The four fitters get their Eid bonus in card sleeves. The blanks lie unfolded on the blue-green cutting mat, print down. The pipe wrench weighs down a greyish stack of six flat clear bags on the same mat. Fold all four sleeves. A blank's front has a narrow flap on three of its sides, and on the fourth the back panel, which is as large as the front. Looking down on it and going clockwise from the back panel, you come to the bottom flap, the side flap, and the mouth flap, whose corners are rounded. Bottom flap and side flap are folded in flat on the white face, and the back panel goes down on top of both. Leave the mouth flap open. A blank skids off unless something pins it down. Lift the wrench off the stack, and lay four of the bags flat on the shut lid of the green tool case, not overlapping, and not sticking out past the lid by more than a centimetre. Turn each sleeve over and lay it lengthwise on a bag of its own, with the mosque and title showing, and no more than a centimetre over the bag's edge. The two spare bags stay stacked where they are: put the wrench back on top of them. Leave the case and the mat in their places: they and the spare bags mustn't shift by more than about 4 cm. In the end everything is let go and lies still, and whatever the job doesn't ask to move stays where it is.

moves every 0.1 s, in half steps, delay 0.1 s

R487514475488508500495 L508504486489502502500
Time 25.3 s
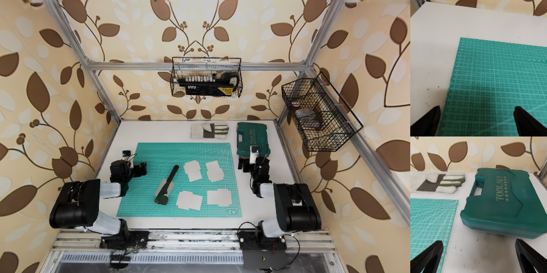C551 R556700378495540592600501505091 L402711373502557582599490504090

R476526452476518498495 L514508473480504502500
R457522440474518499500 L519494470479506503500
R457508440477518497500 L521476476484508505500
R462508441480520498500 L519466481487508506500
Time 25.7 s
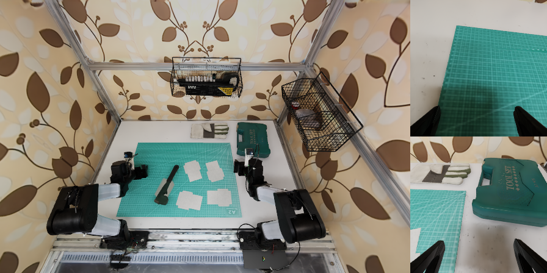C551 R549702372496547588600501504087 L405712369504564577600490502090

R464510440477520497500 L519466481485508507500
R464506445480520498500 L520468479484508508470
R466498448483520499500 L522468478484508508470
R464488456487520498500 L524468474484508508484
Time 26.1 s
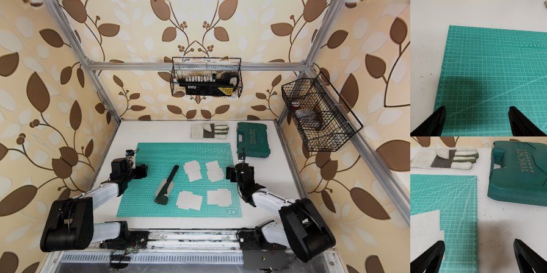C551 R539704362498556583600500502087 L408707367506568573600492499069

R464484459488520500500 L525470468482508509500
R464482459488520500500 L528470465482510509500
R462484457488520500500 L530472461479508508500
R464486456488518500500 L536476455477510509500
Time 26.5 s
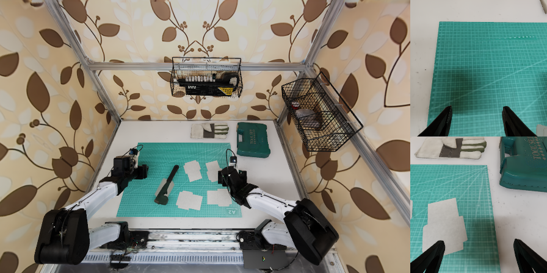C551 R529703355500562578600500500087 L413703363508574566600495493061

R463490454487518498500 L542480449476510510500
R465494453486518497500 L546484442476508510500
R463494454485518495500 L547484439473508509500
R463494454485518495500 L550484435473508509500
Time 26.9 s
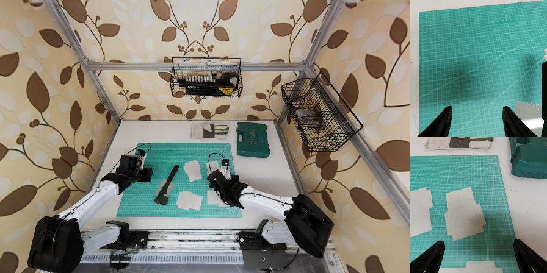C551 R518702348501568574600501498087 L422701355511582556599498484061

R464492452485518495500 L550480435473506509500
R459490452488516496500 L550482432471506510500
R455488457490514495500 L550482432471506510500
R472488470494512494500 L532488448476502510500
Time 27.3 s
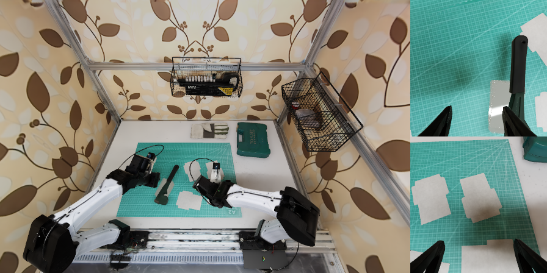C551 R508701341503574567600501495087 L434698346512589544597499474061

R477488474495510496500 L530490456479502508500
R481488476497510495500 L530490465484504508500
R475488478497506495500 L537484473487506506500
R475488482497506495500 L536482478490506503500
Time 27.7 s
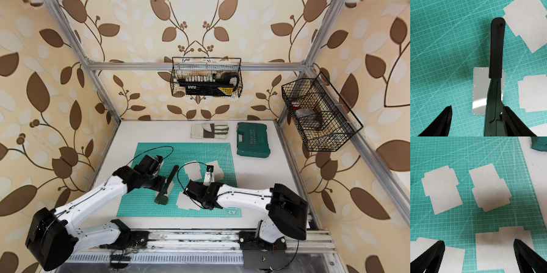C551 R501701336504577564600501493087 L441697340512593534595500469061

R490490487499506494500 L521486485493502504500
R500490493499504494500 L512498493
R507492496501504495500 L506506499498500504500
R509492499501504495500 L505510504
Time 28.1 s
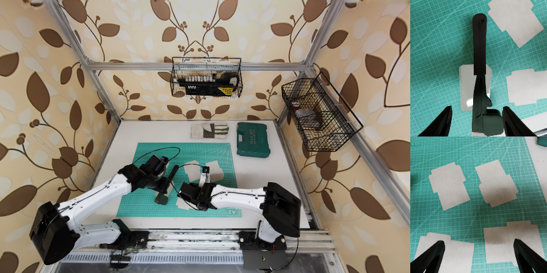C551 R497700334504578563600502492087 L446697337512594531594499465061

R506492499 L504510507499500503500
R504492500 L507512508
R504490500 L507514508
R504492502 L508514505
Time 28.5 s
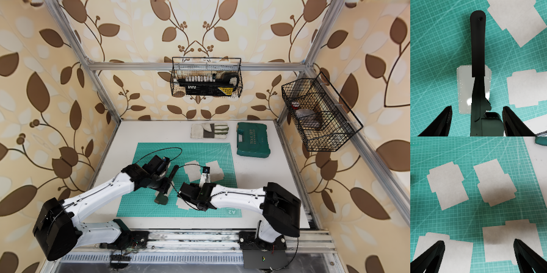C551 R497700334505578563600501491087 L447698338511595529594500465061

R505494501 L504512502
R507496503 L501508502
R504498502 L497504502
L496504500
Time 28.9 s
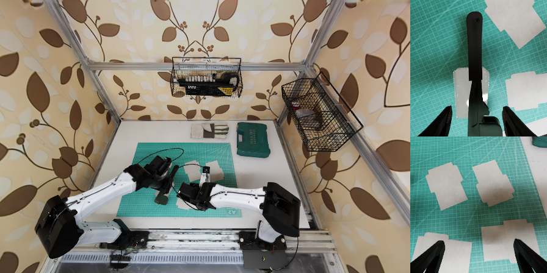C551 R498700334507578563600500490087 L448700339512595530593499464061

L496504500
L496504500
L496504500
L497504499
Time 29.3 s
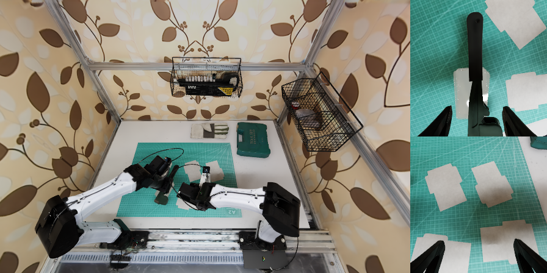C551 R498699334507577563599499490087 L448700339512595530593500464061

hold
hold
hold
hold
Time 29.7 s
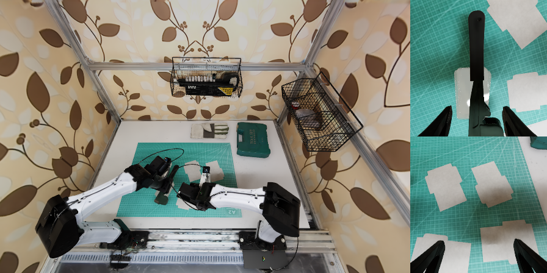C551 R498699334507577563599499490087 L448700339511595530594500465061

L502512508501502497500
L508524516504502495500
L508536516
L508534514
L506520513
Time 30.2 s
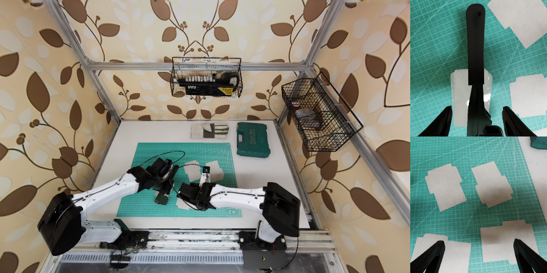C551 R498699334507577563599499490087 L448705339511595530594500465061

L504512511502502496500
L502510508
L499514503500502500500
L495516499
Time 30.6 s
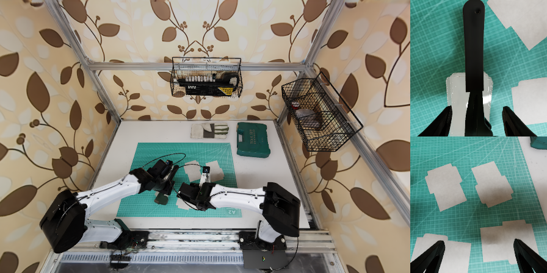C551 R498699334507577563599499490087 L448708340511595531594500465061

L495516499498502501500
L497510502
L499504503
L500500504
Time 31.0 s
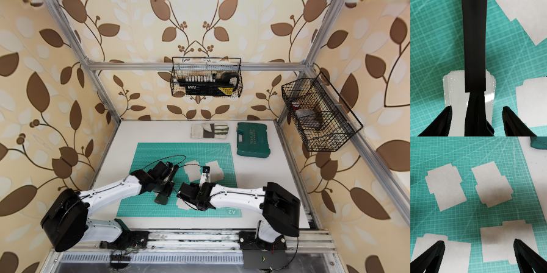C551 R498699334507577563599499490087 L448711339511595529594500465061

L499496503
L498494504
L498494504498502501460
L498494504498502501460
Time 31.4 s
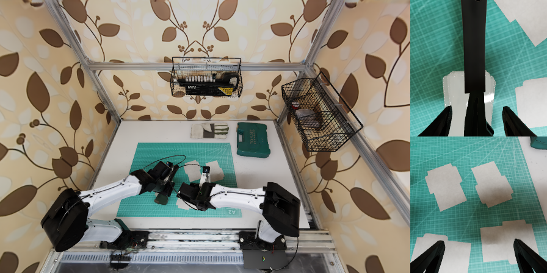C551 R498699334507577563599499490087 L448710339511595530594500465052

L498494504500502500467
L497494502498502501481
L497494502498502501482
L498494501498502501482
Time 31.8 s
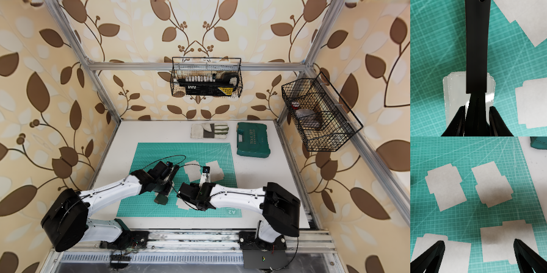C551 R498699334507577563599499490087 L448710339511595530594500465028

L498496501
L500496500
L502496499
L503496501
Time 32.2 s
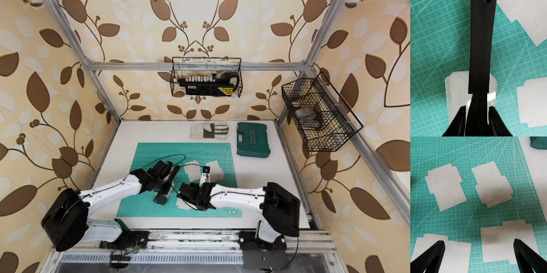C551 R498699334507577563599499490087 L447710339510595529593501464027

L503498501
L504498502
L504498502
L504498502
L504498502
L504498502
L504498502
L504498502
L504498502
L504498502
L502498503
L502498503
L502498503
L502498503
hold
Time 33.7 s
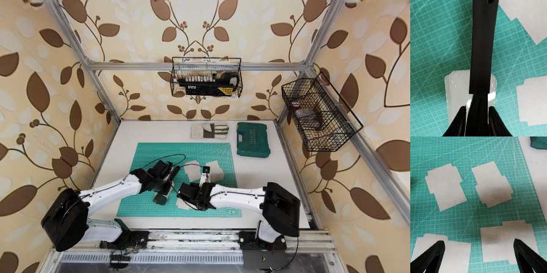C551 R498699334507577563599499490087 L447710339510595528593501464026

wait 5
L497484495498500501490
L491468489495500503490
L491452489
L492442491497502502490
L477440505500502500490
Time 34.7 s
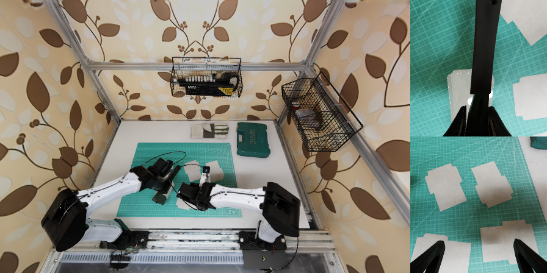C551 R498699334507577563599499490087 L448706339510596527593501464026

L462442518502500499490
R469500500 L442456532503496501490
R440502501 L437470535503496501490
R428502501500504500500 L446480530503498501490
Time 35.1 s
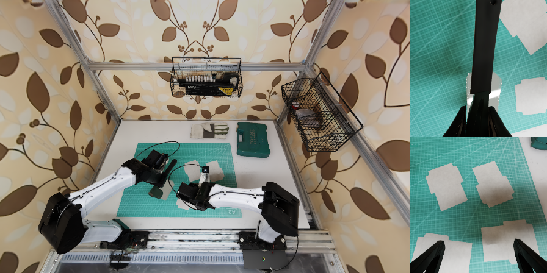C551 R496699334507577563600499491087 L442699344510596528595500468026

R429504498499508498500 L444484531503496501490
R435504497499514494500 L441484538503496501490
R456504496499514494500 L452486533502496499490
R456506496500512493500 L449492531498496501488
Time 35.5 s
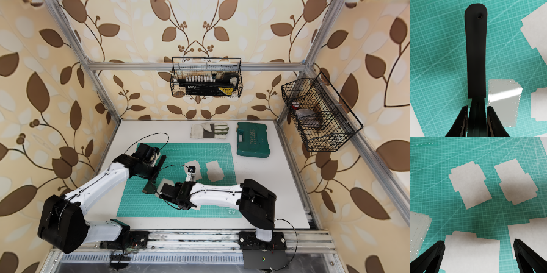C551 R480700334507578562599500489087 L433696352509594532596500474016

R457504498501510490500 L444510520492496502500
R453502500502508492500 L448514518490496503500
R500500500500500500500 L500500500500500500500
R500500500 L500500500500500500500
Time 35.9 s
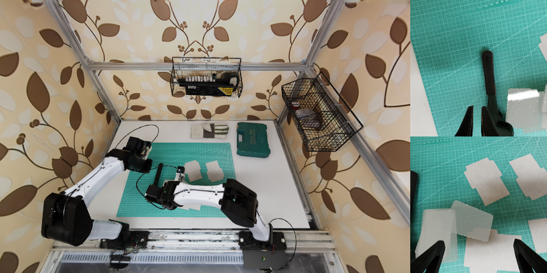C551 R469701334509578561599500486087 L424694358507594533598500480009

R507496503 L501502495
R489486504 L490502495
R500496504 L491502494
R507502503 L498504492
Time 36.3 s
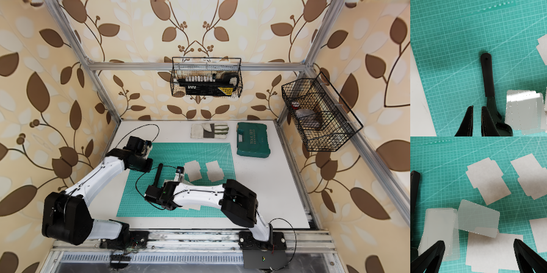C551 R469700334508578562599501487087 L425694359508594534598499479009

R507502503 L498504492
R507504503 L497504490
R507502503 L497504490
R500502507501488502500 L505522466497486499536
R492502510503474505500 L514538445497474499536
R490500511502472508500 L512540442496472500519
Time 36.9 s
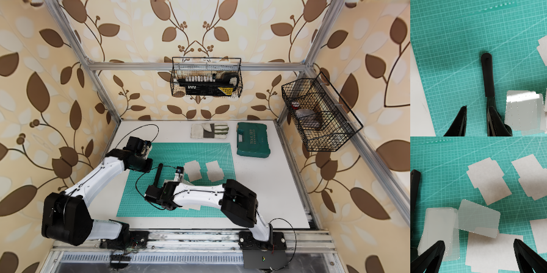C551 R469701334507578562599499490087 L425695357507594534598499482034

R491484512503472512500 L520544444497480502500
R489472513506470517500 L518550449497484502500
R492474510505474516500 L514550450497488502500
R496478509504470514500 L508556463495494503500
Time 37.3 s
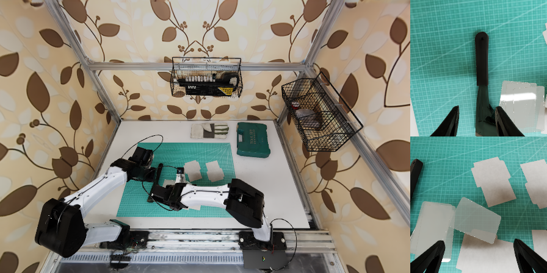C551 R471703335499578562600498503087 L429702348505595532599499489044

R493480511502466515500 L498558480
R502484511502458515500 L497546490
R498480513504454519500 L496530493
R495478510505448520500 L497516499
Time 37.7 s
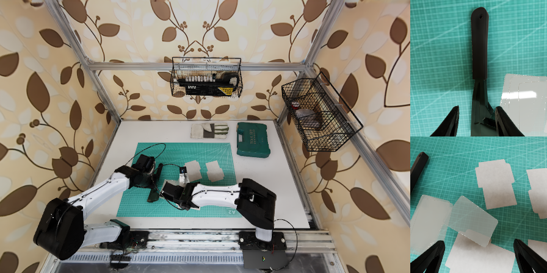C551 R475704336489579561598500518087 L430708344504595531600499490044

R489476509508444521500 L496514498
R489476509508440521500 L496516493496500505500
R491476508508436521500 L495518491494500506500
R488476507509436523500 L494516490494500506500
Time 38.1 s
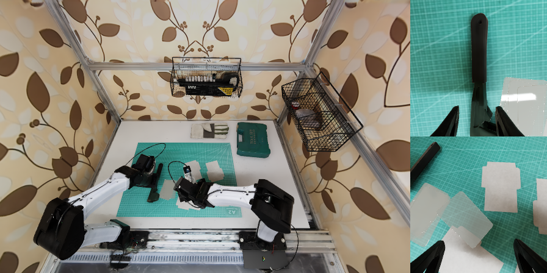C551 R479705337473579556591503541087 L430708345504595532600499491044

R486476504510434524500 L497512490
R478478502508434525500 L499506494
R472478500510434524500
R462478499510434524500
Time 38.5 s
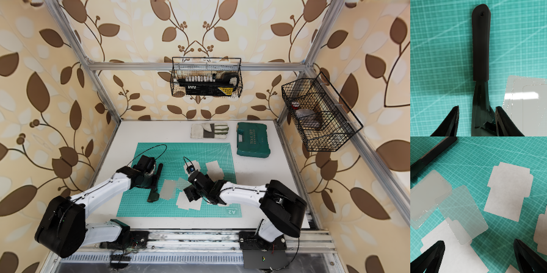C551 R483707339456578545578507563087 L429710344502595530600501491044

R460480496511434526500
R458486497509440523500
R465498496507450519500
R468506494505458516500
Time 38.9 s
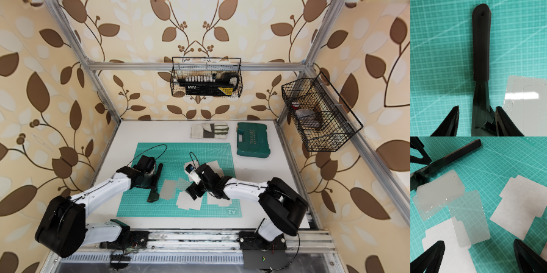C551 R481708341442574534559510580087 L429710344502595530600501491044

R472494496505470516500
R472488500507472515500
R472486503507474515500
R472488508505474516500
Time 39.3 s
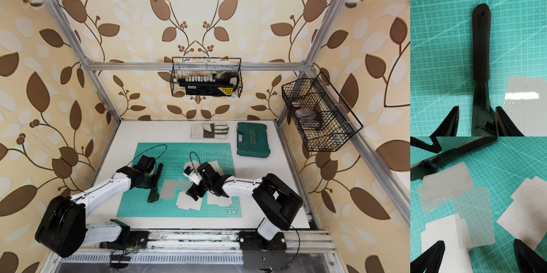C551 R480711340437574525548511587087 L429710344502595530600501491044

R471486510505474516500
R473480509506480517500
R474476507508484516500
R476474503507488515500
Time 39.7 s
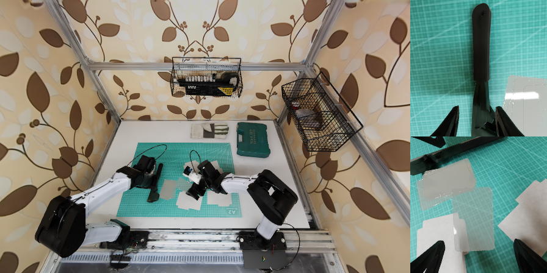C551 R479713341435573519541512591087 L429710344502595530600501491044

R479474503506492513500
R480476505504494514500
R480476505504494514500
R483480503504494511500
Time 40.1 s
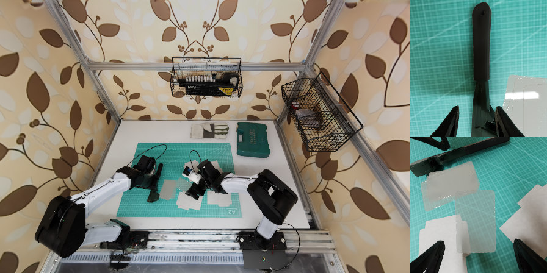C551 R478712341433572518538512592087 L429710344502595530600501491044

R489484504502496508500
R494490501
R497496502
hold
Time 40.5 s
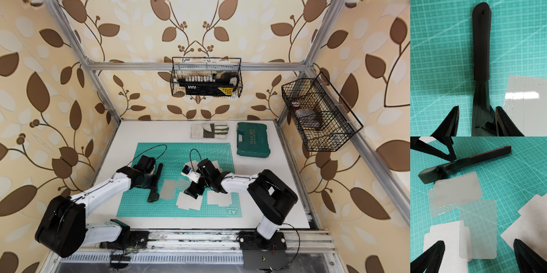C551 R476710341429569518535513593087 L429710344502595530600501491044

hold
hold
R497508502503502501500 L507508512505500497500
R491514505 L515518521510500494500
R493516504 L515518521510500494500
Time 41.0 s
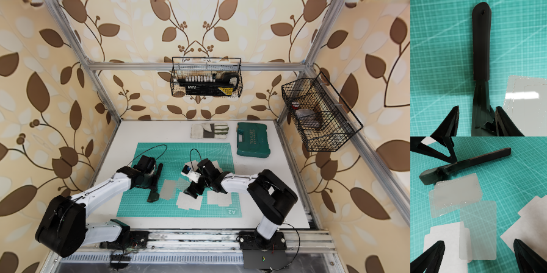C551 R476710342429568518535512593087 L429711344502595530600501490044

R495522503 L512520521509500495500
R496522500 L510516520510500497500
R496522498 L509516515508500498500
R499524494 L505516509505500497500
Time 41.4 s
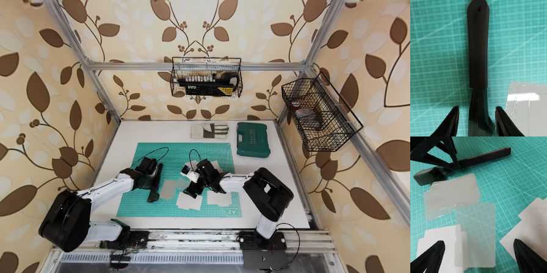C551 R474712343428567519535512593087 L430715345503595531600500490044

R499524491 L502512508
R502528487 L501512506503500498500
R505532485498502492500 L500514504
R507534484496504493500 L500514504502500499500
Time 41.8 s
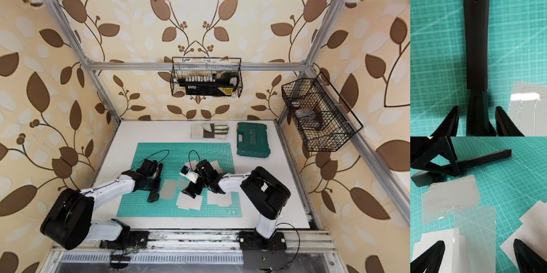C551 R473713343427566519535511593087 L431718345503595531599500490044

R508530486496504493500 L500510504
R509524488496504493500 L501504506
R509520488496504493500 L502500508
R509518488496504493500 L502498508
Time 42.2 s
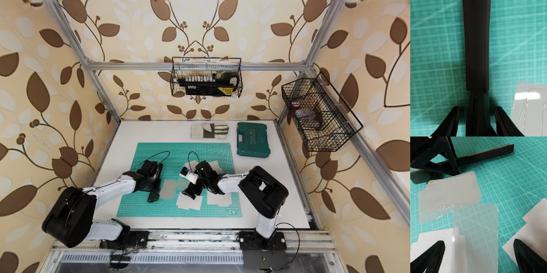C551 R473715343428567519535511593087 L430720344503595530599500490044

R509518488497504495500 L501498506
R509518488497504495467 L501498506502500499464
R510516489497502495467 L501498506502500499464
R506510494498502497483 L500498504502500499478
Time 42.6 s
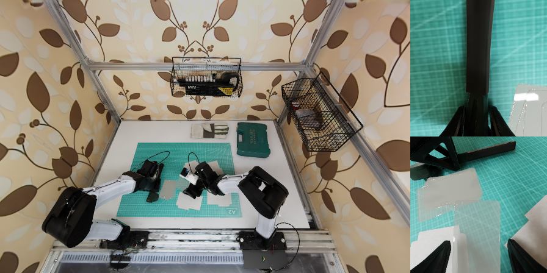C551 R473716342429568519536511593066 L431719345503595531599500490030

R505506497498500497495 L501498502500500500480
R505506497498500497495 L501498502500500500480
R505506497499500498495 L501498502500500500480
R505506497499500498505
R505506497
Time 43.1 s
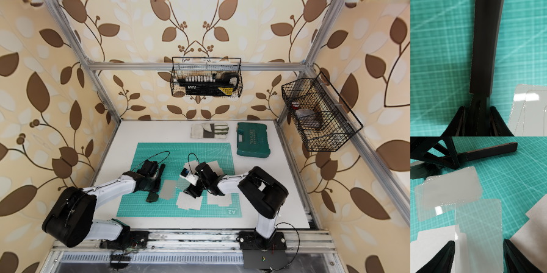C551 R474716342429568520536511593060 L431719345503595531599500490029

R505506497
R505504497
R505506497
R505506497
R505504497
R505504497
R505504497
R505504497
R505504497
R503504498
R503504498
R503504498
R502504496
R502504496
R503502498
hold
R502490499 L492492498500502500490
R501478497 L485486495498506501490
R501462497 L476478503498508501490
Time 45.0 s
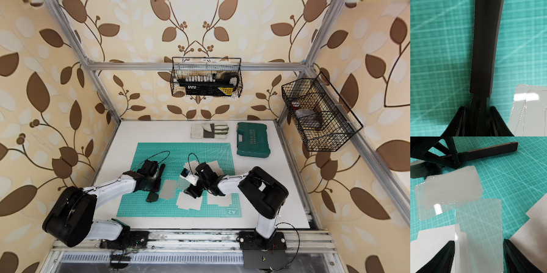C551 R474716341430568519536511593060 L431719345503595531599500489029

R498448504 L468472510502508499490
R501428513502508503500 L459474532505506497490
R504406526506514506500 L455476553510508497490
R520400541506524506500 L456478566511508496490
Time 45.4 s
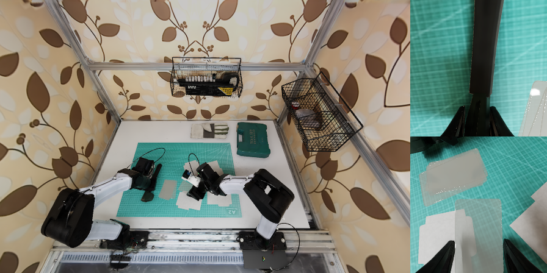C551 R479716337436575515538514591060 L424718346502596527599501489029

R536404553505530504500 L458484570510508497490
R531424551505528504500 L473488556510508497490
R537438557506526506500 L474486553510506497490
R537442564510524508500 L474486553511504496490
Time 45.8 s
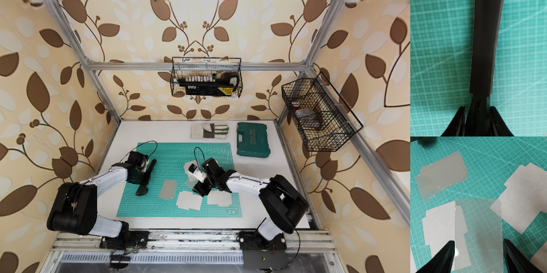C551 R487709340442579520550515585060 L416717352502596526599501489029

R541438576513526511500 L469486556511502496490
R544434581515526510500 L464486557511500498490
R544434581515526510500 L465486558512500497490
R544434581515524510500 L466486560512500497490
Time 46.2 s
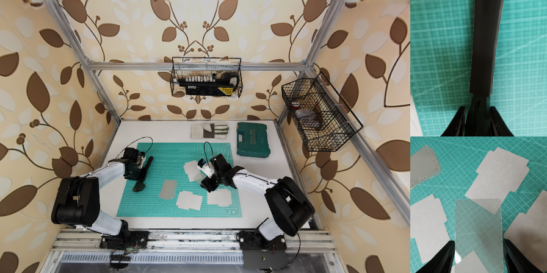C551 R499709346449583525562516576060 L411718358502597526600500490029

R544432585517524509500 L477486547512502497490
R546430587519524507500 L490486534512504497490
R546430587520524506500 L501486525512504497490
R550432587520524506500 L503486524511504496490
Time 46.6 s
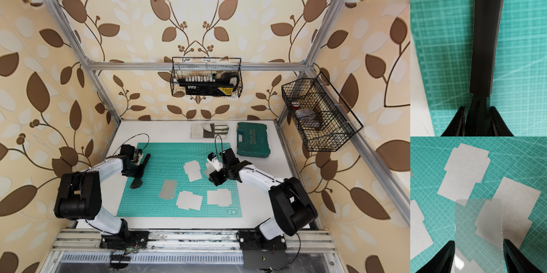C551 R510707353456585529574516565060 L407718362502596526600500491029

R553434587521524504500 L502486522511502496490
R554434589521524504500 L502486522512502497490
R555436591520524502500 L499486522511500498490
R558442591519524500500 L500488519509500499490
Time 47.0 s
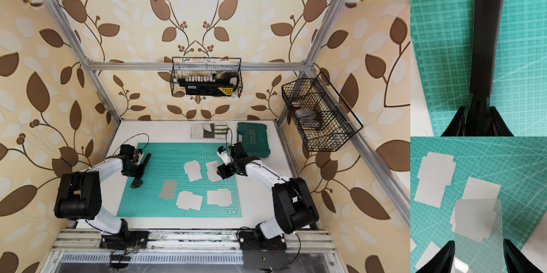C551 R521705360463586534583515553060 L407717363503596528599499490029

R559448590518524499500 L500490512506500499490
R563456588515524498500 L500494507
R566456586515526498500 L499496503
R567454588515526498500
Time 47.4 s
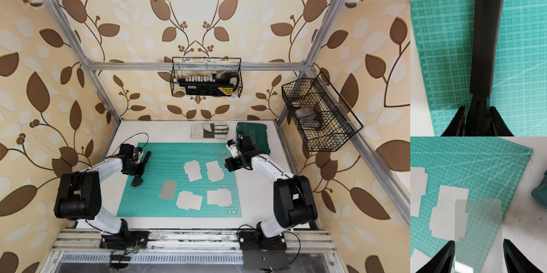C551 R533702368471588538590513541060 L407716364504595531599499490029

R568454590516526495500
R569454591516526495500
R568456590516526495500
R572458588516528495500
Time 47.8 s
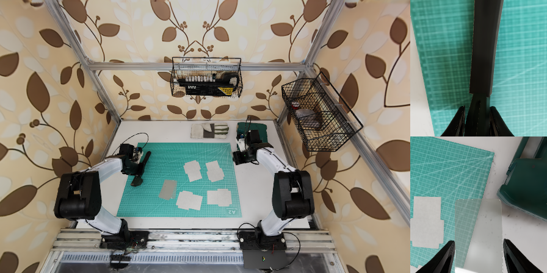C551 R545701376479589540596510528060 L407716364504595531599499490029

R574460588516528495500
R571460586516526495500
R574464584516526495500
R577466582515528493500
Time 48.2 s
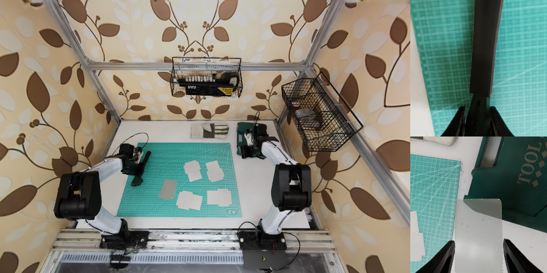C551 R556700383488591540599507514060 L407716365504595531599499490029

R566468575516524495500
R571472574516524492500
R575474574516526492500
R566472570517522494500
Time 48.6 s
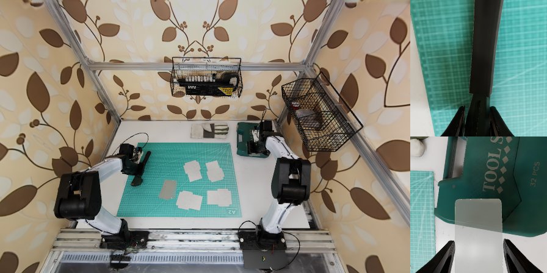C551 R566701388495592539600504502060 L407716365504595531599499490029

R568472574517522494500
R563470574519520493500
R563470577519518493500
R549470566519514493500
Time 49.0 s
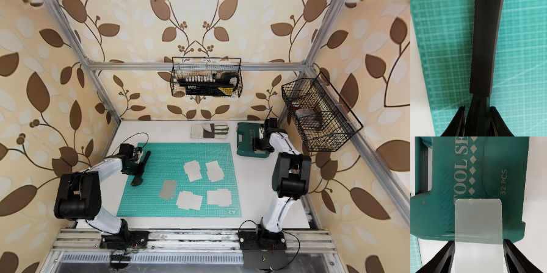C551 R575702393502593538600502492060 L407716365504595531599499490029

R538478559520510495500
R527486556521508497500
R525490557521506497500
R523486558523506495500
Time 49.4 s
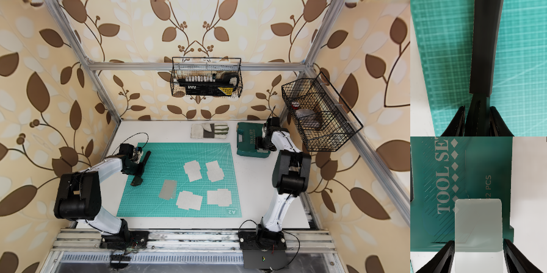C551 R579703395504593537599500488060 L407716365504595531599499490029

R520484556523504495500
R516484553523504495500
R514492550521504497500
R513496546520502498500
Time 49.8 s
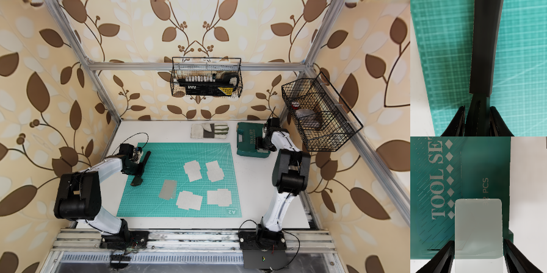C551 R580705396505593537599500487060 L407716365504595531599499490029

R513500541518502499500
R512498539517502497500
R511498538515502498500
R512496535513502499500
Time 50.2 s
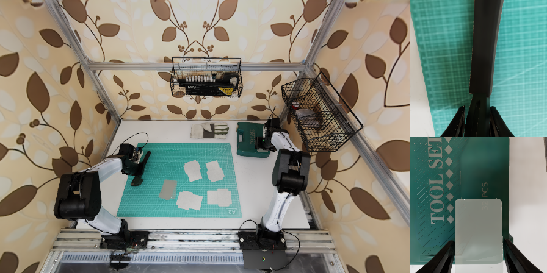C551 R581705397505592540599500486060 L407716364504595531599499490029

R511496533513502499500
R511496533513502499500
R511496533513502499500
R509496530511502498500
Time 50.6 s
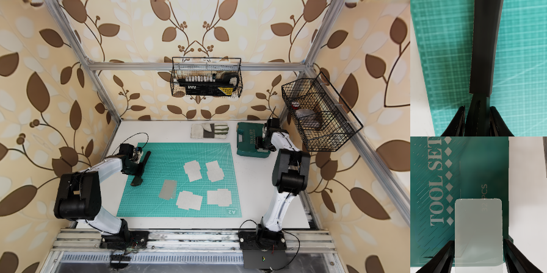C551 R581705398506591541599500486060 L407716364504595531599499490029

R507494524509502499500
R504490519508502498500
R503488512506500499500
R502488511
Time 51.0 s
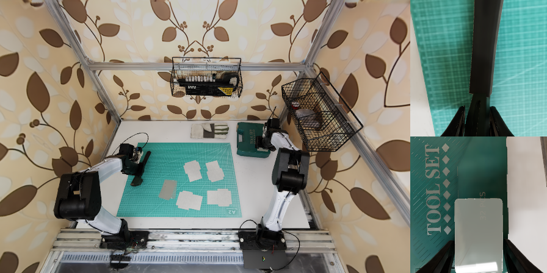C551 R582706401506590543599500485060 L407716364504595531599499490029

R502488508
R502488508
R501488506
R501488506
R500492504
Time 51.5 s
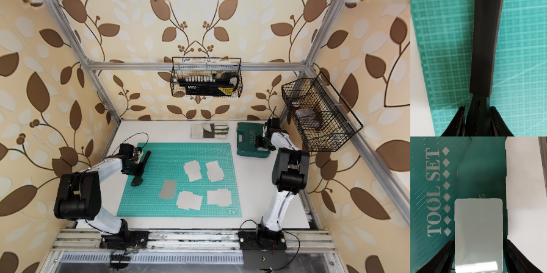C551 R582706401506590544599500485060 L407716364504595531599499490029

R499492503
R500494500
R500496500
R500496500
R500496500
R500496500
R500496500
R500496500
R500496500
R500496500500500500514
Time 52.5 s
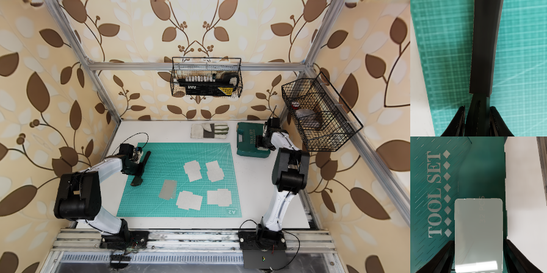C551 R582706402506589544599500485060 L407716364504595531599499490029

R500496500500500500512
R500496500500500500508
hold
hold
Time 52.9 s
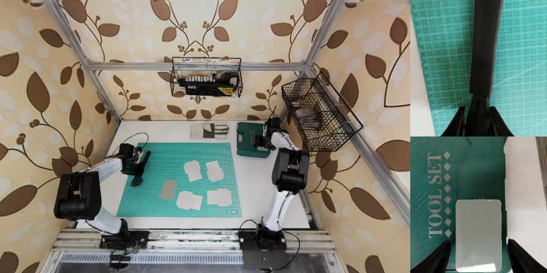C551 R582705402506589545599500485072 L407716364504595531599499490029

hold
R499480498
R499464498
R499450498
R499448494
R497452488
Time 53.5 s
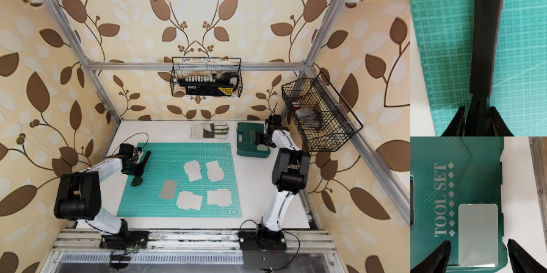C551 R582700403507589545599500485072 L407716364504595531599499490029

R497456488
R470470474498500501500
R444480461500500500500
R422490449502500499500
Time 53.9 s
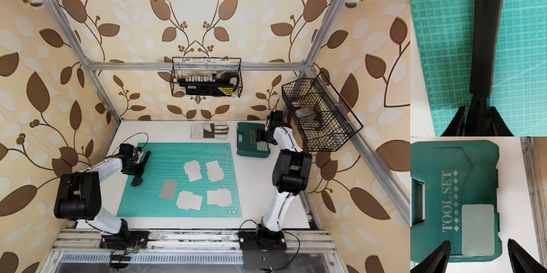C551 R582694402507589546599500485072 L407716364504595531599499490029

R433498463
R437498470505504501500
R440500471508512502500
R438500463508514502500
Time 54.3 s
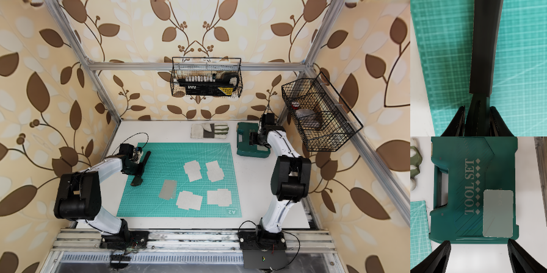C551 R571693396507588546599499487072 L407716364504595531599499490029

R423494462510510501519
R424492464510510501519
R426498458507510500510
R452504471505508501500
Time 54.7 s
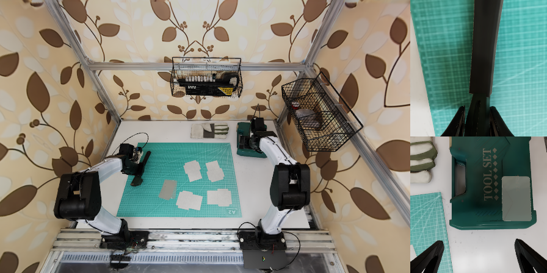C551 R559691389508587549599499485090 L407716364504595531599499490029

R452506471505508501500
R445508468505508501500
R431510460504508500500
R419510458507504500500
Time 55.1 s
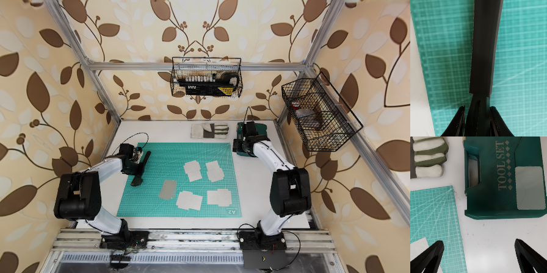C551 R549691384508586551599500485090 L407716364504595531599499490029

R424512459507506500500
R435514462507508500500
R434514465507510500500
R433514463507510500500
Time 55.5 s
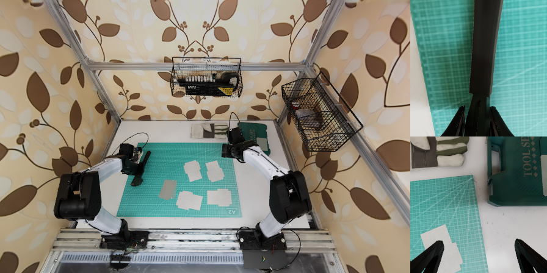C551 R535692378507584553599500487090 L407716364504595531599499490029

R436514464506510499500
R437516461506508499500
R437520461506508499500
R441524461503508498500
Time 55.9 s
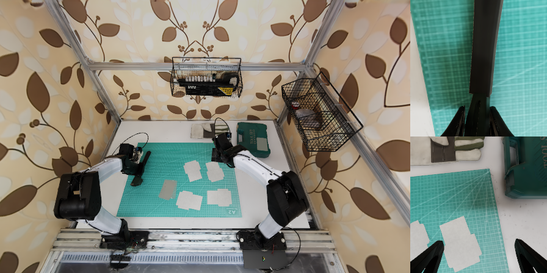C551 R522692373506583556599501488090 L407716364504595531599499490029

R438528460502508496500
R440532462501510495500
R441536463500510493500
R439530464501508495500
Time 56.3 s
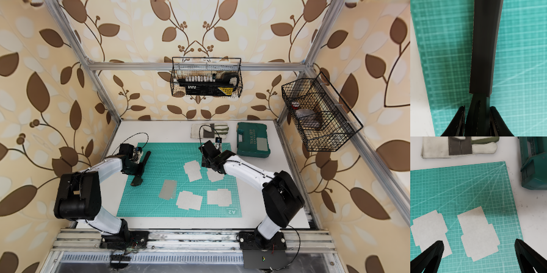C551 R510694367505581558599502489090 L407716364504595531599499490029

R437524466504508495500
R440522466504508495500
R437526466503508493500
R439528464502508492500
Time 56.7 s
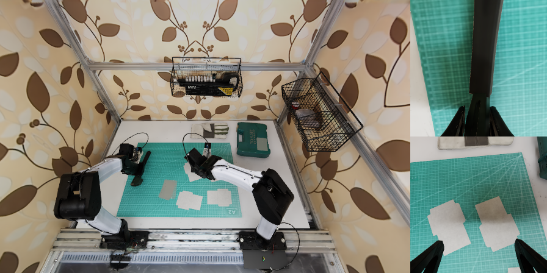C551 R497695361504580560599502490090 L407716364504595531599499490029

R444528466502508492500
R443528464504506491500
R442528462504506491500
R446526465504506488500
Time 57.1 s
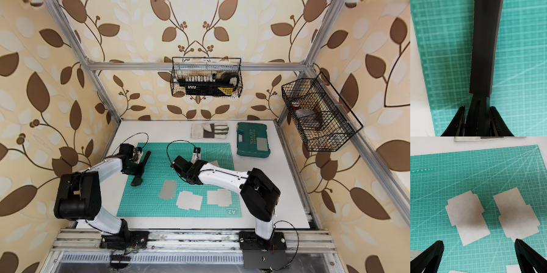C551 R485697356504579561600503491090 L407716364504595531599499490029

R444528461504506488500
R447528462504506488500
R452530463503506486500
R449530463503504486500
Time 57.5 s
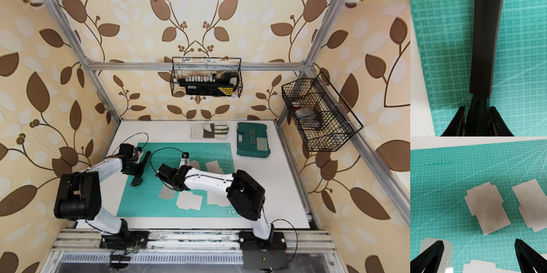C551 R472698350503578562600503492090 L407716364504595531599499490029

R448530464506504487500
R448530464506504487500
R455536469506502487500
R467538476504502488500
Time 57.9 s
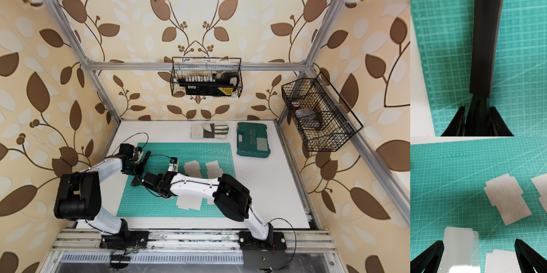C551 R459700345502577564600503493090 L407716364504595531599499490029

R478538483504502488500
R485536486504502488500
R487532487504502488500
R496530489504502488500
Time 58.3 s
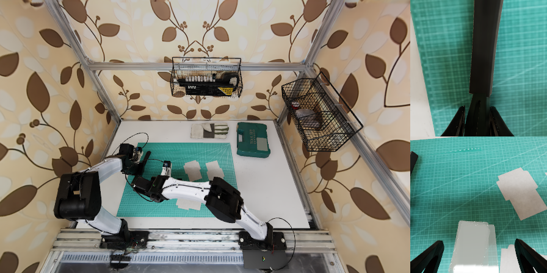C551 R452702343501576564600504494090 L407716364504595531599499490029

R502534492504502488500
R509540495503502486500
R510544497503502486500
R509546495503502489500
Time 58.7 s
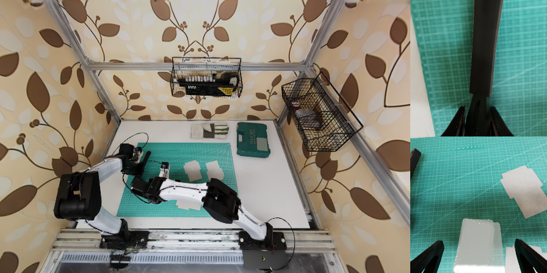C551 R450703342501576565600504494090 L407716364504595531599499490029

R507546496503502489500
R509540495503502489500
R510540494503502489500
R510536494503502489500
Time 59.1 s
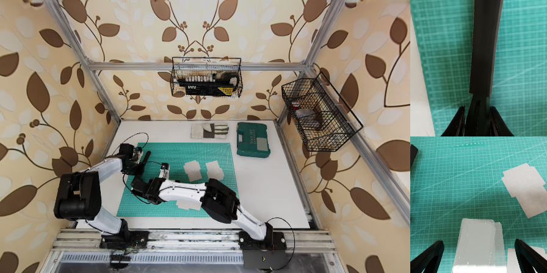C551 R450705342502576565600503494090 L407716364504595531599499490029

R510534494503502489500
R513534494503500489500
R513532494503500489500
R513530494503500489500
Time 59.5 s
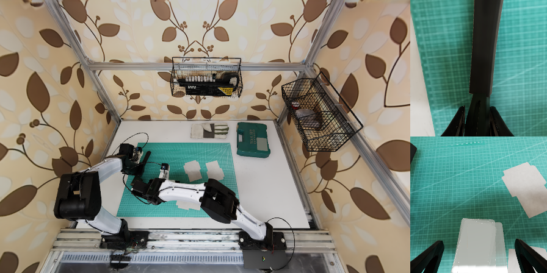C551 R450706342502576565600502494090 L407716365504595531599499490029

R510522497502502492500
R508512498
R507502500
R503496501
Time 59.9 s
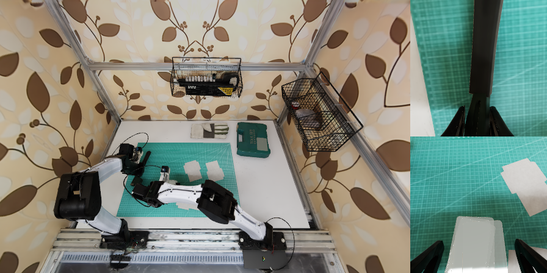C551 R451710341505575566600499493090 L407716365504595531599499490029

R503496501
R500496500
R500496500
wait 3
R500496500
R500496500
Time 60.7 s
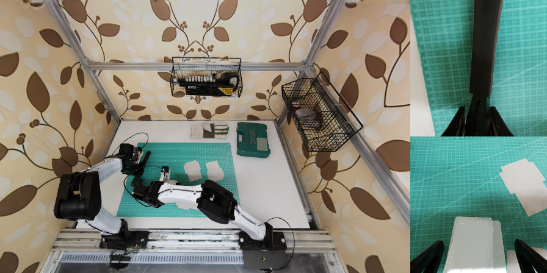C551 R451710341506575566600499493090 L407716365504595531599499490029

R498496501
R498496501
R498496501
R498496501
R498496501
R498496501
R498496501
R493506500501498502500
R488512500
R487514501
R487520501
R486526499
R484530500
R486534499
R487534498
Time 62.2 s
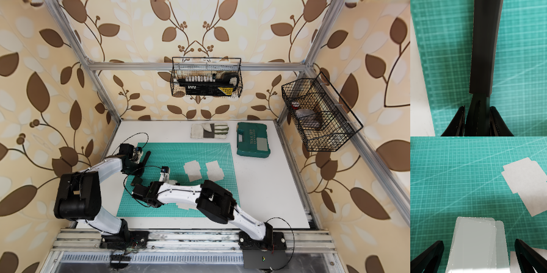C551 R450711342505575566600499493090 L407716365504595531599499490029

R489530497
R489524497
R492520498
R493520497
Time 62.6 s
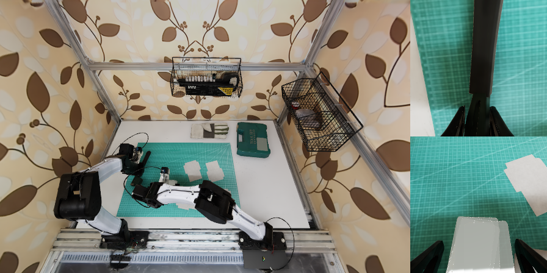C551 R450713342505575566600499493090 L407716365504595531599499490029

R493518497
R493518497
R493516497
R496510498
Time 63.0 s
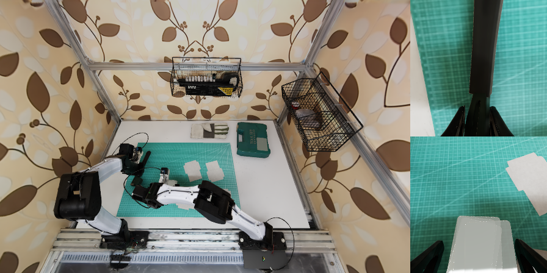C551 R449714342505575566600499493090 L407716365504595531599499490029

R497502499
R498496501
hold
hold
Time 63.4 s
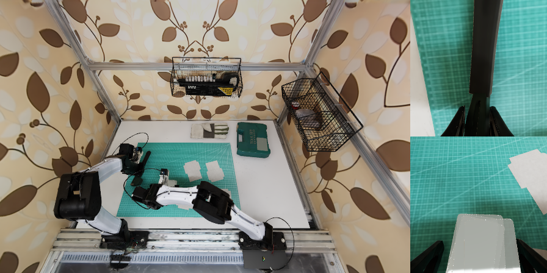C551 R449716341505575566600499494090 L407716365504595531599499490029

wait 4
R500498500500498500464
R500498500500498500464
R500498500500498500481
R502498499500500500491
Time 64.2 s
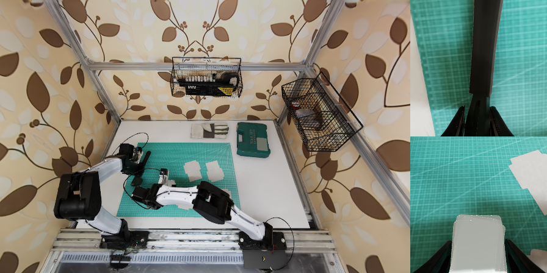C551 R448716341505575566600499494064 L407716365504595531599499490029

R502498499500500500491
R503498501500500500491
R502500499
hold
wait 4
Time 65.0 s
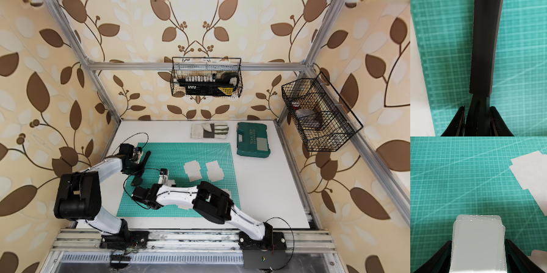C551 R448716342504574567600499494064 L407716365504595531599499490029

hold
R502486499
R502474499
R502460499
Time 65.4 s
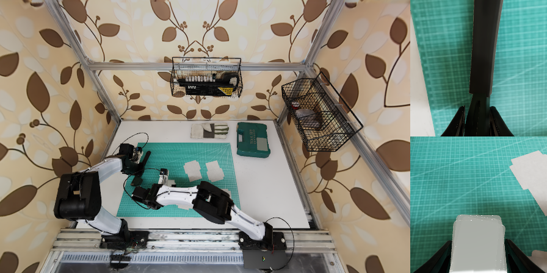C551 R448716342504574567600499494064 L407716365504595531599499490029

R502444499
R505426504
R509414511499498505504
R520412530500494507490
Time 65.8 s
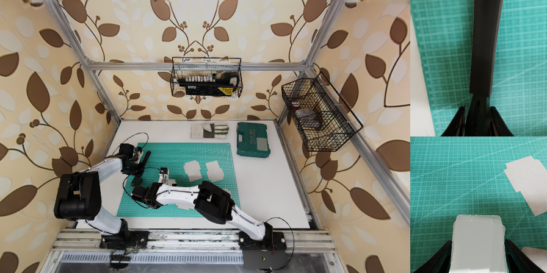C551 R450711341506575566600497495064 L407716365504595531599499490029

R529418548501488509490
R545444564500490507504
R553466573499490505500
R541480568500490507490
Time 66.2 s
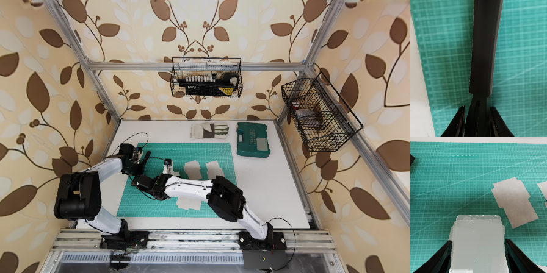C551 R457700347503574567600498498063 L407716365504595531599499490029

R538486563500490507490
R537482562500490507504
R540478562501490509500
R542474566501490509490
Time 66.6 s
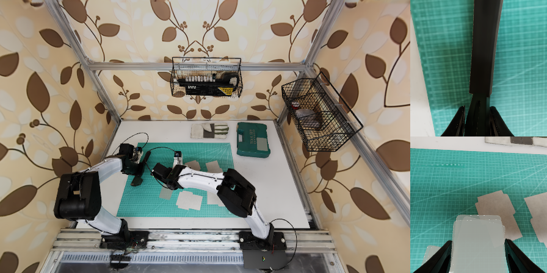C551 R468700357503575566600496500063 L407716365504595531599499490029

R545474566501490509490
R541476564501490509504
R541478564502490508500
R542478566502490508490
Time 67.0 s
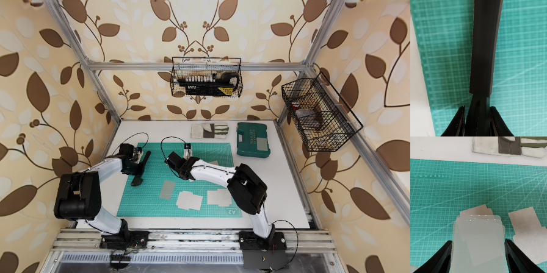C551 R479699366503576565600495501063 L407716365504595531599499490029

R541478564503490510490
R542476566502490511504
R542474566502488511500
R540474567503488510490
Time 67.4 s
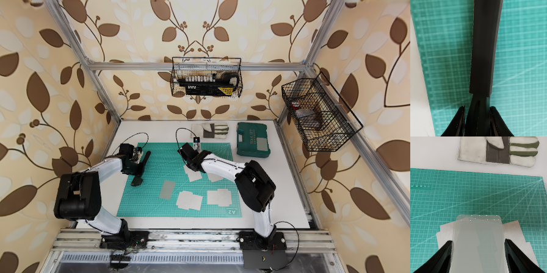C551 R490698376502576564600495503063 L407716365504595531599499490029

R544476565503488510490
R544476565503488510504
R541476564503488510500
R543474567506490510490
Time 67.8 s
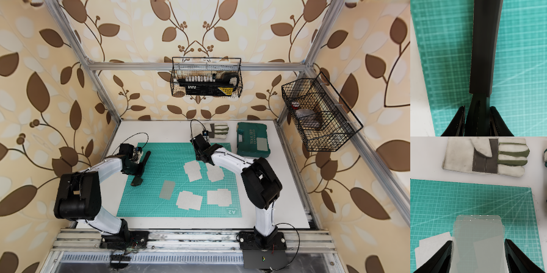C551 R501698385501577563600495504063 L407716365504595531599499490029

R541472568506490510490
R540470570506490510504
R542468573506488510500 L516494488500498500490
R540464578507488512490 L529490475500494500490
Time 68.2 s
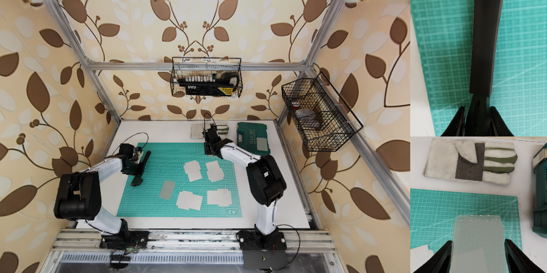C551 R512697393501578562600495505063 L407716365504595531599499490029

R538470578506488510490 L539486465500492500490
R539478579505488509504 L544490450496486500490
R539492577504488507500 L539498441491478501490
R542500573501488506500 L531502439489474502490
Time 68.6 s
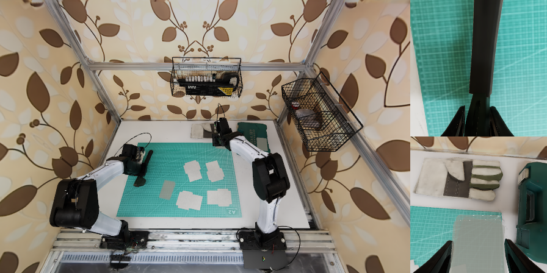C551 R522692403498577564600497506063 L413712362504594534600499492029

R547502570501490506490 L532504441489476502490
R549498573501490506490 L533502447492480502490
R544496569501490506504 L534502452493484504490
R548500567501490506500 L539506453495486503490
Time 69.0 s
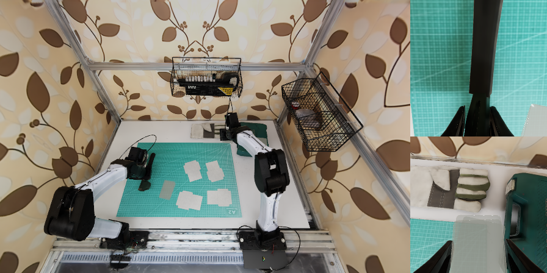C551 R532692412498577564600498507063 L421710355502594533600498499029

R552506562501490506500 L542510454495488503490
R545510555501490506490 L535512458496490505490
R549514554501490506490 L538512458496490505490
R553516557501488506504 L538512458497490507490
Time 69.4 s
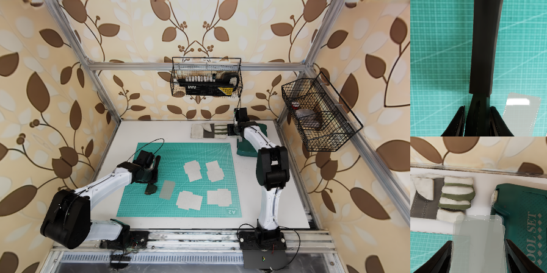C551 R543692420497577564600497507063 L429709351502594533600498500029

R543512551501490506500 L531512463497490507490
R552514551501490506500 L536512462497492507490
R553516550500490507500 L538510463499492505490
R544514546502490508500 L531508470500492507490
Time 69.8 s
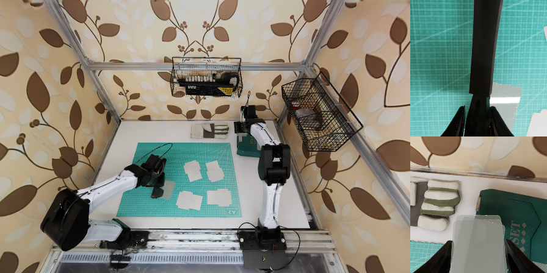C551 R553694426497577563600498508063 L438709346503594533600497499029

R548516548502492508500 L525516476499496505490
R544514546504492507500 L514520485500496507490
R540510551506492506500 L507526489499496510490
R529510541504492507500 L504526491499498510490
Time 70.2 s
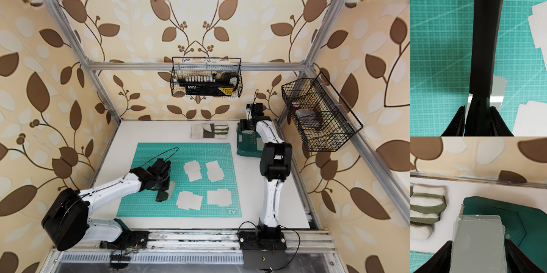C551 R562695432496577564600498509063 L444709342504594533600496499029

R520520533504494507500 L498534492498498508490
R512528528504494507500 L490536495499498510490
R508532525504496507500 L487540494497498511490
R507528526506496506500 L486538492497498511490
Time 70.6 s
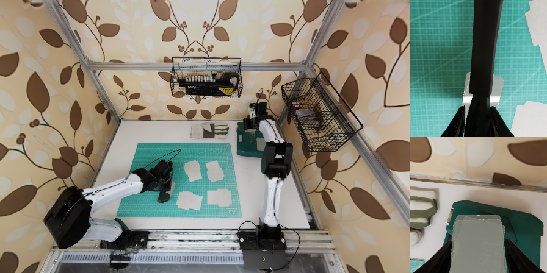C551 R566696434496577564600498509063 L446711342504594533600496498029

R504524526507496508500 L489530493497498511490
R501522525509496506500 L490524495499498510490
R499528522506496506500 L488522496499498510490
R499536517504496507500 L488522496499498510490
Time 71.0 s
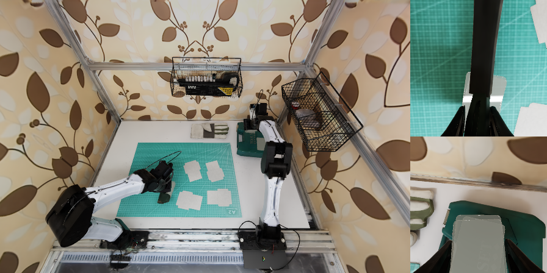C551 R567698435496577564600498509063 L446712341504595532600497498029

R498538515501496506500 L487522494499498510490
R498534515504496507500 L489518493498498508490
R499528517504496507500 L490512495499498505490
R499522517504496507500 L495504499
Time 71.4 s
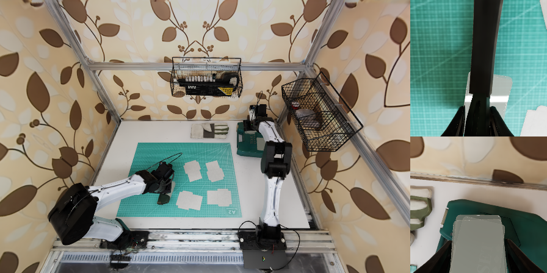C551 R567700435496577564600498509063 L445715341501595532600500498029

R500516519504496507500
R499516517504496507500
R499516517504496507500
R499512517505498504500
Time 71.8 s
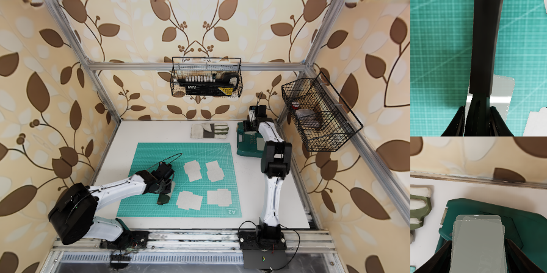C551 R567702435495577563600499509063 L444715341500595532600501499029

R499502514505498504500
R498490513505498501500
R498484508
R500486504
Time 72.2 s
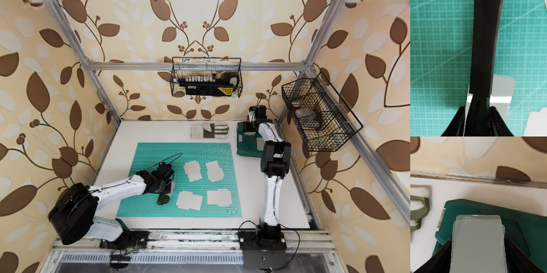C551 R567704437492576564599501510063 L444715341500595532600501499029

R500496500
hold
hold
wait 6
R501498497500500500514 L500500500500502500523
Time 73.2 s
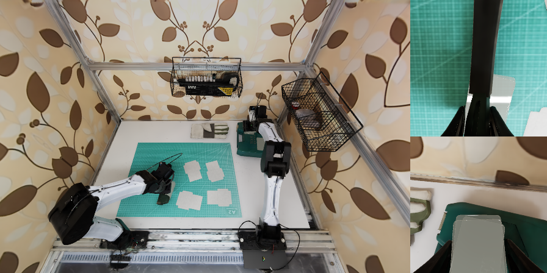C551 R567703437492576565599501511063 L444715341500595532600501499029

R501498497500500500510 L500500500500500500523
R501498497500500500505 L500500500500502500518
hold
L497502495
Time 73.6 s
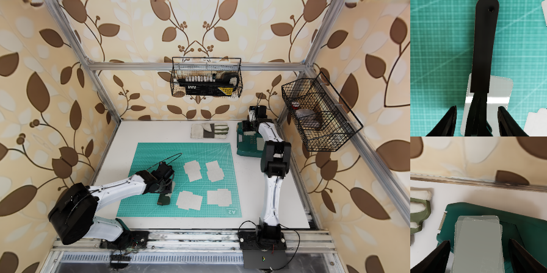C551 R567703437492576565599501511073 L445715341500594533600500499050

L498502497
L497502495
R501500497500502500482 L498502497
R502498499500502500482 L498502497
R501498497500502500490 L498502497
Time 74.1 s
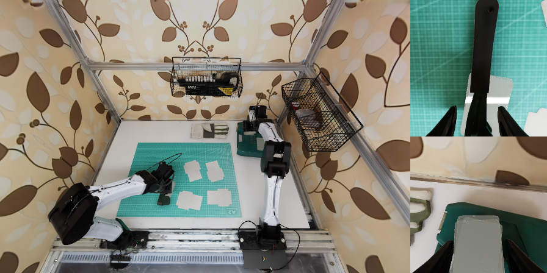C551 R567703437492576565599501511062 L445715341500594533600500499050

R502498499500500500494 L498502497
R502498499500502500494 L498502497
R501498497500500500494 L498502497
R502498499500500500504
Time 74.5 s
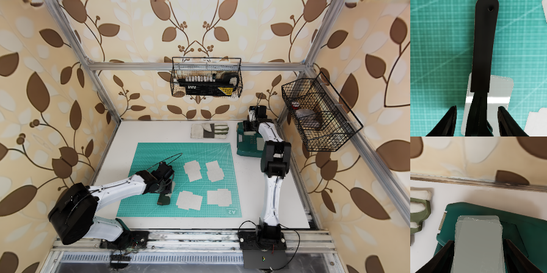C551 R567703437492576565599501511061 L444715341500595533600501499050

hold
hold
hold
R502498499500500500514
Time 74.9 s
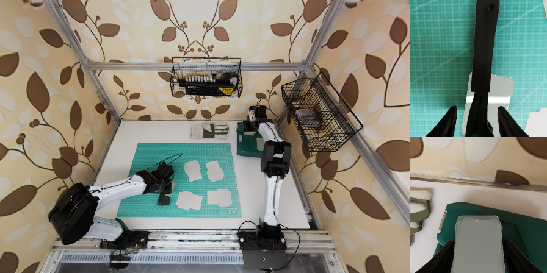C551 R567703437492576565599501511061 L444715341500595532600501498050

R500498500500500500512
R500498500500500500508
hold
hold
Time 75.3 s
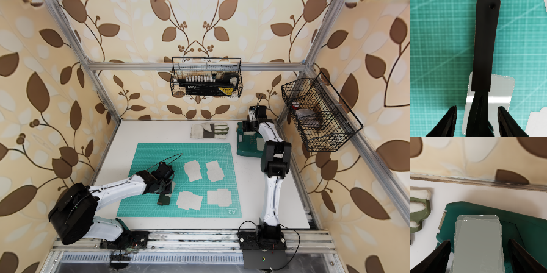C551 R567704437492576565599501511072 L444715341500595532600501498050

hold
R500500500
R500504500
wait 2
R500496504
R500496504
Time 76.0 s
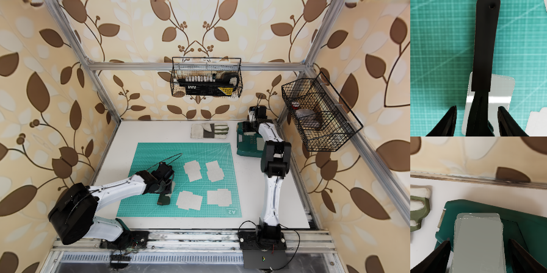C551 R567704436492576564599501511072 L444715341500595532600501498050

R500496504
R500496504
hold
hold
hold
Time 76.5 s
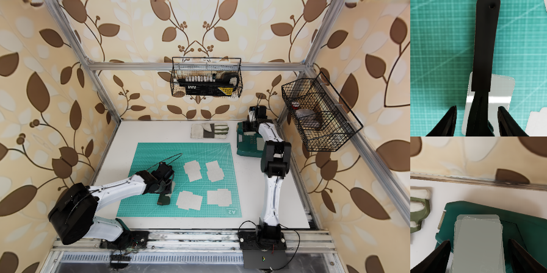C551 R567704437492576565599501511072 L444715341500595532600501498050

hold
hold
R500500500500500500482
R500500500500500500482
R500500500500500500490
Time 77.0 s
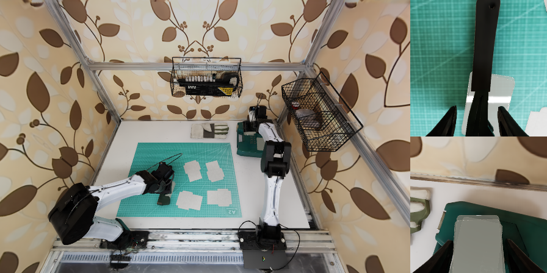C551 R567704437492576565599501511062 L444715341500595532600501498050

R500500500500500500494
R500500500500500500494
R500500500500500500494
R500500500500500500504
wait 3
R500484500 L500478500
R500468500 L500458500
R500452500 L501442502
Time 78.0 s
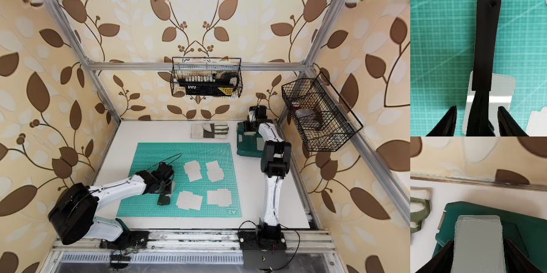C551 R567704437492576565599501511061 L444715340499595531600502498050

R500438500 L507430508
R500438500 L504436507
R498446497 L501444502
R521466492498508501500 L521444492491506489460
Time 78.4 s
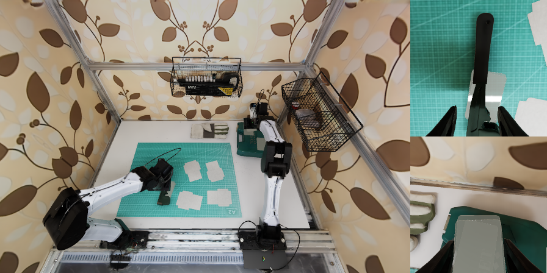C551 R567697438492575566599501511061 L444707341500595532600501498050

R543482486496516500500 L542438489484512477460
R559490485496522500500 L571450485480514467476
R563492485498526501500 L588468480478516464500
R554494489498524501500 L586488476480514467500
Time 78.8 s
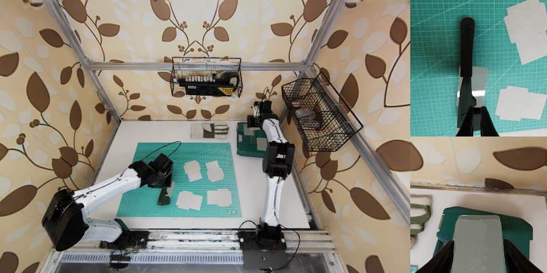C551 R573694437497575566600500505061 L451699340511596526599490494005

R545494489501522502500 L592498475479514469500
R541494494501520502500 L600498479480512467500
R541496494501518502500 L608490489483512464500
R537500496503516501500 L612488493483512461500
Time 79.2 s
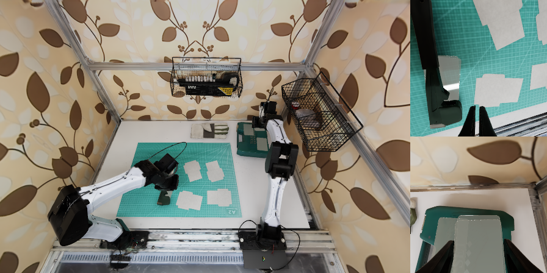C551 R581694435503576565600500495061 L462700335525596513597477488004

R531508498504512500500 L615486494483512461500
R523514500505510501500 L617486492483512461500
R513518502504508502500 L620484490483514461500
R505518504504506502500 L618484490485514460500
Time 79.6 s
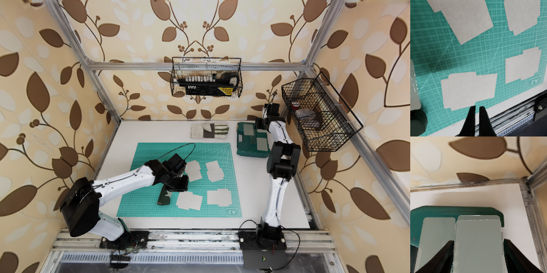C551 R585697434506576565600500490061 L476701332539592502591462485004

R502520503 L619482491485514460500
R501526502501502502500 L618482490483514461500
R501528502 L620480490482514459500
R501528502500502500500 L619480489482514459500
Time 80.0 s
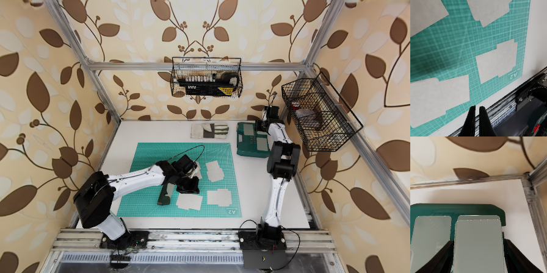C551 R586701433507576565599501489061 L491702329552585491583448483004

R501522502 L618486487483514461500
R499516503 L615488489484514463500
R500510504 L607490491487514466500
R499512503 L591486496489512470500
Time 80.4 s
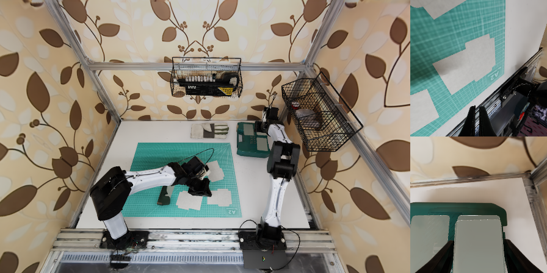C551 R586702433507575565599501489061 L505704326562576479574435483004

R501512502 L567496499493508476500
R501512502 L545504501495504484500
R500514500 L532512502497504488500
R498514501 L525516503497502490500
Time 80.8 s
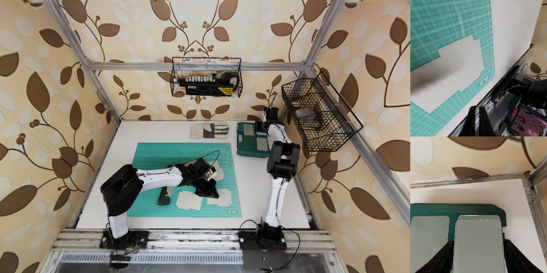C551 R586702433507575566599500489061 L512706325566570474569429484004

R498512501 L522518501498502492500
R500514500 L519520500497502495500
R500514500 L515520498497502495500
R499512498 L514522496497502495500
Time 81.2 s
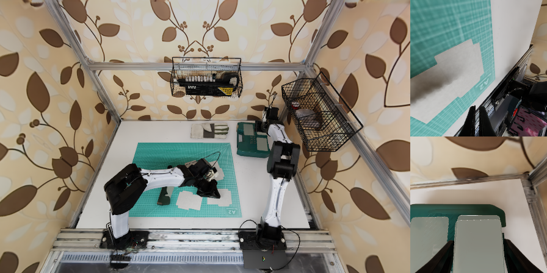C551 R586702433507575566599500488061 L514708325567569474568428484004

R497512499 L512522497497502495500
R500512500 L512518497497502495500
R500512500 L512512497497502495500
R500510500 L511508496
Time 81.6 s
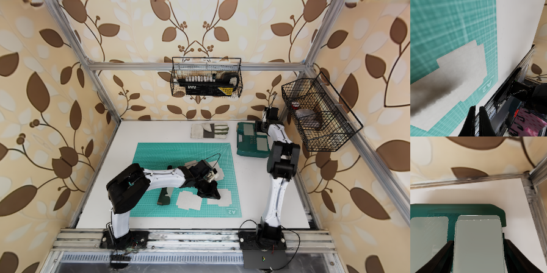C551 R586703433507575565599501488061 L514711325567569474568428484004

L510506497
R500496500 L510506497
R500496500 L508506498
R500496500 L505504497
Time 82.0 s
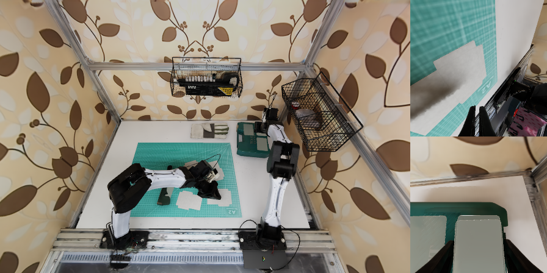C551 R586704433507576565599501488061 L515711325568568473567427484004

R500496500
R500496500
R500496500
R500496500
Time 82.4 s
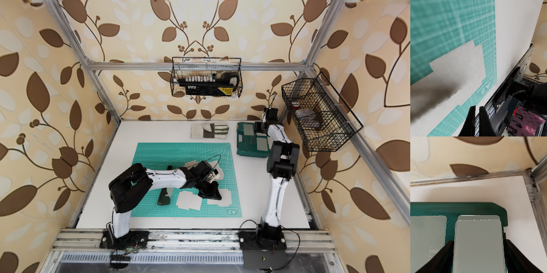C551 R586704433507576565599501488061 L516711325569567472566426484004

R500496500
R500496500
R500496500
hold
R500496500
hold
R500496500
R500496500
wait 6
R500496500500500500514
R500498500500500500512
R500496500500500500508
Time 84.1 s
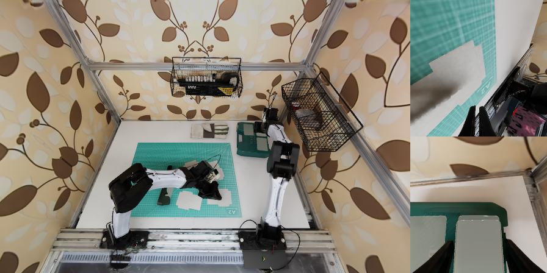C551 R586704433507576565599501488068 L516711325569567472566426484004

hold
hold
hold
R500496500500500500482
R500498500500500500482
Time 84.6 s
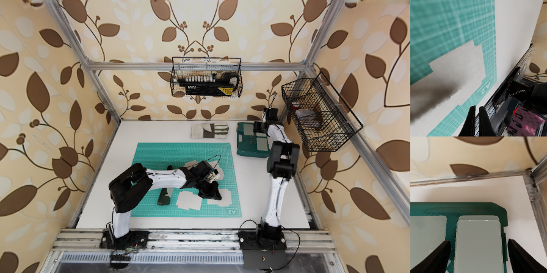C551 R586704433507576565599501488068 L516711325569567472566426484004

R500498500500500500490
R500498500500500500495
R500498500500500500495
R500498500500500500495
R498498501500500500505
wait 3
R500498500500500500514
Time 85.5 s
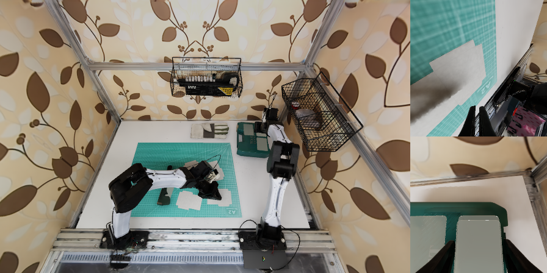C551 R586704433507576565599501488060 L516712325569567472566426484004

R501498502500500500513
R501498502501500502508
hold
hold
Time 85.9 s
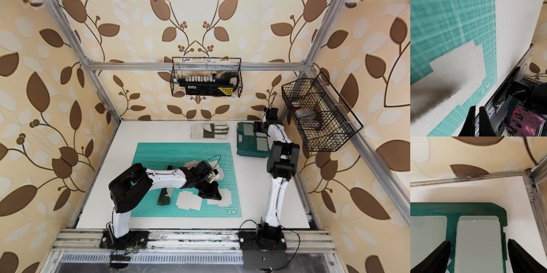C551 R586704433507576565599501488072 L516712325569567472566426484004

hold
hold
R500504500
hold
R500504500
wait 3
R499504498
R499506498
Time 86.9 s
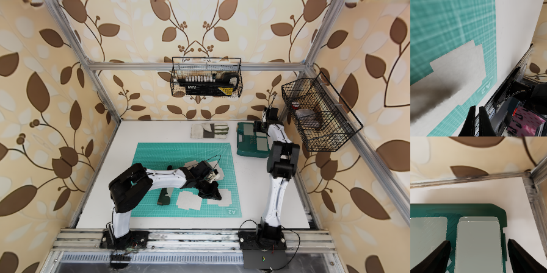C551 R586703434507575565599501488072 L516712325569567472566426484004

R498506497
R499506498
R499504498
hold
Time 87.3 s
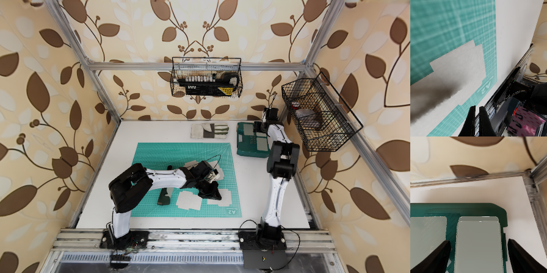C551 R586704434507576565599501488072 L516712325569567472566426484004

hold
R499502498500500500482
R499502498500500500482
R500502500500500500490
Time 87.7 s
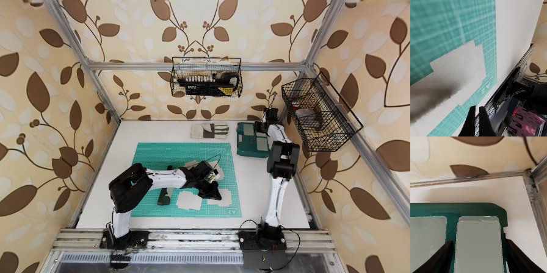C551 R586704434507576565599501488062 L516712325569567472566426484004

R499500498499500498495
R499500498499500498495
R499500498499500498495
R502500499499500498505
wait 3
R502500499500500500514
R502500499500500500513
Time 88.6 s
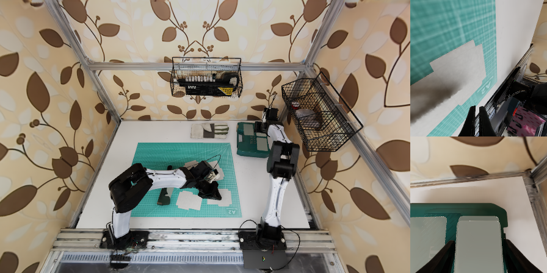C551 R586704434507575565599501488062 L516712325569567472566426484004

R501500497500500500508
hold
hold
R499494503
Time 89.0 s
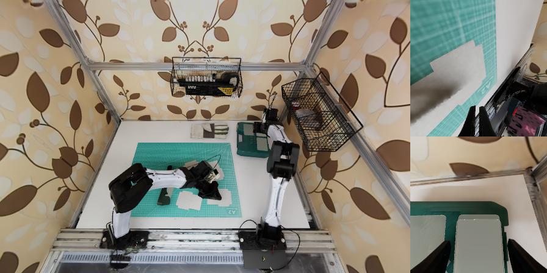C551 R586705433507576565599501488072 L516712325569567472566426484004

R499494503
R501494502
R501494502
R501496502
R499496503
R499496503
R501496502
R501496502
R501496502
R499496503
R501496502
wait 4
R500498500500500500482
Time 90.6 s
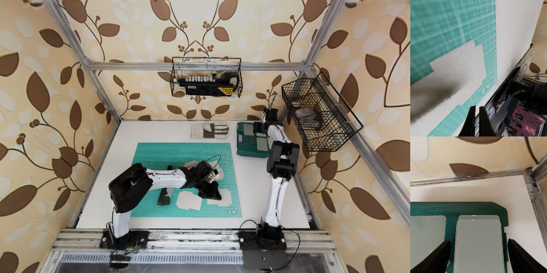C551 R586705433507576565599501488072 L516712325569567472566426484004

R500496500500500500482
R500498500500500500490
R500496500500500500495
R500496500500500500495
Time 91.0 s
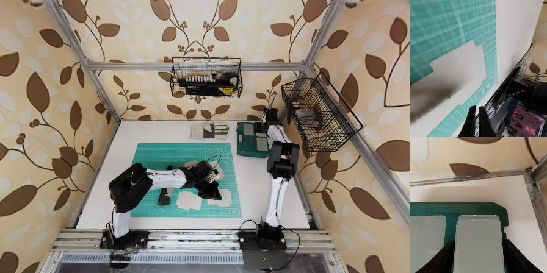C551 R586705433507576565599501488060 L516712325569567472566426484004

R500498500500500500495
R500498500500500500505
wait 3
R500480500
R500464500
R500450500
R500444500
R499452498
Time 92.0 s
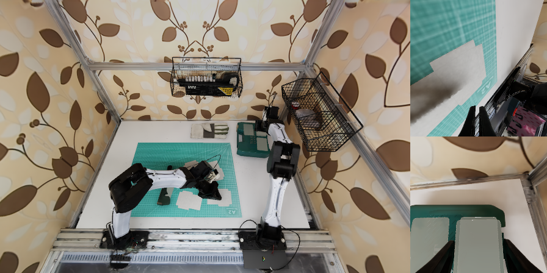C551 R586700434507575566599501488060 L516712325569567472566426484004

R498466497
R485488479
R470502462494502501500
R459506452496504500500
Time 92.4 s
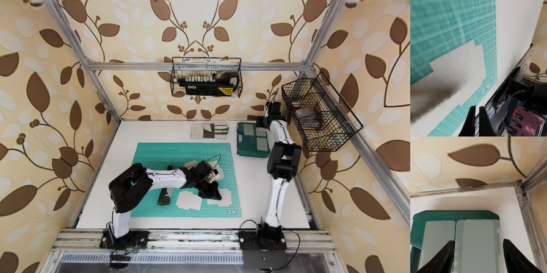C551 R586693433508575566599501488060 L516712325569567472566426484004

R451502462503506501500
R447504467505506501500
R452508466505506501500
R455510464503506501500
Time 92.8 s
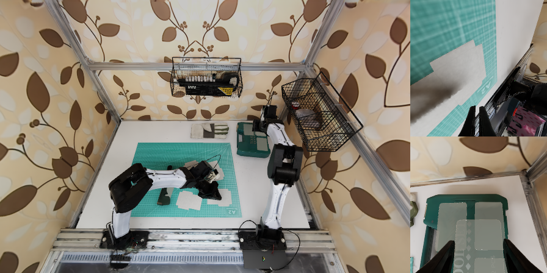C551 R579692424508576565599501487060 L516712325569567472566426484004

R457510463503506501500
R454508462503506501500
R453510461503506501500
R455514464
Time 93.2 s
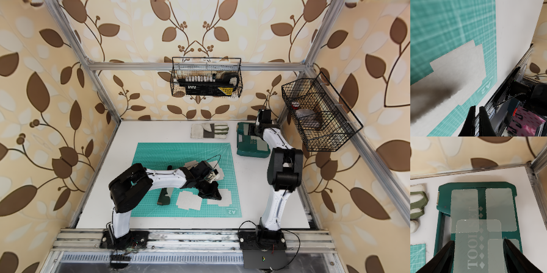C551 R571692417509575565599501486060 L516712325569567472566426484004

R457518468
R469532479503504501500
R479544489503502501500
R491552496
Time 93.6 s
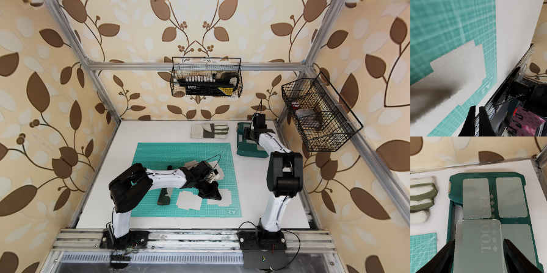C551 R565694411509575566599501486060 L516712325569567472566426484004

R497550499
R496544500500502500500
R497536502
R496540500
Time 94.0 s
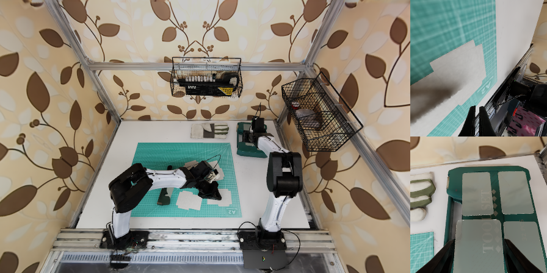C551 R564697411509574567599501486060 L516712325569567472566426484004

R496546498
R497554495493502500500
R497556495491502501500
R495558496491502501500
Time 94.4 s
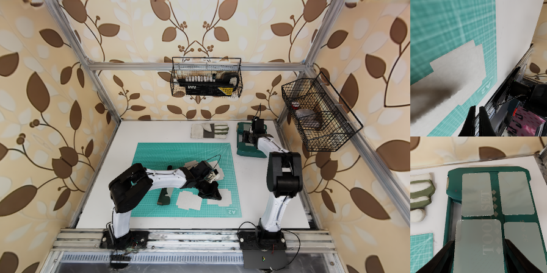C551 R565698411509573568599501486060 L516712325569567472566426484004

R495560496491502501500
R496560493490502499500
R496560493490502499500
R496558493490502499500
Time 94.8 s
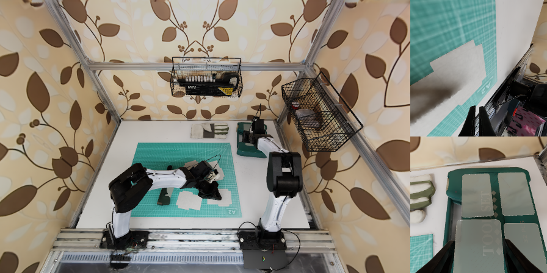C551 R565698411509572568599501486060 L516712325569567472566426484004

R494558494488500500500
R494556494488500500500
R493550492489500502500
R496532493494500501500
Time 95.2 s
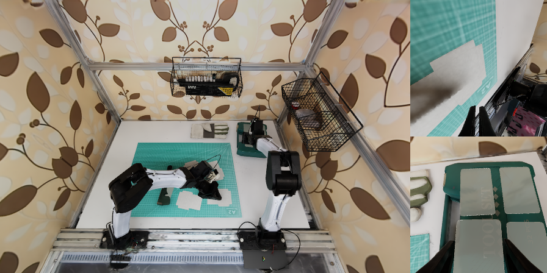C551 R564703411509574566599501485060 L516712325569567472566426484004

R499510498
R500496504
R500494504
R501496502
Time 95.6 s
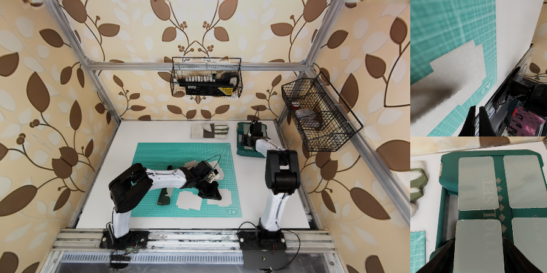C551 R564706410509576565599501485060 L516712325569567472566426484004

hold
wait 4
R501498502500500500514
R501498502500500500513
R501498502500500500508
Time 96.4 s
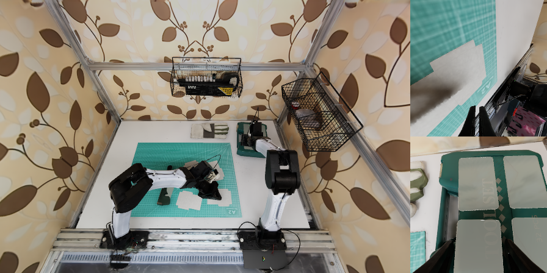C551 R564706410509576565599501485068 L516712325569567472566426484004

hold
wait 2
R501480502 L500512500
R500462500 L502524499500502500500
R500450500 L502534499
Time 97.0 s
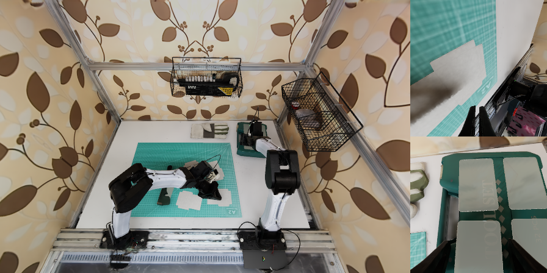C551 R564705411509576565599501485072 L516712325568567472566427484004

R500444496 L503540501
R499444491 L503538501
R500442488 L504530502
R475446473 L507522503
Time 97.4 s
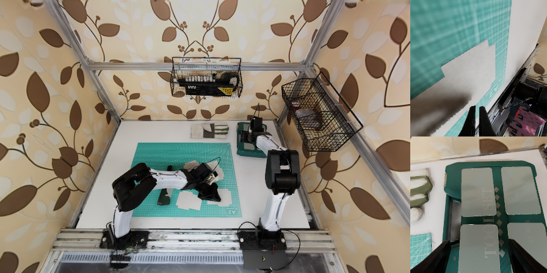C551 R564700412509576564599501485072 L515717324568568472567427485004

R449448458503498501500 L505518501
R444456457 L504516502
R436468445500500504500 L503516501
R441480437498504504500 L503516501
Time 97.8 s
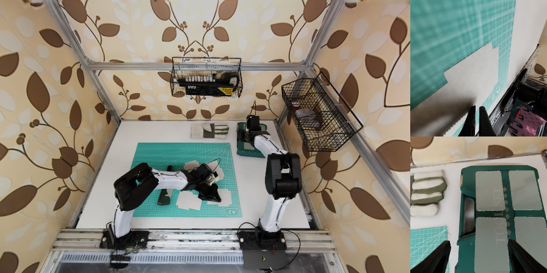C551 R557694408507575565599502488072 L515718324568568472566427484004

R456488442495506503500 L503516501
R450484441498504504460 L497522499499502503500
R448478440499504503460 L492528498499500505500
R455482441501502502464 L491528496498500508500
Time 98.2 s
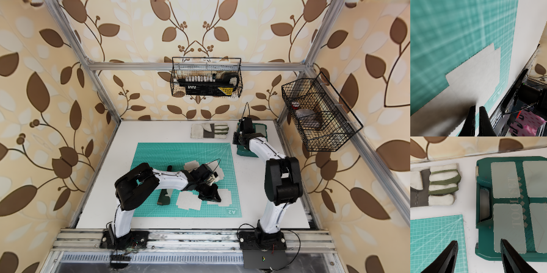C551 R547692402504577564599504488043 L516719324568568472566427484004

R455484434502500503484 L492526498497500507500
R462492425502500503492 L492524498497500507500
R466496425502500503500 L492524498497500507500
R474498422505500504500 L492524495497500507500
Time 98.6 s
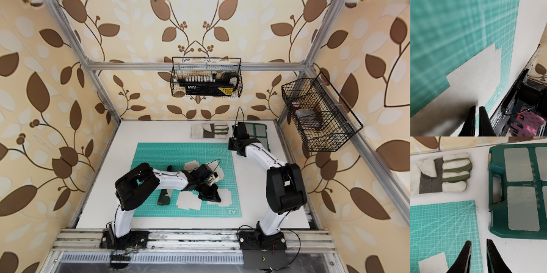C551 R539692392501577563599506491018 L516719324568568472566427484004

R486502419505500504500 L492524495497500507500
R493510411505500504500 L493524497497500507500
R497502437507500503500 L492522498499500505500
R496504439507500503500 L492522498499500505500
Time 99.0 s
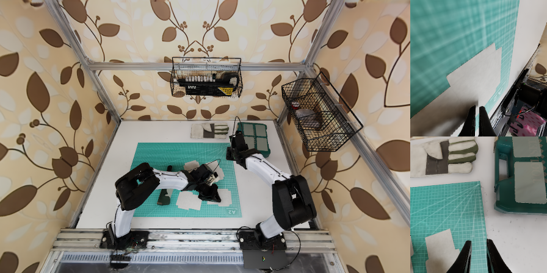C551 R535694378498578562599508493018 L516719324568568472566427484003

R498508436 L492522498500498507500
R499518417502500503500 L492522498498498508500
R501514432 L492524498498498508500
R504514432 L492522498497498507500
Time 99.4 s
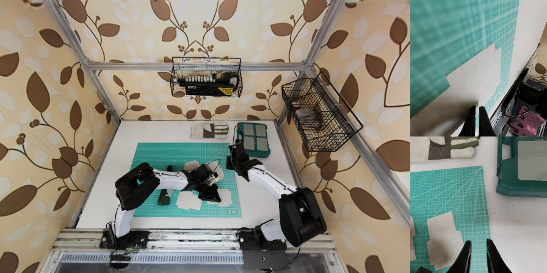C551 R534697367496578563599509495018 L516719324568568472566427484003

R505520427501502502500 L493522497497500507500
R505528411 L493522497497498507500
R507520430 L493522497497498507500
R509524427499504498500 L493522497498498508500
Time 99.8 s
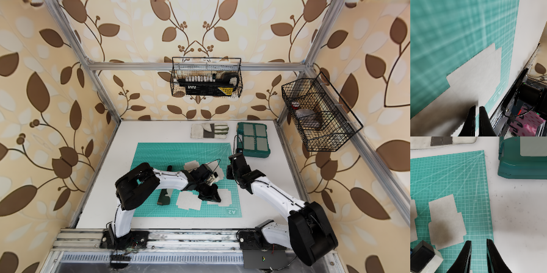C551 R533700356493578563599511497018 L516719324568567471566426484003

R514528422497506499500 L493522497500498507500
R516536406495506499500 L493522497500498507500
R518532421496506498500 L493522497498498508500
R515532423496506498500 L493522497498498508500
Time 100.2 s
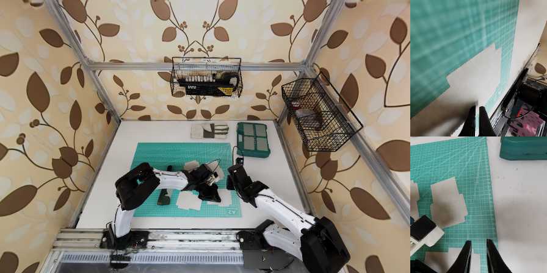C551 R532703345491577563599513498018 L516719324568567471566426484003

R511532421499504498500 L493522497498498508500
R510532417500504500500 L492522498498498508500
R518526440499506498500 L493522497500498507500
R516534457501506497500 L493522497498498508500
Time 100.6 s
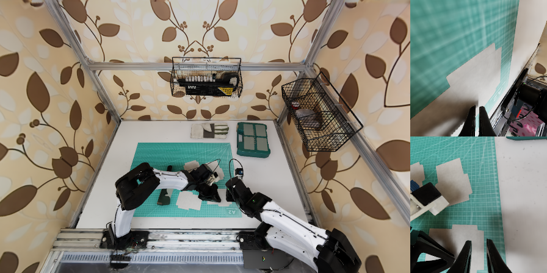C551 R530705334487577563599516501018 L516719324568567471566426484003

R513540467500502496500 L493522497498498508500
R508544467500498496500 L493522497498498508500
R505530478503500498500 L493522497500498507500
R507524489 L493522497500498507500
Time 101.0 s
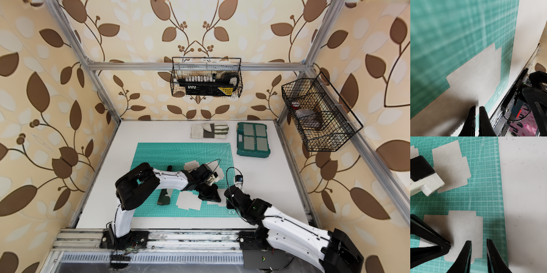C551 R530711328487578561599515502018 L516719324568567471566426484003

R509524495 L493522497498498508500
R513524499503502498500 L493522497498498508500
R513524499 L493522497498498508500
R513524499 L492522498498498508500
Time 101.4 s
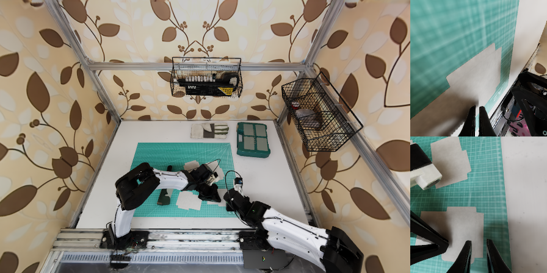C551 R530713327486578561599516503018 L516719324568567471566426484003

R512526497 L493522497498498508500
R512522497501500495500 L493522497498498508500
R511516498501500495500 L492522498498498508500
R511512498 L493522497498498508500
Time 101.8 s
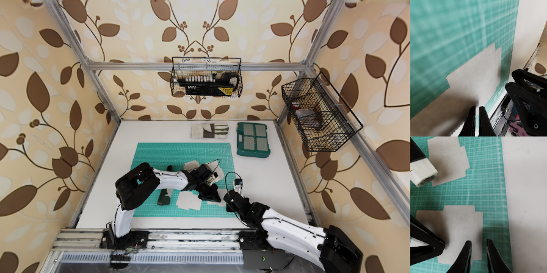C551 R530715327486578561599516503018 L516719324568567471566426484003

R512512497 L493522497498498508500
R512510497 L493522497498498508500
R512512497501500495500 L493522497498498508500
R512510497 L493522497498498508500
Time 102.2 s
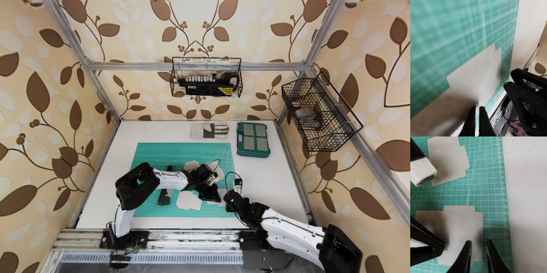C551 R530716326486578561599516503018 L516719324568567471566426484003

R509504499 L492522498498498508500
R505498501 L492522498498498508500
R501496502 L493522497498498508500
L493522497498498508500
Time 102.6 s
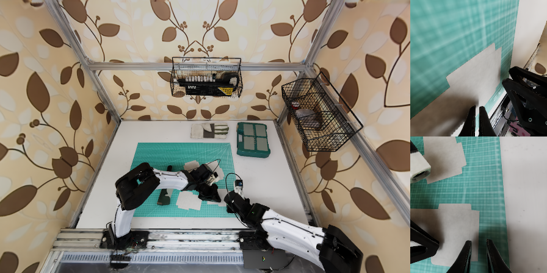C551 R531717326487578562599514503018 L516719324568567471566426484003

L493522497498498508500
L492522498498498508500
L493522497498498508500
R496510500 L482532494497496514500
R491518501497502502500 L473542493495494519500
R495524496496500500500 L473542493495496519500
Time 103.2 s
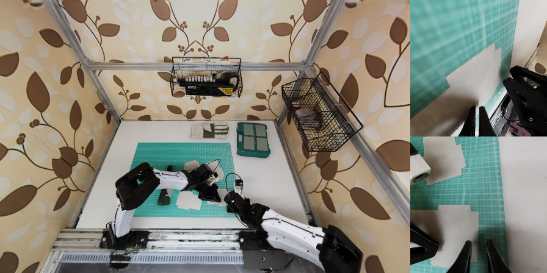C551 R531717327487577562599514503018 L516719324568567471566426484003

R498524489493500500500 L473542493494496518500
R502522485492500498500 L473540493496496516500
R507526477489498497500 L474540492496496516500
R502526476487498498500 L474540492494496518500
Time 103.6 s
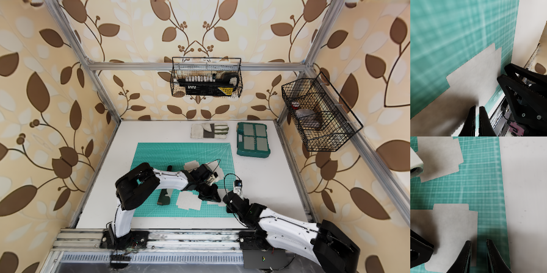C551 R531719327489578562599512502018 L516719324568567471566426484003

R496526474487496501500 L474540492494496518500
R476516479487494506500 L473540493494496518500
R455504487489492513500 L474540492494496518500
R453494491491492517500 L474542492494496518500
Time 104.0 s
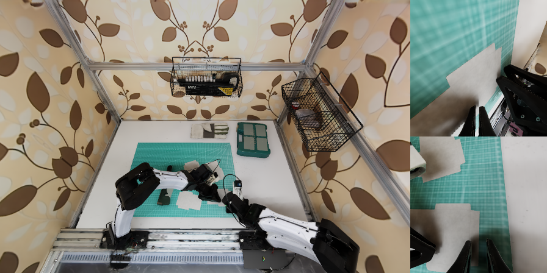C551 R530719326489577562599513503018 L516719324568567471566426484003

R454486497494494518500 L474540492496496516500
R464490494493496516500 L474540492496496516500
R465488496496494516500 L474540492494496518500
R465488496496494516500 L473540493494496518500
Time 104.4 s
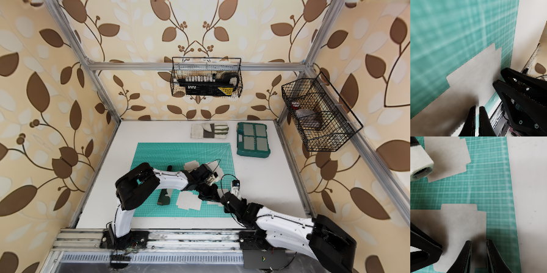C551 R529719327488578562599514502018 L516719324568567471566426484003

R467488496495494515500 L474540492494496518500
R464480503499494517500 L474540492496496516500
R464474506503496517500 L474540492494496518500
R461466509505496520500 L473540493494496518500
R461460512506496522500 L474540492496496516500
R462458511505496520500 L474540492494496518500
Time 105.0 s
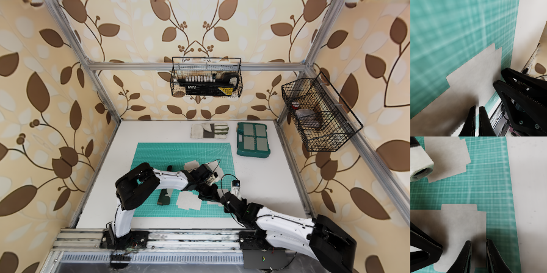C551 R529719327488577562599514502018 L516719324568567471566426484003

R467458511503496517500 L474540492494496518500
R470462509504498514500 L473540493494496518500
R479470503502500508500 L474540492495496519500
R502496492495500499500 L474540492494496518500
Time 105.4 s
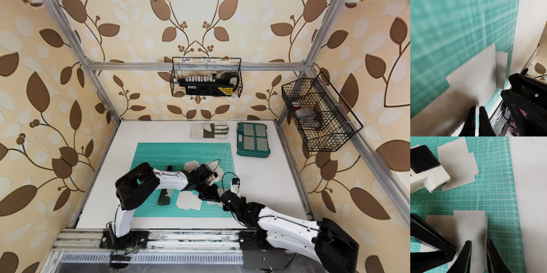C551 R526714328483575564598519503018 L516719324568567471566426484003

R520512486490500492500 L474540492496496516500
R520516490492502495505 L473540493496496516500
R516518495496500500505 L473540493495496519500
R515528491493498497500 L473540493495496519500
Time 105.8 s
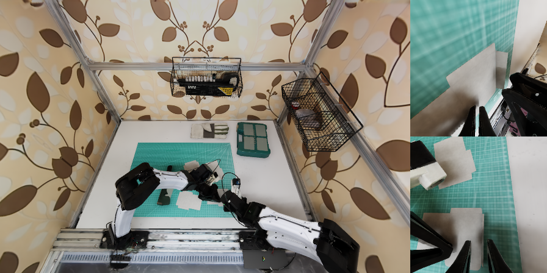C551 R528715327486576563599517502020 L516719324568567471566426484003

R513534487491498494500 L474540492494496518500
R491516494496496498492 L474540492496496516500
R478500502498498501492 L473540493496496516500
R470494504502500503492 L473540493495496519500
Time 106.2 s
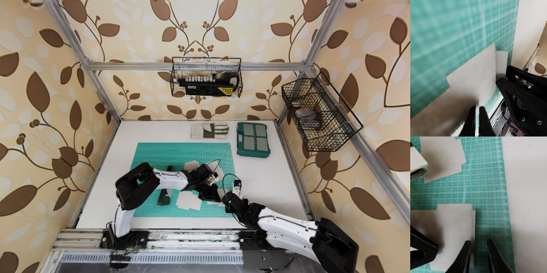C551 R530719326488578561599514502017 L516719324568567471566426484003

R465488507 L473540493495496519500
R462486507503502505500 L474540492494496518500
R461484505501502509500 L475540494496496516500
R466480506502502511500 L474540492496496516500
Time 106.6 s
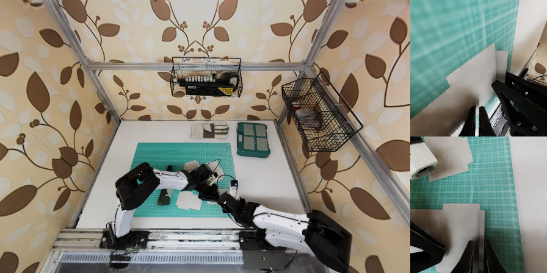C551 R527719327490578562599511502012 L516719324568567471566426484003

R472478508502502511500 L473540493495496519500
R472474508502502511500 L473540493495496519500
R470468509504500511500 L473540493494496518500
R472470508504500511500 L474540492496496516500
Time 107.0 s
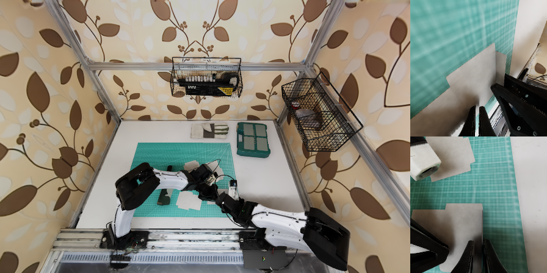C551 R526719326491578561599510501012 L516719324568567471566426484003

R475470508504500511500 L474540492496496516500
R478482506502500511500 L474540492495496519500
R485496502501500509500 L473540493495496519500
R493512497499500505500 L473542493495496519500
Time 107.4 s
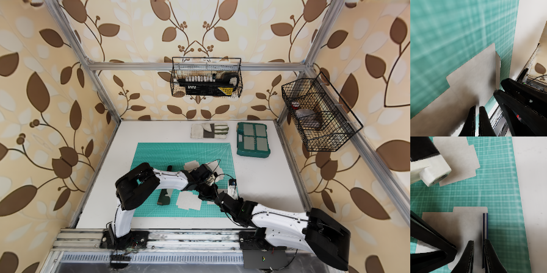C551 R525716327489577563599512502012 L516719324568567471566426484003

R498524492497500502500 L474540492496496516500
R505530485492498498500 L474540492496496516500
R507528481489498497500 L473540493494496518500
R506522482489498497500 L473540493495496519500
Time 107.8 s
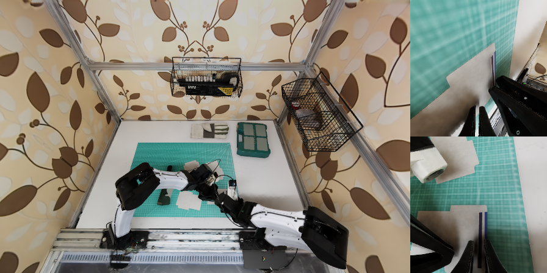C551 R525719327490577562599512502012 L516719324568567471566426484003

R506524480487498498500 L473540493495496519500
R500494488493498500500 L474540492494496518500
R495464496497498502500 L474540492496496516500
R493454500499498503500 L474540492494496518500
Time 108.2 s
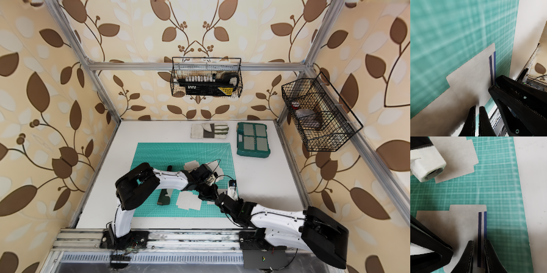C551 R525718327490578562599512502012 L516719324568567471566426484003

R488454500 L473540493495496519500
R493468497 L473540493495496519500
R501484502497482499500 L473540493495496519500
R501488509498466501500 L474540492496496516500
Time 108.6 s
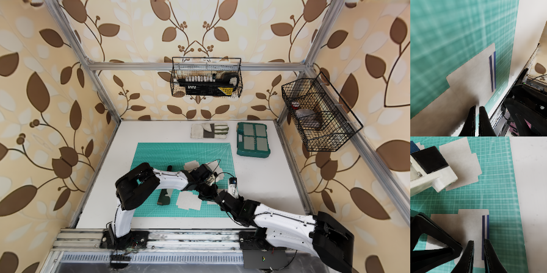C551 R524712327488577563599514503012 L516719324568567471566426484003

R491490508499452503500 L475540494496496516500
R476498498500438500500 L473540493495496519500
R465502496500430500500 L473540493495496519500
R465498500502428503500 L474540492495496519500
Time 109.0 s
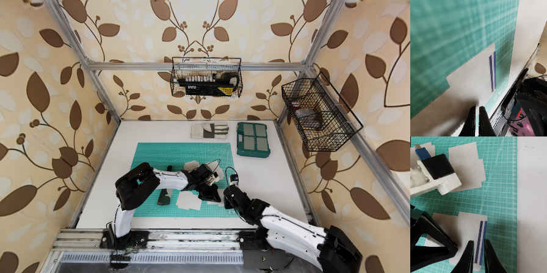C551 R526711330478576561597514518012 L516719324568567471566426484003

R470494504504426507500 L474540492496496516500
R468488505508422509500 L475540494496496516500
R469486502509420511506 L473540493495496519500
R468488501509420511506 L473540493495496519500
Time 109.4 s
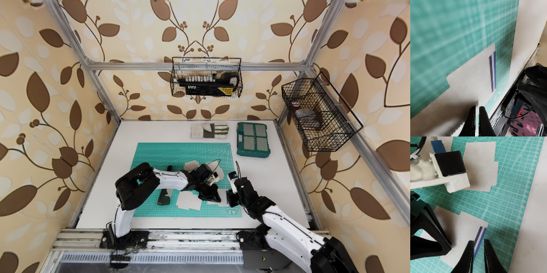C551 R527711333464576553590513542013 L516719324568567471566426484003

R465486500509422511500 L473540493495494519500
R464476506513424513500 L474540492496494516500
R461466509514426515500 L474540492494496518500
R466466509514430515500 L473540493495496519500
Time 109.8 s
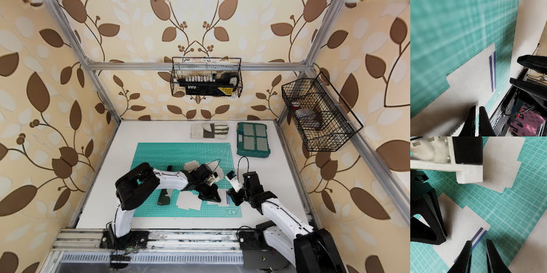C551 R528713334450577540574514566017 L516719324568567471566426484003

R467472499509430515500 L473540493495494519500
R468476494507432515500 L473540493495494519500
R468478489505434516500 L473540493495496519500
R469476488503436517500 L473540493495496519500
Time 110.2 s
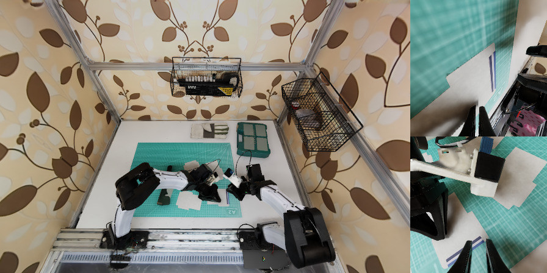C551 R526712337439575526552513584017 L516719324568567471565426484003

R471476487502436515500 L473540493495494519500
R472476484500438516500 L474540492495494519500
R473478486500440516500 L473540493495494519500
R475480489500442516500 L473540493495494519500
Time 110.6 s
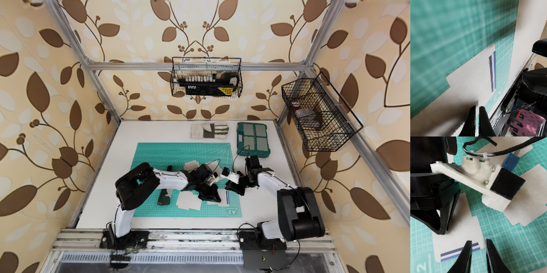C551 R524710339434574510526511596017 L516719324568567471565426484003

R477492493499454517500 L473540493495496519500
R480502494496466516500 L473540493495496519500
R480506491493478516500 L473540493495494519500
R482500490493486516500 L474540492495494519500
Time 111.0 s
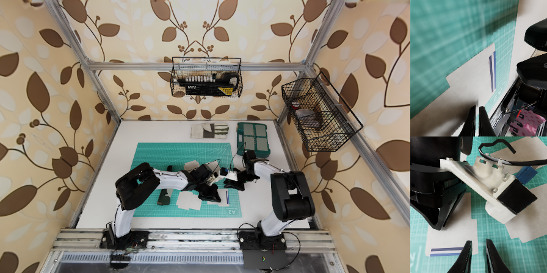C551 R523712341432574497505508600017 L516719324568567471565426484003

R483496491493492516500 L473540493495494519500
R485496490492496514500 L473540493495496519500
R485500490490498515500 L473540493495496519500
R485502490490500515500 L473540493495494519500
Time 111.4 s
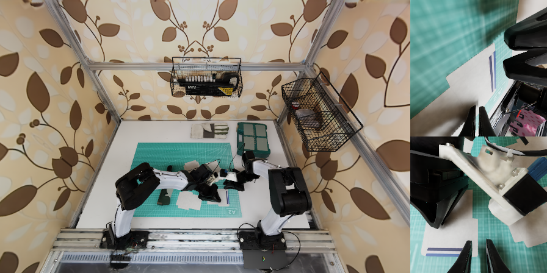C551 R523714341432573494501508600017 L516719324568567471565426484003

R485506490489500513500 L474540492495494519500
R486504488489500513500 L473540493495496519500
R486500485488500514500 L473540493495494519500
R485496483488500514500 L473540493495494519500
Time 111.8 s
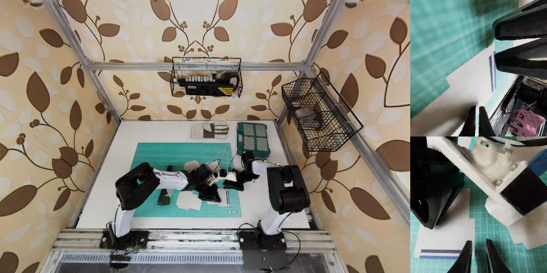C551 R523716342432573495501508600017 L516719324568567471565426484003

R486494480488500514500 L473540493495496519500
R486494480488500514500 L473540493495496519500
R486494480488500514500 L473540493495494519500
R488494484488500512500 L475540494495494519500
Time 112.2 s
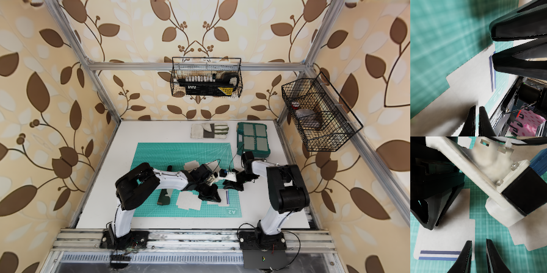C551 R522716342431572494501509600017 L516719324568567471565426484003

R492492486492500510500 L474540492495496519500
R494494490494500506500 L473540493495496519500
R497496495 L473540493495494519500
L473540493495494519500
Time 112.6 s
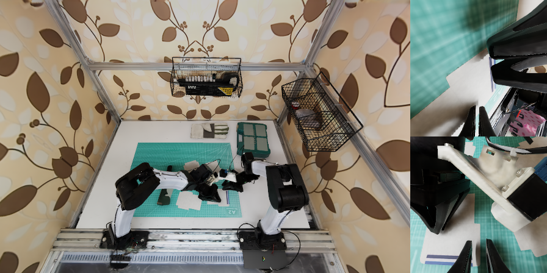C551 R521716340428569491500513599017 L516719324568567471565426484003

L473540493495496519500
L473540493495494519500
L473540493495494519500
L473540493495494519500
R499514503 L473540493495496519500
R498526504502498496500 L473540493495494519500
R501532502503498493500 L473540493495494519500
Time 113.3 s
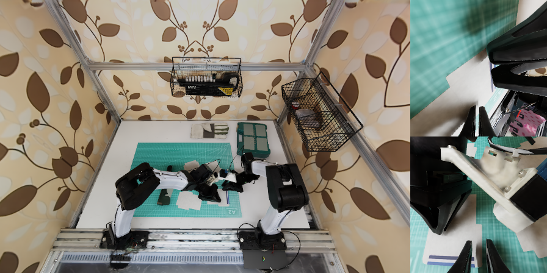C551 R521716339428568490500514599017 L516719324568567471565426484003

R505530501502498492500 L473540493495494519500
R510524501503500489500 L473540493495496519500
R512524500502500487500 L473540493495496519500
R512524488499498487500 L473540493495494519500
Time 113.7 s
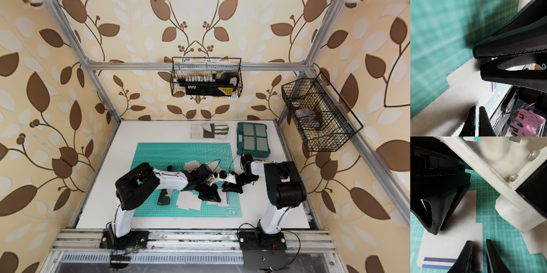C551 R521719339428569489500515599017 L516719324568567471565426484003

R512526477495498484500 L474540492495494519500
R510518466492498486500 L474540492495496519500
R508510455490498487500 L473540493495494519500
R508506455490498487500 L473540493495494519500
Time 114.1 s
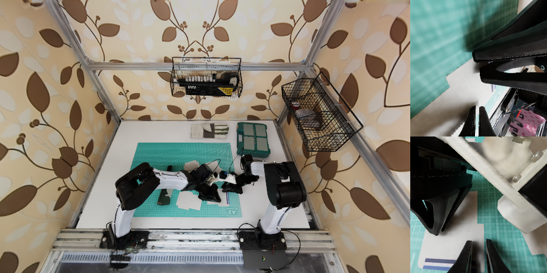C551 R521719338427568489500515599017 L516719324568567471565426484003

R505504457488498488500 L473540493495494519500
R505504457485498490500 L473540493495494519500
R503502458484498493500 L473540493495494519500
R502502461484498493500 L473542493495494519500
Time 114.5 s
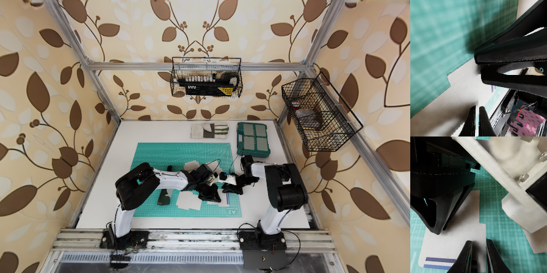C551 R521719338428569491500513599017 L516719324568567471565426484003

R501502462486498492500 L473540493495494519500
R502500464485498495500 L473540493495494519500
R501498467485498495500 L473540493495494519500
R500490477489498497500 L473542493495494519500
R497482488495498499500 L474540495495494519500
R497478490 L473540493495494519500
R496474493497500499500 L473540493495494519500
R496472493 L474540495495494519500
R497472495502500499500 L473540493495494519500
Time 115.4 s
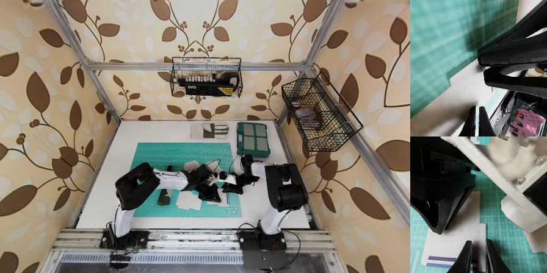C551 R521718338429569490500515599017 L516719324568567471565426484003

R499480505504500500500 L473540493495494519500
R499488517508500498500 L473542493495494519500
R497496530511500498505 L473540493495494519500
R497502537513500499505 L473540493495494519500
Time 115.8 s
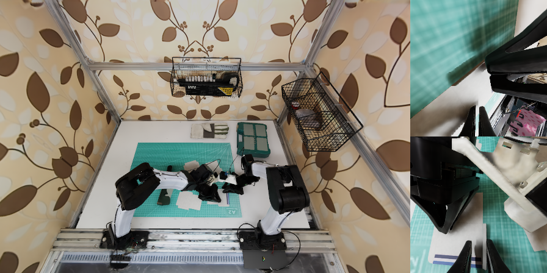C551 R521716337429569489500515599018 L516719324568567471565426484003

R500516523508500498500 L473542493495494519500
R503528505501500495500 L473540493495494519500
R503518498504500495493 L473542493495494519500
R503506493508500493493 L474540495495494519500
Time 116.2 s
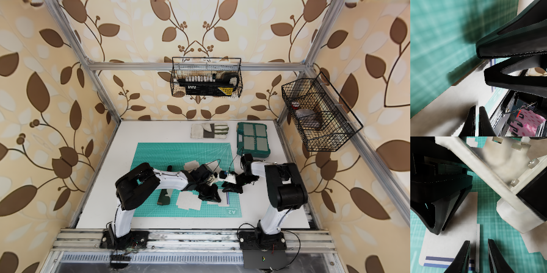C551 R521718338429569490500514599020 L516719324568567471565426484003

R501498495509500495492 L473542493495494519500
R499494494510500497500 L473540493495494519500
R497492488505500497500 L473540493495494519500
R498490480502500499500 L474540495495494519500
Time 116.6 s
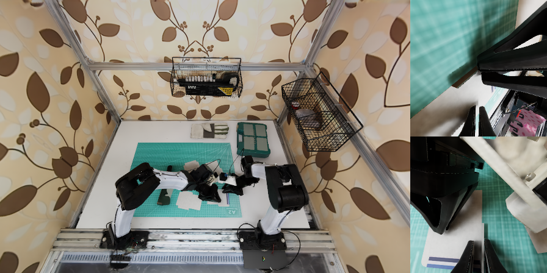C551 R521719337428569491500513599012 L516719324568567471565426484003

R498486480 L474542495495494519500
R497484479 L473542493495494519500
R498484478 L473542493495494519500
R497484479 L473540493495494519500
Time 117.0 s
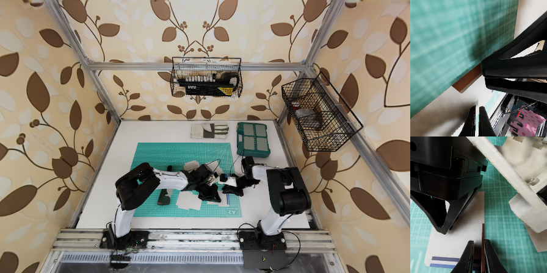C551 R521718335428569492500511599012 L516719324569567471565426484003

R497486488 L474540495495494519500
R497484495 L473540493495494519500
R497492502503500498500 L473540493495494519500
R496498509506500499500 L473542493495494519500
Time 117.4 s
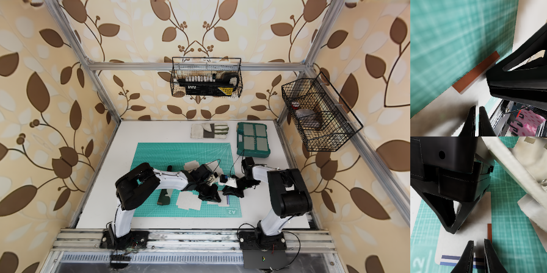C551 R521717333429569490500514599012 L516719324569567471565426484003

R498508508 L474540495495494519500
R499520505502500496500 L474540495495494519500
R503522501 L473540493495494519500
R504522500500500493500 L473540493495494519500
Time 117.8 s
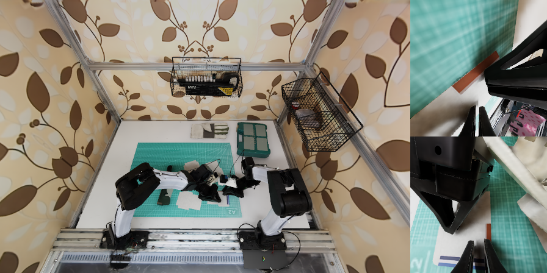C551 R521718333429569490500514599012 L516719324569567471565426484003

R506518499502500492500 L474540495495494519500
R509518499501500490500 L474540495495494519500
R502486503502502496500 L487508498498496508500
R496454509504504502500 L499474503500498500500
R496448509 L499460503
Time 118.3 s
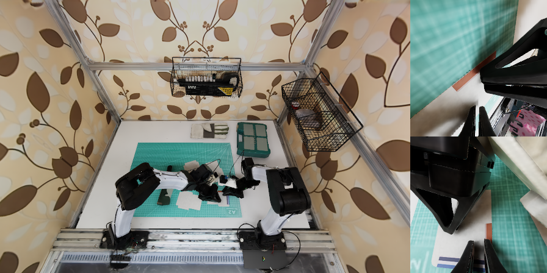C551 R521718333429569490500515599012 L516719324569567471565426484003

R497446511 L498446501
R498464508490512499494 L498440501500498500514
R500478500475520497494 L502436503502498499514
R502484496464530494500 L498440508514490503509
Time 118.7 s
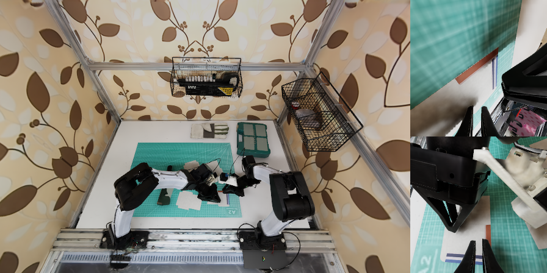C551 R521713333428569490502516599005 L514718324566569471568428485012

R502488496460534492500 L493446511523484512500
R504492495456536489500 L486450520532476518500
R504492500456538489500 L478460525535470523500
R507494500455538487500 L468470529537466527500
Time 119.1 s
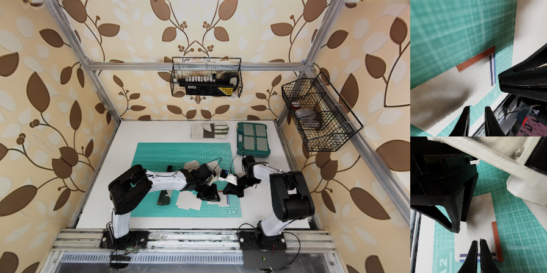C551 R521712332429569487517535592002 L513715324561577481575436482017

R507496500453540488500 L463474527538464528500
R509498499452540487500 L462470525540462527500
R509498499452540487500 L464464526542462526500
R510498501452538487500 L463460527543462528500
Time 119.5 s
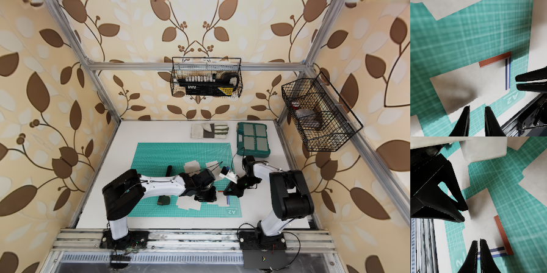C551 R522712330429569483534554577002 L508716325548588502587453482017

R510498501452538487500 L460458527543462528500
R510500501452538487500 L463454527544462527500
R509500499452538487500 L466444530547462523500
R507502503457538486500 L476438531546462519500
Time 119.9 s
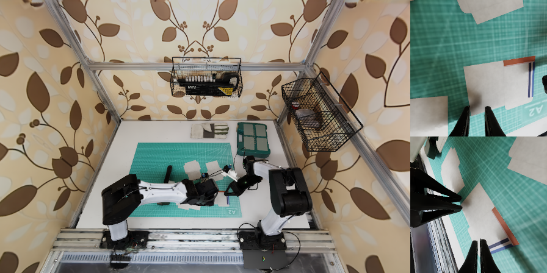C551 R523712330430568479549567556002 L502717325528593524596474487017

R507504508461536489500 L480442529547464516500
R507516508470528490500 L490466522538470512500
R506528506477520493500 L496496516528478508500
R503522505488512496500 L498504515518484506500
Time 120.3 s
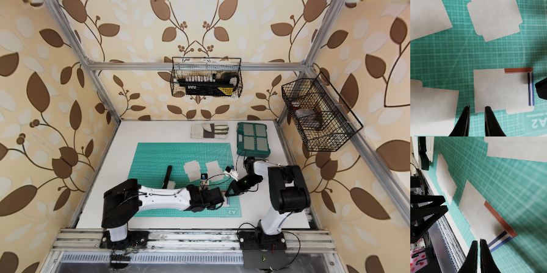C551 R524714329430567477559574533002 L500713326516589544599486494017

R501518506496506498500 L497508514512488500500
R501514506 L501502513510492497500
R501514506 L503504510507494496500
R501512506 L502506508505494497500
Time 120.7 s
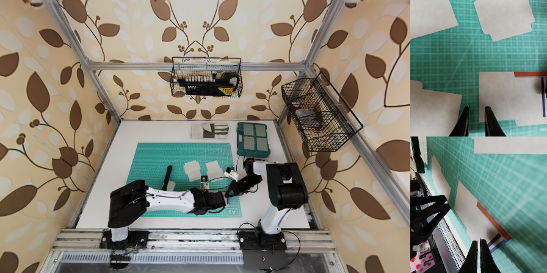C551 R524716329430567476561574529002 L499717327511588547599490496017

R501512506 L501500506505494497500
R501514506 L501492506506494494500
R502514503 L501488506506496494500
R502514503 L501488506506496494500
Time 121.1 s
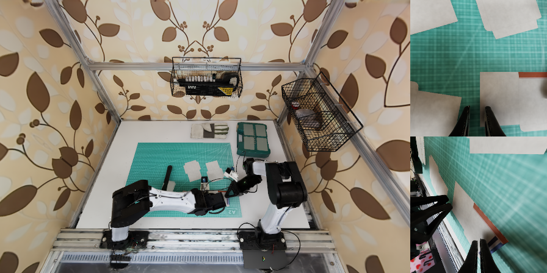C551 R524718329430567476561574529002 L499719327510588547599490497017

R505514504502502496500 L504484507506496494500
R508516505502500492500 L504484507506496494500
R511518503503500489500 L504484507504496495500
R511518503503500489500 L503486505504496495500
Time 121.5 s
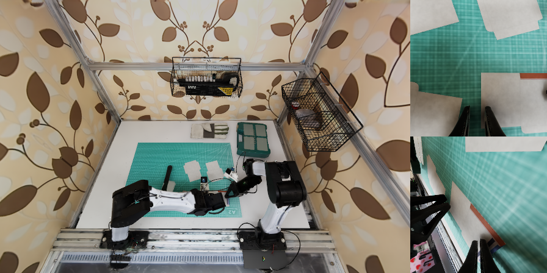C551 R524719329430567476561574528002 L499719327510587548599490498017

R511516503504500491500 L504486502
R511516503504500491500 L504488502
R511514503504500491500 L504488500
R511514503502500492500 L503490501
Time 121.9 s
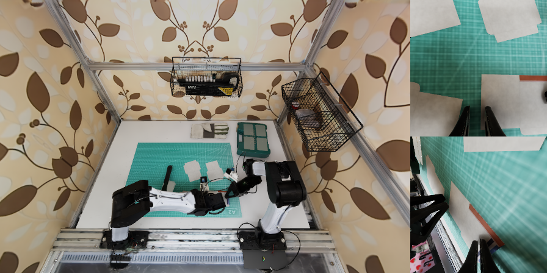C551 R524719329430567476561574528002 L499719328510586549599489499017

R511514503502500492500 L503490501
R508514502502498492500 L503492501
R508514502502498492500 L502496499
R508512502502498492500
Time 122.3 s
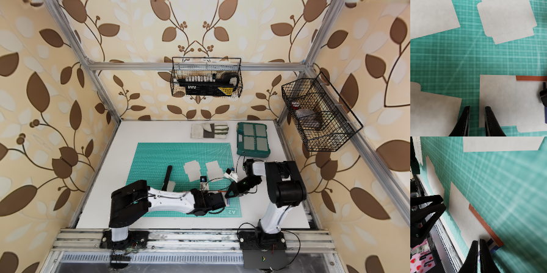C551 R524719329429567477561574528002 L499717328511586550599488499017

R508512502503498493500
R508512502503498493500
R513518502503496489505 L511496498497502499500
R518526499502494485505 L520490498
R518524499502494485500 L513502499
R518524499502494485500 L504518500
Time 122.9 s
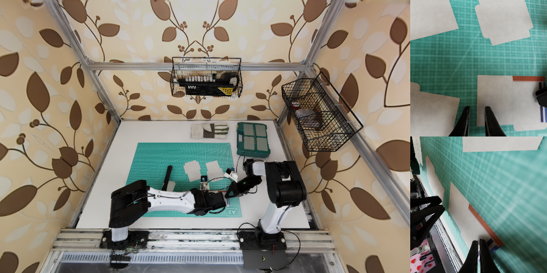C551 R524719329429567477561574528002 L501716328512586550599487499017

R518524499502494485500 L492536495493502504500
R518524499502494485500 L489542493492502507500
R518524499502494485500 L487546489489504509500
R518524499502494485500 L483550487488504512500
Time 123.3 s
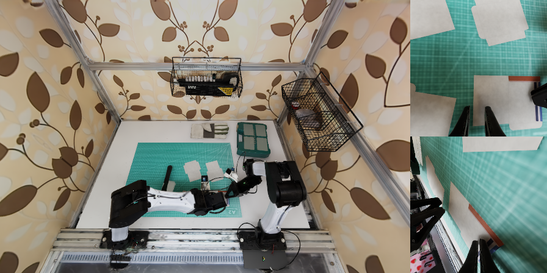C551 R524719329429567477561574528002 L501716328513586550599486499017

R518524499502494485500 L492548484487504510500
R518524499502494485500 L505544481488504507500
R518524499502494485500 L519540481488506503500
R518524499502494485500 L533534480487506498500
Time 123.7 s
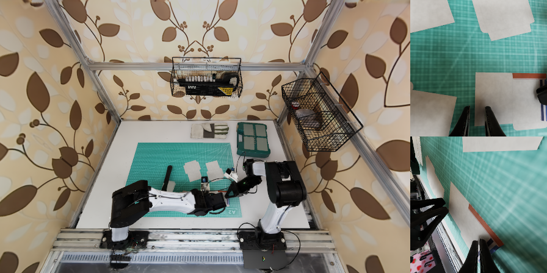C551 R524719329429567477561574528002 L501719327512587548599487498017

R518524499502494485500 L537520484490504495500
R518524499502494485500 L534512491493504492500
R518524499502494485500 L532506495496502493500
R518524499502494485500 L533500496497502490500
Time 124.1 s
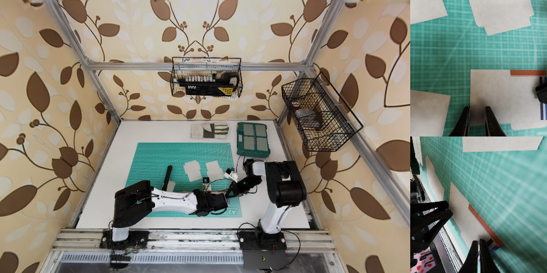C551 R524719329429567477561574528002 L502719326513588546599487498017

R518524499502494485500 L541480506502502485500
R518524499502494485500 L546460514505500478500
R518524499502494485500 L546452514507500477500
R518524499502494485500 L549444515509500476500
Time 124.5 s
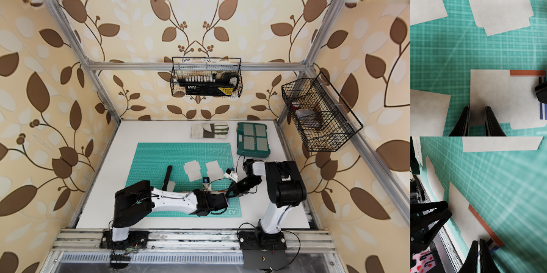C551 R524719329429567477561574528002 L502719326513588546599487498017

R518524499502494485500 L549444515507500477505
R518524499502494485500 L549448512506500480505
R518524499502494485500 L555452514503500470500
R518524499502494485500 L559456516499500459500
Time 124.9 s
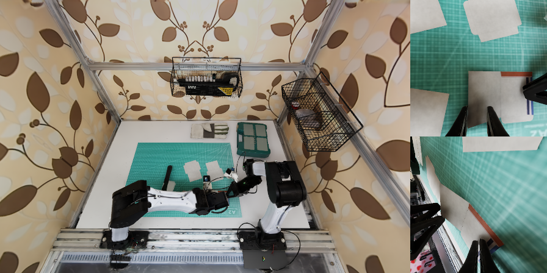C551 R524719329429567477561574528002 L504715326515587547599485497022

R518524499502494485500 L562456514497500448500
R518524499502494485500 L566458509494502440500
R518524499502494485500 L569466505492504440500
R518524499502494485500 L554476500489504451500
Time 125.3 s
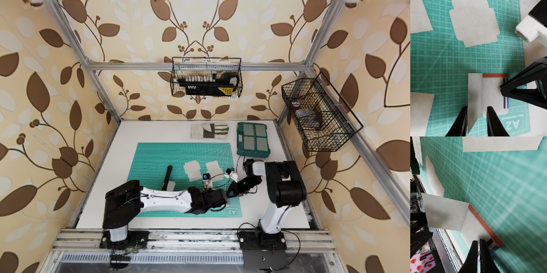C551 R524719329429567477561574528002 L509709327530583547594467497022

R518524499502494485500 L550478498488506456500
R518524499502494485500 L552476497486508457500
R518524499502494485500 L551474500486510457505
R518524499502494485500 L552474501485510455505
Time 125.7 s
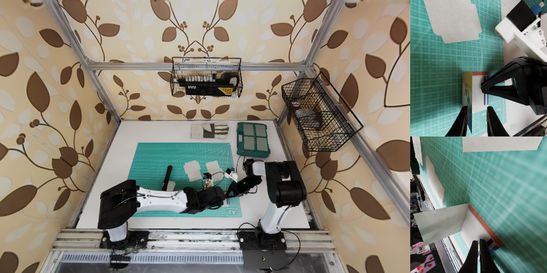C551 R524719329429567477561574528002 L515707327547577543586449498023

R518524499502494485500 L547484504489510458500
R518524499502494485500 L544492504491508459500
R512494500502496492500 L534510503492506467500
R505464501500498500500 L527526502493504476500
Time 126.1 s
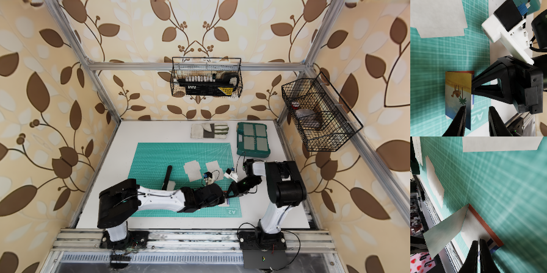C551 R524719329429567477561574528002 L519706327560571538577436499027

R504456500501500502500 L521532504495504484500
R522446501 L516536504496502493500
R535436500 L514534503
R545434501501498506540 L515526505
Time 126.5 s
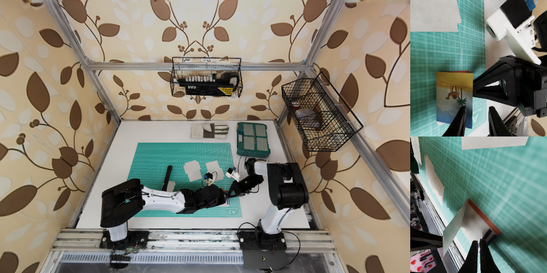C551 R527717329431569477564572526002 L521708327565567537572431499027

R546436495501494506540 L516524504
R546434479498488508540 L514528503499502505500
R545430466496484509539 L513530502499500510500
R546430472498486508529 L514534501500500519506
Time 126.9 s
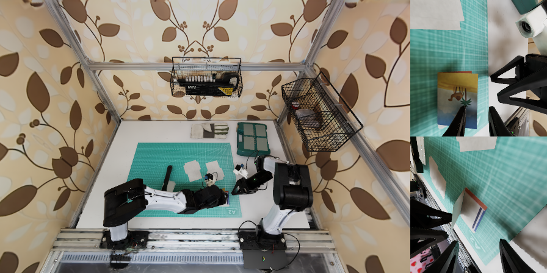C551 R536711330431569478564572526060 L522709327564567537573431500027

R544432480500490507510 L510540501500500523506
R529442490501492509500 L506542499499502522500
R524448493501494509500 L502544496499502522500
R516452492501496509500 L501544497499504522500
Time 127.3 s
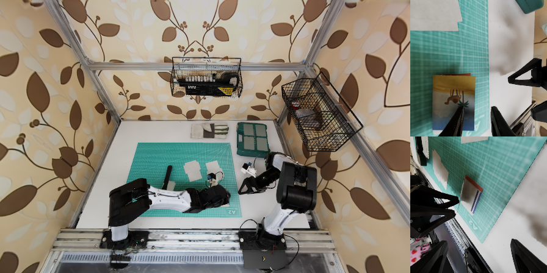C551 R545706329432569476564572527079 L524711328559571538577436500032

R516454495500498507500 L506540499500504519500
R514458496500500507500 L506536499500504516500
R510460497500498507500 L503536498500504516500
R505462497500498507500 L503534498499504514500
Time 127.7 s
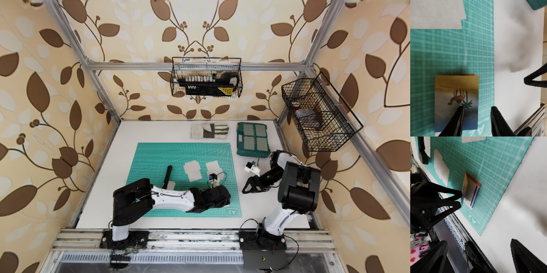C551 R549704330432569477564572528079 L524713328554575539581441500032

R498466497500498507500 L509534499499506514500
R493470497499498510500 L512534500500506516500
R491472496499500510500 L511536498501506513500
R492472498498500508500 L504538495501504509500
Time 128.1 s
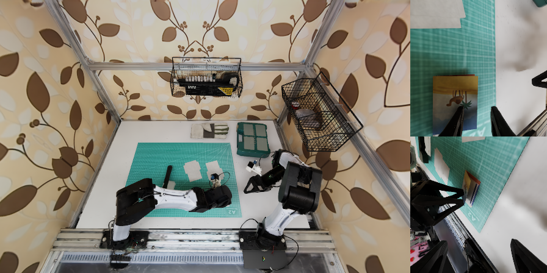C551 R550703329432570477564572529079 L525713328551577539583444500032

R490472499498500508500 L500538496500504507500
R489472497498500508500 L499536498499504505500
R489476497498500508500 L499534498499504505500
R489482497500500507500 L499534498499504505500
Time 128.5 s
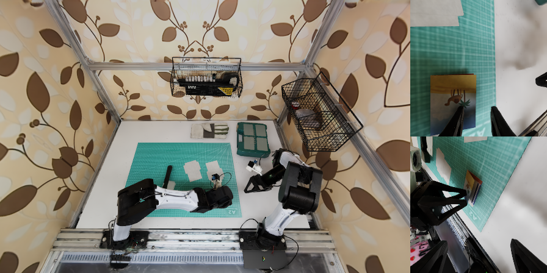C551 R550701329432569476563572528079 L526714327551577539584445499032

R491486501501502506500 L499534498499504505500
R495492503 L499534498499504505500
R498494504 L499532498499504505500
R499498503 L499520498
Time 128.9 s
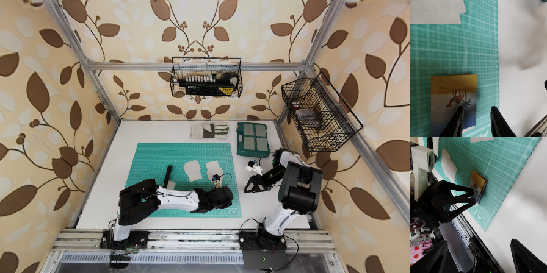C551 R549699329429567476561575527079 L526716327550578538584446499032

L499510498
L498510497
L498510497
L500510496
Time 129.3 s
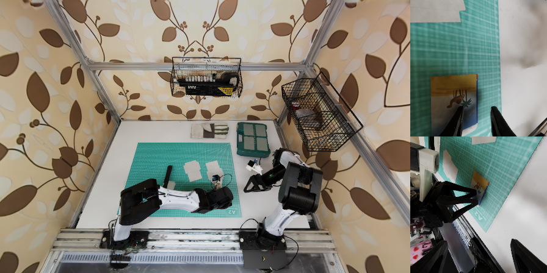C551 R549699329429567476561574528079 L526717327550578538585447498032

L500510496
L500508496
L499486498500500500540
L499462503500498500540
L486474504497498514528
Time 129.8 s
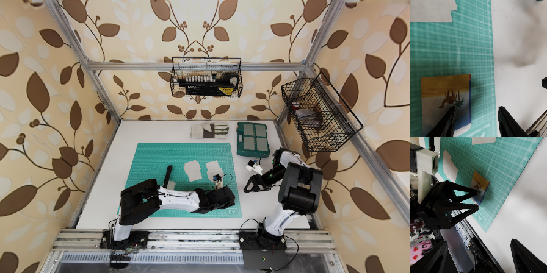C551 R549699329429567477561574528079 L529715327554575538582443496061

L471492506494498529507
L454504505491500543500
L445514505489500551500
L449510508489500551500
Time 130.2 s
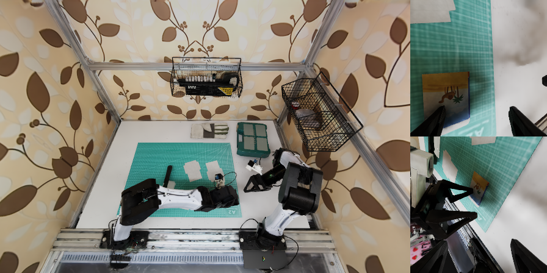C551 R549699329429567477561574528079 L527714327546581536588452497077

L452506510491500547500
L455502511492500545500
L456498512491500543500
L457496514493500542500
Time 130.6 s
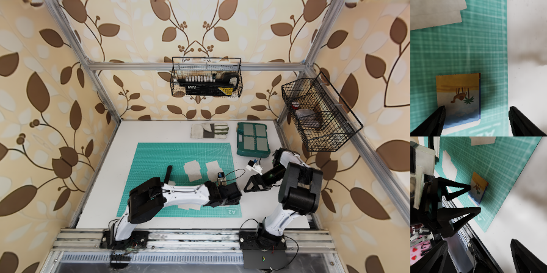C551 R549699329429567477561574528079 L525716328530590531595469497078

L459492513492500540500
L459488513493500539500
L461486512492500537500
L469482514495498531500
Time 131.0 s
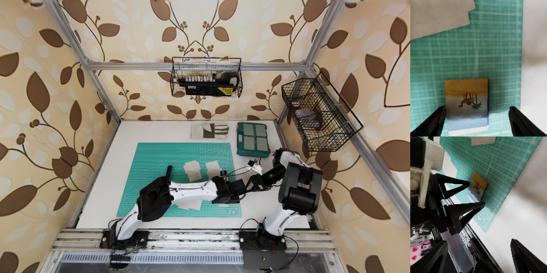C551 R549699329429567477561574528079 L524717329515595527599485497078

L476480514497498525500
L480480514499498522500
L482484513500498519500
L482488513500498516500
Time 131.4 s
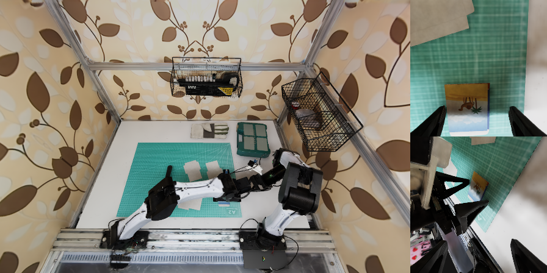C551 R549699329429567477561574528079 L524718331507597525600494496078

L480492514499498514500
L480488514500496512500
L483484515501496509500
L482482513502496508500
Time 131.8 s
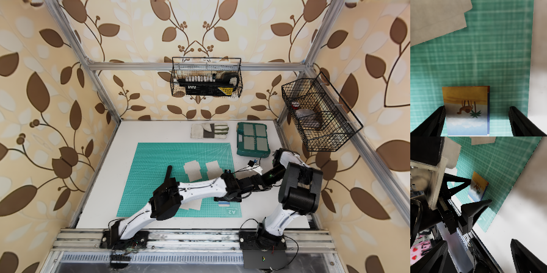C551 R549699329429567477561574528079 L524719331502597523600499495078

L483482515503496505500
L483482515503496505500
L482482513503496505500
L484482512503496505500
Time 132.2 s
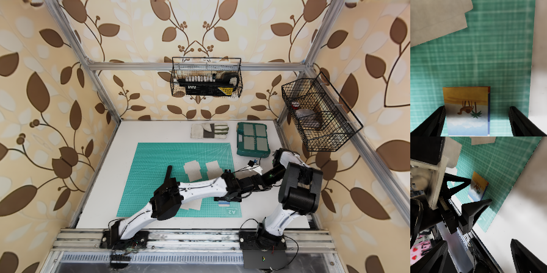C551 R549699329429567477561574528079 L524719331501597523600500496078

L489484509
L498486504
L501490502
L504492500
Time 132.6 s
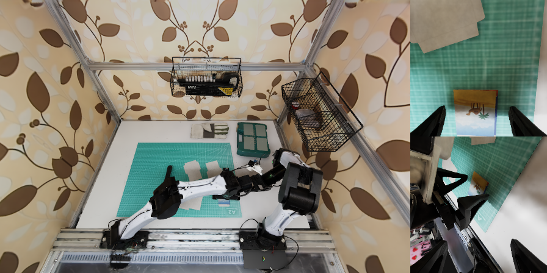C551 R549699329429567477561574528079 L522718333498597524600502497078

L504494500
L505496497
L503496498
L503498498
L503498498
L503498498
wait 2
L500504500
L497510499
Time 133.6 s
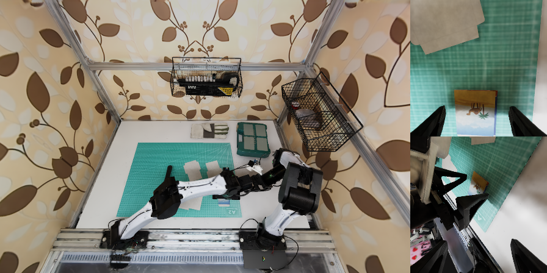C551 R549699329429567477561574528079 L522717333498597524600502497078

L495516499
L493514497
L499508498
L499512498
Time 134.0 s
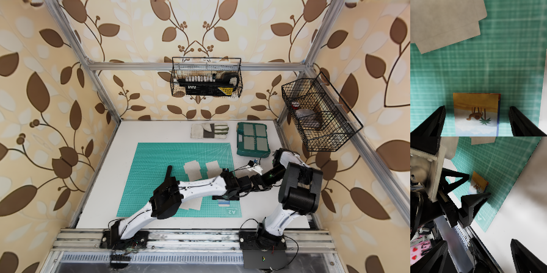C551 R549699329429567477561574528079 L522720333498597524600502497078

L496514498
L493514497
L493514497
L493514497
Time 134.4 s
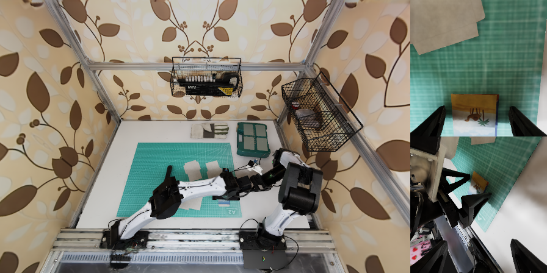C551 R549699329429567477561574528079 L522720333500597525600501498078

L492514495
L492514495
L491514496
L491514496
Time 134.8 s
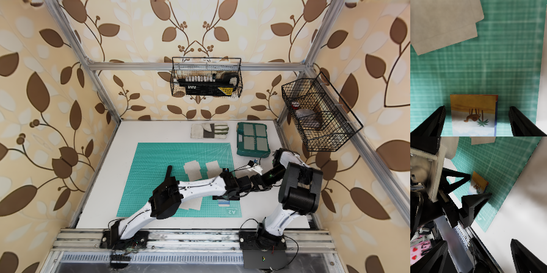C551 R549699329429567477561574528079 L522720333500597525600500498078

L491514496
L492514495
L492512495
L492512495498500504475
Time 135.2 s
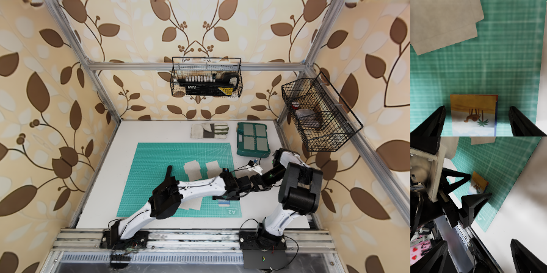C551 R549699329429567477561574528079 L522720333500597525600500498078

L491512496498500504475
L492512495498500504486
L492512495
L492512495
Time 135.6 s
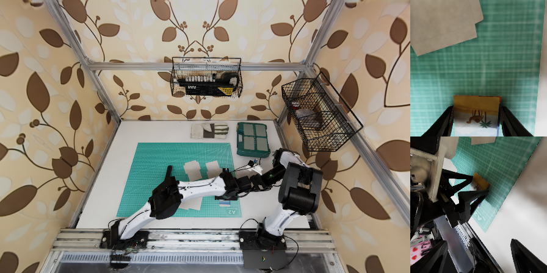C551 R549699329429567477561574528079 L522720333501597526600500498056

L492512495
L498488497498500501507
L502466499500500500500
R486494520501512509500 L502452499
R474490542501526518500 L504440500
R462484565505540527500 L500432500499500487500
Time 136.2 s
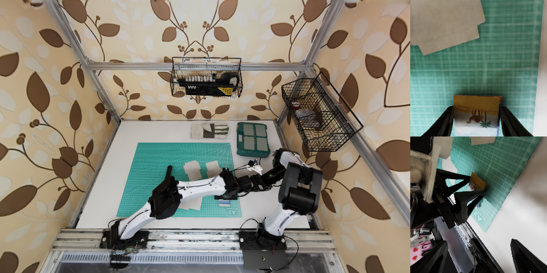C551 R549699330428566478561575527079 L522717333500597526600501498056

R458482581508548533500 L490428499497502476500
R456480590507552535500 L498422508497506460500
R454478593508552537500 L526406524498510443500
R457478587509548534500 L538410552501512432500
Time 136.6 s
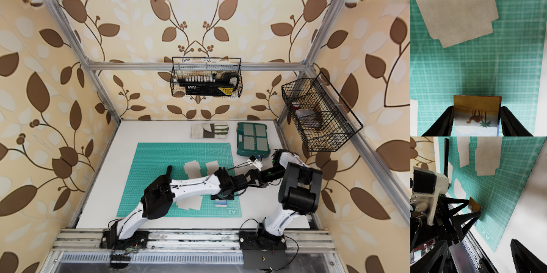C551 R544697339418557495556581516079 L517713332504597523600496497056

R461478579511542533500 L533426562500512434500
R470476570512534528500 L520440565499514440500
R474478562512528523500 L518440564502514441500
R478478556511524522500 L518434564502516438500
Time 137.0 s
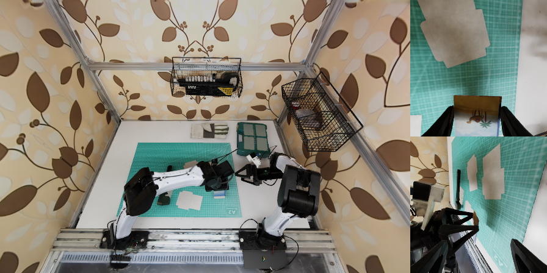C551 R539696347413547513548587506079 L515708340527594520596473498056

R479478550510522520500 L516424565503518435500
R481478546510518517500 L516416572505518431500
R482478544512516516500 L513414576506518429500
R485478542512514516500 L507414577505518427500
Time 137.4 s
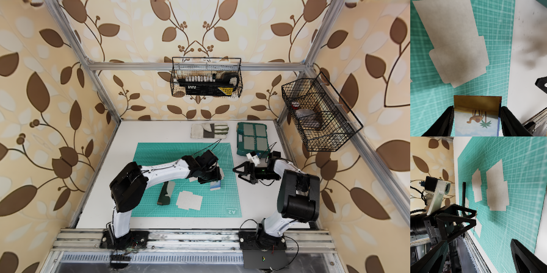C551 R536696351412542522544590501079 L510706350548586516588452499056

R486478539513512513500 L505412579507520426500
R490478534512508512500 L514416554510520440500
R489478532513506511500 L513412553513520441500
R486476532514506512500 L508410556512518439500
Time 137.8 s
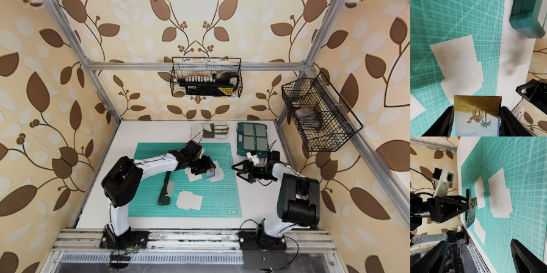C551 R535695354412539528540592498079 L505703362567573513573432502056

R488478526513504511500 L510418543513518448500
R486476527513506511500 L494426560510514447500
R488474531515506510500 L490434565509514445500
R489476525515504510500 L496448547507514454500
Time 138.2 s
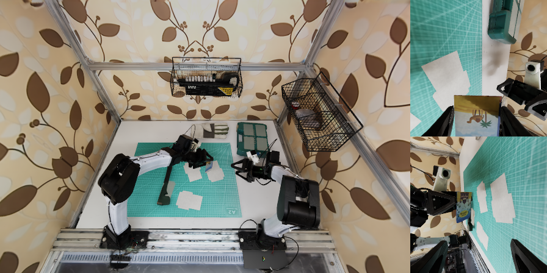C551 R534695356413536532537593497079 L502696370582557512557418500056

R489474528515504510500 L489460551505512455500
R487474529515506510500 L488460549505512455500
R484474528517506509500 L487454557506512452500
R485472530518506510500 L481454561506510452500
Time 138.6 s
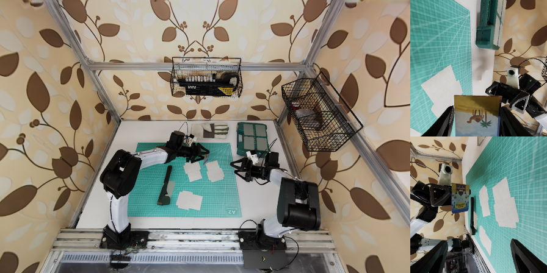C551 R533695357413533536534594495079 L498695379590542511542409502056

R488470535520508509500 L482448560508512455500
R488470535519510507500 L486442555511512456500
R488470535519510507500 L496436547515512458500
R491470536520510506500 L500438539517510462500
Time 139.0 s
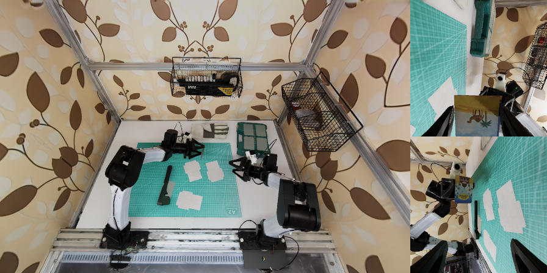C551 R531694359413529540529595494079 L493696388596527511526404508056

R492470537520512506500 L511442526517510466500
R492470537519512505500 L519446519516508469500
R490472538518514506500 L523452512516508472500
R492472540519514507500 L528460504515508475500
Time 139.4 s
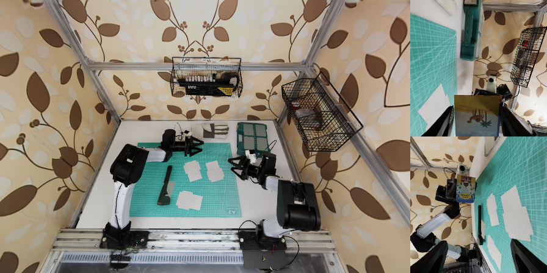C551 R530693361414525545525597494079 L494694392598515511514401509056

R490474541517516509500 L534466498516510476500
R490476541517518509500 L538470493516510476500
R488474542518518510500 L532468495516510481500
R490474541518520510500 L521464497517508485500
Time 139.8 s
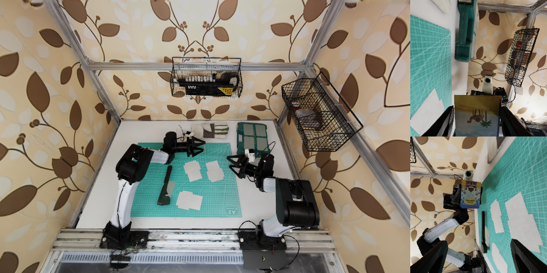C551 R528692364417522551521597493079 L497695392599508511507401510056

R492470545519522512500 L511458503518506487500
R493466546521524511500 L509460504519506489500
R492462552521528515500 L509464504518506491500
R490460553522532517500 L507470503516506492500
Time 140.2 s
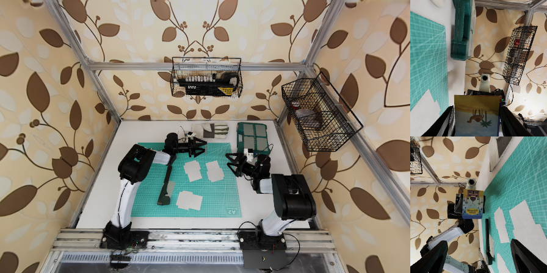C551 R526692368421517558516598492079 L499694391599504510504401510056

R489460556521534520500 L504476500515504493500
R490458557521538520500 L503488498510504497500
R483460561520538521500 L502498496
R477460563520540521500
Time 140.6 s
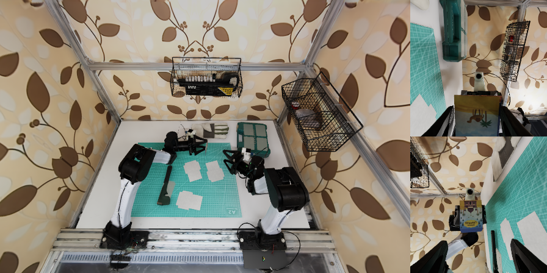C551 R522692374428512568509599491079 L499690392600501508501400503056

R460462554520530518500
R458458546520520514500
R459458536521514511500
R473460528519510507500
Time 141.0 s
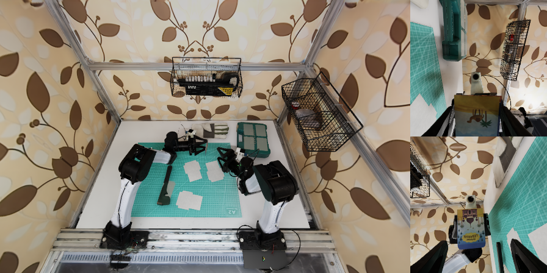C551 R515693379435510575503599490079 L499690391600501508501400503056

R474466523518508506500
R476468519518506506500
R474472518516504507500
R475474517515502505500
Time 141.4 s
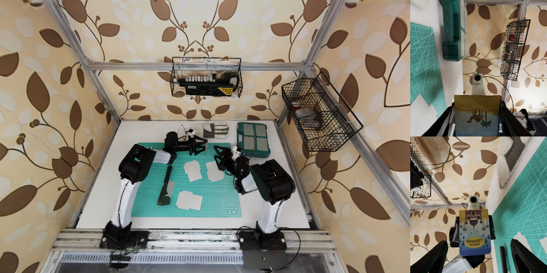C551 R510692380436508576503600492079 L499690391600501508501400503056

R477470516516502507500
R479468515516502507500
R478472513515502505500
R479474512515502505500
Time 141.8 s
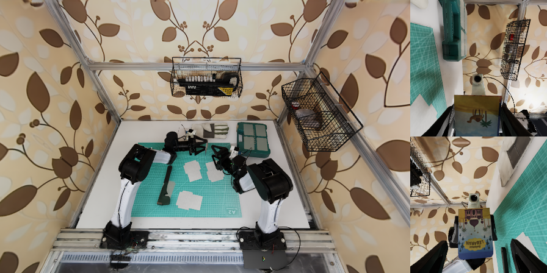C551 R507691381435507576502600492079 L499690391600501508501400502056

R485474514515502505500
R491478512512502504500
R494478513512502504500
R493476511512502504500
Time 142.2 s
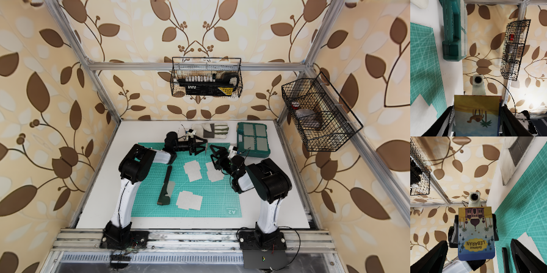C551 R506691381435507576502600493079 L499690391600501508501400503056

R493476511513502506500
R495474510515502505500
R495476508513502506500
R496476505512502504500
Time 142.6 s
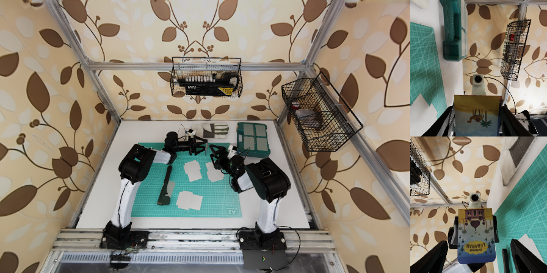C551 R505691382436506576502600494079 L499691391600501507501400503056

R498478504509500504500
R499486503507500503500
R501494502
hold
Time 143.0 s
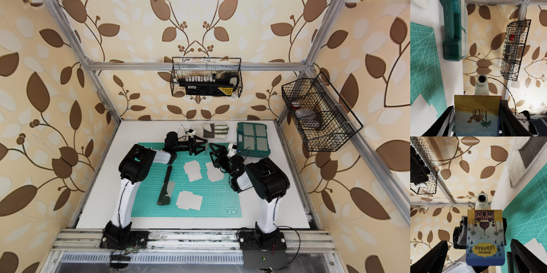C551 R505688383436501577500600499079 L499691391600501507501400503056

hold
R502504499
R502504499
hold
R502504499
hold
hold
R499504498
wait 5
R491510496
R482516494
R477516493
R475506497
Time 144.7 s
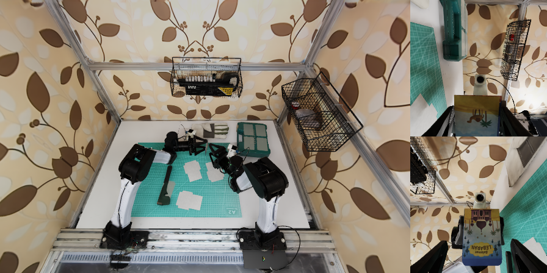C551 R504690382435503576501600497079 L499691391600501507501400503056

R479492501
R483486506505502501500
R482484509507502503500
R482486509505502501500
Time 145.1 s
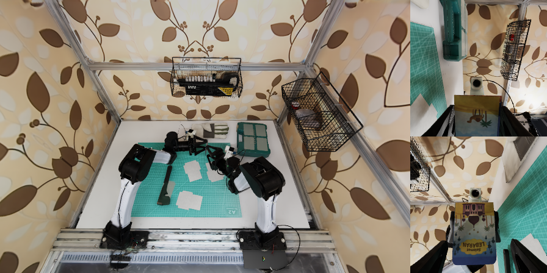C551 R501692381435504576501600496079 L499691391600501507501400503056

R481490507
R487490506
R493492504
R496494505503502501473
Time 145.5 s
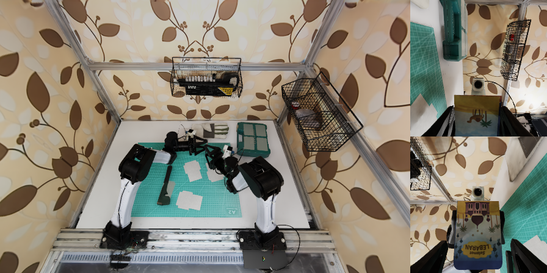C551 R499691382435502576501600497079 L499691391600501507501400503056

R498494504503502501473
R498494504503502501485
R498496504
R497494502
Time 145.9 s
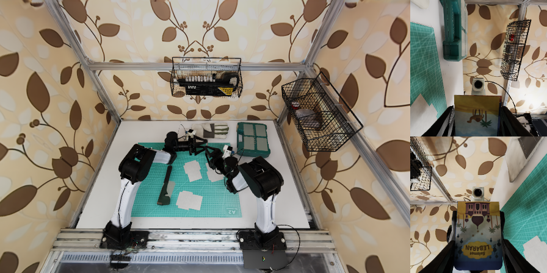C551 R499691382436502576501600497056 L499691392600501508501400503056

R497494502
R498494501503500501506
R498494501
R498494501
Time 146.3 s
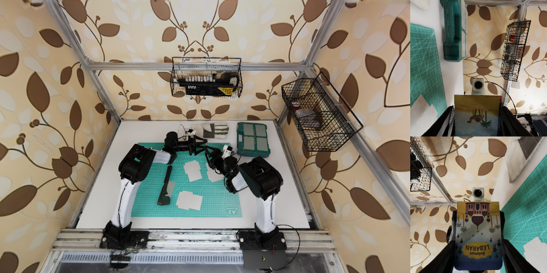C551 R498691382436502577501600498056 L499691392600501508501400502056

R498496501
R500496500
R500494500
R500494500
R500496500
R500494500
R499496498
R500496500
R500496500
R500496500
R500496500
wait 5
L500500500500500500523
L500500500500500500523
L500500500500500500513
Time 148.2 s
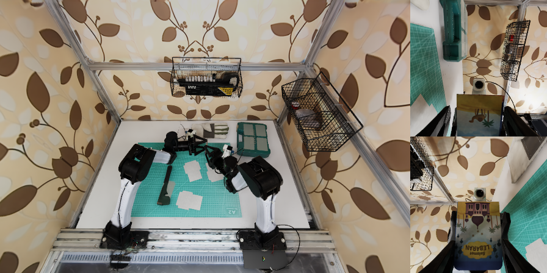C551 R498689383436500577500600500056 L499690392600501508501400503071

R501514497493500497500
R501516497493500497500
R501516497493500497500
R532514495492500495500 L470500509
R560514492493500492500 L441500515504500502500
R558510491494500494500 L445500510
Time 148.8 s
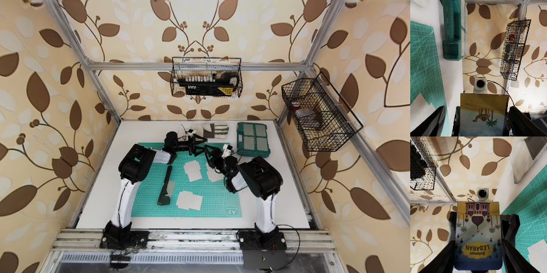C551 R499690382436501577500600499056 L499690391600501507501400503078

R552512497494496483500 L440508508507504508500
R537520499491488473500 L448512499510510513500
R538520501489488467500 L460506492514512515500
R546516510490492468500 L465494493515512514500
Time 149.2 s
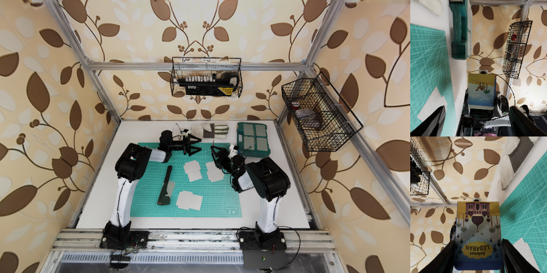C551 R508693383436509577508600495056 L491694393600505505505400503078

R543510514493492469500 L468484498516510511500
R540506516493492469500 L471480501517508509500
R542504515493494469500 L472480503517508509500
R543502514494494471500 L472480503514506508500
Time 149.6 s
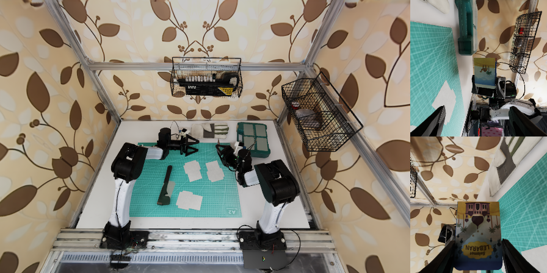C551 R516694386438521575522597492056 L487695392599511500511401498078

R545504513494494471500 L474476504514506508500
R548504513494494471500 L476476503516506507500
R548502513493494469500 L475474501516508507494
R546498514495494468500 L475476501515508505494
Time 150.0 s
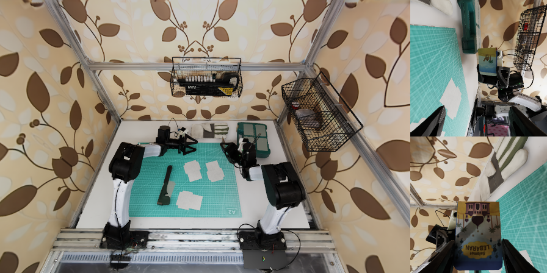C551 R523695390441531574536593490056 L485695393599515498515401493077

R549498515495494468500 L474476499513508506500
R550498514495494468500 L476476498513506506500
R555500514494494466500 L476476496513506506500
R555498514494494466500 L476474496513506506500
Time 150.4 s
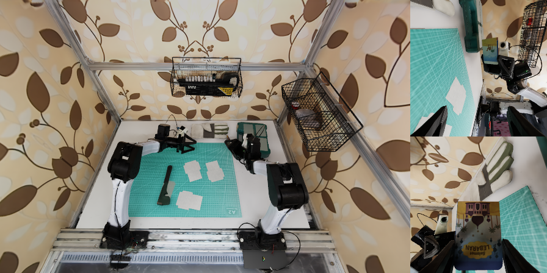C551 R530695394445541573550586489056 L483696393598519495519402488073

R558498514493494465500 L477474497513508506500
R562502514492494463500 L477474497513508506500
R568508515490494460500 L476478496513508506500
R573516517489496458500 L477486493511508507500
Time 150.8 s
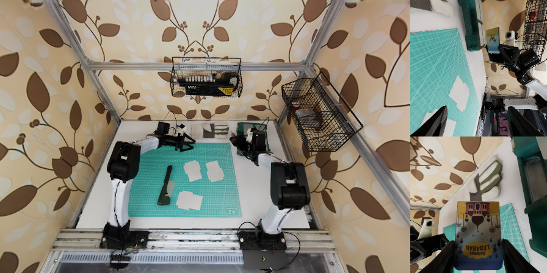C551 R539692399451550572563577490056 L481694394597523493522404481073

R577524519484496454500 L478492490511508510500
R583532518483498452500 L479496492511508510500
R589532519481498449500 L479506492511508514500
R594530520482498448500 L479516492510508517500
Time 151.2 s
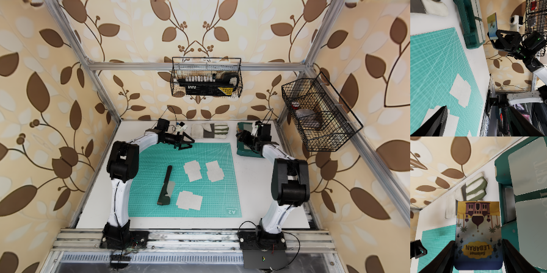C551 R550691405462560570578561490056 L480691393596527490524407473073

R572528510482498459500 L481522493506504513500
R572524510482498459500 L487536489507506519500
R575524513483498456500 L490544487510510524500
R567520514485500464500 L491536489509510523500
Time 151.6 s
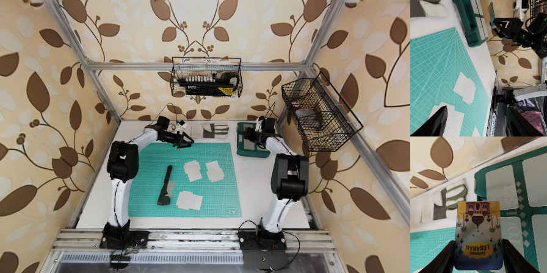C551 R560692410475569568590543489056 L479690393594534490528411465073

R578518516486500462500 L504536484516512526500
R580518517484500458500 L516542472518516529500
R568516515487500466500 L519540474514514527500
R574514518487502463500 L526532473519518528500
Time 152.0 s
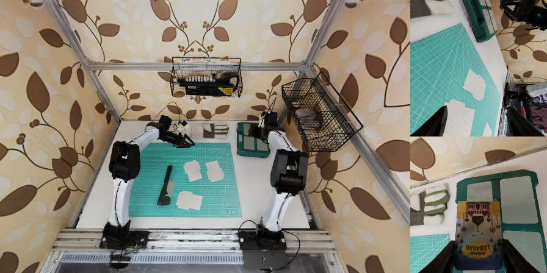C551 R570692415489574566596524489056 L480693391588545488535418454073

R578514521487502463500 L525534476523518530500
R568512520490502468500 L515530479518514526500
R564524525492502472500 L519532477520516530500
R557538529493504476500 L523530472524518532500
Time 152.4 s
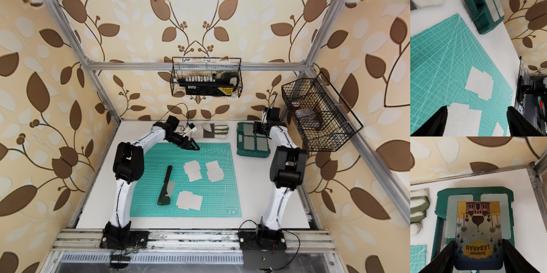C551 R579692421501576565599508489056 L486696387581557486540429442073

R541550534493504485500 L529528471529520536500
R527558526494504494500 L535526465531522540500
R519556516495504499500 L533522466534522540500
R518548517 L526518470535522539500
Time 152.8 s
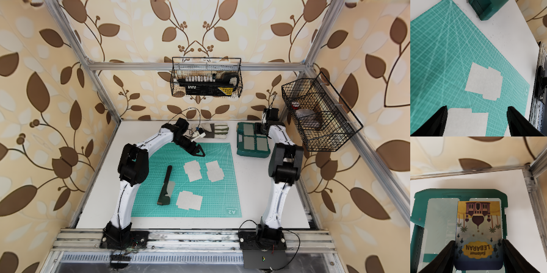C551 R582699425506578563599501489056 L493700382569571486542445428073

R517528516 L523514472536522541500
R516512511 L522510475538520540500
R516500507 L523506477538522540500
R515496505 L522508475538522540500
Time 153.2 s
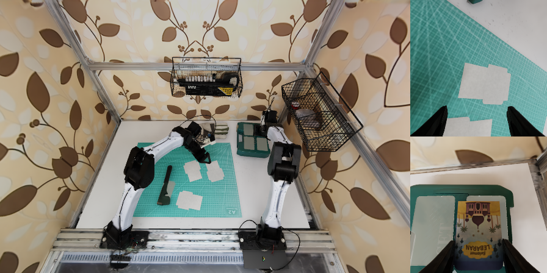C551 R583704426506578562599501489056 L501704376554584492540466415073

R515498505 L526506477537522538500
R513502502 L527512479537520538500
R507504500 L524526481529516532500
R503508498 L514544485520512525500
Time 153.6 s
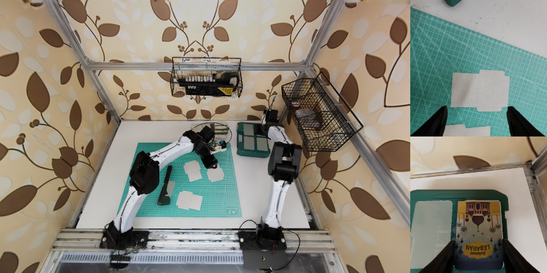C551 R584703427507577563599501488056 L509703370541591503531489406073

R499508498 L504558491511508522500
R499506498 L497556499509504518500
L489556502504502514500
L486554499500500512500
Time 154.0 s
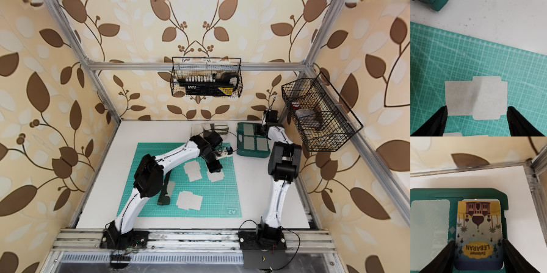C551 R585704427507578563599501488056 L513706368535593508527499404073

L485554498497500511500
L486550497496500509500
L489550497495502508500
L488552496495502508500
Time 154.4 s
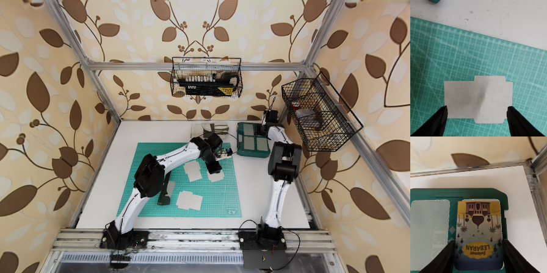C551 R585704427507578563599501488056 L513709368534594509527500404073

L487552494495502508500
L487546494495500508500
L488538496495500508500
L491532496495500508500
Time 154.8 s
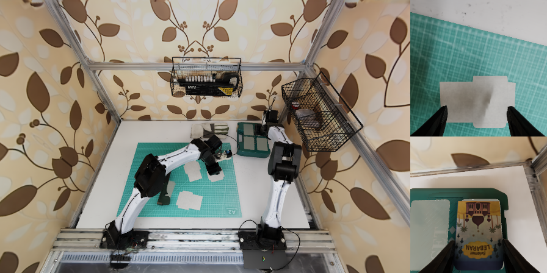C551 R585704427507578563599501488056 L512712368534594509526499404073

L488532496495500508500
L488530496495500508500
L488528496495500508500
L490526495497500507500
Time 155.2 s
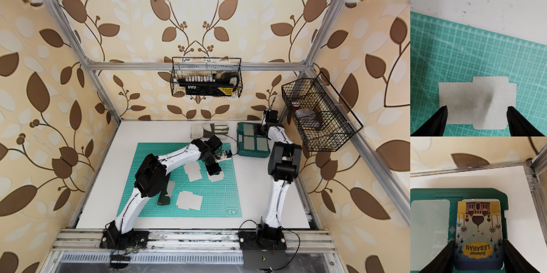C551 R585704427507578563599501488056 L512713368533594508526499404073

L491518496497500507500
L492510498
L495504499
hold
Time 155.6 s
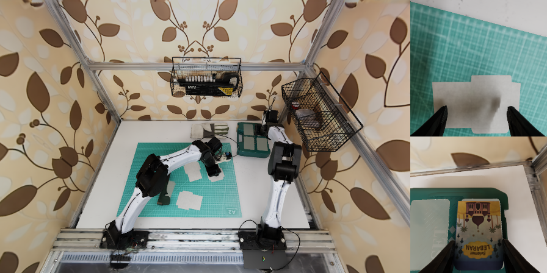C551 R585704427507578562599501488056 L511716367531595507527498404073

hold
L500496500
L500496500
L501496502
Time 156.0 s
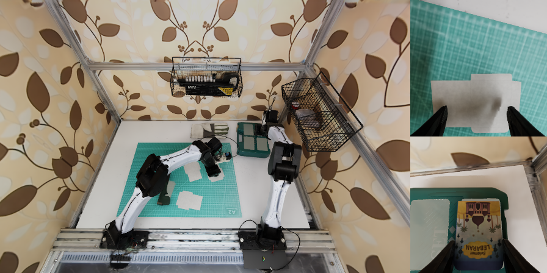C551 R585704427507578562599501488056 L511716367530595506526498404073

L501496502
L504494502
L504494502
L504494502
L502496503
hold
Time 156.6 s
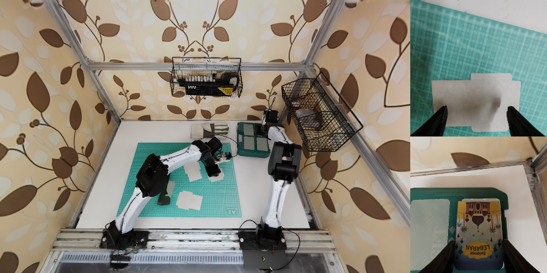C551 R585704427507578562599501488056 L511716367530595506526498404073

hold
hold
R500500500500500500516 L502508503499500498500
R500500500500500500516 L501516506498498497500
R500482500500500500511 L503522505
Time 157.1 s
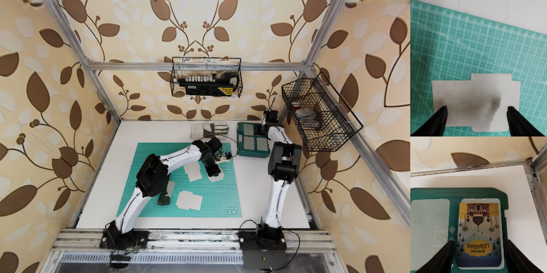C551 R585704427507578562599501488066 L511716367530595506526498404073

R500464500 L505528501
R500448500 L498532497496500500500
R500440500 L490538492492500502500
R500444496 L482548485490500506500
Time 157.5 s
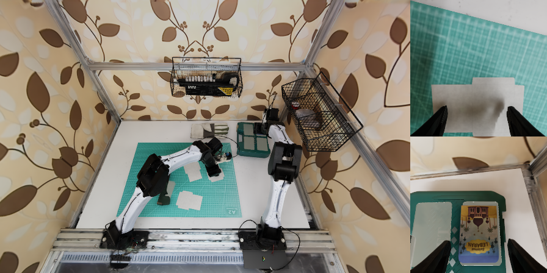C551 R585700428507578562599501488072 L512718368531595507526499404073

R499448494 L476554479487498510500
R483458468 L471558475485498514500
R469466441502502503500 L464570471483498518500
R474472446 L464568471483498518500
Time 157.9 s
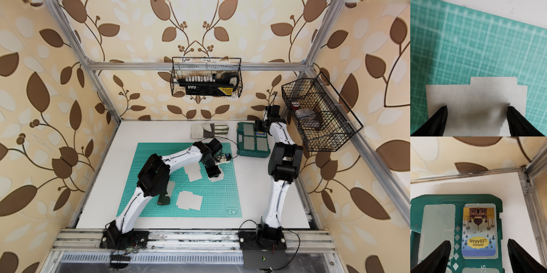C551 R584697426507579561599501487072 L511719367530595506526498404073

R466460451511504503500 L465556458483484518500
R460454457520504502500 L467544445483470518500
R449468435515504502500 L467544445484460519500
R450466432515504502500 L465544446482454520500
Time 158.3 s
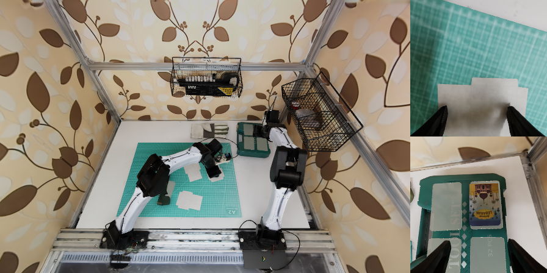C551 R579696414506580560599504485072 L511720367530595509532499405073

R462462457514504501500 L465546446480460521500
R466468455514504501460 L467546445481460519500
R465476446513504502460 L470546443481460519500
R469484444508504502464 L470544443482466516500
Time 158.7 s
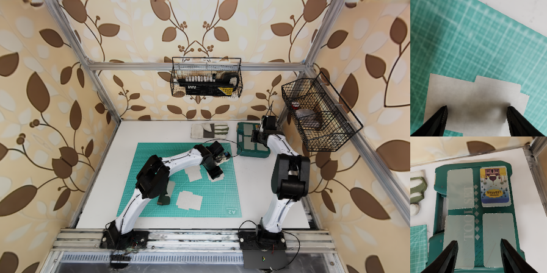C551 R573694404506578562599506484043 L511719367526595514549500413073

R469482441509504504484 L472544442482466516500
R473484439511504503492 L474546441482466516500
R473492432510504501500 L478546441482466516500
R475496428508502502500 L478546441482468516500
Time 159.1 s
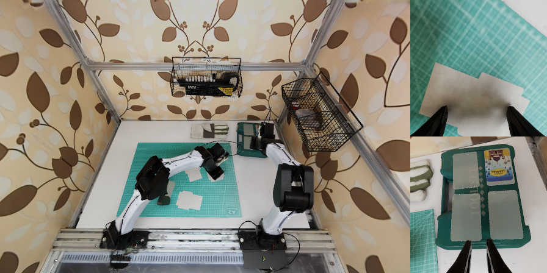C551 R568694393505578562598508482018 L510719366523596518562500422072

R478496429511504503500 L479546438482468516500
R481502423509504504500 L481546437482468516500
R486498446508502502500 L483546440482476513500
R487500447507502500500 L487550440482478513500
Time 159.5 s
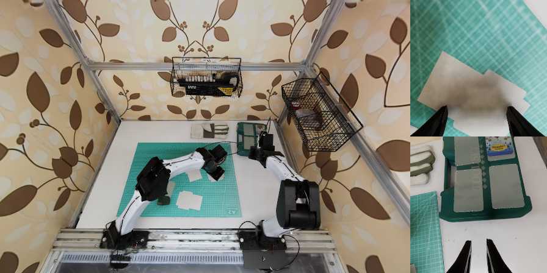C551 R565696380504578563598510481018 L509719365518596521574501433072

R486504443505502501500 L490552441483478515500
R484516419504504502500 L492556440483476515500
R488508437 L494556443483482515500
R488508437 L494562443482480513500
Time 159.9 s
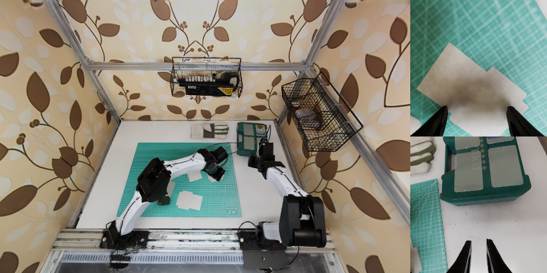C551 R563698370504577564597511480018 L509719363514596523582502442072

R486512434503502501500 L494566443482478513500
R484520416 L493572441483474515500
R483520410502502503500 L497570441483470515500
R482520408 L500570442485466514500
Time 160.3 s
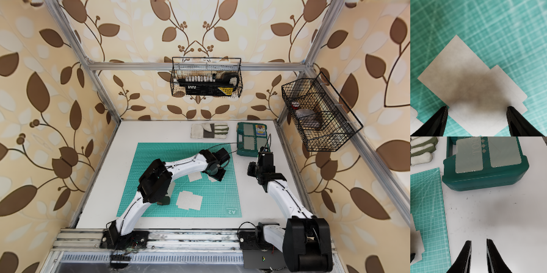C551 R561699359503576565597513480018 L509719362509597524588503453072

R487520424501502502500 L501570443486472511500
R493518453 L505570443486468508500
R502518476 L507570442486464508500
R502518487 L517546462491472501500
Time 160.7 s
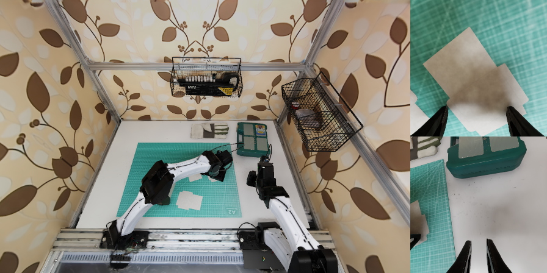C551 R559699349502574568597515480018 L509719361503596527595506468072

R500516488 L525522483499484494500
R500516488 L522524487499494494500
R500516488 L525496494503498489500
R501512490 L529468501505498485500
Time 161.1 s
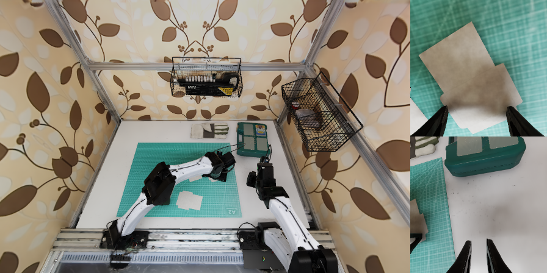C551 R559700349503574567597515479018 L511719359502596528597504476072

R501504497 L530440507510498482500
L522440510510496485500
L515426510509496488500
L508414505507496489500
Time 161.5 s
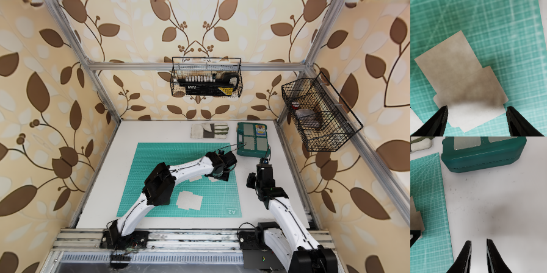C551 R559702348503575566597514479018 L514717360507595529597501476072

L502426496496502481500
L494444487483510475500
L500458477473518467500
L507466477470522462500
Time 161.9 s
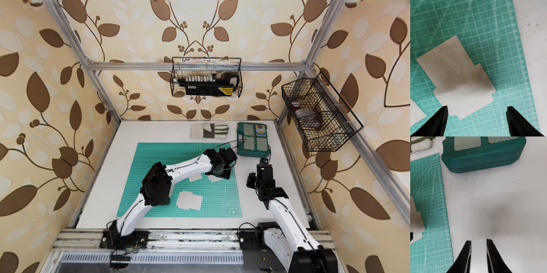C551 R559701348503575566597514479018 L516711358514596525596493473072

L510470478467524457500
L514470473466526455500
L513468471465528453460
L510464473465528453460
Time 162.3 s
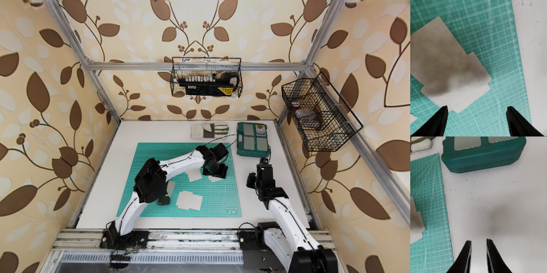C551 R559701348503575566597514479018 L515712356531595504591472468063

L507464473465528453460
L504462472464528452473
L501468478466526455483
L501476483469522460500
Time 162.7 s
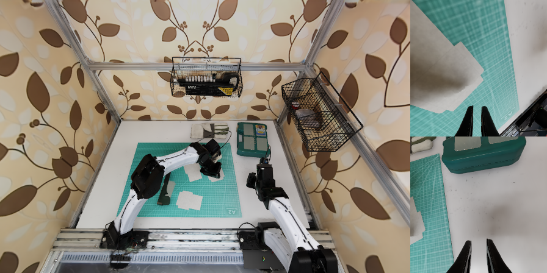C551 R559701348503575566597514479018 L514711353547587483580450467006

L500486488472520465500
L500500488475516473500
L499512491475514478500
L499512494476514479500
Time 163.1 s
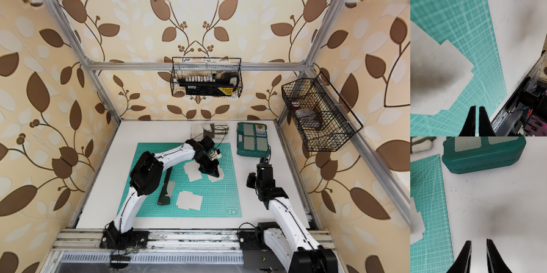C551 R559701348503575566597514479018 L514710353557576469569435469003

L500504496481510481500
L500496496487508487500
L499490494489504490500
L500490493493504492500
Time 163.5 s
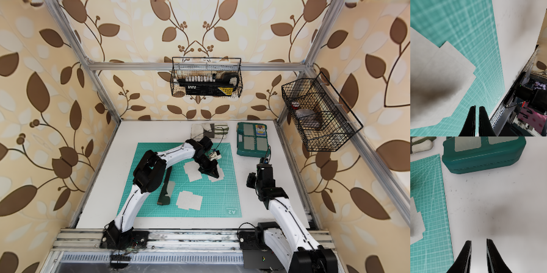C551 R559701348503575566597514479018 L514712354561570462564429471003

L499496494492502495500
L497498495493500497500
L496500498495500499500
L497500499
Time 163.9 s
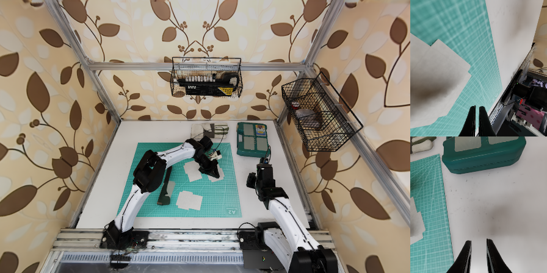C551 R559701348503575566597514479018 L515711353562568460562427471003

L497502499
hold
hold
hold
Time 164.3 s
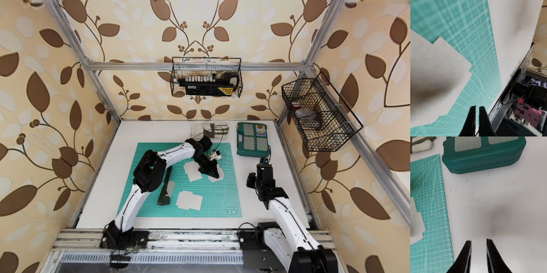C551 R559701348503575566597514479018 L514711353562567459562426473003

hold
R479504508492494498540 L471492494502502499500
R459508518486488497540 L443486487503504498500
R444508527481486493540 L416478481503506498500
R460496527487492494530 L432460487506506494500
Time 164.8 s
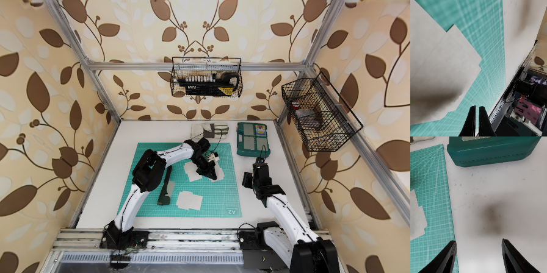C551 R554704349500579562598512485061 L509714351560567457563427474003

R461492528487492494521 L435440490511506491500
R457496526484490493506 L433440482509506492500
R444502527479484492500 L420448471506506494500
R458502519482488494500 L433456478504504495500
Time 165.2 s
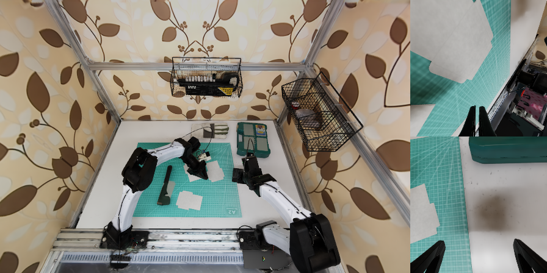C551 R545704353497583555599508493086 L498710350561567457561426472003

R458502519481488493500 L431456479
R451506520479486492500 L427456479503502498500
R437508527474480492500 L415454475
R458506516480486494500 L436458480
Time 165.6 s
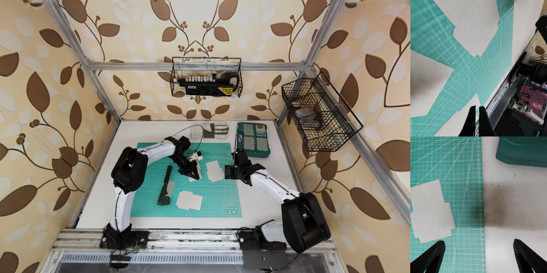C551 R536705358495588547600505502086 L486707349561566457561426472003

R456506512480484494500 L434460479503500498500
R449508512476480491500 L429462475
R431510521470476490500 L413460473500500500500
R426508528472474492500 L435464481
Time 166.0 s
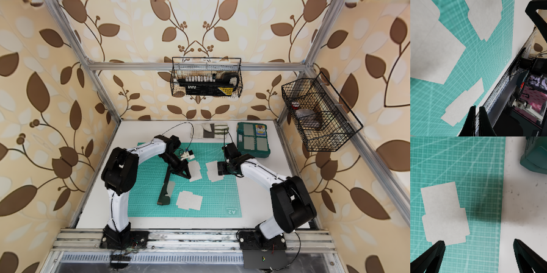C551 R527706363494592539600502510086 L476703349563566459561425473003

R431508525474476492500 L464472480
R438508521476478491500 L487482475
R451520516480482494500 L493486474
R464528510482486494500 L494486475
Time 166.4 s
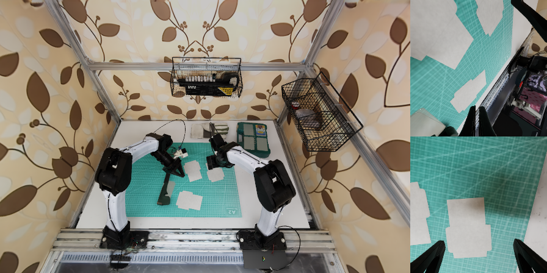C551 R514706370492595531598501521086 L470701349564565460561425474003

R475532506485488495500 L495486477
R481528507488490496500 L497486483
R486518504492492498500 L499490491
R493518500493494497500 L498498497
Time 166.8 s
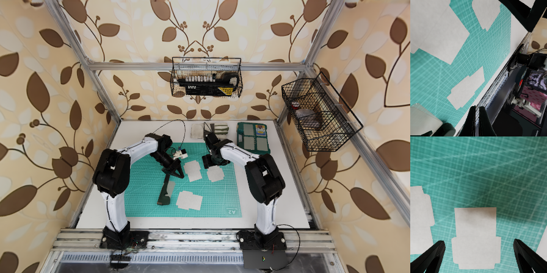C551 R510710373493596527597500525086 L469699347564565459560425473003

R497518495493496497500 L496504498
R498524497495498499500 L497504499
R500528496495498499500
R501530495493498497500
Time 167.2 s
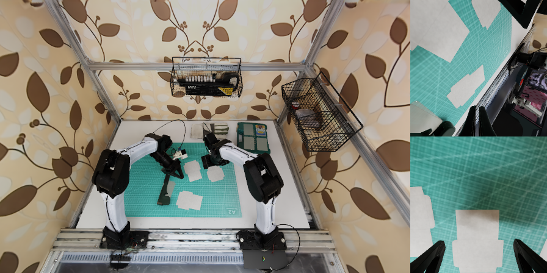C551 R509711373492596527597501526086 L469699346563566459561425473003

R504534491492498495500
R504534488491498496500
R506528487491498496500
R504522488492498498500
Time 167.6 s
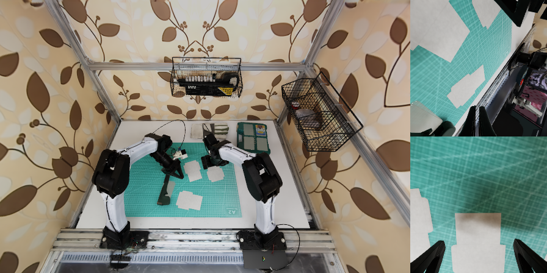C551 R509714374492596527597501526086 L469699346563566459561425473003

R504520488493498497500
R504520488493498497500
R504518488491498496500
R504514491493498497500
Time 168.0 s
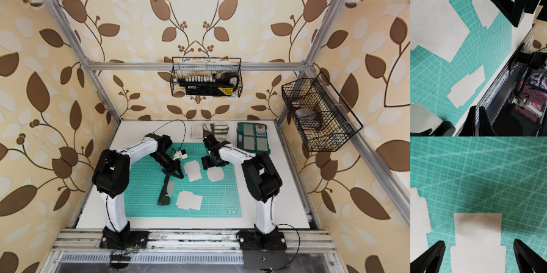C551 R509715373492596526597501526086 L469699346563566459561425473003

R504510491493498497500
R501500495
hold
hold
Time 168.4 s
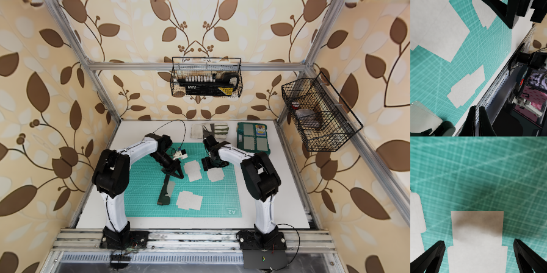C551 R509716372494597523596500527086 L469699346563566459561425473003

R499496503
R498496504
R497496507
R499496505
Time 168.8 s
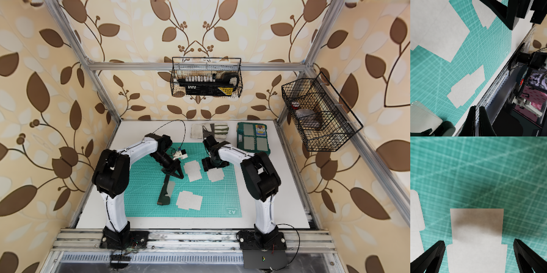C551 R509716372494597523596500527086 L469699346563566459561425473003

R498498504
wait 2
R497508502
R493516500
R492514502
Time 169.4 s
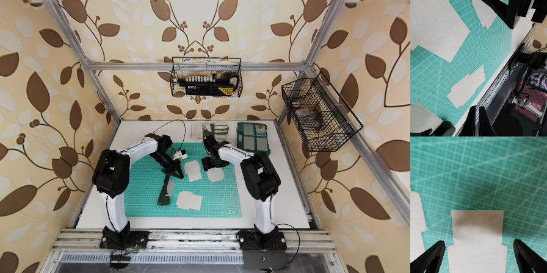C551 R509717372494597523596500527086 L469699346563566459561425473003

R492516502
R495516503
R497514502
R498514501
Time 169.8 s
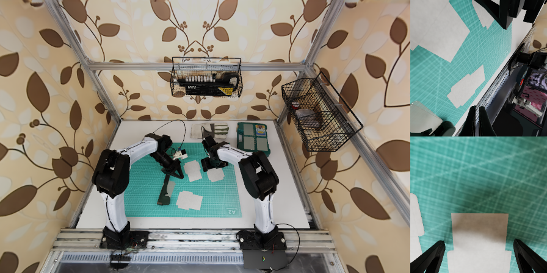C551 R508719372494597523596500527086 L469699346563566459561425473003

R501516497
R504520491
R507524484496502498500
R509522483493502497500
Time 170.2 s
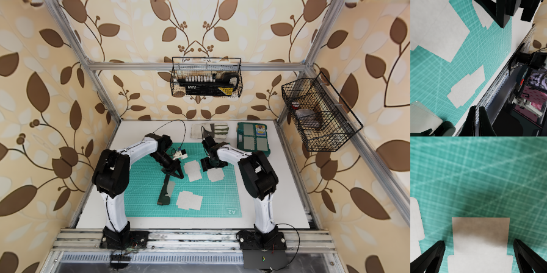C551 R508719373493597524596500527086 L469699346563566459561425473003

R506516487
R504514488
R504514488
R504514488
R505514490
R504514488
R504514488
R505514490
R505514490497500499480
R505514490497500499480
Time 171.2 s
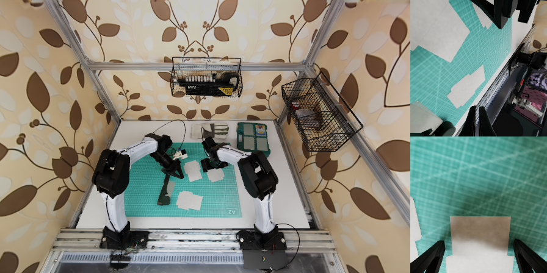C551 R508720373494597523596500527082 L469699346563566459561425473003

R504514488495500499488
R506514487495500499500
R506514487495500499500
R506514487495500499500
R506514487495500499500
R505514485495500499500
R506514487495500499500
R506514487495500499500
R505514485495500499500
R505514485495500499500
R506514487495500499500
R506514487495500499500
R503500493497500499500
R498488501500500500500
R498480501
R498472501
R497472502
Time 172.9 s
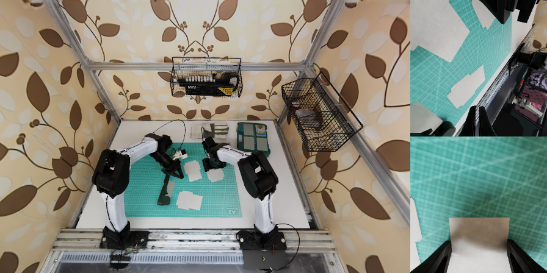C551 R508720373494597524596500527069 L469699346563566459561425473003

R496474505
R495474508
R495474510
R495474510
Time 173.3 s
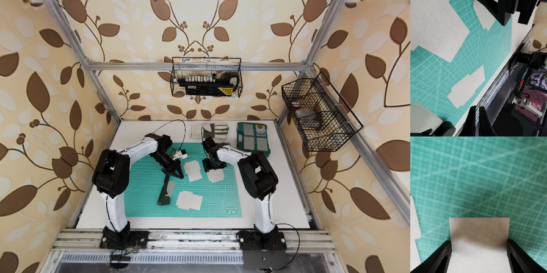C551 R508720372494597523596499527069 L469699346563566459561425473003

R495474510
R495476510505498504500
R494478513506498506500
R495480510505500504500
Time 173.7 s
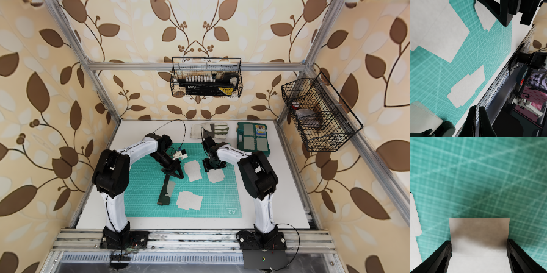C551 R508719372495598521596499527069 L469699346563566459561425473003

R496482509507500503500
R498484508
R500488507
R499490505
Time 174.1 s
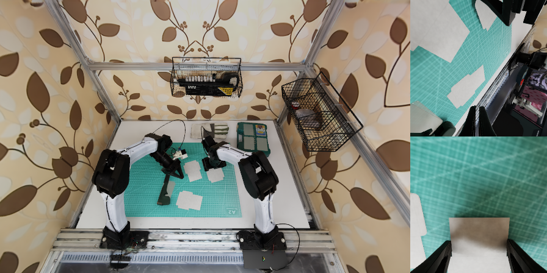C551 R508718372494597522596500527069 L469699346563566459561425473003

R500496504
hold
hold
hold
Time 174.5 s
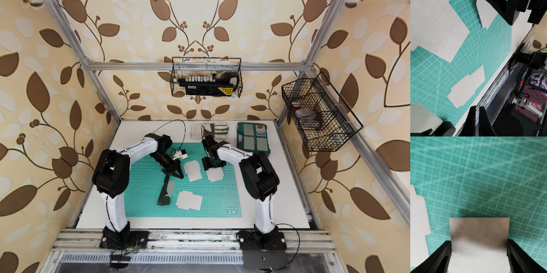C551 R507717373493597524596500527069 L469699346563566459561425473003

hold
R501502497
R502502496
R499500491497482499500
R498498485500466500500
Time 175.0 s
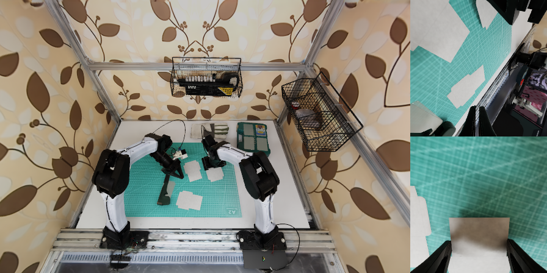C551 R507717373493597524596500528069 L469699346563566459561425473003

R497498476500452500500
R498500469500444500500
R499502471500440500500
R500504469497440499500
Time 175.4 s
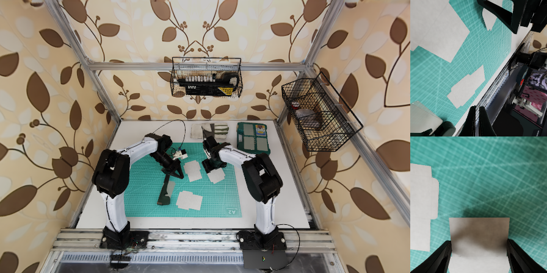C551 R507716370488597523588500548069 L469699346563566459561425473003

R500504469497438499500
R501506467497438499500
R502506461497438499500
R502506461497438499500
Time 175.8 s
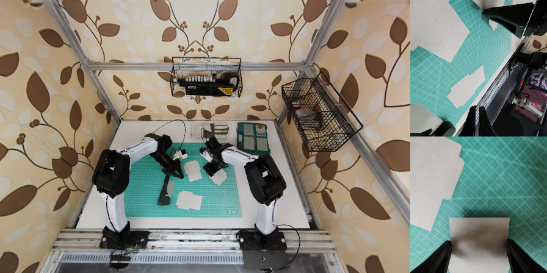C551 R507715366482597519570500571068 L469699346563566459561425473003

R501506460496438500500
R503506458496438500500
R505512457496438500500
R505514457495442499500
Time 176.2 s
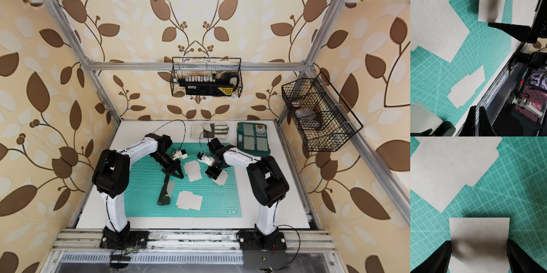C551 R507715362477596514547499588068 L469699346563566459561425473003

R503514466493456500500
R503514470493464500500
R505516469491470501500
R506520468490474499500
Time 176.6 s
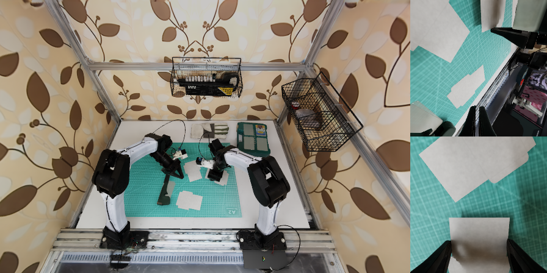C551 R508716359475596509526497596068 L469699346563566459561425473003

R507522473490484499500
R504524476490492499500
R505522481490498499500
R503518482490498499500
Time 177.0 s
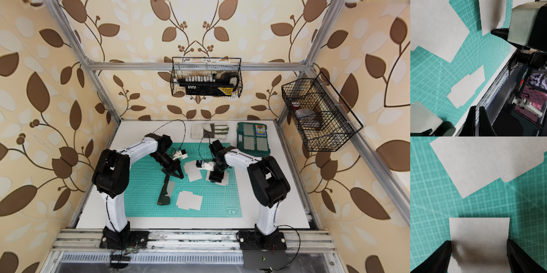C551 R508717357475596507519498598068 L469699346563566459561425473003

R502516485491500501500
R502516485491500501500
R502516485491500501500
R502514485491500501500
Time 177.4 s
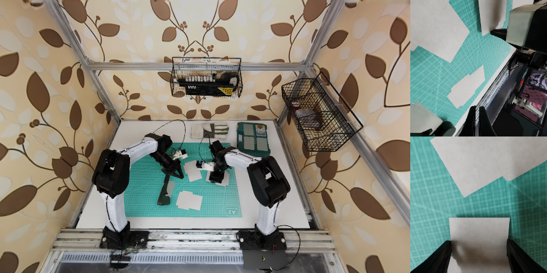C551 R508718357475597507518498598068 L469699346563566459561425473003

R502512487491500501500
R503512489493500500500
R502512492495500499500
R503512493
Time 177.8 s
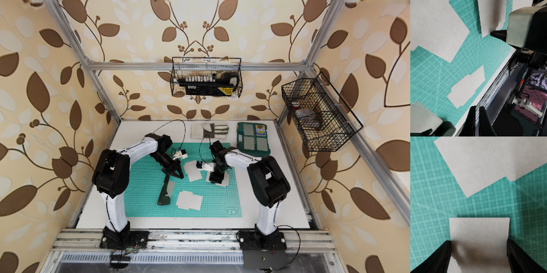C551 R508718356473596505518500598068 L469699346563566459561425473003

R502510496
R502508496
R502504499
hold
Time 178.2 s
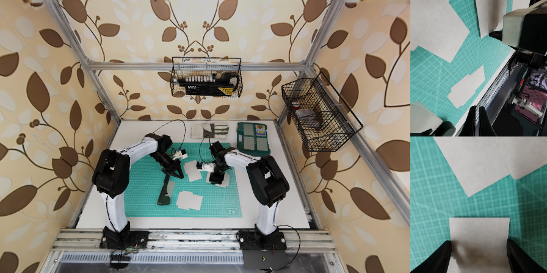C551 R508719356474596504518501598068 L469699346563566459561425473003

hold
hold
R500500500500500500513
R500500500500500500513
R500500500500500500508
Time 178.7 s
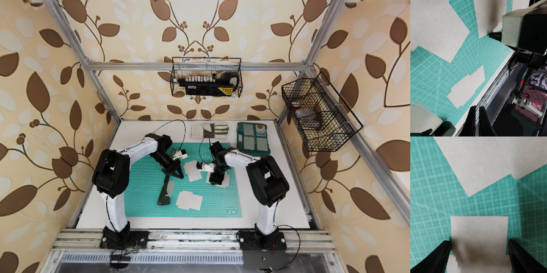C551 R508719356474596504518501598077 L469699346563566459561425473003

hold
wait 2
R500472500
R500446500
R499436503
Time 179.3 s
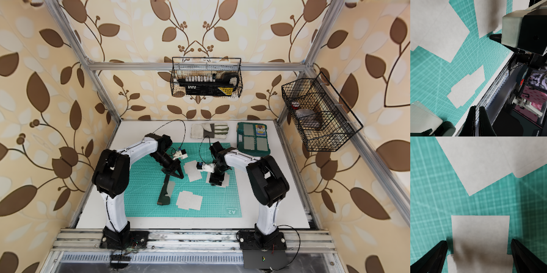C551 R509719355475597502518502598080 L469699346563566459561425473003

R496432509
R510444508510514508500
R525456506513530511500
R531462512517544516500
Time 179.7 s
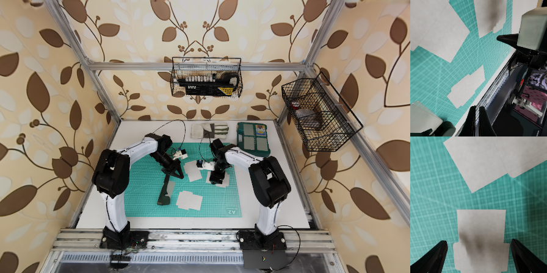C551 R510714355475597502521503598080 L469699346563566459561425473003

R527466521520552518500
R523468530524556521500
R525468534525558522500
R526468531524554521500 L530508503
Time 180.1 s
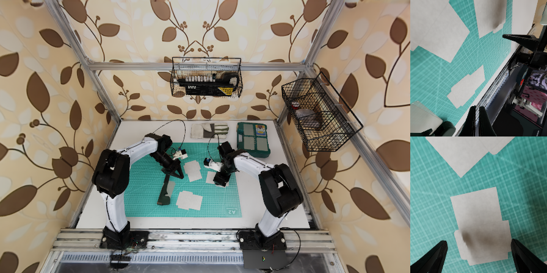C551 R516713353471595512542501591080 L469699346563566459561425473003

R524466532525548518500 L559516504
R521468531524544516500 L582524509
R516470530521534511500 L568524508
R518470529521534511500 L566528516497492499500
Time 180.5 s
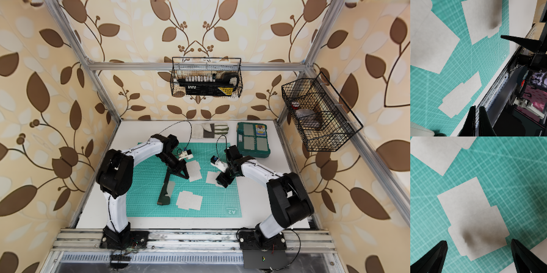C551 R521712353469592523561501580080 L477700346562567458560426470003

R519470528521534511500 L570526523497488499500
R526470524521538511500 L584526531498486501500
R523470526520532509500 L574524526497488499500
R524470528520534509500 L577526519497490499500
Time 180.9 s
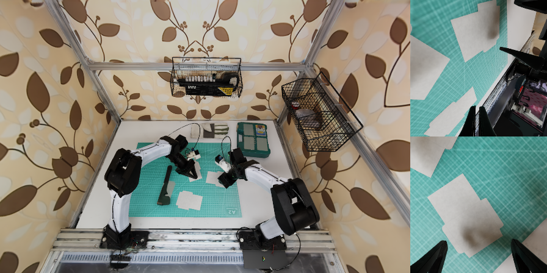C551 R524712353470590530571500570080 L488703348563567460561426473003

R525470527521536511500 L578528516498492501500
R531470524522540510500 L588532517498494501500
R523470526521532508500 L569528514
R524468528522534510500 L570532511
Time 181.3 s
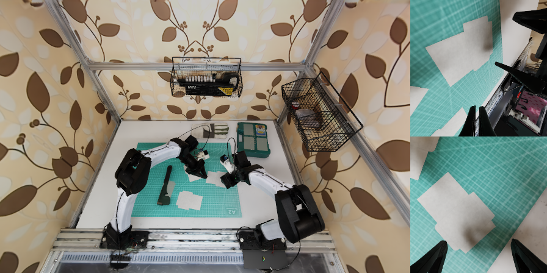C551 R528712353472589537580501559080 L500706350564566461562426474003

R526470528522536510500 L571532513501498502500
R533470524523540512500 L584536519
R524468528521532508500 L561534517
R526466528523540512460 L535548504502500503500
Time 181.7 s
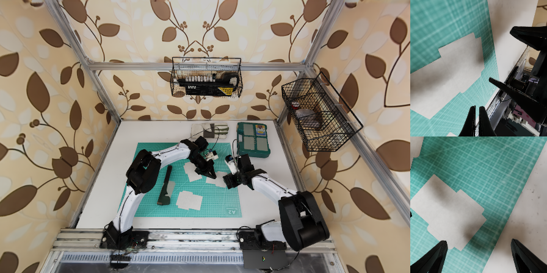C551 R532712353475587543588502547080 L512708351564566460561425474003

R534466529524548513460 L513562502
R534470522527556514460 L506562506
R532468523528562516476 L501560506
R518466522530564515485 L496554505
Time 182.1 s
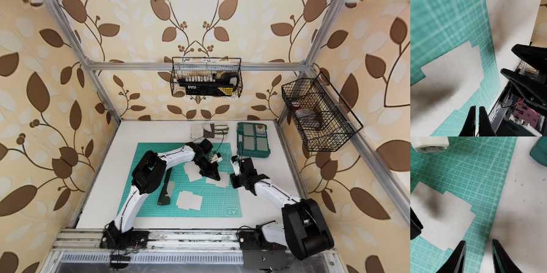C551 R537712352481584551595504529026 L516713350564565459560425473003

R505466520531564516500 L496546505
R487464517533566520500 L495542503
R479462515537568522500 L495542503
R474474516533556520500 L491548501498498508500
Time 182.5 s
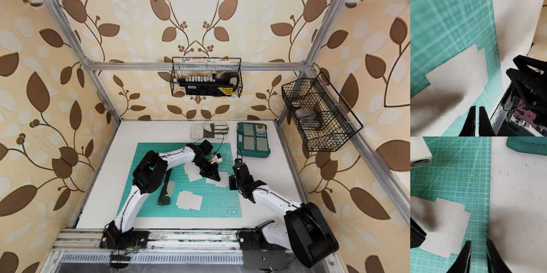C551 R535713350491580559600507506018 L516715350564565460560425473003

R480484517529544517500 L488552500499498510500
R488496519523534512500 L486552499498498513500
R490494518521526511500 L486546499500498512500
R494490520520518509500 L487540498499498510500
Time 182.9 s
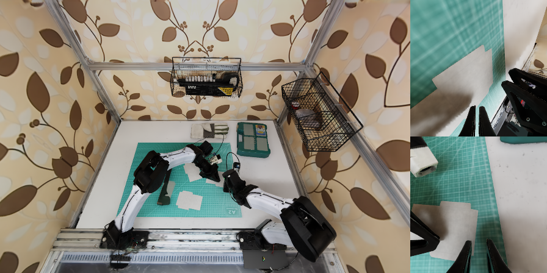C551 R531715348497577564599511491018 L516717350563566460561425473003

R498488520519514507500 L489538497501500509500
R500490519516510504500 L489536497501500509500
R499492517515508502500 L489536497500500507500
R497492518515508502500 L487536498498500508500
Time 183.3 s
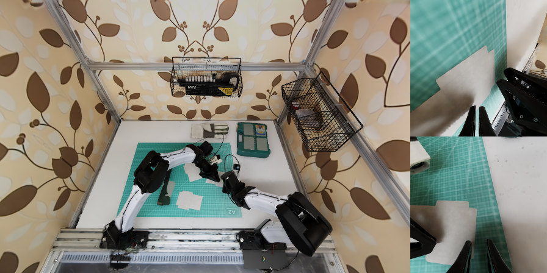C551 R531718348499576565599512488018 L515718350563567460562426473003

R496492516514506503500 L491532496500500507500
R497490518514506503500 L493524497
R498488515514506503500 L493522500
R500488512513506502500 L491522501
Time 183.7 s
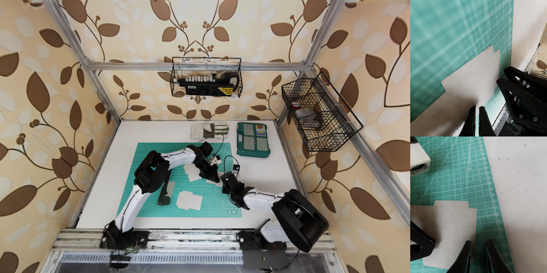C551 R531719349499575566599512488018 L515719350562567460562426473003

R502488511510506501500 L493522500
R501488509510506501500 L493522500
R501488509510506501500 L493522500
R501488509510506501500 L491522501
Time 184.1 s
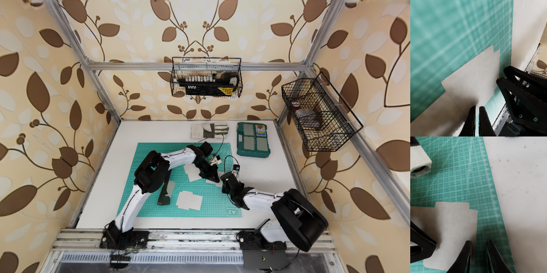C551 R530719349499575566598513488018 L515719350562567460562426473003

R501488509508506502500 L493522500
R501488509507504500500 L493520500
R501490509505502501500 L493520500
R499492505 L493520500
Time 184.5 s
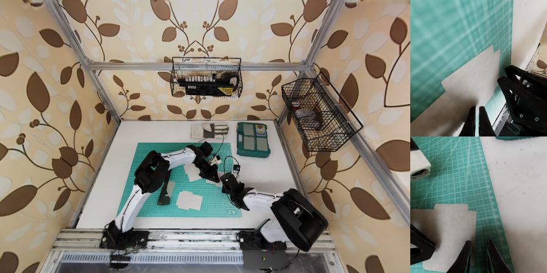C551 R531719349500573568598513486018 L515719350562567460562426473003

R498494504 L493520500
R499496503 L495520499
R498496501 L493520500
L493520500
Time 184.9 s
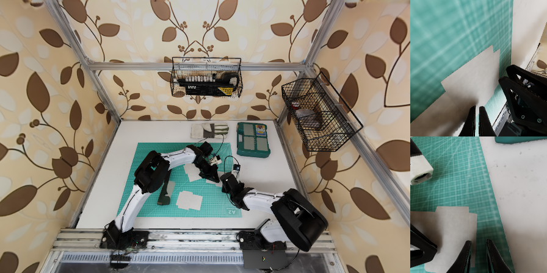C551 R531718350500572569598513486018 L515719350562567460562426473003

L493520500
L495520499
L495520499
R490492506501502502500 L486532497497498511500
R478488511 L477544497499496517500
R484502508499502503500 L479544496499496517500
R494516501 L479544496499496517500
R506532491493502500500 L479544496499496517500
R510536485489500497500 L477544497499496517500
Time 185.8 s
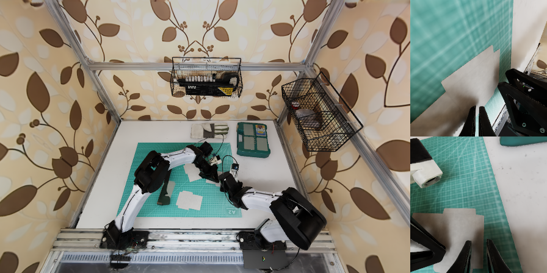C551 R529718351499572570598515486018 L515719350562567460562426473003

R511534479486500497500 L477544497499496517500
R509534476485498495500 L477544497499496517500
R500534477485498498500 L477544497499496517500
R492532479486496499500 L477544497499496517500
R472522489489494504500 L477542497499496517500
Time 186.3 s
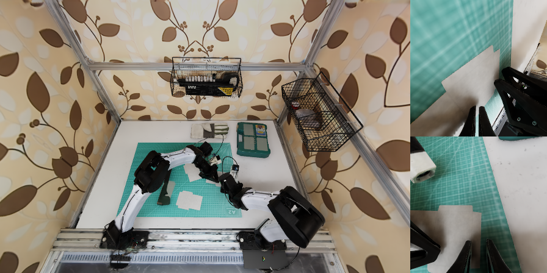C551 R529719350500572569598514486018 L515719350563567460562426473003

R454512497490492511500 L477544497499496517500
R454506502493492511500 L477544497499496517500
R460500503494492513500 L477544497499496517500
R462502502494490513500 L477542497500496519500
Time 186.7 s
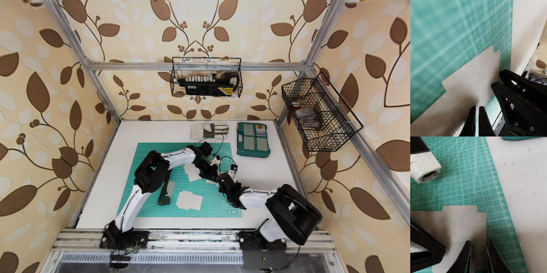C551 R527719350500572569598514485018 L515719350563566459561426473003

R462502499494490513500 L477544497500496519500
R463502501493490511500 L477544497500496519500
R465502500493492511500 L478542499500496519500
R461486509500492516500 L478542499500496519500
R459472518509492518500 L478542499500496519500
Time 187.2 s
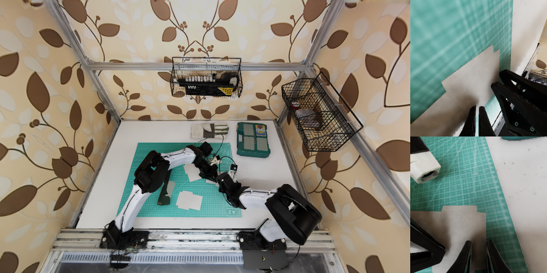C551 R527719350501573569598513485018 L515719350563566459561426473003

R460466522509492518500 L478544499500496519500
R461460524511494519500 L478544499500496519500
R463458524510494517500 L478542499500496519500
R465458523509496515500 L478544499500496519500
R469460521508496514500 L478542499500496519500
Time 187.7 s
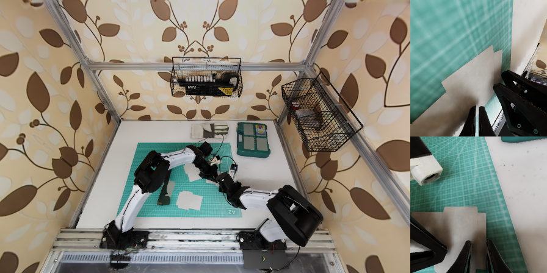C551 R527718351500572570598515485018 L515719350563566459561426473003

R472464515506496510500 L478544499500496519500
R498492497497498502500 L478542499500496519500
R517516482490500495500 L478544499500496519500
R520532483489500493505 L478544499500496519500
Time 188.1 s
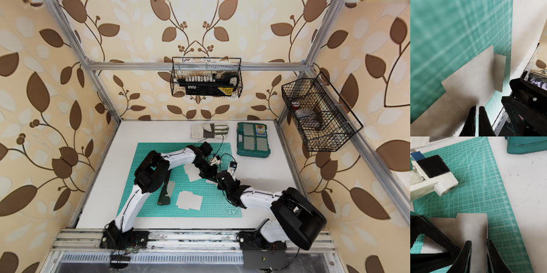C551 R525714352497570572597519487018 L515719350563566459561426473003

R520540486490498495505 L478542499500496519500
R518542487490500495500 L478544499500496519500
R513540487490500495500 L478544499500496519500
R496522498493498497492 L478542499500496519500
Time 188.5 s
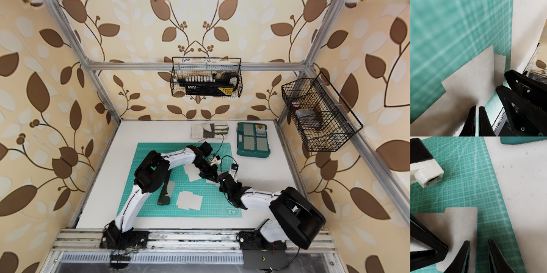C551 R528718350499572569598515485022 L515719350563566459561426473003

R484508508497498499492 L478544499500496519500
R477502509500500500492 L478544499500496519500
R471502510 L478544499500496519500
R471496513 L478542499500496519500
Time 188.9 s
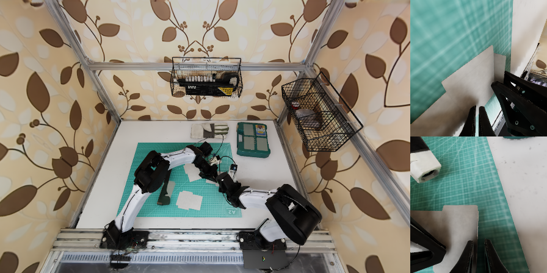C551 R526719350500573568598514486013 L515719350563566459561426473003

R471490518504502502500 L478542499500496519500
R471480518505502504500 L478544499500496519500
R469470519508500509500 L478544499500496519500
R467466520509500511500 L478542499500496519500
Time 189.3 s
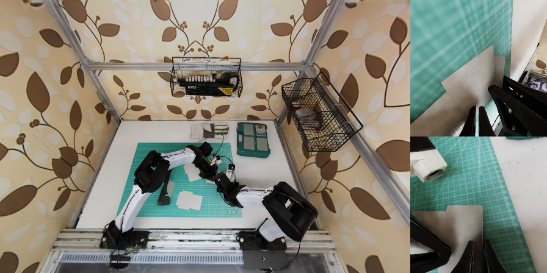C551 R525719351502573568598511484012 L515719350563566459561426473003

R466462521508498514500 L478542499500496519500
R467462520508498514500 L478544499500496519500
R469462519508498514500 L478542499500496519500
R473480517506498510500 L478542499500496519500
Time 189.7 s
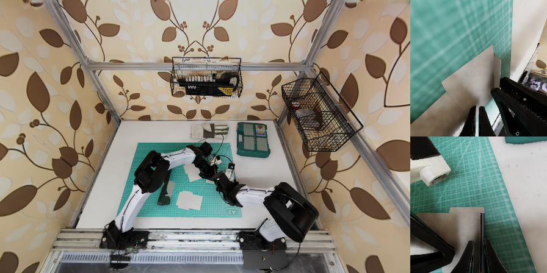C551 R524717352502572569598512484012 L515719350563566459561426473003

R484504508 L478544499500496519500
R493526497494498501500 L478542499500496519500
R499542487490498499500 L478542499500496519500
R506546480486496497500 L478544499500496519500
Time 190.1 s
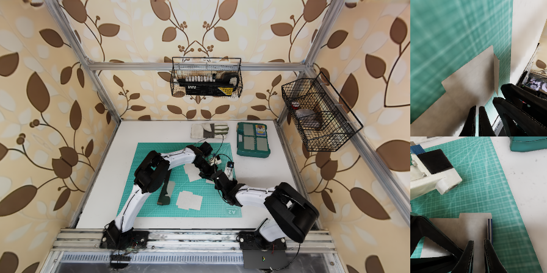C551 R522716353500570571598515485012 L515719350563566459561426473003

R509544476484496496500 L478544499500496519500
R511544472482496494500 L478542499500496519500
R516546469480496491500 L478544499500496519500
R514516480488498491500 L478542499500496519500
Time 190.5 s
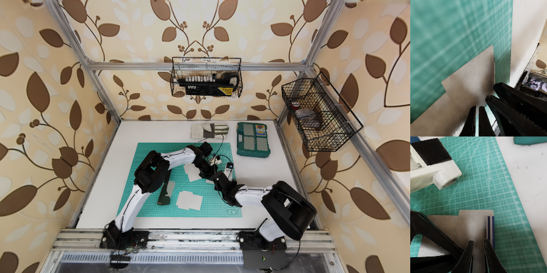C551 R522717353498571570598517486012 L515719350563566459561426473003

R512484488493500492500 L478542499500496519500
R510468494498500492500 L478544499500496519500
R509466495498500492500 L478544499500496519500
R504470500499500494500 L478544499500496519500
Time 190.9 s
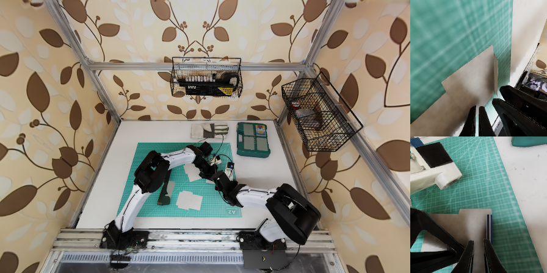C551 R522715352498571570598516486012 L515719350563566459561426473003

R506482506497484495500 L478544499500496519500
R507490512497468495500 L478542499500496519500
R498494513498452497500 L478544499500496519500
R484500508498442497500 L478542499500496519500
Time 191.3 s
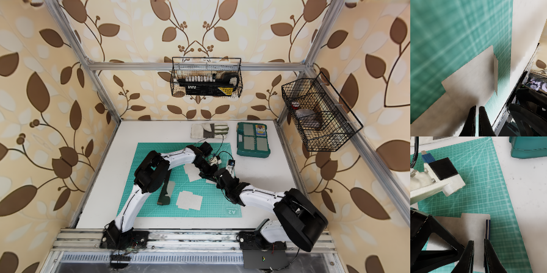C551 R524711353496571570598515491012 L515719350563566459561426473003

R473502505499434498500 L478544499500496519500
R471498506502430499500 L478542499500496519500
R479498508503428501506 L478542499500496519500
R481496507504426502506 L478544499500496519500
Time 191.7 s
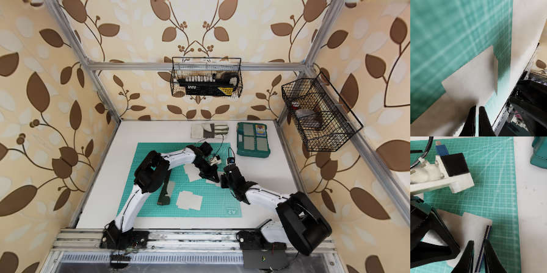C551 R525712355480573566598513515012 L515719350563566459561426473003

R483496506504426502500 L478542499500496519500
R479496503502424503500 L478544499500496519500
R476496503502422503500 L478544499500496519500
R475494506500422504500 L478542499500496519500
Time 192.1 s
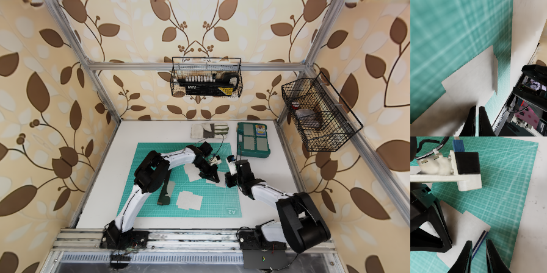C551 R527712357463573558590513542016 L515719350563566459561426473003

R475492501500422504500 L478544499500496519500
R474496495499424505500 L478544499500496519500
R474496488497426507500 L478542499500496519500
R475498485495428508500 L478542499500496519500
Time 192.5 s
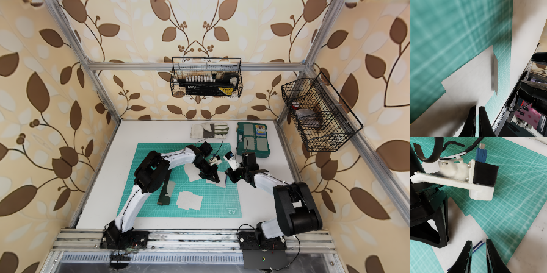C551 R526711361448572545573511567016 L515719350563566459561426473003

R475498482494432509500 L478544499500496519500
R475496482494436509500 L478542499500496519500
R478496478494440509500 L478542499500496519500
R479496477492442510500 L478544499500496519500
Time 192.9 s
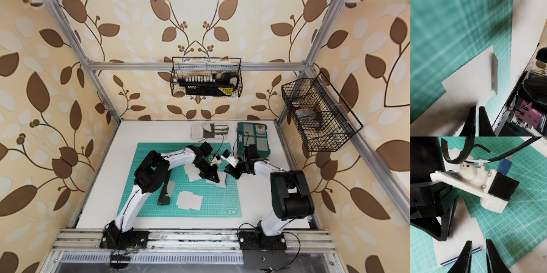C551 R525710363438573528551510586016 L515719350563566459561426473003

R481496488493448511500 L478542499500496519500
R483498499495454510500 L478542499500496519500
R484510493493466511500 L478544499500496519500
R487520487491476512500 L478544499500496519500
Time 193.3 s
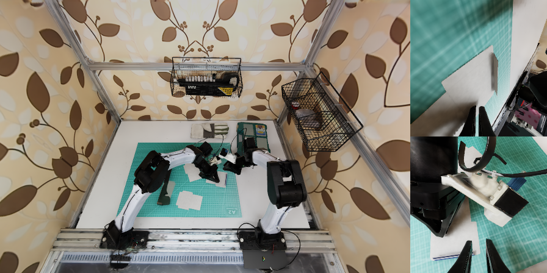C551 R523709366434573515530508595016 L515719350563566459561426473003

R490526480488482512500 L478544499500496519500
R491524482488486512500 L478542499500496519500
R491518489491490512500 L478544499500496519500
R490514492491492512500 L478544499500496519500
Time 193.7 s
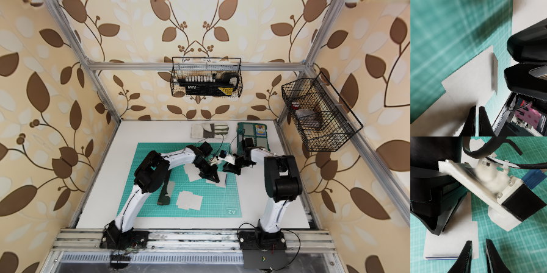C551 R523713365433574509523509597016 L515719350563566459561426473003

R490514495491492512500 L478544499500496519500
R491514496493494511500 L478542499500496519500
R491510496494494513500 L478542499500496519500
R490504495494496513500 L478542499500496519500
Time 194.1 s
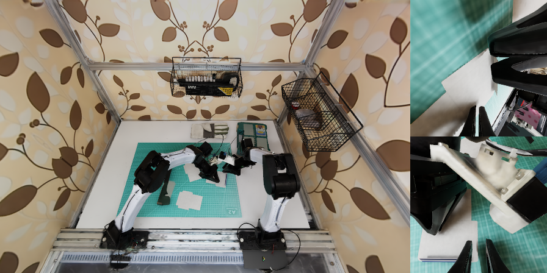C551 R523716365433574507520509598016 L515719350563566459561426473003

R491502494491496512500 L478542499500496519500
R490500492491498512500 L478542499500496519500
R490500492491498512500 L478544499500496519500
R492500491491498512500 L478542499500496519500
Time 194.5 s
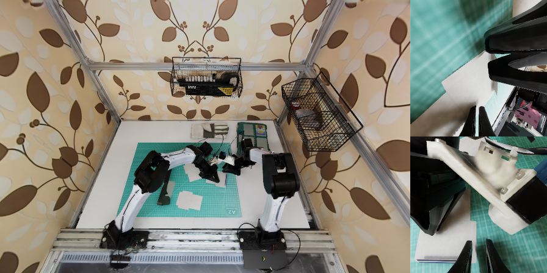C551 R523716366433574507519509598017 L515719350563566459561426473003

R492498491493498511500 L478544499500496519500
R493496492494498509500 L478544499500496519500
R494496494496498505500 L478542499500496519500
R498498497 L478544499500496519500
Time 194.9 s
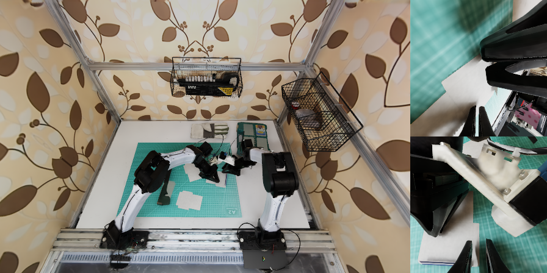C551 R522716365429571504518512598017 L515719350563566459561426473003

L478542499500496519500
L478542499500496519500
L478544499500496519500
L478542499500496519500
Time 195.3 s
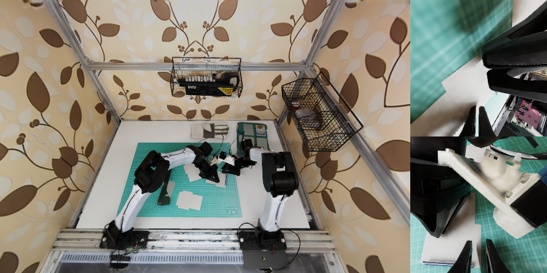C551 R522716365429570503517513598017 L515719350563566459561426473003

L478544499500496519500
R501490502 L478542499500496519500
R501478502 L478544499500496519500
R501468502 L478544499500496519500
R501460502 L478542499500496519500
R500458500 L477544497500496519500
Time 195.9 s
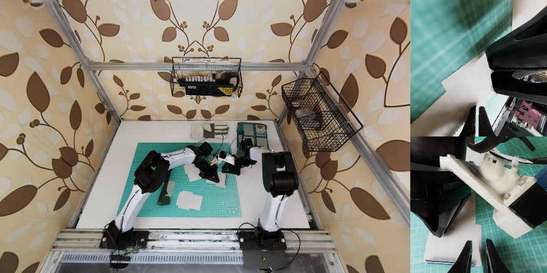C551 R522715365429570502517515597017 L515719350563566459561426473003

R501454502 L478542499500496519500
R502460499506514499513 L478542499500496519500
R504466495506526499513 L478542499500496519500
R507474503506540499507 L478544499500496519500
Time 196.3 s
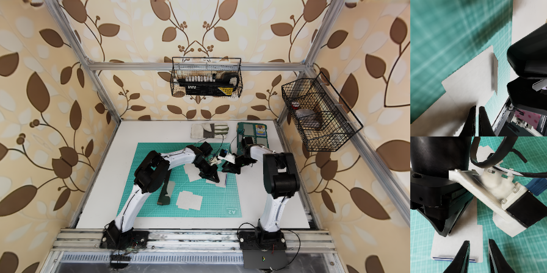C551 R522711364429570503519516597026 L515719350563566459561426473003

R509480518506552499500 L478544499500496519500
R511484526506558499500 L478544499500496519500
R513486525508564498500 L478542499500496519500
R514484520508564498500 L478544499500496519500
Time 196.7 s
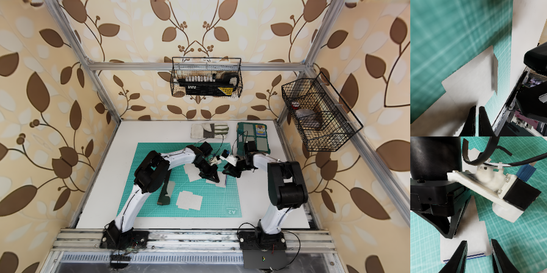C551 R523711362431570517540518590029 L515719350563566459561426473003

R512482516510566497500 L478544499500496519500
R515480517510566497500 L478544499500496519500
R517480516510568497500 L478542499500496519500
R520482514511570498500 L478542499500496519500
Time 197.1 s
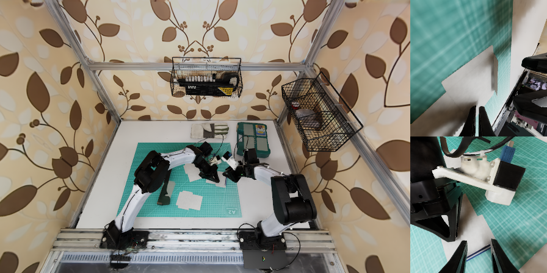C551 R524711359440572533563518575029 L515719350563566459561426473003

R522482513511570498500 L478544499500496519500
R523482512511570498500 L478544499500496519500
R525480515511570498500 L478544499500496519500
R528480511513572499500 L477544497500496519500
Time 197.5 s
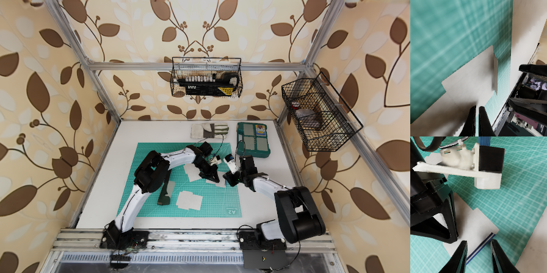C551 R525712356453575547582517555029 L515719350563566459561426473003

R531480509513572499500 L478544499500496519500
R532480506513572499500 L478542499500496519500
R532476506514572501500 L478542499500496519500
R531478505514574501500 L478542499500496519500
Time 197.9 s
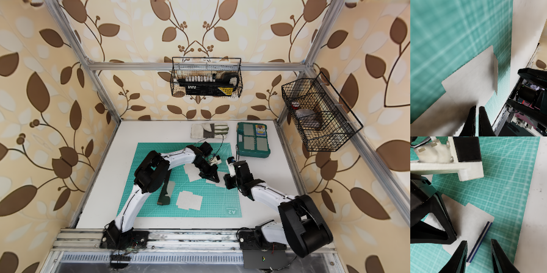C551 R526712353469576557594515531029 L515719350563566459561426473003

R533480501514574501500 L478544499500496519500
R531480500515572502500 L478544499500496519500
R529478501518570503500 L478542499500496519500
R521488504518556503500 L478542499500496519500
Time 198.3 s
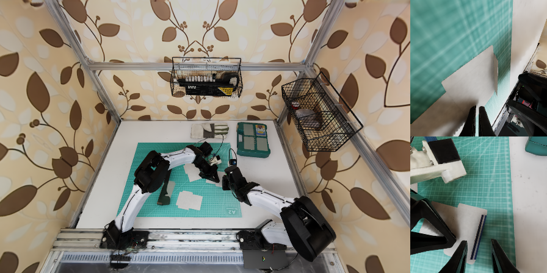C551 R527712351486576563599514505029 L515719350563566459561426473003

R514496508517542501500 L478542499500496519500
R510500513515532502500 L478544499500496519500
R509500515515522502500 L478542499500496519500
R508496516518516503500 L478542499500496519500
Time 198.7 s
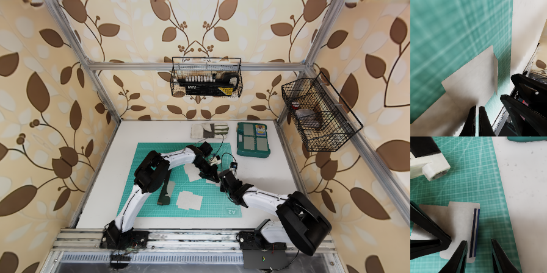C551 R527715349497577564599512490029 L515719350563566459561426473003

R508496516517512501500 L478542499500496519500
R508498514514510501500 L478544499500496519500
R506498513514508501500 L478542499500496519500
R507500512514508501500 L478542499500496519500
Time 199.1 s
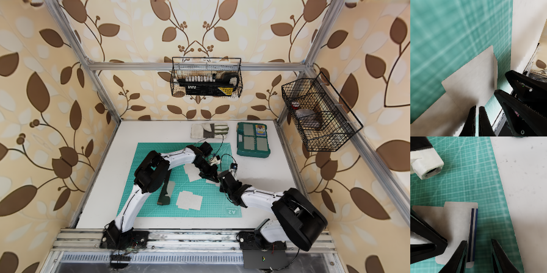C551 R527718349498576565598513488029 L515719350563566459561426473003

R508498509513508499500 L478544499500496519500
R510494508513508499500 L478542499500496519500
R508488509513508499500 L478542499500496519500
R508488509513508499500 L478542499500496519500
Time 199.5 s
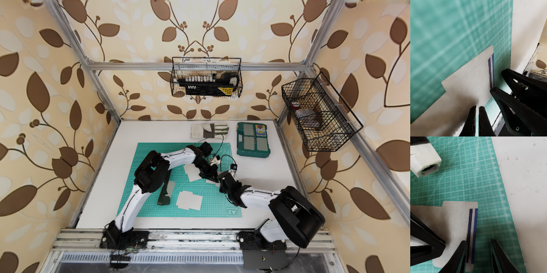C551 R527719349498576565598513488029 L515719350563566459561426473003

R508488509513508499500 L478544499500496519500
R508488509513508499500 L478544499500496519500
R508488509512508500500 L478542499500496519500
R505488509510506501500 L478542499500496519500
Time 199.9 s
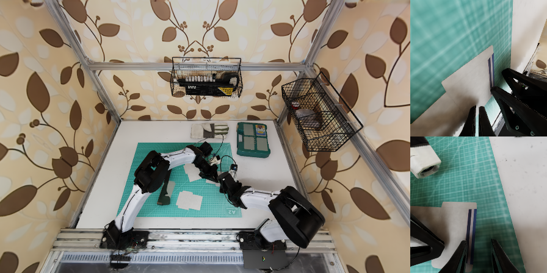C551 R528719349499575567598513487029 L515719350563566459561426473003

R502490508505504501500 L478542499500496519500
R500492504 L478544499500496519500
R499494503 L478544499500496519500
R498496501 L478542499500496519500
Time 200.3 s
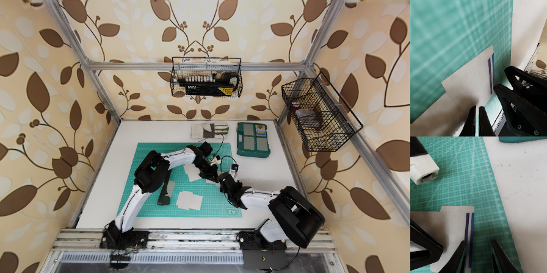C551 R529718350501573569598513485029 L515719350563566459561426473002

R497496502 L477542497500496519500
R497496502 L478542499500496519500
R497496502 L478544499500496519500
R498496501 L478544499500496519500
L478542499500496519500
L478542499500496519500
L478542499500496519500
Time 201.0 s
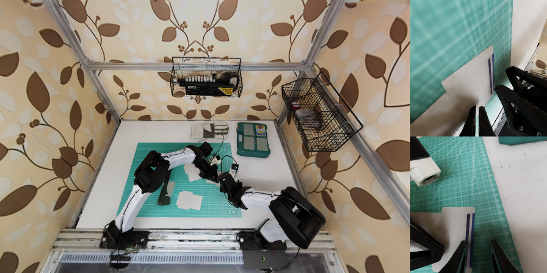C551 R528717350500572569598513485029 L515719350563566459561426473002

L478544499500496519500
R494506501 L478542499500496519500
R488510503498500504500 L478542499500496519500
R490516499497500502500 L478542499500496519500
R494522494494500501500 L478542499500496519500
R489510502499500503491 L478544499500496519500
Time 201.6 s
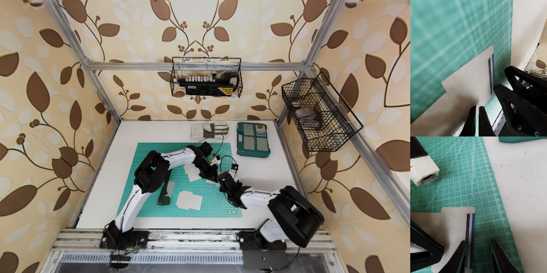C551 R528718350501573569598513485029 L515719350563566459561426473002

R483496510502500503491 L478544499500496519500
R482498509502500503489 L478542499500496519500
R484502508501500502493 L478542499500496519500
R485510502497500499493 L478542499500496519500
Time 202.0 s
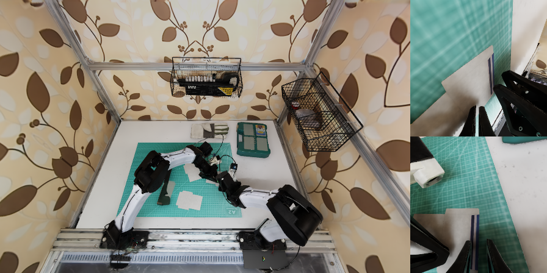C551 R527718351500572569598515485017 L515719350563566459561426473002

R482512501 L478544499500496519500
R476502507501500497500 L478544499500496519500
R476496510503502498500 L478542499500496519500
R482488509504502500500 L478542499500496519500
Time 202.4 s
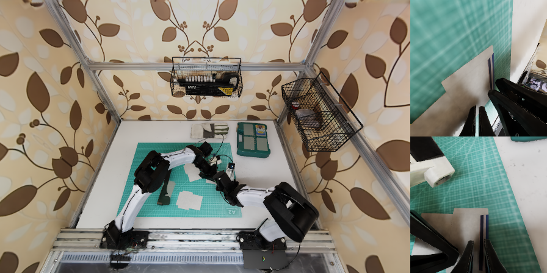C551 R523718352498572569598516486012 L515719350563566459561426473002

R490484506504504500500 L478544499500496519500
R498486504 L478542499500496519500
R499484503503502501500 L478542499500496519500
R501484502 L478544499500496519500
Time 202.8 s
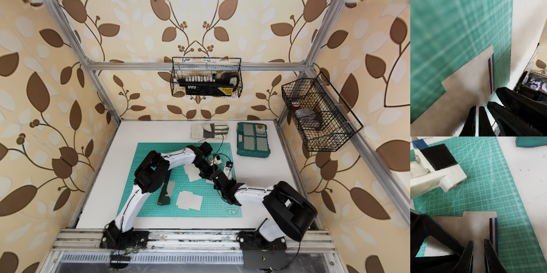C551 R520715353498571570597517486012 L515719350563566459561426473002

R503486501 L478542499500496519500
R504504500501502497500 L478542499500496519500
R504518500497502495500 L478542499500496519500
R509534492494502494500 L478542499500496519500
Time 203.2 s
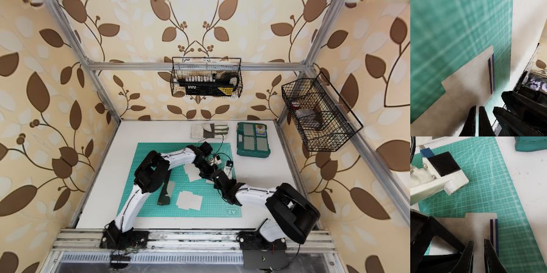C551 R520714353497571571597518486012 L515719350563566459561426473002

R514548485492500491500 L478542499500496519500
R516546481490500492500 L478542499500496519500
R519544477489498493500 L478542499500496519500
R517536478489498493500 L478544499500496519500
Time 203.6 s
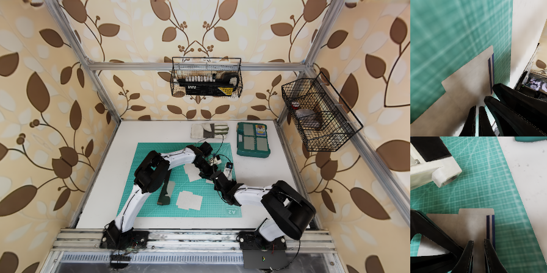C551 R522718352499573568598515485012 L515719350563566459561426473002

R515534479489498493500 L478544499500496519500
R506494491497500495500 L478542499500496519500
R502456503505500497500 L478544499500496519500
R503450505 L478544499500496519500
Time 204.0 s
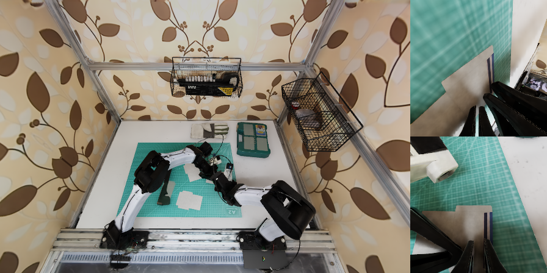C551 R522718351500574568598514485012 L515719350563566459561426473002

R501452506 L478542499500496519500
R509480506501484495500 L478542499500496519500
R518500506498468492500 L478542499500496519500
R506504506498454492500 L478544499500496519500
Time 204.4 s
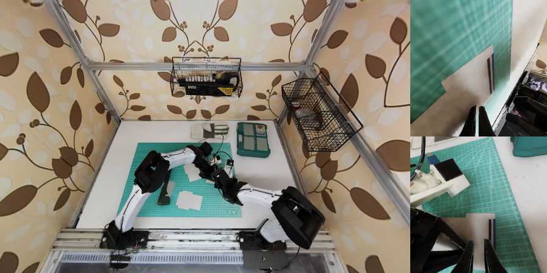C551 R522710353497571570598516488012 L515719350563566459561426473002

R489506502499442494500 L478544499500496519500
R475504501501434497500 L478542499500496519500
R476504503502430499500 L478542499500496519500
R484504505502430499505 L478542499500496519500
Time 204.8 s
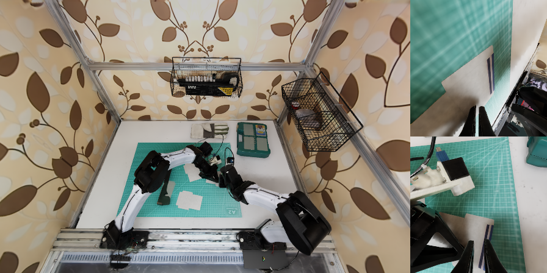C551 R523710355484572567599514509012 L515719350563566459561426473002

R483502503504428500505 L478544499500496519500
R484502500504424500500 L478542499500496519500
R484502500504424502500 L478542499500496519500
R481502500504424502500 L478542499500496519500
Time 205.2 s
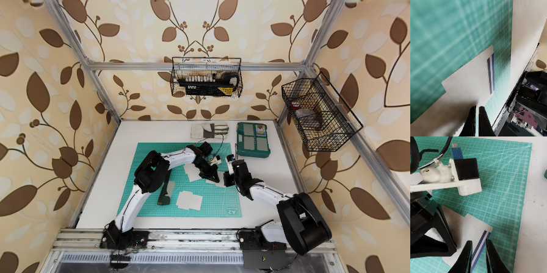C551 R526711357467572560593514535016 L515719350563566459561426473002

R478500499502422503500 L478542499500496519500
R475500497502422503500 L478542499500496519500
R477502493499422503500 L478544499500496519500
R475504485498426504500 L477544497500496519500
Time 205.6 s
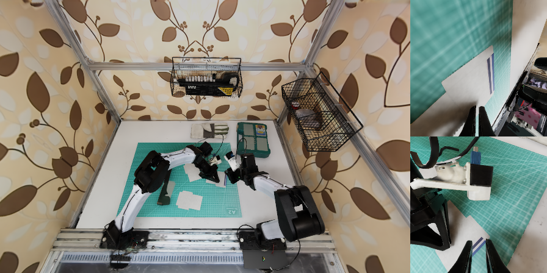C551 R526710361450572549578513561016 L515719350563566459561426473002

R477506481496430505500 L478542499500496519500
R477506477496432505500 L478542499500496519500
R477506477494436506500 L478542499500496519500
R479506477495440508500 L478542499500496519500
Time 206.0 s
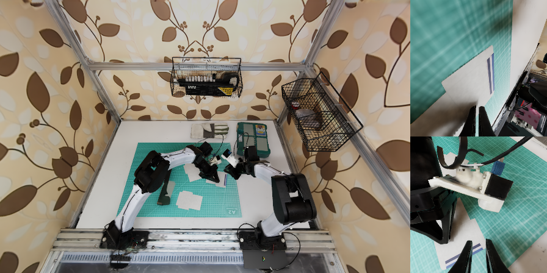C551 R525709363439572532557511582016 L515719350563566459561426473002

R481504476494442509500 L478542499500496519500
R483506480494446509500 L478542499500496519500
R482506483494448509500 L478542499500496519500
R483516487494458509500 L478544499500496519500
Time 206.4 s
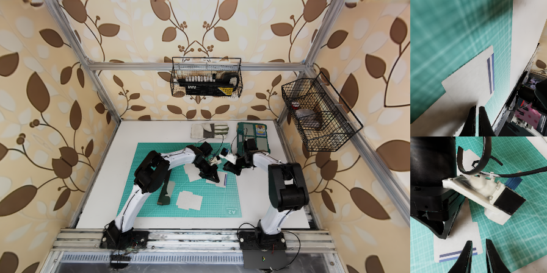C551 R523708365434573517535510593016 L515719350563566459561426473002

R486526488494468509500 L478542499500496519500
R489532486492478510500 L478542499500496519500
R490524483492484510500 L478542499500496519500
R491520485492490510500 L478542499500496519500
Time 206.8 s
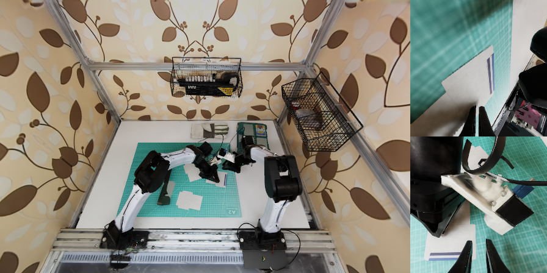C551 R522711367432573509521508597016 L515719350563566459561426473002

R492518486492494510500 L478542499500496519500
R492522486490496511500 L478544499500496519500
R492526486490498511500 L478544499500496519500
R493528485490498511500 L478542499500496519500
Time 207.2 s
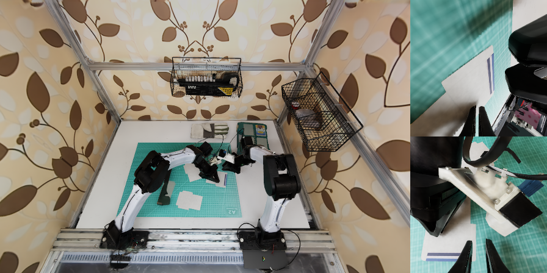C551 R522713367432573507520508598016 L515719350563566459561426473002

R492526484490498511500 L478544499500496519500
R493524481488498512500 L478544499500496519500
R493522476487498510500 L478542499500496519500
R493518476487498510500 L478542499500496519500
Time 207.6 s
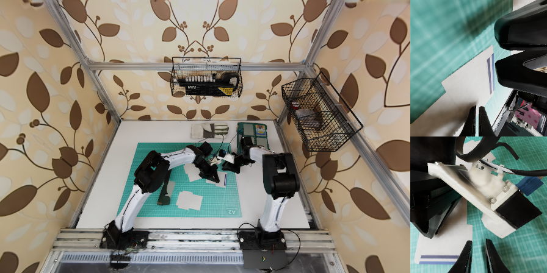C551 R522714368432573508520507598016 L515719350563566459561426473002

R492518475487498510500 L478542499500496519500
R494518475487498510500 L477542497500496519500
R493518474487498510500 L477544497500496519500
R494514478489498509500 L478544499500496519500
R496508486492498507500 L478544499500496519500
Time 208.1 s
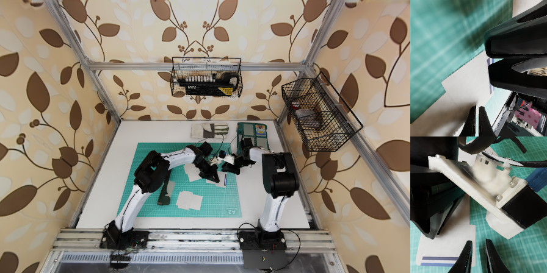C551 R522716366430572506519511598016 L515719350563566459561426473002

R496500493 L478542499500496519500
R500500496 L477542497500496519500
L478544499500496519500
L478542499500496519500
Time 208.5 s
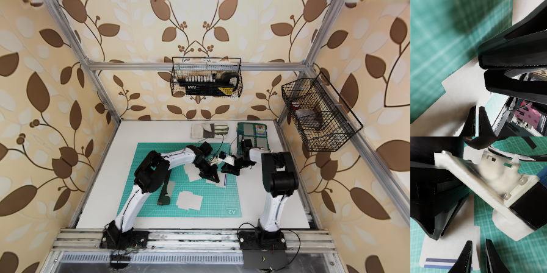C551 R521716365428570504518513597016 L515719350563566459561426473002

L478542499500496519500
L478544499500496519500
L477544497500496519500
L478542499500496519500
R498512501501498497500 L478542499500496519500
R497522502501496495500 L478542499500496519500
R500528500500498493500 L478542499500496519500
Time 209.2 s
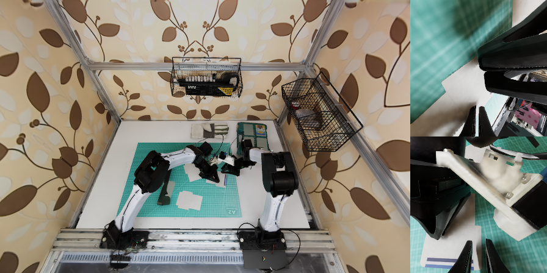C551 R521717364428570503518514597016 L515719350563566459561426473002

R504528500501500490500 L478542499500496519500
R509526499500500488500 L478542499500496519500
R511528496499500487500 L477542497500496519500
R510530482493500485500 L478542499500496519500
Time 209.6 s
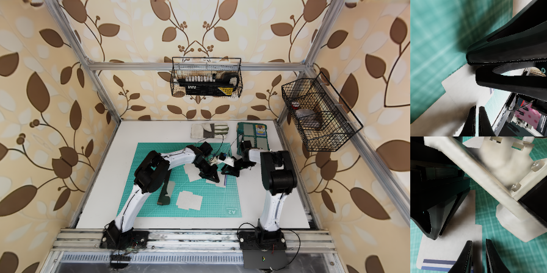C551 R521719364428570502518515597016 L515719350563566459561426473002

R508534472489500486500 L478542499500496519500
R502522461490498487500 L478544499500496519500
R498508450489498490500 L477544497500496519500
R496506451488498488500 L478542499500496519500
R496502455487498489500 L478542499500496519500
R495500456483498491500 L478542499500496519500
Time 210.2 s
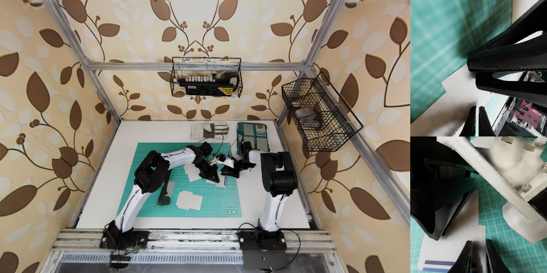C551 R521719363428570503517513598016 L515719350563566459561426473002

R495500456482498494500 L477544497500496519500
R496498458482498494500 L477542500500496519500
R494498459484498496500 L478544499500496519500
R495498461484498496500 L478544499500496519500
R496496463484498496500 L477542497500496519500
R496486474489498497500 L478544499500496519500
R493474485495498499500 L478542499500496519500
R496470489 L478542499500496519500
R495464491497500499500 L478544499500496519500
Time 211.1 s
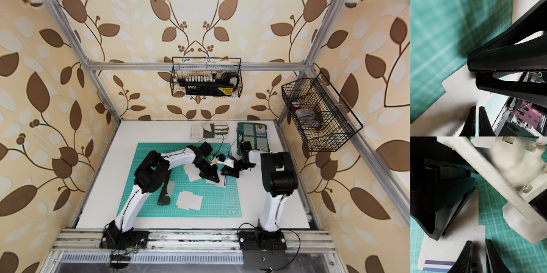C551 R521719363429570503517513598016 L515719350563566459561426473002

R494466490 L478544499500496519500
R496466489 L478544499500496519500
R498476501503500498500 L478544499500496519500
R502486515505500497500 L478542499500496519500
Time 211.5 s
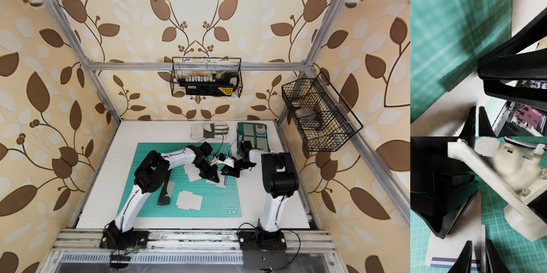C551 R521717362429570502517515597016 L515719350563566459561426473002

R502492527511500498506 L478542499500496519500
R501498537512500497506 L477542500500496519500
R501514521507500496500 L478544499500496519500
R502528503500500493500 L478544499500496519500
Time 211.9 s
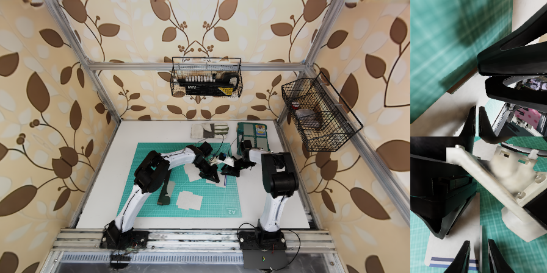C551 R521717363429570502517514598022 L515719350563566459561426473002

R501514497503500493492 L477542497500496519500
R499498494508500493492 L477544497500496519500
R500492496509502495492 L478544499500496519500
R498488492509502495500 L478542499500496519500
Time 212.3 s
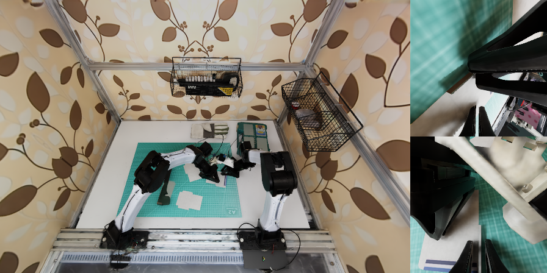C551 R521719363429570502517514598014 L515719350563566459561426473002

R494486487507500496500 L477542500500496519500
R492482484505500497500 L478544499500496519500
R491478482 L478544499500496519500
R491476477498500497500 L478542499500496519500
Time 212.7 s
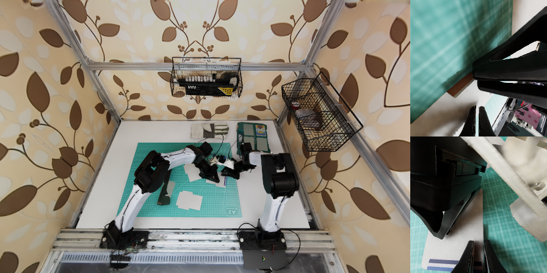C551 R521719361429570504517511598012 L515719350563566459561426473002

R491474477 L477542500500496519500
R489474478 L477544500500496519500
R490476480 L477544500500496519500
R492476486 L477542497500496519500
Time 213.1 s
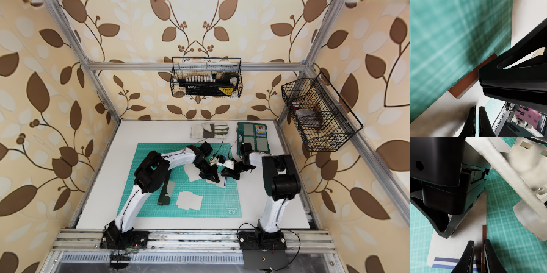C551 R521718360430571504517512598012 L515719350563566459561426473002

R495482499503502501500 L478542499500496519500
R494488509507502500500 L477544500500496519500
R495502508506502499500 L477544500500496519500
R498516504503502498500 L477542500500496519500
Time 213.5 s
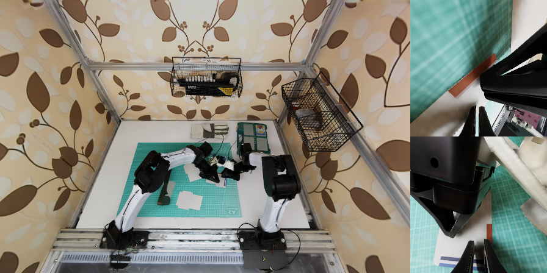C551 R521718358430571502517514598012 L515719350563566459561426473002

R500518500500502496500 L477542497500496519500
R503520498499502494500 L477542497500496519500
R505520497498502492500 L478544499500496519500
R507522496497502490500 L477544500500496519500
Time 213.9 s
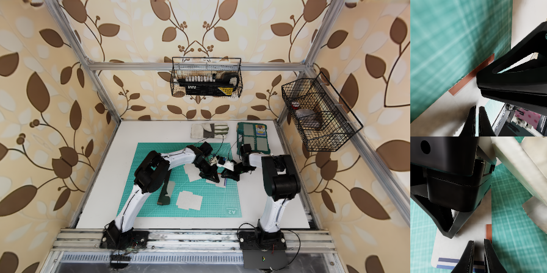C551 R521719358430571503517513598012 L515719350563566459561426473002

R503492501498502497500 L477542500500496519500
R497462507499502503500 L477542500500496519500
R495456508 L477542497500496519500
R494452509 L478542499500496519500
R495448510507502503500 L477544500500496519500
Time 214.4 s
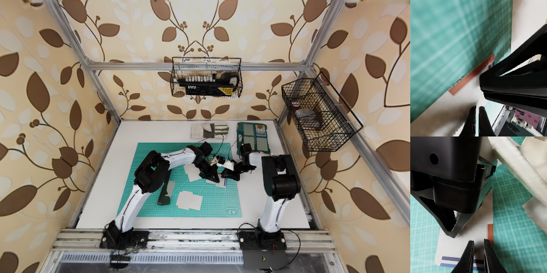C551 R521718358430571501517516597012 L515719350563566459561426473002

R498454508495512503495 L477542500500496519500
R499462505482522501495 L477542500500496519500
R499470503469530502500 L477542497500496519500
R500474500463536501500 L478542499500496519500
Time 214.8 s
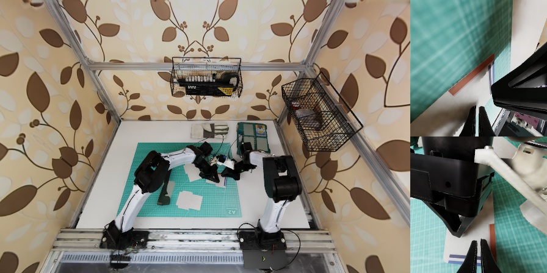C551 R521715357430571500521522595004 L515719350563566459561426473002

R500476500459538501500 L478544499500496519500
R503478501458540500500 L477542500500496519500
R504478502456540501500 L477542500500496519500
R504480502456540501500 L477542500500496519500
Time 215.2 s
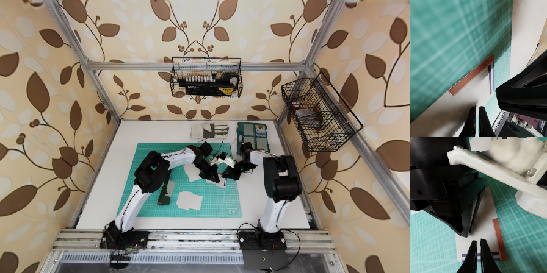C551 R521714356430571496537540584004 L515719350563566459561426473002

R503484501453540500500 L478542499500496519500
R501488497453540500500 L478542499500496519500
R501492497451540499500 L478544499500496519500
R503492498451540499500 L477542500500496519500
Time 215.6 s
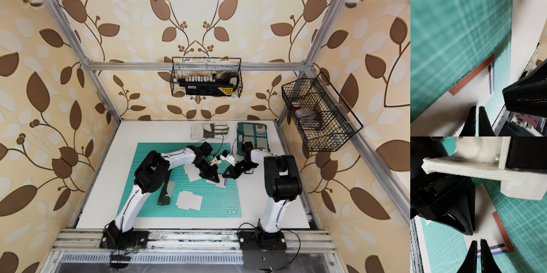C551 R522713355429570494551557565004 L515719350563566459561426473002

R503492501452540501500 L477542500500496519500
R503492501453540500500 L477544500500496519500
R501494502458538500500 L488514500499498510500
R501496506461536500500 L497486499499498503500
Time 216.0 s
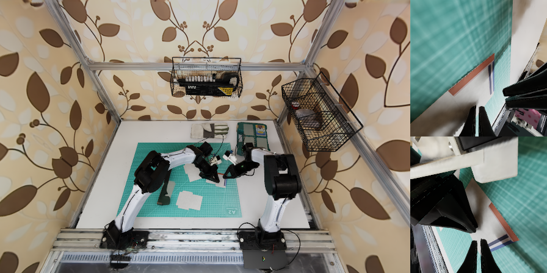C551 R523713353428569490561569539004 L515719350563566459561426473002

R501496509469528500500 L500476500500500500500
R501510506477520500500 L501462502
R500522504484514500500 L501448502
R501524506490510499500 L501442502503498501515
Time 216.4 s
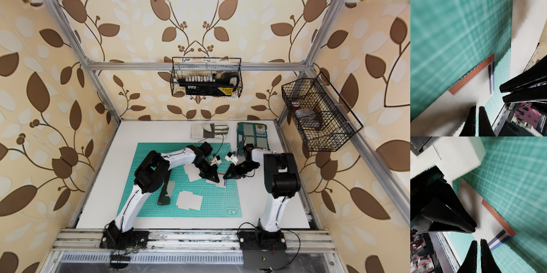C551 R523715353427567488565574520004 L515719350562567459562426474002

R500522507497506499500 L505436504503498498515
R500516507 L496440509515490502508
R500514507 L485446514526482512500
R499512505 L482448520533476515500
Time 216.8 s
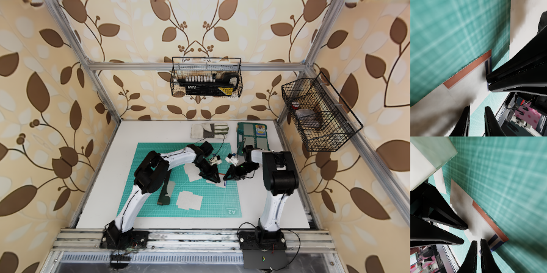C551 R523718353427567488565574516004 L514718349560569460565428474017

R500510504 L489448532536476513500
R500506504 L499450538535478507500
R500504504 L506448536529482501500
R502510503501502497500 L504446533529482501500
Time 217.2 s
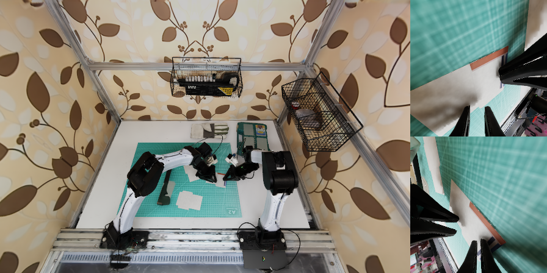C551 R523719353427567488565574516004 L510718350554580474575440472017

R505514501499502494500 L501446532532480502500
R507520500499500491500 L497444530534480505500
R509522499499500491500 L498444527530482503500
R509520499499500491500 L504442526524486497500
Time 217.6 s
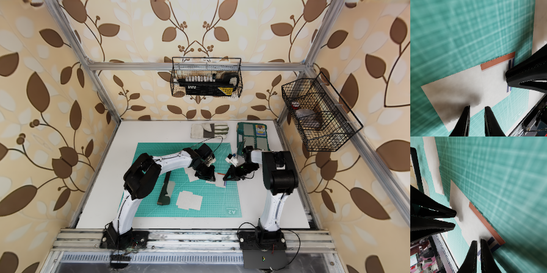C551 R523719353426567488565574515003 L508718352549586486581449471017

R509520499499500491500 L509442523519490493500
R509520499501500490500 L512442521514492489500
R509520499501500490500 L515442517512494488500
R509520499501500490500 L514440515512496488500
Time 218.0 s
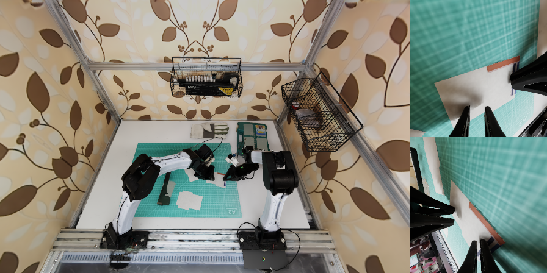C551 R523719353426566488565575515003 L507718353547588492583453471017

R509520499500498488500 L515440514512496488500
R510520501500498488500 L514444512509498488500
R510520501500498488500 L513460506505500490500
R510520501501498490500 L508480502
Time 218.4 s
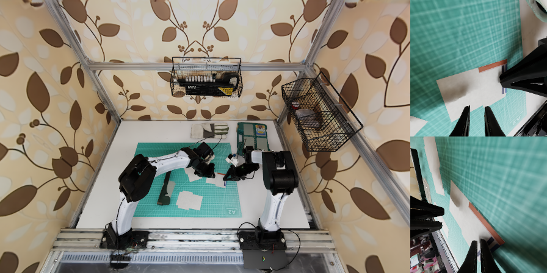C551 R523719353426566489565575514003 L508713355550587497582452470017

R510520501501498490500 L504496500
R510520501500498488500 L503500498
R510520501500498488500 L503500498
R510520501500498488500
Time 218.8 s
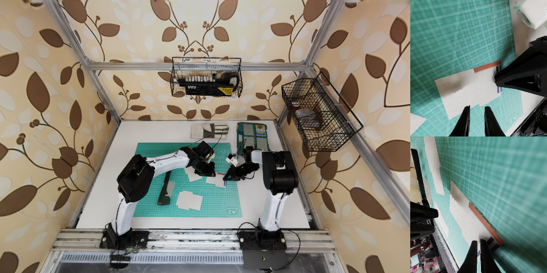C551 R523719353426566489564575514003 L508711355551586497582451470017

R512520500500498488500
R512520500500498488500
R510520501500498488500
R510520501500498488500
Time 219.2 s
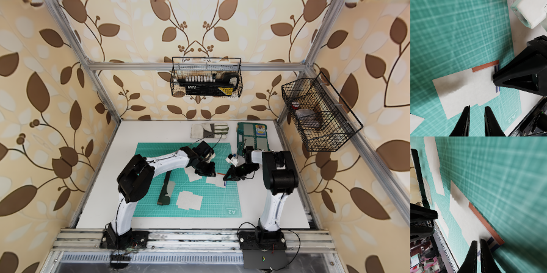C551 R523719353426566489564575514003 L509711355552586497581450470017

R510520501500498488500 L489504504511490510500
R510518501501498490500 L476502507523480519500
R510518501501498490500 L466500509534474526500
R510520501500498488500 L458492511541470529500
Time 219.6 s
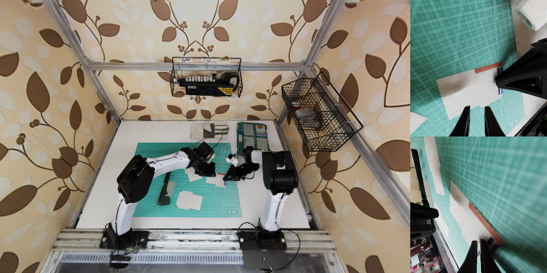C551 R523719353426566489564575514003 L508712355548588502584455471017

R510520501500498488500 L457486521547466528500
R510520501500498488500 L452486529550462528500
R510520501500498488500 L455490530547464528500
R510520501500498488500 L458490528545466524500
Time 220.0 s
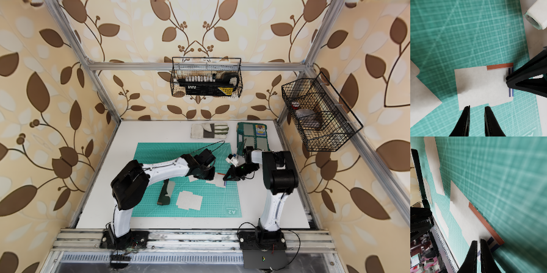C551 R523719353426566489564575514003 L504710354534591524592472473017

R510520501500498488500 L467504522536474518500
R510520501500498488500 L470516516527480514500
R510518501500498488500 L477522512520486509500
R510518501500498488500 L481514511515488505500
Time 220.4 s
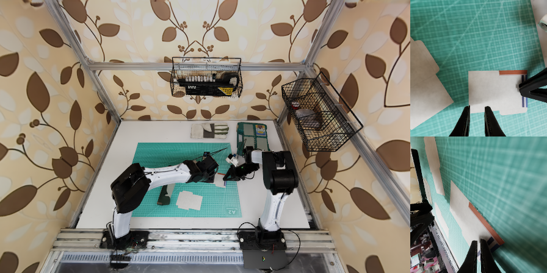C551 R523719353425566489564575514003 L501712355524589539596484479017

R510520501500498488500 L485518509510492505500
R510518501500498488500 L485520507508494505500
R510520501500498488500 L484526505506496506500
R510518501500498488500 L482534501504496507500
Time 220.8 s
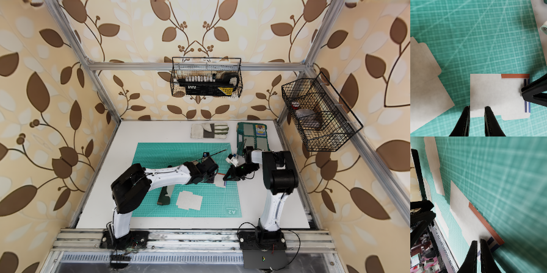C551 R523719353425566489564575514003 L501712356523587543597484480017

R510518501501498490500 L481536500502496508500
R510518501501498490500 L481538500502496508500
R510520501500498488500 L482534501502496508500
R510520501502498487500 L482534501502496511500
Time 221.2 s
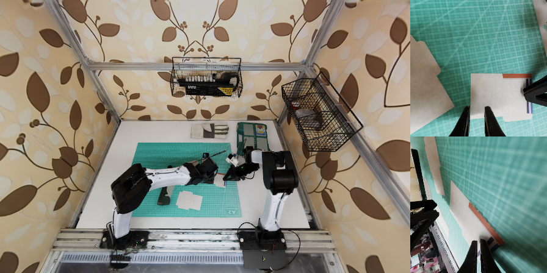C551 R523719353425566489564575514003 L501713356524587543597483480017

R510520501502498487500 L484532500502496511500
R510520501500498488500 L482532501502496511500
R510518501501498490500 L482530501502496511500
R510518501501498490500 L482528501502496508500
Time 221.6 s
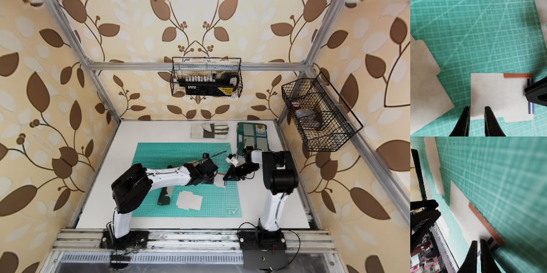C551 R523719353425566489564575514003 L501714356524587543597484480017

R510520501500498488500 L484526500502496508500
R510520501502498487500 L487518498501498506500
R510520501502498487500 L496508500
R510520501500498488500
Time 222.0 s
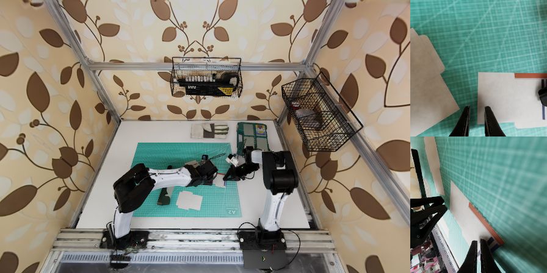C551 R523719353425566489564575514003 L499718356520588544597488481017

R510518501501498490500
R510518501501498490500
R510520501502498487500
R510520501502498487500
R514526496499498487500 L502504499
R517532490497498483500 L503510501500504500500
R517530490497498483500 L499518498498504501500
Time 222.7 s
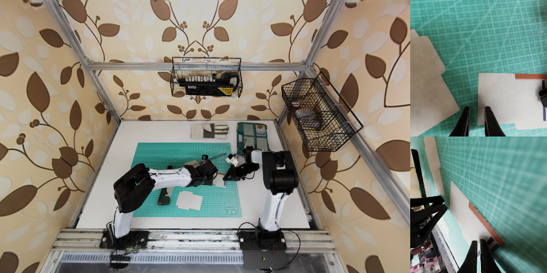C551 R523719353425566489564575514003 L499718356520587545597488481017

R515530491497496483500 L497526495495504503500
R515530491497496483500 L492528491492504507500
R515530491497498483500 L490528487491504508500
R517530490497498483500 L494532483488504507500
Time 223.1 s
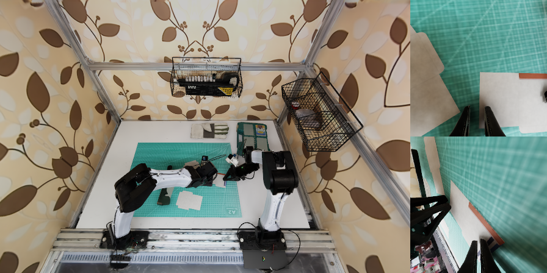C551 R523719353425566489564575514003 L499719356519587544598488481017

R517530490497498483500 L500534477488506507500
R517530490497498483500 L516532472486508504500
R515530491497498483500 L530530468485510502500
R515530491497496483500 L532522471485510498500
R517530490497498483500 L525516476486508497500
R517530490497498483500 L521510480490506495500
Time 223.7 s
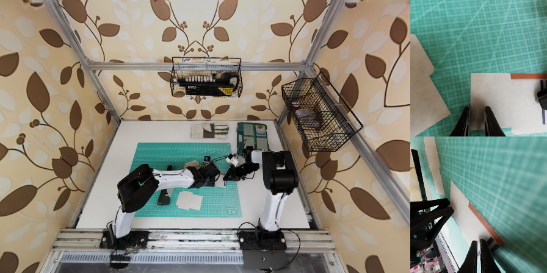C551 R523719353425566489564575513003 L501719355520587545597489480017

R517530490497496483500 L523502484491506494500
R515530491497496483500 L531476493496506486500
R515530491497496483500 L537452503501506478500
R517530490497496483500 L540442504503506477500
R517530490497498483500 L541434506503506477500
R517530490497498483500 L542430503503506477505
R517530490497496483500 L543426502504506479505
R515530491497496483500 L555416502497504464500
R515530491498496485500 L566406505493502450500
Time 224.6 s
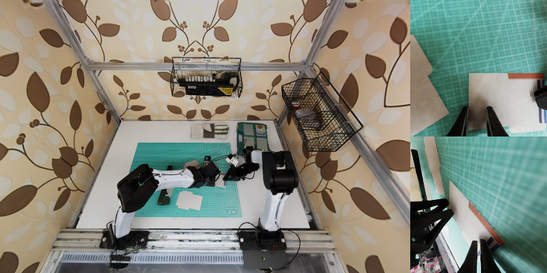C551 R523719353425566489564575513003 L502719355520587545597488480021

R517530490497496483500 L565410503488502442500
R517530490497496483500 L564418498488506437500
R515530491497496483500 L570420493487508436500
R515530491497496483500 L577422488490510436500
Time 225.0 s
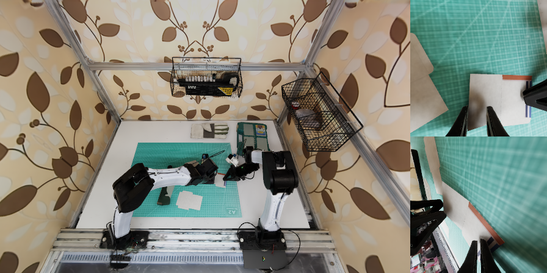C551 R523719353425566489564575513003 L502716356529587541596476485022

R517530490497496483500 L587418485488514437505
R517530490497496483500 L596414482486518434505
R517530490497496483500 L603422480483522433500
R515530491497496483500 L596436482483520438500
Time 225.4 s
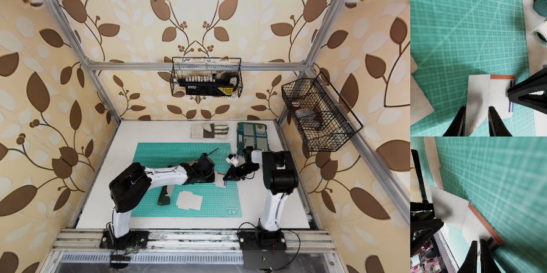C551 R523719353425566489564575513003 L508713355544583534590457487026

R517530490497496483500 L568458489485514448500
R517530490497496483500 L552478494488512456500
R510500494499498491500 L536496497489508467500
R505470497499498498500 L524504502492504475500
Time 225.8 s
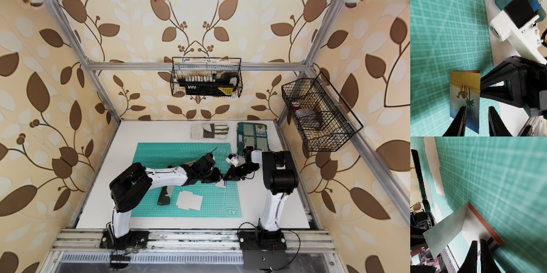C551 R523719353425566489564575513003 L517710352564573526577438486026

R502456499501498502500 L516498504495502480500
R520446495 L516492504498502485500
R540436497 L518490506501502490500
R561426496509498499540 L516494507502502492500
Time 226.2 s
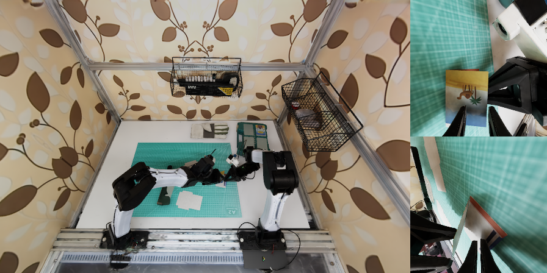C551 R525717352425565486564576511003 L519712351568570524573433488026

R569424491509496499540 L515496505501502495500
R570424476506492499540 L516496504502502499500
R568426466502488499538 L516496504504500502500
R549438466502486499529 L516492507505500504500
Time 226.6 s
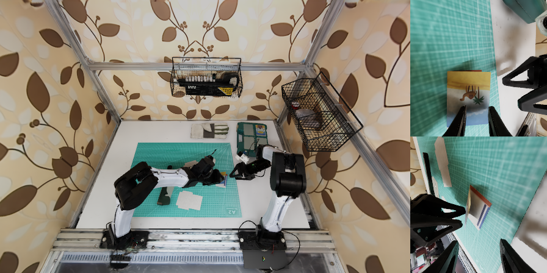C551 R536710352425565489564576510061 L519714352567570524574434488026

R542442472503488498510 L516492504504500507506
R539446479506490499500 L515494505505502509506
R539446488508494498500 L512498504504502511500
R537450492508496498500 L509500504504504511500
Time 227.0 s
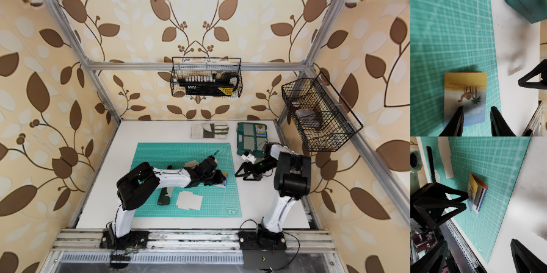C551 R543705349424564487563577510080 L520715352564573525577437488031

R523456491507494496500 L507498503504504507500
R511462491505494497500 L511502503504504511500
R504468491505494497500 L515504502507504515500
R503470493505496497500 L517504501507506515500
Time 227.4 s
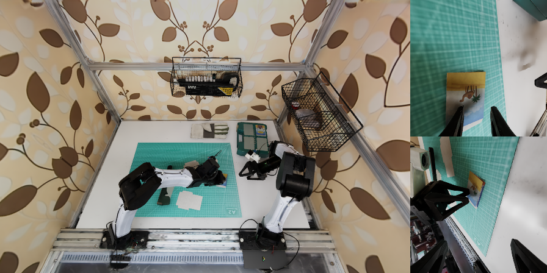C551 R547703349424564488563577511080 L521716352560576526580441488032

R502470496505496497500 L516504500506506513500
R502470496507496496500 L512506500504506514500
R503474498505496497500 L510508497501506509500
R501484497 L508512490498506504500
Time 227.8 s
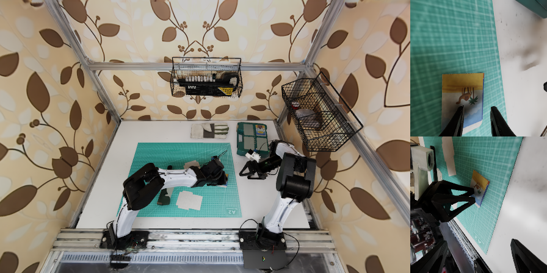C551 R547700349425565488564576513080 L523717352556578528583446485032

R501496497 L503512489497506502500
L504512491496506500500
L504512491496506500500
L504512491497506502500
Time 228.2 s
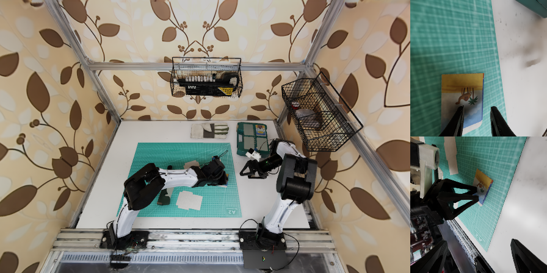C551 R547699348426566488564575514080 L524717352555578528583447485032

L504512491497506502500
L504510491496506500500
L504510491498506501500
L502510492
L502510492
L502510492
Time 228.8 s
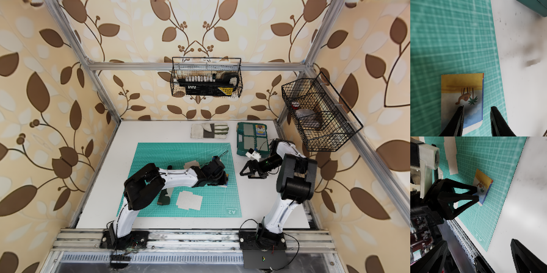C551 R547699348426566488564575514080 L524717352555579528583447484032

L502510492
L502510492
L502510492
L502508492
L502508492
L502510492
L502508492
L502508492
L501486497497500499540
L500462500500498500540
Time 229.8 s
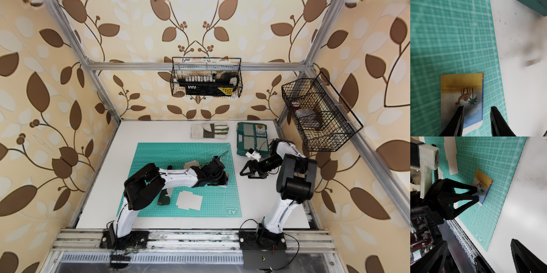C551 R547699348426566488564575514080 L524716352557578528582446483041

L489476504499498514528
L475492508498496527508
L461504509497498542500
L453514507497498549500
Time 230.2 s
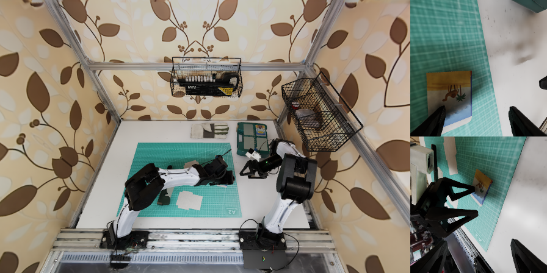C551 R547699348426566488564575514080 L526714351554580525584449482077

L454510509499498549500
L455508511498498548500
L461504512501500544500
L462500511500500542500
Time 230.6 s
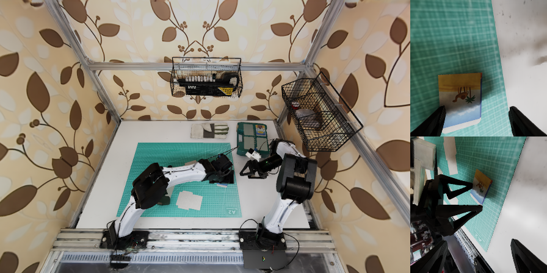C551 R547699348426566488564575514080 L525715352539589523592465482078

L463498513501500541500
L463494513503500540500
L465492512502500538500
L467488511503500536500
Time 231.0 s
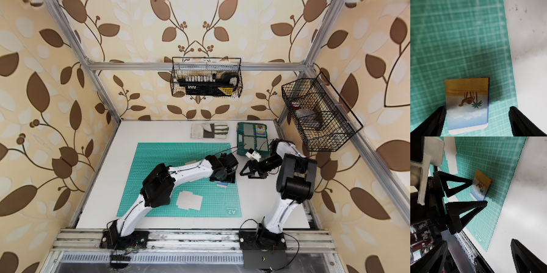C551 R547699348426566488564575514080 L524717354524595521596480480078

L471484510502500534500
L468484510502500534500
L478482511504500526500
L480482510506500517500
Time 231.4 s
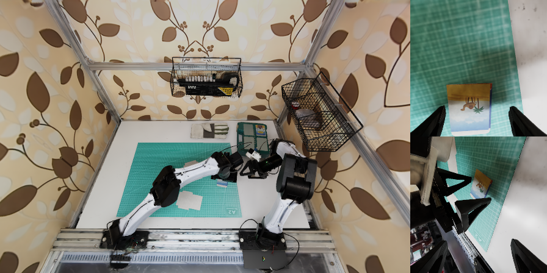C551 R547699348426566488564575514080 L524718356513597520597492479078

L485482509506498513500
L491478512507498508500
L496476516508498505500
L488480512507498508500
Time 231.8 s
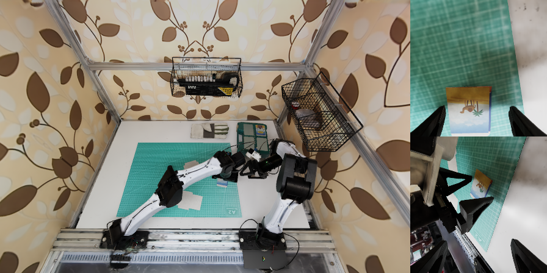C551 R547699348426566488564575514080 L525718356509598520597496478078

L487482513506498510500
L485488509506498510500
L484494508506498510500
L477494505504498511500
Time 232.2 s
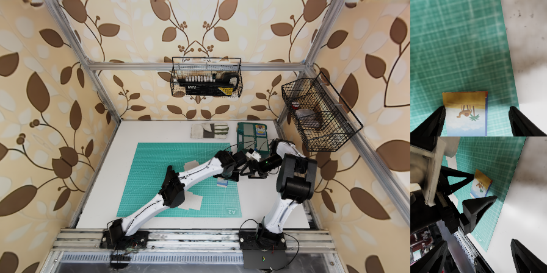C551 R547699348426566488564575514080 L526718357508597521597497478078

L481490507505498509500
L484488508506498506500
L486484508506498506500
L486484508506498506500
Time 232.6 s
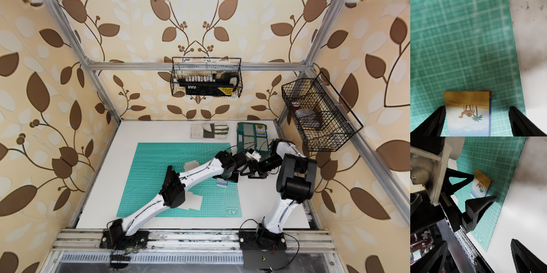C551 R547699348426566488564575514080 L525720357506598521597499477078

L487480510507498503500
L489482509505498501500
L490484506
L495480508
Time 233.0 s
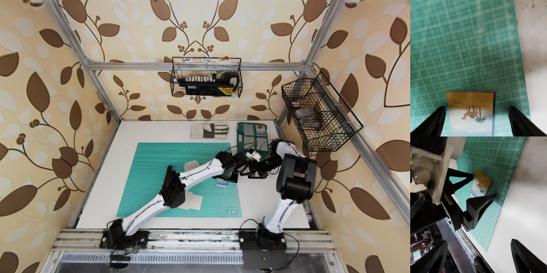C551 R547699348426566488564575514080 L524720357504598522597501477078

L496482505
L499482503
L501482502
L503484501
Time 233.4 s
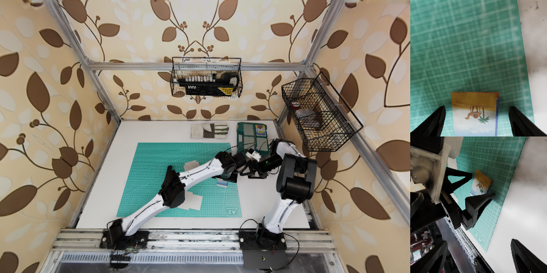C551 R547699348426566488564575514080 L523720357503597523597503478078

L504484500
L504484500
L504490500
L504498500
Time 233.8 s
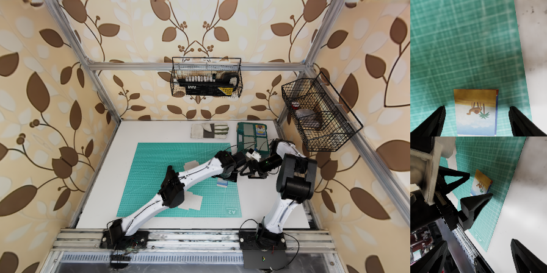C551 R547699348426566488564575514080 L523717357503597523597502478078

L504506500
L503510498
L504508500
L503508501
L503508501
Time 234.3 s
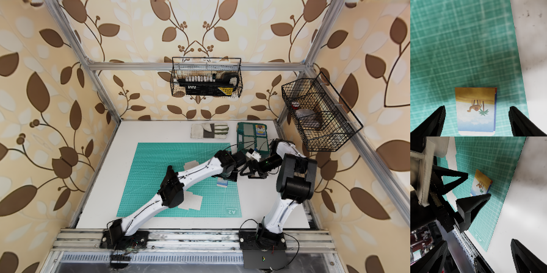C551 R547699348426566488564575514080 L523716357504597524597501478078

L501512497
L501512497
L501512497
L496514500510498501500
L494514501522496498500
L491510505521496497500
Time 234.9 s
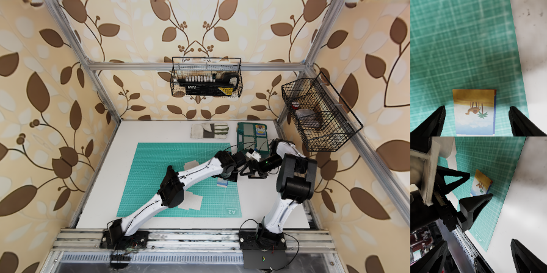C551 R547699348426566488564575514080 L523719357504597524597502478078

L503496510519496493500
L508502514513496494500
L504508511510496497500
L497512507507496500500
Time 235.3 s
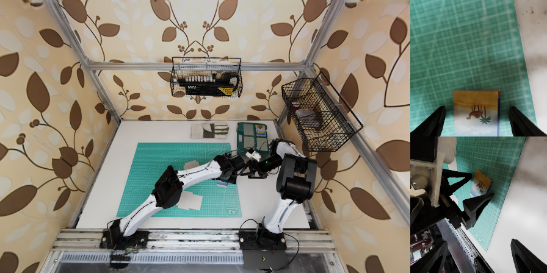C551 R547699348426566488564575514080 L523720357506595530597501478078

L492514502505496501500
L491514501
L490514499
L488516500
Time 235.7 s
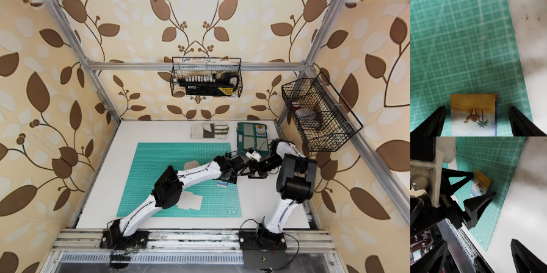C551 R547699348426566488564575514080 L524720358508594533597500478078

L488516500
L488516500
L489514497
L489514497
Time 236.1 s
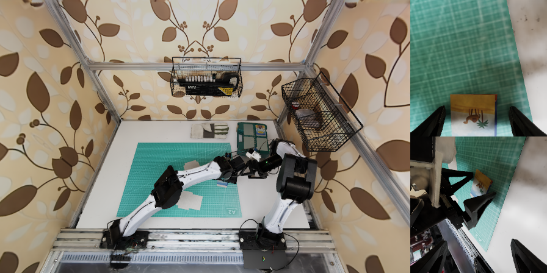C551 R547699348426566488564575514080 L524720358508594534598500478078

L491514496
L491514496
L491514496
L491514496
L491514496496498505474
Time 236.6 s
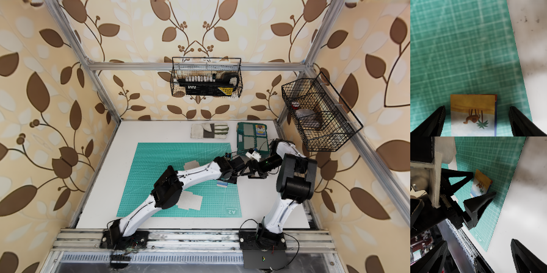C551 R547699348426566488564575514080 L524720358508594534598500478078

L490514495496500505474
L491514494496500505486
L491514494
L491514494
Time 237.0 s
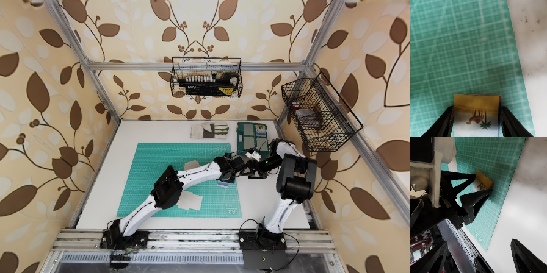C551 R547699348426566488564575514080 L524720358508594535598500479056

L491514494
L498490497498500501507
L503466498502502499500
R485496514503514510500 L503452498
R473492528507526519500 L503440501
R464484549511538526500 L503428505500500484500
R465472570519544528500 L501422506500500472500
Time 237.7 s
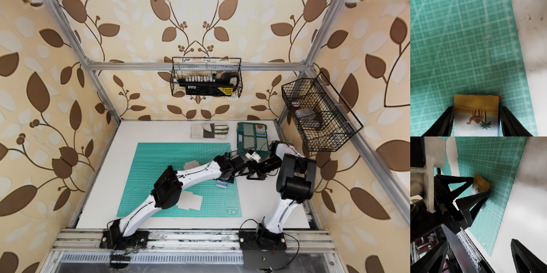C551 R545700349422561491561579508080 L522718357505594533598502479056

R469466572523542526500 L512412509497502457500
R469462565523536523500 L533384524501504439500
R473466556521528520500 L539374544505504427500
R476468549520524518500 L531380551506504424500
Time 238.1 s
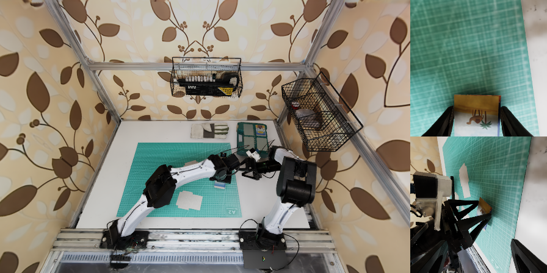C551 R541699355415552510552585499080 L519715355515595526597490480056

R480468545520520514500 L520394556503506428500
R482468539519518512500 L517400560504508430500
R483466538520516509500 L513400560505508431500
R484466540520516509500 L510396559507510430500
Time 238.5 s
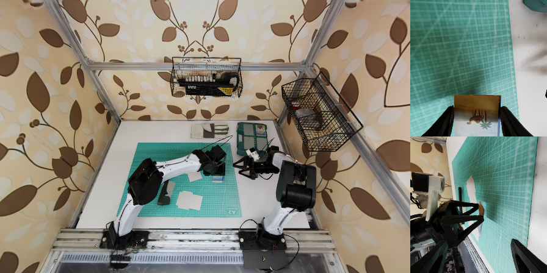C551 R538698358413546520545589495080 L515711361537590522593465485056

R486468539520516509500 L507388561508510428500
R487466536520514509500 L505384562510510424500
R488466535521514508500 L499382564511508426500
R488464535521512508500 L496382563511508426500
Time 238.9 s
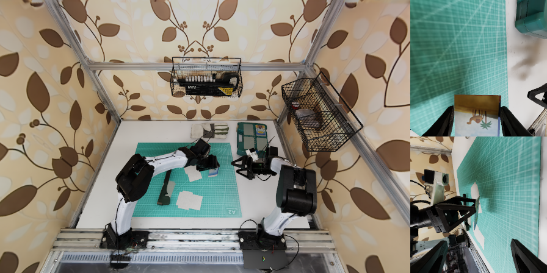C551 R536698360413541527541591491080 L509709368558580517581443490056

R488464535523512507500 L496380563511508426500
R488462535523510507500 L492378561512508427500
R488460535523510507500 L491378559513506432500
R489458537525510506500 L489380556514506433500
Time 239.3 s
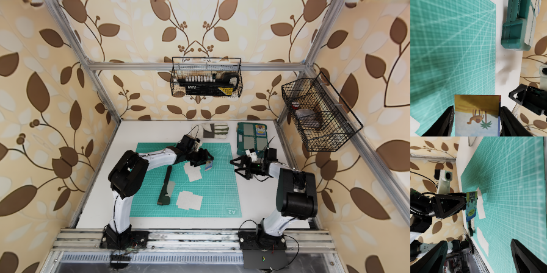C551 R534698362413538533536593489080 L502706377576563516564423497056

R488458535525510506500 L490386553514506438500
R490456534525512506500 L485398549513506441500
R490456534526512505500 L486410546512506446500
R491456536525512503500 L485424542512506451500
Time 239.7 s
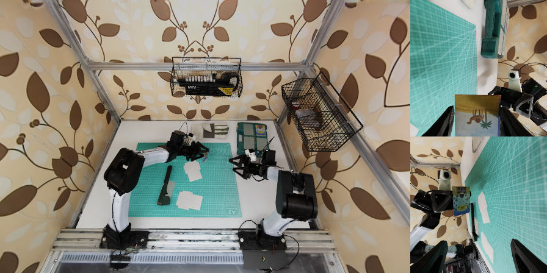C551 R532698363414533538531594488080 L498697384589543517543410500056

R492456537527514502500 L485436537511506456500
R492456537527514502500 L486438534510506459500
R494456536527516502500 L493438530512504462500
R496454540527518502500 L498440524513504464500
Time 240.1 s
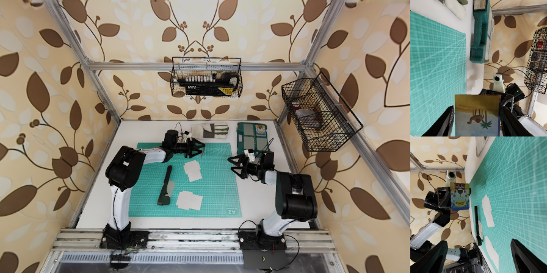C551 R530697364414529542526596487080 L494695389594528518527404505056

R495454543527520502500 L508442516515504467500
R495454543528520504500 L514444512515504467500
R494454541526520505500 L519452507515502470500
R494458541526522505500 L524458502514502473500
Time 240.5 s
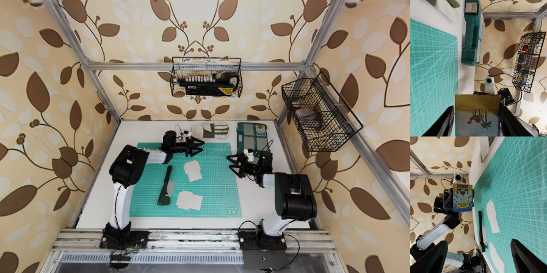C551 R528695366416525548522597488080 L495694392597516519515401507056

R494460541525524506500 L528462497512504474500
R495460543525524506500 L532464495512504474500
R496456544527526510500 L526460496515504479500
R496452547528528511500 L517454501518502484500
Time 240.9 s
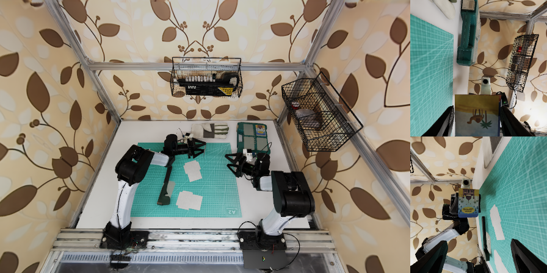C551 R526695369419521554518598488080 L498696391598509518507401511056

R495450545527530514500 L509448506521500488500
R496446547529532513500 L507448508521500488500
R497442549530536515500 L504452507520500490500
R498440550529540517500 L504454507520500490500
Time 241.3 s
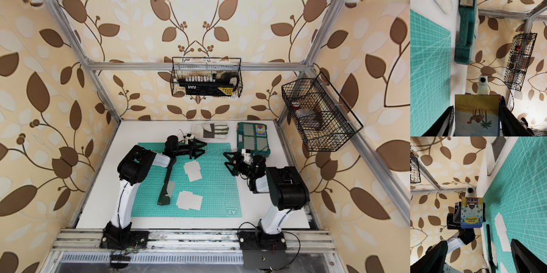C551 R523695372423517562512599488080 L499696391598506518505401511056

R489444551527542518500 L504460507518500491500
R480446552527544521500 L504466507515500493500
R467450546524534516500 L503474505511500496500
R465450540524526513500 L501486502
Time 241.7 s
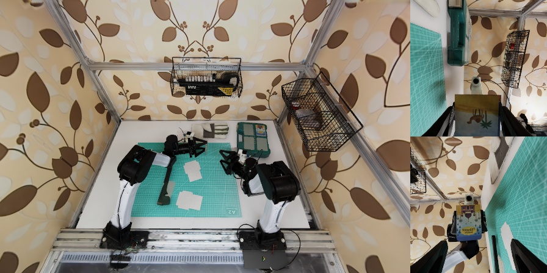C551 R517696376431512571505599488080 L499692391598502518501400504056

R469442537527520510500 L500494500
R481442535526516508500
R483446529523512507500
R485446525523510507500
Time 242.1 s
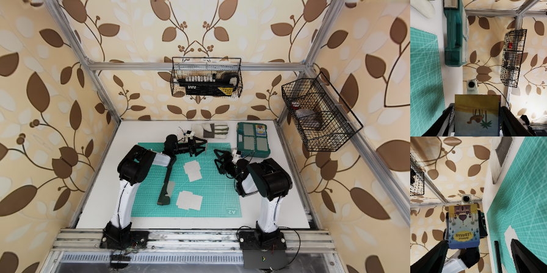C551 R511697378434511574503599488080 L499691392598501518501400503056

R481448523522510505500
R483450522522508505500
R486452523520508506500
R487454522520508506500
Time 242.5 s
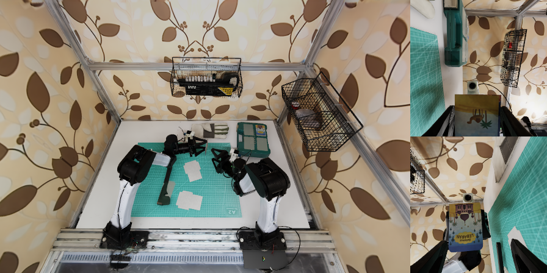C551 R507696378434509574503599490080 L499691392598501518501400503056

R486456520519508505500
R487454517519508505500
R494454520518508506500
R500456519518508506500
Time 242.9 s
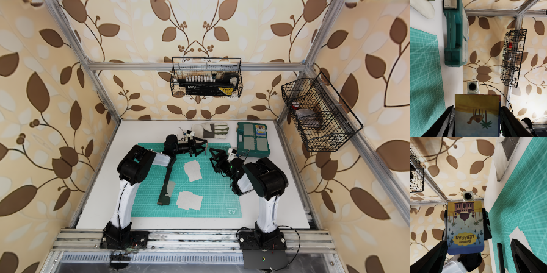C551 R505695379433509574503600491080 L499691392598501518501400502056

R502458520518508506500
R503456517518508506500
R503458517518508506500
R503456517518508506500
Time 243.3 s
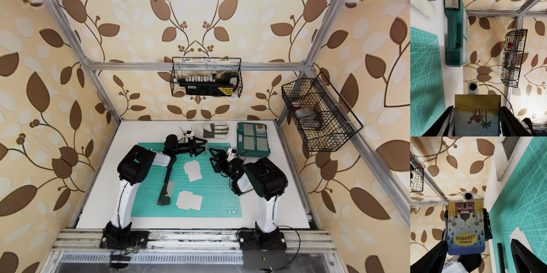C551 R505695379433509574503600491080 L499691392598501518501400503056

R502458515518508506500
R501466509515506505500
R500476504511502503500
R501486502505500501500
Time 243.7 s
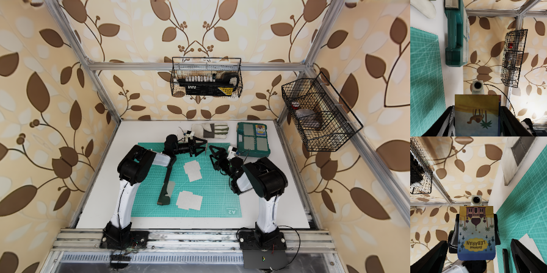C551 R505691381436503577501600496080 L499691392598501518501400503056

R500494500
hold
hold
hold
hold
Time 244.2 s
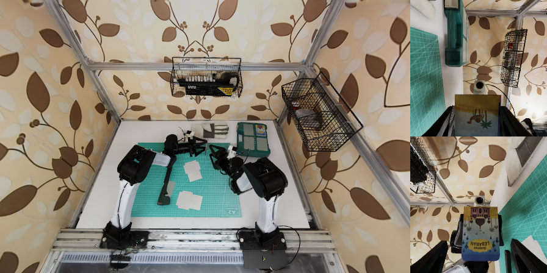C551 R505690381436501577500600498080 L499691392598501518501400503056

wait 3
R489500502
R479500503
R477500505
R476504503
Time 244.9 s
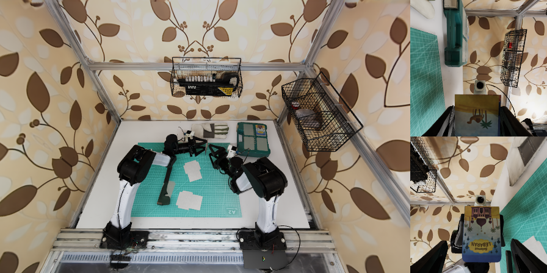C551 R503689381435500576500600499080 L499691392598501518501400503056

R481512504
R483514506
R483516506
R481520504495502499500
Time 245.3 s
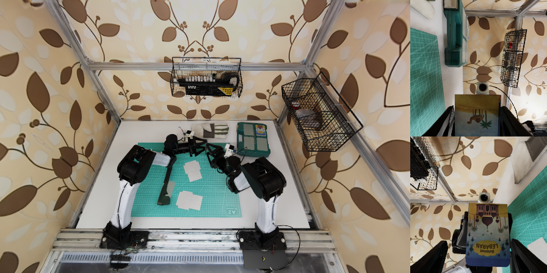C551 R501688382435499576499600501080 L499691392598501519501400502056

R479518503
R482518501 L502502496
R487518498 L505500492
R486518497495498499472 L506500491
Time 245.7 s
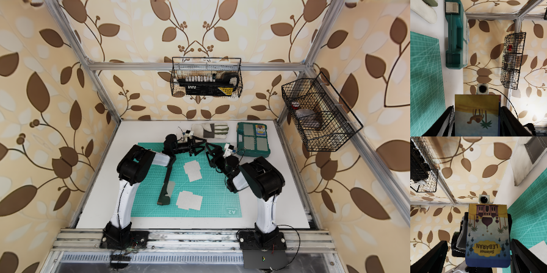C551 R500688383437499578499600501080 L498691393598501520501400503056

R488518496495498499472 L506500491
R488512496497498499485 L505502492
R488506496 L504502495
R488506496 L504502495
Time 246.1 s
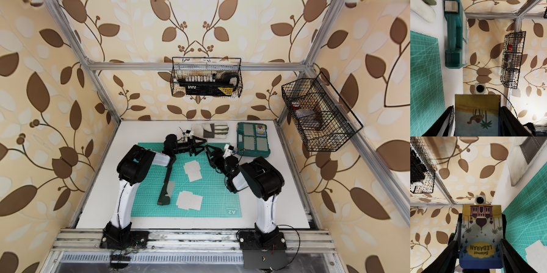C551 R500690383438501578500600499053 L499690393598501520501400502056

R488504496 L504502495
R491504496 L504502495
R491504496 L502502496
R493504497 L502502496
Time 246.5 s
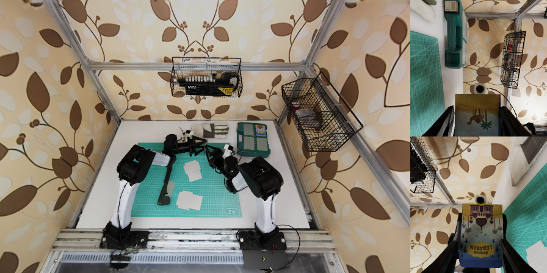C551 R499690383438500578500600499053 L499690392598501520501400502056

R493504497 L503502498
R496504498 L503502498
R498504497
R499504498
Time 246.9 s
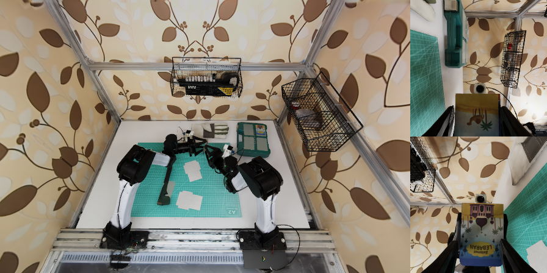C551 R499690383438500578500600500053 L499690392598501519501400502056

R499504498
R499504498
R499504498
R500504500
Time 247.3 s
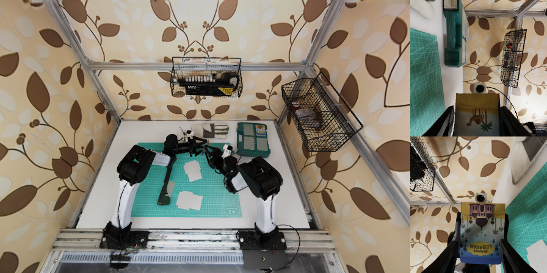C551 R498690383437500578500600500053 L499690392598501518501400502056

R502504499 L498502504
R502504499 L498502504
R500504500 L498502504
R500504500 L498502504
R500504500 L498502504
R500504500
R500504500
hold
hold
R502504499
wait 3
R508502498
R513502494
R516502492
R515502491499512498538
R516494495500526500538
R517482501504538502520 L497508502
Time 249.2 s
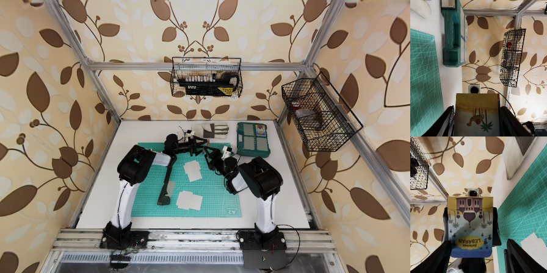C551 R498693381436505577502600495080 L500689392598500518500400502056

R519470505508546505500 L496510500
R521470504508548502500 L497508499
R523468503508550502500 L499508498
R523468503508538502500 L499508498
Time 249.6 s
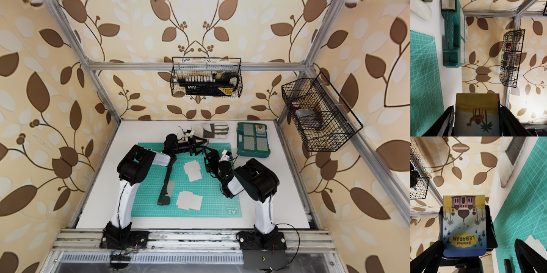C551 R497694380450506586501600493089 L499690392598500518500400502056

R524468504508526502500 L499508498
R523466507509518504500 L499506498
R524466509509514504500 L499508498
R521464508509512504500 L499508498
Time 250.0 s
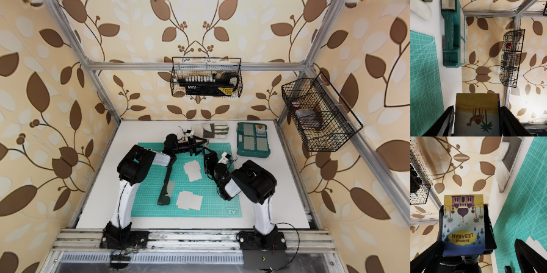C551 R497694379457507590502600493089 L499690392598500518500400502056

R521464508509512504500 L499506498
R521466508509510504500 L499506498
R518472506509508504500
R512486504505506501500
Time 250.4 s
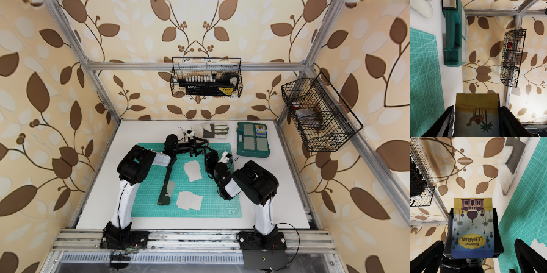C551 R498692380460505591500600495089 L500690391598501518500400502056

R508492502 L498500504
R505496501 L498500504
R503496501
R502498499
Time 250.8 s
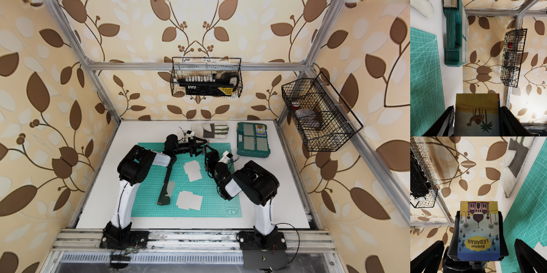C551 R499690380462503592500600497089 L500691391598501518501400502056

hold
hold
hold
hold
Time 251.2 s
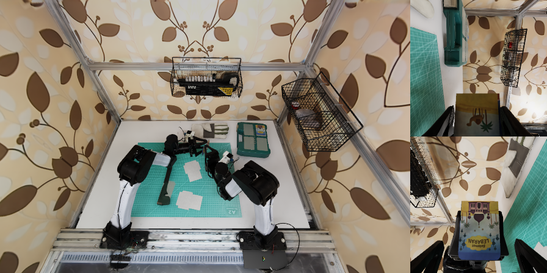C551 R499690380462503592500600497089 L500691391598501518501400502056

R497500507
R493500511
R490500515
R489500516
R486504515
R483510515
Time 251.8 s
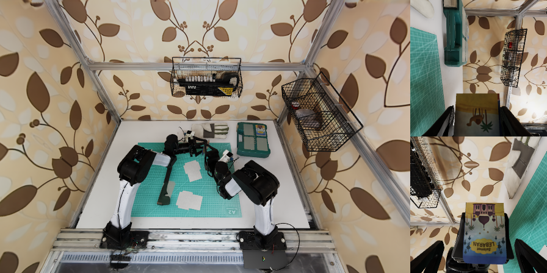C551 R499688381462501593499600499090 L500691391598501518501400502056

R484516512
R486520508495498496500
R490524506495498496500
R490526506494498494500
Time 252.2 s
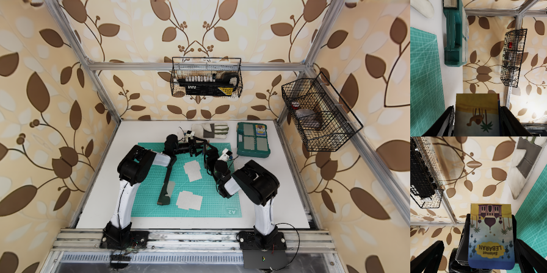C551 R498687382462499593498600500090 L500691391598501518501400502056

R490526506492498495500
R490526506493498497500
R491524505493500497500
R495520503
R498510501
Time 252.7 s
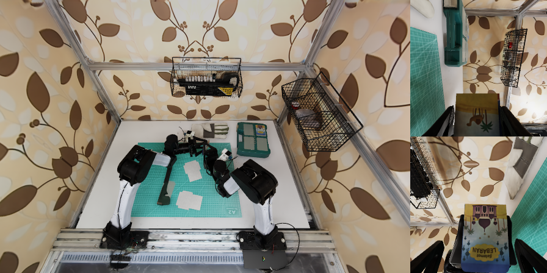C551 R497689383462502593500600498090 L500691391598501518501400502056

hold
hold
hold
R499498498501500502462
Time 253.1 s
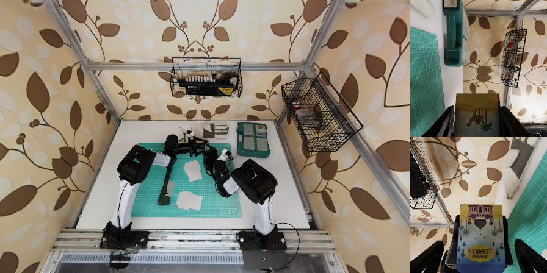C551 R497690383462503593500600497090 L500691391598501518501400502056

R499500498500500500462
R499500498500500500480
R499494498
R499496498
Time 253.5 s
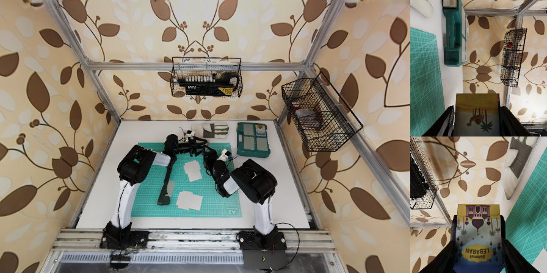C551 R497691383462504593501600496056 L500690391598501518501400502056

R499494498
R499496498501500502506
R499496498
R499496498
R499496498
R500496500
R500496500
R500496500
R499496498
R500496500
R500496500
R500496500
R500496500
R500496500
R500496500
hold
R500496500
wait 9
L500500500498500501523
L500500500500500500523
L500498500500500500514
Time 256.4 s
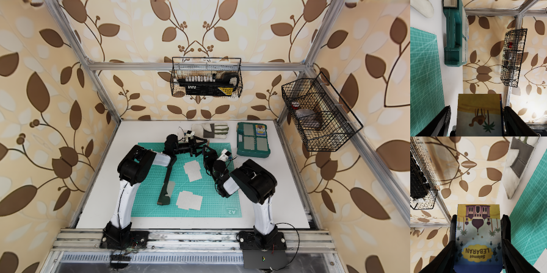C551 R497690383462502593499600497056 L500691391598501518501400503071

R501508502 L499496498
R501510502
R501510502
R531510498496500493500 L472496503
R561510496497498490500 L444496508501500502500
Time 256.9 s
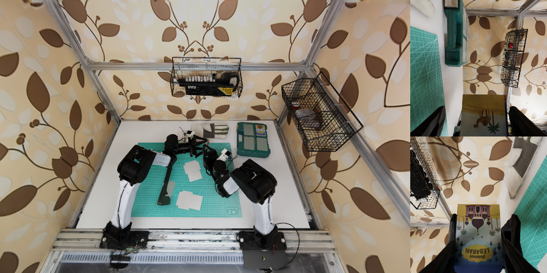C551 R497689383462501593498600498056 L500691391598502518501400503078

R557508494498498492500 L449498508
R549520503492492479500 L448502506499500510500
R527532507487484466500 L458502497499502517500
R532534511483480456500 L466498490498504520500
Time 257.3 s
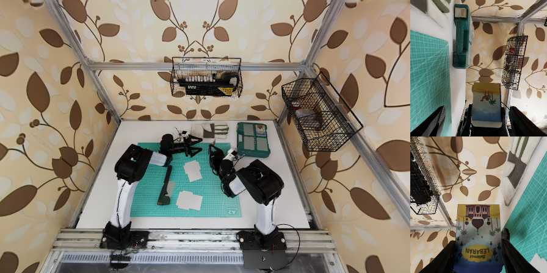C551 R505690384462505593502600496056 L492695394598505520504400506078

R544536518481484453500 L465486493501502521500
R543532521482484455500 L467480496502500520500
R537530522483484456500 L469482495502500520500
R537526522484484458500 L471486494500500519500
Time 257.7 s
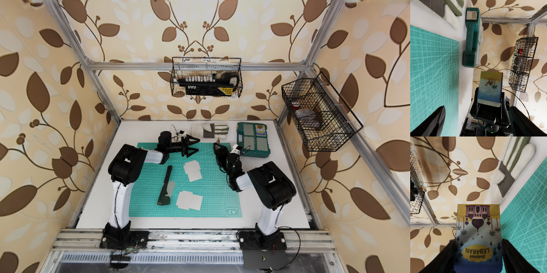C551 R513691387460518590521597490056 L488695394597516520514401508078

R538524521485486460500 L470488497500500519500
R541522522485486460500 L469484500501498521500
R543520521485486460500 L467478504503496521500
R545518520485486460500 L468472505505496520509
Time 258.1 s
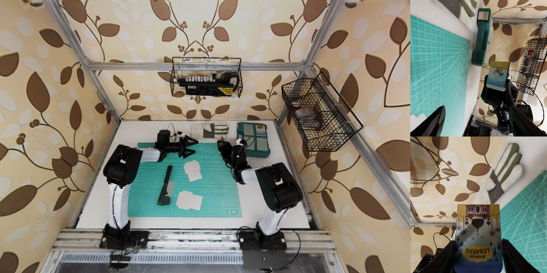C551 R519692392460530587538591486056 L484698393595526519524404512078

R545516520485486460500 L468470505506496522509
R547516520485486460500 L468472505505496523505
R548514522487486459500 L469476502504496526500
R550516521487486459500 L468478501503496528500
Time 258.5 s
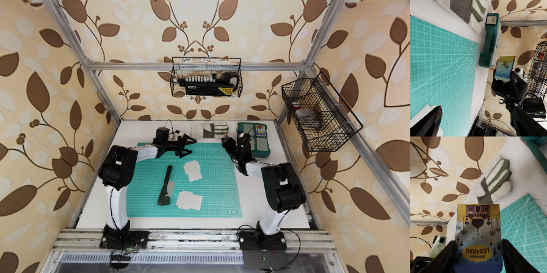C551 R526693397462541583554582484056 L481697393591537521535407513087

R552518520484486458500 L466480497501494529500
R555524521483486456500 L465484493502492534500
R557530521480486456500 L465488488500490539500
R560542522477486453500 L470490481501490544500
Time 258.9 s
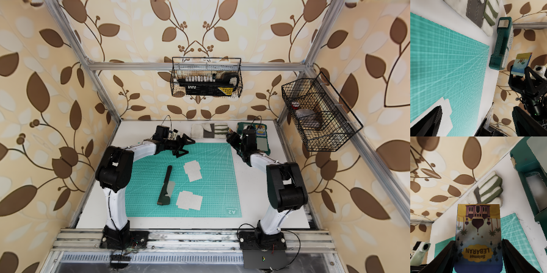C551 R534689403468549581569571485056 L477698393583551523548414515087

R560550522474486453500 L476492472499490549500
R565550522473486451500 L488496461499490552500
R569546521473486448500 L494498452498488555500
R576544524472488447500 L494500448498488555500
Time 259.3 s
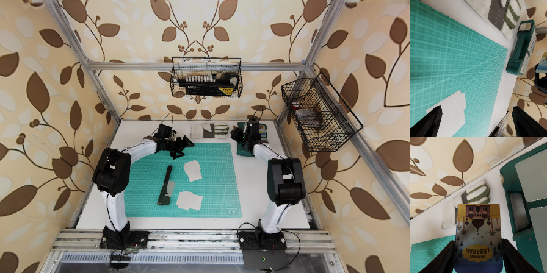C551 R542689409474560576583554486056 L475701389568569525567428519087

R581544526473488444500 L490500448498486555500
R584544527471488445500 L487496452498486555500
R585546525470488443500 L485496453498484555500
R585542528473490444500 L484494451498482555500
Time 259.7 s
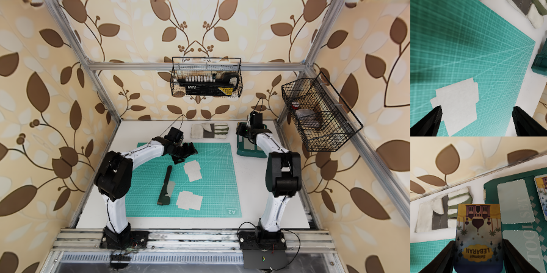C551 R552689417486569571594531488056 L477704380546585524583449521087

R582540532474490446500 L482498448495480554500
R571550537479492457500 L480502447494480555500
R564562543483494464500 L477508446493480558500
R545576531485498479500 L480520447493480558500
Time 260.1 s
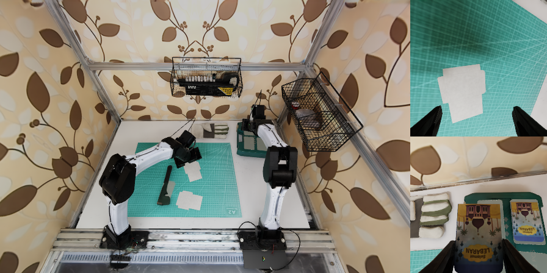C551 R562689425500574568599508491056 L480703372524594526592470525087

R530582522487500489500 L481532446491482559500
R519576512490502495500 L485542455491484547500
R516560511493502497500 L486540469494488536500
R515548514 L484536477495490526500
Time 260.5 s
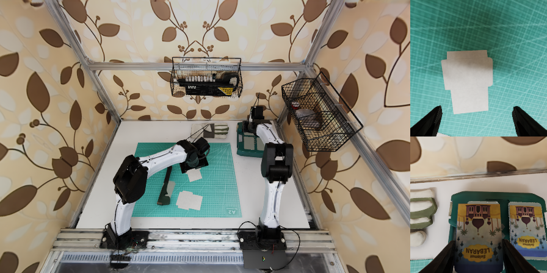C551 R565698428503577564600502492056 L484707365502597524596491528087

R514542512 L485526486498492520500
R515538510 L486520492499494514500
R516536507493502497500 L485518495500494512500
R516532504493502497500 L487520494499496510500
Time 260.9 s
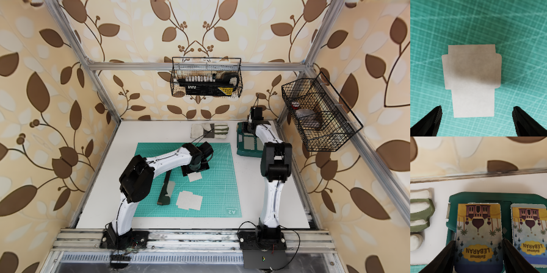C551 R565700430503577564600502492056 L483712364495597523595498530087

R516528504495502496500 L486524492498496508500
R516530500493502497500 L486526492498496508500
R516530500493502497500 L483530491496496509500
R513528499 L482528490496498509500
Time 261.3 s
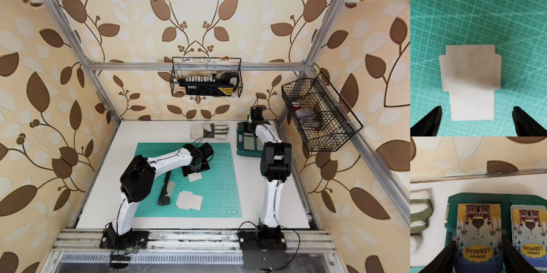C551 R565701430504577564600502492056 L484713364495597524595497530087

R509518499 L482524490496498509500
R503506498 L481520488496498509500
L482514490496498509500
L482514490496498509500
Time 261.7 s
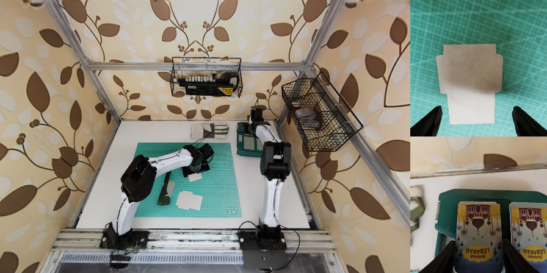C551 R567704430505578562600500491056 L484715364495597524595497530087

L481514488496498509500
L482514490496498509500
L486510492497498507500
L491504494
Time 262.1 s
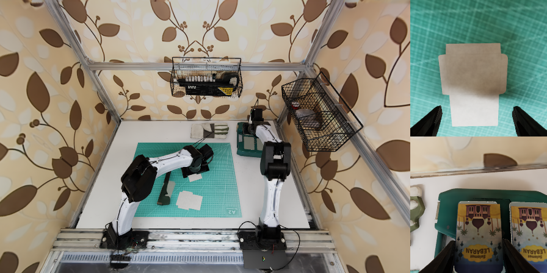C551 R567704430505578562600500491056 L483716364493597523595499530087

L495500496
L498498497
hold
hold
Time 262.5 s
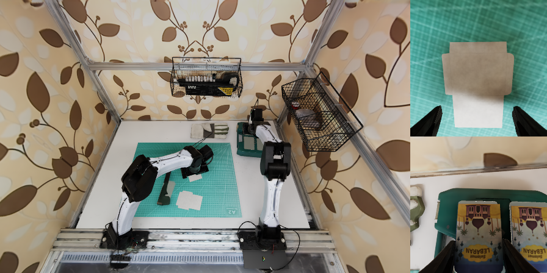C551 R567704430505578562600500491056 L482717363491597523595501531087

hold
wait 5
R500498500501500502516
R498496501501500502516
R498496501501500502511
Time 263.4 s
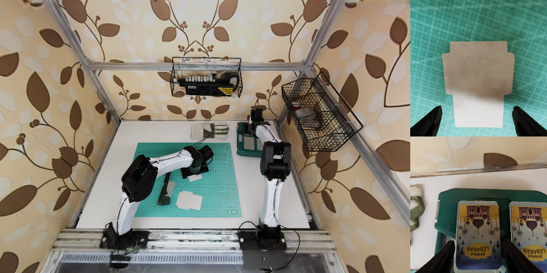C551 R567704430505578562600500491066 L482717363491597523595501531087

hold
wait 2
R500480500 L503508501
R500462500 L503516501
R501462502 L503516501
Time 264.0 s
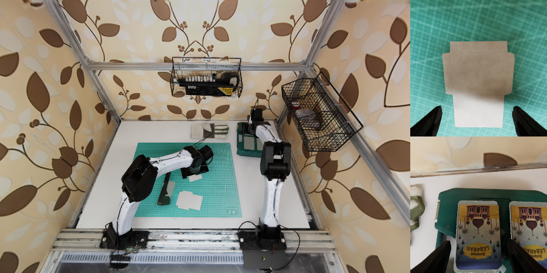C551 R567704430505578562600500491072 L482717363491597522595501531087

R500458500 L502520499
R500462496 L503522501
R500462493 L502526499
R500458496 L502526499
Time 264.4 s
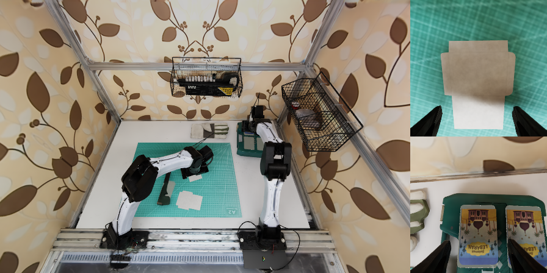C551 R567700431505578562600500491072 L482718363492597523595501531087

R500460496 L500524500
R500460496 L500524500
R500464496 L500524500
R500468496 L497528495496498505500
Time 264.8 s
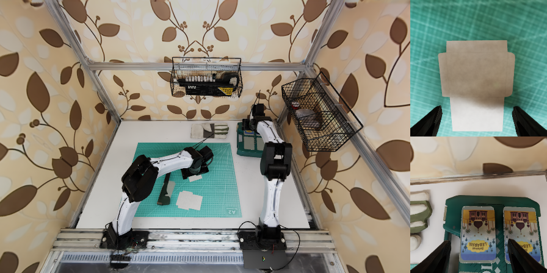C551 R567697431505579561600500491072 L482718363492597523595500531087

R501472497 L495532491494498506500
R501474497 L496528493496500505500
R499474498 L497522495
R500474500 L498520497
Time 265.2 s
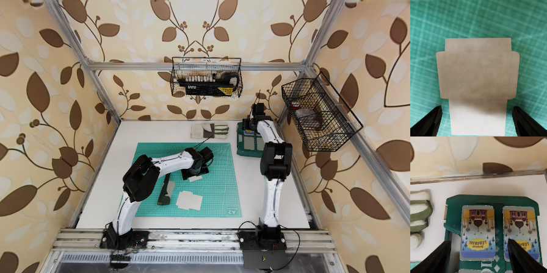C551 R567696430505579561600500491072 L482720363491597523595501531087

R500474500 L497520495
R500474500 L497520495
R500480500 L497520495
R500488500 L497520495
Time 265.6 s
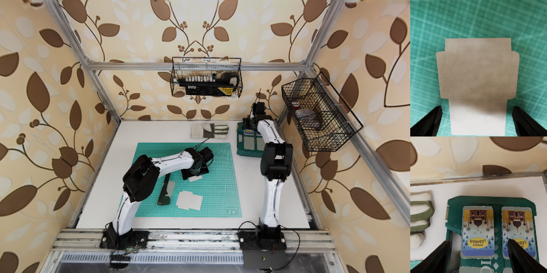C551 R567694430505578562600500491072 L482720363491597523595501531087

L497520495
R500506500 L495520496
R500508500 L494518494
R500508500 L494518494
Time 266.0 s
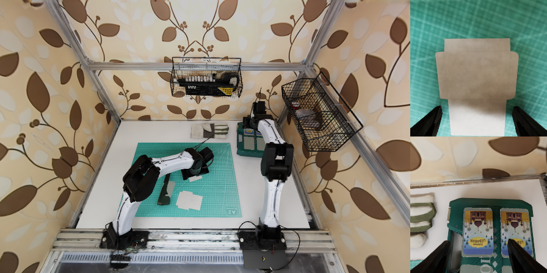C551 R567692430505578563600500491072 L482720363491597523595501531087

R500506500 L494518494
R500508500 L494518494
R500508500 L494518494
R500506500 L494518494
R500508500 L494518494
R500506500 L494518494
R500506500 L496518493
R500506500 L494518494
R500506500 L494518494
R500506500 L494518494
R500506500 L494518494
R500506500 L494518494
R500506500 L494518494
R500506500 L494518494
R500506500 L494518494
R500506500 L494520494496500500500
R500506500 L496522493496500498500
R500506500 L494522494
R500506500 L494522494
R500506500 L495522491
R500506500 L495522491494500501500
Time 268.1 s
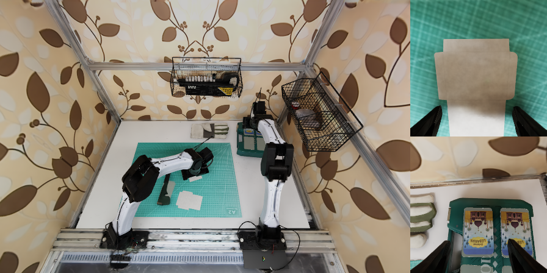C551 R567692430505578563600501491072 L482720363492597524595500531087

R500506500 L495522491494500501500
R500504500 L495522491494500501500
R500504500 L495522491494500501500
R500504500 L493522492494500501500
R500504500 L493522492494500501500
L493522492494500501500
L495522491494500501500
L495522491494500501500
L493522492494500501500
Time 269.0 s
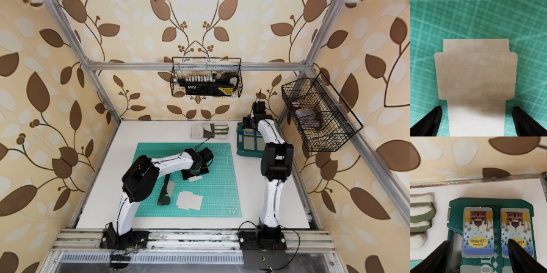C551 R567693430505578562600501491072 L482720363492597524595500531087

L493522492494500501500
L493520492494500501479
L495522491494500501479
L495522491493500500488
L495522491493500500500
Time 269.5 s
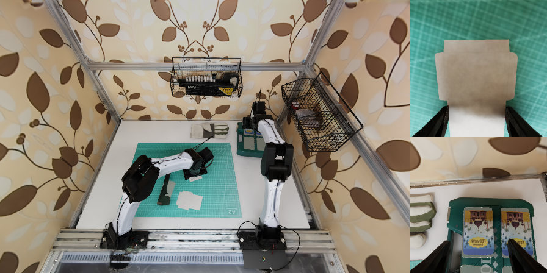C551 R567693430505578562600501491072 L482720363492597525595500531068

L497520490493500500500
L498520489493500500500
L498520489493500500500
L498520489493500500500
L497520490493500500500
L497520490493500500500
L498520489493500500500
L497520488493500500500
L498520489493500500500
L497520490493500500500
R500496488503498501500 L499504494497500499500
R498494478505498501500 L500488500500500500500
R497492460 L500476500
R498462454510496501500 L498466501
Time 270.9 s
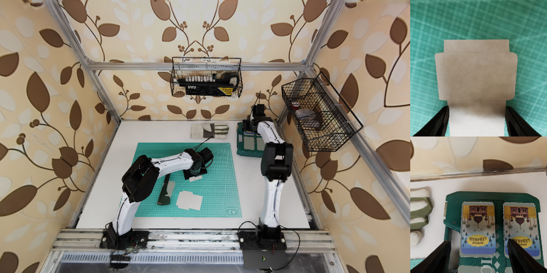C551 R567699427504581559600501491072 L482720363492597525595500531068

R499428459517496501500 L509466495502514499500
R500418461520496502500 L518466487502530499500
R499430456517496501500 L529466482502546496500
R498448450513494502500 L538468477502556496500
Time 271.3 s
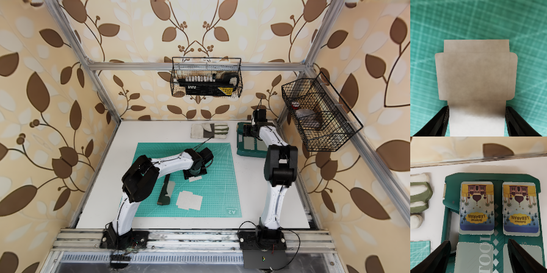C551 R567698419503580559600503492072 L482720362492596525597501526068

R496458447511494503500 L542468472501562495500
R496458447513494502500 L545468473502564492500
R497456448513494502460 L542468470502566492500
R495452449514492501460 L542466470502566492500
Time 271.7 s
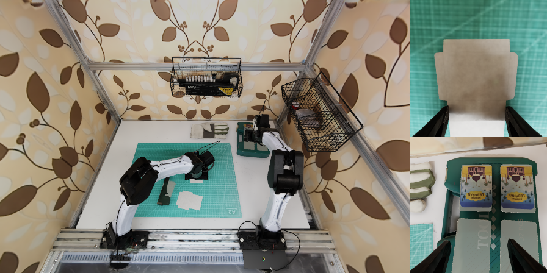C551 R567698409500581559600505492063 L486720358498597525600502500068

R497454448513492499464 L545468466500566493500
R497460445512492500484 L545468466500566493500
R495464442512492500492 L543468467502564492500
R494468440513492502500 L540468466502564492500
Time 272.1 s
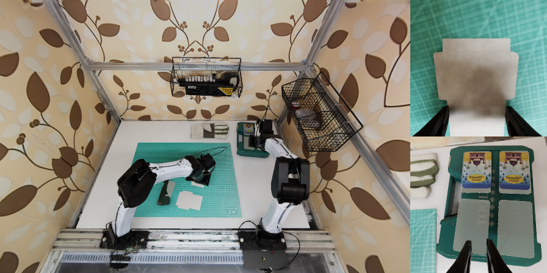C551 R567696399498580560600507494018 L490720353506597523596501471068

R494474436511492503500 L540468466502562492500
R494476436511492503500 L541468468500562493500
R493478434510492501500 L540466466500562493500
R492482432510490501500 L540468466500562493500
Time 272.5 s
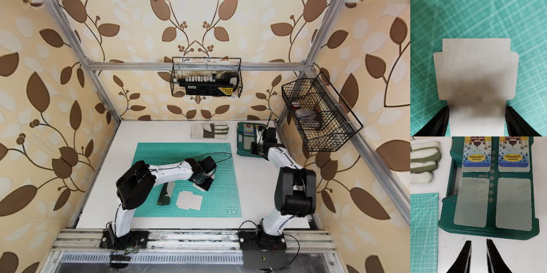C551 R567697388495580560599509495018 L494720349511597519584501446068

R493486430510490501500 L540468466502562492500
R493488427510490501500 L540466466501560490500
R492492428508490502500 L539466467501560490500
R490492429508490502500 L540466466501560490500
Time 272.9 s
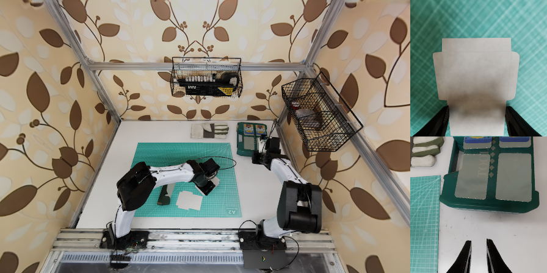C551 R566699375493580560599511497018 L497720344516598514566500425068

R490494429508490502500 L540466466501562490500
R490498425508490502500 L544466464500562488500
R492500425507490503500 L547468465500562488500
R493500430505492501500 L548468467500558488500
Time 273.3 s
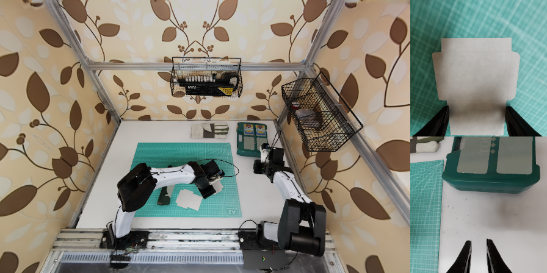C551 R566700363490579561599513499018 L500720340518598509544500410068

R492500449503492501500 L543468474498546489500
R490500452503492501500 L541472482500540488500
R492502456503492501500 L538476489500536488500
R493504453503494501500 L536478490500534488500
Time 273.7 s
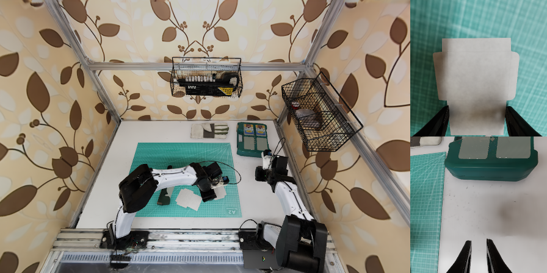C551 R566701355489577562599514500018 L503720335520598503524497403068

R492502460503494501500 L536480490500530488500
R491500473503494501500 L533480492500522488500
R490498483500494500500 L532482490499522491500
R491498489500494500500 L535484488498522489500
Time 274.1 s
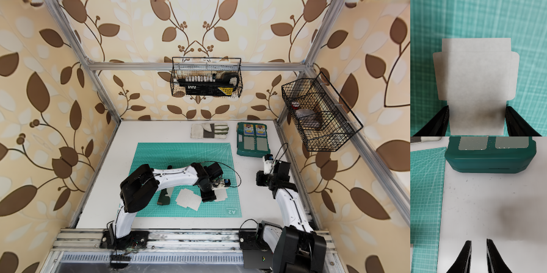C551 R566702351488577563599515500018 L504720334521598500513498401068

R492498491502494499500 L538486486498526489500
R493496492502494499500 L536488485498524489500
R493496492502494499500 L533492489497518490500
R493498492 L527498491498510492500
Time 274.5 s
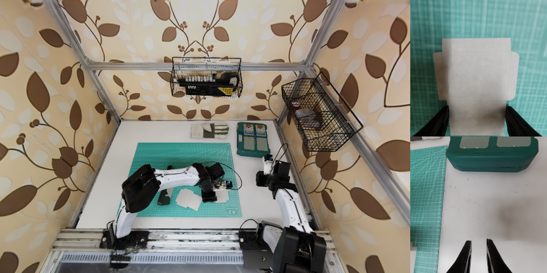C551 R566701350488577563599515501018 L506720333522598499505498400068

R496500493 L524498493496506493500
R497502495 L524498493496506493500
L524496493496506493500
L522496494496506493500
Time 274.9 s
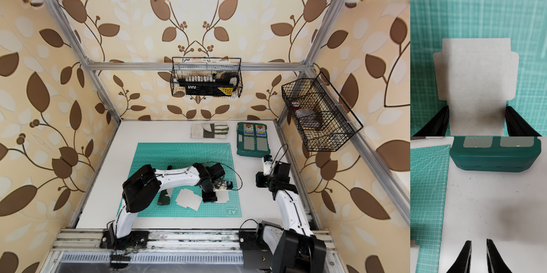C551 R565701349487577563599515503018 L507720333522598499503498400068

L522498494496506493500
L521498492496506493500
L521498492496506493500
L521498492496506493500
L511494496498502497514
L500492500500500500514
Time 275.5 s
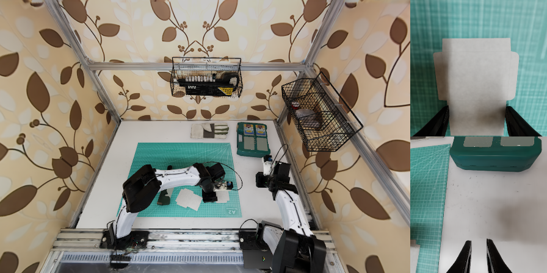C551 R565701349487577563599515503018 L507720333522598499503498400070

L501466502500500500508
L500440504
L502422503
L509406506501500495500
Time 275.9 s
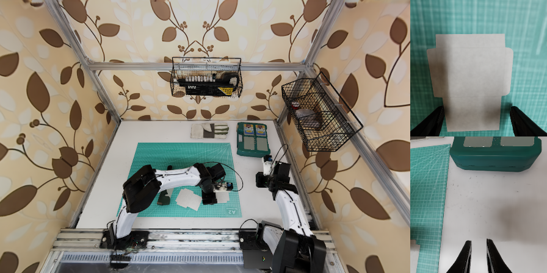C551 R565701349487577563599515503018 L506719332519598497503497400081

L515416505493488488460
L515430502485476483460
L521440497475464478460
L526440496470456474464
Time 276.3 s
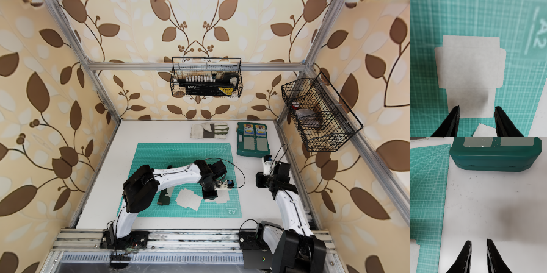C551 R565701349487577563599515503018 L506715331518598494508492401038

L529440499467452473474
L531440498466452471493
L535442500468452470500
L533444501468452470500
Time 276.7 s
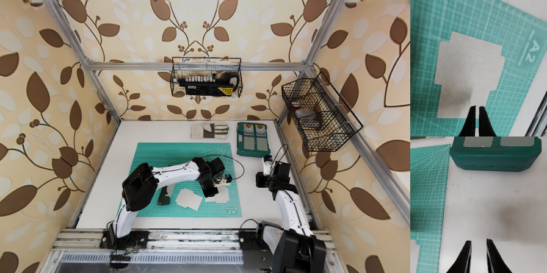C551 R565701349487577563599515503018 L507714330525596484530477407003

L534442503467452469500
L535438504467450469500
L537432508470452466500
L538428510472454465500
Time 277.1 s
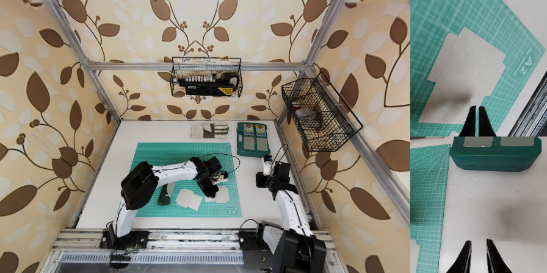C551 R565701349487577563599515503018 L508715328534591476550461423003

L538426510472454465500
L539428511473454467500
L538428512473454467500
L539428514475456466500
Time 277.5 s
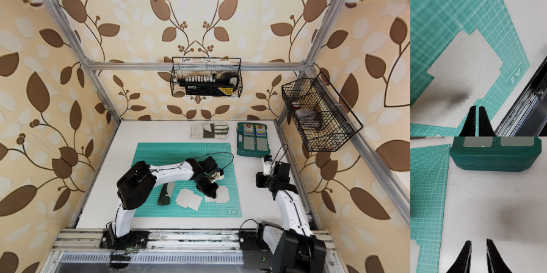C551 R565701349487577563599515503018 L509715328545585472563448443003

L540428516475456466500
L539426518475456466500
L536432518478460467500
L530436515479462469500
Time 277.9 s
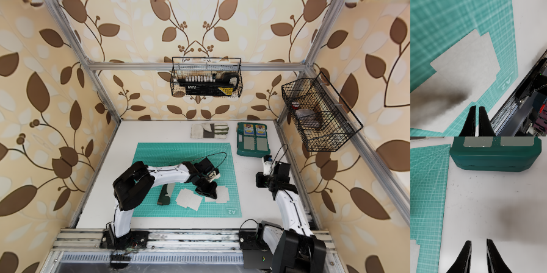C551 R565701349487577563599515503018 L510715327555579471571438467003

L527442514487472471500
L526444517493480474500
L529444520499488475500
L527446521502492476500
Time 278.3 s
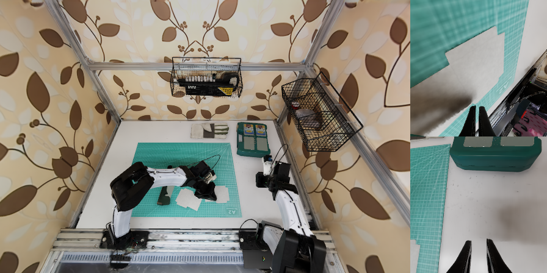C551 R565701349487577563599515503018 L510717326561574472573434484003

L523450519503494477500
L519458516502494480500
L518458515502496480500
L519454516505498481500
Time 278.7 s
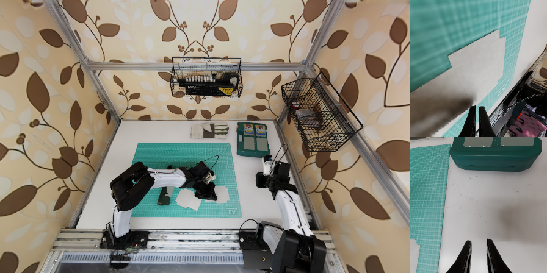C551 R565701349487577563599515503018 L511718326563573473573432488003

L521450515505498481500
L520450518506500482500
L519450516506500482500
L518452515506500482500
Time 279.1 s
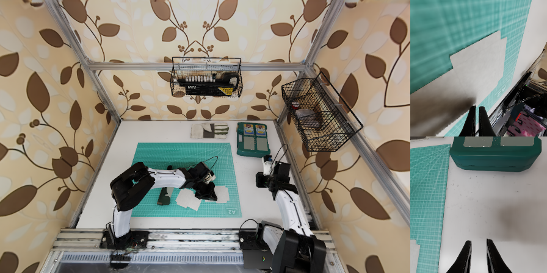C551 R565701349487577563599515503018 L511718326564572474572431489003

L518454515505500485500
L514458512506500487500
L511470507504500491500
L509482506
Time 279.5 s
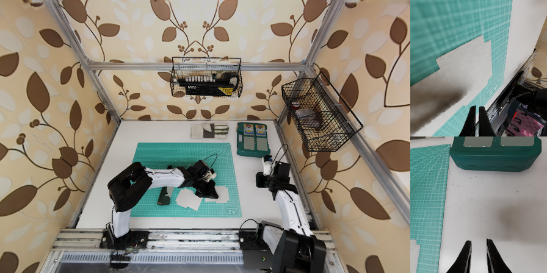C551 R565701349487577563599515503018 L512713327568569475568428488003

L505494504
L502498503
hold
hold
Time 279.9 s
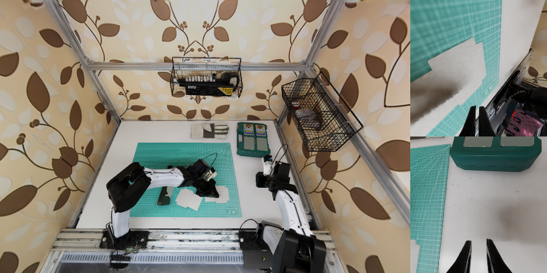C551 R565701349487577563599515503018 L513712328570567475567426487003

hold
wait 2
R477508486500508500500 L503514501500502500500
R454516470500516500500 L505522504502502499500
R434520460500516500500 L503534501
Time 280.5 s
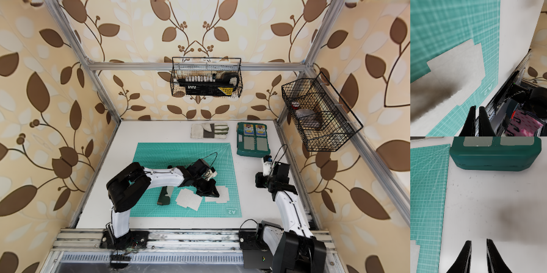C551 R563702348487577563599514503018 L513711328570567475566426487003

R436518464500516500500 L499548498499502503500
R447518471500518500500 L494556494497502507500
R453518472500518500500 L490560492495502508500
R457516475503518501500 L488554491497502507500
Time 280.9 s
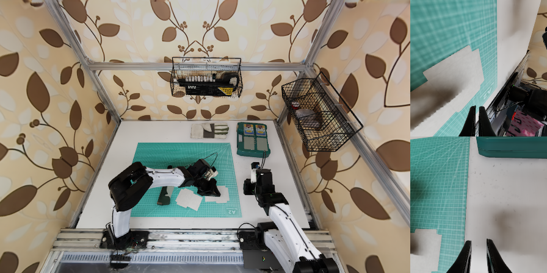C551 R549705342485576564599515505018 L515713329571566476565425486003

R459512478503518501500 L488550491497502507500
R460510480505518501500 L487550489497502507500
R459506483505518501500 L487550489495502508500
R453506484507514503500 L480556486496502512500
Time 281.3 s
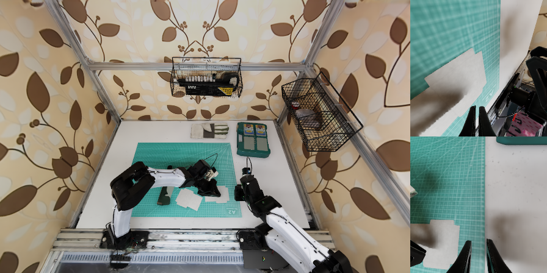C551 R538707336484575564599515506018 L515714329572566477564425486003

R452504489507512503500 L475560485493500516500
R467502496508514502500 L475560485493500516500
R484514500505512501500 L475556485495500515500
R492520502505508501500 L476554487494500513500
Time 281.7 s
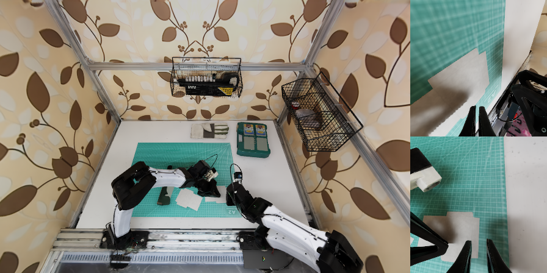C551 R529709333483575564598516507018 L515716329571566476565425486003

R494526501503504498500 L477552486494500513500
R493522500 L478548487496500512500
R498516504 L479548489496500512500
R503514505503504498500 L482542490497500511500
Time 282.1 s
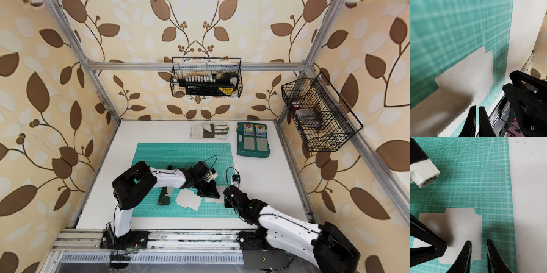C551 R528714331483575564598516507018 L514718328570567475566426487003

R508516505502504496500 L490524495500502507500
R507516503501504495500 L490522495500502507500
R507516503501502495500 L490522495500500507500
R508516502501502495500 L490522495497500507500
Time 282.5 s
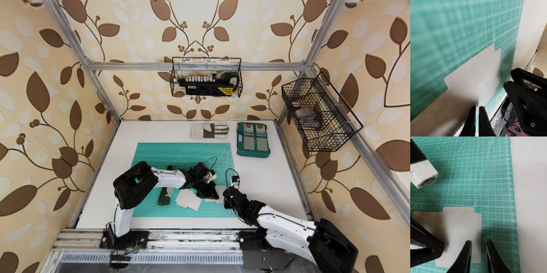C551 R528716331483575563598516507018 L513719328570567475566426487003

R508512502 L490520495497500507500
R507506503 L491520494497500507500
R505502504 L492520495498498508500
R505502504 L490522495498498508500
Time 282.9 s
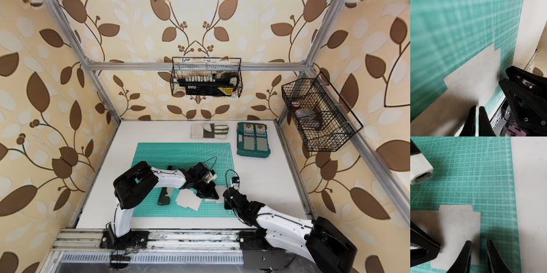C551 R528718331483575563598516507018 L513719328570567474566426487003

R507502503 L490522495498498508500
R507502503 L490520495498498508500
R507502503 L490520495498498508500
R505500501 L490522495498498508500
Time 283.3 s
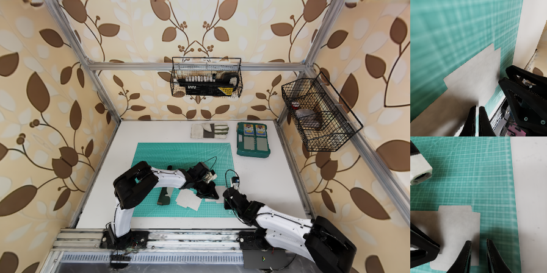C551 R528718331484576564599515507018 L513719328570567474566426487003

L491522494498498508500
L490520495498498508500
L491520496498498508500
L490522495498498508500
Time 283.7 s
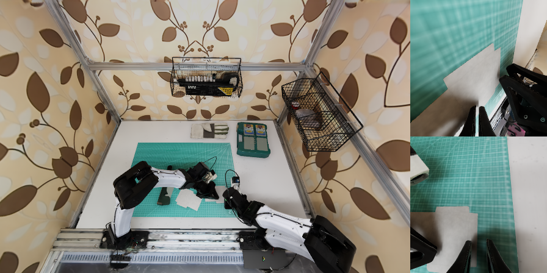C551 R529718332486575564599514506018 L513719328570567474566426487003

L491520496498498508500
R493506500 L481532493497496514500
R487512498498498501500 L474542492494494518500
R492518495495500499500 L474542492494494518500
R499520491493500500500 L474540492494494518500
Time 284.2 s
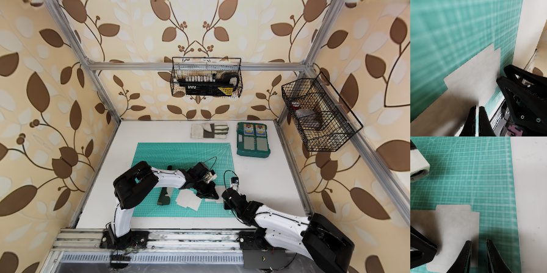C551 R528719331486576564599513507018 L513719328570567474566426487002

R509526483489500497500 L474540492495494519500
R513532476485500495500 L474540492495494519500
R507534473484498496500 L474540492495494519500
R501534471484498496500 L474540492495494519500
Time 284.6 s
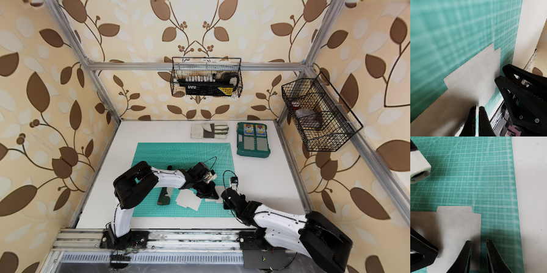C551 R527719332486575564599513507018 L513719328570567474566426487002

R481522476486494504500 L474540492495494519500
R462508483487492510500 L474540492495494519500
R459502487487492513500 L474540492495494519500
R462498490489494513500 L474540492495494519500
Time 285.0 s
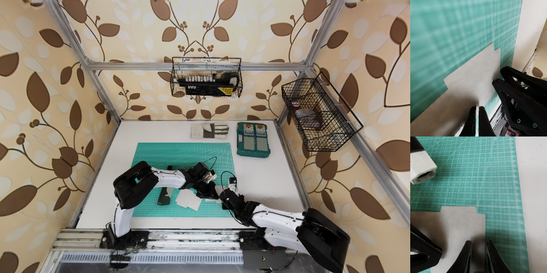C551 R526719332486574565599512508018 L513719328570567474566426487002

R463496492490494515500 L474540492495494519500
R461494493491492517500 L474540492495494519500
R464494494491492517500 L474540492495494519500
R464494494493492516500 L474540492495494519500
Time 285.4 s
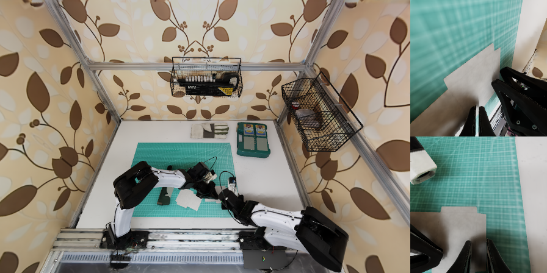C551 R526719332487575565599512507018 L513719328570567474566426487002

R462484499497492518500 L474540492495494519500
R459474506501494521500 L474540492495494519500
R459468509502494522500 L474540492495494519500
R458462511503494524500 L474540492495494519500
R461462512503496521500 L474540492495494519500
R464462510502496520500 L474540492495494519500
R468462510502498515500 L474540492495494519500
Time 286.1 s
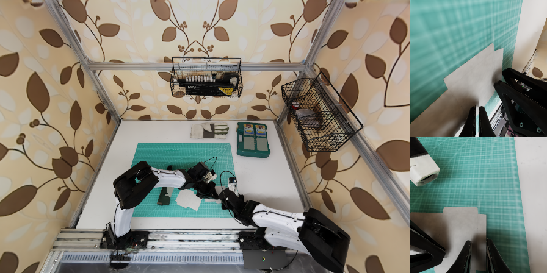C551 R525718332486574566599513507018 L513719328570566474566426487002

R475464508501498513500 L474540492495494519500
R498490497495500503500 L474540492495494519500
R518516484490500495500 L474540492495494519500
R521524488490500495504 L474540492495494519500
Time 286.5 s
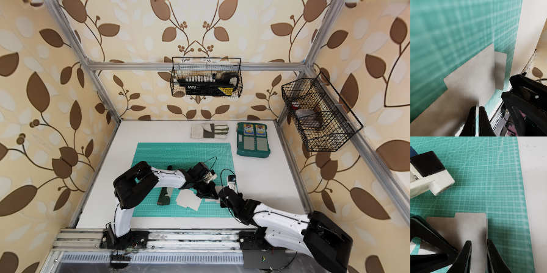C551 R523714333482573566598517508018 L513719328570566474566426487002

R516526492493500500500 L474540492495494519500
R515532491492500498500 L474540492495494519500
R512534488492498495500 L474540492495494519500
R493518497495498499493 L474540492495494519500
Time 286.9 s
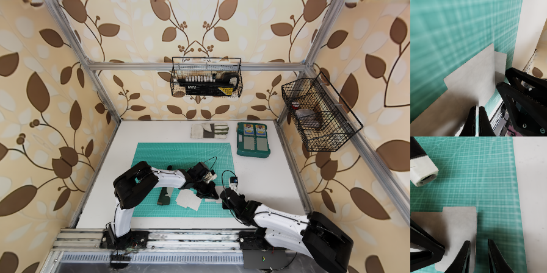C551 R526718331485575564599514506021 L513719328570566474566426487002

R481502504498500501493 L474540492495494519500
R473496505499500503493 L474540492495494519500
R465494505 L474540492495494519500
R465492505 L474540492495494519500
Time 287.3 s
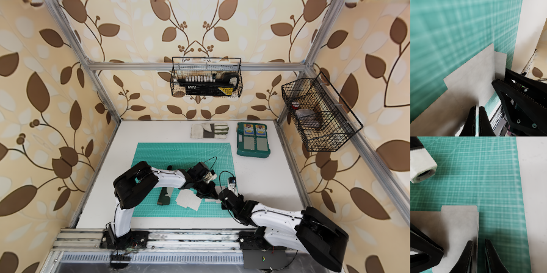C551 R525719331487575564599511507013 L513719328570566474566426487002

R465490505500502507500 L474540492495494519500
R468484505501502509500 L474540492495494519500
R466478506502502511500 L474540492495494519500
R464472506501500513500 L474540492495494519500
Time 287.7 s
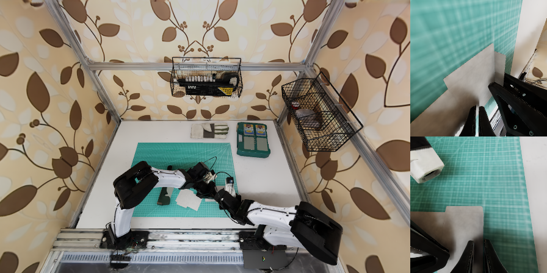C551 R523719331489575565599509506012 L513719328570566474566426487002

R462466507503500517500 L474540492495494519500
R465466507501498518500 L474540492495494519500
R466466509501498518500 L474540492495494519500
R469480507500498516500 L474540492495494519500
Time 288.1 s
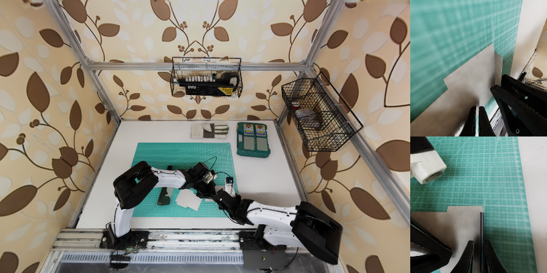C551 R522717331489575565599509506012 L513719328570566474566426487002

R479500503499498510500 L474540492495494519500
R492520495495498503500 L474540492495494519500
R500534488491498501500 L474540492495494519500
R506536482489498497500 L474540492495494519500
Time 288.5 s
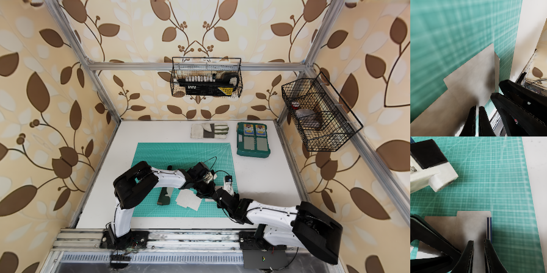C551 R520717332487574566599513506012 L513719328570566474566426487002

R508534479486498497500 L474540492495494519500
R507526481487498498500 L474540492495494519500
R508528479486498497500 L474540492495494519500
R503500486491498501500 L474540492495494519500
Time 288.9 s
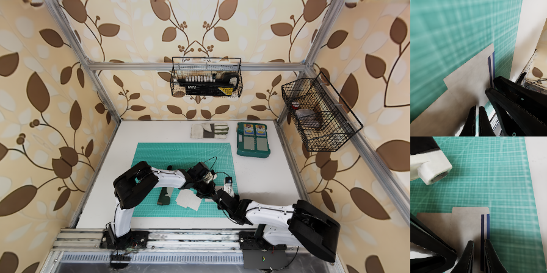C551 R521719332487575565599511506012 L513719328570566474566426487002

R497470495496500505500 L474540492495494519500
R495458499499500505500 L474540492495494519500
R492456502 L474540492495494519500
R494466501 L474540492495494519500
R500482504496486500500 L474540492495494519500
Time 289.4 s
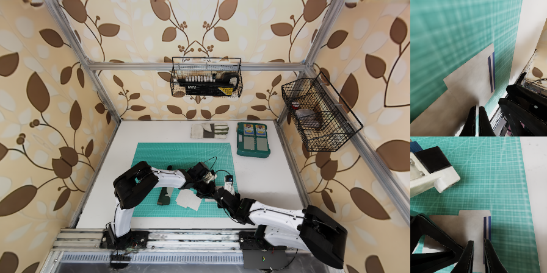C551 R521713332485574566599514507012 L513719328570566474566426487002

R502488511497470499500 L474540492495494519500
R492490510498454501500 L474540492495494519500
R478498502498440501500 L474540492495494519500
R470502497498432501500 L474540492495494519500
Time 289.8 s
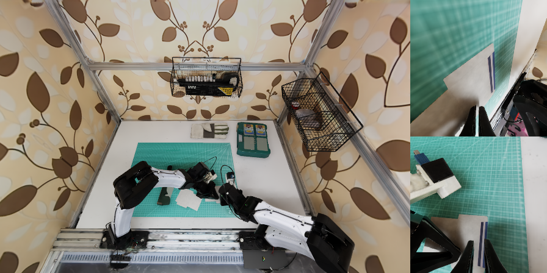C551 R522711334479574564598514516012 L513719328570566474566426487002

R469498500502430503500 L474540492495494519500
R472492503503428505500 L474540492495494519500
R473488505507426508500 L474540492495494519500
R474488504507424508505 L474540492495494519500
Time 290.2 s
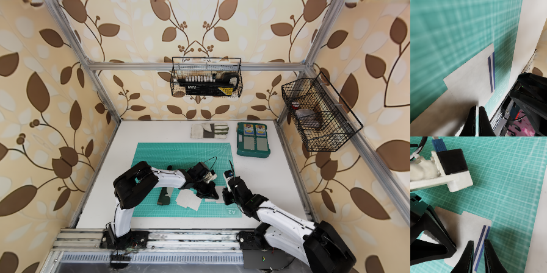C551 R523712336465575555591513540012 L513719328570566474566426487002

R474488504506422510505 L474540492495494519500
R473484505506422510500 L474540492495494519500
R470474509510424513500 L474540492495494519500
R467474504507426512500 L474540492495494519500
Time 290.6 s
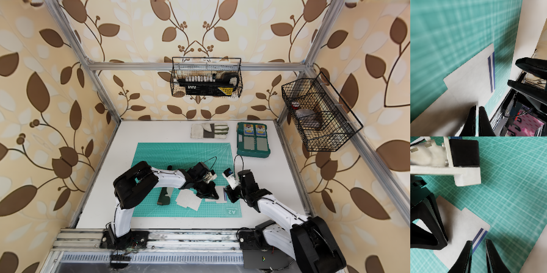C551 R524713338451576543576513564016 L513719328570566474566426487002

R470478497506430513500 L474540492495494519500
R473482493503432512500 L474540492495494519500
R477482488500434512500 L474540492495494519500
R476482487500436512500 L474540492495494519500
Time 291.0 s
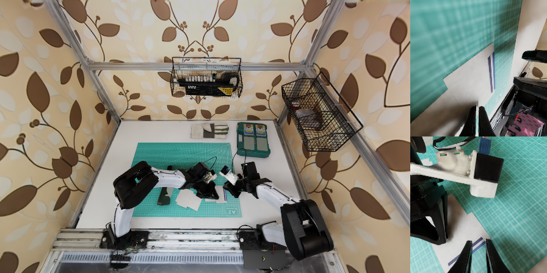C551 R522712341440575528553512584016 L513719328570566474566426487002

R476482484498436513500 L474540492495494519500
R478484483497438514500 L474540492495494519500
R480484482495440515500 L474540492495494519500
R479482485497442514500 L474540492495494519500
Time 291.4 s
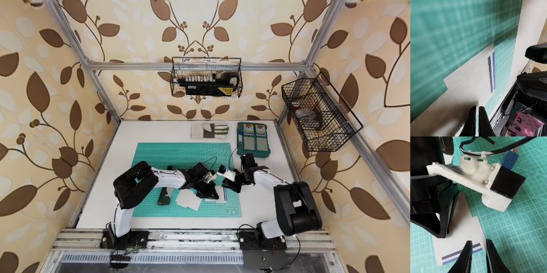C551 R520711342434575510527511596016 L513719328570566474566426487002

R479482489497444514500 L474540492495494519500
R481494493495456515500 L474540492495494519500
R483506491492468514500 L474540492495494519500
R486512488492480514500 L474540492495494519500
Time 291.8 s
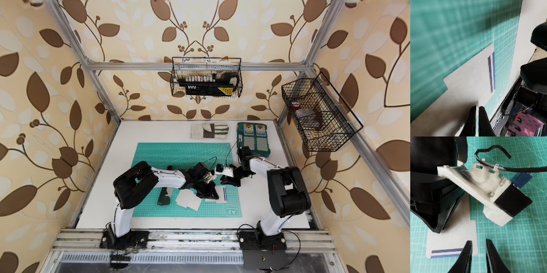C551 R519711346433575496503508600016 L513719328570566474566426487002

R487504489491488512500 L474540492495494519500
R488498491492494514500 L474540492495494519500
R489498493489498513500 L474540492495494519500
R488504491489500513500 L474540492495494519500
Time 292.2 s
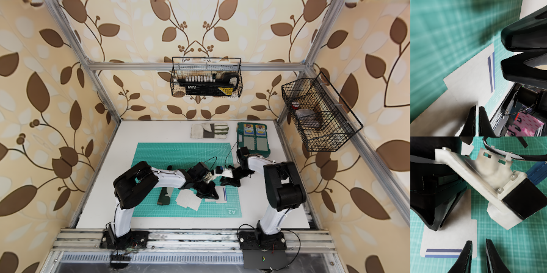C551 R519714345434575492497508600016 L513719328570566474566426487002

R488508491489500513500 L474540492495494519500
R489508490489500513500 L474540492495494519500
R490506487487500513500 L474540492495494519500
R491504485487502513500 L474540492495494519500
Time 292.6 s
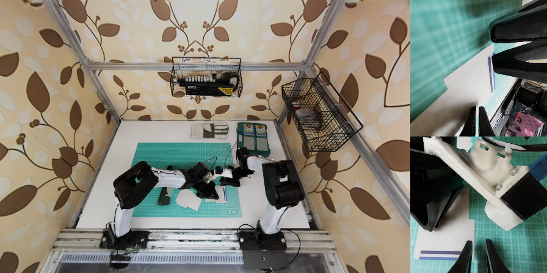C551 R518716346434575492497508600016 L513719328570566474566426487002

R491498485487502513500 L474540492495494519500
R491496485489502513500 L474540492495494519500
R490496483487502513500 L474540492495494519500
R490494483487500513500 L474540492495494519500
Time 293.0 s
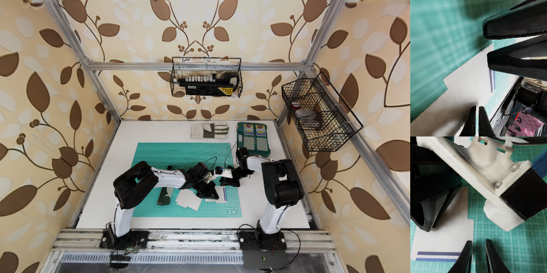C551 R518717346434574492496508600016 L513719328570566474566426487002

R491494485488500512500 L474540492495494519500
R493494485491500508500 L474540492495494519500
R497494490494500506500 L474540492495494519500
R500498496 L474540492495494519500
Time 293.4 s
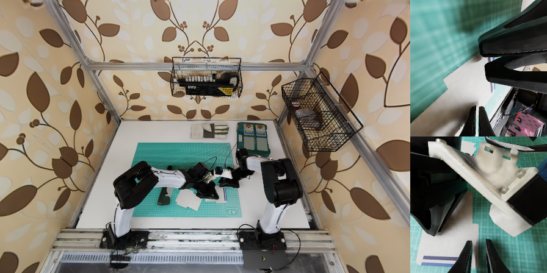C551 R517717344430571488496512599016 L513719328570566474566426487002

L474540492495494519500
L474540492495494519500
L474540492495494519500
L474540492495494519500
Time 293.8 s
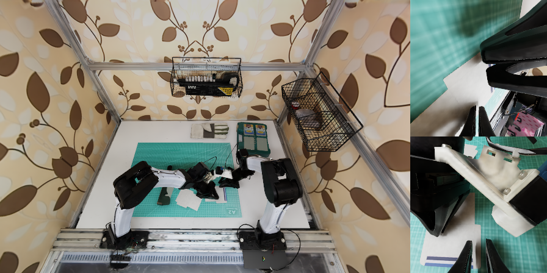C551 R517716344429570487496514599016 L513719328570566474565426487002

L473540490495494519500
R498510501501500497500 L474540492495494519500
R498520501502498496500 L474540492495494519500
R500526500503498493500 L474540492495494519500
R504528500502498492500 L474540492495494519500
R509524499503500489500 L474540492495494519500
R511524498502500487500 L474540492495494519500
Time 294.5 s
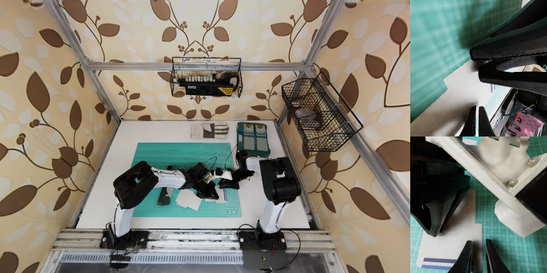C551 R517719343430570486496515599016 L513719328570566475565426487002

R512524488498498485500 L474540492495494519500
R513526476493498485500 L474540492495494519500
R512518465492498486500 L474540492495494519500
R509508453490498487500 L474540492495494519500
R509506453490498487500 L474540492495494519500
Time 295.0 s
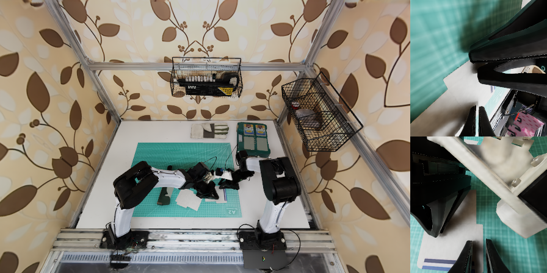C551 R517719342429569486496515599016 L513719328570566475565426487002

R506504456490498487500 L474540492495494519500
R505502457487498489500 L474540492495494519500
R505500457483498491500 L474540492495494519500
R504500460483498491500 L474540492495494519500
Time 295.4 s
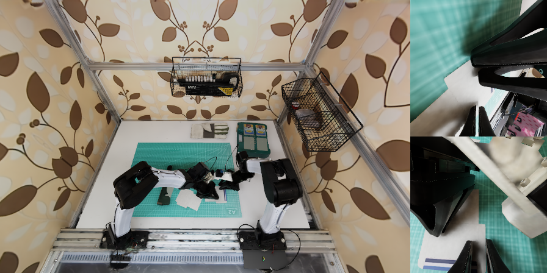C551 R517719342430570488495513599017 L513719328570566474565426486002

R502500461485498490500 L474540492495494519500
R503500463484498493500 L474540492495494519500
R503498466484498493500 L474540492495494519500
R501488474490498495500 L474540492494494520500
R498480485493498497500 L474540492495494519500
R498476489495500496500 L474540492495494519500
R498472492496500498500 L474540492494494520500
R498470492 L474540492494494520500
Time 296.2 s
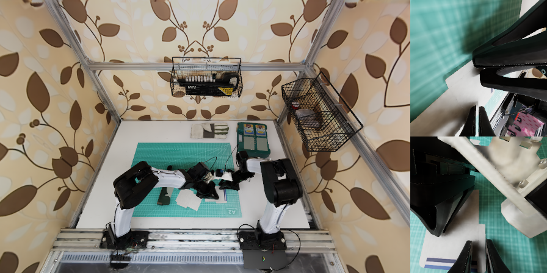C551 R517718342430570487495513599017 L513719328570566474565426486002

R498472492501498497500 L474540492495494519500
R498480504 L474540492495494519500
R497486518508500498500 L474540492495494519500
R497494530511500498505 L474540492494494520500
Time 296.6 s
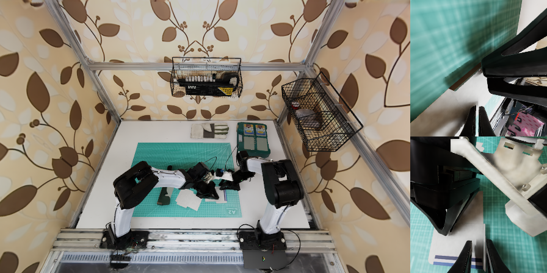C551 R517717341430570485495516599017 L513719328570566474565426486002

R496502535513500499505 L474540492494494520500
R499516522510500497500 L474540492495494519500
R501528506503500493500 L474540492495494519500
R503516498506500494493 L474540492494494520500
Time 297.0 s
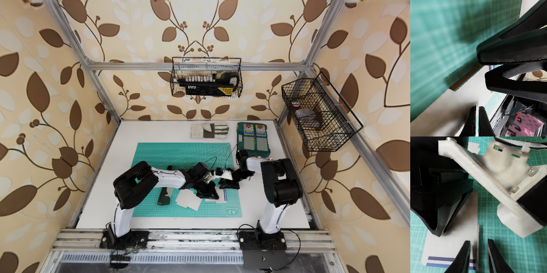C551 R517717343430570487495514599021 L513719328570566474565426486002

R503506493508500493493 L474540492495494519500
R500498493509500495493 L474540492495494519500
R500492496510500497500 L474540492495494519500
R499490487507500496500 L474540492494494520500
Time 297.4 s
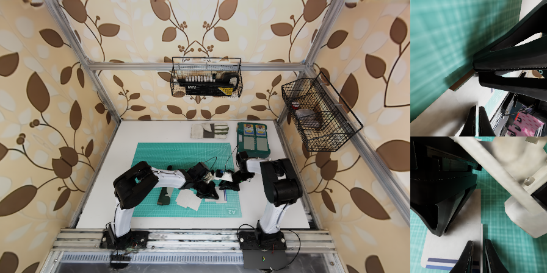C551 R517719341430570487495514599013 L513719328570566474565426486002

R498488480503500498500 L474540492494494520500
R498484480 L474540492495494519500
R498482478 L474540492495494519500
R498480478 L474540492494494520500
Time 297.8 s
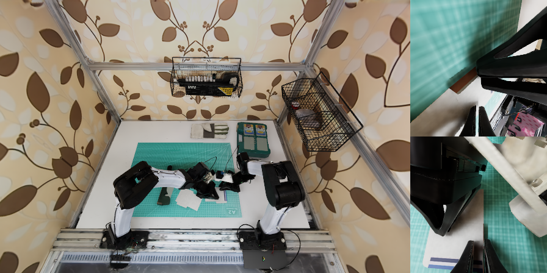C551 R517718340430570489495511599013 L513719328570566474565425486002

R498482478 L474540492494494520500
R497484483 L474540492494494520500
R495484491 L474540492495494519500
R496490500503500498500 L474540492494494520500
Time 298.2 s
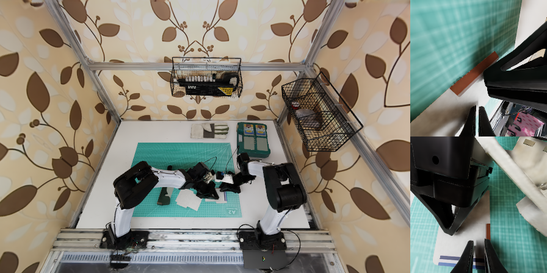C551 R518717338430570487495513599013 L513719328570566474565425486002

R495496508506500499500 L474540492495494519500
R497508507505500497500 L474540492494494520500
R499520503502500496500 L474540492494494520500
R503522501501500495500 L474540492494494520500
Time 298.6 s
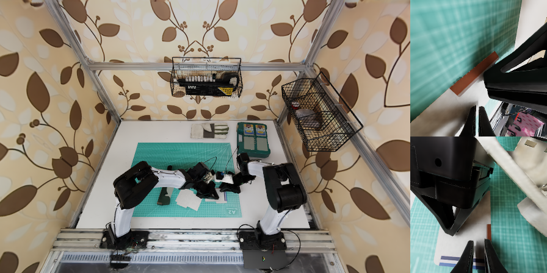C551 R517717338430570487495513599013 L513719328570566474565425486002

R505524497499500491500 L474540492494494520500
R507518500501500490500 L474540492494494520500
R507518500501500490500 L474540492495494519500
R502486503502502496500 L486508497496496509500
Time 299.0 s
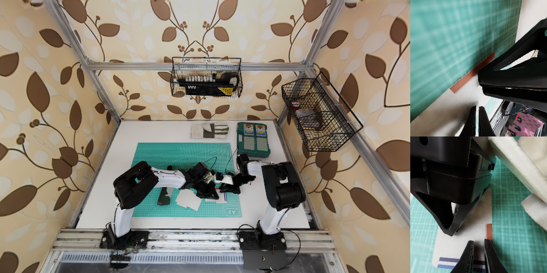C551 R517719337430570486495514599012 L513719328570566474565425486002

R495454508503502501500 L501476502500498500500
R495448508 L500462500
R495446510 L500446500
R498462508492512498494 L500442500498498501515
R499476503478520495494 L501436502500498500515
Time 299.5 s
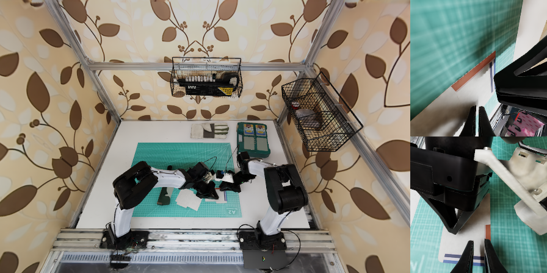C551 R517714338430570486495514599010 L513719328569567474567427487005

R502482499467528492500 L497440507511492507509
R504484500461532489500 L490446511519484516500
R504488500455534487500 L484452519528476523500
R506494499452534487500 L478458525530472526500
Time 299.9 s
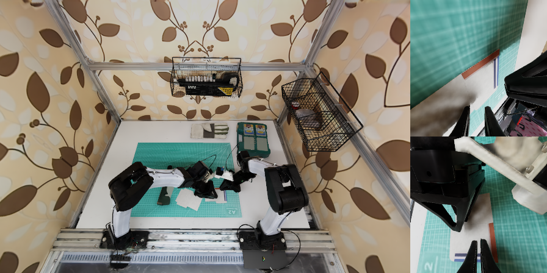C551 R518712337431570483507529595003 L510717329564574480573433488017

R506498499451536485500 L473462525532470530500
R508498498451536485500 L467466527534468533500
R507494500453536484500 L466462525536466532500
R508494502456536485500 L468454524537466531500
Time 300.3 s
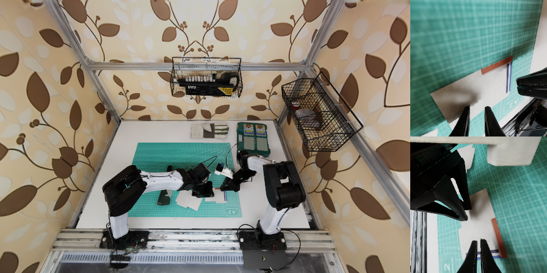C551 R518712336432570477523550584003 L505717331551586498586450488017

R508496502456534485500 L469448526539466530500
R508496502456534485500 L470444528542464531500
R507498503456532485500 L470442528541464529500
R507496503457532486500 L470440528543466528500
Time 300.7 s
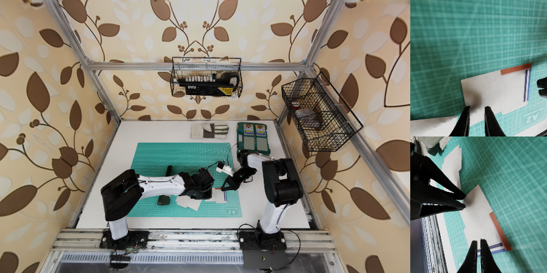C551 R519712336433569473539564566003 L500717332531593518595470492017

R505496501457532486500 L473442525541468525500
R505496501457532486500 L478446525538468521500
R505498504459532487500 L490472518530476515500
R504500507465530488500 L496498512522482510500
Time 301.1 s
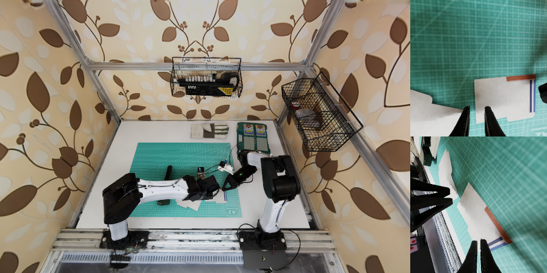C551 R520713336433567469551573545003 L497713334516591537599484498017

R502500508474522492500 L498506508513488506500
R501506506482514494500 L499508505508492502500
R500512504488510496500 L502502503506494499500
R500516504491506496500 L504504502505496497500
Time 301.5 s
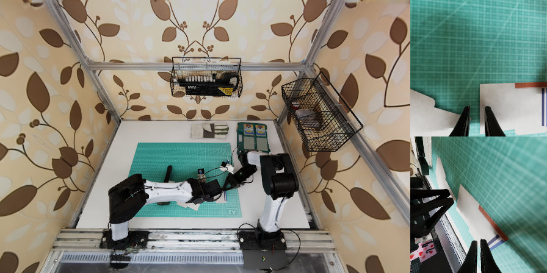C551 R521714336432565467558576530003 L496716334509590542599489502017

R501514506495506499500 L503508501503496498500
R500516507 L503502501503496498500
R501516509 L504494500505496497500
R500512507 L504488500505496497500
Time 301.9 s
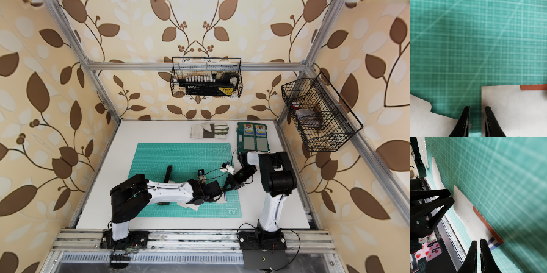C551 R521717336432565466559576526003 L496719334509590542599490502017

R500514504 L503488501505496497500
R499514503 L503488501505496497500
R500514500 L503488501
R500512500 L503488501
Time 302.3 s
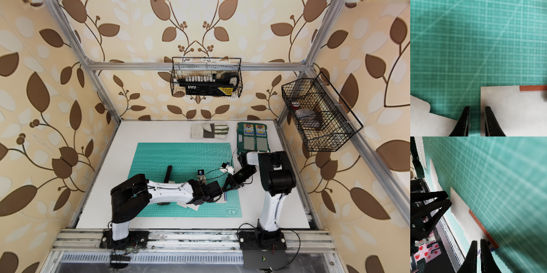C551 R521718337432565466559576526003 L496719335509590543599489503017

R501508502 L502490499
R499506503 L501490502
R499504503 L501492502
R499504503 L501492502
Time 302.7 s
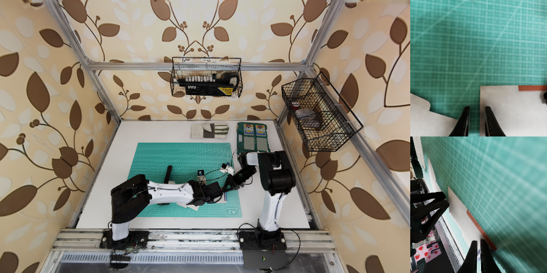C551 R521719337432564466559576526003 L496718334508589544599489504017

R499504503 L500492500
R501504502 L500492500
R501504502 L500492500
R501504502 L500492500
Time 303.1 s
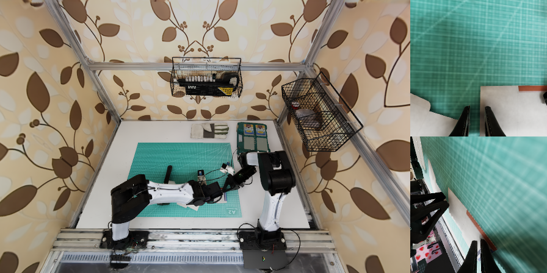C551 R521719337431564466559576526003 L496718334508589544599489504017

R501504502 L500494500
L500496500
hold
hold
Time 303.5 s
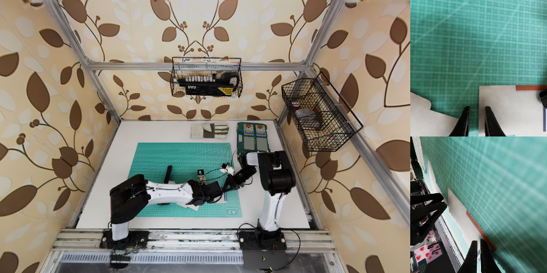C551 R521719337431564466559577525003 L496717335509589545599488504017

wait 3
R503508501502498496500
R505514501503496493500
R510518501504496491500
R511518503504496491500
R511518503504496491500
R510518501504496491500
R510518501504496491500
R511518503504496491500
R511518503504496491500
R511518503504496491500
R510518501504496491500
R510518501504496491500
R513524502504494488500 L513494502501500497500
R517530501505494485500 L525488503501500495500
R517528501506494487500 L521500504500500496500
R517528501506494487500 L516512504
R516526500503494486500 L507524500497502499500
R516526500503494486500 L505532497
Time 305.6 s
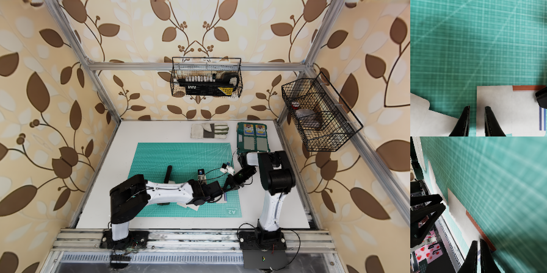C551 R521719337431564466559577525003 L497717335510589545599487504017

R516526500503494486500 L498540492493502504500
R516526500503494486500 L496542489491502505500
R516526500503494486500 L507538489490502503500
R516526500505494485500 L518534487489504502500
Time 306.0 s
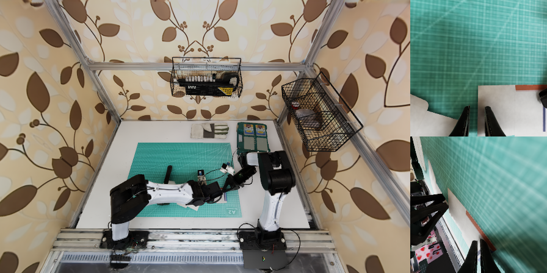C551 R521719337431564466559577525003 L497718334510589544599487504017

R516526500505494485500 L534530487491504496500
R516526500503494486500 L548522487491504494500
R517526501503494486500 L548516490494504490500
R517526501503494486500 L543510493497502490500
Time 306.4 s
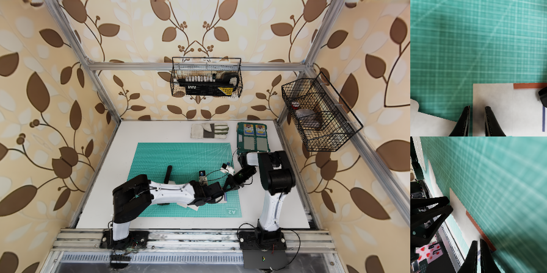C551 R521719337431564466559577525003 L499719334511590542599487503017

R516526500505494485500 L537506496498502489500
R517526501505494485500 L539500500500502488500
R517526501505494485500 L545476508503500482500
R517526501505494485500 L551454516509500476500
R517526501505494485500 L553446517509500476500
R517526501505494485500 L554440519510500473500
R517526501505494485500 L554438516509500476505
R517526501505494485500 L554442516510500478505
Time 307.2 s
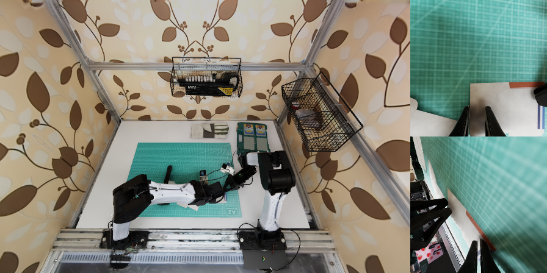C551 R521719337431564466559577524003 L500718334512590543599486503018

R517526501505494485500 L561444517505498466500
R517526501505494485500 L566446521503498454500
R517526501505494485500 L571444518501500443500
R517526501505494485500 L575444513500502434500
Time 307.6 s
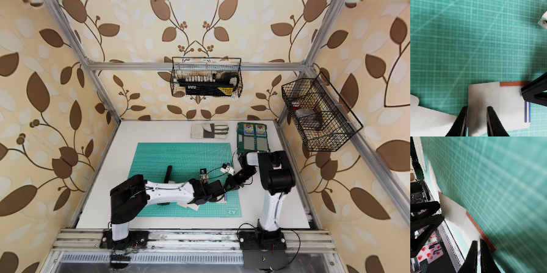C551 R521719337431564466559577524003 L501714334516589543598481503022

R517526501505494485500 L581450510498502436500
R517526501505494485500 L574454507497504441500
R517526501505494485500 L566460505492506449500
R517526501505494485500 L561462505492508451500
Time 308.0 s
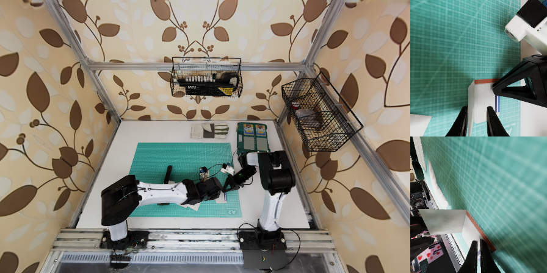C551 R521719337431564466559577524003 L508709334537583542591458502022

R517526501505494485500 L562460507491508450505
R517526501505494485500 L563458508492510449505
R517526501505494485500 L557468510494508452500
R517526501505494485500 L553474510497506453500
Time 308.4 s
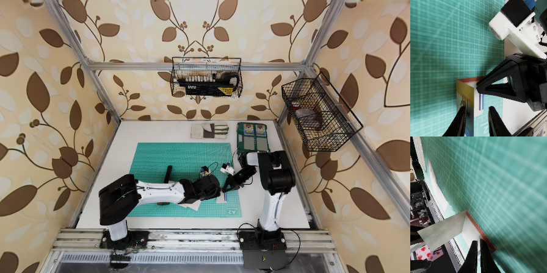C551 R521719337431564466559577524003 L513708335552577537582443503026

R512496500502496492500 L543492509498504462500
R506466499501498497500 L535510507497502472500
R503456501501500502500 L528514508499502479500
R523444500 L528518508499502487500
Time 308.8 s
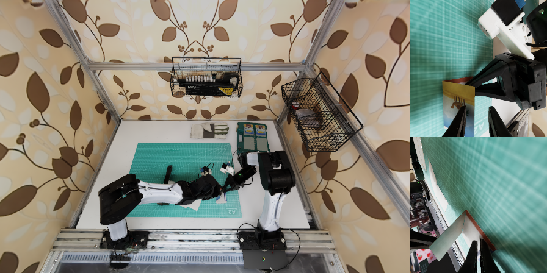C551 R521719337431564466559577524003 L517708335563570535574432503026

R540432501 L526518508498500492500
R560426503504508507540 L526514508499500494500
R568424496504516511540 L526508508500500493500
R572420487504522519540 L526508508502500499500
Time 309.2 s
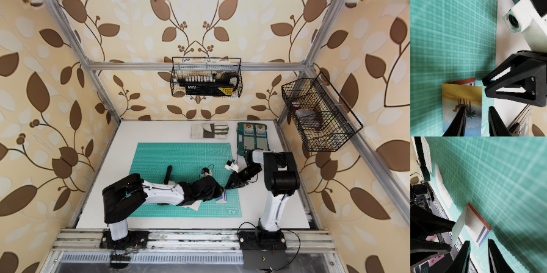C551 R528714339428563471559578522031 L517711335563570534573432504026

R566416481506524525539 L526510508502498503500
R539426476503516524529 L524510509
R530432480502516522510 L519516507501498509506
R526438484502514520500 L515522502500500512506
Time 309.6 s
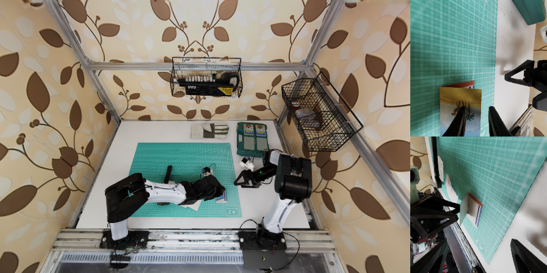C551 R540707340420558484556581516079 L518711336561571536575434504028

R528440488503516517500 L517524501500500512500
R527444491502516515500 L516524500500502512500
R510450489503510512500 L514522501501502509500
R498456489502504511500 L518524503501502513500
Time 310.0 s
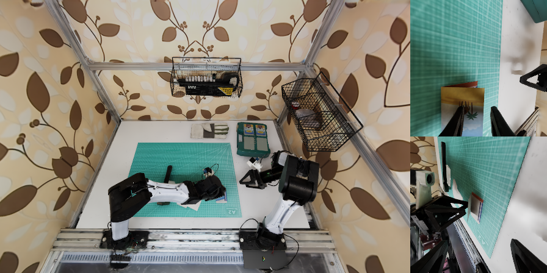C551 R546704340416554492553584511079 L519713336557574536578438505032

R491460489502500508500 L523524503502502515500
R489462490501500506500 L523524503502504515500
R489464490501500506500 L522526501502504515500
R491464489501500506500 L520526502502504515500
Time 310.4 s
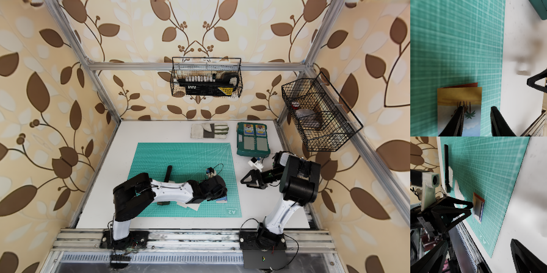C551 R546703340415553494552585512079 L521714336552577535582443504032

R492470491 L514528501502504511500
R495480491 L508528498500504507500
R497490495 L505526497
R499496498 L506524499
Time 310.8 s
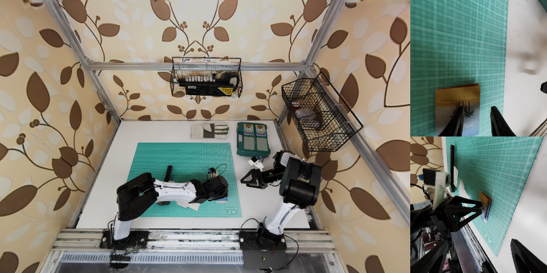C551 R545699338414551494550586512079 L522715336549580535584446504032

L507524500
L507524500
L507524500
L507522500
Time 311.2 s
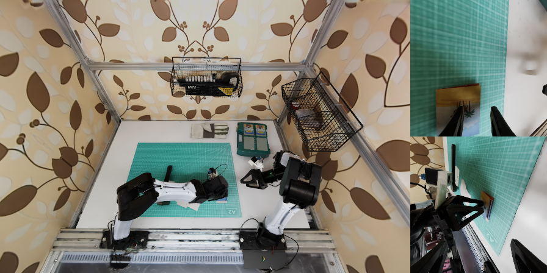C551 R545699338414550494549586511079 L521716336549580535584447504032

L509518499
L509510499
L507510500
L507510500
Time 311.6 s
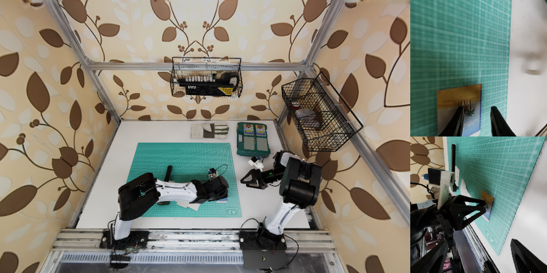C551 R545699338414550494549586511079 L522717336548580535585447503032

L506510499
L504510500
L504510500
L504510500
L502486499500500500540
L499462498500498500540
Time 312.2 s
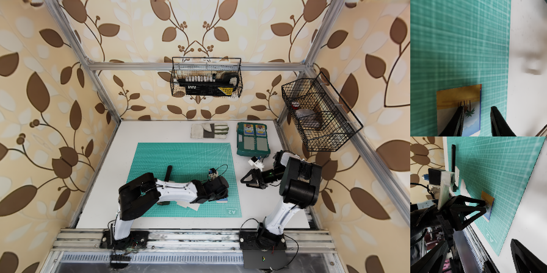C551 R545699338414550494549586512079 L523716336550579535584446502041

L486476499497498514528
L472494496492498526508
L460502496490500538500
L455512495491500543500
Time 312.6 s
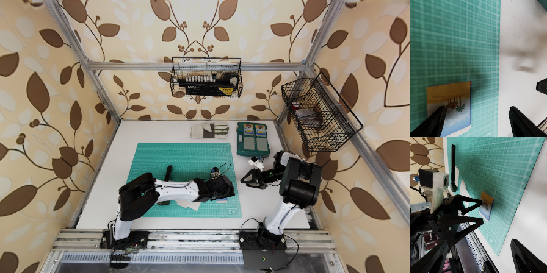C551 R545699338414550494549586512079 L524713335547582534586450502078

L455518495492500537500
L456518494492500537500
L465510496494502536500
L475500501495502534500
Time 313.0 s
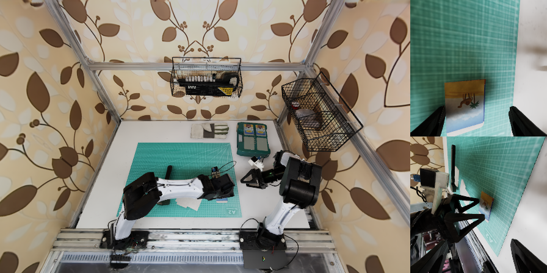C551 R545699338414550494550586512079 L520715335533590530594465503078

L476498503495502534500
L471500501496500535500
L468502501495500538500
L465502500495500538500
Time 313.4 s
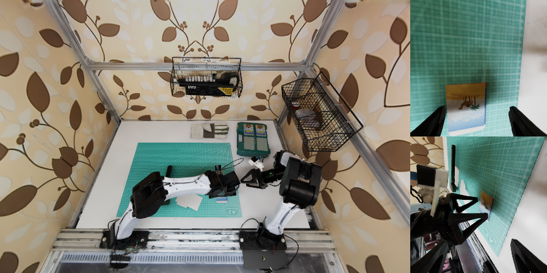C551 R545699338414550494550586512079 L521715336521594528597477502078

L464500498495502538500
L471498499495502534500
L478496499496502528500
L481496500497500523500
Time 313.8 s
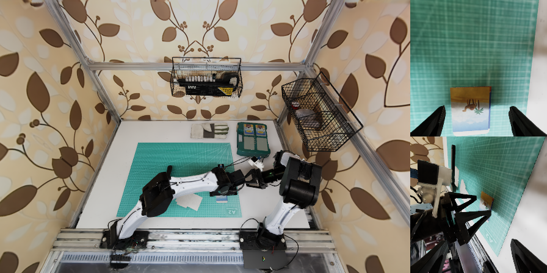C551 R545699338414550494550586512079 L520716337509596525600491502078

L480502498498500520500
L482504497499500517500
L487508498499500517500
L487504498500500512500
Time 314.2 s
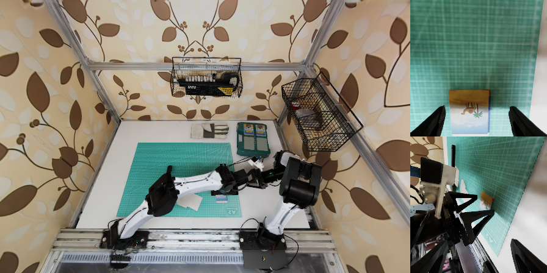C551 R545699338414550494550586512079 L521717338503597524600497501078

L487498498501500509500
L482494497501500509500
L482492497500500507500
L485492498501498506500
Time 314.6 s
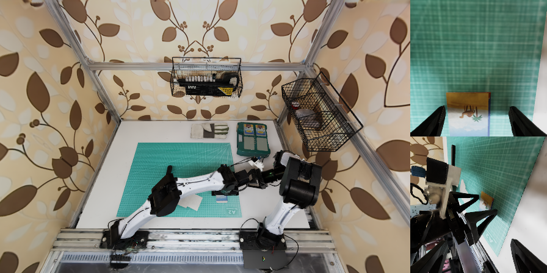C551 R545699338414550494550586512079 L521718338501597524600499501078

L486492497
L487492498
L492492498
L496492500
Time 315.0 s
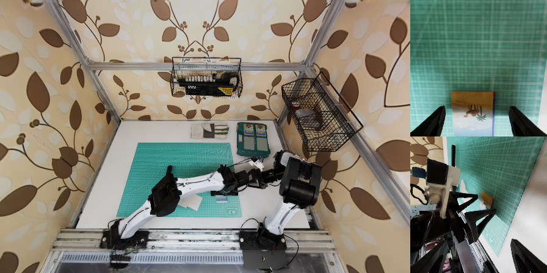C551 R545699338414550494550586512079 L520718337498597524600501501078

L498492501
L501492502
L503494501
L503494501
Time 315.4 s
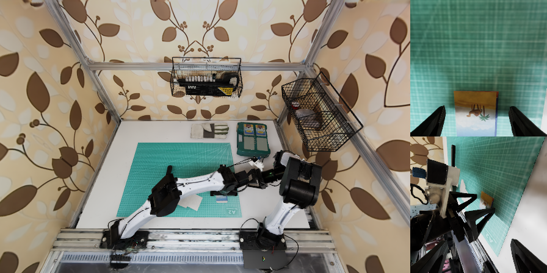C551 R545699338414550494550586512079 L519718337497597524600503501078

L503494501
L503494501
L503494501
L503494501
L503494501
L503494501
L503494501
L503494501
L503494501
L503494501
L503494501
L503496501
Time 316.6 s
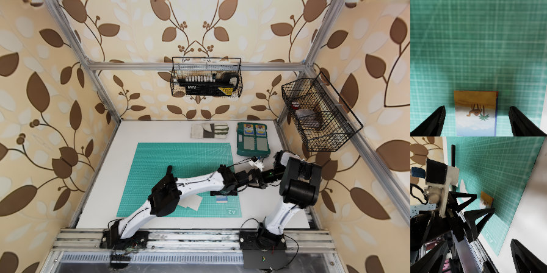C551 R545699338414551494550586512079 L519718337497597525600502502078

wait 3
L499506498
L498512497
L495518496
L494520494
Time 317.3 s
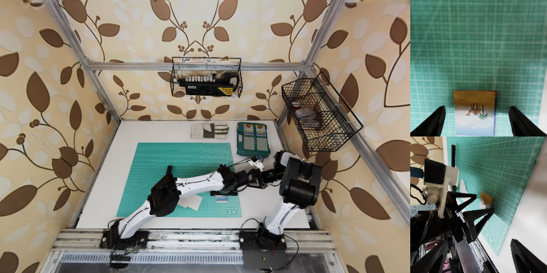C551 R545699338414551494550586512079 L519718337498597525600501502078

L495522496
L496524498
L496522498
L493520497
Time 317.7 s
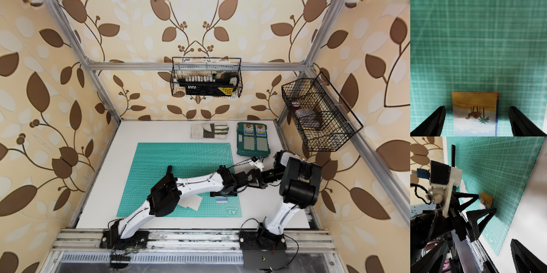C551 R545699338414551494550586512079 L519720337499597525600501501078

L493518497
L493516497
L492516498
L491516496
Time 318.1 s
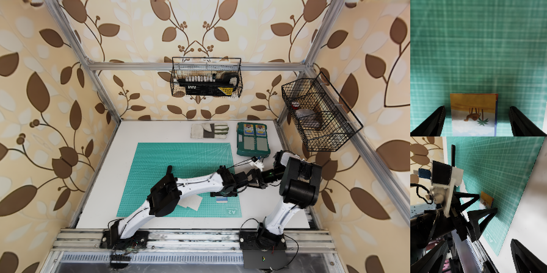C551 R545699338414551494550586512079 L519720337500597525600500501078

L491516496
L491516496
L491516496
L493514497
L493514497
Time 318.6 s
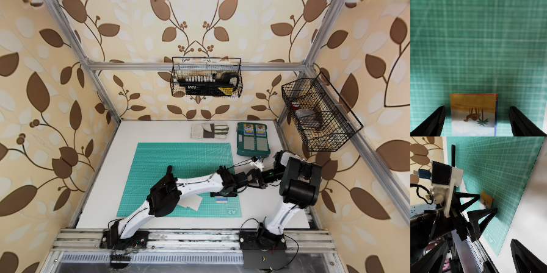C551 R545699338414551494550586512079 L519720337500597526600500501078

L493514497
L493514497
L493514497
L493514497498500504474
L493512497498500504474
L493512497496500505486
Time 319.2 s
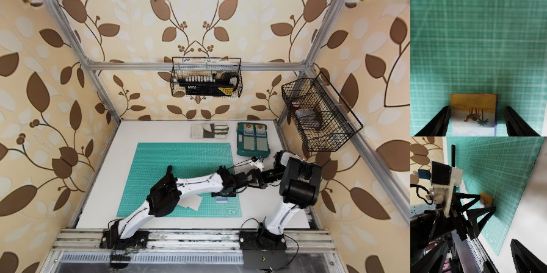C551 R545699338414551494550586512079 L519720337500597526600500501061

L495512496
L495512496
L495512496
L499490498498500501507
L503466498500500500500
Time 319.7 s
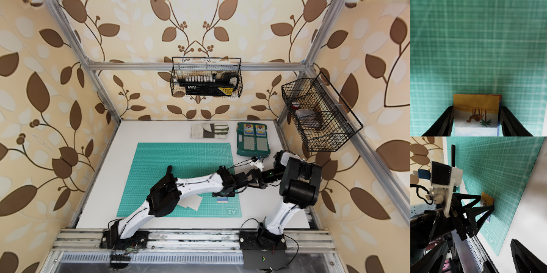C551 R545699338414551494550586512079 L519720337500597526600500501056

R486494520500512507500 L503452498
R473490540502526515500 L508440502
R466486563506538522500 L506430506503500482500
R462480572509544527500 L499424505502502468500
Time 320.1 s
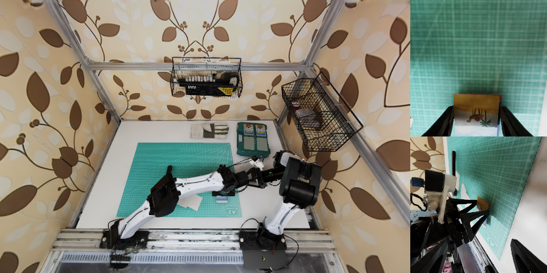C551 R544699341413549499549587508079 L518717337497597524600503501056

R468478566510538524500 L508416514503506454500
R474478558511532522500 L539388533505510434500
R478480548509524518500 L552384562510512424500
R478482541509522518500 L543398575510512424500
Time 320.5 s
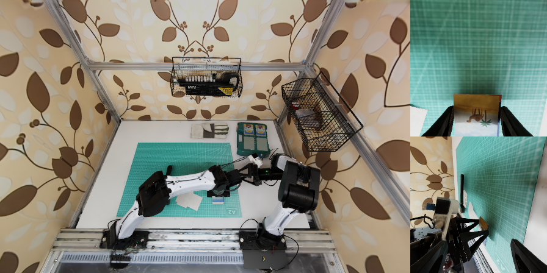C551 R540698348410542515543590502079 L514713335507598519600492500056

R478482537508518516500 L528414577509512429500
R479482531509516515500 L525416576510514431500
R481482530511514514500 L525410576511514430500
R484482528510512513500 L524400579512516427500
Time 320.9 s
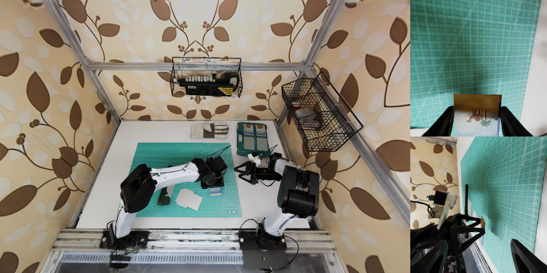C551 R538697352410538524538592499079 L510711344530594515595469501056

R484482528510510513500 L522394583515516423500
R485480530512510512500 L518390587515516421500
R485480525512510512500 L512388589515514421500
R484478524512508512500 L509384588517516420500
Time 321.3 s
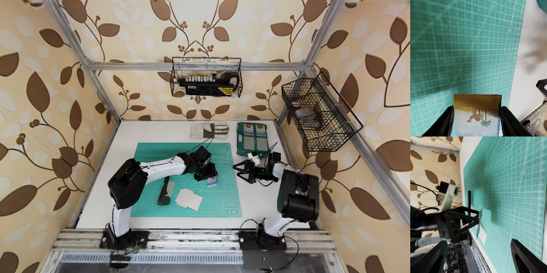C551 R536697354411535529535594496079 L506708355553584511584446503056

R485476525513508511500 L504382588520516420500
R484476524513506511500 L502380588521516422500
R485476521513506511500 L499382587522514424500
R486476523515506510500 L495392585521514427500
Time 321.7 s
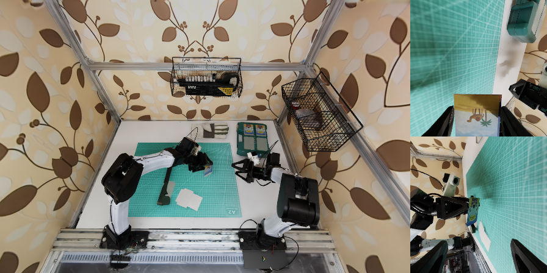C551 R535696357412532534532595494079 L501703368575565510565424506056

R486476520515506510500 L491414578518514433500
R486474520517506509500 L485428572514512438500
R487474522516506507500 L487430564515510444500
R487474522518508506500 L488422558517510447500
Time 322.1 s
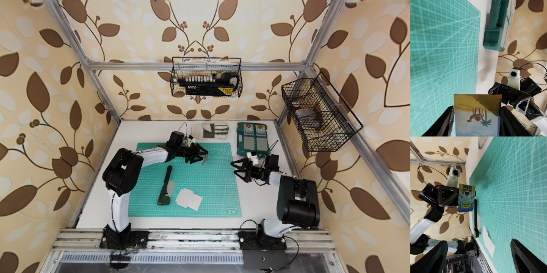C551 R533696358412528538527596492079 L497699380590544509543410508056

R488474523518508506500 L489418556521510450500
R489476525518510503500 L489416556523508453500
R490474530519512505500 L496416551525506457500
R490474530519512505500 L504414545526504461500
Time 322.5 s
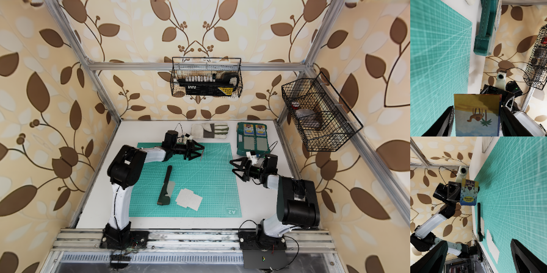C551 R531695360413525542524597493079 L493699387596527508526404512056

R489476528518514506500 L514414531528504465500
R489480528516514504500 L519418524527504467500
R489482528515514505500 L523426514526504470500
R490482530515516505500 L527434510525504471500
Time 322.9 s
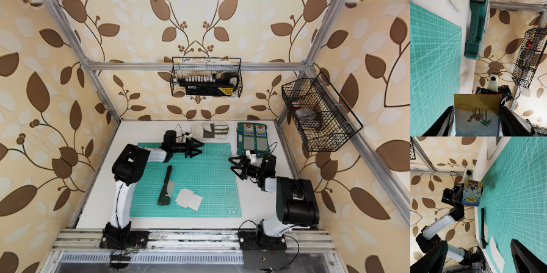C551 R530693363415521548521598494079 L494697391598516509515402513056

R489480532516518507500 L533440504524504474500
R487478533517520509500 L535442500524506474500
R489476537516522511500 L531438500526506477500
R490472538519526512500 L519434505528504481500
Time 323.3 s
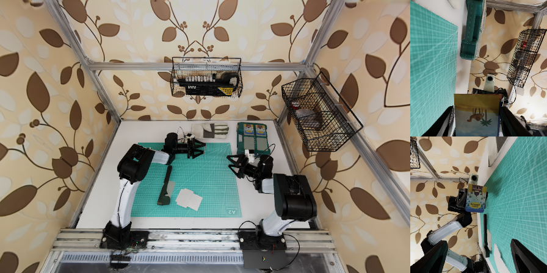C551 R528693366418518554517598493079 L497699391599510508508401515056

R490468541520530514500 L509432506527502483500
R489464544521532515500 L505432509528500485500
R488462549519536516511 L506436506527500486500
R490462553520540518511 L504440507526500489500
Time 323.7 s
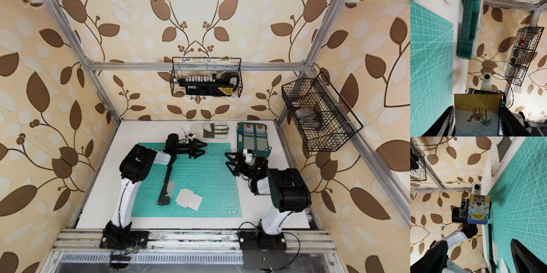C551 R525693371423513563511599492082 L499698391599507508506401514056

R481464554519540519506 L504446507524500490500
R475468555519540519500 L503454505518500491500
R461466547518530515500 L501464502515500493500
R457462538521520511500 L500476500510500497500
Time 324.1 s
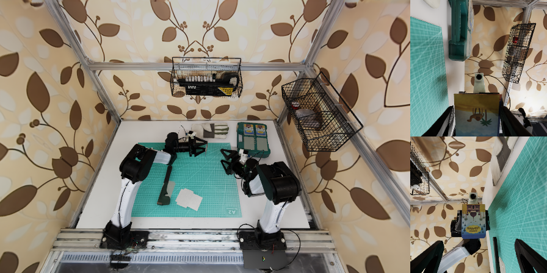C551 R518695376432510573504599490090 L499693392600503508502400506056

R461462528519514507500 L500482500506500499500
R475468520516510507500 L500486500
R478472513515508505500 L500488500
R478476511515506505500 L500488500
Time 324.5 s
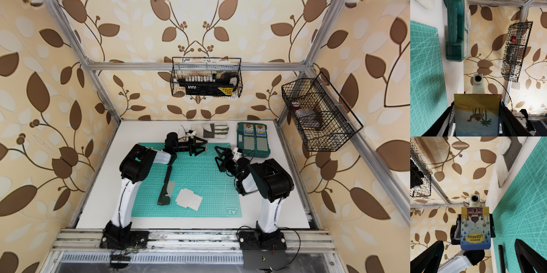C551 R512693379435507576502600492090 L499692392600502508501400504056

R476476510514504503500 L500488500
R477474509514502503500 L500492500
R482474509513502506500
R483478506512502504500
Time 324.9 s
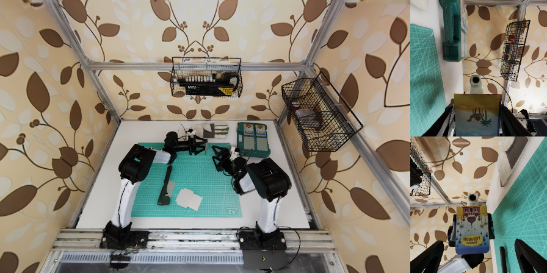C551 R508692380435506576502600493090 L499690392600501508501400502056

R480482505511502503500 L500506500
R481480504511502503500 L500506500
R487482506511502503500 L500506500
R494484506509504504500 L500504500
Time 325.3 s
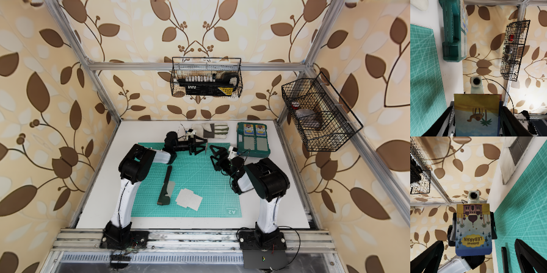C551 R505692380435506576502600494090 L499690392600501508501400502056

R498486504509504504500
R498484504509502504500
R495484503509502504500
R495484503509502504500
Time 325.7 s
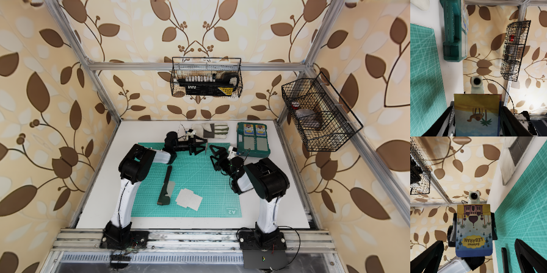C551 R505692381435506576502600494090 L499690392600501508501400503056

R497482502511502503500
R499480503512502504500
R501480502509500504500
R501486502507500503500
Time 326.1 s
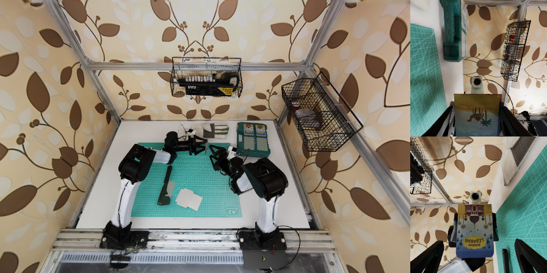C551 R505691381436504577501600496090 L499690392600501508501400503056

R500492500
R500496500
hold
hold
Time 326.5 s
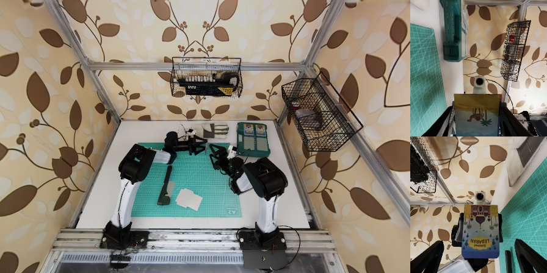C551 R505690381436501577500600499090 L499690392600501508501400503056

hold
R489502504
R480502510
R478504511
R479512508
R483518503493502497500
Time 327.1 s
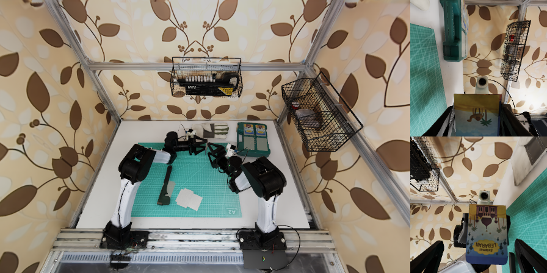C551 R502688382435498576499600501090 L499690392600501508501400503056

R483518503493502497500
R483516503493502497500
R487516506493502497500
R489516504493502497500
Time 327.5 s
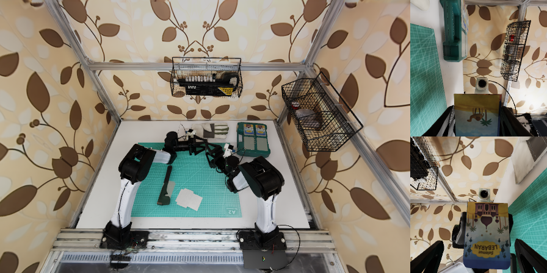C551 R499688383435498576499600501090 L499690392600501508501400503056

R493516504493502497500
R497518502493502497500
R500516500493500497462
R500516500493500497462
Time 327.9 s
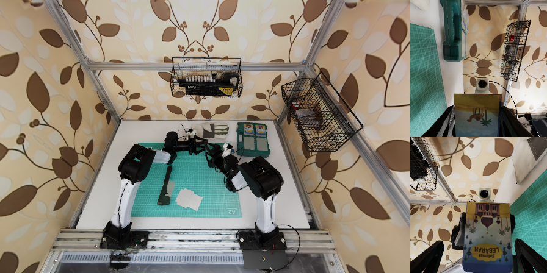C551 R498688383436499577499600501081 L499690392600501508501400503056

R500514500496500498480
L500506500
L498506501
L498506501
R500500500500500500506 L498506501
L499506498
L499506498
L500506500
L500506500
L500506500
L498506501
L498504501
L500504500
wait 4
L500502500498500501523
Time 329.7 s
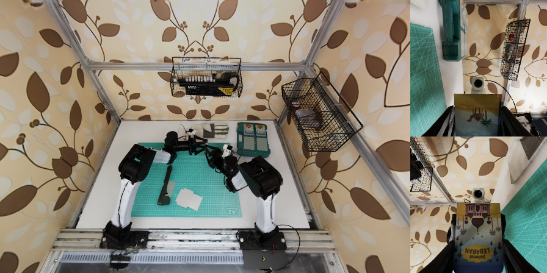C551 R498690383436502577500600498056 L500690392600501507501400502056

L500502500498500501523
L500500500500500500514
L500494500
L499492498
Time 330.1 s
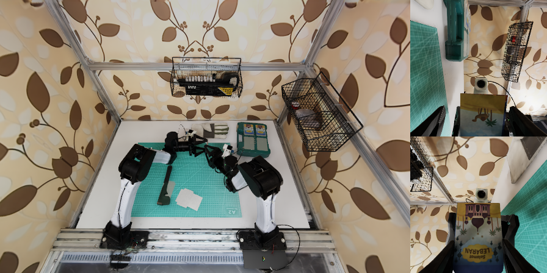C551 R498690383436501577500600498056 L499692392600502508502400505078

L501492497
R527500495501500497500 L472492503
R558500491500500496500 L442492509
R555500490 L444492508
R552506490495496484500 L441494507503504505500
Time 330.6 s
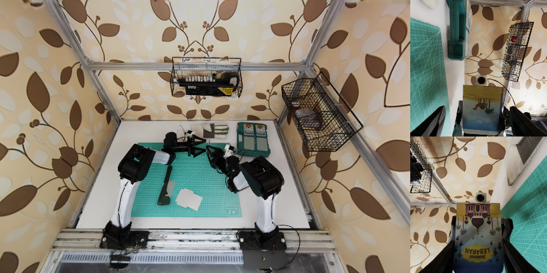C551 R503692383437503578502600497056 L496693392600503508502400506078

R536516485491488473500 L449494500502508511500
R537520484488488468500 L458492493501510513500
R544526488487492466500 L462488495501508513500
R542532489485492467500 L465490496501508513500
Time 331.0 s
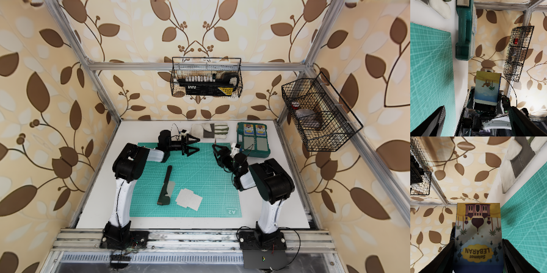C551 R510690384437509577512599498056 L488694394599507508507400506078

R539532488485492467500 L467494496500506512500
R541528491486492469500 L468492498500506512460
R541518494487494471500 L469484500502506511460
R540512497490494471500 L471476501503506510460
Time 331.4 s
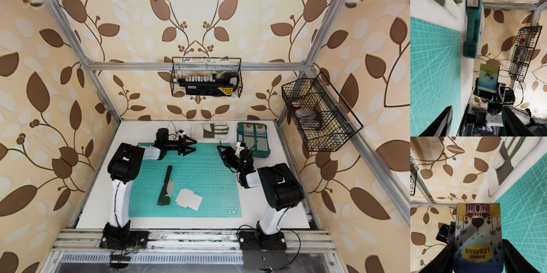C551 R518693384439522576527596493056 L484696393599515506514401509050

R540508497490494471500 L471472501505506509467
R542510496490492471500 L471472499505506509477
R544510495490494471500 L472476496505506509494
R545510494490494468500 L473476493503506510500
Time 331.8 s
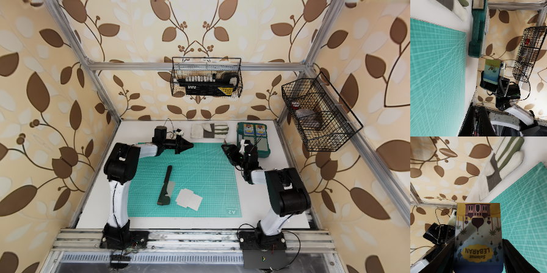C551 R525693385442533575540591491056 L480696394598520506520402509004

R545510494490494468500 L472476492502506508500
R548508494490492468500 L472476489503506510500
R551506495489492467500 L469476488503506510500
R551508492488492465500 L469476484503506512500
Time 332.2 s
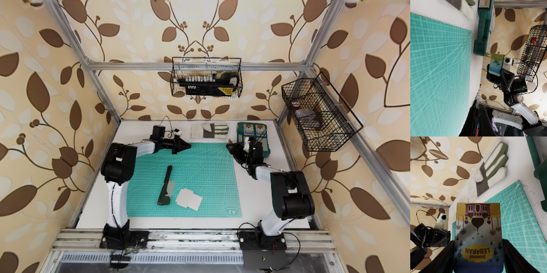C551 R532694387448543574554584489056 L476696392596526504526404509003

R553506491488494465500 L468478482503506512500
R560508492488494461500 L467480476502504515500
R568508492489496458500 L465482470501504518500
R576506494488496453500 L461484463501504521500
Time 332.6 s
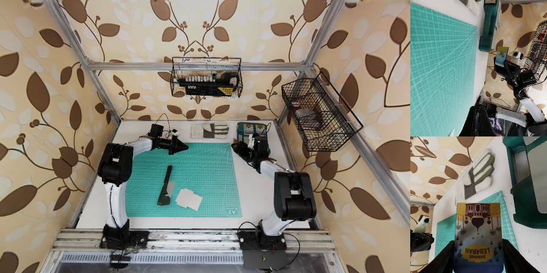C551 R541694388455554571568572489056 L472696390594533501533406508003

R580506494487496452500 L458486458502504522500
R585506498485496448500 L454488451500506528500
R590510497484498447500 L450494444500506531500
R591518496482498448500 L442496435496506533500
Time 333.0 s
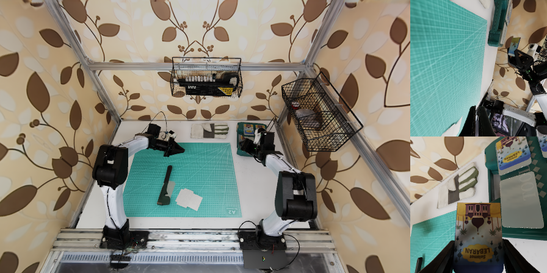C551 R553691391468563571583554489056 L467695384590544500544410507003

R593528495480500447500 L438496428496504535500
R590530495478500448500 L432498418494504536500
R586524495481500449500 L432502410493504539500
R566518493483500461500 L445502428493504530500
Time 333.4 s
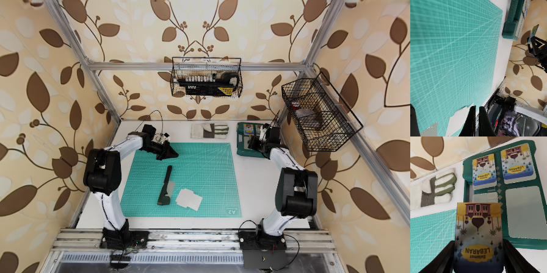C551 R566692394486572568595530488056 L459694375581558499558419505003

R569516498486500462500 L463502450494504520500
R576512506488502461500 L478502471493502511500
R575524516490502464500 L486504480491500505500
R564534520491504470500 L490500483492500502500
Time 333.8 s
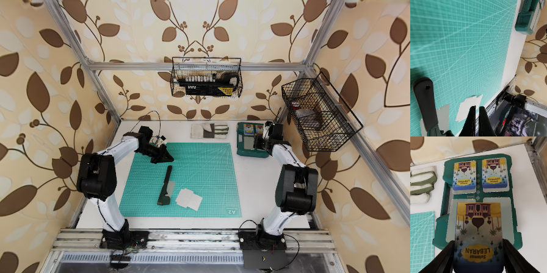C551 R575692396500575567599510488056 L455695369575566497566425504003

R543536514493502481500 L492498486494500501500
R525536511495502491500 L492496486493500500500
R515528510 L493496488
R511528510497504502500 L496496493
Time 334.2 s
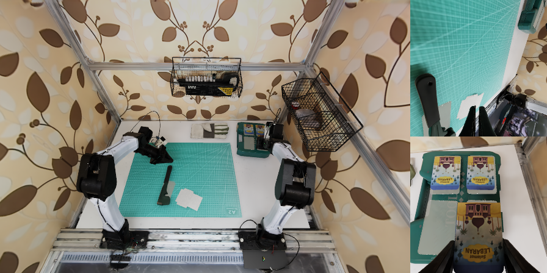C551 R581697399507576564599500489056 L454695368574567496567426505003

R508526505497504502500 L500494496
R507526503495504503500 L502494499
R507520503498504504500 L503494501
R507522503498504504500 L503494501
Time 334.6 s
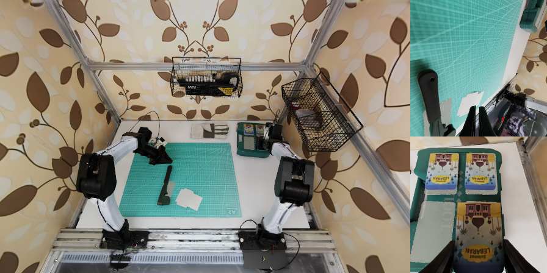C551 R581700400508576564599500489056 L453695367574567494568427507003

R507526503495504503500 L504494502
R505528501495504503500 L504496502
R506526499495504503500 L504496502
R506516499498504504500
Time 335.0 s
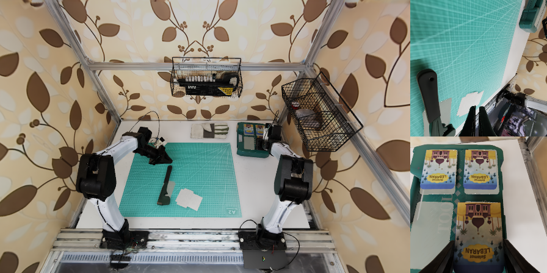C551 R581703401507577564599500489056 L453695367574567495567426506003

R506510499498504504500
R505512497497504502500
R506514494495504503500
R506514494495504503500
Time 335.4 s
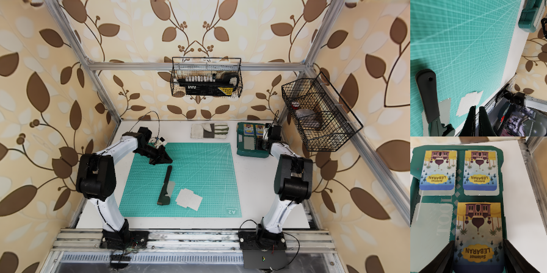C551 R581703401508576564599500489056 L453694367574567494567426506003

R506512494495504503500
R504508495
R501504497
hold
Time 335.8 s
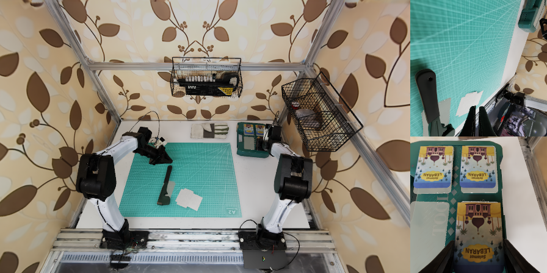C551 R582704401508577563599500488056 L453694367574567494567426506003

hold
hold
hold
hold
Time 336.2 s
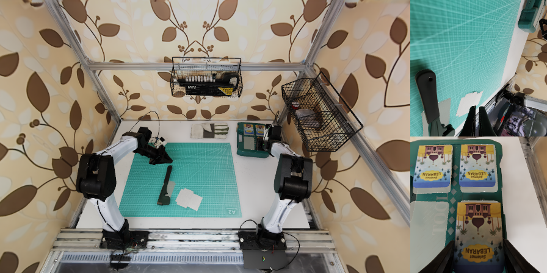C551 R582704401508578562599501487056 L453694367574567495567426506003

hold
hold
hold
R500498500500500500516
R500498500500500500516
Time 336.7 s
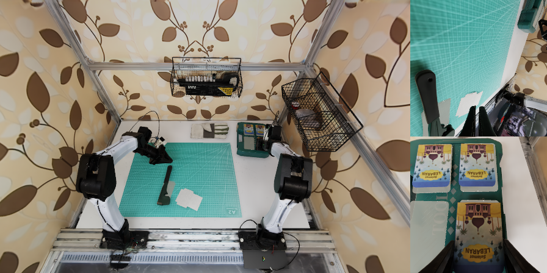C551 R582704401508578562599501487059 L453694367574567495567426506003

R500498500500500500511
hold
hold
hold
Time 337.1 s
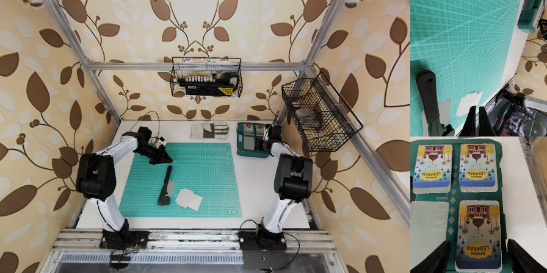C551 R582704401508578562599501487072 L453694367574567495567426506003

R499482498
R500464500
R500448500
R499440498
R499440494
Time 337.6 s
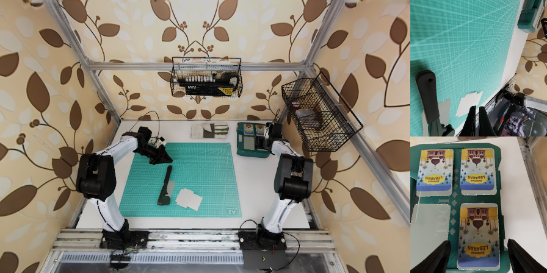C551 R582701402507579561599501487072 L453694367574567495567426506003

R498440492
R475448473501492497500
R453458453500482496500
R445468444497478495500
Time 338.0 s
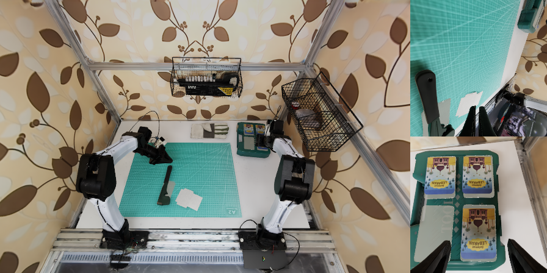C551 R582696401507579561599501487072 L453694367574567495567426506003

R434484433491472494500
R431496427486470492500
R430504423483468491500
R427500422485466490515
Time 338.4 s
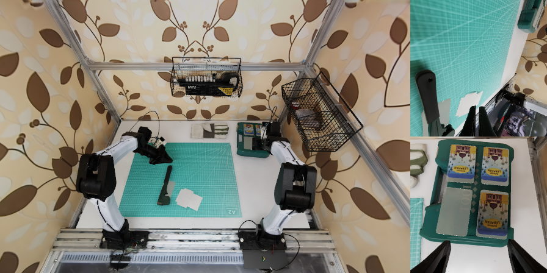C551 R573694392503582558600498498072 L453694367574567495567426506003

R427498422488466491515
R435498427489470493508
R433500428489472493500
R432504429489472493500
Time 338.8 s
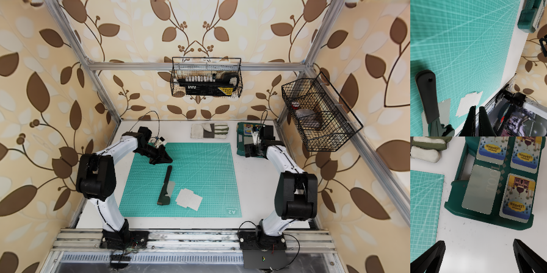C551 R562694383498585553599495513086 L453694367574567495567426506003

R430508430488472491500
R429510429488470491500
R430512430488470491500
R429514429488470491500
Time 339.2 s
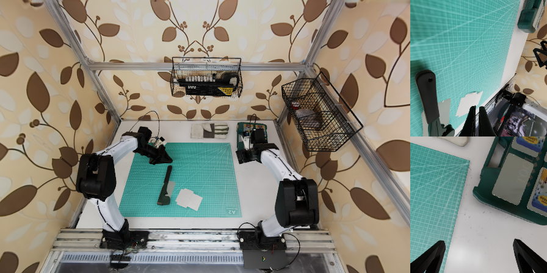C551 R551694375493588547596493527086 L453694367574567495567426506003

R453510445491480494500
R454512444491480494500
R450512441491478494500
R434514433489472493500
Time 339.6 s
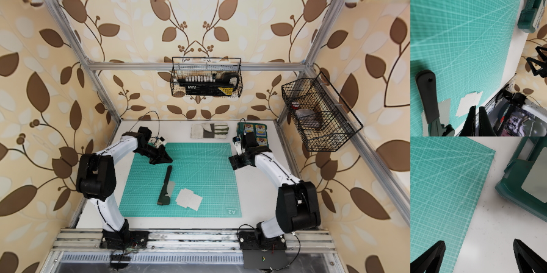C551 R541696368491590542592492538086 L453694367574567495567426506003

R451510446490478495500
R455512445490480495500
R452514440490480495500
R436516433489476493500
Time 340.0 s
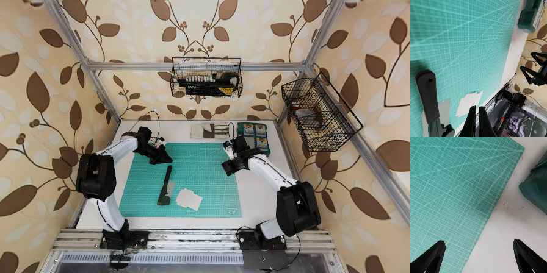C551 R532698361488592537586491550086 L453694367574567495567426506003

R451514443490482495500
R457514444490482495500
R456518442487482494500
R442520435486476492500
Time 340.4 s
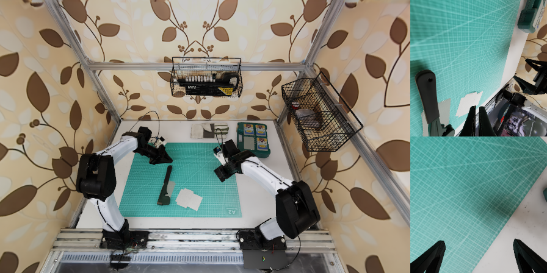C551 R522699355486594532580491560086 L453694367574567495567426506003

R455520445487482494500
R456520450487482494500
R450516448487480494500
R434516442487476494500
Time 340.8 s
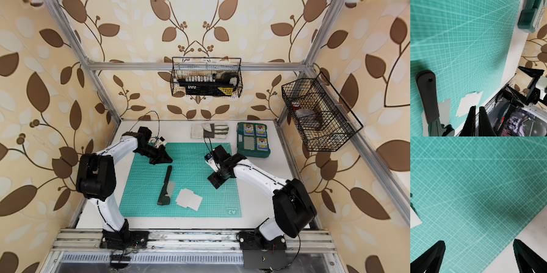C551 R513701347485596525572493569086 L453694367574567495567426506003

R450510453488482496500
R455512452488482496500
R451512450487480494500
R438516439486474492500
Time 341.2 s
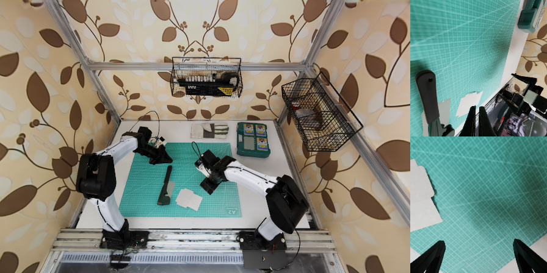C551 R504703341485597520563494577086 L453694367574567495567426506003

R453512449487480494500
R454512451488480496500
R450512448486480497500
R435514443485476495500
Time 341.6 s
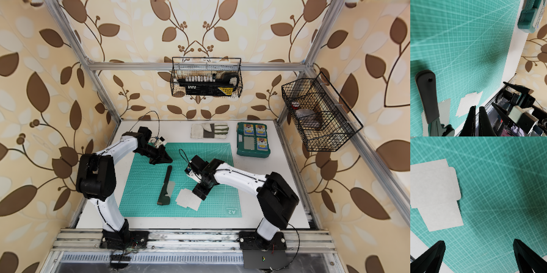C551 R495705335486598514553495584086 L453694367574567495567426506003

R448512449486480497500
R461520456488484496500
R473524463491486496500
R472528465491486496500
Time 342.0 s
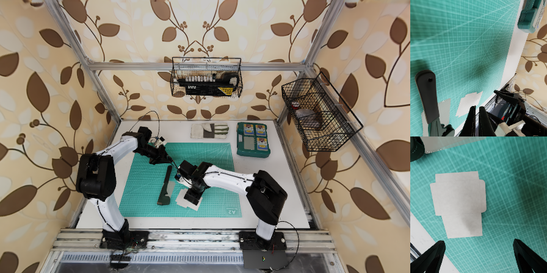C551 R486707329486599510544497590086 L453694367574567495567426506003

R471526468492488498500
R478516478494490501500
R485514483496494500500
R493516485496496500500
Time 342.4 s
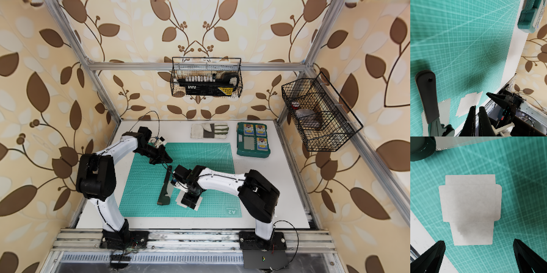C551 R482711326488599507540499591086 L453694367574567495567426506003

R498520485496496500500
R501522486496496500500
R504526484495496499500
R511532479492496495500
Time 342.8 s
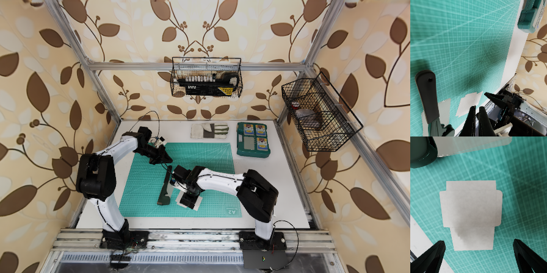C551 R481712327486599508540498592086 L453694367574567495567426506003

R513530478492496495500
R513524478492496495500
R511518479493496497500
R509516480493496497500
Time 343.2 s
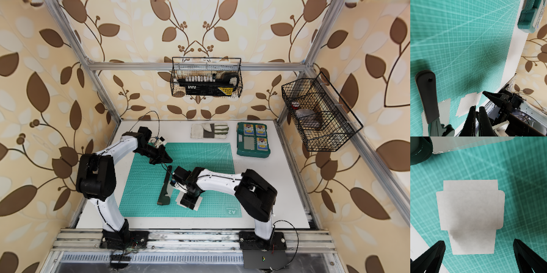C551 R481714327487599507540499592086 L453694367574567495567426506003

R511516479492496495500
R511516479492496495500
R510514482492496495500
R508510486495498496500
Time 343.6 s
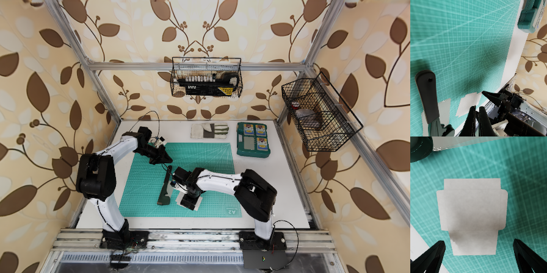C551 R481715326487599506540500592086 L453694367574567495567426506003

R506504491
R504500495
hold
hold
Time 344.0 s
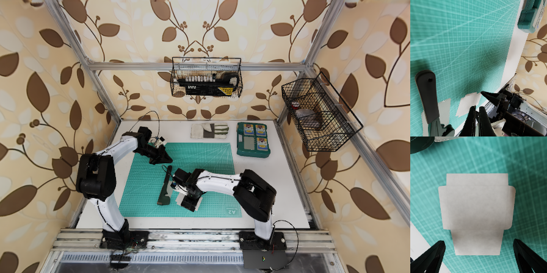C551 R482716324488599504539501592086 L453694367574567495567426506003

hold
R497504499
R496510498
R495514496501498502500
R496520498
R496520500
R493518504
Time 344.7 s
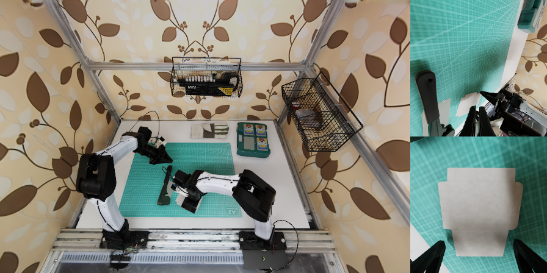C551 R482718323489599504538501592086 L453694367574567495567426506003

R493512504
R493506504
R493502504
R495502503
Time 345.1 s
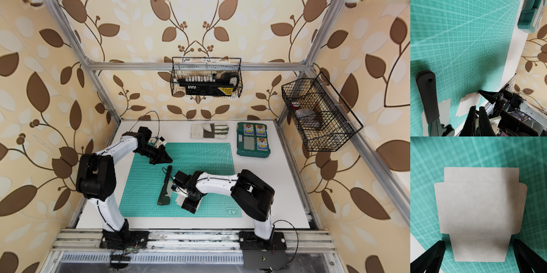C551 R482720323489599504538501592086 L453694367574567495567426506003

R495502503
R495502503
R497502502
hold
hold
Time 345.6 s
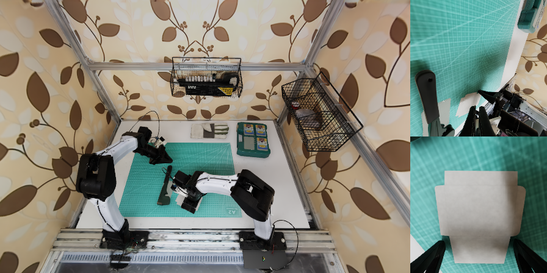C551 R482720324488599504538501592086 L453694367574567495567426506003

hold
hold
hold
R500500500499500498480
R500500500499500498480
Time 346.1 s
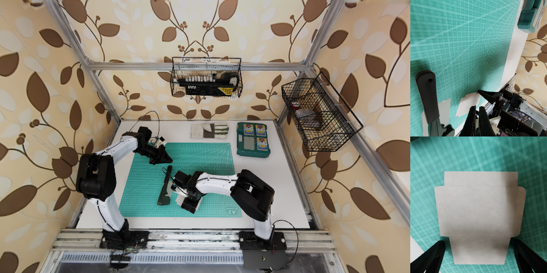C551 R481720324488599504538501592082 L453694367574567495567426506003

R500500500500500500489
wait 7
R500486500
R500474500
R498462501
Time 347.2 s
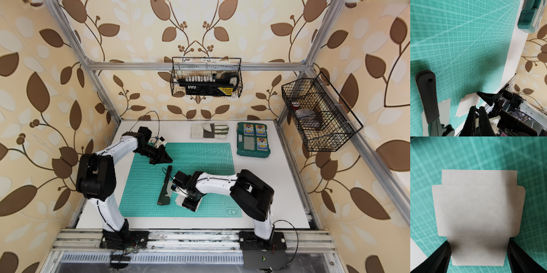C551 R482720324488599504538501592069 L453694367574567495567426506003

R495450503
R498452508502516503500
R504458511503532505500
R511466514503548505500
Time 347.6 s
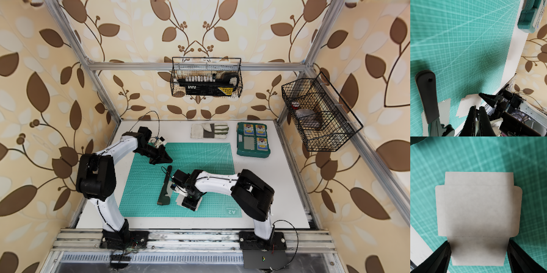C551 R482718323490599503540501592069 L453694367574567495567426506003

R514470520503558505500
R521476523505562504500
R525480522507566503500
R532482525505568501500
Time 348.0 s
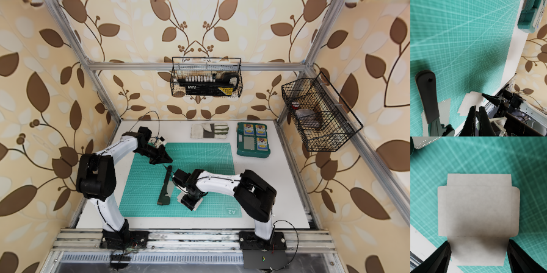C551 R483716324490599504560503580069 L453694367574567495567426506003

R531480528505568501500
R529480529508568502500
R533482527507568500500
R534482526507568500500
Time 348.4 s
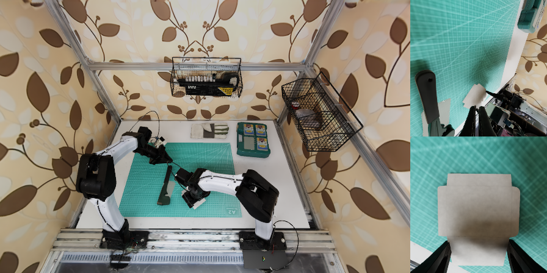C551 R486716326492599507580503560069 L453694367574567495567426506003

R535482528507570500500
R535482528507570500500
R536482525509570499500
R536482525509568499500
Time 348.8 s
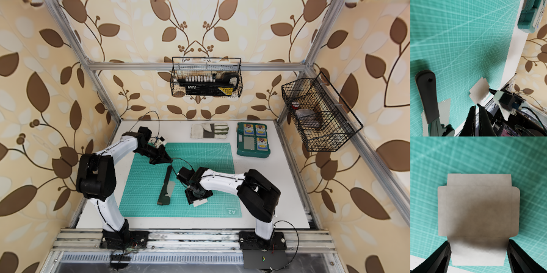C551 R489716328495600508594502533069 L453694367574567495567426506003

R539482526509568499500
R539482526509568499500
R539482526508570498500
R539482526508568498500
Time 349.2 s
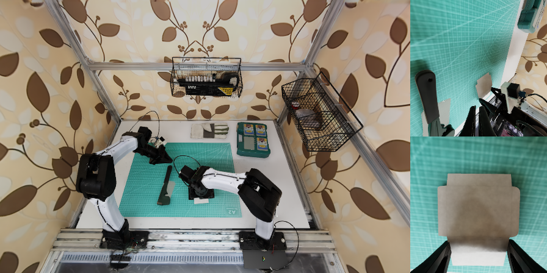C551 R492716330498600510600501504069 L453694367574567495567426506003

R539482526508568498500
R537482527508568498500
R536482525508566498500
R534482526510566497500
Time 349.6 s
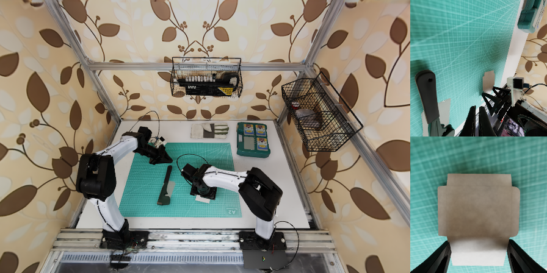C551 R496716331502600509597500474069 L453694367574567495567426506003

R534482526510566497500
R534482529510566497500
R532482530510566497500
R530484531510564497500 L512506488
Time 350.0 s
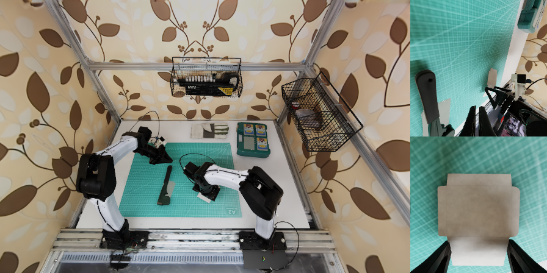C551 R500716333505600508585499448069 L453694367574567495567426506003

R529490529510564497500 L524512478
R533498527507564496500 L536516474503496501500
R534504526506564494500 L542512477504494500500
R536508525505564492500 L541506482507494500500
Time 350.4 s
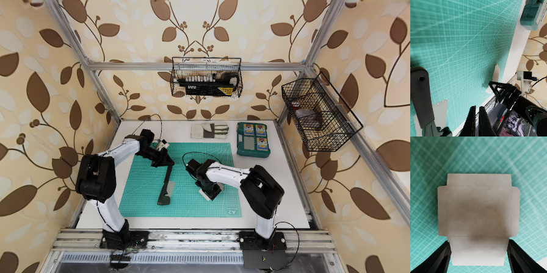C551 R502715336506600507567501426069 L457697363574566493567426507003

R535510523505564492500 L538506486507492500500
R534508522505558492500 L534510479505494501500
R531506521505548492500 L530512477
R530504519503540493500 L524510481
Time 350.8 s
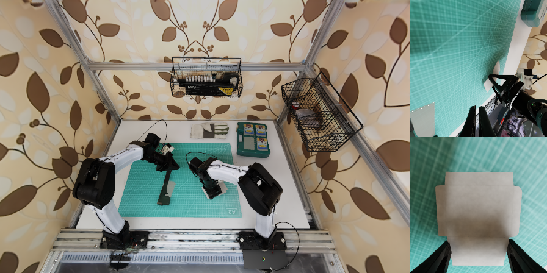C551 R505718338509599505545500411069 L464698359574567495567426507003

R524502516503528493500 L514506492504496500500
R519500512503518493500 L509504495
R515500510503510493500 L509504495
R514500508503506493500 L510506489503498501500
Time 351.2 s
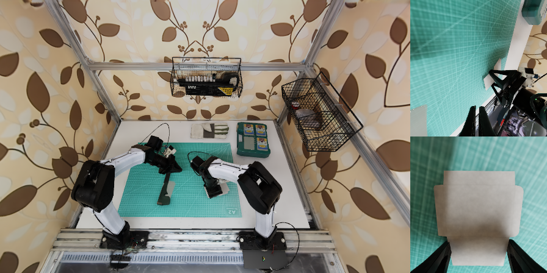C551 R507718339510599504535500406069 L466699357575566495567426507003

R514500508503506493500 L511504487
R514502508503504493500 L512504488504500502500
R514502508503504493500 L509504488
R514502508503504493500 L506504491
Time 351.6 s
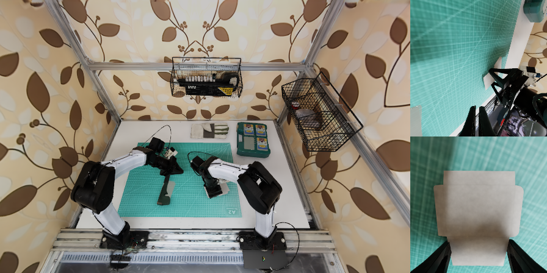C551 R507719339510599504534500406069 L468700354574567495567426507003

R516502507502504492500 L501504495
R516502507502504492500
R516500507502504492500
R513498506501504495500
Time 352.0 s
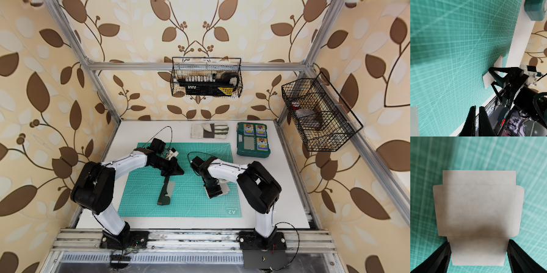C551 R507719339511599504534500406069 L469700354574567495567426506003

R510496505
R505496501
hold
hold
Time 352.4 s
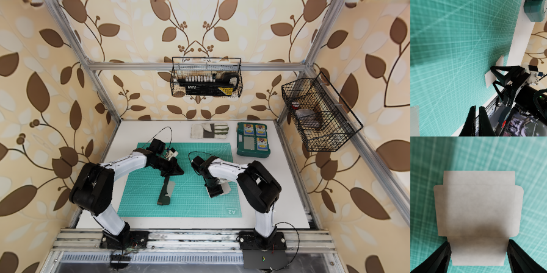C551 R509719340513599504532500405069 L469700354574567496567426506003

hold
hold
hold
R498500501501500502513
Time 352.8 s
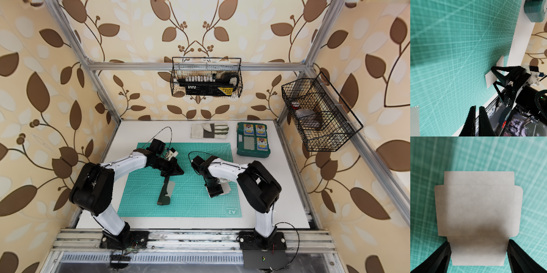C551 R509719340513599504532499405069 L469701354574567496567426506003

R498500501501500502513
R498500501500500500508
hold
hold
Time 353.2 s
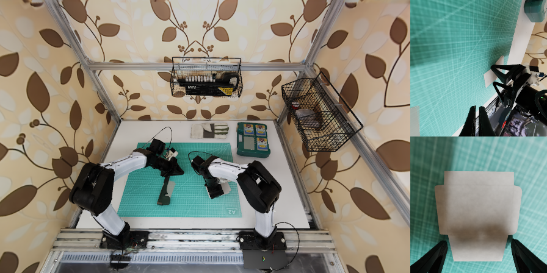C551 R509719340513599504532500405080 L469701354574567496567426506003

hold
R500474500
R500448500
R499442498
R502446496
R520460498506486499500
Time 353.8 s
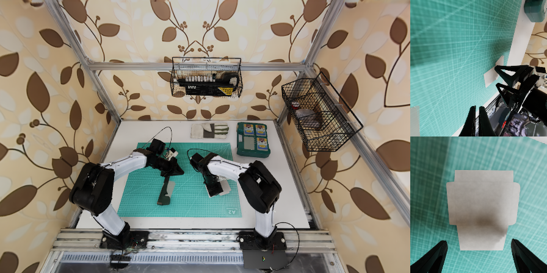C551 R508714341514599504532499405080 L469701354574567496567426506003

R533472504513472499500
R535478516521458497500
R531484528524450497500
R525486538528444497500
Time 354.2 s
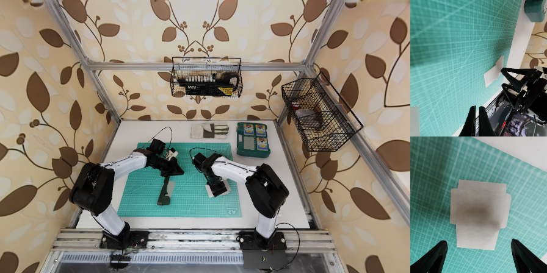C551 R512711341514599510543503410080 L469701354574567496567426506003

R525488541528442497500
R527486537530442496500 L529506490
R525482538531442498500 L557512482
R518484534525454499500 L558512484
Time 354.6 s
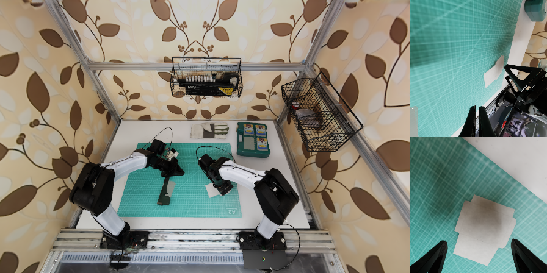C551 R517711344512597523564510424080 L471701352574567495568427506003

R515482533525456499500 L566510500503492498500
R513484534525456499500 L570510516505484497500
R517486527523458500500 L567512522505482497500
R515484528523460500500 L577518512503486498500
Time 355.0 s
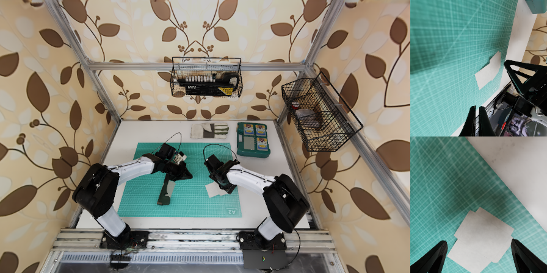C551 R521710346508594532578514439080 L482702348574567496567426504003

R511484530526458501500 L578528505500486500500
R510484529526458501500 L581536498498488501500
R512484528526458501500 L583536494498490501500
R508482528524458502500 L584534496498490501500
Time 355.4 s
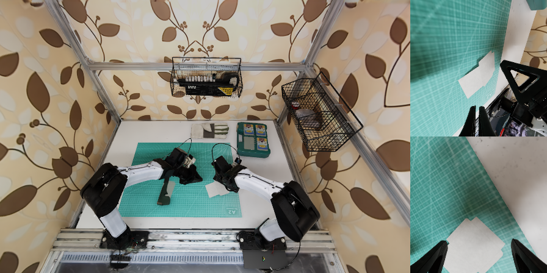C551 R526710348505592540587516454080 L494704345574567497567426505003

R505482527525456503500 L586528499500492500500
R502482527524456504460 L592522501503494498500
R501482525524456504460 L593518500504494495500
R499480526525456503460 L592520498504496495500
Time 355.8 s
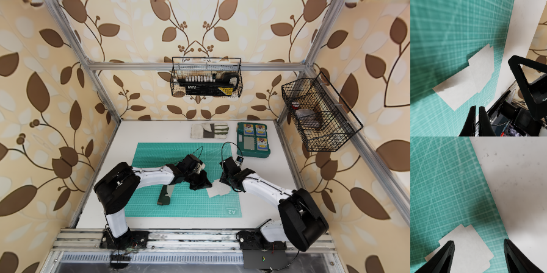C551 R531710350499589546594517469052 L506709339573568495568427506003

R499480522528452504476 L564538501503498498500
R501480521530448503485 L538554505503498501500
R493480516533446504500 L517552513
R484478512534444503500 L510544517
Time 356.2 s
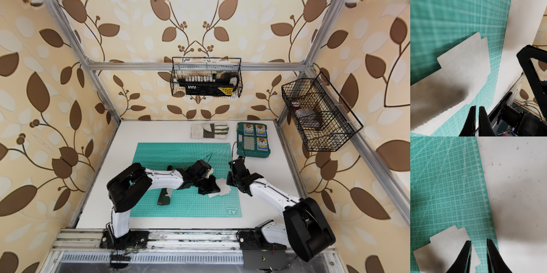C551 R535710350491586551598517488018 L515714335573568493568427504003

R471480501534444503500 L508534516
R462478495536444502500 L505532516
R456476494537444503500 L503532512
R454474493540446504500 L499534510
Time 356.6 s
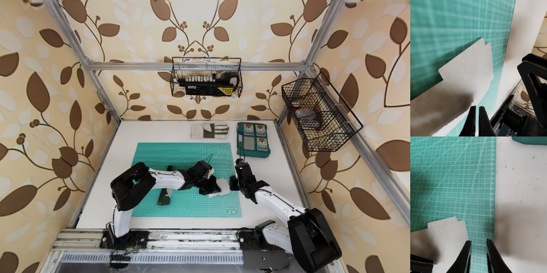C551 R534711347481581555598515511018 L516716336574567495568426503003

R460486499535458507500 L495540508499496505500
R467498504527470507500 L492542507497496507500
R474504507521480508500 L489544504496496509500
R476502510519486507500 L491540505495496508500
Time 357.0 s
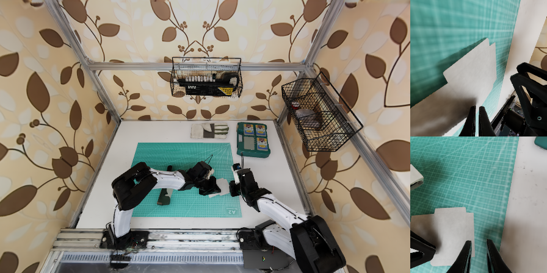C551 R532714344473577558595513528018 L516718336573568494568427504003

R478500511517488509500 L491536505497496507500
R479498512514490508500 L494534506497496507500
R480498510512490509500 L494534506497496507500
R482498509511490507500 L494532506497496507500
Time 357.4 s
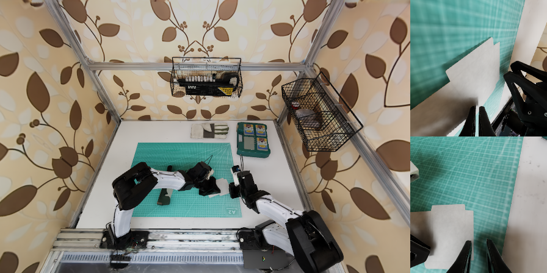C551 R532717344472576558595513529018 L516718336573568494568427504003

R483500506511492507500 L494532506497496507500
R484498508511492507500 L495526508
R484492508511492507500 L496524505
R484488508511492507500 L496524505
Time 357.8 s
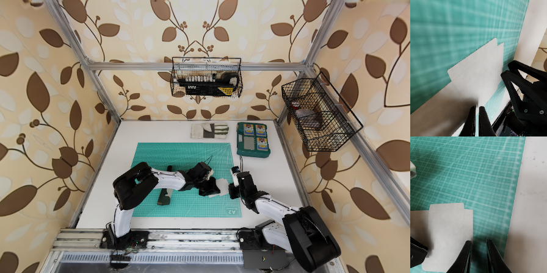C551 R532719344472576558595513530018 L516719336573569494569428505003

R484490505511492507500 L496524505
R484490505511492507500 L496524505
R484490505509492506500 L496524505
R486490504508492505500 L496524505
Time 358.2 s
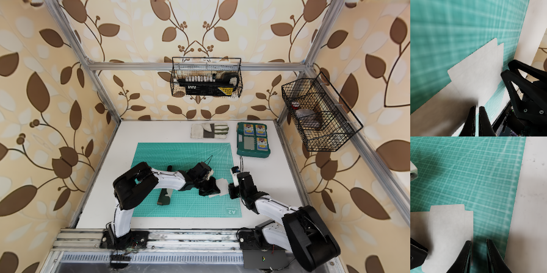C551 R532719344471575559594513530018 L516719336573569494569428505003

R489490504506494506500 L496524505
R491492505505496504500 L496524505
R495492503 L496524505
R499494503 L496524505
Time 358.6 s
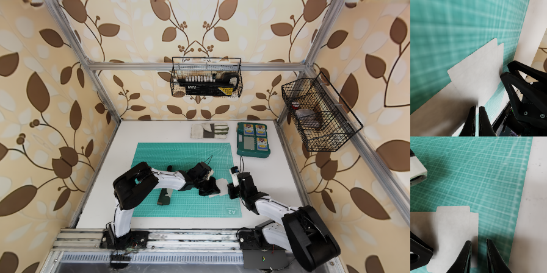C551 R530718345467573560593515534018 L516719336573569494569428505003

L496524505
L496524505
L496524505
L496524505
L496524505
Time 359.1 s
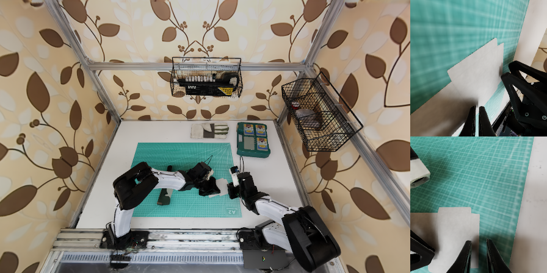C551 R530718345467573560593515534018 L516719336573569494569428505003

L496524505
L496524505
L496524505
R503504501501502497500 L485532498495498510500
R504504502501504497500 L474542488491496517500
R508514498497504495500 L474542488491496517500
R510524489492504495500 L475542489491496517500
R514534480489504493500 L473542490493496516500
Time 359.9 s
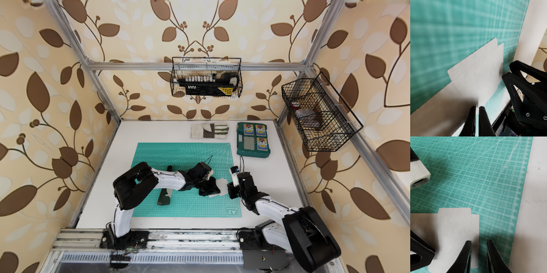C551 R530718345467573560593514534018 L516719336573568494569428505003

R516540472483504491500 L473542490493496516500
R508536472484502493500 L473542490493496516500
R502536468484502493500 L473542490491496517500
R489532467485498498500 L473542490491496517500
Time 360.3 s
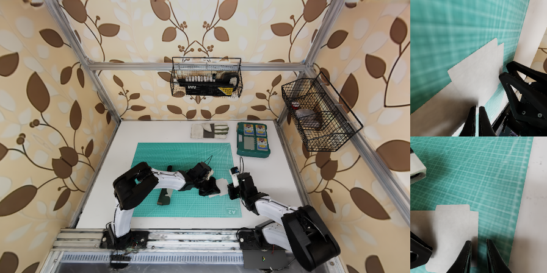C551 R530719344468574559593514534018 L516719336573568494569427505003

R479526469487496501500 L475542489491496517500
R480516479489496504500 L475542489493496516500
R481508488493498504500 L475542489493496516500
R482500494494498506500 L473542490493496516500
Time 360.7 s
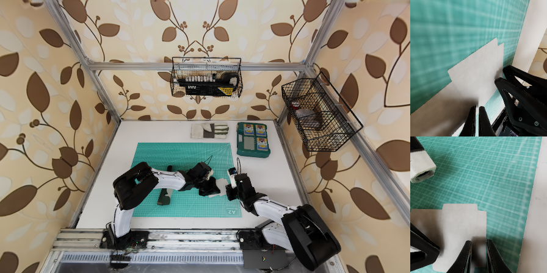C551 R528719343467574559593514535018 L516719336573568494569427505003

R481496500497498507500 L473542490493496516500
R481496500497496507500 L473542490493496516500
R482496501497496507500 L473542490491496517500
R481486504500496507500 L473542490491496517500
R480478510503496510500 L473542490491496517500
R479470515506496510500 L475542489493498516500
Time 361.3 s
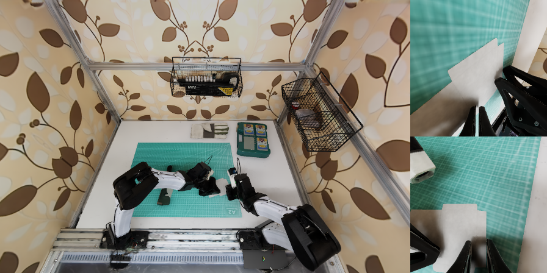C551 R528719343467574559593514535018 L516719336573568494569427505003

R479464520509498511500 L475542489493498516500
R480460521508498509500 L475542489493498516500
R482460520510500508500 L475540489493496516500
R490466515506502506500 L475540489493498516500
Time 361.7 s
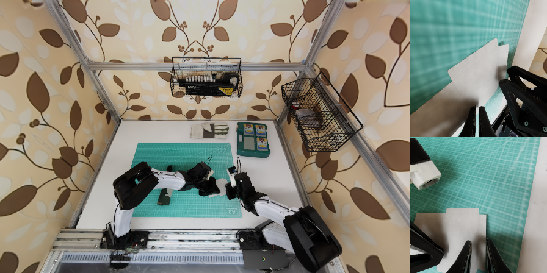C551 R527716345465571561592514535018 L516719336573568494569427505003

R497478507503504501500 L475542489493496516500
R506488506 L473542490493496516500
R510492508499506498500 L473542490493496516500
R515512502495506496504 L473542490493496516500
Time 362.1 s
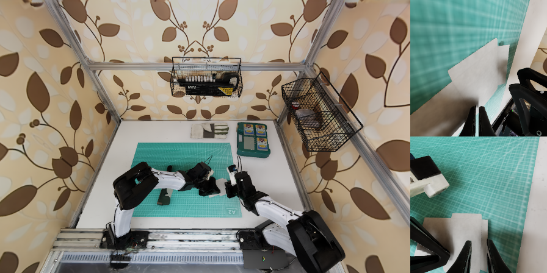C551 R526714345464570562592515536018 L516719336573568494569427505003

R521532499492504495500 L473540490491496517500
R520538495492506495500 L473542490491496517500
R519542489491504494500 L473542490491496517500
R505528490494504494493 L475542489491498517500
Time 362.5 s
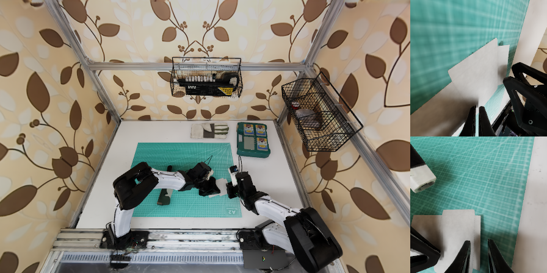C551 R529717344468573560593514533021 L516719336573568494569427505003

R497514499500504496493 L475542489493498516500
R485498507503504498493 L475542489493498516500
R477490512507506500500 L475542489491498517500
R473478514509506504500 L475542489491498517500
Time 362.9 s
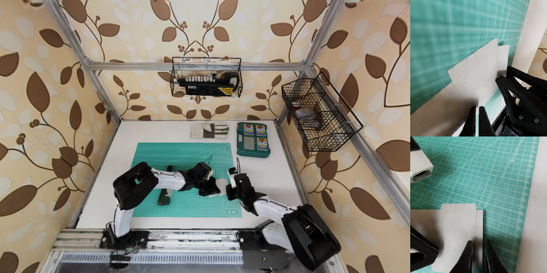C551 R528719343469574559593512534013 L516719336573568494569427505003

R471468518511506507500 L475540489493498516500
R474464518510506508500 L475540489493498516500
R478464518509506506500 L475542489491498517500
R480464517507504508500 L475542489491498517500
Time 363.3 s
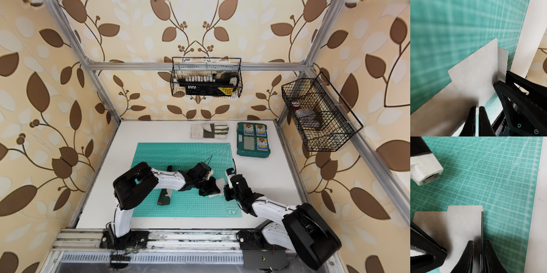C551 R525718343469573561594511534012 L516719336573568494569427505003

R483468515506504506500 L475542489493498516500
R494480509502504503500 L475542489493498516500
R499486505 L475542489493498516500
R503504501497504499500 L475542489491498517500
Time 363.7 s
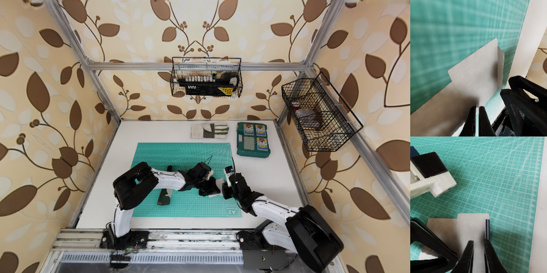C551 R523714344467571563593513534012 L516719336573568494568427505003

R505520497496504498500 L475542489491498517500
R509530495493504497500 L475542489493498516500
R511538491492506495500 L475542489493498516500
R512536486491504496500 L475542489491498517500
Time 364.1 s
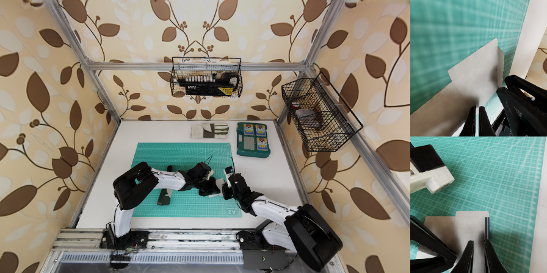C551 R523716343468572561593513534012 L516719336573568494568427505002

R513534483490504495500 L475542489491498517500
R513530483490504495500 L475542489493498516500
R515530482488504496500 L475542489493498516500
R505500490493502500500 L475542489491498517500
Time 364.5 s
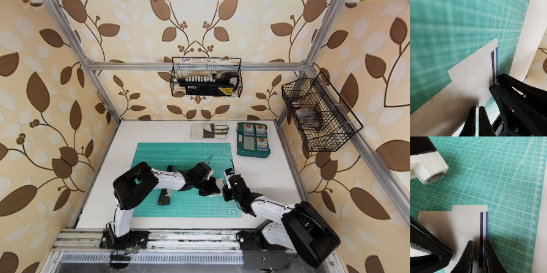C551 R524719342469574560593512534012 L516719336573568494568427505002

R497472499499500503500 L475542489491498517500
R490452503503500505500 L475542489491498517500
R489448509 L475542489493498516500
R492458507 L475542489493498516500
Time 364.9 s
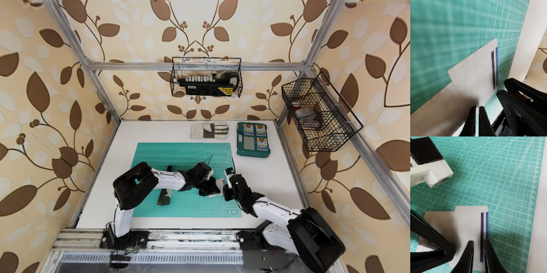C551 R524714342468572561593513534012 L516719336573568494568427505002

R497482507496486500500 L475542489491498517500
R499496510495472499500 L475542489491498517500
R492498510497456499500 L475542489493498516500
R478496502500444500500 L475542489493498516500
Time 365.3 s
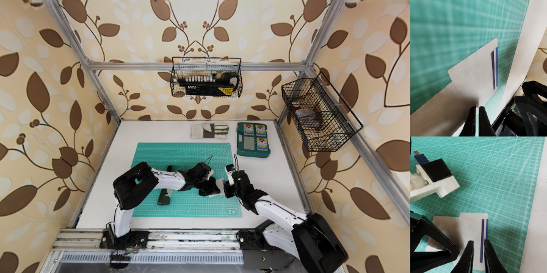C551 R524711344464572559591514539012 L516719336573568494568427505002

R470494497501436502500 L475542489491498517500
R472492500502434503500 L475542489491498517500
R479494503502432503505 L475542489493498516500
R480496502502430503505 L475542489493498516500
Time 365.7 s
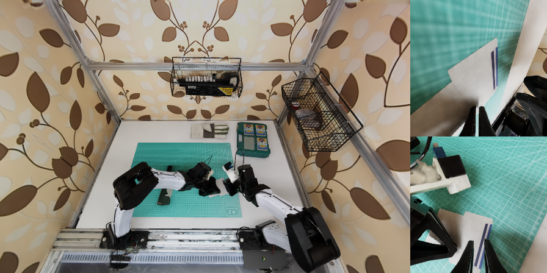C551 R523711346450572548578514560013 L516719336573568494568427505002

R482496501502430503500 L475542489491498517500
R485496498500428504500 L475542489491498517500
R485496495499430505500 L475542489491498517500
R485498490497430507500 L475542489493498516500
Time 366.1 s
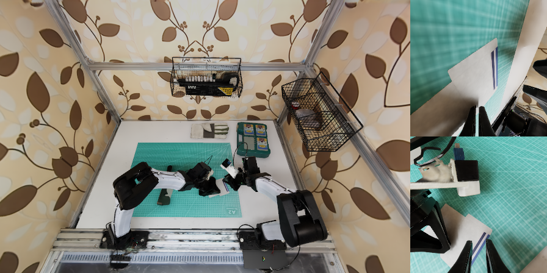C551 R523710350438572532557513581016 L516719336573568494568427505002

R483500484495432508500 L475540489493498516500
R483500480492434507500 L476538491493498516500
R484498474492438507500 L476538491493498516500
R485496472491442508500 L476538491493498516500
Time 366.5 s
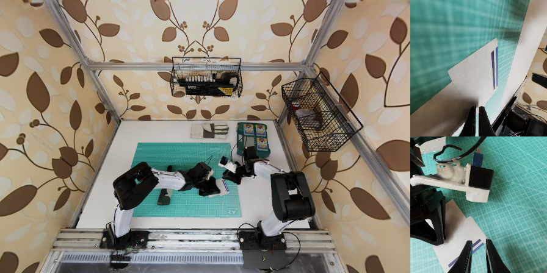C551 R521709353431571513529511595016 L516719336573568494568427505002

R486496469490446506500 L476538491493498516500
R487498466487450506500 L476538491493498516500
R487498466487450506500 L476538491493498516500
R487498466485450507500 L476538491493498516500
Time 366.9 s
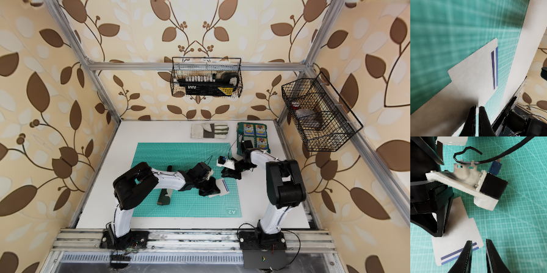C551 R520708355430572497504509600016 L516719336573568494568427505002

R483498468485450507500 L476538491493498516500
R480500470485450507500 L476538491493498516500
R482510474484458505500 L476538491493498516500
R486520476486468504500 L476538491493498516500
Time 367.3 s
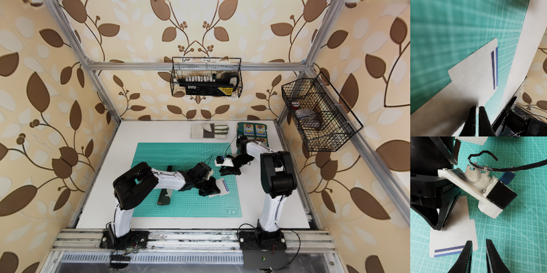C551 R518708356432571482481506598016 L516719336573568494568427505002

R489526474485478502500 L476538491493498516500
R493522474484486500500 L476538491493498516500
R495520477483492499500 L476538491493498516500
R497520476483496499500 L476538491493498516500
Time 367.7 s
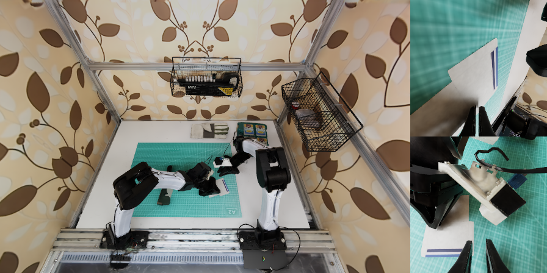C551 R517711357433571475470505595016 L516719336573568494568427505002

R497524476482498497500 L476538491493498516500
R497528476482498497500 L476538491493498516500
R497532476482498497500 L476538491493498516500
R499530475482498497500 L478538490493498516500
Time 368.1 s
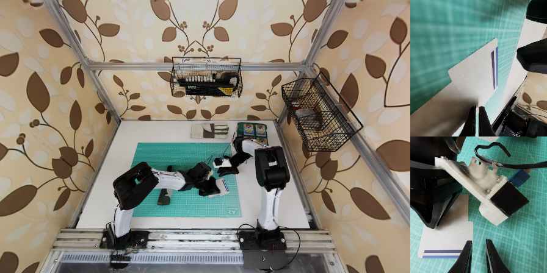C551 R516713357434570475470506595016 L516719336573568494568427505002

R499524475483498499500 L476538491493498516500
R501520474483498499500 L476538491493498516500
R500516472483498499500 L476538491493498516500
R500516472483500499500 L478538490493498516500
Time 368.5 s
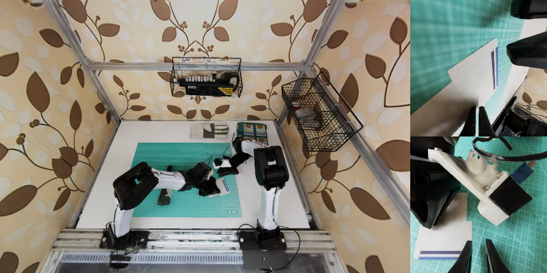C551 R516714357434570474469506595016 L516719336573568494568427505002

R500516472482500497500 L476538491493498516500
R500516472482500497500 L476538491493498516500
R499512475483500499500 L476538491493498516500
R500508477486500499500 L476538491493498516500
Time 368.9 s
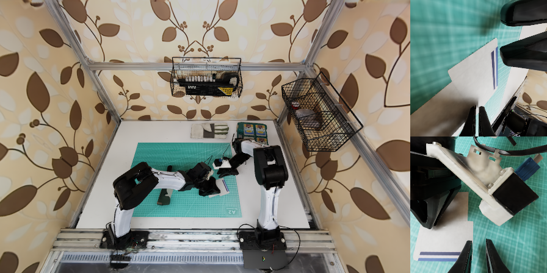C551 R516715356434570472469508595016 L516719336573568494568427505002

R500500484490500499500 L476538491493498516500
R499496491 L476538491493498516500
R498496497 L476538491493498516500
L476538491493498516500
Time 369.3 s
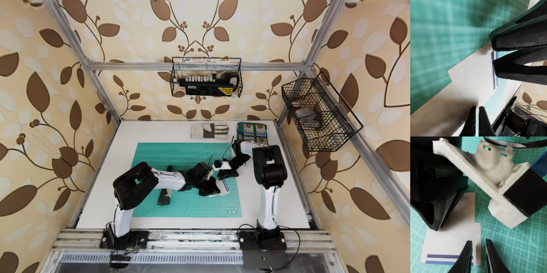C551 R516716353435569469469513594016 L516719336573568494568427505002

L476538491493498516500
R498498504 L478538490493498516500
R499498505 L476538491493498516500
R499498505 L476538491493498516500
R499498505 L476538491493498516500
R499498505 L476538491493498516500
R499498505 L476538491493498516500
R499498503 L476538491493498516500
L476538491493498516500
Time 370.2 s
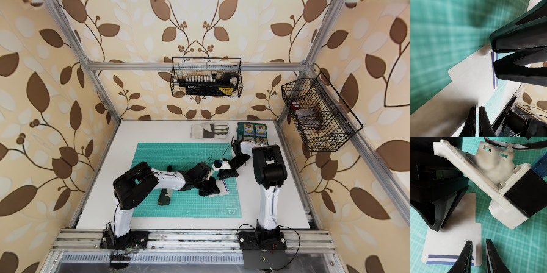C551 R516716353435569468469514594016 L516719336573568494568427505002

L478538490493498516500
L476538491493498516500
R498508504501500502500 L476538491493498516500
R496516505502502503500 L476538491493498516500
R500522504501500502500 L476538491493498516500
R504526502502500499500 L476538491493498516500
R507526500502498496500 L476538491493498516500
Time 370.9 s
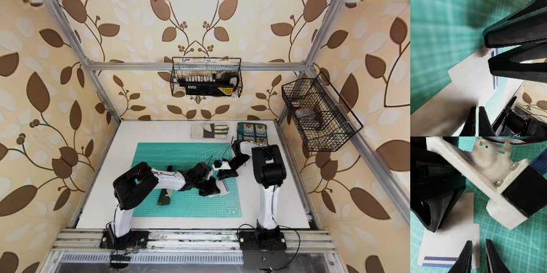C551 R516717354434568468469514594016 L516719336573568494568427505002

R510526501503498493500 L476538491493498516500
R515522491502498492500 L476538491493498516500
R518520480498498489500 L476538491493498516500
R519506470497498490500 L476538491493498516500
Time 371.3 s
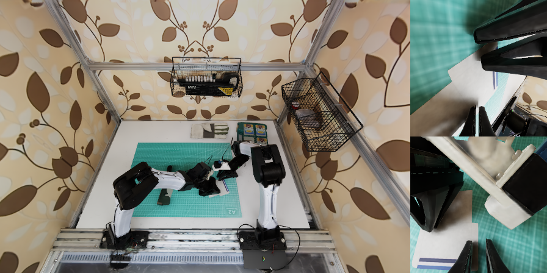C551 R516719354434568468469514594016 L516719336573568494568427505002

R524494462498496489500 L476538491493498516500
R523490465498496489500 L478538490493498516500
R520488471498496489500 L476538491493498516500
R518488473495498491500 L476538491493498516500
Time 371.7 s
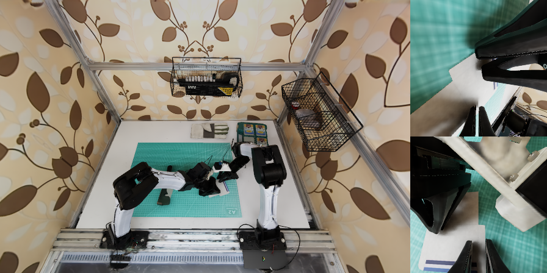C551 R516719352434568468469515594016 L516719336573568494568427505002

R517486471493498492500 L476538491493498516500
R517486474496498493500 L476538491493498516500
R516486476496498493500 L476538491493498516500
R513486476494498494500 L476538491493498516500
R512486474492498495500 L476538491493498516500
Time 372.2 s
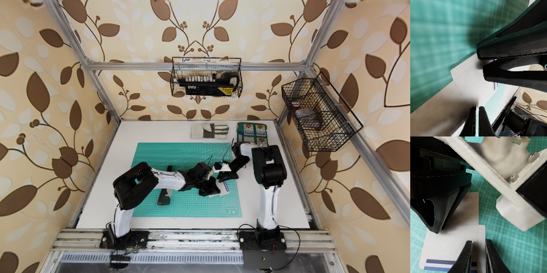C551 R516719352434568468469515594016 L516719336573568494568427505002

R509476483495498496500 L476538491493498516500
R505466492499500498500 L476538491493498516500
R504462495502500499500 L476538491493498516500
R503460498504500500500 L476538491493498516500
R505464497 L476538491493498516500
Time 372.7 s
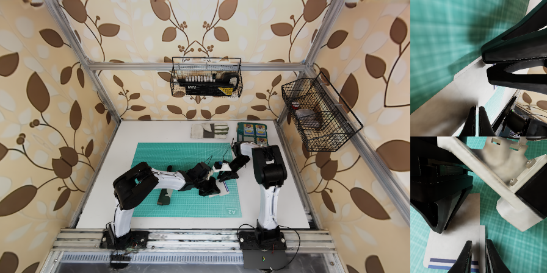C551 R516717351434568467469516594016 L516719336573568494568427505002

R504468500507500500500 L476538491493498516500
R501480509508500502500 L476538491493498516500
R497492518509500504500 L476538491493498516500
R495500526511500503505 L476538491493498516500
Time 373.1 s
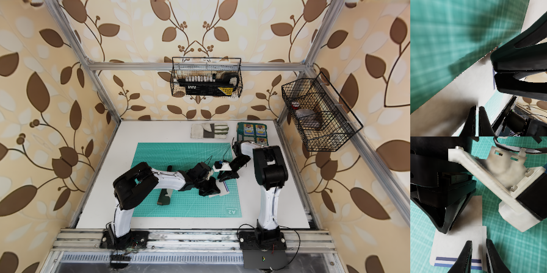C551 R516715351434568467469516594016 L516719336573568494568427505002

R494508532512500504505 L476538491493498516500
R499522517507500500500 L476538491493498516500
R505534501502498499500 L476538491493498516500
R511518496505498497493 L476538491493498516500
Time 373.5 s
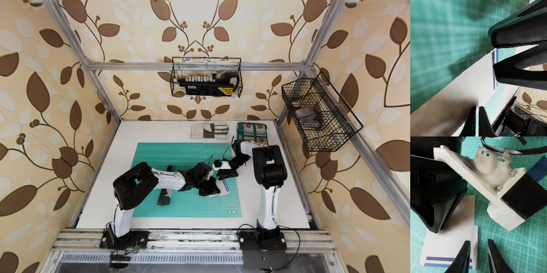C551 R516716354433568469469513594021 L516719336573568494568427505002

R513502494511498498493 L476538491493498516500
R514494492511498498493 L476538491493498516500
R512488493513498499500 L476538491493498516500
R512482488512498500500 L476538491493498516500
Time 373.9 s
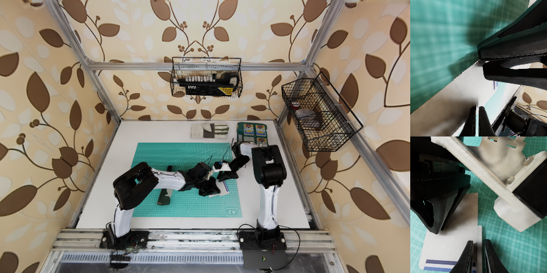C551 R516718352434567468469515594013 L516719336573568494568427505002

R512478481510498501500 L476538491493498516500
R512478481507498500500 L476538491493498516500
R510478482507500500500 L476538491493498516500
R510478489507500500500 L476538491493498516500
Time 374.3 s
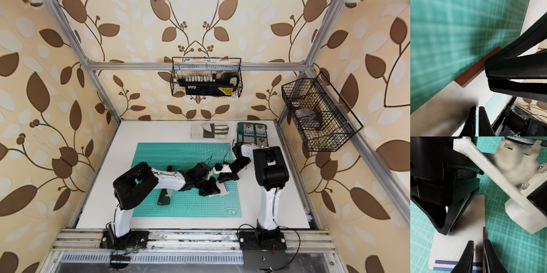C551 R517717349433567468469514594012 L516719336573568494568427505002

R509478492507500500500 L476538491493498516500
R508478498507500500500 L476538491493498516500
R508478498507500500500 L476538491493498516500
R508488502507500500500 L476538491493498516500
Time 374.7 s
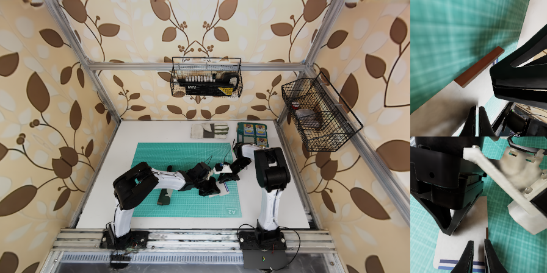C551 R517715348433568468469513594012 L516719336573568494568427505002

R507496508510500501500 L476538491493498516500
R508512502504500500500 L476538491493498516500
R509526499502500499500 L476538491493498516500
R511530498502498496500 L476538491493498516500
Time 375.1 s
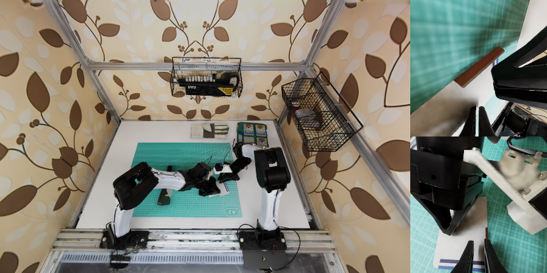C551 R517715348433568469469513594012 L516719336573568494568427505002

R513532494501498495500 L476538491493498516500
R515526498503498493500 L476538491493498516500
R515526498505498492500 L476538491493498516500
R512496500504498495500 L488506496498498508500
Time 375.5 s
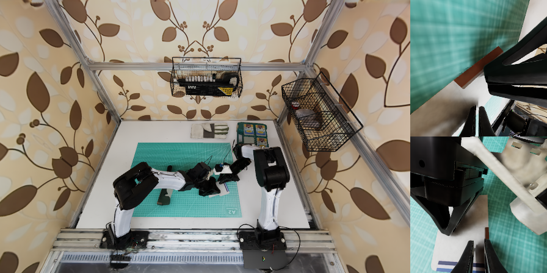C551 R517717348433567468469514594012 L516719336573568494568427505002

R506466499 L500476500500498500500
R506458499 L500460500
R505454501 L498446501
R510464501495508491494 L499442503500498500515
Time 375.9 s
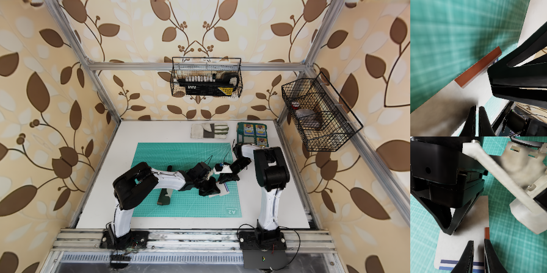C551 R517715348434567467469515594012 L515719336572569494569428506002

R512474497482518485494 L505438504502500496515
R515484493471528480500 L501440506510492505509
R516488492467534476500 L496446505518486515500
R516492492466536474500 L484450512524476525500
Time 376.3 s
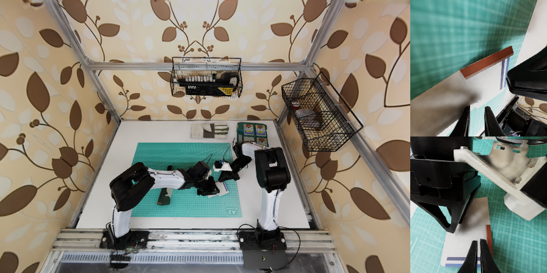C551 R517713348434567466478526594003 L513718335567574494574434509017

R517492494465536472500 L478456518526472528500
R519494493463536473500 L475454524530470531500
R520494495462536472500 L473452528531468533500
R521494497462538472500 L473448525534466533500
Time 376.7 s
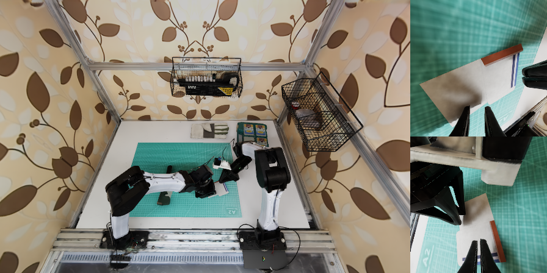C551 R517712346435567464497545589003 L508718334550586508585449511017

R521498497462538472500 L473446521534466533500
R521500497461538470500 L472442519534466533500
R520502495461538470500 L472438519536466532500
R521504497459538471500 L472442519536466532500
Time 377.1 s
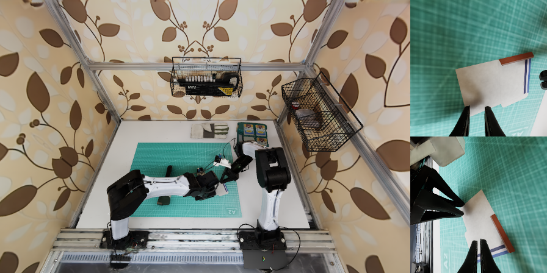C551 R518711346436567462518561577003 L503717334528593524593468516017

R521506497459538471500 L470450516535464535500
R522510498463536473500 L473462514532466534500
R521514499466532474500 L477472512531468533500
R520526498473524479500 L487492510525476522500
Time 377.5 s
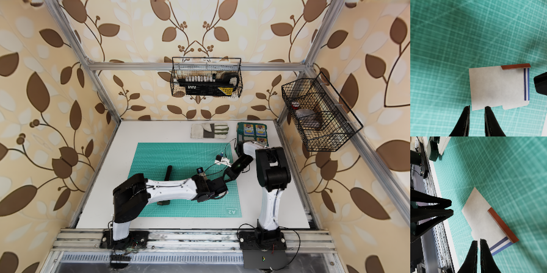C551 R519711345436566461538571559003 L501712334507591540595482524017

R519538496481516484500 L499506510520484514500
R517534497490508487500 L503502510515490505500
R516530500497504490500 L509502511511494498500
R513526499500500493500 L513498511509496495500
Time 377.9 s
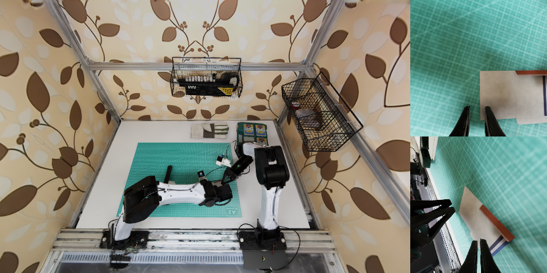C551 R520714345436565459547575547003 L499716334494588546595491530017

R513524499501500495500 L515502510508498493500
R515522498501498495500 L514502508506498494500
R515524498503498493500 L513498506506498494500
R515524498503498493500 L513492506506498494500
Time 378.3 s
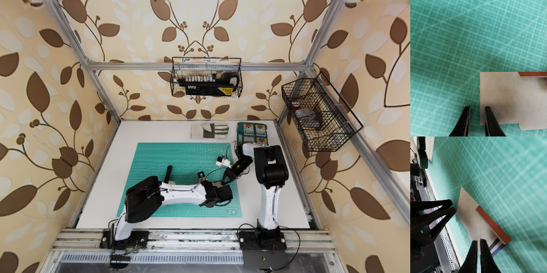C551 R520716345436565459547575546003 L499718334493588547595491530017

R515524498504498495500 L513488506506498494500
R514524496503498493500 L511488507506498494500
R517528497505498492500 L511488507506500494500
R521530499505496490500 L512488504506500494500
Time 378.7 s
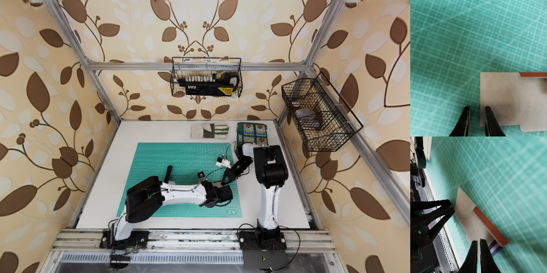C551 R520717345436565459547575546003 L499719334493588547595491531017

R522532501505496490500 L509488504504500495500
R522528501505496490500 L507490503
R519524500505496492500 L504492502
R518520499505498492500 L504492502
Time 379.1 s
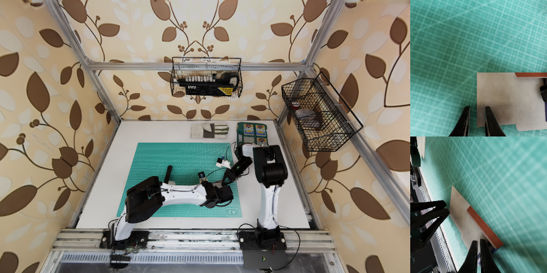C551 R521719345438567459548574547003 L500718334494587549595489530017

R518520499505498492500 L504492502
R518520499505498492500 L503492501
R518520499505496492500 L503492501
R516518500505496492500 L503492501
R516518500505496492500 L503494501
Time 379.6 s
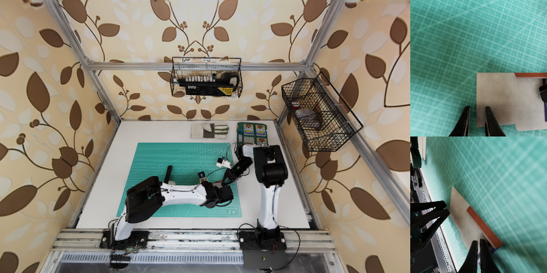C551 R521719345437566460548575546002 L500718334494587549595489531017

R514516501505496492500 L503494501
R514516501505496492500 L503494501
R514516501505494490500 L501494502
R514516501505494490500 L500496500
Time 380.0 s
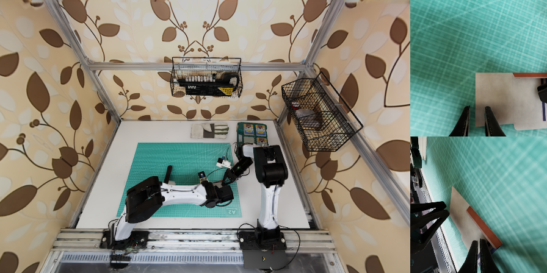C551 R521719345436566460548575546002 L500718335495587549595489530017

R514516501505494490500
R514516501505494490500
R515524502505494490500 L497502502499498498500
R515532505507492489500 L496508505
R515532505507492489500 L494516501497498499500
R515532505507494489500 L495522496
R515532505507494489500 L490530492494500501500
R515532505507492489500 L486534488491500505500
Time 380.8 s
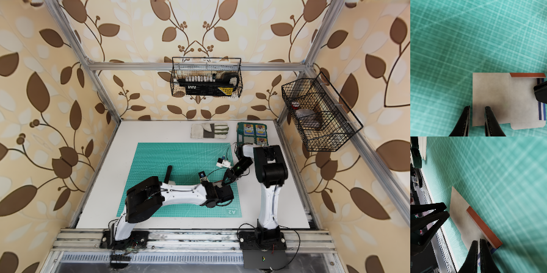C551 R521719345436566460548575546002 L501718335496587549594487531017

R515532505507494489500 L497532490489500502500
R515532505507494489500 L511528491489500497500
R515532505507492489500 L522526494490500495500
R515532505507494489500 L534526498491500494500
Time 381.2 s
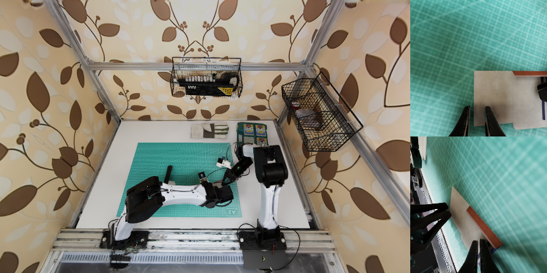C551 R521719345436566460548575546002 L501719334497588548594487531017

R515532505507494489500 L531522500494500494500
R515532505507492489500 L522524501495500496500
R515532505507492489500 L509522499497500499500
R515532505507494489500 L505518501
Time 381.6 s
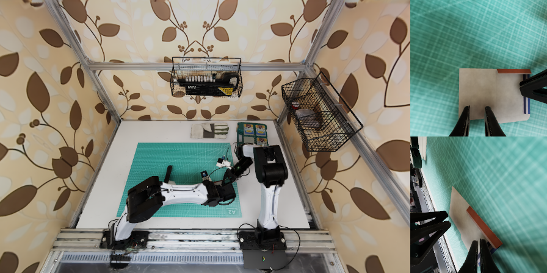C551 R521719345436566460548575546002 L506717335501588548593482531017

R515532505507494489500 L509496506502500496500
R515532505507494489500 L512476512506500491500
R515532505507492489500 L510470513506500491500
R515532505507494489500 L510462513508498490500
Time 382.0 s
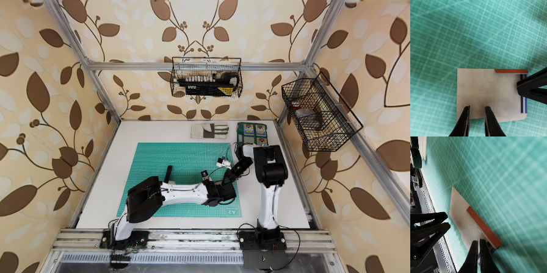C551 R521719345436566460548575546002 L506716335502587549593480531017

R515532505507494489500 L506472510505500497505
R515532505507494489500 L505486509503500501505
R515532505507492489500 L512484516504500491500
R515532505507492489500 L516478523508500479500
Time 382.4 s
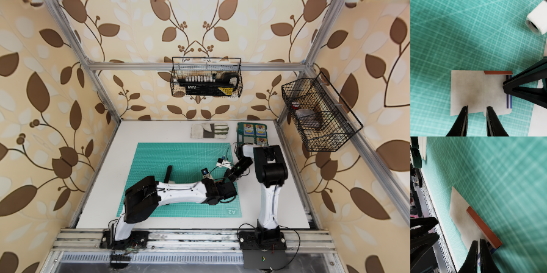C551 R521719345436566460548575546002 L508711336506586551592476530021

R515532505507494489500 L520478521507502470500
R515532505507494489500 L521476515507502461500
R515532505507492489500 L531480512505506462500
R515532505507494489500 L537486508502508461500
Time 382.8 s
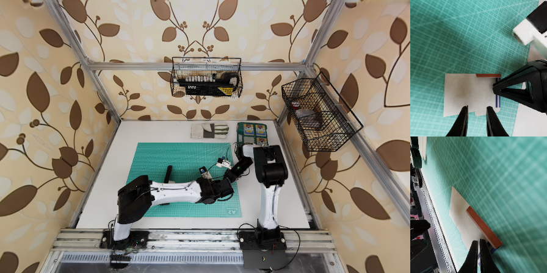C551 R521719345436566460548575546002 L509707338516583554588463530021

R515532505507494489500 L545486508502510461505
R515532505507492489500 L547486509501512460505
R515532505507492489500 L549482512500512458500
R515532505507494489500 L551480516501512455500
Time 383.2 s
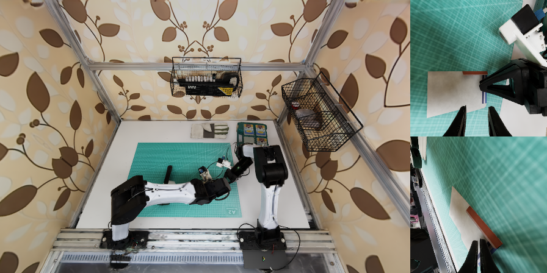C551 R521719345436566460548575546002 L513705339531578554581449528026

R515532505507494489500 L547484516505512457500
R515532505507494489500 L542488515507510458500
R512502504503496493500 L533510508505508469500
R507472503502498499500 L526526508504508479500
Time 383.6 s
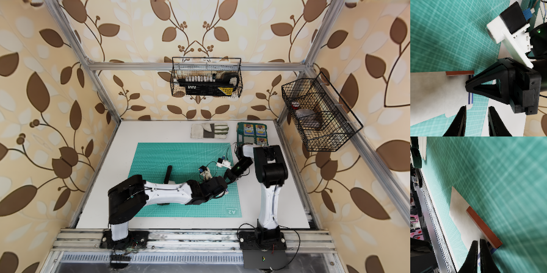C551 R521719345436566460548575546002 L517705341544571555572436525026

R504456502500500500500 L520532506503506486500
R521444508 L518534506500506493500
R536434513 L515540505
R542430519503512512540 L515540505
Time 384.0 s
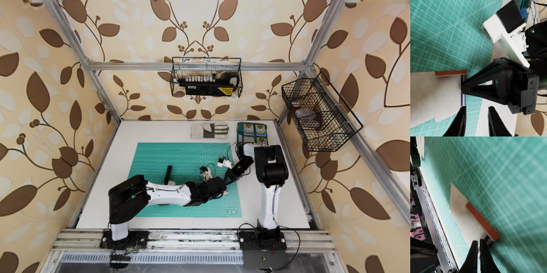C551 R523718346438567459550574545002 L520705341550567556567430524026

R540430516503524521540 L515536505
R529430513503534528540 L512540504497504507500
R514428515504540537539 L509542504496504512500
R509424518506544541530 L509546504494504520506
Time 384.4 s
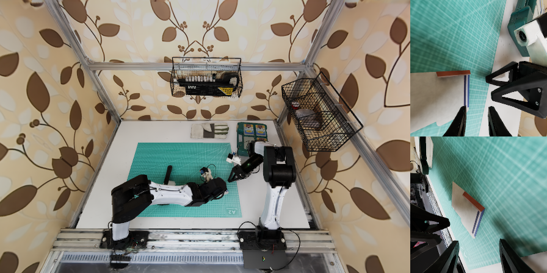C551 R532713349430564468552577538059 L520708342549568555568431524026

R512424523506546541511 L505552501492504526506
R518424529508548540500 L504558502491504531500
R517426532509548539500 L501560502491502531500
R507436526509536530500 L497556499493504527500
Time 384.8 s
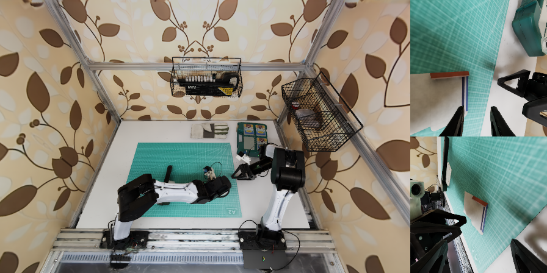C551 R537707350416552485547584525079 L523710343543573553573437526031

R507440524509532527500 L497552499494502525500
R509444523509530523500 L497548499495502519500
R510446520508528521500 L503544501496502516500
R509450518509524518500 L500542500497502514500
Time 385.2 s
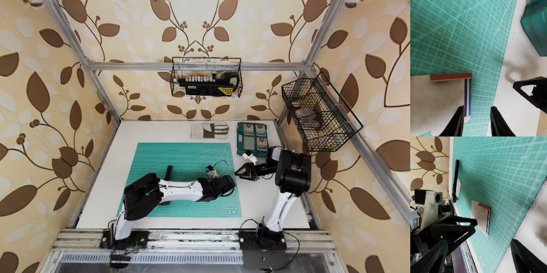C551 R540704352410544499543588518079 L523712343537577551578444527031

R504452519508520516500 L499540498497504511500
R505454516508520516500 L500540496498504508500
R507454515508520516500 L501540495500504507500
R509454515508522516500 L501542495500504504500
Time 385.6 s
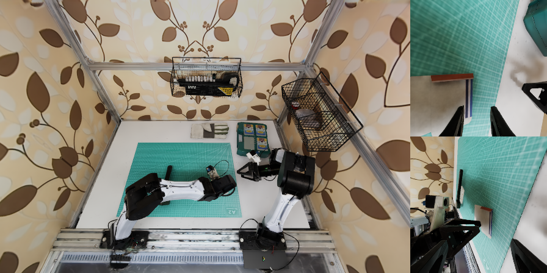C551 R543702352409540507541590514079 L523713343536578551579446528031

R509454515509522515500 L501544495500504504500
R504456514508516514500 L501544495500504504500
R499460514509512511500 L499544494500504507500
R495462515511508510500 L499544494500504507500
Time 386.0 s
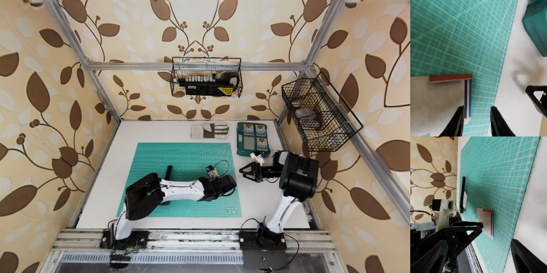C551 R545700353408537513539592511079 L524712344536578551579445528031

R496464512510506508500 L499544494500504507500
R495464510510506508500 L497540495500504507500
R495466510510504508500 L498524497
R495470508507504508500 L502506499
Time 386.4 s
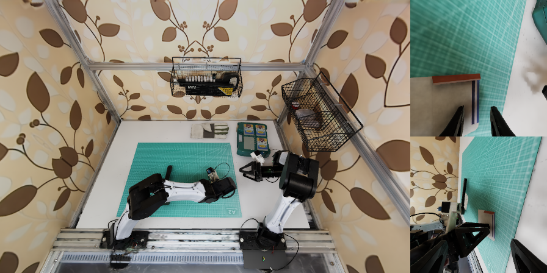C551 R545699353408536515538592512079 L523717343534579551581447527031

R496480505503502505500 L500506500
R497488502 L500506500
R498494501 L500506500
L500506500
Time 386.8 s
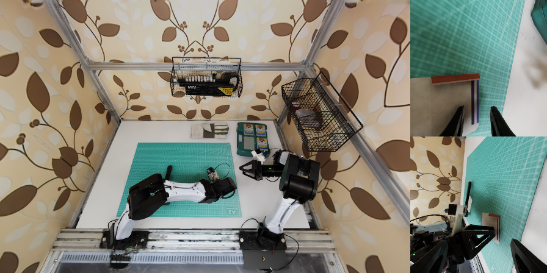C551 R544696354407533518535593513079 L523717343535579551581447526031

L500506500
L500506500
L500506500
L499504498
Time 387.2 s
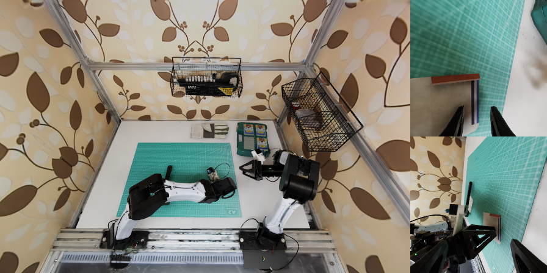C551 R544696354407532518535593513079 L523717343535579551581447526031

L500504500
L500506500
L500504500
R499498498500500500460 L500490500
R496494498498500501460 L500476500
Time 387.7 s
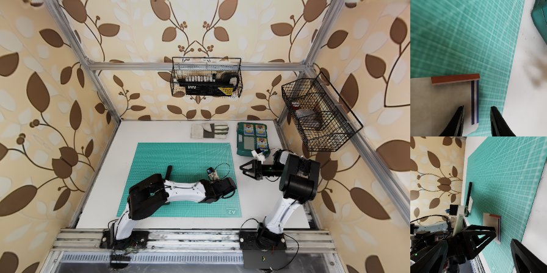C551 R544696354407532518535593513070 L523717343535579551581447526031

R496486498498500501460 L500460500
R497478499500500500469 L500444500
R484494493500486493475 L500440500500500500486
R470512485501474486490 L503434501501500497486
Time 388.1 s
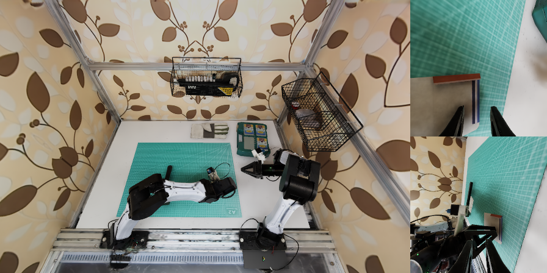C551 R544694355407533518535593514011 L523717343533580551582449526028

R461536474497462476500 L484438493501498506492
R461554467496456470500 L464440487500498516500
R467562469495454465500 L439444481500496528500
R468568470495454465500 L421446478501494537500
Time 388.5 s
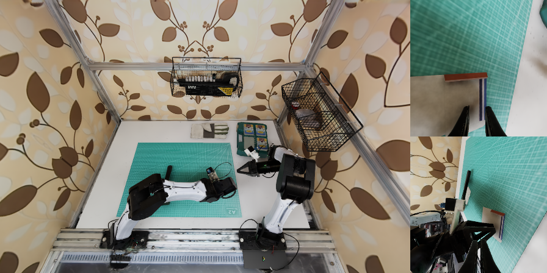C551 R538695353409541503541588522002 L520717341527583549586456527018

R477556474495464473500 L435442485501494529500
R478556476494466475500 L432442485501492529500
R479556477496464474500 L429440482502492531500
R469560476497458472500 L428438481504492530500
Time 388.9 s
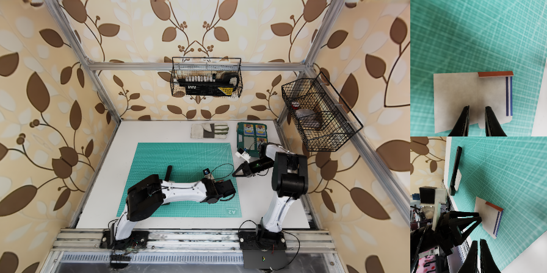C551 R533701350416552486547583530002 L510717338510587547592474528018

R466562474498454469500 L435436481505494527500
R466562478499456468500 L453454488506494517500
R469564484500456469500 L471472494505494509500
R484552489500470477500 L483472499507494503500
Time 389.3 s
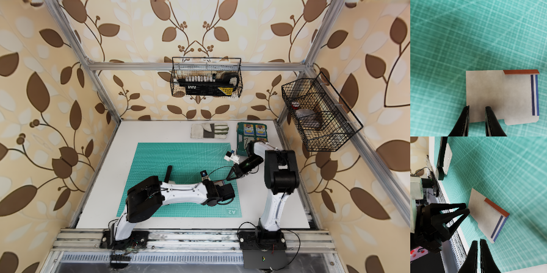C551 R525707347428562469549577542002 L503717335498588547595487529018

R492556491498482485500 L484484500505496501500
R499556491497490490500 L483496499504496502500
R499556491496492493500 L484500500
R501554490494494494500 L489492502
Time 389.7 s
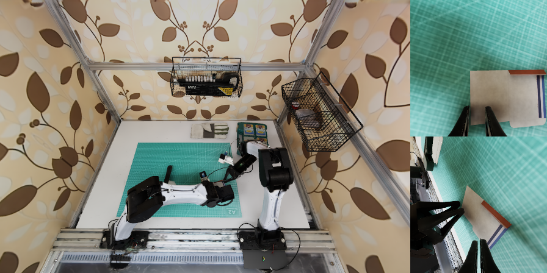C551 R522711346435567463549573547002 L502718334496588548595488529018

R500548488494494494500 L492486502
R502544487495496496500 L489486502
R502544485495496496500 L487486501
R502540485495496496500 L487486501
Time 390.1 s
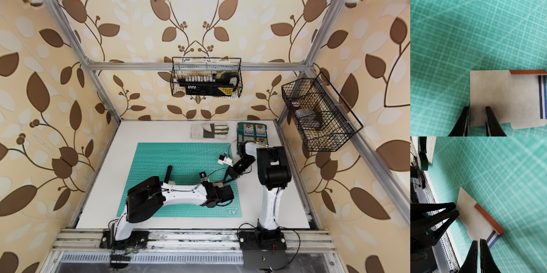C551 R522714347436567463549573548002 L502719334497588548595487529018

R503538486494496494500 L488484500
R506540487496494493500 L491484501
R509542488497494490500 L491484501
R511544487497494490500 L496486500
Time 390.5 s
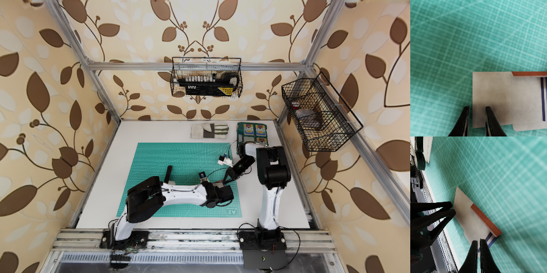C551 R522716347436567463549573548002 L501719335496587548595488530018

R510542485497494490500 L500486500
R507538484495494491500 L503486501
R507534484494496494500 L505486501
R505532485494496494500 L507486500
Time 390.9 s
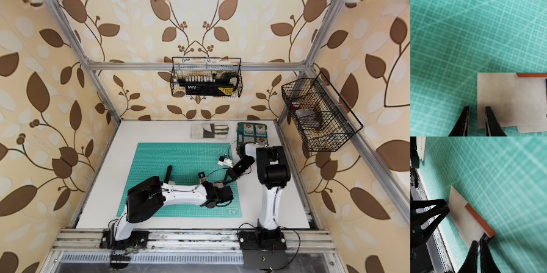C551 R523718347438569463550571550002 L500719334494587549595490531018

R504530484494496494500 L508488502
R504530484494496494500 L507490503
R503524486494496494500 L505494501
R502518487495496496500 L504496502
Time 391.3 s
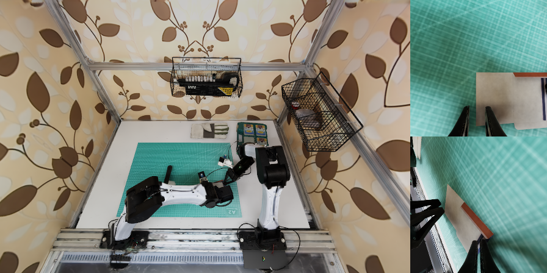C551 R523719347438569463550571550002 L500718334495587549595489531018

R503518489495496496500 L504498502
R503518489495496496500
R502518487495496496500
R503518489495496496500
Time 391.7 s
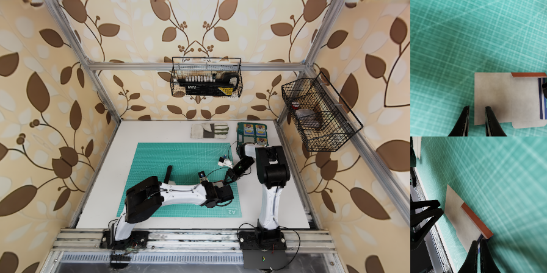C551 R523719347438569463550571550002 L500717335495587549594488530018

R502518487495496496500
R510524497500496493500 L498508504
R518530506506494487500 L496514505497500499500
R515530505506494487500 L494520501
R515530505505494490500 L491528496495502503500
R515528505505494490500 L484534493491502505500
R515528505505494490500 L481538488489502509500
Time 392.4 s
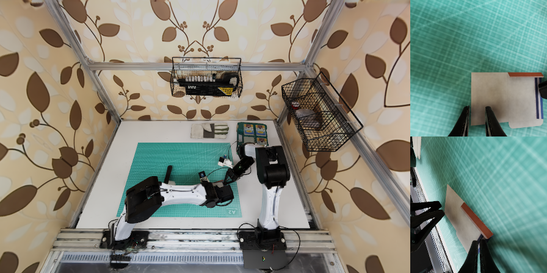C551 R523719347438569463550571550002 L501717335497587549594486530018

R515528505505494490500 L493536488487502506500
R515528505505494490500 L504532491488502503500
R515528505505494490500 L506532494489502502500
R515530505505494490500 L512530497491502501500
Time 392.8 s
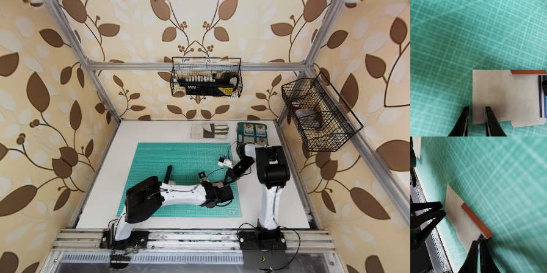C551 R523719347438569463550571550002 L502718334497588548594486530018

R515528505505494490500 L512534497491502501500
R515528505505494490500 L513536499491502501500
R515528505505494490500 L512538497492502502500
R515528505505494490500 L509536499494502501500
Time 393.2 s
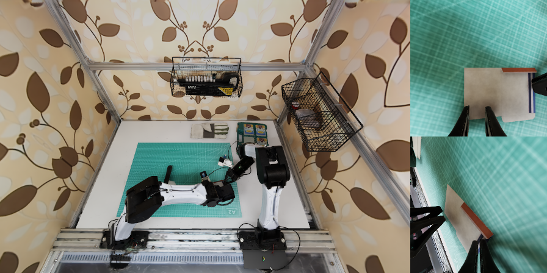C551 R523719347438569463550571550002 L504717334501588547594483530018

R515528505505494490500 L507530500
R515528505505494490500 L504530500495502503500
R515528505505494490500 L502530499495502503500
R515528505505494490500 L499534498494502506500
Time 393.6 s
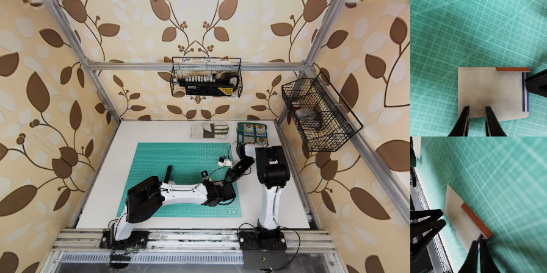C551 R523719347438569463550571550002 L506717335502588547594481530018

R515528505505494490500 L496534498494502506500
R515528505505494490500 L496534498494502506500
R515528505505494490500 L495534496494502506500
R515528505505494490500 L493532497494500506500
R515528505505494490500 L493524497496500505500
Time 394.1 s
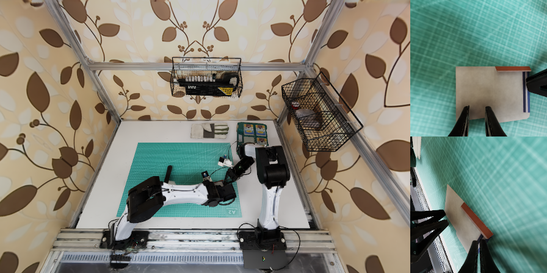C551 R523719347438569463550571550002 L507718334502588547594482529018

R515528505505494490500 L495514499
R515528505505494490500 L495514499
R515528505505494490500 L490486511503498510500
R515528505505494490500 L485460521511494514500
R515528505505494490500 L471462518512496512500
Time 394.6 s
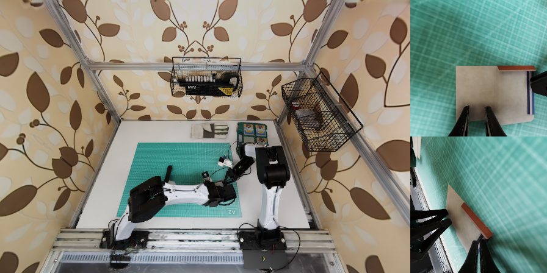C551 R523719347438569463550571550002 L507719335501589546594484529018

R515528505505494490500 L456470508512496509500
R515528505505494490500 L447480497509496506500
R515528505505494490500 L453472496508498502500
R515528505505494490500 L457486495506498506500
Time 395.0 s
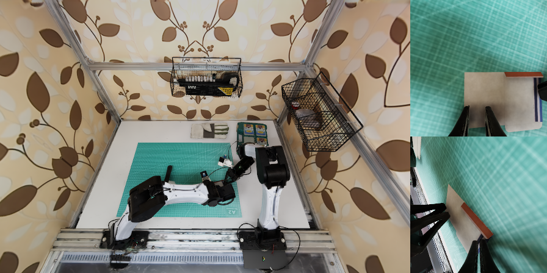C551 R523719347438569463550571550002 L503719335497588548594487530018

R515528505505494490505 L471496499506498506500
R515528505505494490500 L481502500506498506500
R515528505505494490500 L481508500504498507500
R515528505505494490500 L482514497501498506500
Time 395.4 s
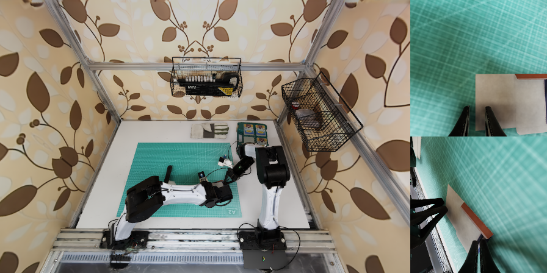C551 R523719347438569463550571550002 L500719335495587549595488530018

R515528505505494490500 L481518495500500507500
R515528505505494490500 L481520495500498507500
R515528505505494490500 L479526492498500508500
R515528505505494490500 L476530487495500510500
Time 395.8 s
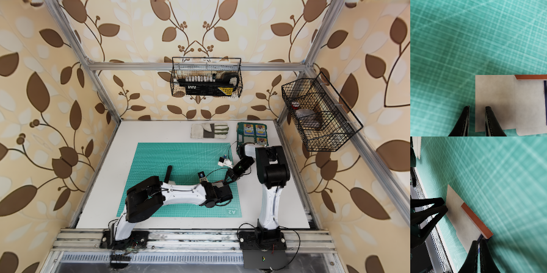C551 R523719347438569463550571550002 L500719335495587549595488530018

R515528505505494490500 L473532486495500510500
R515528505505494490500 L475532485493500511500
R515528505505494490500 L475532485493500511500
R515528505505494490500 L475532485493500511500
R515528505505494490500 L475532485493500511500
R515528505505494490500 L475532485493500511500
R515528505505494490500 L475532485493500511500
R515528505505494490500 L475532485493500511500
R515528505505494490500 L475532485493500511500
R515528505505494490500 L487530487492500507500
R515528505505494490500 L496528489493500504500
R515528505505494490500 L504526491492500502500
R515528505505494490500 L503526489493500504500
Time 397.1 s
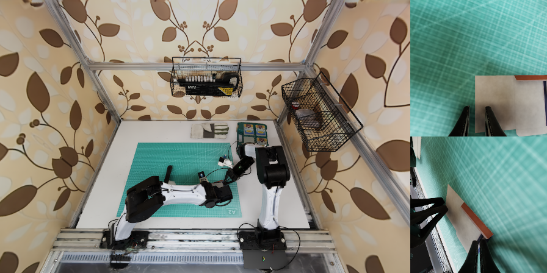C551 R523719347438569463550571550002 L500719335495587550595488530018

R515528505505494490500 L507528489492500502500
R515528505505494490500 L510528489493500500500
R515528505505494490500 L514528489492500498500
R515528505505494490500 L519528489492500495500
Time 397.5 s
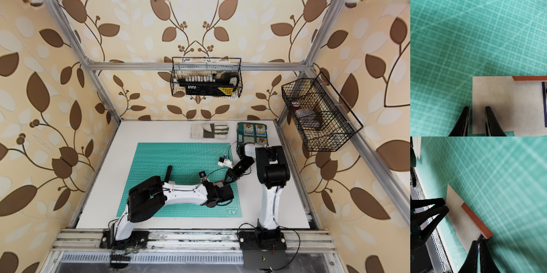C551 R523719347438569463550571550002 L501719336494586550595489530018

R515528505505494490500 L519526489491500494500
R515528505505494490500 L519522489493500492500
R515528505505494490500 L519522489493500492500
R515528505505494490500 L519524489493500492500
R515528505505494490500 L518524487493500492500
R515528505505494490500 L518522487493500492500
R515528505505494490500 L518524487493500492500
R515528505505494490500 L519522489493500492500
R515528505505494490500 L519524489493500492500
R515528505505494490500 L518522487493500492500
R515528505505494490500 L520518490495500491500
R515528505505494490500 L522512494497500490500
R515528505505494490500 L526490501501500486500
R515528505505494490500 L531466505506500480500
R515528505505494490500 L532458506506500480500
R515528505505494490500 L534452505506500480500
R515528505505494490500 L534454505505500481505
R515528505505494490500 L534456505504500484505
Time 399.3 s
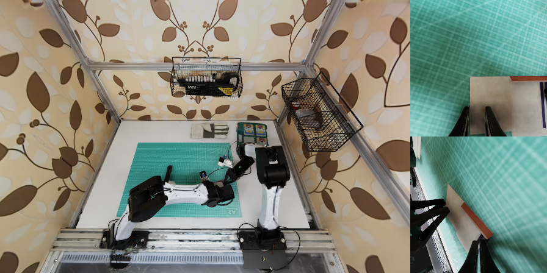C551 R523719347438569463550571550002 L501719336494586550595489530019

R515528505505494490500 L542444515508500472500
R515528505505494490500 L548434522513500459500
R515528505505494490500 L550434521512500451500
R515528505505494490500 L551428518514500442500
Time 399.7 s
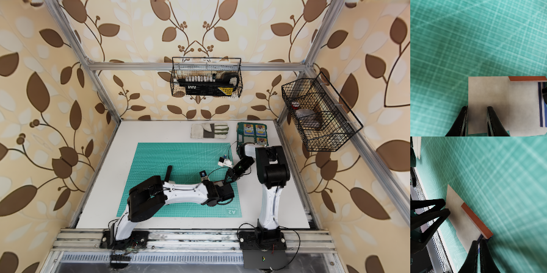C551 R523719347438569463550571550002 L502719336497587549594486530022

R515528505505494490500 L553430517514500450500
R515528505505494490500 L553430517515500458500
R515528505505494490500 L551434518514500466500
R515528505505494490500 L551434518514500466500
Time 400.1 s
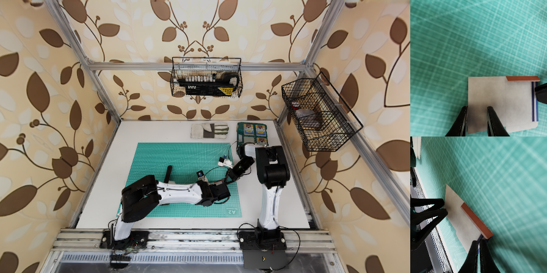C551 R523719347438569463550571550002 L502719337504587549593478530022

R515528505505494490500 L551434518514500466500
R515528505505494490500 L551434518513500467500
R515528505505494490500 L550436517514500468500
R515528505505494490500 L550448517513500471500
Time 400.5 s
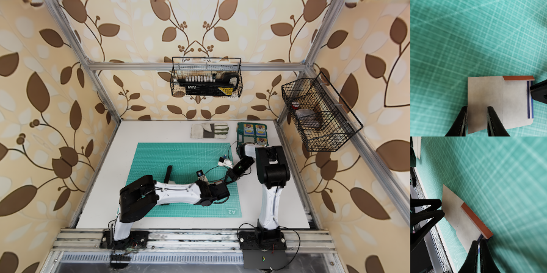C551 R523719347438569463550571550002 L502716337507586550592476530023

R515528505505494490500 L547460516511500475500
R515528505505494490500 L544468515509500476500
R515528505505494490500 L544468515509500476500
R515528505505494490500 L544470515509498476500
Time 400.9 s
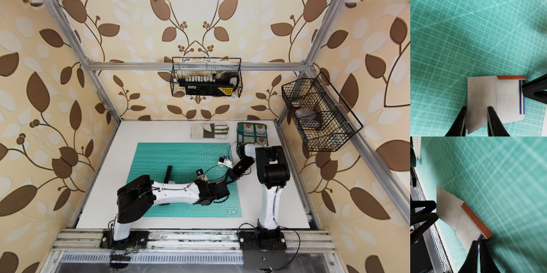C551 R523719347438569463550571550002 L503714337508586551592474529023

R515528505505494490500 L557462517512500465500
R515528505505494490500 L570456519512502453500
R515528505505494490500 L580450520512504442500
R515528505505494490500 L592444521509506434500
R515528505505494490500 L604438526510508428505
R515528505505494490500 L615434531512508423505
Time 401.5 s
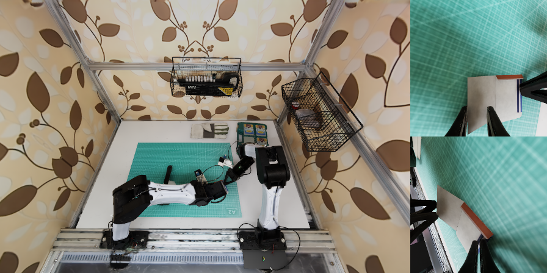C551 R523719347438569463550571550002 L505714338519584551588463528024

R515528505505494490500 L582450520511508437500
R515528505505494490500 L545474513508506455500
R509498504503496493500 L522508505505504474500
R505468501500498500500 L511526503502502485500
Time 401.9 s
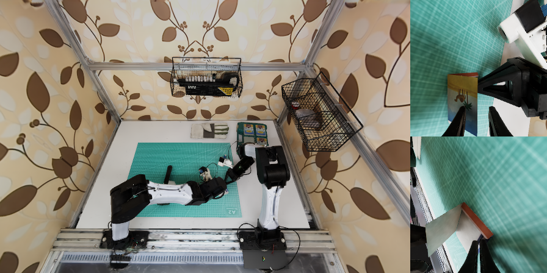C551 R523719347438569463550571550002 L517708342544571555573436524027

R504458502498500501500 L504534500500502493500
R521446508 L504538500
R540438516 L504540500497502507500
R547438520503514510540 L502540499496502509500
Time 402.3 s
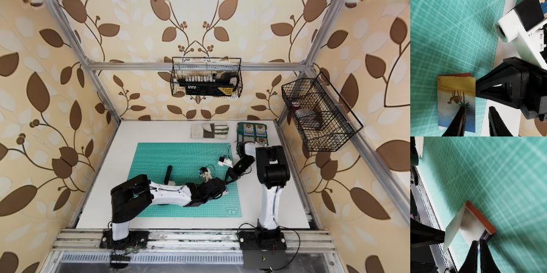C551 R524717347439569461550572549002 L519709342550566556568430522027

R551442518503528517540 L502534499496500509500
R539442514502536527540 L501534497497500514500
R524436516505540535539 L496540498493500519500
R518432522504544537529 L492550495492500528505
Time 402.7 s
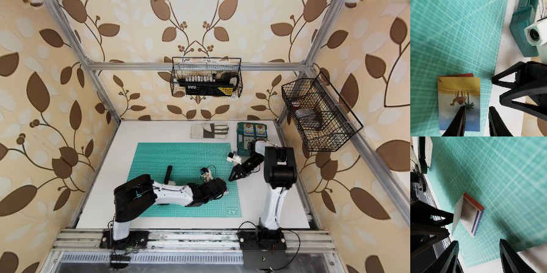C551 R533712350431565469552575541060 L520711343549567556569431523027

R520430525505548539510 L490556495490500534505
R525428527507550538500 L490560495490500538500
R528430527506550536500 L487562494490500541500
R517440525508538528500 L483554491491500536500
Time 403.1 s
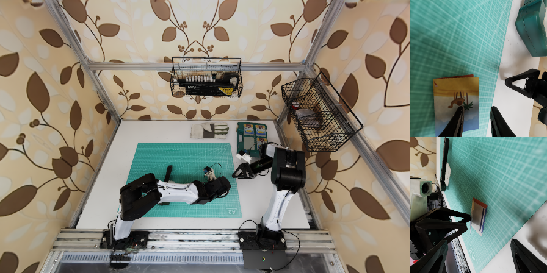C551 R538707351417553486548583529079 L522713344544572553574437525031

R516446526507534524500 L480548491494500532500
R516450523508530521500 L480542491495500526500
R520452521507530519500 L487540494497500525500
R518458517507526515500 L487538494497500523500
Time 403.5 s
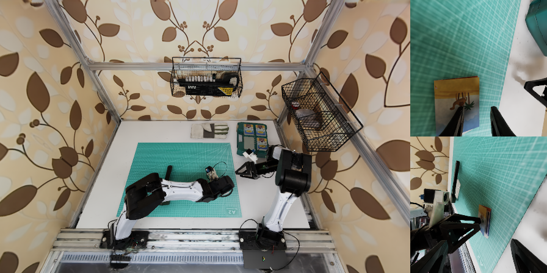C551 R541703353411545499544587521079 L523715344538577552579444526031

R515460517506522513500 L489532493499500517500
R512460516507520512500 L489528493498500513500
R517460516508522514500 L492524495498500508500
R518460515507524515500 L497522495499500505500
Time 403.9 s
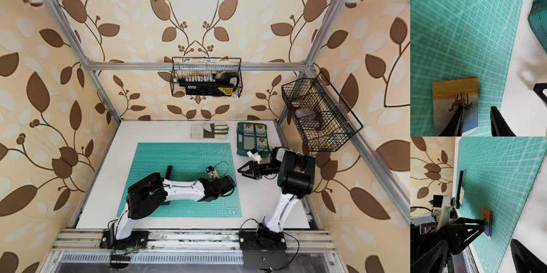C551 R543701354409541507541589517079 L523716344536578551580446527031

R518460515506524513500 L500518493
R513464513508518509500 L500520493
R507466512509512506500 L498520492499502505500
R504470511509508506500 L499520494499502505500
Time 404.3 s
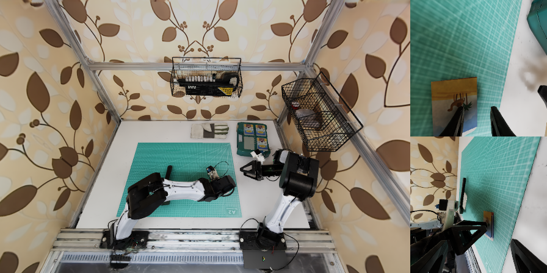C551 R546699354408537514539591513079 L524716344536578551579445526031

R504472511508508505500 L498520492497502507500
R504474511508508505500 L497522490498502508500
R503474510508506505500 L495522491498502508500
R503476510507506503500 L495522491498502508500
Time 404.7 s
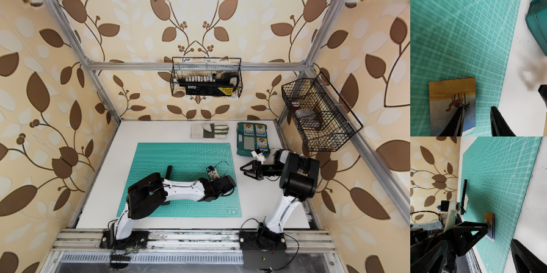C551 R546698355408536516538591514079 L524716345537577552579445526031

R503484505504504502500 L494520494497500507500
R502490503 L495514496
L493512497
L493512497
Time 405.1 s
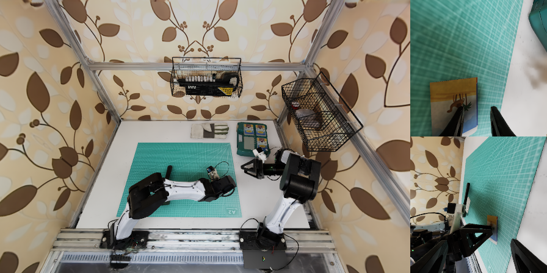C551 R546696356408534519537592515079 L524717345536578551580446526031

L493512497
L495510496
L495510496
L493510497
L493510497
L495510496
L495510496
L495510499
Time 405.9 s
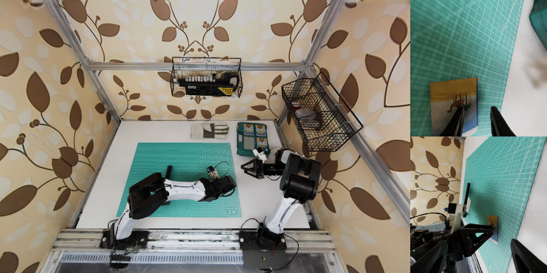C551 R546696356408534519537592515079 L524717345536578551580446526031

L495510499
L496508498
R508494528500512507511 L497488499498500501540
R514484557499522514511 L500468500500500500540
R515484563500524516506 L491472496498500504528
R517484562502524515500 L475490494494500518508
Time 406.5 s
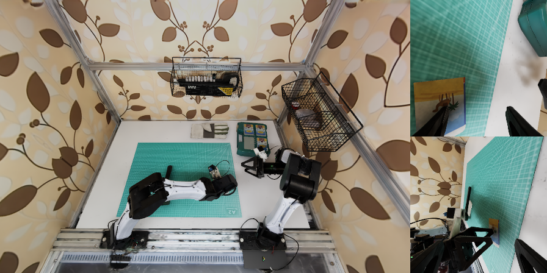C551 R547694359408532523535593512090 L527714346539576553577442526072

R516488553503520512500 L474492495490500527505
R516490549504518511500 L458504493486500539500
R513488546506518510500 L450510491483500545500
R511486542506516510500 L450506491482500544500
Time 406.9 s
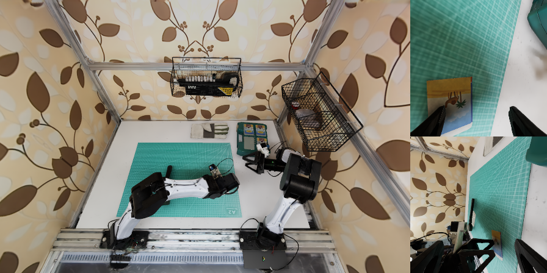C551 R549693367409527532531595507090 L525714345529582549584453528078

R510486536505514509500 L454502493483502541500
R509486534507512508500 L457498495485502537500
R507488531507512508500 L462496499487500536500
R507488526507510508500 L464492503486500534500
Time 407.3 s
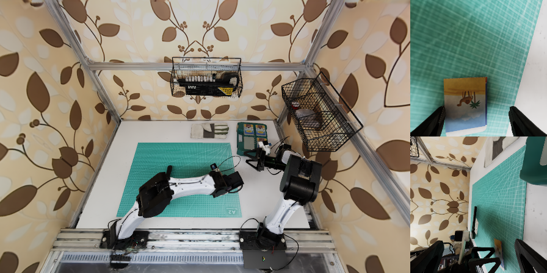C551 R551692371411524538528596504090 L521717343513590542591473531078

R507486526509508506500 L474480511489500528500
R507484526509508504500 L474478511490500527500
R505486523509508504500 L475476513489500525500
R502486520509506504500 L488474514494500520500
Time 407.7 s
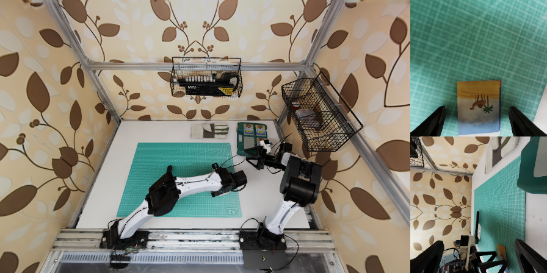C551 R552691374412522542525597502090 L518719344497593536594490532078

R501488518509506504500 L495474515495500515500
R502490515510504501500 L496474512496502509500
R500492512510504501500 L497476514499502505500
R500490512510502501500 L501476513500500504500
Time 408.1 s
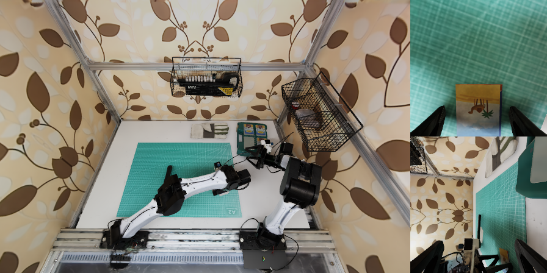C551 R552691376413520545522598500090 L518720344489594533595500532078

R499490510510502501500 L511478519501500502500
R500490507511502498500 L509478518
R498492504511500498500 L498478513
R497492502511500498500 L492478510
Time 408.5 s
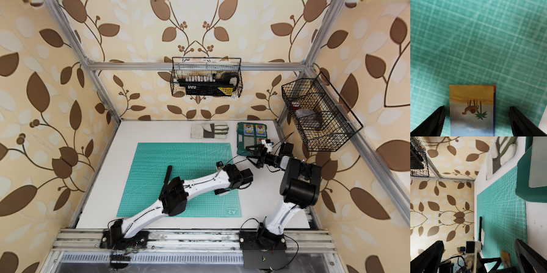C551 R553690377414519547521598499090 L520720345487594533595502532078

R497492502512498497500 L493480511
R497494502512498497500 L495480510
R497492502510498497500 L495478510
R497494502508498498500 L495480510
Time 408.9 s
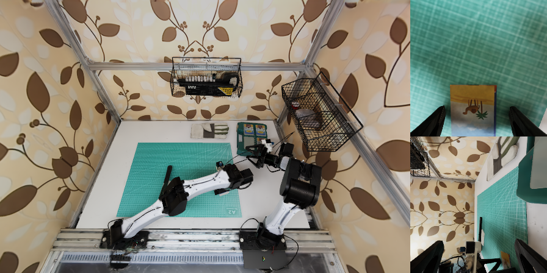C551 R553690378414518547521598501090 L520719345487594532595503532078

R497496499 L497480511
L504482507
R497502499 L509482504503500493500
L513484502503500493500
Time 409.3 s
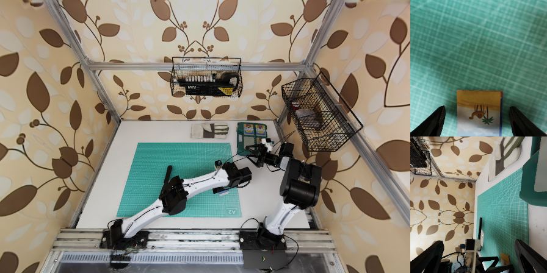C551 R553689378414517548521598503090 L518719346484594531594505533078

L513484502503502493500
L510484501503500493500
L506490499
L506490499
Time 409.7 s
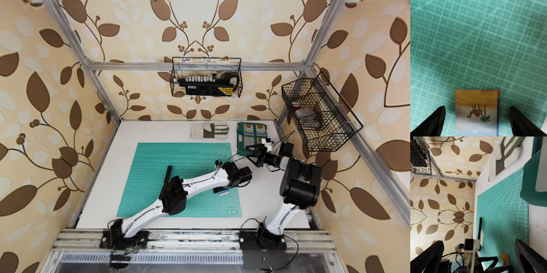C551 R552689378414517547522598504090 L518718347486594532595504532078

L504492500
L503492501
L502494499
hold
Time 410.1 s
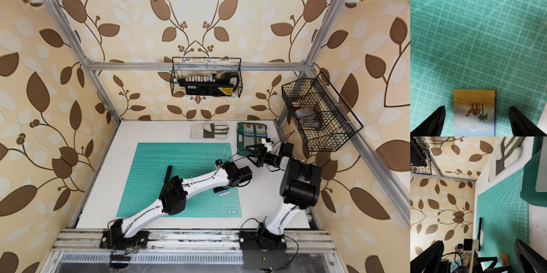C551 R552689378414517547522597504090 L519718347487594532595502532078

hold
hold
hold
L496508500
L496514500
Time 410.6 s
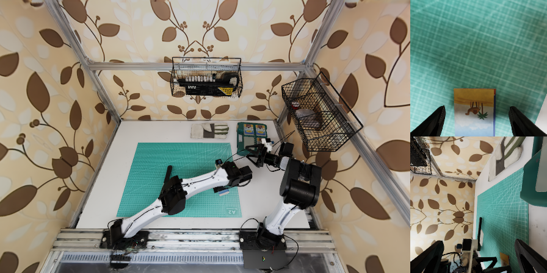C551 R552689378414517547522597504090 L519717347487594533595502532078

L496516500
L501514502
L504514502
L505514504
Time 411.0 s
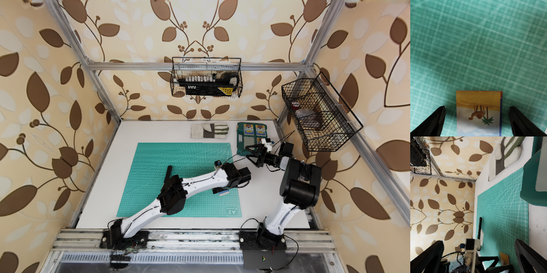C551 R552689378414517547522598504090 L518719346486594532595503532078

L504514502
L503516501
L500514500
L500514500
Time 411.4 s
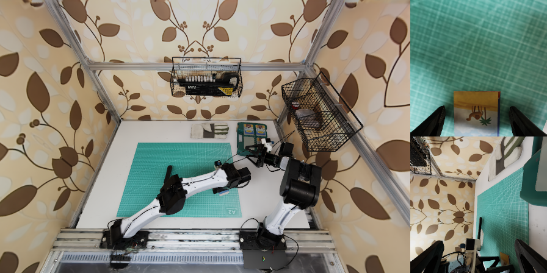C551 R552689378414517547522598504090 L518720347488594533595501532078

L498514501
L497514499
L497514499
L497514499
L497512499
L497512499
L497512499
L497512499
L497512499
L497512499
L497512499
L497510499
L497510499
L497510499
L499510498
L499510498
L499510498
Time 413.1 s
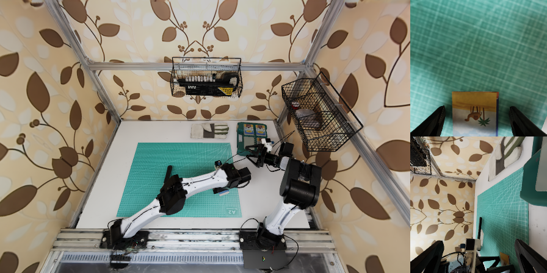C551 R552689378414517547522598504090 L519720347488593534595500532078

L498510497
L498510497
L498510497497500502474
L498510497497500502474
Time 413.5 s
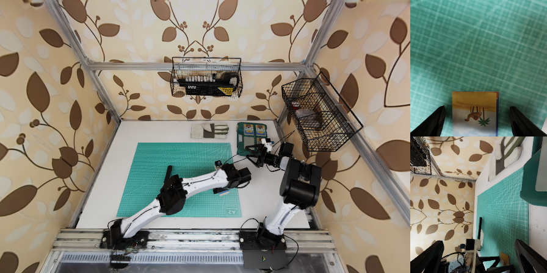C551 R552689378414517547522598504090 L519720347488593534595500532073

L497510495497500502486
L497510495
L497510495
L497510495
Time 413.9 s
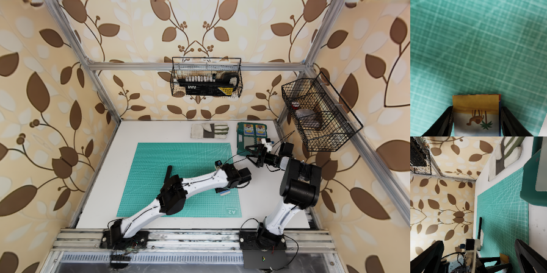C551 R552689378414517547522598504090 L519720347488593535595500532056

L498492497497500502507
L499476498497500499500
R497500499 L488460491
R494500501500502500500 L477446486
R493498504501504502500 L471442483499500494500
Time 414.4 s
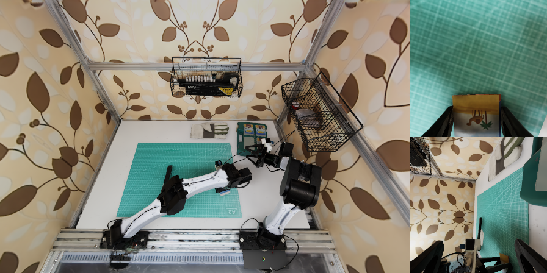C551 R552689378414517547522598504090 L519720347487593534595501533056

R490496506503506501500 L471438483499502487500
R489496504503506501500 L496432489503506470500
R490492503504508500500 L520424498507510454500
R490490503506508499500 L527416502510510447500
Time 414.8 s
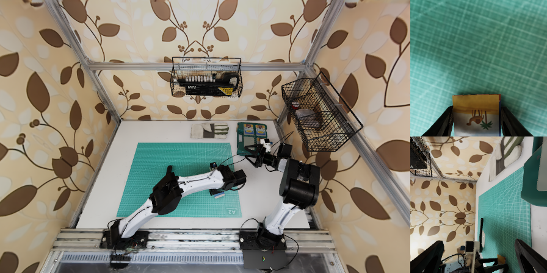C551 R551690378414516548519598502090 L511720343486594532595503532056

R490488503506508499500 L526406505511512444500
R489482504508508498500 L525398515511512444500
R490480503508508498500 L522396522513514443500
R489480502508508498500 L522398533512514442500
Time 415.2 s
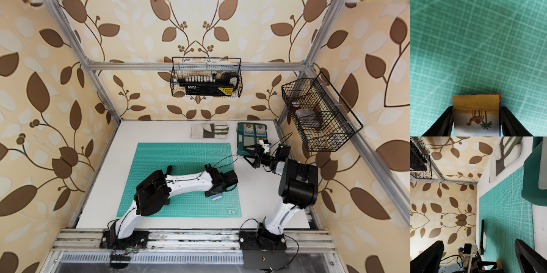C551 R549691378415515550518598501090 L508717340501595532595490528056

R488480503508508498500 L522402540512516442500
R488480503508510498500 L527402552512516439500
R488482503508510498500 L529402560514518438500
R489480504509510499500 L531400563516520437500
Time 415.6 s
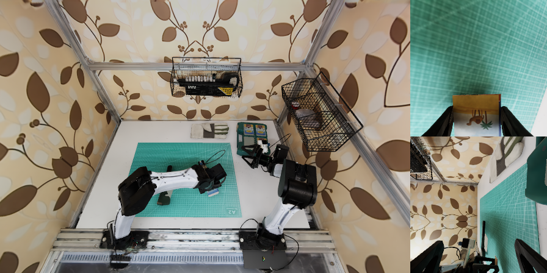C551 R547691378415514551516599500090 L504714344518593531593473525056

R489478504511512498500 L530396566517520436500
R487478506509512499500 L531390567518522433500
R486480504509512499500 L530384569519522430500
R485478507510514501500 L527380572520522429500
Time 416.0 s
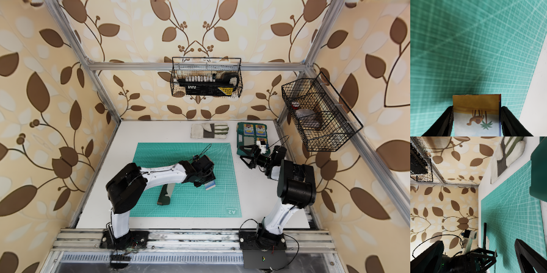C551 R545691379417513554515599499090 L501712353538588529587456523056

R484478505510514501500 L526376573522524428500
R483480506510516501500 L524374574524524427500
R484480508510518501500 L521370574526524426500
R482480509509520504500 L518368573528524427500
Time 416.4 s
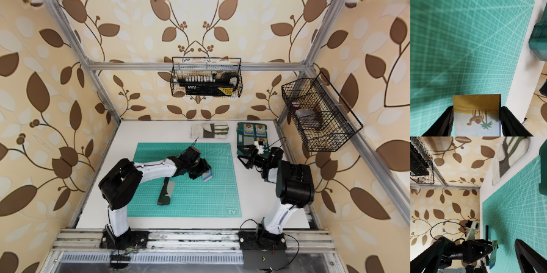C551 R541691379418512557514599499090 L499709363558577526574436521056

R482480509509520504500 L515370571528524427500
R480480510509522506500 L512378570528524430500
R478482511509524506500 L507392566526524435500
R476484510508526509500 L504404561524522439500
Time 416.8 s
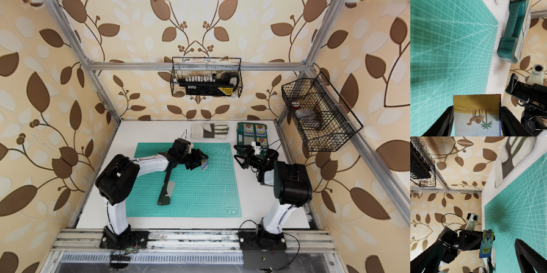C551 R536690379422510561511599499090 L496702375578557526554418516056

R474486511506528510500 L503402559525522441500
R472490512506530510500 L503394559526520442500
R472488512507530512500 L501386560527518444500
R474488511507532512500 L506380557531516446500
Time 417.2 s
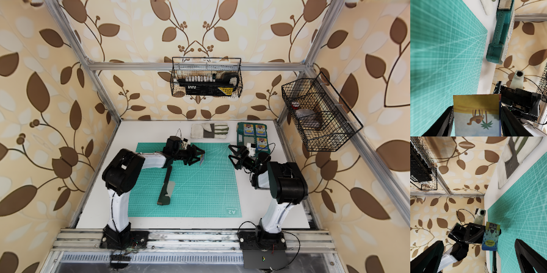C551 R529690379426507566507600498090 L493703383589540523537409517056

R477488512506532513500 L508380551533514450500
R474488511504530511500 L516388537531512455500
R472488512506528510500 L520396525531512458500
R465492512504524507500 L525404515529510464500
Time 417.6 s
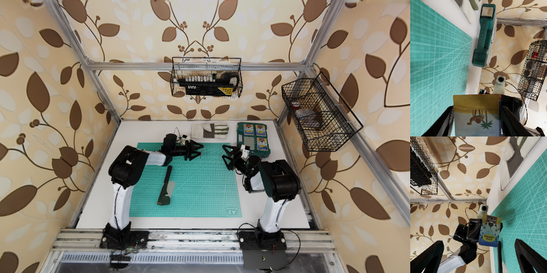C551 R521691380431504572503600497090 L493700390595524522521403515056

R462494511503520505500 L528410508529510466500
R478490511505518504500 L525412503528510474500
R483484515508514505500 L527412502528510474500
R486484515507512503500 L529414499529510475500
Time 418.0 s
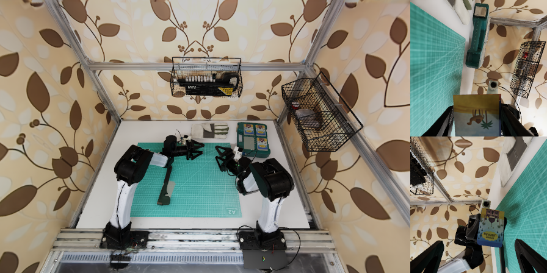C551 R512692380434505575502600495090 L495701392596515522512402515056

R481482511508508505500 L533418496528510476500
R486482508507508503500 L527422495527510479500
R491486508507508503500 L520420498526508482500
R494486509507508503500 L512416500527506483500
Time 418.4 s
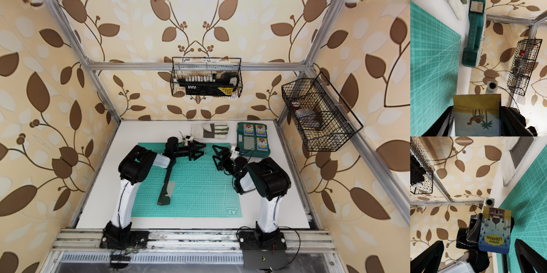C551 R508692380434504575501600496090 L498701391597510520507401515056

R491488508505506501500 L510418501527506486500
R491486508505506501500 L510420501527506486500
R491486508505506501500 L510422501525506487500
R491490508504506502500 L509428499523506488500
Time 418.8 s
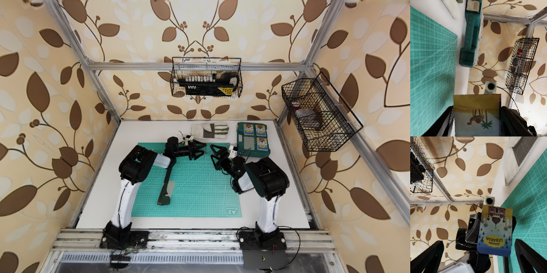C551 R506691381434503575501600496090 L498699392598507520505401512056

R497492507504506502500 L505442497518504491500
R501494506504508502500 L502456496513502494500
R506492506504508502500 L501464497510502497500
R507490503504508502500 L500470500508500498500
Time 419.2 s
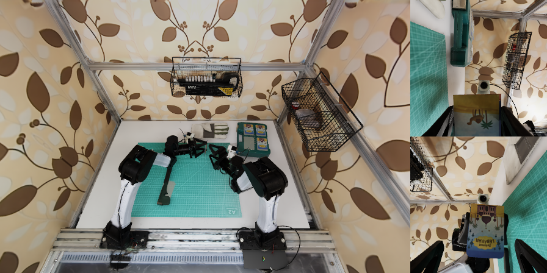C551 R504691381434503575501600497090 L499694392598503518502400506056

R507488503504506502500 L500482500
R507488503504506502500
R507488503504506502500 L499506503
R504488502504504502500 L499508503
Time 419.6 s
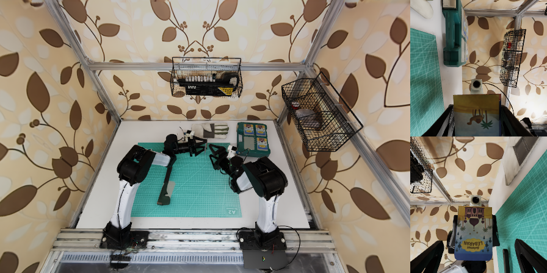C551 R504691382435503576501600496090 L499690392598501518500400503056

R503490501 L499508503
R502490499 L501508502
R501492497 L501506502
R501496497 L501506502
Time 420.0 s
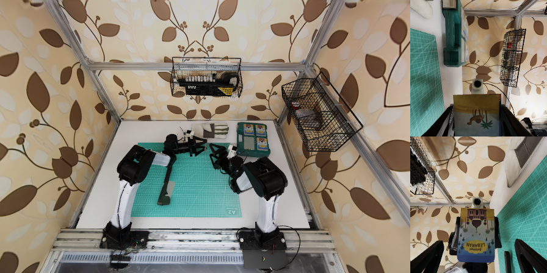C551 R505690382436502577500600498090 L499690392598501518500400502056

L501506502
L500506500
L500506500
L500506500
L500506500
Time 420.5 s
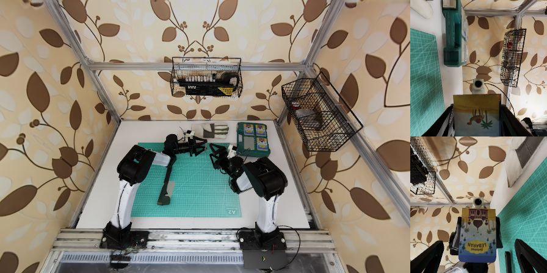C551 R505690382436502577500600498090 L499690391598501518501400502056

L498504501
L498504501
hold
hold
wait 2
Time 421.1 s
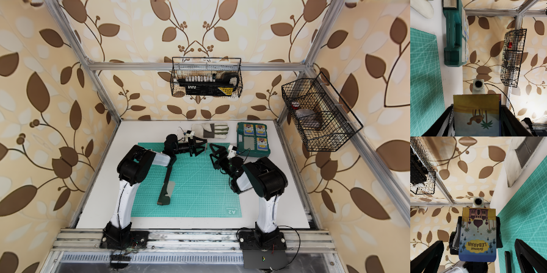C551 R505690382436502577500600498090 L499690391598501518501400502056

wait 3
R487498501497500499500
R477498500494500501500
R472496500493500500500
R475500508493502500500
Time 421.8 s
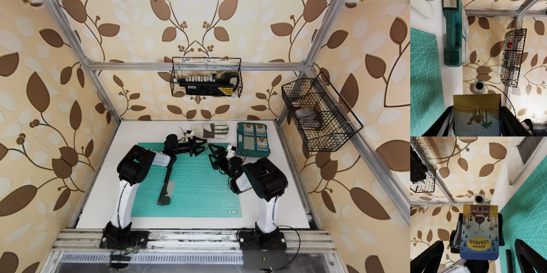C551 R503690381435502576500600497090 L499690391598501518501400502056

R480500514496504500500
R483502518
R483504515
R485508514
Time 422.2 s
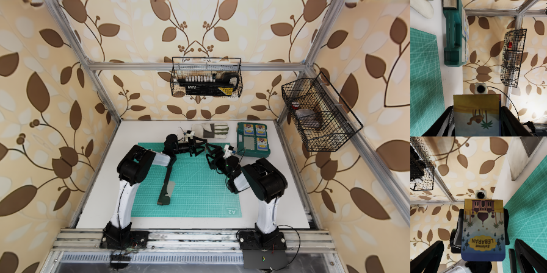C551 R499688381435502576499600497090 L499690391598501518501400502056

R487512513
R492514514495502499500
R497516514495502499500
R498518513496502498462
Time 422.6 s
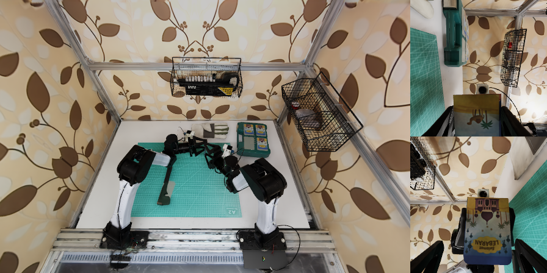C551 R498687381435501576499600497090 L499690391598501518501400502056

R499518510495502496462
R499514510496502498480
R499498510 L500506500
R499500510 L500506500
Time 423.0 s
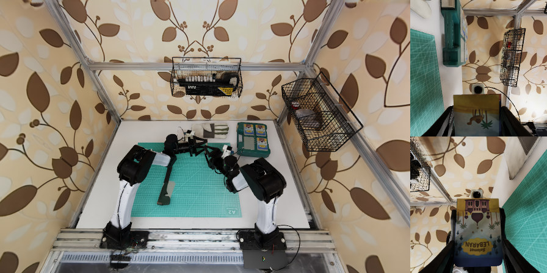C551 R498690381435504576500600494056 L499690392598500518500400501056

R500500507 L502506499
R500498504502502499506 L501506497
L502506496
L502506496
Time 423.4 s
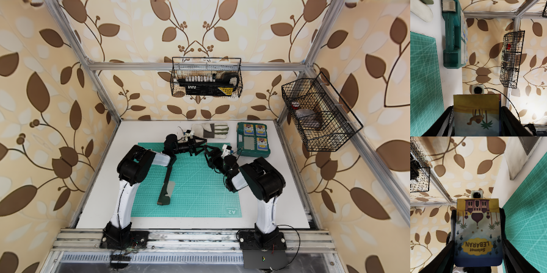C551 R497690382435504576500600494056 L499690392598501520500400502056

L502506496
L502506496
L501506497
L501506497
L501504497
L501504497
L501504497
L501504497
L501504497
L500504496
L500502496
L501502497
L501502497
L501502497
L501502497
L501502497
L502502496
L501502497
hold
L501502497
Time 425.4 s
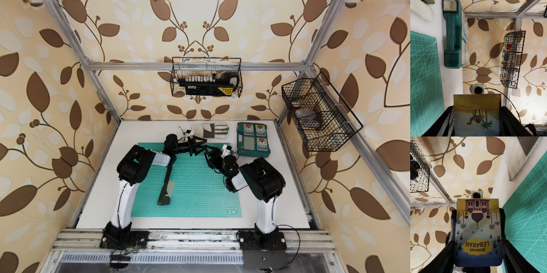C551 R497690382436505576500600494056 L499690392598501519501400502056

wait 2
L501502497500502500523
L501502497498502501523
L501500502500498500513
R498506492495496503500 L499494510503494498500
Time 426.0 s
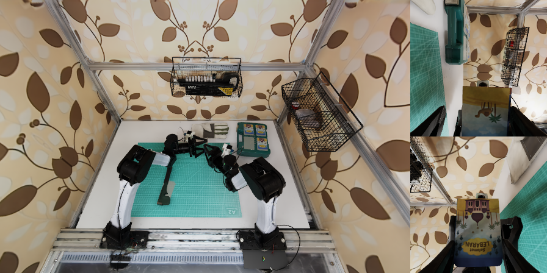C551 R498689383437503578502600497056 L499691391599502516502400504078

R496506493496496505500 L499494510503494498500
R498506492495496503500 L499492510503494498500
R526506489494496501500 L469494514503494498500
R556508485495496499500 L441494519503494498500
R565522484491494485500 L423502516502498508500
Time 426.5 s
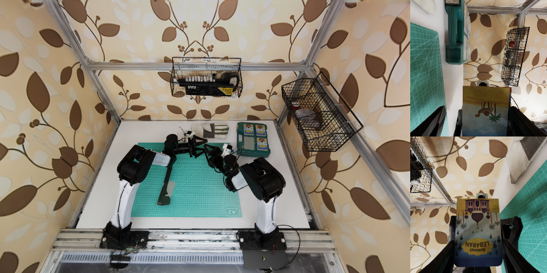C551 R499689383437504577501600496056 L499692390599503516502400504078

R556532485487490471500 L411504519504500514500
R533534485485486464500 L420492515508500516500
R524544486482486462500 L437472508512502516500
R525550487480488463500 L451456504515502514500
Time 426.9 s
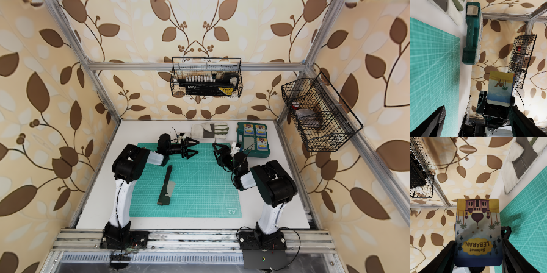C551 R510688384438509578510599496056 L487699393598511516509401509078

R528548492480492463500 L455452504516502511500
R530538496483492464500 L454458505514502512500
R529532494484492463500 L451462504514500512500
R532530495484492463500 L450462502514500512500
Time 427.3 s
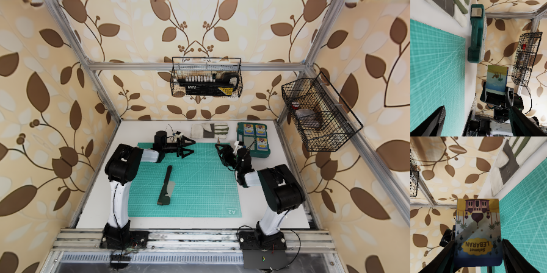C551 R515690385440522577526596492056 L481698393597518515517402507078

R534532494483492464500 L451456499514500512500
R535534493483492464500 L452454494515502514500
R537536492482492462500 L454456490515502514500
R538534489482490462500 L453456484515502514500
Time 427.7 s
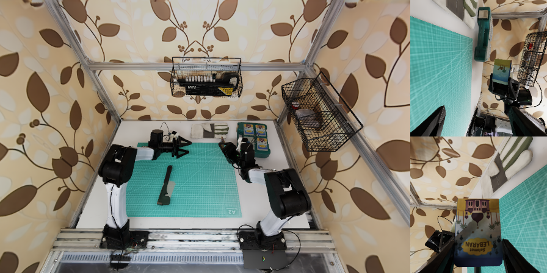C551 R521690387444533576541591490056 L475698392596525515524403506078

R539530488483490461500 L454458481515502514500
R543530490482492459500 L451460476517502516500
R545528489483492456500 L448464473515500517500
R550530491482492455500 L445470468513500518500
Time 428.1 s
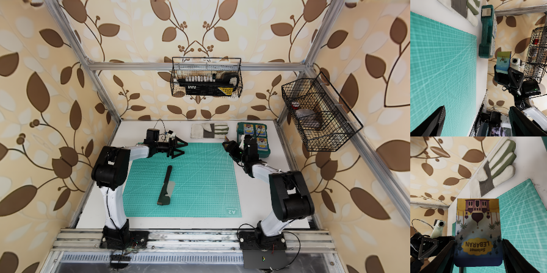C551 R527691388449545574556582489056 L469696389594531514531405502078

R557528489483494452500 L444476466512500521500
R562528491481494449500 L442478465511500522500
R565526491481494446500 L440480462510500524500
R570524493480494444500 L436480457511500526500
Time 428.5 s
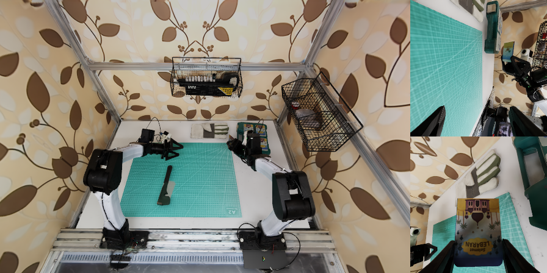C551 R535691391459556572573567488056 L463695384591539513539408498078

R573530493479496442500 L433482454512500528500
R575536492477496442500 L430484449510500529500
R576542494474496441500 L426484447511500530500
R576546494474498441500 L421484447511500533500
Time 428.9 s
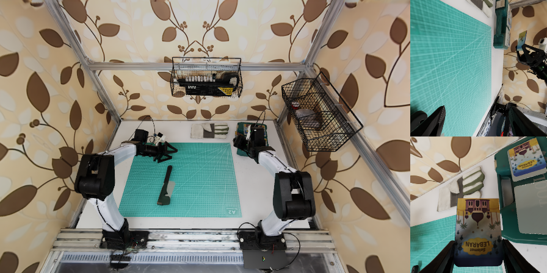C551 R545688394475565572588546489056 L454694377586549514550414495078

R577546493474498441500 L419480446512500532500
R574540495476498444500 L415478444513500534500
R570536500478498448500 L412480439512498535500
R553532496480500459500 L431482451509500527500
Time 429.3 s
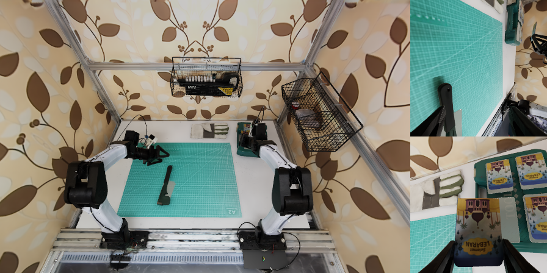C551 R555689398494572570597521487056 L443693371578560517562422491078

R546546503482500466500 L456486466507500519500
R539556507483500473500 L478490478504500511500
R532556506483500480500 L486490485502500508500
R522554505486500488500 L488486488
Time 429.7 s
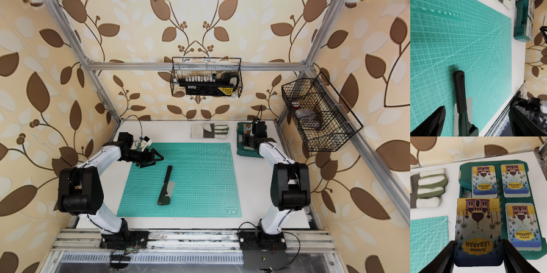C551 R561692400506574567599504487056 L437692366573566517568427490078

R510546505490500495500 L489482493505498504500
R506544506493500500500 L490480495505498501500
R504540502491502501500 L491482496
R503542498489502502500 L492490498
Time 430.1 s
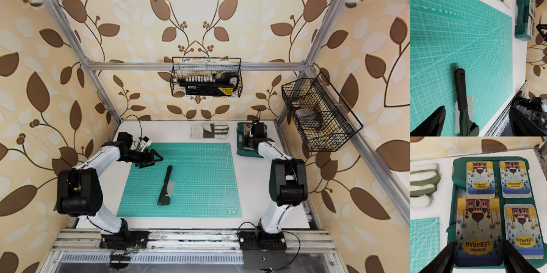C551 R562696402508574567599501487056 L437691366572567518569429489078

R504542495488500500500 L496498498
R504544495488500500500
R504546495488500500500
R505546492487502501500
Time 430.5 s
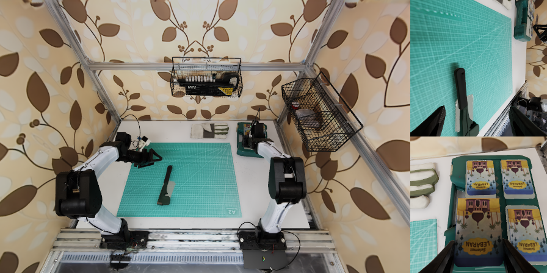C551 R562699403508574567599501487056 L436690365572567519569429489078

R504544491487500501500
R503538489487500501500
R503532489489500502500
R503530489489500502500
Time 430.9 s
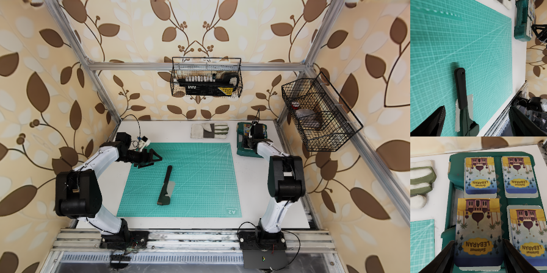C551 R562701404508575566599501487056 L436691365572567519569429489078

R502532487489500502500
R502532487487500501500
R501530486488500500500
R499524487489500502500
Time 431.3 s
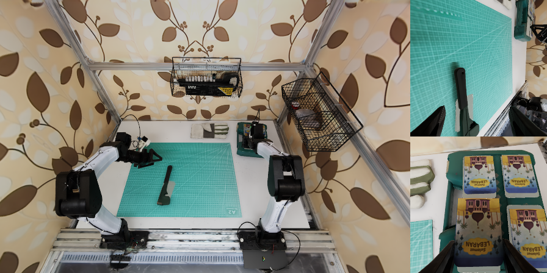C551 R563702404508575565599501487056 L436691365572567519569429489078

R499512491494500501500
R499506494
R500502496
hold
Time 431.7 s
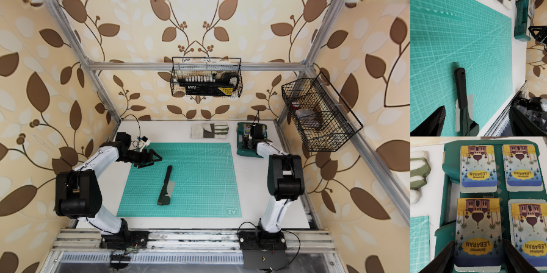C551 R563704403508578563599500486056 L436691365572567519569429489078

hold
hold
hold
hold
R501498502500500500516
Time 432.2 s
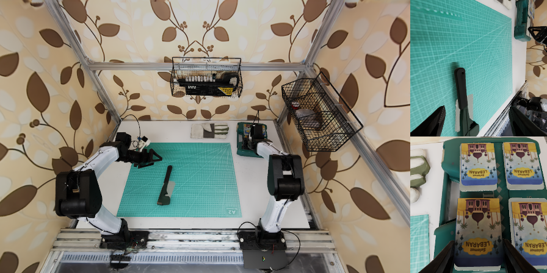C551 R563704402508578562599500486056 L436691365572567519569429489078

R499498503500500500516
R499498503500500500511
R499498503
hold
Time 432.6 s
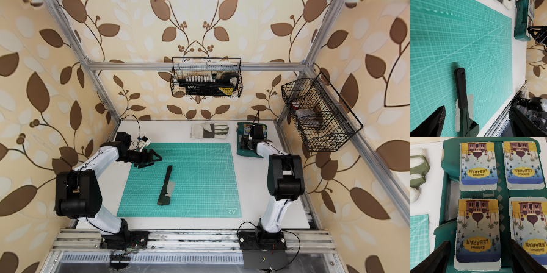C551 R563704402508578562599500486071 L436691365572567519569429489078

hold
R499482503
R500464500
R500452500
R501444497
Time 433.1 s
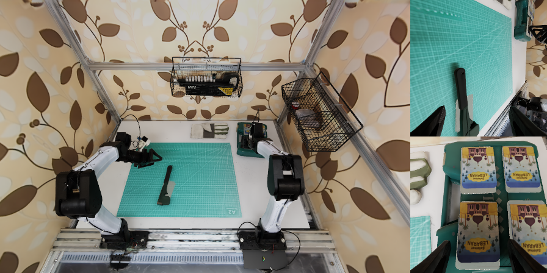C551 R563702403508578562599500486072 L436690365572567519569429489078

R499444494
R499442491
R500448461
R499454433
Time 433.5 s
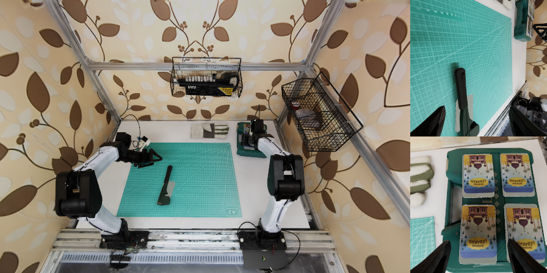C551 R563698403508579560599500486072 L436690365572567519569429489078

R498464431
R497476422
R495486419503502501500
R496492420
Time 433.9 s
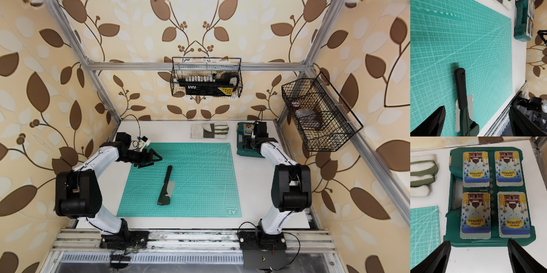C551 R563693393509579561599500486072 L436690365572567519569429489078

R490486422
R482484424
R475490419
R481492441
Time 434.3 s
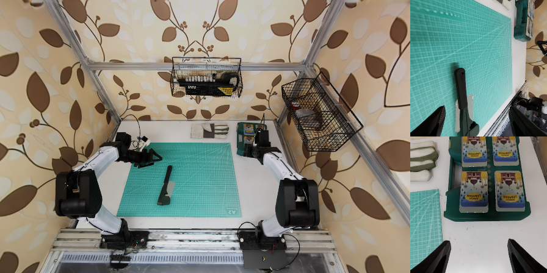C551 R562693381508579561599501486072 L436690365572567519569429489078

R483494449
R487498454
R484500451
R487498454
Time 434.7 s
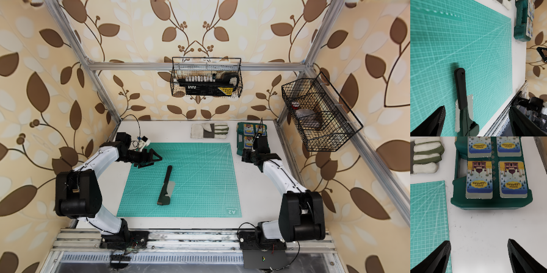C551 R559692374507578562599501487072 L436690365572567519569429489078

R492498460
R494500464
R495502468
R496500470
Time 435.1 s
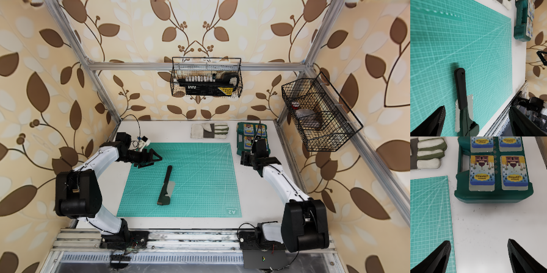C551 R557691370507578562599502487072 L436690365572567519569429489078

R496502470
R496500470501500497500
R497502476
R500502481
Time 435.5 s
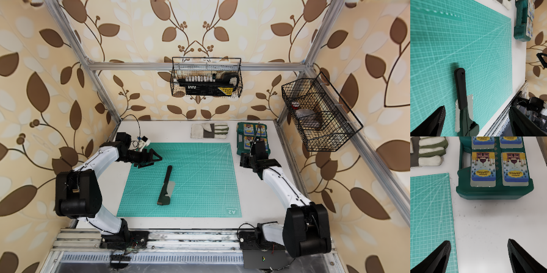C551 R556691367507578562599502487072 L436690365572567519569429489078

R502504485
R502504485
R501504486
R501502486
R500500488
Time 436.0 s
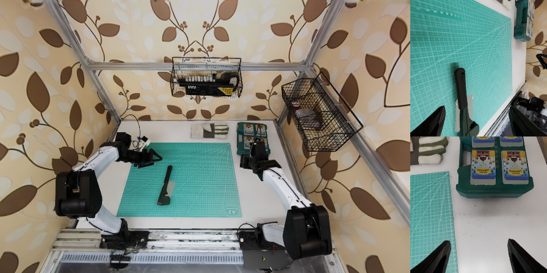C551 R556692366507578562599501487072 L436690365572567519569429489078

R501498495
hold
hold
hold
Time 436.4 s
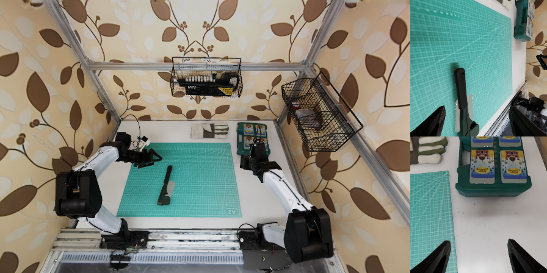C551 R556691365508578562599500487072 L436690365572567519569429489078

hold
hold
hold
hold
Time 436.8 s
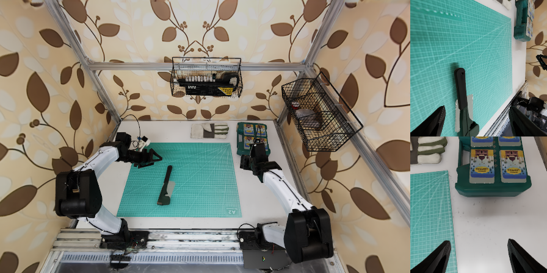C551 R556691365508578562599500487072 L436690365572567519569429489078

hold
hold
hold
hold
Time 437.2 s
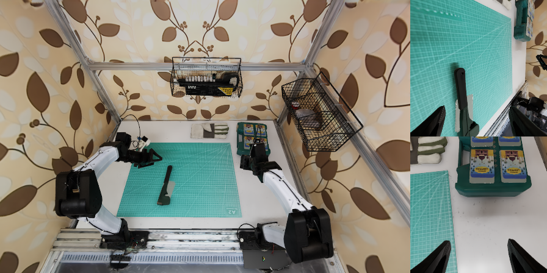C551 R556691365508578562599500487072 L436690365572567519569429489078

hold
hold
hold
hold
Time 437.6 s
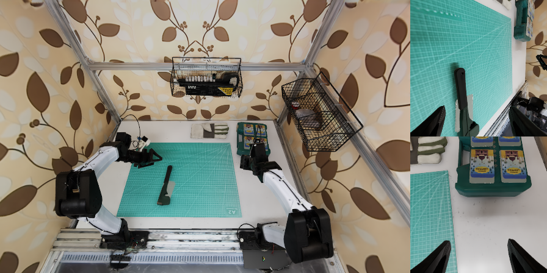C551 R556691365508578562599500487072 L436690365572567519569429489078

done
